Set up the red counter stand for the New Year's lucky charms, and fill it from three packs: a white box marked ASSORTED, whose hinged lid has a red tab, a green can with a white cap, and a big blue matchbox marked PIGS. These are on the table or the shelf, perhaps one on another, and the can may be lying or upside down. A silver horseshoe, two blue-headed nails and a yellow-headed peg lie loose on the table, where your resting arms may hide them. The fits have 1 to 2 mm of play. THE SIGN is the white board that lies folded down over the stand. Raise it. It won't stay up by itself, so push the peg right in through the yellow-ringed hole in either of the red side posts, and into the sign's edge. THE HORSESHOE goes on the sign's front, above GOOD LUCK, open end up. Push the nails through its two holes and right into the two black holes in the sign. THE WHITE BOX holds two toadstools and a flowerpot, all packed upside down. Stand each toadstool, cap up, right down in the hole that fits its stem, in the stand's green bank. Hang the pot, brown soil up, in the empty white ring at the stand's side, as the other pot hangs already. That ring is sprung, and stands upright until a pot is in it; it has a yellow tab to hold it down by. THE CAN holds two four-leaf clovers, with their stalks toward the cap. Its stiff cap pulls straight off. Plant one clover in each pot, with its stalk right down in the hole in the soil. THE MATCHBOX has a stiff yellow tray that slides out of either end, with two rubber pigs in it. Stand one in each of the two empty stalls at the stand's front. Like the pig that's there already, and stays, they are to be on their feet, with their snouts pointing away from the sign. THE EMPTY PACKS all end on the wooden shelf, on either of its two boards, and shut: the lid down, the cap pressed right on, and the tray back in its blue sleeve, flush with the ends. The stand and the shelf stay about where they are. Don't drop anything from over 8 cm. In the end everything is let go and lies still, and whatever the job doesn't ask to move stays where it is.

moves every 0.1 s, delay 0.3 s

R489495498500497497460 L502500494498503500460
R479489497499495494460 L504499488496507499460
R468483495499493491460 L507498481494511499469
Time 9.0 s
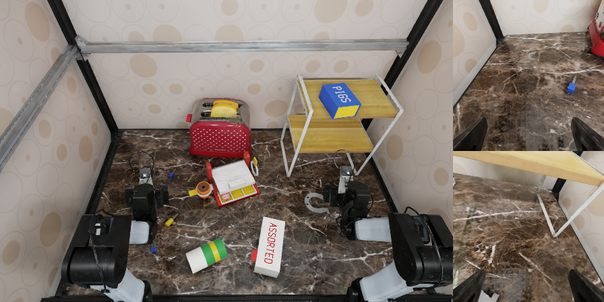C550 R607705384528543586596480478092 L424705383474549583596518520092

R465478492498492488460 L508498477492513499489
R466478491498493487460 L510503475490515499494
R478485492497496489475 L509508479490513499500
R478485494497497488493 L510512477489513499500
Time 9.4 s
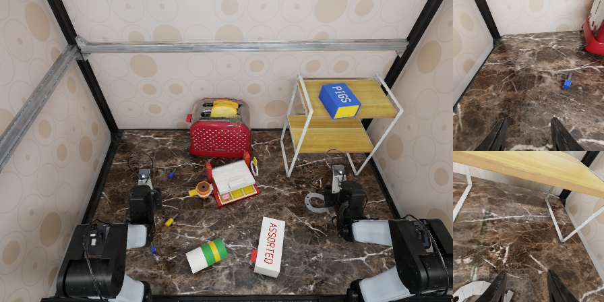C550 R598702384523542588596476486035 L425703380479550584597517514045

R476482494497496487500 L512512475488514499500
R467477494498494486500 L512509472488515499500
R478479495499496488500 L510507477490513499500
R479480495499497488500 L511509476490514498500
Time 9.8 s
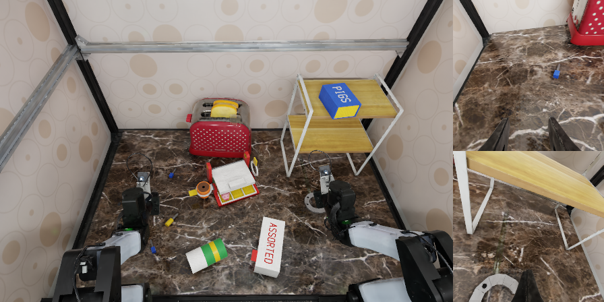C550 R586696382519542589594465497000 L427702374490557582599517500042

R477481494498496487500 L512510475489515498500
R468477493499494486500 L513506473489516498500
R477478495500496489500 L512504478491514498500
R479479495499497488500 L513502478491514498500
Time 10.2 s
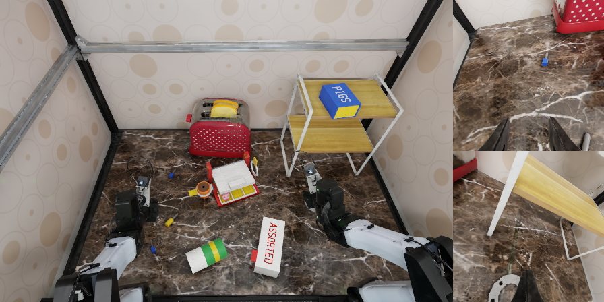C550 R575690381515541590589455506000 L429702367500562578598515488042

R477479494499496487500 L513499478491515498500
R468475493499494486500 L513495477492516498500
R477480494499496489500 L511495481493514498500
R478483495499496487500 L513498478492515497500
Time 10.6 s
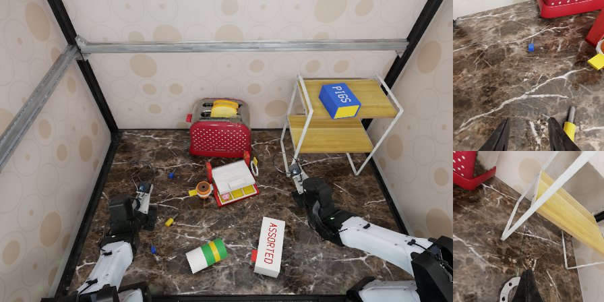C550 R566685380512540591584447512000 L431703361509568573596513476042

R476487494498495485500 L515499475491516497500
R468486494498493484500 L515497473491517497500
R464490495498491482500 L519502474491519497500
R464496496498490479500 L521508474490520496500
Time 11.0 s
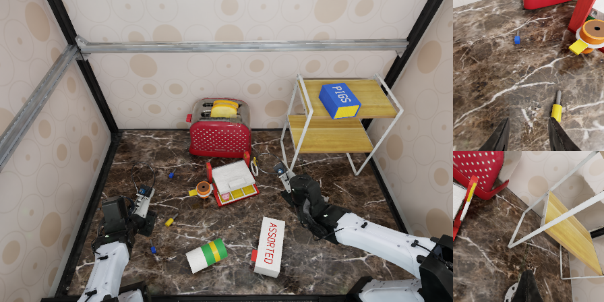C550 R555678379507539592577440519000 L433702355518573566593509464042

R476501497498493482500 L519509479492516496500
R477507498498491482500 L515512490495511497500
R476510500499489481500 L513512501499507497500
R470518502499486479500 L510510503500504498500
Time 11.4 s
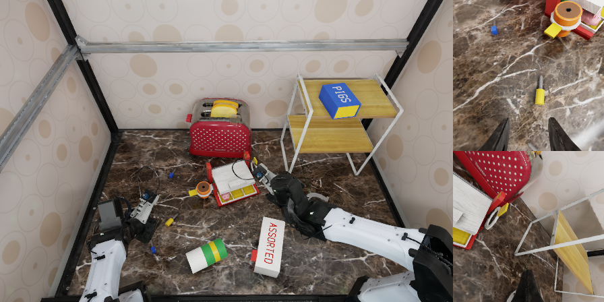C550 R540675377500540592562428531000 L438705348530579553585503448042

R467523503499484478500 L508506502501503498500
R476514503500489485500 L505500501
R475513504501488487500 L504499501
R472513506502486487500 L504500499
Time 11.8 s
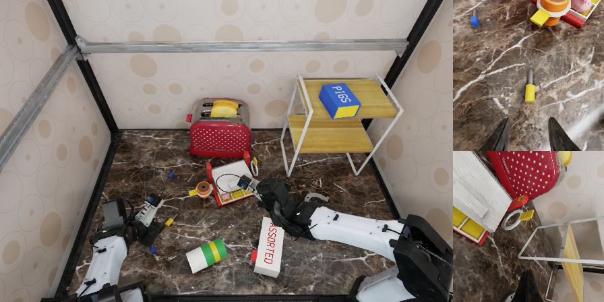C550 R532682378498544590541418541000 L439708348532580551583502444042

R475511505502488490500 L505500498
R473517504500486488500 L505501497499501497500
R471516504501486488500 L505501497499501497500
R473513505501488490500 L505501497499501497500
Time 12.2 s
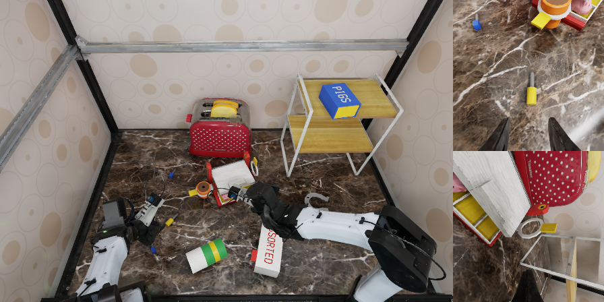C550 R526688379495546588525415546000 L439708349532579552583503444042

R475514503500488490500 L505501497
R478511503501489491500 L505501497499501497500
R479509504501490492500 L504501497
R480509503501491493500 L504501498
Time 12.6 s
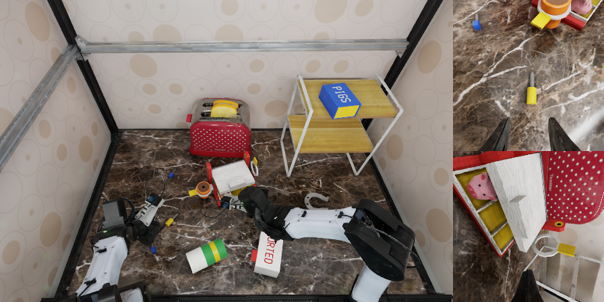C550 R519697380490550586506414550000 L439708349532579552583503444042

R483507502501492494500 L503501498
R485504502501493496500 L502501498
R486504502501494497500 L502501498
R487503502501495497500 L502501499
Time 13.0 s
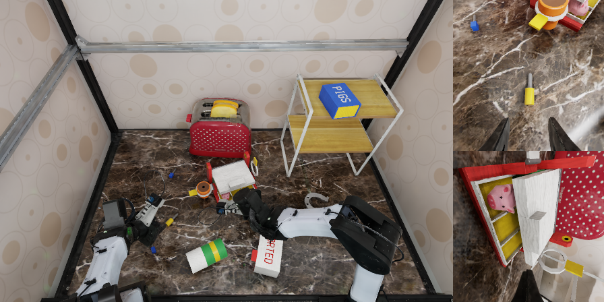C550 R514701381488551585494414551000 L440708348534579552582502443042

R487504502500495497500 L502501499
R487504501500495497500 L501501499
R489503501500496497500 L501501499
R491502500501497498500
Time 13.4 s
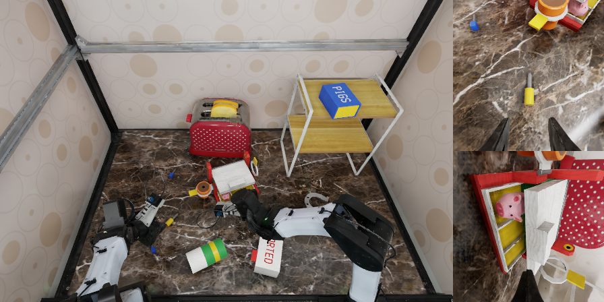C550 R512703381486552584488415551000 L440708348534579552582502443042

R493500500
R494499500
R494499500
R494499500
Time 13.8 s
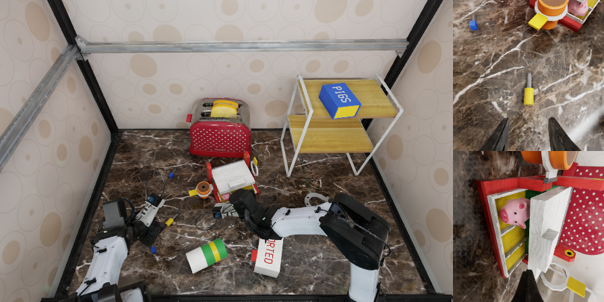C550 R510704381485552584485415551000 L440708348534579551582501443042

R495499500
R495499500
R495499500
R495499500 L501505501
R495499500 L502510503500501500500
R495499501 L503519508
R497499501 L503523513502502501500
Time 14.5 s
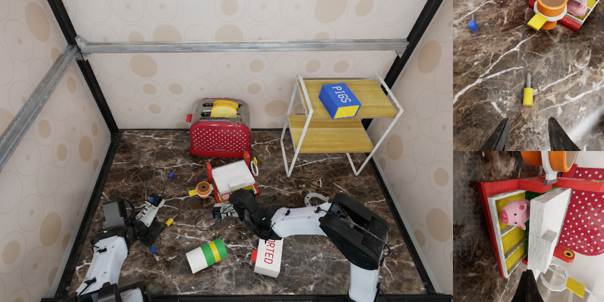C550 R510704381485552584485415550000 L440708348535579551582501443042

L501515514503501502500
L501510517505501503500
L500507518506500503500
L500510515505499503500
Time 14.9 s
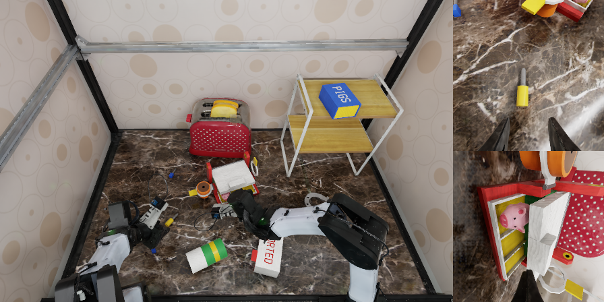C550 R509704381484552584484415550000 L442717348538581546581495441042

L499510513504498503500
L498507513505498503500
L498505513504498503500
L498506512504498503500
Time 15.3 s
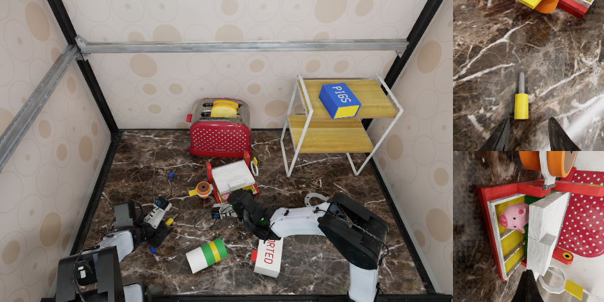C550 R509704381484552584484415550000 L444720351538580547580496440042

L497504510503498503500
L497505509503498503500
L497505509503498503500
L498505508502498503500
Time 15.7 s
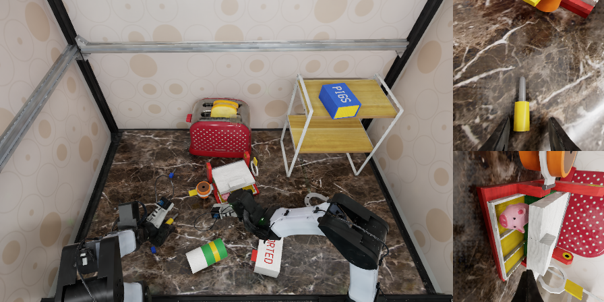C550 R509704381484552584485415550000 L445722353538579548580497440042

L497503506502498503500
L496503503501498503500
L496503501500498503500
L496503501500498503500
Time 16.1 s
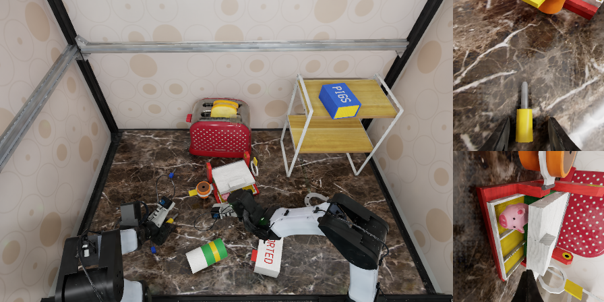C550 R509703381484552584485415550000 L446723355538578549580499440042

L496503501500498503500
L496503501500498503500
L496503501500498503500
L496503501500498503500
L496503501499498503500
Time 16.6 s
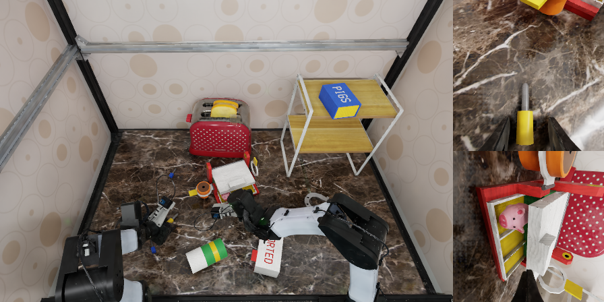C550 R509703381484552584485415550000 L446723355538578550580499440042

L496503501499499503500
L496503500499499503500
L496503500499499503500
L496503500499499503500
L496503501499499503500
L496503501499499503500
L496503500499499503500
L496503501499498503500
L496503501499498503500
L496503500499499503500
L496503500
L496503500
L496503500
L496503500
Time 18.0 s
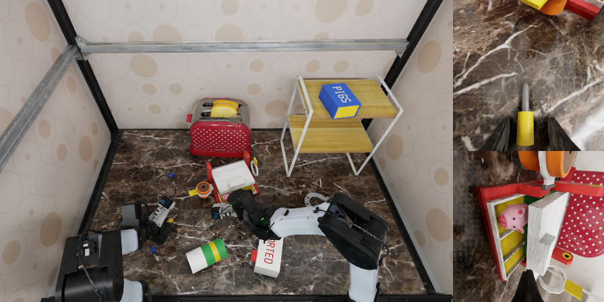C550 R509703381484552584485415550000 L446723355537578550580500440042

L496503500
L496503500
L496503500499499502460
L497502500499499501460
L500502498499499500480
L501502497499500500485
L501502497499500500485
L500502497499500500485
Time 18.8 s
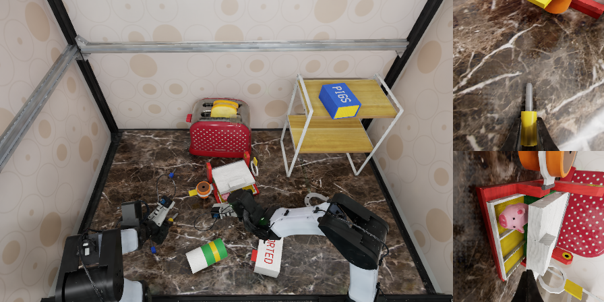C550 R509703381484552584485415550000 L445723356535579551581502441016

L500502497
L500502497
L500502497
L500502497
L500502497
L501502497
L501502497
L501502497
L500502497
L500502497
L500502497
L500502497
L500502497
L500502497
L501502498
L501502497
L501502497
L500502498
L500502498
L500502498
L500502497
L500502497
L501502497
L501502497
L501502497
R499504503 L500494497
R498507506 L500486497
R497512510500500501500 L501471502501501500490
R497513513 L503457509504504500490
R497511513501500503500 L503453516507505501490
R497510515501500503500 L506454523510509502490
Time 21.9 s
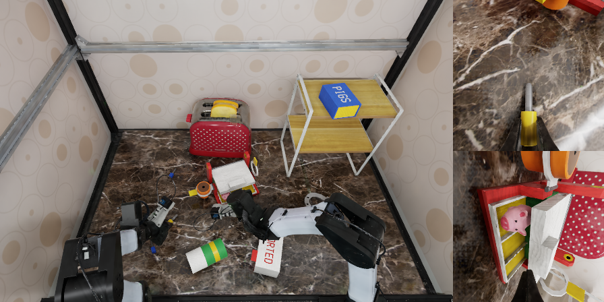C550 R508705382484552584484415550000 L444723354535580549581500442015

R496510516501500504500 L510459525512513503490
R495508515501499503500 L511463526512514503490
R496507515500499503500 L511461531515516504490
R496507516 L513459535517519504490
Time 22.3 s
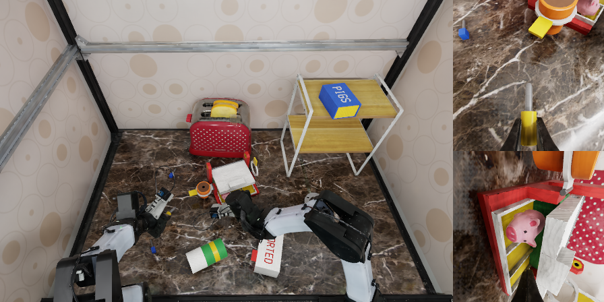C550 R507710385485551584485414549000 L444712357534579550579505439015

R496504513 L513464529516517502490
R497504511 L515465532518518503490
R498504508 L516468534519520503490
R498503506 L518471542522523504490
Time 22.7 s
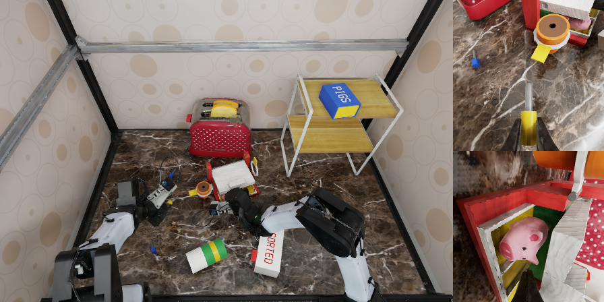C550 R506713389485551585486414549000 L445705365535577552570515430015

R499503504 L517472547525524504490
R500502503 L518479548527525505490
R500501502 L519482549528526505490
R500497502 L524484550528525505490
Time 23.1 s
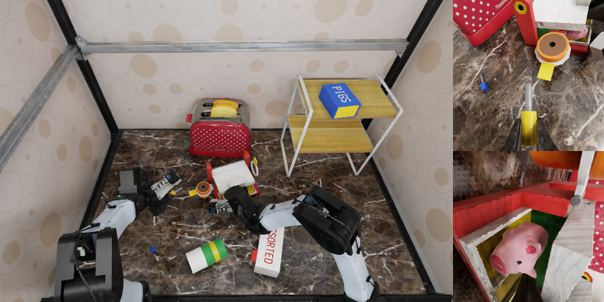C550 R506714391484550585487414549000 L448703374541574553555527421015

R500493502 L529484550529524505490
R500493502 L525479539525519502490
R501482502 L526475531520513500490
R502471501498499502500 L526472525516508498490
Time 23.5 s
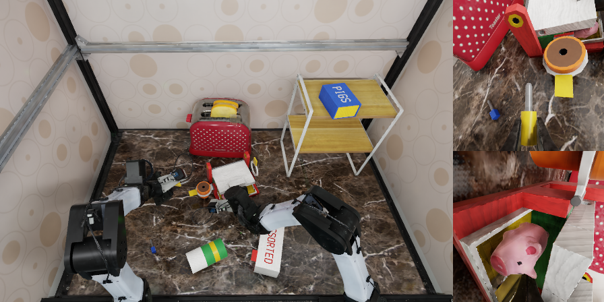C550 R505714391484550585487414548000 L452707386547570554535541416015

R504458503497499507500 L522473521513506497490
R505447506496499513500 L515477517511504497490
R506445512494500520500 L506480515509502497490
R507446518493501525500 L504480514508501497490
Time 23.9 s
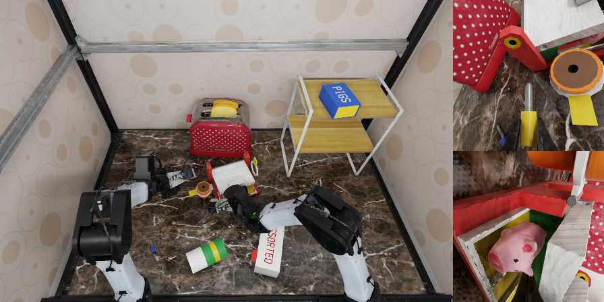C550 R506711391484553584485415551000 L459706391552565555525550417015

R507452521492502528500 L504481514508501497490
R506458521491502530500 L503481513507501497490
R503464518490500530500 L503481513507501497490
R501466516489499530500 L503481513507501497490
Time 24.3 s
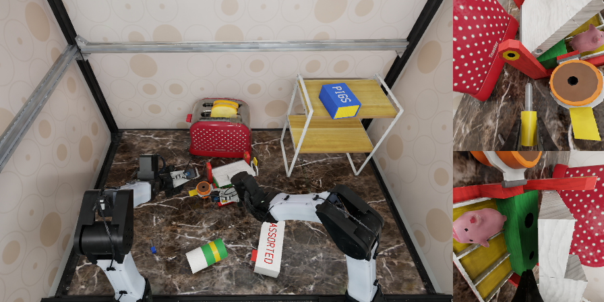C550 R508701394477555580497417556000 L460706391552565556524551418015

R500466516489499530500 L504481513507501497490
R499465517489499531500 L504481513507501497490
R498466518490499529500 L504484511507501497490
R497469516492498526500 L503487508505501497490
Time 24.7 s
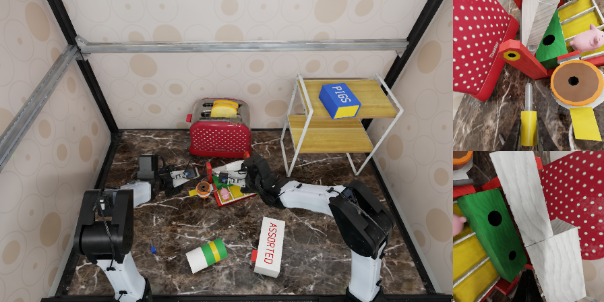C550 R512696402464556575521427565000 L460705392552564556524552418015

R496475512494498521500 L503487508505501497490
R495482510495498516500 L504488507504501497490
R494487508495498513500 L504488507504501497490
R494490508496498510500 L504488507505502497490
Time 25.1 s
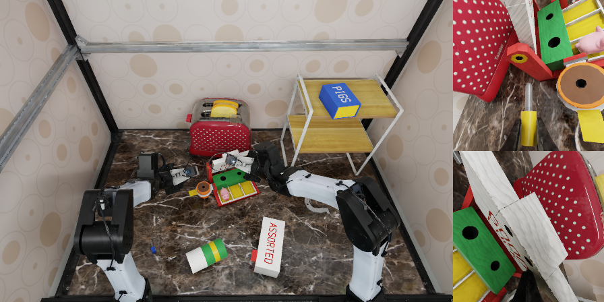C550 R513689409453552572538439569000 L460704393552563558525553419015

R496493508496498509500 L503488507505502498490
R497495507496498507500 L503488507505502498490
R498496507496498507500 L504488507505502498490
R499497506496498506500 L504488507505502498490
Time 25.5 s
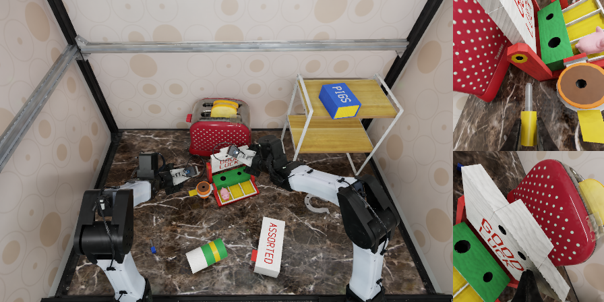C550 R512687411449549570543443570000 L460704393552563558525553419015

R499497505496498505500 L503488507505502498490
R500499503497499504500 L503488507505502498490
R500500501497499503500 L504488507505502498490
R500501500497499503500 L504488507505502498490
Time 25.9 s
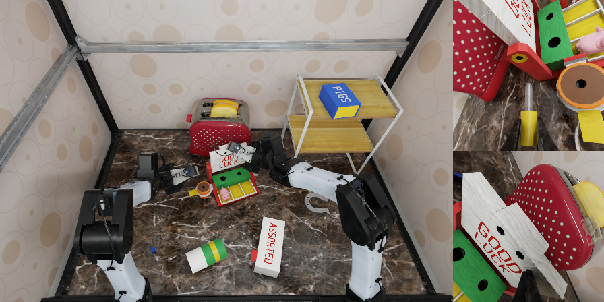C550 R511686414446547570545446571000 L460704393552563558525553419015

R500501500497499503500 L504488507505502498490
R500501500498499503500 L503488507505502498490
R500500500498498502500 L503488507505502498490
R500501500498498502500 L504489506504502498490
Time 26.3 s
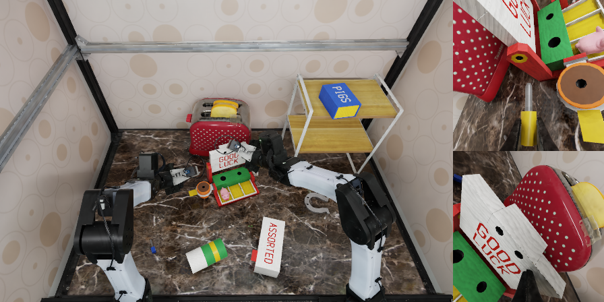C550 R511686414446548569546447572000 L460704393552563558525553419015

R500501500498498502500 L504490504504502498490
R500500500498498502500 L503491504503502498490
R500500500498499502500 L503491504503502498490
R501499500498499502500 L504491504503502498490
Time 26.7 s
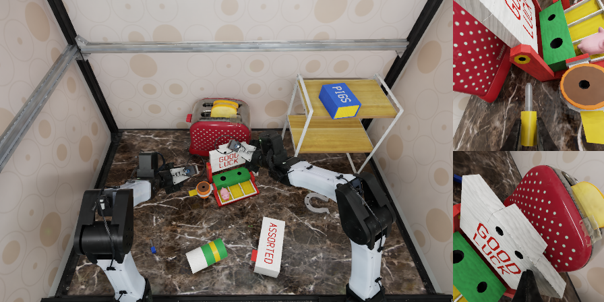C550 R511686414446548569546447572000 L460703394552562558525554420015

R501499500498499502500 L504491504503502498490
R501499500498499502500 L503492503503502498490
R501499500498499502500 L503492503503502498490
R501499500498499502500 L504492503503502498490
L504492503503502498490
L503492503503502498490
L503492503503502498490
L504492503503502498490
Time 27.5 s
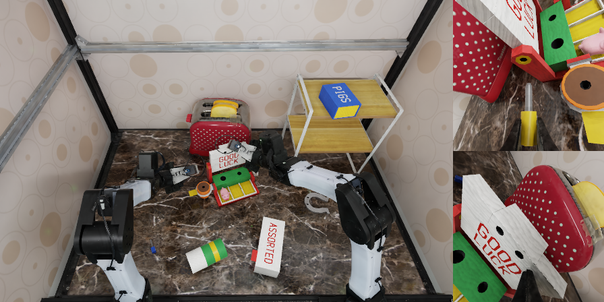C550 R511686414445548569546448573000 L460703394552562558525554420015

L504492503503502498490
L504492503503502498490
L503492503503502498490
L503492503503502498490
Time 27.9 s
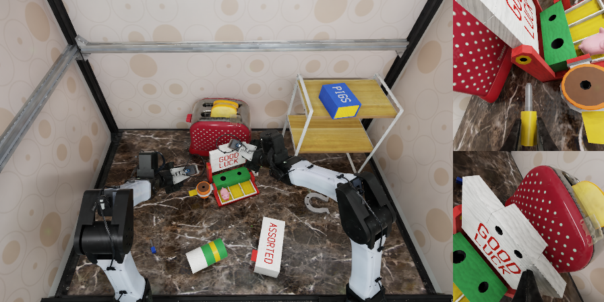C550 R511686414444548568546450573000 L460703394552562558525554420015

L503492503503501498490
L503493503503501498490
L503493503503501498490
L503493502502501498490
L503494502
L503495501
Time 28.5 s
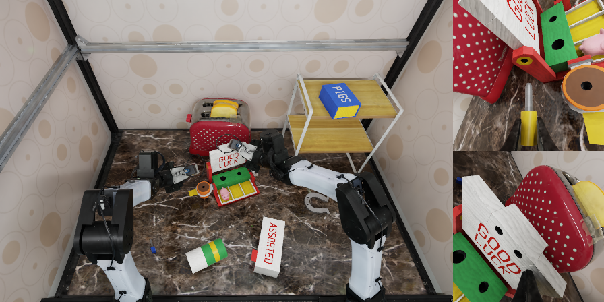C550 R511686414444548568546450573000 L460702394552561559525555420015

L502494502
L502494501
L503494502
L503494501
L503494501
L502494501
L502494502
L503495501
L503494501
L503494501
L502495501
L503494501
L503494501
L503495501
L502494502
L503494501
L503494501
L503495501
L502494501
L502494501
L503494501
L503494501
L503494501
L503494501
L503494501
L502495502
L501495502
L501496502
L501496502
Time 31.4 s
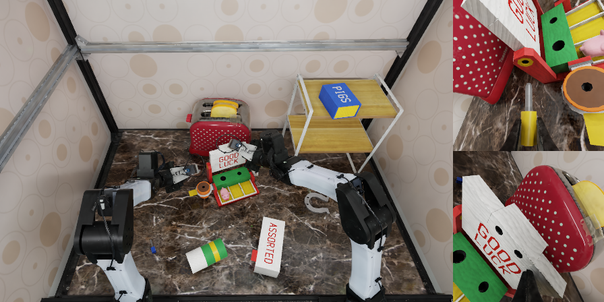C550 R511686414444548568546450573000 L460702394553561559525555420015

L501497502
L500497502
L503497502
L505497503
L507497504
L509498505501499499490
L509499506
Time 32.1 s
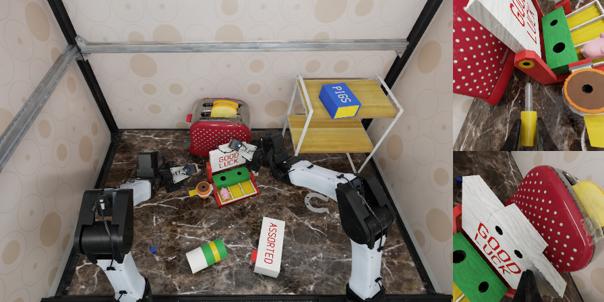C550 R511686414444548568546450573000 L461702394554560559525555421015

L506500505
L504501506
L504501507
L502501506
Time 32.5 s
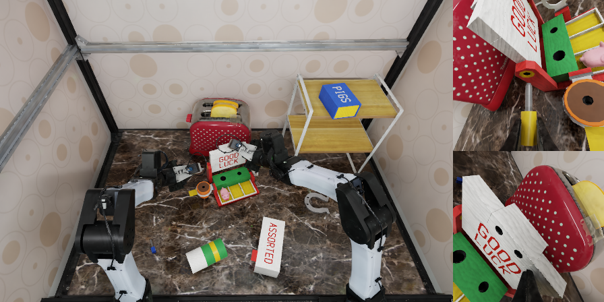C550 R511686414444548568546450573000 L464701395556559559526555420015

L500501505
L498501504
L498501504
L498501504
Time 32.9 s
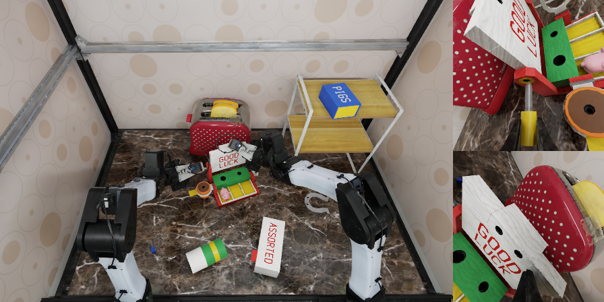C550 R511686414444548568546450573000 L466701395556559559526555420015

L498501504
L498501504
L498501504
L498501503
L499501502
hold
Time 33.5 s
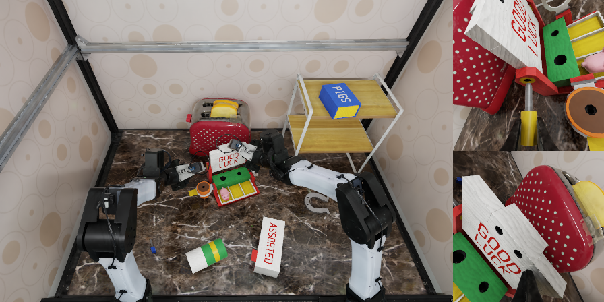C550 R511686414444548568546450573000 L465701396555559559526555421015

hold
hold
hold
hold
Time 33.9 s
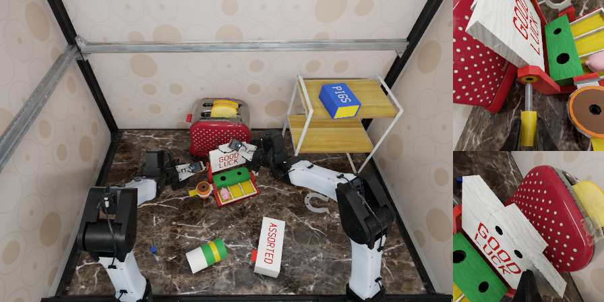C550 R511686414444548568546450573000 L465701396554559560527556421015

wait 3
L502500501
L505500502
L507500503
L508499503
L505499503
L502499502
hold
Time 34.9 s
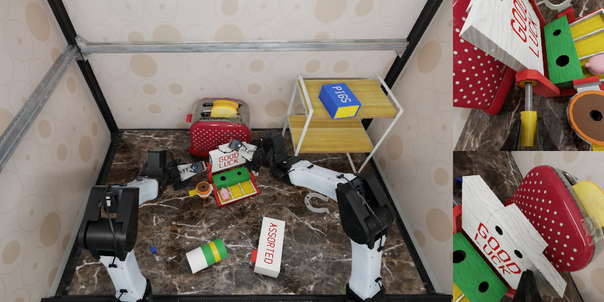C550 R511686414444548568546450573000 L467701397554559560526555421015

hold
hold
L501499501
L503499502
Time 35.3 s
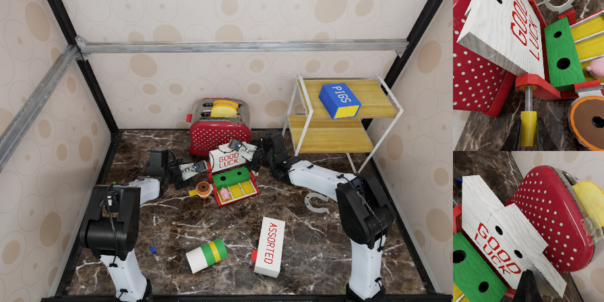C550 R511686414444548568546450573000 L468701397554559560527555421015

L506499503
L507500503
L507500503
L507499503
L507499503
L506499503
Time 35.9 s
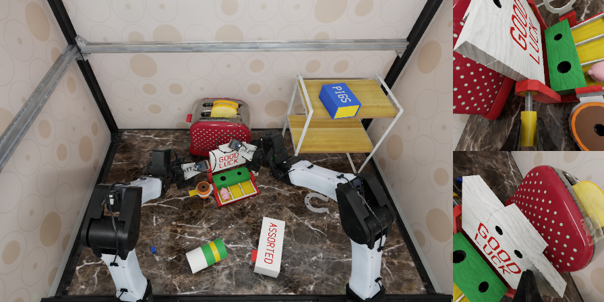C550 R511686414444548568546450573000 L470701398554559560526555421015

L507499503
L507500503
L507500503
L506499502
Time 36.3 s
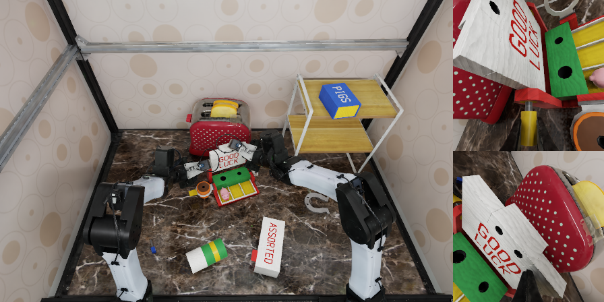C550 R511686414444548568546450573000 L472701399554560560526555421015

L505499502
L503499502
L503499501
L503499501
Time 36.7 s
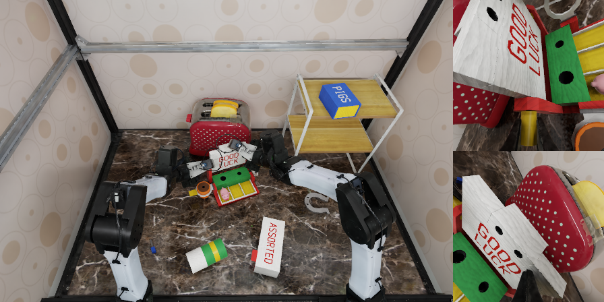C550 R511686414444548568546450573000 L474701400553560560527555421015

L503499501
L503499501
L503499501
L503499501
L503499501
L500500500
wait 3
L500500500500500500517
L501500500500500500517
R501500496 L500500500500500500515
R503500492
R506501483 L497501499
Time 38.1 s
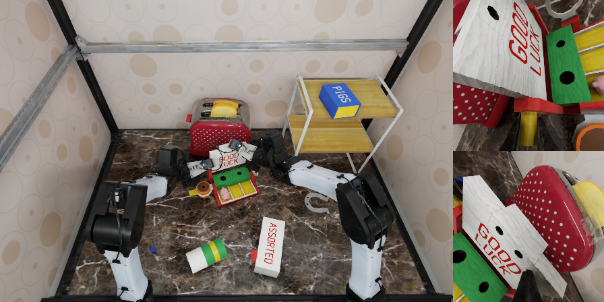C550 R511686414444548568546450573000 L475701400554559560527556421031

R509497477 L497501499
R510488475503500502500 L493497495
R508481475505500503500 L489494491
R505482479505500503500 L481486481
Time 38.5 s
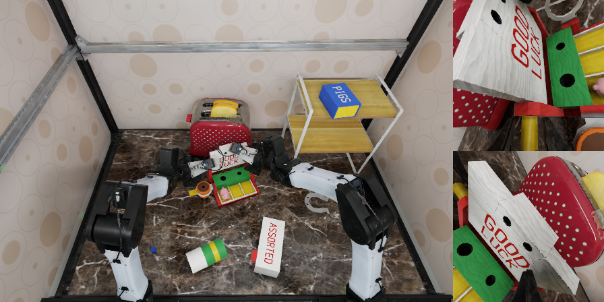C550 R513690411445551566545451575000 L475701400554559560526556421031

R503485483504500503500 L476478470
R500488491504500503500 L486477460501503504500
R499491496503500502500 L502483455503506507500
R498491498503500502500 L513494455502507508500
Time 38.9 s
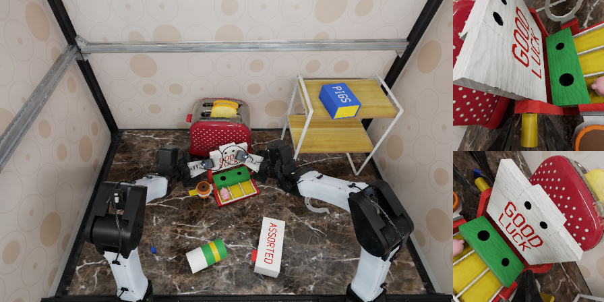C550 R516688403445551566545451575000 L473698398553559561527556422031

R498490498503500502500 L519502455502507510500
R498491498503500502500 L519503458503506512500
R498491498502500502500 L519502459504506513500
R498491498502500502500 L509502471503503510500
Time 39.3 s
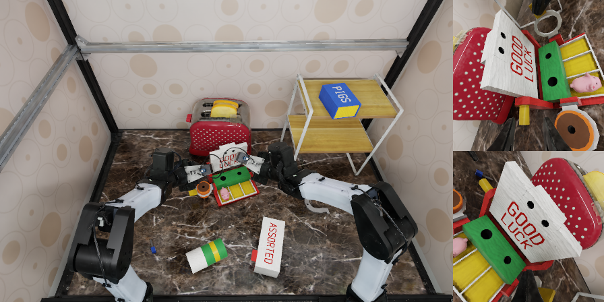C550 R517688402445550567545451574000 L477691387555557561519562424031

R498491498 L507504471503502510500
R498491498 L508506469503502511500
R498491498 L514505461504504513500
R498491498 L508503471503503510500
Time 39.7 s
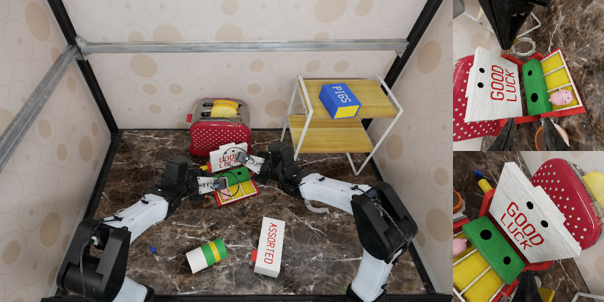C550 R516688402445550567545450574000 L485689378555558560508568427031

R498492498 L503505471504502510468
R499494499 L502509469505502512468
R500497499 L508510459506504513488
L508508456508505513500
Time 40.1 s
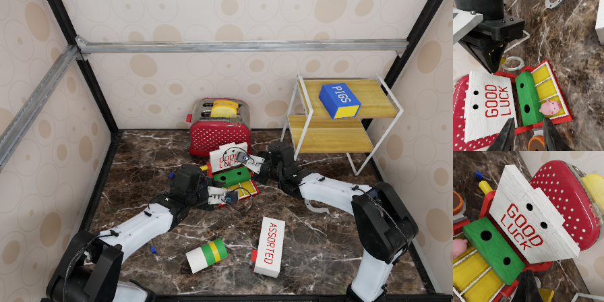C550 R516687402444549567545450574000 L492687369555559560499572430022

L502509458510504513500
L498512459510504513500
L495515459511504513500
L492516460512503512500
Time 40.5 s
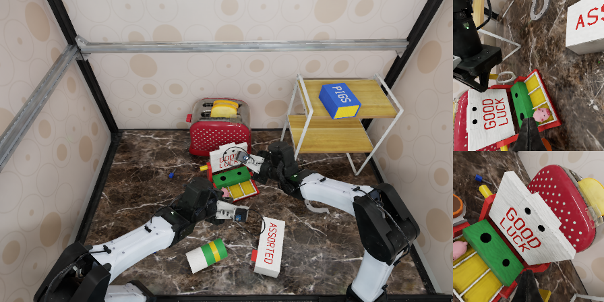C550 R516686402444548567545450574000 L500688355555558560485577438000

L491517461513503512500
L490522466514503510500
L489525471514502508500
L488528476513501507500
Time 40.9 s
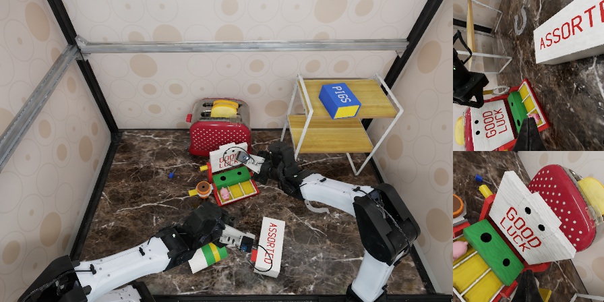C550 R516686402444548567546450574000 L503690341556558560473581447000

L492527485512499505500
L496522494510498501500
L498521500508497500500
L498517502507497499500
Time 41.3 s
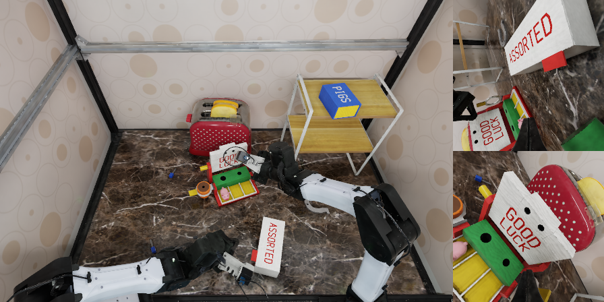C550 R516686402444548568546450573000 L503701327556556561461583460000

L499510501506497498500
L497505502505497497500
L498503503504497498500
L498504503503497499500
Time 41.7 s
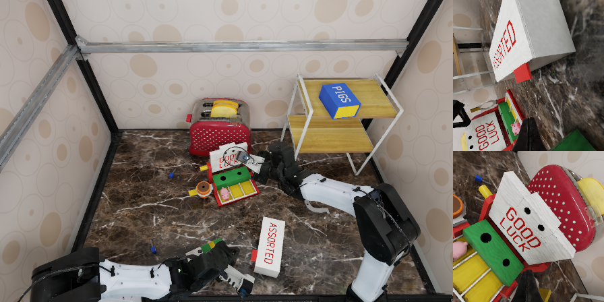C550 R516686402444548568546450574000 L504709326555555563459583463000

L499506502502497500500
L500505501502497499500
L501503502502497499500
L501501503501497498500
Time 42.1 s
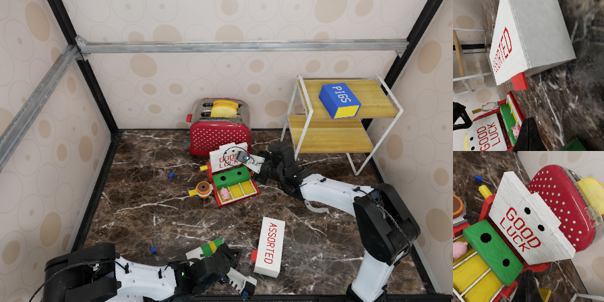C550 R516686402444548568546450574000 L506710325556553564459585465000

L499499504501497498500
L498496505501497498500
L497496504501497498500
L497496504501497499500
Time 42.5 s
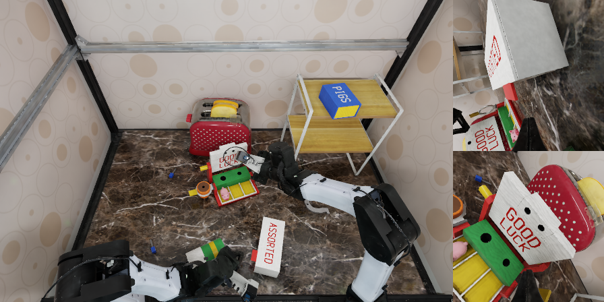C550 R516686402444548568546450574000 L507712324555553564459584466000

L496497504501497499500
L496497504501497499500
L495498504501497499500
L495498504501497499500
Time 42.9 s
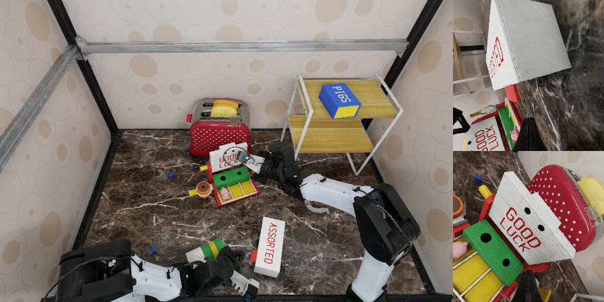C550 R516686402444548568546450574000 L507712325556553564460585466000

L495498504501497500500
L495499504
L495499504
L495499503
L495500503
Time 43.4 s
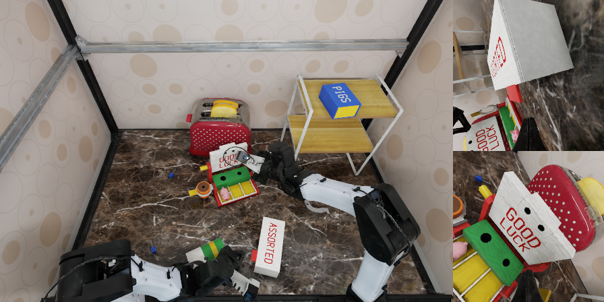C550 R516686402444548568546450574000 L508711325556552565460585466000

L495500503
L494500504
L494500504
L494500504
L494500504
L494500504
L494500504
L495500503
L495500502
L496500501
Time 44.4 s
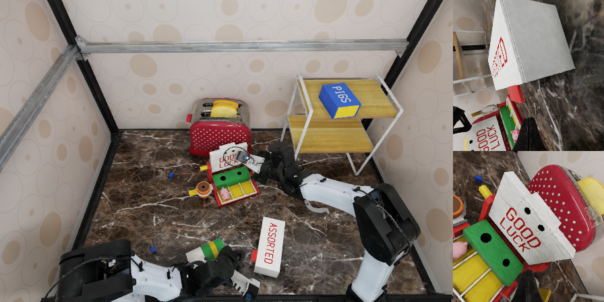C550 R516686402444548568546450574000 L507711325556552565460585466000

L496500501
L497501501
L497501500
L500503500
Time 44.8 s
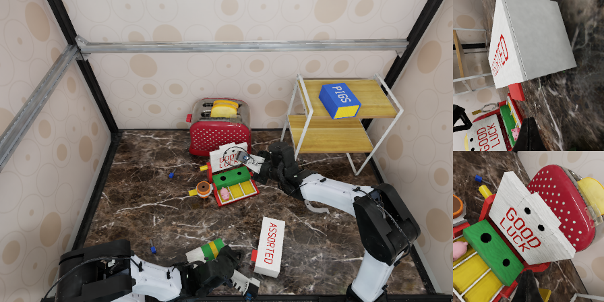C550 R516686402444548568546450574000 L507711325555551566461585466000

L503506499500499500500
L508510497500499499500
L515511496501499497500
L520506496501498495500
L522500498502498494500
L519493500502498493500
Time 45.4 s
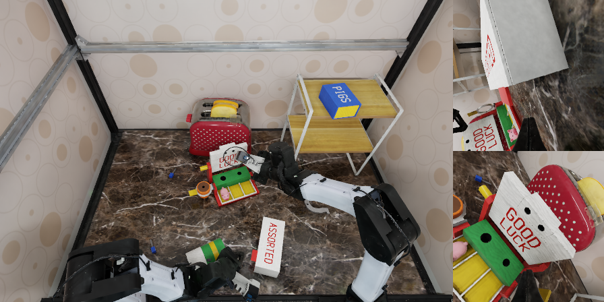C550 R516686402444548568546450574000 L508715324553554565458584465000

L513492500501498495500
L506494501501498497500
L503497500
L500495500
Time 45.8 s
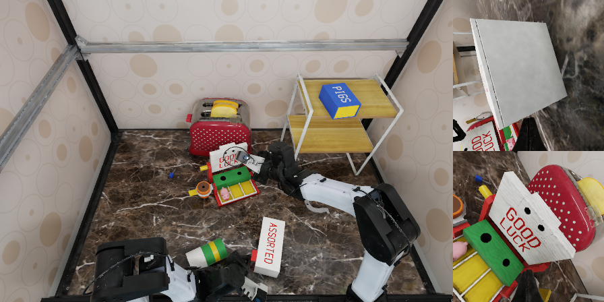C550 R516686402444548568546450574000 L514716323555551566462586466000

L500491500
L501481500
L502472500
L505469499
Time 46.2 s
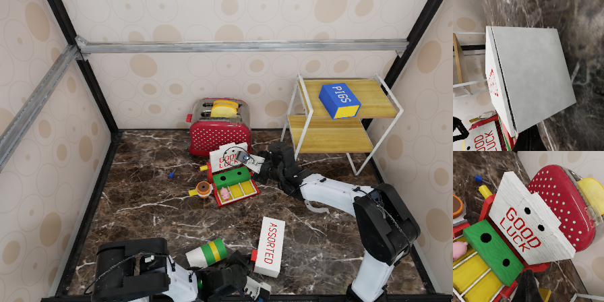C550 R516686402444548568546450574000 L515715323555550567463586466000

L506474497
L507481496499500504500
L507484495499499505500
L511484495499499504500
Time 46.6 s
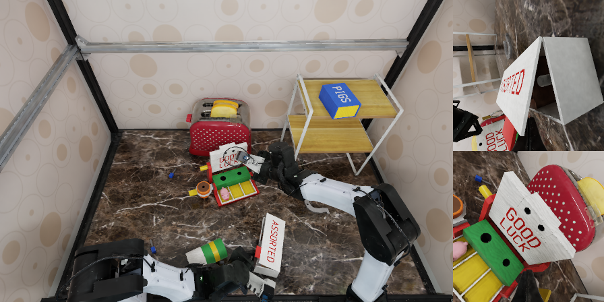C550 R516686402444548568546450573000 L518704323557547567467588467000

L515483494500499504500
L518485494500499503500
L519490494500499503500
L520498495500499504500
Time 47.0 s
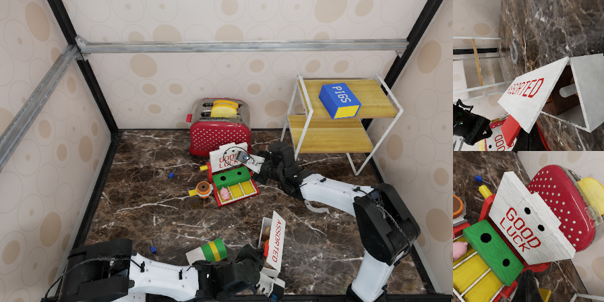C550 R516686402444548568546450573000 L523697321557548567466588466000

L522501494500499505500
L524503494500499504500
L525504494500499503500
L522507495500498503500
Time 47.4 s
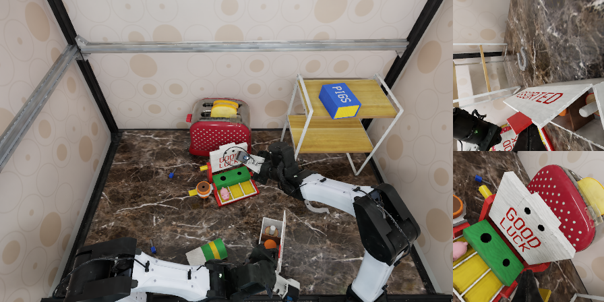C550 R516686402444548568546450573000 L531692319557547567466588467000

L520509495500498503500
L504505499
L491501502
L482498505
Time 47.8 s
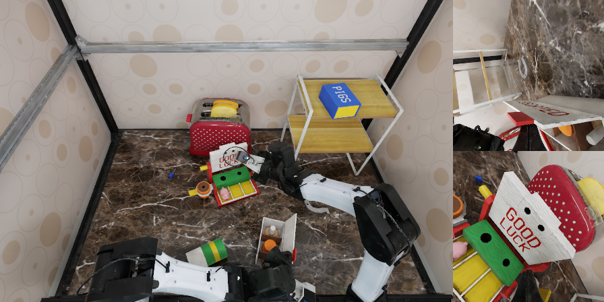C550 R516686402444548568546450573000 L540692317556548567465587467000

L479497505
L481498505
L483500505
L484502506
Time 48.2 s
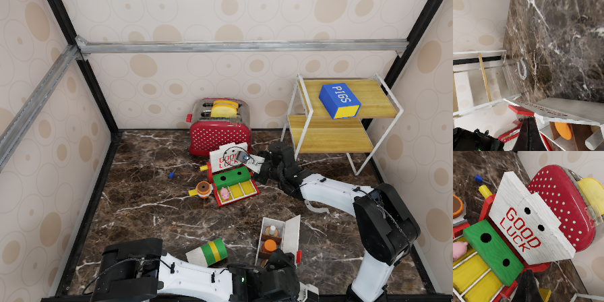C550 R516686402444548568546450573000 L540692317556549567464587466000

L483502506
L483501506
L485502505
L488503504
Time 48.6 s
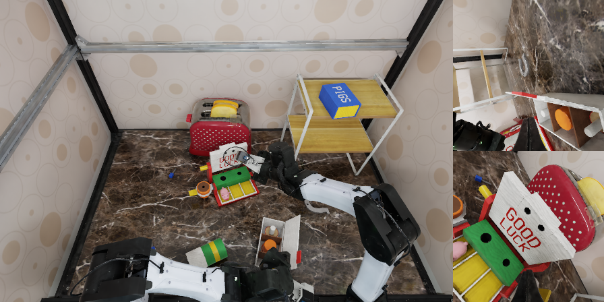C550 R516686402444548568546450573000 L537690317556548567465587466000

L491505503500501503500
L492505503500501503500
L492505503500501503500
L493504503
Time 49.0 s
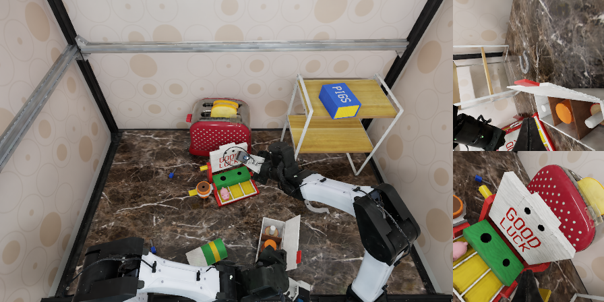C550 R516686402444548568546450573000 L535689318556548568466588466000

L493504502
L493504502
L493504502
L493504502
L493504502
L494504502
L497503501
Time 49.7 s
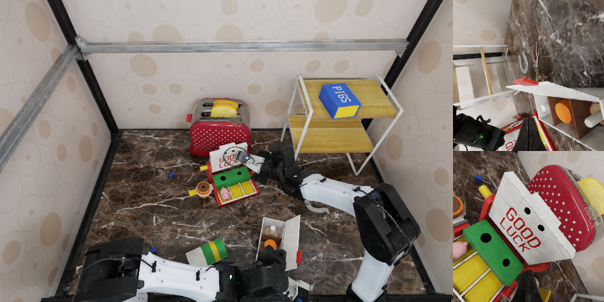C550 R516686402444548568546450573000 L535690318556548568465587466000

L499502501
hold
hold
hold
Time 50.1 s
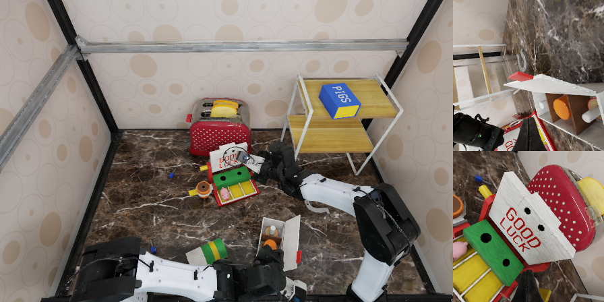C550 R516686402444548568546450573000 L533690318555549567464587466000

hold
R505490501499501500500 L499500501498497500540
R509479501498502500500 L499499502495493499540
R518467500497505501500 L499498503492489497533
R523459501496506502500 L501494505491486496509
R530458501494508502500 L501494506490483495505
R523474501493507501500 L500499505493486497500
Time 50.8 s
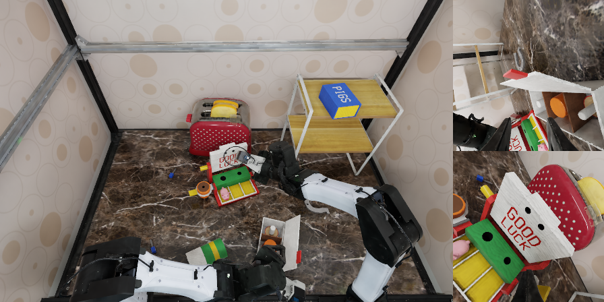C550 R517684401444549567546450574000 L532691319553552567463585463041

R527485496490508501500 L498502505492486498500
R533493492488509501500 L497504504492485499500
R542490491487511502500 L499500505491484498500
R534488494490509502500 L499500504493486498500
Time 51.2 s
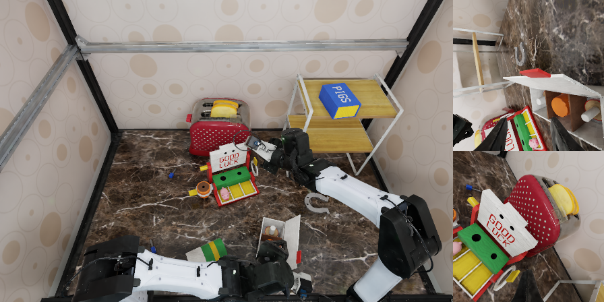C550 R524669401447548570552453571000 L533689320547556569473583451047

R532489492490509503500 L497502504493486499500
R533492490489510504500 L496503505492485499500
R540492487487511504500 L498501506491483498500
R532493490490509504500 L498501506493486499500
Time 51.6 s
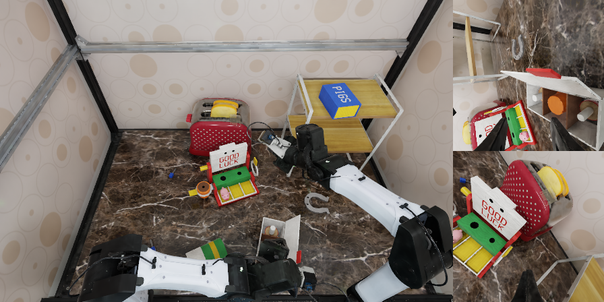C550 R537666399454553571559459569000 L532688320540560569481579442047

R530494486489509504500 L497502506493485499500
R530497482488510505500 L496503506492485499500
R536496478487512506500 L497502506491483499500
R528496484490509505500 L497502505494487499500
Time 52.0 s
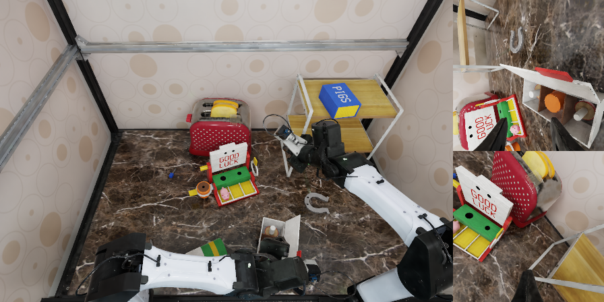C550 R549664395461558572568465565000 L533687321533565568490574434047

R526501480489509506500 L497503503493486499500
R527507477488510506500 L496505503491485499500
R531509472486511507500 L498503504490484499500
R534511467486513507500 L497503505489483498500
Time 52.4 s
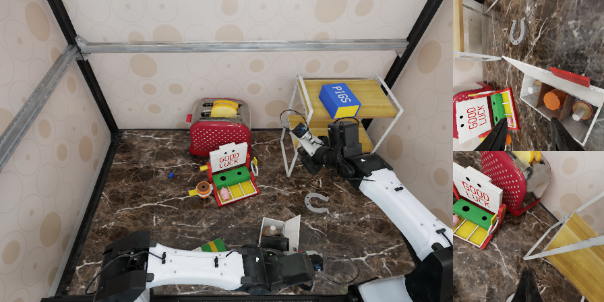C550 R558661390467562571575472559000 L532686322527569567500570429047

R531515464485513508500 L496505504489483499500
R528519463484513508500 L495506503489483499500
R528520462484513509500 L495507502488483500500
R528520462485513509500 L495507502488482500500
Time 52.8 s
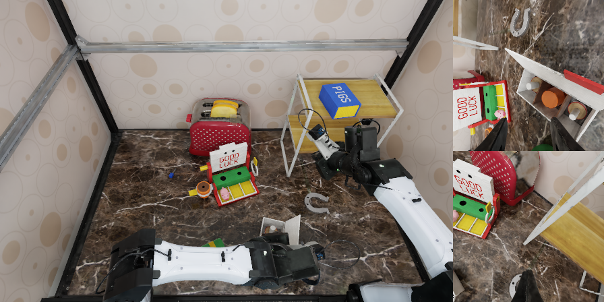C550 R570661381473566570584481550000 L532685324519575563514562423047

R528520462485513509500 L495507502488482500500
R524518465486511508500 L494508502487480499500
R520517468486510508500 L493509502485478499500
R510515477488506507500 L494510503484476499500
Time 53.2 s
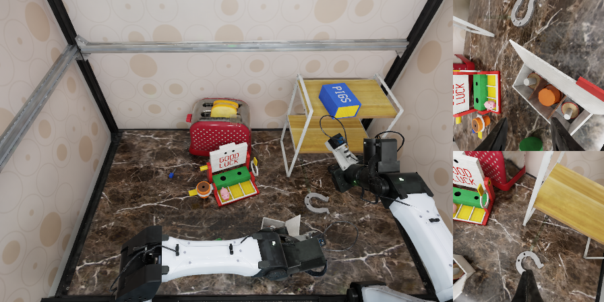C550 R581665369479571568592491538000 L533685325512581557529552420047

R502513485491503506500 L494511503483476499500
R497511491493500505500 L492513501483476500500
R497509494494500504500 L491513500483476500500
R497508495495500503500 L492513500483475500500
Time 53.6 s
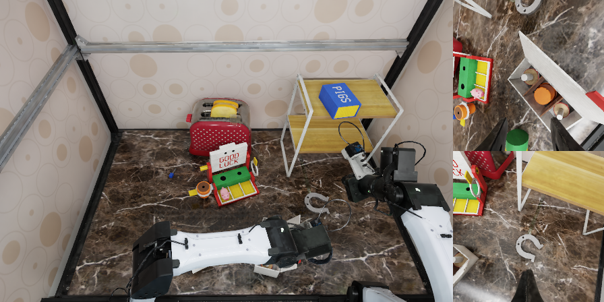C550 R587667362483575564595497530000 L533685327506588547548539421047

R498507496495500503500 L493514500482475500500
R498507497496500503500 L493514500482475500500
R498506497496500503500 L493515499482476500500
R498506497496500503500 L493514498482476500500
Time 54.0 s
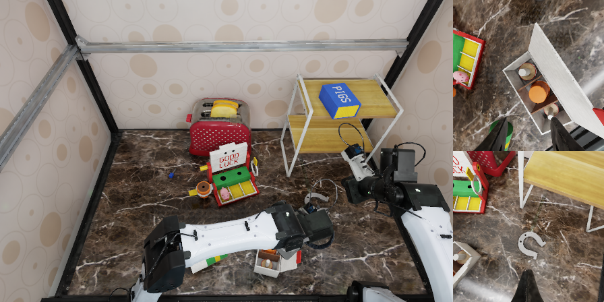C550 R587667362482575563595498530000 L533686329502594535565526428047

R498506497496500503500 L493514498482476500500
R498506497496500503500 L494515498482476500500
R498506497496500503500 L494516498481475500500
R498506497496500503500 L495521497483478500500
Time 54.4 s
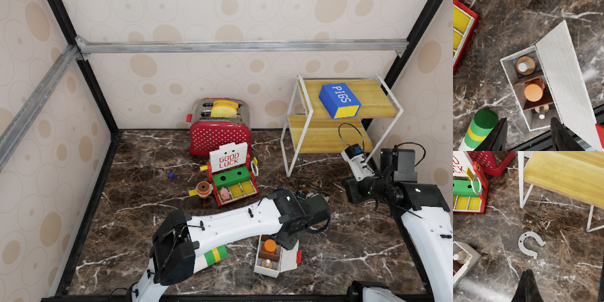C550 R587667362482575563595498530000 L532688331500599517583509444047

R498506498496500502500 L496524497485481501500
R499505499497500502500 L497525495487485502500
R499504499 L498523495490489503500
R499503500 L498523495493493504500
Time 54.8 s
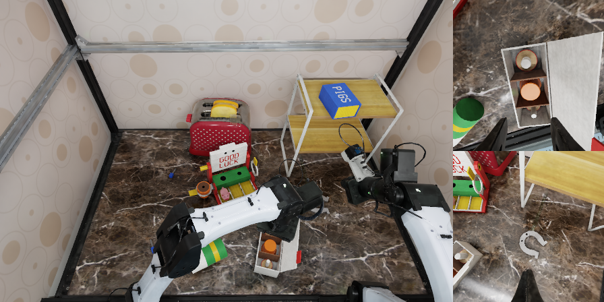C550 R586668361481576562595499530000 L531690333502600504592499461047

R500502500 L498522496496496504500
R500502500 L498522497497498504500
R500503500 L498522498498498504500
R500502500 L498521499498499504500
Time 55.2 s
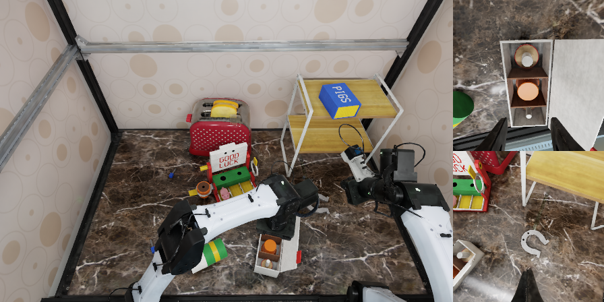C550 R586668361480576561595501530000 L531693332504600496595495470047

R500502500 L498520499499499504500
R500502500 L497517499499499504500
R500502500 L497515499499499504500
R500502500 L497513499499499504500
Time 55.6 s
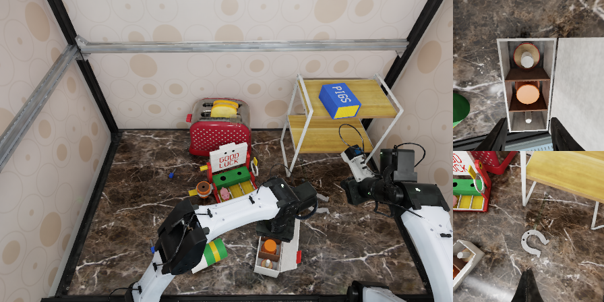C550 R586669361480577561595501530000 L531697332504600495596495471047

R500502500 L497511499499499504500
R500502501 L496511498498499505500
L495511498498499505500
L495511498498499505500
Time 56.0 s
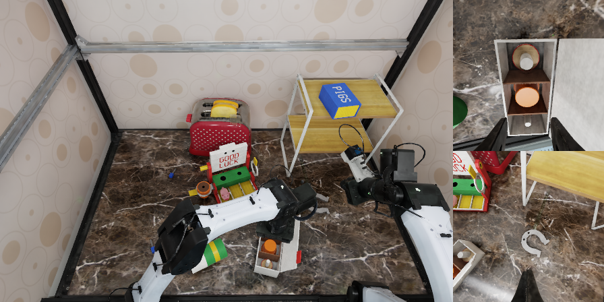C550 R586669361480577561595501530000 L532698332505600495596494471047

L495511498498499505500
L495511498498499505500
L495511498498499505500
L495510498498499505500
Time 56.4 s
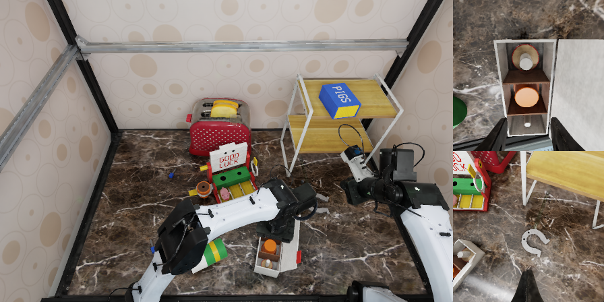C550 R586669361480577560595501530000 L532698332505600495596494471047

L496507498499499504500
L497502499
L498499499
L498499499
L498499499
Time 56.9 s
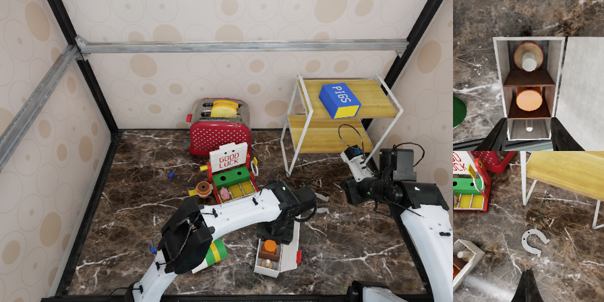C550 R586669361480577560595501530000 L531701332501600494596497472047

L498499499
L498499499
hold
hold
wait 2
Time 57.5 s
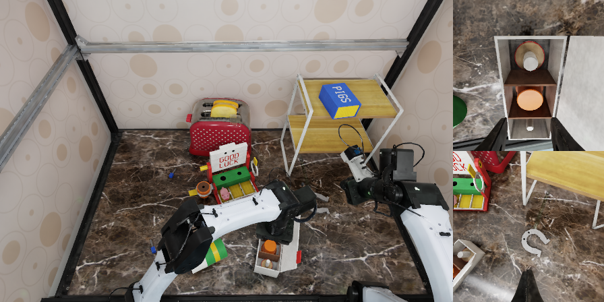C550 R586669361480577560595502530000 L531701332501600493596497472047

hold
hold
hold
L503505500
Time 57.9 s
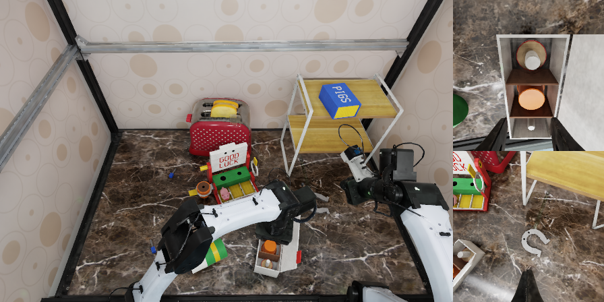C550 R586669361480577560595502530000 L530701332500600493596498473047

L504511498
L505520498
L504527498500499500500
L504528497
L504525498
L504520499
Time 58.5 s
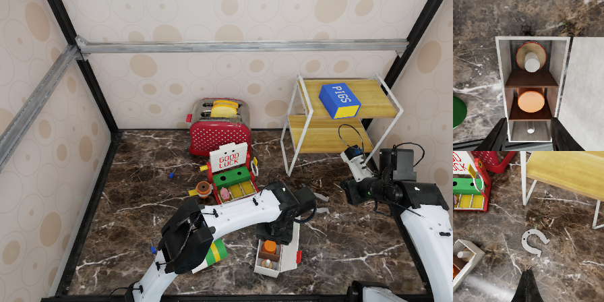C550 R586669361480577560595502530000 L531704332500600494596498473047

L504518499
L503517499
L503515499
L502515499
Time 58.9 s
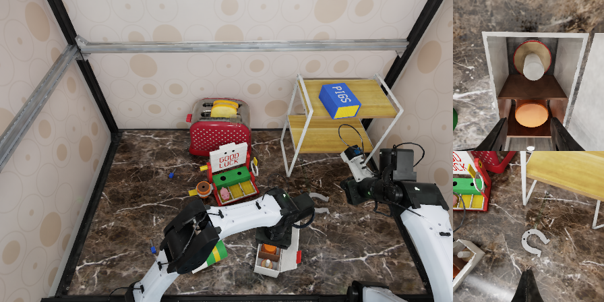C550 R586669361480577560595502530000 L531709331499600494597499474047

L501515499
L501515498
L501513498
L501510499
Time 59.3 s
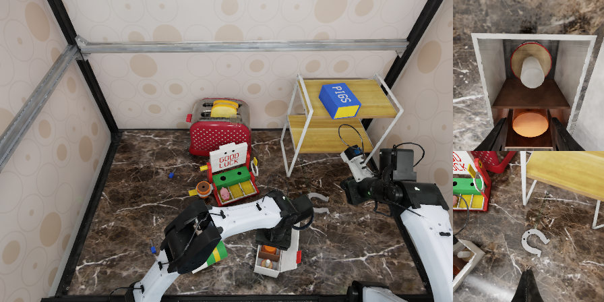C550 R586669361480577560595502530000 L531712332500600494597498474047

L501508498
L500508498
L499508498
L499508498
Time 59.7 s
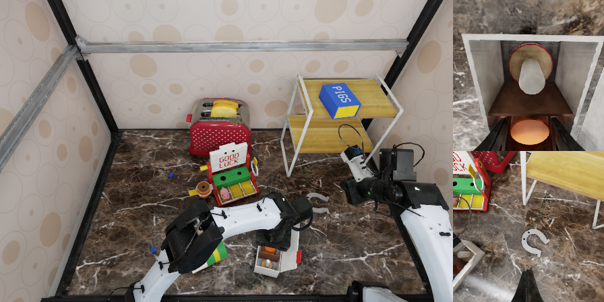C550 R586669361480577560595502530000 L531713332500600494597498474047

L499507498
L500507498
L500507498
L500507498
L500507498
L500507498
L499506498
L499504499
hold
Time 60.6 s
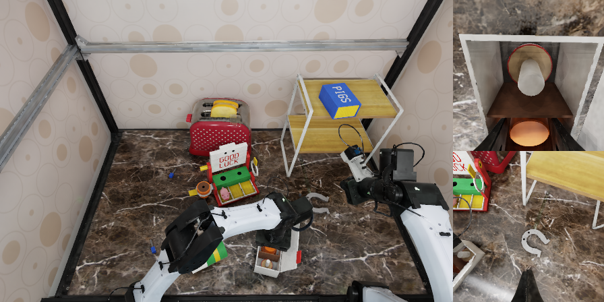C550 R586669361480577560595501530000 L531714332500600494597498474047

hold
hold
L499501500500500500460
L499501500500500500460
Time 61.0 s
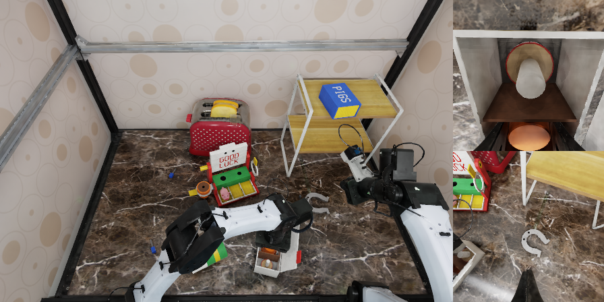C550 R586669361480577560595501530000 L531715331500600494596498474047

L499500500500500501460
L499500500500500500460
L499500500500500500460
hold
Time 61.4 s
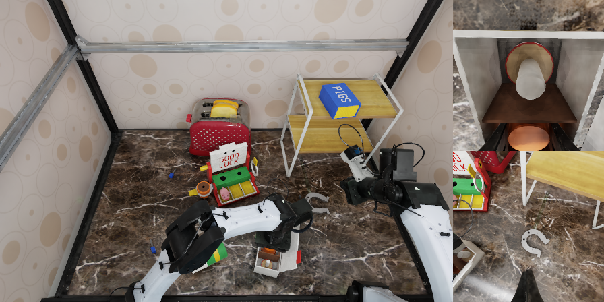C550 R586669361480577560595501530000 L531715331500600494596498474041

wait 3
R497499499497502502540 L499492500
R493498498494504504540 L499484500
R488496497490508507540 L499469500
R483492495487511509535 L500454499
R488491494489510508528 L502454500
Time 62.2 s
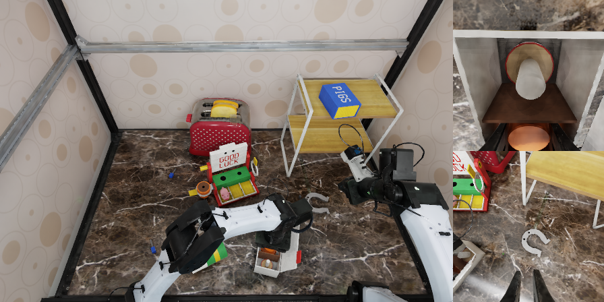C550 R586670361479578559596504529039 L531715331500600494596498474041

R489493492486512508512 L500450500
R488494490484513509500 L496448499501501499490
R488494491486511508500 L496451499
R487494490485512509500 L495456502509503494490
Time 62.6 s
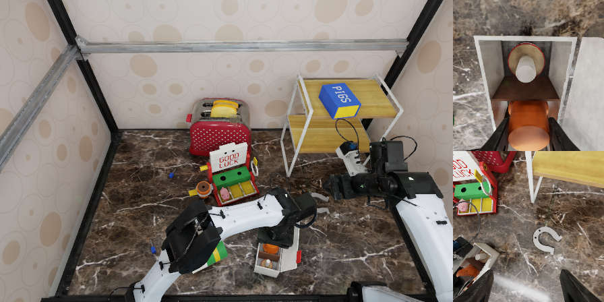C550 R580669360476581553597514522074 L532707332500600494596498474041

R485494489483514510500 L493461504515505491490
R480492489481514512500 L494462507520507487490
R478492488479515514500 L502462512524509482490
R477493486478516514500 L507465517526510480490
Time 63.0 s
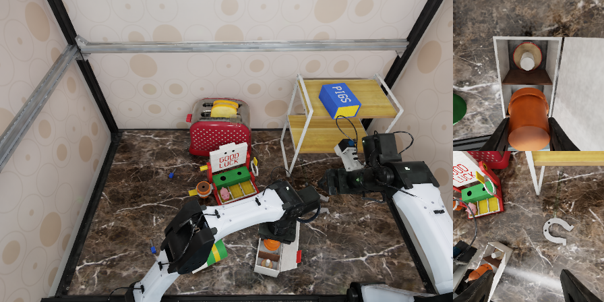C550 R575668358474586543596526507074 L530699331499600497596500473041

R477492486478516515500 L510468519527510480490
R476492485478515515500 L512467520528510479490
R476491485478515515500 L515465521528510478490
R475491485478515515500 L516462521529510477490
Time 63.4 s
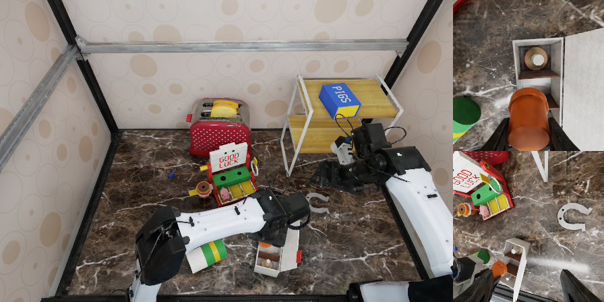C550 R567666356467589531592538488074 L525694332510598516593497464041

R475491486478515515500 L517460522529510477490
R475490486477515515500 L517458521529510476490
R475490486477515515500 L517456520530510476490
R474490486477514515500 L518454520530510475490
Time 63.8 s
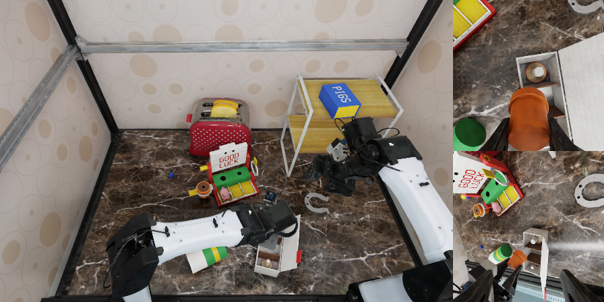C550 R560664354459589521584546469074 L523693334522592532589494456041

R474490486477514515500 L518451520530510475490
R471494487478514515500 L518449520530510474490
R468497489479514514500 L518447519530510474490
R475498491485510510500 L517448517525507478490
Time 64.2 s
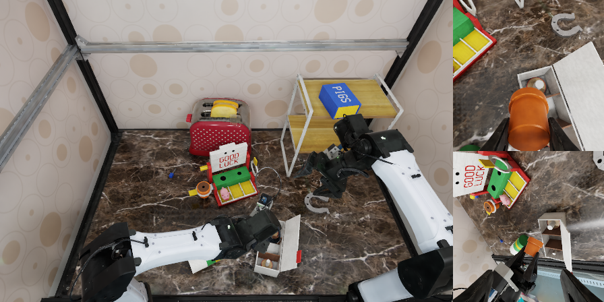C550 R551662351447585509569548446074 L522692337539578549583494444041

R480505494490506506500 L516445518524506477490
R485509497494504503500 L514445518524505477490
R487511498496502502500 L510448516522505478490
R492505498 L510447515524506478490
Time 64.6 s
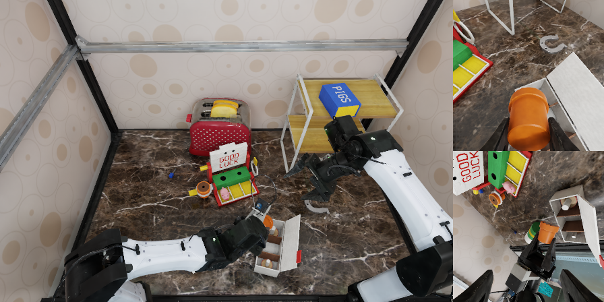C550 R542661348439579502557546432074 L524690339553563558576496435041

R496500499 L510444514525508476490
R498498498 L510446511522507478490
R498498496 L511446510522508478490
R499499495 L512446509522508478490
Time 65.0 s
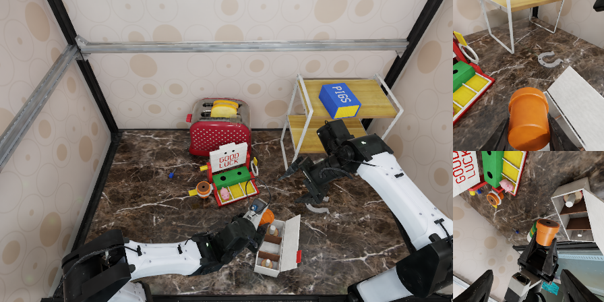C550 R539664348438579501555544429074 L523688342561548564573499432041

R499499495 L509451509522508479490
R499499494 L507454507522508481490
R499499494 L507452506521508481490
R499499494 L507452503518507483490
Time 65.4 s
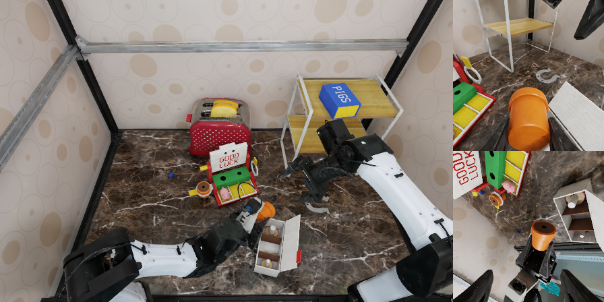C550 R539664349438578502555545429074 L523685345567534566570501429041

R499499494 L507454501514505485490
R499498494 L506458500511504487490
R499498495 L505464500509503489490
R500498495 L505468500508503490490
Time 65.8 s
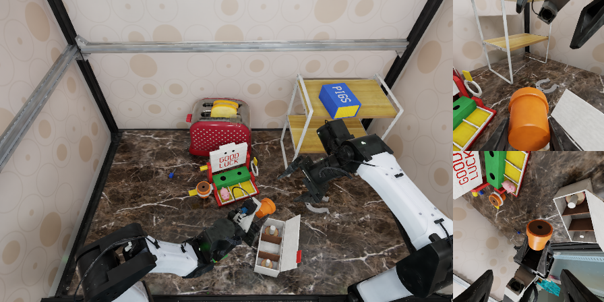C550 R539664349438578502555545429074 L523682346572521566567504425041

R501499496 L504470501508503491490
R501498496 L504471501508503491490
R501498496 L504472501507503492490
R501499496 L503472501507502492490
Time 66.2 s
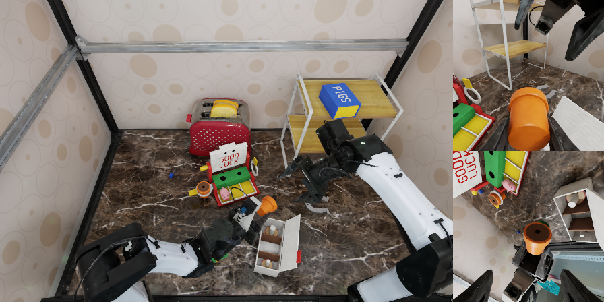C550 R539664349438578501555545429074 L523680346573518566566504425041

R501499496 L503472501507502492490
R501499496 L503472501507502492490
R501499496 L503472501507502492490
R501499496 L503473501507502492490
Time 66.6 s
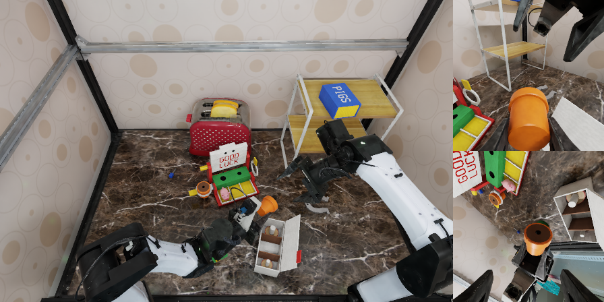C550 R539664349438578501555545429074 L524680346574517565566504425041

R501499496 L503472501507502492490
R501498496 L503474501506502492490
R500498497 L503476501505501493490
R500498498 L502477501505501493490
R500498499 L502477501505501493490
R500498499 L502477501505501493490
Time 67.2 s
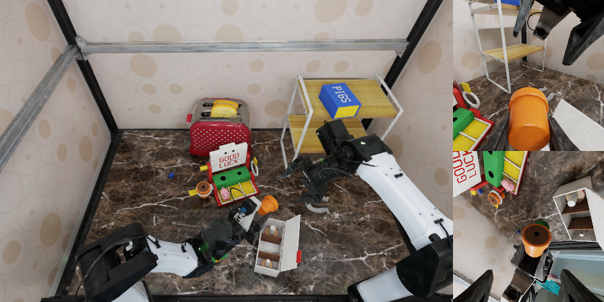C550 R539664348438578501555544429074 L524678346574515565565504424041

L502477501505501493490
L502478502505501493490
L502478501505501494490
L502480501504501494490
L502482501504501495490
L502482501504501495490
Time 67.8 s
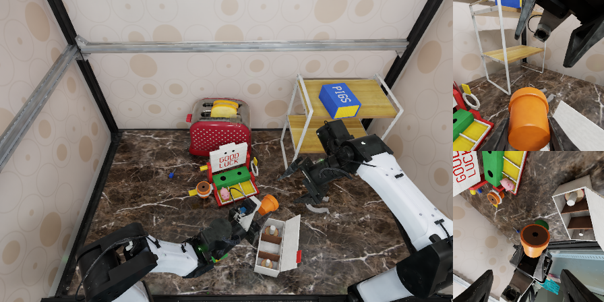C550 R539664348438578501555544429074 L524678346575514565565504424041

L502482501504501495490
L502483501503501495490
L502483501503501495490
L502484501503501496490
L502485501503501496490
L502485501503501496490
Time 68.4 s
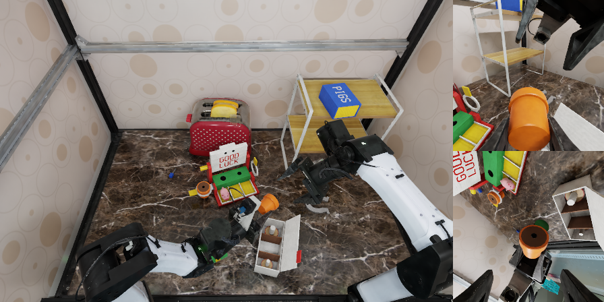C550 R539664348438578501555544429074 L524677346575512565565504424041

R498505501 L502489500502500497490
R496510501499499502500 L501493500501500498490
R492521502497499503500 L501497499500500499490
R489528504497499504500 L500501499500500500490
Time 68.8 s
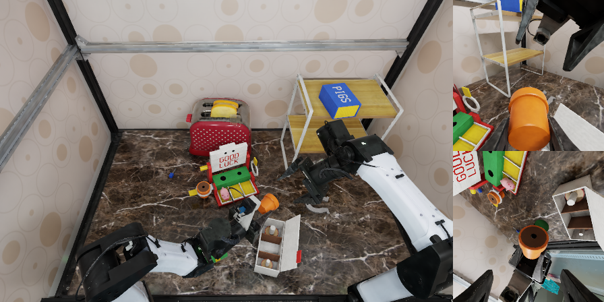C550 R539664348438578501555544429074 L524676346575512565565504424041

R485530506498499505500
R484526507499500505500
R485520509500501504500
R486516509500502503500
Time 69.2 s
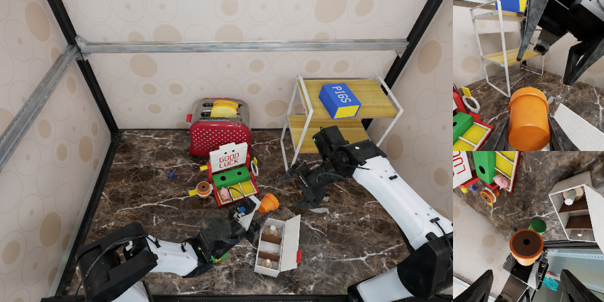C550 R537670346437577497556543429074 L524676346575512565565504424041

R487514508
R489514507
R490513506
R492512506
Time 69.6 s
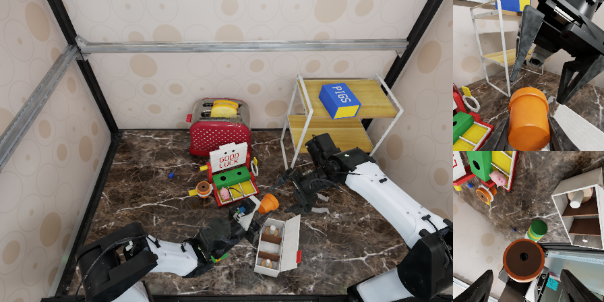C550 R533675346434575496555544430074 L524677346575512565565504424041

R493513505
R493514505
R493514505
R495511505
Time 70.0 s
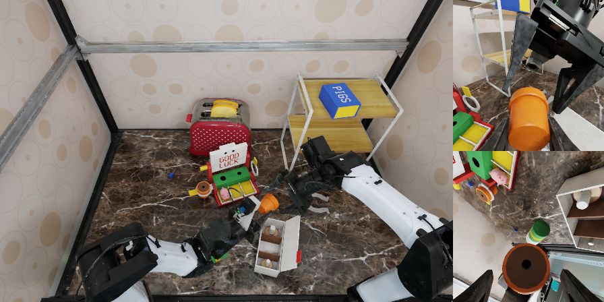C550 R531677346433574496555545430074 L524677346575512565565504424041

R498510506
R499509506
R500510506
R500510505498502498500
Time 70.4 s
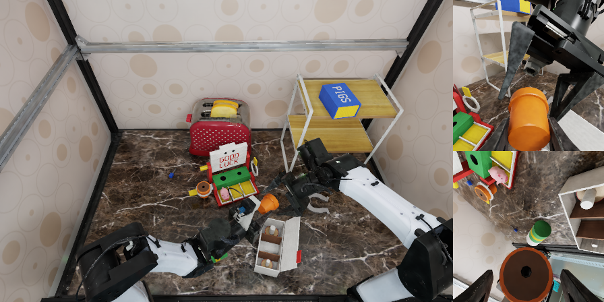C550 R529679346433574496555546430074 L524677346575512565565504424041

R500510505498502498500
R500510505498502498500
R500510505498502498500
R500510505498502498500
R500510505498502498500
R500509504
R501506503
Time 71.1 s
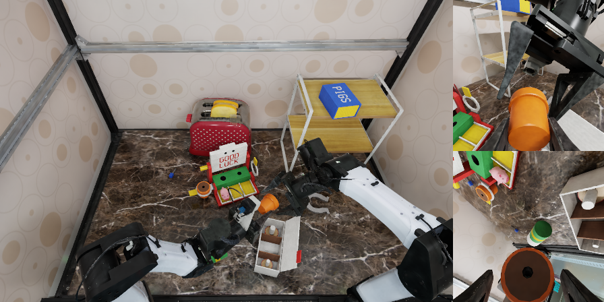C550 R529679346433574496554546430074 L524677346575512565565504424041

R501503502
R501502501
R501502501
R501502501
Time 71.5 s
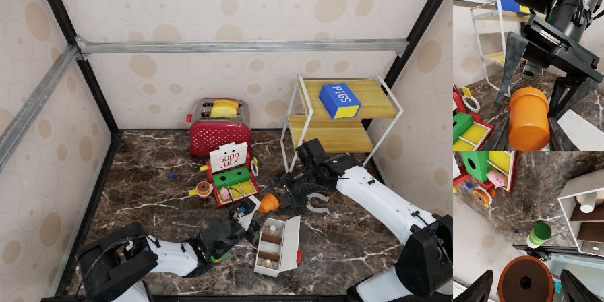C550 R529680347433574496554544428074 L524677346575512565565504424041

R501502501
R501502501
hold
hold
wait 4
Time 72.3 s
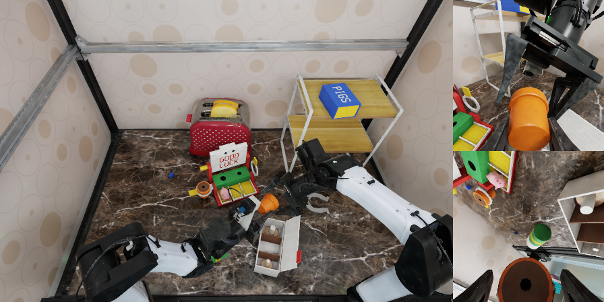C550 R529681347434575496554544428074 L524677346575512565565504424041

R500500500500500500460
R500500500500500500460
R500500500500500500460
R500500500500500500460
R500500500500500500460
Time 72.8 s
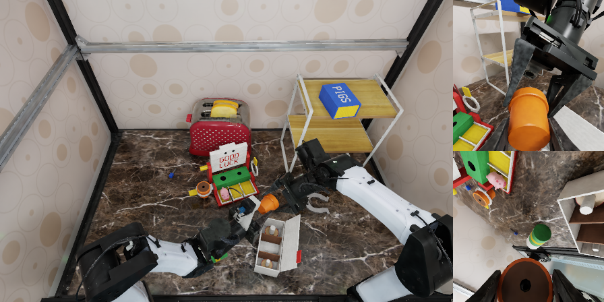C550 R529681347434575496554544428054 L524677346575512565565504424041

R500500500500500500460
hold
hold
hold
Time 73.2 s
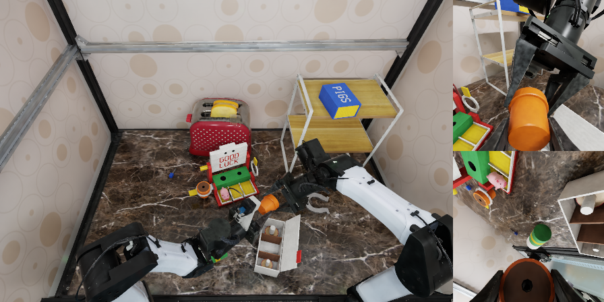C550 R529681347434575496554544428051 L524677346576512564564504424041

hold
L500500500500499500516
L500500500500499500516
L500500501500499500515
hold
R500498499 L501503499
R500498499 L501503499
R500498499 L501504499
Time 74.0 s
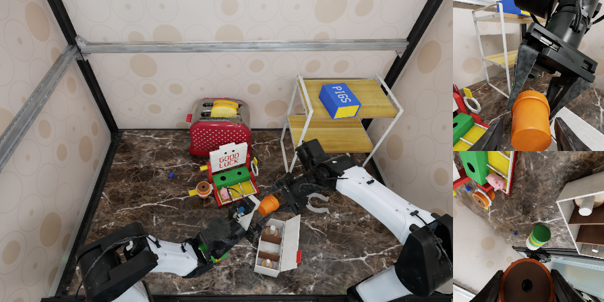C550 R529681347434575496554544428051 L524676347575511565565504424056

R499498499 L501504499
R499498500 L497504496
R499498500 L493505493
R499497503503498500490 L484505484
R498497507507497498490 L476500478
R495497514513494495490 L476494478
R493496521519491493490 L480495482
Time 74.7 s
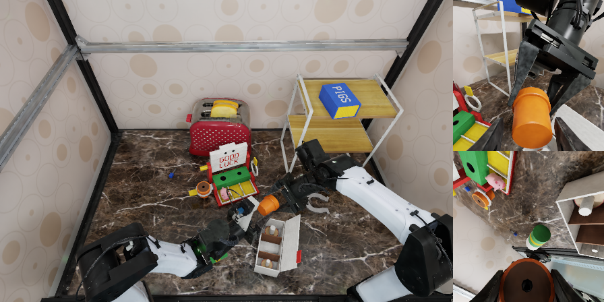C550 R529682347434575496554544428051 L522678345575512565565504425056

R492493528524490492490 L489503490498500503500
R492491531527490491490 L494510495497500505500
R493490532528489491490 L498513498497500506500
R493490533528489490490 L499512498497500505500
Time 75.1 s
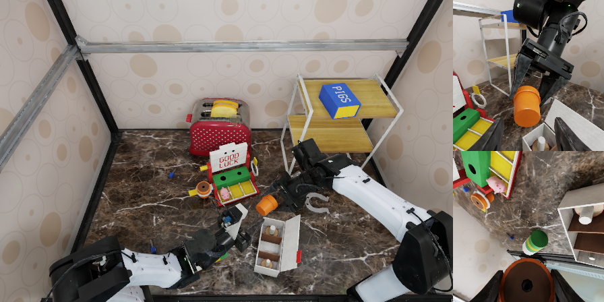C550 R528683350440580500561547436051 L515672339576507565565503424056

R493490535528489490490 L499510498497500504500
R493490535529489490490 L499509498498501504500
R492489535529489490490 L499509498498501504500
R492488535529489491490 L499508498498501503500
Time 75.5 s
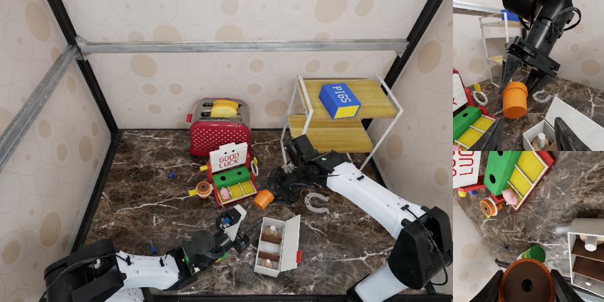C550 R527684357446584511571552452051 L515674339575509566566503425056

R491486537530489491490 L499508498498501503500
R491485538530489491490 L499508498498501503500
R490484538531489491490 L499508498498501503500
R490483538531490491490 L499508498498501503500
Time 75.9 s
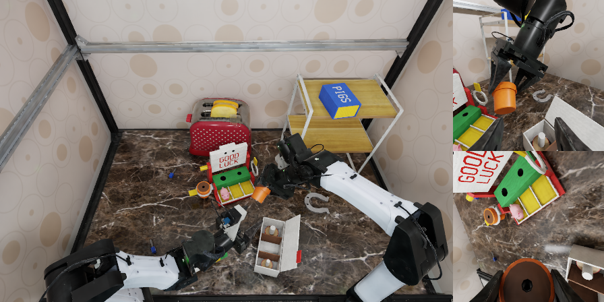C550 R526686364453585523581552472051 L515674339575509566566503425056

R490482539531490491490 L499508498498501503500
R490484538530490491490 L500507498498501503500
R491486537530490490490 L500504498
R491487536530490490490 L500502499
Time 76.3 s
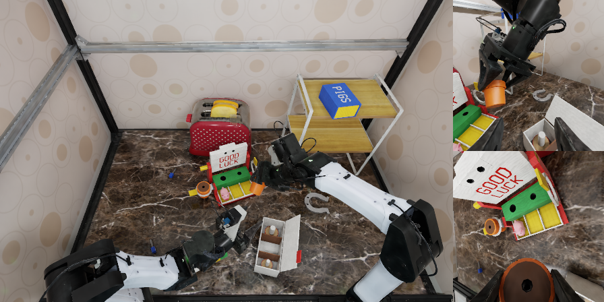C550 R525686373457582537587548494051 L515674338575510566566504425056

R491487535530490490490
R490487535530490490490
R490485536530490490490
R490483535530490491490
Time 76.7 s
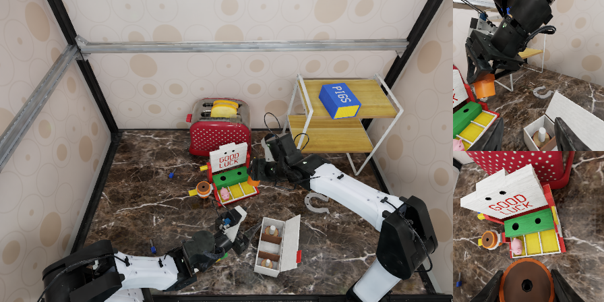C550 R523685384460575553591537516051 L514676338575512565565504425056

R490482535531490491490
R490481535531490491490
R490486532529491492490
R492489529526493494490
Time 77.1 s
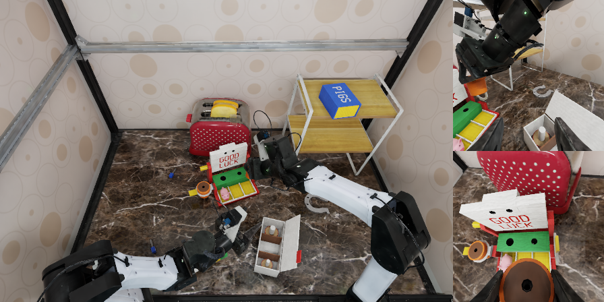C550 R521685392461566564592523533051 L514676338575512565565504424056

R494491525522494496490
R496488520518497498490
R497486516514498500490
R498487513511500501490
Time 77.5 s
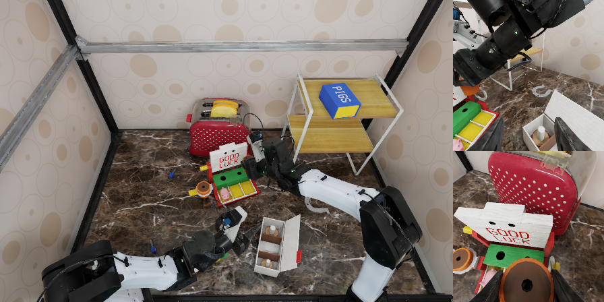C550 R519687398459558571589509544051 L515676338575513565565504424056

R499491511509501502490
R500495510507501502490
R500498509506501502490
R500495509506501502490
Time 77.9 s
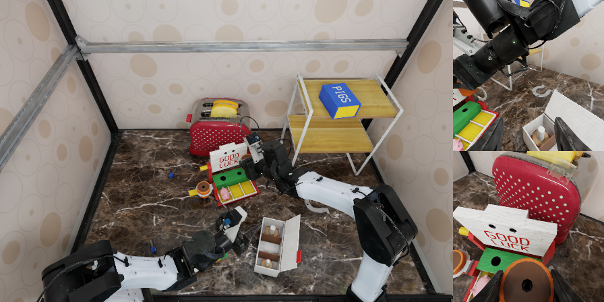C550 R517687401458553574588503548051 L515676338575513565565504424056

R500492509507501502490
R500489509507501502490
R500488509506502502490
R500488509506502502490
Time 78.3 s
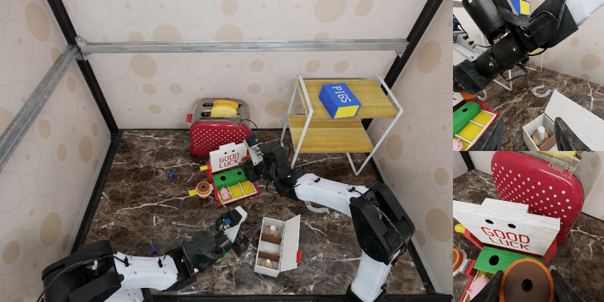C550 R518690401458553574587503548051 L515676338575513565565504424056

R500488509506502502490
R500488509506502502490
R500488509506502502490
R500488509506502502490
R501488509505502502490
R501488509505501502490
R500489508505501502490
R499489507505501502490
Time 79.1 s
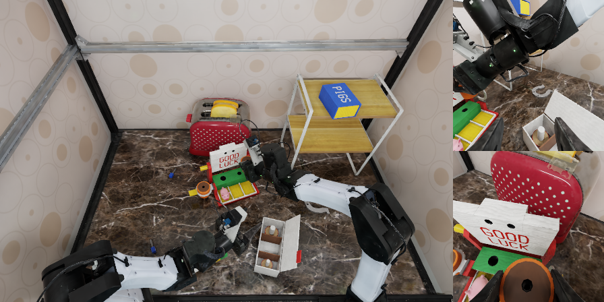C550 R518690401458552574588502548051 L515676338575513565565504424056

R500490507505501502490
R500491507504501502490
R500492506504501502490
R500492506504501502490
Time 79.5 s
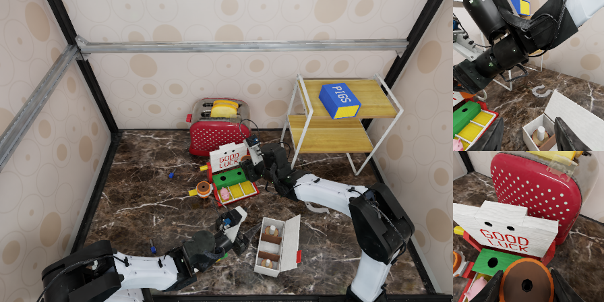C550 R517689402458551575588502548051 L515676338575513565565504424056

R500492506504501502490
R501492506503501501490
R501493505503501501490
R501493505503501501490
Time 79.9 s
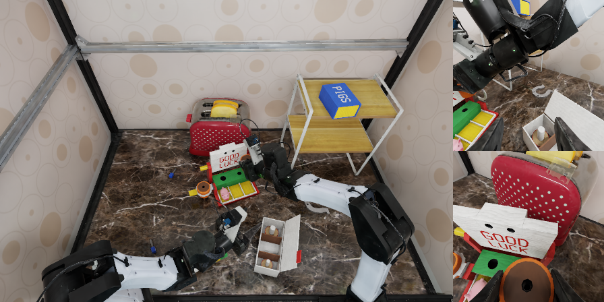C550 R517689402458550575588502548051 L515676338575513565565504424056

R501493505503501501490
R501493505503501501490
R501493505503501501490
R501493505503501501490
R501494505
R500495504
R500497502
R499497501
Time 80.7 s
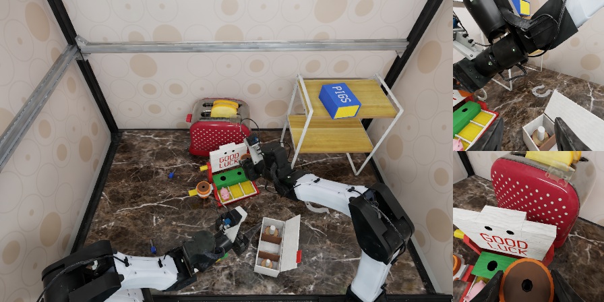C550 R517688403458549576588502548051 L515676338575513565565504424056

R499498501
R499498501
R499498501
R499498501
R499498501
R499498501
R499498501
R506499503
R512500506
R524502510
R532505512500500500490
R535509510
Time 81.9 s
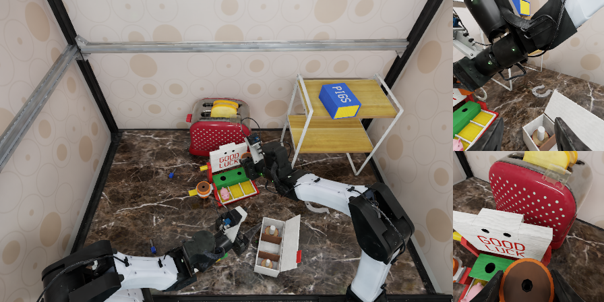C550 R519687404459548578589501546051 L515676338575513565565504424056

R533509508
R519505503500497501490
R506510499500496501490
R497515496500495501490
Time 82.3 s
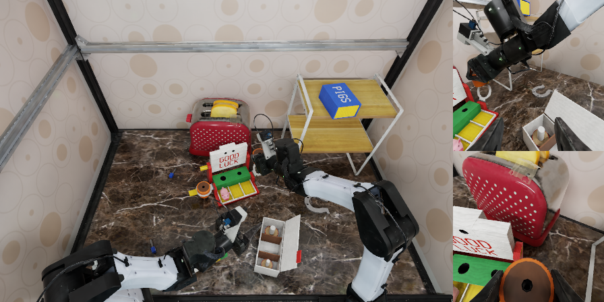C550 R531690409463548579591500543051 L515676338575513565565504424056

R494519494499495501490
R495522494498496501490
R495519494499497501490
R495515495500497501490
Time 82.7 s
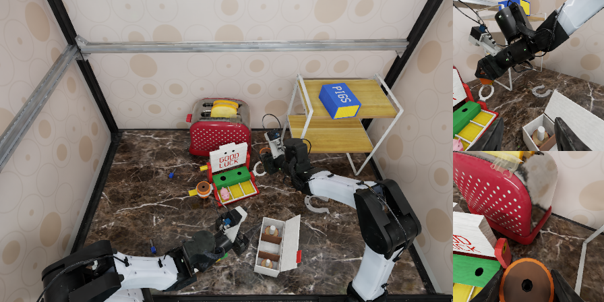C550 R536693411462548579590500543051 L515676338575513565565504424056

R495513496500497501490
R495511496499497501490
R495511496499497501490
R495512495499497501490
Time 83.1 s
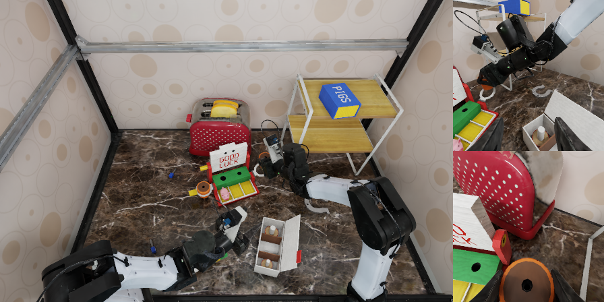C550 R536697411462548579590500543051 L515676338575513565565504424056

R496514494499497501490
R496512494498497501490
R496508494498497501490
R495505494498497501490
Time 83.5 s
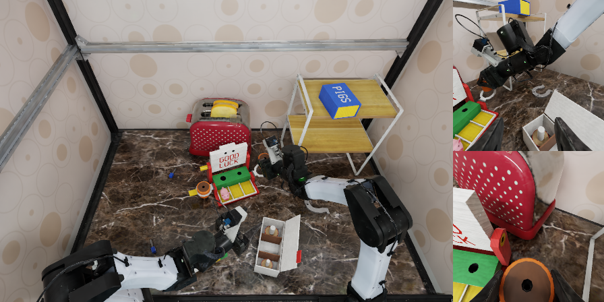C550 R535699412462547579590500543051 L515676338575513565565504424056

R495504494499497501490
R495504494499497501490
R496505494498497501490
R496505494498497501490
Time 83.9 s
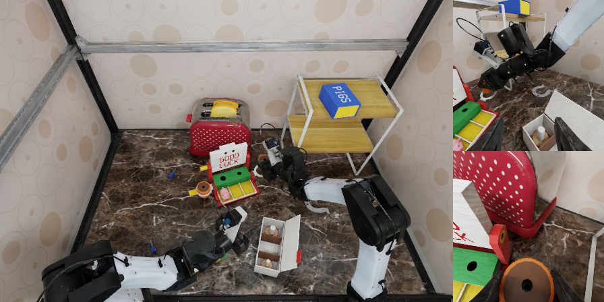C550 R535701411462548579590500543051 L515676338575513565565504424056

R496506494498498501490
R496506493498497501490
R496506494498498501490
R497506494497498500490
R496506494497498500490
R497506494497498500490
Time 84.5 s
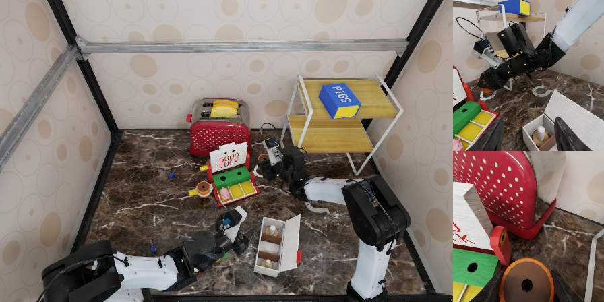C550 R535700412461547580590500544051 L515676338575513565565504424056

R497506494497498500490
R498506494497498500490
R498506494497498500490
R497506494497498500490
R497506494497498500490
R497506494498498500490
R497506494497498500490
R497506494497498500490
R497506494497498500490
R498506494497498500490
R498506494497498500490
R498506494498498500490
R498506494498498500490
R498506494497498500490
R498505495498498500490
R498505495498498501490
R497505495498498501490
R497505495498498500490
R497505495498498500490
R498505495
R498505495
R498505495
R498505495
R498505495
R498505495
R498504496
R499502497
R499501498
R499501498
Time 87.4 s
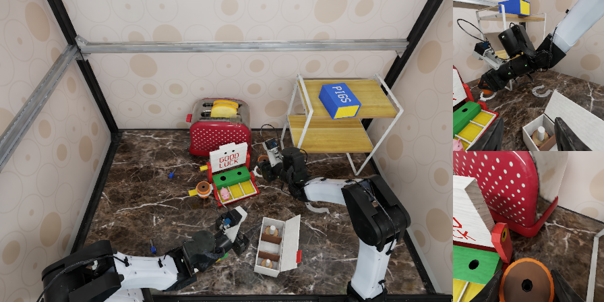C550 R535702411461548579590501544051 L515676338575513565565504424056

R499501499
R499501499
R499501498
R499501499
R499501499
R499501499
R499501499
R499501498
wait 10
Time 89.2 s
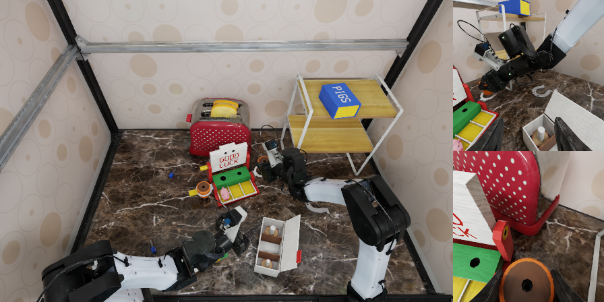C550 R535702410460548578589501545051 L515676338575512565565504424056

R499501500
R499504500
R499509501
R500513501
R499512502
R500512502
R501515502
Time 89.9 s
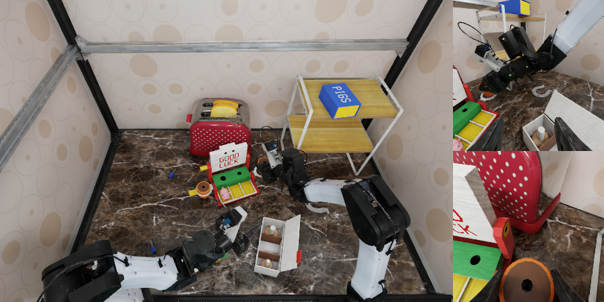C550 R535704410460549578589501545051 L515676338575512565565504424056

R502516502
R502510503
R502507504
R502507504
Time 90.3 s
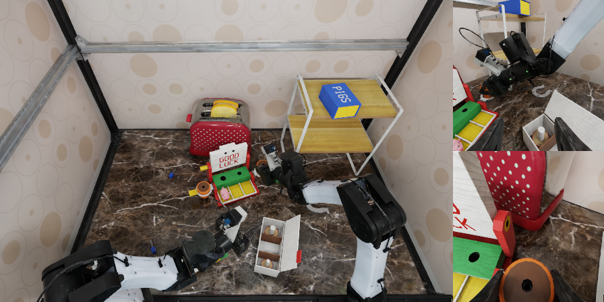C550 R534708409459550577589501546051 L515676338575512565565504424056

R502506504
R502504504
R502501504
R502501504
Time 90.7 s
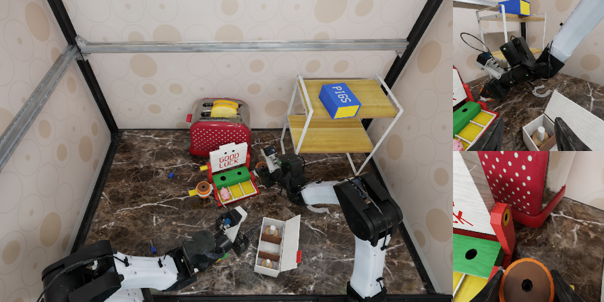C550 R534710409459550577589501546051 L515676338575512565565504424056

R502501504
R502501504
R502501504
R502501503
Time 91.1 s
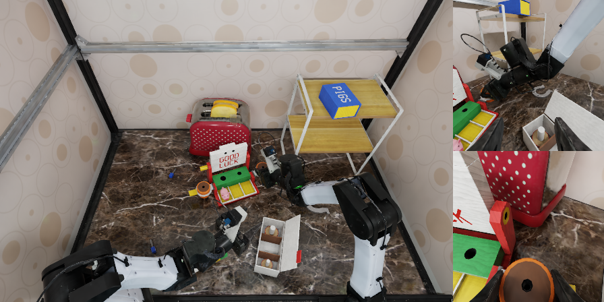C550 R534710409459549577589501546051 L515676338575512565565504424056

R502500503
R502498502
R502498502
R502498502
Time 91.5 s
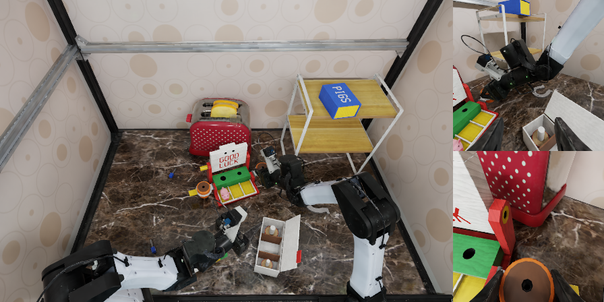C550 R534711409459549577589501546051 L515676338575512565565504424056

R502498502
R502498502
R502498502
R502498502
R501498502
R501498501
R500498501
R500498501
R500498501
R501498502
R501499502
R501498502
hold
R500498501500500501514 L494499502499499503500
R500498501500500501513 L488498504499498505500
R500498501500500501512 L478496508497497510500
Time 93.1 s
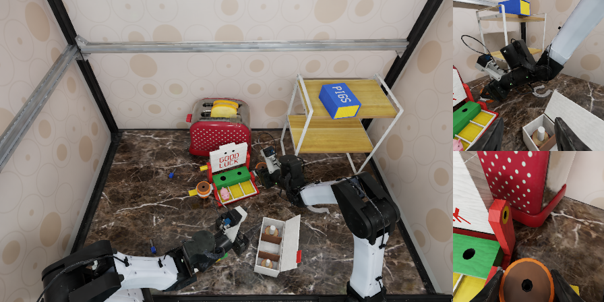C550 R534711409459549577589501546051 L515676338575512565565504424056

L472500510495497516500
R503495496 L468506510492497521500
R505488491 L468515509490498525500
R509476485 L474525505489499525500
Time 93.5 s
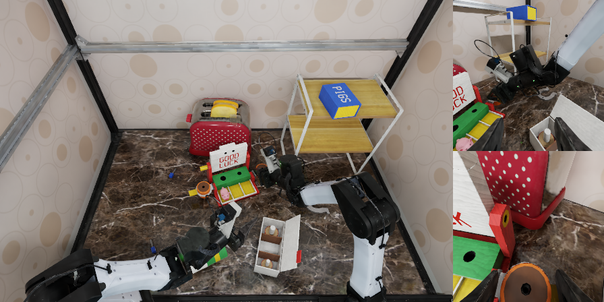C550 R534710410459547578589501546063 L509671340572512568568505427056

R512464479 L480530502489500523500
R510466482 L489530497490502518500
R510469478497501499500 L495524496493503513500
R510477472492503498500 L499516495495503508500
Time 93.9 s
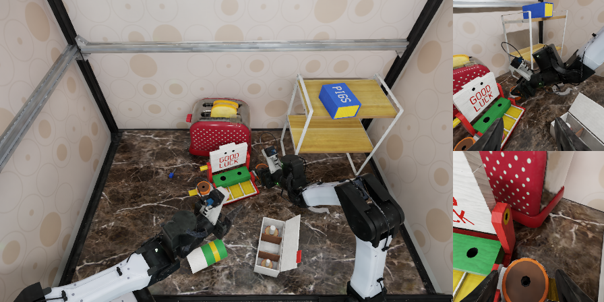C550 R536705407459547578589501546063 L498666345565525572572512431056

R510487473491503497500 L500510496497502505500
R508492468486507497500 L500506497499502504500
R504502462479510496500 L501503498499502503500
R502509456474513495500 L501502498
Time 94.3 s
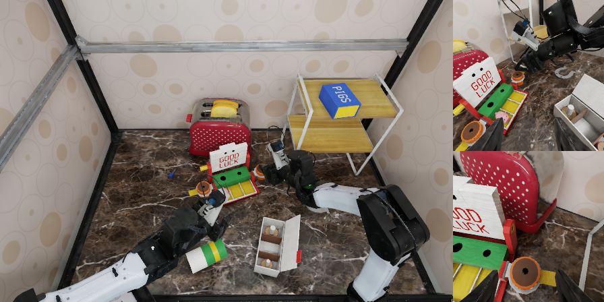C550 R539693402460546579590502544063 L497671345563535570570514430056

R503507456473515495500 L501502498
R506504458474517495471 L501502499
R509504457473518495471 L501502499
R510504456473519494484 L501502499
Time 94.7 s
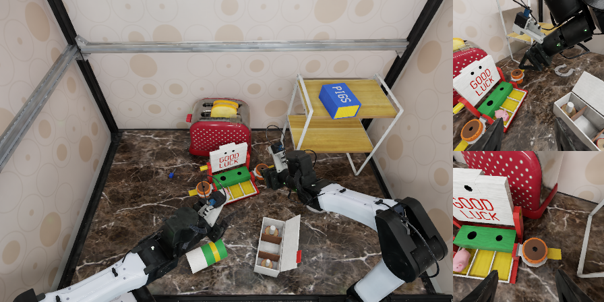C550 R537693391467561572593507536063 L497672345563536569569515430056

R512504454473519494500 L501502499
R512503453473519494500 L501502499
R513505451473519493500 L501502499
R513505451472518493500 L501502499
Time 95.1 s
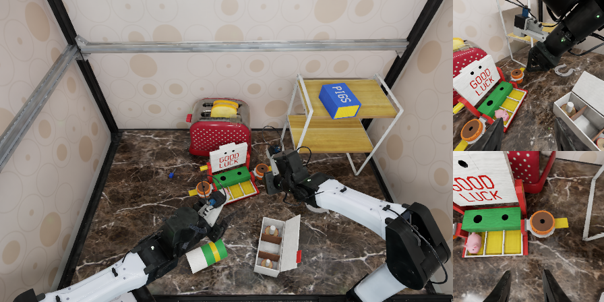C550 R536693380479577560597511520035 L497672345563536569569515430056

R512508450472518492500 L501502499
R513510449471518491500
R512510447470517491500
R512508446470517492500
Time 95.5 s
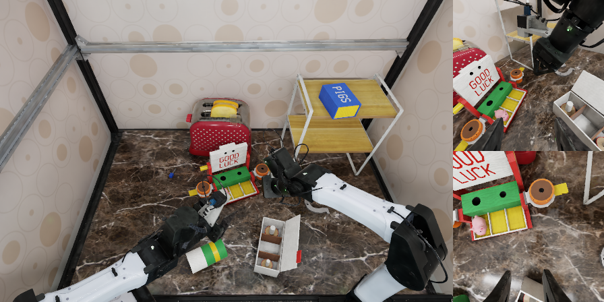C550 R536691368488589544599512503035 L497672344563537569569515429056

R511507446470517492500
R511505456477512493500
R510509461480510493500
R511511465482509494500
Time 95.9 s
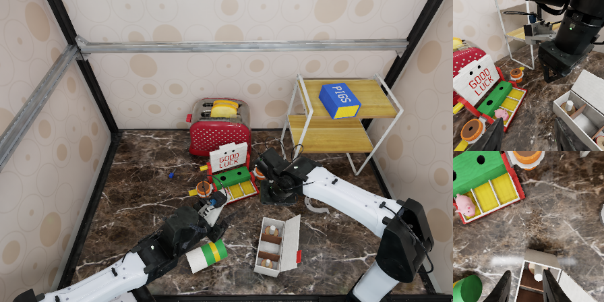C550 R535692356497597523599507485035 L497672344563537568569515429056

R509512468483508494500
R508511471485506494500
R508510475488504495500
R509510479491502495500
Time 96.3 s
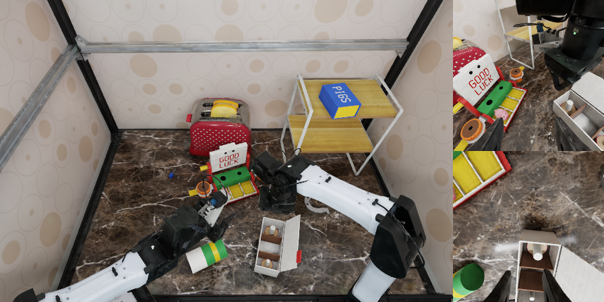C550 R536694349500599511597503476035 L497672344563538568569515429056

R510511482492501495500
R510512484493500495500
R508512487494500496500
R507511488495500496500
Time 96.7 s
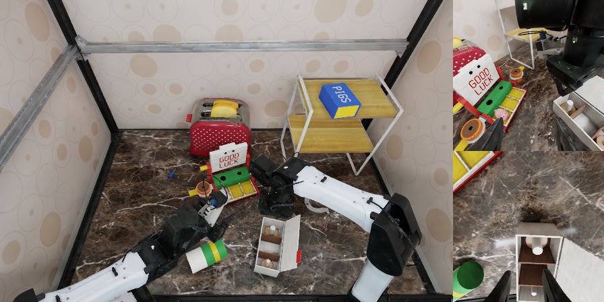C550 R536697345501600504596500472035 L497672344563538568569515429056

R507509488495500496500
R507506489495500496500
R508504488495500496500
R508504488495500495500
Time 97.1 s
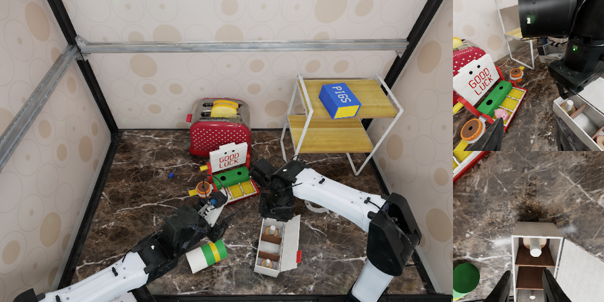C550 R536699345501600504596500472035 L497672344563538568569515429056

R509504487495500495500
R509503487495500495500
R509503487495499495500
R509503487495499495500
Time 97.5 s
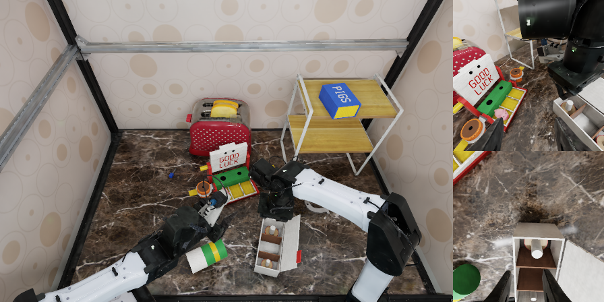C550 R535700345501600503596500471035 L497672344563538568569515429056

R509503487495499495500
R509503487495499495500
R509503488495499495500
R509503488495500495500
R508503488495500495500
R508503488495500495500
R509502488495499495500
R509502488495499495500
R509502489495499495500
R509502489495500495500
R509502489495500496500
R508502489495500496500
R508502489495500496500
R508502489495500496500
R508502489495499496500
R508502489495499496500
R508502490496500496500
R507502491496500496500
R506502492496500497500
R506502492497500497500
R505501492497499497500
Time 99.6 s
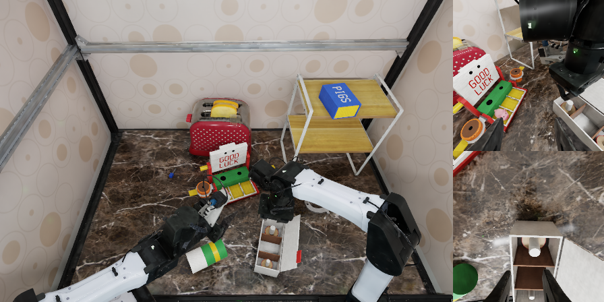C550 R536700344502600502596498471035 L497672344563538568569515429056

R506501493497499497500
R505501493497500497500
R505501493497500497500
R505501493497500497500
R505501493497500497500
R505501493497500497500
R505501493497500497500
R505501493497500497500
R505501493497499497500
R504501494497499497500
R503500496
R502500497
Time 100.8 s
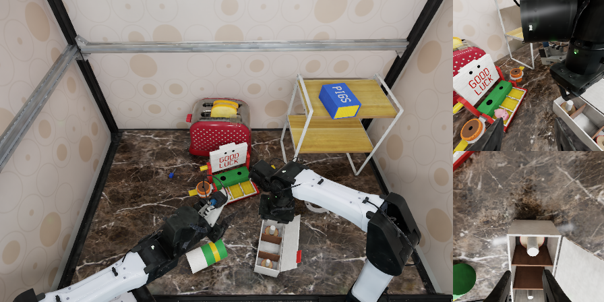C550 R537700343504600501596497472035 L497672344563538568569515429056

R501499498
R501498499
R501498499
R501498499
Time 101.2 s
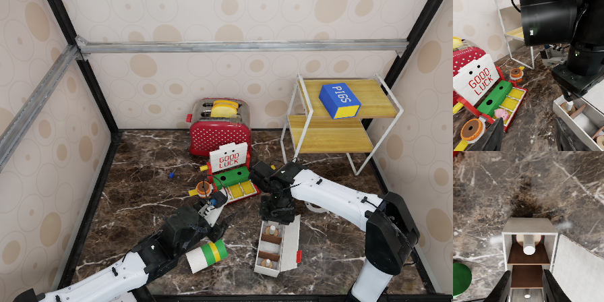C550 R537701342505600499596495472035 L497672344563538568569515429056

R501498499
R501498499
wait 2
R499498501
R499498501
R499498501
R499505502502500501500
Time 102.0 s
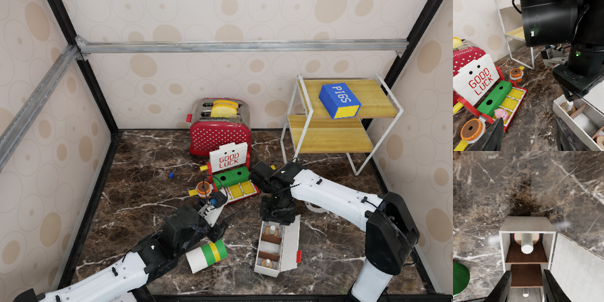C550 R538701342506600498596494472035 L497672344563538568569515429056

R499511503
R500521503502501502500
R500525504502501502500
R499524505503501502500
R497521507503501503500
R497518507503501503500
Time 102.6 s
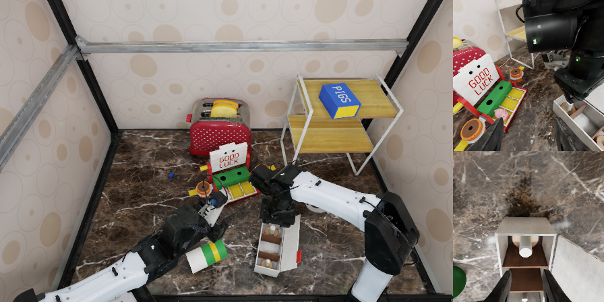C550 R539704341506600498596493472035 L497672344563538568569515429056

R498517506502501502500
R498515505
R498513505
R499512504
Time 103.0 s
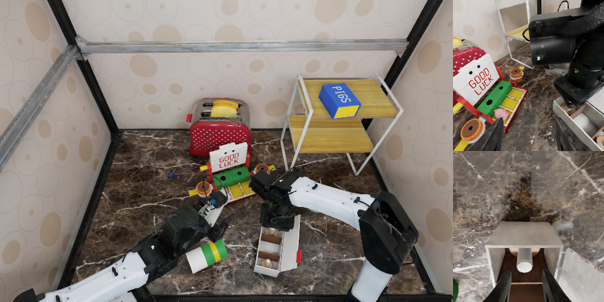C550 R539710341505600499596494472035 L497672344563538568569515429056

R499512504
R500513503
R500511503
R500508503
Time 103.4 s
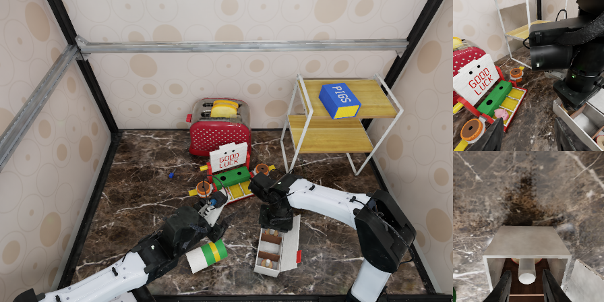C550 R538713341505600499596495472035 L497672344563538568569515429056

R500505503
R500504503
R501505502
R501504502
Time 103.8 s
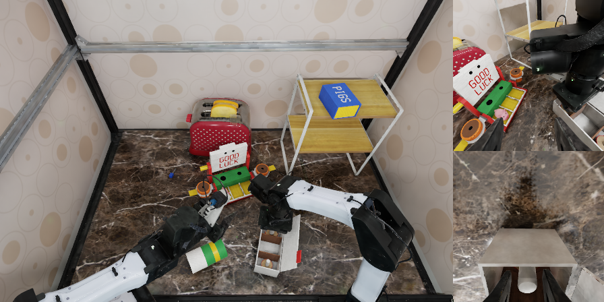C550 R538715341505600499596495472035 L497672344563538568569515429056

R501505502
R501504502
R501504502
R501504502
R501504502
R501504502
R501504501
R501503501
R501502501
hold
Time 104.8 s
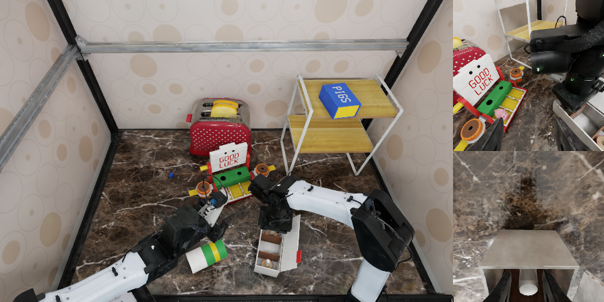C550 R538715342504600500596496471035 L497672344563538568569515429056

hold
hold
hold
R500501500500500500466
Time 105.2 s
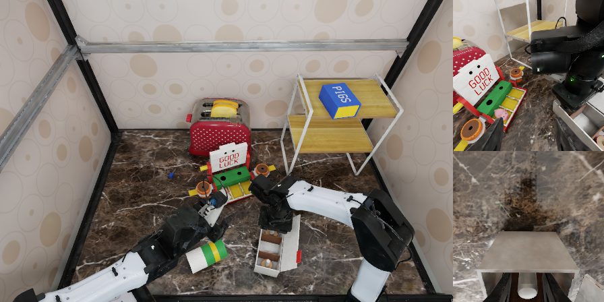C550 R538715342504600500596496471035 L497672344563538568569515429056

R500500500500500500466
R500500500500500500483
R500500500500500500483
R500500500500500500483
hold
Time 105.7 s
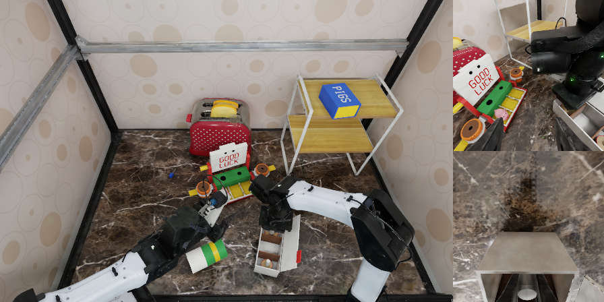C550 R538716342504600500596496471018 L497672344563538568569515429056

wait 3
R500492500 L499499501497498499513
R500484500 L499498502493497498513
R500469500 L498496503486494497507
R499455501 L498497504480492497500
R499458501 L497502502482493498500
R501454498502499501490 L494508502479492498500
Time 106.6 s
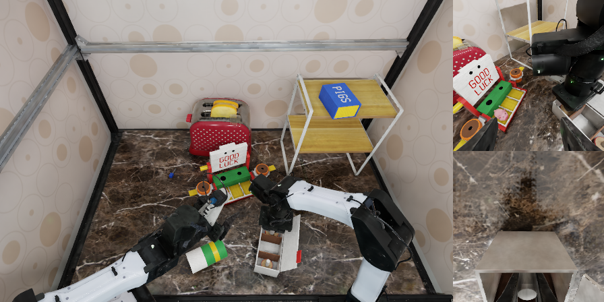C550 R538714342505600499596495471018 L497670345562539568570512429068

R504451495 L492512502477491499500
R503456496 L493510502479492499500
R499460497509496502490 L494506502478492498500
R497466495515493502490 L493507501475492498500
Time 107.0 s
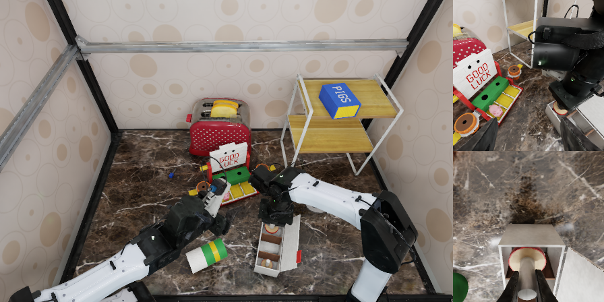C550 R537704343504600500596496471018 L498667346560547565574497433068

R494470497521491503490 L493505502472490497500
R491475501525490504490 L493506501471490497500
R490480507527491504490 L493508498470490497500
R488481511529491505490 L492509498469490497500
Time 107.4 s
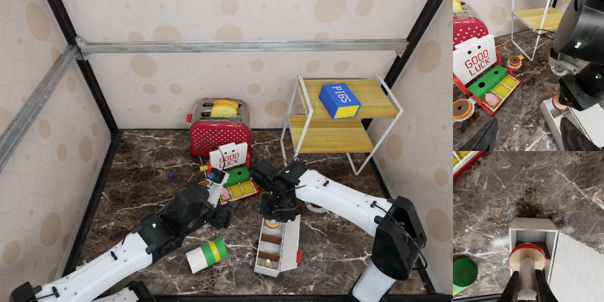C550 R536696342502600507597500474018 L498665348558555560578484440068

R485479513530491506490 L492508497468490497500
R483476514531491507490 L492508496468489497500
R482473515531491508490 L493508495468490497500
R482472516532491508490 L493508493468490497500
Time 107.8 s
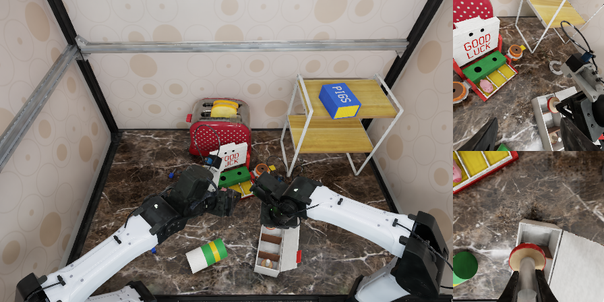C550 R535694341497596529599507488018 L497662351556567549582464456068

R482471516532491509490 L492507494468490497500
R481470515532491509490 L493506493468490497500
R480468515532491510490 L493505492468490497500
R479466515532491511490 L493505492467490497500
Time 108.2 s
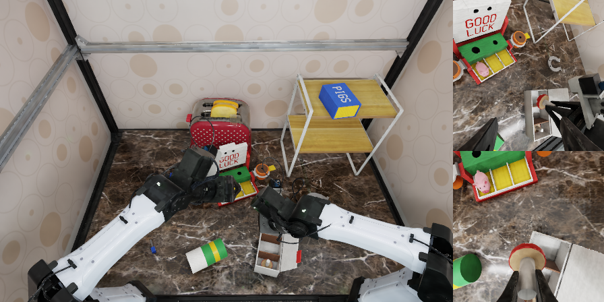C550 R532693342490587547599512501018 L497660353555575537583452472068

R479464514532491511490 L493505491467490497500
R479462513533492512490 L493505491467490497500
R478460513533492513490 L493505489467490497500
R478458512533492513490 L493503489466490497500
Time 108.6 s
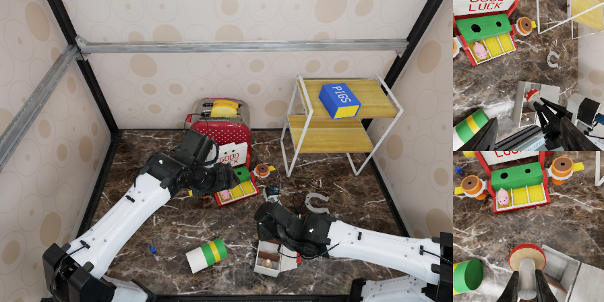C550 R528692344479574564598513516018 L496658355557579523582443494068

R478455511532491514490 L494503489466490497500
R478453510532491515490 L495503489466490497500
R479451508532491516490 L498507487466491497500
R479450507533491517490 L501510486466491497500
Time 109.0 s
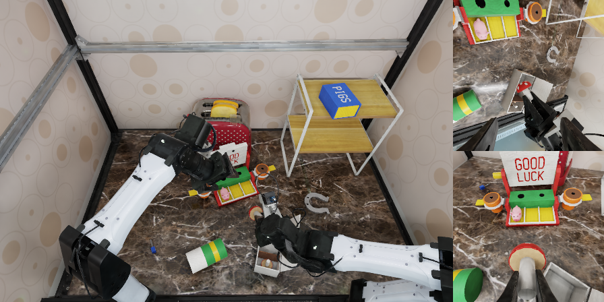C550 R523691347467553578594510533018 L496656357560580506578440520068

R480452505529492516490 L503513485473493498500
R483456504524493514490 L504514485481495499500
R485456502520494514490 L503512487487497500500
R487459501517494514490 L503514488490498501500
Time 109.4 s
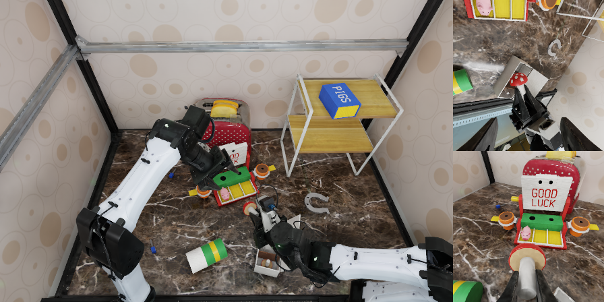C550 R519688350456532584589505545018 L497657358563577491573445540068

R489466500515495512490 L504514490492498501500
R492471499512496511490 L503513490493499501500
R492471499512495511490 L502509491494499501500
R491470499514495511490 L500506492495499501500
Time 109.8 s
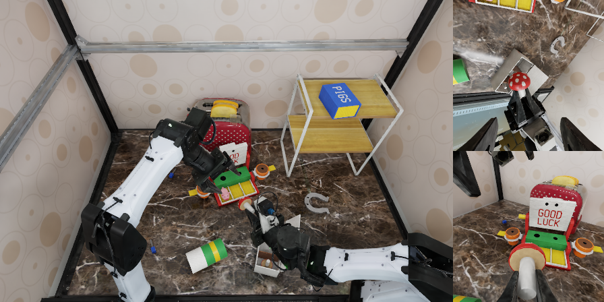C550 R516683351450518585586503551018 L498659357564576488572447545068

R493473499512495510490 L499505491494499501500
R495474499509497509490 L498506490494500501500
R497473499507498510490 L498506490494500501500
R497475499505499510490 L498506490494500501500
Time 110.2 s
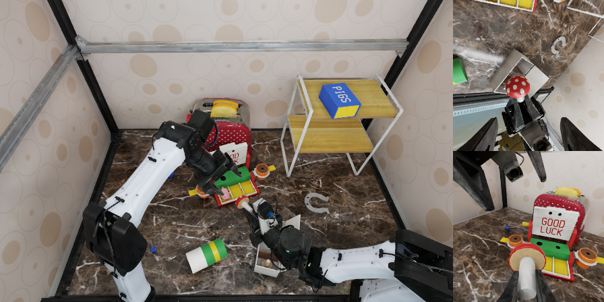C550 R514682351446511584584500554018 L499660357564576488571447546068

R498477499505499509490 L498506490494500501500
R498479499504499508490 L498506490494500501500
R498481499504499507490 L498506490494500501500
R498482499503499507490 L498505491495500501500
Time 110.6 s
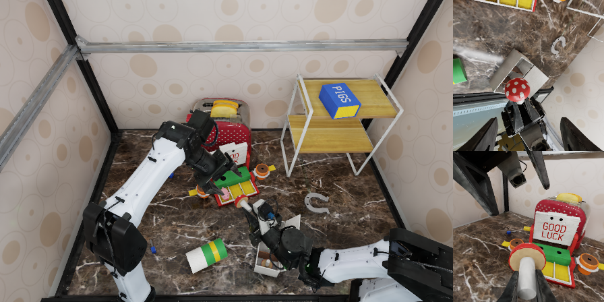C550 R513680352445507584584500555018 L499660357564576488571447546068

R498482499503499507490 L498503493496500501500
R498482499503499507490 L499501495
R498482499503499507490 L499500496
R498482499503499507490 L499500496
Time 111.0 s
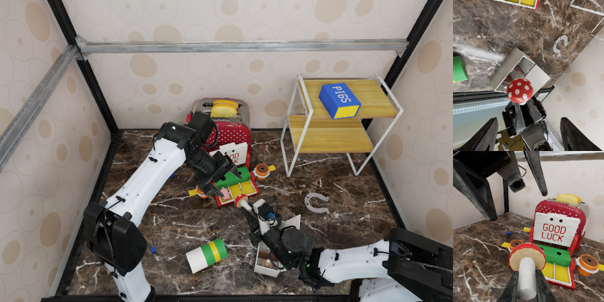C550 R513679352445507584584500555018 L499661356564575487571448547068

R498483499503499507490 L499500496
R498485499503499506490 L499500496
R499488499502499505490 L499500496
R499491500501499503490 L499500497
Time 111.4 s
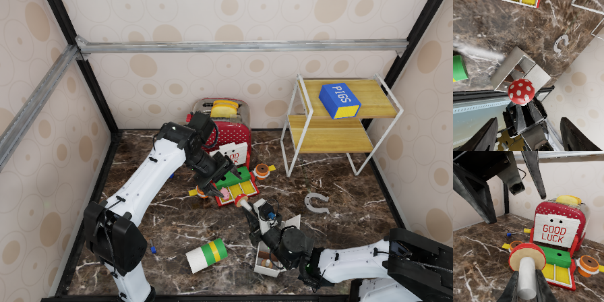C550 R513678352445505583584501555018 L499661356564575486571448547068

R499493500 L499500497
R499493500 L499500496
R500493500 L499500497
R500493500 L499500497
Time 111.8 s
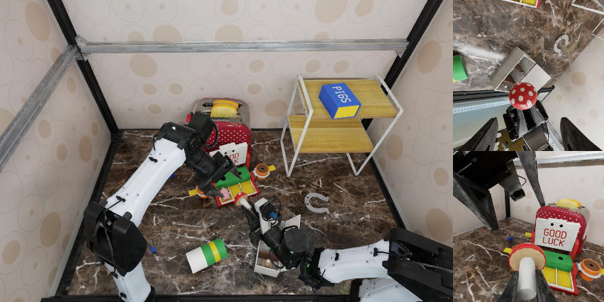C550 R513677351444503583583503556018 L499661356564575486571448547068

R500493500 L499500497
R500494500 L499500497
R500494500 L499500497
R500496500 L499500497
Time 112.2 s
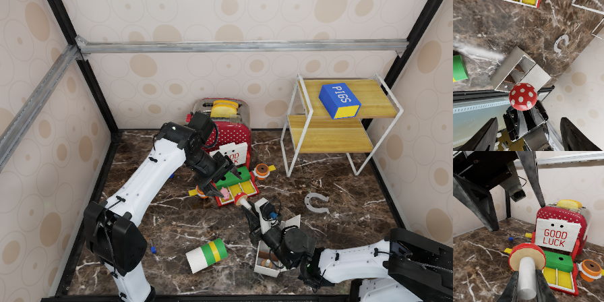C550 R513676351444502583583503556018 L499661356564575486571448547068

R499498501 L500500498
hold
hold
hold
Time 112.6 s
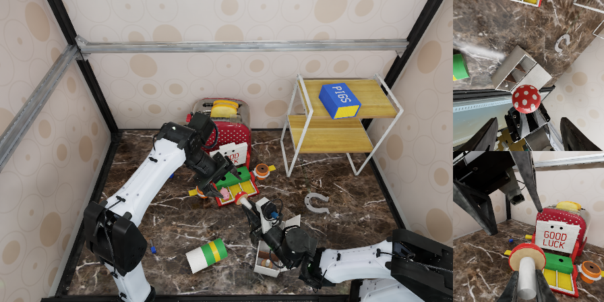C550 R513675351444501583583504556018 L499662355564576485571449548068

L503504498
L507509497499500499500
L512516495
L514516497
L514511499503499497500
L513507502504498497500
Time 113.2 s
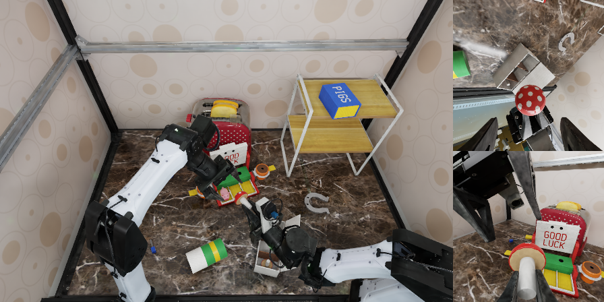C550 R513675351444501583583504556018 L500664353563576482572452549068

L512504504504498497500
L511503504504498497500
L509503505504499498500
L507503504504499498500
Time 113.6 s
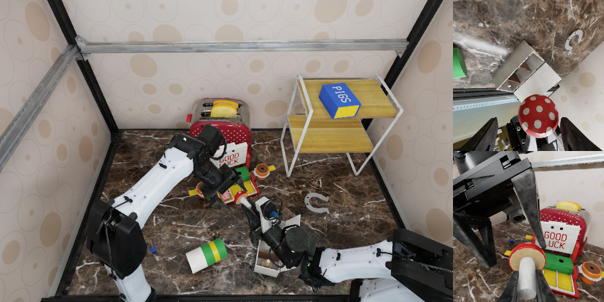C550 R513675352444501583583504556018 L504671351563575480572453550068

L506502504504499498500
L506504503504499499500
L506503503504499499500
L505500504504499499500
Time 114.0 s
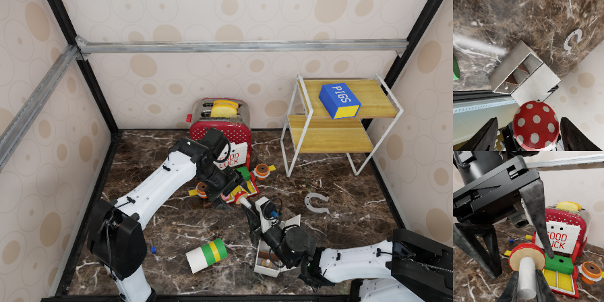C550 R513675352444501583583504556018 L506673350564575481572452551068

L502498505504499499500
L500497505504499499500
L500497505504499499500
L500497504504499499500
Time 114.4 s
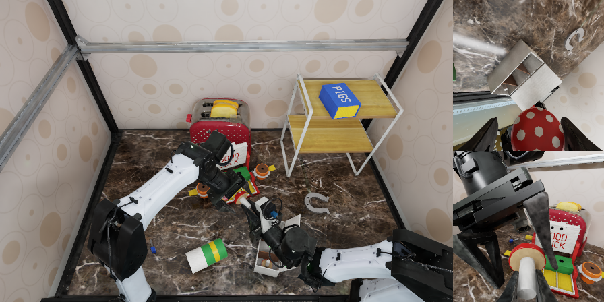C550 R513675352444501583583504556018 L508674350564574481571452551068

L499497504504499500500
L499497504504499500500
L499497504503499500500
L499497504503499500500
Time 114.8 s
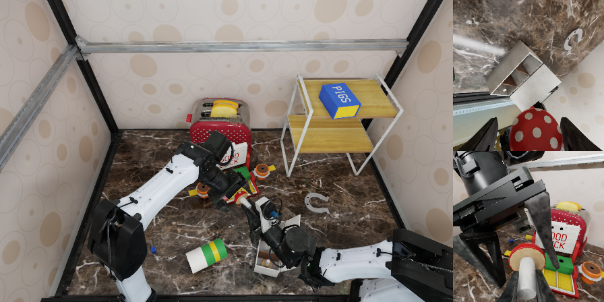C550 R513675352444501583583504556018 L508674350564574481571451551068

L499497504504499500500
L499497504504499500500
L499497504504499500500
L499497504504500500500
L499498504504500500500
L499498504503500500500
L499498504
L499498504
L499499504
L499499504
L499498504
L499498504
L499498504
L499498504
L499499504
L500498503
L500498503
L500498503
L500498503
L500498503
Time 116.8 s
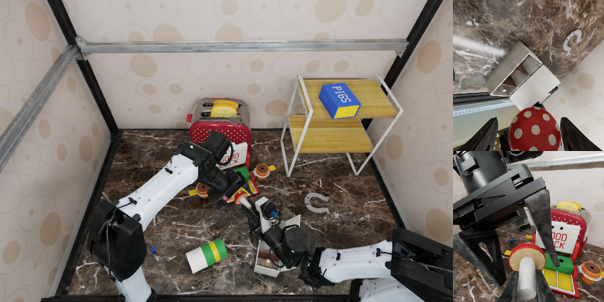C550 R513675352444501583583504556018 L508674351564575482571451550068

L500498503
L500498502
L501498502
L501498501
L500498501
L500498501501500499460
L500498500501500499460
L500498500501500500460
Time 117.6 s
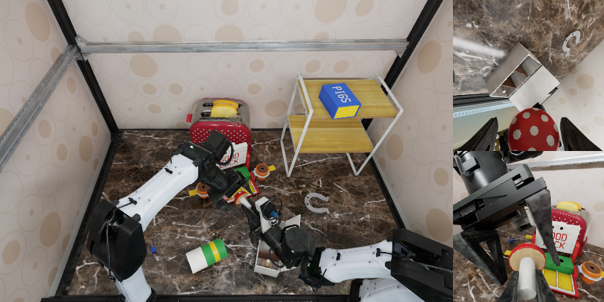C550 R513675352444501583583504556018 L508674351564575483571450550068

L500499499500500500460
L500499499500500500460
L499499499500500500460
hold
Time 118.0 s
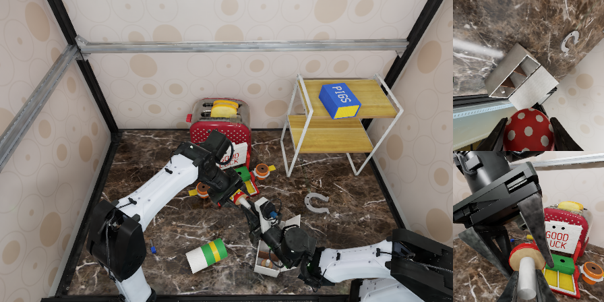C550 R512675351443502582582503557018 L508674351565575484571450550045

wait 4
R501499500500501501516
R501499500500501501516
R501500500500501501514
hold
R499502499 L500502499
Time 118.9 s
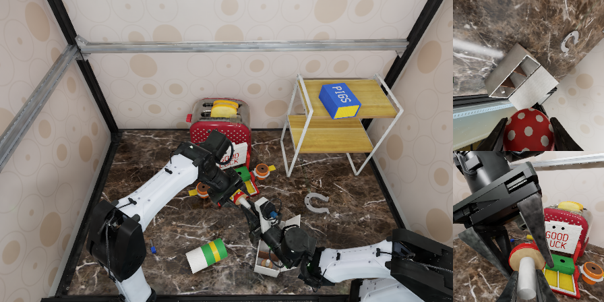C550 R512675352444501583583504556032 L508673351565574484571449549045

R499503499 L500502499
R499503499 L500502499
R499503498 L500502500
R502504495 L500502500
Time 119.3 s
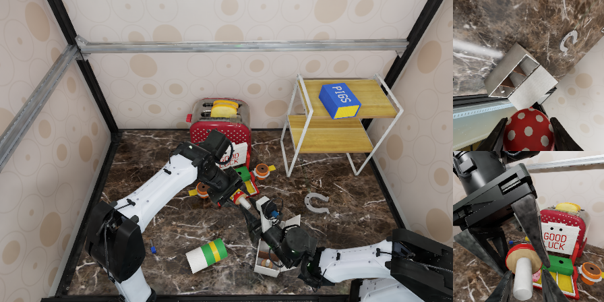C550 R513674352445500583583505555033 L508673351565574484570449549045

R506505491 L500502500
R513505481 L499504504503500503490
R520505471 L498506509506500505490
R520503470 L495509517511499509490
R518505475 L494512524516499512490
R511510486499501495500 L494513530520499514490
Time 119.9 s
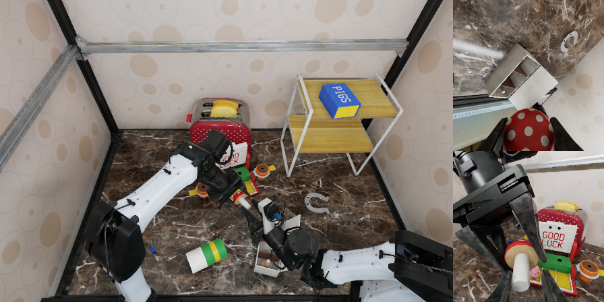C550 R515674349445500583583505555033 L507673351564575485571449549045

R507515492498501493500 L495513534522499515490
R504516497498500493500 L495514537523499516490
R502516497499499493500 L494515538524499516490
R502514496499499494500 L494516540524499517490
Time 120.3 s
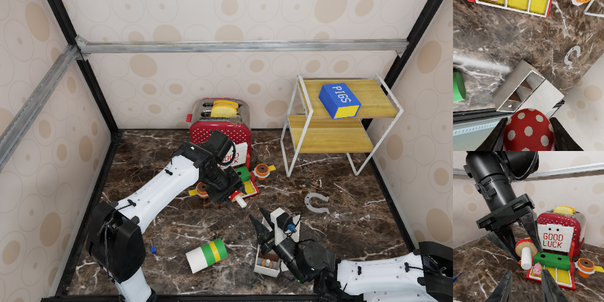C550 R519671342445496583583508556033 L505676355555584495577452543045

R502513496499499494500 L493518540523498517490
R502513496499499495500 L492520540523498518490
R501513496499498495500 L491521539523498518490
R501513496499498495500 L492519540523498518490
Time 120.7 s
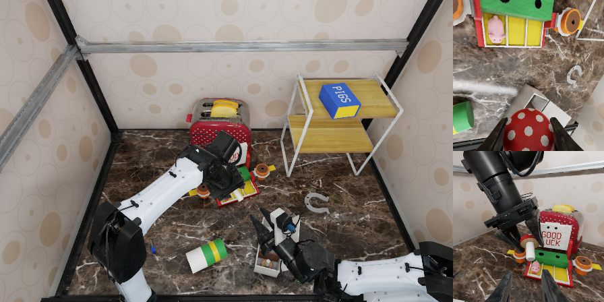C550 R519672343446497584584508554033 L503679364540590516584457532045

R501513496499498495500 L493517540524498518490
R501512496499498495500 L493516541525498517490
R501513496499498495500 L492515541525498517490
R501512496499498495500 L492513541525498517490
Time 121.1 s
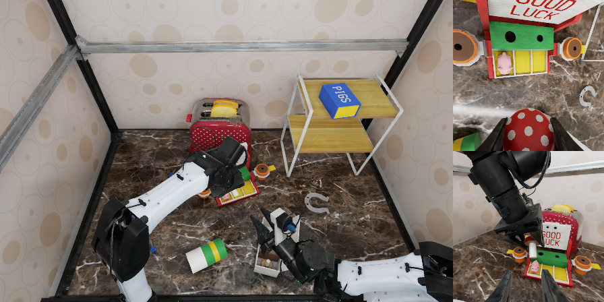C550 R520672343446497584584507554033 L500684371527591531590465525045

R501512496499498495500 L493511542526497517490
R501512496499498495500 L493510541526497517490
R501512496499498495500 L493510541526497517490
R501512496499498495500 L493508541527497517490
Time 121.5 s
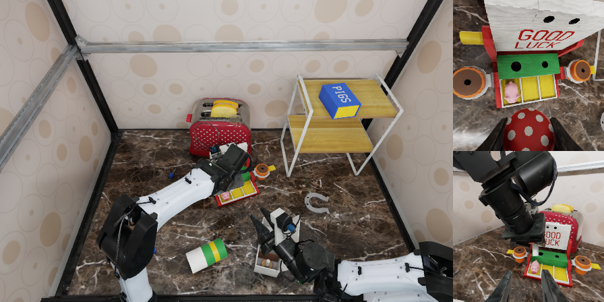C550 R520672343446497584584507554033 L497689380511585552596477518045

R500510496499498495500 L494506539526497516490
R499507497500498497500 L496501531521498512490
R499503497 L497498527519498510490
R498502497 L498497524518498508490
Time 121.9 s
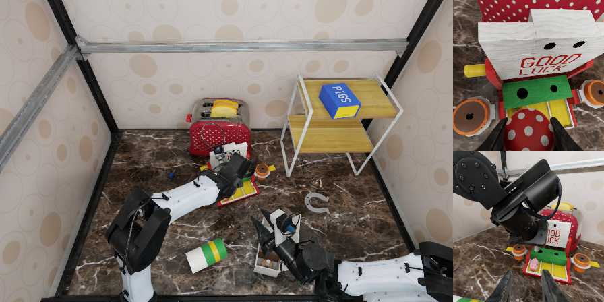C550 R520674342446500584584505554033 L495695389497574568598491515045

R498501498 L497500522516497508490
R498501498 L497504520513497507490
R498500498 L497502517511497506490
R498500498 L497501515511497505490
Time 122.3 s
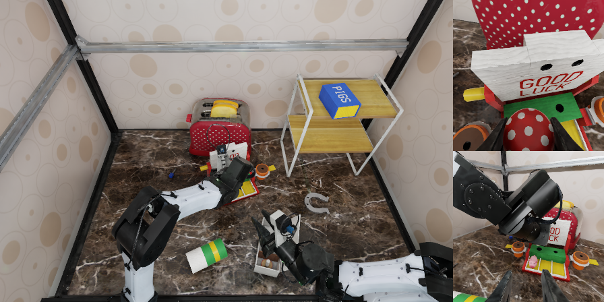C550 R521675342446500584584505554033 L494695394492564576599497513045

R498500498 L497502514511497505490
R498501498 L496505514511497506490
R498501498 L497505512509497504490
R498500498 L498503509507497503490
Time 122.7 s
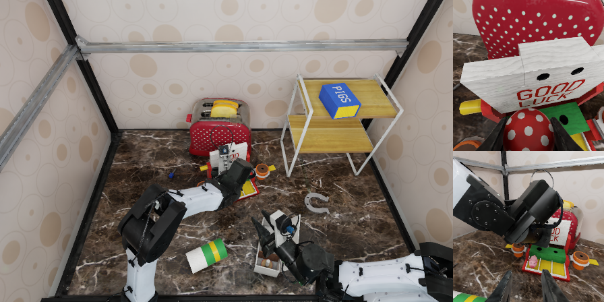C550 R521675342446501584584505554033 L494696398488556582599502513045

R498500498 L498500507505497501490
R498500498 L498500506504497500490
R498500498 L498502505503498500490
R498500498 L498502505503498500490
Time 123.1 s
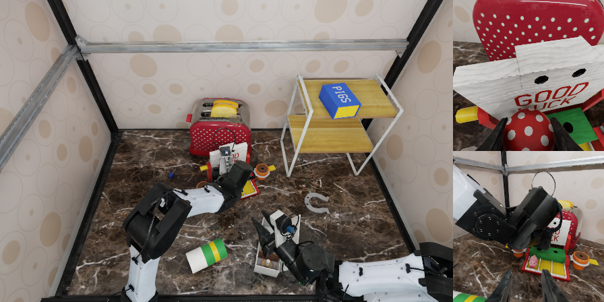C550 R521675342446501584584505554033 L494696399487552585599505513045

R498500498 L498502505503498500490
R498500498 L498503504503497500490
R498500498 L498503504503497500490
L497503504503497500490
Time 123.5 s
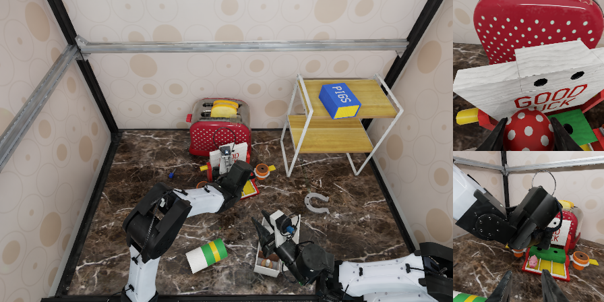C550 R521675342445501584584505555033 L494696399487551585599505513045

L498503504503497500490
L498503504503497500490
L498503504503497500490
L498503504503498500490
L498503504503498500490
L498504503
L498505503
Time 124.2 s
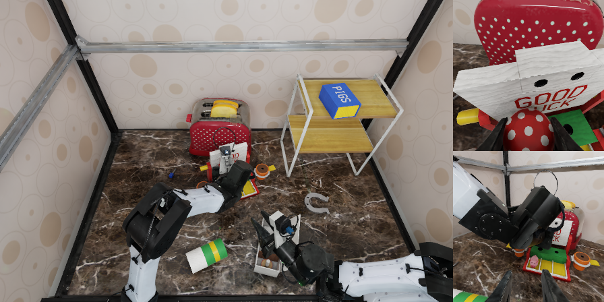C550 R520675342445501583583504555033 L494696400486551585599505513045

L498505503
L497505502
L497505502
L498505502
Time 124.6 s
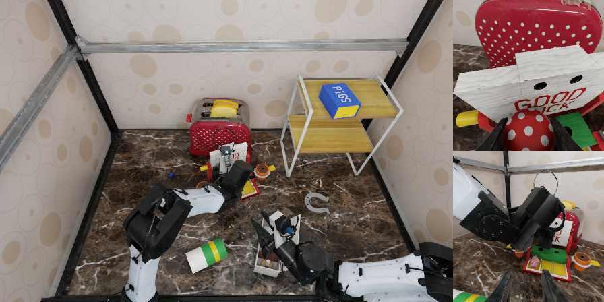C550 R520674342444500583583504556033 L494696400486550586599504513045

L498505502
L498504502
L498504503
L498504503
L498504502
L498505502
L498505502
L498504502
L498504502
L498505502
L498504502
L498505502
L498505502
L498504502
L498504502
L498504503
L498505502
L498504502
L498504502
L498504502
L498505502
L498504503
L498504502
L498503502
L498503502
L498503502
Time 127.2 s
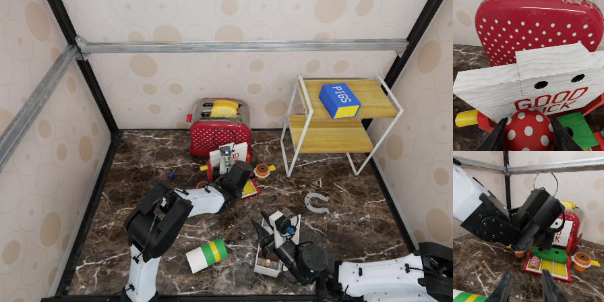C550 R520675342444500583583504556033 L494696400486550586599505514045

L498503502
L498503502
L498503502
L498503501
L498501501
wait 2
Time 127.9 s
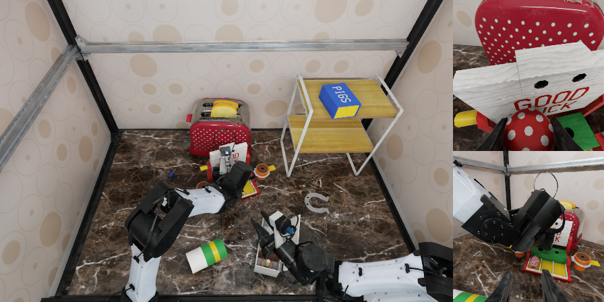C550 R520675342444500583583504556033 L493697400485549586599505514045

L498503500
L498505500
L498508499500499499490
L498510499
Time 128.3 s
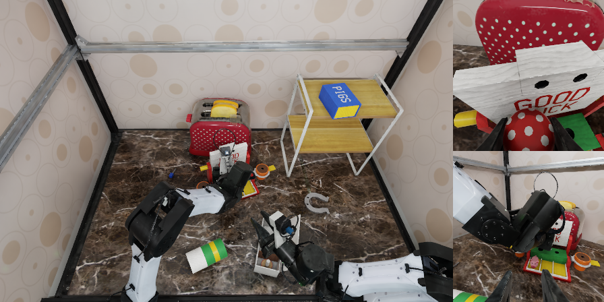C550 R520675342444500583583504556033 L493697400485549586599505514045

L498508499
L499507499501498499490
L499506499501498498490
L500506499502498498490
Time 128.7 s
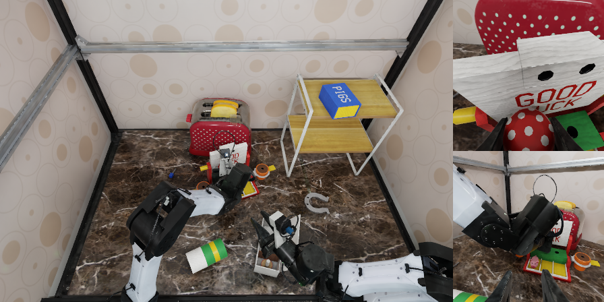C550 R520675342444500583583504556033 L493700400485549586599505515045

L500507499501498498490
L500506499501498497490
L501504499501499497490
L502501499
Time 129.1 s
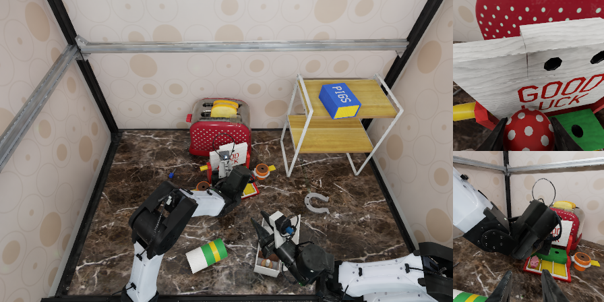C550 R520675342444500583583504556033 L492702400483549586599506516046

L502500499
L502500499
L502501499
L502501499
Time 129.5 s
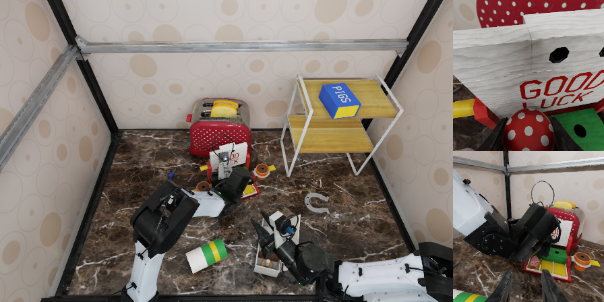C550 R520675342444500583583504556033 L492703400483548586598505517045

L502501499
L502501499
L502501499
L502501499
L502501499
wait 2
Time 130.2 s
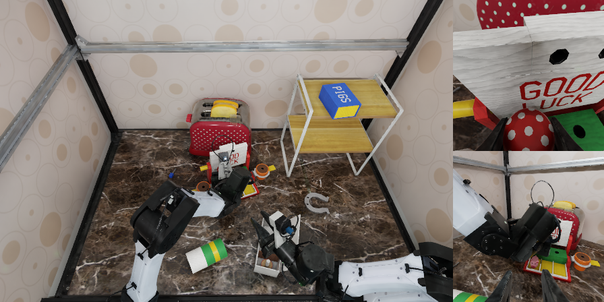C550 R520675342444500583583504556033 L492703400483548586598504517046

hold
hold
L501500500
L502500500
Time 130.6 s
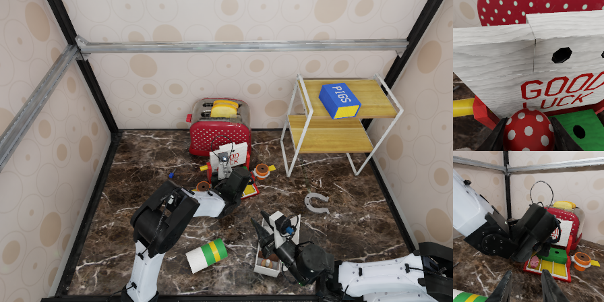C550 R520675342444500583583504556033 L492703400483548586598503518046

L502500500
L502499500
L503498500
L503498500
L503498500
L502498500
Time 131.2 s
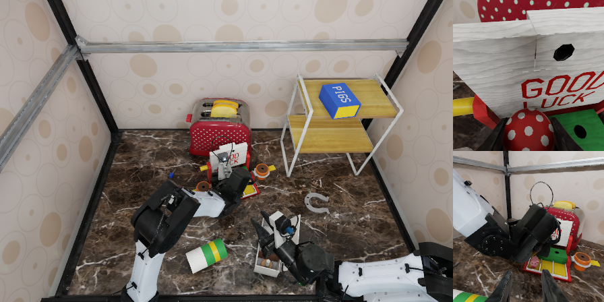C550 R520675342444500583583504556033 L492703399483548586598503518046

L502498500
L502498500
L502498500
L502498500
L502498500
L501498501
L501498501
L500498501
L500498501
L500498501
L500498501
L500498501
L500498501
L500498501
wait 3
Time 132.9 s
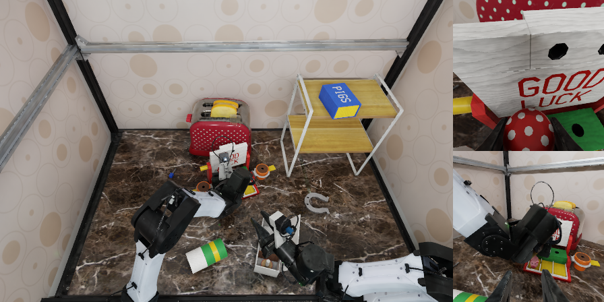C550 R520675342444500583583504556033 L492703399483548586598503517046

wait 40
L500503500
L500506500
L500506500
L500509500
L500512500
L500513500
L499514499
L499515499
L499515498
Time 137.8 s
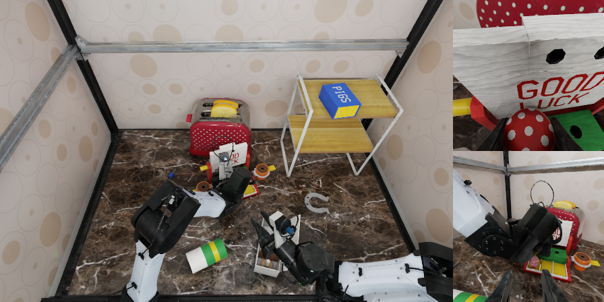C550 R520675342444500583583504556033 L493702400484548586598502517046

L499516498
L498516498
L498516498
L498516498
L498516498
L498516498
L498515498
L498512497
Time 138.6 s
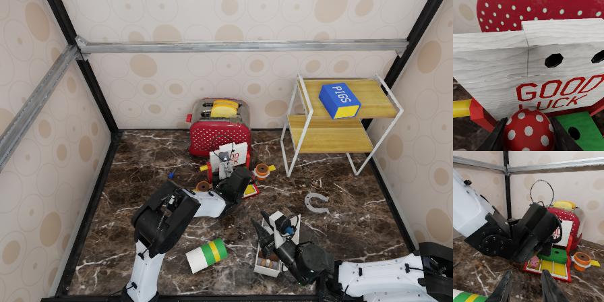C550 R520675342444500583583504556033 L493702400484547587598501517046

L498507498
L499504498
L499504498
L499504498
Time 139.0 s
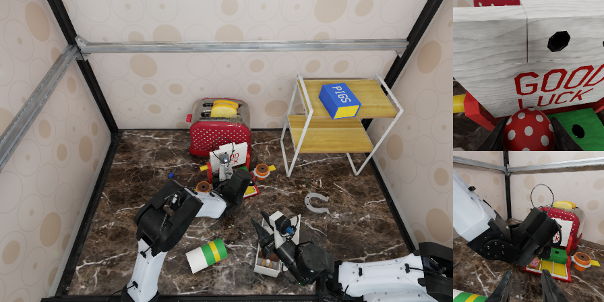C550 R520675342444500583583504556033 L493705400484547586598502518046

L499504499
L498505499
L499504498
L499504498
L499504498
L499504499
L499504498
L499504498
L499504498
L498504499
L499506499498501500490
L499508499
L500510499497502500490
L501512499496503500490
L501512499496503500490
L500511499496503500490
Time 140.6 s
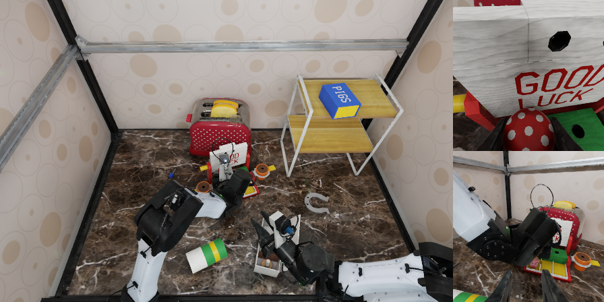C550 R520675342444500583583504556033 L493705400484547587598502518046

L500511499496502500490
L500511499496502500490
L500511499496502500490
L500511499496502500490
L500511499496502500490
L500511499496502500490
L500511499496502500490
L500511499496502500490
L500507499497501501490
L499504498498501501490
L499500497500500501490
L498497497501499502490
L498497497
L498497497
L499498497
L499498497
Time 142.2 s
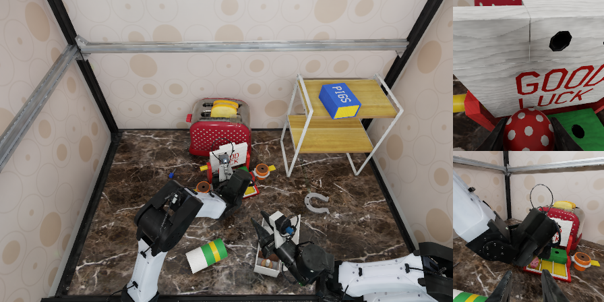C550 R520675342444500583583504556033 L493705400484547587598501518046

L499498497
L499498497
L499498497
L499498497
L498498498
L497498498
L498497499
L499494501
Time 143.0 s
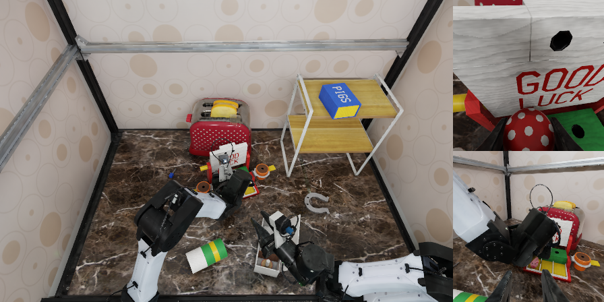C550 R520675342444500583583504556033 L493705400484547587598501518046

L499494501
L499494501
L499494501
L499494501
L499494500
L499494501
L499495501
L499495501
L499494501
L499495501
L499495501
L499494501
L499495501
L499497501500499500490
L499500501499500500490
L499503501499501499490
L500506501498502499490
L502509500497503499490
L502511500496503498490
L501511500497503499490
L501510500497502499490
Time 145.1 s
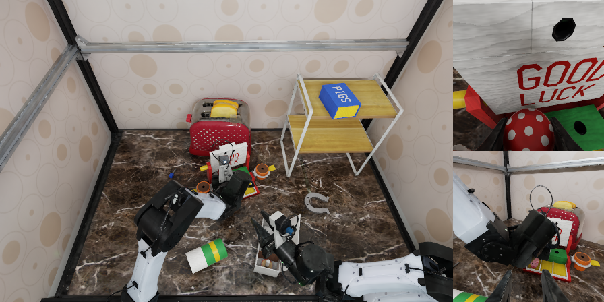C550 R520675342444500583583504556033 L493706399484548586599502517046

L501509500497502499490
L501508500498502499490
L501509500498502499490
L501508500498502499490
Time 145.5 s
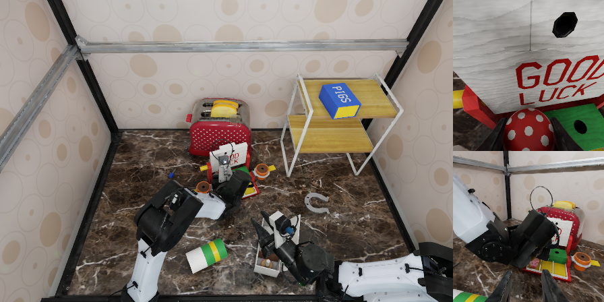C550 R520675342444500583583504556033 L493706399485549586599502516046

L501508500498502499490
L501508500498502499490
L501508500498502499490
L501508500498502499490
L501507500
L501506500
L501504500
L501502500
hold
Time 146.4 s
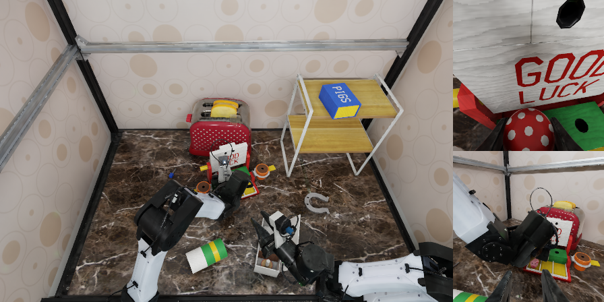C550 R520675342444500583583504556033 L493708399487550586599501515046

hold
hold
R501502499496502499500 L501500500500500500514
R502504498492503498500 L501500500500500500511
R503505495486506498500 L501500500500500500510
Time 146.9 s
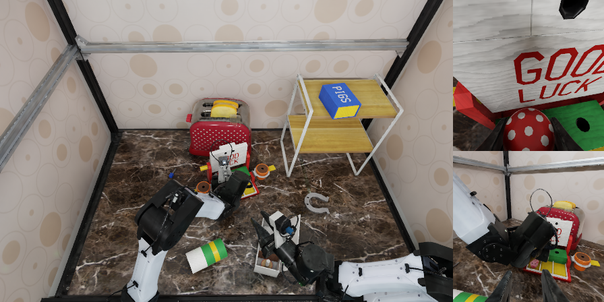C550 R520675342444500583583504556033 L493708399487550585599501515046

R505505495481510498500 L500498500
R508510495477512496500 L501490496
R512518496475514493500 L501484492
R515523496475515491500 L500471484500500500500
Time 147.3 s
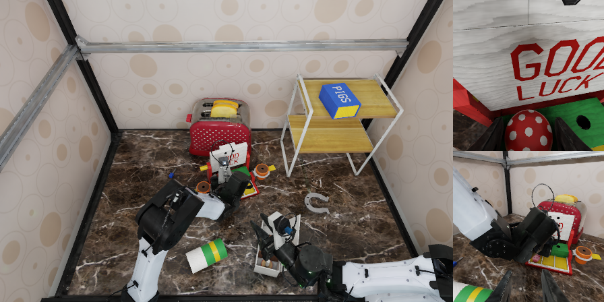C550 R519675339445509583584509554033 L493710399487551585599502514057

R516525495475514490500 L500457478500501499500
R516522496481512492500 L499454480
R516521496481512492500 L493454480499505499500
R516520494480512492500 L484462476494509501500
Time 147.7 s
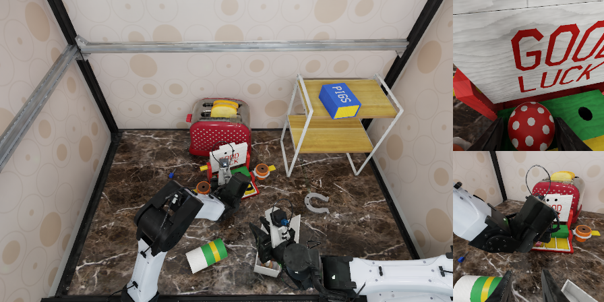C550 R520677336454531583589517543033 L493708395487554583599505512056

R513513495484510494500 L484472478493509503500
R512512493482510495500 L482468479492512503500
R513515491480510494500 L480469479490515504500
R510512493484508495500 L483477482492512504500
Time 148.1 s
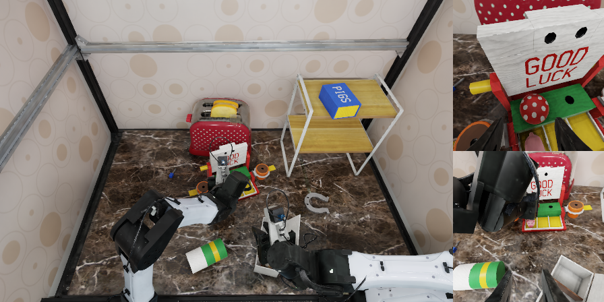C550 R522681334464548580593519530033 L491697387494557582600505504056

R512512492482509495500 L487478485494511503500
R514513491480510494500 L490484485494510503500
R512513490477512494500 L491489489495507503500
R513513490475512494500 L493487494498504501500
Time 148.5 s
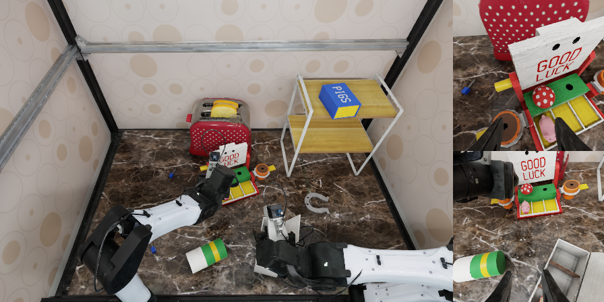C550 R524684331471561574596519522033 L486690383501563578600507494056

R516515488474512493500 L497488498
R517515487474512493500 L497487500
R516514485473512492500 L497485502503499499500
R515514485473512492500 L497484502504499498500
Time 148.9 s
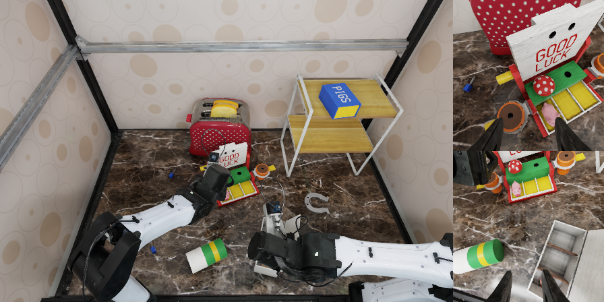C550 R525686327480576562598519508033 L484690379504569573598510485056

R515513484473512492500 L497483503504499498500
R515512483473512493500 L497483503504499498500
R515512482473511493500 L497483503504499498500
R515513483473511493500 L497483503504499498500
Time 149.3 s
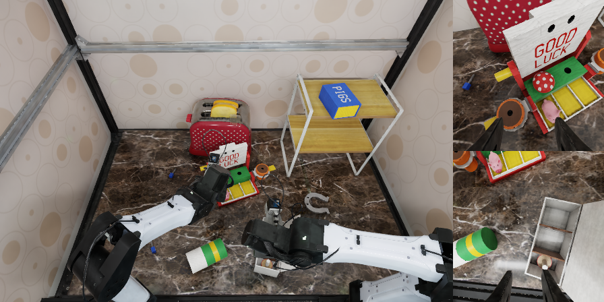C550 R526689324490590543599514493033 L484691379504570571598510484056

R514517484475510493500 L497483504505498498500
R513518485479508493500 L497483504505498498500
R511517486483506494500 L497484504504498498500
R509512489487505495500 L497485504504498498500
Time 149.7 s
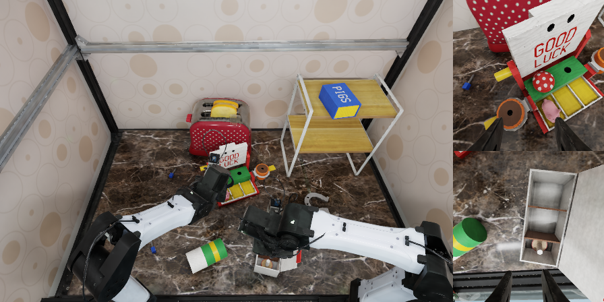C550 R529693319498599517597505477033 L484691379504570571598510484056

R509511492491503496500 L497485504504498498500
R510511494494502496500 L497485504504498498500
R510512495496501496500 L498485504504498498500
R509513497498501496500 L498485504504498498500
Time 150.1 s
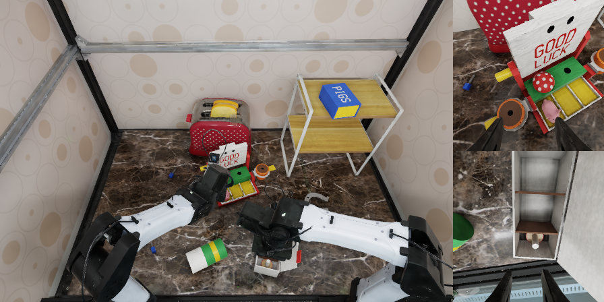C550 R529697316501600504596500473033 L484691379504570572598510484056

R507512499498501497500 L498486503504499498500
R506511499499501497500 L498488503503499498500
R506509500499501497500 L498488503503499498500
R507507499499501496500 L498490503503499499500
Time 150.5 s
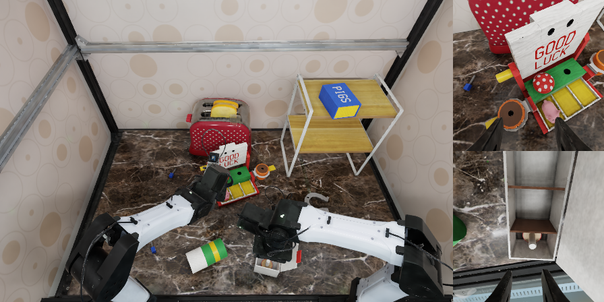C550 R530699315501600502596499473033 L484690379505569572598510484056

R507505499498501496500 L499490503503499499500
R508505499498501496500 L499491503503499499500
R508504499498501496500 L499491503503499499500
R508504499499501496500 L500490503503499499500
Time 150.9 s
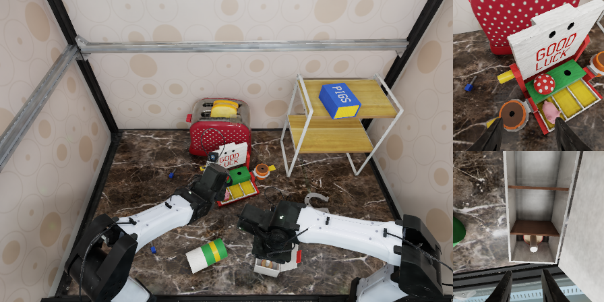C550 R529701315501600502596500473033 L484689379505569572598510484056

R508504499499501496500 L499490503503499499500
R508504499499501496500 L499491503503499499500
R508504499499501496500 L499491503503499499500
R508504499499501496500 L499491503503499499500
R508503499499501496500 L499491503503499499500
R508502499499501497500 L499490503503499499500
R507501499499501497500 L499491503503499499500
R506501500 L500492503
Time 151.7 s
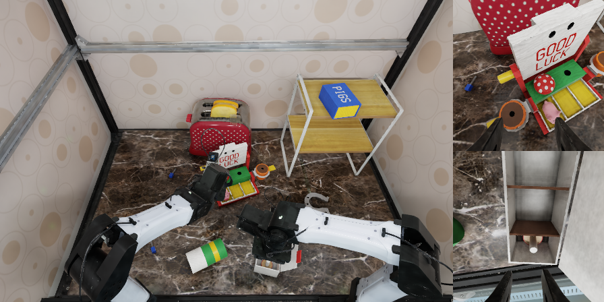C550 R530701315502600502596499472033 L484689379505569572598510484056

R505500500 L499494503
R505500500 L500494503
R505499499 L500494503
R505499499 L500494503
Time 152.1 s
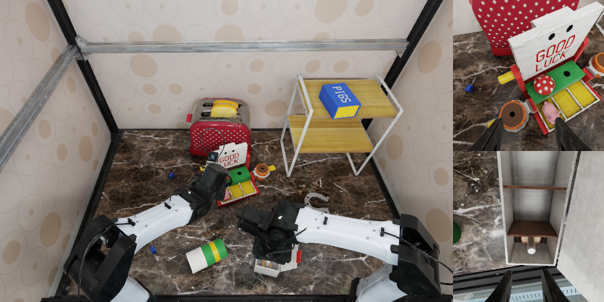C550 R530702315503600501596498472033 L484688379505568573598510485056

R505499499 L500494503
R504499499 L500494503
R504499500 L500494503
R504499500 L500494502
R503499500 L501495502
R503499500 L501495502
R503499500 L501497501
R503499500 L501497501
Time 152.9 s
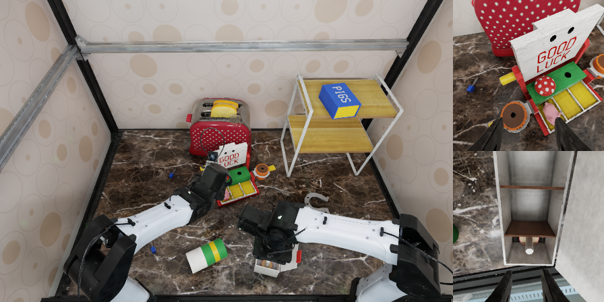C550 R531702315504600501596497472033 L483688379504568574598510485056

R503499500 L501497501
R502505501 L501497501
R502511502499501500500 L501497501
R501520502 L501497501
R499524502 L501498501
R495521502 L501498501
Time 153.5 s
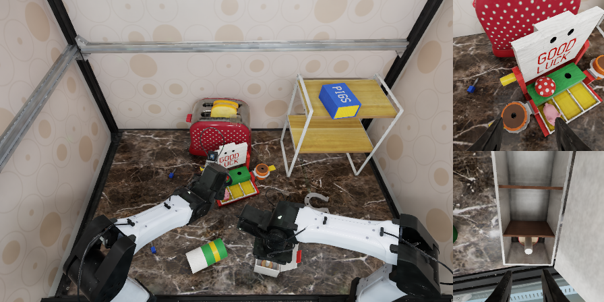C550 R532702315505600500596496471033 L483688379504567574598510485056

R492517503500500504500 L501498501
R491513504501500504500
R492512503500500504500
R493511501500499503500
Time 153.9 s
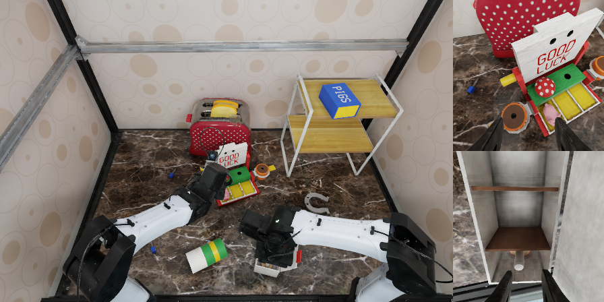C550 R533709315507600499595493470033 L483687379504567574598510485056

R494509501500499503500
R494509501500499503500
R495509501
R495509500
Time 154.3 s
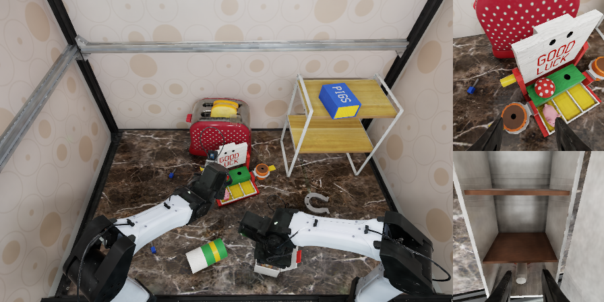C550 R533713315506600499595494470033 L483687380504567574598510486056

R495507500
R494504500
R494502500
R495502500
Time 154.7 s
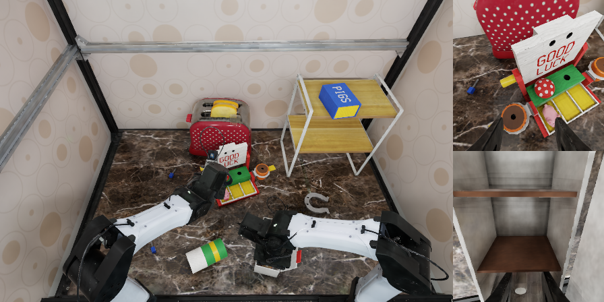C550 R533715315506600499595494470033 L484687380505567574598509486056

R495502500
R496502500
R496502500
R496501500
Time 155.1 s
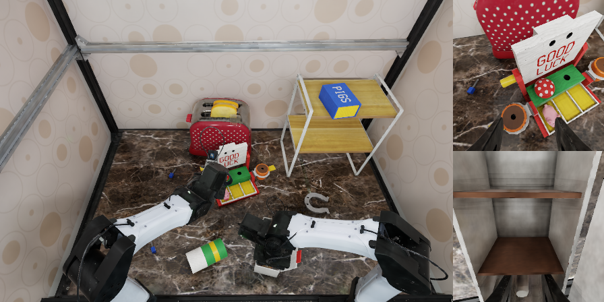C550 R533715315505600500595495470033 L484687380505567574598509486056

R496501500
R496501500
R496501499
R496501499
R496501500
R497501500
R497501500
R497501500
R497501500
R497501500
R498501500
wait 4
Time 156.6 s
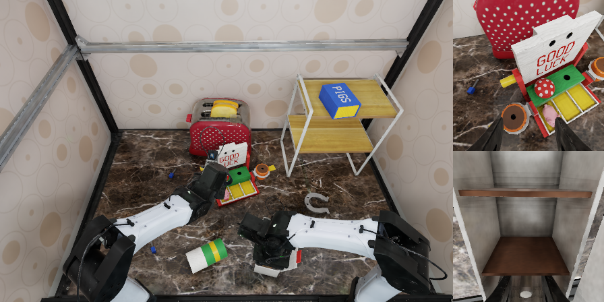C550 R532715315504600499595496470033 L484687380505567574598509486056

R500500499500500500468
R500500500500500500468
R500500500500500500486
R498500500500500501489
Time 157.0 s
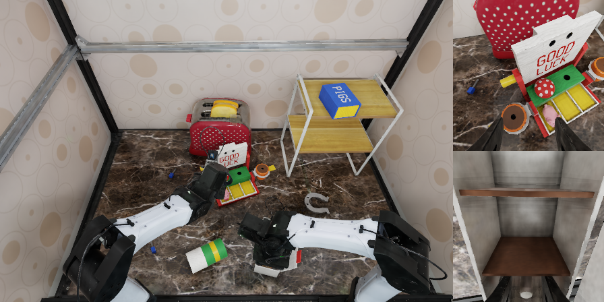C550 R532715315504600499595496471015 L484687380505567574598509486056

R498500500500500501489
R498500500500500501489
R498500500
hold
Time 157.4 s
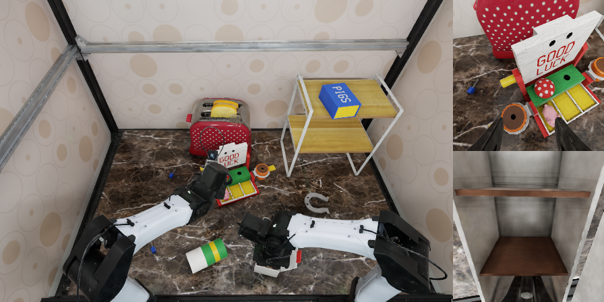C550 R532715315504600499595496470012 L484687380505567574598509486056

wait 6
R498492500 L501497497496499497500
R498484500 L502494494493498495500
R498469500 L504489488488496491500
R499455501 L504489482483495488500
R500457501 L502495482484495490500
R504455499501500499490 L501496478481495490500
R509455497501500497490 L501498476479494489500
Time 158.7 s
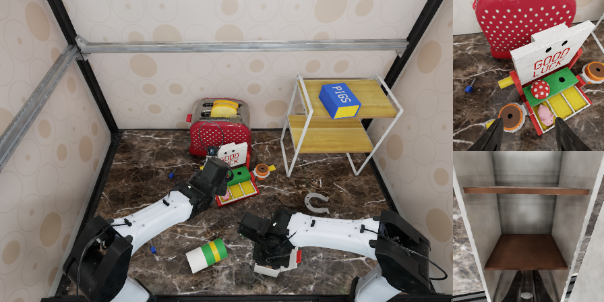C550 R530711316503600499596497471012 L486682379508571570599501488056

R509460497501500497490 L500500479481495491500
R506463502509497499490 L501499477479495490500
R505468506515494499490 L501501473476495489500
R502473511522492500490 L504497472474494487500
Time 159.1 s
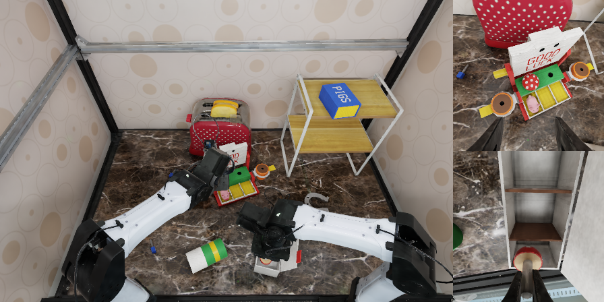C550 R529701317501600499596499471012 L487676376513577562599489492056

R499474517526491502490 L505497471472493486500
R496477522528491503490 L506501469470493487500
R496480524529491504490 L505502467469493487500
R494482525530491504490 L506501466469494486500
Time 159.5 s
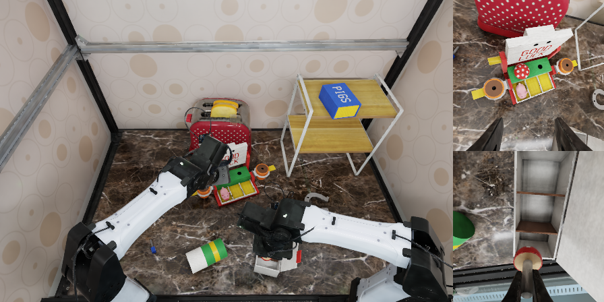C550 R529695317500599510597503477012 L489669372522583551597474500056

R492480525530490505490 L506499466469494486500
R490477526531490505490 L507497467469494486500
R489475526531491506490 L508496467469494486500
R488475526532491507490 L508496467468494486500
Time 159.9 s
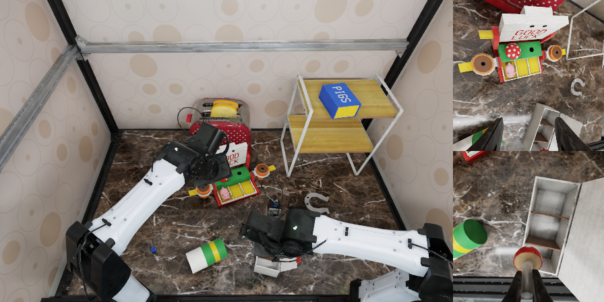C550 R528693323493594534599510490012 L491662366535588532590459515056

R488473526532491507490 L509496467468494485500
R487471526532491508490 L512499468469494485500
R485469526532491508490 L516503468469494485500
R484468525532491509490 L518513475476496490500
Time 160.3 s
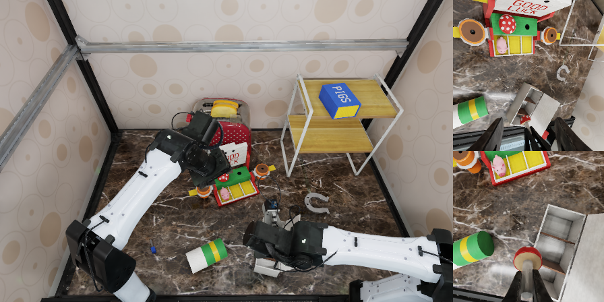C550 R526692329485582555599515506012 L493656360548586516581450530056

R483466524532491509490 L519521483482497494500
R483464523532491510490 L514522488488499498500
R483461522532491511490 L510519491491500499500
R483460522532491512490 L508512494493500499500
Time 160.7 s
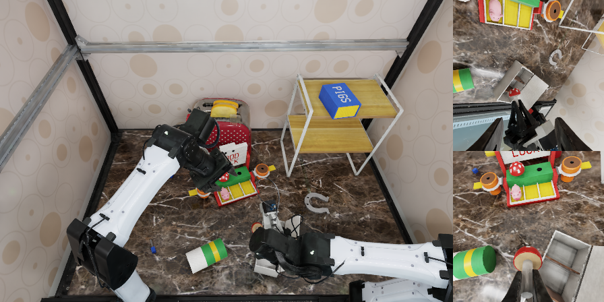C550 R524691335474566570597515521012 L497655355558581503572447544056

R483458522531492513490 L506511494494501500500
R483455523531492514490 L505512494494501500500
R484454521530492514490 L504512493494501501500
R485459515524494513490 L504512493494501501500
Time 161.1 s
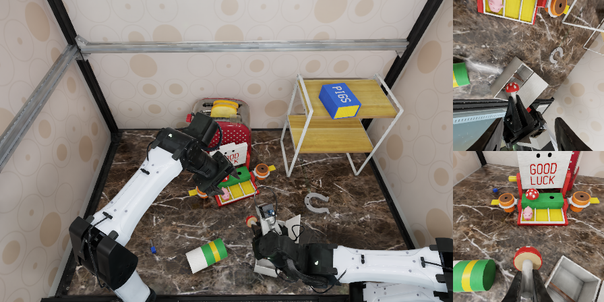C550 R520690341462547580592511538012 L498657355559581502571447546056

R486462511521494512490 L504512493494501501500
R487462509519494512490 L504512493494501501500
R489466509518494511490 L504512493494502501500
R491469507516494510490 L504512493494502501500
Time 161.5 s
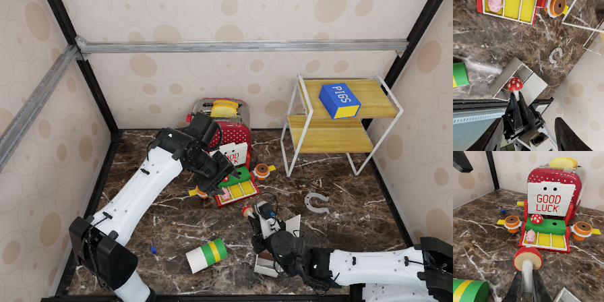C550 R517686346454529584589507546012 L498657355559581502571447547056

R491470506516494510490 L504512493494502501500
R491470506516494511490 L504512493494501501500
R493473504513495510490 L504512493494501501500
R495474502509497509490 L503512493494501501500
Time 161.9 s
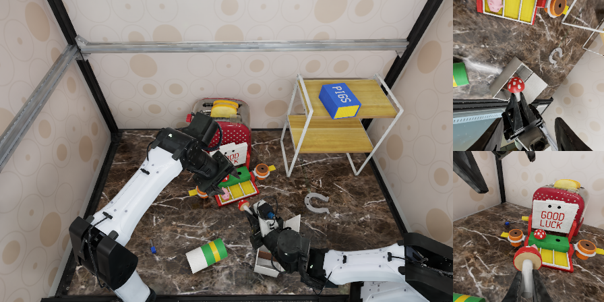C550 R515682350449516584586503551012 L498657355559581502571447547056

R496474500507498509490 L503511494494501501500
R497478500505499508490 L502511494495501501500
R498481500504499507490 L502511494495501501500
R498484500503500506490 L502510494495501501500
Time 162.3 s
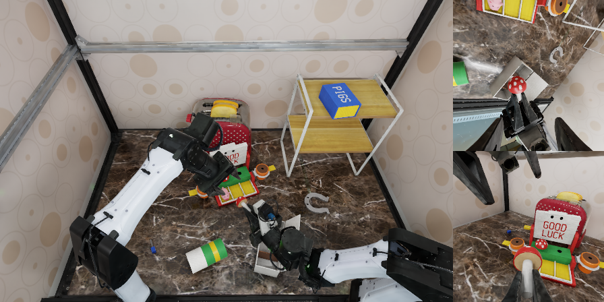C550 R513680351445507583583501555012 L499658354559581501571447547056

R499485501502500505490 L502509495495501501500
R499486501502500505490 L502509495495501501500
R499486501502500505490 L502509495495501501500
R499486501502500505490 L502509495496501501500
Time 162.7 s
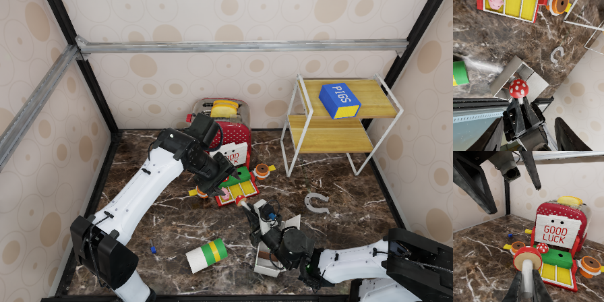C550 R513679351444505583583501556012 L499658354559581500571448547056

R499486501502500505490 L502508495496501501500
R499486501502500505490 L502508495496501501500
R499486501502500505490 L501507495496501501500
R499487501502500505490 L501507495496501501500
R499488501502500504490 L501507495496501501500
R499490500502500504490 L501507495496500501500
R499491500501500503490 L501506495497500501500
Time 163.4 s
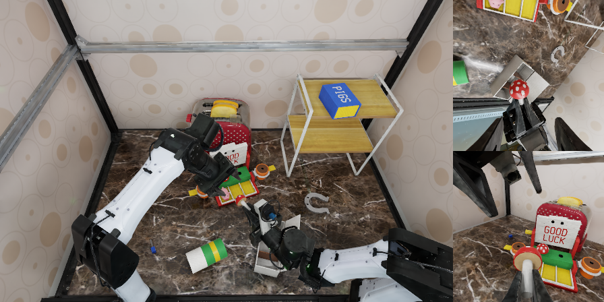C550 R513678351444504583583502556012 L499659354559581499571448547056

R499493500 L501506495497501501500
R499494500 L500506495497501501500
R499495500 L500507496497501501500
R499495500 L500506495497500501500
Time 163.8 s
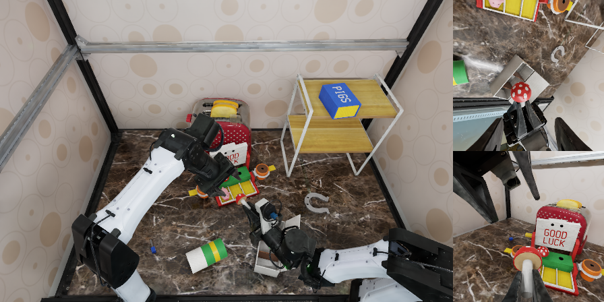C550 R513676351444502583583503556012 L499659354559581499571448547056

R499495500 L500506495497500501500
R499495500 L500507495497500501500
R499496501 L500506496497501501500
R498497501 L500506496497501501500
R498497501 L500505496
R498497500 L500505496
R499497500 L500505496
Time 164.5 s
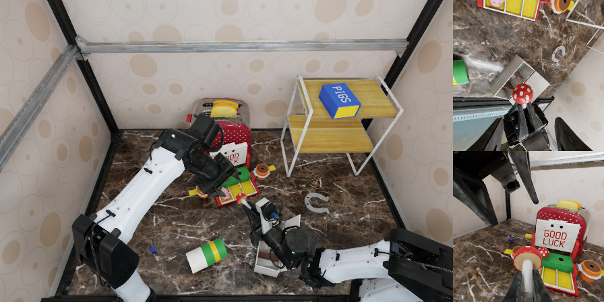C550 R513676351444501583583504556012 L499659354559581499571449548056

R499498500 L500505496
R499499500 L504511496497501501500
R500500500 L507516496497501500500
L512525496497502500500
L515527497
L515522499
L515518501
L513515503
L511514502
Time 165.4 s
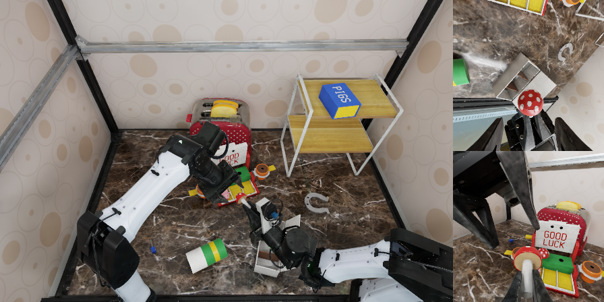C550 R513675351444501583583504556012 L502666352558581495573451548056

L509513502
R500502500 L507512502
R500502500 L507512502
R500502500 L506513501
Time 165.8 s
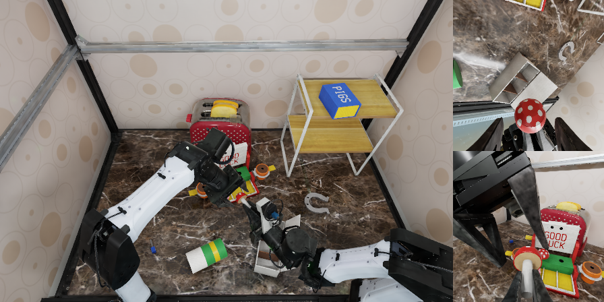C550 R513675351444500583583504556012 L506670352559580495573450547056

R500502500 L506513501
R500502500 L504512501
R500502500 L502509502
R500502500 L501507502
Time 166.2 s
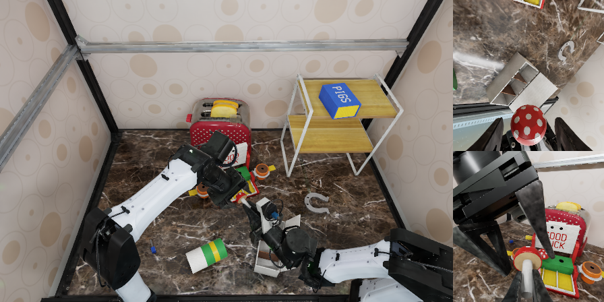C550 R513675351444500583583504556012 L508672351560580495572449547056

R500502500 L500506501
R500502500 L500506501
R500502500 L499506501
R500502500 L499507501
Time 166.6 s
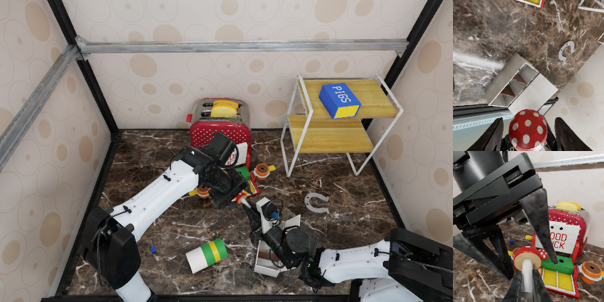C550 R513675351444500583583504556012 L508673352560580495572449547056

R500502500 L499506501
R500502500 L499507501
L499507501
L499507501
L499507500
L499507500
L500505500
L500504501
L500504501
L500504501
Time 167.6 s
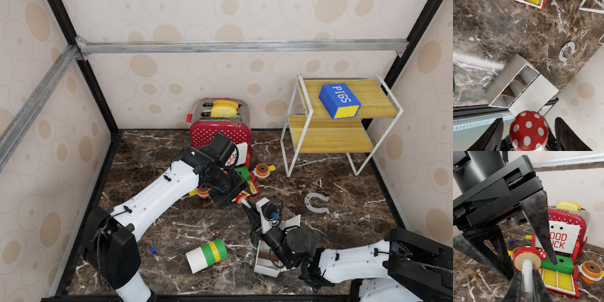C550 R513675351444501583583504556012 L508674352560580495572449547056

L500503500
L500503500
L500503500
L500503500
L500503500
L500503500
L499502501
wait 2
L500501500500500500460
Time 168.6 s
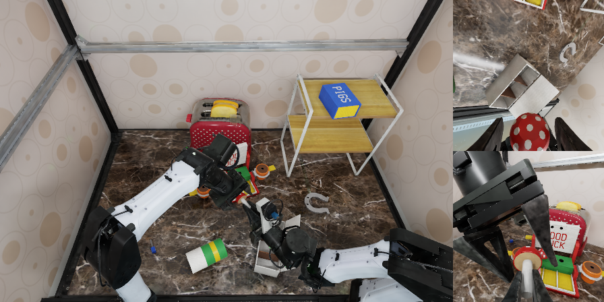C550 R513675351444501583583504556012 L508674352559580495572450547056

L500501500500500500460
L499501500500500500463
L499501500500501500465
L499501500500501500465
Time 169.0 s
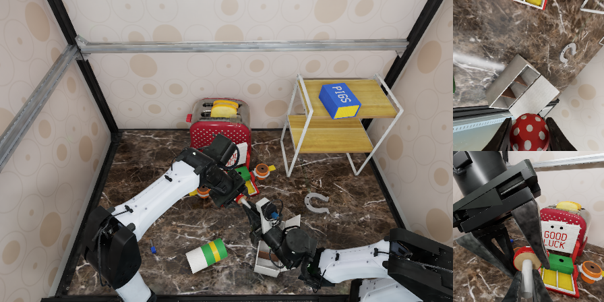C550 R513676351444501583583504556012 L509674352559581495572450547036

L499500500499500500465
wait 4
R500500500500500499516
R500499500500500499516
R500499500500500500514
hold
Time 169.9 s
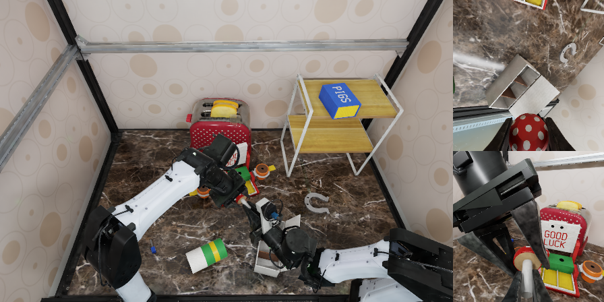C550 R513676351444501583583504556013 L509675352559581495572450548035

R500498500 L501497499
R500498500 L501497500
R500498500 L501497500
R499498500 L501497500
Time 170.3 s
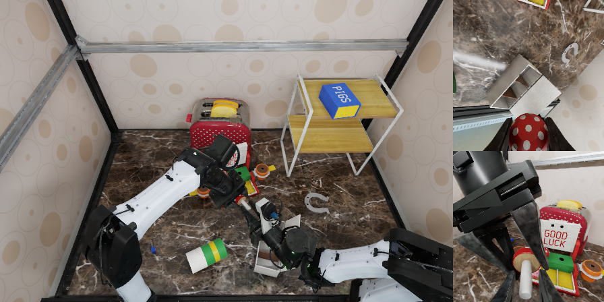C550 R513676351444502583583504556027 L508675352558581494573451548035

R503499496 L501497500
R507500492 L501497500
R516499480 L501499505504501501490
R523494470501500501500 L501500510508501503490
R518491476 L501500510508501503490
R524491491499502493500 L501502519513501506490
R530496503496503484500 L502504527518501509490
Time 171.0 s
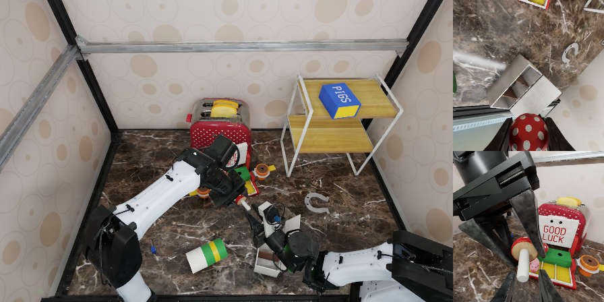C550 R517677346442502582582504557027 L508676352558581495573451548035

R537497508494502477500 L502506534523501512490
R535502513492500472500 L501506538526500513490
R524512511490498471500 L500505540527500514490
R516520505489495472500 L500504542528500514490
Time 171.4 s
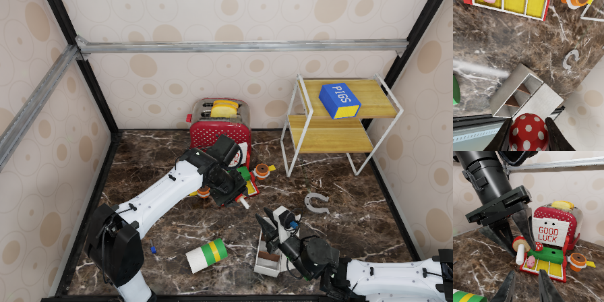C550 R527670345446503584584502554027 L508678356551586503578452541035

R507522498491494479500 L499504543528500514490
R501516495494494486500 L499503543529500514490
R498505495498496493500 L499503543529500515490
R498496497500497498500 L498506542528500515490
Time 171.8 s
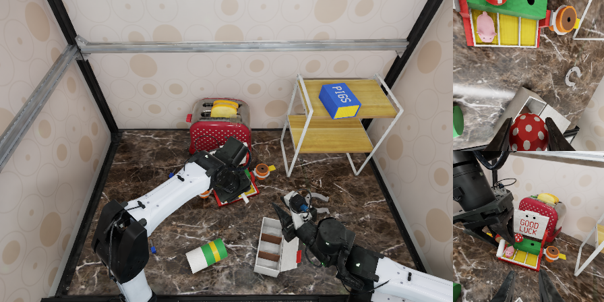C550 R536671349450522584584487553027 L509681364540589520584455530035

R498490498 L497508541528499516490
R498489499 L496508541528499516490
R498488499 L497504541529499515490
R498487500502499502500 L498502542529499515490
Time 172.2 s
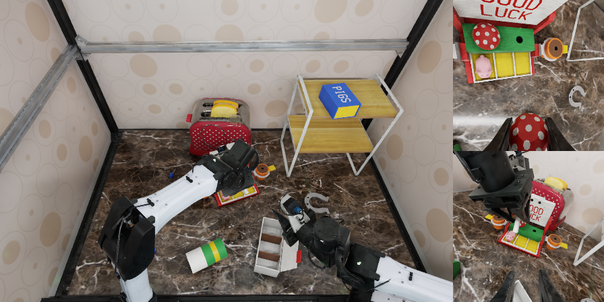C550 R536675348450528582581483556027 L509684374529587540591462518035

R498487500503499502500 L498500542529499515490
R498487500503499502500 L499499541529499515490
R498487500502499502500 L498498540529499515490
R498487500502499502500 L498497539530499514490
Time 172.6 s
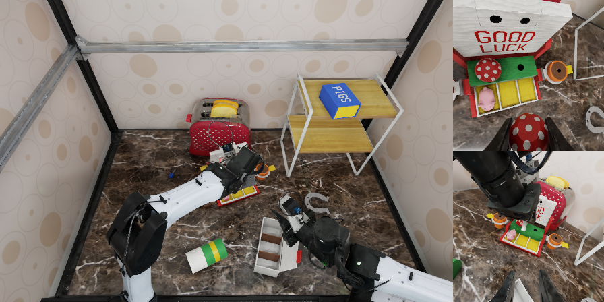C550 R536675348449529581581483556027 L509688383517579558596472509035

R498487500502499502500 L498496539530499514490
R498487500502499502500 L499495538530498513490
R498486500502499502500 L499490530524498509490
R498486500503499502500 L498489526522497508490
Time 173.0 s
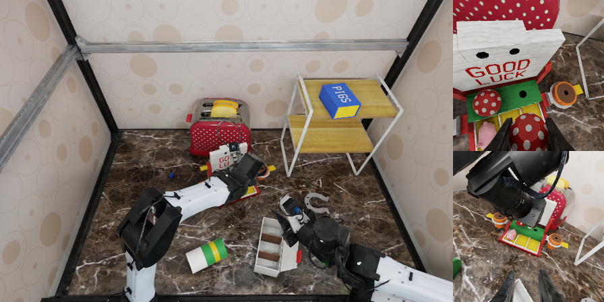C550 R536675348449529581581483556027 L508692393508567574599486501035

R498488500502499502500 L498488523521497506490
R499491500 L497493521519497506490
R499491500 L496498518516497506490
R499491500 L495498513513497504490
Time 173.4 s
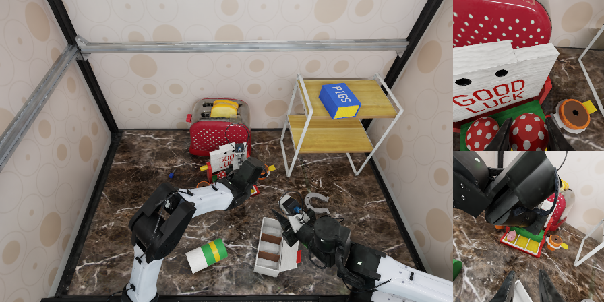C550 R536674348449528581581483556027 L510693400504552585600496498035

R499491500 L494496510511497502490
R499491500 L493497508509497501490
R499491500 L493500507507496500490
R499491500 L492504506506496500490
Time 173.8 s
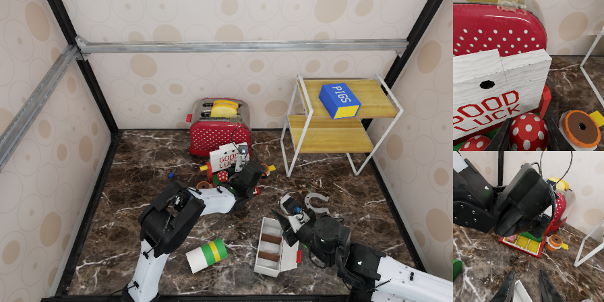C550 R536674348449528581581483557027 L511696403503545589600502496035

R499492500 L491503505505496500490
R499495500 L491501504504496500490
R500498500 L491497504504496499490
L491496504504496499490
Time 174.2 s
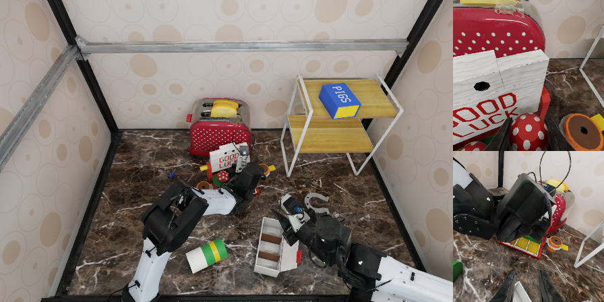C550 R535672348448527581581484557027 L511697404503542591600503496035

L491497504503496499490
L491497503503496500490
L491497503503496500490
L491498503503496500490
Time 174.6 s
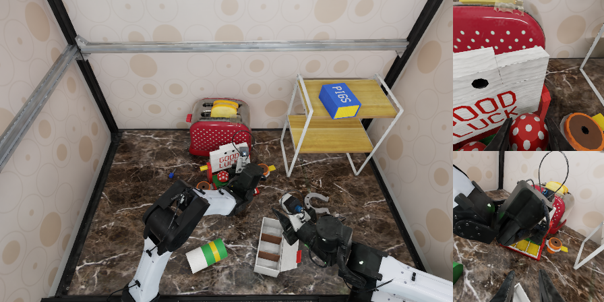C550 R535672348448527581581484557027 L511697404503541591600503496035

L491498503503496500490
L491498503503496500490
L491498503503496500490
L491498503503496500490
L492498503503496500490
L493499503502497499490
L496499502
L498500501
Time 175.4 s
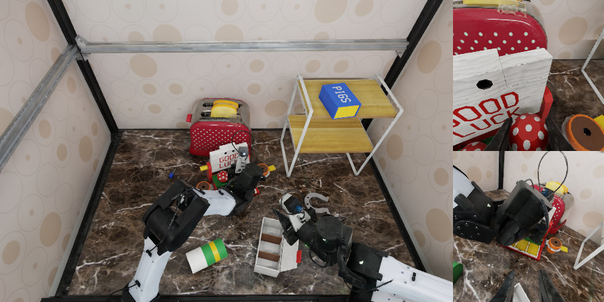C550 R535672348448527581581484557027 L510697404501540592600503497035

hold
hold
L499503500
L499505500
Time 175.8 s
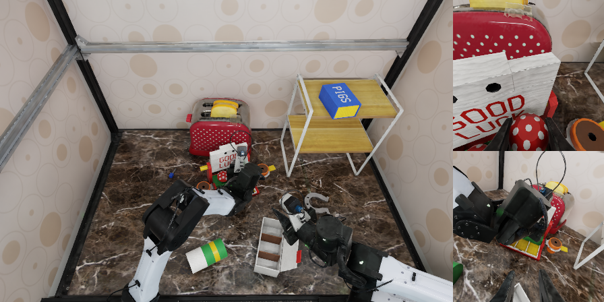C550 R535672348448527581581484557027 L509696405500539592600502499035

L499510501
L499512501
L499510501
L499508501
L500507501
L499508501
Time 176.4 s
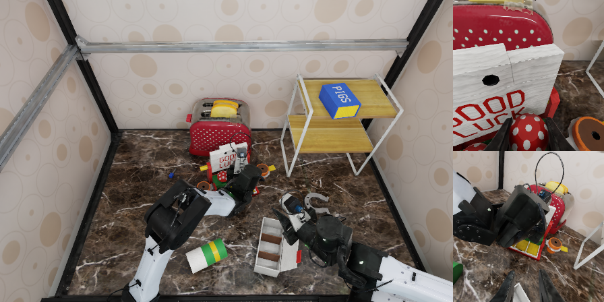C550 R535672348448527581581484557027 L509699405500539592600503499035

L499509500
L499508500
L500505501
L500502501
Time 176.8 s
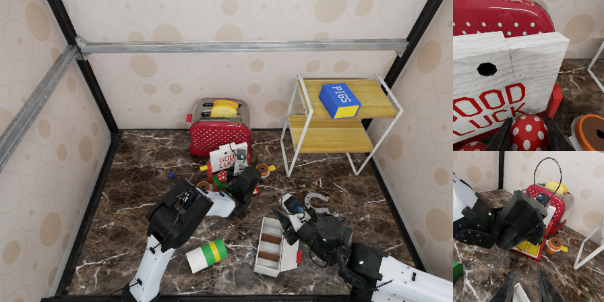C550 R535672348448527581581484557027 L508702405499539592600503499035

hold
hold
hold
hold
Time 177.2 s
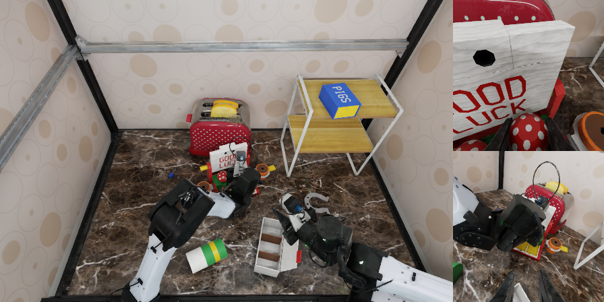C550 R535672348448527581581484557027 L508703405500539592600503499035

L500504500
L500507500
L500507500
L500508500
L500507500
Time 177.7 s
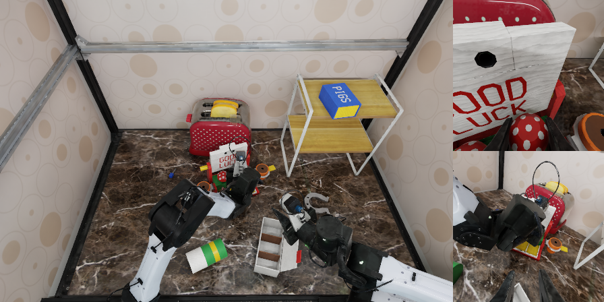C550 R535672348448527581581484557027 L508703405500539592600502500035

L501506500
L500506499
L500505499
L500505499
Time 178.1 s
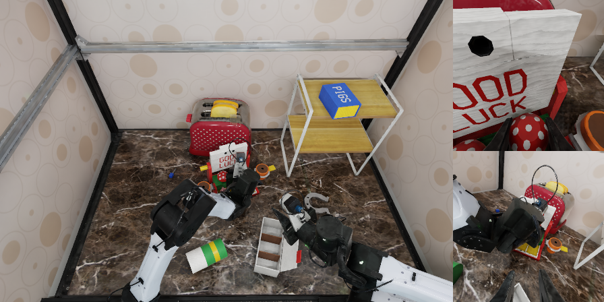C550 R535672348448527581581484557027 L508705405500538592600502500035

L500505499
L500505499
L500505499
L500505499
L500504499
L499504499
L499504499
L500504499
L500504499
L500504499
L499504499
L500504499
L500504499
L499504499
L499504499
L500504499
L499504499
L500504499
L500504499
L499504499
L499504499
L499504499
L500506499
L500508499497501501490
L501510500497502501490
L501511500496503500490
L501510500497503500490
L501506500498502500490
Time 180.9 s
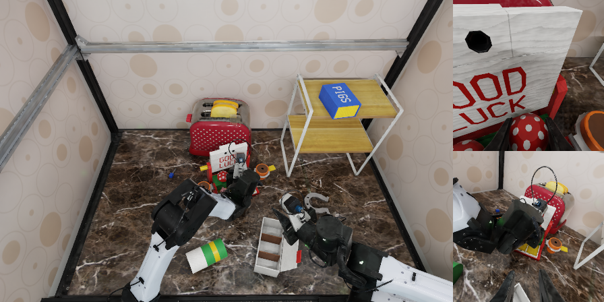C550 R535672348448527581581484557027 L509705405500538592600501499035

L501504499
L501502499
L500501500
L500501500
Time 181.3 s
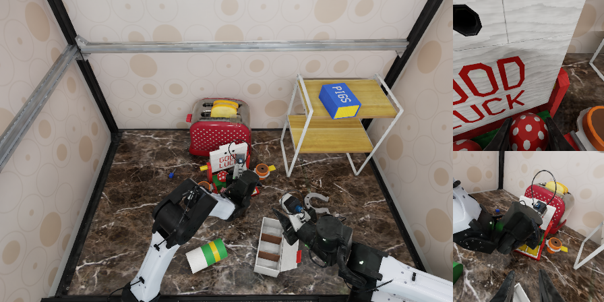C550 R535672348448527581581484557027 L509708406502540592600501498035

R506493494498500498474 L500501500499501500514
R512485488495500496474 L501502499499501500511
R519477481491500495490 L501501499499501500510
R524478477488500492500 L501501499
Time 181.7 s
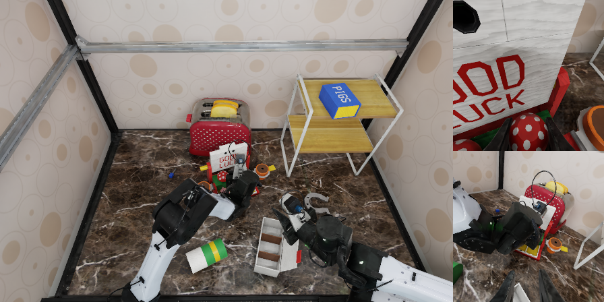C550 R536672348448527581580483557011 L509708406502540592600501498036

R526488474484500488500
R520506480486501488500
R522511479483501485500 L501496496
R527511477481501484500 L501492493
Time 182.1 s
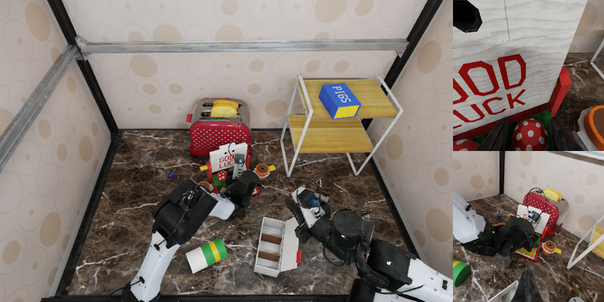C550 R541657344447528580580486558000 L508708406502540592600502498046

R527501478483502486500 L502489491
R527503478481501486500 L501473485
R526515478478500483500 L500458478
R520521483480500484500 L500457480
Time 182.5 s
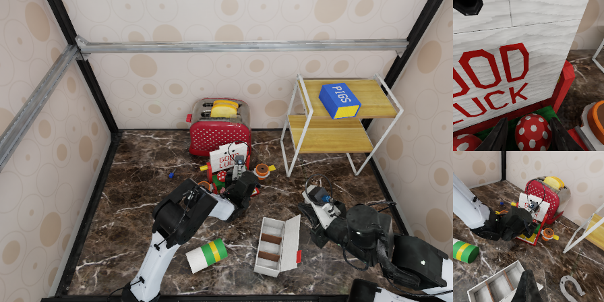C550 R547652337450542576579486560000 L508710405501541591600503498046

R517524485481500485500 L491452483502501497500
R516526485480499485500 L485455483500502498500
R515522487481499486500 L482461481498504500500
R514519487481499487500 L480458483498505499500
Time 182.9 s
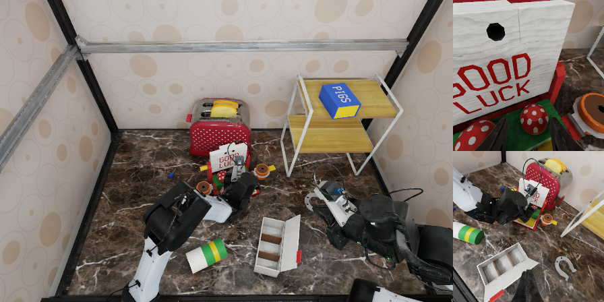C550 R554649332455557569578487561000 L507703400502542591600503496046

R514520485481498487500 L477459484498506499500
R513519485482497488500 L478464484497506500500
R513520485481497487500 L479464483497507501500
R513520485481497487500 L479464482496508501500
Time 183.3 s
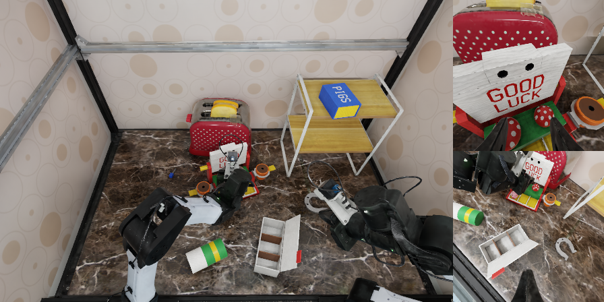C550 R559652330464574558578489562000 L499691394505544590600502494046

R512519486482497488500 L479468482496508502500
R511529489480497487500 L481470483496508502500
R509538492478497486500 L484475483496508502500
R505546497478497486500 L491485486496507502500
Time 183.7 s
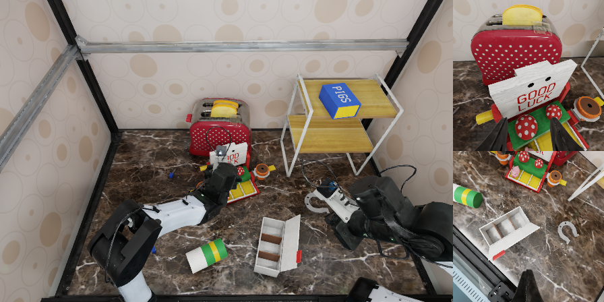C550 R562655328472583547577491563000 L492681390508545589600501490046

R501553500478496486500 L496492489498505502500
R499552500480496488500 L501496493499504501500
R498547502484497491500 L502496494499503501500
R497541503488497494500 L502492496
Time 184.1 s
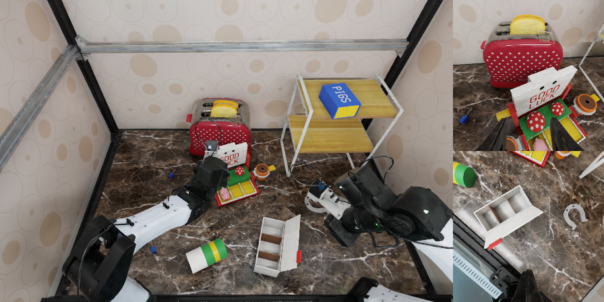C550 R565664328483593531576493564000 L487674387512548587599501486046

R497534502491498495500 L502491496
R497530502492498496500 L503489497502502499500
R498527501492498496500 L502488498502502499500
R500522498493498497500 L503488498502502499500
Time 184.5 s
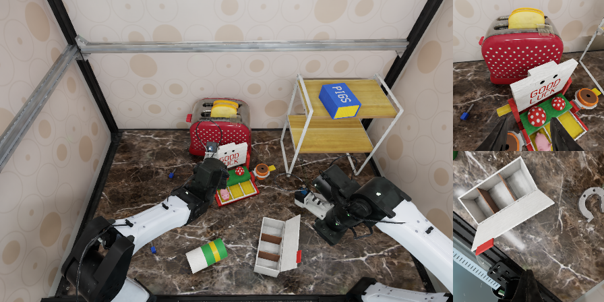C550 R564678330493599515575496566000 L486676386512551585599503485046

R501520496494498497500 L503488498502502499500
R501518494495498498500 L502488498502502498500
R502519493495499498500 L502488498502502498500
R502519493495499497500 L503488498502502499500
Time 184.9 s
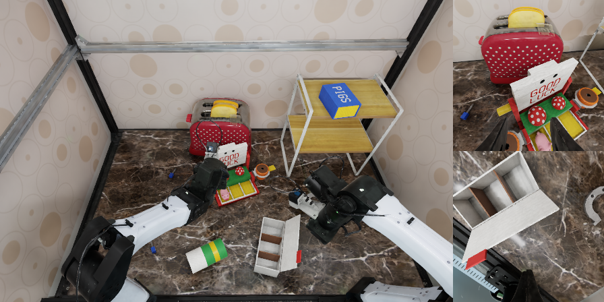C550 R563683332494599512574496567000 L486676386512551585599503485046

R503519493495499497500 L502488498502502499500
R503518493495499498500 L502488498502502499500
R503516493495499498500 L502488498502502499500
R503513493495499498500 L502488498502501498500
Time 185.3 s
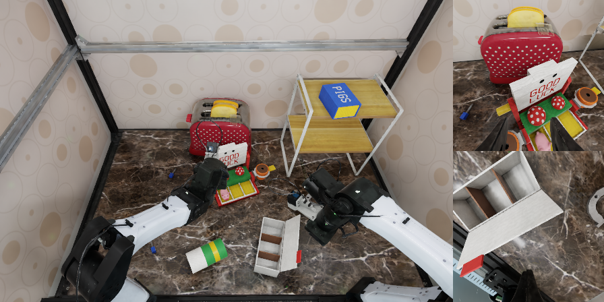C550 R563686332494599512574497567000 L487676386512551585599503484046

R503510493495499498500 L502488498502501498500
R503510492495499497500 L502488498503501498500
R504510491495499497500 L502487498503501498500
R504510491495499497500 L502487498503501498500
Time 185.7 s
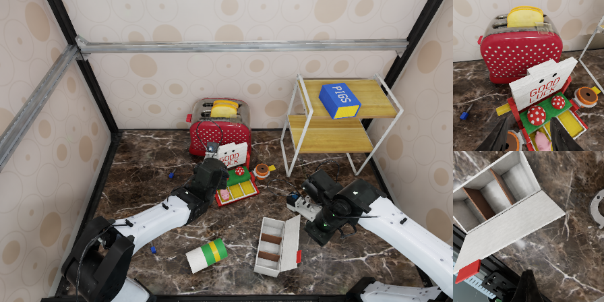C550 R562687332494599512574497567000 L487677386512551585599503484046

R504510491495499497500 L502488498503501498500
R504510491495499497500 L502488498503501498500
R504510491495499497500 L502487498503501498500
R504510491495499497500 L502487498503501498500
R504510491495499497500 L502488498503501498500
R504508493495499497500 L502487498503501498500
R503506495497500498500 L502487498503501498500
R502503496 L502487498503501498500
R502501496 L502488498503501498500
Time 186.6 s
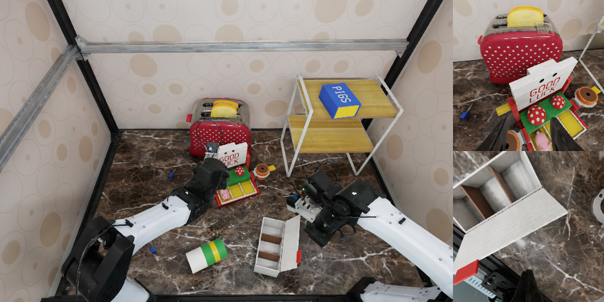C550 R563689331495599510574497567000 L487677386512551585599503484046

R501500497 L502487498503501498500
R501500497 L502489498502501499500
R501500497 L502491499
R501500497 L502492499
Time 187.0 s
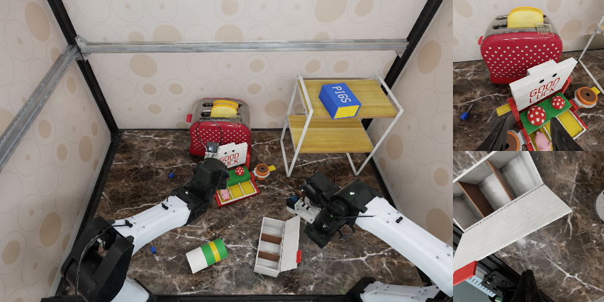C550 R563690331496600509574497567000 L487676386512551585599503484046

R501500497 L502492499
R501500497 L502492499
R501500497 L502492499
R501500498 L502492499
R501500498 L502492499
R501500498 L502493499
R501500498 L503495500
R501500498 L503497500
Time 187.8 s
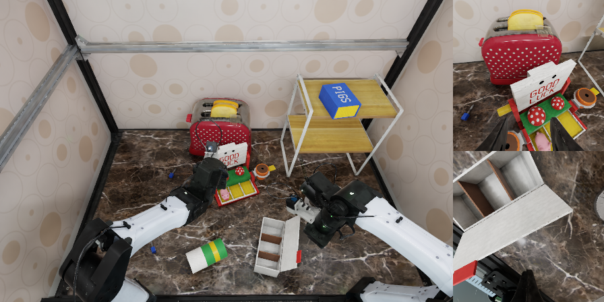C550 R563690331496600509574497567000 L486675386513550586599503484046

L503497500
R500505499 L502497501
R499511499 L502497501
R496522500500500501500 L502497501
R493529504502500503500 L503497500
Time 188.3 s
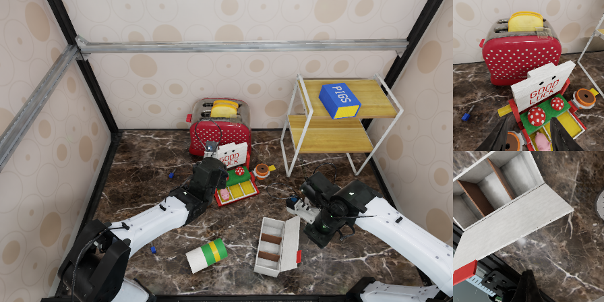C550 R563690331496600508574497567000 L486674386513550586599503484046

R483521509503500503500 L503497500
R473509514504500504500 L503497500
R464496518505500504500 L502497501
R461488520504502504500 L502497501
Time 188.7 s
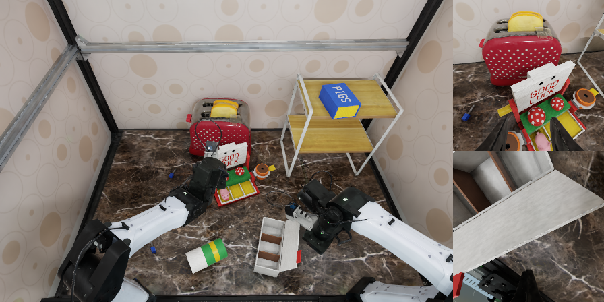C550 R564699328498600504573498568000 L486674386513550586599503484046

R460485520504503504500 L501497501
R460487519504503503500 L502497501
R462496517503503502500 L502497501
R463501517503503502500 L502497501
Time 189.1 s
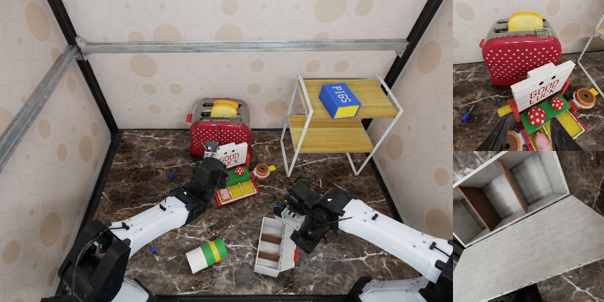C550 R555698331497600506572498570000 L486674386513550586599503484046

R464508517503503502500 L501497501
R465512517503503502500 L501497501
R468518517503503502500 L501497501
R470522517504502503500 L502497501
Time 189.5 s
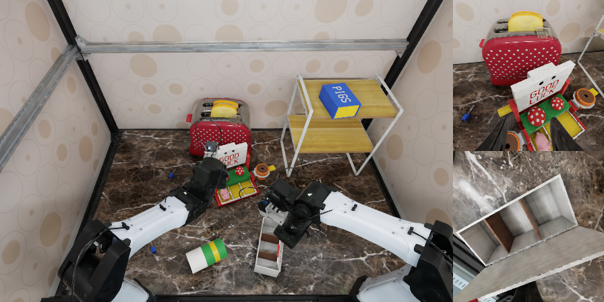C550 R544698333496600506572499569000 L486674386513550586599503484046

R477522516504502503500 L502497501
R482521514504502503500 L501498501
R489518511504502502500
R493515508503501501500
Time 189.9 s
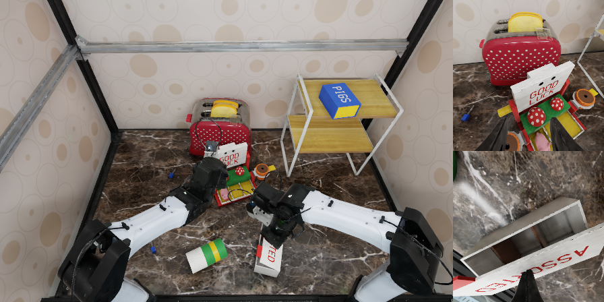C550 R535705335496600505573499569000 L486674386513549586599503484046

R494510507503501501500
R495506507
R497505506
R498505506
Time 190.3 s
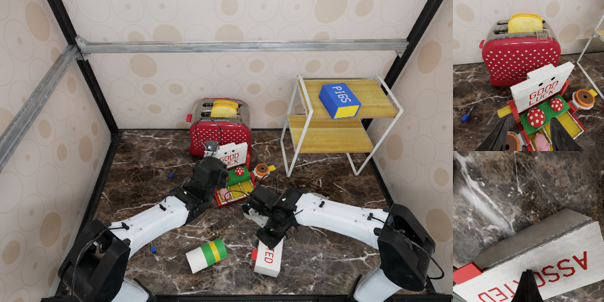C550 R534709336495600506573499568000 L487674386513549586599502483046

R499499505
R499493505
R499482505
R498471506
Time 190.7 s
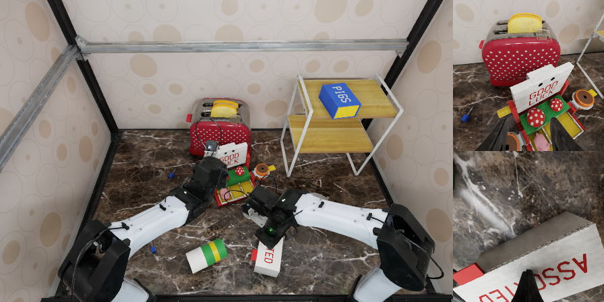C550 R533710337494600507573500568000 L487674386513549586599502483046

R497468506
R499471505
R502481502
R502488502
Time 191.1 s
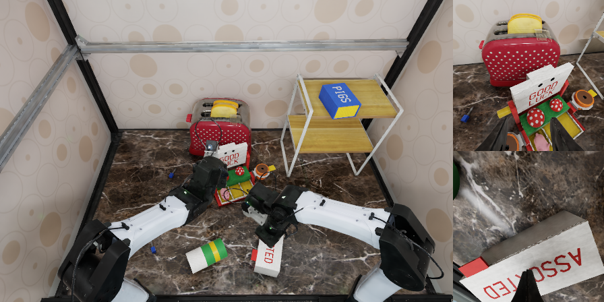C550 R532706337494600507573500568000 L487673386513549586599502483046

R501491503
R499492505
R498492505503500501500
R498491506503500501500
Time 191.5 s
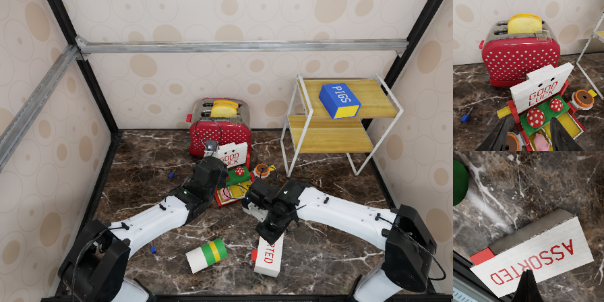C550 R533702337496600506573499568000 L487673386513549586599502483046

R497491506503500501500
R497491506503500501500
R497492507504500502500
R497492506503500502500
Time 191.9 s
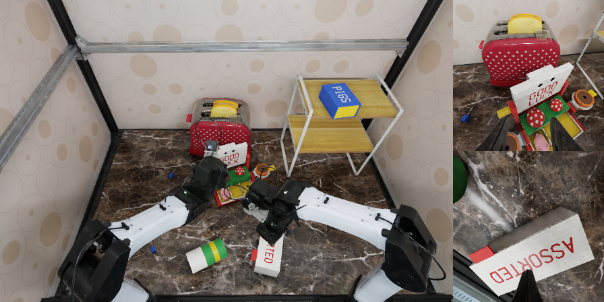C550 R533702336496600505573499568000 L487673386513549586599502483046

R497493506503500502500
R497493506503500502500
R497493506503500502500
R497493506503500501500
R497493506503500501500
R497493506503501501500
R498493506503500501500
R498494506503500501500
R498494505503500501500
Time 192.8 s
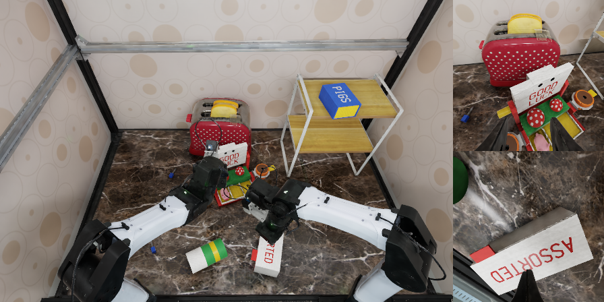C550 R533701337496600506573499568000 L487673386513549586599502483046

R498494505503500501500
R498494505503500501500
R498494505503500501500
R498494505503500501500
R498494505503500501500
R498494505503500501500
R498496504
R499498503
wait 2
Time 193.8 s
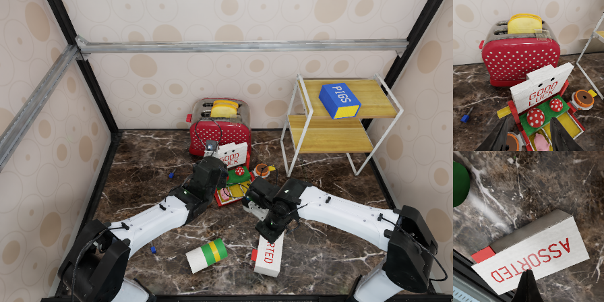C550 R533700338495600508574499568000 L487673386513549586599502483046

R510495504502504501500
R520491506504507502500
R532487507505512503500
R542488507505515503500
R545490507505516502500
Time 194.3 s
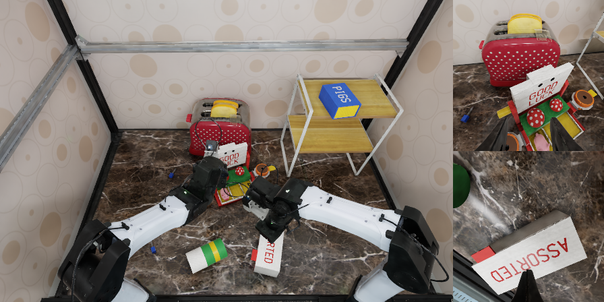C550 R533698338494599509574498567000 L487673386513549586599502483046

R532497504503511500500
R532497503502511500500 L505502494498500500540
R535498504502512501500 L510504488496501501540
R543494505503515502500 L513506483493501501527
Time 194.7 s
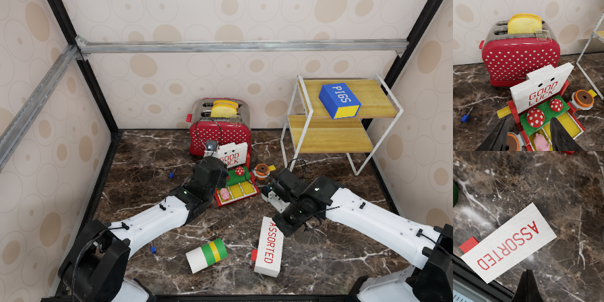C550 R545692341490598518583498556000 L487673386513549586599502483046

R532496503502511501500 L508506487494499501506
R530496503502510501500 L509509481491498502500
R533498503502510501500 L513512474488498503500
R541495505503513502500 L520515466485498504500
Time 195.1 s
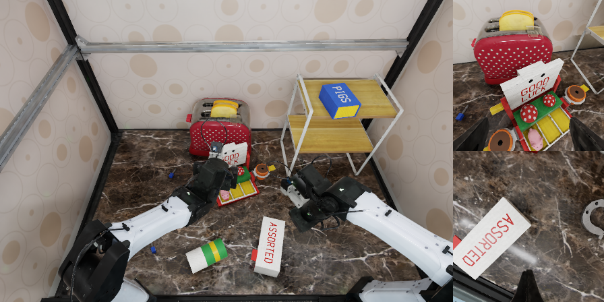C550 R555688342489596525590499544000 L491674383516552584598502480090

R530497502502509501500 L512515474487497504500
R527497502501507502500 L508520474486496506500
R529498502501508502500 L508522471485496507500
R538494504502511503500 L513521466484496507500
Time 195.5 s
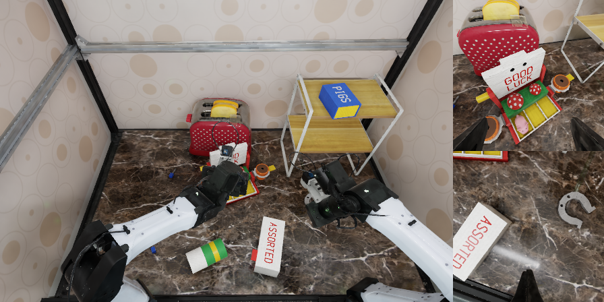C550 R568683344491594534596499528000 L501674374519560578597501475091

R525496502502507503500 L509517472487497505500
R517499501500504503500 L506518472487496506500
R511500502500502503500 L506519470486496507500
R515498503501504504500 L514519466484497507500
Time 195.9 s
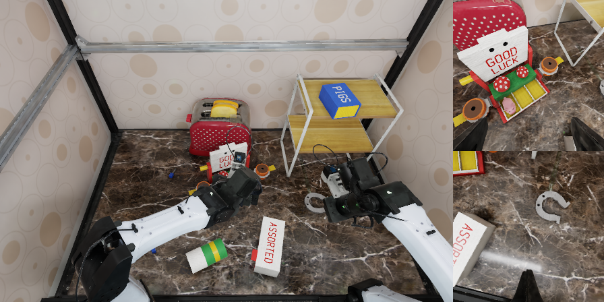C550 R580679345495592540599499515000 L508677366518570569596501474091

R510498503501502503500 L508516472487497506500
R503499502 L505518472486496507500
R497501502500498502500 L507519468485497507500
R496501502499498502500 L514520463483498507500
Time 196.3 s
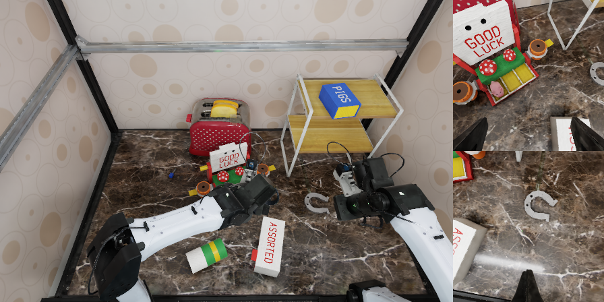C550 R584679345495591541599501510000 L514679359516577562596502473091

R497501502 L508518469486498506500
R497501502 L506518469486498507500
R497501503 L506518468485497508500
R497501503 L513518464484498508500
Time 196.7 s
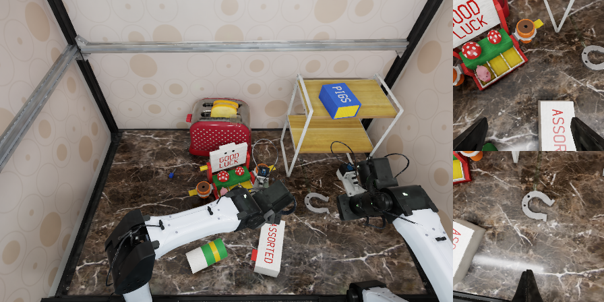C550 R585678345495591541600501510000 L521682351514584552596501472091

R497501503 L508517468486499508500
R497501503 L501522473487498508500
R497501503 L498523479488497508500
R497501503 L499524482490497507500
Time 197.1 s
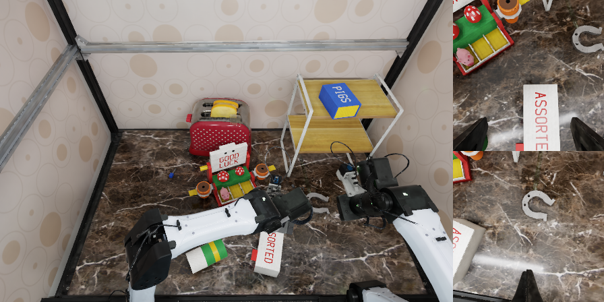C550 R585678345495591541599501510000 L530685341513591540595500470091

R498501503 L500522484491498507500
R499500503 L499519484492499506500
R499500502 L497513489494498505500
R500500502 L493513493496498505500
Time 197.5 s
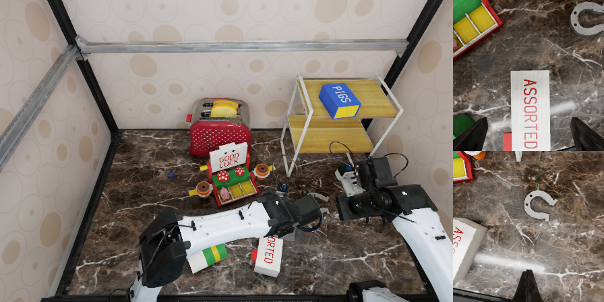C550 R584679345493592540599502512000 L533690337510594532596500471091

R500500502 L491513496497498505500
R500500502 L490515497498498505500
R500500502 L490518498498498505500
R500500502 L489521499498498506500
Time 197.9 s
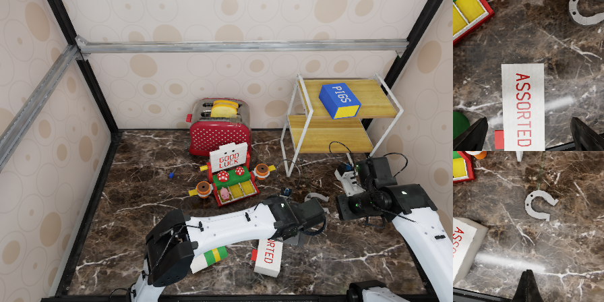C550 R584679345493592540599502512000 L535692335510595529596499471091

R500500502 L489521499498498506500
R500500502 L490518498498498505500
R500500502 L489516498498498505500
R500500502 L489513497498498505500
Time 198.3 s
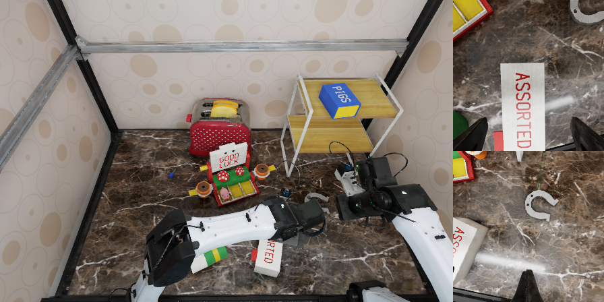C550 R584679345493592540599503512000 L535694335509595529596500470091

L489513498498498505500
L489513498498498505500
L488513498498498505500
L488513497498498506500
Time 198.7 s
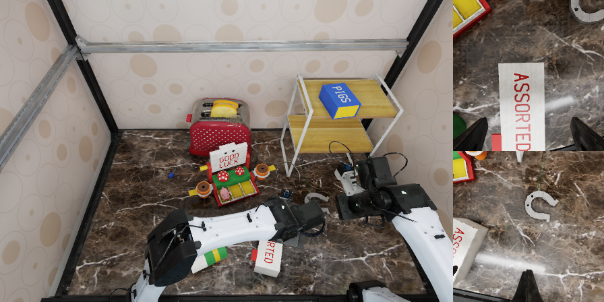C550 R584679346493591540599503512000 L535695335510595528596499470091

L488513498499498506500
L488512498499498506500
L488512498498498506500
L488512498498498506500
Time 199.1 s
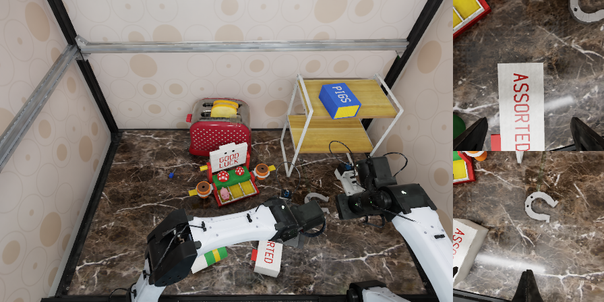C550 R584679346493591540599503512000 L535695335510595528596499470091

L488512498499498506500
L488512498499498506500
L488512498499498506500
L488512498499498506500
L488512498499498506500
L488511498499498505500
L490507499499499504500
L494503500
L496500501
L496500501
L496500501
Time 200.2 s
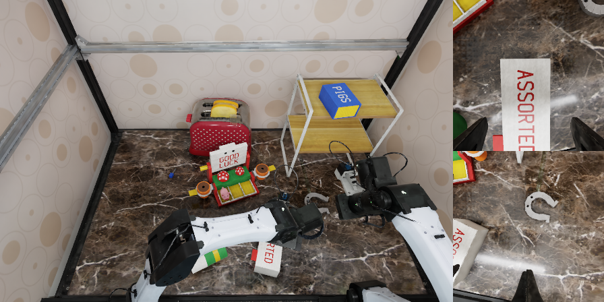C550 R584679346493591540599503512000 L533698335507596527596501471091

L496500501
L496500501
L497500501
L497500501
L498500501
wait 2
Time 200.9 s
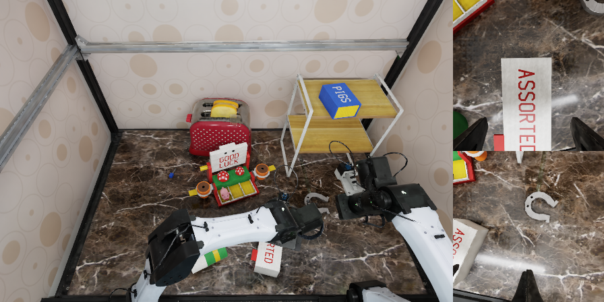C550 R584679346493591540599503512000 L533698334506596527596502471091

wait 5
L500502501
L500505502
L501507502
L503508503500499499500
L504508503
L505510504
L505511504
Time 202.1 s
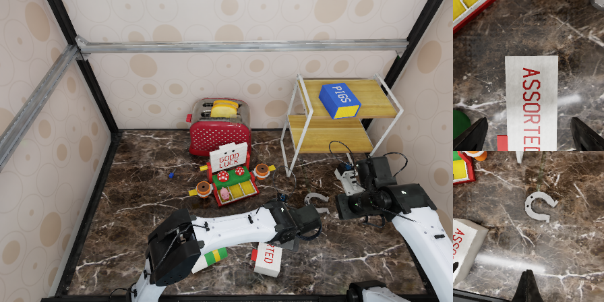C550 R584679346493591540599503512000 L531700334503596527596504472091

L506511504
L506510504501499498500
L506510504
L506510504
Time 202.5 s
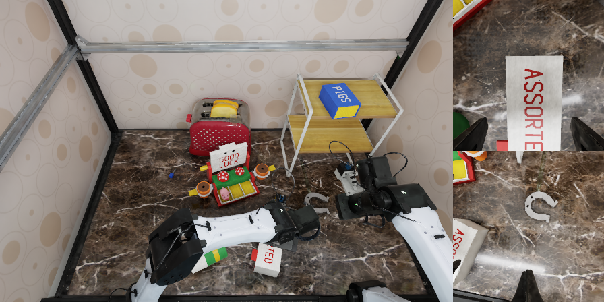C550 R584679346493591540599503512000 L531702335503596526596505472091

L506510504
L506511505
L506511505
L506509504
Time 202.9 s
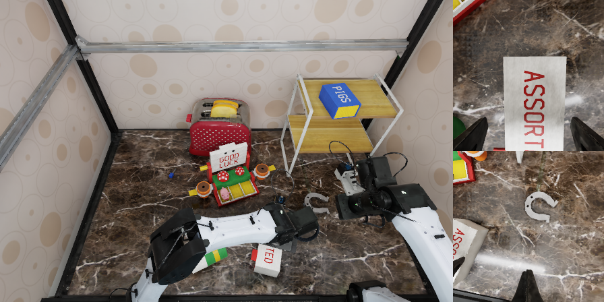C550 R584679346493591540599503512000 L531704335503596527596505473091

L506509504
L506509504
L506510504
L506511505
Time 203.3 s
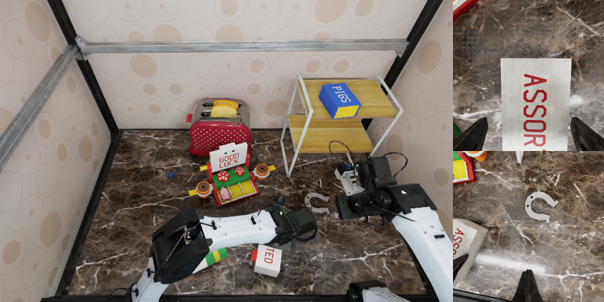C550 R584679346493591540599503512000 L531707336503596527596505473091

L506510504
L506510504
L505510504
L505511504
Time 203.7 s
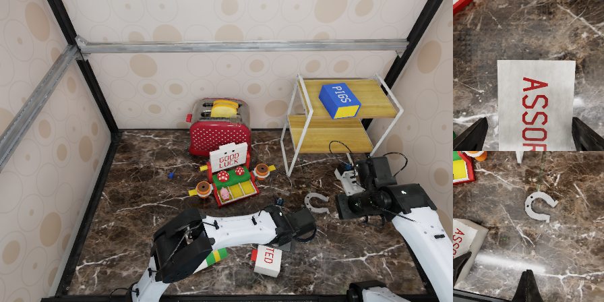C550 R584679346493591540599503512000 L531710337503596527596504474091

L505511505
L506510504
L507510504
L506510504
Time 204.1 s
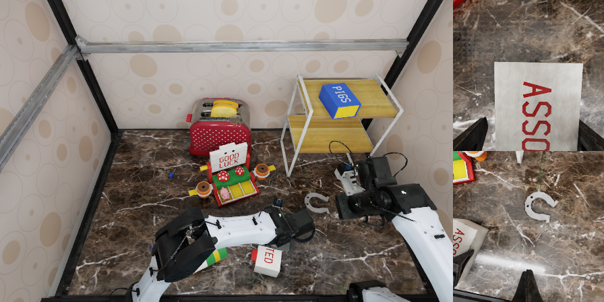C550 R584679346493591540599503512000 L531712338503596527597504474091

L506509503
L505506502
L505504502
L505502501
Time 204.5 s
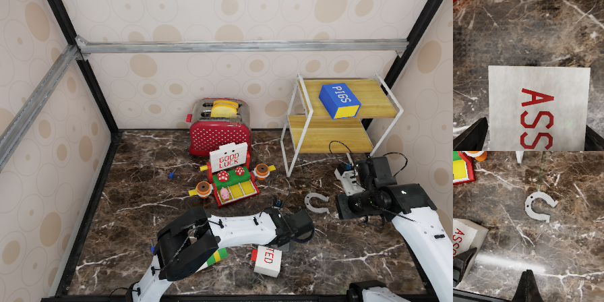C550 R584679346493591540599503512000 L531715339503596527597504474091

L505502501
L504502501
L504502501
L505502501
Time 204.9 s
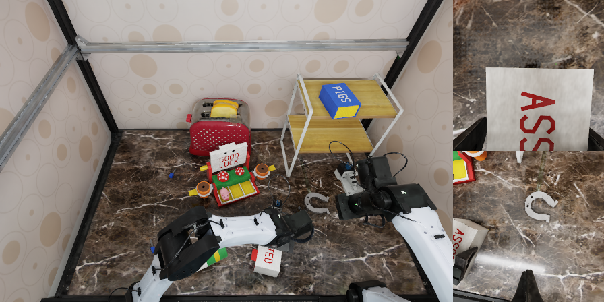C550 R584679346493591540599503512000 L532716339503596527597504474091

L505502501
L505502501
L505502501
L505502501
L505502501
L505502501
L504502501
L503501501
L502500500
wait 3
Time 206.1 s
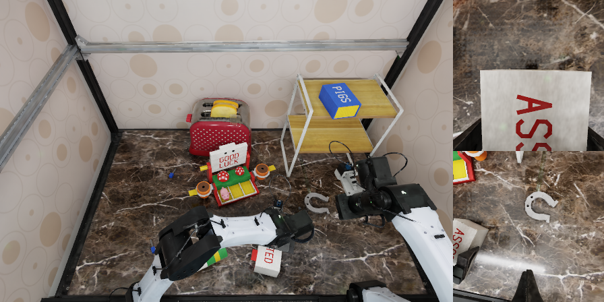C550 R584679346493591540599503512000 L532716339504596528596504473091

L501500500499500500460
L501500500499500500460
L501500500499500500460
L501500500500500500460
L501500500500500500460
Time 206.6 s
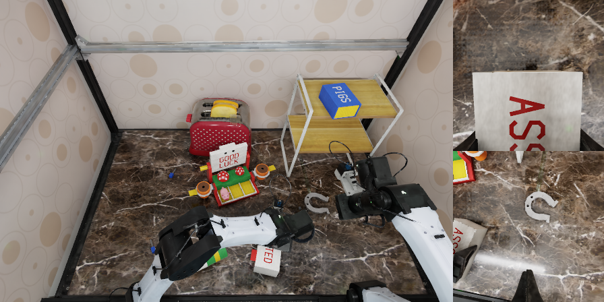C550 R584679346493591540599503512000 L533716339505596528596503473074

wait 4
L501492500
L501484500
L502469500
L502455500
L502458500
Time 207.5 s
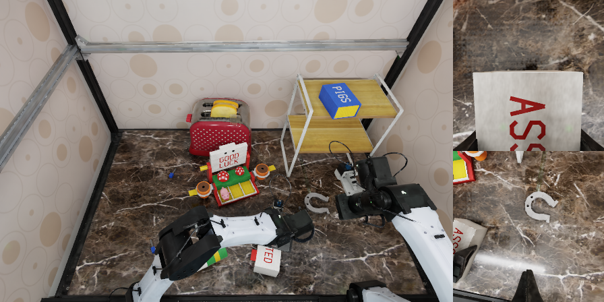C550 R584679346493591540599503512000 L533716339504596527596504473074

L495454501500497497490
L488449502499494497490
L488450503500494495490
L481448508499488491490
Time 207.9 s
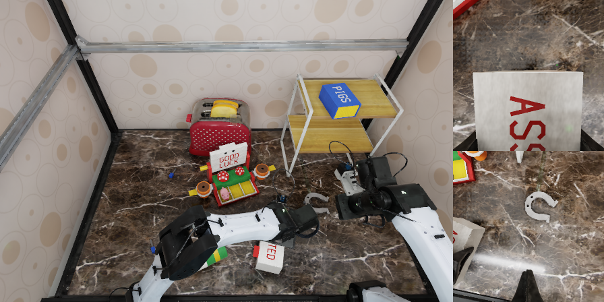C550 R584679346493591540599503512000 L534709340503596527596505473074

L472453510498482489490
L474462508498484491490
R490497497503498500540 L470466508497481491490
R479494493506495500540 L468470506496480491490
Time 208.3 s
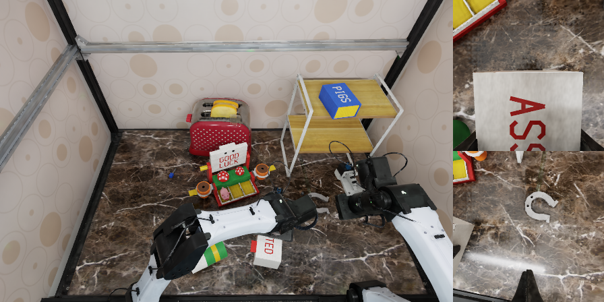C550 R584679346493591540599503512000 L530701342502597526598503480074

R481494494506496500540 L474475502497484492490
R477490495510496500540 L475473503498485491490
R473488496512496500540 L478473502498485491490
R463487493514493500527 L475473504497484491490
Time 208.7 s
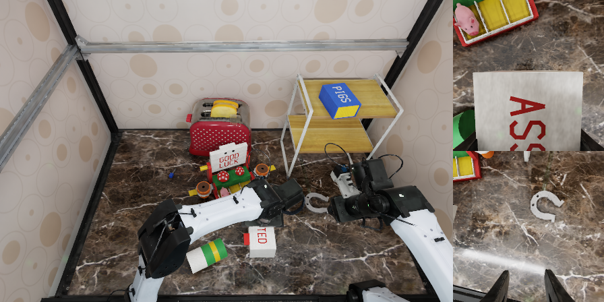C550 R578679343489591541598503518046 L520694348502597524600497501074

R476487498512497501511 L481476502498487492490
R477487500512499501500 L480476501498487492490
R474486500513499501500 L479475500498487492490
R463484496515495501500 L475474503498485491490
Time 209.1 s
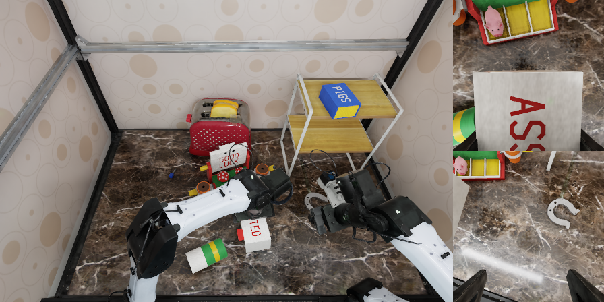C550 R567676340484587547595502530092 L513689351504597522599493515074

R475486500513499501500 L480476501499488492490
R477484502514500502500 L480476501499487492490
R473483501515500502500 L479477500498487492490
R463482497516496502500 L475475502497484491490
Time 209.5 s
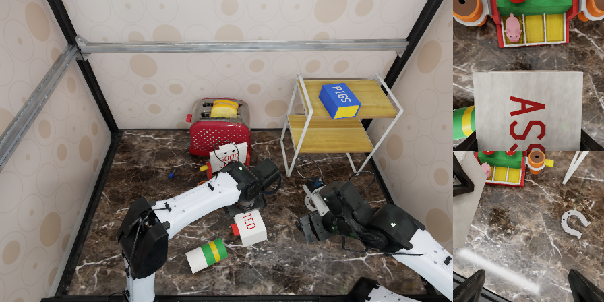C550 R557674336479582553592498539092 L507686354505598522595489528074

R474485502513499502500 L480477501498488492490
R474483504514500503500 L481475500499488492490
R470481502515499504500 L482473500499487491490
R459478496517495504500 L478471503499485490490
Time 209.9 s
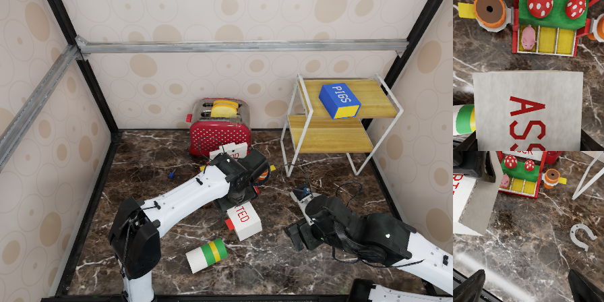C550 R547672333474577559588494547092 L500683357506598519590487541074

R470479501514498505500 L484472502500488491490
R470477502514499506500 L489472501501490491490
R466473501515498507500 L492473499501492492490
R457471496516495507500 L491474499501492492490
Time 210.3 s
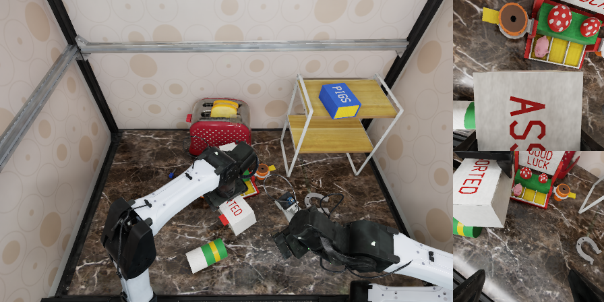C550 R539671331471572563585489552092 L494681359506598517585486551074

R466474499513497507500 L492475499502493492490
R469475503513498507500 L496477497503496493490
R471476506513498507500 L500478495503498494490
R468478505512497506500 L501480495503498494490
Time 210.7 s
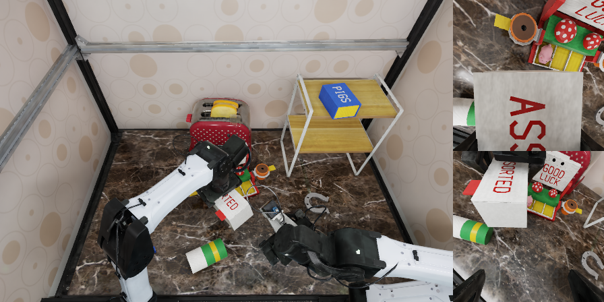C550 R529669329466566567581484557092 L491679360507598516580485558074

R470478504511497506500 L501481495503498494490
R474478504510497506500 L502480496503499494490
R481478504509498506500 L502480496503499494490
R485481507507500506500 L502480496503499494490
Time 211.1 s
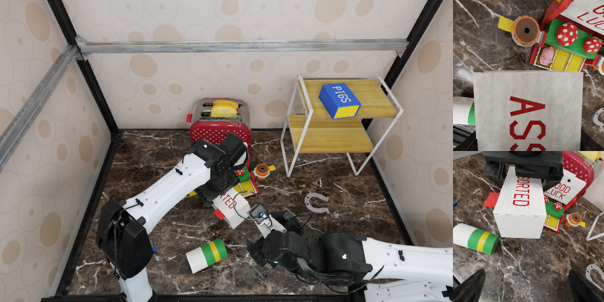C550 R520668329462560570578480559092 L490679360508598516579484559074

R488484508506501506500 L502480496503499494490
R489487509505501505500 L502480496503499494490
R490489510504501505500 L502480496503499494490
R490492511504502504500 L501482497503499495490
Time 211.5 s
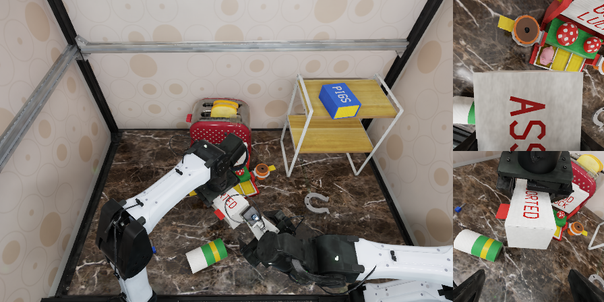C550 R516667330459557571576479561092 L490679360508598516579484559074

R491494510503501503500 L501488498502499497490
R492494507503501503500 L500497499
R494493505503500503500 L501502500
R494492503502500503500 L501503500
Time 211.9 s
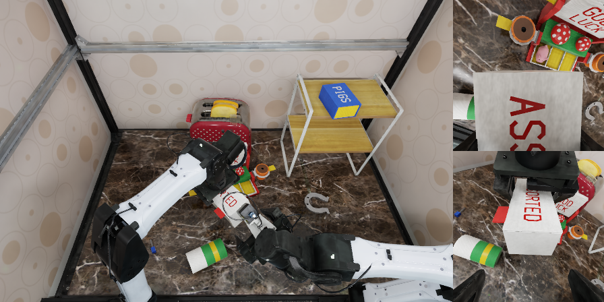C550 R514667332459555573577479560092 L490673359513597519578478559074

R495493503502500503500 L501503500
R495494502502500503500 L501503500
R495494502502500503500 L501503500
R496494502502500503500 L501503500
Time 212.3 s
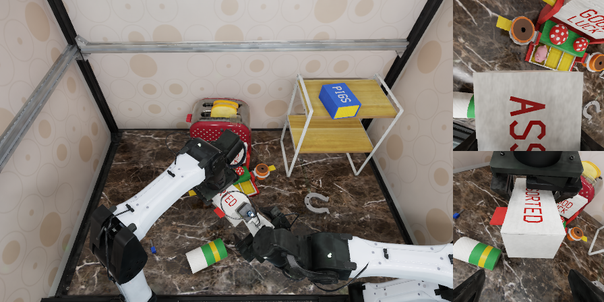C550 R514666333459555573577478560092 L490673359512597519577478560074

R496495502502500503500 L501503500
R496495502 L501503500
R496494502 L501503500
R496494502501501503500 L501503500
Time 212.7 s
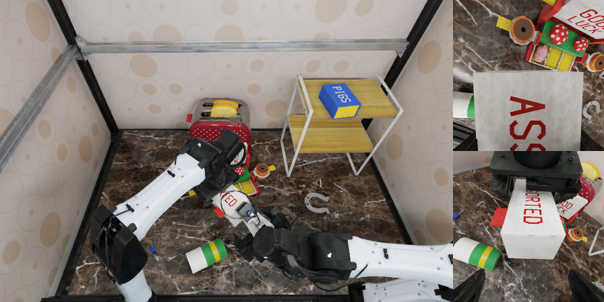C550 R514666333458554573577478560092 L490673359512597519577478560074

R496494502501501503500 L501503500
R496494502 L500503500
R496494502 L500503499
R496494502 L500503499
R496494502 L500503499
R497493502 L500503499
R498494501 L500503499
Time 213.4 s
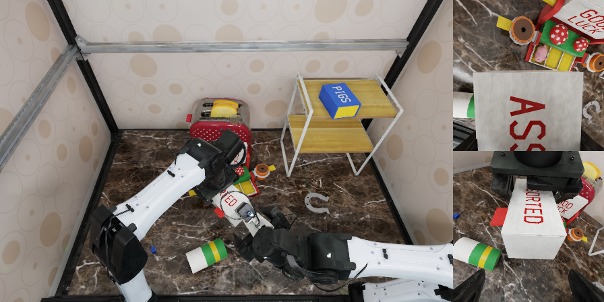C550 R514667333458554573577478560092 L490673359513597519577478560074

R499494501 L500503499
R499494501 L500503499
R499494501 L500503499
R499494501 L500503499
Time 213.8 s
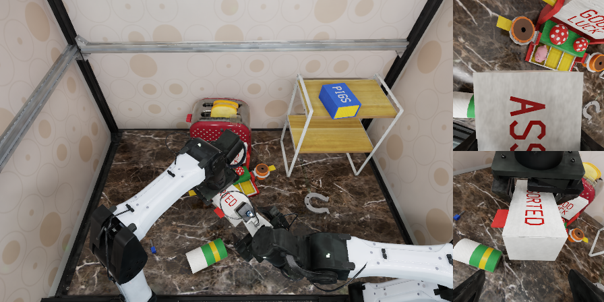C550 R513666333458554573577479560092 L490673359512597519577478560074

R499494501 L500502500
R499494501
R499494501
R499495501
R499495501
R500497501
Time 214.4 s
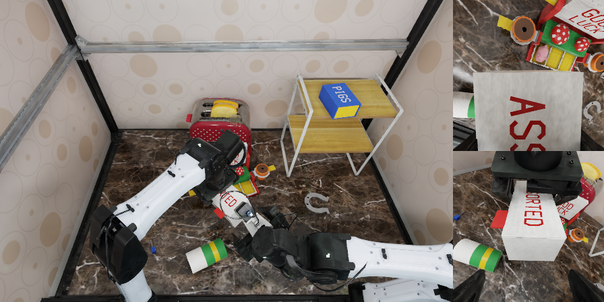C550 R513666333458554573577479560092 L490673359512597519577479560074

R501498501
hold
hold
hold
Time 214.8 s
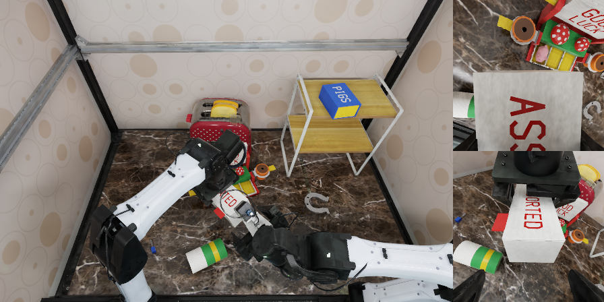C550 R513665333457553573578480560092 L490673359512597519577479560074

hold
hold
hold
R498501505
R495503509501500501500
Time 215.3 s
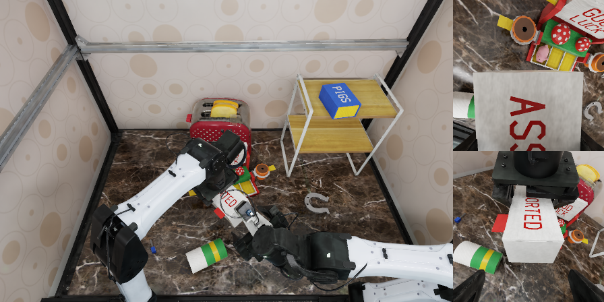C550 R513665333458553574578480559092 L490674359512598519577479560074

R491508516501500502500
R487514520502498502500
R489515513501497500500
R488518510500496499500
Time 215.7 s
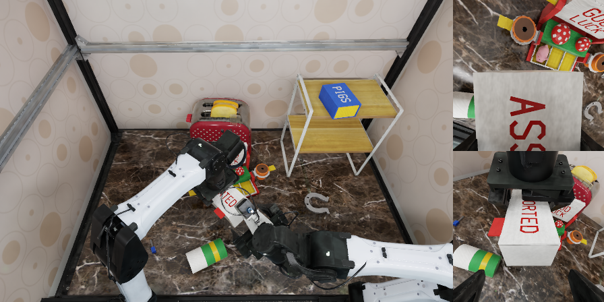C550 R512665335458551575579481558092 L490674359512598519577479560074

R488516509499495499500
R489517509499495498500
R491519508499496498500
R491518505499495498500
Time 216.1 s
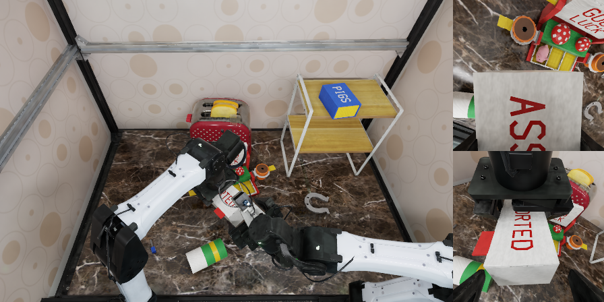C550 R510666341458548577581482556092 L490674359512598519577479560074

R493517504498495497500
R494517504498496497500
R494515502498496497500
R494515501498496498500
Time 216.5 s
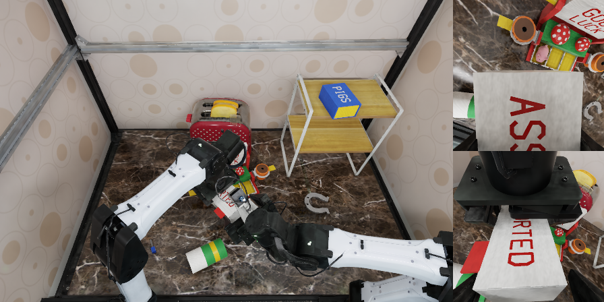C550 R508668345458548577581482556092 L490674359512598519577479560074

R494515502498496498500
R495514502499496498500
R496514501498496497500
R497513499498496497500
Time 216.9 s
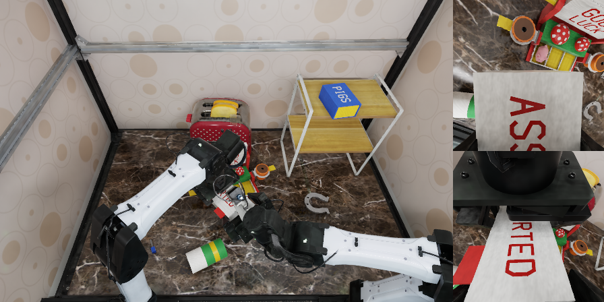C550 R507670347457548577581482556092 L490673359512597519577479560074

R498512498498496497500
R498512497498496497500
R498512497498497497500
R498512497498497497500
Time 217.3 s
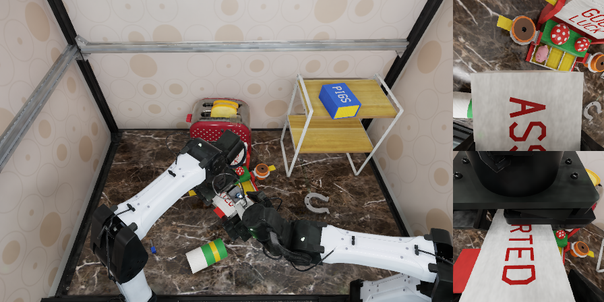C550 R506670348457548577581482556092 L490673359512597519577479560074

R498512497499497497500
R498511497499497498500
R498511497499497498500
R499512497498497497500
R499512497498497497500
R499512497498497497500
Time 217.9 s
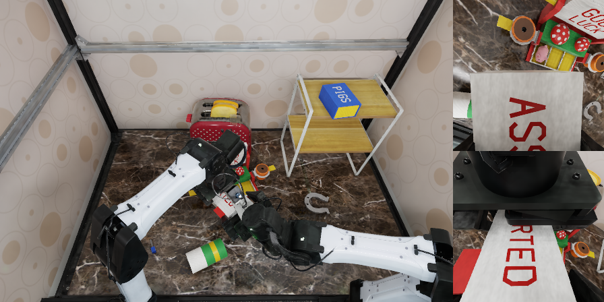C550 R506670348457548576581482557092 L490673359512597519577479560074

R499512497498497497500
R499512496498497497500
R499512496498497497500
R500512497498497497500
R500512497498497497500
R500512497499497497500
R500511497499498497500
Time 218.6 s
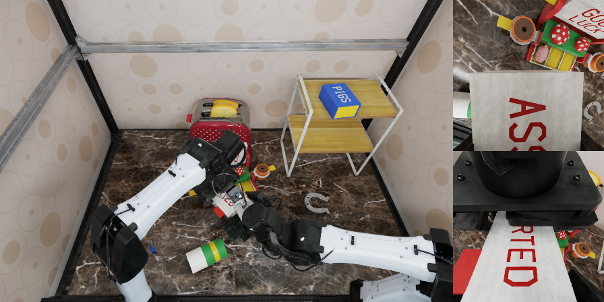C550 R506670348456548576580483557092 L490673359512597519577479560074

R500511497499498497500
R500509498499498497500
R500509498499498497500
R500509498499498497500
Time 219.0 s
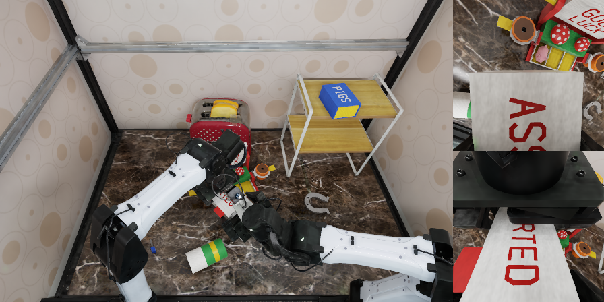C550 R506671348456548576580482557092 L490673359512597519577479560074

R500509498499498497500
R500509498499498497500
R500509498499498498500
R500507498
R500504499
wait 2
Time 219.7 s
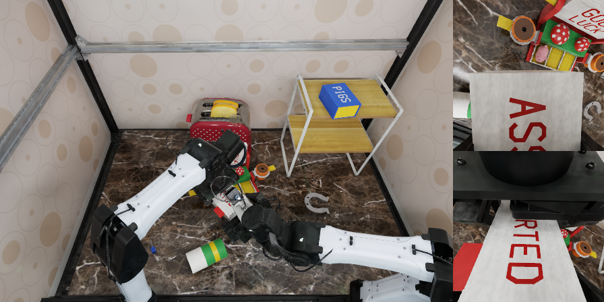C550 R506673347456550575579481558092 L490673359512597519577479560074

hold
hold
hold
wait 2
R500500500500500500460
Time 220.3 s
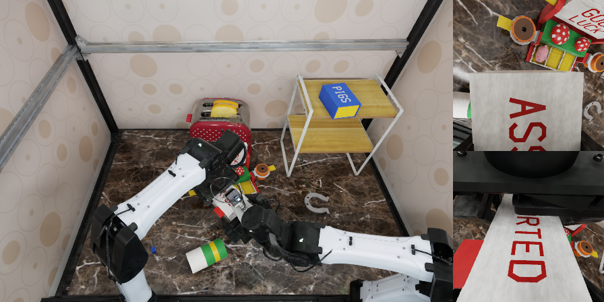C550 R506673347456550575579481559092 L490673359512597519577479560074

R500500500500500500460
R500500500500500500460
R500500500500500500460
R500500500500500500460
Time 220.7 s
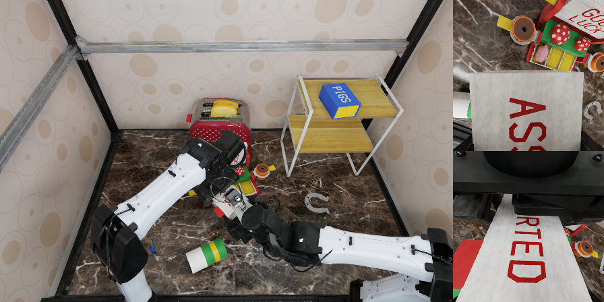C550 R505673347456550575579481559075 L490673359512597519577479560074

hold
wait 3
L500500500500500500516
L500500500500500500516
L500500500500500500515
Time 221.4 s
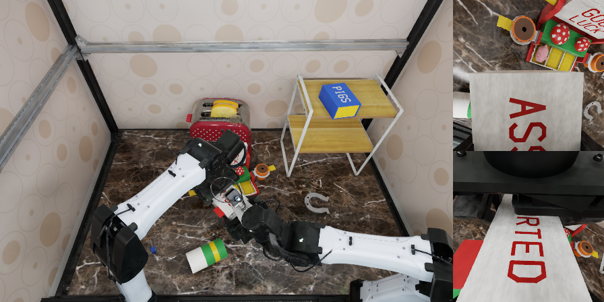C550 R505673347456550575579481559075 L490673359512597519577479560074

R500497500
R500494501
R500494501
R500494501
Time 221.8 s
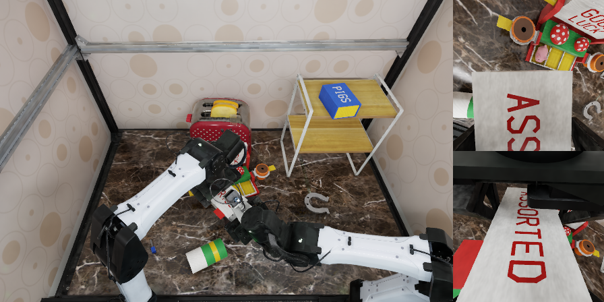C550 R506675347456551574578481560075 L490673359512597519577479560089

R500494501
R500494501 L499496497
R500494501 L498492496
R500494501 L497479493
R500494501 L495469490
R500495501 L495468489
R499495500 L495475489
R510491501500502502490 L495489490497500502500
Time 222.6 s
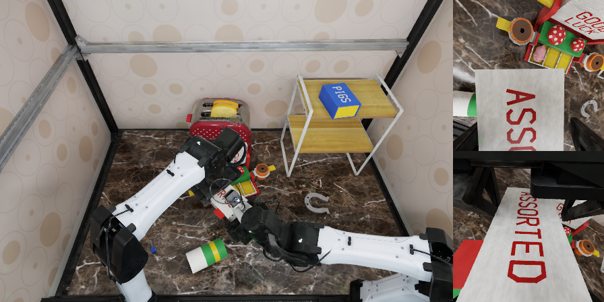C550 R506675347456551574578481559075 L490669359513597520577477560089

R522487503500503503490 L495500492496500503500
R535482504499505504490 L496506493496500503500
R543482504499506504490 L498506496497500503500
R544487502498506502490 L498505497497500502500
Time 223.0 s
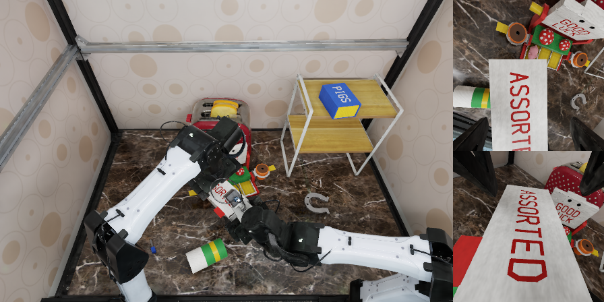C550 R508674348457551575579481558075 L489660358515596522577475559089

R532497499497504501490 L499505497498500502500
R532500499496503500490 L499504498
R534499499496504501490 L499504498
R541495501496505502490 L499504498
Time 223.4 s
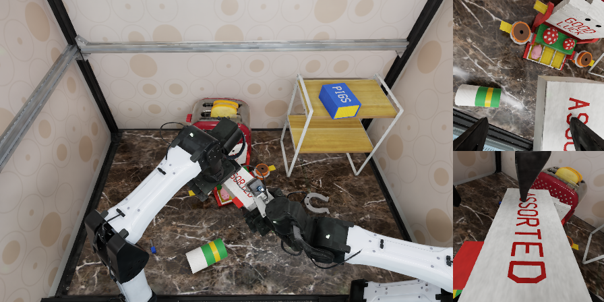C550 R521665350460547579584484552075 L489660357514597521577476559089

R532496499497503502490 L499504498
R531497499496503502490 L499504498
R532500499495503501490 L499504498
R538498500495503501490 L499503498
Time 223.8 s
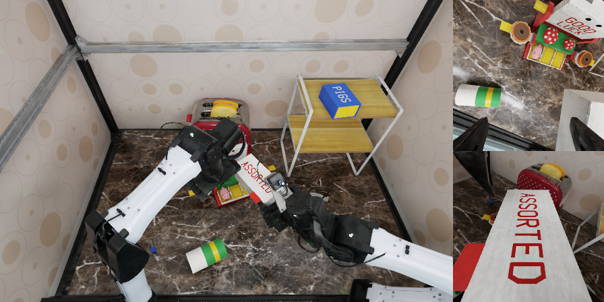C550 R533661351464547581588488546075 L489660357514597521577476559089

R529498498496502501490 L499503498
R527496497497501501490 L499503499
R528495498496501501490 L499502499
R534490500497502502490 L499502499
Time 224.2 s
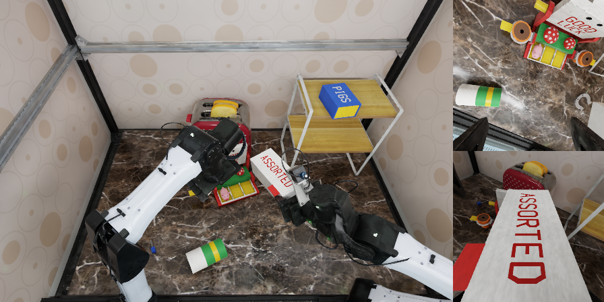C550 R546659353469548582592491539075 L489661357513597520577477559089

R526488499498501503490 L499502499
R523484499499499504490 L499502499
R524483500499499504490 L498502500
R531482502499500504490 L498502500
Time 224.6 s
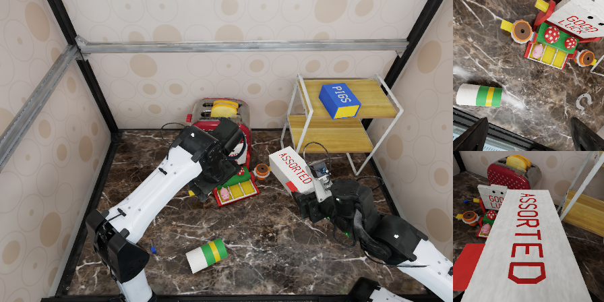C550 R556658353474550583594492534075 L489661357513597520577477559089

R521484499500499503490 L498502500
R518482500501497503490 L498502500
R518482502501497503490 L498502500
R526478505501499504490 L498502500
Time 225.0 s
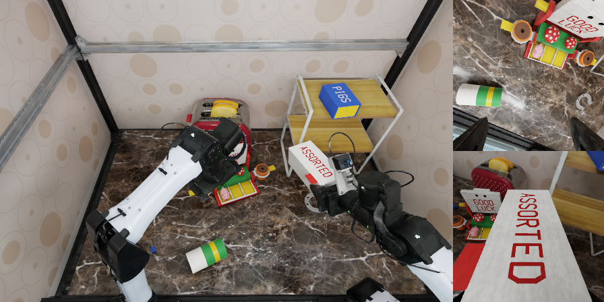C550 R571653355481550585597496524075 L489661357513597520577477559089

R517480504502498503490 L499502499
R513480505503496503490
R514481508503496503490
R522477511503499504490
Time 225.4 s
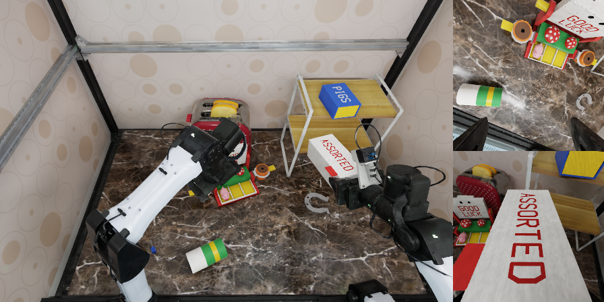C550 R582647356486548587599498517075 L489661357513597520577478559089

R514479509504498503490
R512477509505496503490
R514477511505497503490
R523471513506500503490
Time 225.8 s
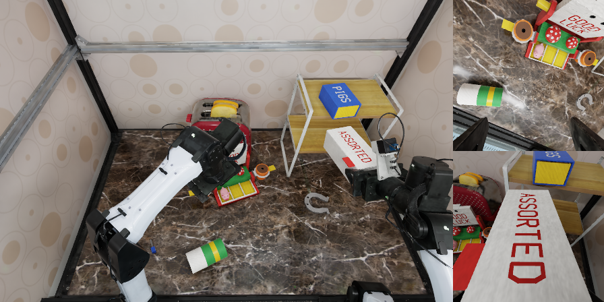C550 R591643358490547588599499512075 L489661357513597519577478559089

R515473511507499503490
R514475511506498503490
R517474513507499503490
R524468516508500502490
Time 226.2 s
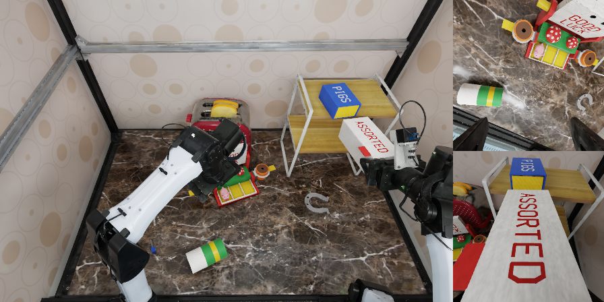C550 R601637362495545589600501505075 L489661357513597519577478560089

R517474513507499502490
R515474517507499501490
R516473522508499501490
R522470527509501502490
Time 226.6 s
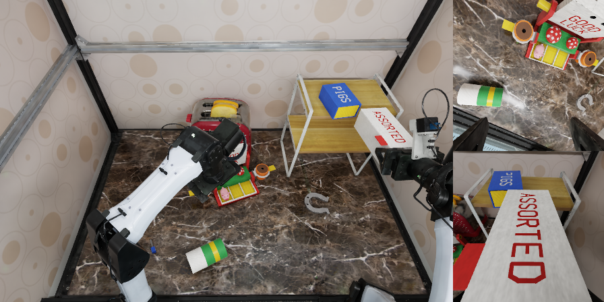C550 R610632365500542591600504499075 L489661357513597519577478560089

R517476522508500502490
R508482528507499501490
R501486536506497501490
R501488542506498501490
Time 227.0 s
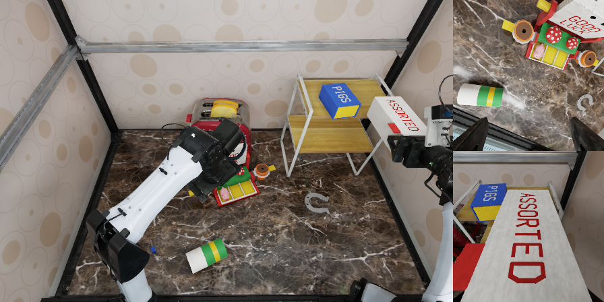C550 R617628370502540592600504495075 L489661357513597519577478560089

R501492547506499500490
R500493547506500500490
R499490543506500499490
R499488544507500499490
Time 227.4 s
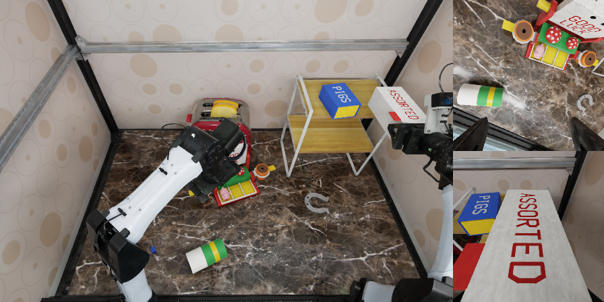C550 R619628382502540592600506496075 L489661357513597519577478560089

R499489545507500499490
R499490543507500500490
R499491542506500500490
R499491538506500500490
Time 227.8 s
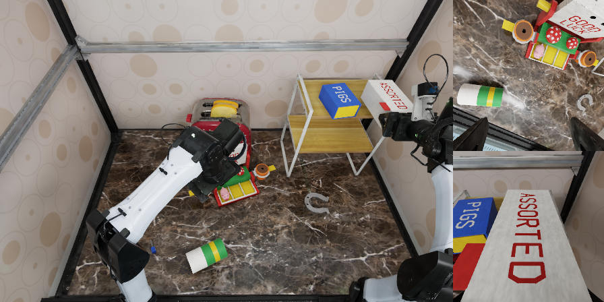C550 R619630393502540592600505496075 L489661357513597519577478560089

R498488534506499500490
R497488529506499500490
R496489524506499500490
R496490520506499500490
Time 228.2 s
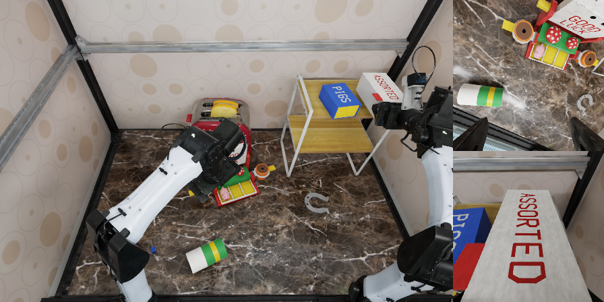C550 R619632405502540592600505495075 L489661357513597519577478560089

R496490518505499500490
R496490517505499500490
R496489517505499500490
R495491516505498501490
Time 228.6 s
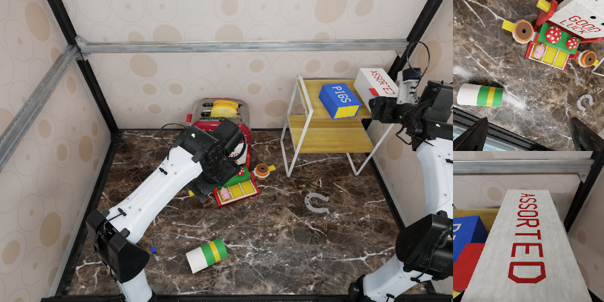C550 R619632411502539592600505495075 L489661357513597519577478560089

R495491516505498501490
R495492514505498501490
R495491511505498500490
R495490509505498500490
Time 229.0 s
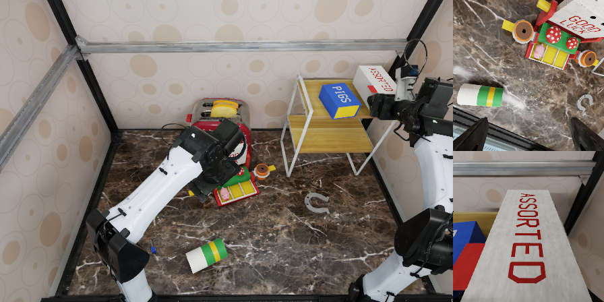C550 R620632414503539592600505495075 L489661357513597519577478560089

R495489508505498500490
R495489508505498500490
R495489508505498500490
R495490508505498500490
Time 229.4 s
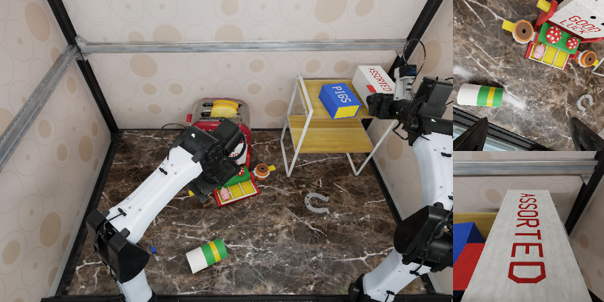C550 R619632415502539592600505495075 L489661357513597519577478560089

R495490508505498500490
R495490508505498500490
R495490508504498500490
R495491507504498501490
R496492506504499501490
R496494505503499501490
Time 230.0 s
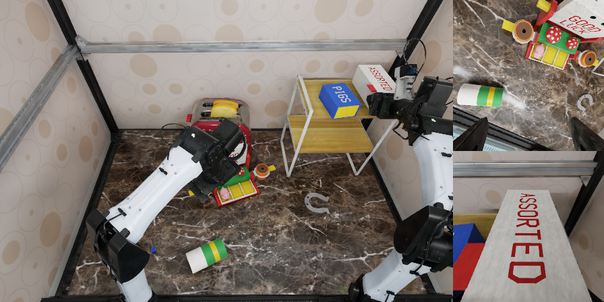C550 R619632415502538592600505495075 L489661357513597519577478560089

R496495504503499500490
R496495504
R497495504
R497496504
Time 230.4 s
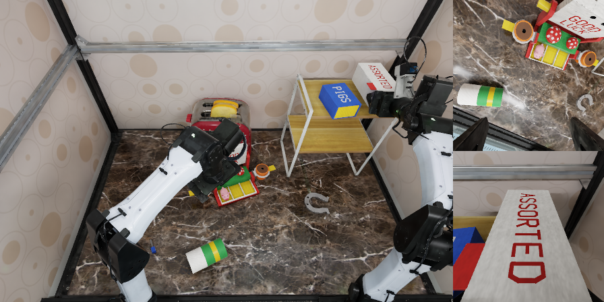C550 R619631416502537593600505496075 L489661357513597519577478560089

R497495504
R497496504
R497496504
R497496504
R497496504
R497496504
R497496503
R497497503
R497498503
R498498503
R498498503
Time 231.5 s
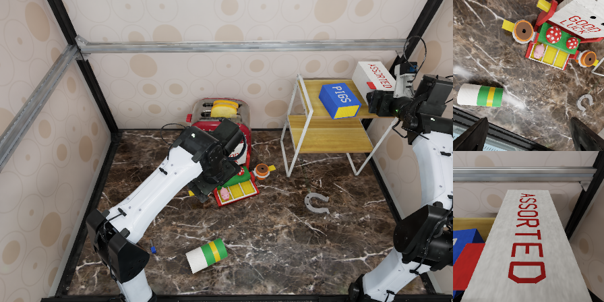C550 R619630417502536593600505496075 L489661357513597519577478560089

R498498503
R498498503
R499501503
R499505503
R500511504
R501518503
R501516502500498501490
R501511501
R500504501503498500490
R499506500503498501490
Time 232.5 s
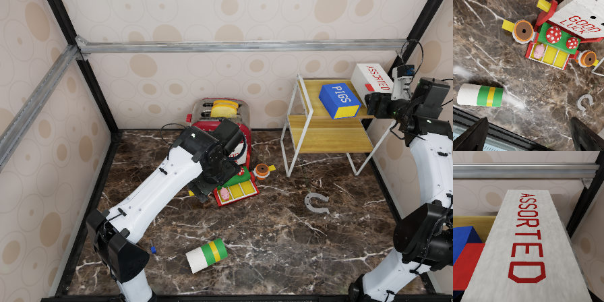C550 R619636418502537593600505496075 L489661357513597519577478560089

R500507499502498501490
R499504498
R499506497
R499508496
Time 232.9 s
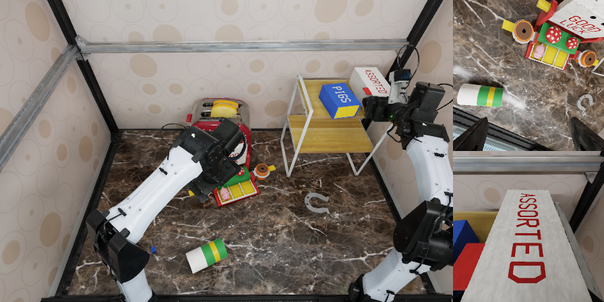C550 R619637419502535594600505496075 L489661357513597519577478560089

R499508496
R499508495
R499507494
R499506494
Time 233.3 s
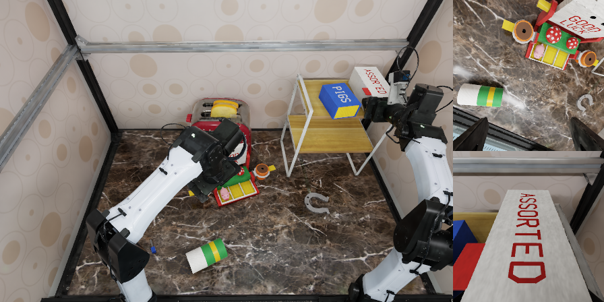C550 R619638420501533594600505497075 L489661357513597519577478560089

R499506494
R499506494
R499506493
R499506494
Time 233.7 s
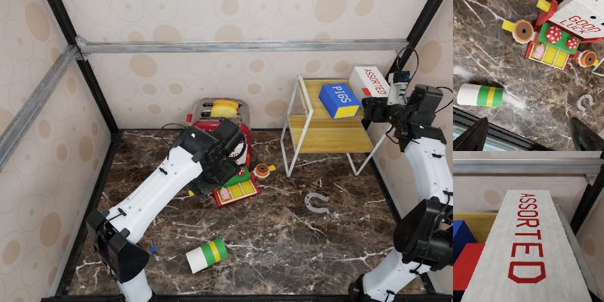C550 R620638420501533594600505497075 L489661357513597519577478560089

R499506494
R498506494
R498506494
R499506494
R499506494
R499506495
R499506495
R499506495
R499506494
R499506495
R498506495
R498506496
R498506496
R498506496
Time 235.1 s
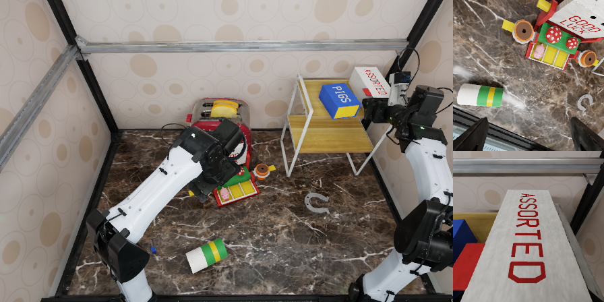C550 R620638419501533594600505497075 L489661357513597519577478560089

R498506496
R498506496
R499506496
R499506497
R499506498
R499506499
R499506499
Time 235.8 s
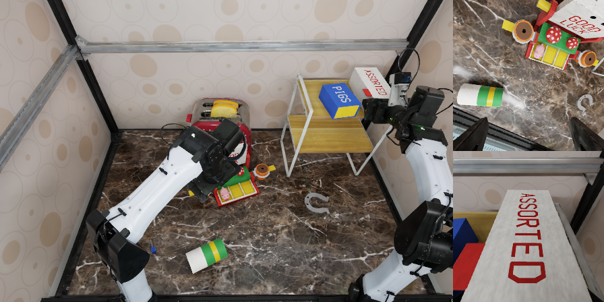C550 R620638419501533594600505498075 L489661357513597519577478560089

R499506499498499501514
R499505499498499501513
R499505499498499501512
R499504500
R500503500
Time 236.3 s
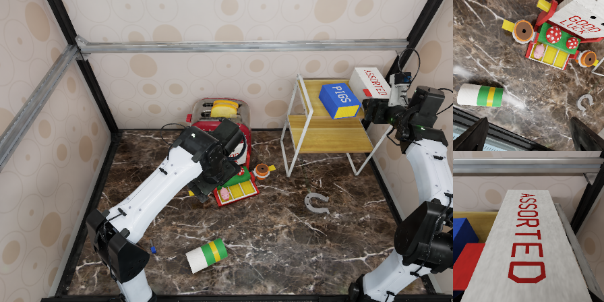C550 R619638419500533594600506498081 L489661357513597519577478560089

R500503500
R500503500
R500503500
R500500492
R500498485
R501493471
R500487463
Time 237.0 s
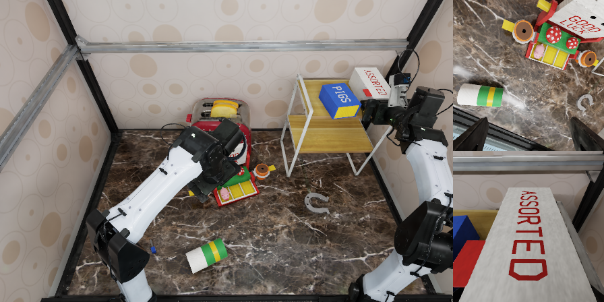C550 R619639418499534594600506499086 L489661357513597519577478560089

R500489470
R496490470
R494495468497498499500
R495501472495498500500
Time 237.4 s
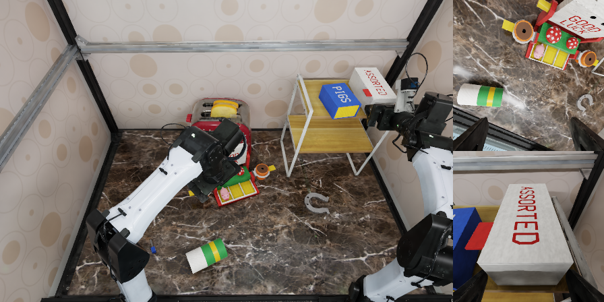C550 R620636409500534594600507497086 L489661357513597519577478560089

R483499476491496499506
R470502481486494498506
R466504485484494498500
R461502486483493497500
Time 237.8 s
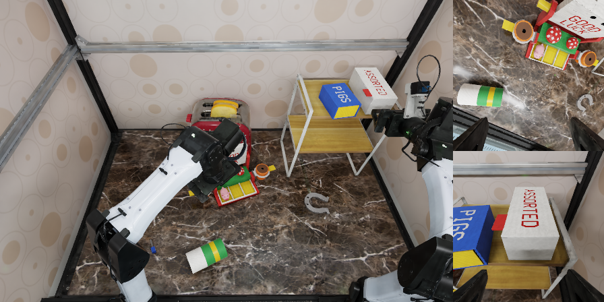C550 R619632398500534594600506498089 L489661357513597519577478560089

R462505486481495497500
R466509488481496497500
R471516496481497497500
R478523502481498497500
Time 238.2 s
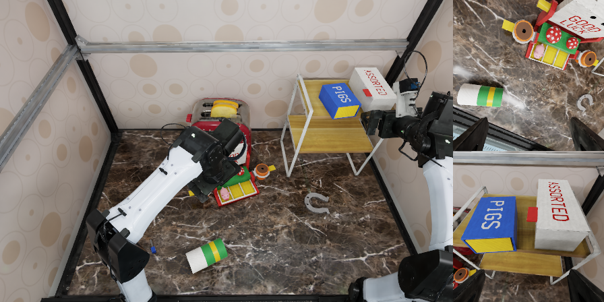C550 R605629393491545589600504507092 L489661357513597519577478560089

R482523506483499497500
R485519506486500497500
R489514505489500498500
R495510507492501498500
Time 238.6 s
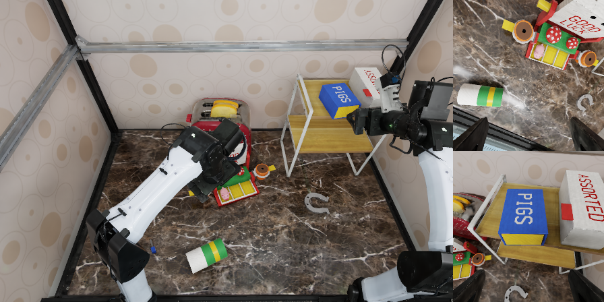C550 R596629392488556582599504512092 L489661357513597519577478560089

R499510510495502499500
R499511512496502499500
R498511513497502499500
R498510515497501499500
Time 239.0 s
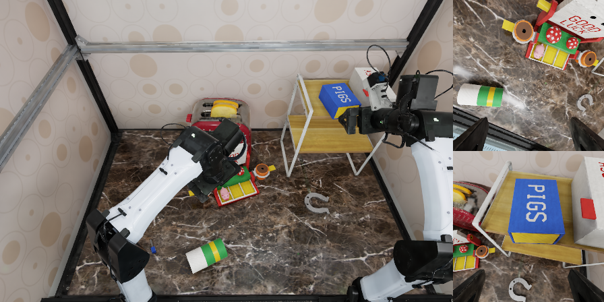C550 R592631393487563577599503514092 L489661357513597519577478560089

R499508515
R500505513
R500503509
R500502507
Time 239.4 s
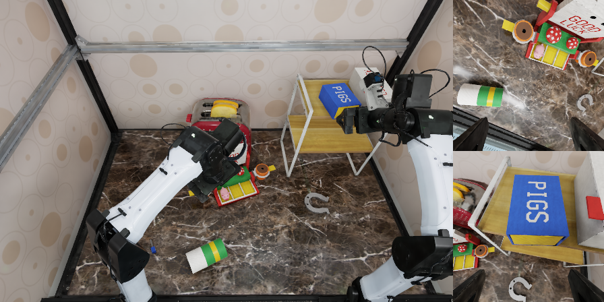C550 R592633395488564576599503514092 L489661357513597519577478560089

R499502507
R500503507
R499503507
R499503507
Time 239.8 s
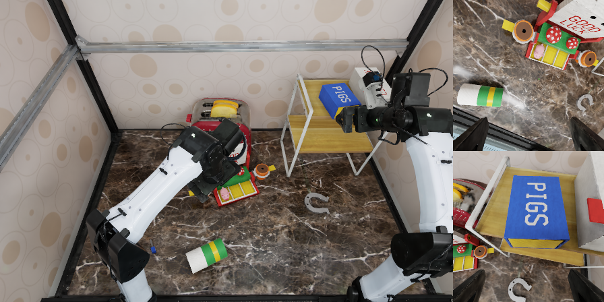C550 R592634396488564576599503514092 L489661357513597519577478560089

R500503507
R500503507
R500503507
R500503507
R500503507
R499504506
R499504503
R500502501
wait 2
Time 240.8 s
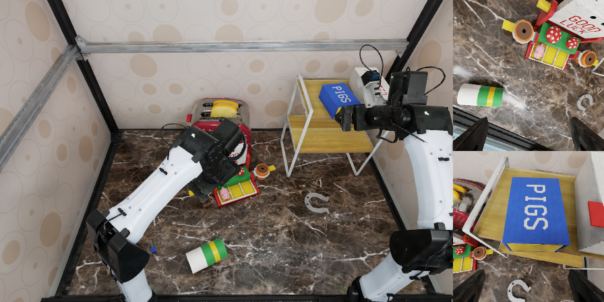C550 R592634398488565575599502513092 L489661357513597519577478560089

R502501504
R503501508500501500500
R504502516
R505504521501502500500
R504505523
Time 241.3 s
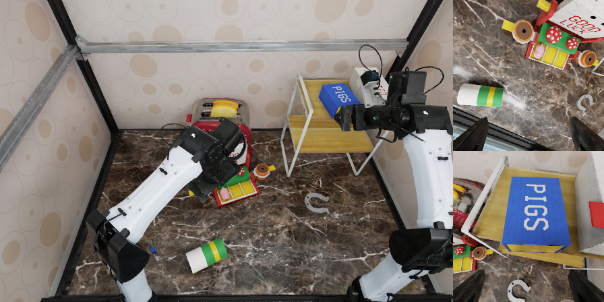C550 R592634399489565575599502513092 L489661357513597519577478560089

R503505522
R501500518
R500498516
R499497513
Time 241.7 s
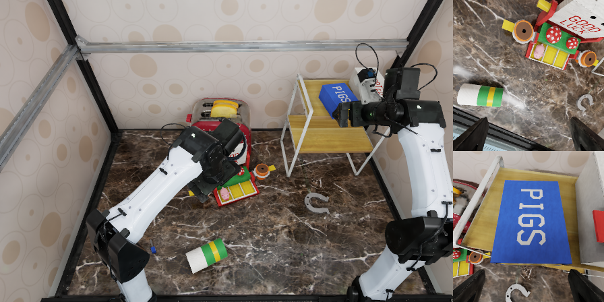C550 R593637404489566574599503512092 L489661357513597519577478560089

R498497514
R498499514
R499499511
R499499511
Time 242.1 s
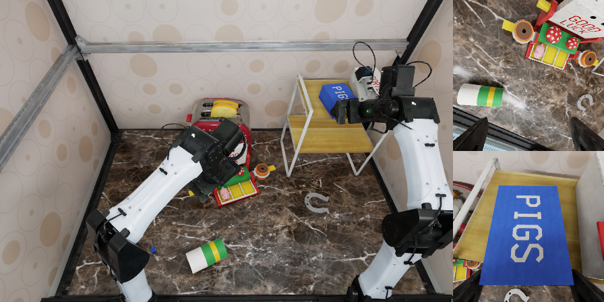C550 R592637408490566575599503511092 L489661357513597519577478560089

R499498511
R499498511
R499498508
R500498506
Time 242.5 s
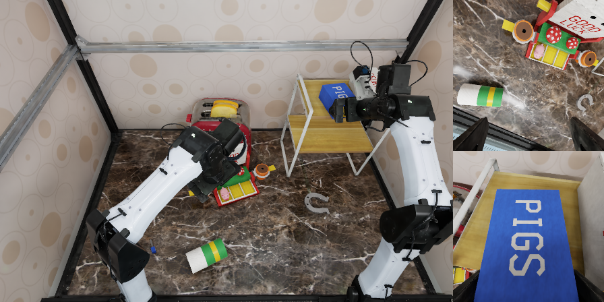C550 R592638410490566575599503511092 L489661357513597519577478560089

R500496505
R500496505
R500496505
R500498505
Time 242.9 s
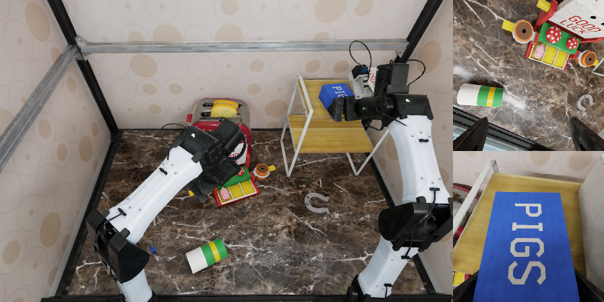C550 R592639411490566575599503511092 L489661357513597519577478560089

R500498505
R500498504
R500498505
R500498505
R500498505
R500498504
R500498504
R500498504
R500499504
R500499503
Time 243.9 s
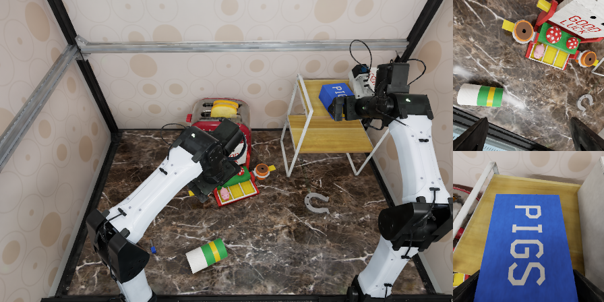C550 R592638411490565575599502511092 L489661357513597519577478560089

R500499503
R500499503
R500499503
R500499503
R500499503
R500499503
R500499503
R499499503
R500499503
R500499503501500500460
R500499503501500500460
R500499503501500500460
R500499503501500500460
R500499502501500500460
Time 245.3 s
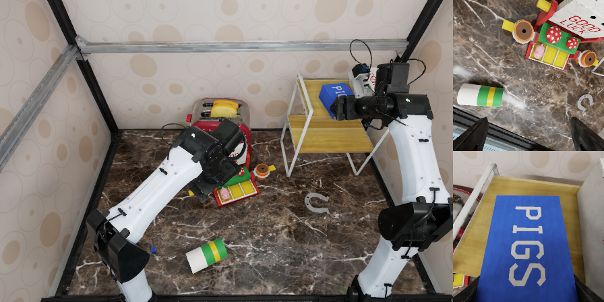C550 R592638412490565575599502511078 L489661357513597519577478560089

R500499502
R500499502
R500499502
R500499502
R500499502
R500499502
R500499502
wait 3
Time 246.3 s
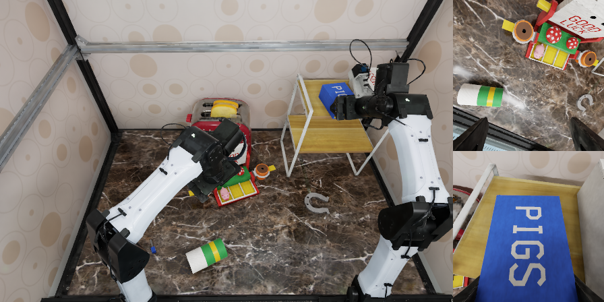C550 R592638412490565576599502511078 L489661357513597519577478560089

hold
hold
R500498497 L501501499501501497460
R500498494 L503503497502503493460
R502497489 L506505494505505486460
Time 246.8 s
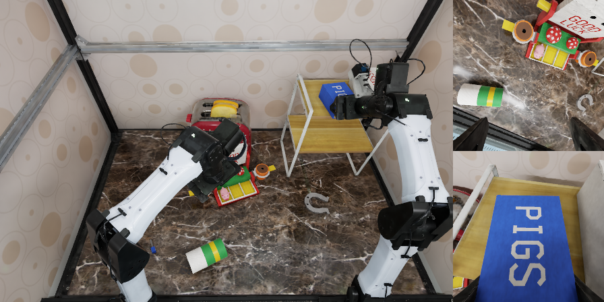C550 R592638412490565576599502511078 L489661357513597519577478560089

R502495483 L511501493509508479460
R503494477 L514497495512510474460
R504492473 L518495499513511471479
R505491472 L521496502514511471500
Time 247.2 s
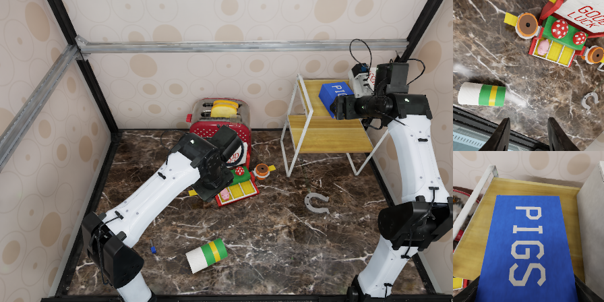C550 R592638412490564576599502511078 L488666353516597517578477558031

R505490472 L523496502514512470500
R506491471 L524494502515512470500
R505493470 L524491502515512469500
R502495480 L524489502516513469500
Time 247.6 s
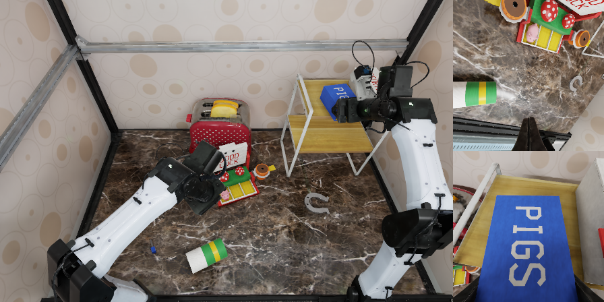C550 R592637408490564576599502511078 L489669349538590523574456550000

R500497490 L523487501516513469500
R498499501 L523486500517513469500
R497499508 L523484499517513469500
R497502514 L522482499518513469500
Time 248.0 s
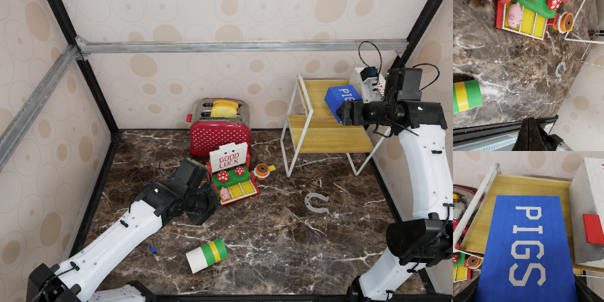C550 R593634403491563577599502510078 L492675345563574525563433539000

R497505515497499500490 L521480499518513468500
R496505511497499500490 L520479498518513468500
R496502507497499500490 L519477496519513467500
R497497488497499500490 L519474495520513467500
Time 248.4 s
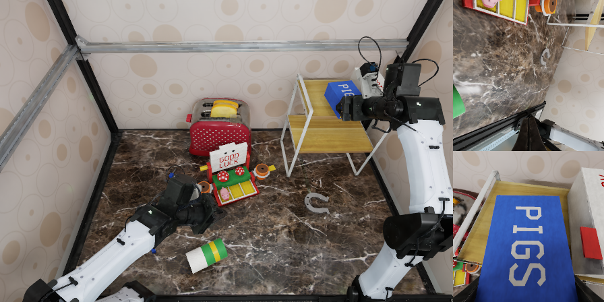C550 R593633408491562578599502510078 L495678343578557524551419529000

R498492473 L518473494520513467500
R499494456 L522472496520513468500
R499491445 L524470496521512468500
R500489454 L520464496520509474500
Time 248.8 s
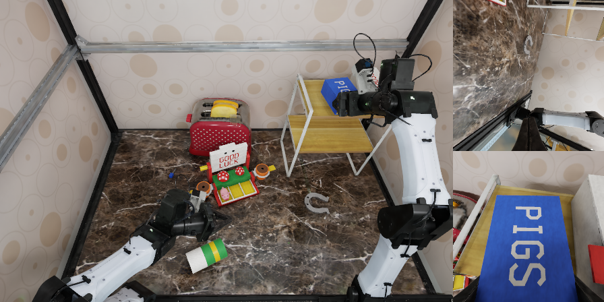C550 R592634411490563577599502511078 L499683340593531520528406518000

R501488456 L521460496519507479500
R502496457 L523460497517505484500
R501503464 L517466499514504488500
R501499460 L510473502511502491500
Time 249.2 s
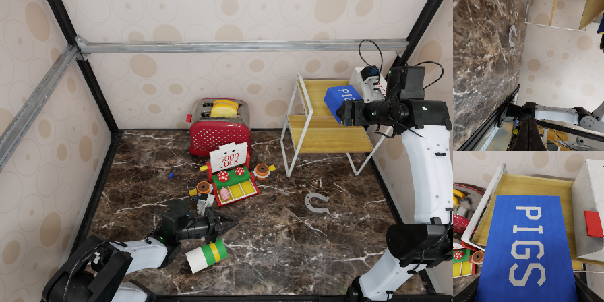C550 R591630398490563577599502511078 L505684340598513515511401511000

R502497456 L504476504509500493500
R502500462 L502480503508500494500
R497502460500495500490 L502482503507500495500
R492508458499491500490 L502482503507500495500
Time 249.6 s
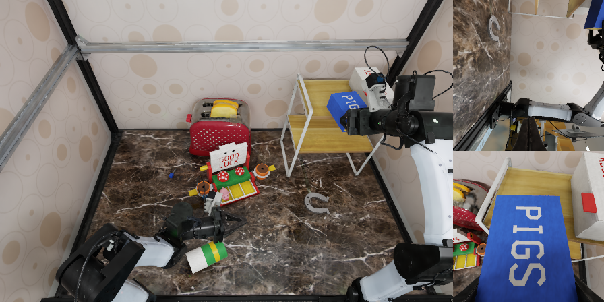C550 R591631389490564576599502511078 L509681339599507512506400505000

R492512465498491500490 L502483502506500495500
R484515471499484500490 L502483502507500495500
R477520476499478500490 L502483502507501495500
R471529477499473500490 L502483502507501495500
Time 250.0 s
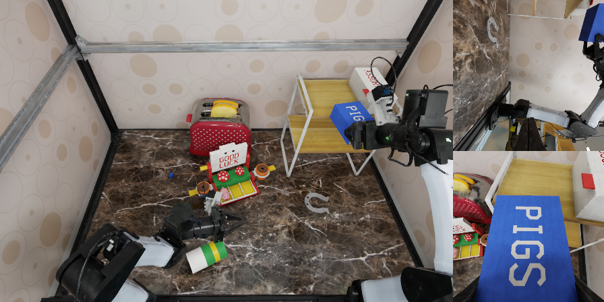C550 R591632377488564576599502514078 L509680339599506513505400504000

R468527478500470501490 L502484501506501496500
R467523478503469501490 L502484501506501496500
R467520478504468501490 L502484501506501496500
R467520477504468501490 L502484501506501496500
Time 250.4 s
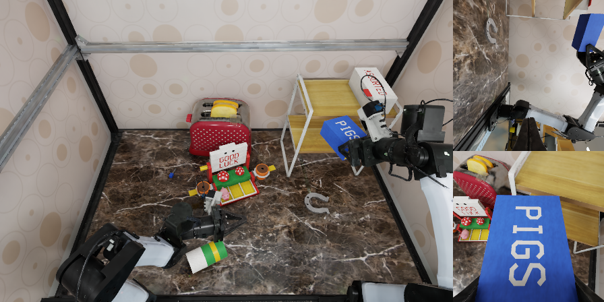C550 R584641372473567569594503534078 L509680339599505513505400504000

R467520477504468502490 L502484501506501496500
R466522476503468502490 L502484501506501496500
R465523474503467503490 L502485501506501496500
R464522473502467503490 L501488500505501497500
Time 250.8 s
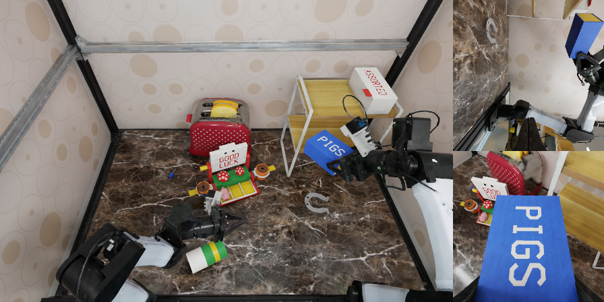C550 R577648369457567561583503555078 L509680339599505513505400504000

R464524472501467503490 L500492500503501498500
R465527472500467503490 L500495499
R466530470498468503490 L500495499
R467530469497468504490 L500495499
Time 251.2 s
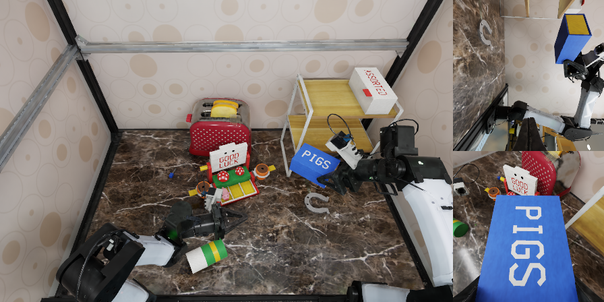C550 R567656366441566546562500579078 L509677340599503513503400501000

R468528468497468504490 L500495499
R469528467496469504490 L500495499
R471526467496471504490 L500496498
R478519470496478505490 L500496499
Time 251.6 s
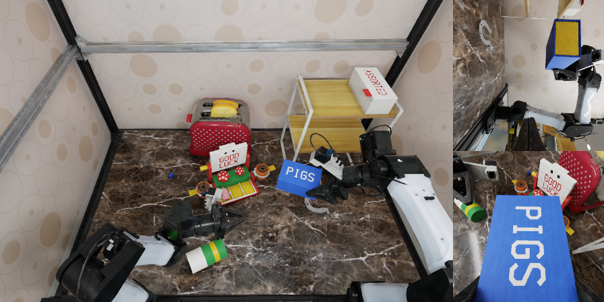C550 R556666362431567527536499593078 L509677340599503513503400500000

R482515472495481505490 L500496498
R484512474495483505490 L500496499
R484512474494484505490 L500496499
R486511475493486505490 L500496499
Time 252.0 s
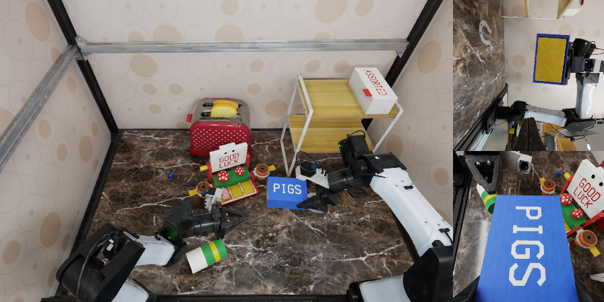C550 R549673359427567512515498599078 L509677340599503513503400500000

R489508475492488504490 L500496499
R491506476492490504490 L500496499
R492505476492491504490 L500496499
R492504477492491504490 L500496499
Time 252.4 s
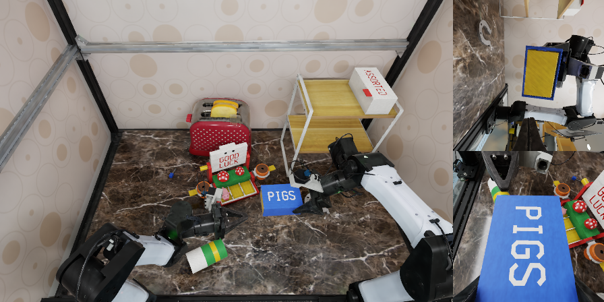C550 R544677357426567502500496600078 L509677340599503513503400500000

R492505477491491504490 L500496498
R493505477491493504490 L500496498
R495501479491495505490 L500496498
R496498480491496505490 L500496499
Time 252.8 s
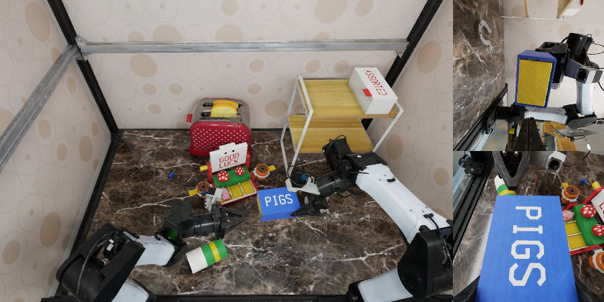C550 R542679356426568498493496600078 L509677340599502513502400500000

R497498480491497505490 L500497499
R498498480491498504490 L500497499
R498498480490498504490 L500497499
R498498480490498504490 L500497499
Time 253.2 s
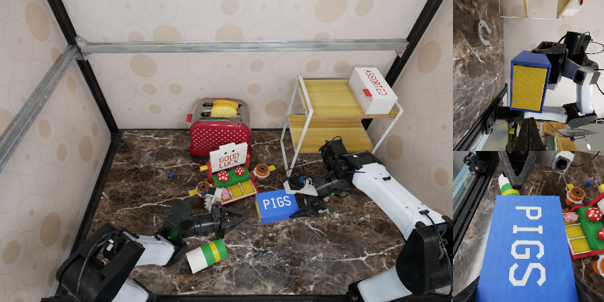C550 R541680355426568495490496599078 L509677340599502513502400500000

R498498480490498504490 L500497498
R498498481490498504490 L500497498
R498498481490498504490 L500497499
R498498483491498503490 L500497499
R498499484492499503490 L500497499
R499499485492499503490 L500498498
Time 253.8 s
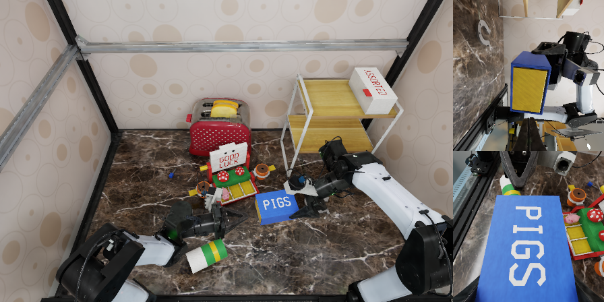C550 R541680354426567494489497599078 L509677340599502513502400500000

R499499485493499503490 L500498498
R499499486493499503490 L500498499
R499499486493499503490
R499499486493499503490
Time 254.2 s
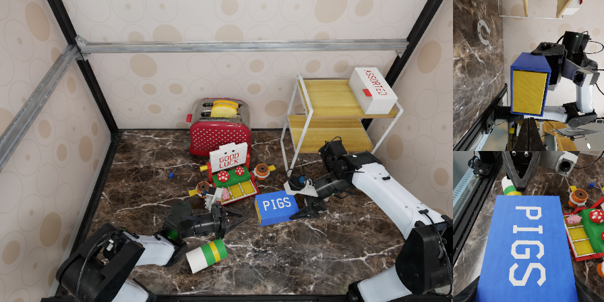C550 R541680354426566493489497599078 L510677340599502513502400500000

R499499486493499502490
R499499486493499502490
R499499486493499502490
R499499486493499502490
R499499486493499502490
R499499487494499502490
R500499490495499502490
R500498494
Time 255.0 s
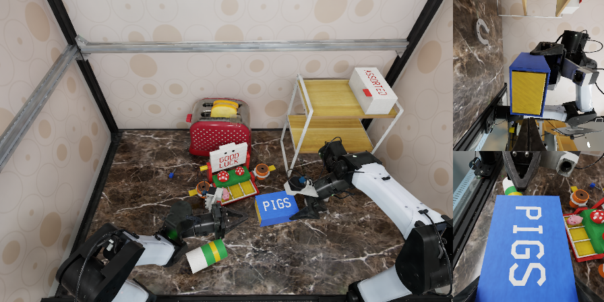C550 R540680352425566492489500599078 L510676340599502512502400499000

R500498497
R500499498
hold
hold
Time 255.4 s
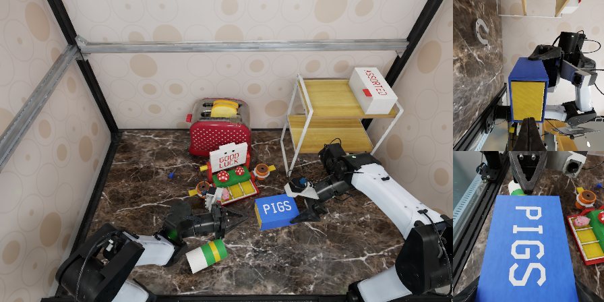C550 R540680350425565489488503599078 L510676340599501512502400499000

L505501500
L510501500501500499500
L519502502
L526506505
L530506509
L530505511499496500500
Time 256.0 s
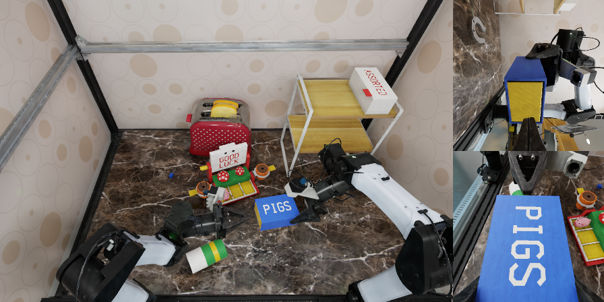C550 R540680350424564488487504599078 L512675339600500510500400497000

L530505512499496500500
L529507510498497501500
L522507508498497501500
R500499502 L518508506498497501500
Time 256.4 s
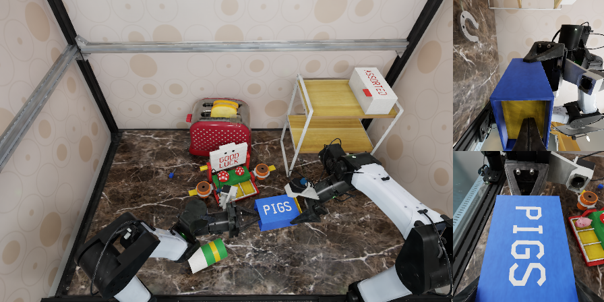C550 R540680349424564487487504599078 L522675340600499510499400496000

L516510506497497502500
L517510506497498502500
L515509505498499502500
L513508504498499502500
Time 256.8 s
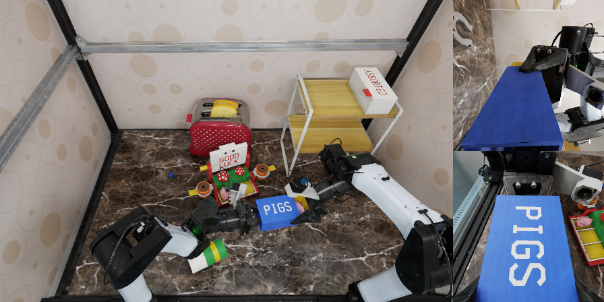C550 R540680349424564488488505599078 L528674342599498511499400496000

L512508503
L513507502
L514507502
L513506502
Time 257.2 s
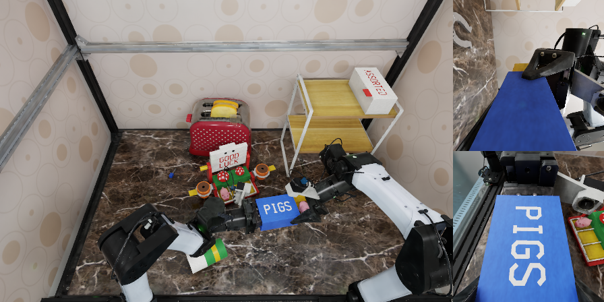C550 R540679350424563488488504599078 L532675343599499512499400496000

L511505501
L509504500
R498499499 L508503499
R498499499 L508503499
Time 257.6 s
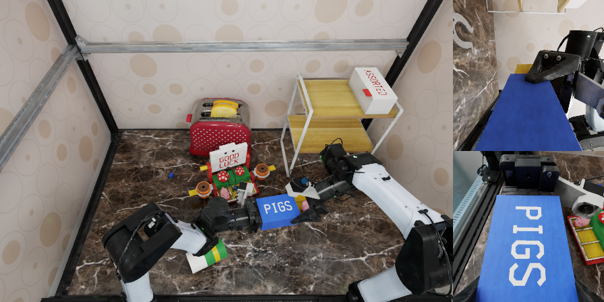C550 R541680350424564489488504599078 L534676344599500513500400498000

R498499499 L508503499
R498499499 L508503499
R498499499 L508503499
R498499499 L508503499
R499500499 L501503498
R500501500 L494503497
L482503495
L469503493
L459502492
L456502494
L456504492
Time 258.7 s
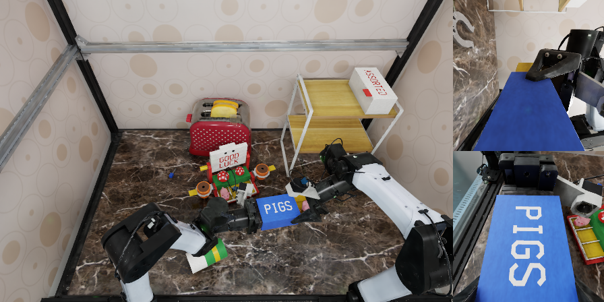C550 R541680350424564489488503599078 L530676343599500512500400498000

L456506490
R495510495500497500490 L460505494504498506500
R491520490500493500490 L464503498509496510500
R486533486500489500490 L473505500511495513500
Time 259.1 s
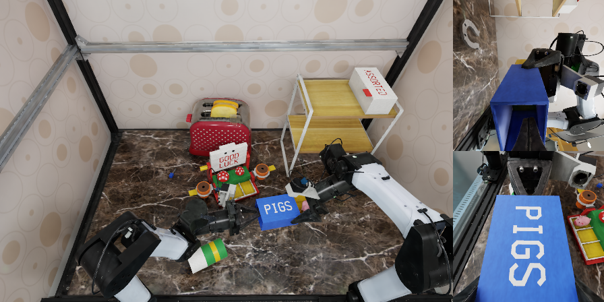C550 R541680350424564488488504599078 L516674342599499514499400497000

R485538486500487500490 L479515502508495516500
R484540487502486501490 L484526503504494517500
R488529492504489501490 L488528504501495515500
R488530493504489502490 L487523506502494514500
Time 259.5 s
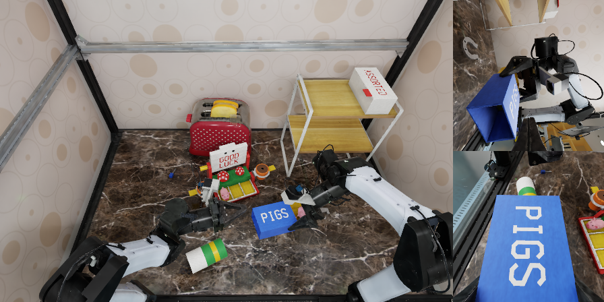C550 R537687346426564481480506598078 L507667341598499518502402482000

R488532493504489502490 L485519508504493514500
R486539489503487501490 L483514510506492514500
R489531491503490501490 L487511509505493511500
R492527496504493501490 L486511510506493512500
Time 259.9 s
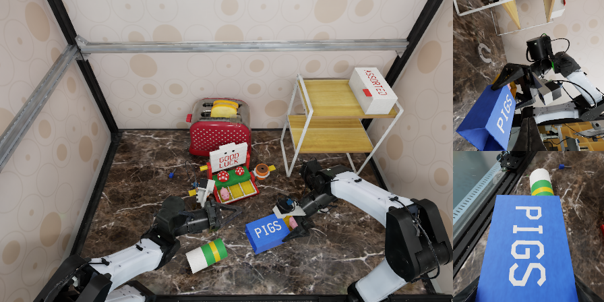C550 R532699341429564470466506594078 L504670341597509522515404476000

R495525499504496501490 L484512510506492513500
R496527499503496501490 L483510511507492513500
R498522498502497500490 L487509509505493511500
R499518500 L489512508503494510500
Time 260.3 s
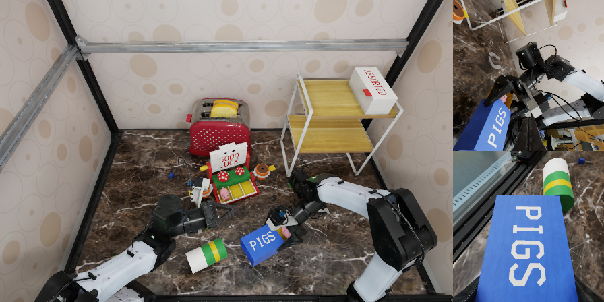C550 R529707338432564464457506590078 L501670342595514527523408469000

R500515501 L490513507502495509500
R500515500 L490510507502495508500
R500515500 L491508507502495506500
R501512499 L492507507502496505500
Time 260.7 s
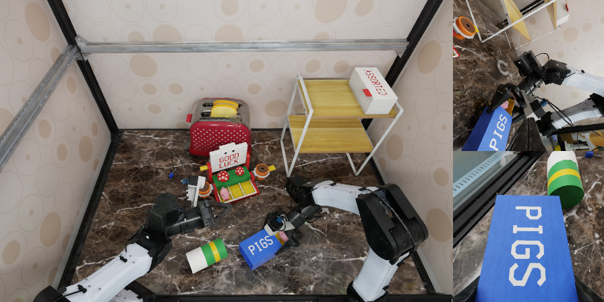C550 R528714338432564463455504589078 L497670343592519533532413463000

R501511499 L494507506500496505500
R501512499 L495508506499497504500
R501513499 L496507505499497503500
R501510498 L496506504499498503500
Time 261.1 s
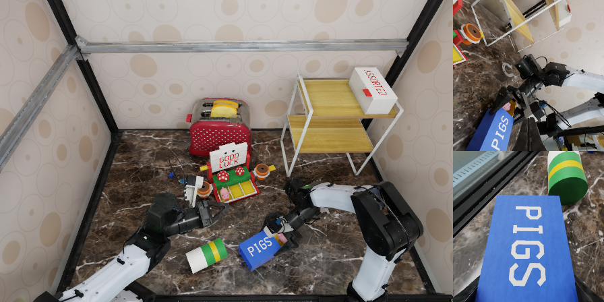C550 R527717338432564463455503589078 L496670344591521536535415461000

R501506498 L496506504499497503500
R501504498 L496506504499497503500
R502503498 L496506505499497502500
R502503498 L497506504499498502500
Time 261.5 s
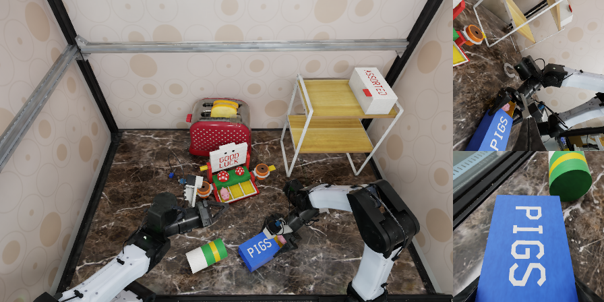C550 R527720338432564463455503589078 L496670344591522536536415461000

R502503497 L497506504498498502500
R502503497 L497506505498498502500
R502503497 L497506505499497502500
R502503497 L497506505499497502500
R502503497 L497506505499497502500
R502503498 L497506504498498502500
R501502499 L497506504498498502500
L497506504499498502500
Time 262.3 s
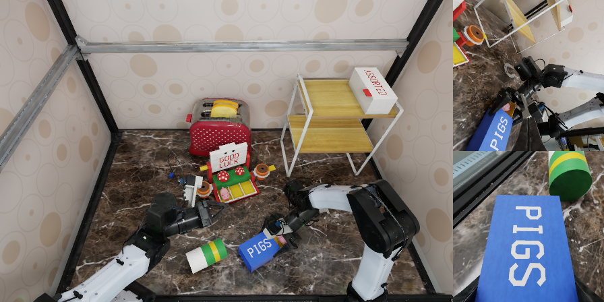C550 R527720338432564463455503589078 L496670344591522536536415461000

L497506505499498502500
L497506505498497502500
L497506505499497502500
L497506505499497502500
L497506504498498502500
L497506504498498502500
L497506504498498502500
L497506505499498502500
L497506505499497502500
L497506505499498502500
L497506505499498502500
L497506504499498502500
L497506505498498502500
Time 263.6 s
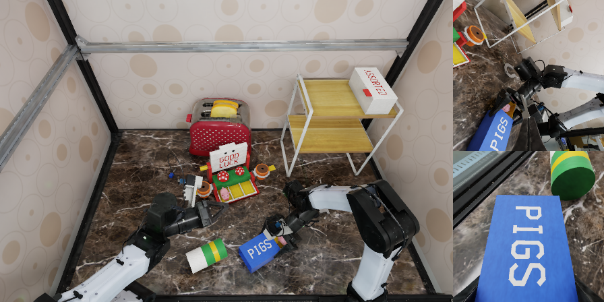C550 R528720338433564463455503589078 L496670344591522536536415461000

R500500500500500500516 L497506505499498502500
R500500500500500500516 L497506505499498502500
R500500500500500500514 L497506505499498502500
L497506504498498502500
L497506504499498502500
L498506504498498502500
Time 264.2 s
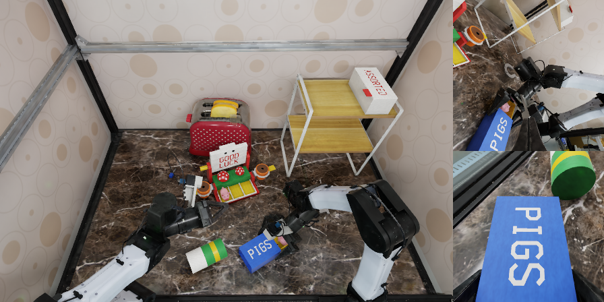C550 R528720338433564463455503589092 L496670344591522537536415461000

L498506504498498502500
L498506504498498502500
R503493502 L498506503498498502500
R507485504 L498506503498498502500
R513472508499502499500 L498505503
R517459512500504498500 L498505503
R515463510501507496500 L499504502
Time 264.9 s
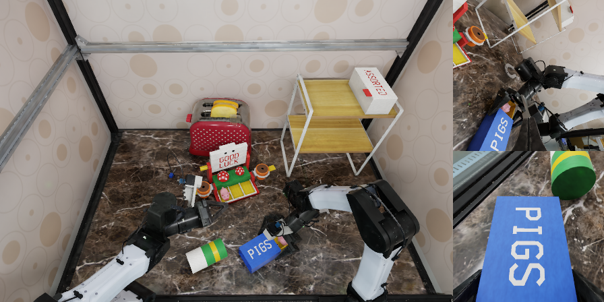C550 R528720337433564462454505589092 L495670345590522537537415461000

R511472504500509494500 L499504502
R508484499497511492500 L499504502
R507490499496512491500 L499504502
R507492500495516489500 L499504502
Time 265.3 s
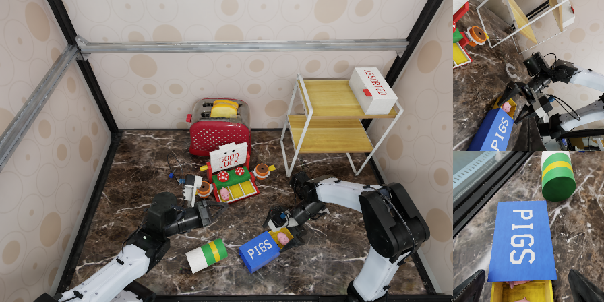C550 R531712341432565467459504591092 L495671345590523537537415462000

R506492502496520487500 L499504502
R504492504497523485460 L499504502
R504492506497525485460 L499504502
R504493509497526485468 L499503501
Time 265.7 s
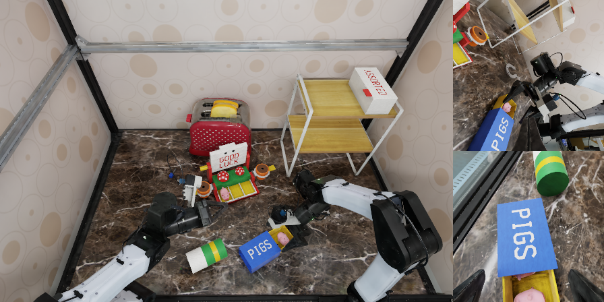C550 R535710341435571472473512595092 L495671345590523537537415462000

R505494510497526484489 L499502501
R505494510498526484494 L499502501
R505494509499527484500 L499502501
R506492510499527485500 L499502501
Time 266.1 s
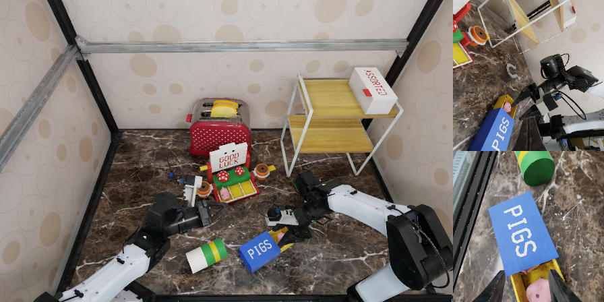C550 R536708340441579481493518598045 L495671345590523537537415462000

R506492511499528485500 L499502501
R507492511499528485500 L499502501
R506490511500527485500 L499502501
R506487513501527485500
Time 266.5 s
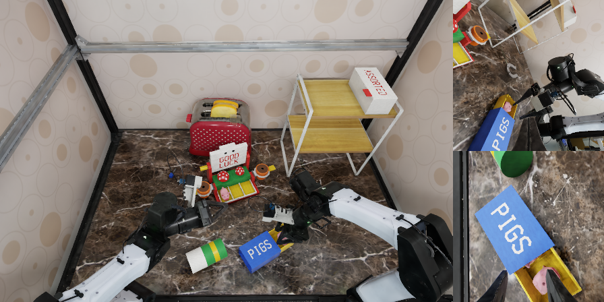C550 R539708340453588491521521595043 L495671345590523537538415462000

R506485513501527485500
R506485513501528485500
R507486511501528485500
R508489510500528485500
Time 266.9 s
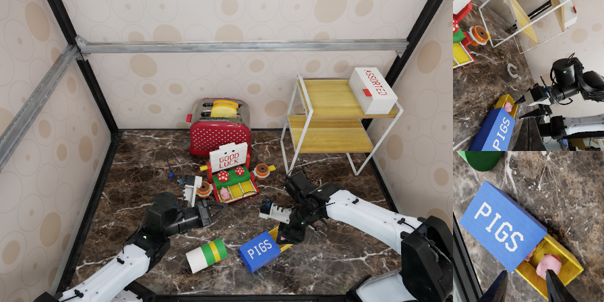C550 R541707340467594497546519587043 L495671345590524538538415463000

R509491509499527484500
R509492509499527484500
R508492509499527484500
R508499508500526485500
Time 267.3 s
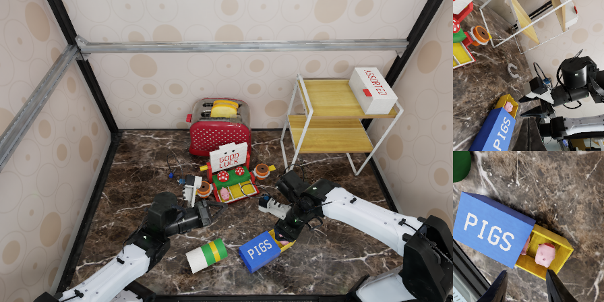C550 R543704340481598501567512573043 L495672345589524538538415463000

R508504508500523486500
R508505506501518489500
R505504508503512493500
R503501509504507497500
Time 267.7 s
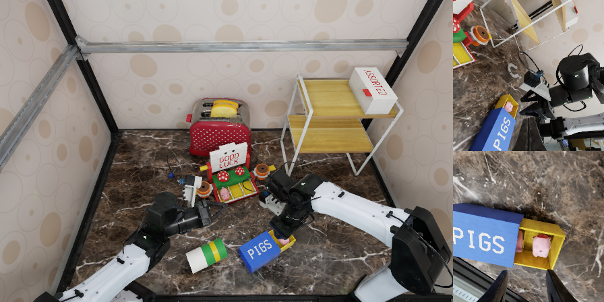C550 R545705339496600499583504555043 L495672345589524538538415463000

R501502509504504499500
R500505508504503499500
R500507508504502499500
R501507508504501499500
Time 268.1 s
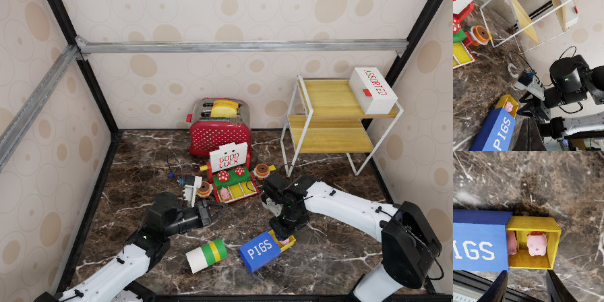C550 R546707338502600497588500548043 L495672345589524538538415463000

R500504508505501500500
R500501508505501500500
R500499508505501500500
R499497508504501500500
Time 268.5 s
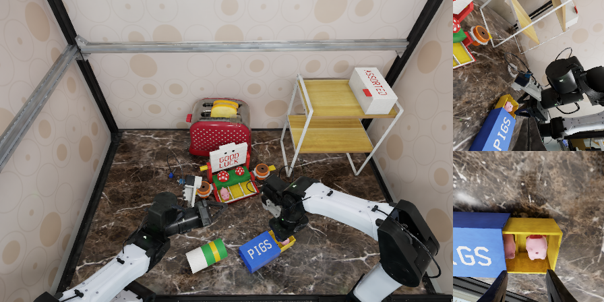C550 R547709338503600497588499547043 L495672345589524538538415463000

R500497508504500500500
R500497508504500500500
R500497508504500500500
R500497508504501500500
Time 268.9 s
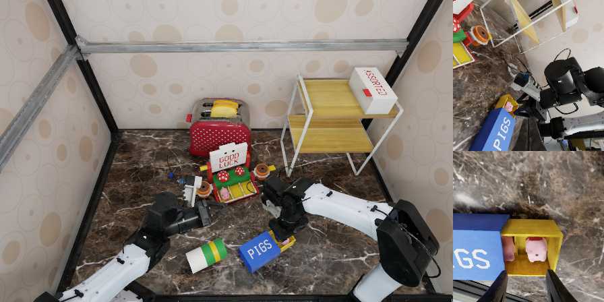C550 R547710339503600498588499547043 L495672345589524538538415463000

R500497508504501500500
R499497507504501500500
R499497507504500500500
R499497506503500500500
R499497506503500501500
R499497506503500501500
R499497506503500501500
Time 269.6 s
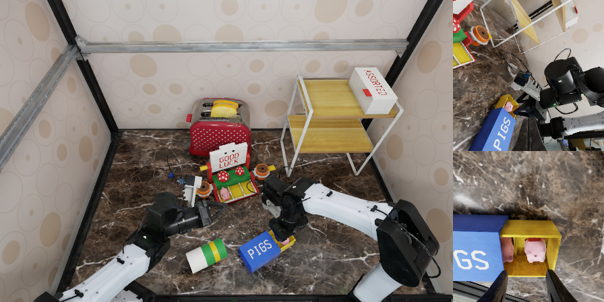C550 R547710339503600499589498546043 L495672345589524538538415463000

R499497506503501500500
R499497505503501500500
R500497505
R499497505
R499497505
R499497505
R499497505
R499497505
R499497504
R499497504
R499498503
R499498502
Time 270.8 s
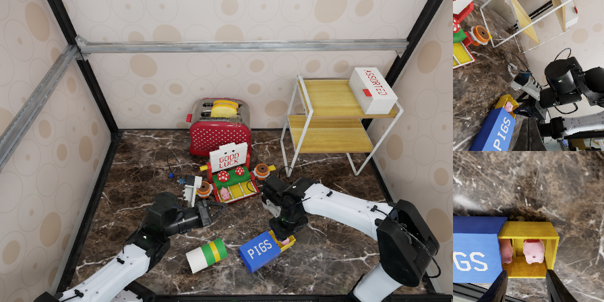C550 R547710339503600500589497546043 L495672345589524538538415463000

R499497502
R499498502
R499498502
R499499502498500499500
R499501503495500497500
R499505504488500494500
R501510502482500490500
R505516497482500490500
R508517491483499492500
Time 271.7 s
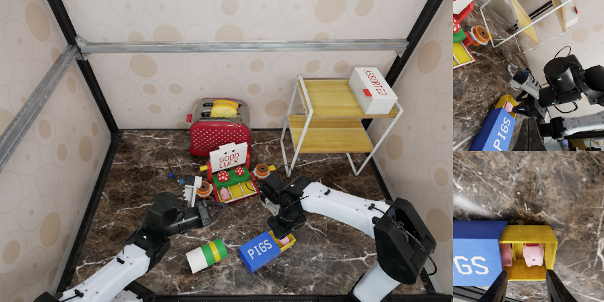C550 R545710342505600498589496546043 L495672345589524538538415463000

R509512487487499495500
R506509488491499498500
R504508490494499500500
R504509490495500500500
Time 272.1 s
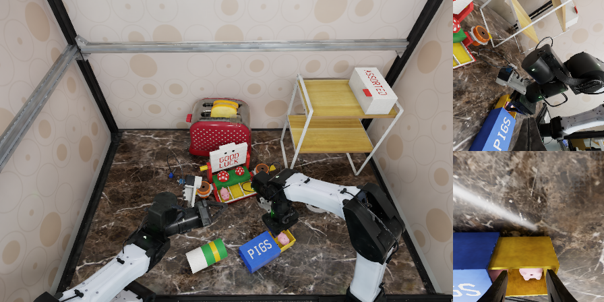C550 R546715343514598486589494546043 L495672345589524538538415463000

R504512490495500500500
R504511491496500500500
R503511492496500500500
R503512492496500500500
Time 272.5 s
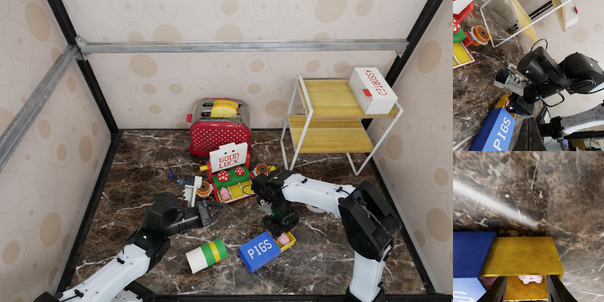C550 R547717342516597483588494546043 L495672345589524538538415463000

R503512492496500500500
R503510492496500500500
R503508492496500500500
R504507492496500499500
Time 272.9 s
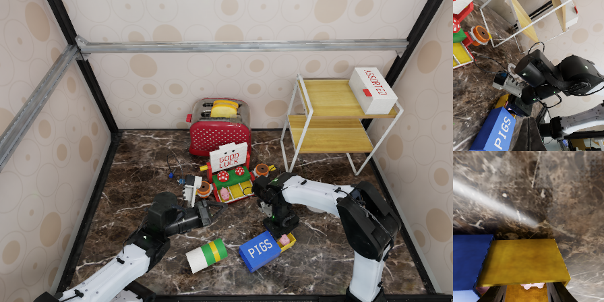C550 R547719341515597484588494546042 L495672345589524538538415463000

R504507492496500499500
R504507492496500499500
R504507492496500499500
R504507492496500499500
R504507492496500499500
R504506492496500499500
R504506492496500499500
R503506492496500499495
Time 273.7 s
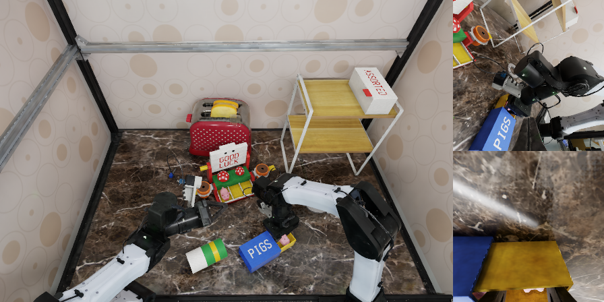C550 R547719341515598484588494546041 L495672345589524538538415463000

R504506492496500499495
R503505493496500499495
R502503495497500500495
R501502496497500500495
R501501496497500500495
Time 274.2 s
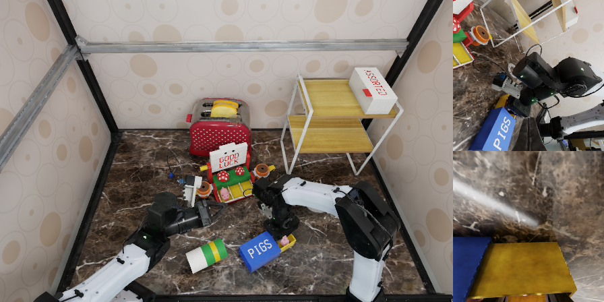C550 R548720340516597483588494546037 L495672345589524538538415463000

R501501495497500500495
R501501496497500500495
R501501496497500500495
R501501496497500500495
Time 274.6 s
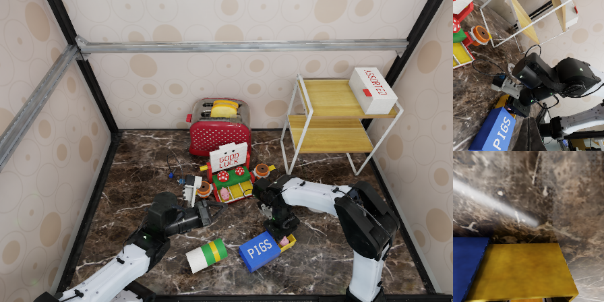C550 R548721340516597483588494546029 L495672345589524538538415463000

R501501496497500501495
R501500496497500501495
R501500496497499500495
R501500496498499500495
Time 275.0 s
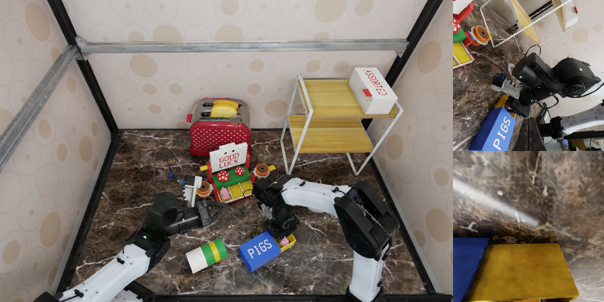C550 R548721340516597482588494546023 L495672345589524538538415463000

R501500496498499500495
R501500496498499500495
R501500496498500500508
R501500496
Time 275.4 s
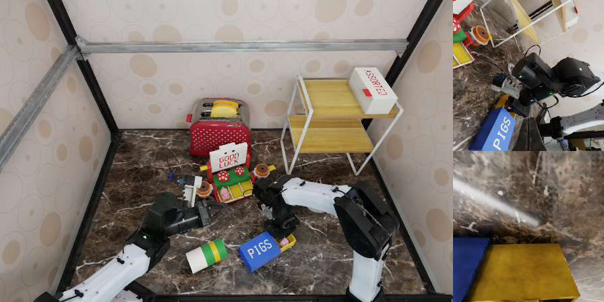C550 R548721340515597482588494546022 L495672345589524538538415463000

R501500496
R501500497
R502500497
R502500497
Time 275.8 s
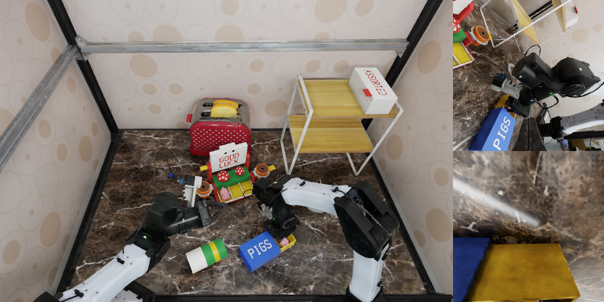C550 R548721340515597482589495546022 L495672345589524538538415463000

R502500497
R501500497
R501500497
R502500497
R502500497
R502500497
R502492497 L494504501497499498540
R502484497 L489509502494498496540
R502470498 L480517503489497493540
R500456500 L475526500484498490527
R498457502 L481525496485500492519
R491457503503497507500 L482524494484501490506
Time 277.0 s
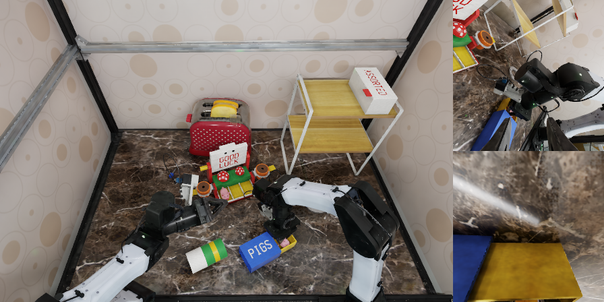C550 R548720339516597480588495546022 L492672347588523541538414466043

R485459503504495511500 L480522494484502487500
R475465507506493517500 L473529496480500486500
R468469511508492521500 L472530495479500485500
R463475513510491524500 L474525493480501484500
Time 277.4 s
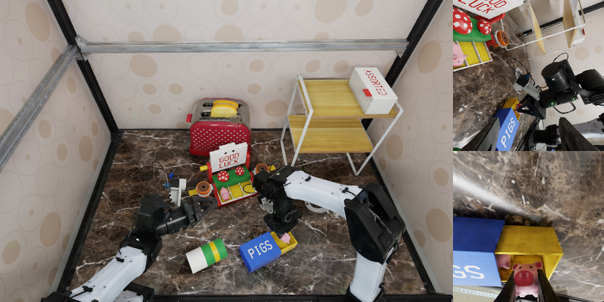C550 R546710340513597481588498548022 L482680350587521544531407483065

R458479516511490526500 L475524493481502484500
R454481518513490528500 L475524492482502483500
R453483518513490529500 L476524492482502483500
R453485517513489529500 L483523494483502484500
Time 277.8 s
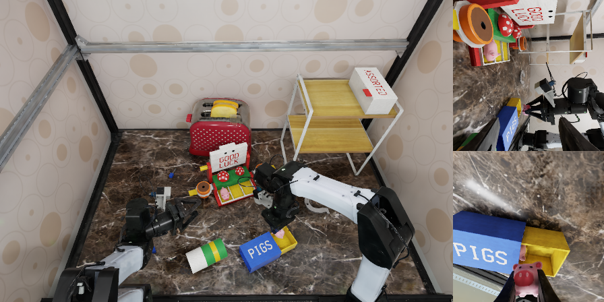C550 R538705343496599486584511553022 L470690353586520546518402507065

R453486518513489529500 L490520497485502485500
R451486519514489530500 L506512500490504489500
R451485519514489530500 L517503503496504493500
R450483520515490531500 L517494502501504497500
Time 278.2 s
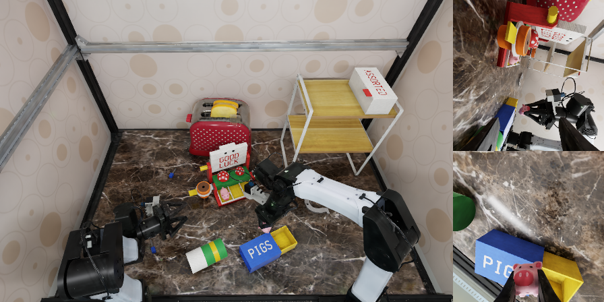C550 R527706347475596492575525561022 L461700355587516547502404528065

R449481521515490532500 L511494500502502498500
R449481521515489532500 L504497499
R449481521515489532500 L503500497
R449484521515489531500 L503502496
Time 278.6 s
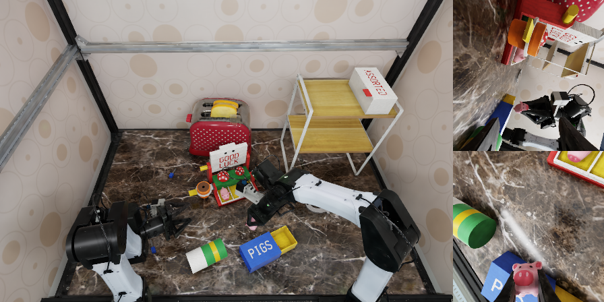C550 R518708350457590495565535568022 L464701356589513544499405531065

R451488520514489530500 L503503495497501499500
R451489520514489531500 L503504494496501499500
R451488519515489531500 L504504494497501499500
R451487519515489532500 L504504494497501499500
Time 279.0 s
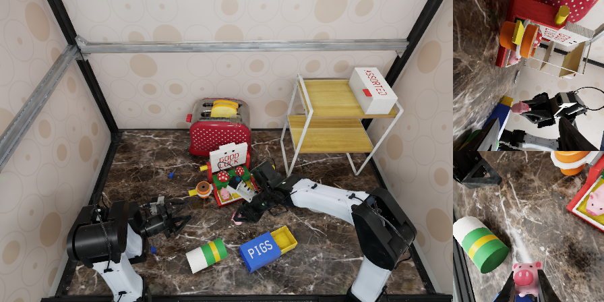C550 R504708356434575499547543577022 L464700357588512545498404528065

R453486517515489531500 L504504494497501499500
R462482513513492526500 L503504494496501499500
R467481510512492523500 L503504494496502499500
R471479508511493521500 L503504494496501499500
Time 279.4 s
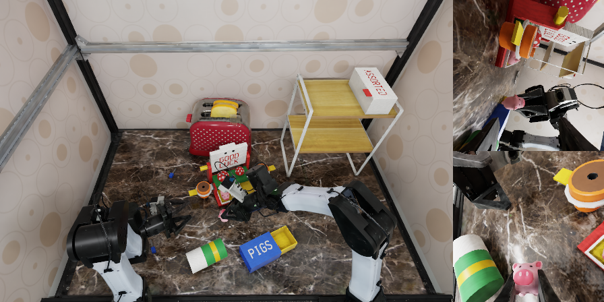C550 R491713361419558498530546584022 L464700358588512545498404528065

R473482508510494520500 L503504494496501499500
R475483507509494518500 L503503494497502499500
R477481507509495516500 L503503494497501499500
R478479507509495515500 L503503494497501499500
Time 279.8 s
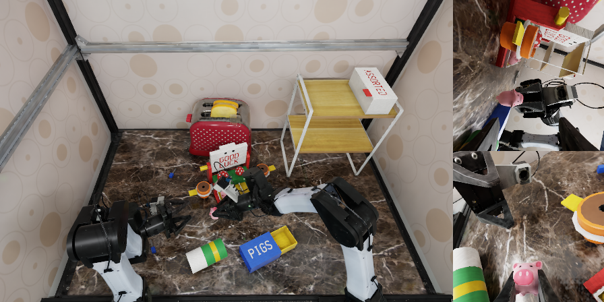C550 R484714363411546496519545587022 L464700358588512545498404529065

R479478508509496515500 L503503494497502499500
R480479507508496514500 L503503494497501499500
R481481506508496513500 L503503494497501499500
R484481505507497511500 L503503494497502499500
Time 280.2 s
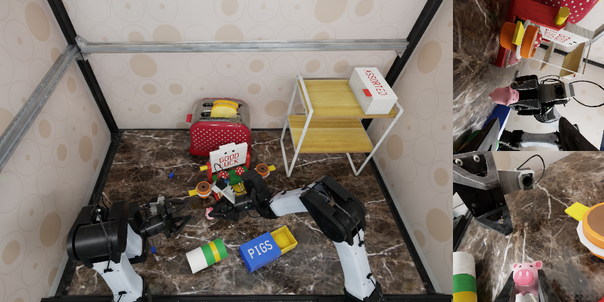C550 R480715364408538495513543589022 L464700358588512545498404529065

R486480504506497510500 L503503494497501499500
R489480503506498508500 L503503494497501499500
R490481503505498507500 L503503494497502499500
R490482503505498507500 L503503494497501499500
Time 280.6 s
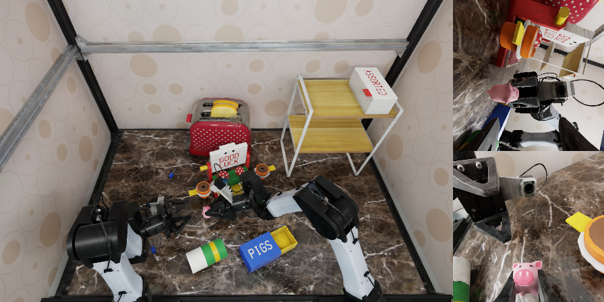C550 R478715365406533494509542590022 L464700358588512545498404529065

R490483503505498507500 L503503494497501499500
R491483503505498506500 L503503494497502499500
R491484502505498506500 L503503494497501499500
R491484502505499506500 L503503494497501499500
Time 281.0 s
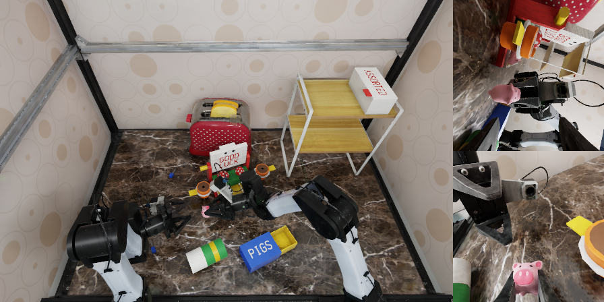C550 R477715365405532494508542590022 L464700358588512545498404529065

R491484502505499506500 L503503494497502499500
R491484503505499506500 L503503494497501499500
R492485503504499505500 L503503494497501499500
R492485503504499505500 L503503494497502499500
R492485503504499505500 L503503494497501499500
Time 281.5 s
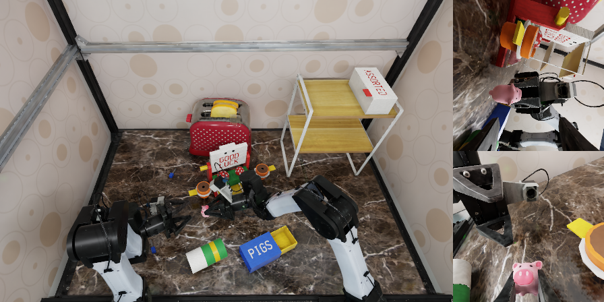C550 R477714365405532494508541591022 L464700358588512545498404529065

R492485502504499505500 L503503494497501499500
R492485502504499505500 L503503494497502499500
R492485503504499505500 L503503494497501499500
R492485503504499505500 L503503494497501499500
R492485502504499505500 L503503494497502499500
R492485503504499505500 L503503494497501499500
R492485503504499505500 L503503494497501499500
R492485503504499505500 L503503494497502499500
R492485503504499505500 L503503494
R492485502504499505500 L503503494497501499500
R493486502504499505500 L503503494497502499500
R495490501503499504500 L503503494
R496493501503499503500 L503503494
R497493501502499503500 L504503494497502499500
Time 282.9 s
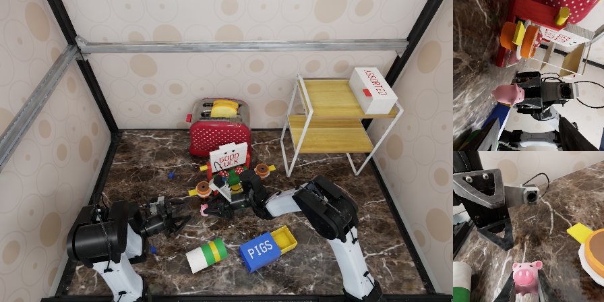C550 R476713366405530494507541591022 L464700358588512545498404529065

R497494501502499502500 L504503494497502499500
R497494501502499502500 L503503494498502499500
R497495501502499502500 L503503494
R498495501 L503503494
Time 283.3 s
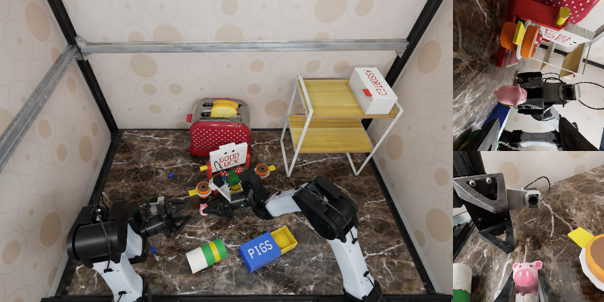C550 R475712366405529494506540592022 L464700358588512545498404529065

R498496500 L503503494497502499500
R498496500 L503503494497502499500
R499499500501500501500 L507507496500503500500
R500502499499501500500 L511511499502505501500
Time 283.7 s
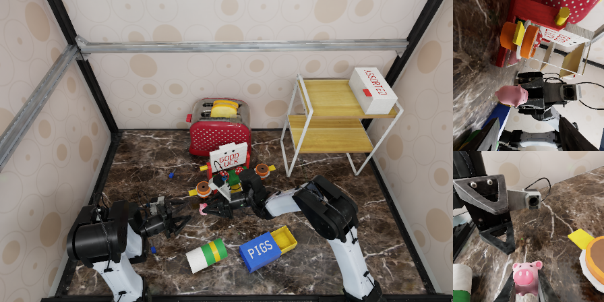C550 R475712366404529494506540592022 L464700358588512545498404529065

R500502499 L516516503505507503500
R500502499 L518514507509508504500
R500502499 L517510507511506504500
R500502499 L516506504509504503500
R500502499 L515503502506502502500
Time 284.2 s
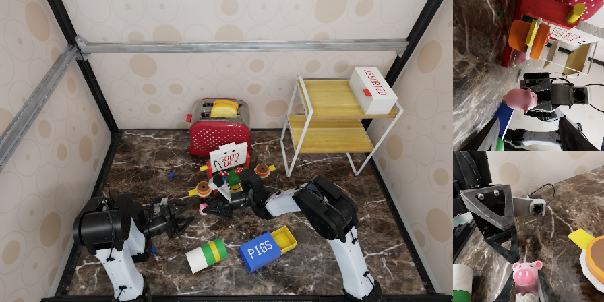C550 R475712366404529494506540591022 L468705359591513541501404528065

R500502499 L513501502504501501500
R500502500 L511501502
R500502501 L509502501
L509503500
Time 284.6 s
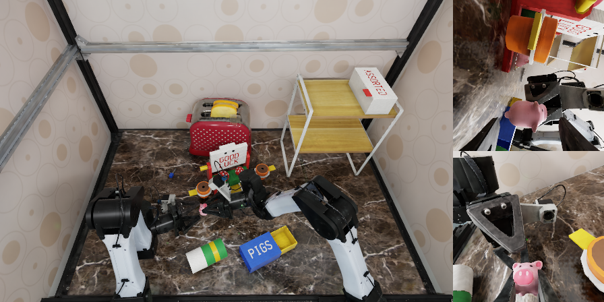C550 R475712366404528494506541591022 L472707361592512538504402521065

L510503500
L510504499
L507503499
L504503498
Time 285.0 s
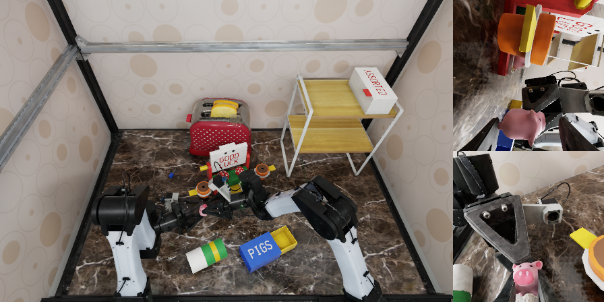C550 R475712365404528494506541591022 L475707362592512538504402520065

L502503498
L502503497
L502503496
L502503496
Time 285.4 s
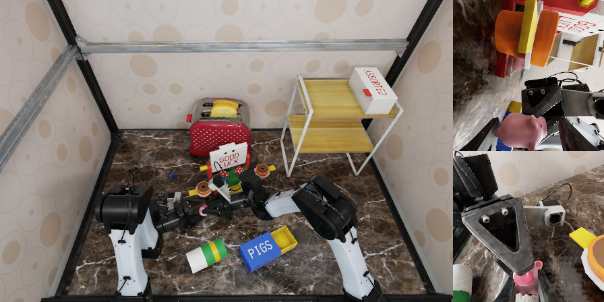C550 R475712366404529494507541591022 L476707362591512539504402520065

L502503496
L502503496
L502503496
L502503496
L502503496
L502503496
L502502496
L501502496
L501502497
L500502497
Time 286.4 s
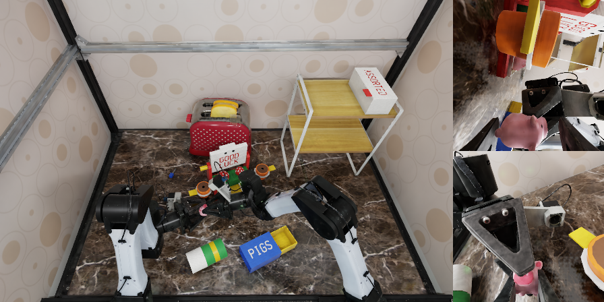C550 R475712366404529494507541591022 L476707362591512539504402520065

L500501497
L500501497
L500501497
L500501498
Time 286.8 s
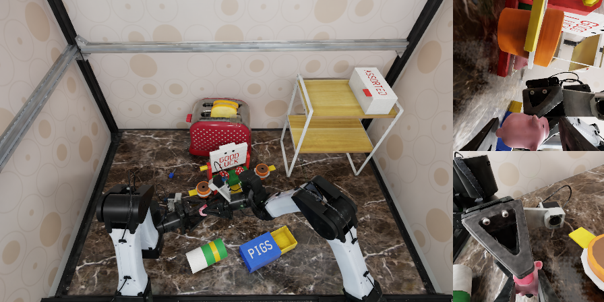C550 R475712366404529494507541591022 L477708362592512539504402521065

L500501498
L500501498
L500501498
L500501498
L500501498
L500501498500500500495
L500500499500500500495
L500500499500500500495
L500499499501500500495
L500499500501500500495
L500499500501500500495
L500499500501500500495
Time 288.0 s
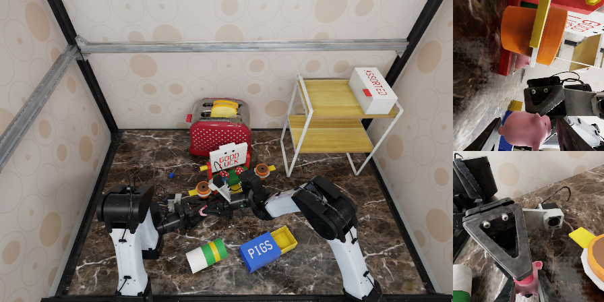C550 R475712366404529494507541591022 L477708362592512538504402521058

L500499500501500500495
L500499500501500500495
L500499500501500500495
L500499500501500500495
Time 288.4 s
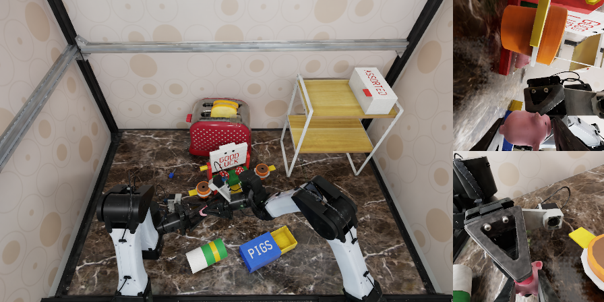C550 R475712366404529494507541591022 L477708361592512538504402521052

L500499500501501500495
L501499500501501500495
L501499500501501500495
L501499500501501500495
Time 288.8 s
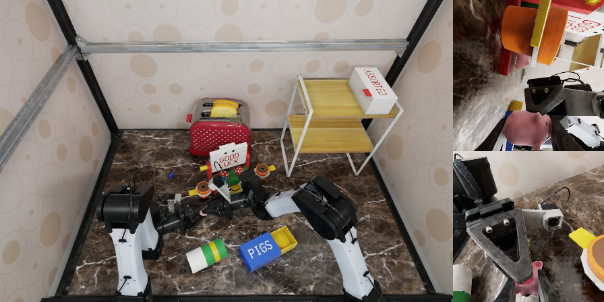C550 R475712366404528494506540591022 L476708361591512539504402522045

L501499500501501500495
L501498500501501500495
L501498500501501501508
L501498500
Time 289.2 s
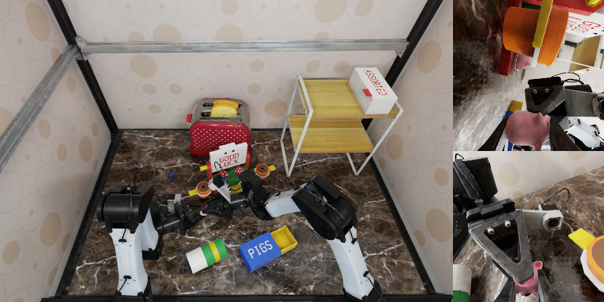C550 R475712366404528494506539592022 L476708362591512539504403522042

L501498499
L501498500
L501498500
L501497500
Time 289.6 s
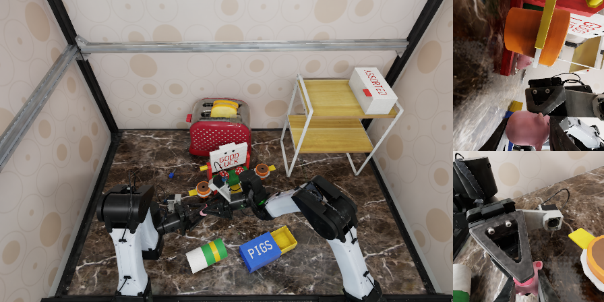C550 R475712366404529494506539592022 L476708362591513539504403523041

L501497500
L501497500
L501497500
L501497500
L501497500
L501497500
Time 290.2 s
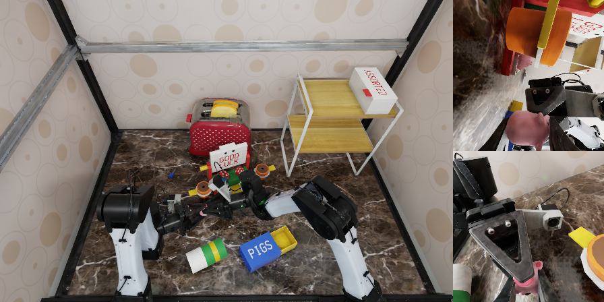C550 R475712366404529494507540591022 L476708362591513539504403523041

L501497500
L501497500
L501497500
L501497500
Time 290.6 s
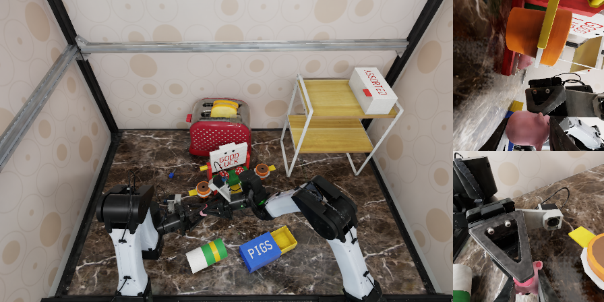C550 R475712366404529494507541591022 L476709362591513539504403523041

L501497500
L501497500
L501497500
L501497500
L501497500
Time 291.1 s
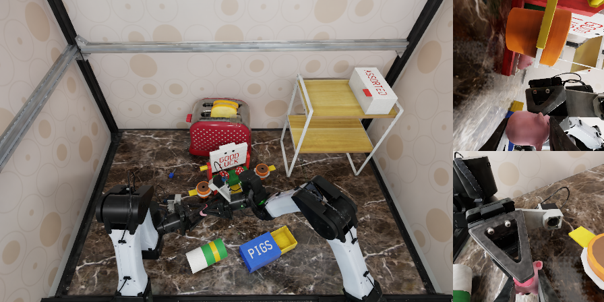C550 R475712366404529494507541591022 L476709362591514539505403523041

L501497500
L501497500
L501498500
L501498500
L501498500
R500500500501500500534 L501498500
R500500500500500500534 L501498500
R500500500500500500519
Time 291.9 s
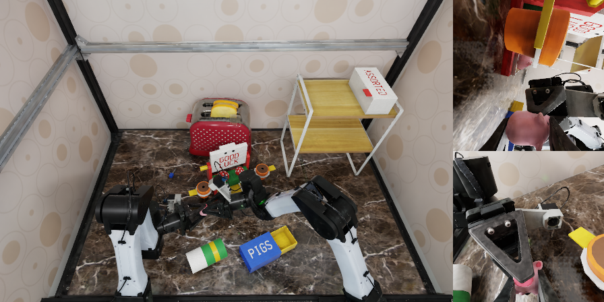C550 R475712366404529494506541591022 L476708362591514539505403522041

L497502502
L497504502
L496504503498497500500
L496504503498497500500
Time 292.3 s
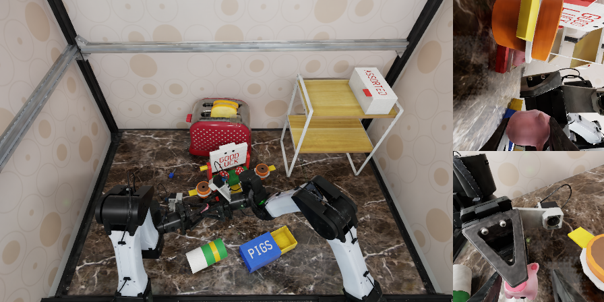C550 R475712366404529494507540591055 L477707361592512536505402520041

L496504503498497500500
L496505503497497500500
L496505503497497500500
R506498499 L496506503497497500500
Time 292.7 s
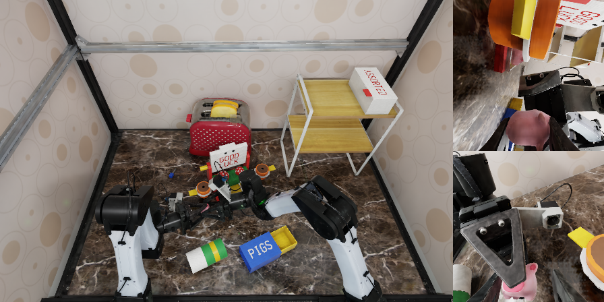C550 R475712366404529494507540591055 L478706361593512536505402518041

R512497498 L496506503497496500500
R525493499 L496506504497496500500
R538488500 L496506504496496500500
R534481501 L496507503496496500500
R534474497502502499500 L495504502497498502500
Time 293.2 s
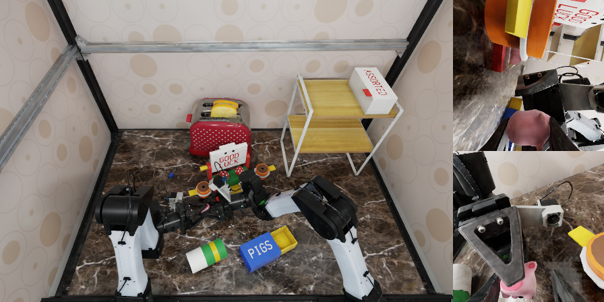C550 R477714365405530494508542591055 L478706361593511536505402517041

R535475489500506496500 L495500500499499504500
R534480485498507494500 L496499499499500505500
R537482488497511492500 L496496496501503509500
R541486492496515489500 L495497492501505513500
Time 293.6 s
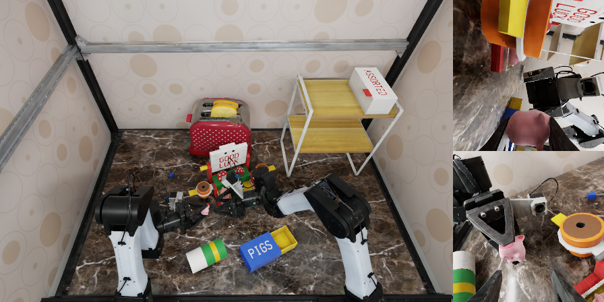C550 R489710366405532498513542590055 L478704360593511535506401515041

R536492492496513490500 L495500493500504512500
R537492491495514489500 L494503491499504513500
R540494491494516488500 L493511489496505515500
R536497490493514489500 L493511491495504513500
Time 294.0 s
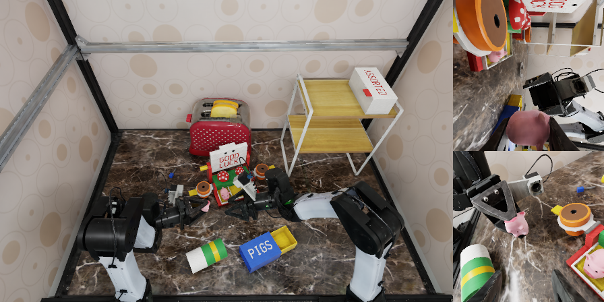C550 R500703363408538508526543587055 L479694359594514531516401498041

R539495490493516489500 L495508493498505514500
R541496489492517488500 L496511492498505515500
R538500488492515489500 L496512493496504513500
R534500489493513490500 L498509496500505515500
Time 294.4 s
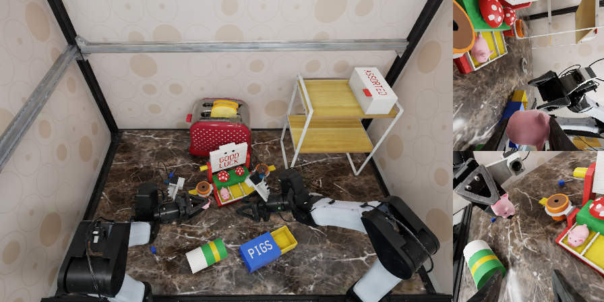C550 R510699361414546519541542581055 L479691358594523525527404488041

R530503490493512491500 L501511498502506518500
R524508490493509493500 L504511502504507521500
R517507492495506495500 L505511504506508522500
R511507494496503497500 L504514506507508523500
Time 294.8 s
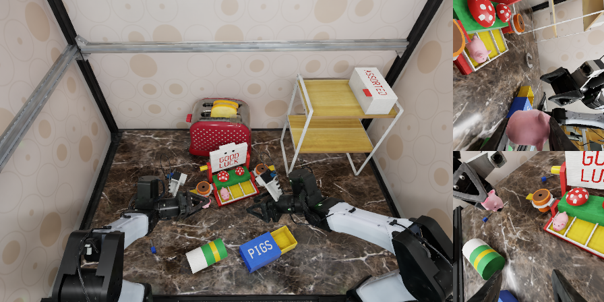C550 R520696359421554529555541573055 L480689357592533520536409479041

R508506494497502498500 L504518507506508523500
R507504495 L504522508505508524500
R506503495 L503522508505508524500
R506502496 L503521509507508524500
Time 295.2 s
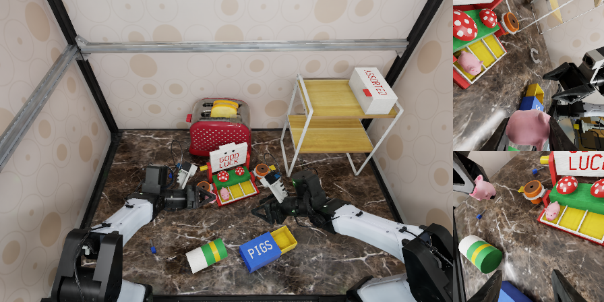C550 R522697358424558530559542569055 L484685360589544516546420462041

R506502496 L502520509507508525500
R506502496 L503522511507508525500
R505502496 L503523514507507525500
R505502496 L503527517508507525500
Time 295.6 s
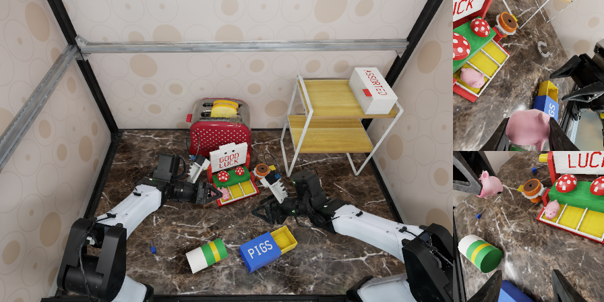C550 R523697358424558530559542569055 L489685363581557513554436445041

R505501496 L504530520508507525500
R504500497 L507533525509507526500
R504499497 L509536529509507526500
R503499497 L509538532509507525500
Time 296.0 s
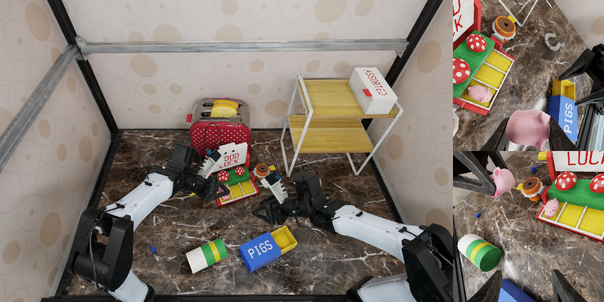C550 R523698357425559529560542568055 L494686367571569513556456430041

R503499497 L508540533509506524500
R503499497 L501535525506503520500
R503499497 L499536520504502518500
R503499497 L497535518503501516500
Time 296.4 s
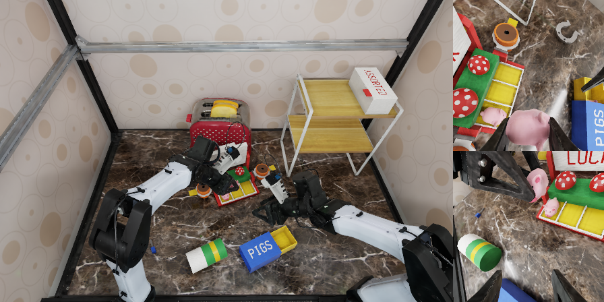C550 R523698357425559529560542568055 L503692377557580517552480417041

R503499498 L497535518503501515500
R502500499 L497534516502500514500
L495530514501499512500
L494527511500498509500
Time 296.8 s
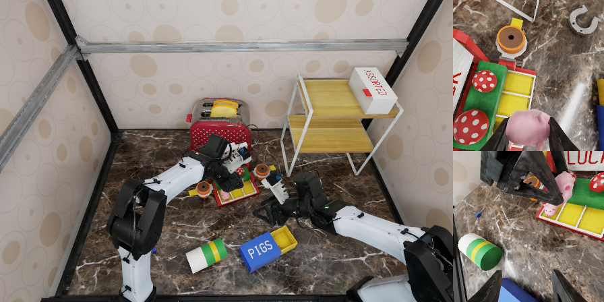C550 R524697357425559530560542568055 L506698382549585520548492413041

L492526508499497508500
L491527506498496507500
L491528505497496506500
L490530504497496506500
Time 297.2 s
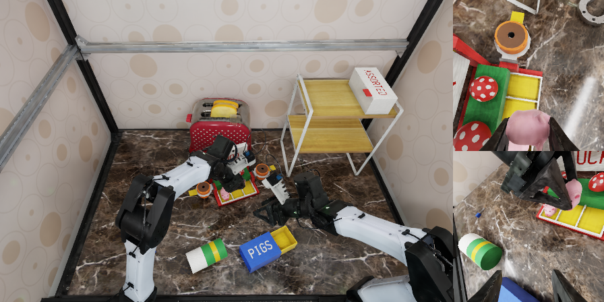C550 R524698357425559530560542568055 L508702384546586521546498411041

L490532502496495506500
L489531501496495506500
L488530500495495506500
L488528499495495506500
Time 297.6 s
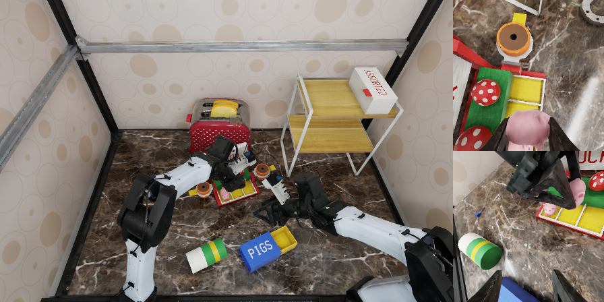C550 R524698356425559530560542568055 L508703386546586523545500411041

L488527499494495506500
L488527499494495507500
L488526499494495507500
L488526499494495507500
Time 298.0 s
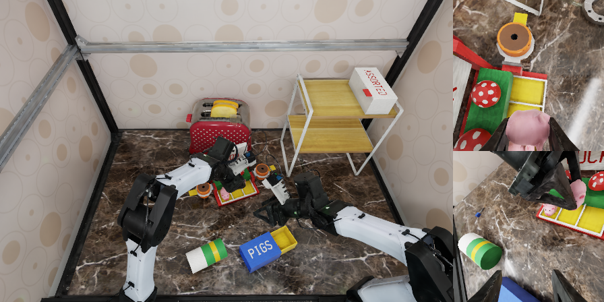C550 R524698356425559530560542568055 L508703386546586524545500411041

L488526499494495506500
L488526499494495506500
L488526499494496506500
L488526499494495506500
L488526499494495506500
L488526499494495506500
L488526498494495506500
L488525499494495506500
L489523498495496506500
L490518498495496505500
L491517498496496505500
L491517498495496505500
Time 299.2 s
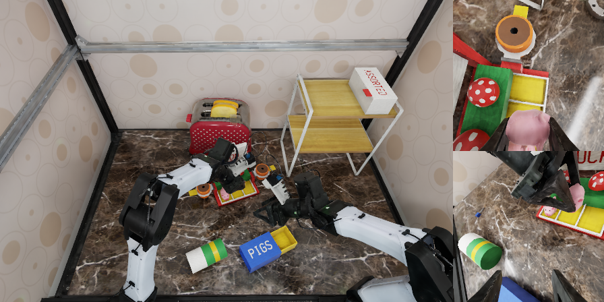C550 R524698356425559530560542568055 L508706386544587523546500411041

L490517498495496504500
L491517498495496504500
L491517498495497504500
L491517498495497504500
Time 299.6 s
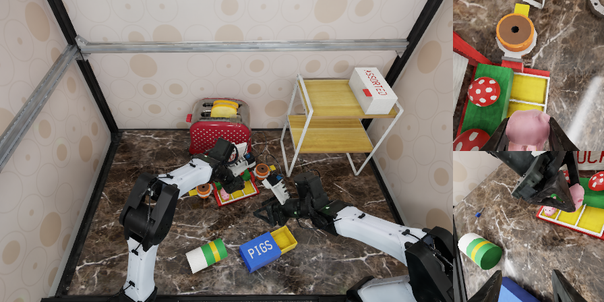C550 R524698356425559530560542568055 L507706386544587523546500411041

L491517498495497504500
L492516497495497504500
L492516497495497504500
L493514497496497504500
L493511498497497504500
L493511498497497503500
L493510498497497503500
L493510498496497503500
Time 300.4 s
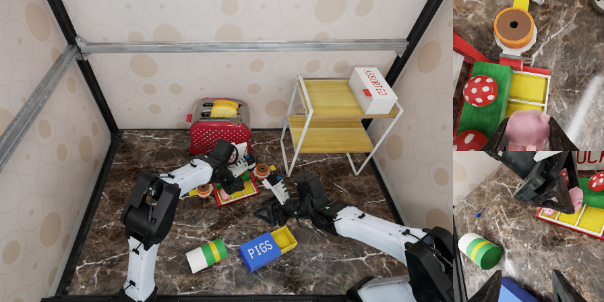C550 R524698356425559530560542568055 L507707386543587522546500411041

L493513498497497503500
L493516498497497503500
L494522498497497504500
L494525498498497504500
L494523499498497503500
L495521500499498503500
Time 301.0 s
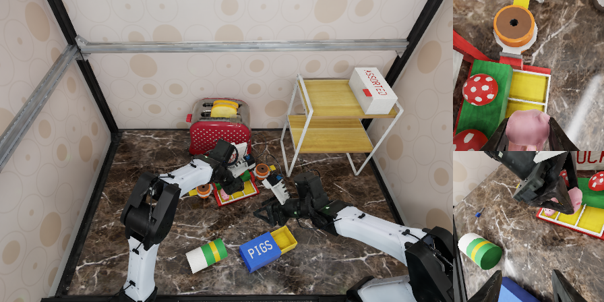C550 R524698356425559530560542568055 L507708386542588522546500411041

L496517501499498503500
L497518501500498503500
L496518500499498503500
L496519499499498503500
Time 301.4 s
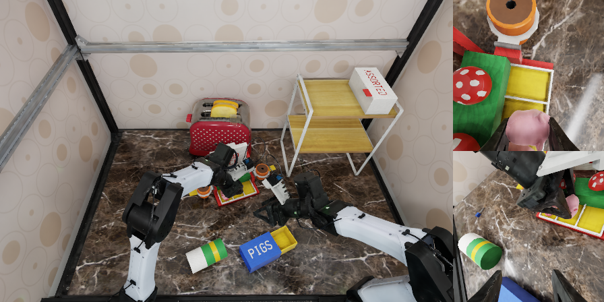C550 R524698356425559530560542568055 L506712385541588521547500412041

L496519500499498503500
L496516500499498503500
L496513499499498502500
L496511499499498502500
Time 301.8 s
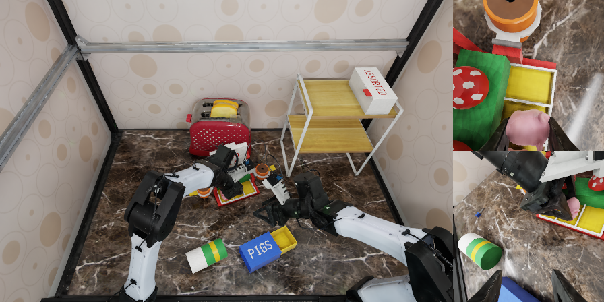C550 R524698356425559530560542568055 L507715386541589522547501412041

L495510499499498502500
L496509499499498502500
L495509499498498502500
L495509499498498503500
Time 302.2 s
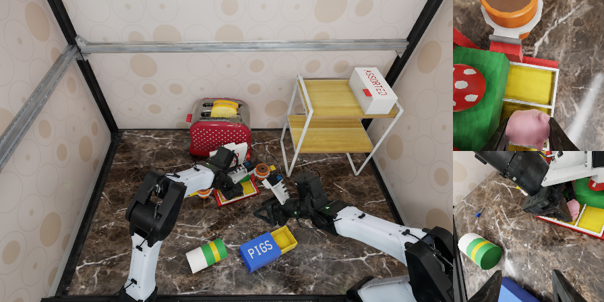C550 R524698356425559530560542568055 L507716386541588523547501412041

L495509498498498503500
L495509499498498503500
L495509499498498503500
L495509498498498503500
L495509498498498503500
L495509498498498502500
L495509498498498502500
L495509498498498503500
L496509498498498502500
L496509498498498502500
L496509498498498502500
L495509498498498503500
L495509498498498503500
L496508498498498502500
L496508498498498502500
L496508498498498502500
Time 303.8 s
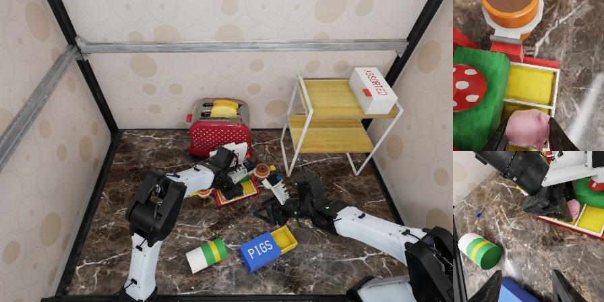C550 R524698356425559530560542568055 L506716386541588523547501412041

L496509498498498502500
L496508498498498502500
L496508498498499502500
L496508498498498502500
L496508498498498502500
L496508498498498502500
L496508498498499502500
L496508498498498502500
L497508498
L497506498
L497506499
L497505499
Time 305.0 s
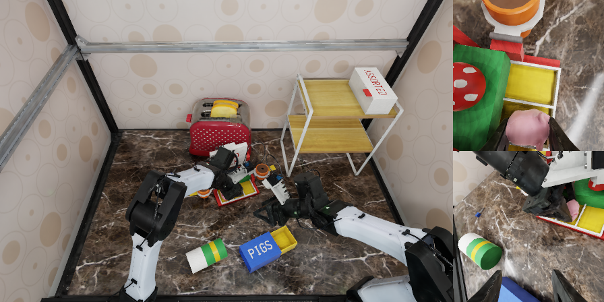C550 R524698356425559530560542568055 L506717386540589523547501412041

L497505499
L497505499
L498505499
L497505499
L498505499
L498504499
L498504499
R510496501501502498500 L498503499499499501514
R519492502501505496500 L498503499499499501512
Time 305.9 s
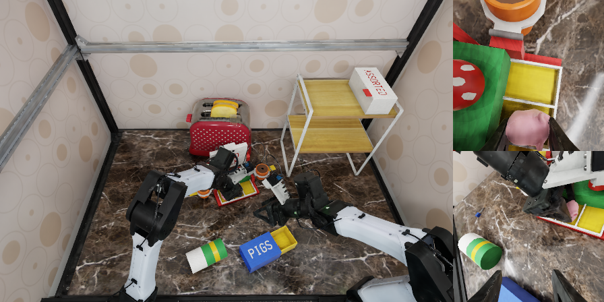C550 R524698356425559530560542568055 L506718386539589523548501412041

R531486503502508493500 L498503499499499501506
R538484502503509491500 L498503499
R539485502502509490500 L498503499
R539484503502510489500 L497498498
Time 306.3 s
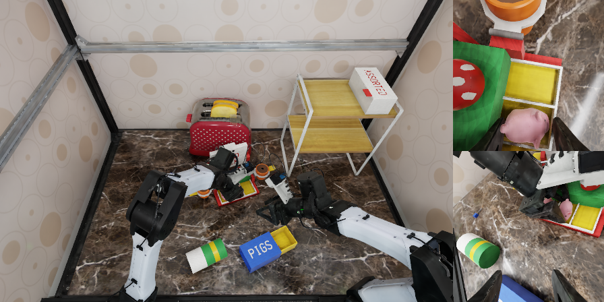C550 R529695357428560534564540566055 L506718386539589523548501412053

R539483504502510489500 L496493497
R538483503502509490500 L495489496
R540483503502509490500 L493477494
R541483503502509489500 L492465492
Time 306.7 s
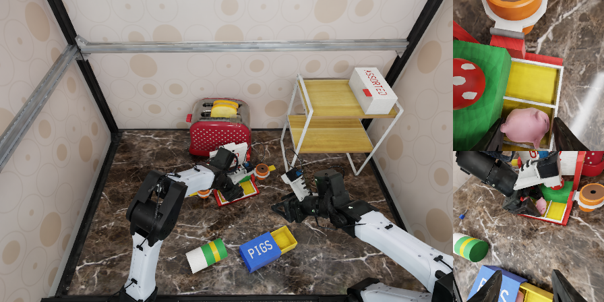C550 R543690358438565544575532559055 L506718386539589523548501412053

R539483502502509489500 L491457491
R532484501502507491500 L497455481502501500539
R526487500501506492500 L502460471501501501539
R521489501501504493500 L503469465500500502521
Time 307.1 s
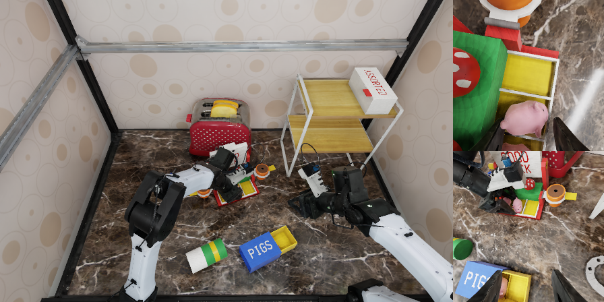C550 R556684359450568553584523550055 L504715383537591520548500412053

R513491501501502495500 L506477457499500503500
R506492501 L505480457498499503500
R501493501 L504480458499498503500
R500492502 L504479459499497503500
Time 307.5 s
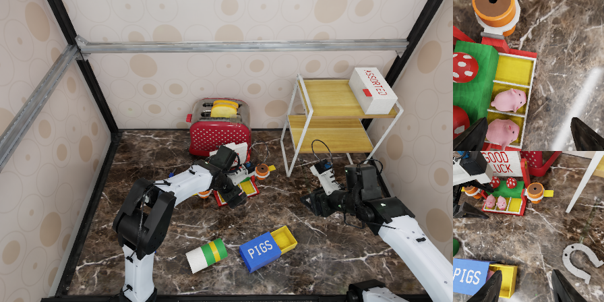C550 R564682359458571556588517545055 L506706374536591520546501411091

R500492503 L504479459499497503500
R500491503 L504480460499497503500
R500491504 L503481459499497503500
R500491504 L502482458499496504500
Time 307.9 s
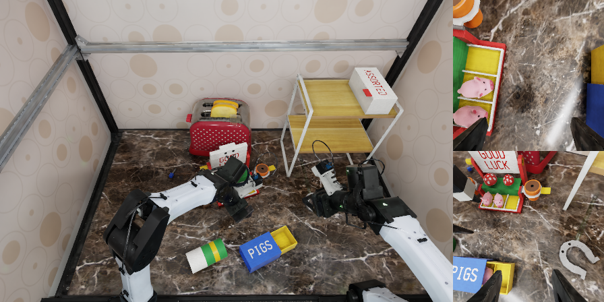C550 R565682358458572555588516545055 L509704361533593517546501411091

R500491504 L501482459499496504500
R499491504 L501482459499496504500
R499491504 L500483459499496504500
R499493503 L500484461499496504500
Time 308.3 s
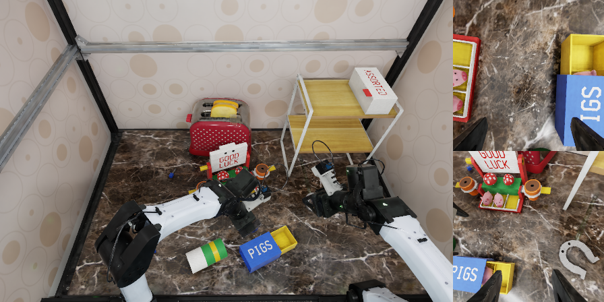C550 R565682358458572555588516545055 L513700347530594516545501411091

R500495502 L497487473500496503500
R499495502 L497492480500495502500
R499495502 L498496484500495501500
R499495502 L500497485501496501500
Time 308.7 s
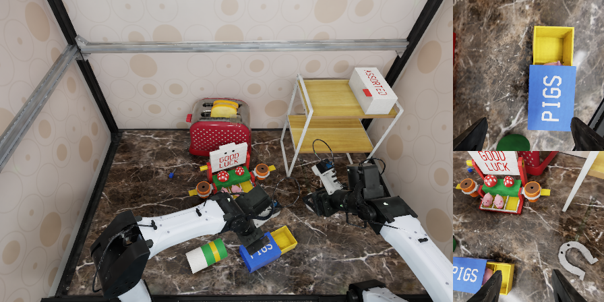C550 R565681359458572556588516545055 L517697332525596513544501410091

R500495502 L501498485
R500495502 L500497490
R499495502 L498499496
R499496502 L499500501
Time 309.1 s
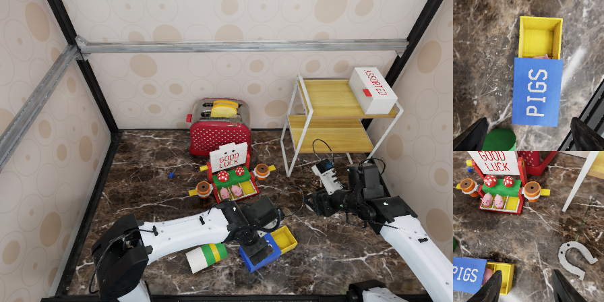C550 R565681359458572556588516545055 L518698327523596513546501411091

R499496502 L501500503
R500497502 L503501504
R500497501 L503503504
R499497501 L503503504
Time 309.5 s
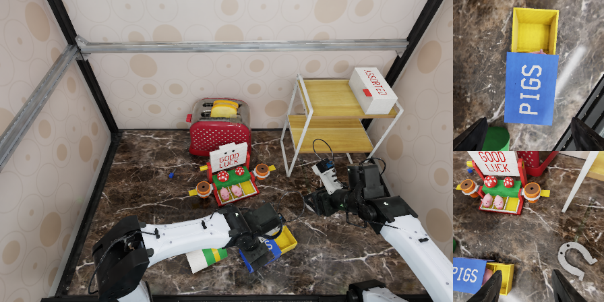C550 R565681359458572556588516545055 L517700325522597513547501412091

R499497501 L502502503
R499497501 L501499503
R500497501 L501498503
R500497501 L500498502
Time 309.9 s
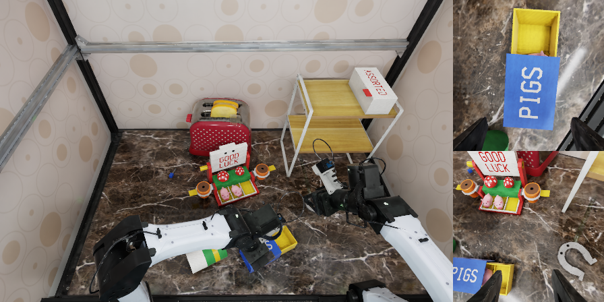C550 R565681359458572556588516545055 L518702326522597514547501412091

R500497501 L500498502
R499497501 L499498502
R499497501 L499498502
R500498501 L499498502
L500498502
L500498502
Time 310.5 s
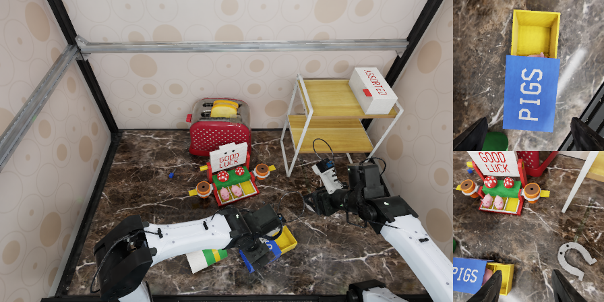C550 R565680359458571556588515545055 L518702326523596514547501412091

L500498502
L500498502
L500498501
L500498501
L500498501
L500498501
L500498501
L500498501
L500498501
L500498501
L500498500
L500498500
hold
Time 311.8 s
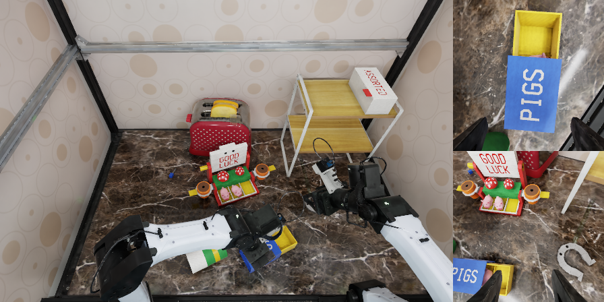C550 R565680359458571557588515545055 L518702326523596515548502412091

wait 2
L502502500499501500500
L503506501499502500500
L507514501499504500500
L510522501499506500500
L510529501499507501500
L509530501499506501500
L510526502499505499500
L510522502499504499500
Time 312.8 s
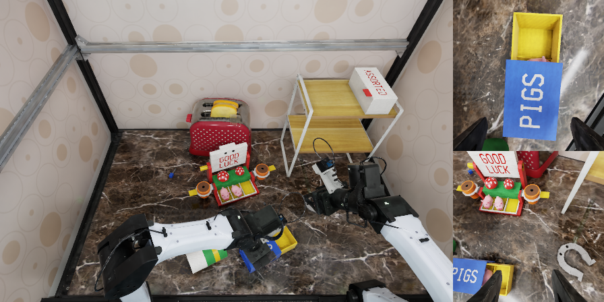C550 R565680359458571557588515545055 L520705327523596515546503411091

L508516501499503499500
L506514501
L505514501
L504515500
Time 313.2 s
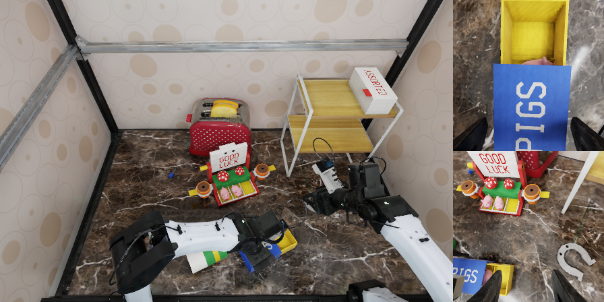C550 R565680359458571557588515545055 L521713327522596514544503410091

L503516500
L502512500
L502512500
L502513500
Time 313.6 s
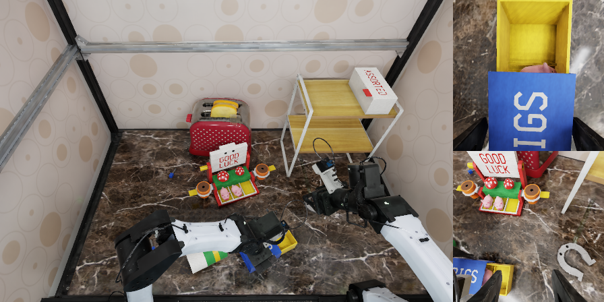C550 R565680359458571557588515545055 L523716328523596515544503410091

L502513499
L501511499498502501500
L500508499
L500506499
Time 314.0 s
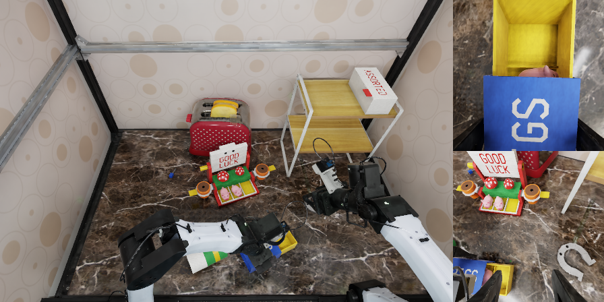C550 R565680359458571557588515545055 L523717328524596515543503410091

L500506498
L499507498498502501500
L499507498498502501500
L499507498498502501500
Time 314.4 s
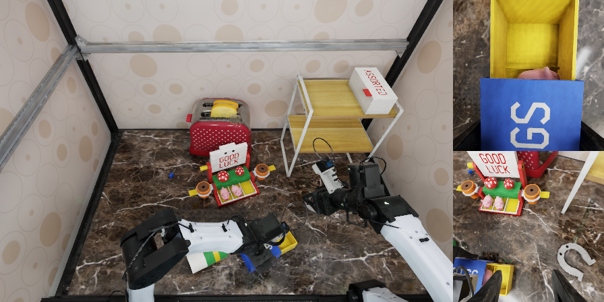C550 R565680359458571557588515545055 L524718328524596515543503410091

L499506498498502501500
L499506498498502501500
L499506498
L499506499
L499505499
L499505499
L499505499
L499505499
L499505499
L499504499
L499502500
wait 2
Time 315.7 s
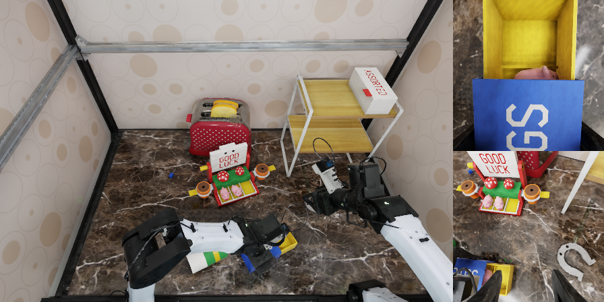C550 R565680359458571557588515545055 L524719328523596513542503409091

hold
hold
hold
L500500500500500500460
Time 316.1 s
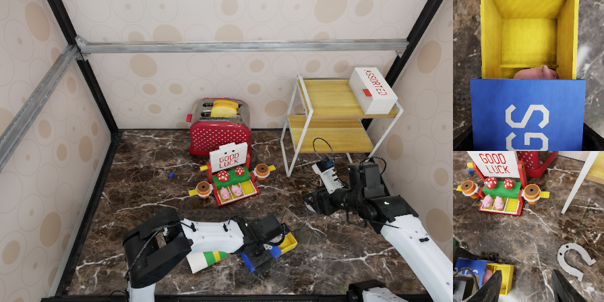C550 R565680359458571557588515545055 L524720328523596513542502409091

L500500500500500500460
L500500500500500500460
L500500500500500500460
L500500500500500500460
hold
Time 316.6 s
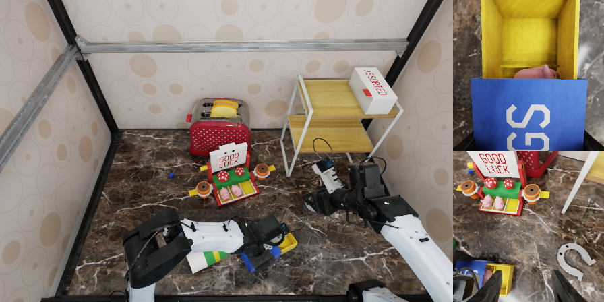C550 R565680359458571557588515545055 L524720328523596513542502409077

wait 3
R496500499497500504495 L500492500
R492500498495500507495 L500483500
R487501496492500512495 L499469501
R483501494491500515495 L499454501
R483500493491500515495 L500447502
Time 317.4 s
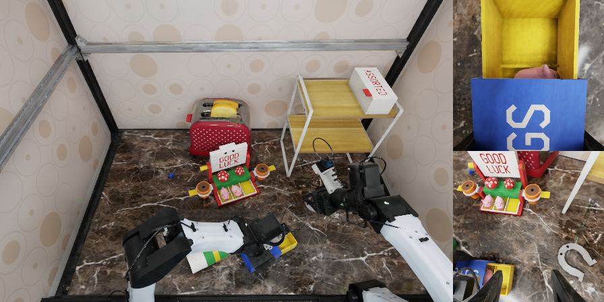C550 R564680359457571555587517546051 L523720328523596513542502409077

R483500493491500515495 L497442504501502497490
R483501494490500516495 L491443504501504498490
R483502494490500516495 L486444505500505500490
R486502495492500513495 L489455502500505500490
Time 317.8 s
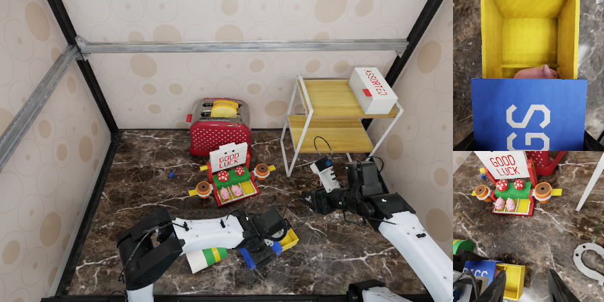C550 R560681358449570550585530544045 L523711328522597512542502409077

R486503495492499513495 L483458503500507499490
R485504494492499514495 L475461505500510500490
R483506493490499515495 L469457510500512499490
R487505494492500512495 L479461507501511498490
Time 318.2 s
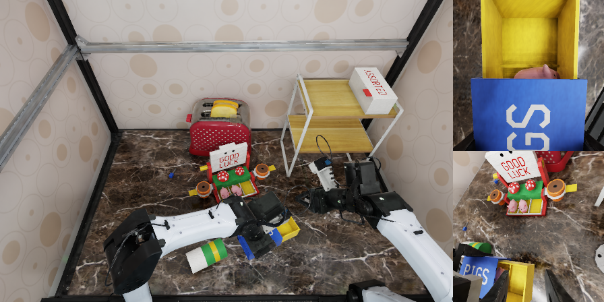C550 R554680356439566544579546541038 L520698331523597511538502408077

R487504495492500512495 L478464506501513498490
R486504495492499513495 L474468506500516498490
R483505494491499515495 L466467511500517498490
R486504494492499512495 L473469508501515497490
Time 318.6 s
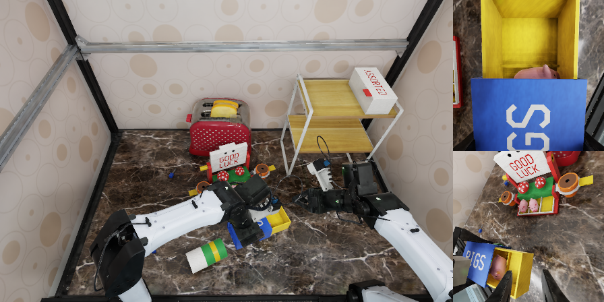C550 R551681354432562539573558536031 L512690336523597509531501405077

R485503494492499513495 L474471505502517497490
R484501494492499514495 L472474504501519497490
R482504492491498515495 L465474510501520497490
R485503493493498512495 L473476506501517497490
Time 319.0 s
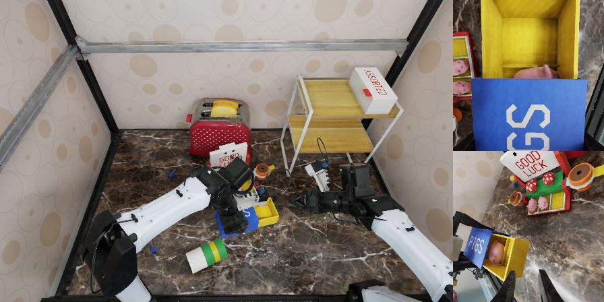C550 R546682353425556535566568531024 L502685341523597505520500402077

R485501494493498512495 L474479504501519497490
R485500495493499513495 L473483504500520497490
R483502494491499515495 L466484509500521497490
R486503494493499512495 L474488506500517498490
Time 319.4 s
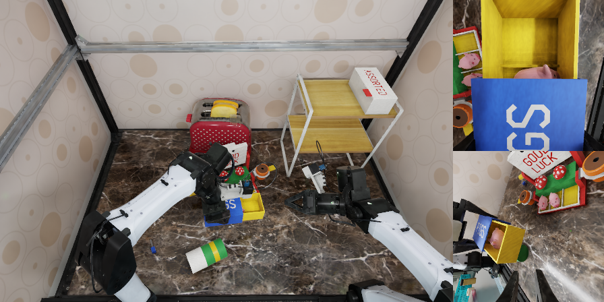C550 R542683351419550531558577527018 L492682347524597502509500400077

R483501494492498515495 L478491502499518498490
R480499493490498518495 L479492501498518498490
R476500491488498522495 L485491500498514497490
R475497491487498524495 L492491497498510497490
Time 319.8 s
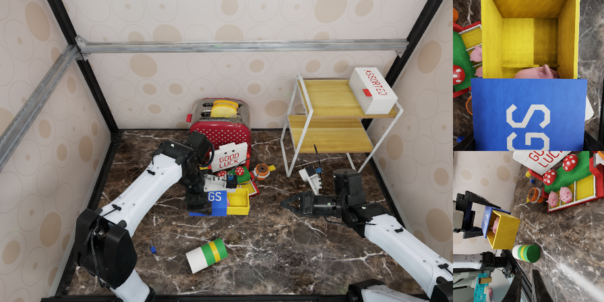C550 R537683350413542527547586520010 L480680352525597500493502400077

R474492493488499525500 L502491491498507497490
R473487495489499526500 L505490491498505497490
R473484497492500524500 L505491492498503498490
R476481498495500521500 L504491493498502498490
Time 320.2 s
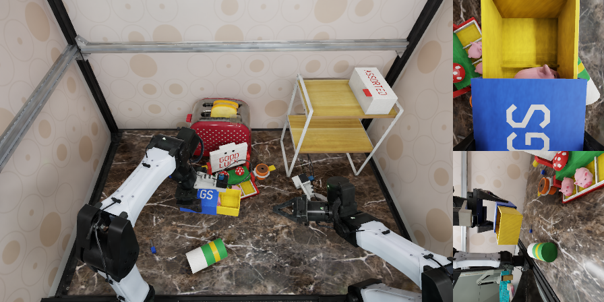C550 R529687345406528520530595504000 L475680354525597497483501401077

R480478499499501518508 L504492493498501498490
R484479500501503515500 L504492493498501498490
R492485500501504511500 L505492493498501498490
R494489501501504507500 L505492493498501498490
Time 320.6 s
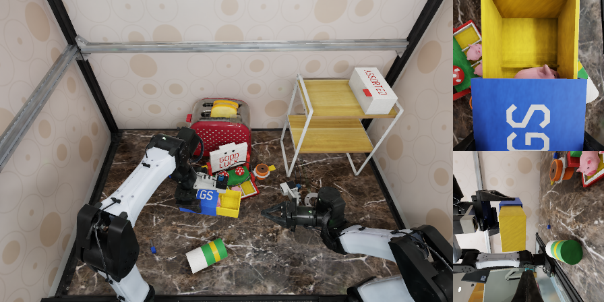C550 R519687343402513514512599492000 L475680354525597497482501402077

R495492503502504504500 L504492493498501498490
R493496503502503503500 L504492493498501498490
R492498504501503502500 L504492493498501498490
R492497505501504502500 L504492493498501498490
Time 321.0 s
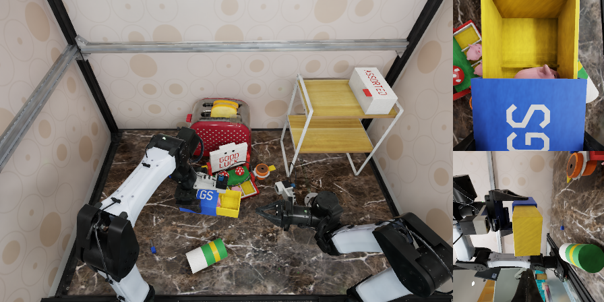C550 R516683343401505514504600492000 L475680354525597497482501402077

R493494505502504502500 L504492493498501498490
R496495505502504502500 L504493494
R498497505502504501500 L503495495
R499497504502503501500 L502497497
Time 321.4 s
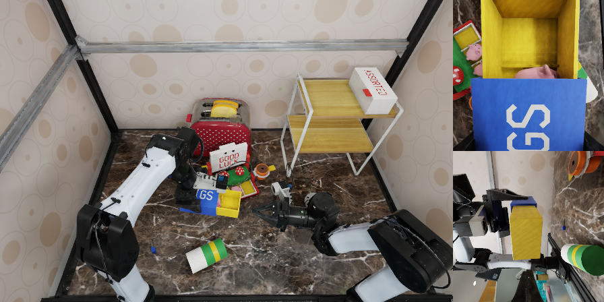C550 R513684343401505514504600491000 L475679354525597496482501402077

R499497504502503501500 L502498498
R500497503502503501500 L502498499
R500498503502503501500 L501498500
R500498503502502501500
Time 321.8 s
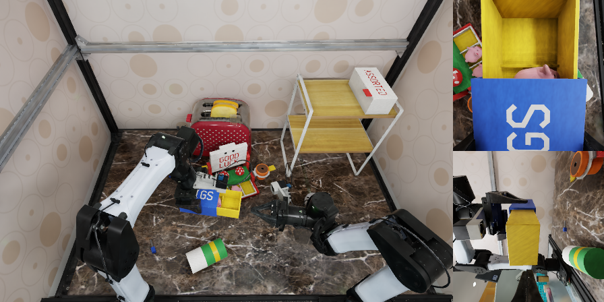C550 R513683343401505515504600491000 L476678353526596495482500402077

R500498502
R500498502
R500498502502502501500
R500498502502502501500
R500498502502502501500
R500498502502502501500
R500498502
R500498502
R500498501
hold
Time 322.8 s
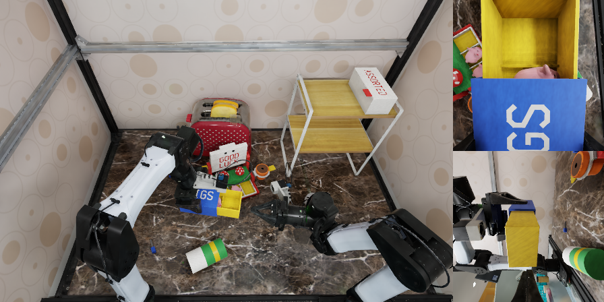C550 R513683344401504516503600492000 L476678353526596495481500402077

hold
hold
hold
hold
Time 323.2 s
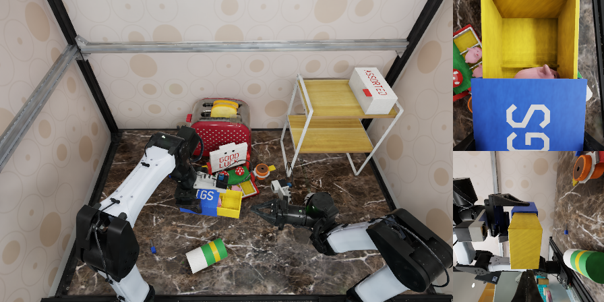C550 R513682344402504517502600493000 L476678353526596495481500402077

R495501501
R491500502500501501500
R482499505500501502500
R475496510500502503500
R470494512501502503500
R469493512501503503500
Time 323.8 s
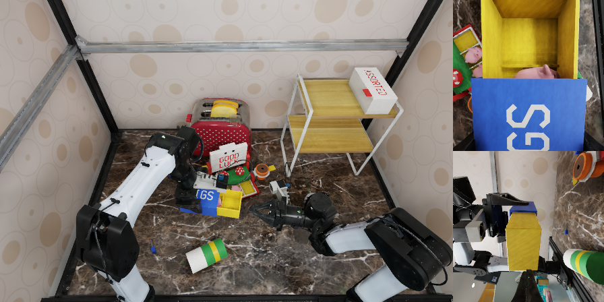C550 R511683344401504517503600493000 L476678353526596495481500402077

R470494512500503502500
R469495511
R468496511
R467499510
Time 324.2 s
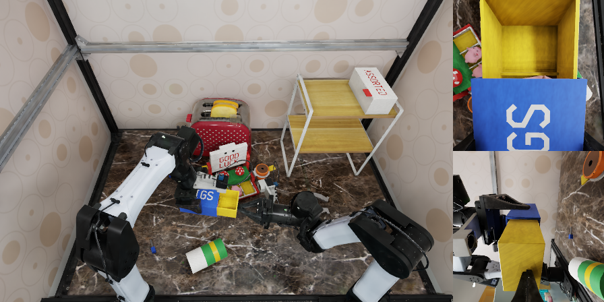C550 R500683346401502517501600494000 L476678353526596495481499402077

R466502509 L502499501
R466504508 L502499501
R466505507497500498500 L502499501
R468505506497500498500 L502499501
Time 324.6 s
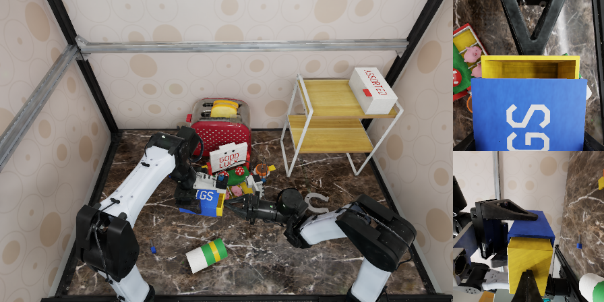C550 R490681349402499518498600495000 L476678352526596494481499402077

R477506505498500498500 L502500501
R481507505497500497500 L502499501
R483507504497500497500
R482506503498500497500
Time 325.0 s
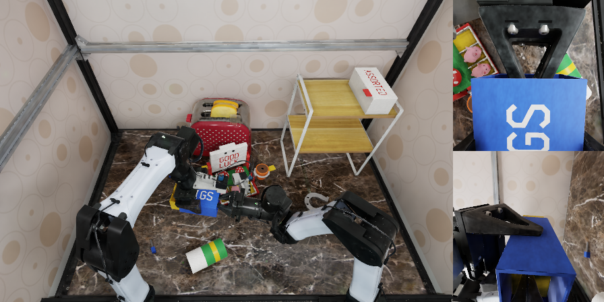C550 R479680351402498518498600496000 L476678353526596494481499402077

R483507502498499498500
R486507501498499498500
R487507501498499498500
R488506501498499498500
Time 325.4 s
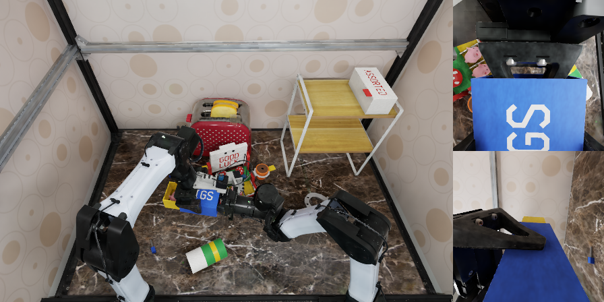C550 R475680352402499519498600495000 L476678353526596495481500402077

R487505501498499498500
R487504501
R489503500 L502500499
R490502499 L503499498
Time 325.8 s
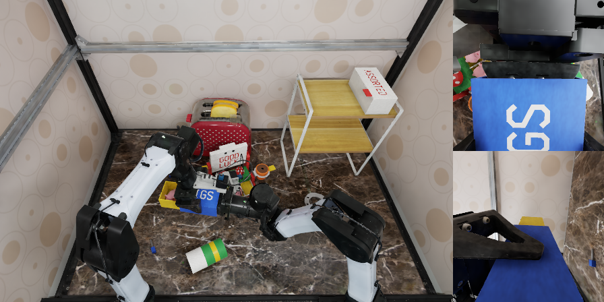C550 R473681353402499519498600494000 L476678353525597495481500402077

R492501499 L504499498499500497490
R492501499 L504499498499500497490
R492501499 L504499498499500497490
R492501499 L504499498499500497490
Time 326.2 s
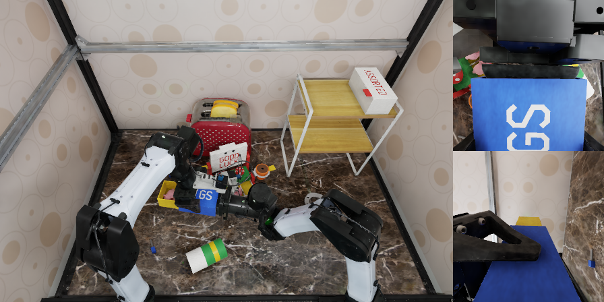C550 R472681353402500519499600494000 L475678353524597496481500402077

R492501499 L504499497499500497490
R492501499 L504499497499500497490
R499501498 L503499499499500499490
R506502497 L501500500500500500490
R520502494
R534503492
R543503490
R546499492500499500500 L497500501
R545494489502499501500 L496501500
R544491485503499502500 L497501500
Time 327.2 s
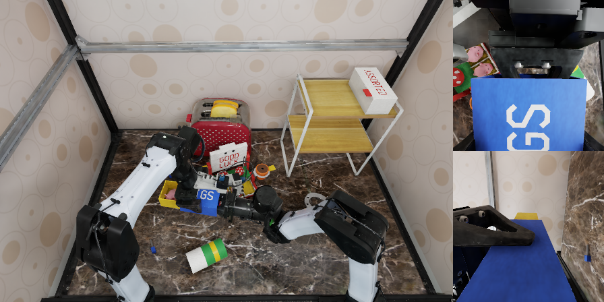C550 R480683351402502520501600492000 L476678353525597496481501402077

R534489487504498503500 L497501500
R531488482506500500500 L496501500
R532489477507501498500 L496501500
R537490472509503495500 L496501500
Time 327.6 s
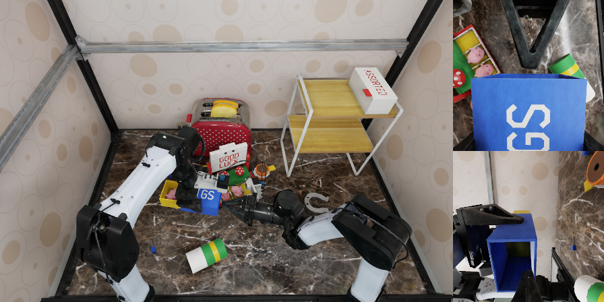C550 R494684349403503523501600491000 L476678353526597496481501402077

R527495482507503496500 L496501500
R529502489507505491500 L496501500
R534508493506508486500 L497501499
R534508494505508485500 L497501499
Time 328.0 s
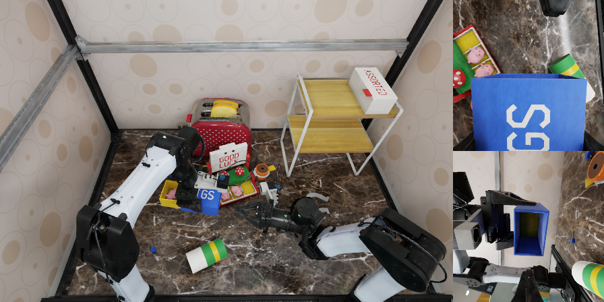C550 R502680342403501524501600499000 L476678353526597496481501402077

R536508496507509482500 L505501499500495502490
R537517499506510478500 L513501498500491502490
R541523500505511475500 L526502496500485502490
R540525500504511474500 L534502496500480502490
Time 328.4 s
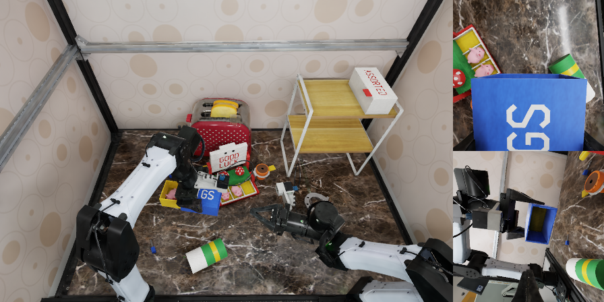C550 R513674339405504532508599512000 L477678353526597496482501402077

R530528501501508477500 L526503498500481502490
R529524503501507477500 L526505500500478502490
R531516504503507478500 L528506502500475503490
R527508503504506482500 L523507503501478503490
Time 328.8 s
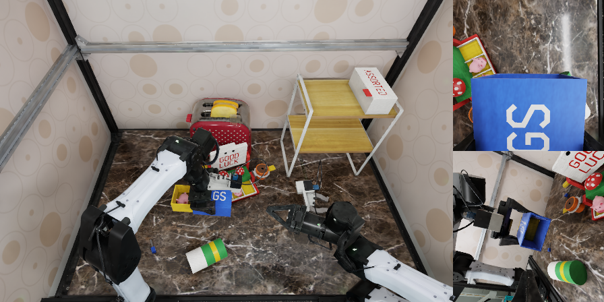C550 R526675340412517544528594520000 L489677350527596498492500400077

R528505502505505481500 L527511502501477503490
R530507503504505479500 L529515505501475503490
R528506503503505482500 L524516507501477504490
R529505502503503481500 L527523507500477504490
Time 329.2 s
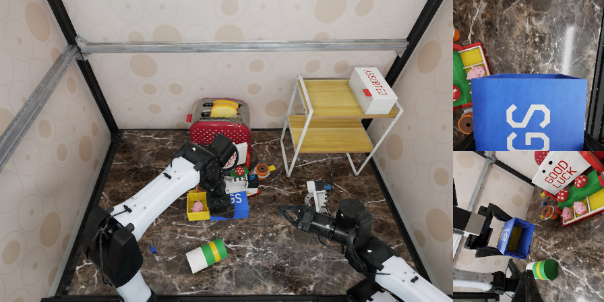C550 R534677342418527551543588522000 L498677348528596501508499400077

R530505502503502480500 L529527509501476504490
R528503502503502482500 L527526510502477504490
R526501500503500482500 L529529508502478503490
R526503500501499481500 L528531510503477503490
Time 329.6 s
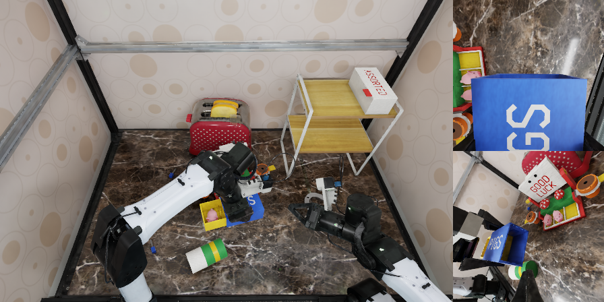C550 R543677345428537558558578523000 L508679346527596505526498403077

R527501502501499481500 L528533511503477503490
R526502503500498481500 L529536510503477503490
R525504502500497481500 L530537510504477503490
R525504502499497481500 L531536510505476502490
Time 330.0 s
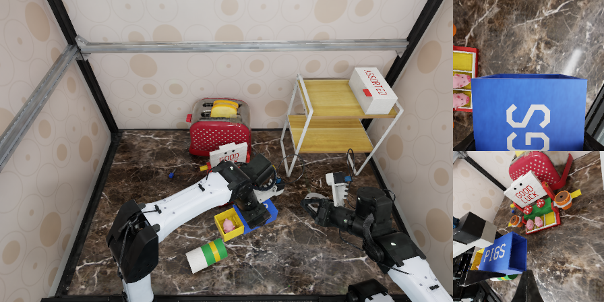C550 R554674349438547564573563524000 L520687345524597509544497410077

R525502502499497480500 L531535511505477501490
R525500503499497480500 L530535512506477501490
R525500503498497481500 L528535513506479501490
R529501505498497478500 L521537513506482501490
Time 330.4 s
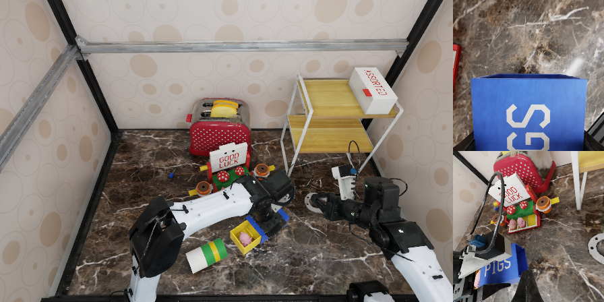C550 R563674352448557564584548525000 L531698343520597511560497420077

R530501505497497477500 L514536513506486501490
R524501502497497482500 L506528514506489501490
R522501500497497484500 L500525513506493502490
R520501499498497485500 L496524511505495503490
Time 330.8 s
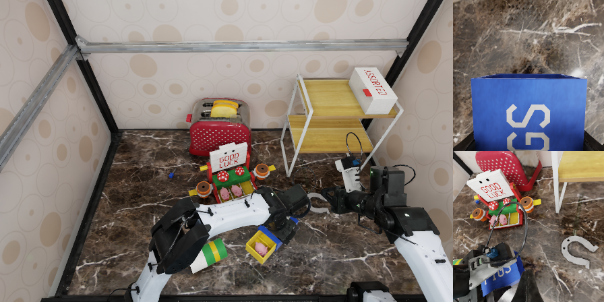C550 R572672357460566563592530526000 L539708343519597514571497430077

R519501500497498486500 L493526508505496505490
R516500499497498488500 L492527507504497506490
R514500498497499491500 L492526507504497506490
R512500498498499492500 L492524507504498506490
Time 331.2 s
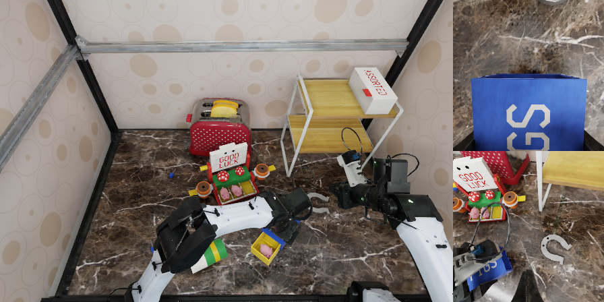C550 R579671359470572563595515528000 L541711344521596517574495433077

R511500497498499493500 L491524507504498505490
R511499498498499494500 L491524506504498506490
R511498499498500494500 L490524506504498506490
R508499498497500496500 L491521507504498506490
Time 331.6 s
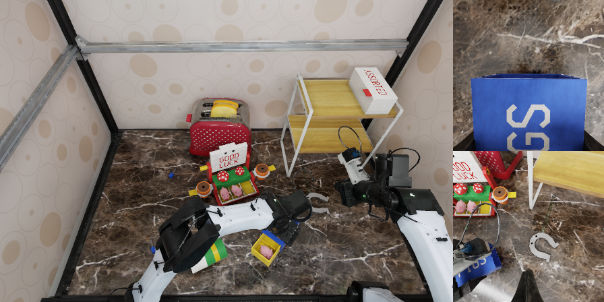C550 R582671361475574562595507529000 L542713345521596517574496433077

R505499496497500498500 L491519506504498506490
R503500495 L490518506504498506490
R502500494 L490518506504498506490
R501499494 L490518506504498506490
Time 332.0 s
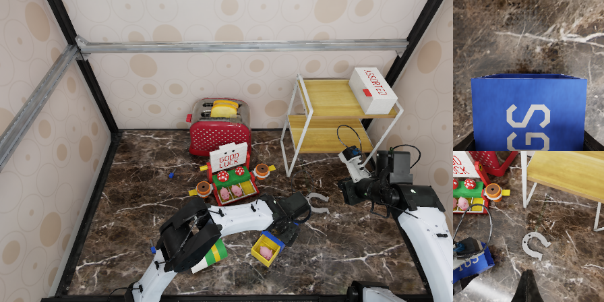C550 R585670362479576562595501530000 L542715345521596517574495433077

R501499494 L490517506504498506490
R501499494 L490518506504498506490
R501499495 L489518506504498506490
R501499495 L490516505503498506490
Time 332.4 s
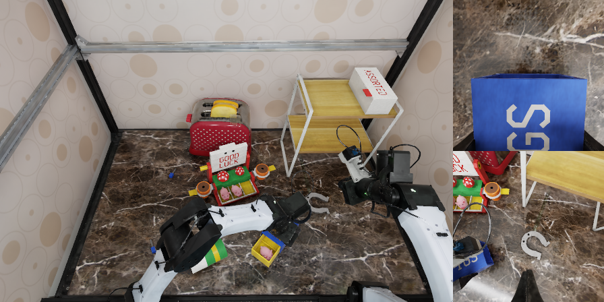C550 R585671362480576562595501530000 L542715345522596517574495433077

R501499495 L493511505503499505490
R501499495 L494509505503499504490
R501499495 L494509504503499504490
R500499495 L494509504503499504490
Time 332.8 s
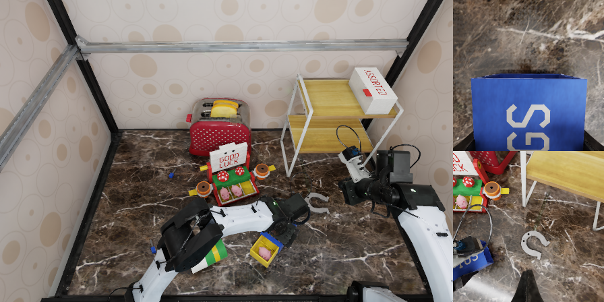C550 R585671362480576562595501530000 L541717345519596518575497434077

R499499496 L494509504503499504490
R499500498 L494509504503499504490
L494509505503499504490
L494508504502499503490
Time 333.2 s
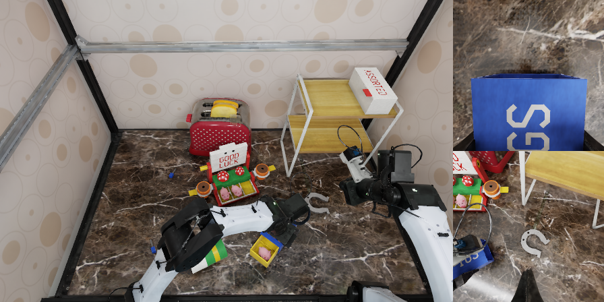C550 R586670361481577561596501529000 L541717345519596518575498434077

L495507502
R499499499 L497504502
R499499499 L497503502
R498499499 L498503502
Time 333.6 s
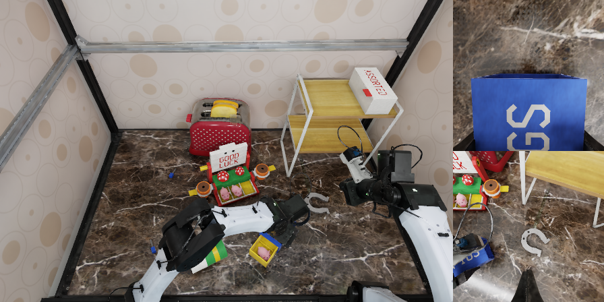C550 R586671361481577560596501529000 L540719346517597520575500434077

R498499499 L498503502
R498499500 L497503502
R498499500 L497503502
R498499500 L497503502
R498498500 L497503501
R498498500 L497503502501500502515
R498499500 L497503502501500502515
R498500499 L497503502501500502514
R498500499 L497503501
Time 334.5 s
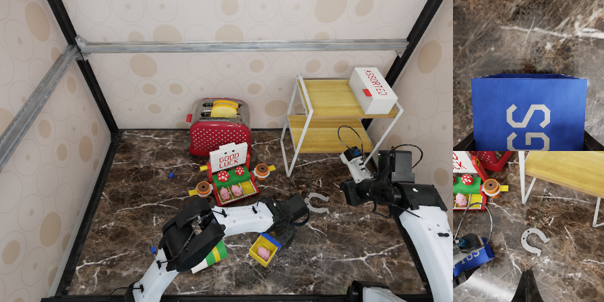C550 R586670361481577560596501529000 L540719346517596520575500434077

R498500499 L498503501
R498500499 L498503501
R498500499 L498503500
R498500499 L498502500
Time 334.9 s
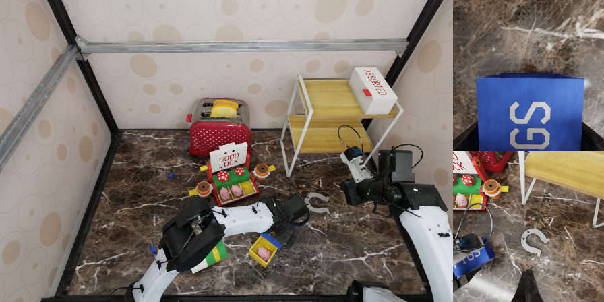C550 R586670361481577560596501529000 L540719346517596521575501434091

L497494499
L496486498
L494472498
L494457498
L496453500501500498500
L496450513502499496500
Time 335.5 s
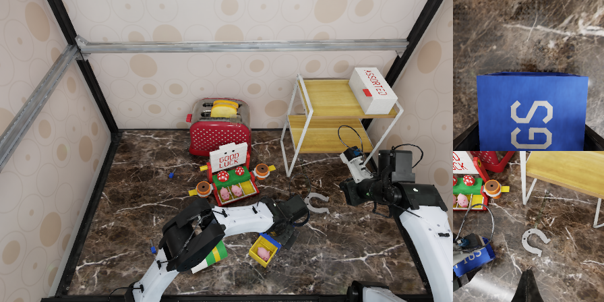C550 R586670360480577560596502529000 L539719346515597520575502434091

L493454525502497496500
L491458534501497496500
L484462540501496497500
L479465538500497497500
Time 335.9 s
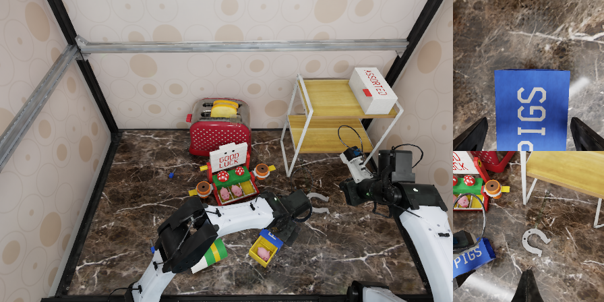C550 R586670360480577560596502529000 L539709347516596521576501435091

L478468534500498497500
L471469525500498497500
L466467518501498496500
L461464513502498495500
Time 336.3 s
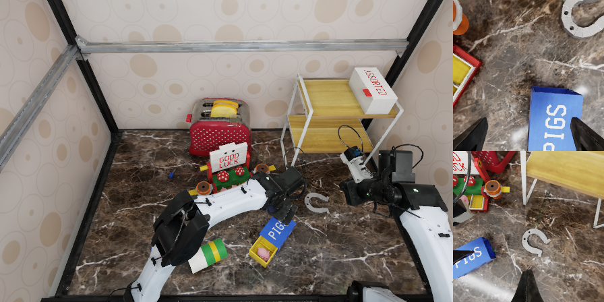C550 R586670360480577560596502529000 L535701359518596524580500440091

L470469507502500495500
R494504497498498498540 L470472505502499495500
R488508494497497497540 L467477503502499495500
R484511491495496496523 L459477502502498495500
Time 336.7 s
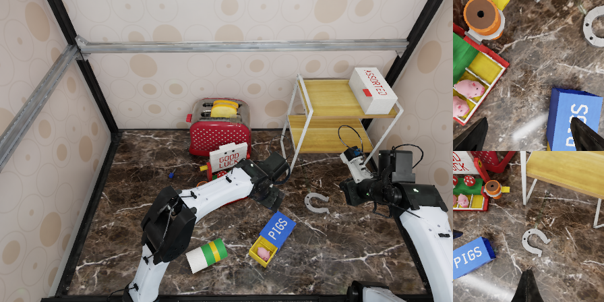C550 R586670360480577560596502529000 L524694367519595526583499444091

R491510492495498496500 L469476504503499495500
R487515488493498494500 L471474502505499494500
R480520485491497493500 L469477498505499494500
R471525480488494491500 L460480494504498494500
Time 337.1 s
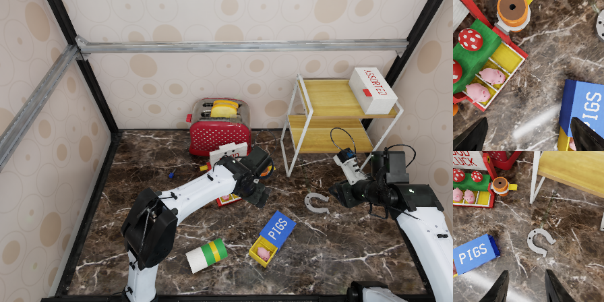C550 R581671359477578558594501535040 L514691367519595526584498446091

R483521485490498492500 L471479498505499494500
R485522486490499491500 L473480495505500494500
R483524485489499491500 L471484490505500495500
R475527482488496490500 L462486485504499496500
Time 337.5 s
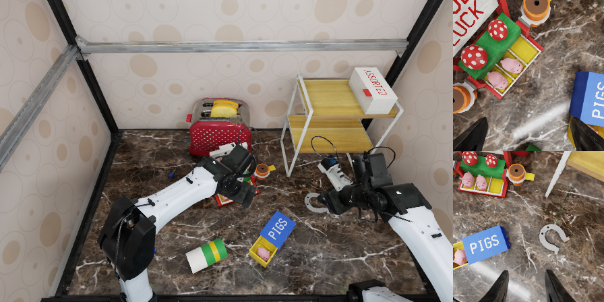C550 R572675354476583550590499544040 L503687365520594529586497449091

R484523487490498491500 L472485490504500496500
R485522487490499490500 L474484489505500495500
R483522485490498490500 L471488486504501496500
R474524482489495489500 L462491480503500496500
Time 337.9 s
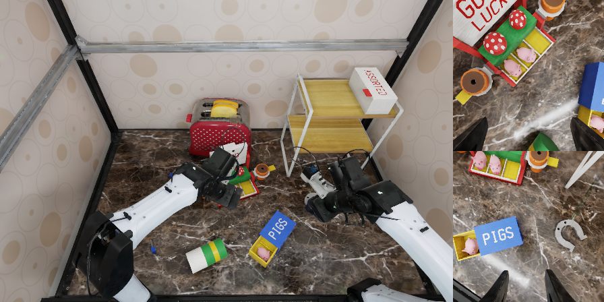C550 R563680349478589540586498551040 L492685362521592532588497452091

R483517488493498491500 L472488487504500496500
R483515490493498491500 L480490488503501497500
R480513490494498491500 L484494489502502498500
R472517486492495490500 L480497487
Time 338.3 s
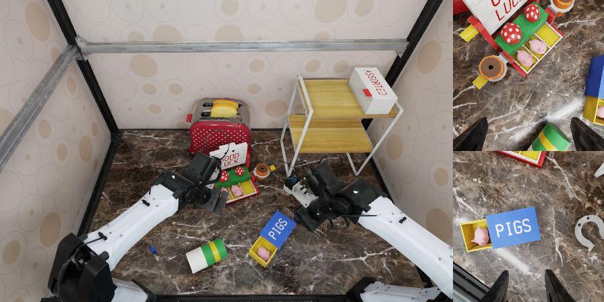C550 R554688343484595526580498559040 L481682357523590536589496454091

R481514489494497492500 L484495489
R482514490494497492500 L492494492
R478514489493496492500 L497497495
R470517485491494490500 L498499496
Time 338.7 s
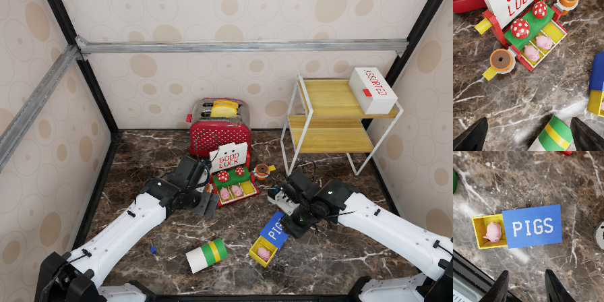C550 R546692339488598519576497564040 L477681355523590537589496454091

R479515488493496492500 L498499496
R485517489494497493500 L498498496
R489517491495498494500 L498498496
R487519491495497494500 L498498496
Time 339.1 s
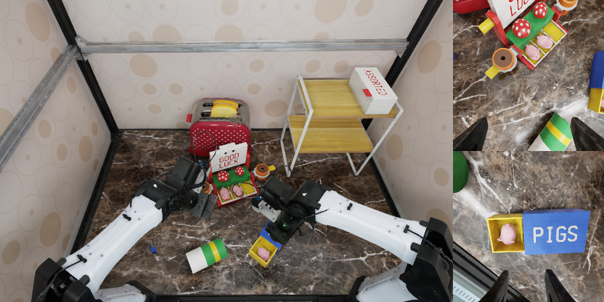C550 R538696335494599511571497570040 L476681354524589538588496454091

R486519492495497495500 L498498496
R488515495497498496500 L498498496
R490510498498499498500 L498498497
R493509500 L498498498
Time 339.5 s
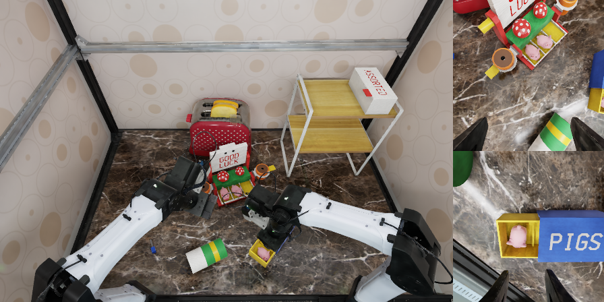C550 R534702332499600504569497573040 L476681354524590538588496453091

R496509501
R497511501
R499513500
R501516499499500497500
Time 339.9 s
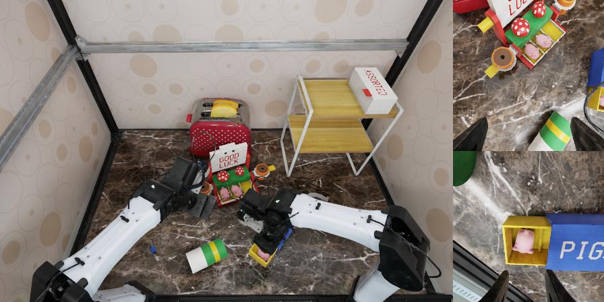C550 R531705331500600502567498574040 L475680353525589537588495453091

R503517498499500496500
R503514498499500496500
R503511498499500497500
R503508498499500497500
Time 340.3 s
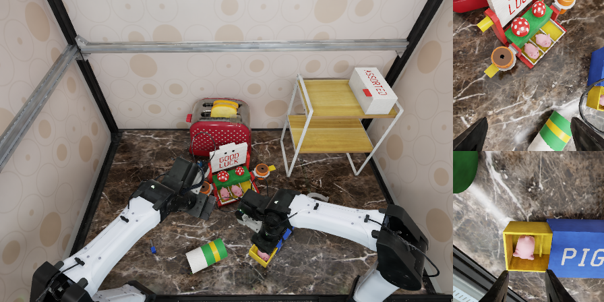C550 R530707332499600503567499574040 L475680353525589537588495453091

R504508497499500496500
R504508497499500496500
R504508497499500496500
R504508497499500496500
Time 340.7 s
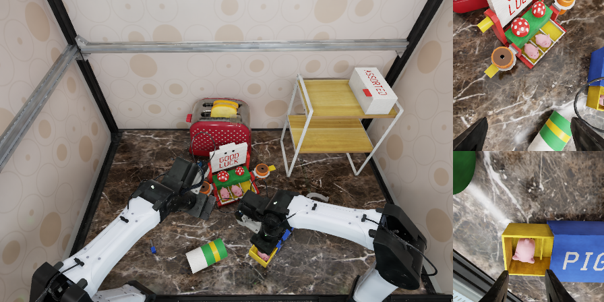C550 R530707332499600503567499574040 L475680353525589537588495452091

R504508497499500496500
R504508497499500496500
R504507498499500497500
R504504499
R502501500
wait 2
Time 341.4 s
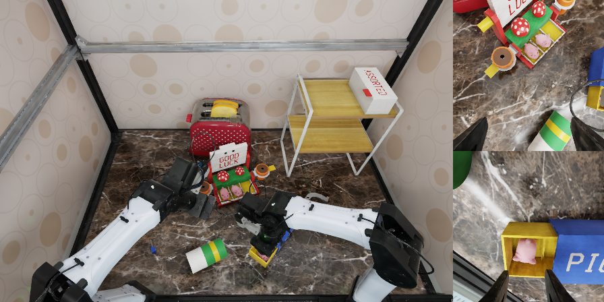C550 R531709331501600501567498574040 L475680353525589537588495452091

R503499499503500502500
R505497497505500504500
R507492494509500509500
R506484495514500515500
R505481497517500519500
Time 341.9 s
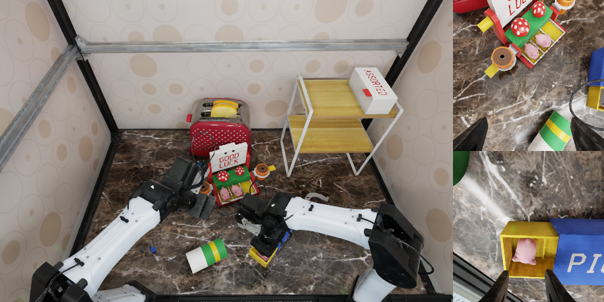C550 R532711329502600501567498574040 L475680353525589537588495452091

R503482499518501520500
R501484501518501520500
R500486501519501520500
R496492505517501518500
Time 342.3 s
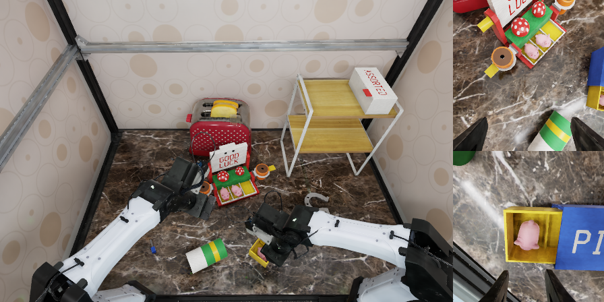C550 R536709325490599510567499574040 L475680353525589537588495452091

R492497509515502516500
R489499512512502512500
R488499512509502509500
R487496513508502508500
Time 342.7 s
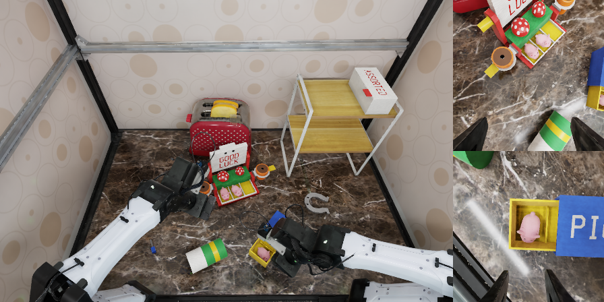C550 R539709323474594524566500575040 L475680353525589537588495452091

R487496513506502507500
R489499512505501505500
R491501510504501504500
R493499509504501503500
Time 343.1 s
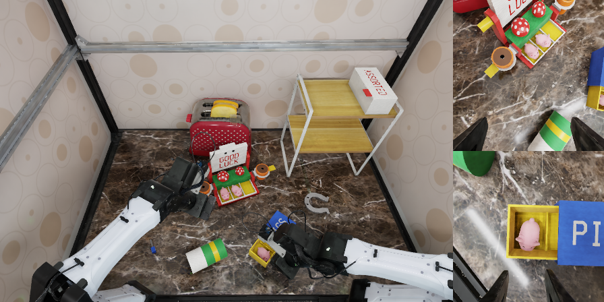C550 R537711324469591529567500574040 L475680353525589537588495452091

R494496508504501503500
R495494508504501503500
R496494508504501503500
R496494507504501503500
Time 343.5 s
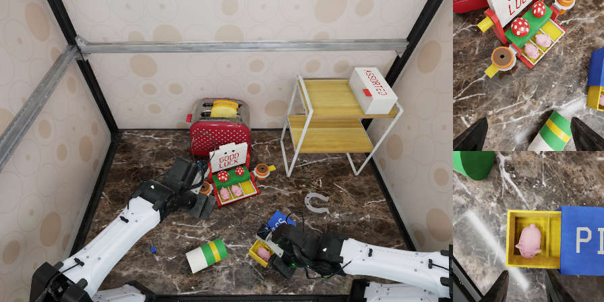C550 R536713325468590529567500574040 L475680353525589537588495452091

R497495507503501502500
R497495507503501502500
R497495507503501502500
R497495506503501502500
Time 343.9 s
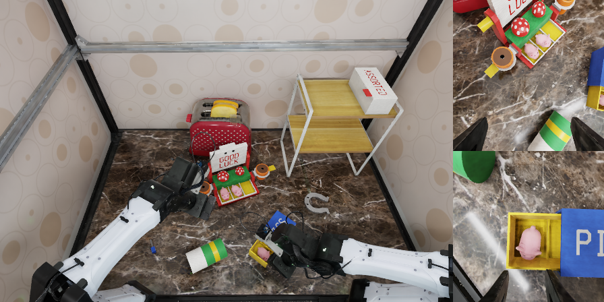C550 R535713325467590530567500574040 L475680353525589537588495452091

R497495506503501502500
R497495506503501502500
R497495507503501502500
R497495507503501502500
R497495506503501502500
R497495505503501502500
R498495505503501502500
R498495506503501502500
R498496506503501502500
R498496505503501502500
R498496505503501502500
R498496505
R498496505
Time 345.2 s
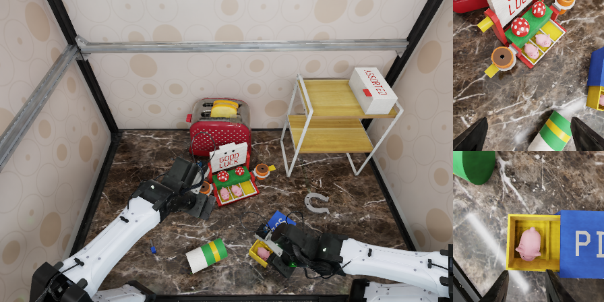C550 R535712325466589530567500574040 L475680353525589537588495452091

R498496505
R499496505
R499496505
R499496504
R499496503
R499496503
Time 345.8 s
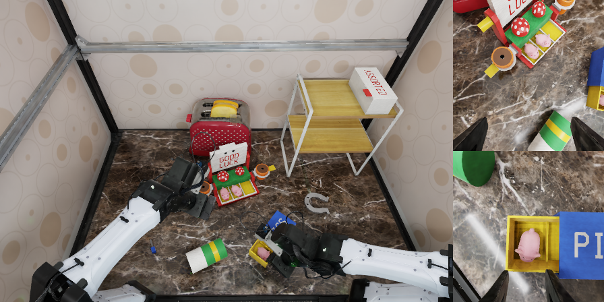C550 R535712326466589531567500574040 L475680353525589537588495452091

R499497503
R499496503
R499496503
R499496503
R499496503
R496501505
R493505507
R491512509
R491517509
R492515509
R491512508
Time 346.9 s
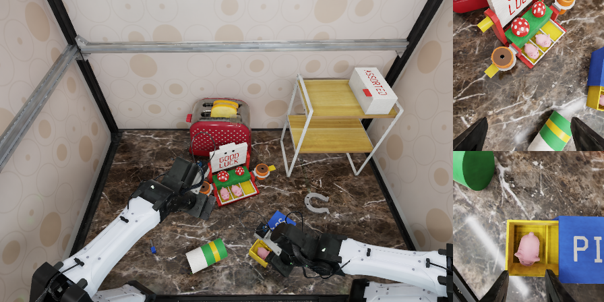C550 R533714327466588532568499574040 L475680353525589537588495452091

R492510507
R493510506
R495510504
R497508503
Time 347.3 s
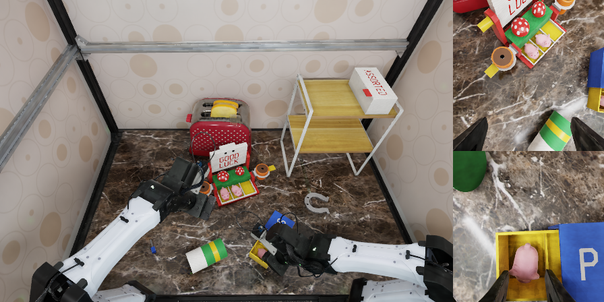C550 R532718329466588533568499573040 L475680353525589537588495452091

R498510502
R499513501
R500514500
R503513499498499498500
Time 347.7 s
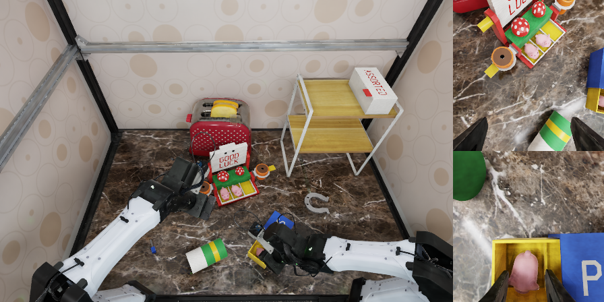C550 R529719331464587534568500573040 L475680353525589537588495452091

R505513497497499497500
R507512496497499496500
R507512495497499496500
R507512495497499496500
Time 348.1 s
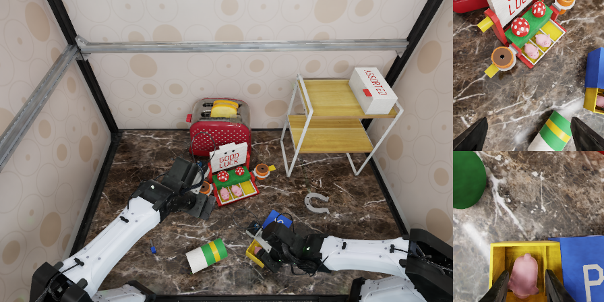C550 R527720332462585536569500573040 L475680353525589537588495452091

R507512495497499496500
R507512495497499496500
R507512495497499496500
R506511496495498494495
R504509496494498493495
R501506498492496490500
R499501498491495489500
R498502499491495490500
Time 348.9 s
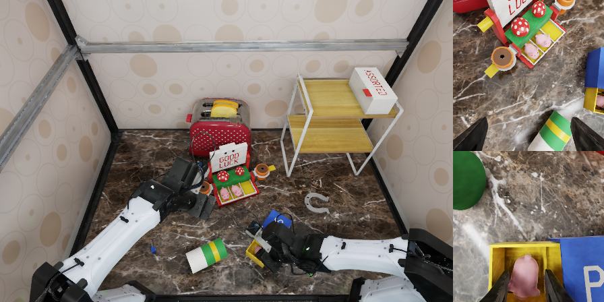C550 R527720332463586535569500573038 L475680353525589537588495452091

R497503498492496492500
R501508495494497494500
R502510495495497495500
R502507495496498497500
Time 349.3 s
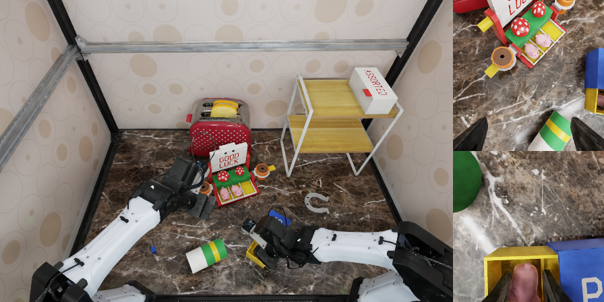C550 R526720334469590530567498574036 L475680353525589537588495452091

R501505496497498498500
R500503497497498498500
R500503497497498498500
R500503497497498498500
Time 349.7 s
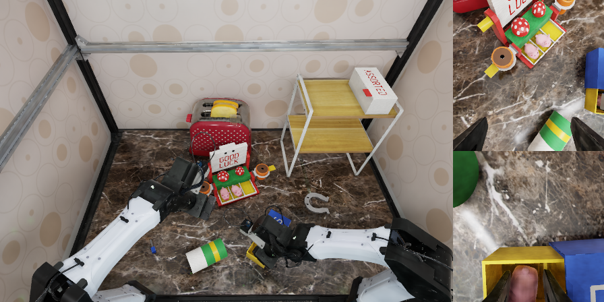C550 R526721333472592527566498575036 L475680353525589537588495452091

R500503497497498498500
R500503497497498498500
R501503497
R501503497
R501502498
R501502498
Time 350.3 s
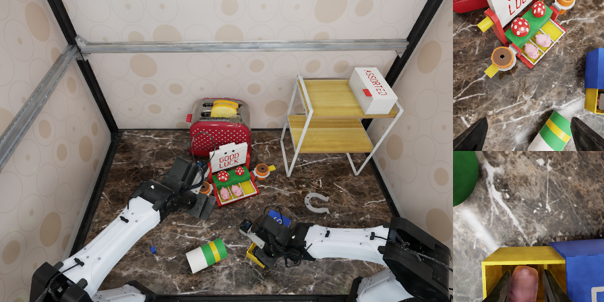C550 R526722333473593526566498575036 L475680353525589537588495452091

R501502498
R501502498
R501502498
R501502498
R501502498
R501502498
R501502498500500500495
R501502498500500500495
R501501499500500500495
R502500500501500500495
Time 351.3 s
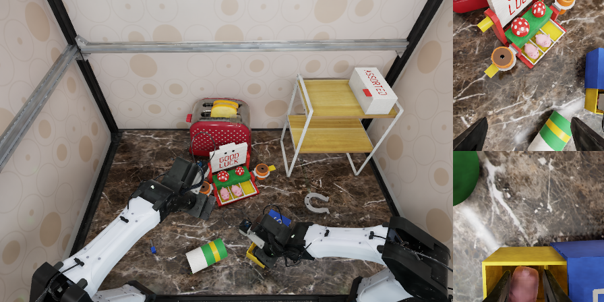C550 R526722333473593525565498576035 L475680353525589537588495452091

R502499500501500500495
R501499500501501500495
R501499500501501500495
R501499501501501500495
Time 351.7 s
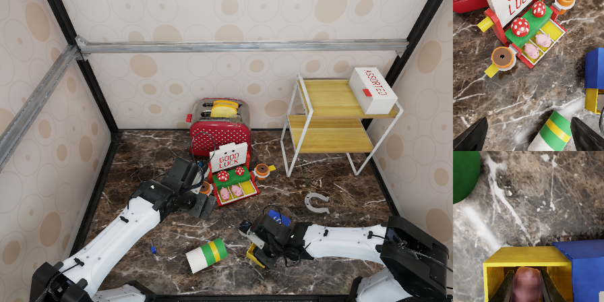C550 R526722332473593524565499576027 L475680353525589537588495452091

R501499501501501500495
R501499501501501500495
R501499501501501501495
R501498502502501501495
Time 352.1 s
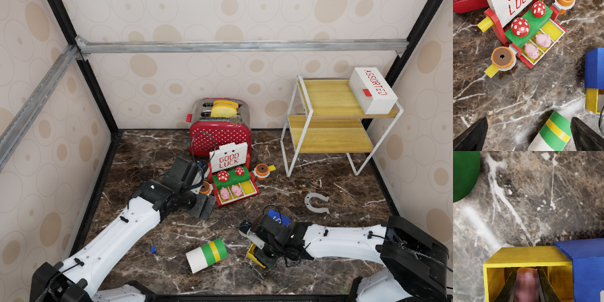C550 R526722332473593524565499576022 L475680353525589537588495452091

R500498501502501501495
R500498501502501501508
R501498501
R501498502
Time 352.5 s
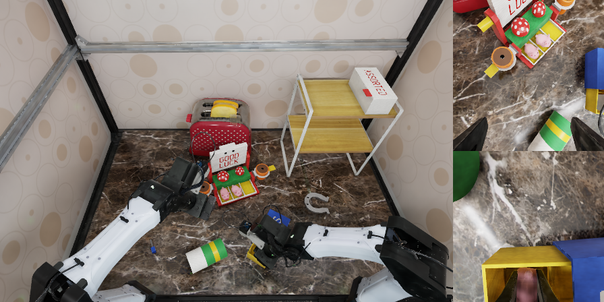C550 R527723332473593524565499576020 L475680353525589537588495452091

R501498502
R501498502
R501498502
R501498502
R500498501
R500498501
R500498501
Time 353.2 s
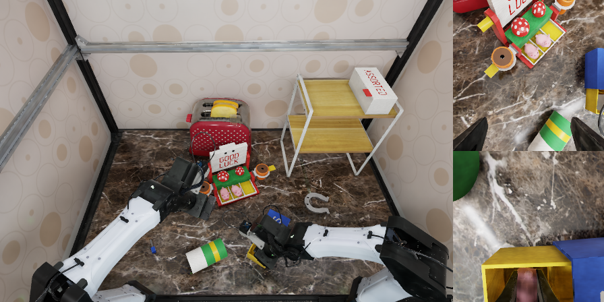C550 R527723332473593524565499576020 L475680353525589537588495452091

R500498502
R500498502
R500498502
R500498502
R500498502
R500498501
R500498501
R500498502
R501498502
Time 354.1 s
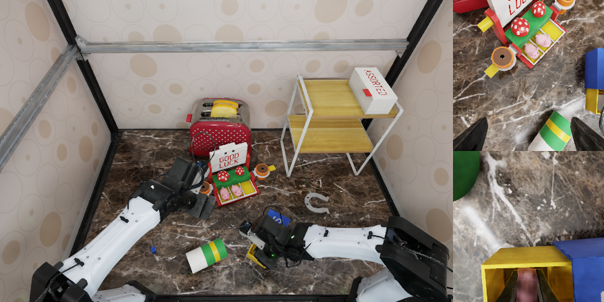C550 R527723332473593524565499576020 L475680353525589537588495452091

R500498502
R500498502
R500498501
R500498501
R500498502
R500498502
R500490502
R500482502
R500467502
R498453503
R496448518503504502500
R498452531504508502500
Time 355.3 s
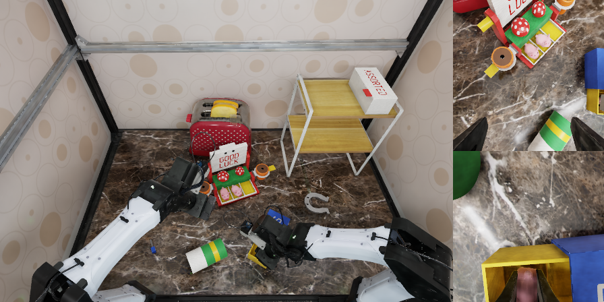C550 R528720332473593524565499576020 L475680353525589537588495452091

R501468540504511501500
R502479543504513501500
R499487544505512501500
R498493531503509501500
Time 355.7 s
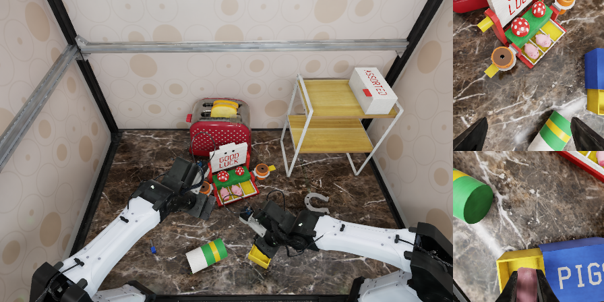C550 R525706338470591529568499573020 L475680353525589537588495452091

R495491535505509503500
R492489541507510505500
R490486552508513506500
R490487541508510505500
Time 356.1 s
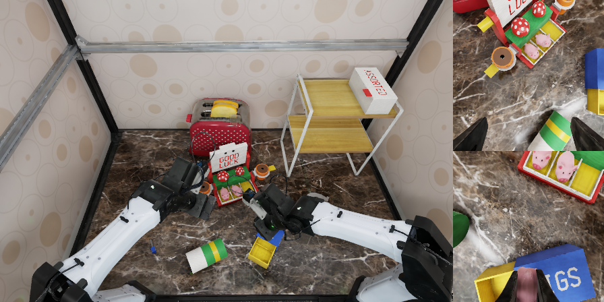C550 R527703348474590534576498565020 L475680353525589537588495452091

R489488542508510506500
R490491544508511506500
R490493553509513507500
R492492543508510506500
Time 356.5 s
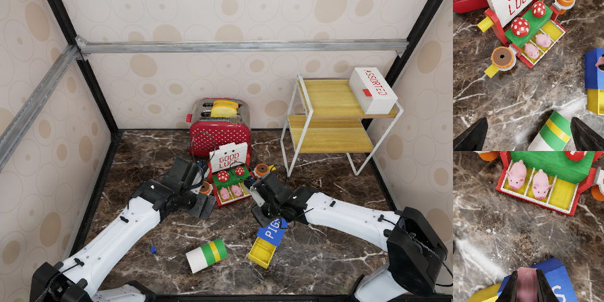C550 R526702358475588541582497557020 L475680353525589537588495452091

R491493543509510506500
R489494546509511506500
R489496555510513507500
R492495544509511506500
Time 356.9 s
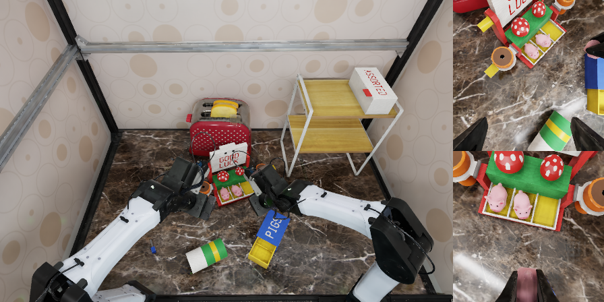C550 R525704369477585547588498547020 L475680353525589537588495452091

R492497539508509505500
R490499536508507505500
R489501537507507505500
R492503534507507504500
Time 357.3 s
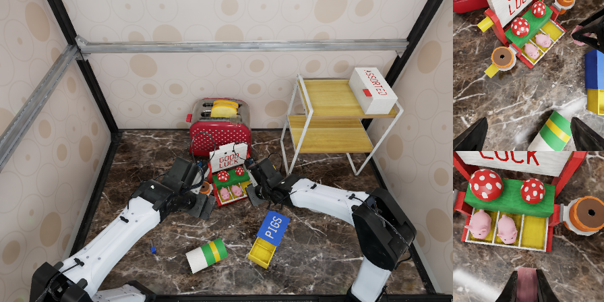C550 R524706379479582553592498539020 L475680353525589537588495452091

R493500529506506504500
R493495525506504504500
R493495522506503504500
R493497520505503503500
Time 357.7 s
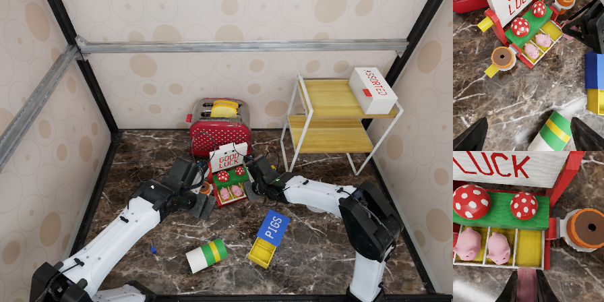C550 R523710387481580556594499533020 L475680353525589537588495452091

R493500518504502502500
R493501517504502502500
R494501517504502502500
R494500517504502502500
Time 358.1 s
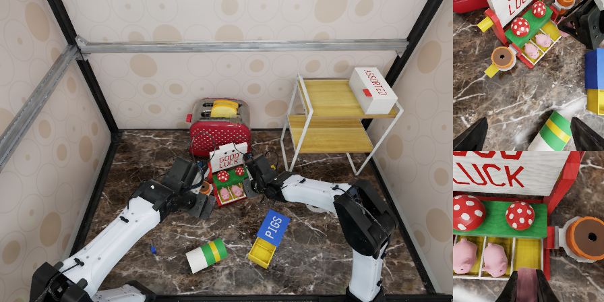C550 R522711389481579558595499532020 L475680353525589537588495452091

R494497516504502502500
R495495514504501502500
R495493513504501502500
R496493513504501502500
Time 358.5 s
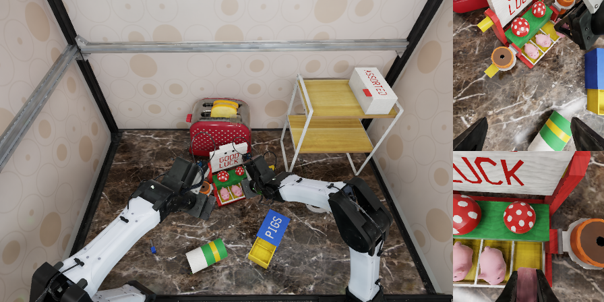C550 R521713391481579558595499532020 L475680353525589537588495452091

R496494512504501502500
R495493512504501502500
R495494511504501502500
R495494511504501502500
R496494511503501502500
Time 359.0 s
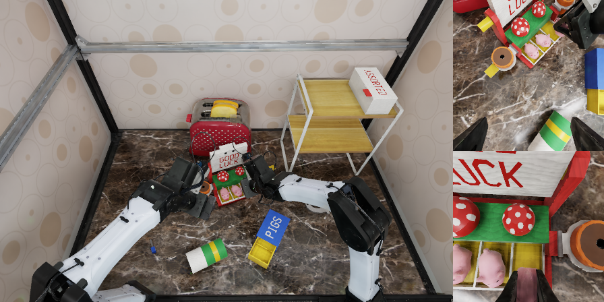C550 R521713391481579558595500532020 L475680353525589537588495452091

R496495511503501502500
R496495510503501502500
R496495510503501502500
R496495510503501502500
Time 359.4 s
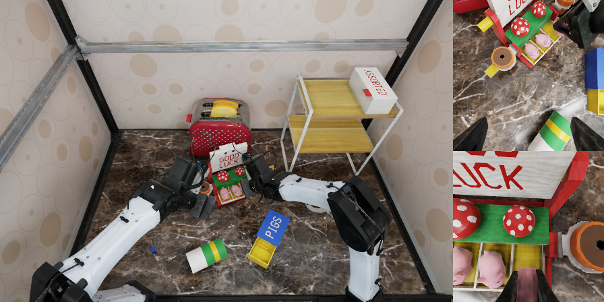C550 R521713391481579559595500531020 L475680353525589537588495452091

R496495510503501502500
R496495510503501502500
R496495509503501501500
R497497507
R498498504
R499499502
hold
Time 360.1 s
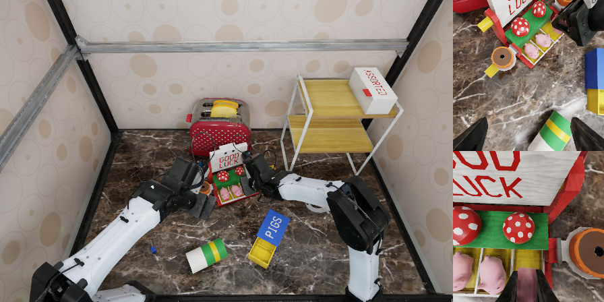C550 R520712393480577560595500531020 L475680353525589537588495452091

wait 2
R499503502499501499500
R499506502497501499500
R499511502493501498500
R501515499491501497500
R503515497490501497500
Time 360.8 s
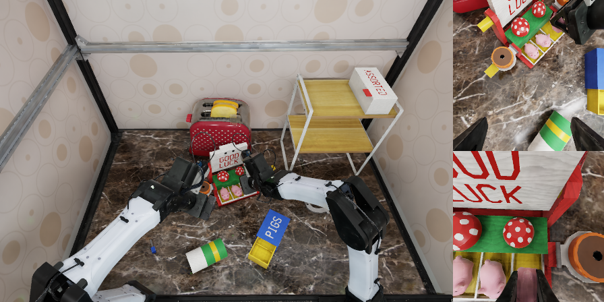C550 R519712395480577561595500530020 L475680353525589537588495452091

R504516494490501498500
R503516493490500498500
R502516493490500498500
R502514492491499498500
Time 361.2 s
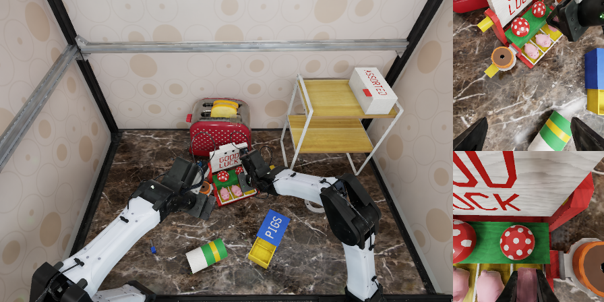C550 R519714396483580558596500528020 L475680353525589537588495452091

R502513492492499498500
R502513492492499498500
R501510493493499499500
R502508493494499499500
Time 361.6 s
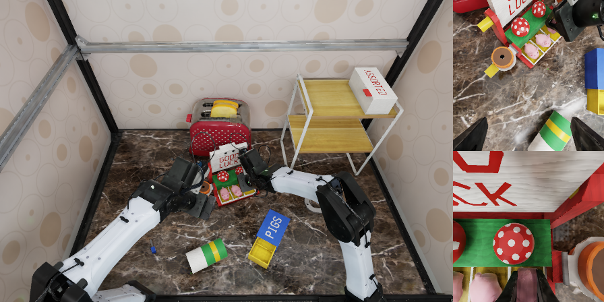C550 R519717396485583554596500528020 L475680353525589537588495452091

R502507492495499500500
R502505493496499500500
R501505493496499500500
R502505494496499500500
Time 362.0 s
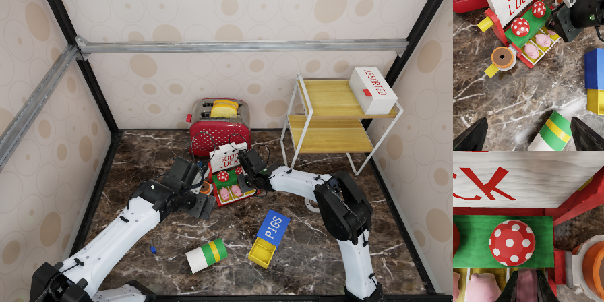C550 R520718396486585551596499528020 L475680353525589537588495452091

R501505494496499500500
R502505494496499500500
R501505494496499500500
R501505493496499500500
R501505493496499500500
R501505494496499500500
R501505494496499500500
R501505493496499500500
R501505494496499500500
R502505494496499500500
R502505493496499500500
R502505494496499500500
R501505494496499499500
R501505493496499499500
R501505493496499499500
R501505493497499500500
R501505494497499500500
R501505494497499500500
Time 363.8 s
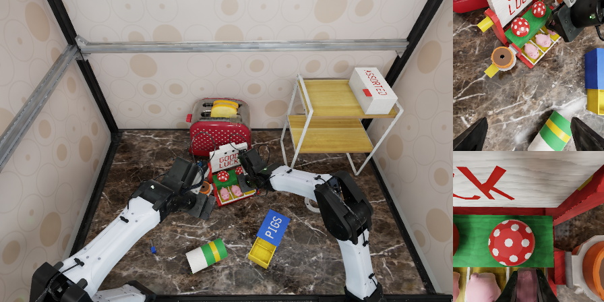C550 R520718396485585551596500528020 L475680353525589537588495452091

R501505494497499500500
R501505493497499500500
R501505494497499500500
R501505494497499500500
R501505494497500499500
R502505494497500499500
R502505494497500499500
R502505494497499499500
R502505494497499499500
R502505494497499499500
R502505494497499499500
R502505494497499499500
R502504494
R501504495
R501503496
R501503497
R501503497
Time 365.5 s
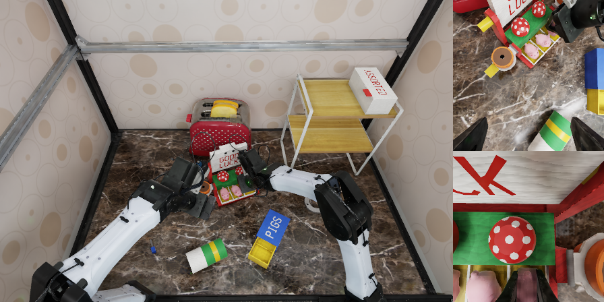C550 R520719395485585550596500529020 L475680353525589537588495452091

R501503497
R501502498
R501503497
R501502498
R501502498
R501502498499500500519
R501502498499500500519
R501502498499500500512
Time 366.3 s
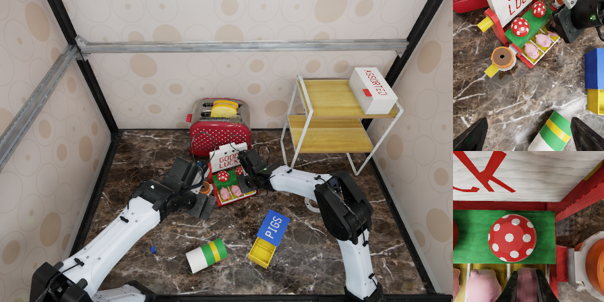C550 R520719395485586549596500529020 L475680353525589537588495452091

R501502498
R501502498
R501502498
R501502498
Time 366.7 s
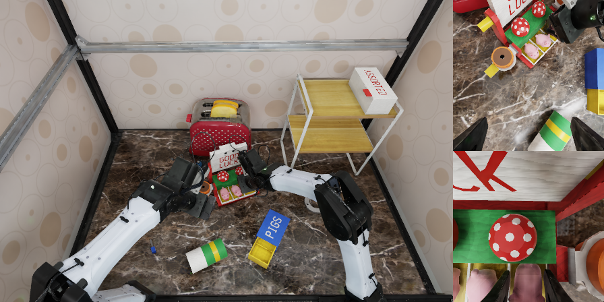C550 R520719395485586549596501529038 L475680353525589537588495452091

R501502498
R503495495
R504488492
R506474486
R506457483
R503454487503501502500
R505450488503501502500
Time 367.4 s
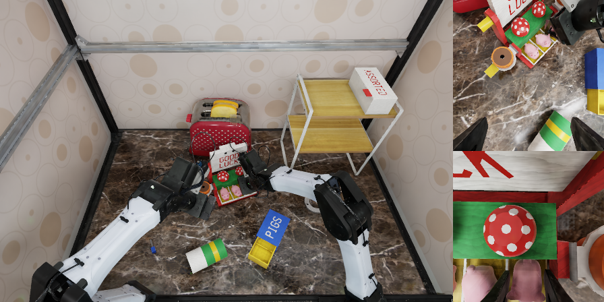C550 R521720393486587547596500529038 L475680353525589537588495452091

R508454486
R509458485
R514453489502502501500
R519450493503503501500
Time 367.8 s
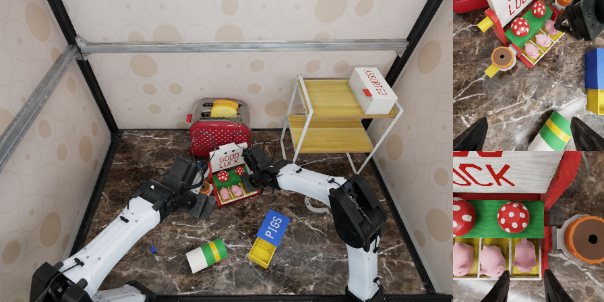C550 R524709389486587547596500528038 L475680353525589537588495452091

R524447496504504501500
R519455500504504501500
R522455501504504501500
R525456499503504501500
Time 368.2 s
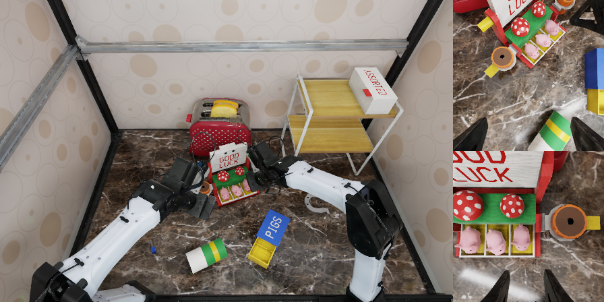C550 R528699385487588546596500527038 L475680353525589537588495452091

R530452497503505501500
R523457498504504502500
R524458495505503502500 L507501498
R528463492504504501500 L514503497499500501500
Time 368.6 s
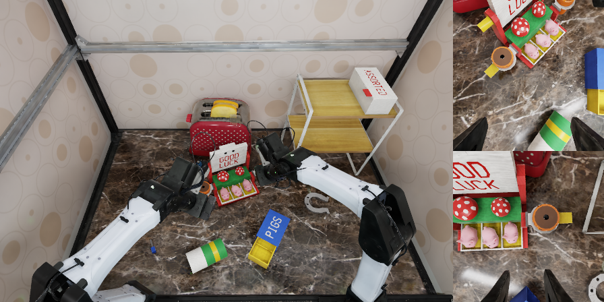C550 R535691384489588546597500523038 L475680353525589537588495453091

R535462490503505501500 L520504496
R528469492503503501500 L517504498
R529473489503503500500 L524504499500499502500
R531477485502503500500 L532503498500499502500
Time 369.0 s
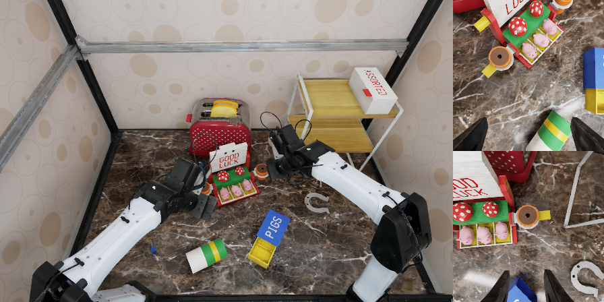C550 R543682383491587549598501517038 L477681352525590536587495452091

R537477482502504500500 L543504496500500503500
R530480485502503500500 L532502499
R528483483503503500500 L530502500501497502500
R530488480502503500500 L533502500501497502500
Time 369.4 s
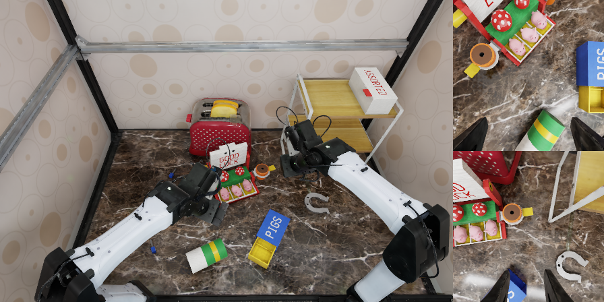C550 R553676381493586550599501512038 L485684349524592533586496449091

R536490475502504500500 L541504498501499503500
R528488482503503500500 L531504498
R524496482503503500500 L529505497501498502500
R524507481502503500500 L533504497501498502500
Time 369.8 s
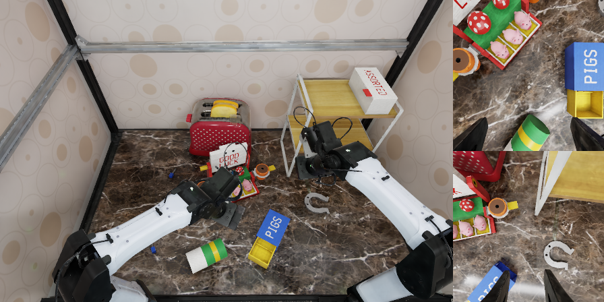C550 R563673375496586551600501506038 L497686347522593531585498448091

R528516477502504500500 L542506496500499503500
R521506486504503501500 L532506496500499503500
R513499493507501501500 L528508495499498504500
R509497498508500501500 L529508493499498505500
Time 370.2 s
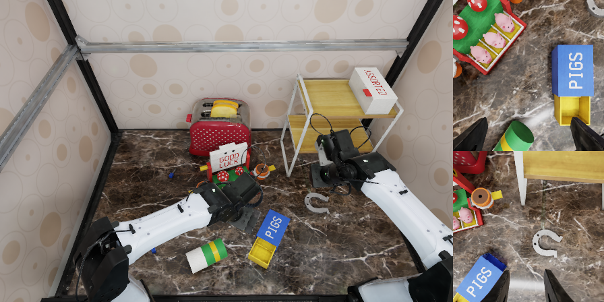C550 R573676368500587549600500500038 L508688346520593530584499446091

R511502495506501501500 L537509493499499505500
R509498497506501501500 L528510492499500505500
R504493502506500501500 L520514494499499505500
R500490505506499501500 L516516497500498505500
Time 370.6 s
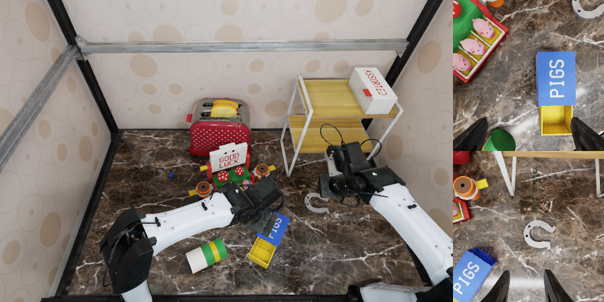C550 R579680363502587549600500496038 L519689344519594529584500445091

R499490505506499501500 L517517499500498505500
R499491504505499500500 L516517498500499505500
R499491504505499500500 L514514498500500504500
R499492503505499500500 L509509499501499503500
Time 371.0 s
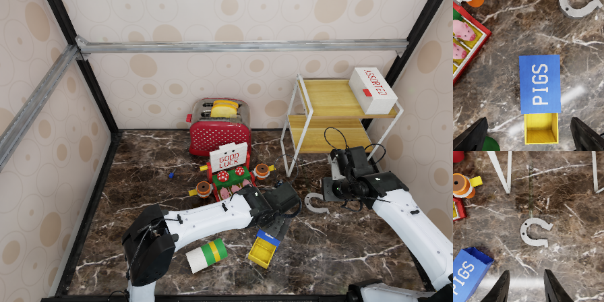C550 R580681362502587550600501495038 L529694343517595527583501444091

R499491504505499500500 L505509500
R500492503505499500500 L503510500
R500491503505499500500 L503512501
R500491503505499500500 L503514502
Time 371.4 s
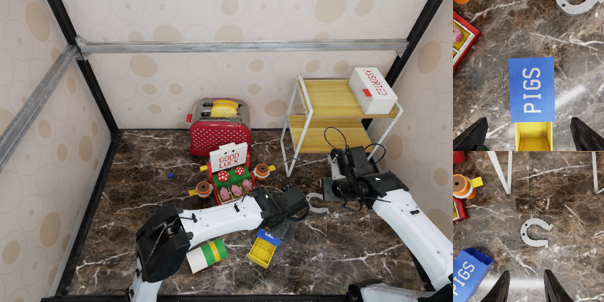C550 R580681362502587550600501495038 L532697342516595526583502444091

R499491503505499500500 L503516502
R499491503505499500500 L501516502
R499491503505499500500 L500515501501500503500
R500491503505499500500 L499514500500500504500
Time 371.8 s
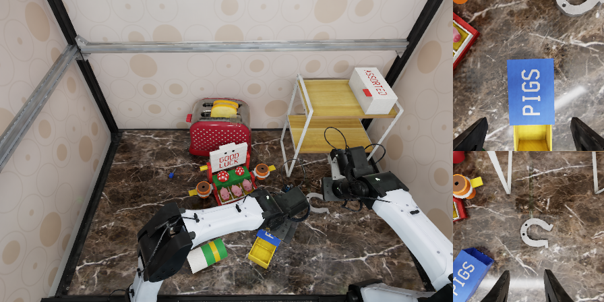C550 R580681362502587550600501495038 L533698343516595527583502444091

R500491503505499500500 L498512499500500504500
R500492503504499500500 L498512499500500504500
R500494503503499500500 L498510499501500503500
R500495502503499500500 L498510499501500503500
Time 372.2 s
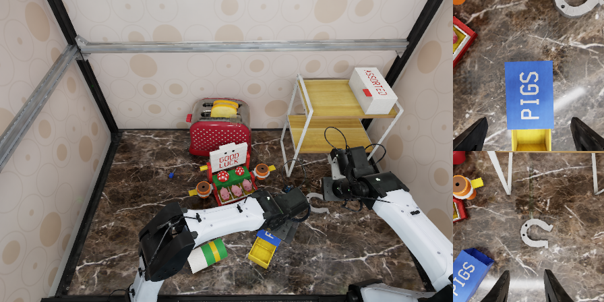C550 R580680362501586551600501495038 L533699343516595527583501444091

R499495502503499500500 L498510499501500503500
R499495502 L498509498500500504500
R500495502 L498509498500500504500
R500495502 L498509499500500503500
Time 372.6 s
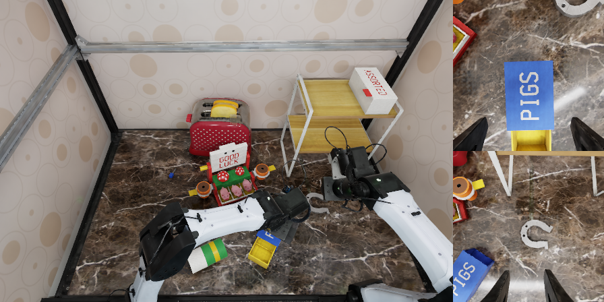C550 R580680362501586551600501495038 L534699343516595527583501445091

R500495502 L497508499500500503500
R499495502 L497507499
R500495502 L498507499
R500495502 L498507499
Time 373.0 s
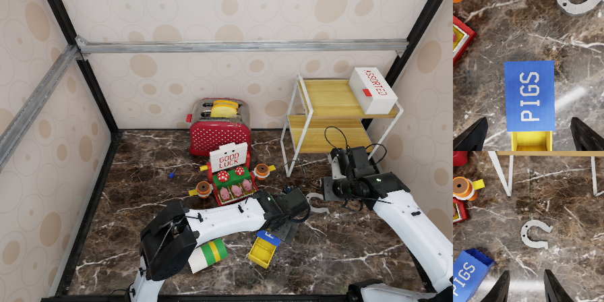C550 R580680362501586552600501495038 L533700343516595527583502445091

R500495502 L498507499
R500495502 L498507499
R499495502 L498507499
R500495502 L498506499
R500497501 L498504499
R500498501 L498502499
R500498501 L498501499
R500498501 L499501499
L499501499
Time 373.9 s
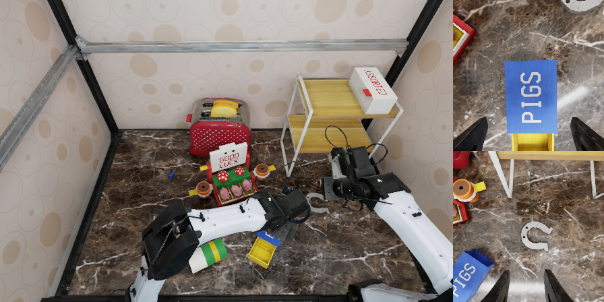C550 R580679363501585553600501496038 L533701344514595527583503445091

R500498501 L498501499
L499501499
L500505499
L501509500499499501500
L504517502499497501500
L506522503498496501500
L507524505499496500500
L507522506499497499500
L508518507500498497500
L506517506500498497500
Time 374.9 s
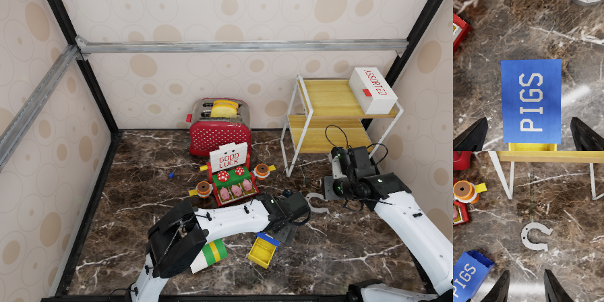C550 R580679363501585553600501496038 L534709344511596525584505446091

L504513505
L503511505
L503509505
L502510506
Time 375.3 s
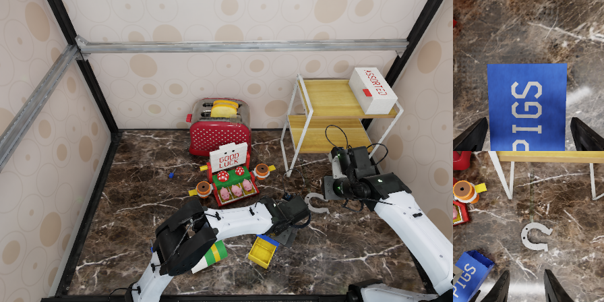C550 R580679363501585553600501496038 L536714345511596525584504447091

L501511506
L499509505
L499508504
L500508504
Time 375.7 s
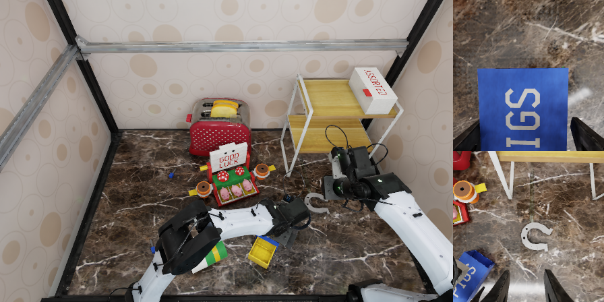C550 R580679363501585553600501496038 L537717346512596526585504447091

L500508504
L499507504
L498504503
L499502503
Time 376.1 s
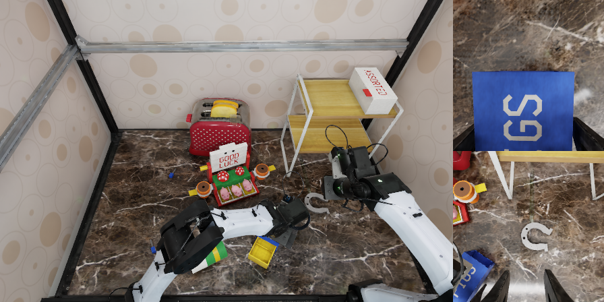C550 R580679363501585553600501496038 L537718346512596526585503447091

L499502502
L498502502
L498502502
L498502502
L498502502
L499501502
L499501502
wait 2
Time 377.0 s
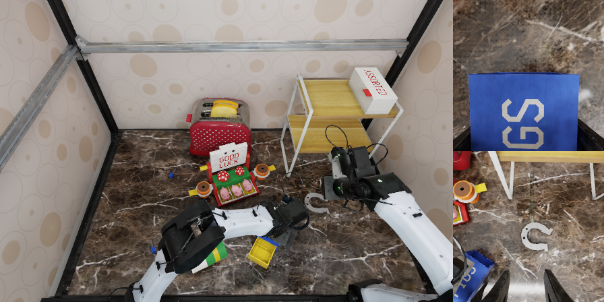C550 R580679363501585553600501496038 L537719347512596526585503447091

hold
L500501499499500500460
L500501500499500500460
L500501499499500500460
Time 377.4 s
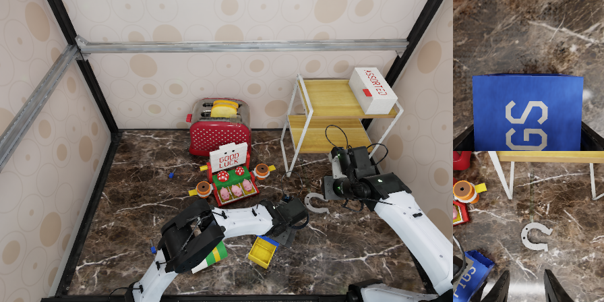C550 R580679363501585553600501496038 L537719347512596526585503448091

L500501500500500500460
L500501500500500500460
hold
hold
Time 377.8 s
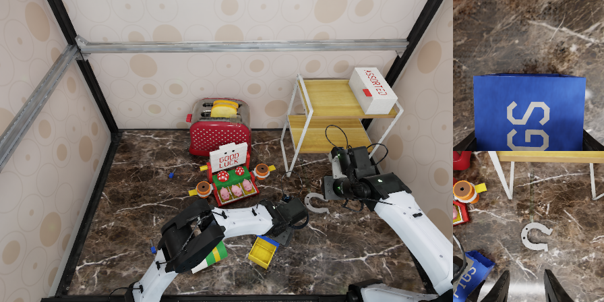C550 R580679363501585553600501496038 L537719347512596526585503448077

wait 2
L500492500
L500484500
L497469500499498500490
L495455500499496500490
L495452500499496498490
L489455500499493497490
L482459499498490497490
L479462499497487497490
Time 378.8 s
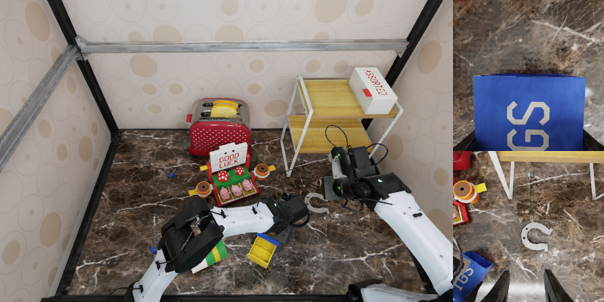C550 R580679363501585553600501496038 L536716347510596524586504449077

L478465498496486497490
L471463497495482497490
L464461496494478497490
R490499493502498501495 L458460496493475497490
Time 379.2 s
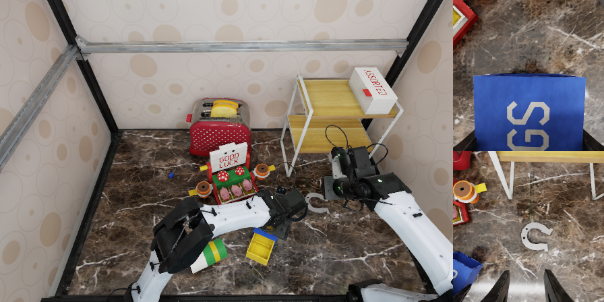C550 R580679363501585553600501496038 L531710347508597523590503457077

R481499486505495502495 L454463494492473497490
R471499478507493503495 L456470492492476498490
R467501474508492503495 L461476490493478499490
R466502475509493503495 L465479490493481500490
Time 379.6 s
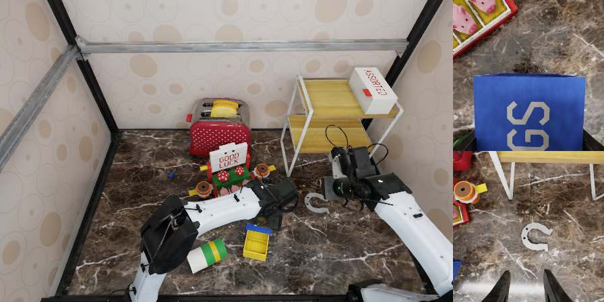C550 R579679362500584555600502497035 L522702349506598519597498477077

R478503483507497501495 L475482490495486500490
R479502484507498501495 L474482491495487499490
R477501484508497502495 L472482491495486499490
R470502478509495502495 L468480492495484499490
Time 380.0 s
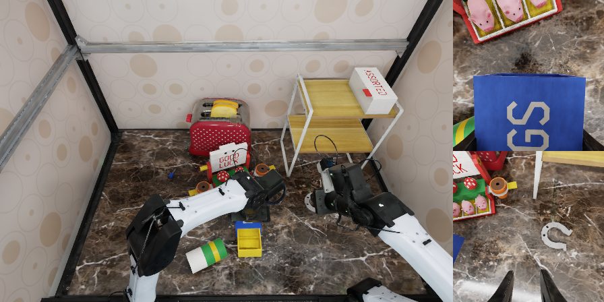C550 R567678354488578561599506512029 L512697349504599514600497499077

R479502485507498502495 L475481493496487499490
R480501487508499502495 L475483491496487499490
R478501486509499502495 L473484490495487499490
R471501479510496502495 L469484490494485499490
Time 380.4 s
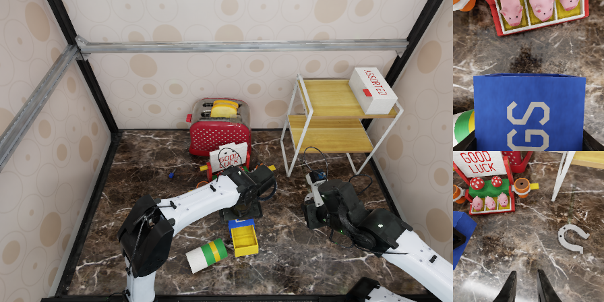C550 R556677346478572566597508524021 L504695349502600510599496516077

R480500486508499502495 L474484491496487499490
R481499489509501503495 L475485490496487499490
R479499487510500503495 L474486489495487499490
R471499480511497503495 L470486490494485499490
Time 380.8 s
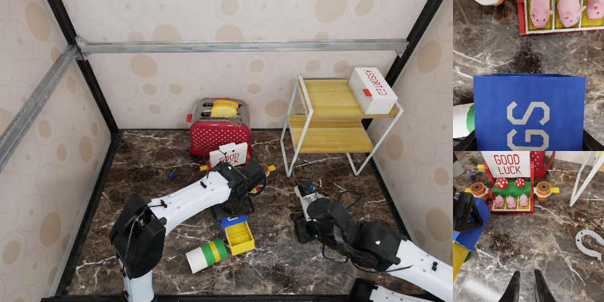C550 R547677340470567568594508533015 L499694349502600506596496527077

R480499488509500503495 L475486490495488499490
R480499490510501503495 L475487489495488499490
R477500488510500503500 L474487488495487500490
R470500481511497503500 L470487488494485500490
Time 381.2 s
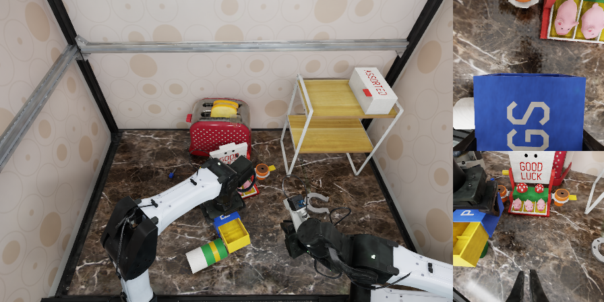C550 R537676332461560570590508543003 L491692350502600502590497542077

R478499488509499503500 L475487489495488500490
R478498488510499504500 L480488488496490500490
R475497486511498505500 L483488487496492500490
R468499479512496504500 L482489487496492499490
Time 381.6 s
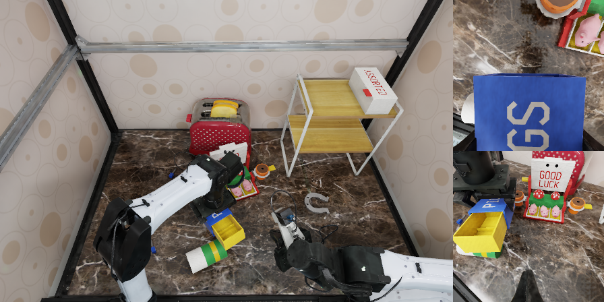C550 R527676326454553571586507550000 L484692350503600498584499554077

R476500486510498503500 L484488488497493499490
R477499491510499503500 L488489489498496500490
R479499494509499504500 L493489489
R477501493509498503500 L495490489
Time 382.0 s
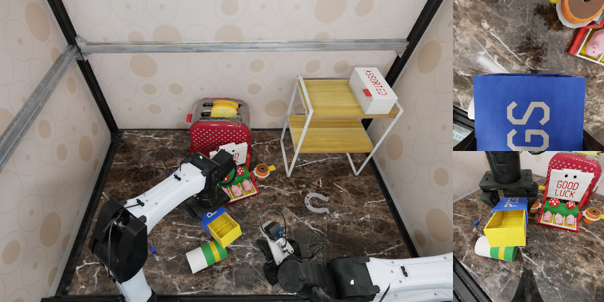C550 R518676320447546571582506557000 L480691349504600496579499561077

R479502494508498502500 L495490489
R483501495508498502500 L495490489
R489500497506499501500 L495490489
R493503502505500500500 L495490489
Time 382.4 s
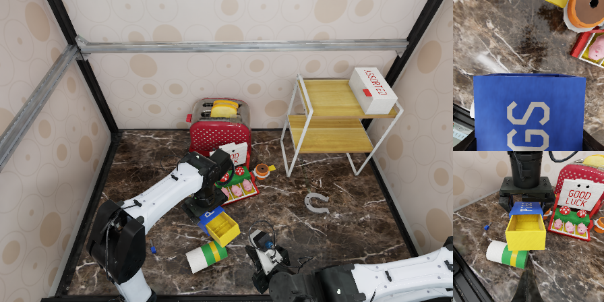C550 R511675318443540572580505560000 L480691349504600496578499562077

R495504505504502500500 L496491491
R495507507503502499500 L497494493
R496509508502502498500 L499497496
R496510509502502498500 L500499498
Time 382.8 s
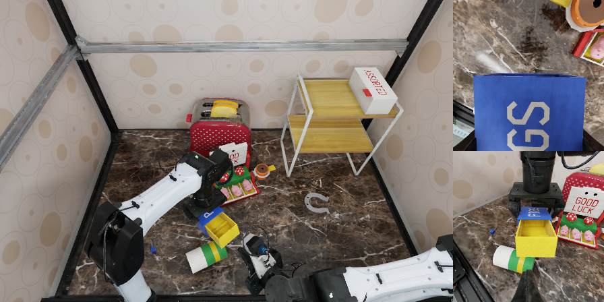C550 R507674317440536572578505563000 L479690348504600495578500562077

R495510508
R496509505
R498508502
R499508500
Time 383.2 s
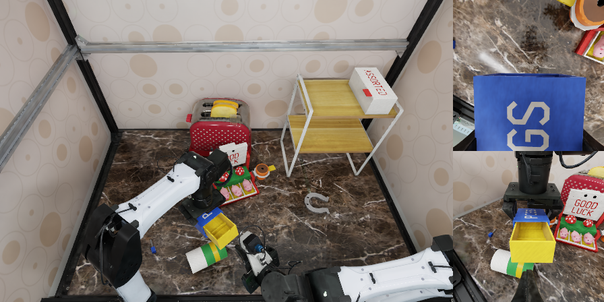C550 R505675319441534573579504562000 L478689347503600495578501563077

R500508500
R500509500
R501509500
R501509500
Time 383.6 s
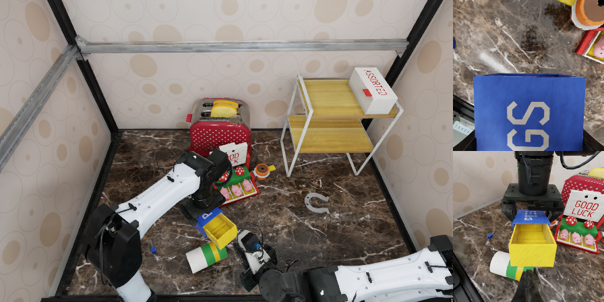C550 R504675320441534573579504562000 L478689347503600495578501563077

R501509500
R501509500
R501509500
R501508500
R500506500
R500502500
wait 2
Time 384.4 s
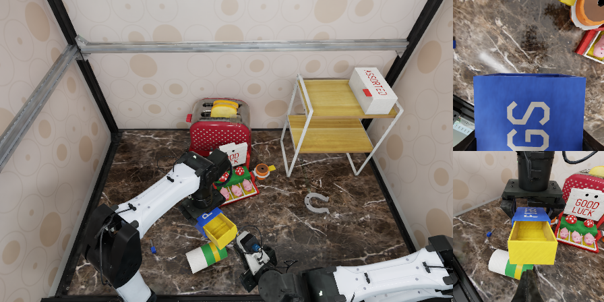C550 R504677320441535573579502562000 L478689347504600495578501563077

hold
R498501504
R496503508502500502500
R492506516503501503500
R488507520504500504500
R482505522503499504500
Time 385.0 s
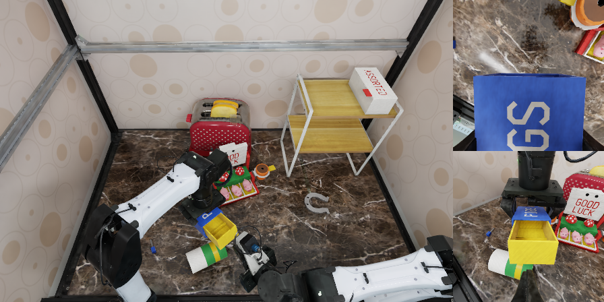C550 R504677321441534573579502562000 L478689347504600495578501563077

R478501521502498505500
R476499520501498505500
R475498520501498504500
R474497522501498504500
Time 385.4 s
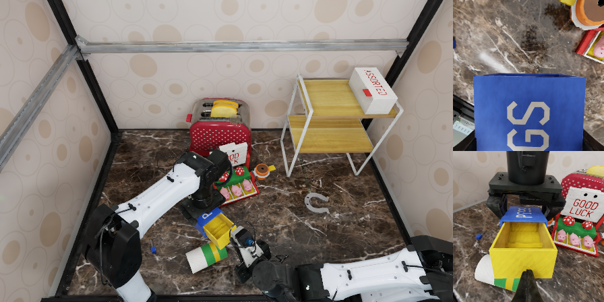C550 R501683328444532576580500560000 L478689347503600495578501563077

R473496523501498505500 L502500499
R477495519500498505500 L502500499
R480493516500498505500
R485490509501498504500
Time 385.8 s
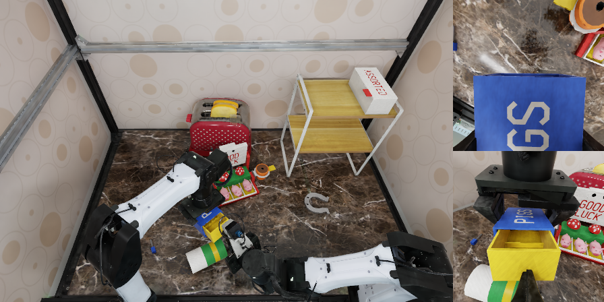C550 R496686334443532576580500560000 L478689347502600496578501563077

R489489506501499504500
R494486501501499504500
R496483499500499504500
R499477495500499504500
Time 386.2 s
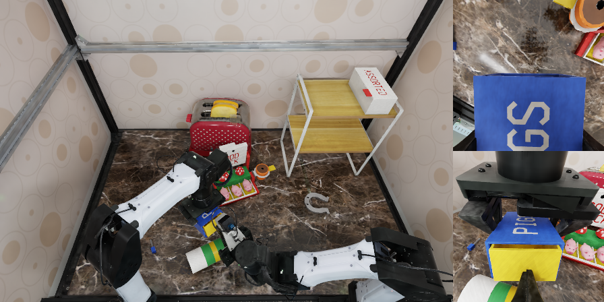C550 R492688338442532575579500561000 L478689347503600495578501563077

R502471492500499504500
R504470491500500504500
R503473491500500504500 L498500501
R502483495 L498500502
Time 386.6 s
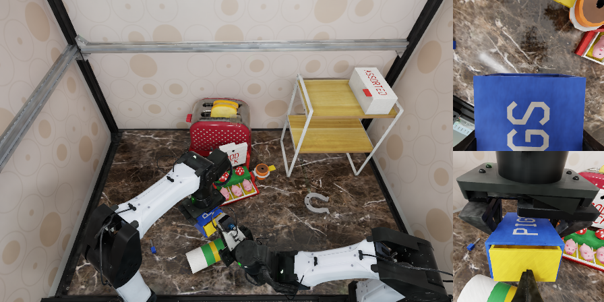C550 R493686338442532575579500561000 L479689346505600494578500563077

R501488498 L498500502
R500490500 L498500502
R500489500 L498500502
R500488500500502503500 L498500502
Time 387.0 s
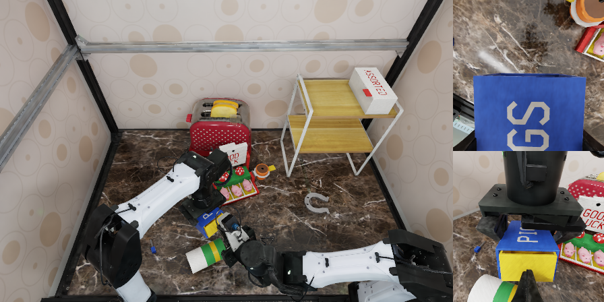C550 R493682336440531574578501562000 L479689346505600494578500563077

R499488500500502503500 L498500502
R499488500500502503500 L498500502
R499488499500501503500 L498501502
R499488499500501503500 L498500502
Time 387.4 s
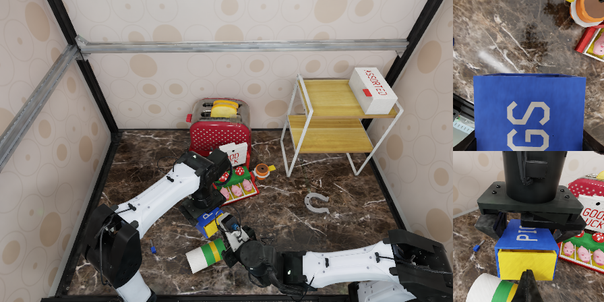C550 R493682336441531574578501562000 L479689346505600494578500563077

R499488499
R499488499500501503500
R499488499500501503500
R499488499500501503500
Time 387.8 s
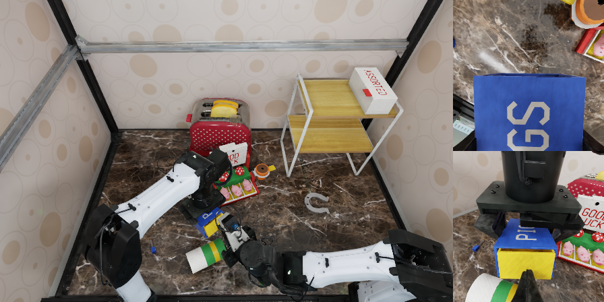C550 R494682336441531575579501562000 L479689346504600494578500563077

R499488500500501503500
R499491500
R500495500
hold
hold
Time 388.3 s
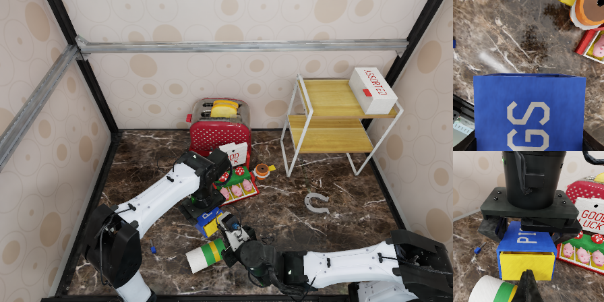C550 R493679336441529575579502561000 L478689347504600495578500563077

hold
hold
R497499502499500500500
R495499504497500499500
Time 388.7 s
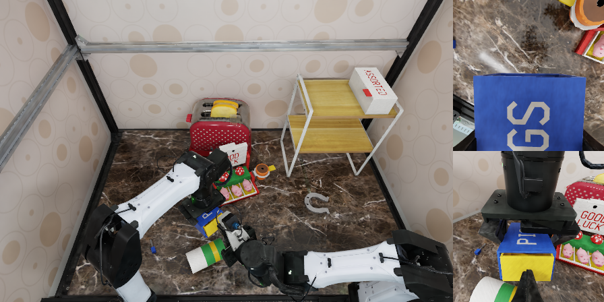C550 R493679336441530575579502561000 L478689347504600495578500563077

R491501509496499498500
R489505511496499497500
R491511509496498496500
R492518507497498495500
R492519506497497495500
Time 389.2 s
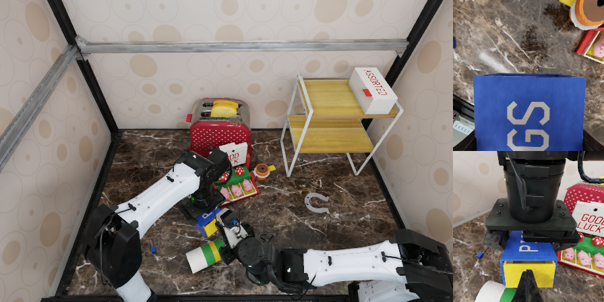C550 R491675337441529575579505561000 L478689347504600495578500563077

R492517508498498496500
R491514508498498497500
R491512507499498498500
R491512508499498498500
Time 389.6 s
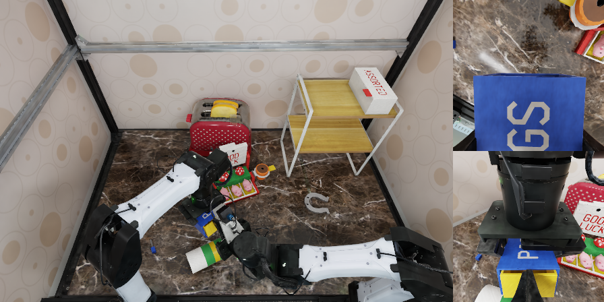C550 R490677339441532574579504561000 L478689347504600495578500563077

R492511506
R494511505499498498500 L502501499
R496512503499498498500 L502501499
R496512502499498498500 L502501499
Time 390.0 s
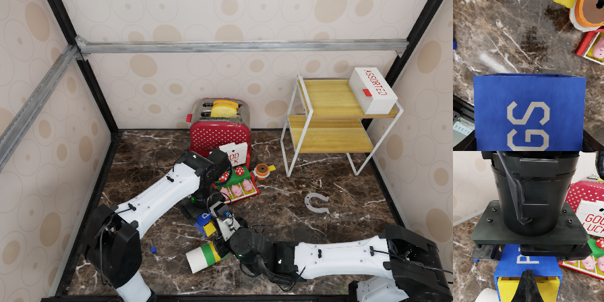C550 R488678341442533574580504560000 L478689347503600495578501563077

R496512502499498498500
R496512502499498498500
R496511502499498498500
R496511502499498498500
R497511502499498497500
R498511502499498497500 L502501499
R498511502500498497500 L502501499
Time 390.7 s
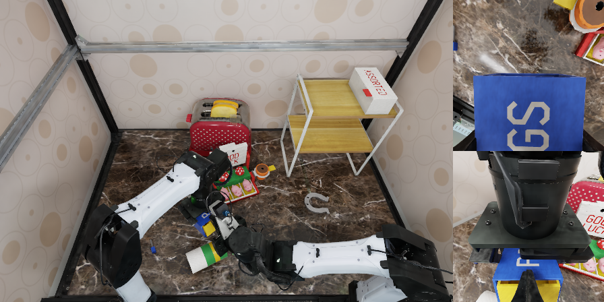C550 R488678341442532574580505560000 L478689347502600496578501563077

R498511502500498497500 L502501499
R498511501499498497500 L502501499
R498511501499498497500 L501501498
R498511501499498497500 L501500499
R497511501499498497500 L501501498
R497511501499498497500 L501501499
R498511501499498497500 L501500499
R498511501499498497500 L501501498
R498511501499498497500 L501500498
R497511501499498498500 L501501498
R498511501499498497500 L501501498
R498510501499498497500 L501501498
R498511501499498497500 L502500498
R498510501499498497500 L502500498
R496511503499498497500 L501500498
R494512505499498497500 L501501498
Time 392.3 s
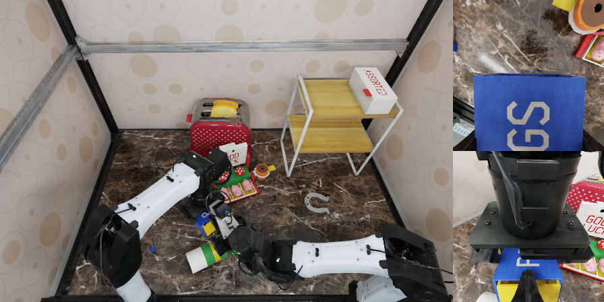C550 R488678342442532574579505560000 L478688348502600496578500563077

R494512505499498497500 L502501497
R495512503499498497500 L503501496
R496512502499498497500 L504501494497501498490
R497512501499498497500 L505501494497501498490
R497512501499498497500 L505501494497501498490
R497512501499498497500 L505501493497501498490
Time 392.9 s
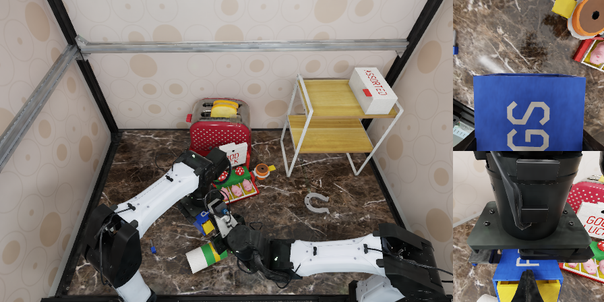C550 R487678343442532575580504560000 L477688349501600498577500563077

R497512501499498497500 L505501493497501498490
R497512501499498497500 L505501493497501498490
R497512501499498497500 L505501493497501498490
R495513503499498497500 L505501493497501498490
R493513506499498497500 L505501493497501498490
R493514506499498497500 L505501493497501498490
R495513504499498497500 L507501492496501497490
R496513503499497497500 L509501490495501497490
R496513502499497497500 L509501489495501496490
R496513502499497497500 L509501489495501496490
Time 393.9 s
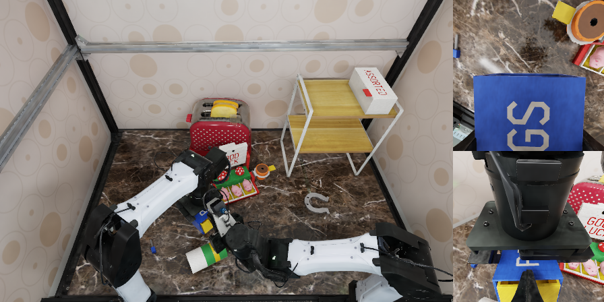C550 R486679344442532575580504560000 L476688350500600499577501564077

R496512502499498497500 L510500489495501496490
R497512502499498497500 L509500489495501496490
R497512502499498497500 L509500489495501496490
R497512502498498497500 L510500489495501496490
R495513504499498497500 L510500489495501496490
R493514506499497497500 L510500489495501496490
R493514506498497497500 L510500489495501496490
R493513505498497497500 L511500488495501495490
R495513504498497497500 L512499486495502495490
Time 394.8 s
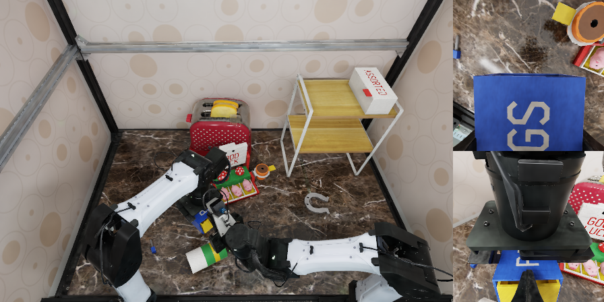C550 R486679344442532575580504560000 L475689350499600499577501564077

R495513503499498497500 L513499486494502495490
R495512503499498497500 L513499485494502494490
R495512503499498497500 L513499485494502494490
R496512503499498497500 L513499485494502494490
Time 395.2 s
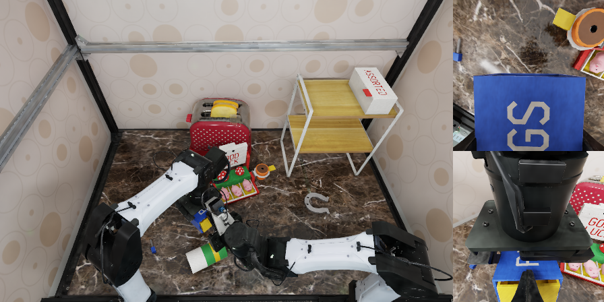C550 R485679345442532575580504560000 L475689351498600500577501564077

R496512503499498497500 L513499485494502494490
R496512503499498498500 L513499485494502494490
R498512500498498497500 L513499485494502494490
R500511498498498496500 L513499485494502494490
R503509493498498495500 L513499485494502494490
R506508489498499495500 L513499485494502494490
R507508489498499495500 L513499485494502494490
R509507489498499495500 L511499486495502496490
R509507489498499495500 L508499489496501497490
R509507488498499496500 L506499491497501497490
R508506488498499496500 L504499494
R507507490499499497500 L502499496
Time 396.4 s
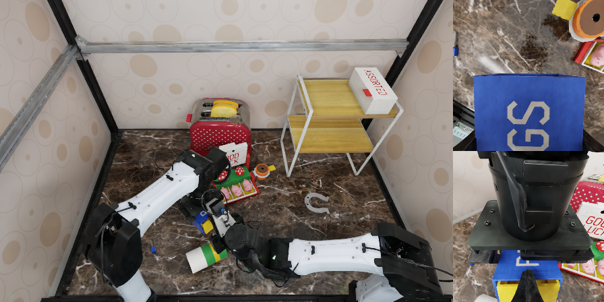C550 R487679343443534575580502560000 L477689348502600497578501563077

R508508491499500497500 L500498498
R509508491499500497500 L497499499
R509508492499500497500 L496499500
R508509493499500497500 L495499501502499503490
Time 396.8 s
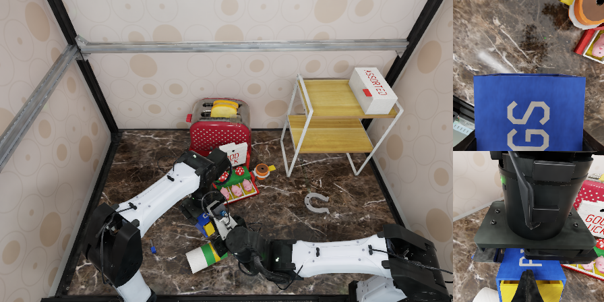C550 R488678341443535574580501561000 L479689347505600494578500562077

R508509495499500497500 L493499503502499504490
R507509495499500497500 L492499503502499504490
R507509496499500497500 L492499503502499504490
R507509496499500497500 L492499503503499504490
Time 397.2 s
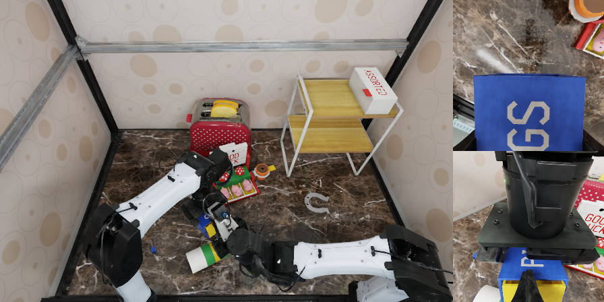C550 R488678340443535574580501561000 L480689346507600493579499562077

R507509496499500497500 L492499503503499504490
R507509496499500497500 L492499504503499504490
R507509496499500497500 L492499504503499504490
R506509496499500496500 L491499504503498504490
R505509498499500496500 L490499505503498504490
R504509498499500496500 L489499506503498505490
R503509499499500496500 L489499506503498505490
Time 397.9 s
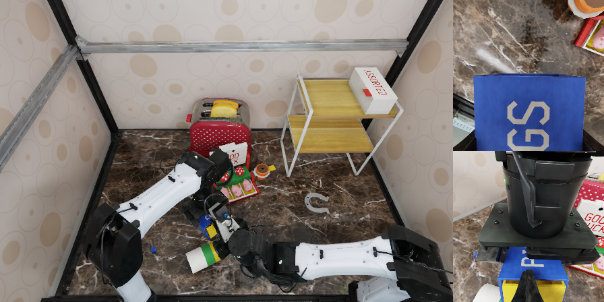C550 R489678339443535574579502561000 L481689345508599492579499561077

R503509499499500496500 L489499506503498505490
R503509498499500496500 L489499506503498505490
R503509499499500496500 L489499506503498505490
R503509499499500496500 L489499506503498505490
R503509499499500496500 L490499505503498505490
R503509498499500496500 L491499504503499504490
R503509499499500496500 L493499503502499503490
R503507499500500497500 L494499502
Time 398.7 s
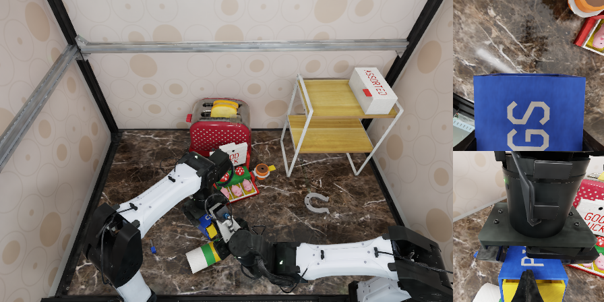C550 R489678339443535574579502561000 L481689346507599492579499561077

R502506500 L495499501
L496499501
R497495501 L496499501
R497494501 L496499501
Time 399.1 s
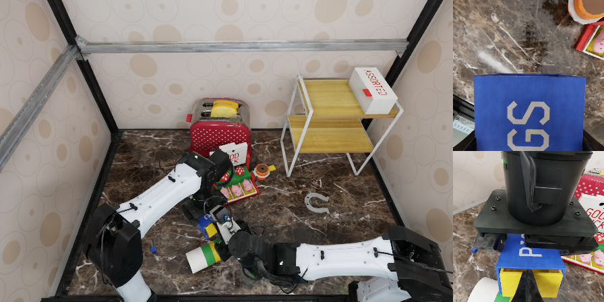C550 R491681338445539573579498561000 L480689346505600494579500562077

R497494501 L496499501
R497494501 L496499501
R497494501 L496499501
R497494501 L496499502
R497494501 L496499502
R497494501 L498499501
R497495501
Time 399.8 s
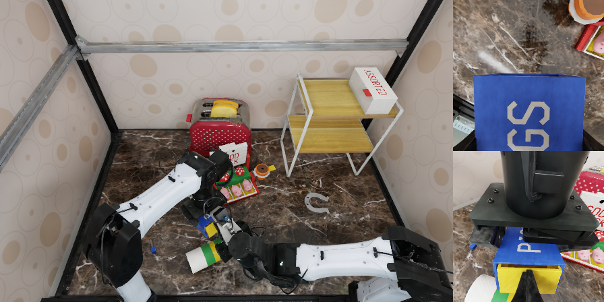C550 R491682338445539573579498561000 L479689346505600494579500562077

R498496501
R499497501
R499498501
R499498501
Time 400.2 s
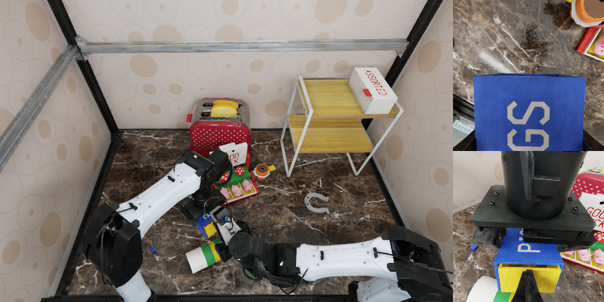C550 R490681338444538573579499561000 L479689346504600494578501562077

R499498501
R499498501
R499498501
R499498501
R499498501
R499498501
R499498501
R499499501
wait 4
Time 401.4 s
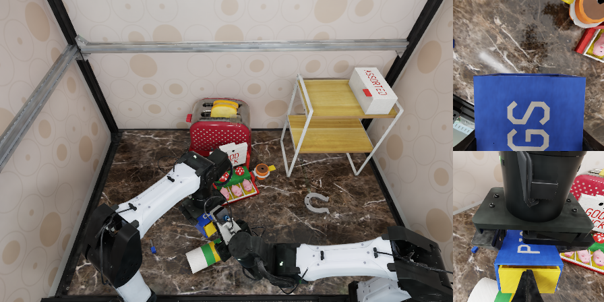C550 R490680338444538574579500561000 L479689346504600494578500562077

R498500503
R496500505
R494501507
R494502507
R496502506
R496502507 L502500499
R496503508 L502500499
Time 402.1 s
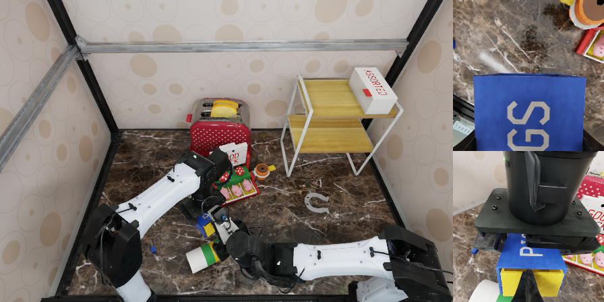C550 R488680339444537574579499561000 L478689347503600495578501562077

R496504508 L502500499
R497503506 L502500498
R499503505 L503500497
R499503504 L504500497
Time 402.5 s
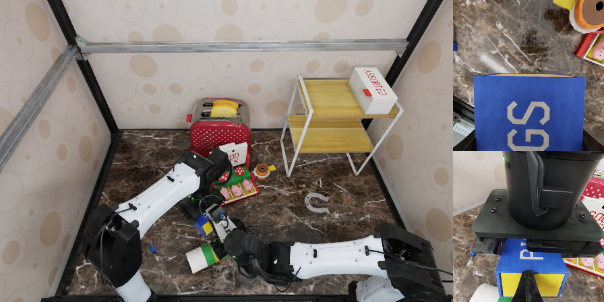C550 R487681340444537574580499561000 L477689347502600496578501563077

R499503504 L504500497
R499503504 L504500497
R499503504 L504500497
R499503504 L504500497
R500503504 L504500497
R500503503 L504500496
R500503502 L504500495
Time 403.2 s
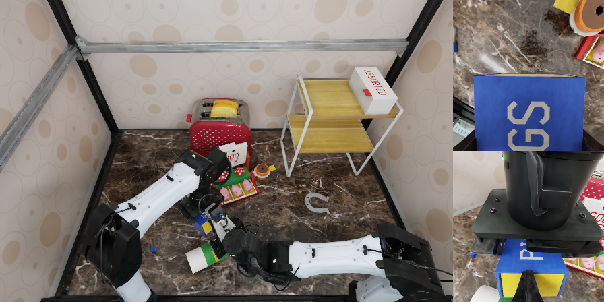C550 R487681341444537574579499561000 L477689348502600496578501563077

R500503502 L504500495
R500503502 L504500495
R504500496 L503500498499500499490
R508497490 L501500500500500500490
R520492484496500500540
R533488478492500500540
R533489479492501500540
R539495484486501498535 L500499503503502501490
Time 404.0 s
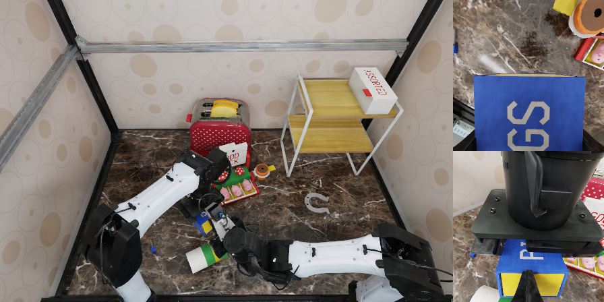C550 R487680341444537574579499561008 L477689348502600496577501563077

R543507489480500495528 L501499503506505501490
R539512491481499494511 L501499503506505501490
R542508491478499495500 L503498504510511500490
R543506489475498495500 L504500506514515501490
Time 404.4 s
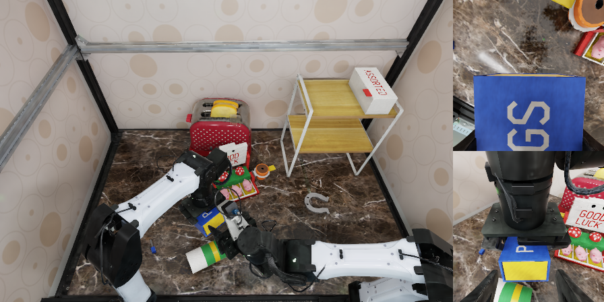C550 R495673337442540571579507560068 L479689347504600495578500563077

R535506489479498496500 L503501506513514501490
R536501489477498497500 L506500509515516501490
R537503488474497496500 L507499511517517500490
R540502492470497496500 L509500511519520500490
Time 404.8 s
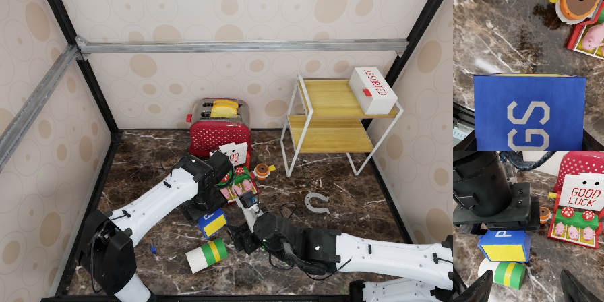C550 R509673338445555563581517556074 L481687345506600503584493553077

R540499492468496497500 L511498511521522499490
R535500490467495497500 L512496514522522499490
R530502488466493497500 L513495515523522499490
R524505490465492496500 L514495516523522498490
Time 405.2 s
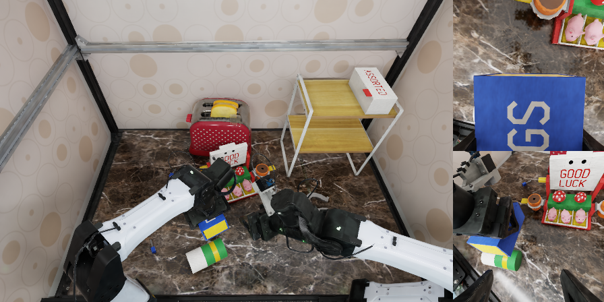C550 R519670341446568550582529549074 L483686344510599514592486536077

R520506491465492496500 L515495516523523498490
R517504491465492497500 L516493516524523498490
R515501491465492498500 L518492516524523498490
R511503490465492499500 L518492515524523497490
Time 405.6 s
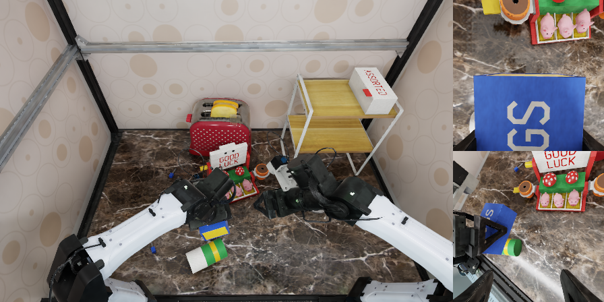C550 R527667345447578533583540538074 L486686344517595525597479515077

R508506489465492499500 L519491516525522497490
R500515479473493500500 L519491515525522496490
R494519472481494500500 L521490515525523496490
R495513469488495500500 L522489514525523495490
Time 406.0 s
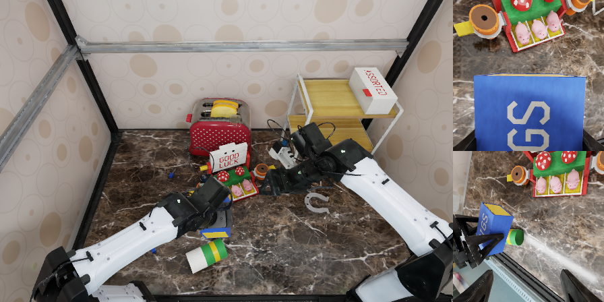C550 R530667352448585509583548527074 L489686344526590536597476489077

R496507474491496500500 L523489513525524494490
R499501480493498501500 L524489512525524494490
R500501482494498501500 L524488512525524493490
R501501482494498500500 L525487513525524493490
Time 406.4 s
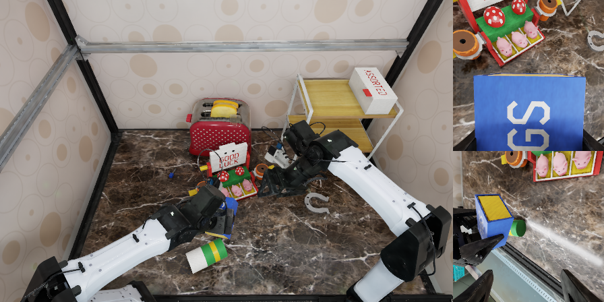C550 R529671350449586494583551522074 L493686344538581544590478462077

R501501482494498500500 L523486513526524492490
R501502482494498500500 L523485512526523492490
R501501482494498500500 L522485511526524491490
R501501482494498500500 L523483510527524491490
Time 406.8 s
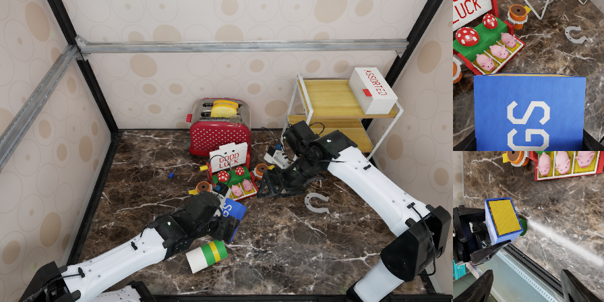C550 R529671350448585494583552522074 L497688344551573546578484439077

R501501482494498500500 L522484510527524491490
R501502482494498500500 L523487509526524491490
R501501482494498500500 L522488508526524492490
R501501484495499500500 L521488507526525492490
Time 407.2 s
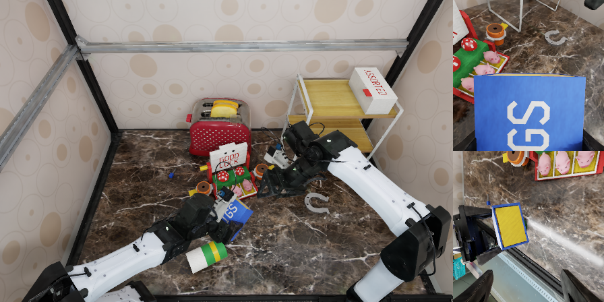C550 R529671350448585494583552522074 L501688344565562544561492421077

R501500485495499500500 L521486505527525491490
R502500485496499500500 L520487504527525491490
R501499486496499500500 L518488502526524491490
R501499486496499500500 L514486502523519492490
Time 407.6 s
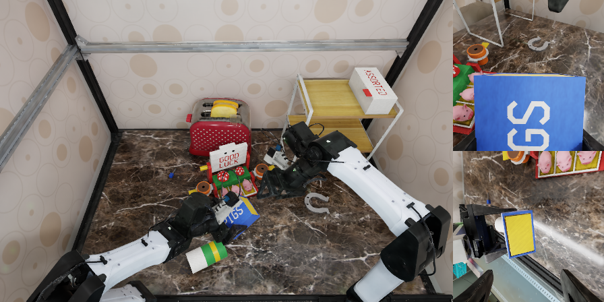C550 R529672349448585492582552522074 L506690345576553537542503409077

R501499486496499500500 L512486502522517492490
R501499486496499500500 L511488501521517492490
R501499486496499500500 L510491502520516493490
R501499486496499500500 L509492502518515494490
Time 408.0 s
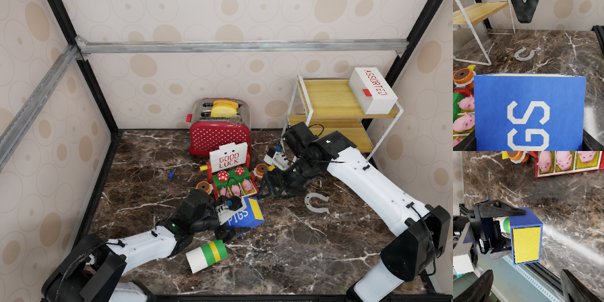C550 R529672349448585492582552522074 L509690345584546529526514404077

R501498486496499500500 L509489503518514493490
R502498488497499500500 L507487505516510493490
R502498492 L505485506514506494490
R502499494 L504484506511503494490
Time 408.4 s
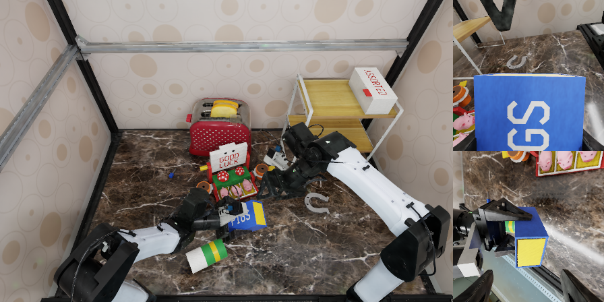C550 R529672348448585491582552522074 L512692344589541521512523403077

R502499495 L503486507510502495490
R502499495 L502487508509501495490
R501499495 L502487508508501495490
R501499495 L502488508508501496490
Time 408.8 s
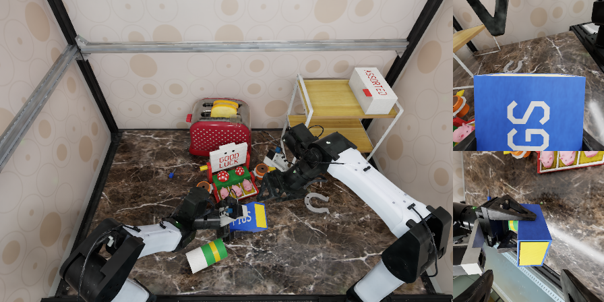C550 R529672347448585490582553522074 L512692344591538517507527404077

R501499495 L502488508508501496490
R501499495 L502489508508500496490
R501499495 L501490508507500496490
R501499495 L501490508507500496490
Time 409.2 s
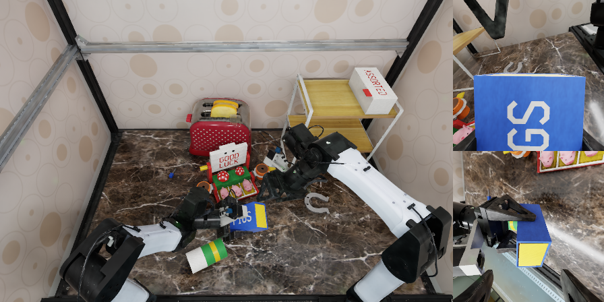C550 R529672347448585490582553522074 L513691343591538517506528404077

R501499496 L501490508507500496490
R501499497 L501490508507500496490
L501490508507500496490
L501491507506500497490
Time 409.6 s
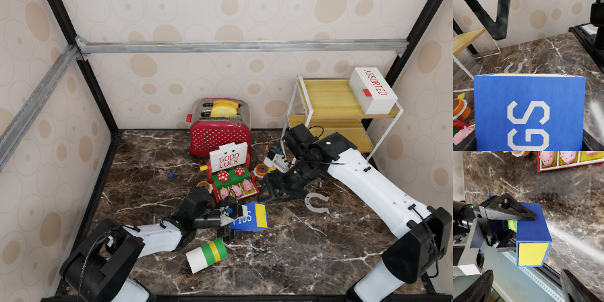C550 R529672346448585490582553521074 L513691344591537517506529404077

L502493505505500497490
L501494503504500498490
L501496502
L501498501
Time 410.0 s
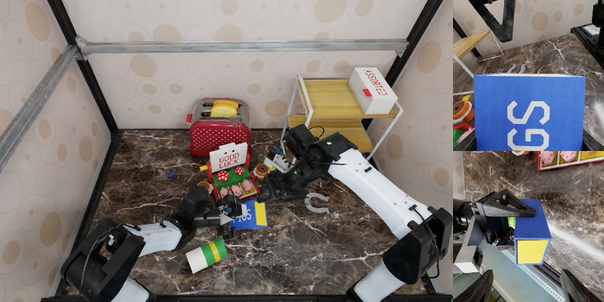C550 R529671346448585489582553521074 L513689345592535518507532405077

L501498501
L500498501
hold
hold
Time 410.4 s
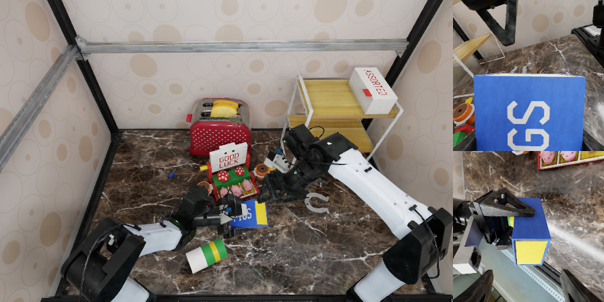C550 R529671346448585489582553521074 L513689345592534519507534406077

R498505500 L501500501500500500490
R495509500499501501500 L502500500
R490517500499501503500
R485521503500501504500
R487515506501501504500
R485512507503501505500
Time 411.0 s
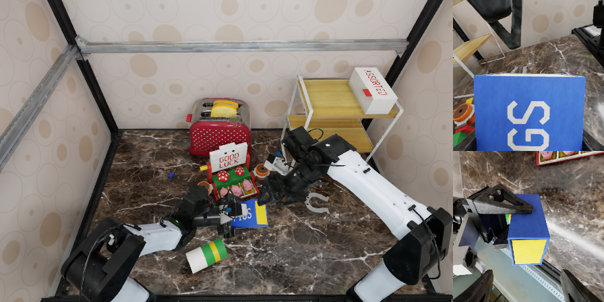C550 R529674344449585487583553520074 L513689345592534519507534406077

R485510507503501504500
R486512505503501503500
R487509505503501503500
R488508506503501503500
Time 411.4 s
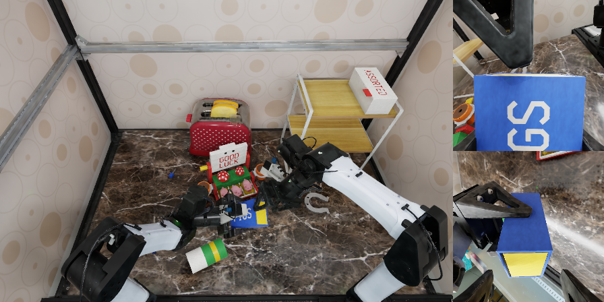C550 R526680343447584485582555518074 L513689345592534519507534406077

R489506506503501502500
R490505506503501502500
R492504506503501502500
R493506506503501501500
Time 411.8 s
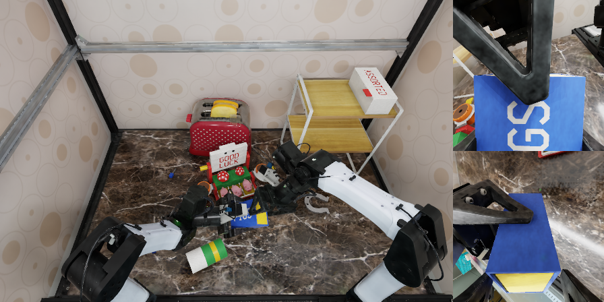C550 R524684342446583485581555518074 L513689345592534519507534406077

R493507505
R493506505
R495504506
R496502507503501501500
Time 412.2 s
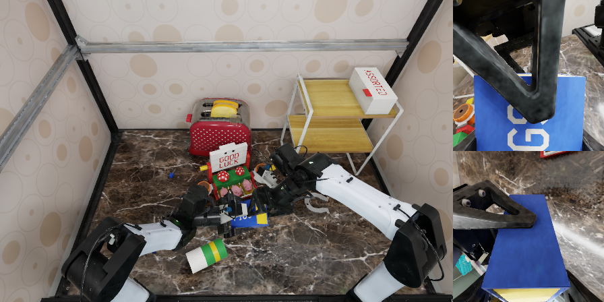C550 R522685342446583486581556518074 L513689346592534519507534406077

R497501507
R498501507
R498501506
R498501506
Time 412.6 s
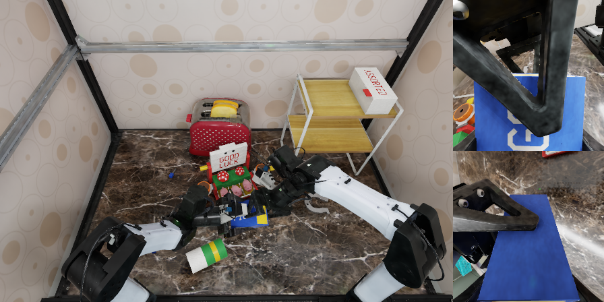C550 R521687341445583486581556518074 L513689346592534519507534406077

R498501506
R498500506
R498500506
R498501505
R499501505
R499501505
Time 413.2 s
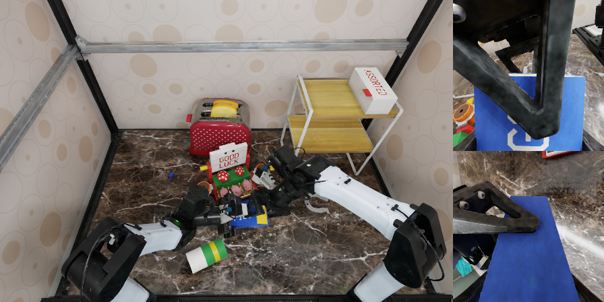C550 R520687342445582487580557518074 L513689346592534519507534406077

R499501504
R499501504
R499501504
R499501504
R499501504
R499501504
R500501503
R500502503
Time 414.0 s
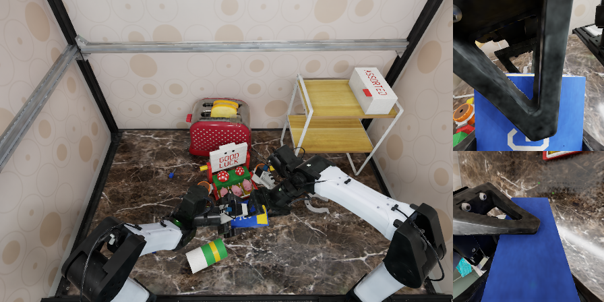C550 R520686342444582487580557518074 L513689346592534519507534406077

R500502502
R501502502
R501502502
R501502502
R501502502
R501502502500500499460
R501502502500500499460
R501502502500500499460
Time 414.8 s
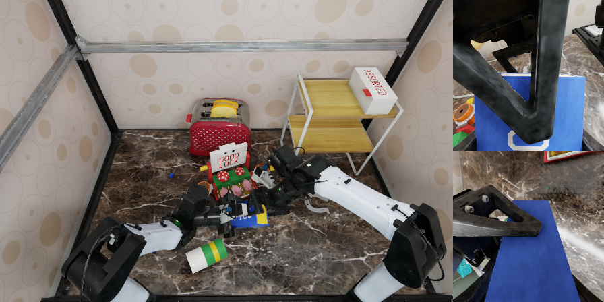C550 R520686342444582488580557519074 L513689346592534519507534406077

R498500501500500500460
R498500501500500500460
R499500501500500500460
hold
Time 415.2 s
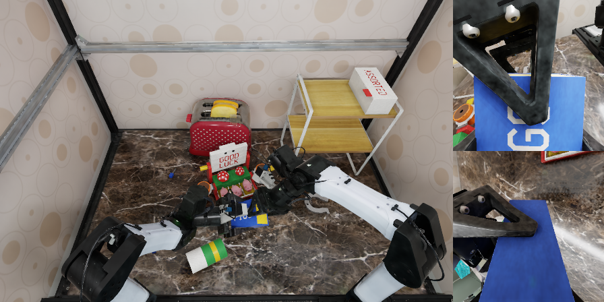C550 R521687343445583488581556518050 L513688346592533519507534406077

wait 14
L499501500500500501515
L499501500500500501515
L500500500500500500514
hold
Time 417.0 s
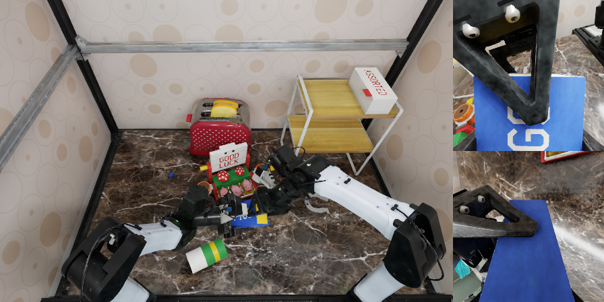C550 R521687343445583488581556518050 L513688346592534519507534406077

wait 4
L495499497
L490499495
R506490504504501499490 L478495493
R511481507507503498490 L467493490
R518469511511505497490 L467494491
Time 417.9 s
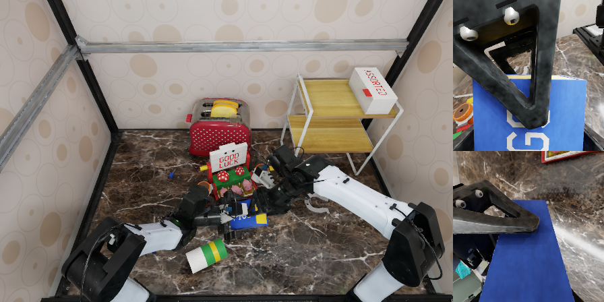C550 R520687343445583488581556518050 L513688346592534520508534406091

R524461512514506496490 L475499490498502502500
R528459513515508495490 L481505488496503502500
R530460515515508494490 L487510488495503503500
R531463513514508493490 L491509490496503502500
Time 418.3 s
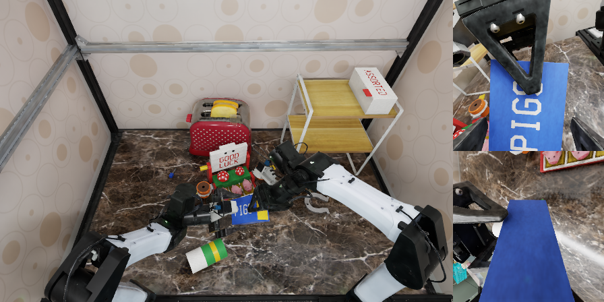C550 R522680346446584497582553520050 L505683346592531523511537408091

R531466513514508493490 L494508491497503502500
R531466512514508492490 L495506493498502501500
R531465512514508492490 L495505494
R531463513514508493490 L495504495
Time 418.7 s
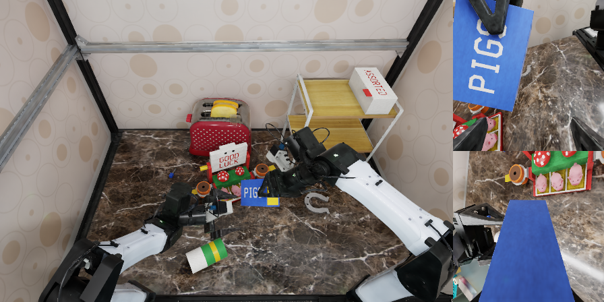C550 R528668351448585513585548522050 L503684345592533521509535407091

R532464513515508493490 L495504495
R532465513515508492490 L495504495
R531466512515508492490 L495504495
R531465514515508492490 L495504495
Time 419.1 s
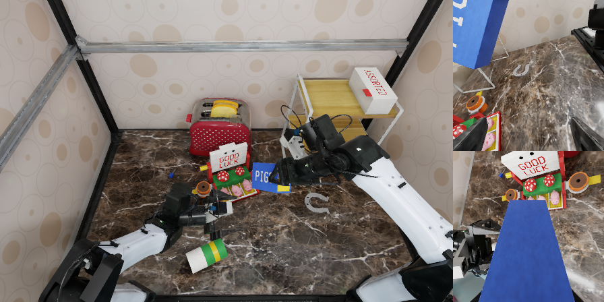C550 R536656356454583530588542521050 L503684344592533520508534406091

R533466514516509492490 L496503495
R531468514515508493490 L498502496
R532469514515509493490 L499501498
R532467515516509492490 L499502499
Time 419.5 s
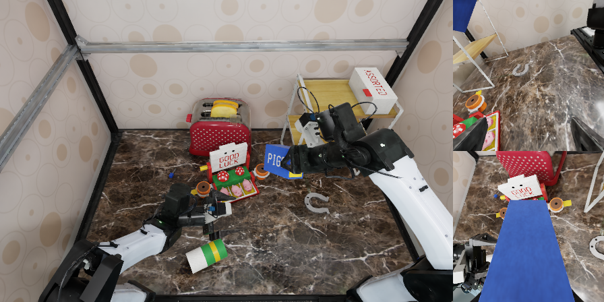C550 R544643362461579548592533520050 L502685344592534520508534406091

R530469514516509493490 L499502499
R531468515517509493490
R532466517518510493490 L499502500
R528466517518509494490
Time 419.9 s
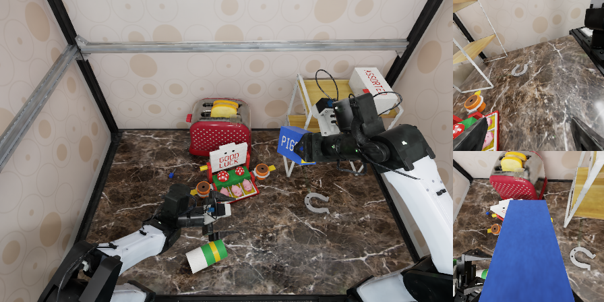C550 R552633367470573562595526517050 L502685343592533519507534406091

R529462519520509494490
R531461520521509494490
R528465519520509495490
R530464520522510494490
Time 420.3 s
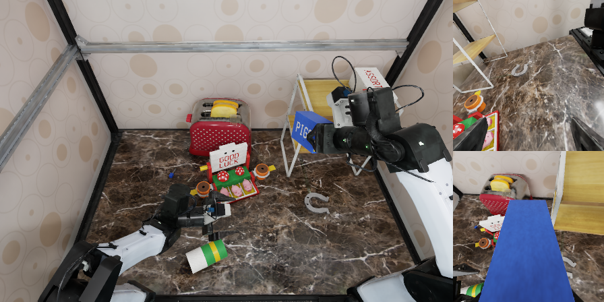C550 R560626371479565573598518512050 L502685343592533519507534406091

R533465522524510494490
R533483529523511494490
R529499534521510494490
R519504532518507495490
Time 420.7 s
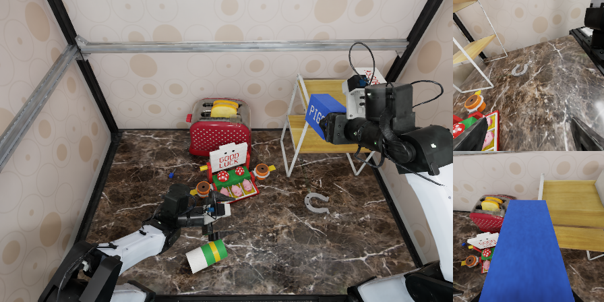C550 R569618376488553584599512507050 L502685343592533519507534406091

R512498538515505497490
R507489543514503499490
R505488544512503500490
R502497548508502500490
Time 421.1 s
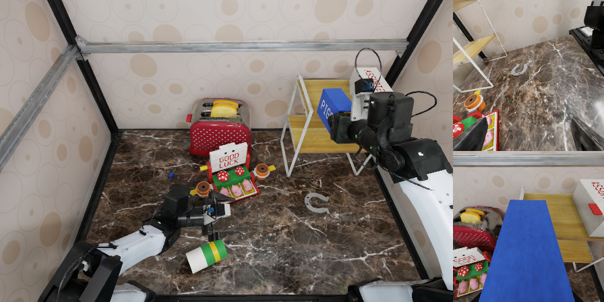C550 R575624383496545589600506501050 L502685343592534519507534406091

R500497548507501500490
R500491542507500500490
R500489538508500501490
R500490533507499501490
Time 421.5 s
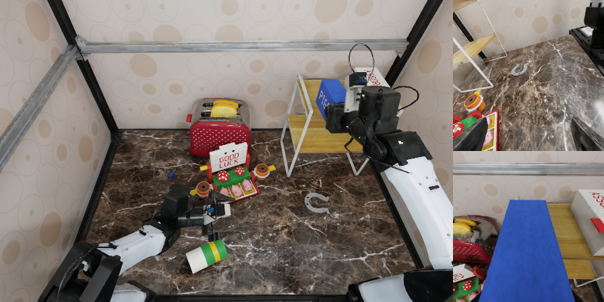C550 R577626398500541591600504498050 L502685343592534519507534406091

R500491530506499501490
R500493527505500501490
R500493523505500500490
R500493519505500500490
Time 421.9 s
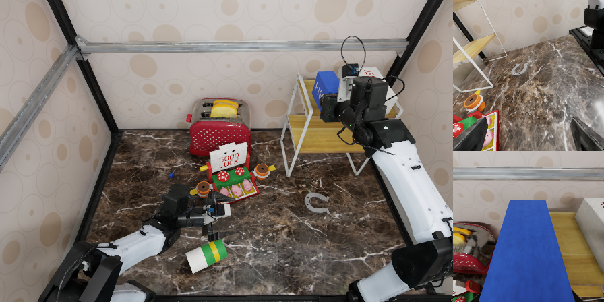C550 R576626407500539592600505498050 L502685343592534519507534406091

R501493516505500500490
R502493515505500501490
R502493515505500501490
R501493516504500501490
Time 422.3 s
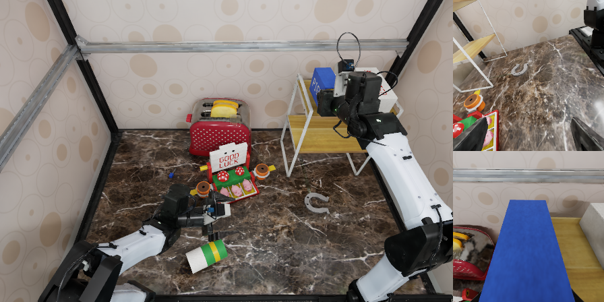C550 R576627413500538592600504498050 L502685343592534519507534406091

R501494516504500500490
R501494512504500500490
R502495508503500500490
R502494506504500500490
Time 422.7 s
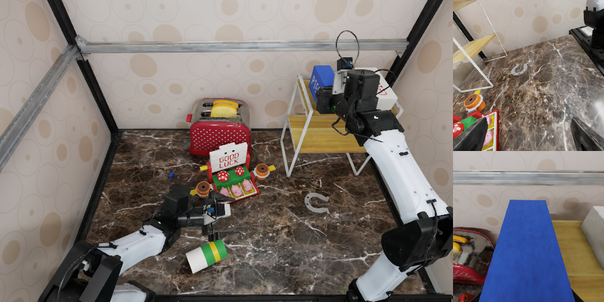C550 R576627417500537593600505498050 L502685343592534519507534406091

R502494506504500500490
R502495506503500500490
R502495506503500501490
R502495506503500501490
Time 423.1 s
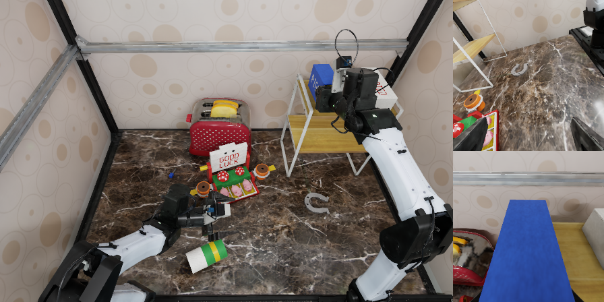C550 R576627417500537593600505498050 L502685343592534519507534406091

R502495506503500500490
R502496506503500500490
R502496506503500500490
R502496506503500500490
R502496506503500500490
R502496506503500500490
R501496505
R500497504
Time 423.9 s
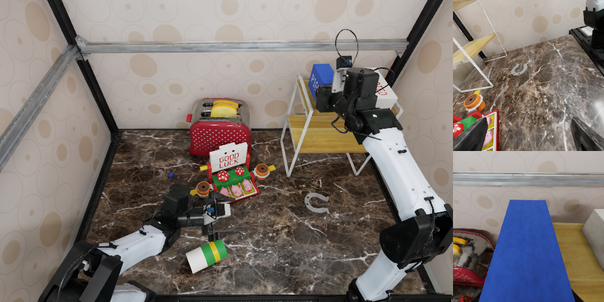C550 R576627418499537593600505499050 L502685343592534519507534406091

R500497502
R500497501
R500497501
R500498501
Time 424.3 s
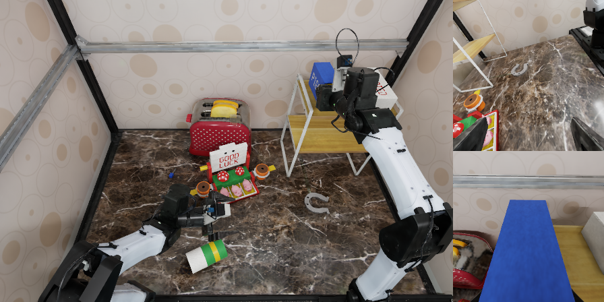C550 R576627419499536593600505499050 L502685343592534519507534406091

R500498501
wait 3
R500502500
R500505500
R500513500
R500520499
R500518497
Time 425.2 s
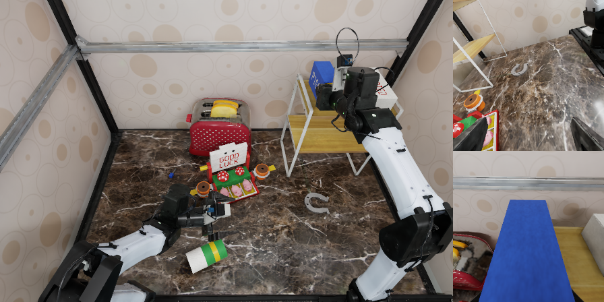C550 R576626419499534594600505499050 L502685343592534519507534406091

R501508495
R501500494503500501490
R501499493503500501490
R502500492
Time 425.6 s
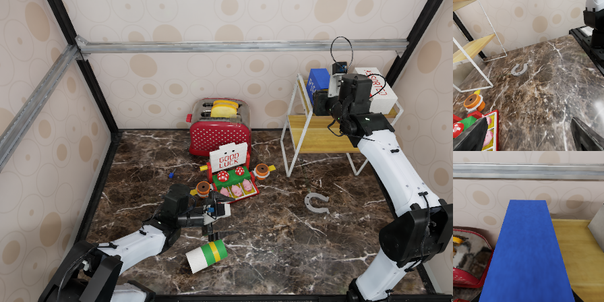C550 R576633421499537593600504499050 L502685343592534519507534406091

R502496492
R502499492
R502502492
R501502492
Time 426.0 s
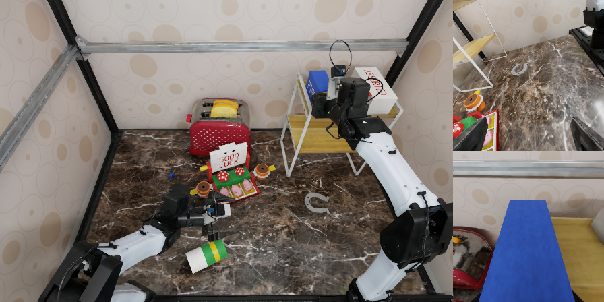C550 R576636421499536593600505499050 L502685343592534519507534406091

R501501492
R501501492
R501501492
R501501492
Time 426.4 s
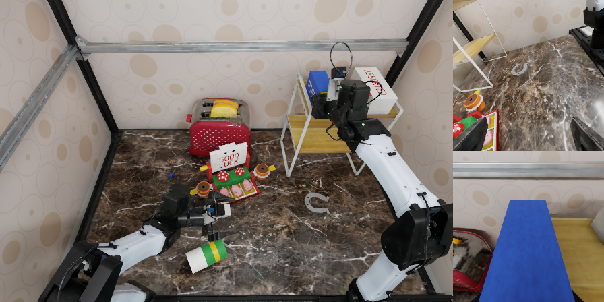C550 R576636421499534594600505499050 L502685343592534519507534406091

R501501491
R501501491
R501500492
R501500494
R501501494
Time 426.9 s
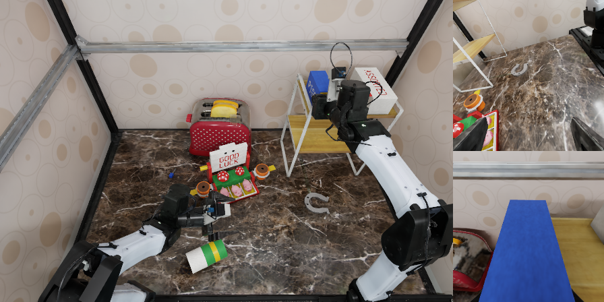C550 R576636421499534594600505499050 L502685343592534519507534406091

R501500494
R501500494
R501501494
R501500494
R501500494
R501500494
R501500494
R501500494
R501501495
R501500496
R500501497
R500502498
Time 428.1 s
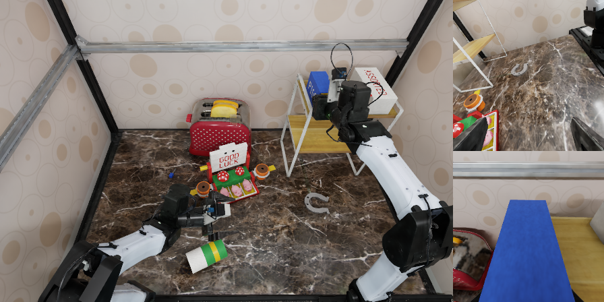C550 R576636420499534594600505499050 L502685343592534519507534406091

R500502499
R500502499
R500502499
R500502499
R500502499499501500514 L494493502499497500500
R500502499499501500513 L487486504498493500500
R500501499499500500512 L478475507496488500500
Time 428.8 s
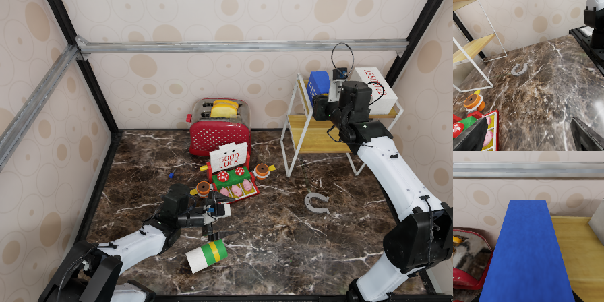C550 R576636419499534594600505499050 L502685343592534519507534406091

L473467509495484499500
L474471510494484500500
R500499493 L474470513492483500500
R501498486 L473470514491483500500
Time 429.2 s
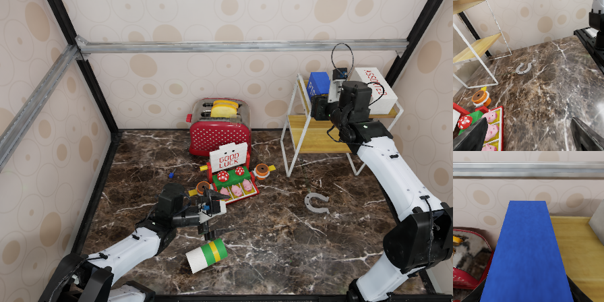C550 R576636419499534594600505499062 L496679344591533527515533407091

R500497484 L474472512492484500500
R500495474 L477475509493485500500
R500494467 L480479507493487501500
R500498471 L485484506494490501500
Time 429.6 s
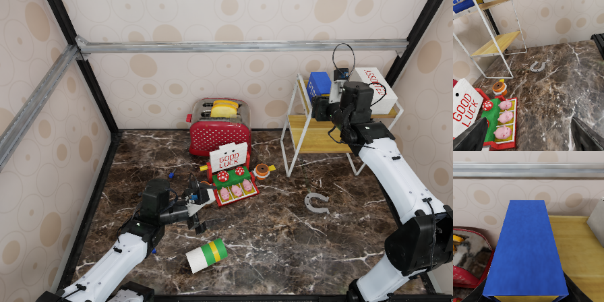C550 R577634416499534594600505499062 L488670348586534539531528409091

R497497468499499500528 L490488505496493500500
R495501466498498500528 L495493503498495500500
R494508470496498500516 L497493502499496500500
R487515473497492500500 L498491503501497500500
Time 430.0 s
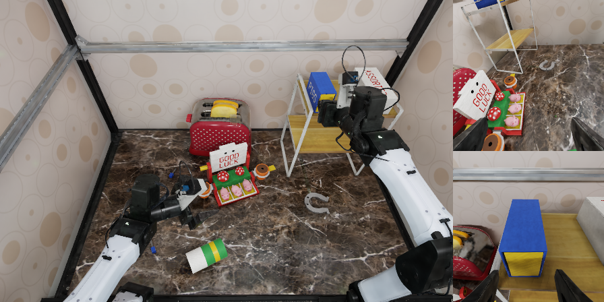C550 R578630407498532595600505500068 L484666349582536545538524411091

R479525476498486500500 L498490502
R478529482497485500500 L499490503
R472526485500481500500 L499489503502498499500
R468521486503477501500 L499489503502498499500
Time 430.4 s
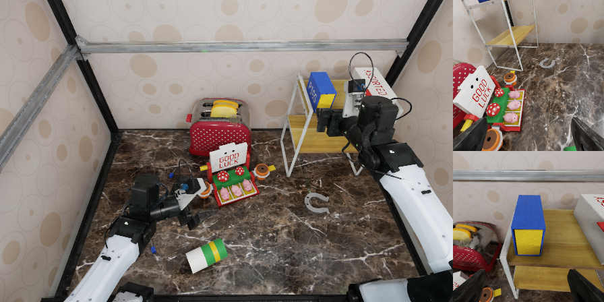C550 R576632395494533594600506505090 L483667349581538545539521411091

R472517489503480501500 L499489503502498499500
R471516488504479501500 L499489503502498500500
R469516487505477502500 L499489503502498500500
R474515488504481501500 L499490503502498500500
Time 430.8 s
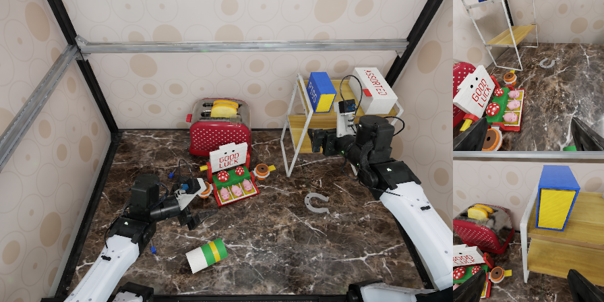C550 R569643390477537590597507522090 L483667349581538545540521411091

R473516486504479501500 L499491502
R472516485505478502500 L499492502
R476515487504481501500 L499492502
R475518485504479501500 L499491502
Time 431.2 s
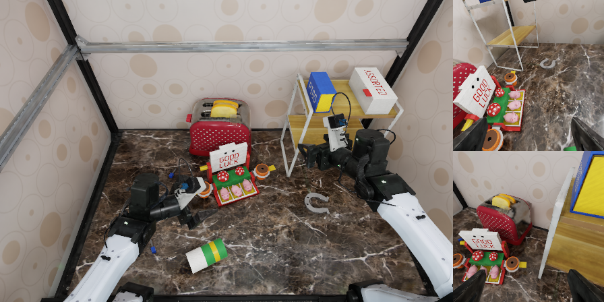C550 R563649386462535585592508538090 L483666349581538545540521411091

R472518484504477502500 L499491502
R476516486504481502500 L499491502
R474518484503479502500 L499491502
R472519482504478502500 L499491502502498499500
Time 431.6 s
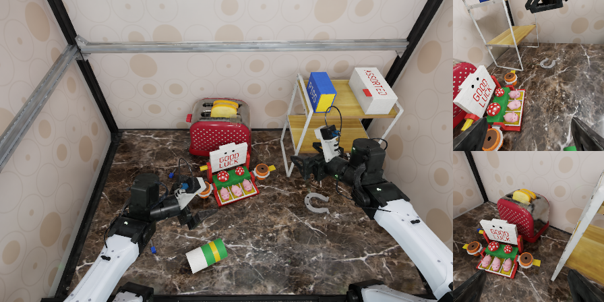C550 R556655382446534577583509555090 L483667349581538545540521411091

R476517485504480501500 L499492502
R474523483503479501500 L500493501
R471525482503477501500 L500494501
R475524484502480501500 L500494501
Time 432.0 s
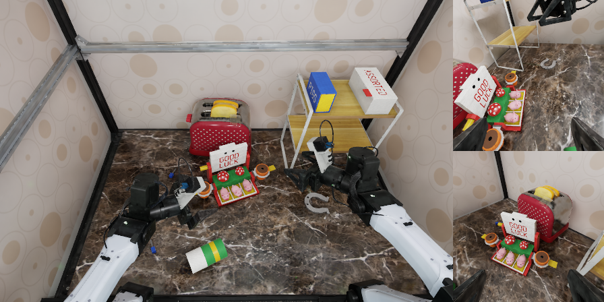C550 R548663377431531565570510571090 L483666349580538546541521411091

R473526482501478501500 L500494501
R472526480502476502500 L500495501
R475523482502479501500 L500495501
R474527479501478501500 L500496501
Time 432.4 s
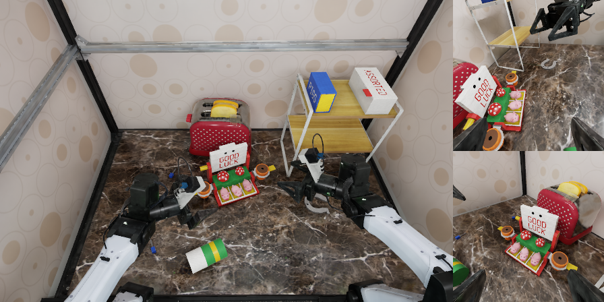C550 R542669373420530552557509582090 L482666350580538546541521411091

R472527477502477502500 L501496501
R476524480501480502500 L501496501
R476528478501479501500 L501496501
R475527476502477502500 L501496501
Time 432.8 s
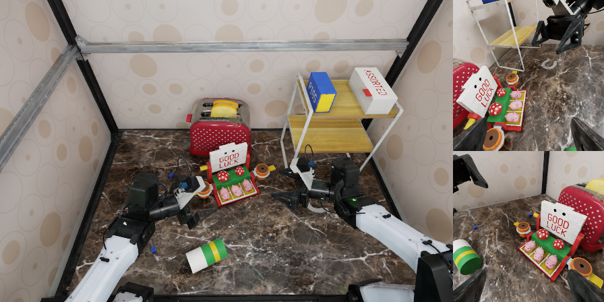C550 R534676368411528536539508592090 L482665350580538546542521411091

R478524479501480502500 L501496501
R477528477500478502500 L501496501
R476529475501477502500 L501496501
R479525478500480502500 L500497501
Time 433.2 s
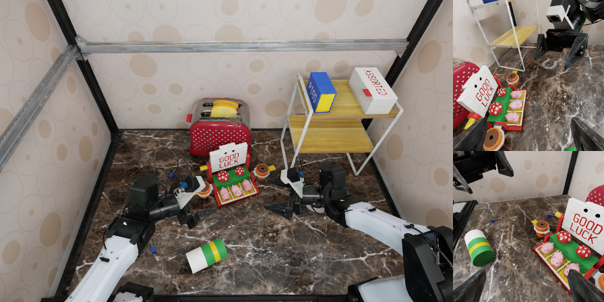C550 R526684363406527518521508597090 L482665350580538547542521412091

R478524478501479502500
R476522478502477503500
R479520481501480502500
R479526476499479502500
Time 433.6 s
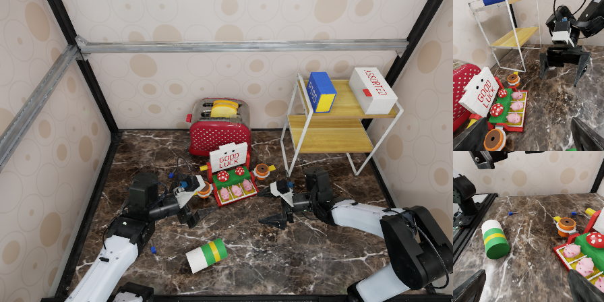C550 R520692357404527501503508600090 L482665350580537547542522412091

R479528473498477502500
R481525476497480502500
R481525476496482501500
R484522476496486501500
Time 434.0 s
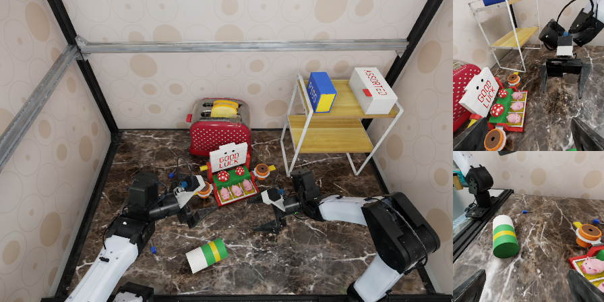C550 R513697353404526486486504599090 L482664350580537547542522412091

R482521478496487501500
R485520480495489501500
R487516485496491501500
R491512489496493501500
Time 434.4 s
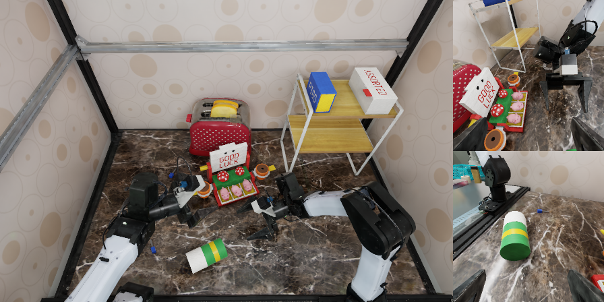C550 R505704346408526470469503595090 L482664350580537547542522412091

R491510490496495501500
R491509490496496501500
R491510490495496500500
R492512489494497499500
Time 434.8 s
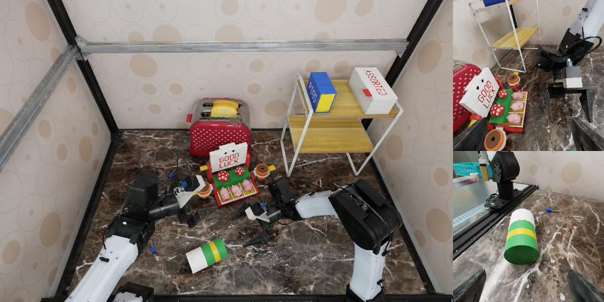C550 R502707344410526465464502593090 L482664350580537547542522412091

R493514489493498499500
R493514490493498499500
R496514490493498498500
R498513491493498497500
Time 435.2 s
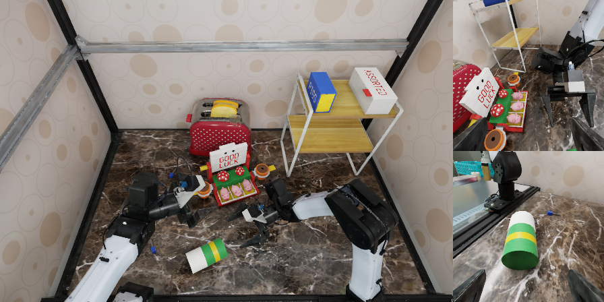C550 R499707343410525464463499593090 L482664350580537547542522412091

R500512492493498497500
R500512492493498497500
R500512492493498497500
R500512492493499497500
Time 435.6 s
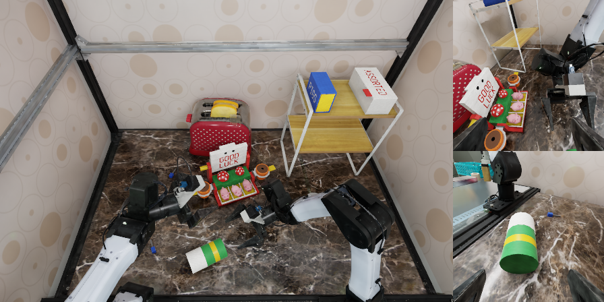C550 R498708343410524464462499593090 L482664350580537547542522412091

R500512492493498497500
R500512491493498497500
R501512491493498497500
R501512491493498497500
R501512491493498497500
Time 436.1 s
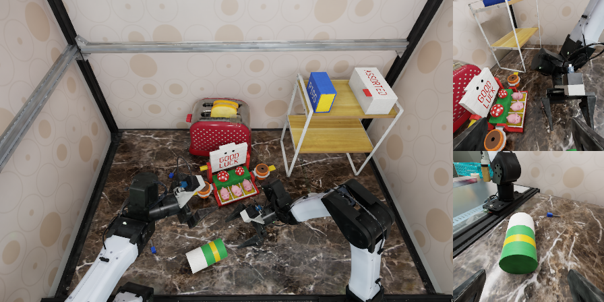C550 R497708343410524464463499593090 L482664350580537547542522412091

R501512491493498497500
R501512491493498497500
R501511492494498497500
R501507493495499498500
R501503495497499499500
R501501497
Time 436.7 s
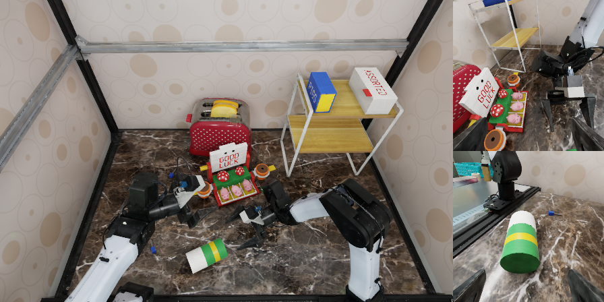C550 R497710342410524463462502593090 L482664350580537547542522412091

R500500498
R500500498
R500500498
R500500498
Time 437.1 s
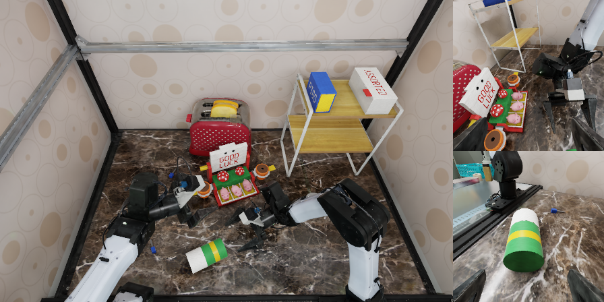C550 R498711341411525462462505592090 L482664350580537547542522412091

R500500498
R500500498
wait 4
R496503498
R492505496
R483510492
R478513491
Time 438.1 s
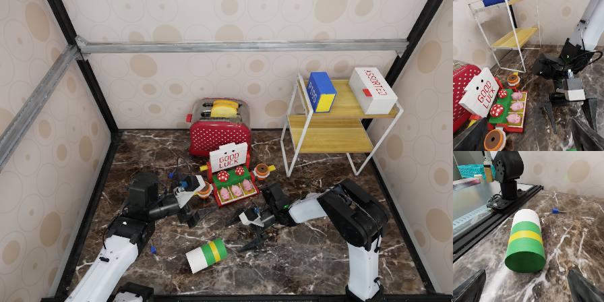C550 R498711340411524461461506592090 L482664350580537547542522412091

R483510496
R483508501503503501500
R484505504504504502500
R484506504504504501500
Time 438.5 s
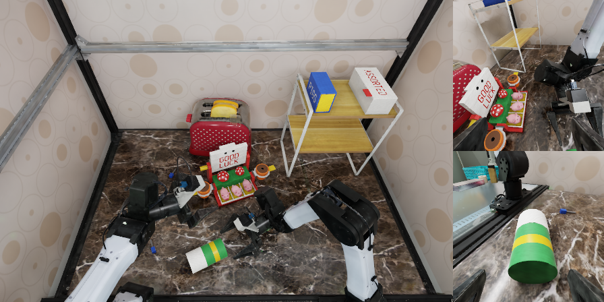C550 R493715335413523457458509590090 L482664350580537547542522412091

R485506502504504501500
R487504504504505501500
R488504505504505501500
R489504505504504501500
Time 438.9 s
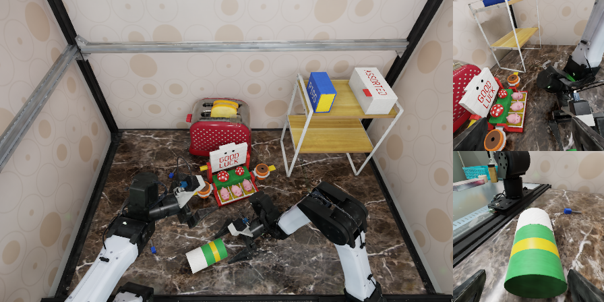C550 R488718333413523456457509590090 L482664350580537547542522412091

R491503505504504500500
R491502506504504500500
R490502506504504501500
R490502506504504501500
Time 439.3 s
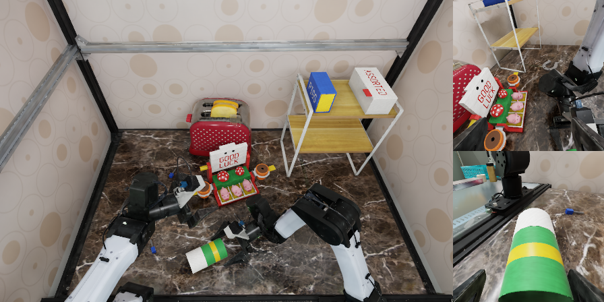C550 R486719332413523457458509590090 L482664350580537547542522412091

R492501507504504501500
R493498509504504502500
R494497510505504502500
R495498510504504501500
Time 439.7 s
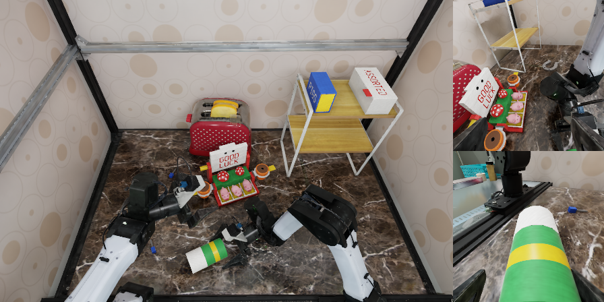C550 R485721330413523456458510590090 L482664350580537547542522412091

R495498510504504501500
R495498510504504501500
R495498510504504501500
R495498510504504501500
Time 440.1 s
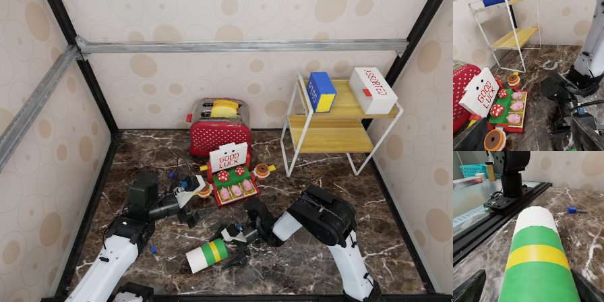C550 R485721330413523457458510590090 L482664350580537547542522412091

R495498509504504501500
R496498508504503501500
R497498506503502501500
R498498505502502501500
R498498504
R499499503
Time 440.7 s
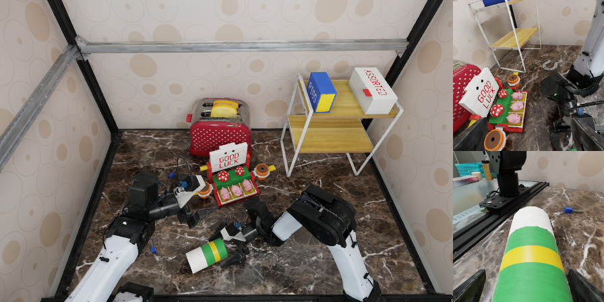C550 R484721332412524459460508591090 L482664350580537547542522412091

R499499503
R499499503
R500500502
R500500502
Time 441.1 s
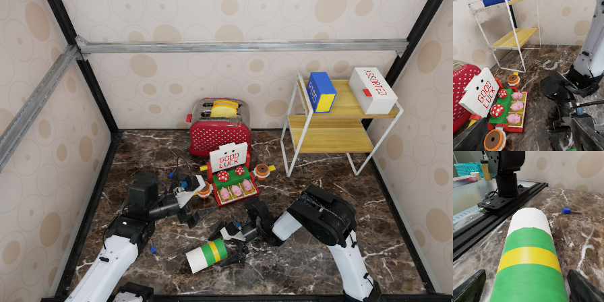C550 R484720332412523460460507591090 L482664350580537547542522412091

R500500502
R500500502
R500500502
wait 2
R500500501501501500460
R500500501501500500460
R500500501501500500460
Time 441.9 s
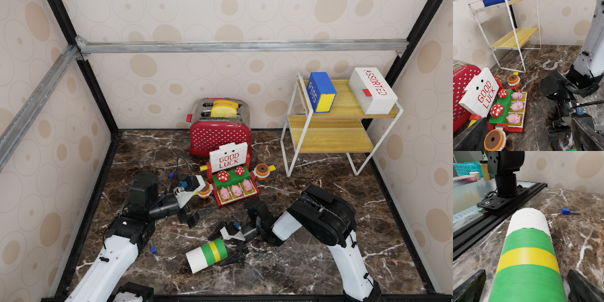C550 R483720333411523460461507592090 L482664350580537547542522412091

R501500500500500500460
R500500500500500500460
R500500500500500500460
hold
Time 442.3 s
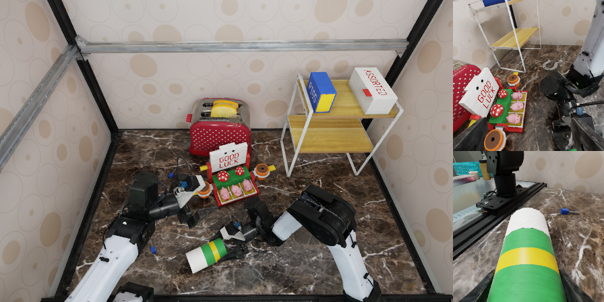C550 R483720333411523461461506592064 L482664350580537547542522412091

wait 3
R500493500 L501499500501504501500
R501485500 L501498500501507502500
R501471501 L502495499501513504500
R501456500 L502495498500518506500
R500459501 L502499495499515505500
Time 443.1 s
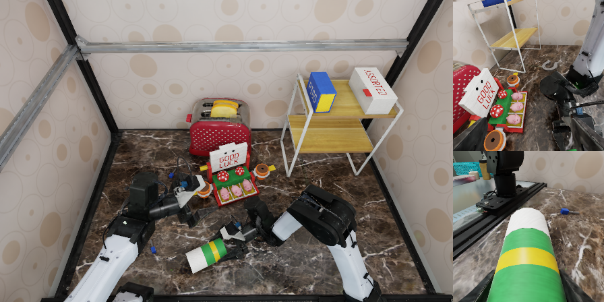C550 R483720333411523461461506592064 L483664351581537545539523411091

R508460504501504503490 L502503491498516505500
R516464507499507503490 L502505488498517506500
R518467506499508503490 L501503491498516505500
R521460513501511506490 L501503490498517505500
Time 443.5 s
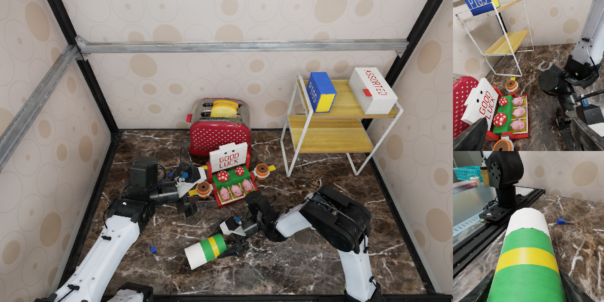C550 R483711333411523461461505592064 L483660353584539537528527408091

R524459517502514508490 L500504488497518505500
R524464515501514508490 L500503488496516505500
R525462517502515509490 L501503487496517505500
R526459518502516510490 L501503484495518505500
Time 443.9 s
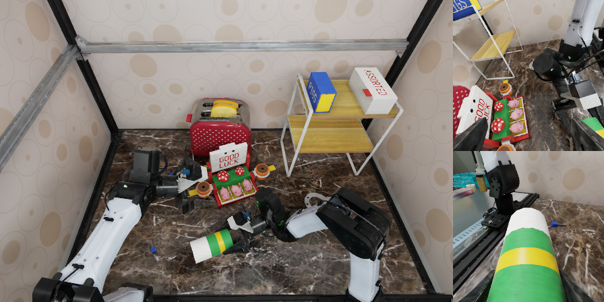C550 R490704335408522469470508595064 L484659353587544524512530405091

R524461517503514509490 L501503485495516504500
R525458518504515510490 L506506483494516504500
R526459518504516510490 L510507481494517504500
R525464515503514509490 L511506483494515503500
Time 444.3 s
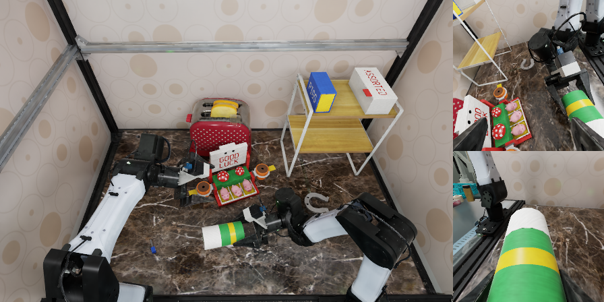C550 R500695340402516486487508599064 L485657355586550510493532406091

R524464514503514508490 L511508483494511502500
R521467513503512507490 L509510483493506501500
R520470511503512507490 L509509486493503501500
R517474510502510506490 L508510488493501501500
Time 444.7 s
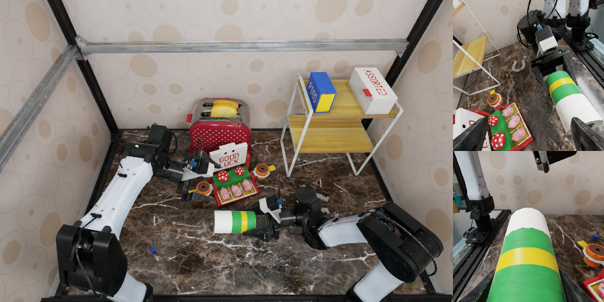C550 R508687345400510500501507600064 L488658354585553499479533408091

R515479508502508505490 L506511490493500501500
R513480507503507505490 L503509491493500501500
R511482506503506504490 L500506492494499501500
R510483504503506504490 L499506491494499501500
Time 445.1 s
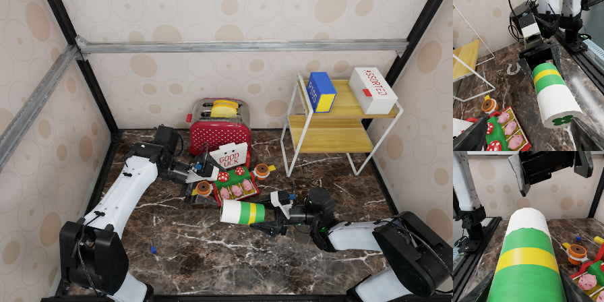C550 R514681348401506509510508599064 L491660352585552496476532408091

R509482504503506504490 L499506491494500501500
R510483505503506504490 L499506490494500502500
R509483505504506504490 L499505490494500502500
R508485504504505503490 L499505490494500502500
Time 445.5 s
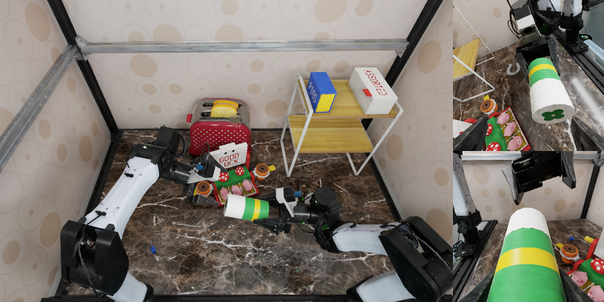C550 R516679349401504513514509599064 L491660353585552496477532408091

R505487502504503503490 L499505490494500501500
R504488502504502502490 L499505490494500501500
R504490502504502502490 L499505490494500501500
R503490501504502502490 L499505490494500502500
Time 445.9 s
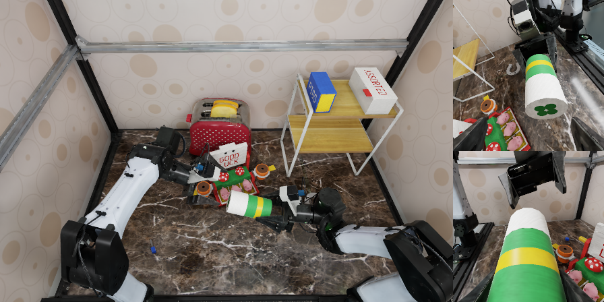C550 R518678350401503517517509598064 L491660353585552496477532408091

R503490501504502502490 L499505490494500502500
R503490501504502502490 L499505490494500501500
R503490501504502502490 L499505490494500501500
R503490501504502502490 L499505490494500502500
R503490501504502502490 L499505490494500502500
R503491501503502502490 L499505490494500501500
R502493501502501501490 L499505490494500501500
R501497500 L499505490494500501500
L499505490494500502500
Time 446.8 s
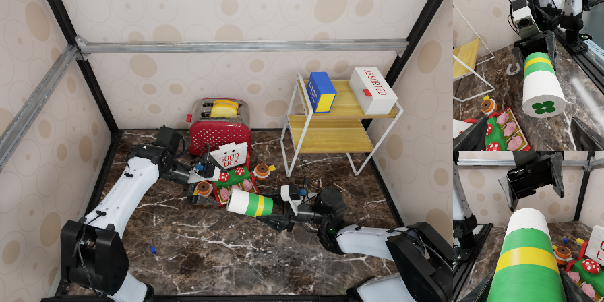C550 R518676351402501518518508598064 L491660353585552496477532408091

L499505490494500502500
L499505490494500502500
L499505490494500501500
L499505490494500501500
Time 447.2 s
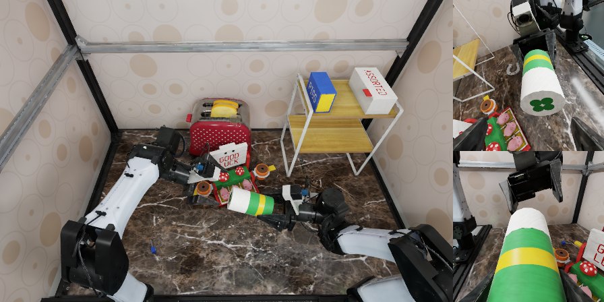C550 R519675351402500518518506598064 L491660353585552496477532408091

L499505491495500501500
L499505492495500501500
L499504492495500501500
L499504492495500501500
L499504492495500501500
L499504492495500501500
L499504492495500501500
L499504492495500501500
L499503494497500501500
L499501496
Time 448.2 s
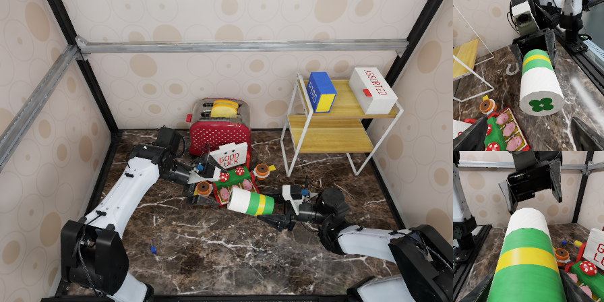C550 R519675351402501518518507598064 L491660352585552496476531408091

L499500497
L500499498
L500499498
hold
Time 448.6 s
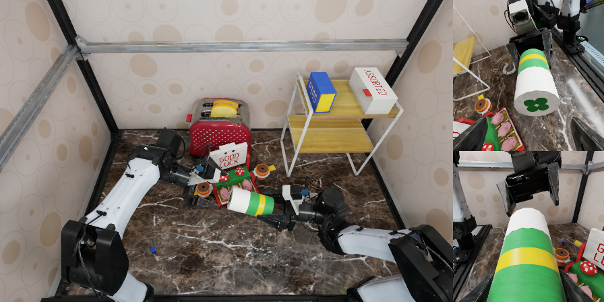C550 R519675351402501519519507598064 L491661351585553494476528407091

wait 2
R499500500 L504504497499499500500
R499501499 L509507495
L517512495500498499500
L521512498502498498500
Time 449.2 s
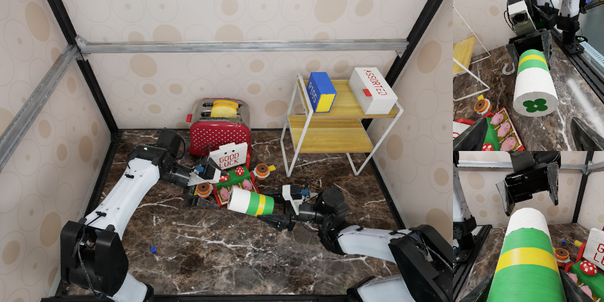C550 R519675351402501519519507598064 L491661350585553494476527407091

L520510503503497497500
L518506508504497497500
L516503510504497498500
L515502509504498498500
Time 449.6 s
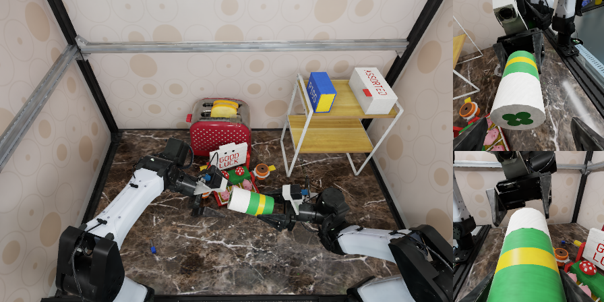C550 R519675351402501519519507598064 L496666345584553491476523406091

L513502509504498498500
L510502509503498499500
L510501508503498499500
L510501508504498499500
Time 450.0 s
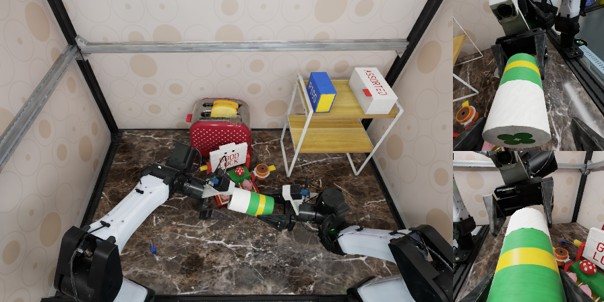C550 R519675351402501519519507598064 L501668345585552492477524406091

L510503507503499499500
L507503507503499499500
L505501508503499499500
L503501507503499499500
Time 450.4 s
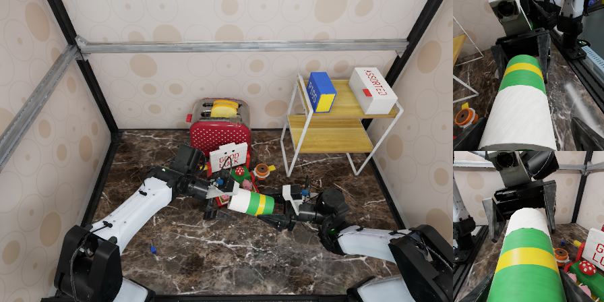C550 R519675351402500519519507598064 L503669345585552493478524405091

L503501506503499499500
L502501506
L502500506
L502499506503500499500
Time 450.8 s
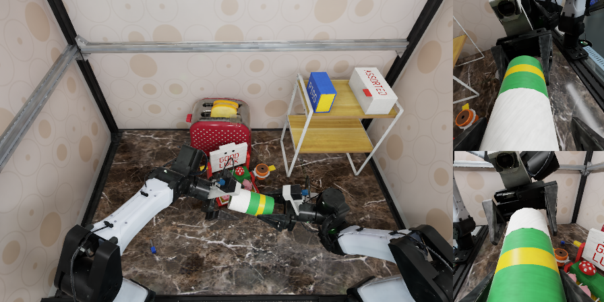C550 R519675351402500519519506598064 L504669346585552494478524405091

L502499506503500499500
L502499506503500499500
L502499506503500499500
L502499506503500499500
L502499506
L502500505
L501500504
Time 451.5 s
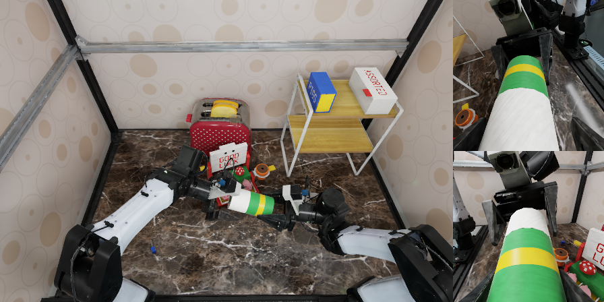C550 R519675351402501519519507598064 L504670346585552494478525406091

L501501504
L501501503
L501501503
L501501503
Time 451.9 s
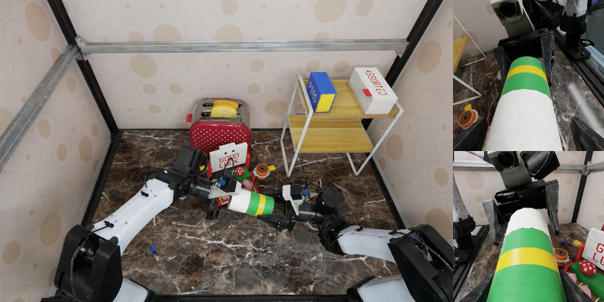C550 R519675351402501519519507598064 L504669346586551495479526406091

L501501503
L501501503
L500501503
L500500502
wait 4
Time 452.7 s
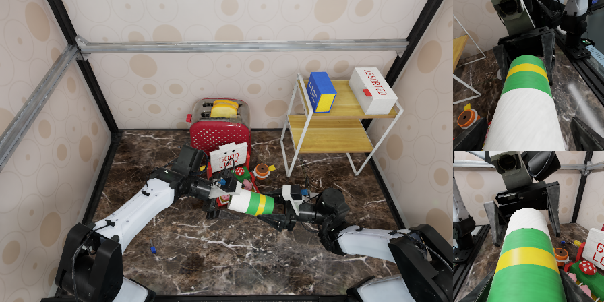C550 R519675351402501519519507598064 L505670347586552495479526406091

L500499501501500500460
L500499501501500500460
L501499501501500500460
L500499500500500500460
L500499500500500500460
L500499500500500500460
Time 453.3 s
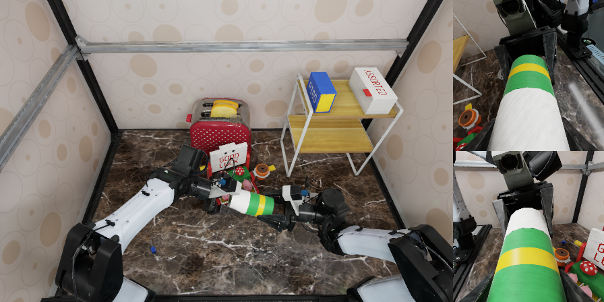C550 R519675350402501519518507598064 L505670347585552495479526406064

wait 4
R502500501 L497498501
R504501501 L493497501
R509502500 L487496501
R512503498 L481495502
R516505497 L475495502
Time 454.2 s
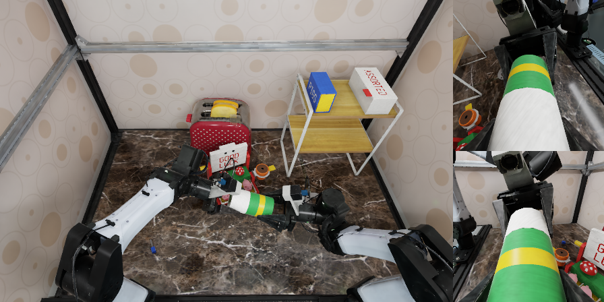C550 R519675350402500519519506598064 L505670347585552495479527406064

R516504495 L475494501
R510499492501497501490 L484496495497502498490
R508496491502496501490 L487497493497503498490
R507496492502496501490 L489498493496503498490
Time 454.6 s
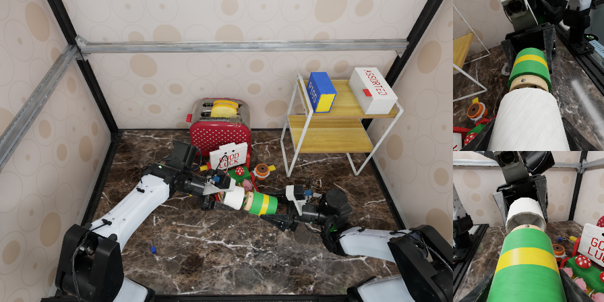C550 R523677352403502522522508597064 L498668350585553499480529406064

R508495492502496501490 L489497494496502498490
R507495492502496501490 L489496495496502497490
R505495492502496501490 L492497494496502497490
R505496492502496501490 L492496495497501497490
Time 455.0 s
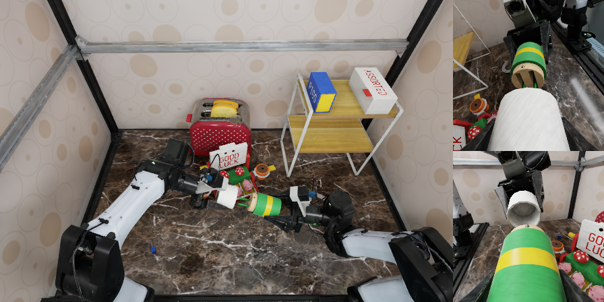C550 R525678351403502522522509597064 L495668350584554498479529407064

R506496492502497501490 L492496495497501497490
R506496493502497501490 L493496495496501498490
R504495493502497501490 L495496495497501497490
R502494493503497501490 L497497494496501497490
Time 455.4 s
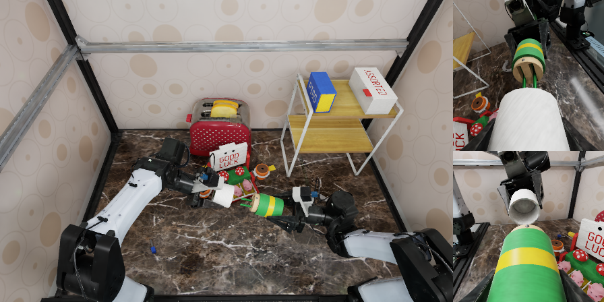C550 R527678351402502522522509597064 L492667350585553498479530407064

R501494493502497501490 L498498494496501497490
R501494493502497501490 L498498495496501497490
R501495494502497501490 L498498495496500497490
R501495494502497501490 L499498496496500497490
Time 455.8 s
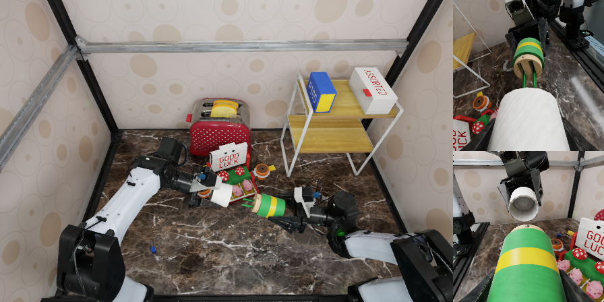C550 R528678351402502522522509597064 L492667350585553498478530407064

R501496494502497501490 L499498496496500497490
R501496494502497501490 L499498496496500497490
R501496494502497501490 L499498496496500497490
R501497494501497501490 L499498496496500497490
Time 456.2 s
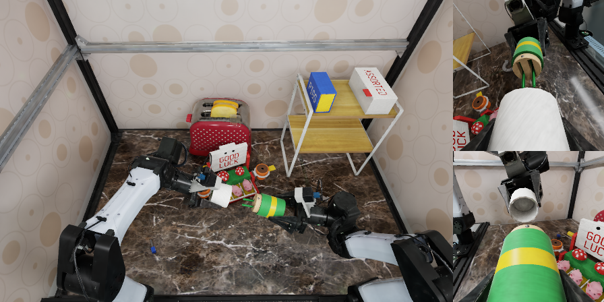C550 R528678351402501522522508597064 L491667350585553497478530407064

R501497494501497501490 L499498496496500497490
R501497494501497500490 L499498496496500497490
R501498495501497500490 L499499496496500498490
R501498495501497500490 L499500496497500499490
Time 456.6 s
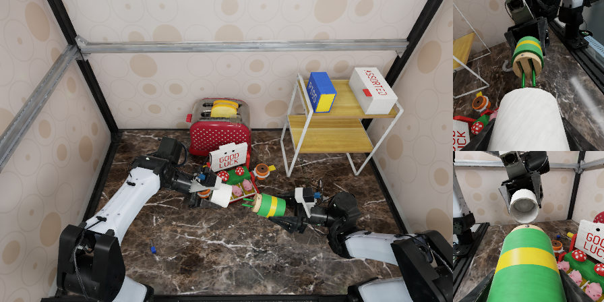C550 R528678351402501522522508597064 L491667350585553497478530407064

R501498495500497500490 L499501497
R501498495500497500490 L499501497
R501498495 L499501498
R501498495 L499501498
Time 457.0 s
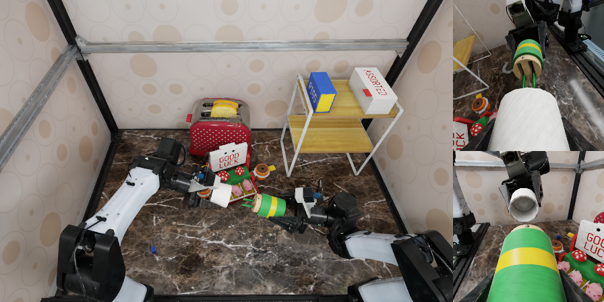C550 R528678351402501522522508597064 L491666350586551496478529407064

R501498495 L499501498
R500498496 L499501498
R500498497 L499501498
L499501498
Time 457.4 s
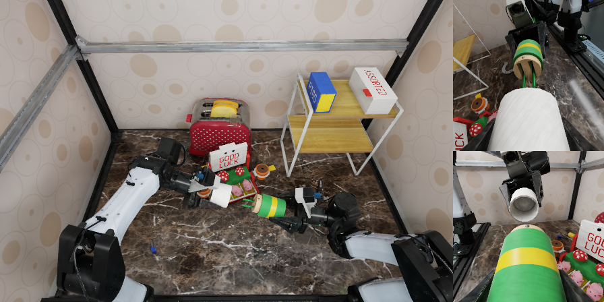C550 R528678350402501521521508597064 L491666349586551496478529407064

L500501499
hold
hold
hold
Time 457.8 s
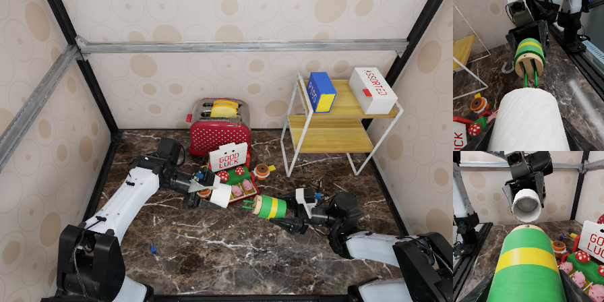C550 R528677349402501519519508598064 L491666349586551496479528406064

L497506499500500504490
L495510498501500508490
L490518498502500515490
L486525499504500522490
L484529499505501527490
L483531500506501529490
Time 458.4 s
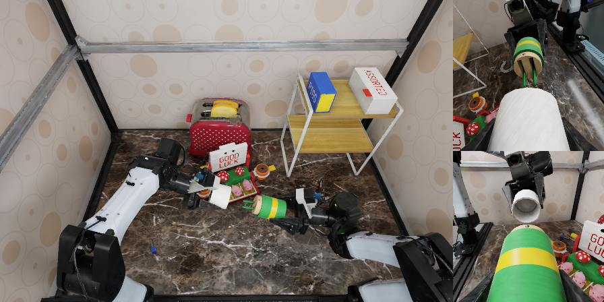C550 R528677349402501519519508598064 L490667348584554495478526406064

L482532500506501530490
L480533500506501531490
L479533501506501531490
L478532501507501532490
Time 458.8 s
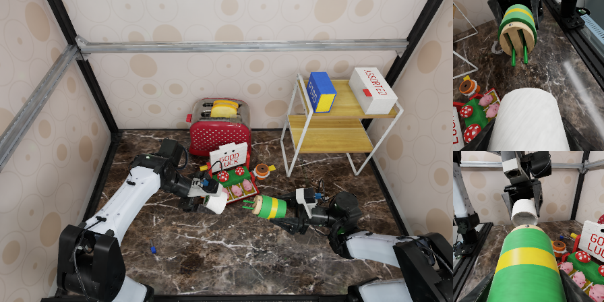C550 R528677349402501519519508598064 L486675348569572497472523407064

L478532502507500532490
L477532502506500532490
L475533502506499532490
L474535501505498532490
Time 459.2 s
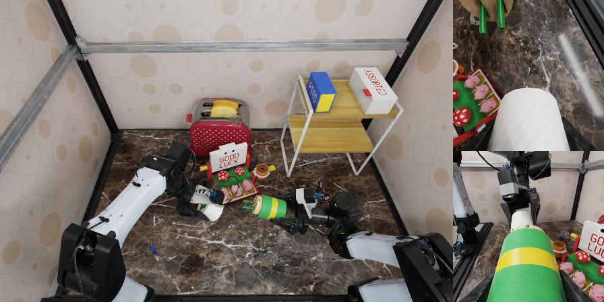C550 R528677349402501519519508598064 L482683347548588500464520409064

L473535500505498532490
L474532502506498532490
L474531503507498532490
L474530504508498532490
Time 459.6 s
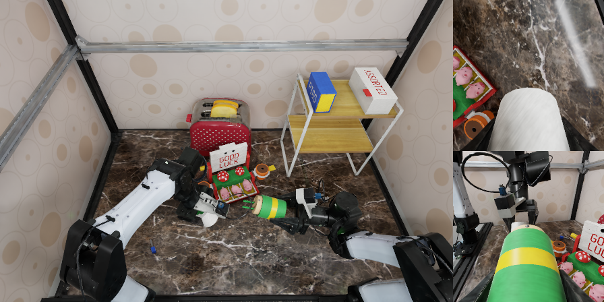C550 R528677349402501519519508598064 L477691346523597503458512410064

L474533505508498532490
L474534507509498531490
L479524508508498523490
L484522509508499517490
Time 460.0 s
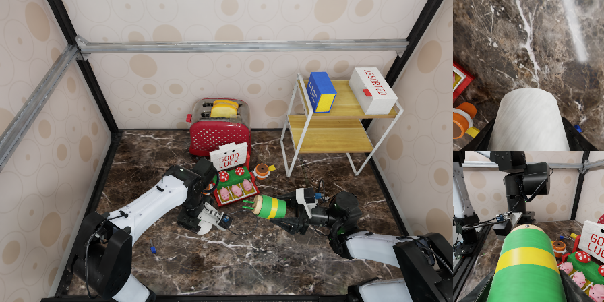C550 R528677349402501519519508598064 L472700344495600505455502411064

L488519509508499513490
L490521507507500511490
L493520506505500509490
L495516507505500507490
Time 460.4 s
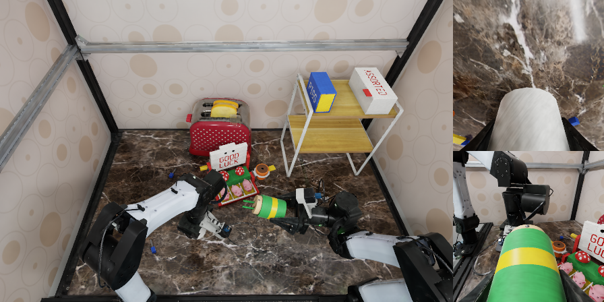C550 R528677349402501519519508598064 L468708344479597508456497410064

L497513507505500505490
L497512505505500504490
L497510504504501504490
L497510504504501504490
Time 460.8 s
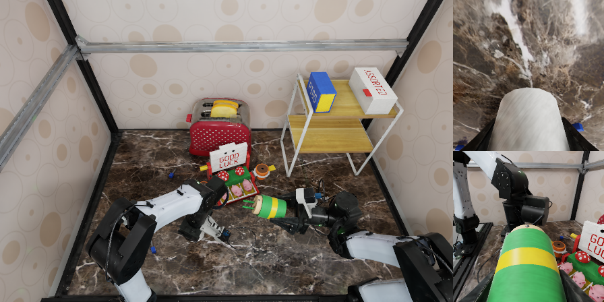C550 R528677349402501519519508598064 L467714344474596509457496410064

L497510504503501505490
L497511503503501505490
L497508503503501505490
L496505503503501504490
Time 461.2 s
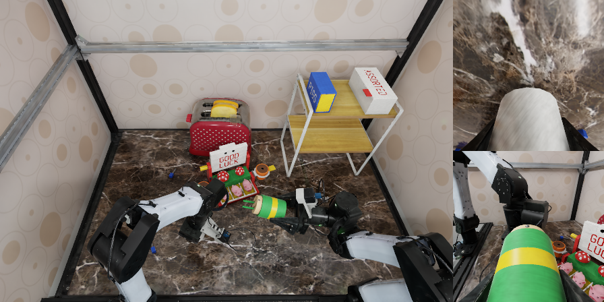C550 R528677349402501519519508598064 L467716345474596509457497410064

L496503503503501504490
L496502503503501505490
L495502502503501505490
L495502502503501505490
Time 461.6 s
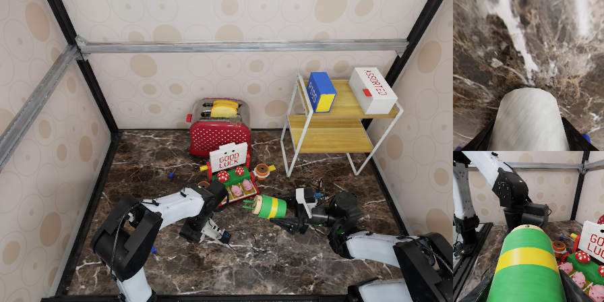C550 R528677349402501519519508598064 L467718345474596510457497410064

L495502502503501505490
L495502502502501505490
L495502501502501505490
L495502501502501505490
L495501501502501505490
L495501501502501505490
L495502501502501505490
L495501501502501505490
L495501502502501505490
L495501501502501505490
L495501501502501505490
L495502501502501505490
L495502501502501505490
L495501501502501505490
L495501501502501505490
L495501501502501505490
L495501501502501505490
L495501501502501505490
L496502501502500504490
L497502501501500503490
L498501500
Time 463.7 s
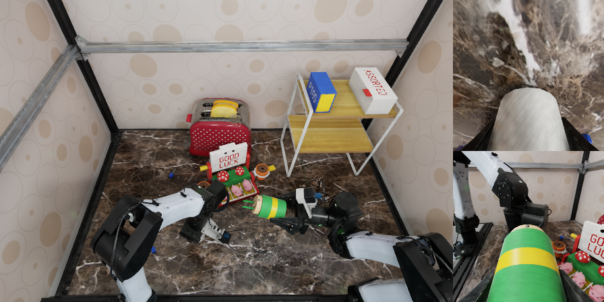C550 R528677349402501519519508598064 L467718345473596511456498410064

hold
hold
hold
R501496501503502501490 L499500500501500500520
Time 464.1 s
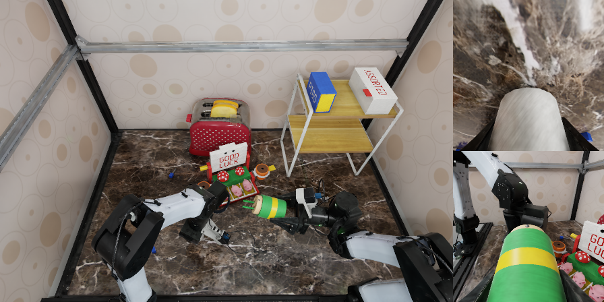C550 R528677349402501519519508598064 L466718345471595512456498410064

R501491501506504502490 L499500500501500500520
R503483502512509504490 L499500500501500500518
R504476503517512506490
R505474504519515507490 L502491501
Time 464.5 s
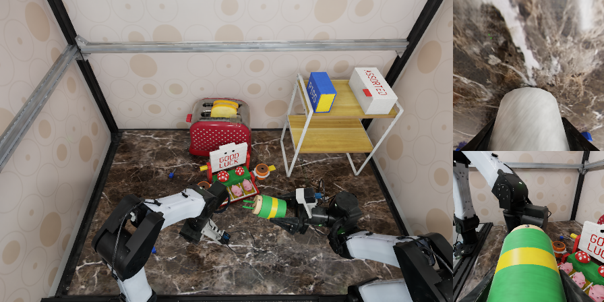C550 R528676349402500519519506598064 L466719345470595511456497410083

R505474505520516507490 L503483501
R506473505521517508490 L506467500500499499500
R507472506521518508490 L508451500500498498500
R506477506518516507490 L512445501499492492500
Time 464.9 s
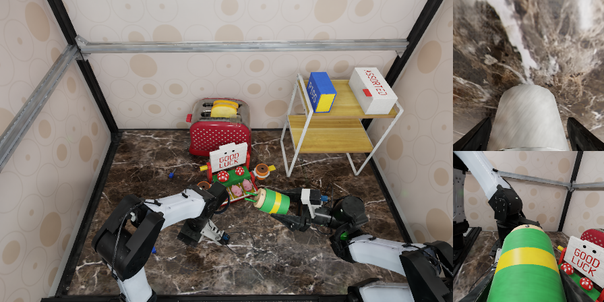C550 R529667351405490529530491595064 L466719345470595511456497410083

R506480505515515506490 L511448497495487488500
R506488504510511504490 L509458493491483486500
R505495503505508503490 L508465492489481484500
R504500502502505502490 L509468492489480483500
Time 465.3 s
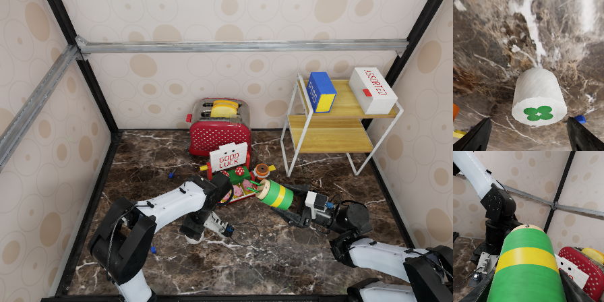C550 R530659352409479537541478588064 L469707347473595513459500409083

R502503501501504501490 L512468493489480482500
R502504501500503501490 L514467494490479481471
R501505501499503500490 L515467495490479481471
R501506500 L516467495489479480484
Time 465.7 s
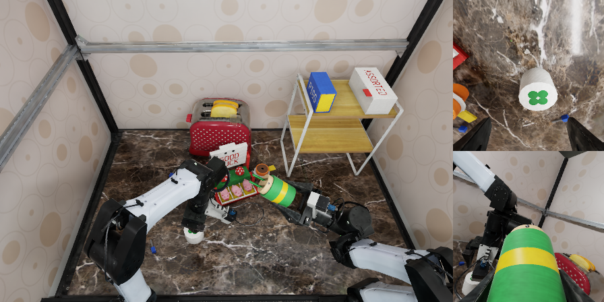C550 R531656353412474540547472584064 L473696347487599501477498403083

R501506501498503500490 L517466496489480480500
R501507501498502500490 L517465497489480480500
R501508501498502500490 L517466497488480480500
R501508501498502500490 L518466497487481479500
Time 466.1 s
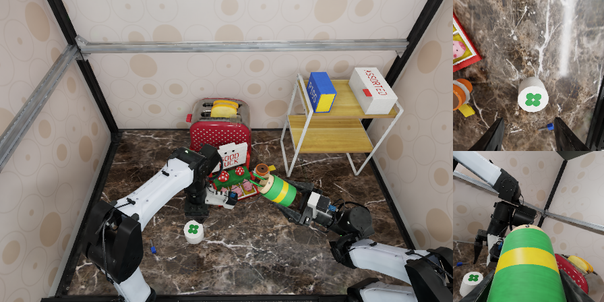C550 R532655353412473540547472583064 L476689348502600494494494400055

R501508501498502500490 L518466498487481479500
R501508501498502500490 L519465498486482479500
R501508501497502500490 L520464499485482479500
R500506501 L520464500485482479500
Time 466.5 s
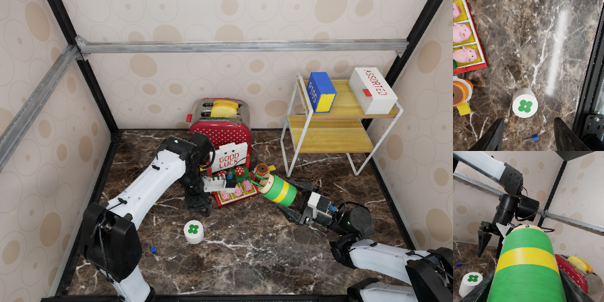C550 R532655353413473540547471583064 L480680348521597488512485402054

R500503501 L520463500484483479500
R500502501 L520462500484483478500
R500502501 L520460501483484478500
R500502501 L520460501483484478500
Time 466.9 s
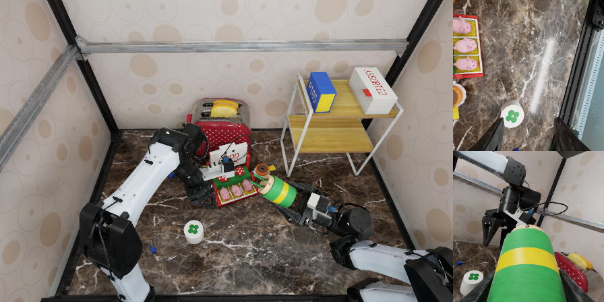C550 R532656353413473541548473583064 L484671349539590483525471408054

R500502501 L520459502483485477500
R500502500 L519458502482485477500
R500502500 L519457503483486477500
R500502500 L519456504483486477500
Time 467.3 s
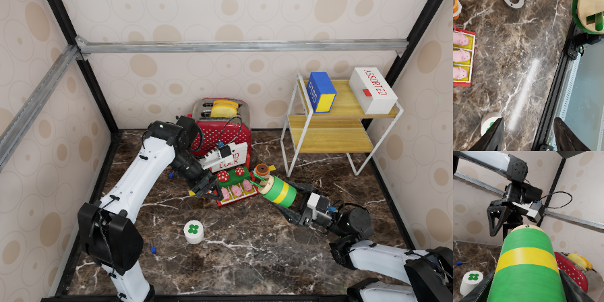C550 R532656353413473542548473583064 L490661350559578478534452419054

R500502500 L520457504483486477500
R500502500 L515464505489490481500
R500502500 L516467505492491482500
R500502500 L516469503494492484500
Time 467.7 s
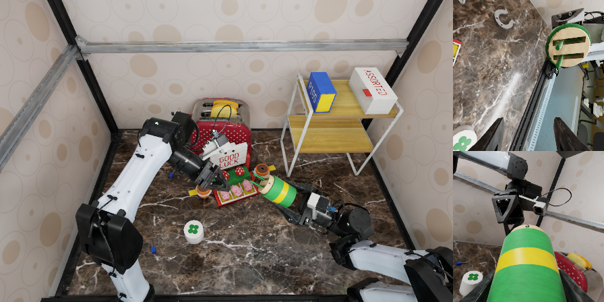C550 R532656353413473542549473583064 L495652350574562475535432435054

R500502500 L517471502495492484500
R500502500 L516471500498494485500
L515475499501497488500
L514479499503499490500
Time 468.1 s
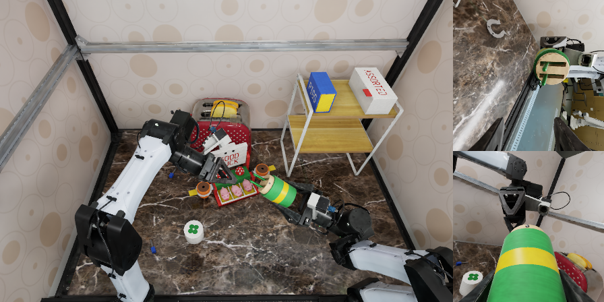C550 R532656353413473542549473583064 L498648352582552477534422447054

L512484499503500492500
L511487498504501493500
L511486498505501493500
L509485497505501493500
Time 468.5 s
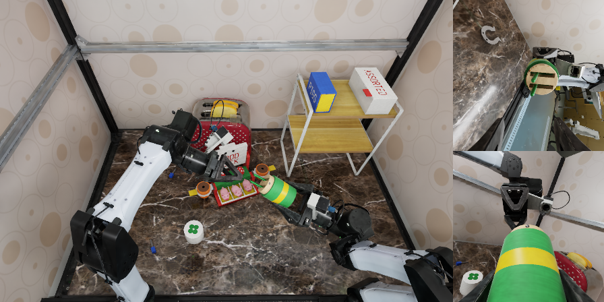C550 R532657353413474542549473583064 L502647352585548479533419451054

L506484497506501493500
L503483498506501494500
L502483498506502494500
L502484498506502494500
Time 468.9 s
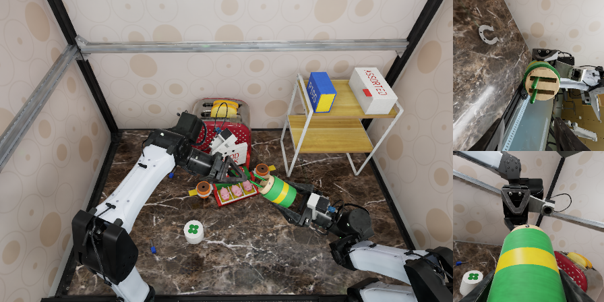C550 R532657353413474542549473583064 L505648352586546479532418453054

L502484498506502494500
L502484498506502494500
L502484498506502495500
L502484497505502495500
L501485497505502495500
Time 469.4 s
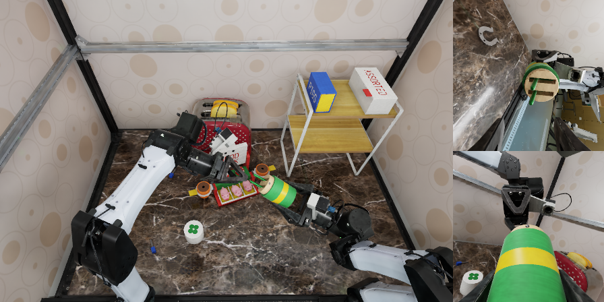C550 R532657353413474542549473583064 L505648352586546479532418452054

L501485497505502495500
L501485497505502495500
L501485497505502495500
L501485497505502495500
L501487498505502496500
L501491499504501497500
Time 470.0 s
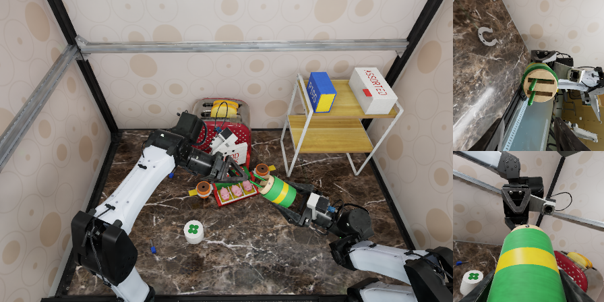C550 R532657353413474542549473583064 L505647352587545479531418452054

L501495501503501498500
L501497501
L500498501
hold
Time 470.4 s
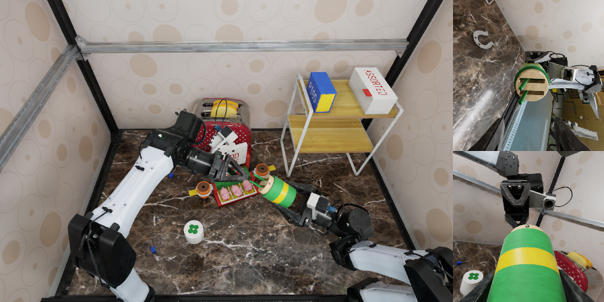C550 R532657353413474542549473583064 L505644351588543480528419449054

hold
hold
L500499502
hold
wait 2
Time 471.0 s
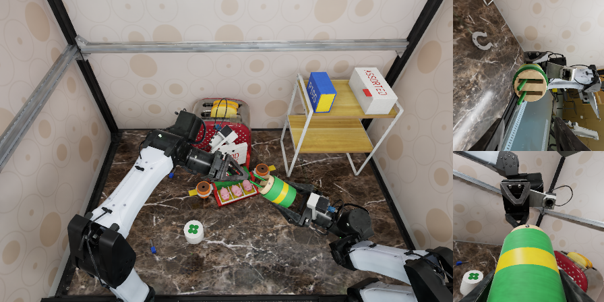C550 R532657353413474542549473583064 L505644351588543479527419448054

hold
hold
hold
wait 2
L504504498
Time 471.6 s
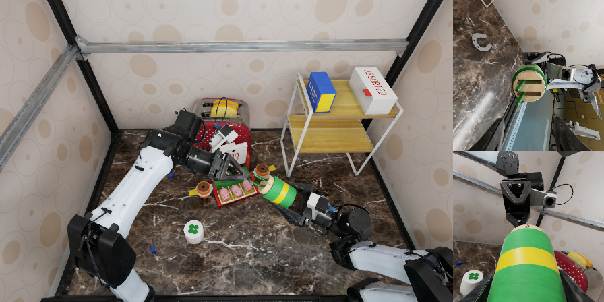C550 R532657353413474542549473583064 L505643351588543480527420447054

L508506496499499500500
L515509495
L517512494498498500500
L515509497499497500500
L512507501500496500500
L510506503501496501500
L509506502501496501500
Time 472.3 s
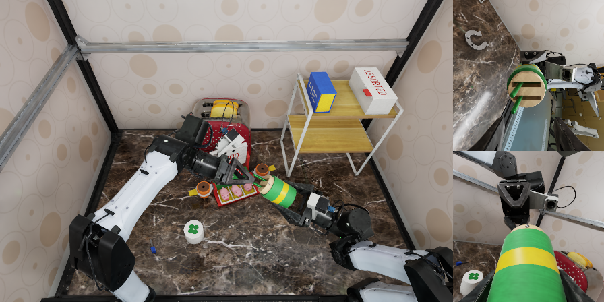C550 R532657353413474542549473583064 L510646349588541477525418448054

L508507502501496502500
L505507502500496502500
L505506502500496502500
L505507501500497502500
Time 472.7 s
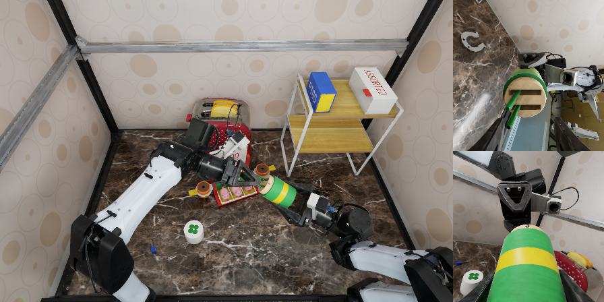C550 R532657353413474542549473583064 L514647348589540478524418448054

L505507500500497502500
L503507501500497502500
L501507502500497502500
L499506502500497502500
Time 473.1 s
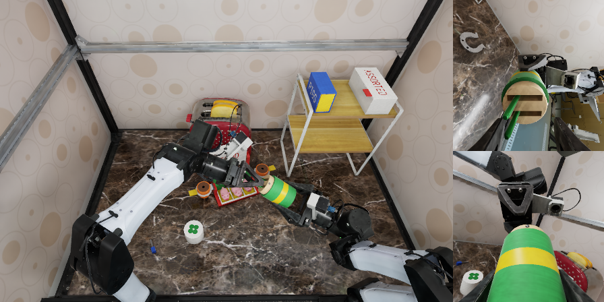C550 R532657353413474542549473583064 L516647348589540478524418448054

L499506502500497502500
L499506502500497503500
L499506502500497503500
L499506501500497503500
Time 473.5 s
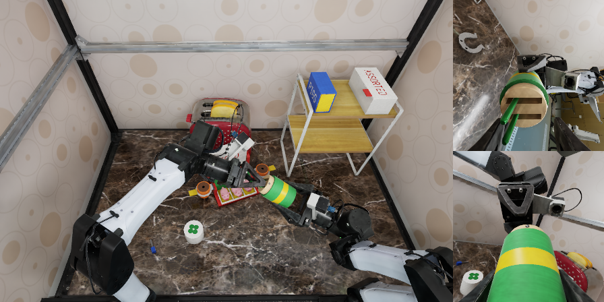C550 R532657353413474542549473583064 L517647348589540478524418448054

L499506501500497502500
L499506501500497502500
L499506501500497502500
L499505501500497502500
L499505501500497502500
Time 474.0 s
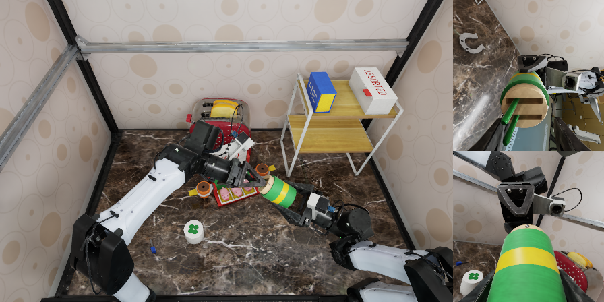C550 R532657353413474542549473583064 L517647348589540479524418448054

L498505501500497502500
L498505501500497502500
L498505500500498502500
L498506500500498502500
L498505500500497502500
L498505500500497502500
L498505500500498502500
L499505501500498502500
L499505501500498502500
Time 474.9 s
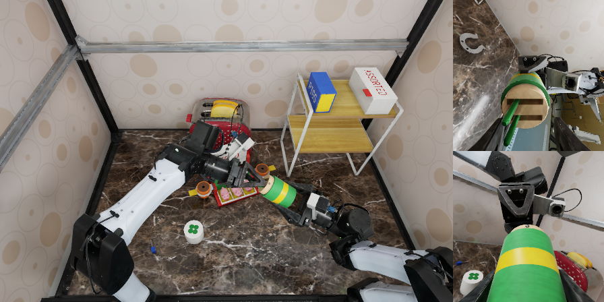C550 R532657353413474542549473583064 L517648348589540479524418448054

L499505501500498502500
L499505501500498502500
L499505501500498502500
L499505501500498502500
L499504500
L499502500
hold
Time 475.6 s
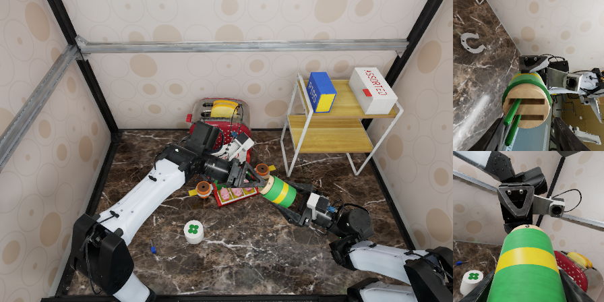C550 R532657353413474542549473583064 L517648349589541479525418448054

L499500499500499501460
L499500499500499501460
L499500499500499500465
L499499498500499500485
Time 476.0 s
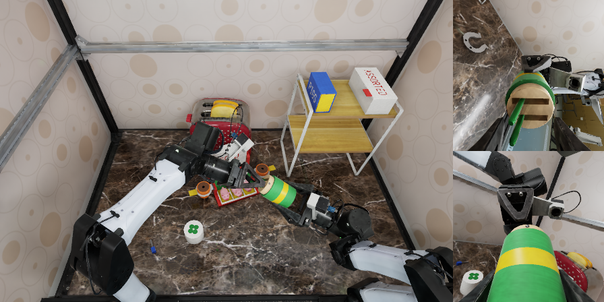C550 R532657353413474542549473583064 L516649349589542480527419448035

L499499498500499500495
L500499499500499500495
L500499499500500500495
hold
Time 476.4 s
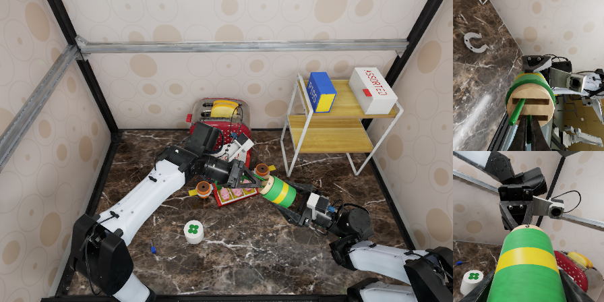C550 R532657353413474542549474583064 L516649349589542480527419448005

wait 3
R501500500 L496497500
R501500500 L493496502
R502501499 L486492504
R503501499 L481488505
R503501499 L476486507
R503500498 L476487506
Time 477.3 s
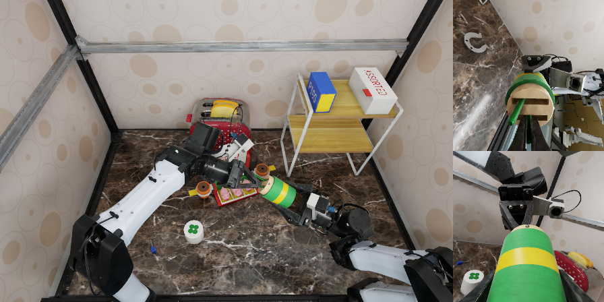C550 R532657353413474542548474583064 L516649349589542480527419448005

R503501498 L477488506
R503502498 L478491506497502499495
R503503498 L479492506497502499495
R502502497 L480493505496502499495
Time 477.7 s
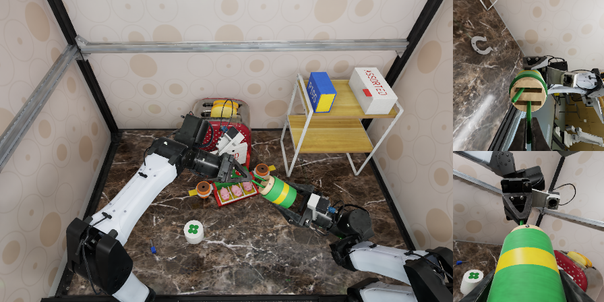C550 R533657353414474543549473583064 L509644351589543483528420447005

R502502498 L485495503496502499495
R501502498 L487496502496502499495
R501502498 L489497502496502499495
R501502498 L489496503496502498495
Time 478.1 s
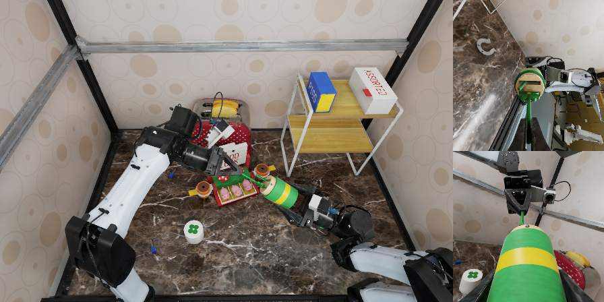C550 R533657352414473543550473582064 L503641353589543483529421446005

R501502498 L490496503496502498495
R501502499 L492498502496501498495
R501502499 L492498502496501498495
R501502499 L492497502496501498495
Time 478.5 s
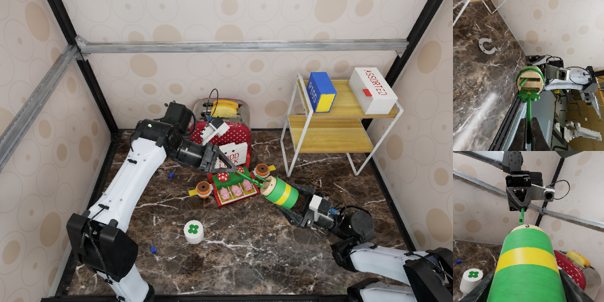C550 R534658352414473543549473583064 L500639354588544483529421446005

R501502499 L492496503496501498495
R501502499 L494497503496501498495
R500502499 L497499502496501498495
R500502499 L498500502496500497495
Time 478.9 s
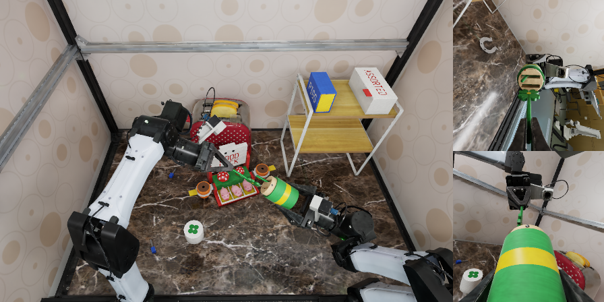C550 R534657352414473543549472582064 L497638355588544482529421446005

R500502499 L498500502496500497495
R500502499 L499500502496500497495
R500502499 L498500502496500497495
R500502499 L498500502496500498495
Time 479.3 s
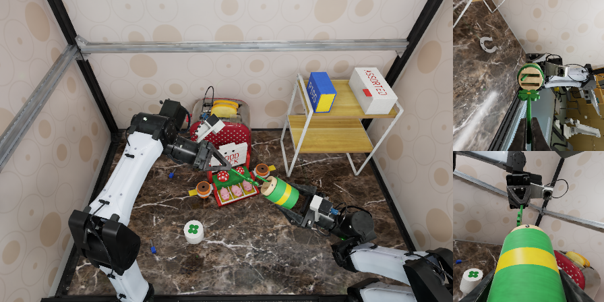C550 R534658352414473543549473583064 L497638354588544481528421446005

L499501502496500498495
L499500503496500498495
L499500503496500498495
L499500503496500498495
L499500503496500497495
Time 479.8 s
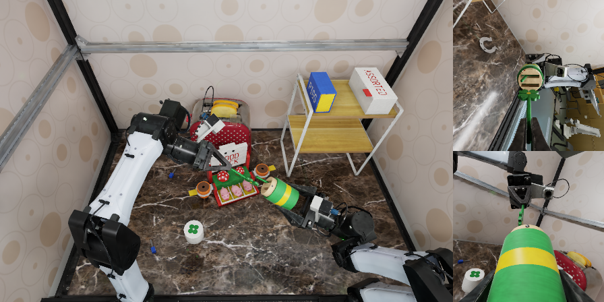C550 R534658352413473542548473583064 L497638354588544481528421445005

L499500503497500497495
L499500503496500498495
L498501503496500498495
L498501502496500498495
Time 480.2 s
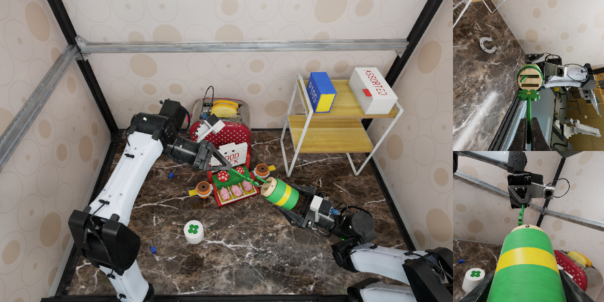C550 R534658352413474542548473583064 L497638354588544481528421445005

L499500503496500498495
L499500503496500498495
L499500503496499498495
L499500504496500498495
L499500503496500498495
L498501503496500498495
L499501503496499498495
L499501503496499498495
L498501503496499498495
R505493500 L496509498499501498495
R510485500 L493516494503502497495
R517473499 L489527488509503497495
R519465499 L486529484516504496495
R516468500 L488522487519505495495
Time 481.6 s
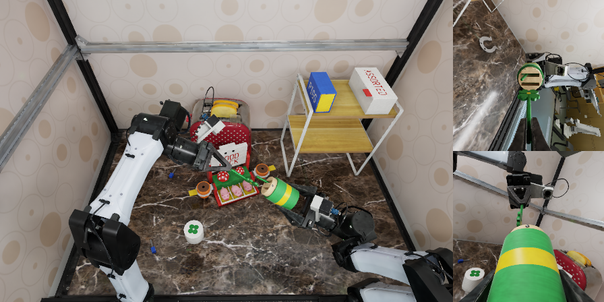C550 R536657352414474543550473583064 L496641354587545480528421446005

R511478500496496499490 L489523489521505495495
R507486500494496499490 L488527490523506496495
R505488500495496499490 L489527490519505497495
R502489499497497499490 L488527490521505497495
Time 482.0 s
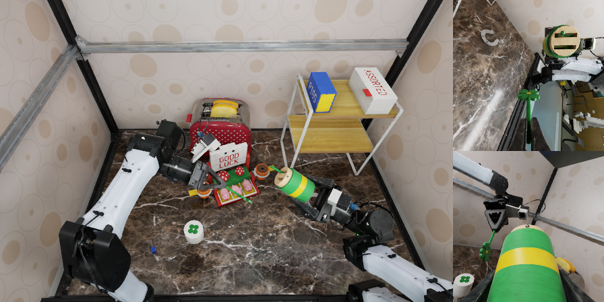C550 R543646352415470543551470580064 L492650347587545482524428435005

R500492499498497499490 L488530489522505497495
R499495499 L488529490520505498495
R499495499 L488529490521505498495
R499494500 L487531490522505498495
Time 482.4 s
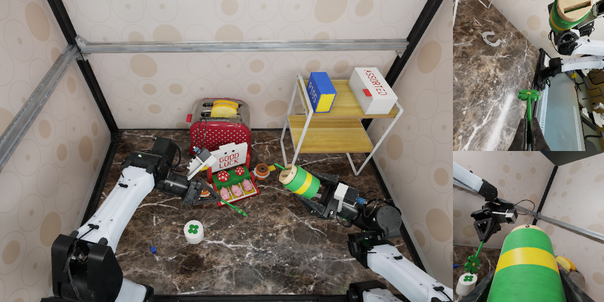C550 R544644352414473543550472582064 L489661341587546485519440422005

R499493500 L488530489519505498495
R499493500 L488530488520505498495
R499493500 L488531488522506498495
R499492500 L488529488519505498495
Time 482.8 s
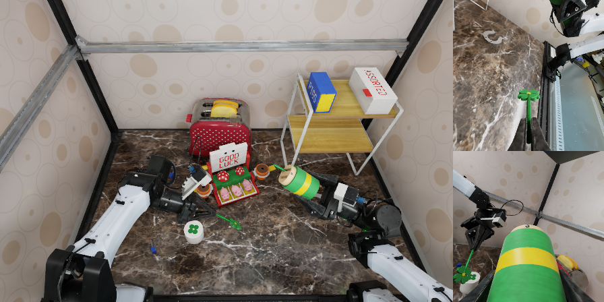C550 R544645352413474542549473583064 L485671335587548489514454412005

R499492500 L488530488520505498495
R499492500 L487532487521506498495
R499492500 L488529487518505498495
R499492499 L489530487518505498495
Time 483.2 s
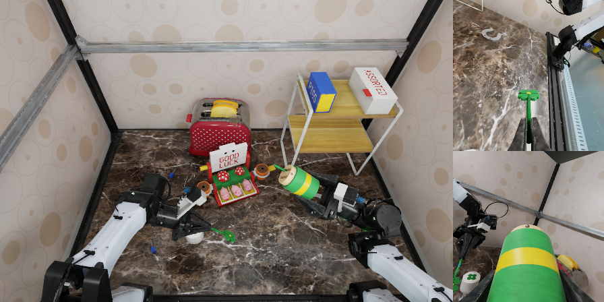C550 R544645352413474542549473583064 L482681331587548493508471405005

R500493499 L490532487519505497495
R500495499 L491532487517505497495
R499495499 L493530491513504497495
R499495500 L496524496510504497495
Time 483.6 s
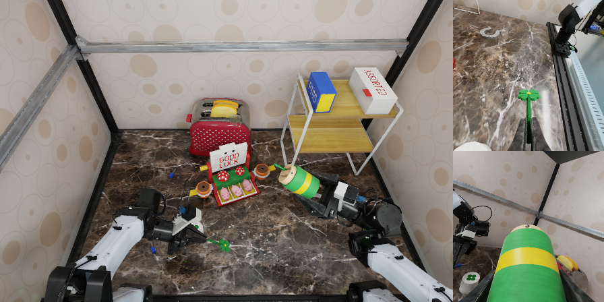C550 R544644352413474542549473583064 L478693326587549498504488401005

R499495500 L497522497507503497495
R500495500 L498513498505501497495
R500495500 L499511499502500497495
R500495500 L500510500500500497495
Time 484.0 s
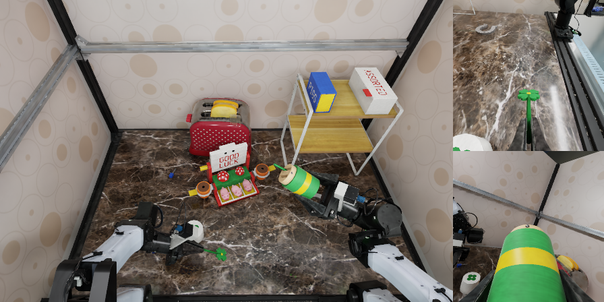C550 R544644352413474542549473583064 L476701323587549499500499400005

R499495499 L500511499498499497495
R499495499 L500510498497499497495
R500495500 L500507497498499497495
R500495500 L500507498497499497495
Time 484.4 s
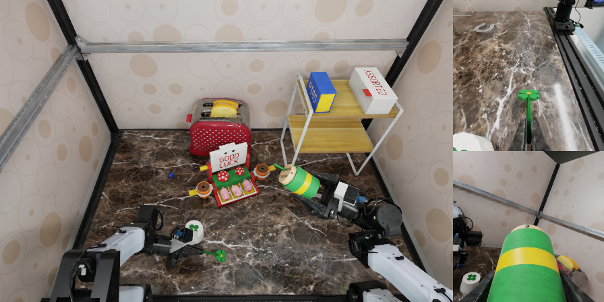C550 R544644352413474542548473583064 L476706323587549500498504400005

R500495499 L500508497497499497495
R499495499 L500509497496499497495
R499495499 L500506496496499497495
R500495500 L500502497496499497495
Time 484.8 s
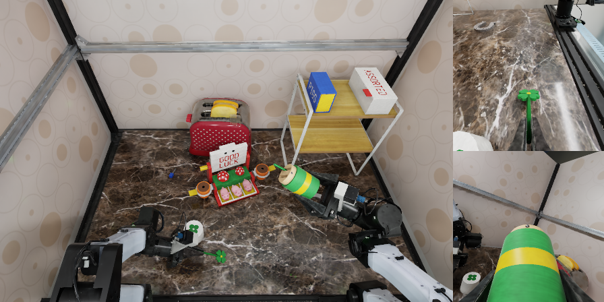C550 R544644352413474542548473583064 L476708324587549501498505400005

R500495500 L500500496496499497495
R500495500 L500500495496499497495
R500495499 L500500495495499497495
R499495499 L500500495495499497495
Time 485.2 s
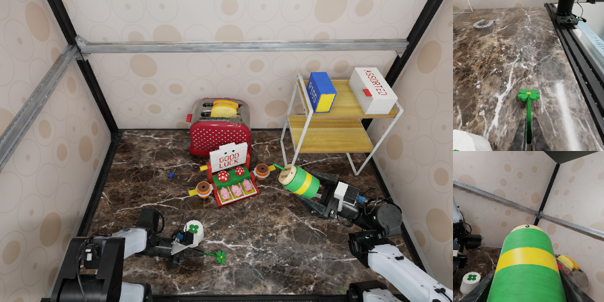C550 R544644352413474542548473583064 L476710324587549501498506400005

R499495499 L500500495495499497495
R499495499 L500500495495499497495
R500495500 L500500495495499497495
R500495500 L500500495495499497495
R500495500 L500500495495499497495
R500496500 L500499495495499497495
R500496500 L500499495496499497495
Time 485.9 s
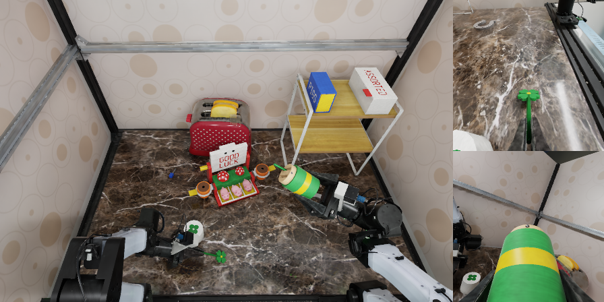C550 R544644352413474542548473583064 L476710324587549502498506400005

R500496499 L501498496497500498495
R500497499 L501499496497500498495
R500497499 L501499497
R499497500 L501499497
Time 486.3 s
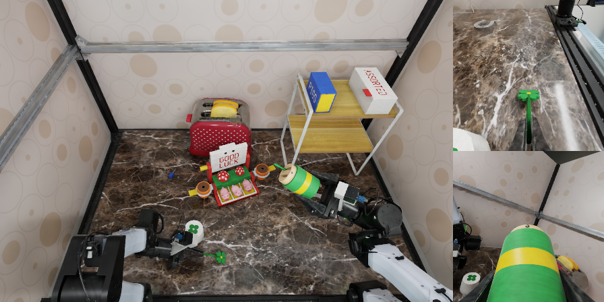C550 R544644352413474542548473583064 L476710324588548501499504400005

R499497500 L501499497
R500497500 L501499497
R500497500 L500499498
R500497500 L500499498
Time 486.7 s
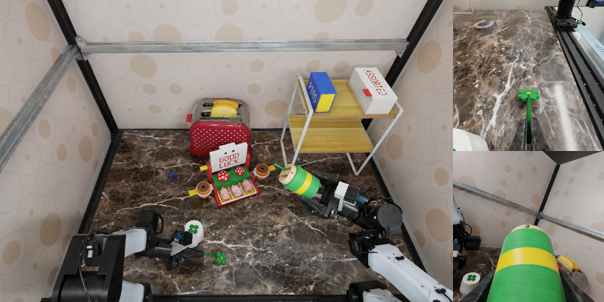C550 R544644352413474542548473583064 L476710323588547501499503400005

R500497500 L500499498
R500497500 L501498498
R499497500 L501498498
R499497500 L501498498
R500497500 L500498498
R491500500498498501490 L500498498498500500522
R482504500496495502490 L500498499499500500522
R470509501492492503490 L501498499499500500516
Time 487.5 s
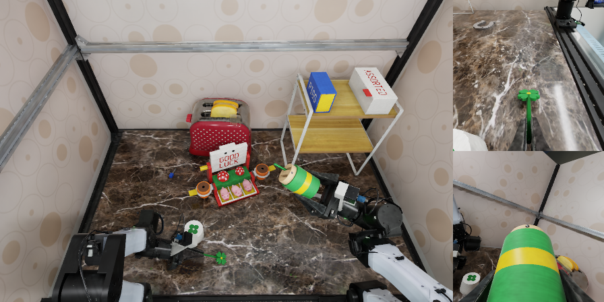C550 R544644352413474542548473583064 L476710323588547501499503400005

R465512504490491504490 L500498500
R469508505492494505490
R469506505492494505490 L497493500
R467501504494494507490 L493488500
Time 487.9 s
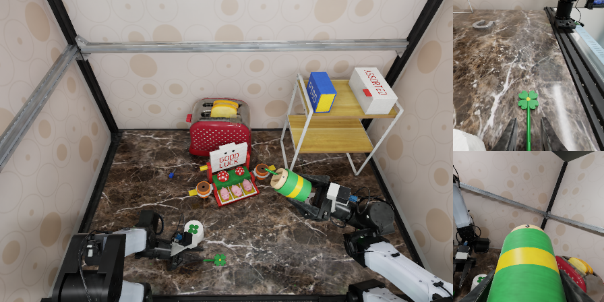C550 R537647351410476536541479589064 L476710323588547500499502400026

R470499504495494506490 L492486501
R468502504494494507490 L488475502499500500528
R467501502494493507490 L486467500497500500528
R469500501495493507490 L486466499496500500515
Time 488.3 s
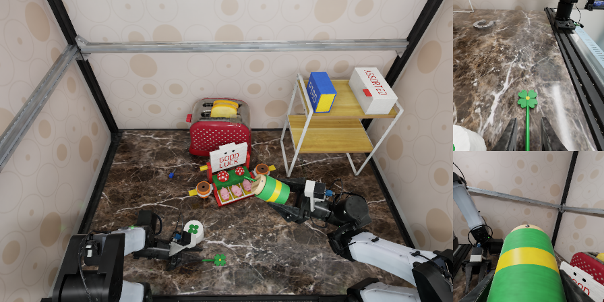C550 R522656351406480527529494595064 L474709323588547501500502400026

R475498501495495507490 L494463497489498500500
R480495501497496507490 L502461497482496501500
R485494501498497506490 L504465499482495501500
R491494501500499505490 L506463503479493501500
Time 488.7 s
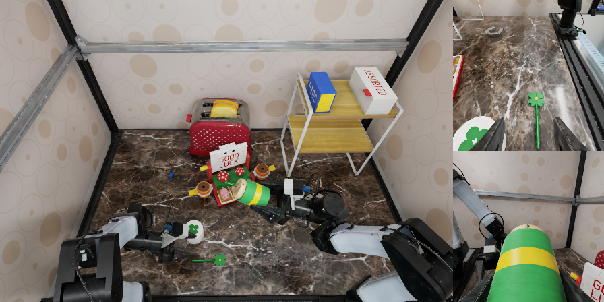C550 R511660351404480521521504598064 L470699326589546503503501400053

R497492500501500504490 L508463504474491501500
R499492500502501504490 L507470503478493501500
R499493501502501503490 L507467506477491501500
R499494501502501502490 L508466507474490501500
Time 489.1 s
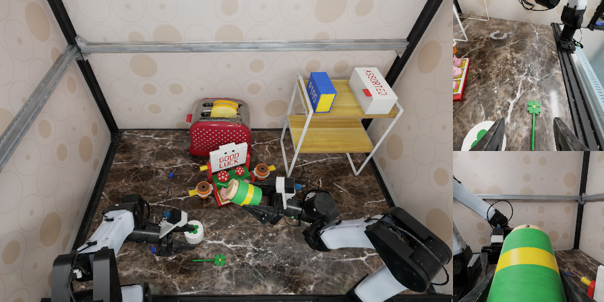C550 R507661351404477519517508598064 L471688329588547502509488401053

R499495501 L509461511473489501500
R499496500 L510460512473488502500
R499496500 L509463511471487502500
R499496500 L510464511471487502500
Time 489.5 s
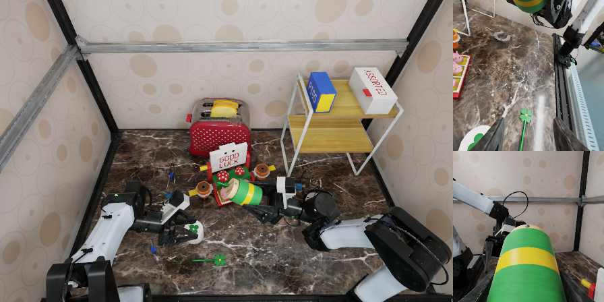C550 R508660351405476519517507598064 L474677333588547501517469406053

R499496500 L509465512471486503500
R499496500 L509467513471486503500
R499496500 L508469514470486504500
R499496501 L508471515470486504500
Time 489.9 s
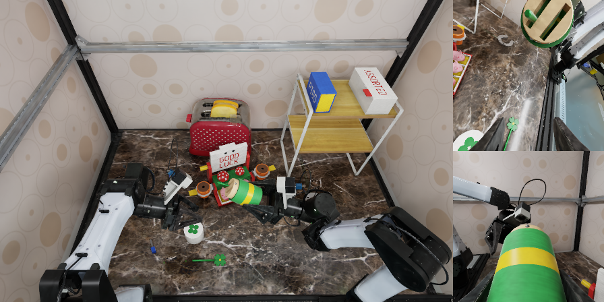C550 R508660351405476519517507598064 L477664337589546500526448419053

R500497501 L508472515471486504500
R500497501 L508474514472486504500
L508477514473487504500
L507481514475488504500
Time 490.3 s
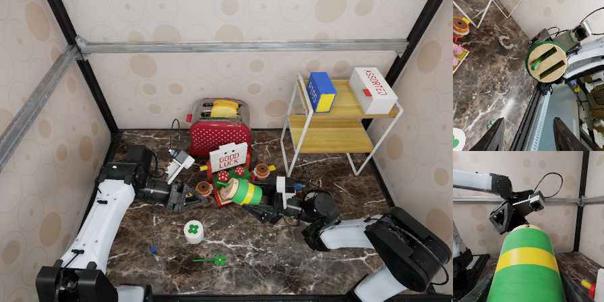C550 R507659351405476519518507598064 L480653343589545498535429439053

L505487511480490504500
L505490509482491504500
L504491507485492504500
L505491507487493504500
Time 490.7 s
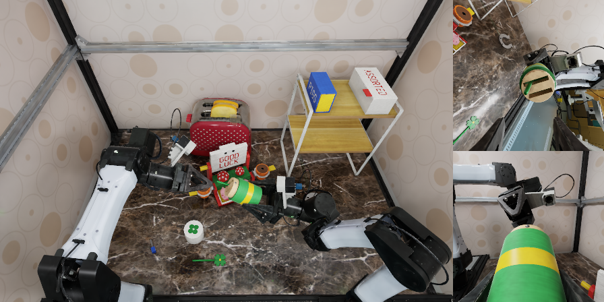C550 R507659352405476519518507598064 L482647347589545497540418458053

L504493507489493504500
L503495506491494504500
L503495506492495504500
L503494507493495504500
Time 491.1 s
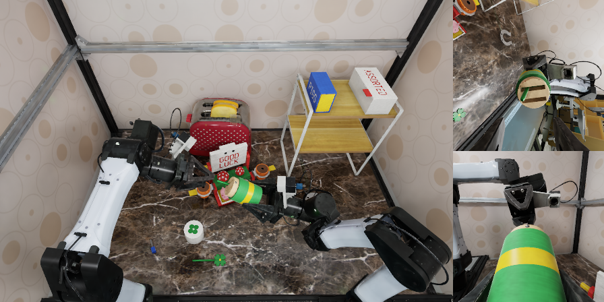C550 R507658352405475519518506598064 L483643349589545496543413477053

L504494507493495504500
L503496505496496504500
L502498503498498504500
L501499503500498504500
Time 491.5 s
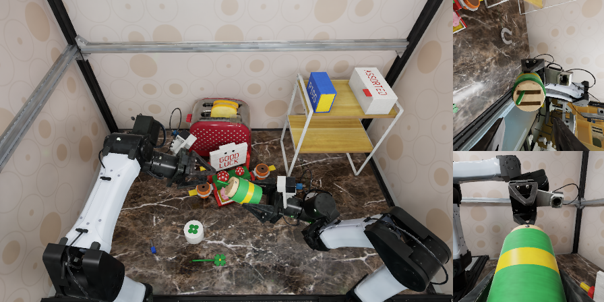C550 R507659352405475519518506598064 L484641351589545495544411486053

L501500503501499504500
L500500503501499503500
L501499502502499503500
L501499502502499503500
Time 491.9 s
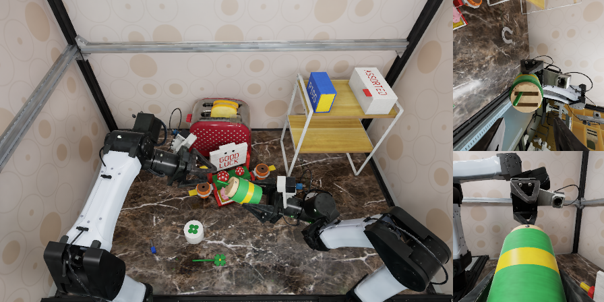C550 R507659352405475519518506598064 L484641351589545495545411490053

L501499503502499503500
L501499502502500503500
L501499503502500503500
L501499503503500503500
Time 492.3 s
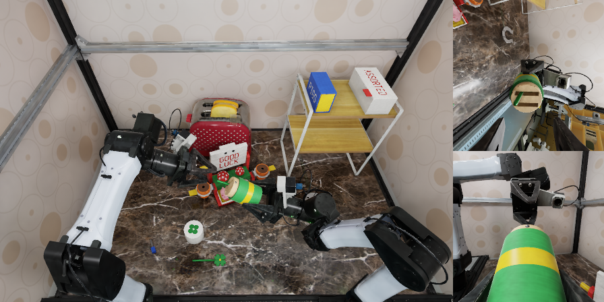C550 R507659352405475519518506598064 L484641351589545495545411491053

L501499503503500503500
L501499502503500503500
L501499502503500503500
L501499502503500503500
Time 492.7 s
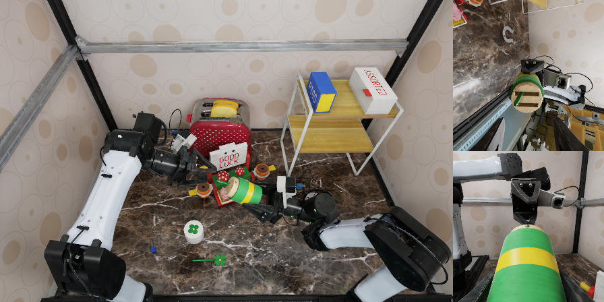C550 R507659352405475519518506598064 L484641351589545495545411491053

L501499502503500503500
L501499502503500503500
L500499502503500503500
L500499502
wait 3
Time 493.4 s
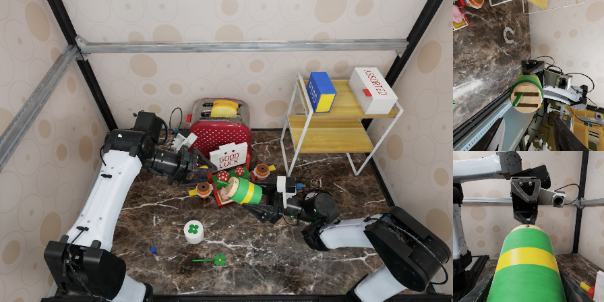C550 R507659352405475519518506598064 L485641351588547496546412489053

hold
hold
hold
hold
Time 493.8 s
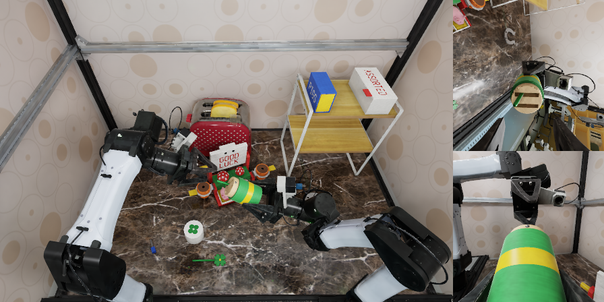C550 R507659352405475519518506598064 L485641352588548496547413489053

L504504499
L507507498500500498500
L513511498
L515511498
L514505499503499498500
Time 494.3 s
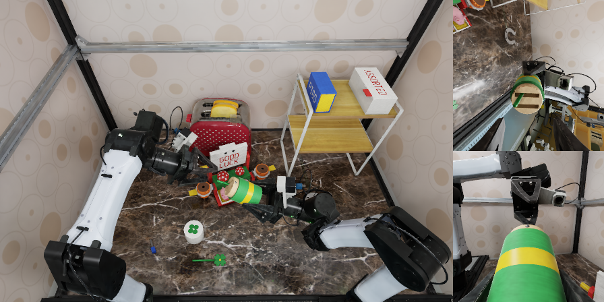C550 R507659352405475519518506598064 L486642352587548495547413489053

L512502502504498498500
L510502503504497498500
L509502503503498499500
L508502502503498499500
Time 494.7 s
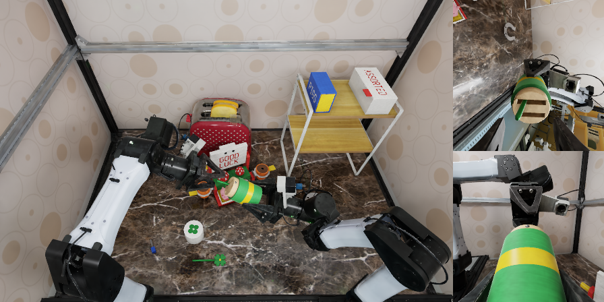C550 R507659352405475519518506598064 L490646350588548493547412490053

L505500502503498499500
L505501501
L506501501
L506500500
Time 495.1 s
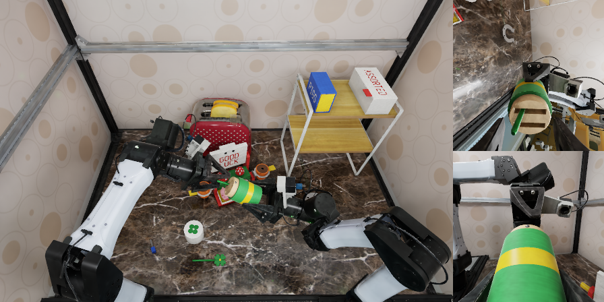C550 R507659352405475519518506598064 L493647351588547494547412489053

L503500500
hold
L499498500
L499497499
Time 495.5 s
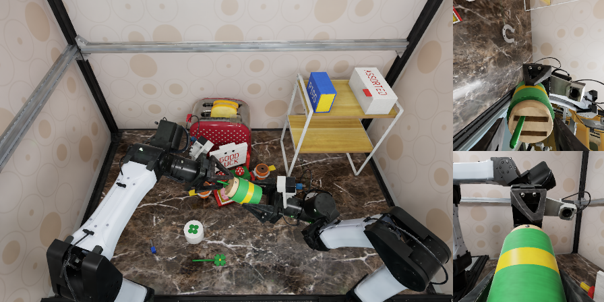C550 R507659352405475519518506598064 L496648351588548494547412490053

L499498499
L499498499
hold
hold
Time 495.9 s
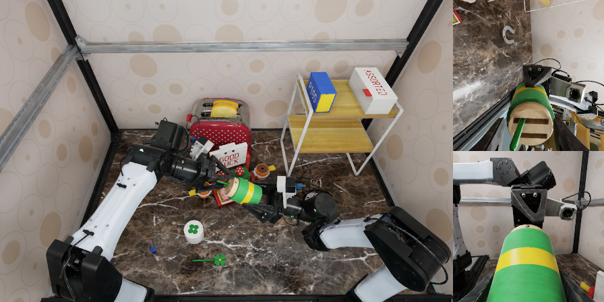C550 R507659352405475519518506598064 L496648351588547496547412489053

hold
hold
L499499499501500499460
L499498500501500499460
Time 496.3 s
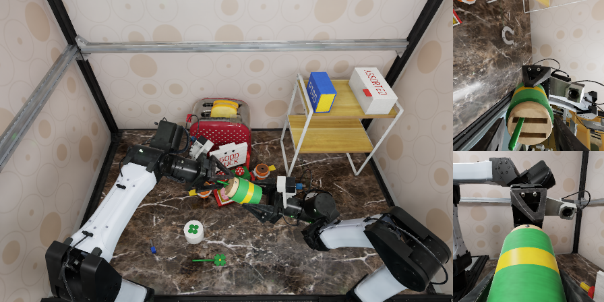C550 R507659352405475519518506598064 L496648351588547496547412489053

L500499500500500500465
L500499500500500500486
L500499500500500500495
L500499501500500500495
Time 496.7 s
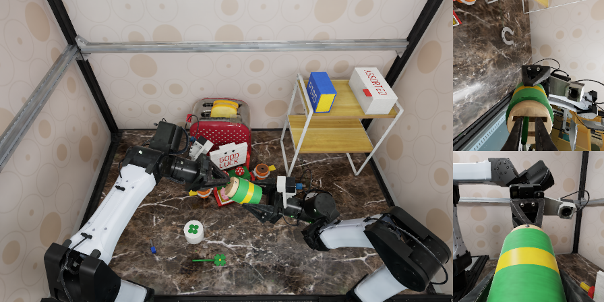C550 R507659352405475519518506598064 L495648351588547496546412488006

L500499501500500500495
L500499501
L500499501
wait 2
R502501499 L496497501
R504502499 L492495502
R505503498 L486491502
R507504498 L480489504
R508505497 L477489503
R509507495 L476490503
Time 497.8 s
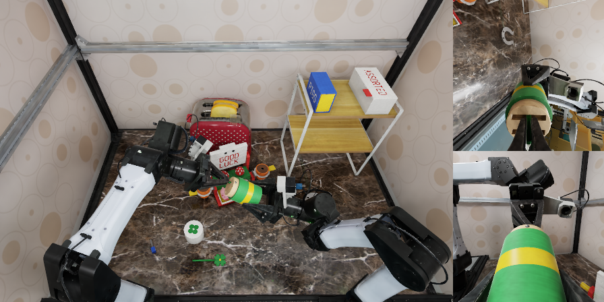C550 R507659352405475519518506598064 L494646351588547497547412488005

R509507494 L476490501
R508507493 L478490500498503498495
R507506493 L485493498498503498495
R506505493 L487495497498503498495
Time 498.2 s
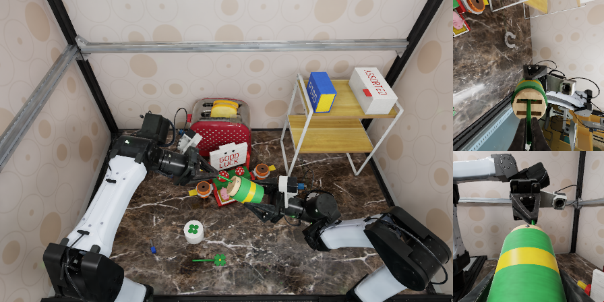C550 R509659352406475521520507598064 L487643353588548499548413488005

R506505493 L489495497498502498495
R506504494 L489494498498502498495
R506505494 L491494498497502497495
R506504494 L493495498497502497495
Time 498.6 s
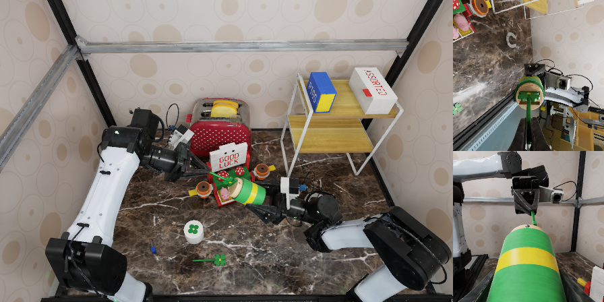C550 R510660352405475520519507598064 L481640354587549498548413487005

R506503495 L493496498497501497495
R505502495 L493495498497500497495
R505502495 L493494499498500496495
R504502495 L495495499498500496495
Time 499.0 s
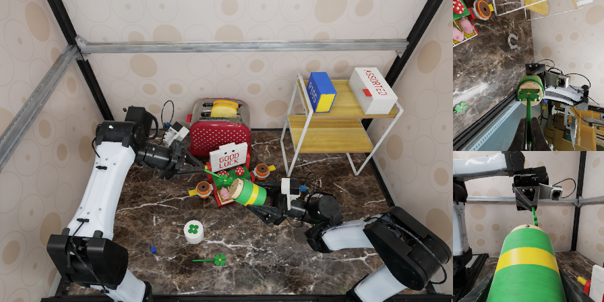C550 R511661352405476520519507598064 L479639355587549498549414486005

R504502495 L498496499497500496495
R504502495 L500497499497501496495
R504502495 L500497500497501496495
R504502495 L500497500497501496495
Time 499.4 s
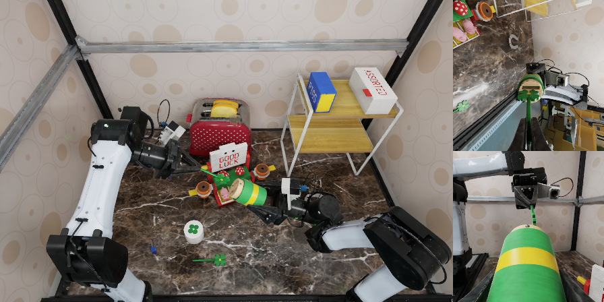C550 R511661352405476520519507598064 L477638354587549499549414486005

R504501495 L500498500497500496495
R503500497 L500497500498500496495
R502498498 L500497500498500496495
R501498498 L500497500498500497495
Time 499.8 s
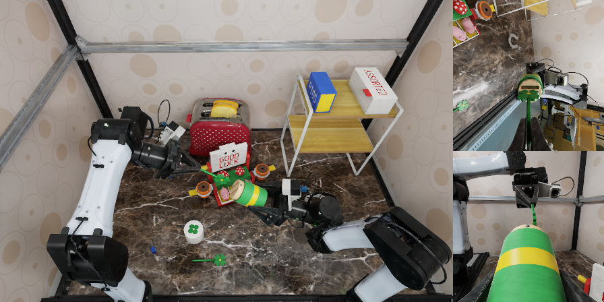C550 R511662351405476520518507598064 L477638354587549498548414486005

R501498499 L500497500498500497495
R501498499 L500497500498500497495
R501498499 L500497500498500497495
R501498499 L500497500498500497495
R501498499 L500498500498500497495
R501498499 L500499500498500497495
R501498499
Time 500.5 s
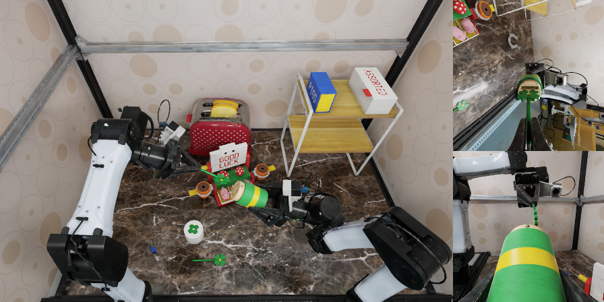C550 R511662351405476519518507598064 L477638354587549498548413486005

R501498499
hold
hold
hold
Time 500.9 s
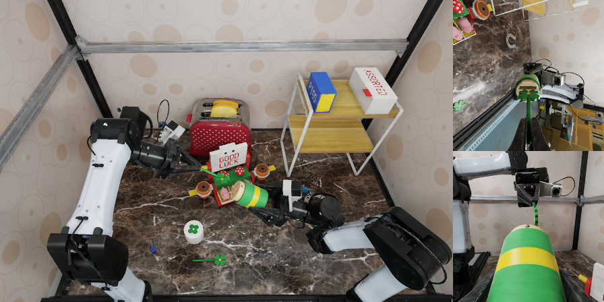C550 R511662350405476519518507598064 L477637354588547498546412487005

hold
hold
hold
hold
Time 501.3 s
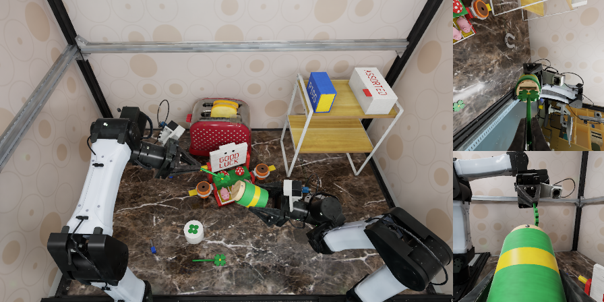C550 R512661350405476519518506598064 L477637354589546498546412487005

L494508500503499502495
L489514500506499504495
L480523500512497507495
L473525498520497511495
L477518498521498511495
L476519501523498512495
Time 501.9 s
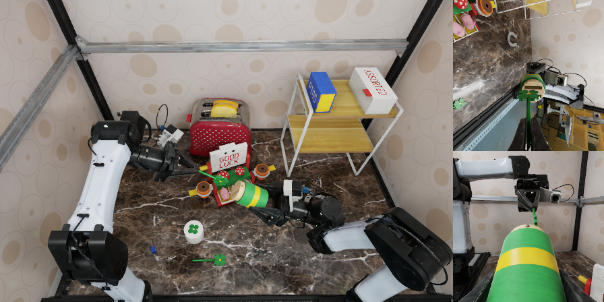C550 R512661350405476519518506598064 L474642355588547498546412490005

L474525503524498514495
L476524504520498512495
L474523505522498514495
L473524506524498514495
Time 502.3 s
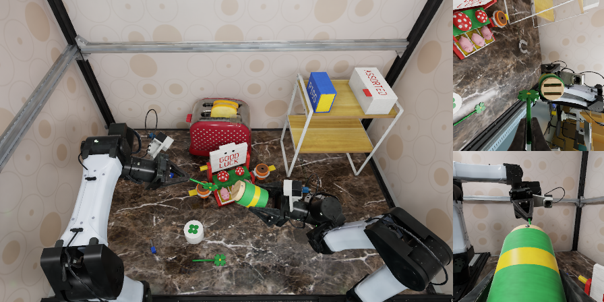C550 R512661350405476519518506598064 L467650353585552510553418478005

L476522504521498513495
L474522505522498514495
L472524507524498515495
L475521506520498514495
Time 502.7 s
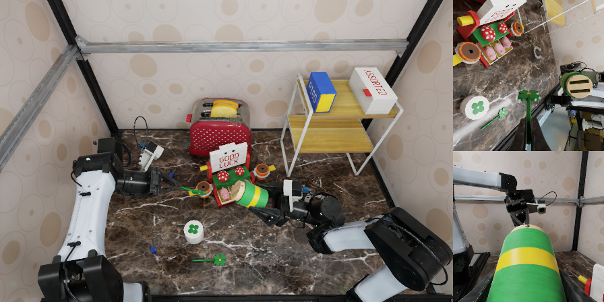C550 R512661350405476519518506598064 L460658352580557519560426470005

L474521506522498515495
L471522508524498516495
L475520506520498514495
L473521507521498515495
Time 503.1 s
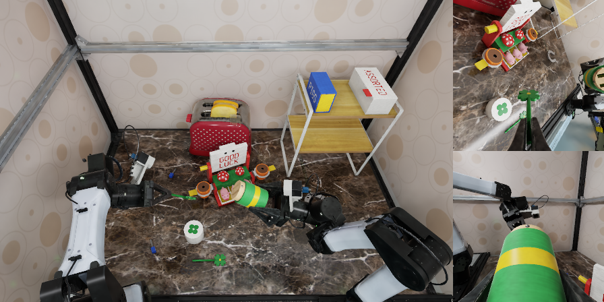C550 R512661350405476519518506598064 L453667351574560532568438461005

L471522509523498516495
L474518507520498514495
L473518508522499515495
L471519509524499516495
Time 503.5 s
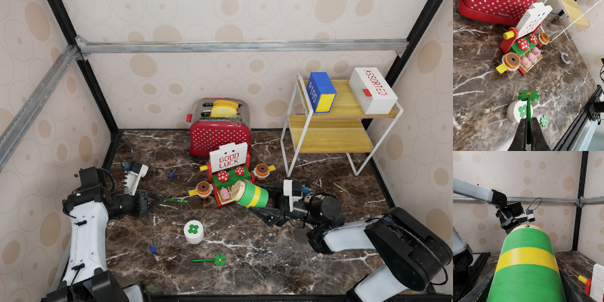C550 R512661350405476519518506598064 L445676351567560544574450455005

L475516507521499514495
L475515507522499514495
L473514509525499516495
L476512508522499514495
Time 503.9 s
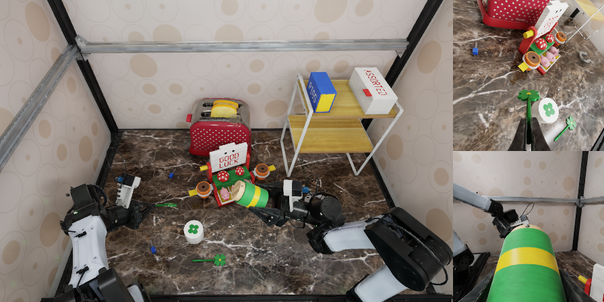C550 R512661350405476519518506598064 L437686350559560555581464453005

L476515508522500514495
L475516510523500515495
L477519508520500513495
L482518508517501512495
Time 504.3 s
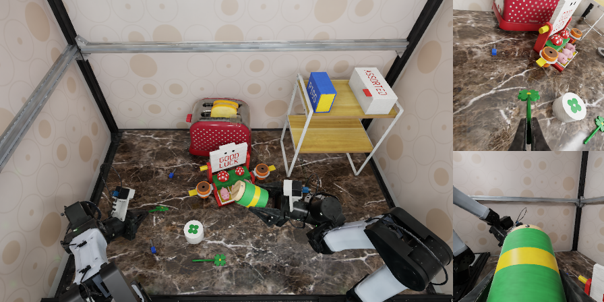C550 R512661350405476519518506598064 L431693350551555566585480451005

L485512510515501511495
L488511509513501510495
L491510508510501508495
L493507507508501507495
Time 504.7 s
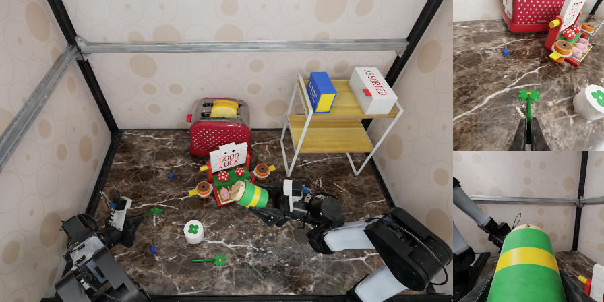C550 R512661350405476519518506598064 L426702350547550572586491451005

L494505507507500506495
L495504505506500505495
L495503505505500504495
L496503505504500503495
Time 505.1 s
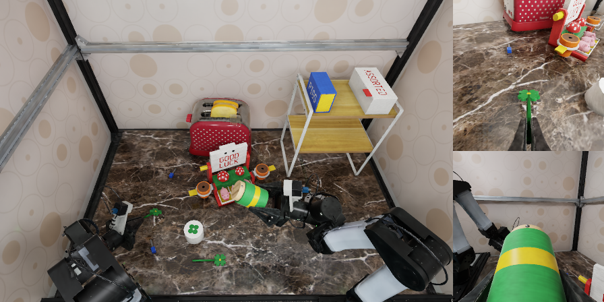C550 R512661350405476519518506598064 L425707351546549574586496450005

L496503504503500503495
L497504503503500503495
L497502503503500503495
L498500503503500503495
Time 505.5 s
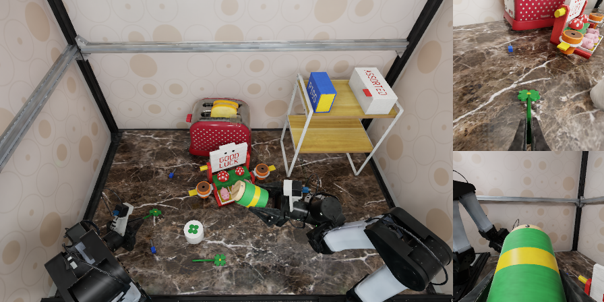C550 R512661350405476519518506598064 L424709351545548575586498450005

L497498503503500503495
L498497503503500502495
L498498502
L498498502
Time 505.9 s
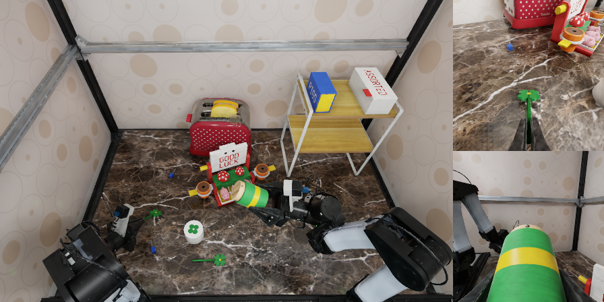C550 R512661350405476519518506598064 L424711352545548575586499449005

L498498502
L499498502
L499498502
L499498502
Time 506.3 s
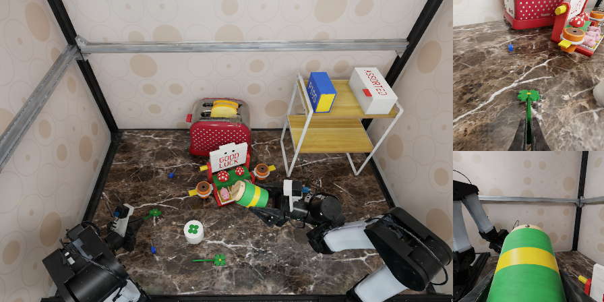C550 R512661350405476519518506598064 L424711352545548576586499449005

L498498502
L499498502
L499498502
L499498502
L499498502
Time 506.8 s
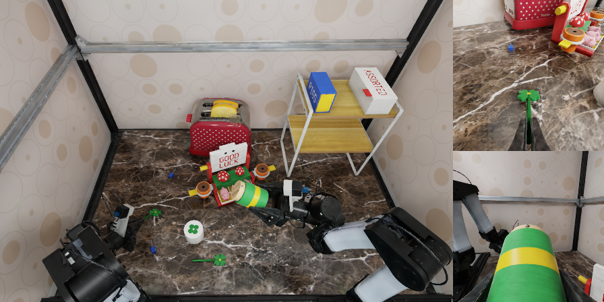C550 R512661350405476519518506598064 L424710352545547576586500449005

L499498502
L499498502
L499498501
L499499501
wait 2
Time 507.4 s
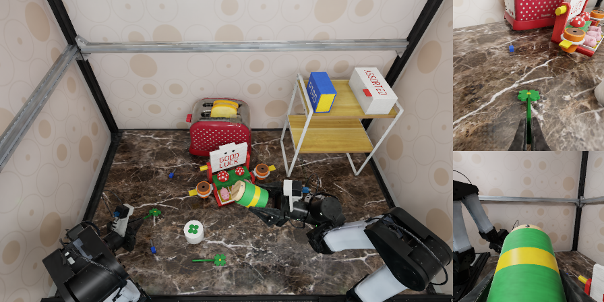C550 R512661350405476519518506598064 L423710352545547576586501449005

L500499501500500500522
L500499501500500500522
L500499501500500500517
hold
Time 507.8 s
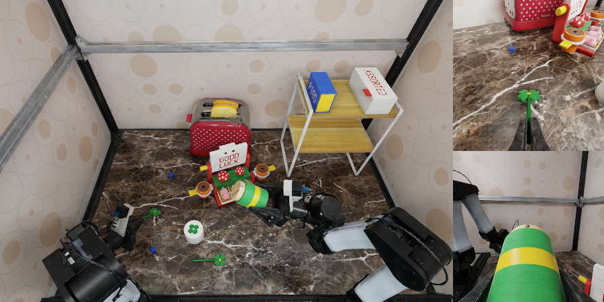C550 R512661350405476519518506598064 L423710352544547576586501449007

hold
hold
hold
hold
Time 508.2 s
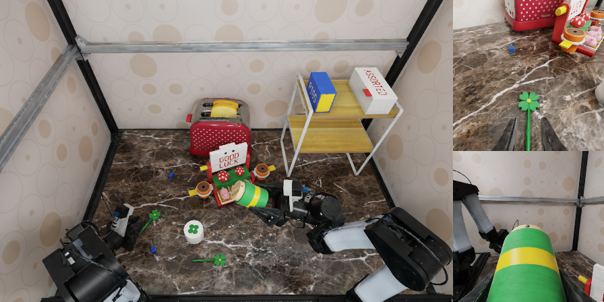C550 R512661350405476519518506598064 L423710352544547576586501449026

L497493496
L495486492
L494475486498498500540
L495468481495496500540
L504476483491495498538
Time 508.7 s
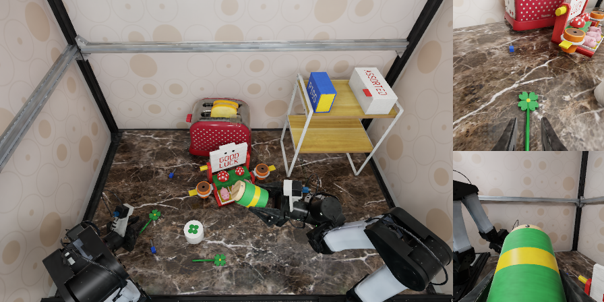C550 R512661350405476519518506598064 L423709351544547576587500450026

L512490487487494495518
L515503490483492493510
L513507493482490493500
L514508494479486494500
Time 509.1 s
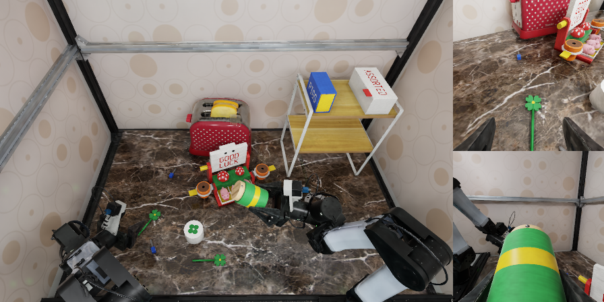C550 R512661350405476519518506598064 L421699349539548579588504453078

L516509495475483494500
L516509495473480494500
L512510495471477494500
L508508496471474495500
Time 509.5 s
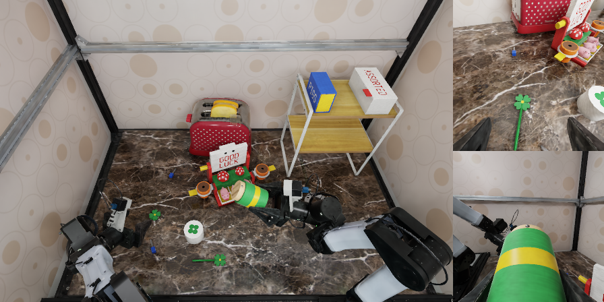C550 R512661350405476519518506598064 L427697348537556574591495458083

L505504498472473497500
L503501499474472498500
L502501498474472499500
L502501498475472500500
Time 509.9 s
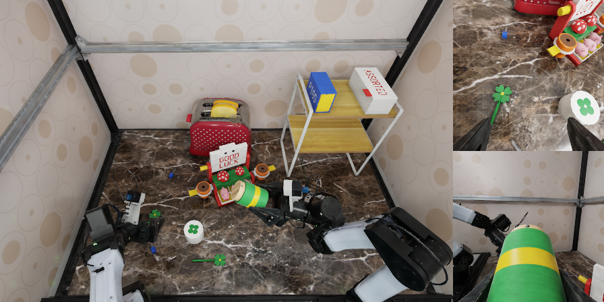C550 R512661350405476519518506598064 L438698348533572561594479474083

L503501498475473500500
L503501497475473501500
L504500497476473501500
L505498497477474502500
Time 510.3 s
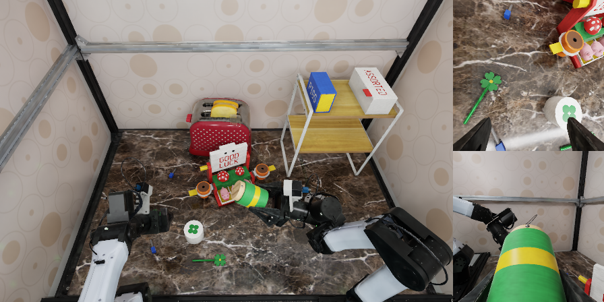C550 R512661350405476519518506598064 L443696348527583549596472493083

L506498496477475502500
L506498495477476502500
L507498494477477502500
L508498493476477502500
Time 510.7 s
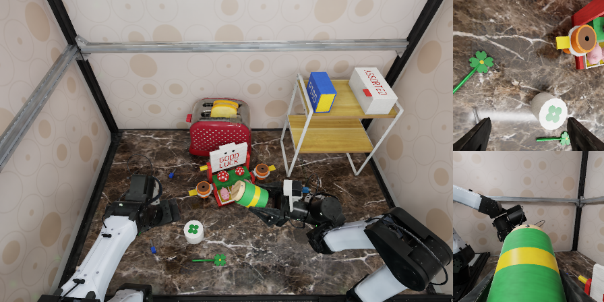C550 R512661350405476519518506598064 L450696349523592532594470518083

L509498493476478502500
L510498492476479502500
L511497490476480502500
L513498489475480502500
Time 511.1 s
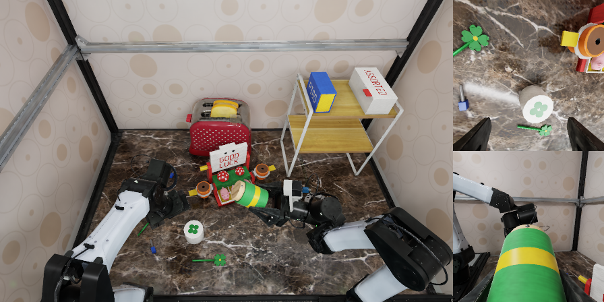C550 R512661350405476519518506598064 L456695351521597512586475544083

L514498488474481501500
L512505487476483501500
L510509485479485502500
L507510484482488502500
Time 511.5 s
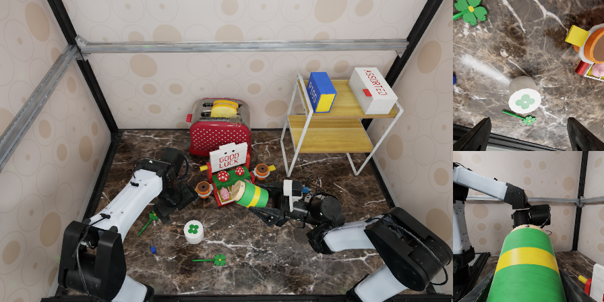C550 R512661350405476519518506598064 L463694353523597496576484563083

L504506487487492503500
L500506491492495503500
L498506492495497504500
L497509492496499504500
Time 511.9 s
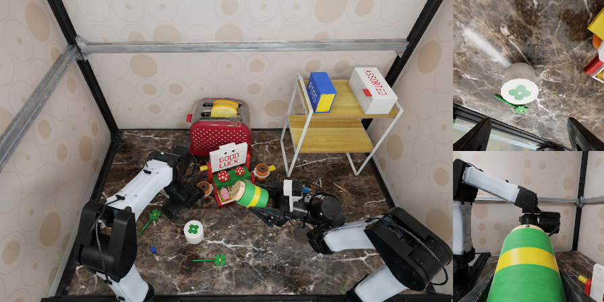C550 R512661350405476519518506598064 L467697351527595484568493573083

L496512492496500505500
L495514491496500505500
L495514492496500505500
L494511493496500505500
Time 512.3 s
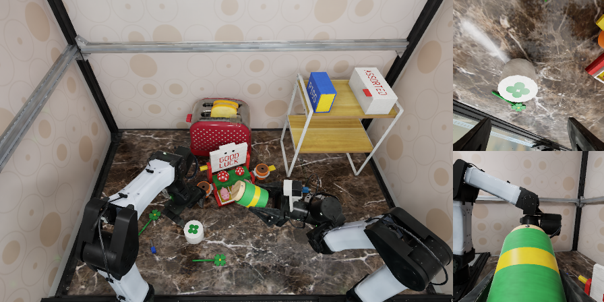C550 R512661350405476519518506598064 L468698351528594483566494575083

L494508494497500505500
L494506494497500505500
L494506493497500505500
L493506493496501505500
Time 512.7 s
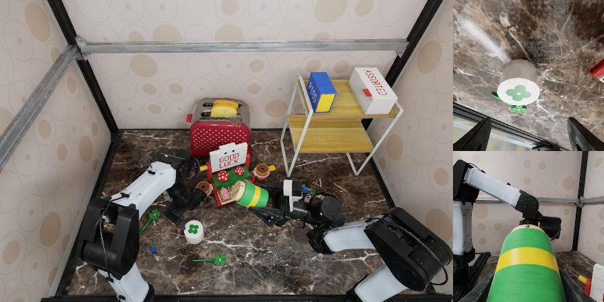C550 R512661350405476519518506598064 L469700350528594482565495576083

L493506493496501505500
L493506493496501505500
L493505493496501505500
L493505493496501505500
L493505493497501505500
L493505493497501505500
L493505493497501505500
L493505493496501505500
L493505492496501505500
L493505493496500504500
L493504493497500504500
L493504493497501504500
L493504493497501504500
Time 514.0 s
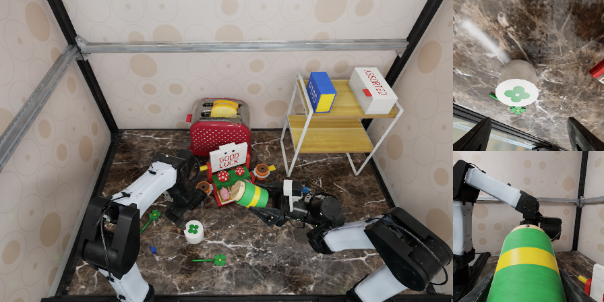C550 R512661350405476519518506598064 L469700350528594482565495576083

L493503494497501504500
L493503494497501504500
L493503494497501504500
L493503494497501504500
L493503494497501504500
L494503494497500504500
L495503494497500503500
L496502496498500503500
L497502497
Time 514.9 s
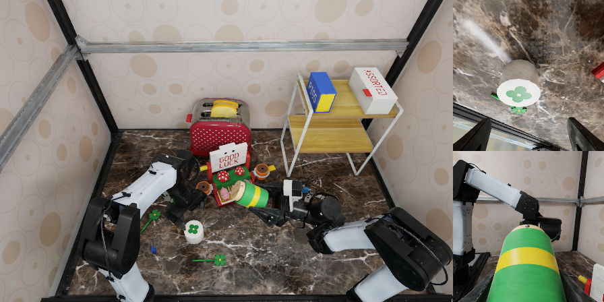C550 R512661350405476519518506598064 L468701350527594481565497576083

L497502497
L498501498
L498501498
L498501498
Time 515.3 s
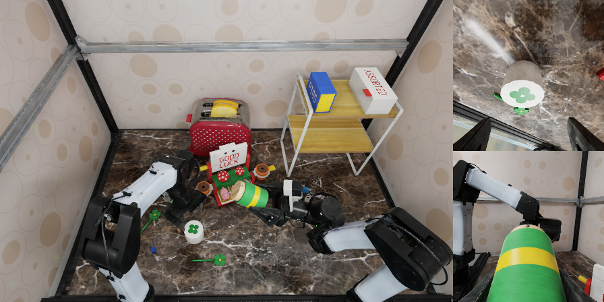C550 R512661350405476519518506598064 L468701349526594480565498576083

L498501498
L498501498
L498501498
L498506497
L499511496
L499522495
L501528498
L502522502
L504520505503500499500
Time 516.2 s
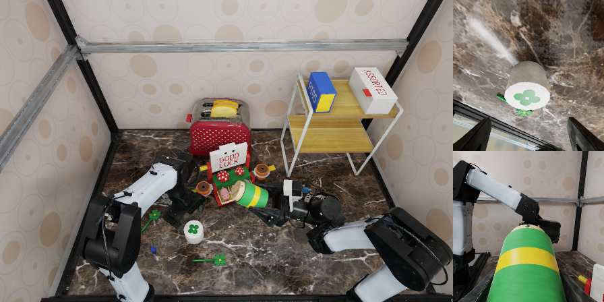C550 R512661350405476519518506598064 L467703347525594478565501576083

L506517507504500498500
L505517504503499499500
L505516504503499499500
L505513504503499499500
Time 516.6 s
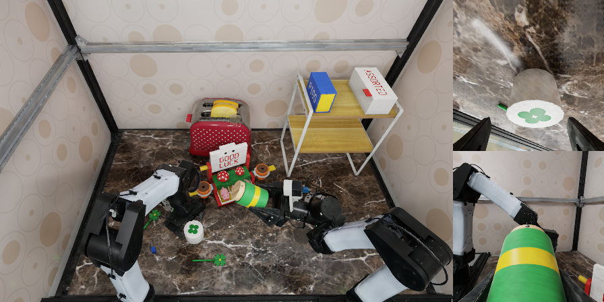C550 R512661350405476519518506598064 L467711345524594476566502575083

L505512505503499499500
L505511504503499499500
L505508504503499499500
L504508504
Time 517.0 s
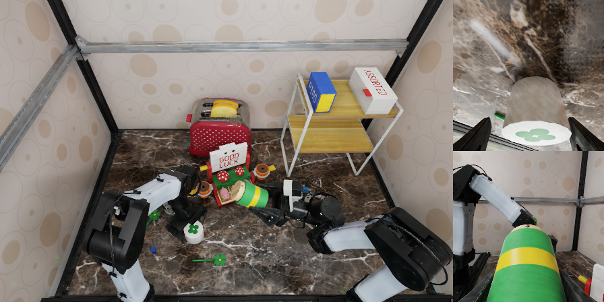C550 R512661350405476519518506598064 L468716344524594476566502575083

L504508504
L503508503
L503506503
L503503504
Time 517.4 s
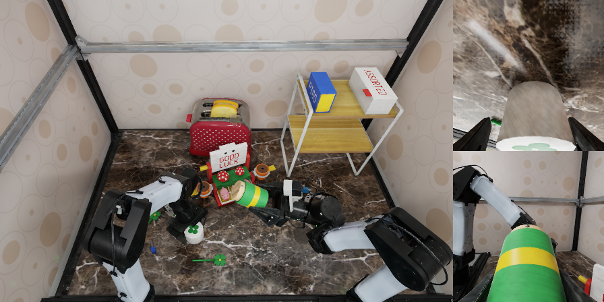C550 R512661350405476519518506598064 L468718344524594477566501575083

L503502504
L503502503
L502502503
L502502503
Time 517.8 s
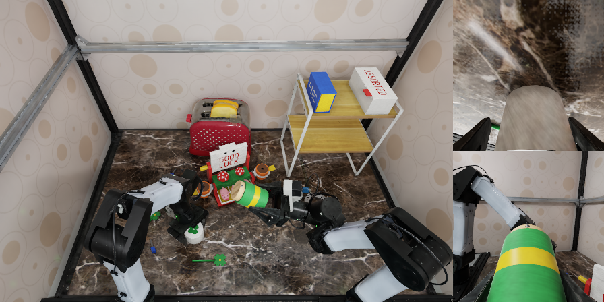C550 R512661350405476519518506598064 L468719344524594478566501575083

L502501502
L502501502
L502501503
L502501502
L502501502
L502501502
L502501502
L502501502
L501501502
L501500502
hold
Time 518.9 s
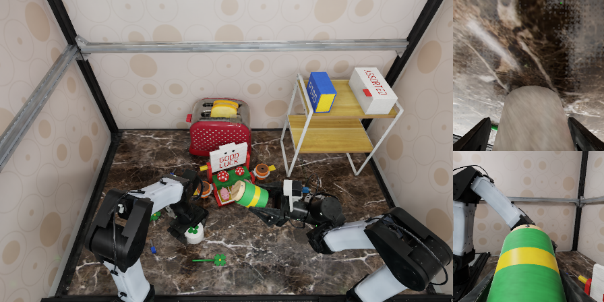C550 R512661350405476519518506598064 L469719345525594478566500575083

hold
hold
L500500501500500499460
L500500501500500500460
L500500501500500500460
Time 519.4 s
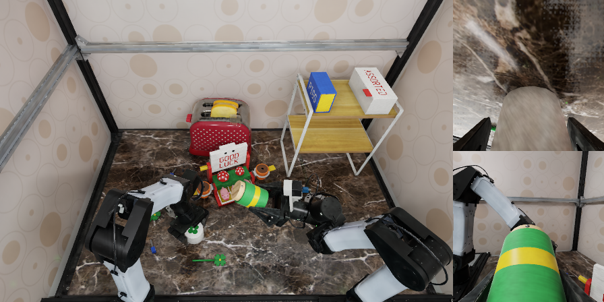C550 R512661350405476519518506598064 L469719345525595479566500575083

L500500501500500500460
L500500501500500500460
hold
hold
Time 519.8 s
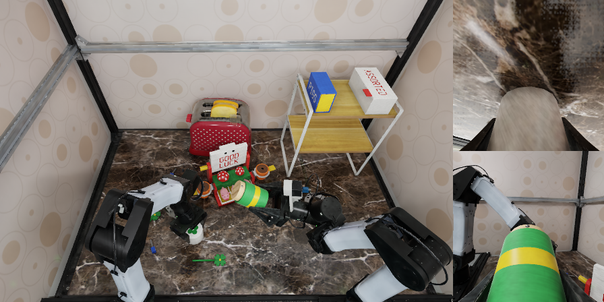C550 R512661350405476519518506598064 L469719345525595479566500575064

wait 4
R495509504500498497490 L500491501
R489519509500495495490 L500483501
R483530514500492492490 L500473501
R479535516500490491490 L500464500
R478535514502488490490 L499458498501501499490
R484524507503490493490 L499466497
R484525507503490493490 L497473495503505498490
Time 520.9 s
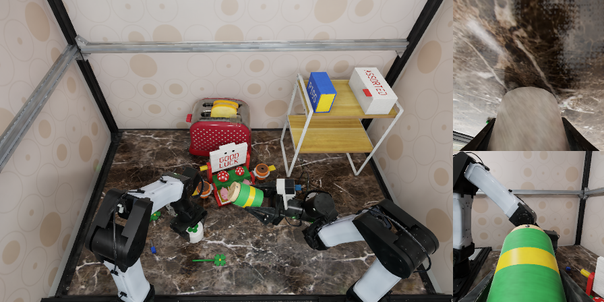C550 R507670355403482515513508599064 L469716346525595479566500575064

R483529508502489492490 L497478495505508498490
R479537513501488490490 L497477497508511496490
R485530509500491492490 L498480499507510497490
R487529506500491492490 L497483500510513496490
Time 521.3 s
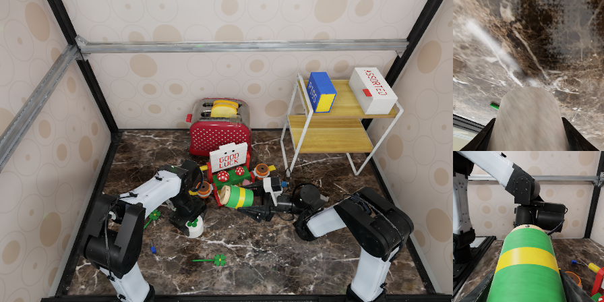C550 R502678358401489505505506600064 L469708346525595480567497574064

R487528506501491492490 L497485501512516495490
R489522505501492494490 L496484503516519493490
R493516502500495496490 L496485505518521492490
R498510497500496497490 L497486507519522491490
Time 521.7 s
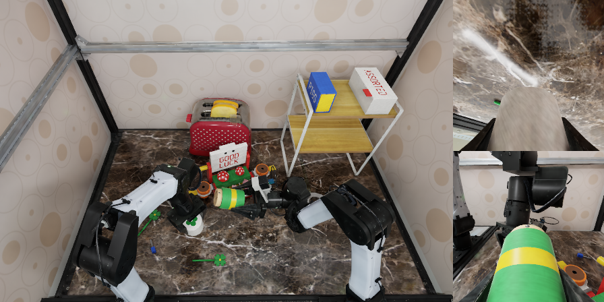C550 R497686362400497498497506600064 L469704346527595485575490565064

R499506497500497498490 L499486508520523490490
R499504497 L500486509520523490490
R499503498 L501485509521523490490
R498502498 L502484510521523490490
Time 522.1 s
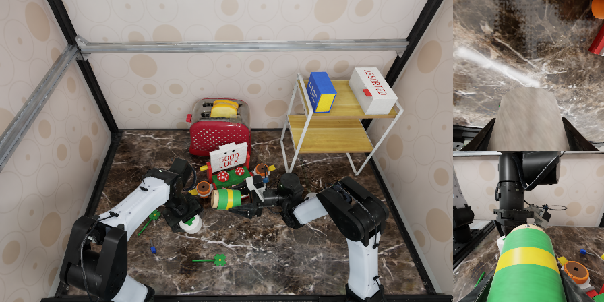C550 R496689363400500496496507600064 L468701346530595492583478551064

R499501498 L502484510521524490490
R499501498 L502484510521524490490
R499501498 L503484509522524490490
R499501498 L503483508522524489490
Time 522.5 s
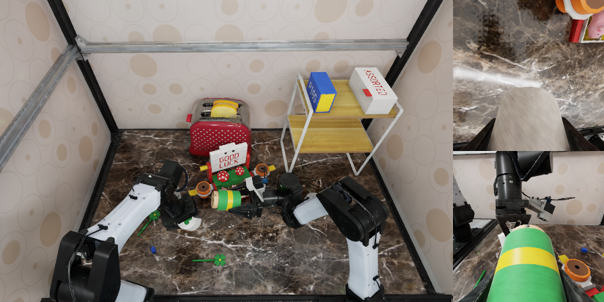C550 R496690363400501495495507600064 L467698346537593500589465529064

R499501498 L504482509523525489490
R499500498 L504481510523525489490
R498500499 L504482509524525489490
L504481508524525489490
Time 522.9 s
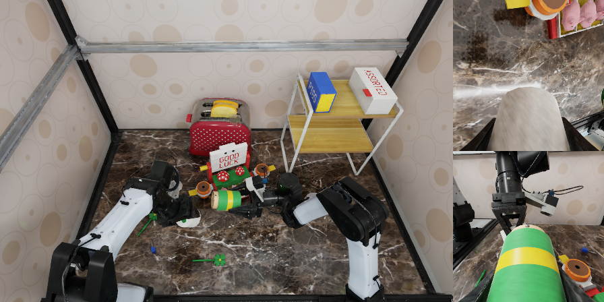C550 R496690363400501495495507600064 L466695348546589506589454502064

L504480507524525489490
L505479507525525489490
L505479507525525489490
L505479507525525488490
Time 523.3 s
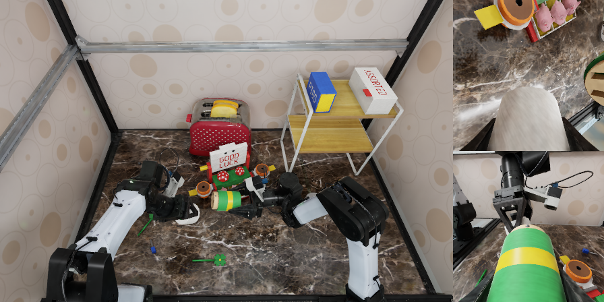C550 R495690362400501494494507600064 L465693349553584509584449480064

L505480507524525488490
L505480507524525488490
L505478507524525488490
L505475507525525488490
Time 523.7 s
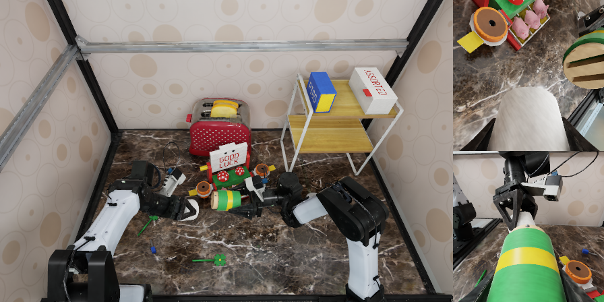C550 R495690363400501494494506600064 L465690350562577512573448455064

L504475506525525488490
L504476504524525488490
L503476503524524488490
L504476502523524487490
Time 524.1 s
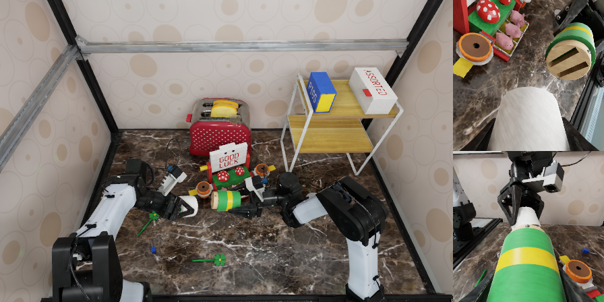C550 R495690363400501494494507600064 L464687352572569509554454429064

L505476502523523487490
L512479502521521487490
L517482501518517488490
L519484500515514489490
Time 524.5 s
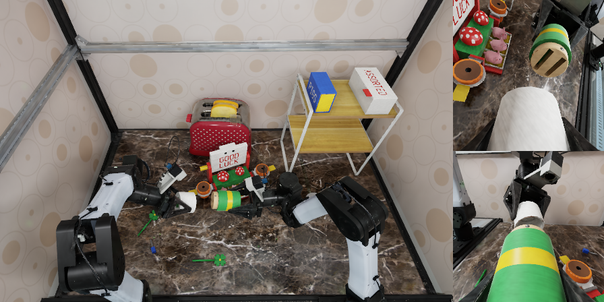C550 R495690363400501494494507600064 L464685354578562504532464412064

L516485500512509491490
L514486502508505493490
L513488502506502494490
L514489503505502494490
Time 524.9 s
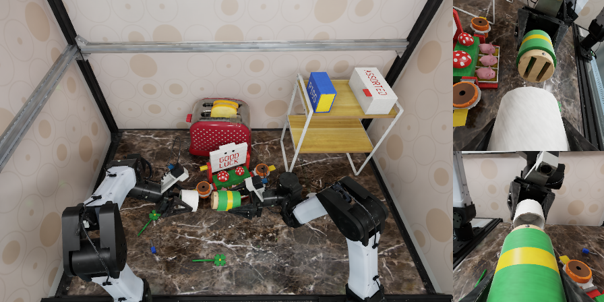C550 R495690363400501494494507600064 L467684354582558499518473405064

L514490503505501494490
L513491503504500494490
L512491502503499495490
L509490501503499495490
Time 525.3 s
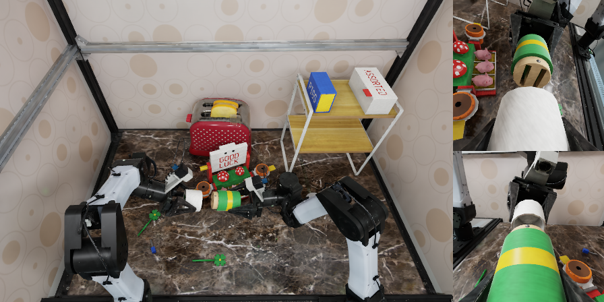C550 R495690363400501494494507600064 L470683355582557498514476404064

L506488501504500495490
L505487500504500495490
L504487499504500495490
L504487499504500495490
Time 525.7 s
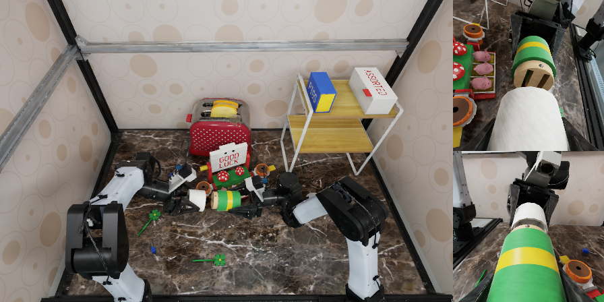C550 R495690363400501494494507600064 L472685355582557498515475404064

L504487499505500495490
L504487499505500495490
L504487499504500495490
L504487499504501495490
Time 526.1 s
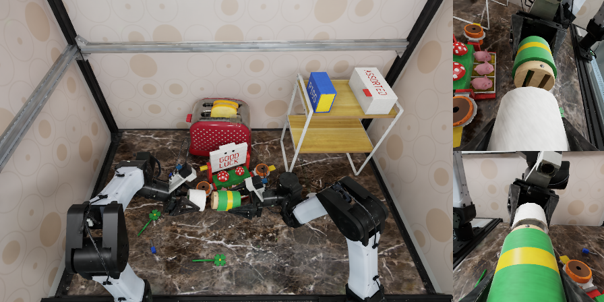C550 R495690363400501494494507600064 L472685355582557498515475404064

L504487499504501495490
L504487499504501495490
L504487499504500495490
L504487499504500495490
L504487499504501495490
L504487499504501495490
L504487499504501495490
L504487499504501495490
L504487499504501495490
L504487499504501495490
L504487499504501495490
L504487499504501495490
L504488499504500495490
L503490499503500496490
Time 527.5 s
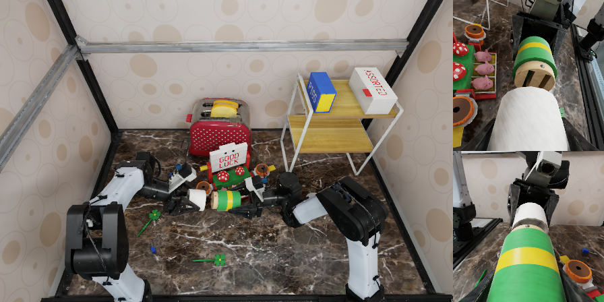C550 R495690363400501494494507600064 L472684355583556499515476404064

L502494499502500498490
hold
hold
hold
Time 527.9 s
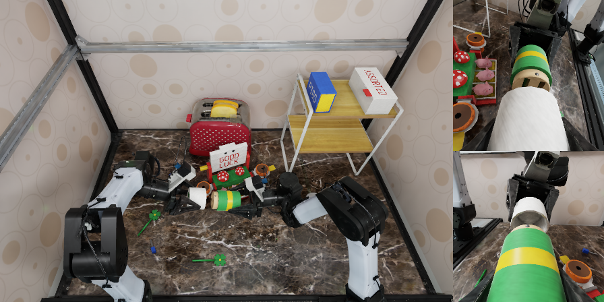C550 R495690363400501494494507600064 L473681355584554500514478404064

L503501500
L506502500500500498490
L508504499
L509504500
L509504501500499498490
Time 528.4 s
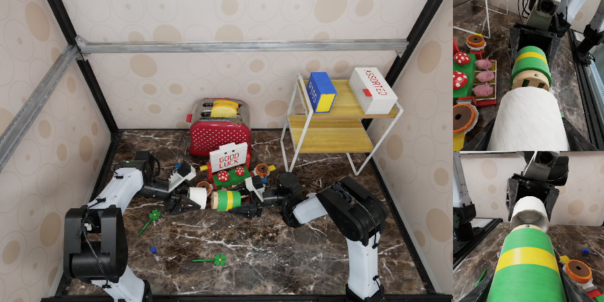C550 R495690363400501494494507600064 L473681355585553500514478403064

L508502502
L507503503
L507503503500499498490
L505502503
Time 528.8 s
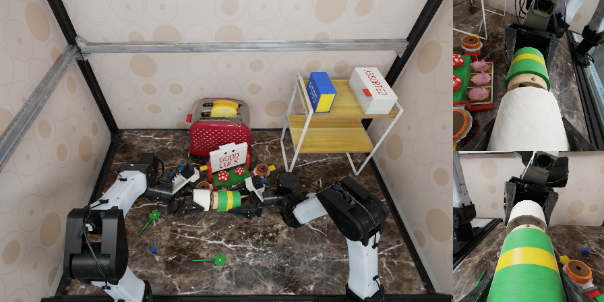C550 R495690363400501494494507600064 L476683354585552499513478403064

L503501502
L501500502
hold
hold
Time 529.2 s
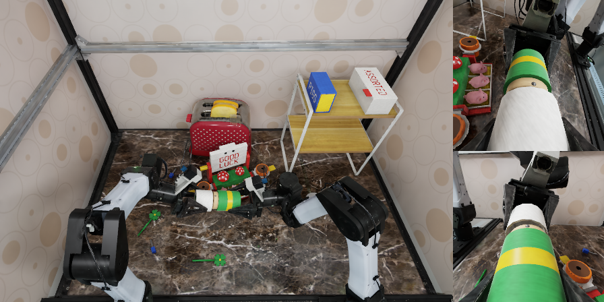C550 R495690363400501494494507600064 L478683355586551500513478403064

hold
hold
hold
hold
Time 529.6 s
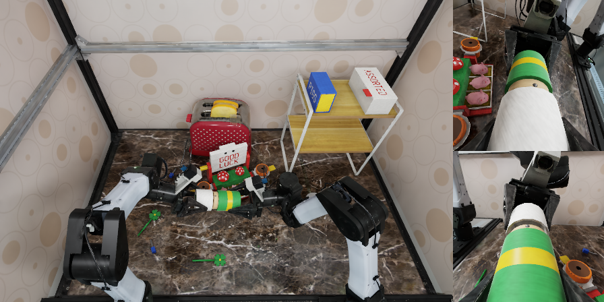C550 R495690363400501494494507600064 L478683355586550500513478403064

hold
hold
L502500500
L504501501
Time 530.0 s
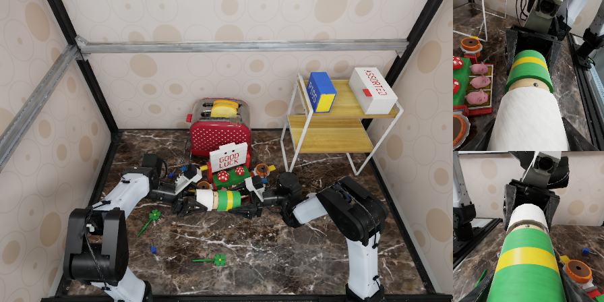C550 R495690363400501494494507600064 L478684355586550500513477404064

L506502501
L506502502
L504501502
L502500502
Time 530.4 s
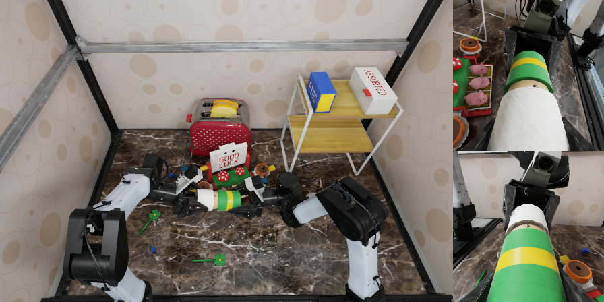C550 R495690363400501494494507600064 L479684355587550500513477403064

hold
hold
R499500500 L502501500
R498500500 L504501501
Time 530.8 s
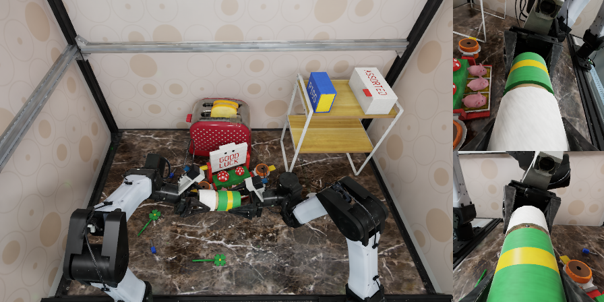C550 R495690363400501494494507600064 L480684355587550500513477404064

R497500500 L507502501
R496499499 L509502501
R495499498 L510502501
R495499498 L510501501
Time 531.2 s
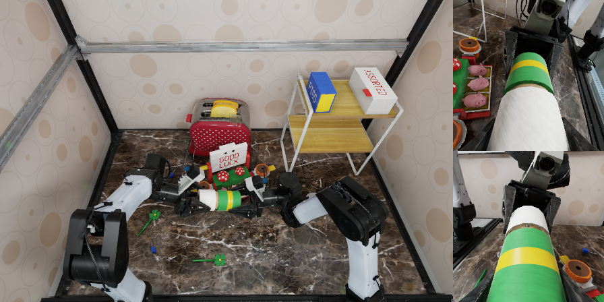C550 R495690363400501494494507600064 L480684355587550500514476404064

R495499498 L509501501
R495499499 L507501501
R495499499 L506500501
R494498498 L506500501
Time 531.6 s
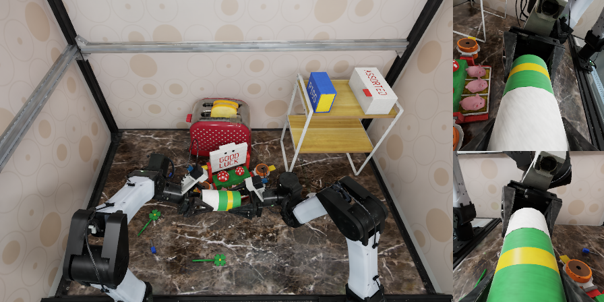C550 R495690363400501493493507600064 L482685355586550500514475404064

R494498498 L506500501
R494498498 L506500501
R494498498 L505500501
R494498498 L505500501
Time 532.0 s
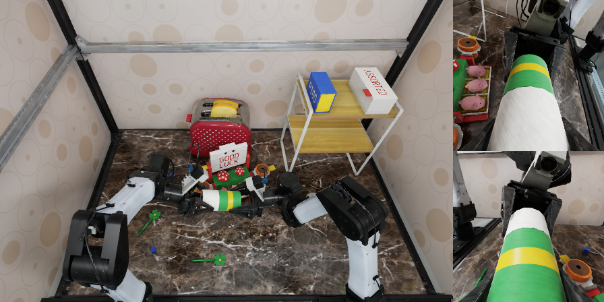C550 R496690363400501493493507600064 L483685355586550500515475404064

R494498498 L505500501
R495498498 L503499500
R497499498 L501499500
R499499499 L499498500
R500499499 L497498500
L497498500
L497497501
L498498501
L498497501
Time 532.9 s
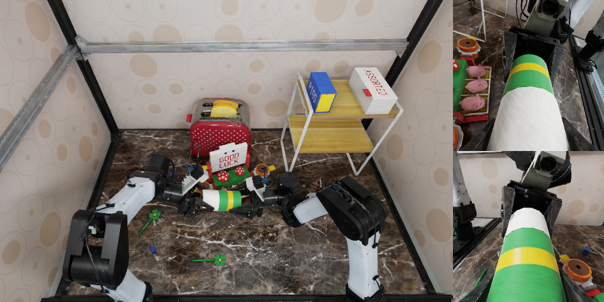C550 R496690363400501493493507600064 L483685355586550500514476404064

L498498501
L498497501
L498497501
L498497501
L498497501
L498497501
L499498502
L499499502
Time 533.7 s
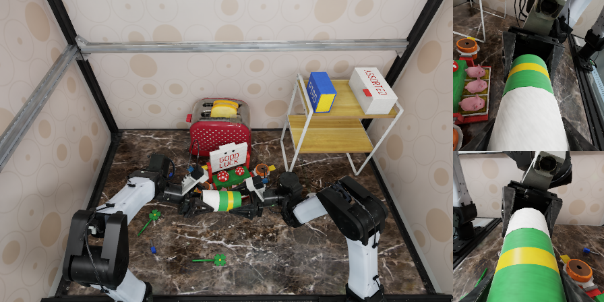C550 R496690363400501493493507600064 L483685355586550500514477404064

hold
hold
hold
L499500502
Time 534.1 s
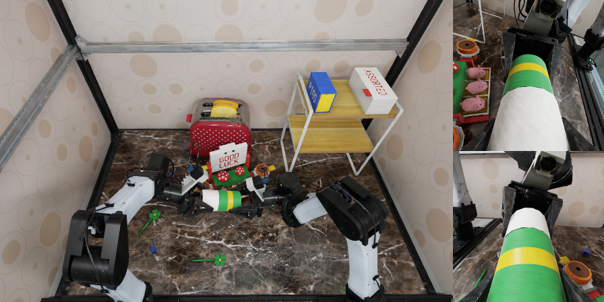C550 R496690363400500493493505600064 L482684355586551500513478403064

L500500502
hold
hold
hold
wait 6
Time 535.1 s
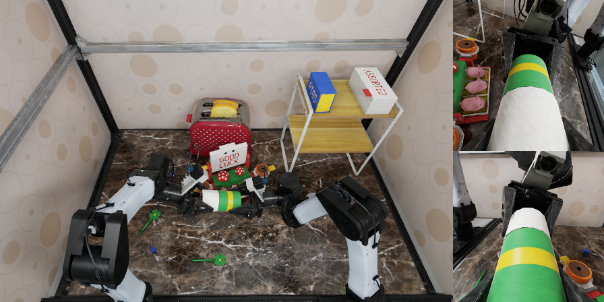C550 R496690362400501493493506600064 L482684355586551499513477403064

R499500499 L501499501500499500528
R498500499 L502499501500499500528
R498500499 L501500501500500500525
R498496499
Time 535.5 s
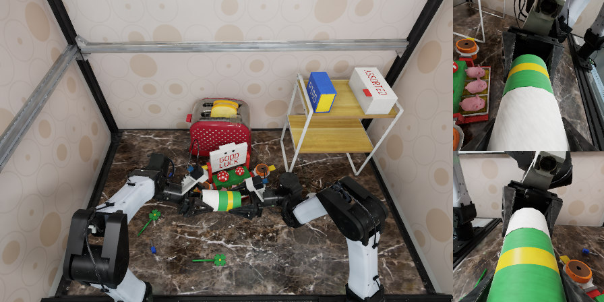C550 R496690363400501493493506600064 L482684355586551499513477404067

R498495498503498501490
R498494497504498502490 L500504500
R498493497504497502490 L500505499
R498491497505497503490 L500505499
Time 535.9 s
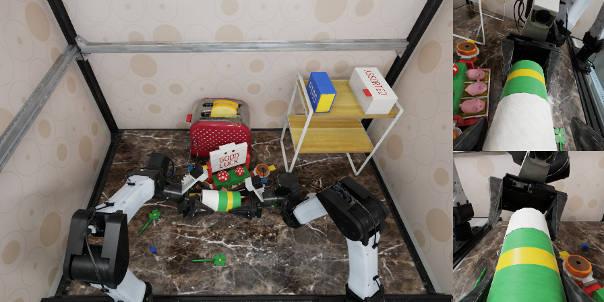C550 R496692363400503495496510599064 L483683355587549499512477404091

R498491496505497503490 L493501499
R498491496505497503490 L486498499
R498491496505497503490 L474491499
R498491496505497503490 L465488496
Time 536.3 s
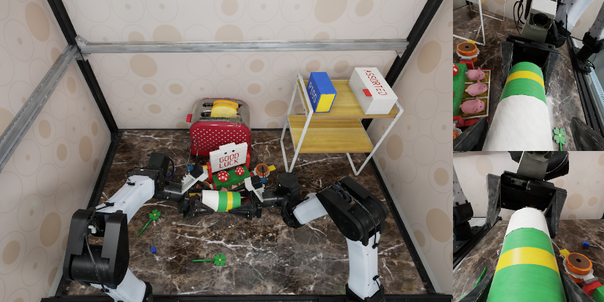C550 R496693363400504496496511599064 L483683355587549499512477403091

R498491496505497503490 L474493492498501502500
R507489498505501502490 L481497487497503502500
R515488499505505502490 L485498484496504501500
R529485502504512501490 L488499489496503501500
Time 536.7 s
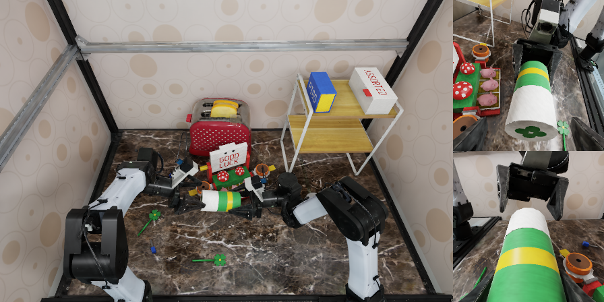C550 R496693363400504496496511599064 L473678359587550505516481403091

R538482507503518500490 L492502491497502501500
R534483510504517500490 L499504489496502501500
R535485511503518500490 L500505491496502501500
R537490511501519499490 L500505492497501501500
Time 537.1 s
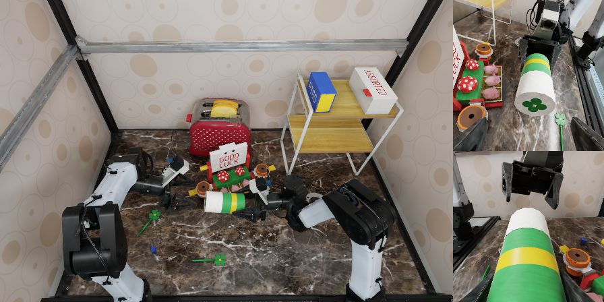C550 R503691362400505504505512599064 L469676357587550502514480403091

R533494509499517498490 L500505493497501501500
R535491510500518498490 L500505493497501502500
R537490511500519498490 L500505493497501502500
R533495509499517498490 L500505494497501501500
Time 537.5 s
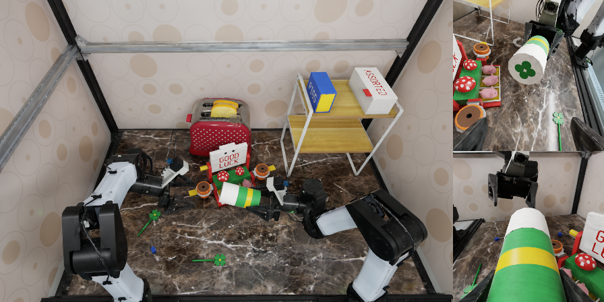C550 R516687364403506523524511597064 L469676357587550502513480403091

R536494510499518497490 L500505494497501501500
R538495510498519497490 L500505493497501502500
R534496508498517497490 L500505494497501502500
R536496508498518497490 L500505494497501501500
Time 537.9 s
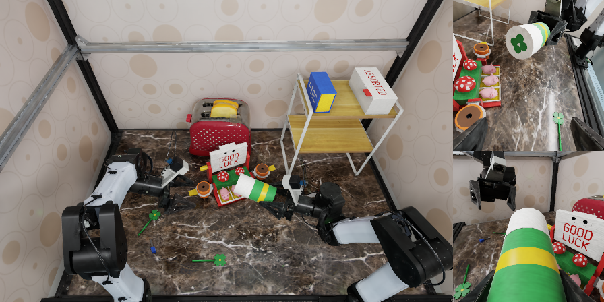C550 R526683366408507538539511592064 L469676357587550502513480403091

R538498509497519497490 L500505494497501501500
R535500507496517497490 L500505494497501502500
R537498508497518497490 L500505494496501501500
R539499508496519497490 L500505494496501501500
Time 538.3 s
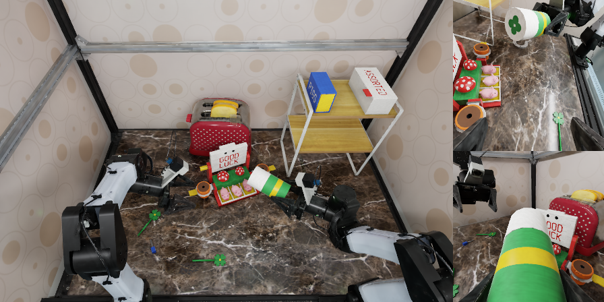C550 R538680367417509555555510583064 L469676357587550502513480403091

R535501507496517497490 L500505494496501502500
R537499507496517497490 L500504494497501502500
R539500507495518497490 L500504494497501501500
R536500506496516497490 L500504494497501502500
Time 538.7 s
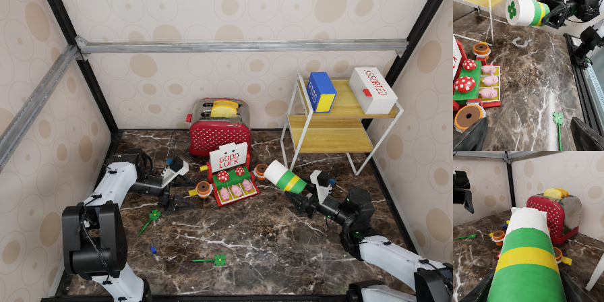C550 R553677369431511572573510568064 L469676357587550501513480403091

R536497506497517497490 L500504494497501502500
R539495507496518497490 L500504494497500502500
R535494507497516497490 L500504494497501502500
R538488508499518497490 L500505494497501501500
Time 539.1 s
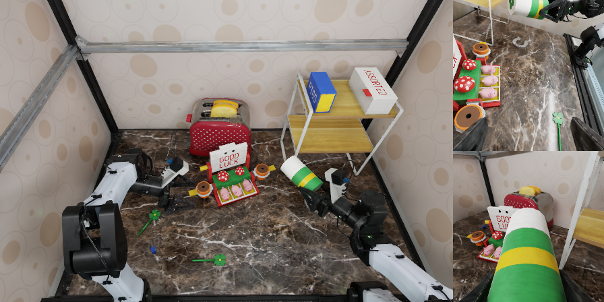C550 R564677370445516582584511554064 L469676356587550501513480403091

R540486509499518497490 L500505494497501501500
R536485508500517497490 L500505494497501502500
R538482508500517496490 L500504494497500502500
R540482508500518496490 L500504494497500502500
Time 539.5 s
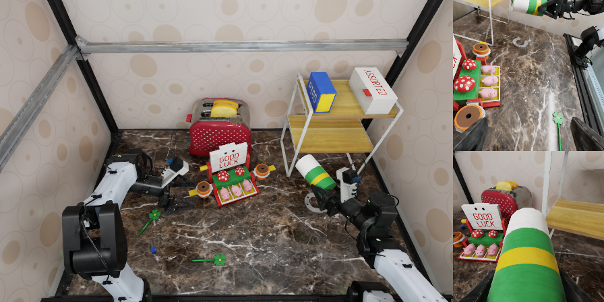C550 R576677370462521590592511536064 L469676356587550501513480403091

R536483508501516496490 L500505494497500502500
R534483509501516497490 L500505494497501502500
R530484510502514497490 L500504494497501501500
R529482511502513497490 L500504494497501502500
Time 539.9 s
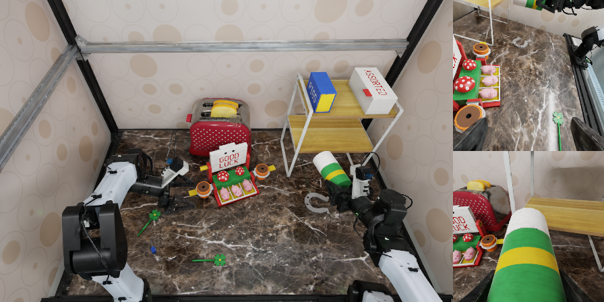C550 R587675371478524594597510521064 L469676356587550501513480403091

R526482511502511497490 L500504494497500502500
R521483510502509498490 L500504494497500502500
R514484511503506498490 L500505494497501502500
R509486513504504498490 L500505494497501502500
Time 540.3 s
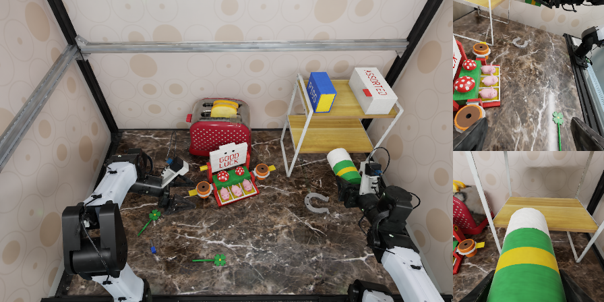C550 R597674372493527596600508505064 L469676356587550501513480403091

R506486514504502498490 L500504494497501502500
R505482515505501498490 L500504494497500502500
R504477516507501498490 L500505494497500502500
R503475516508500498490 L500504494497501501500
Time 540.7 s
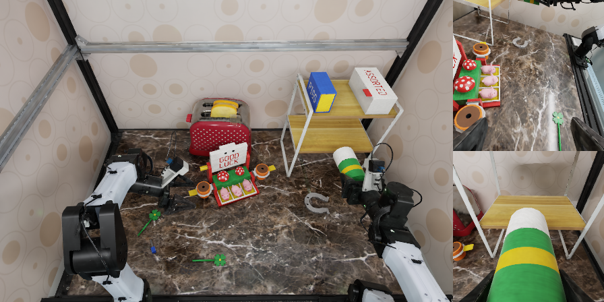C550 R600676374499531595600507499064 L469676356587550501513480403091

R502476513508500498490 L500504494497501502500
R501477510508500498490 L500504494497501502500
R501477508508500498490 L500504494497501502500
R501477508508499499490 L500504494497501502500
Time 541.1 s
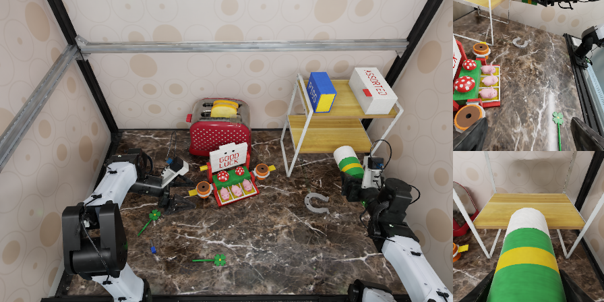C550 R601676376500532595600507498064 L469676356587550501513480403091

R501477508508499499490 L500504494497500502500
R500478508508499499490 L500504494497501502500
R501478508508499499490 L500504494497501501500
R501478508507499499490 L500504495497500501500
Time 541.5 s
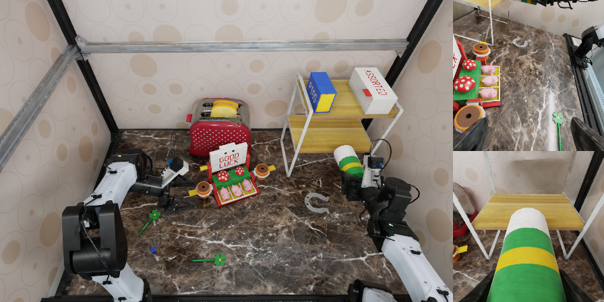C550 R601675376500531595600506498064 L469676356587550501513480403091

R501479507507499499490 L500504495
R501480507507499499490 L500505495
R501480507507500499490 L500505495
R500480507507499499490 L500504495
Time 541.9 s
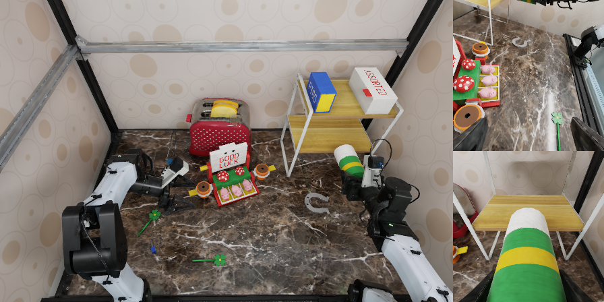C550 R601675376500530595600506498064 L469676356587550501513479403091

R501480507507499499490 L500505495
R500480507507499499490 L500505495
R500480507507499499490 L500505495
R501480507507499499490 L500505495
R500480507507499499490 L500505495
R500480507507499499490 L500504496
R501480507507499499490 L500503497
R501480507507499499490 L500502498
R500480507507499499490 L500502498
R500480507507499499490 L500502498
R501480507507499499490 L500502498
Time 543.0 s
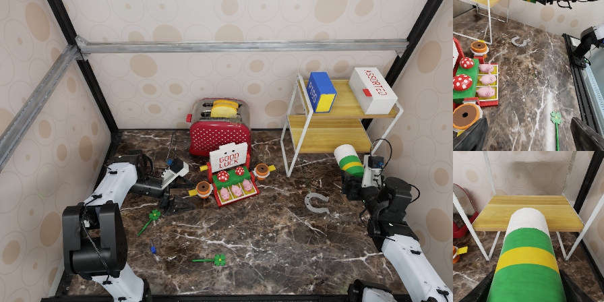C550 R601675376500530595600506498064 L469677356587549500513478403091

R501480507507499499490 L500502498
R501480507507499499490 L500501498
R501480507507500499490
R501480507507500499490
R500482506506500499490
R500484506505499499490
R500485505505499499490
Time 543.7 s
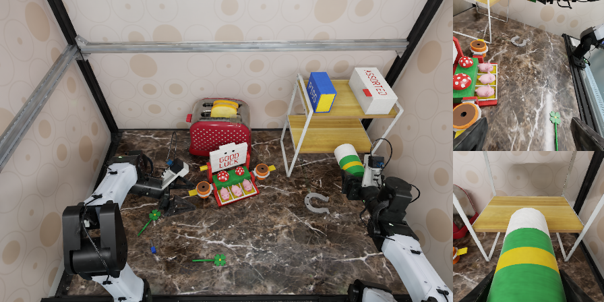C550 R601674377500529596600506498064 L470677355587549500513477404091

R500486505505499499490
R500487505504499499490
R500487505504499499490
R500487505504500499490
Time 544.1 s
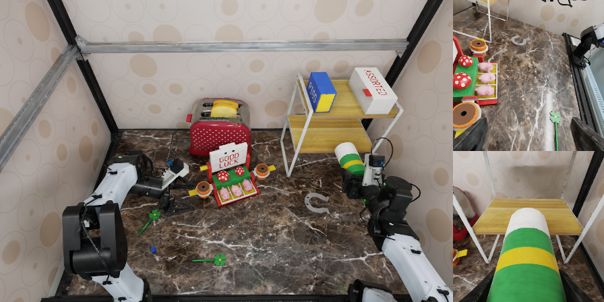C550 R601673377500528596600506498064 L469677355587550500513477404091

R500487504504500499490
R500487504504499499490
R500487504504499500490
R500488504504499500490
R500488504504499499490
R500487504504499499490
R500488504504499499490
R500487504504500499490
R500488504504499499490
R500488504504500499490
R499487504504499500490
R500488504504499500490
R500487504504499499490
R500488504504499499490
R500487504504499499490
R500488504504500499490
R500488504504500499490
R500488504504499499490
R500487504504499500490
R500487504504499500490
R500488504504499499490
R500488504504499499490
R500487504504499499490
R500488504504499499490
R500487504504499499490
R500488504504499499490
R500488504504499499490
R500487504504499499490
R500488504504499499490
R500488504504499499490
R499487504504499499490
R500488504504499499490
R500488504504500499490
R500488504504500499490
R500487504504499499490
R500488504504499500490
R500487504504499499490
R500487504504499499490
R500488504504500499490
R500488504504500499490
R500487504504499499490
R500488504504499500490
R500488504504499500490
R500488504504499499490
R500488504504499499490
R500488504504499499490
R500488504504499499490
R500488504504499499490
R499488504504499499490
R499491503503499500490
R499495502
R499498501
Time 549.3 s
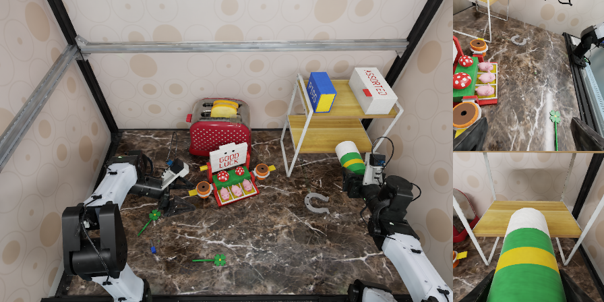C550 R601671378500526597600505498064 L469677355586550500513477404091

hold
hold
hold
hold
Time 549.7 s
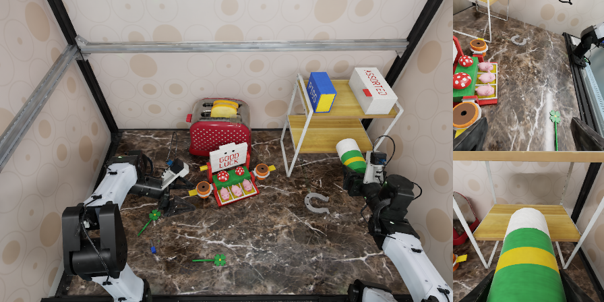C550 R601670378500525597600505499064 L469677355586550500513477404091

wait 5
R500501507
R500501513
R500502525
R499501532
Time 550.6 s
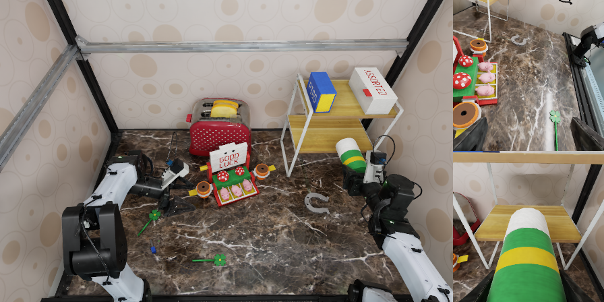C550 R601670379500525597600505499064 L469677355586550500513477404091

R499500538
R501498539503502500490
R502497539504503499490
R502497538504503499490
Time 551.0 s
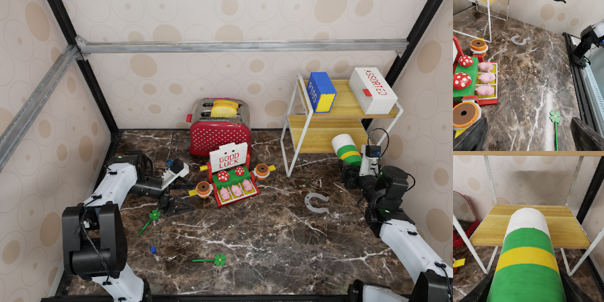C550 R600672387497527596600506501064 L469677355586550500513477404091

R502498538503503500490
R502498536503503500490
R502498525502503500490
R502502520502503500490
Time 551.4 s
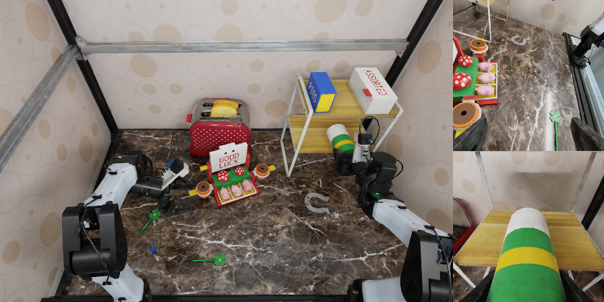C550 R600673402497526597600506501064 L469677355586550500513477404091

R502505518
R502508519
R501507512
R501508505
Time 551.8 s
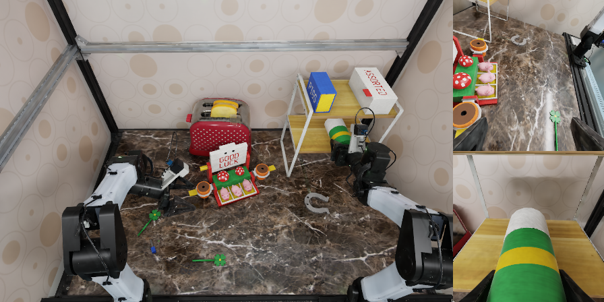C550 R600673409498524597600505501064 L469677355586550500513477404091

R501508502
R501512501
R500516500
R500516499
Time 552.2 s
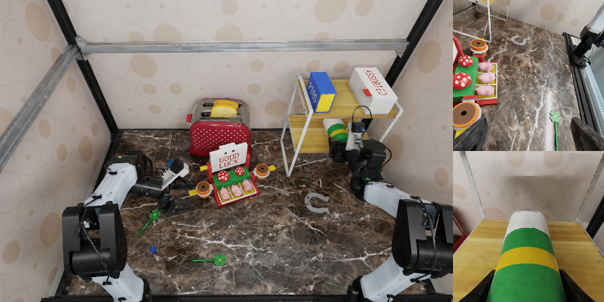C550 R600674413498522597600505501064 L469677355586550500513477404091

R500518498498502500490
R500521496497502500490
R500522496496502500490
R500520495496502501490
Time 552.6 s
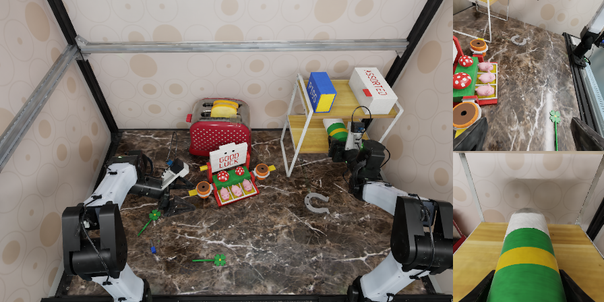C550 R600674415498521598600505501064 L469677355586550500513477404091

R500516496497502500490
R500515496497502500490
R500515496496502500490
R500516495496502500490
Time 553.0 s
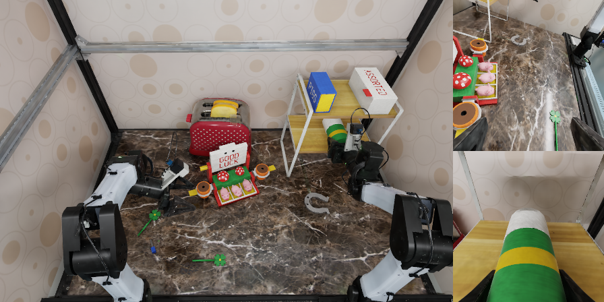C550 R600676415498520598600505501064 L469677355586550500513477404091

R500517495496502500490
R500516495496502500490
R500516495496502501490
R500517496496502501490
R500516496496502500490
R500516495496502500490
R500516495496502500490
R500516495496502500490
R500516495496502500490
R500516495496502500490
R500516495496502500490
R500514496496501500490
R501508498
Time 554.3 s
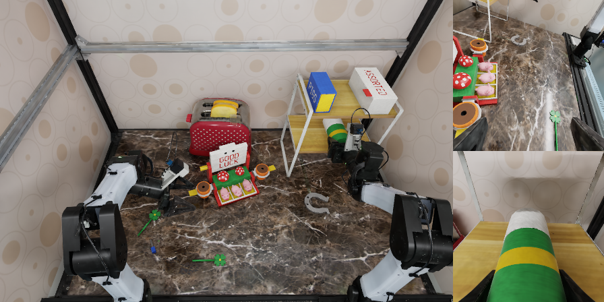C550 R600677414499520598600505500064 L469677355586550500513477404091

R501504500
R501504500
R501504500
R501504499
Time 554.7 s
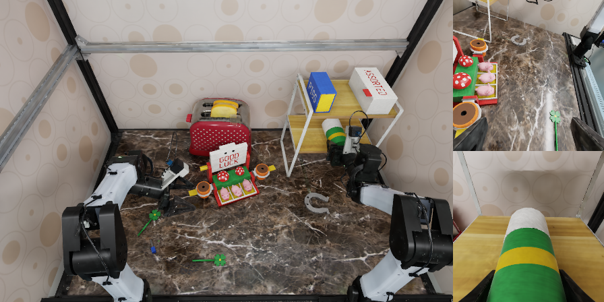C550 R600679413500522597600505499064 L469677355586550500513477404091

R500504499
R500503499
R500503499
R500503499499500500514 L497502499498497502460
R500503499499500500513 L495503498496495504460
R500503499499500500512 L490507495492489507463
R500504499 L486512493489484510484
R501504492 L482516493486481512492
R501504485 L480517496485479513500
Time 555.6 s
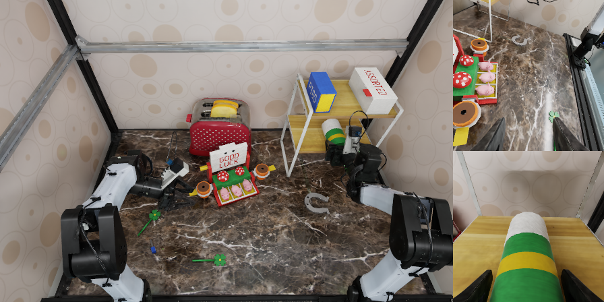C550 R600679414500522598600505499076 L469676354586552502517475405044

R501502472 L479518498484478513500
R502492463 L478520497484477513500
R502485457 L477519497484477514500
R503486457 L477519497484477514500
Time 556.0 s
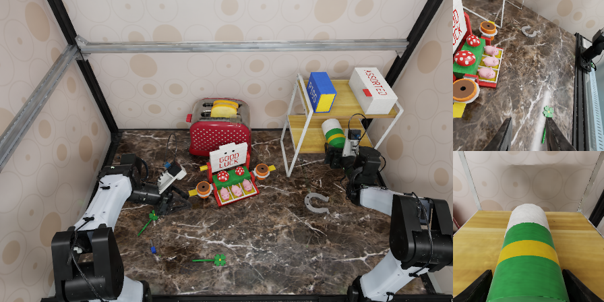C550 R600683410500525597600505499076 L465678350579560509536466413037

R502493464 L477519497484477514500
R500499471 L476520496484476514500
R499503482497498501500 L476520496484476514500
R499505489496498501500 L475519495484476514500
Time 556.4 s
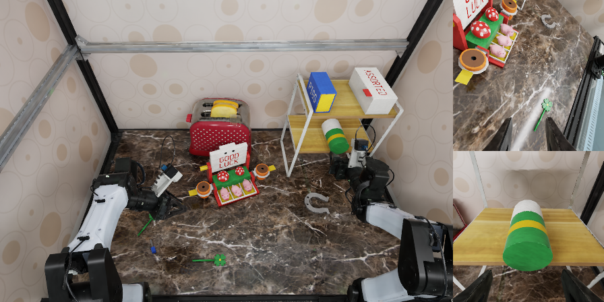C550 R601678398501521598600505497076 L462680348571569514554460426037

R499505495497498500500 L475519495484476514500
R500505496497498500500 L475520494483476514500
R500504496 L476520492483476514500
R500504496 L477520490483476515500
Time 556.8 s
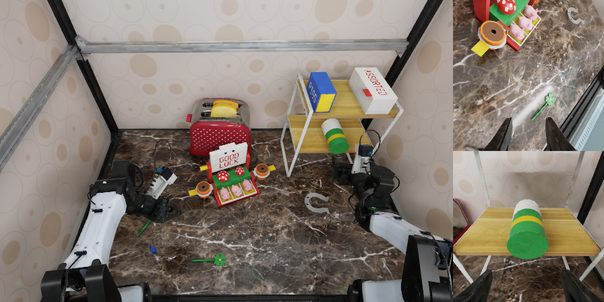C550 R601677393501521598600506498076 L457683346559579517572457445037

R499504496 L477519489483476515500
R499504496 L477518489483477515500
R499503496 L476518490483477515500
R500501497 L475517490483477515500
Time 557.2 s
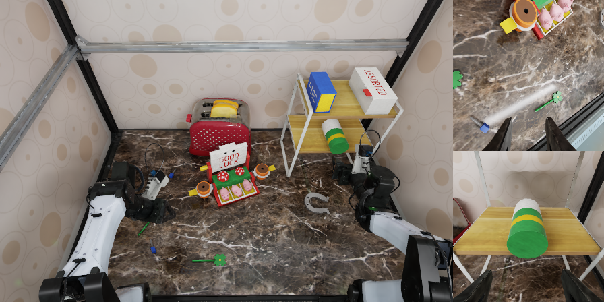C550 R601678393501521598600506498076 L452686344547587516586460469037

R500501497 L475516490484477515500
R500500497 L475516491484477515500
R500500497 L476515492484477516500
R500500497 L476514492484477516500
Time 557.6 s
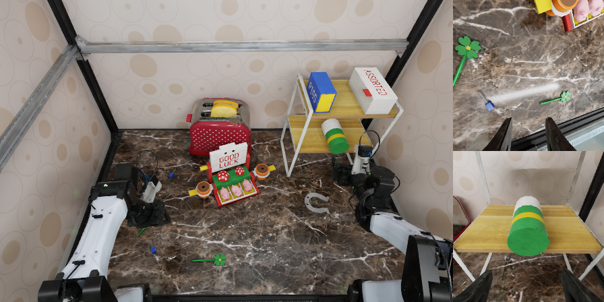C550 R601678393500523597600506498076 L447690341534594510594466493037

R500500497 L475513492484477516500
R500500497 L474513492485477516500
R500500497 L477517492487480515500
R499500498 L480519493489483513500
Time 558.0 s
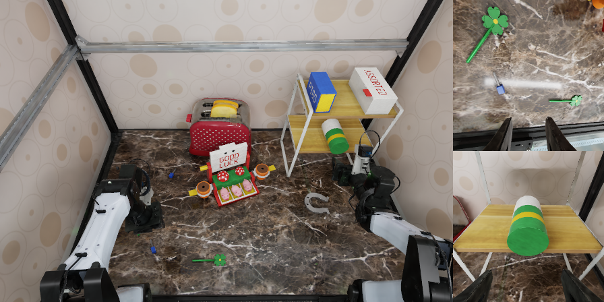C550 R601678393500523597600506498076 L442694338523597500596478518037

L483520494491486512500
R499502500 L486520493492490510500
L488519496494493508500
L490517499497496507500
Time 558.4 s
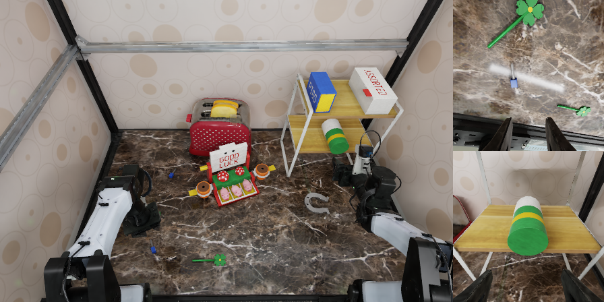C550 R601678392500523597600506499076 L438697336515599491592489537037

L492517500498498506500
L492517500499499505500
L493517500499499505500
L493516500499499505500
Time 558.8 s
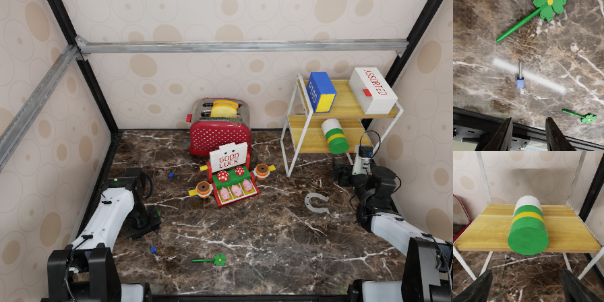C550 R601678392500523597600506499076 L437701335512598487590495544037

L493513501499499505500
L493510501499500505500
L493509501498500505500
L493509500498500505500
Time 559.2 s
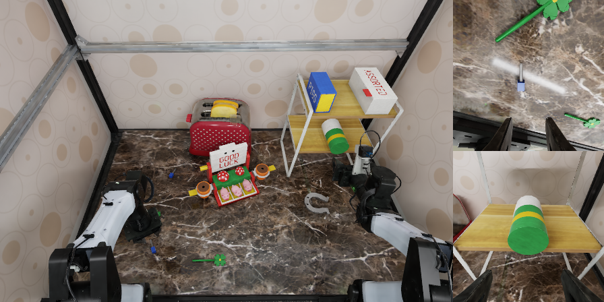C550 R601678392500523597600505499076 L437704334512598488590495544037

L493508499498500505500
L493507499498500505500
L493507499498500505500
L493507499498500505500
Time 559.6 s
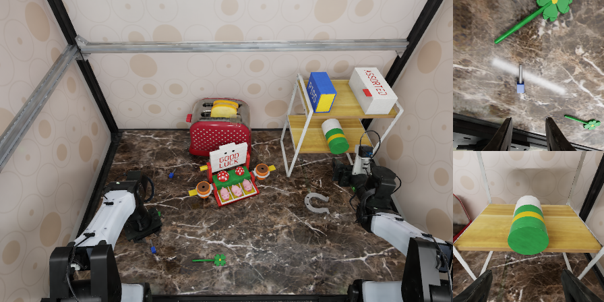C550 R601678392500523597600505499076 L437704335512599488590495544037

L493507499498500505500
L493507499498500505500
L494507499499500504500
L495505499499500503500
L497502500
L498501501
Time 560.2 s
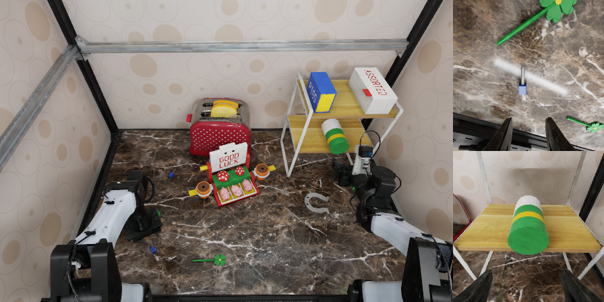C550 R601678392500523597600505499076 L436705335509599486590498544037

hold
hold
hold
L499506499
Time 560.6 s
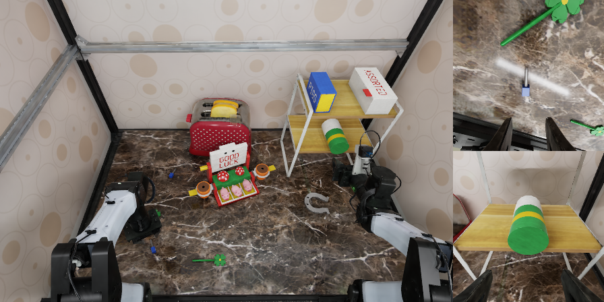C550 R601678392500523597600505499076 L435706335508599486590499544037

L500511498
L500520495
L500526494501501500500
L499520497
L499518501
L500516504503501500500
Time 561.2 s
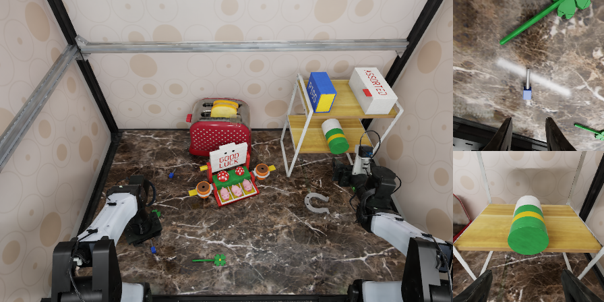C550 R601678392500523597600506499076 L435711332508598485590500544037

L500516502
L500515501
L500512503
L500511502
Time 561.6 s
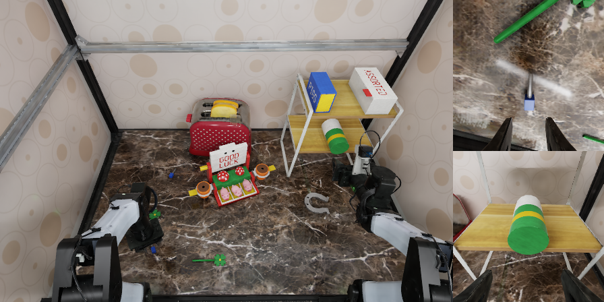C550 R601678392500523597600506499076 L435717331508599485590500544036

L500510502
L500508501
L500508501
L500508500
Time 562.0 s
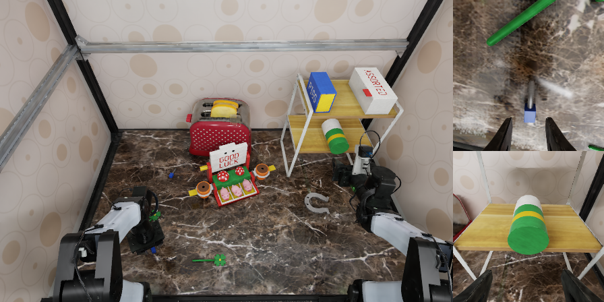C550 R601678392500523597600506499076 L435720331508599486590499544036

L500507500
L500505500
L500503500
hold
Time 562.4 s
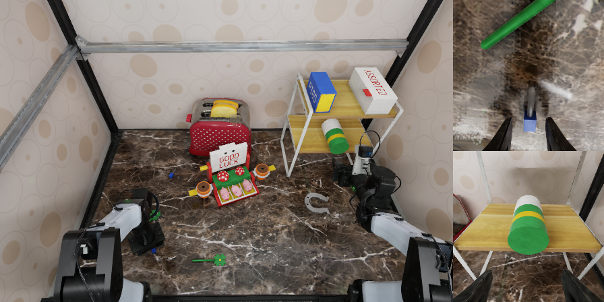C550 R601678392500523597600506499076 L435722331508599486590499544036

hold
hold
hold
L500501499499501500463
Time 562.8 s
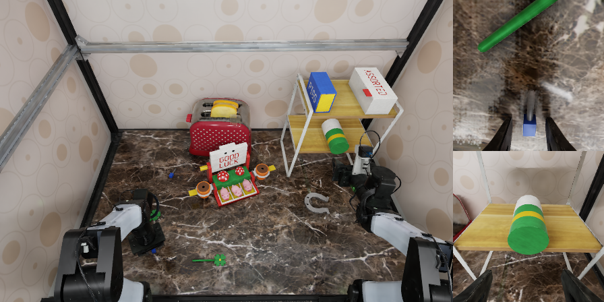C550 R601678392500523597600506499076 L435723332508599487590499544036

L500500500500501500463
L500500500500501500486
L500500500500501500488
L500500500500501500488
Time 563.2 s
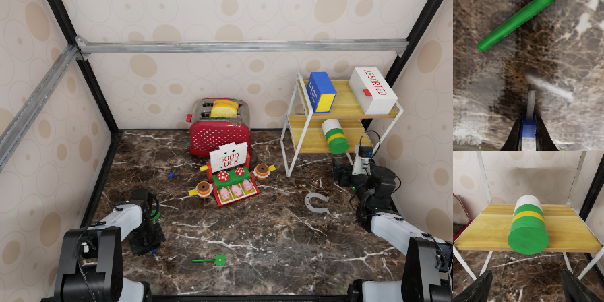C550 R601678392500523597600506499076 L435723331508599486590499544012

L500500500500501500488
hold
hold
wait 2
L500491500
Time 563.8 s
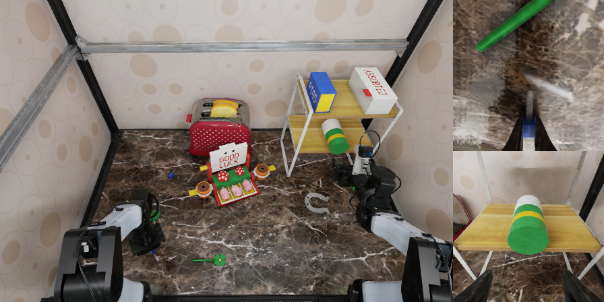C550 R601678392500523597600506499076 L435723331508599486590499543012

L500483500
L505471511500495500490
L509460523501490500490
L513466534501484500490
L514479532498480499490
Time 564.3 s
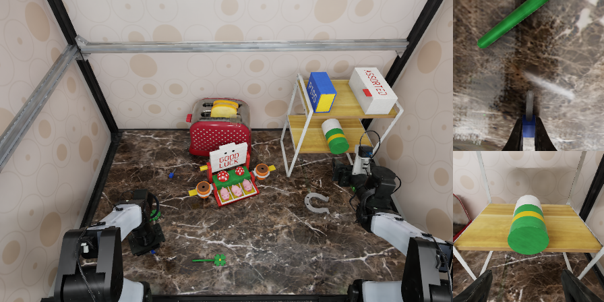C550 R601678392500523597600506499076 L435721331508599485590499543012

L512493520495481499490
L509504512496484499490
L507508508498487499490
L506508507500491498490
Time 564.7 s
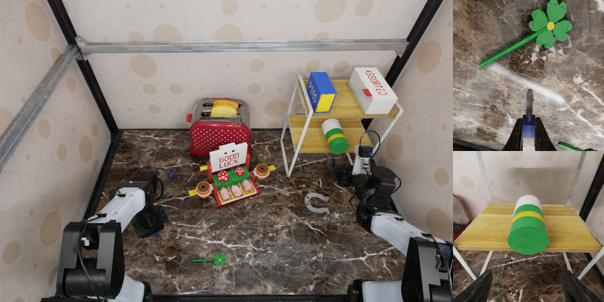C550 R601678392500523597600506499076 L439714344508599489585500553012

L504509507501494498490
L504509505502495498490
L503511503501496498490
L503511501500497498490
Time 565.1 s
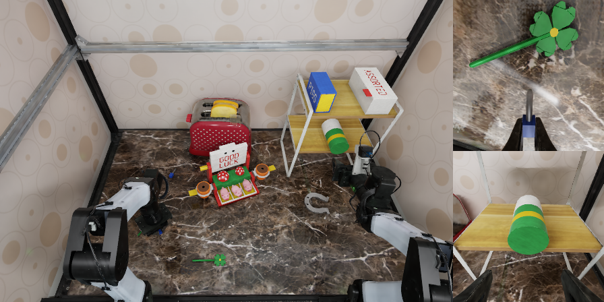C550 R601678392500523597600506499076 L440716345508599487580501559012

L503508503500497498490
L503508502
L503508502
L502508501
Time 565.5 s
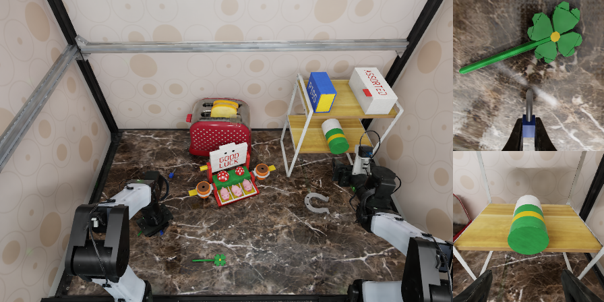C550 R601678392500523597600506499076 L440720345509599487580501561012

L502506501
L502503501
L502501501
L502500500
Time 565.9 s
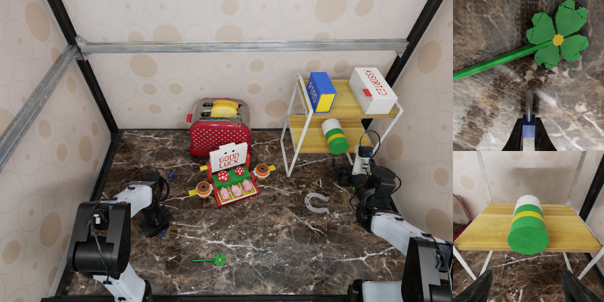C550 R601678392500523597600506499076 L440722346509599487579501561012

L502500500
L502500500
L502500499
L503500499
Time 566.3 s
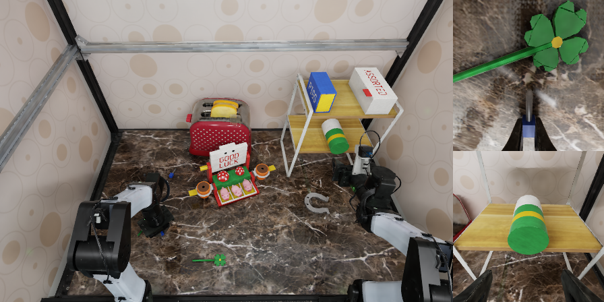C550 R601678392500523597600506499076 L440722346509599488579501561012

L503500499
L502500500
L502500500
L502500500
L502500499
L502500499
L502500500
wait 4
R501502499498503503516 L501500500500499500516
R501503498496505505516 L501500500500499500516
R502505496492509510509 L501500500500500500514
R502505495489513514500
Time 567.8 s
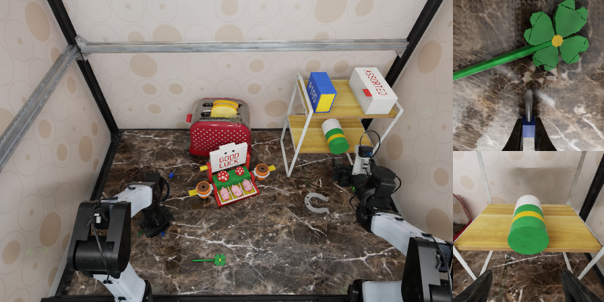C550 R601679392500524597600506499083 L440722346510599488579500562013

R504502494488515516500 L500493500
R506502493487517517500 L500486500
R507506491486518518500 L499473501
R506509490484519518500 L499460503
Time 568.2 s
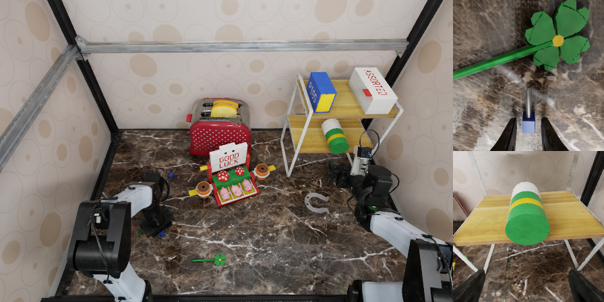C550 R600682391503533594599514492091 L440722346510599488578500562027

R506510489484519518500 L499457503
R506509489484519518500 L499462499
R505510488484519518500 L499476493
R505513487483519518500 L499486492
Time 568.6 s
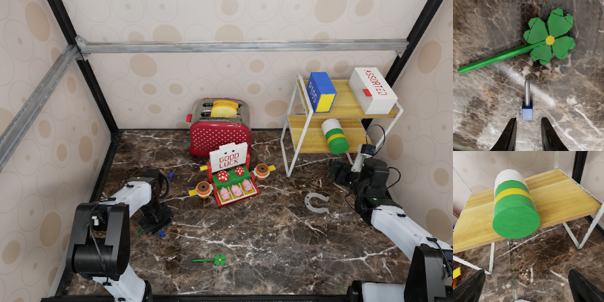C550 R600685388510547588593527475091 L440717347510599488578500562027

R504516487482519517500 L499490495
R504517487482518517500 L499490498
R503516486482518517500 L500491500
R502515486483518517500 L500491501
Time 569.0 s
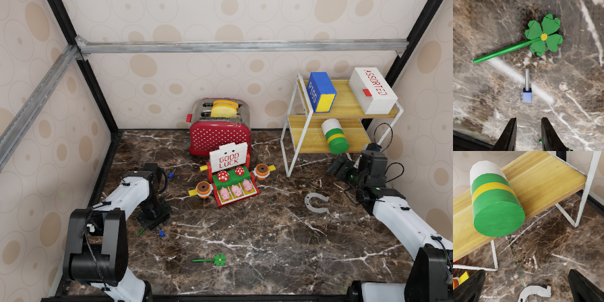C550 R600687385514563577580539454091 L440711346510599486578501562027

R503514486483518517500 L500491502
R503514485482518517500 L500491501
R502513485482517518500 L500491502
R502513485482517518500 L500491502
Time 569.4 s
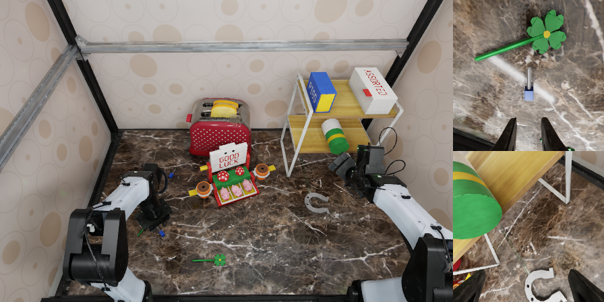C550 R599690382513576564565542436091 L440711346510599486578501562027

R501513484482517518500 L500491502
R499514484482517518500 L499491502
R498513483482517519500 L499491502
R498512483482517519500 L500492501
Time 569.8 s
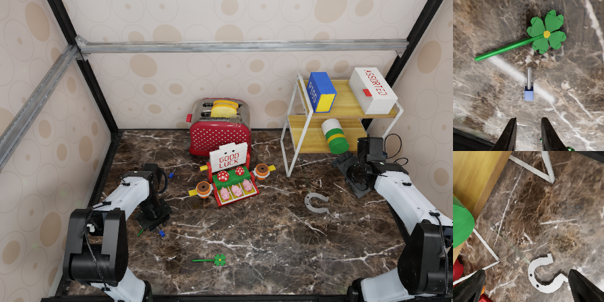C550 R598693380508587549546540421091 L440711346510599486578501562027

R498512483482517519500 L500492501
R498511483482516518500 L500493501
R497511482482516519500 L500493501
R496510482482516519500 L500493501
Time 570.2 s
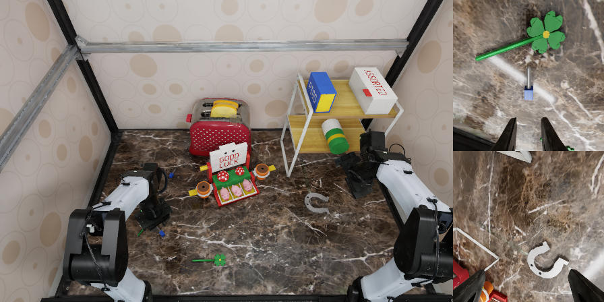C550 R597695377499594535526534410091 L440711346510599486578501562027

R496510482481516519500 L500493501
R495510483481516519500 L500493501
R494511482481515519500 L500493502
R494511481481515519500 L500494502
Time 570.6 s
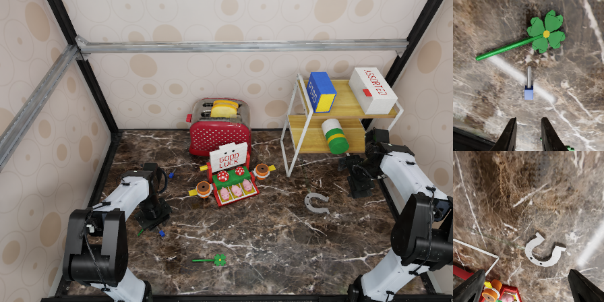C550 R597697375487597522507523403091 L440711346510599486578501562027

R492514483482514517500 L499497501
R490515485484512515500
R489515486486510512500
R491511487489507509500
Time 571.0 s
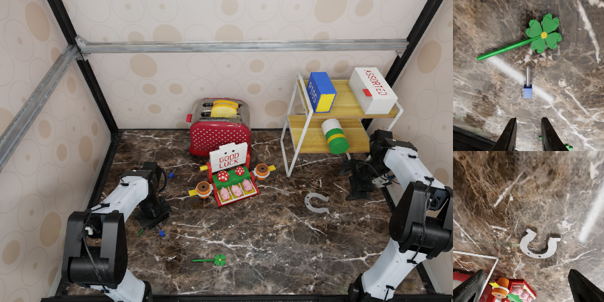C550 R596700374475596512492510401091 L440709347510599487578500562027

R493509489492505506500
R494510489493503504500
R494512489494502503500
R494514489494502503500
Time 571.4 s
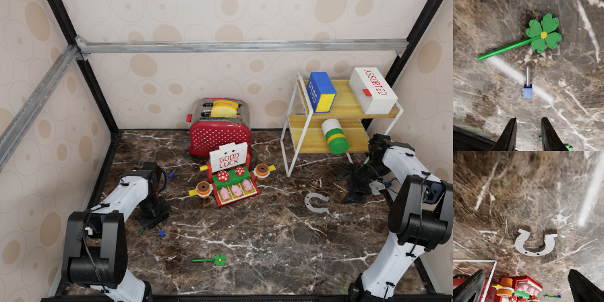C550 R594703373466594507482500402091 L440709346510599487578500562027

R494515490494501502500
R494513492495501502500
R496510492495501502500
R496508492495501502500
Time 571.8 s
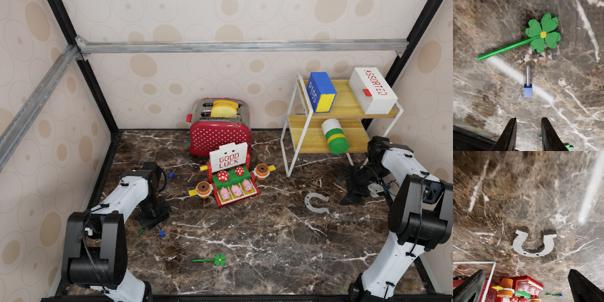C550 R593705372464593506481499402091 L440709346510599487579500562027

R496506491495501502500
R496506491495501502500
R496506490495500502500
R496506490495500502500
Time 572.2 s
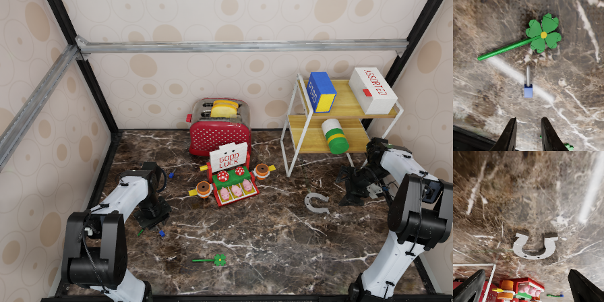C550 R593706373464593506481499402091 L440709346510599487579500562027

R496506489494500501500
R496506489494501501500
R496506489494501501500
R496506489494500501500
R496506489494500501500
R496506489494500501500
R496506489494500501500
R496506489494500501500
R496506489494500501500
R496505490495500501500
R497504491496500501500
R498502494497500501500
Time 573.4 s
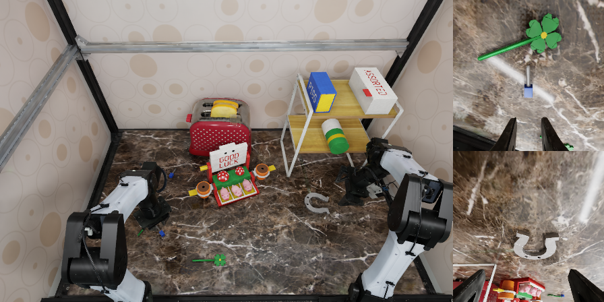C550 R593707373464593506480499402092 L440709346510599487579500562027

R499500495
R499500496
R499500496
R499500497
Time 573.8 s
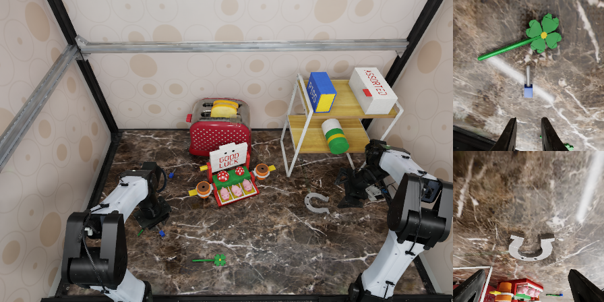C550 R592708371463593504480496402092 L440709346510599487579500562027

R499500497
R499500497
R499500497
R499499497
R500499497
R500499498
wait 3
R500502499500501500500
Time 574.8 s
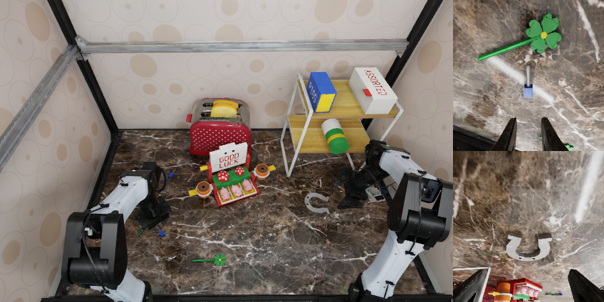C550 R592708370463593502480494402092 L440709346510599487579500562027

R499505499500502500500
R499508499500503500500
R499507500501503500500
R500506503503503499500
R499506505503503499500
R499506505504503499500
R499505506504503499500
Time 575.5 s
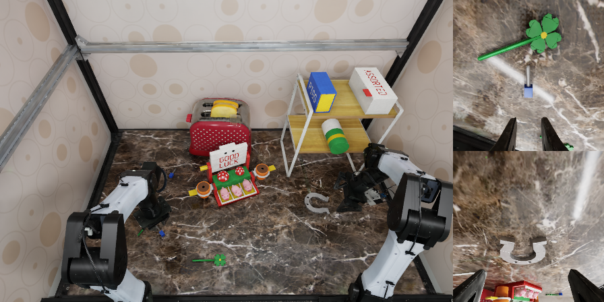C550 R591710368462593500478491403092 L440709346510599487579500562027

R499506506504503499500
R498505507504502499500
R499503507504502499500
R498504507504501499500
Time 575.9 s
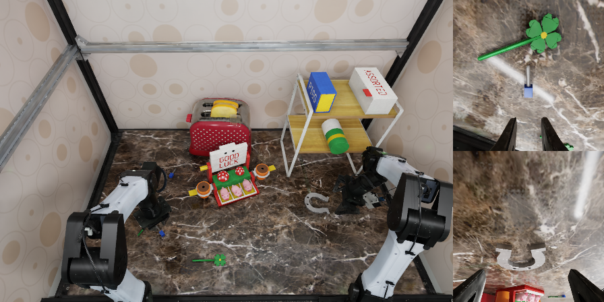C550 R591713368462593501475491404092 L440709346510599487579500562027

R498505507504501499500
R497506506504500500500
R497507506504500500500
R497508506503500500500
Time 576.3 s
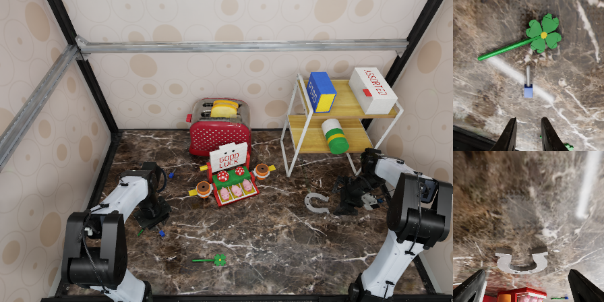C550 R590715368462593502474491404092 L440709346510599487579500562027

R497507506
R497508507
R497508506
R496509505
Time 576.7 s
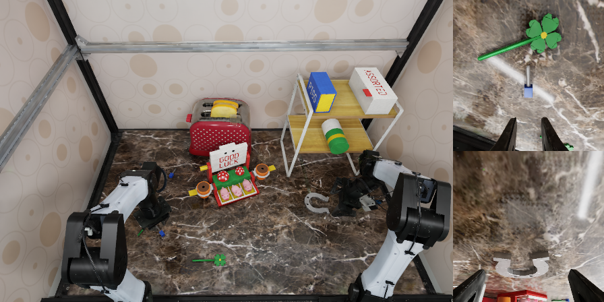C550 R589717368463593503473492404092 L440709346510599487579500562027

R496510505
R496510506
R497507506503501500500
R497507506503501500500
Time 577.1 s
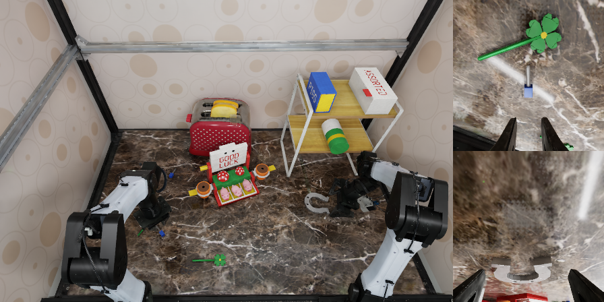C550 R588720368463593503474492404092 L440709346510599487579500562027

R497507506503500500500
R497507506
R497506505
R498504505
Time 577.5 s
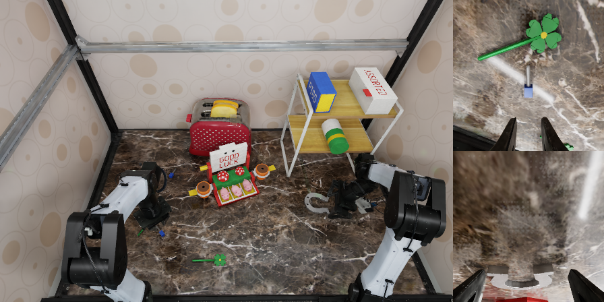C550 R588722368463593503473492404092 L440709346510599487579500562027

R498501505
R499501505
R499501504
R499501504
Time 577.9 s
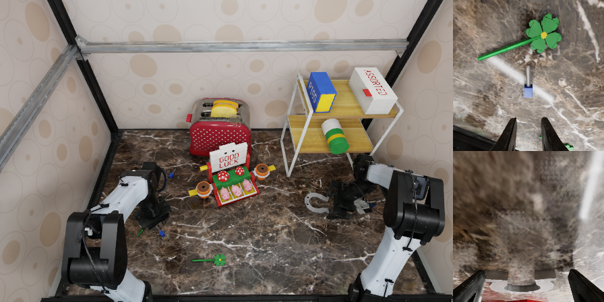C550 R587723369463593503473493404092 L440709346510599487579500562027

R498501504
R499501504
R499501504502500500460
R498501504502500500460
R498501503502500500460
R498501503502500500460
R498501503502500500460
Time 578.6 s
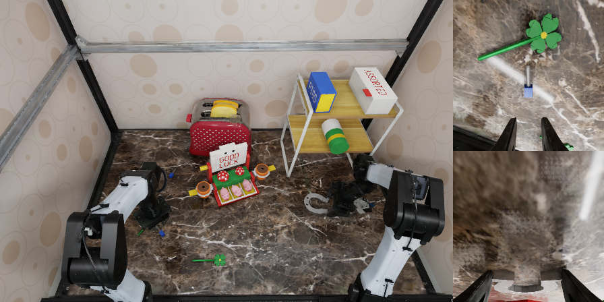C550 R587723369463593504473493404073 L440709346510599487579500562027

R499501503502500500460
R498501503
R499501503
R499501503
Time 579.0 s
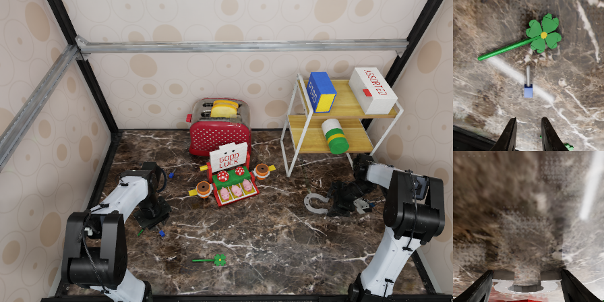C550 R587723369463593504473493404074 L440709346510599487579500562027

R499501503
R499501503
R499501503
R499501503
R499501503
R499492503 L502499499503500502509
R499484503 L503498498506500505509
R498470502 L504498495511500509505
R498455503 L505498494514499512500
R499452504503499499490 L502500497512498511500
R489451505507495496490 L500499501514497513500
R478456501509491493490 L499500502515497514500
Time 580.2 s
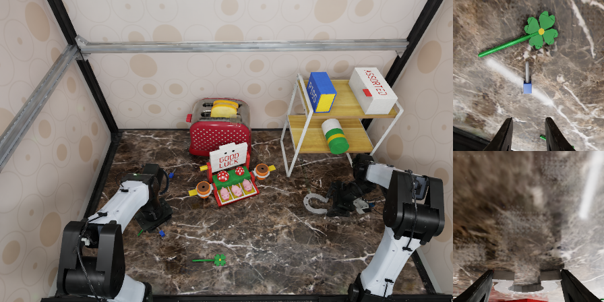C550 R586721369462593502473492404074 L442708344505600495580499560036

R477465499507492493490 L499500500513497513500
R475469500510491491490 L499498501515497514500
R474473501511490489490 L499497502517496515500
R482479501510492490490 L498499501514496513500
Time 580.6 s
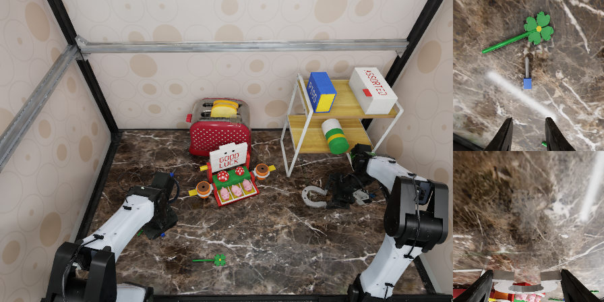C550 R580710371465594507482501402074 L444707342495600508581500559036

R478476506513491489490 L497497502516495513500
R477475509515490488490 L497496502518495515500
R484478509514493489490 L498497501515496513500
R479475510515491490490 L498495501517496513500
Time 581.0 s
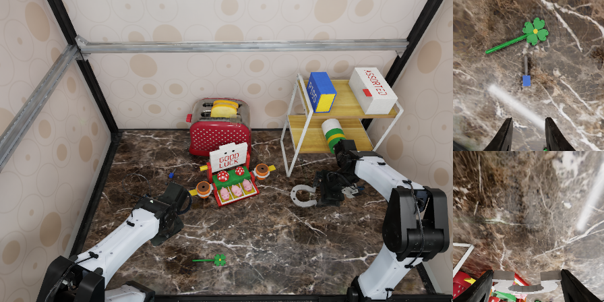C550 R572706369471595509493507401074 L446706340485597518581501559036

R478473511517491488490 L496494502519495514500
R485476510515493490490 L497495501516496512500
R478472511516491490490 L497493501518495513500
R478470513518491489490 L496492501520495514500
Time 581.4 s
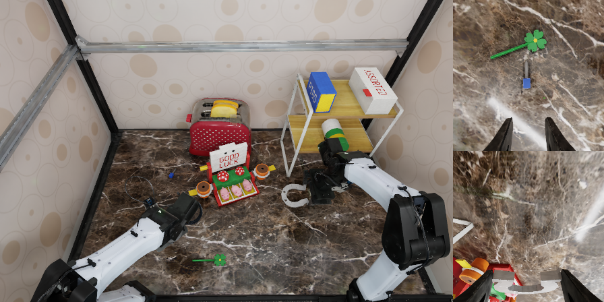C550 R563703369478597514506516401074 L447705339475592531580502559036

R484473514516493490490 L496495499516496513500
R478467516518491490490 L494496498516495515500
R476462519521490490490 L493495498518495516500
R482463520520492492490 L494496497516497515500
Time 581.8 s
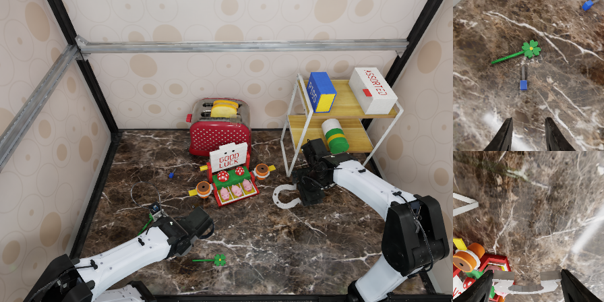C550 R553701367486597521523523405074 L450704338466582545581501559036

R476462519520490491490 L490501500516497514500
R475460520521489490490 L487505504517496514500
R481463520519492492490 L489505504514498512500
R478465520520490491490 L492507508511499508500
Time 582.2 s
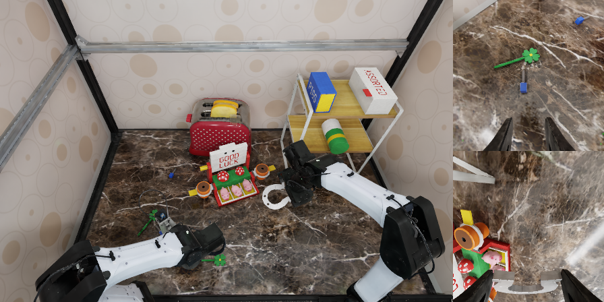C550 R546699368491595529535530411074 L450704337456572554579502561036

R478468521520489489490 L493509512509500503500
R475465524522487487490 L494508510507501503500
R469464525523484487490 L495505508505501504500
R474465527524484486490 L499500506504502504500
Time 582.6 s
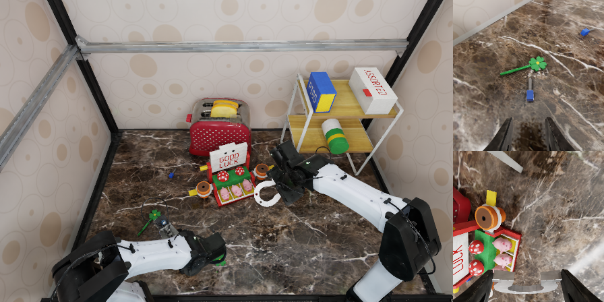C550 R539694369494592538547537420074 L448707337449565557577504564036

R477465528524485486490 L497498504503501505500
R478465530524485486490 L496498503502501505500
R478463531525484487490 L495498502502501505500
R479462531525484487490 L495498502502501505500
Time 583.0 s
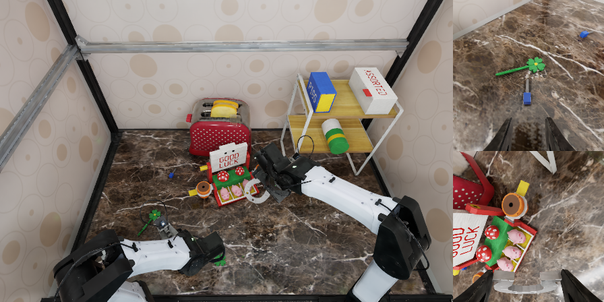C550 R530690373497585552568540438074 L448709339450564559577501564036

R480462531525484487490 L496498502502501505500
R480462531525484487490 L495498502502501505500
R479461531525483488490 L495498502502501505500
R479461531526483488490 L495498502502501505500
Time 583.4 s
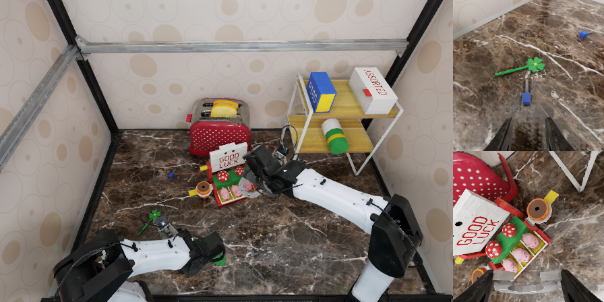C550 R525687377496578562581539456074 L448709339450564559577501564036

R480461530526483488490 L495498502502501505500
R480463528525484488490 L495498502502501505500
R480466527524484487490 L496499501502501505500
R480467526524484488490 L496499501502501504500
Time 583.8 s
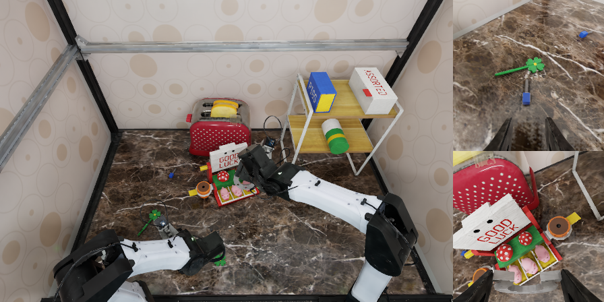C550 R519682385491566574593532483074 L448709339450563560577501564036

R481467524523484489490 L496500501501500504500
R486469520520488492490 L496500500501500504500
R486469519518490494490 L497499500501500504500
R487470517516491496490 L497499500501500504500
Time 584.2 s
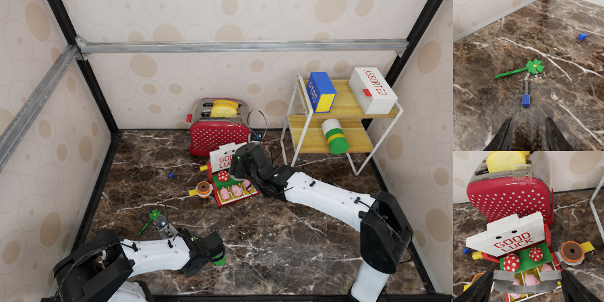C550 R514679390486557581598522502074 L447709339450562560577501563036

R488472516515492497490 L497499501501501504500
R489472515514492498490 L497499501501501503500
R491472514513494500490 L497499501501501503500
R491472514513494500490 L497499501501500503500
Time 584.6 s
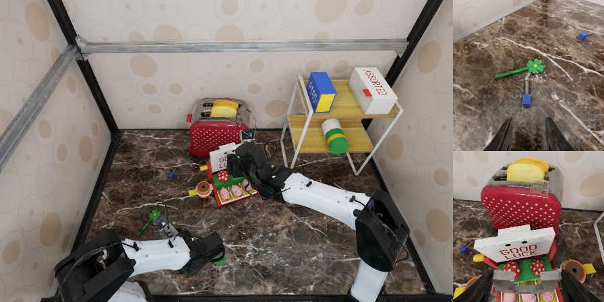C550 R511676395480550585598510517074 L447709339450562560577502563036

R491473514513494500490 L497499500501500503500
R491473514512494500490 L497498500501500503500
R494474512511496502490 L497498500501500503500
R497474511510498503490 L497499500501500503500
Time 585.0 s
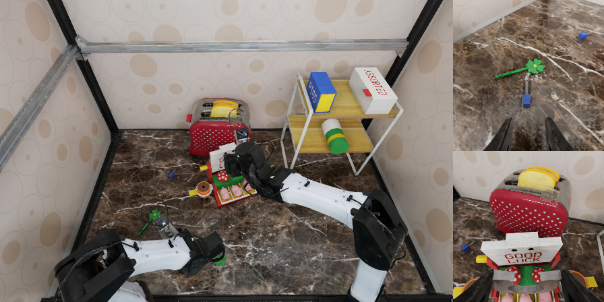C550 R508674396477546585597505524074 L447709339450562560577502563036

R499474511509500504490 L497498500501500503500
R500475511508501505490 L497498500501500503500
R500476511507501505490 L497498500501500503500
R501476510507501505490 L497498500501500503500
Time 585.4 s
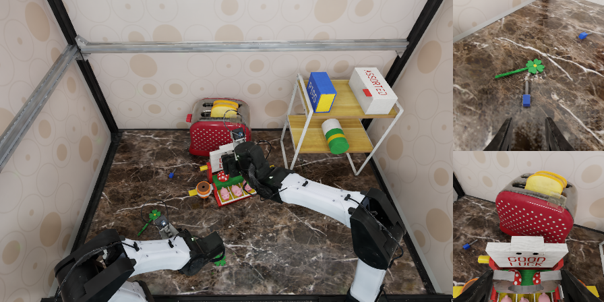C550 R506674397473544586596501529074 L447709339450562560577502563036

R501476511507501505490 L497499500501500503500
R501476511507502505490 L497499500501500503500
R501476510508502505490 L497499500501500503500
R501476510508502505490 L497499500
R501476510508502505490 L498500499
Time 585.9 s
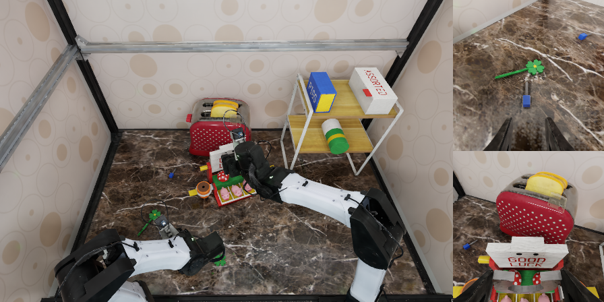C550 R506674397473544586596501530074 L447709339449562560577502563036

R501476510507502505490 L498500499
R501476510507502505490 L498500499
R501478509507502505490 L498500499
R501478509507502504490 L498500499
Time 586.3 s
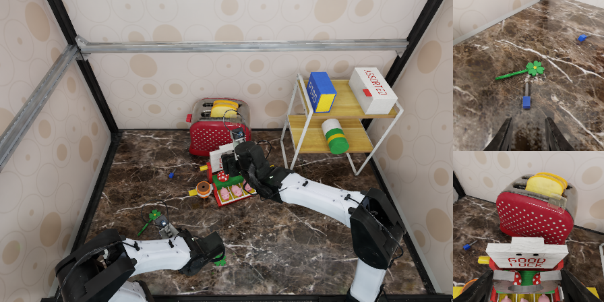C550 R506673397473544586596501530074 L447709339449561561577502563036

R501478509506502504490 L498500499
R501480508506502504490 L498500499
R501480508506502504490 L498500499
R501480508506502504490 L498500499
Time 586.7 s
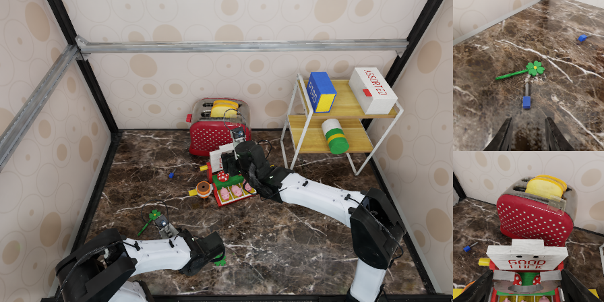C550 R506673398473543586596501530074 L447709339449561561577502563036

R501480509506502504490 L498500499
R501480508506502504490
R501480508506502504490
R501480508506502504490
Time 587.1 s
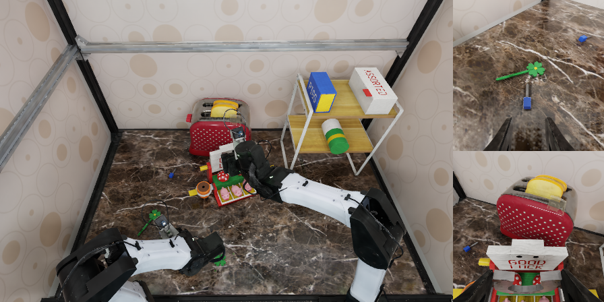C550 R506673398473543586595501530074 L447709340448560561577502563036

R501480508506502504490
R501480509506502504490
R502481508505502504490
R502484506504501503490
R501485505504501503490
R500486504503501502490
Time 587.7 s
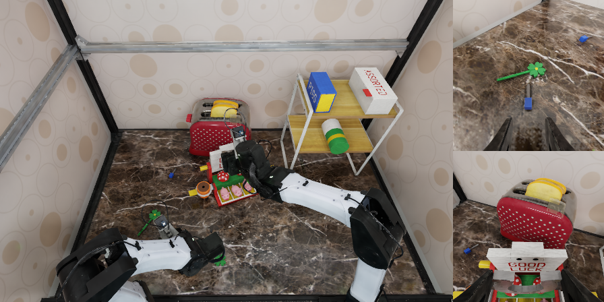C550 R506672398472541587596502529074 L446709339448560561577503563036

R500486504503501502490
R500487503503501502490
R500488503503501502490
R500488503503501502490
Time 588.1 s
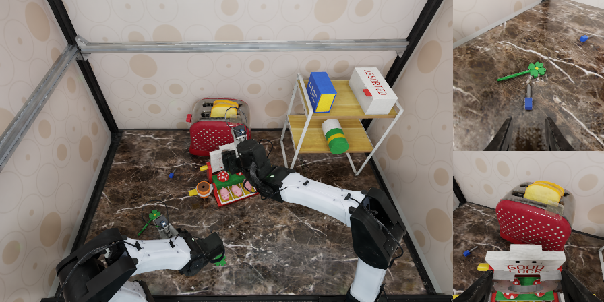C550 R506671399472540587596502529074 L446709339448560561577503563036

R500488503503501502490
R500488503503501502490
R500488503503501502490
R500489503502501502490
R500490502
R501494501
R501497500
R501498500
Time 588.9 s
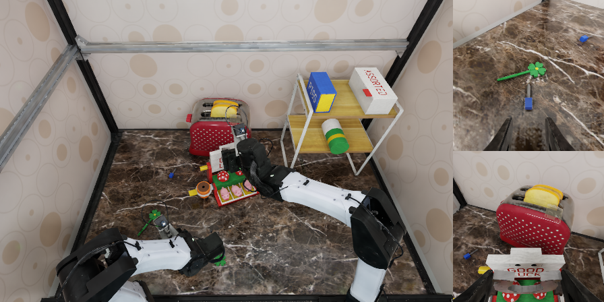C550 R506668400472538588596503529074 L446709339448560561577503563036

R501498500
R501498500 L498506503
L496511506
R501498500 L493518511
R501498500 L494521515501499499500
L498519516
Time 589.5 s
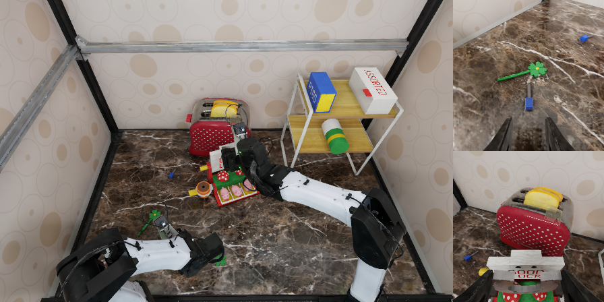C550 R506668400472538588596503529074 L445710339447560560577505563036

L502516517502501497500
L503512516503501496500
L503510514503501496500
L503509512503501497500
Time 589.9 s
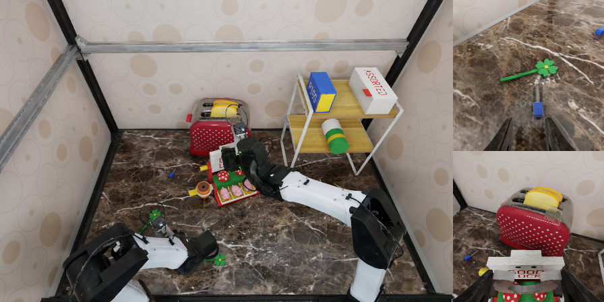C550 R506668400472538588596503529074 L441717341445560558576508565036

L503508510503501497500
L502508510502501497500
L502507510502500497500
L502508510502500497500
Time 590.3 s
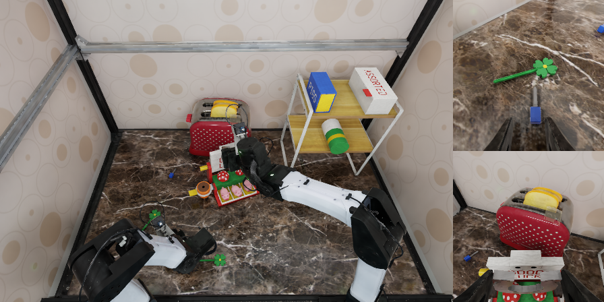C550 R506668400472538588596503528074 L440720343445560559576507564036

L503506508502500497500
L503504507502500497500
L504501506502500497500
L503501505502500497500
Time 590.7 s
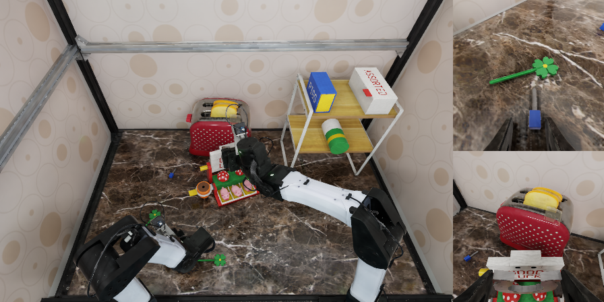C550 R506668400472538588596503528074 L439722344445560559576507564036

L503501504501500497500
L503501504
L503501504
L503501504502500497500
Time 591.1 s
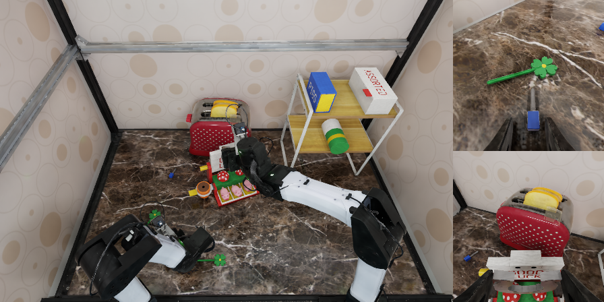C550 R506668400472538588596503528074 L440722345446560559577506564036

L503501504502500497500
L503501504502500497500
L503501505
L503501505
L503501504
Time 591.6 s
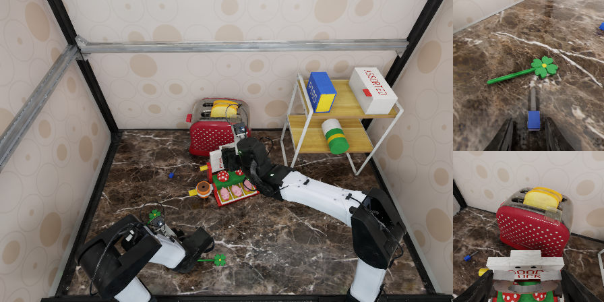C550 R506668400473538588596503528074 L440722345446560559577506564036

L502501504
L502501504
L502501504
L502500504
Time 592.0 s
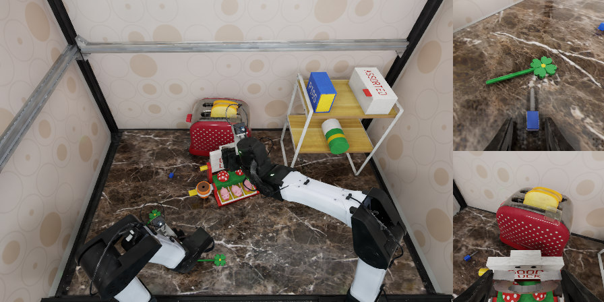C550 R506668400472538588596503528074 L440722345446560560577505564036

L502500504
L502500503
L503501503
L502501503
L502501503
L502501503
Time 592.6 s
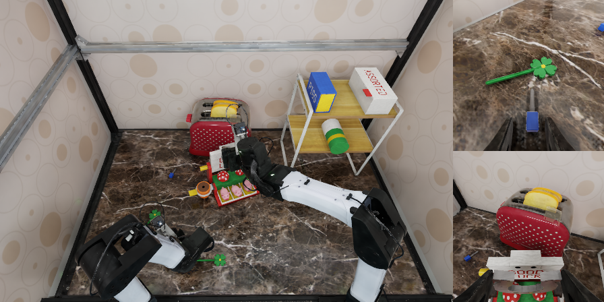C550 R506668400472538588596503528074 L440722345447559560577505564036

L502501502
L502501502
L502501502
L502501501
L502501501500500499464
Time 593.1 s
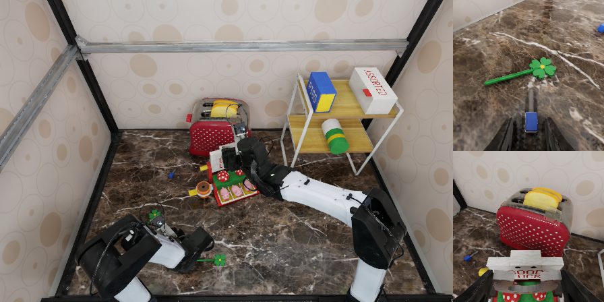C550 R506668400472538588596503528074 L440722345447559560577504564036

L502501501500500499464
L502501501500500499485
L502501501500500499488
L502501501500500499488
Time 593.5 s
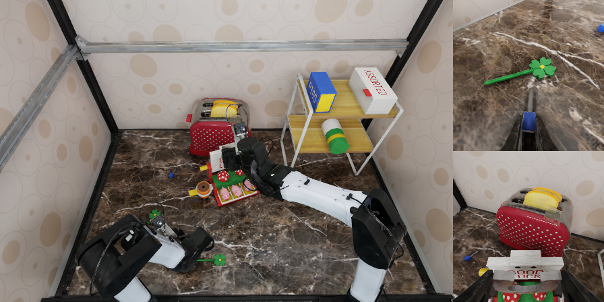C550 R506668400472538588596503528074 L440722345447559560577504564014

L502501501500500499488
L502501501
L502501501
L502500501
L502500501
L502500501
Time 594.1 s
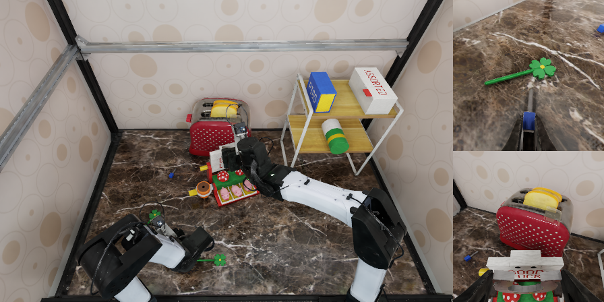C550 R506668400472538588596503528074 L440722346447559560577504564013

L502500501
L502500501
L502500501
L502500501
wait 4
L500492500
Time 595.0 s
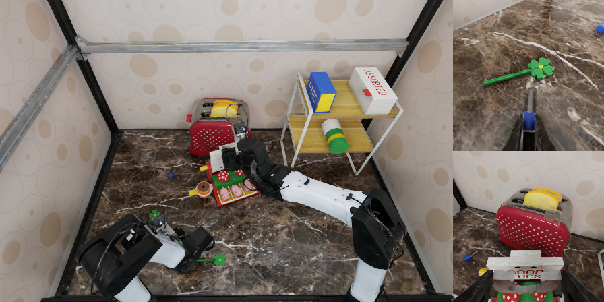C550 R506668400472538588596503528074 L440722346447559560577504564013

L500484500
L503468501501500498490
L505457502503500497490
L515461505506501492490
L523472506508501488490
L530485507510502485490
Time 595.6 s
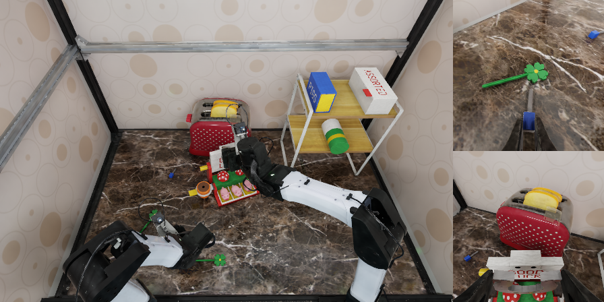C550 R506668400472538588596503528074 L442716347450561562577499564013

L534488510512502482490
L537486514515502478490
L541482518517502476490
L544480520519502474490
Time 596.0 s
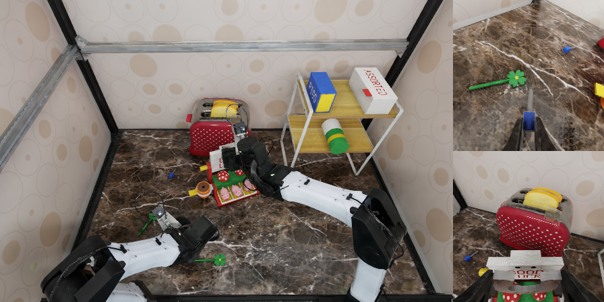C550 R506668400472538588596503528074 L450707350460562568577483561013

L546478521520502473490
L546478521520501473490
L547478521519501473490
L547478521519502472490
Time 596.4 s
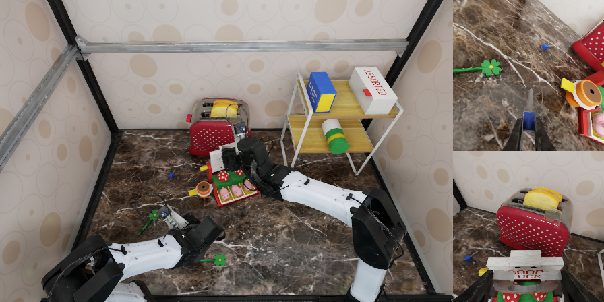C550 R506668400472538588596503528073 L461704354474558577573459555013

L547476521520502472490
L547475521520502471490
L548475521520502471490
L548472521521502470490
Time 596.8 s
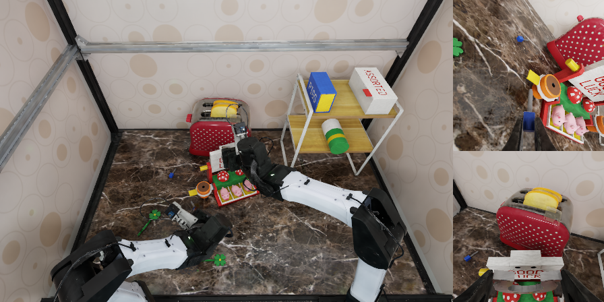C550 R506668400472538588596503528073 L471701358487552585564439547013

L548470520521502469490
L547468519521502469490
L547466519521502469490
L546465518521502469490
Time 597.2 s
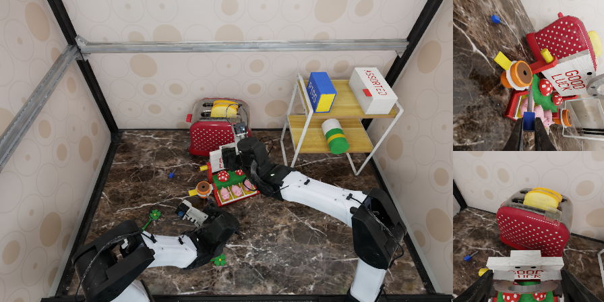C550 R506668400472538588596503528073 L484698364499540592550421535013

L545465517521502468490
L543465516521502468490
L540466515521502469490
L528470509517502475490
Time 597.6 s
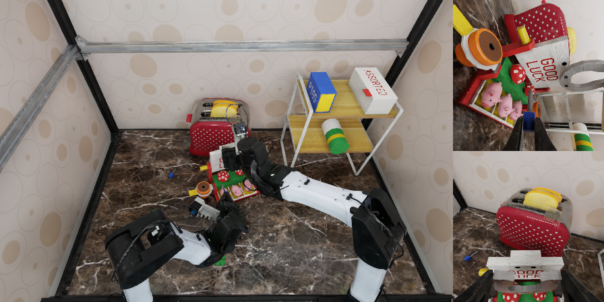C550 R506668400472538588596503528073 L498694370510522597528406519013

L520472511515502479490
L514474512513502482490
L515478514511502484490
L511483513509502487490
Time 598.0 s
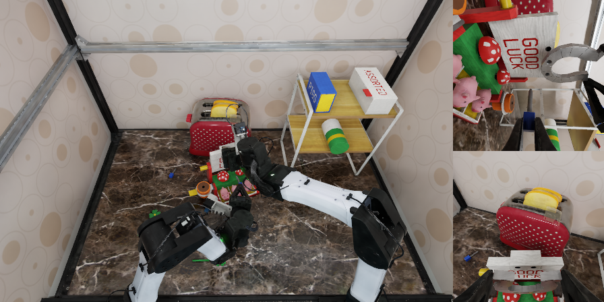C550 R506668400472538588596503528073 L507690375514507599509401506012

L506486510507501490490
L502489508506501493490
L499492508504501495490
L498493509503501496490
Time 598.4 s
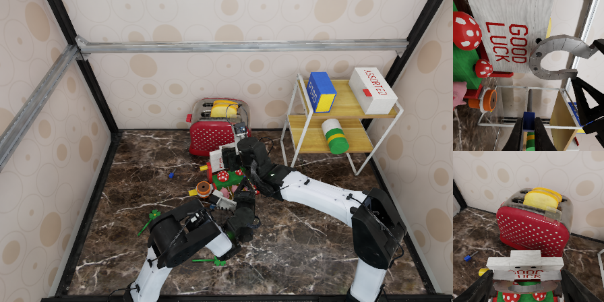C550 R506668400472538588596503528073 L512686378515497599497400498012

L498494509503501496490
L499494509503502497490
L500496508503502497490
L501497506502502497490
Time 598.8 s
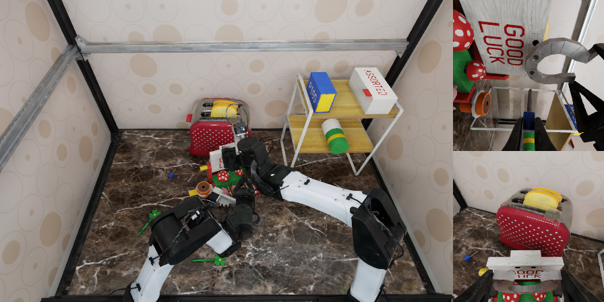C550 R506668400472538588596503528073 L511684381515495599494400496012

L502497503502501497490
L502497501502501497490
L502497501502501497490
L502498500502501498490
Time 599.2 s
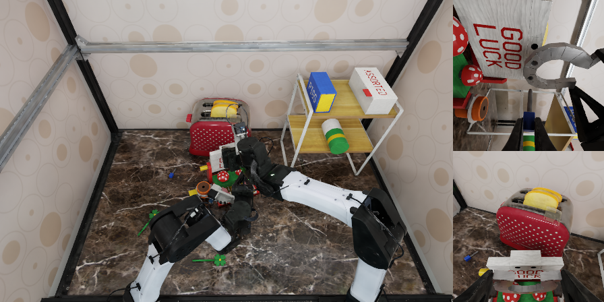C550 R506668400472538588596503528073 L510684383515494599494400495012

L502498500502501498490
L501498501502501498490
L502498500502501498490
L501498500502501498490
L501497501502501498490
L501497500502501498490
L501497500502501498490
L501498501502501498490
L501497501502501497490
L501498500502501498490
L501497500502501498490
L501497500502501498490
L501498501502501498490
L501497501502501498490
L501497500502501498490
L501498500502501498490
L501498501502501498490
L501497501502501497490
L501498500502501498490
L501498500502500498490
R499500502 L500498501502500498490
R498500505501500499490 L500497501502500498490
R496499509 L500497503502500497490
R495500513501500498490 L499497505501500497490
R493505515501500496490 L497497510501501497490
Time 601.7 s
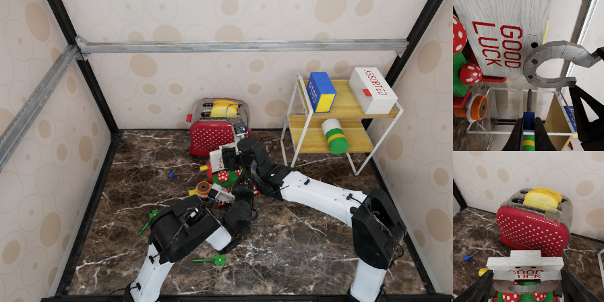C550 R506668400472538588596503528073 L511684383516494599493400495012

R492514516500499494490 L495497513500501497490
R493520513498499493490 L495497515500501496490
R495519511498499494490 L497496514500501496490
R496517507498499495490 L500494509501502496490
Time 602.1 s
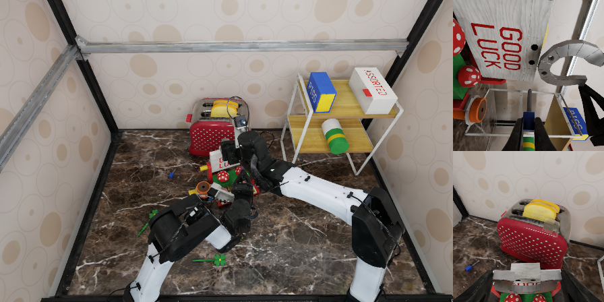C550 R505662404472533590596504528073 L509684386515495599493400496012

R496515505498499496490 L501495508501502496490
R496516503498499496490 L500495507501502496490
R496517503498499496490 L499493509501502496490
R496518503498499496490 L499493508502501497490
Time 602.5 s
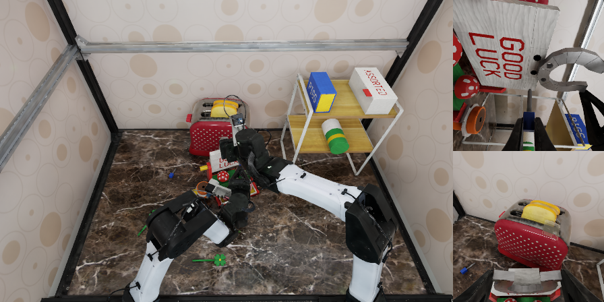C550 R505663406473533590596502528073 L508685389515496599492400497012

R496518503498499496490 L500493507502501497490
R496518503498499496490 L500492507502501496490
R496518503498499496490 L501494505502501497490
R496517503498499496490 L500494503502501497490
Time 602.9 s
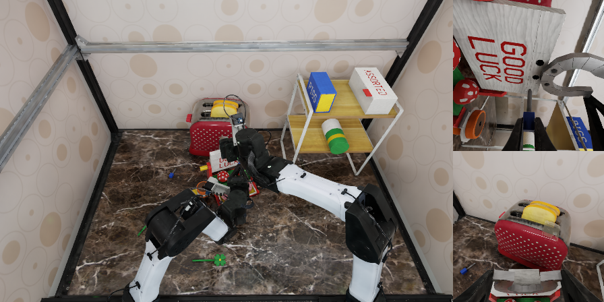C550 R505663406473533590596502528073 L507684392515497599491400498012

R496517503498499497490 L501494501502501497490
R496515502498499497490 L501495501502501497490
R497510501 L501494501502501497490
R498509501 L501494501502501497490
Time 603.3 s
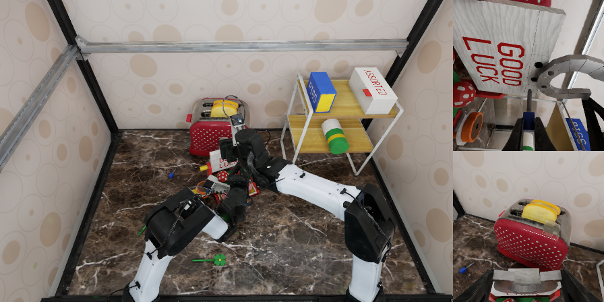C550 R504665406473534590596501528073 L507684393515497599490400498012

R498509501 L501494501502501497490
R497509501 L501494501502501497490
R498509501 L501493501502501497490
R498508501 L500493501502501497490
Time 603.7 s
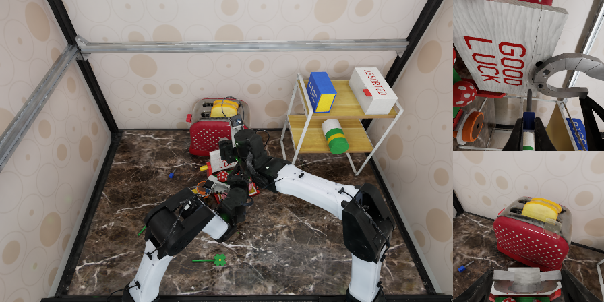C550 R504665406474535590596501528073 L507684393515497599490400499012

R497509501 L500493501503501497490
R497509501 L500492501503501497490
R498509501 L500492501503500497490
R498508501 L500492501503500497490
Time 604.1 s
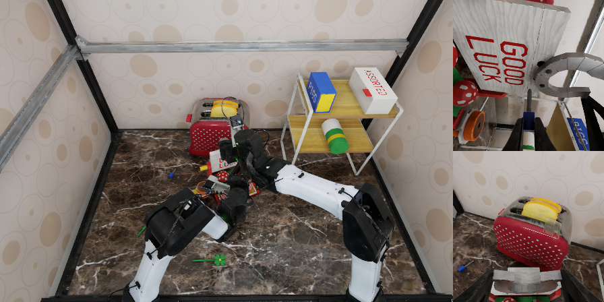C550 R504665406474535590596501528073 L507685393516498599490400499012

R498509501 L500492501503500497490
R498509501 L500492501503500497490
R497509501 L500492501503500497490
R497508501 L500492500503500497490
R498509501 L500492500503500497490
R497509501 L500493500502500497490
R497509501 L500494500502500498490
R497508501 L500494500502500498490
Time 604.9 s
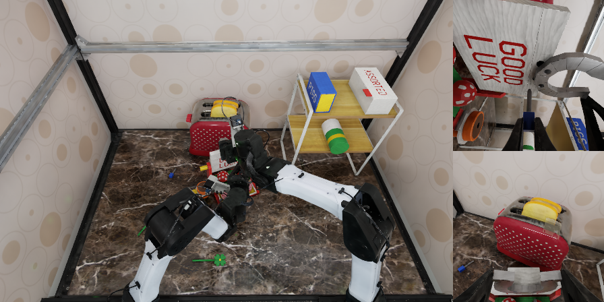C550 R504665406474535590596501528073 L507684393516497599490401499012

R497509501 L500494500502500498490
R497509501 L500494500502500498490
R497509501 L500494500502500498490
R497508501 L500495500
R498509501 L500496500
R498508501 L500497500
R498506501
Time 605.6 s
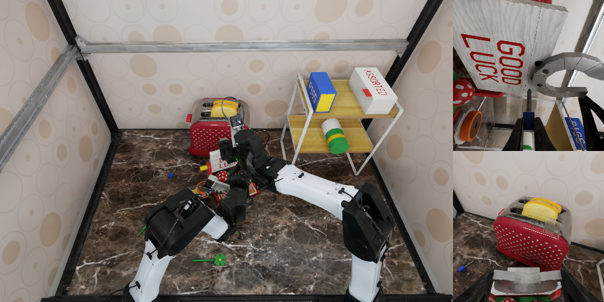C550 R504665406474535590596500528073 L507684393516496599489401498012

R498506501
R498506501
R498507501
R498506501
R498505500
R498504500
R498503500
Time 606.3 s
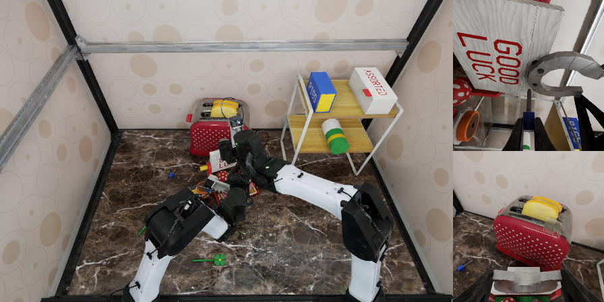C550 R504666406474535590596500528073 L507683393516495599488401497012

R498504500
R498504500
R498503500
R498504500
R498503500
R498504500
R498504500
R498503500
R498503500
R498504500
R498504500
R498504500
R498504500
R498504500
R499503500
R499502500
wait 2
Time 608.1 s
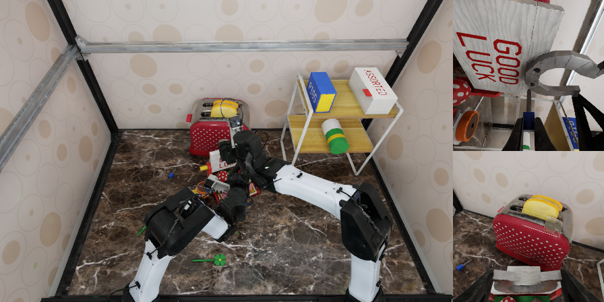C550 R504667407474536590596499528073 L507683393516495599488401497012

R498500499
R497500498
R497500498
R498500498
hold
hold
R499500498
R498500497
R498500497
R498500497
R498500497
R498500497
R498500498
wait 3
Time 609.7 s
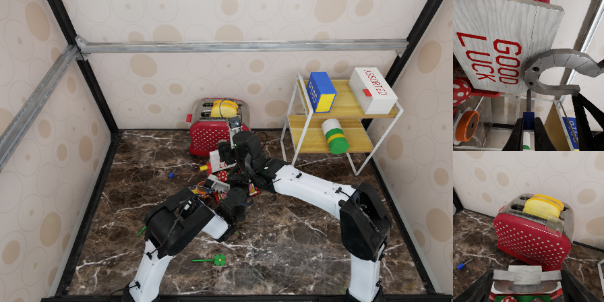C550 R503667406473536589596499529073 L507683393516495599488401497012

hold
hold
hold
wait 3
L499499501
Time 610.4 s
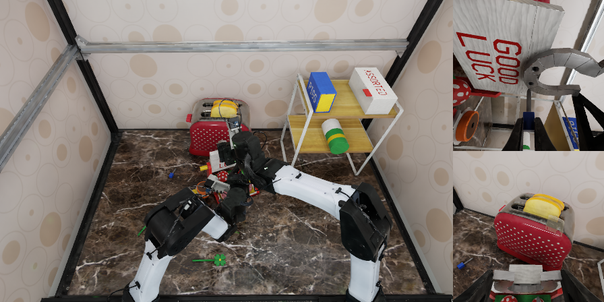C550 R503667406474536589596499529073 L507683393516495599488401497012

L497498503501500500490
L497498502
L499498501
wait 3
L501500501
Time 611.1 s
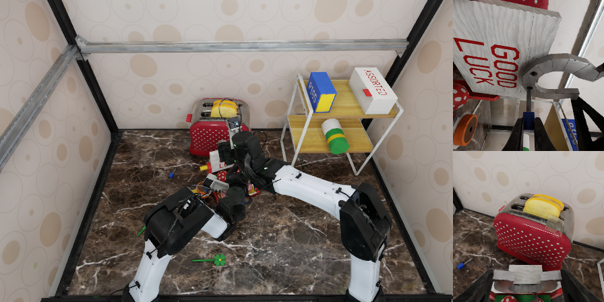C550 R503667406474536590596499528073 L506683394515495599488401496012

L500500503
L499500506
L497500508
L497501508
R498502500 L495503510
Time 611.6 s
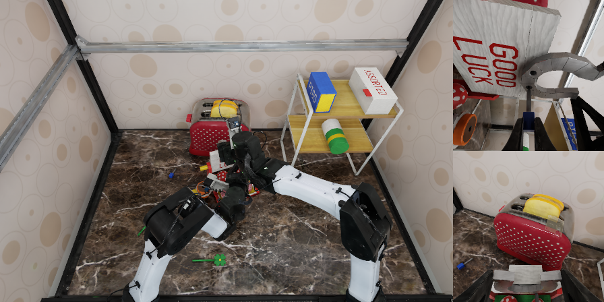C550 R503667406474536590596499528073 L506682394516494599488401496012

R497503502 L494504512
R500500500500500500490 L500500500500500500490
R500500500 L500500500
hold
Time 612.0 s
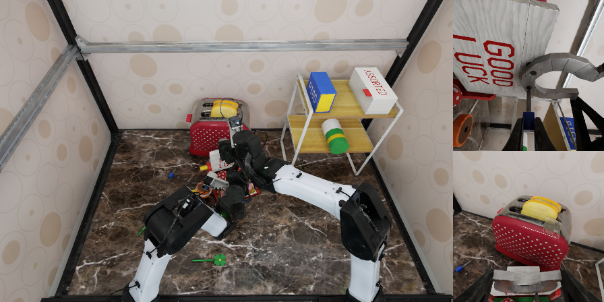C550 R504666407475535590596499527073 L507681395517493598487401495012

hold
L499502499
L499503498498498501490
L499503498498498501490
L499503498
L499503498
L499503498
L499502499
L499502499
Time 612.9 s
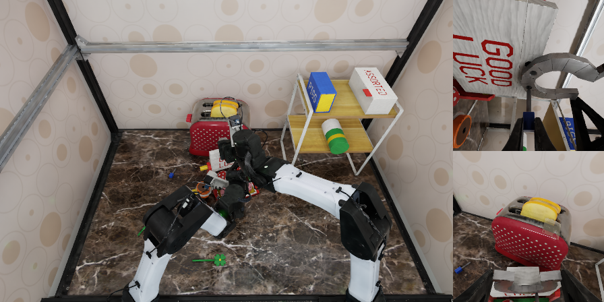C550 R504666407475535590596499527073 L507681395517493598487401495012

L499502499
L499502499
L499502499
L499501499
L499501499
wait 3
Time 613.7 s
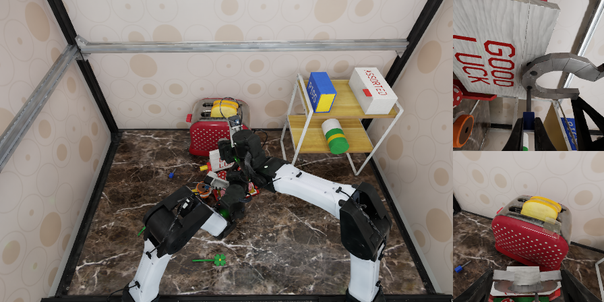C550 R504666407475535590596499527073 L507682395517494598488401496012

hold
hold
hold
hold
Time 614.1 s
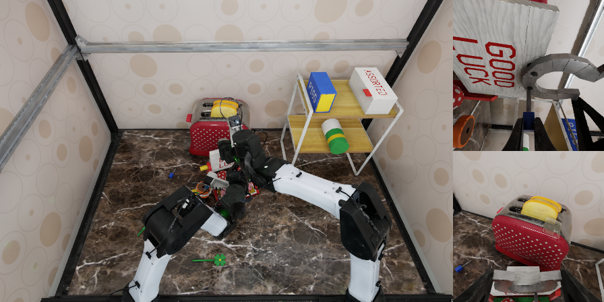C550 R504666407475535590596499527073 L506682395516495599489401497012

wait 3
L499500502
L498500505
L498500507
L497500509
L497500508
L498501506
L500502505
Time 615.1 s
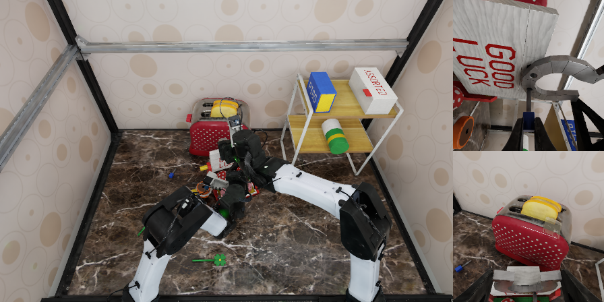C550 R504666407475535590596499527073 L506681395515495599488401497012

L500502504
L500502504
L500502504
L500502504
L500502504
L500502504
L500502503
L501502502
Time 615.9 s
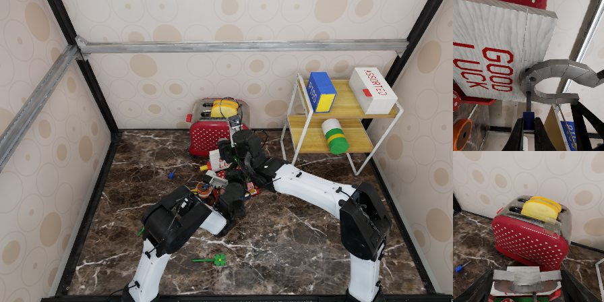C550 R504666407475535590596499527073 L505681396515495599488401497012

L501502501
L501502501
L501502501
L501503501
L501502501
L501502501
L501502501
L501503500
L501502500
L501503500
L501502500
L501502500
L501503500
L501502500
R500502500 L500504499
R499503499 L500507499
R498505499 L500507499
R498506499 L500506499
R498506499 L500506499
R498506499 L500507499
R498506499 L500507499
R498506499 L500507499
R498506499 L500507498
R498507499 L500507498
R498506499 L500507498
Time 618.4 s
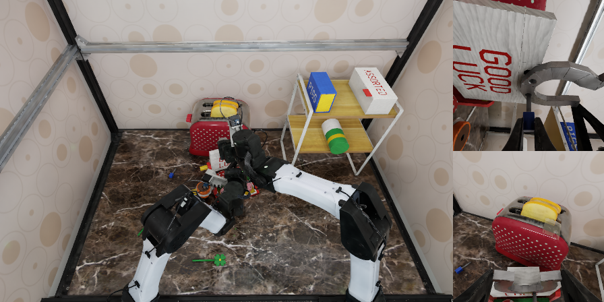C550 R504665407475534591596499527073 L505681397515494599487401496012

R498506499 L500506498
R498506499 L500507498
R498506499 L500506498
R498506499 L500506499
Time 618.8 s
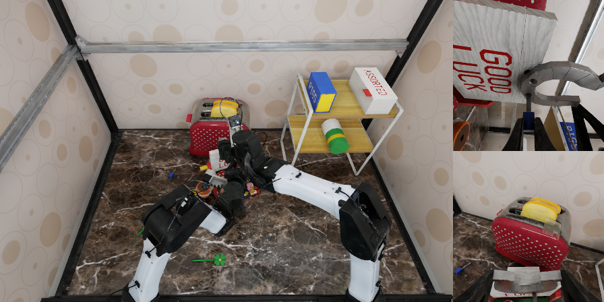C550 R504665407475534591596499527073 L505681397515494599487401496012

R498506499 L500506499
R498506500 L500506498
R499505500 L500506498
R499505500 L500506498
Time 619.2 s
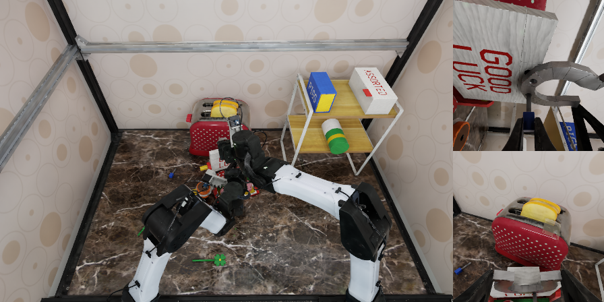C550 R504665407475534591596499526073 L505681397515494599487401496012

R498505500 L500506498
R498505500 L500506498
R498505500 L500505498
R498504500 L500505498
R499504500 L500505499
R499503500 L500504499
R499502499 L500503499
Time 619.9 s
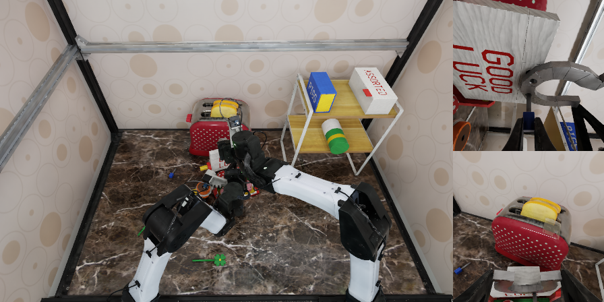C550 R504666407475534591596499526073 L505682397515494599487401496012

R499502500 L500503499
R499502500 L500503499
R499502500 L500503499
L500502499
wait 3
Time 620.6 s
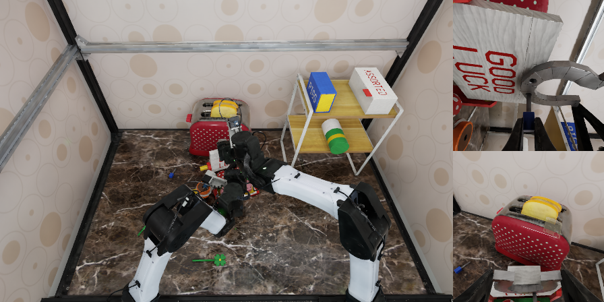C550 R503667407475534591596499527073 L505682397515494599487401496012

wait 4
L500501502
L500500503
L499500506
L498500509
L498500510
L498499511
L498499512
L498499513
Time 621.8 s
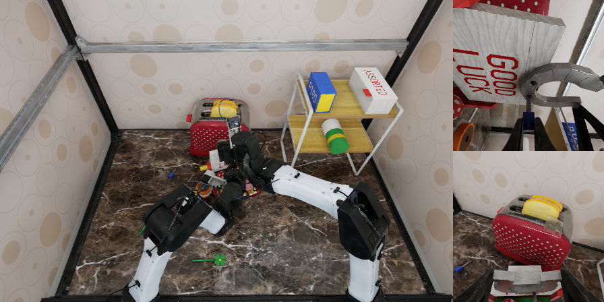C550 R503667407475535590596499527073 L504683398516494599488401496012

L498500514
L498500513
L499500511
L499500511
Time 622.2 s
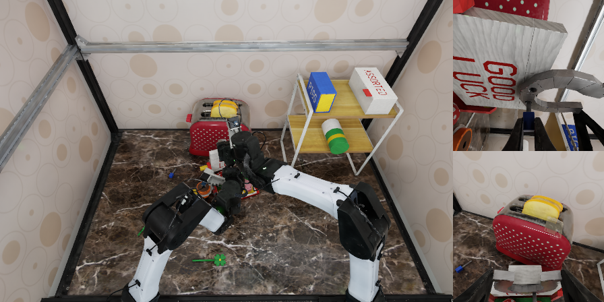C550 R503667407475535590596499527073 L503683400516494599488401496012

L499500511
L500500509
L500500508
L501500506
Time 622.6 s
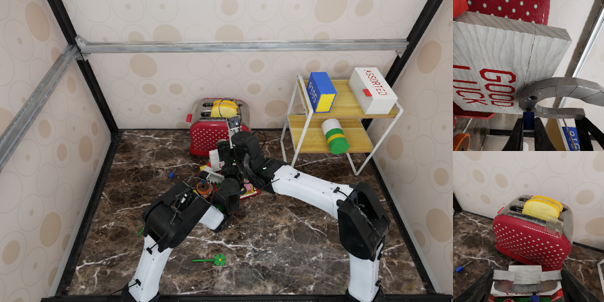C550 R503667407475535590596499527073 L502683402516494599488401496012

L501500506
L501500506
L501500505
L501500505
L501500505
L501500505
L501500505
L501500505
L500500500
hold
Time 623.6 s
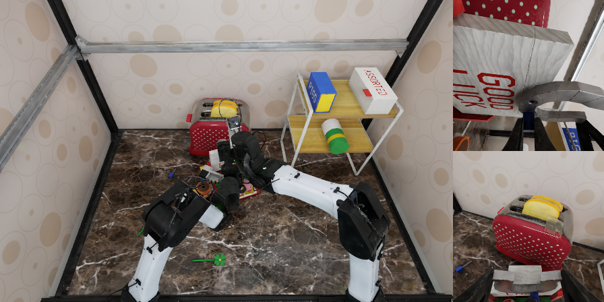C550 R503667407475535590596499527073 L502682402516494599488401496012

L500500499
L500500498
hold
L500500498500500500514
L500500498500500500512
L500500498500500500510
hold
L498500499
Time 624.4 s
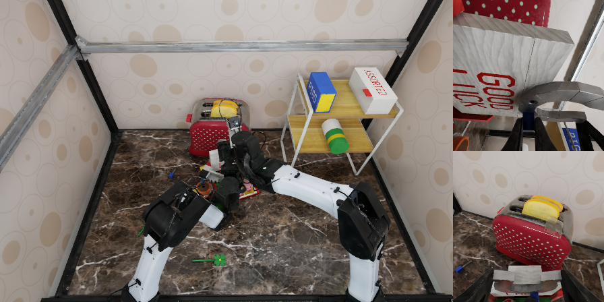C550 R503667407475535590596499527073 L502682402516494598488401496018

L498500499
L500500493
L502500487
L506500475
L509497466
L500492464502500504512
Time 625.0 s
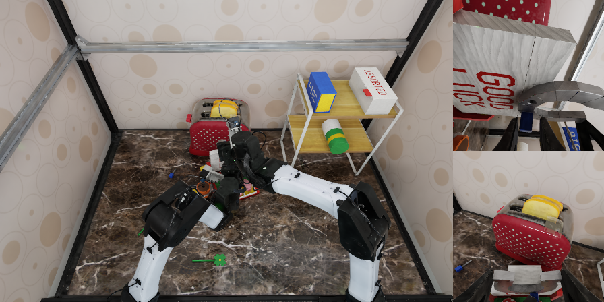C550 R503667407475535590596499527073 L503683402517494598488401496024

L488486467502502509512
L471480477504502514507
L463478485505504518500
L461482490504506521500
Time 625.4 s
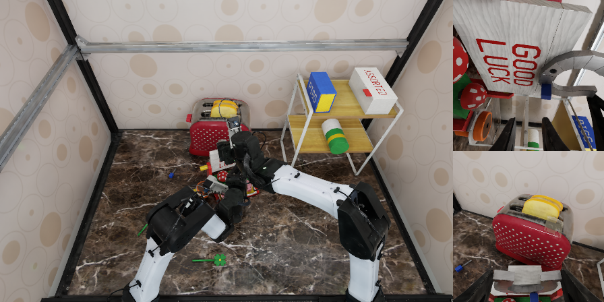C550 R503667407475535590596499527073 L505689391521501598495400502035

L463487490503508523500
L467489489503510525500
L470493487502511526500
L470496488501511527500
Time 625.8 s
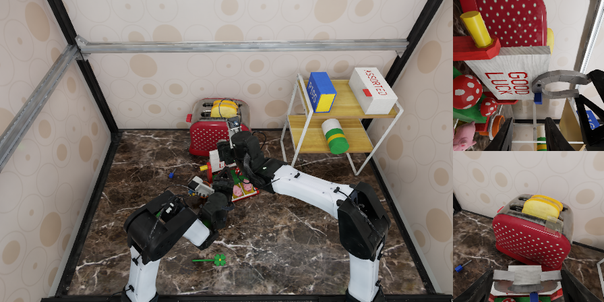C550 R503667407475535590596499527073 L494686387523504597511401501035

L471498488500511528500
L471500489500511528500
L472504490499512529500
L472508492499512529500
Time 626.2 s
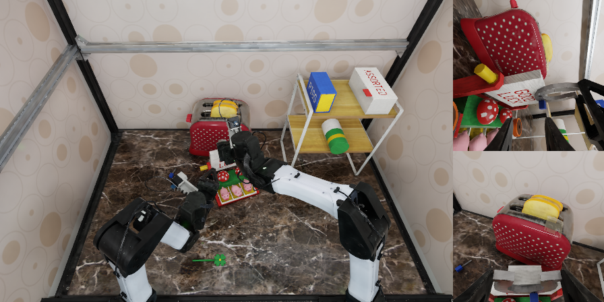C550 R503667407475535590596499527073 L480685384530511595536407500035

L473510493498512529500
L475512495498513529500
L476513496498513529500
L476513499499513529500
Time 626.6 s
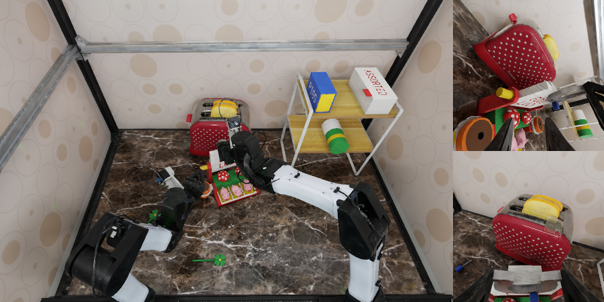C550 R503667407475535590596499527073 L471685383533520592555417498035

L477511501499513529500
L478507506501513529500
L478503510502514528500
L478503512503514528500
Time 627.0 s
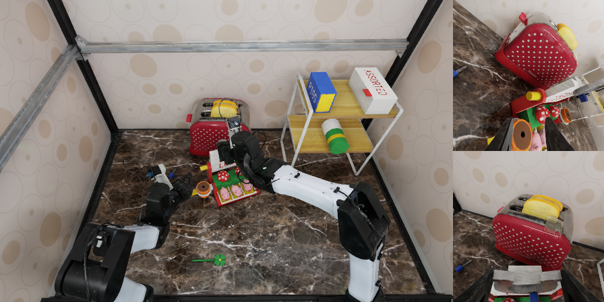C550 R503667407475535590596499527073 L460691383535534587575434496035

L477508513501513528500
L477513513500513529500
L476513513500513529500
L475513514501512529500
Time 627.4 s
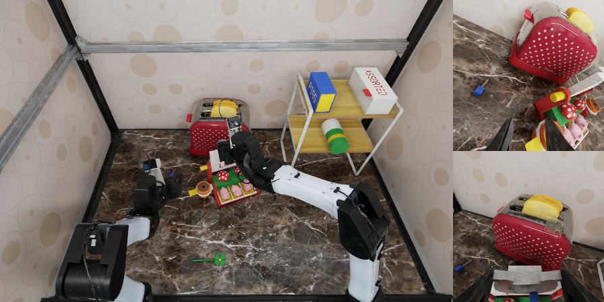C550 R503667407475535590596499527073 L450694387533545583589457488035

L475513515501512529500
L484508510501510521500
L487509511501508518500
L491509511502507515500
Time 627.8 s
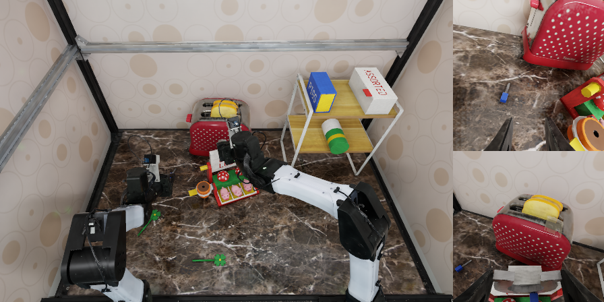C550 R503667407475535590596499527073 L442700391529555578596480479035

L490510514502506513500
L489508513502504512500
L491501511503503510500
L494499510504502507500
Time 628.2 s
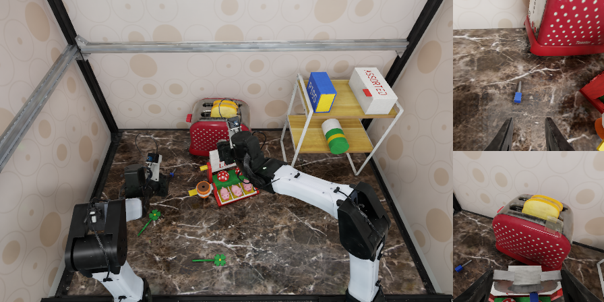C550 R503667407475535590596499527073 L439706394526561575596493472035

L495499510504501505500
L496501511503500504500
L496498512504499503500
L497495514506499503500
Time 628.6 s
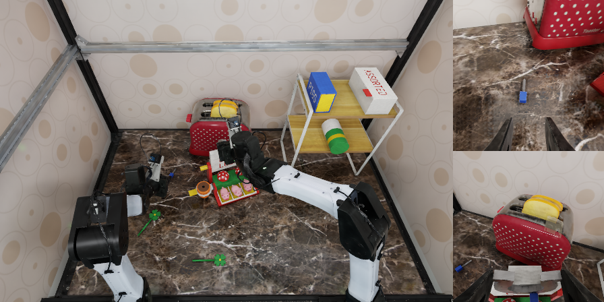C550 R503667407475535590596499527073 L438709395526563574595498469035

L497494513506499503500
L497492512506499503500
L497489511506499503500
L498488510506499503500
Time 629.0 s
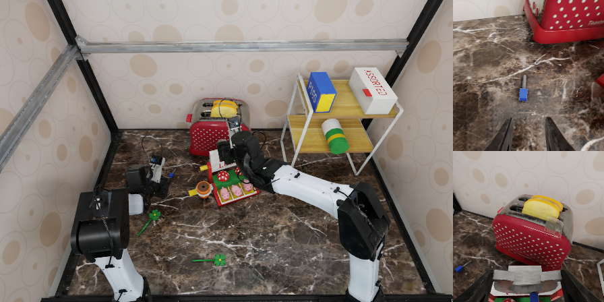C550 R503667407475535590596499527073 L438712396525564572595498469035

L498488510506499503500
L498489509505499503500
L498489509505499503500
L498489509505499503500
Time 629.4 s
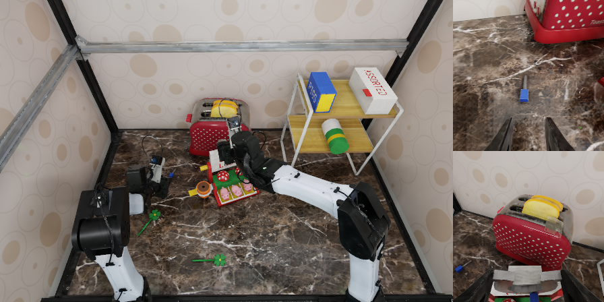C550 R503667407475535590596499527073 L438713396525564573595498469035

L498489509505499502500
L498489509505500502500
L498489508505500502500
L499490508505500502500
L499490508505500502500
L499490508505500502500
L499490508505500502500
L499490508505500502500
L499490508505500502500
L499491507504500502500
L499494505503500502500
L499497502
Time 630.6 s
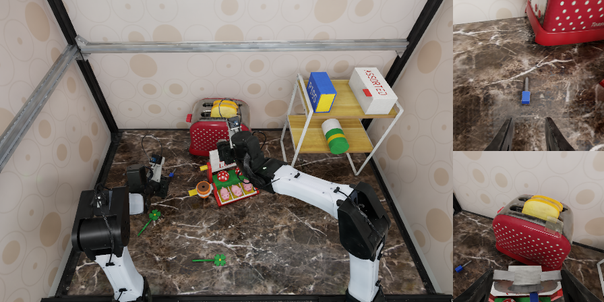C550 R503667407475535590596499527073 L437712397524562574595499469035

hold
hold
hold
L500504505
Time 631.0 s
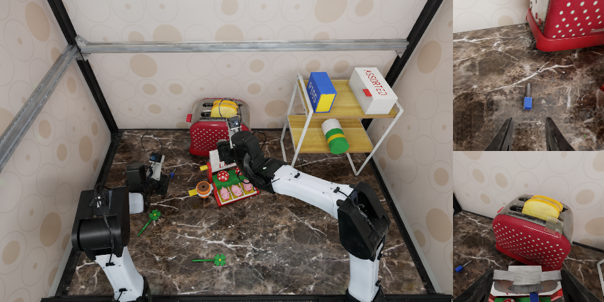C550 R503667407475535590596499527073 L437710399524561576595501469035

L501509509500501501500
L502516514500502501500
L504519514
L505516512501503501500
L506512510502502501500
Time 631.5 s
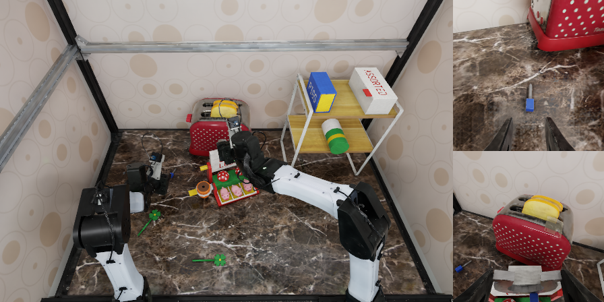C550 R503667407475535590596499527073 L437712400524561575595501469035

L505508509502502501500
L505506508
L504506507
L503505505
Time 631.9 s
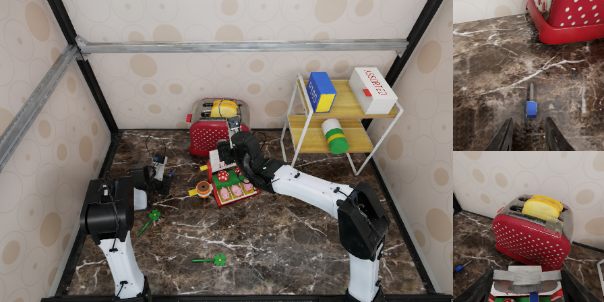C550 R503667407475535590596499527073 L438719403524562574595502468035

L503506504
L503507504
L503507505
L503505503
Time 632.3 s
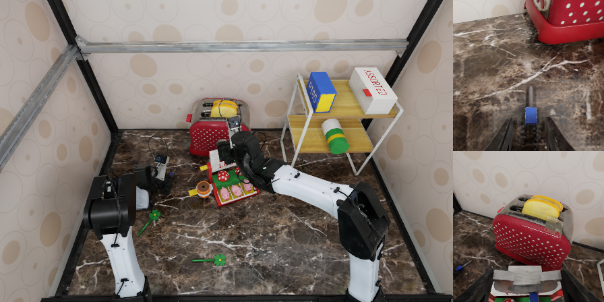C550 R503667407475535590596499527073 L438721405525562575594503467035

L502502502
L502500501
hold
hold
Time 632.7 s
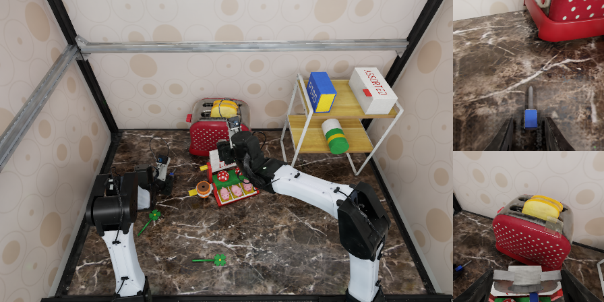C550 R503667407475535590596499527073 L439723406525561575594503466035

hold
hold
hold
hold
hold
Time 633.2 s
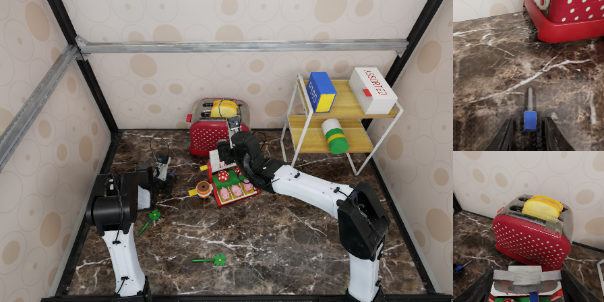C550 R503667407475535590596499527073 L439723406525561575594503466035

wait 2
L500501500500500499465
L500501500500500499465
L500500500500500499485
L500500500500500499488
L500500499500500499488
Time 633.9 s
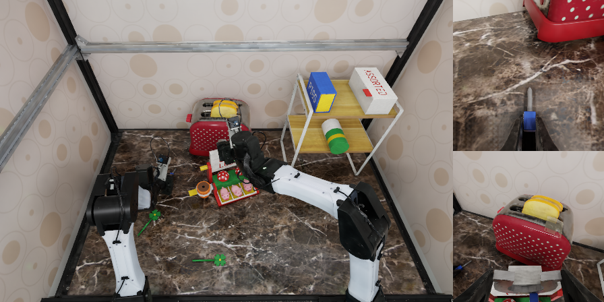C550 R503667407475535590596499527073 L439723407525561575594503466014

L500500499500500499488
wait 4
L500493499
L500485499
L502468496500499498490
L504450493500499496490
L511444482502497489490
L517453469501494482490
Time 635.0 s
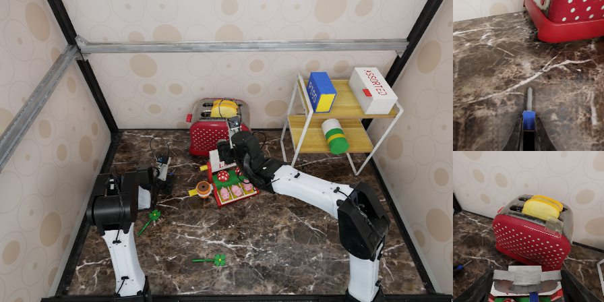C550 R503667407475535590596499527073 L439722406525561575594503467012

L523472457498494477490
L525480456497493475490
L517481472500495480490
L517474478503494480490
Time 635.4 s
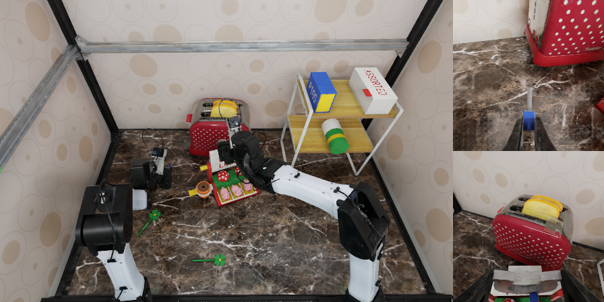C550 R503667407475535590596499527073 L442707402527556578596494471012

L519471478504493478490
L525472474503492475490
L526469476504491474490
L524471482504489473490
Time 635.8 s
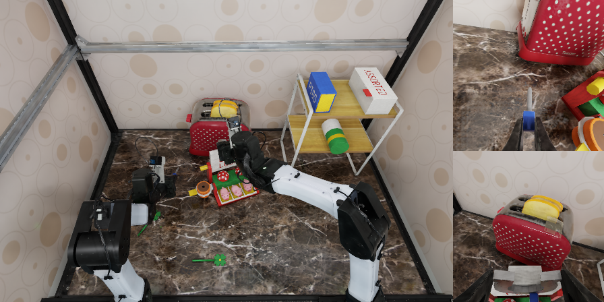C550 R503667407475535590596499527073 L449703390534551579593471478012

L522474484504488473490
L522475487504487473490
L521474489504486473490
L520472491505485472490
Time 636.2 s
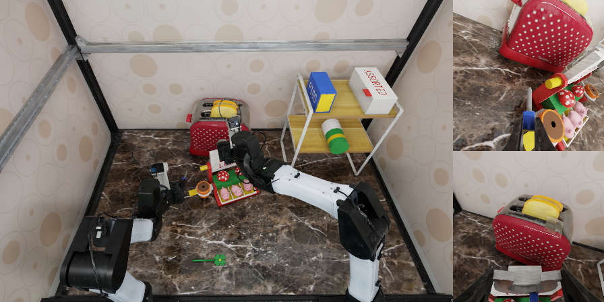C550 R503667407475535590596499527073 L460697382542541581584449483012

L518471491505485472490
L517473491505484472490
L516474490504484472490
L516477491504484472490
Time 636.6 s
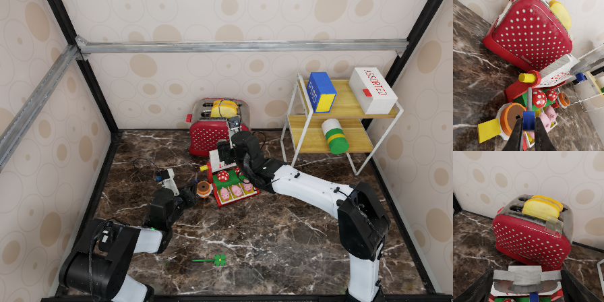C550 R503667407475535590596499527073 L471693378543530585570429489012

L514482492502484472490
L514486496501484472490
L515485499502483472490
L518483505503483471490
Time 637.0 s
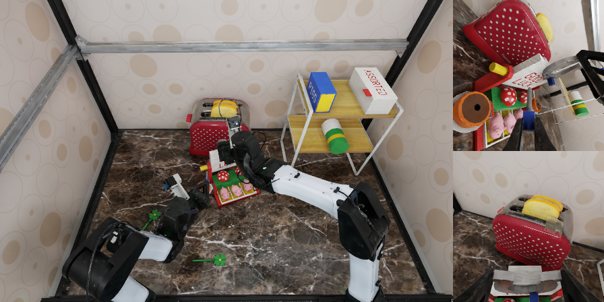C550 R503667407475535590596499527073 L481687374542517589550414493012

L520481508504483471490
L521483512504484470490
L522486514503484470490
L519490517502485473490
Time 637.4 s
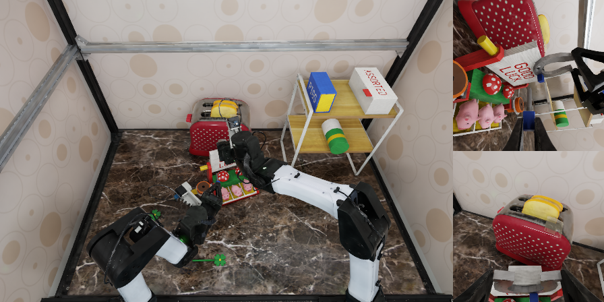C550 R503667407475535590596499527073 L490686373536509593531405497012

L514491517502487476490
L508494515501489481490
L501497514500492487490
L497498513500494492490
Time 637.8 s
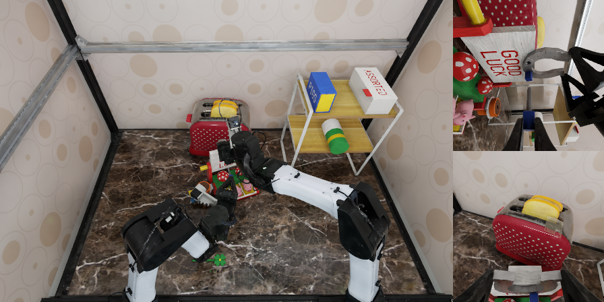C550 R503667407475535590596499527073 L501683379525496597502400496012

L494499512500496496490
L495501512499497498490
L493501512499497499490
L493501512
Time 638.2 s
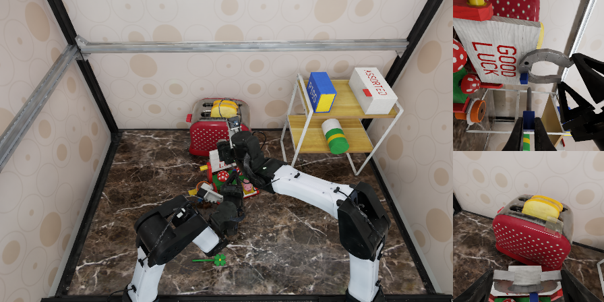C550 R503667407475535590596499527073 L503682382520493598490401495012

L493503512
L494505512498498502490
L496505509498499503490
L498506506498500503490
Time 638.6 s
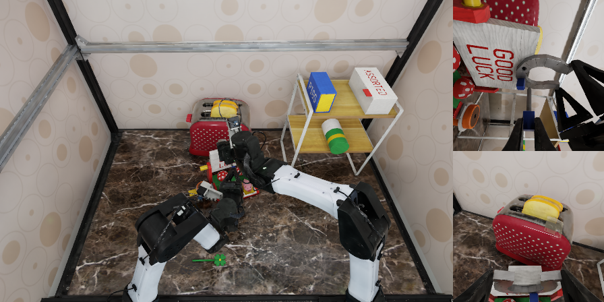C550 R503667407475535590596499527073 L501681385517491598487401494012

L499506504498500504490
L498506504498500504490
L498506504498500503490
L498505504498500503490
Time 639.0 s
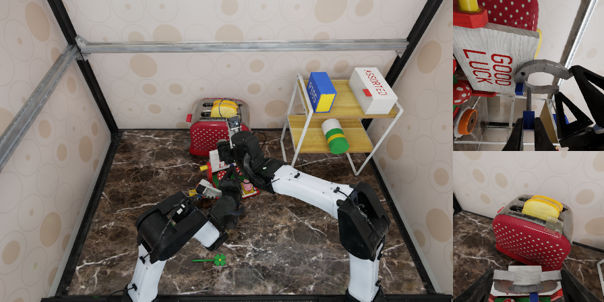C550 R503667407475535590596499527073 L501681386516491598486401493012

L498505504498499503490
L498505504498499503490
L497505504498499503490
L497505503498499503490
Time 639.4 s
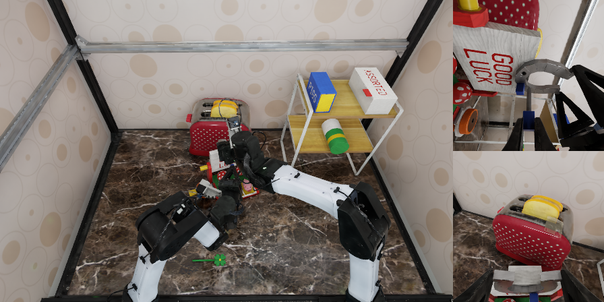C550 R503667407475535590596499527073 L501681387517491598486401494012

L497505503498499504490
L497505503498499503490
L497505503498499504490
L497505503498499504490
L497505503498499503490
L497505503498499503490
L497505503498499504490
L497505503498499503490
L497505503498499503490
L497505503498499504490
L497505503498499503490
L497505503498499503490
L497505504498499503490
L497506503498499504490
L497505503498499504490
L497505504498499503490
L497505504498499503490
L497505503498499504490
L497505503498499504490
L497505503498499503490
L497505503498499503490
L497505503498499504490
L497505503498499504490
L497505503498499504490
L497505503498499503490
L497505503498499503490
L498505503498499503490
L498504503498499503490
L498504503498499503490
L498504503499499503490
L498503503
L497502503
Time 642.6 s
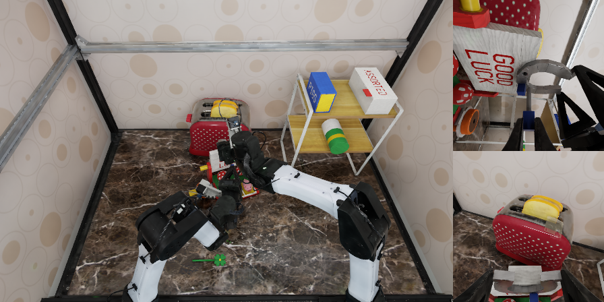C550 R503667407475535590596499527073 L501681387517492598487401494012

L497501503
L498501503
L498501502
L498501502
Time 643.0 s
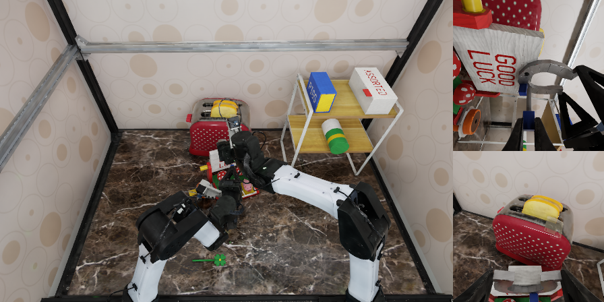C550 R503667407475535590596499527073 L501682387516492598488401495012

L498501502
L498501502
L498501502
L498501502
L499501502
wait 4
L499502502
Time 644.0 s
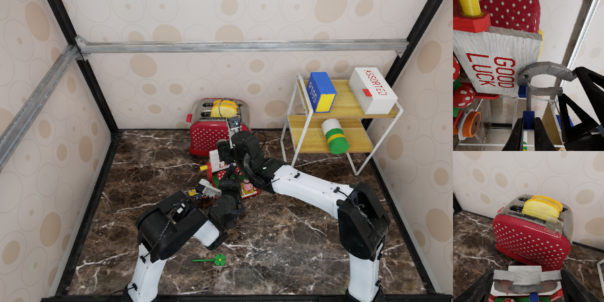C550 R503667407475535590596499527073 L500682387516493598489401494012

L499501504
L498501507
L499502508
L500503507
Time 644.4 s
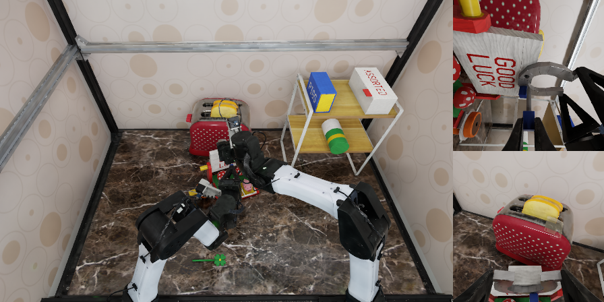C550 R503667407475535590596499527073 L500682388516493599489401495012

L501503506
L501502505500502499490
L501501504
L501501502
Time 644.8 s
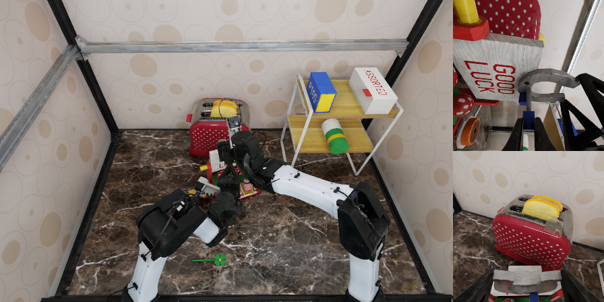C550 R503667407475535590596499527073 L499682390515493599490401495012

L502500500
L503500499
L502500500
L502500500
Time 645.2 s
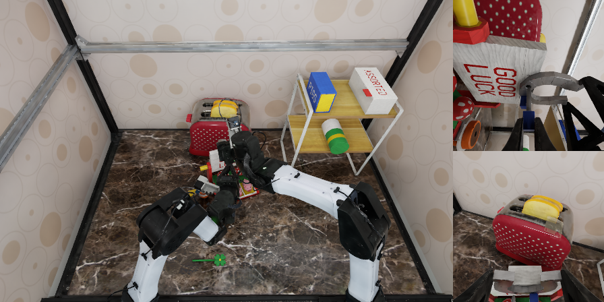C550 R503667407475535590596499527073 L499683391515493599490401495012

L502500500
hold
hold
hold
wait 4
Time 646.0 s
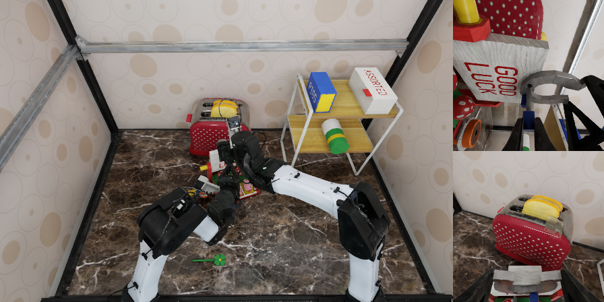C550 R503667407475535590596499527073 L499683391516493598489401495012

hold
hold
hold
hold
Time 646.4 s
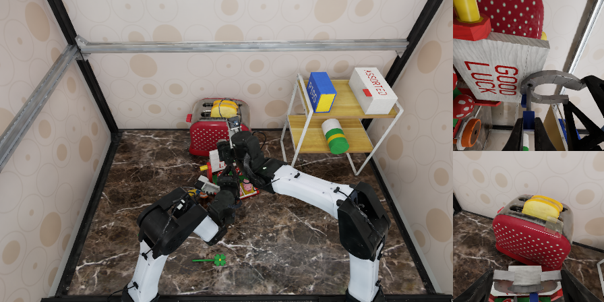C550 R503667407475535590596499527073 L499683391516493598489401495012

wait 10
L499500502
L498500505
L498500506
L497500508
L497501508
L497502507
L497502508
L497501509
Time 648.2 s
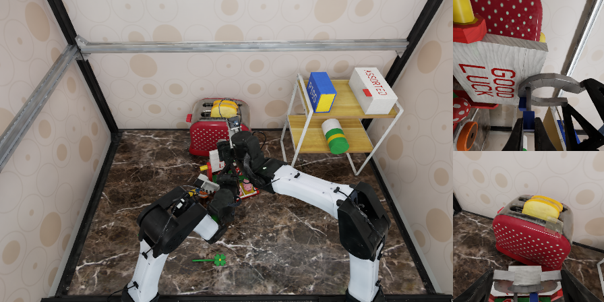C550 R503667407475535590596499527073 L499682393516492598488401494012

L498501508
L498502508
L498502508
L498502507
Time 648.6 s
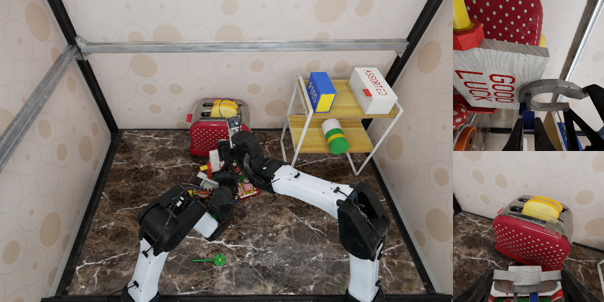C550 R503667407475535590596499527073 L498682396516492598488401494012

L498502508
L498502509
L498502508
L498502508
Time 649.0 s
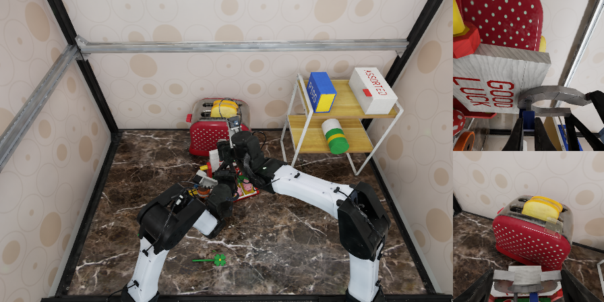C550 R503667407475535590596499527073 L497682397516492598488401494012

L498502508
L498502507
L499502505
L499502503
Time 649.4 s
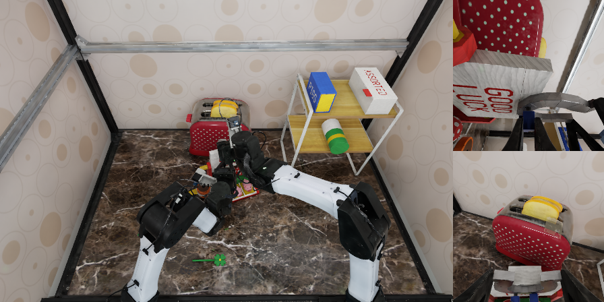C550 R503667407475535590596499527073 L496682400516492598488401494012

L499502503
L499502503
L499502503
L499502503
L500500500500500500490
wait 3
R500501499500500500520
R500501499500500500520
R500501499500500500518
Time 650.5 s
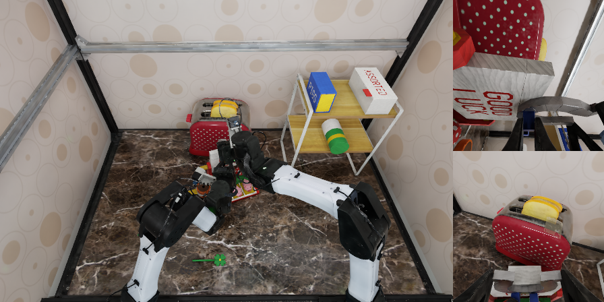C550 R503667407475535590596499527073 L496682400516492598488401494012

hold
L500500500500500500514
L500500500500500500512
L500500500500500500510
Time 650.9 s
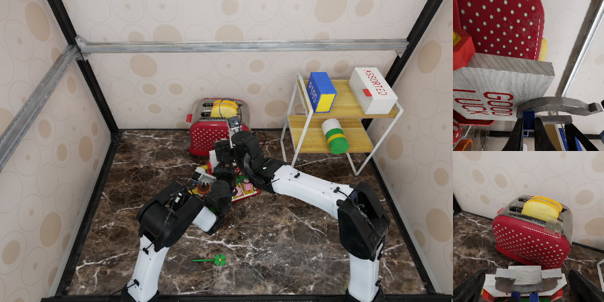C550 R503667407475535590596499527092 L496682400516492598488401494012

hold
R502496495
R503491491
R506482482 L502501493
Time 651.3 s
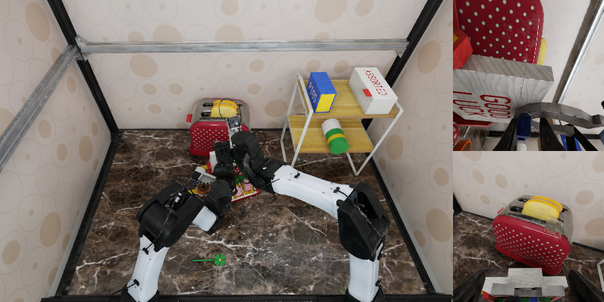C550 R503667407475535590596499527092 L496682401516492598488401494024

R510472475 L504501487
R518465471 L508501476
R523465471500502500500 L510501466
R522477480 L508496469
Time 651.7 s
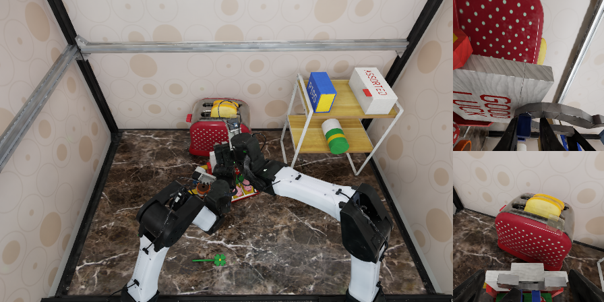C550 R503665402473535590596499529092 L496682400516492598488401494024

R528487484497502498500 L503491474501500503506
R534495485496501497500 L498487478502501507506
R540497484495500497500 L496486478502502509500
R542489485496499498500 L497489479501504513500
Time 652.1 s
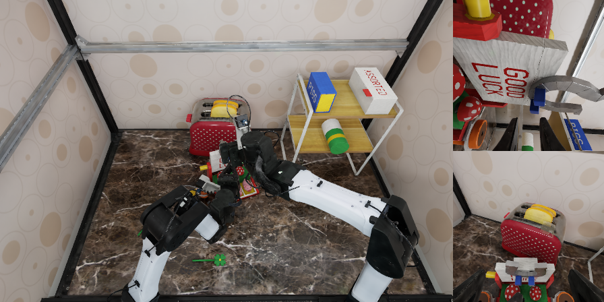C550 R508653395472533590596500529092 L500687393519496598490401497025

R543485485497498499500 L499493481500506516500
R539489485496497499500 L500495483499507517500
R534494485496497498500 L501497483498509520500
R529497486495497497500 L501500481497510524500
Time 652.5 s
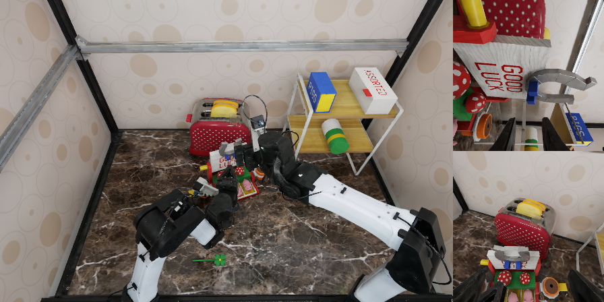C550 R521649389473536589596501529092 L499685388522498598500400498029

R518502491496497496500 L501502479496511526500
R510505495497497497500 L500504479496512528500
R504508498497498497500 L499507480495512529500
R502508499497499497500 L497510480495512530500
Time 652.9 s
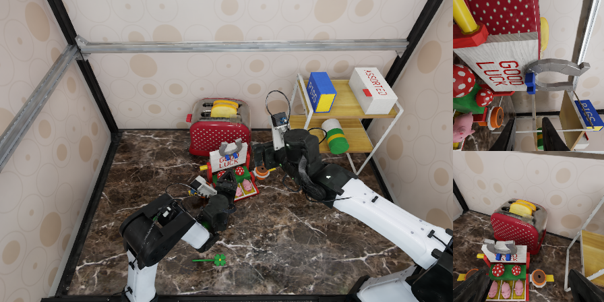C550 R531645385472537588595502530092 L499684383530505595518402500029

R503505500 L496512480495511530500
R503503501 L495514480495511530500
R502502501 L494514479494511531500
R502501501 L494514479494512531500
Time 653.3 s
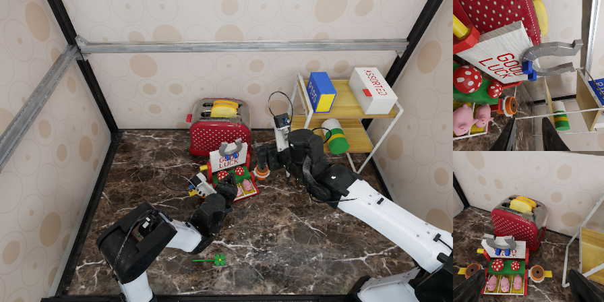C550 R531646384471539587595501531092 L499684379537515592538408500029

R502501502 L493514479494512531500
R503501502 L492515479494512531500
R502501502 L492514480495511530500
R502501502 L493510480496511529500
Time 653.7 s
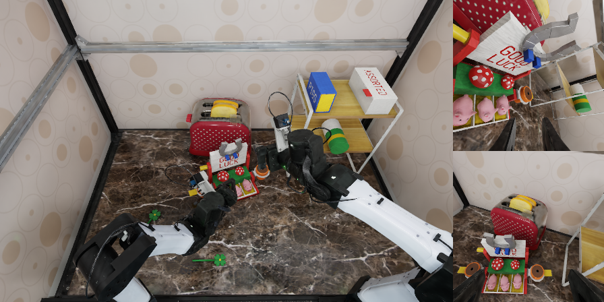C550 R531647384471540587595501531092 L499685374541530586560420499029

R502501502 L495506481496512529500
R502501502 L496504480496512529500
R502501502 L496504480496513528500
R502501502 L495505478496514528500
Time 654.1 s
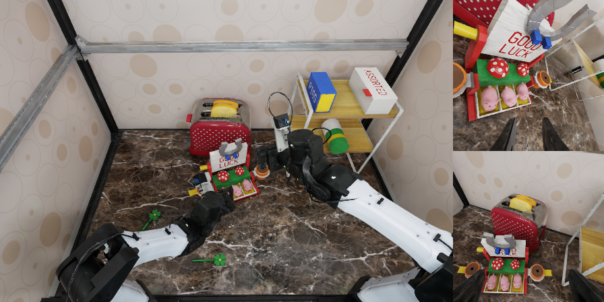C550 R531647384471540587595501531092 L496690368539548578581442495029

R502500501 L494506477496514528500
L494505477496515527500
L494504477495516526500
L493503477495517526500
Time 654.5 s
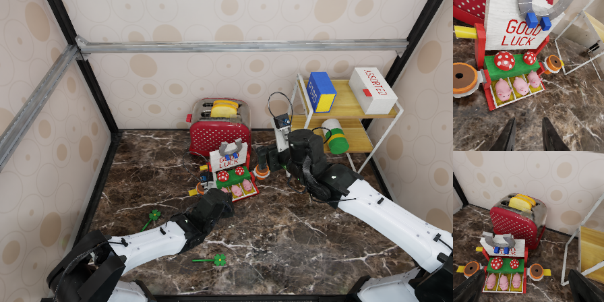C550 R532647384471540587595500531092 L496691364535560572591460488029

L494502476495518524500
L494502475494519523500
L493502476494520522500
L493502476493521522500
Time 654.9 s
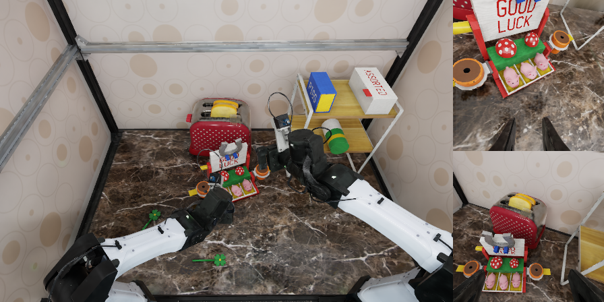C550 R532647384471540587595500531092 L495693359529572563595481477029

R499498501 L493502475493522521500
R499498501 L494503475492523520500
R499498501 L494505474491524519500
R500498501 L493506474490524519500
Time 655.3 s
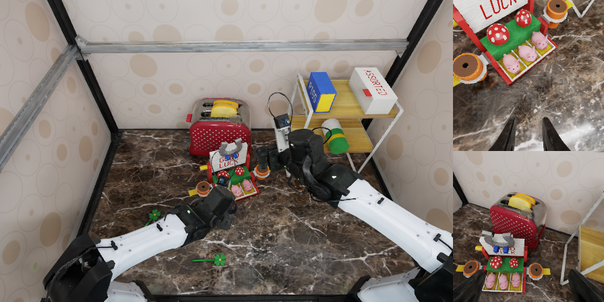C550 R532647384471541587595500531092 L493694353524582552592498461029

L493507474490524519500
L492507474490524519500
L492507474490524519500
L492507474489524519500
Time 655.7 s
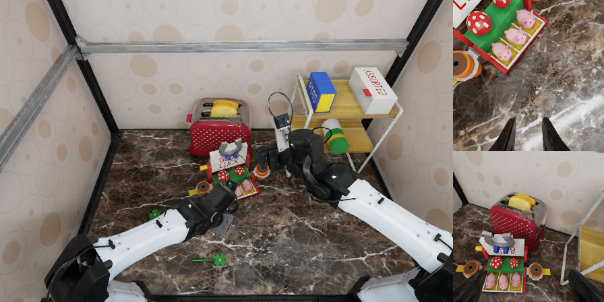C550 R532647384471540587595500531092 L492695348520589540581508442029

L492506474489524518500
L491506474489524518500
L491505473489524518500
L491505472489524519500
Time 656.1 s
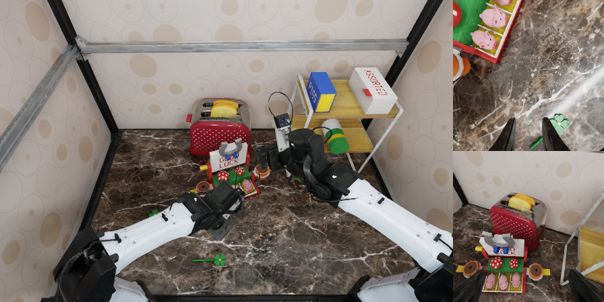C550 R532647385471540587595500531092 L491697342511596526564513424029

L490504473489524519500
L488504473489523519500
L487503474488523518500
L486503473488523519500
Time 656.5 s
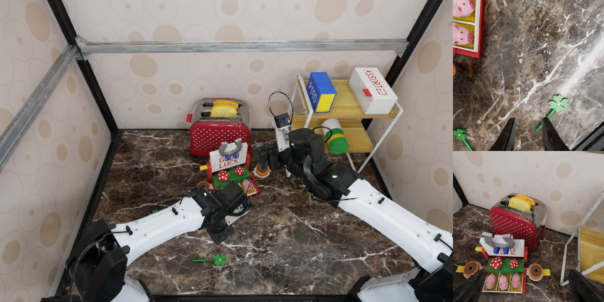C550 R532646385471540587595500531092 L490699337500599515544514411029

L486504473488523519500
L485504473488524519500
L483509476489521518500
L483511480491518516500
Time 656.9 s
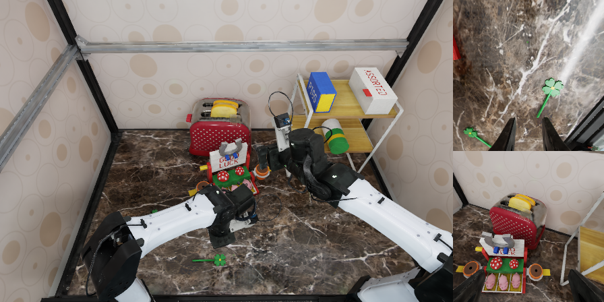C550 R532647385471540587595500531092 L489700331488599506523509403029

L483511483493515513500
L485508486495512511500
L484508489496508509500
L484509490497506508500
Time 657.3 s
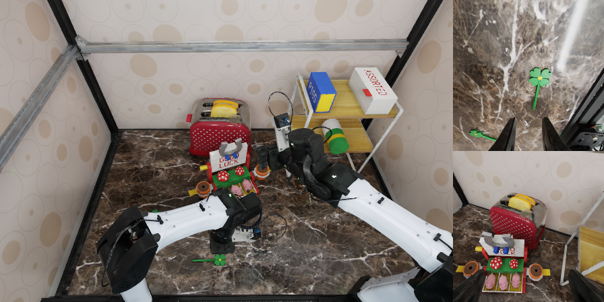C550 R532647385471540587595500531092 L488704326477597500505501400029

L483511491498504507500
L486511493499503506500
L488510495499503505500
L490509496500503504500
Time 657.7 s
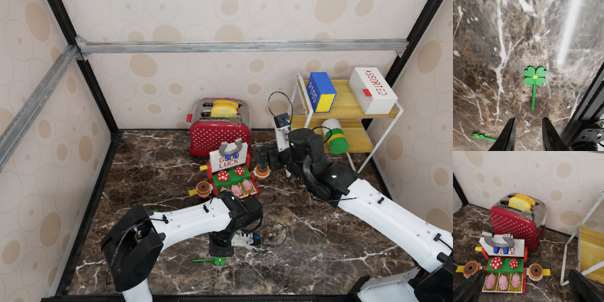C550 R532647385471540587595500531092 L487706325474597499501499400029

L490507495499503504500
L490505495499503505500
L491503495499502505500
L490502495499502505500
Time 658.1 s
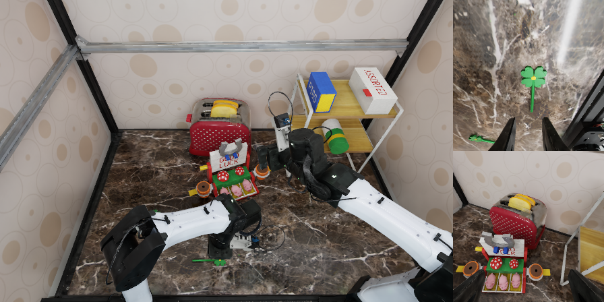C550 R532647385471540587595500531092 L486708324473596499500499400029

L490501495499502505500
L490501495500502504500
L490501495500502504500
L490501495500502505500
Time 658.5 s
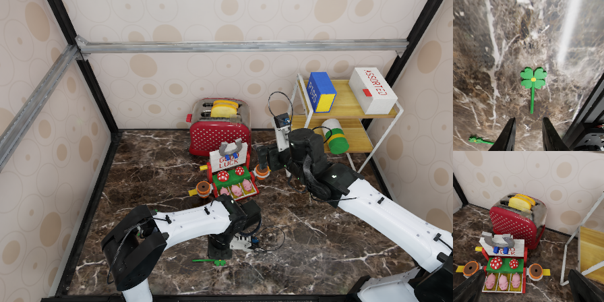C550 R532647385471540587595500531092 L486709325473596499499499400029

L490500495499502505500
L490500495499502505500
L490500495499502505500
L490500495499502505500
L490500495499502505500
L491500495499502504500
L491500495499502504500
L493500496499501503500
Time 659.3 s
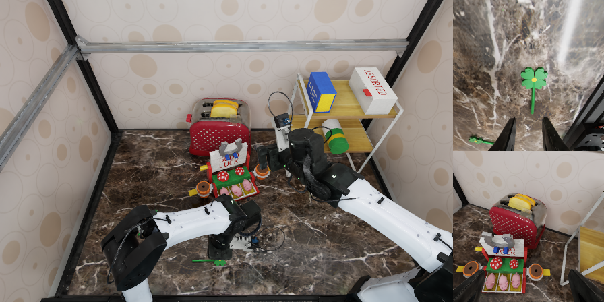C550 R532647385471540587595500531092 L486709325473596499499499400029

L495500496
L496500496
L496500496
L496500496
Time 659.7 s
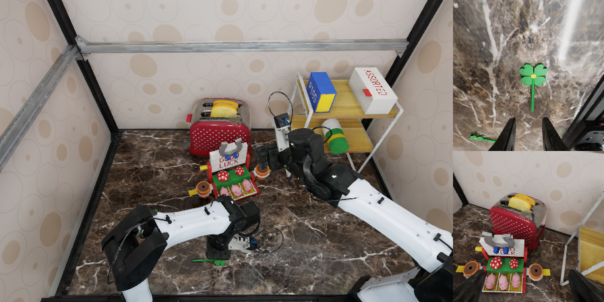C550 R532647385471540587595500531092 L484709324471596499498499400029

L496500496
L497499497
L498499498
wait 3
L498505500
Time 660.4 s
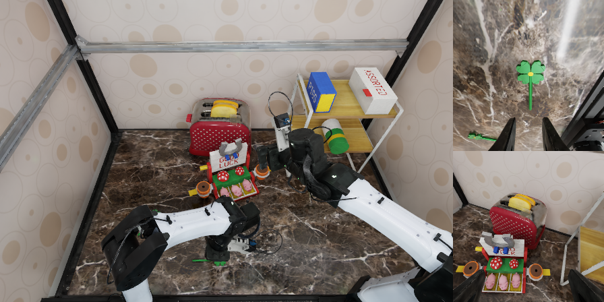C550 R532647385471540587595500531092 L483709323469595499498498400029

L496511500
L494519500
L497523503
L501521505502499497500
L503519508503499496500
L504517508503499496500
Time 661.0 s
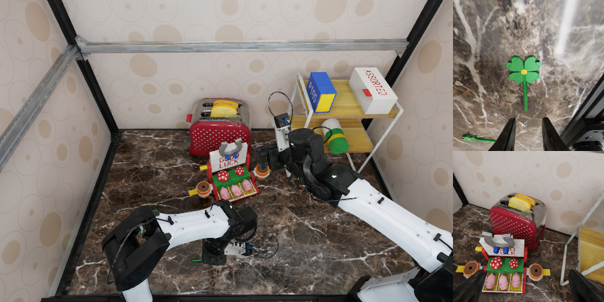C550 R532647385471540587595500531092 L480713321466594497498496400029

L503516508502499497500
L503514508502499497500
L503512508502499497500
L502511507501499497500
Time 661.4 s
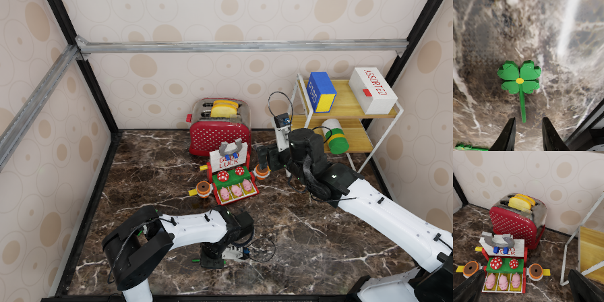C550 R532647385471540587595500531092 L479719321467594498498497400029

L502512506
L502512506
L502510506
L503506506
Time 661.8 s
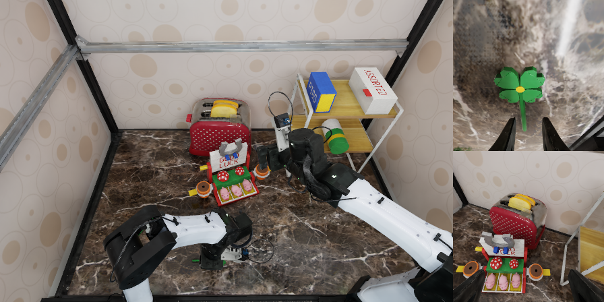C550 R532647385471540587595500531092 L478721321468595498498497400029

L504504506
L503504505
L503503505
L502503505
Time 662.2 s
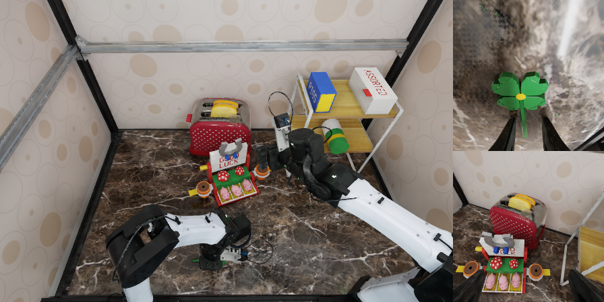C550 R532647385471540587595500531092 L478723321468595498497497400029

L502503505
L502503505
L503503504
L503503504
L502503504
L502503503
L502502503
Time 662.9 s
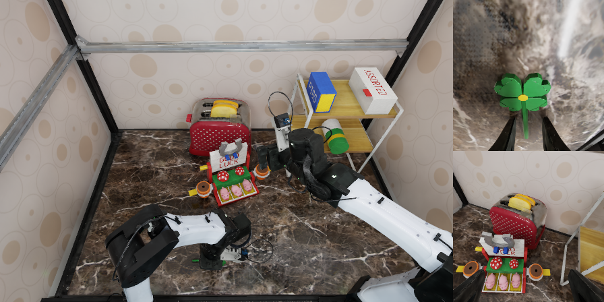C550 R532647385471540587595500531092 L478723322469595498498498400029

L502502503
L502502502
L502502502
L502502502
L502502503
L502502503
L502502502
L501502502
L502502502501499499471
L501502502501499499471
L502502503501499499488
L502502503501499499495
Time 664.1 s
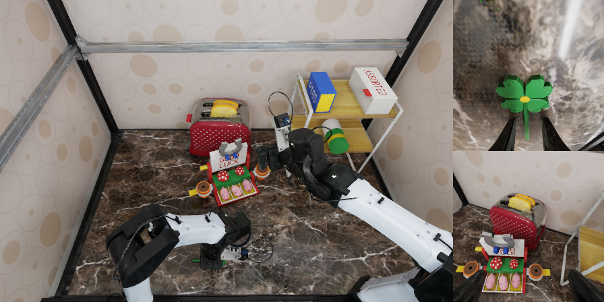C550 R532647385471540587595500531092 L478723322469595498498497400012

L502502503501499499495
L502502503501499499495
L502502503
L502502503
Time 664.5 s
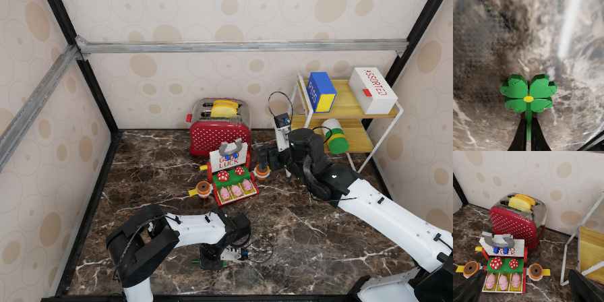C550 R532647385471540587595500531092 L478723322469595498498497400005

L502502503
L502502503
L502502503
L502502503
L502502503
L502502503
L502493503
L502485503
L502468505502499498495
L502452507503498497495
L500454510505496494495
L497464511506494492495
L492477510505493493495
L494482511505493492495
L496482516508492488495
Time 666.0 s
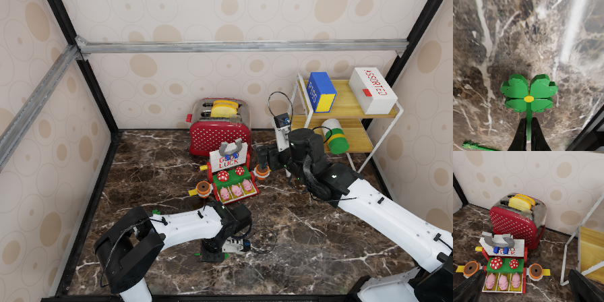C550 R532647385471540587595500531092 L480713326476597502502503400005

L498481521511490484495
L501479526514488480495
L504478529515488478495
L506478530515488477495
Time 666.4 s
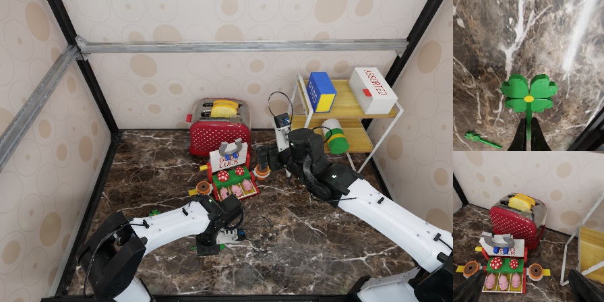C550 R532647385471540587595500531092 L477709331483598507512509401005

L508478531515488476495
L510477531515488476495
L511476532516488475495
L511474533517488475495
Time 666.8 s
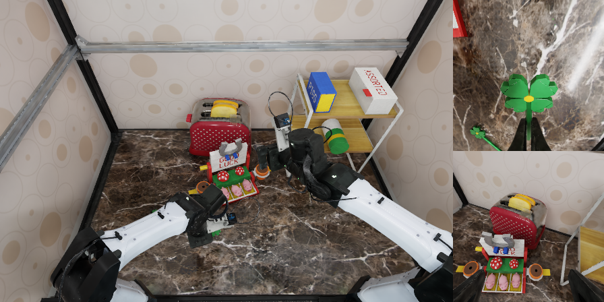C550 R532647385471540587595500531092 L474705338497598518525518405005

L510473534517488474495
L511471536518488474495
L512469537518488474495
L512467537519488474495
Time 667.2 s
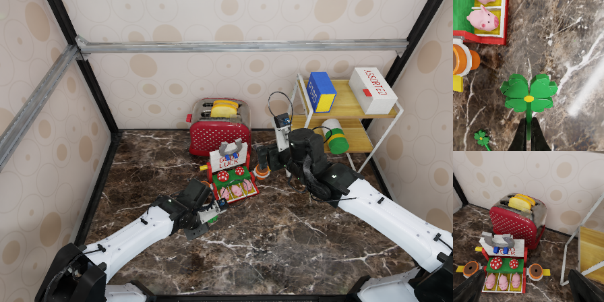C550 R532647385471540587595500531092 L473701347513594533544524414005

L511465537520488473495
L510463538521488473495
L510461538521488473495
L510458539522488473495
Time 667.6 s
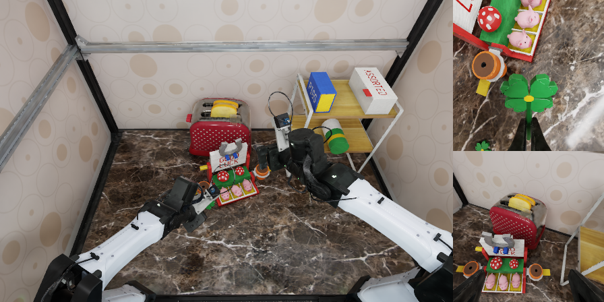C550 R532647385471540587595500531092 L473698356524585547561525425005

L510457539523487473495
L508456539523487472495
L507456540523487473495
L505457540523487473495
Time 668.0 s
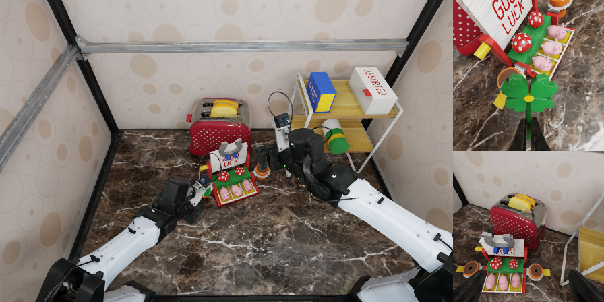C550 R532647385471540587595500531092 L473695364531573561574522436005

L504457539523487474495
L504460530520490479495
L502467526519491481495
L501474522518492483495
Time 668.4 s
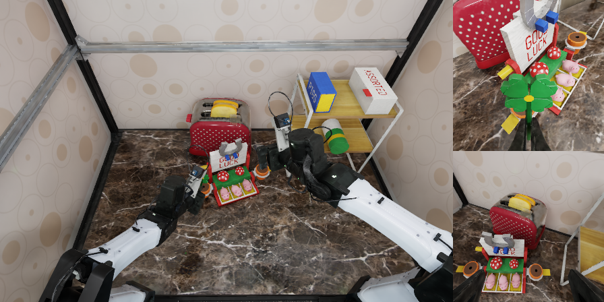C550 R532647385471540587595500531092 L474690374535555576586512451005

L500481520516492485495
L500478516514494488495
L501474513514496490495
L502475509512498492495
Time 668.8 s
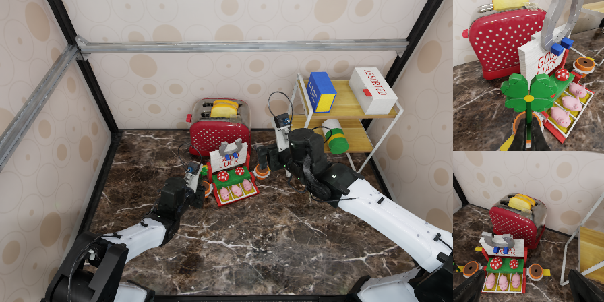C550 R532647385471540587595500531092 L474690379534545582591506459005

L501483506510499494495
L501488504508499496495
L501489504508499496495
L501488505507499496495
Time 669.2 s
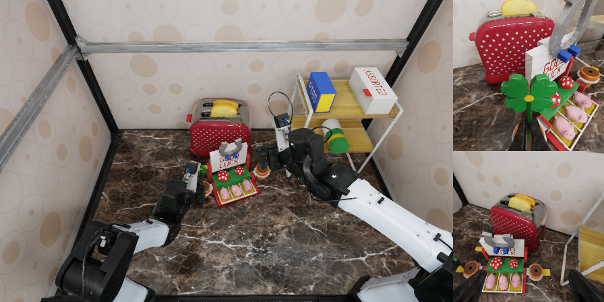C550 R532647385471540587595500531092 L474690382534538586593503462005

L502485504507500496495
L502483504507500496495
L502482504507500496495
L502483504507500497495
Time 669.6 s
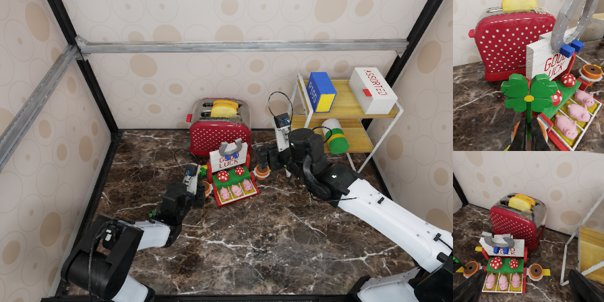C550 R532647385471540587595500531092 L474693382533538586593503463005

L502484503506500497495
L502484503506500497495
L501484503506500497495
L501484503506500497495
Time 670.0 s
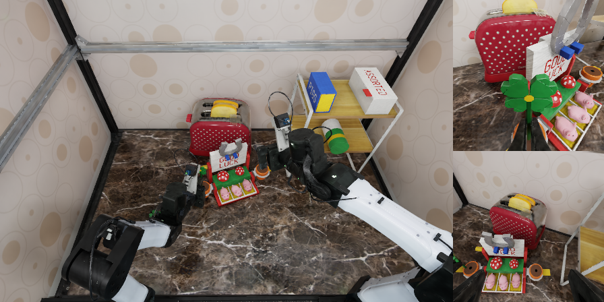C550 R532647385471540587595500531092 L474692382533537587593503463005

L502484503506500497495
L502484503506500497495
L502484503506500497495
L502484503506500497495
L502484503506500497495
L501486503506500497495
L501489502504500498495
L501493501503500498495
L500496500
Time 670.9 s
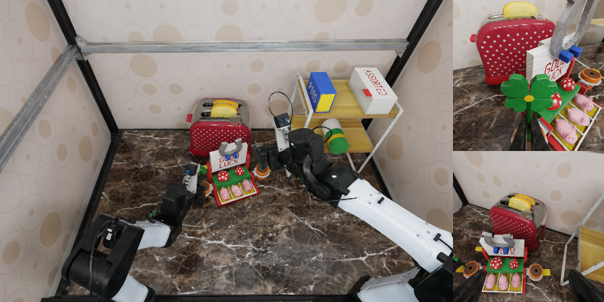C550 R532647385471540587595500531092 L474691383534535588593503463005

L500497500
hold
hold
hold
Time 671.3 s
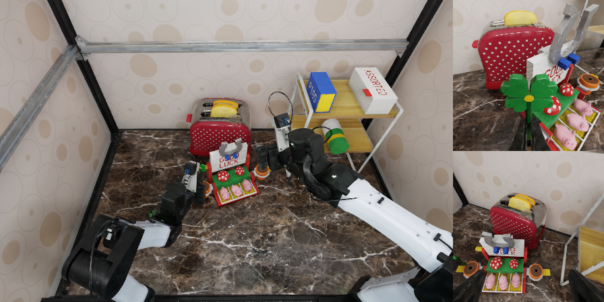C550 R532647385471540587595500531092 L474689383534531589593502463005

hold
L500501500
L500504500499500500495
L500508500499499501495
L500511500
L500510500498499501495
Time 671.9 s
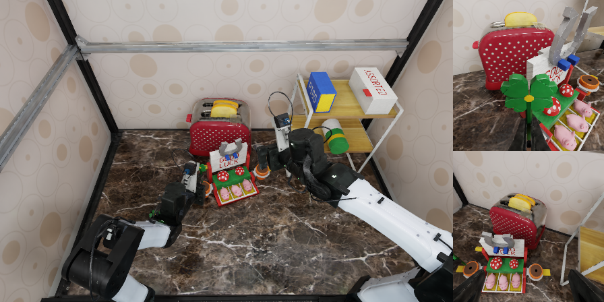C550 R532647385471540587595500531092 L474689383534531589593502463005

L501508500
L502506500500499501495
L502509500499498501495
L502509500
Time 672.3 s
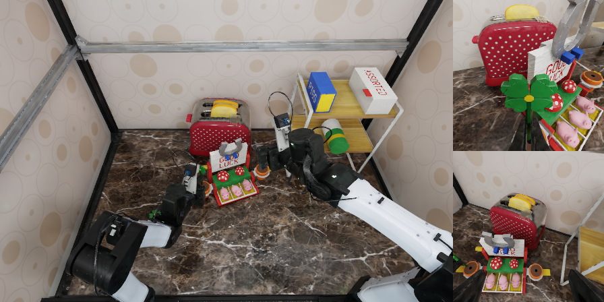C550 R532647385471540587595500531092 L474692383533533588593502464005

L502507499
L503504499
L504503499
L504501499
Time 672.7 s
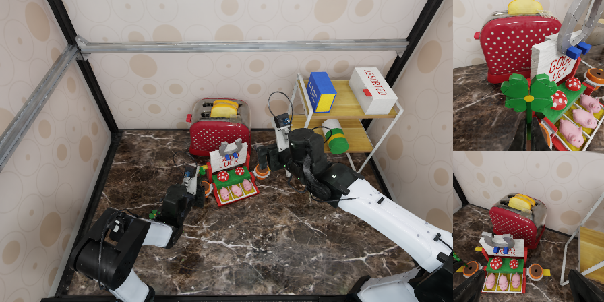C550 R532647385471540587595500531092 L473694384531534589594503466005

L504501499
L504501499
L504501499
L504502499
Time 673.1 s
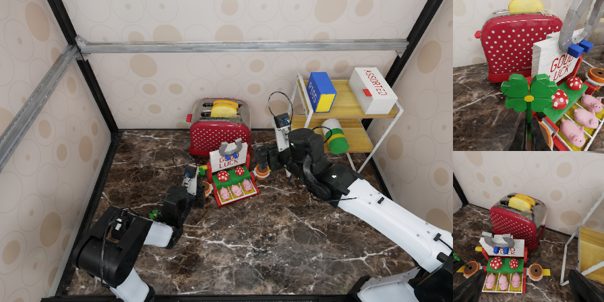C550 R532647385471540587595500531092 L473695384530534589594503467005

L504502499
L504502499
L504501499
L504501499
L503501499
L503501499
L503501499
L502501499
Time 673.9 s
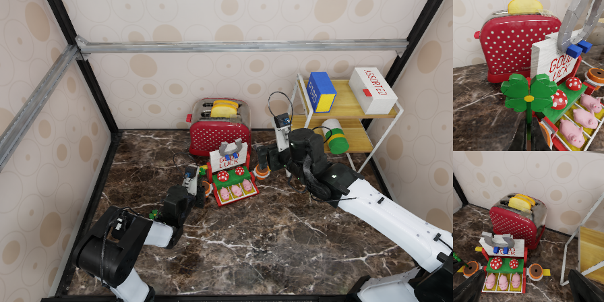C550 R532647385471540587595500531092 L473695384531533589594503467005

L502501499
L502501499
L502501499
L502501499
L502501499
L502501499
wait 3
L501501499
L502501499
L502501499
hold
hold
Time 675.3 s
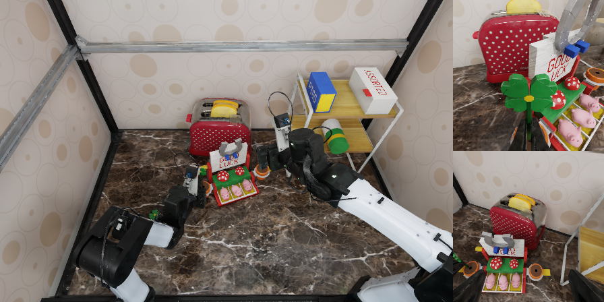C550 R532647385471540587595500531092 L474695383531533589594503466005

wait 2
L499504500
L500507500
L500507500
L500506500
L500506500
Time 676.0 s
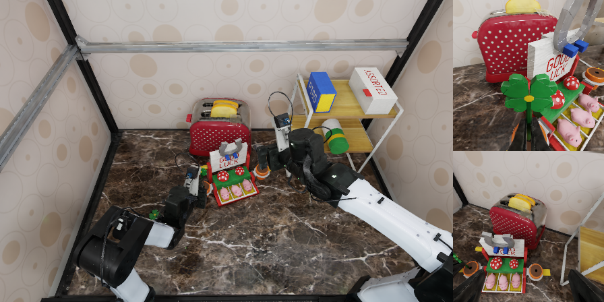C550 R532647385471540587595500531092 L474696383531534589594503466005

L499507500
L499506499
L499505498
L499503499
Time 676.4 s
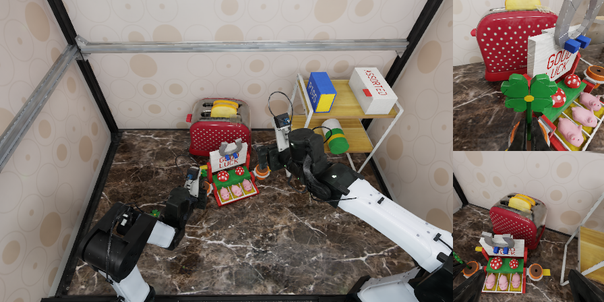C550 R532647385471540587595500531092 L475697383531533589594503466005

L499504499
L499504499
L499504499
L499503499
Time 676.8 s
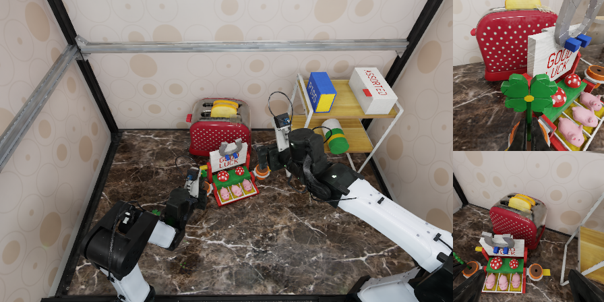C550 R532647385471540587595500531092 L475697383531533589594503466005

L499504499
L499503499
L499503499
L499503499
L499503499
L499503499
L500503499
L500503499
L500503499
L499503499
L500503499
L500503499
L500503499
L499503499
L499503499
L500503499
L500503498
L500503498
L500505499498501501495
L500507500497501501495
L501509501496501501495
L501511502495500502495
L501511502495500502495
L500509502496500502495
L500507501497500501495
L501506501497501501495
L501506501497501501495
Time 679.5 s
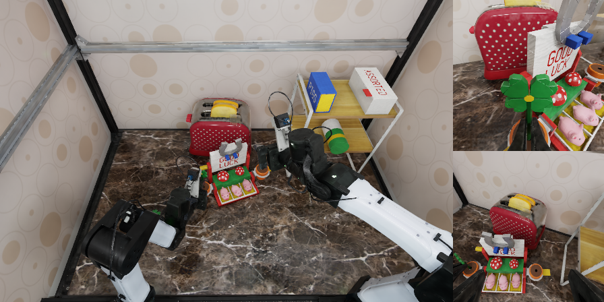C550 R532647385471540587595500531092 L475698383531534589594503466005

L501506501497500501495
L500506501497500501495
L500506501497500501495
L501506501497501501495
L500506501497500501495
L500506501497500501495
L500506501497500501495
L500506501497500501495
L500506501497500501495
L500506501497500501495
L501506501497501501495
L501506501497501501495
L500505501
L500504501
L500504501
L500504501
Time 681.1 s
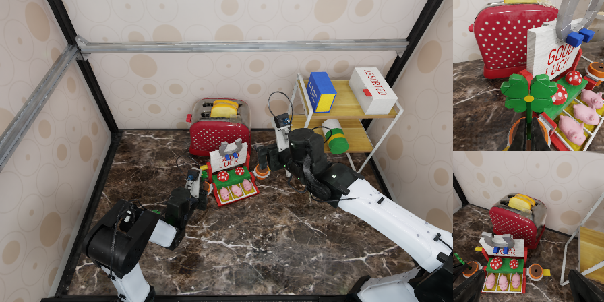C550 R532647385471540587595500531092 L475699384531535589594503466005

L500504501
L500504501
L500504501
L500503501
L500502501
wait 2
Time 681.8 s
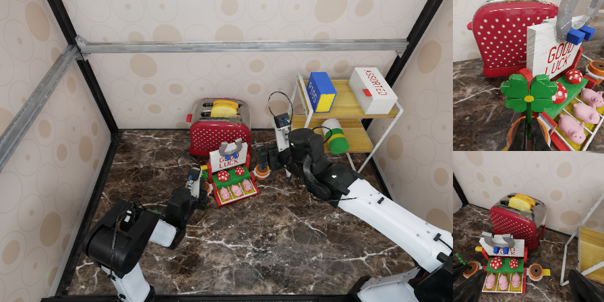C550 R532647385471540587595500531092 L475700384531536588594503466005

hold
L499502500
L499503500501500500495
L499506499502500500495
L499506499503499499495
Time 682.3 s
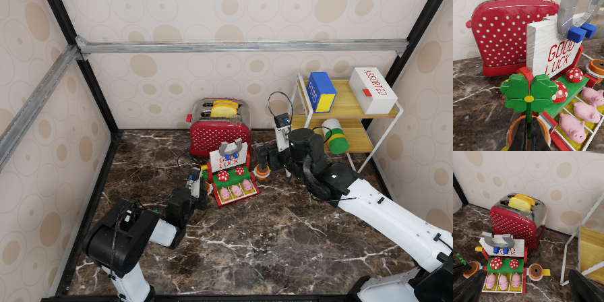C550 R532647385471540587595500531092 L475700384531537588594503466005

L499504498504499499495
L499502498504499499495
L499502498504499499495
L499500498504500499495
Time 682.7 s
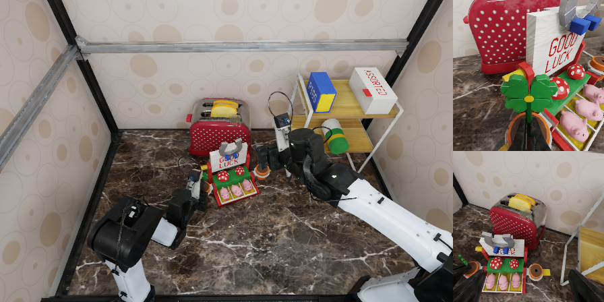C550 R532647385471540587595500531092 L475703384531537588594503466005

L500498498503500499495
L500495498503500499495
L499495498
L499495498
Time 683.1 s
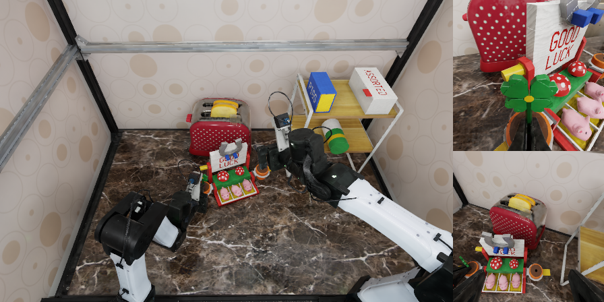C550 R532647385471540587595500531092 L475705384531536588594502466005

L499495498
L499495498
L499495498
L499496499
L500496499
L500497500
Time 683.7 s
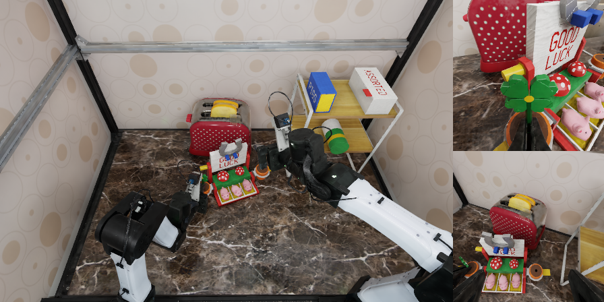C550 R532647385471540587595500531092 L475705383531535588594502466005

L500497500
L500498500
L500498500
L500498500
L500497500
L500497500
L500497500
L500497500
L500497500
L500497500
L500497500
L500497500
L500497500
L500497500
L500498500
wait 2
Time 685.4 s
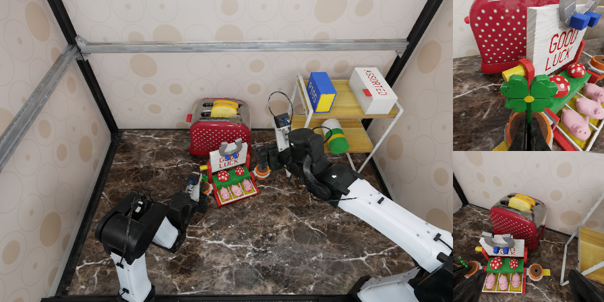C550 R532647385471540587595500531092 L475704383532534588594502466005

L500499500500500500518
L500499500500500500518
L501498500501500500514
L501496502
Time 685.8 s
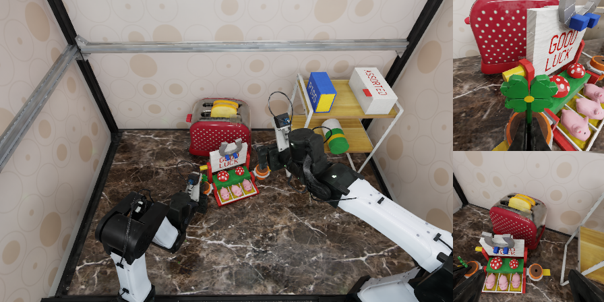C550 R532647385471540587595500531092 L475704383532534589594502466008

L501496502
L502496502
L502496502
L502496502
L499494495
L496492487
L490488475500500500500
L487482468499500500500
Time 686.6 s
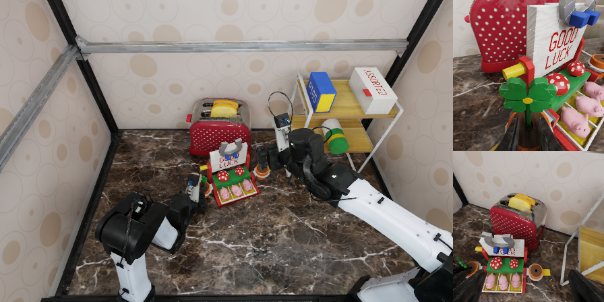C550 R532647385471540587595500531092 L474705382531535588594502466022

L489483474
L485492481491501505508
L479504485481502509508
L473509487474503512500
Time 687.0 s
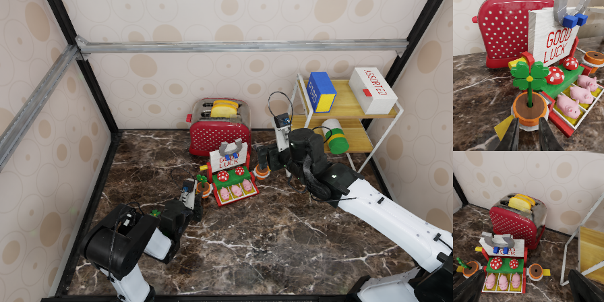C550 R532647385471540587595500531092 L470699373532533589594502466022

L474513488470504514500
L477522485466506515500
L477527480464507515500
L476524477464507514500
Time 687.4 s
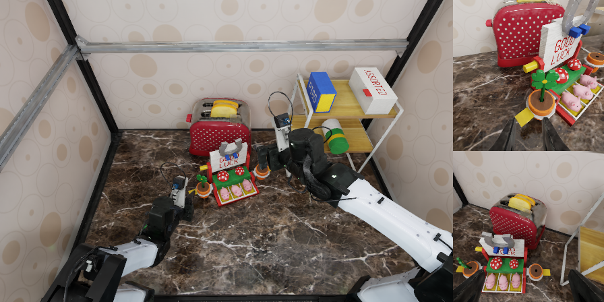C550 R532647385471540587595500531092 L462694372527545585594504467029

L476517477466507513500
L477513477468508512500
L476513476467507512500
L476512475467507512500
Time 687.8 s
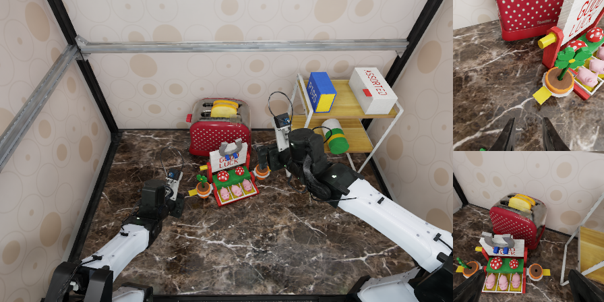C550 R532647385471540587595500531092 L455698370522568570593506464029

L475508475468507511500
L474506475469507511500
L473505474469506511500
L472503473469506512500
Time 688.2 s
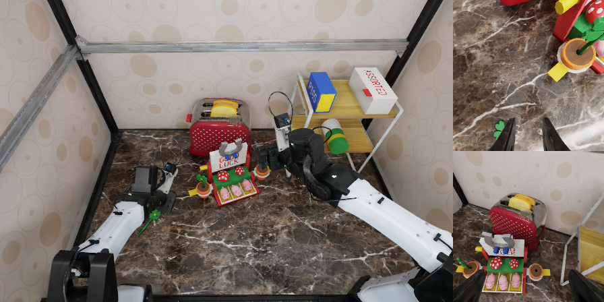C550 R532647385471540587595500531092 L446699368514589544591506458029

L471501473469505512500
L470500473469505513500
L470500472469504513500
L472505472472504511500
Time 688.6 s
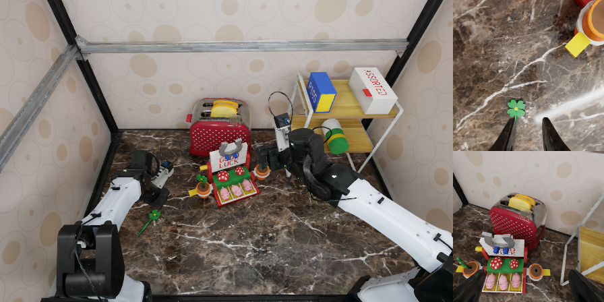C550 R532647385471540587595500531092 L438701366506598519588504453029

L476507471475503509500
L480508473479503508500
L485503479483503506500
L490501484488502504500
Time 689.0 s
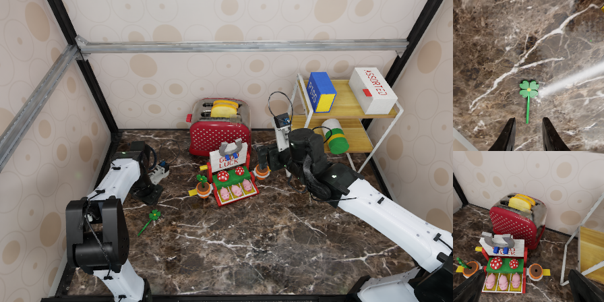C550 R532647385471540587595500531092 L430703363495600496586502450029

L493501487492501502500
L495502488494500501500
L496504488494500500500
L496507487494500500500
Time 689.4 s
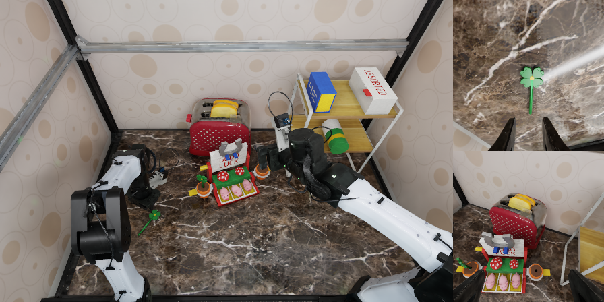C550 R532647385471540587595500531092 L427706361491599487585501448029

L496508488494500500500
L497506489495500500500
L498503490495500500500
L498500490495500500500
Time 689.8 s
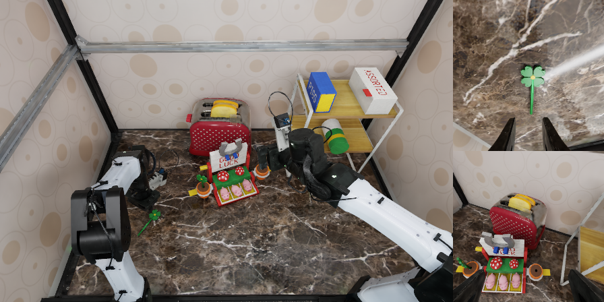C550 R532647385471540587595500531092 L427707360491599486585501448029

L498499490495500500500
L498499490495500500500
L498499490495500500500
L498499490495500500500
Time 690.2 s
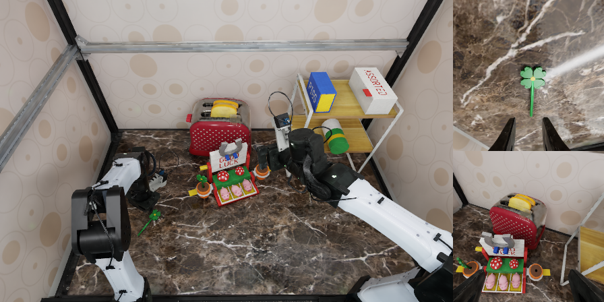C550 R532647385471540587595500531092 L427709360491599486585501448029

L498499490495500500500
L498499490495500500500
L499499491495500500500
L499499493496500500500
L500499497
hold
L500498500
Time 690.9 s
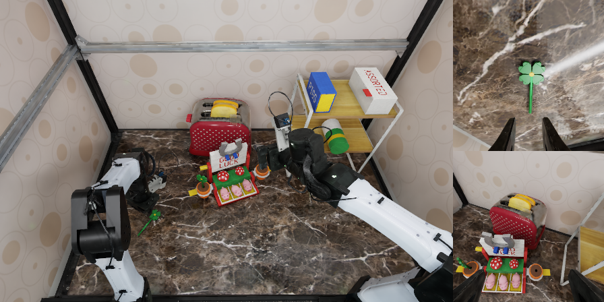C550 R532647385471540587595500531092 L426709358491598483585499448029

L500498501
L500498501
L500498501
L500498501
L500498501
L500498501
L500498501
L500498502
L500498502
L500498502
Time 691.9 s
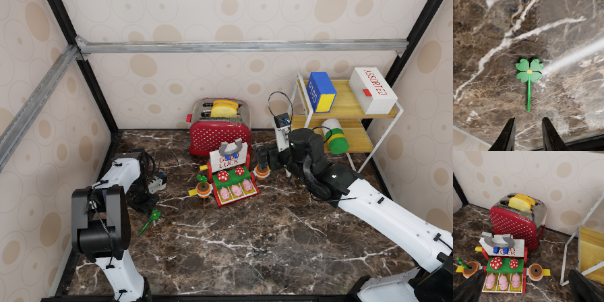C550 R532647385471540587595500531092 L426709357491598481585498448029

hold
L500499502
L499505500
L498512499
L497522497501501500500
L497529495
L497529496
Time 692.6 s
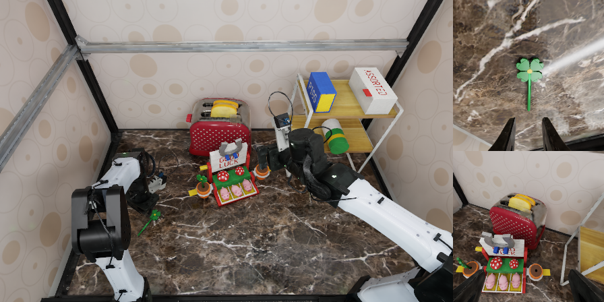C550 R532647385471540587595500531092 L426709357491598481585498448029

L497525500
L498520503503501501500
L498518503
L499516502
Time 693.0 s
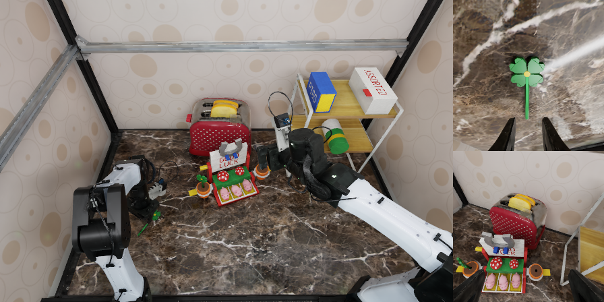C550 R532647385471540587595500531092 L425715354491597479585497447029

L499514501
L499513500
L499513499
L499514498
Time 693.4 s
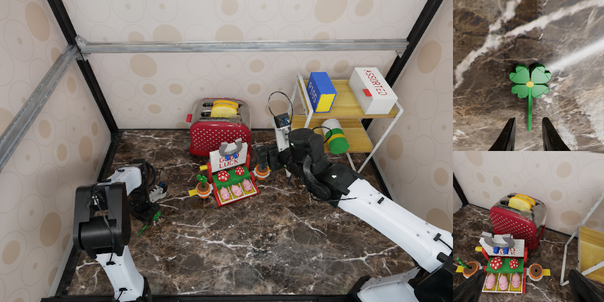C550 R532647385471540587595500531092 L425720355490598481585498447029

L499512498
L500509500
L500506500
L500505499
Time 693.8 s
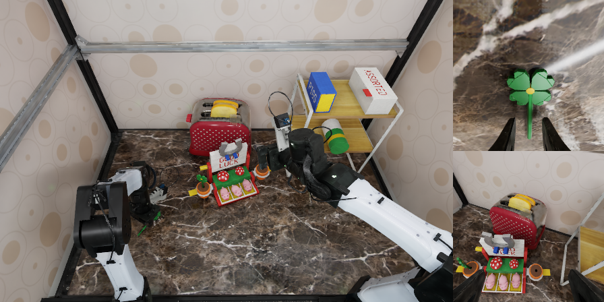C550 R532647385471540587595500531092 L425722354490598481585498447029

L500505499
L500505499
L500505498
L500505498
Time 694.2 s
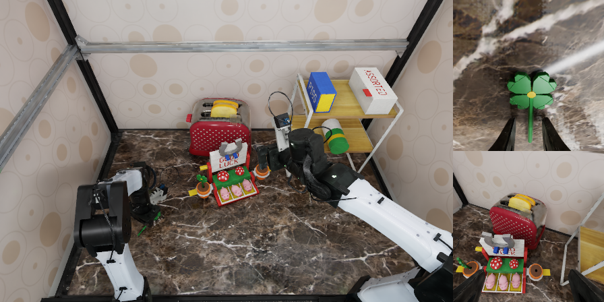C550 R532647385471540587595500531092 L424723355490598481585499447029

L500505498
L500505498
L500505498
L500504499
L500502500
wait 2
L500501500500500500470
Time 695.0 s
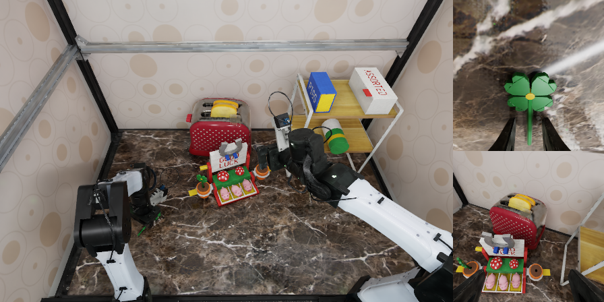C550 R532647385471540587595500531092 L425724354490598481585499447029

L500501500500500500470
L500501500500500500489
L500501500500500500495
L500501500500500500495
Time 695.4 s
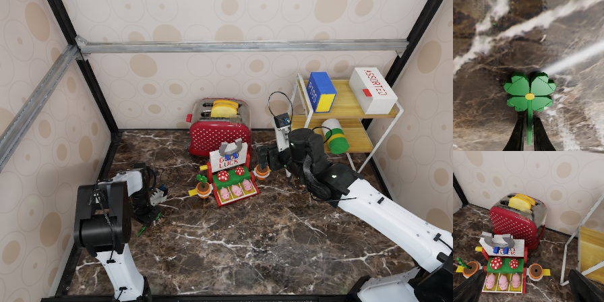C550 R532647385471540587595500531092 L425724354490598481585498447008

L500501500500500500495
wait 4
R508497496 L500493500
R516494493500499500500 L500485500
R529490487499498500500 L503472500501500499495
R537487481498497500500 L507459500
R533489480498496500500 L508454502504500499495
R523496482497495499500 L522458499507500497495
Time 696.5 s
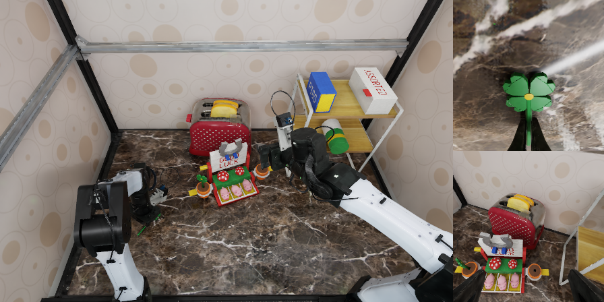C550 R536645384472540587595501531092 L425723354490598480585498447005

R515504485496494498500 L535466494509500494495
R512508487495495497500 L546472492511499492495
R509508489495496497500 L538480492508498492495
R504506491497496498500 L538482494509497492495
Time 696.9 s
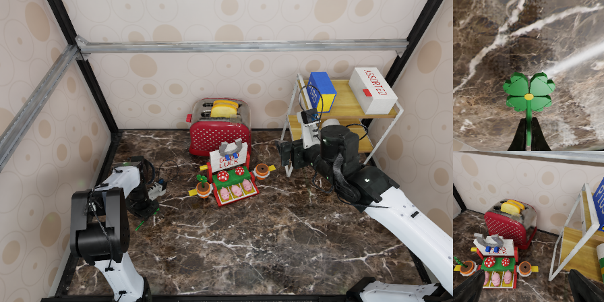C550 R546639381471537588595502530092 L426714355490598486584501446005

R501506493498497498500 L541482496511497491495
R500505495498497499500 L547480495513497490495
R500504495 L539481500512497491495
R500504495 L538481502513496491495
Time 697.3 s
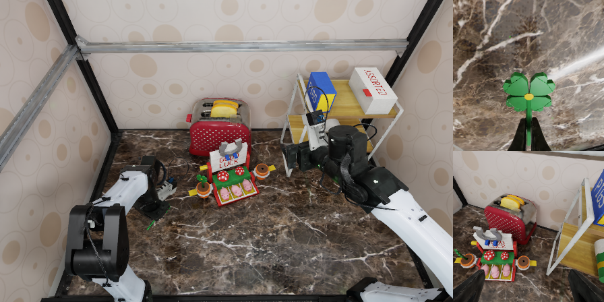C550 R549640379470540586595502532092 L437709353495600494583501445005

R500503495 L541482501513496491495
R500503496 L547480499514496490495
R500503496 L539480502512496490495
R501502496 L537480503513495490495
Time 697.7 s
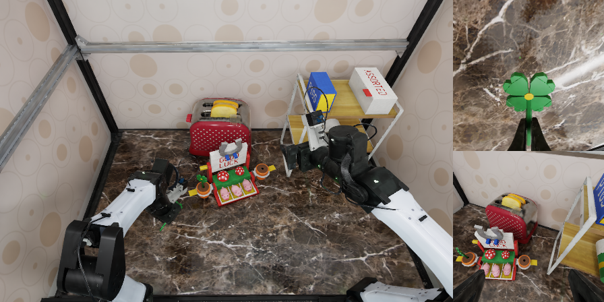C550 R549640379469541586594502533092 L449705351500600503583502444005

R501502496 L539480502513495489495
R501502496 L547478500515497489495
R500502496 L537479503513496491495
R500502496 L536479505514495490495
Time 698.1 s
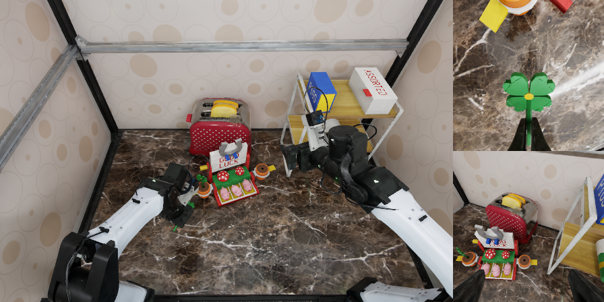C550 R549640379469541586594502533092 L460702349506599513583502445005

R501502496 L537479505515495490495
R501501496 L544476503517496489495
R501501497 L536476505515496490495
R501502497 L536475512516494489495
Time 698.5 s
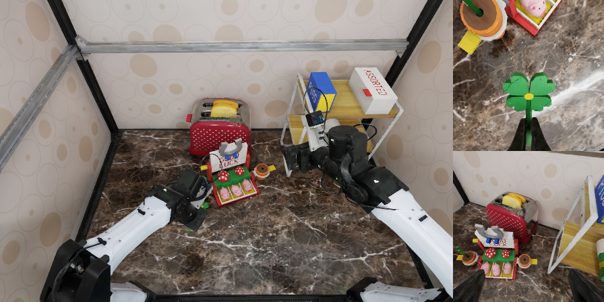C550 R549640379469542585594502534092 L473699347514596523583502444005

R500502497 L537475516517494488495
R500502497 L544473517519495487495
R501502497 L546473525520496486495
R500502497 L544474532520495486495
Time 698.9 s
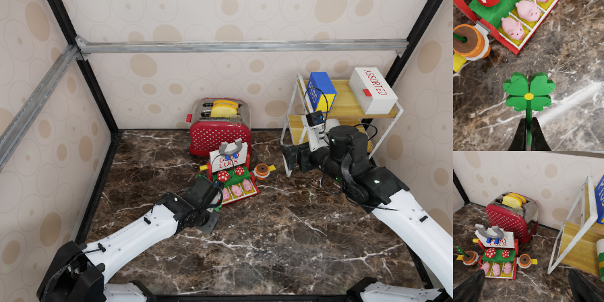C550 R549640379468541585594502534092 L483696347519593533583503445005

R500502497 L541473537520496486495
R500502497 L540470542521496485495
R501502497 L540466546522497483495
R500502497 L540463549523498483495
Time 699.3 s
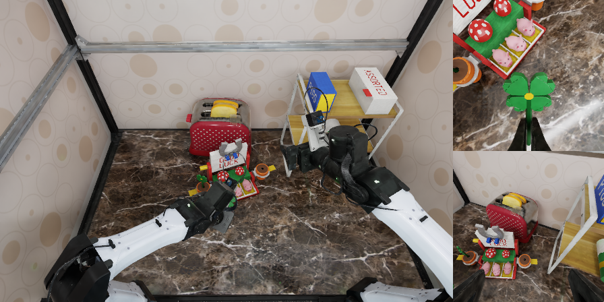C550 R549640379468541585594502534092 L495694353525585547584505446005

R500502497 L533462540520499485495
R500502498 L533460541520500485495
R500502498 L532459545521500485495
R500502498 L534460551522499484495
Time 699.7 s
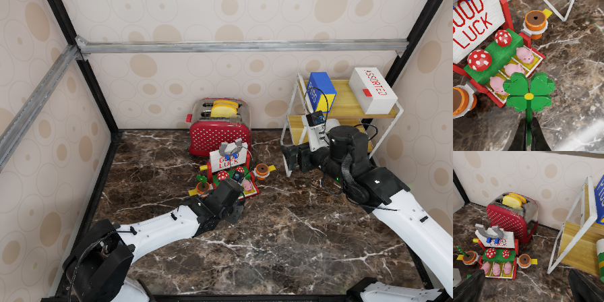C550 R549640378468541585594502534092 L504694363530576557585505448005

R500502498 L527463541519499486495
R500502498 L528460540520500486495
R500502498 L529457543522500485495
R500502499 L533456549523500484495
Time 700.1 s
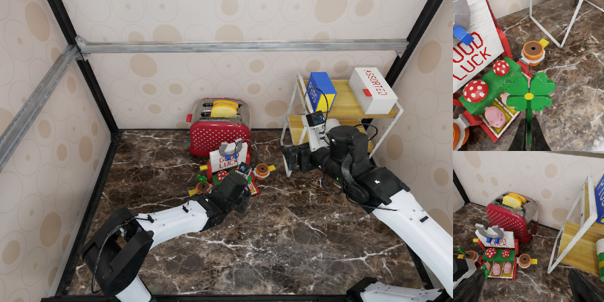C550 R549640378468541585594502534092 L511693373536567566586505449005

L526460540520499486495
L526458539520500486495
L528455540521500485495
L530455546523500484495
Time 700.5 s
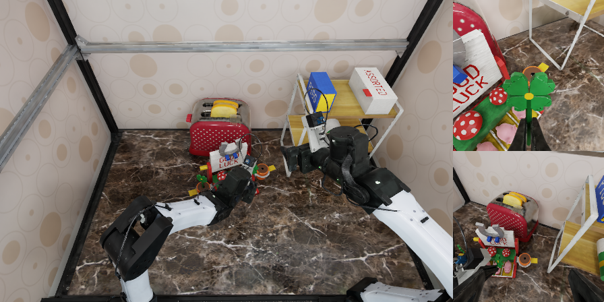C550 R549641378468542585594502534092 L516691383540557572586505449005

L525460537520500486495
L521467531518500487495
L519470525517500488495
L518473524516501488495
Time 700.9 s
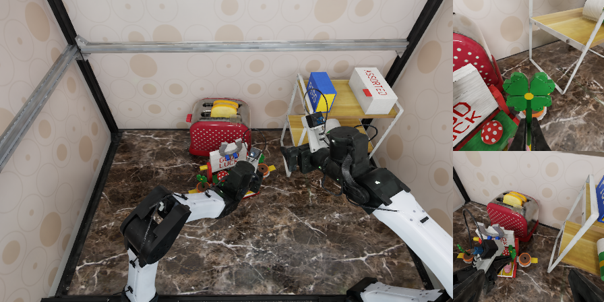C550 R549641378468542585594502534092 L524690395543543579587505450005

L515476521514500490495
L512474518513500490495
L511473513512501491495
L508474509511501492495
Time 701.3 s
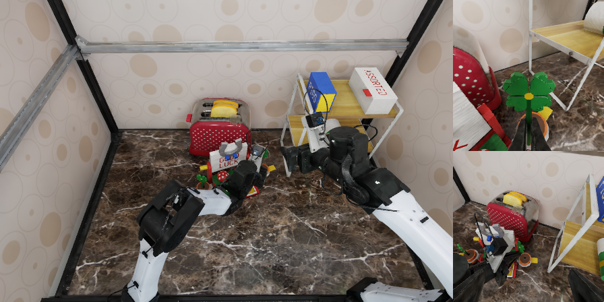C550 R549641378468542585594502535092 L527692401545535582587505451005

L507477507509501493495
L506480506508501493495
L506483505507501493495
L505484505507501494495
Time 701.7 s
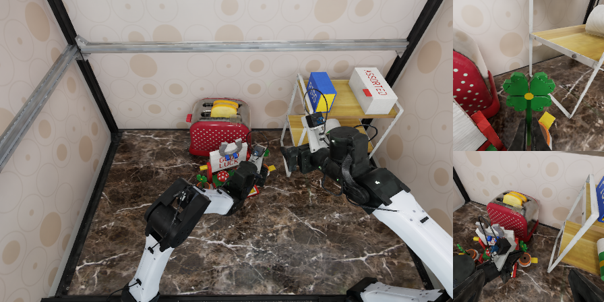C550 R549641378468542585594502535092 L529692403545530584587505451005

L505482504506501494495
L504480504506500494495
L504479503506500495495
L504480503506501495495
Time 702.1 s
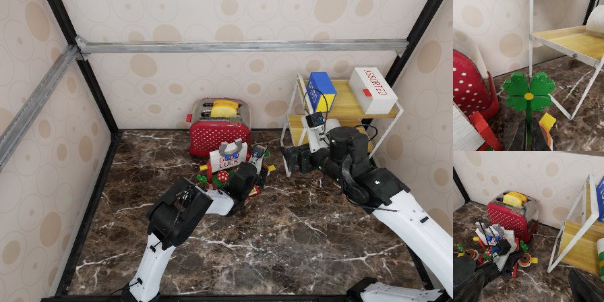C550 R549641378468542585594502535092 L529694404546529584587505451005

L505480503506501495495
L505480503506501495495
L505481503506501495495
L505481503505501495495
L505481503505501495495
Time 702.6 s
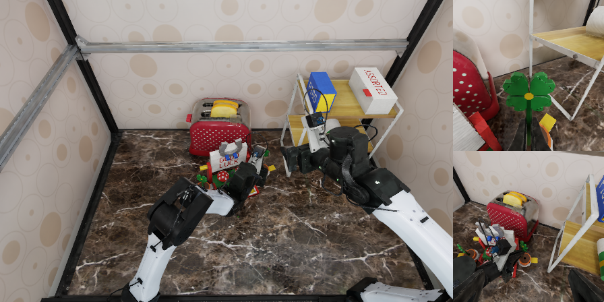C550 R549641378468542585594502534092 L529693404546528584587505451005

L504482503505501495495
L504482503505501495495
L504482503505501495495
L504482503505500495495
L504481503505500495495
L504483503505500496495
L504484502504501496495
L504485502504501496495
L504485502504501496495
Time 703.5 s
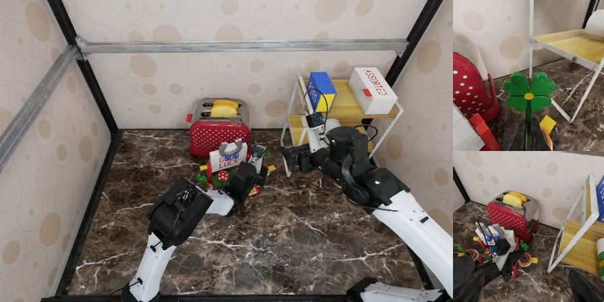C550 R549641378468542585594502534092 L529692404546527585587505451005

L504485503504500496495
L504485503504500496495
L504486502504500496495
L504486502504501496495
L504486502504501496495
L504486502504501497495
L504487502503501497495
L504487502503501497495
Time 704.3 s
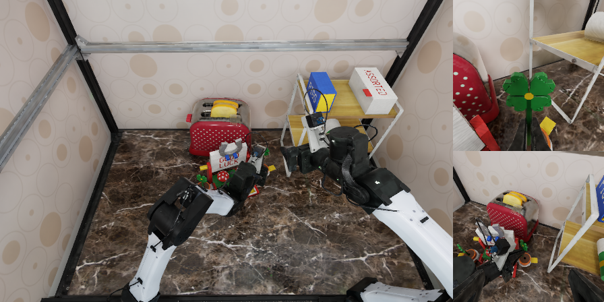C550 R549641378468542585594502534092 L529692404546526585587504451005

L503487502503500497495
L503487502503500497495
L503487502503500497495
L504487502503501497495
L504487502503501497495
L504487502503501497495
L503487502503500497495
L503487502503500497495
L503488502503500497495
L503489502503500497495
L503490501503501498495
L503491501502501498495
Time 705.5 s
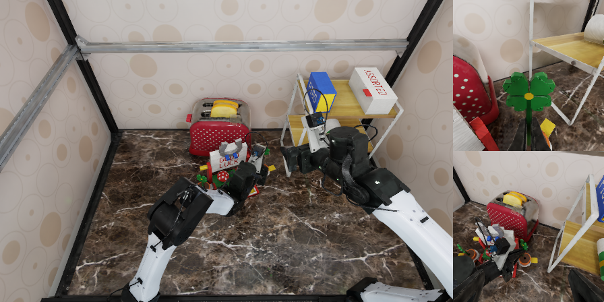C550 R549641378468542585594502534092 L529691404546525585587504451005

L502492501
L502492501
L502492501
L502492501
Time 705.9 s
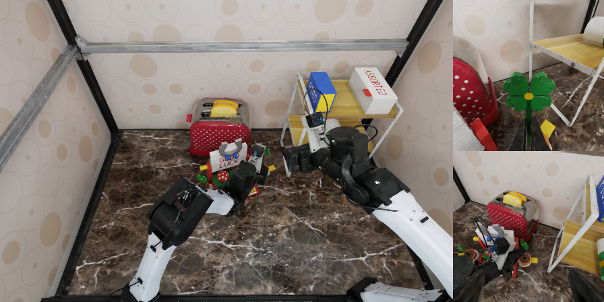C550 R549641378468542585594502534092 L529691405547524585587504451005

L502492501
L502492501
L502492501
L501494501
L501496500
L500497500
L500498500
L500497500
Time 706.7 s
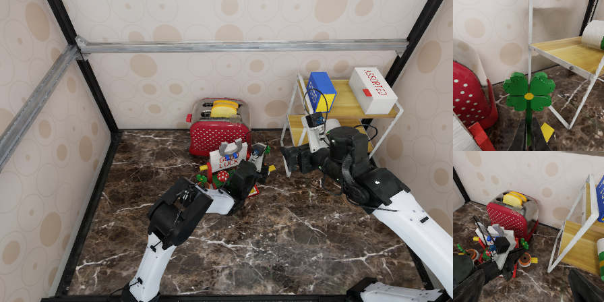C550 R549641378468542585594502534092 L530689405547523585587504451005

L500497500
L500497500
L500498500
L500498500
L500498500
L500501500
L501503499
L501507499
L501511498
L501515498500500500495
L501517497
L501518496
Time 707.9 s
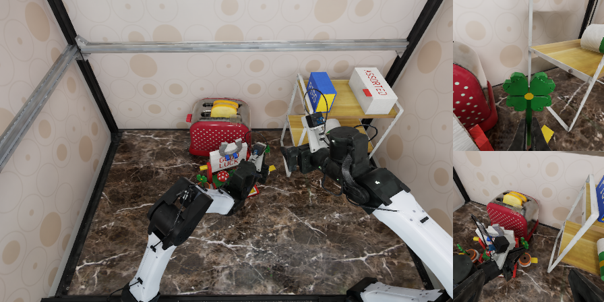C550 R549641378468542585594502534092 L530689405548521585587503451005

L501519496
L501517495
L500516495
L500514495
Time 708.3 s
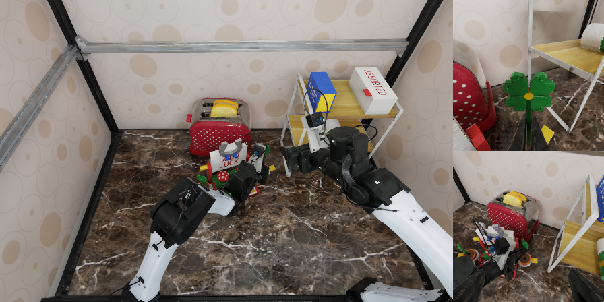C550 R549641378468542585594502534092 L530690405548520586587503451005

L500513495
L500514495
L500514495
L500514495
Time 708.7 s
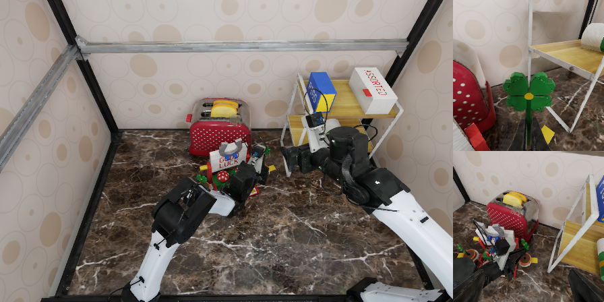C550 R549641378468542585594502534092 L531691405548519586587503451005

L500514495
L500512496
L500507497
L501502498
L501501498
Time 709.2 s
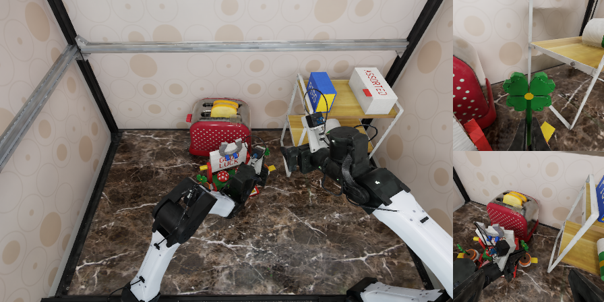C550 R549641378468542585594502534092 L530693405548521585587503451005

L501501498
L501501498
L501501498
L501501498
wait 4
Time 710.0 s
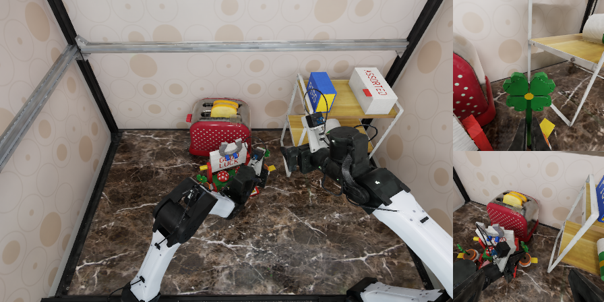C550 R549641378468542585594502534092 L530694404548522585587503450005

hold
hold
L500500499
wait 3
L501498500
L501498500
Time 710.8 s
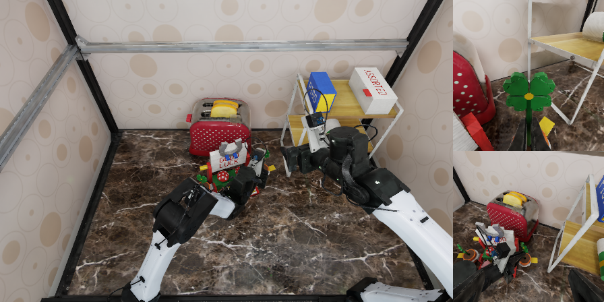C550 R549641378468542585594502534092 L530695404547522585587504451005

L501498500
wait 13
L500501500
L500505500
L500504500
L500509500
L500513500
L499514500
L499512500
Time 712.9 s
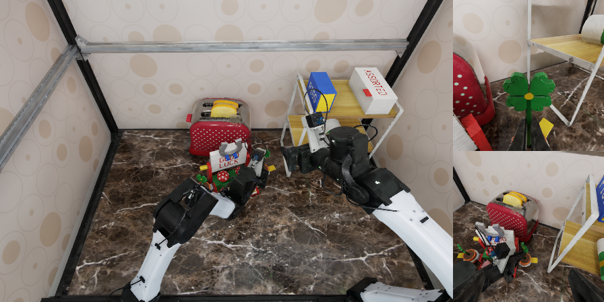C550 R549641378468542585594502534092 L531694404548520585587503451005

L499508499
L499507500
L499507500
L499508499
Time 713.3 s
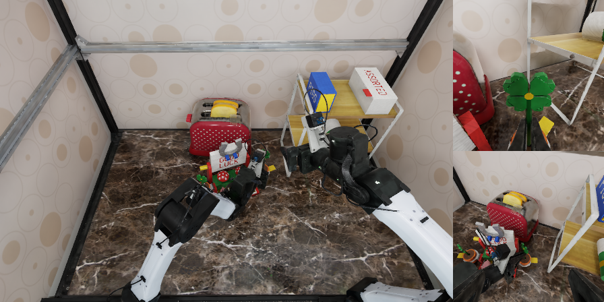C550 R549641378468542585594502534092 L531696404548521585587503451005

L499508499
L499508499
L499508499
L499508500
L499508500
L499508499
L499505499
L499505499
L499505499
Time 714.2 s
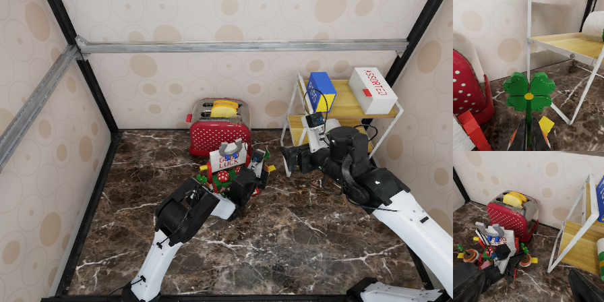C550 R549641378468542585594502534092 L531696404548521585587503451005

L499505499
L499505499
L499505499
L499505499
L499505500
L499505500
L499505500
L500505500
L499505500
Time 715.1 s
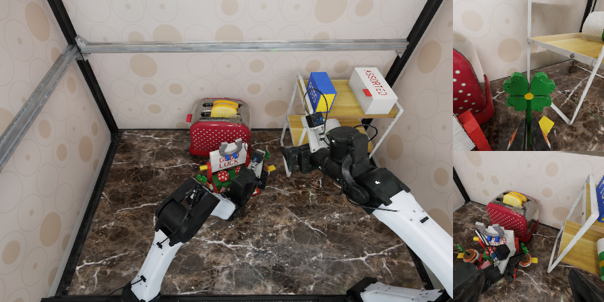C550 R549641378468542585594502534092 L531696404548520585587503451005

L499505500
L499505500
L500508500
L500511501497501502495
L500511502497501502495
L500509501497501502495
L501509500497501502495
L501509500497501502495
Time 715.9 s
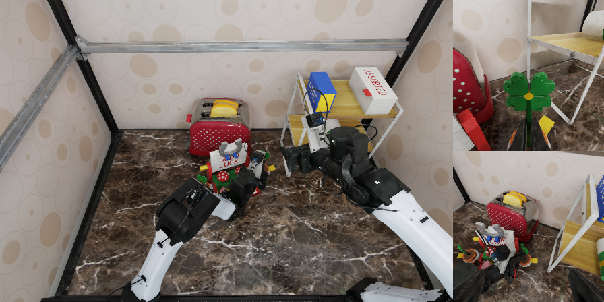C550 R549641378468542585594502534092 L531697404548520586587503451005

L501509501497501502495
L501509501497501502495
L501509500497501502495
L501508500497501502495
L501508500497501502495
L501509500497501502495
L501509500497501502495
L501508500497501502495
L501508501497501502495
L501509501497501502495
L501508501497501502495
L501508501497501502495
L501508501497501502495
L501509501497501502495
L501508501497501502495
L501508501497501502495
L501507501497501502495
L500507501497501502495
L500507501497501502495
L500507501497501502495
L500507501497501502495
L500507501497501502495
L500506500498501502495
L500505500
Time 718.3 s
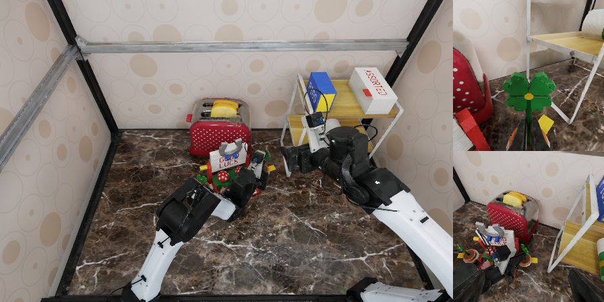C550 R549641378468542585594502534092 L531697404548520585587503450005

L500504500
L500504500
L500506500
L500508500500500501495
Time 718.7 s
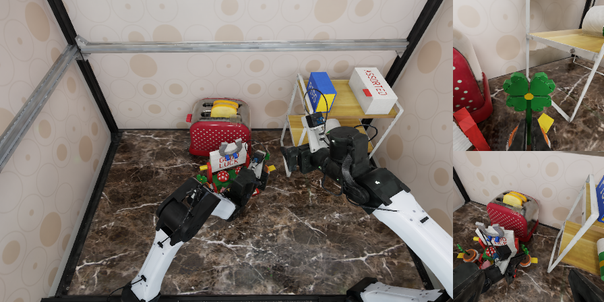C550 R549641378468542585594502534092 L531698404549522585586503450005

L500510500501499501495
L500510500
L500509499503499501495
L500506499504499500495
L500504499504499500495
L500500499504499500495
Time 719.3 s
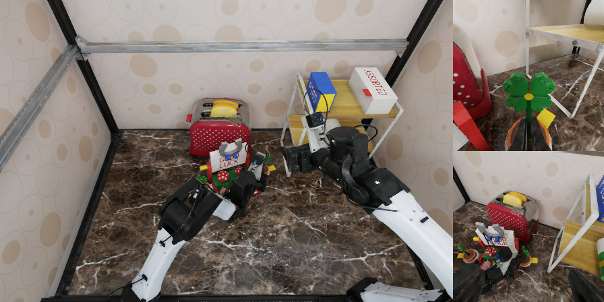C550 R549641378468542585594502534092 L531702404548523584586504449005

L499496499504499500495
L499495499504499500495
L499495499504499500495
L500495499503499500495
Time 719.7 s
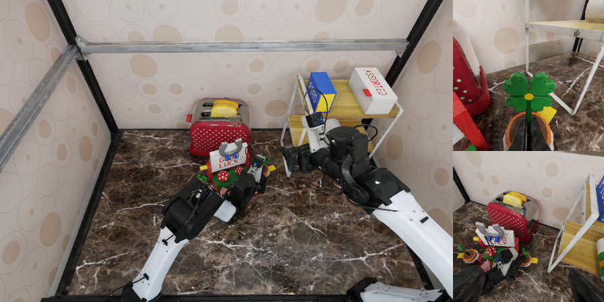C550 R549641378468542585594502534092 L531704404549523584586504449005

L500495499503499500495
L499495499503499500495
L499495499503499500495
L499495499503499500495
L500495499503499500495
L500495499503499500495
L499495500503499499495
L499495500503499499495
L499495500503499499495
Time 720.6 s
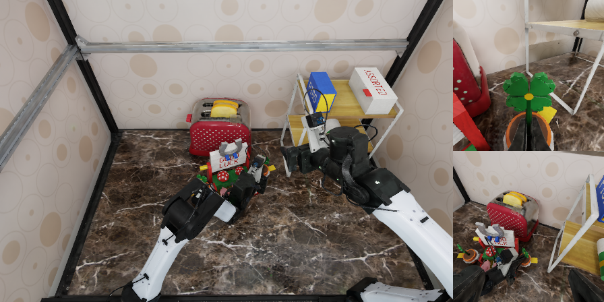C550 R549641378468542585594502534092 L531704404549523584586505449005

L499495499503499499495
L499495499503499499495
L499495499503499499495
L499495499503499499495
L499495500503499499495
L499495500
L498496501
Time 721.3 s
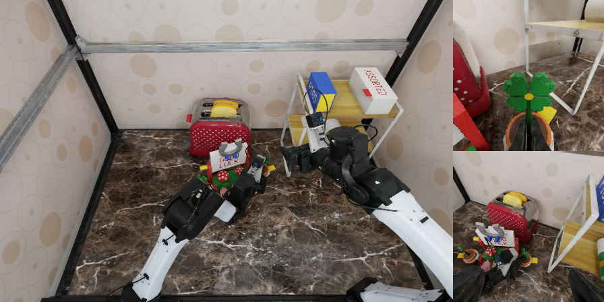C550 R549641378468542585594502534092 L531704404549522585586505449005

L499496501
L499496501
L499496500
L498496501
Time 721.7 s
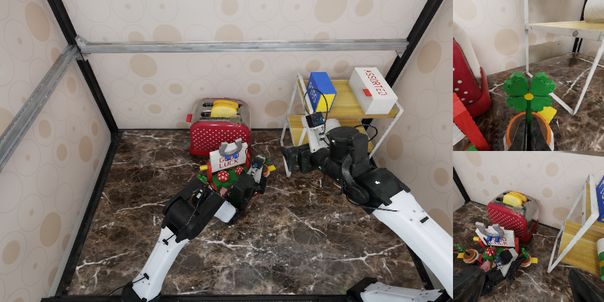C550 R549641378468542585594502534092 L531704404549521585586506449005

R504496492 L498496501501498500518
R507492484 L498496501501498500518
R513486473 L499496501501499499514
R517483463 L500495500
R516486466 L500495500
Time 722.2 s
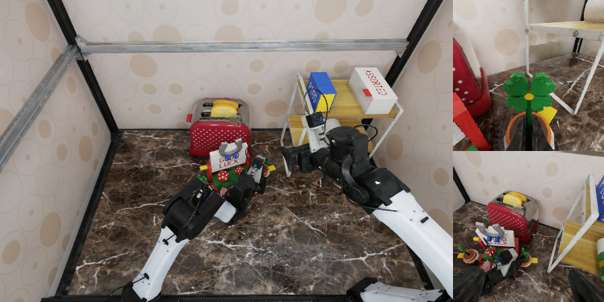C550 R549640378468542585594502535092 L531704404548521585586506450015

R516487465 L497495494
R516487464497501498500 L494494489
R515490467497501498500 L493493488
R515490470498501498500 L488490478
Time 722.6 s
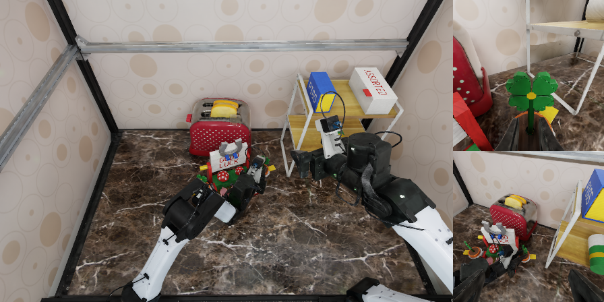C550 R554634369467539586594502535092 L530705404548521585586506450022

R514494475497502498500 L483486470
R510498481497502498500 L484484471
R507500488497502498500 L484470474503499497540
R505501493497502499500 L483455476506499494540
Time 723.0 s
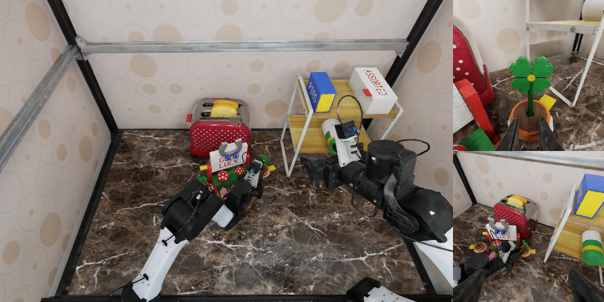C550 R558629359467539586593502536092 L526708397548524585586507450022

R504501496 L479448473507499493540
R503499497 L479447473507499493531
R503499497 L481452476507499493521
R503499497 L484458480506499494506
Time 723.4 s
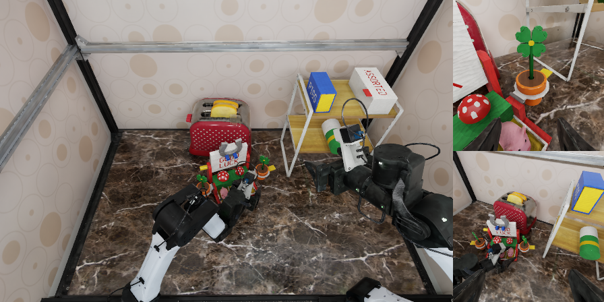C550 R559629356467541585594501535092 L519707387547528584586508449071

R503499498 L487464484505499494500
R502499498 L490468487505499495500
R502499498 L492470489504500495500
R502499498 L494473491504500495500
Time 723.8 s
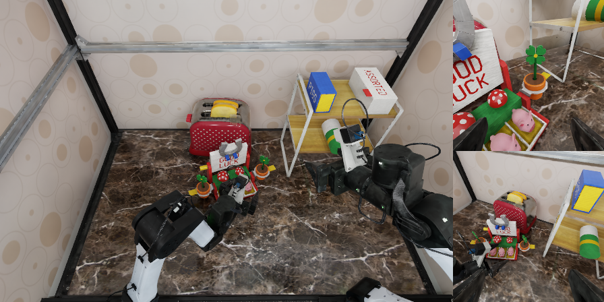C550 R559629356467541585594502535092 L513699379547525585586508450091

R503499498 L495474492504500495500
R503499498 L496477493503500496500
R502499498 L496477493503500496500
R502499498 L496477493503499496500
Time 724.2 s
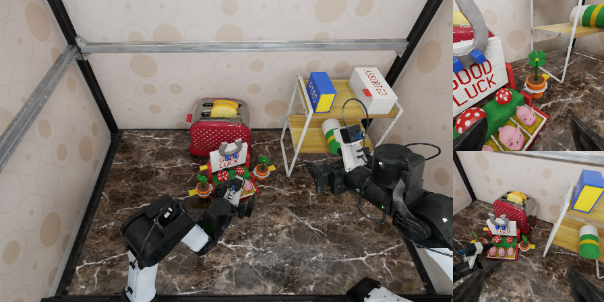C550 R559629356467541585594502535092 L510696376547524585586507450091

R503499498 L495479493503499496500
R503499498 L497483495502499497500
R502499498 L498485497502500497500
R502499498 L500484499502500497500
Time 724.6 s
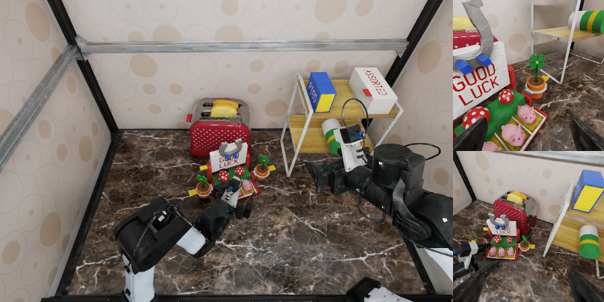C550 R559629356467541585594502535092 L509693374547523585586507450091

R502499498 L500485499502500497500
R503498498 L500484499502500497500
R502499498 L500484499503500497500
R502499498 L500484499502500497500
R502500498 L500484499503500497500
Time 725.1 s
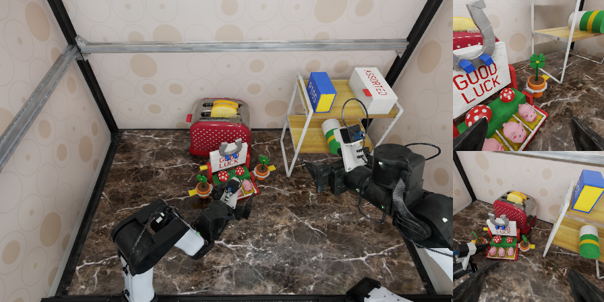C550 R559629356468541585594502535092 L508694373547523585587507450091

R502499498 L500484499503500497500
R502499498 L500484499503500497500
R501499498 L501484499503500496500
R501499498 L500484499503500496500
R501499498 L501485499502500497500
R502499499 L501487499502500497500
R502499499 L501487499502500497500
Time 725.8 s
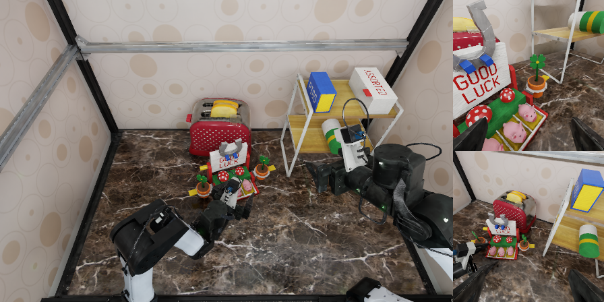C550 R560629356468541585594502535092 L508693373547523585587507450091

R501499499 L501489500502500497500
R501499499 L501489500502500497500
R501499499 L501489500502500497500
R501499499 L501489500502500497500
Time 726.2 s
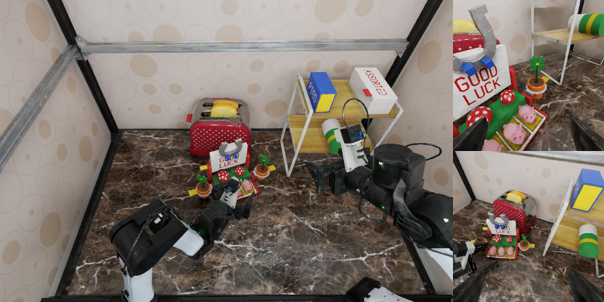C550 R560629356468542585594502534092 L508692373547522585587507450091

R501499499 L501489500502500497500
L501489500502500497500
L501490500
L500493500
L500497500
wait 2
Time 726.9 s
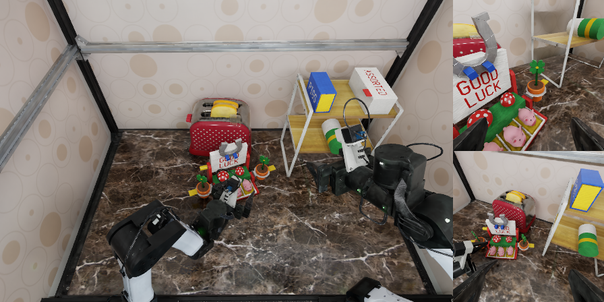C550 R560629356469542585594502534092 L508690373547520586587507450091

hold
hold
hold
hold
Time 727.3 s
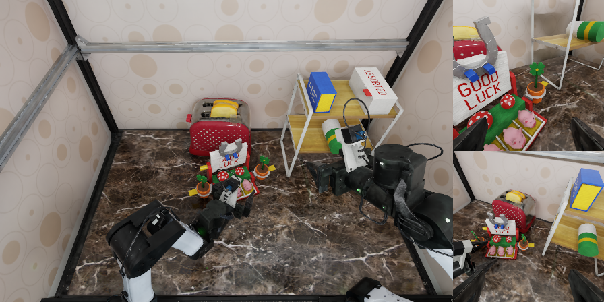C550 R560629355469542585594502534092 L508690373548519586587506450091

hold
hold
hold
hold
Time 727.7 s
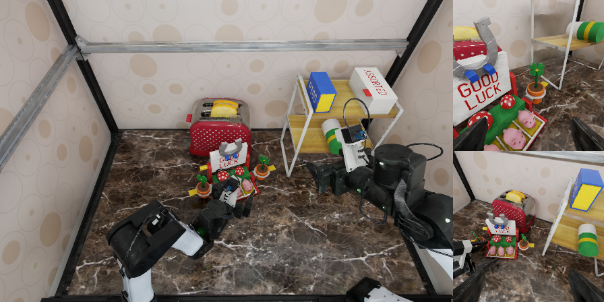C550 R560629355469542585594502534092 L508689373548519586587506450091

hold
hold
hold
hold
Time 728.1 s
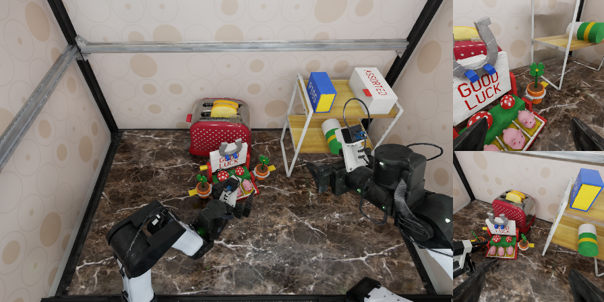C550 R560629355469542585594502534092 L508689373548519586587506451091

done
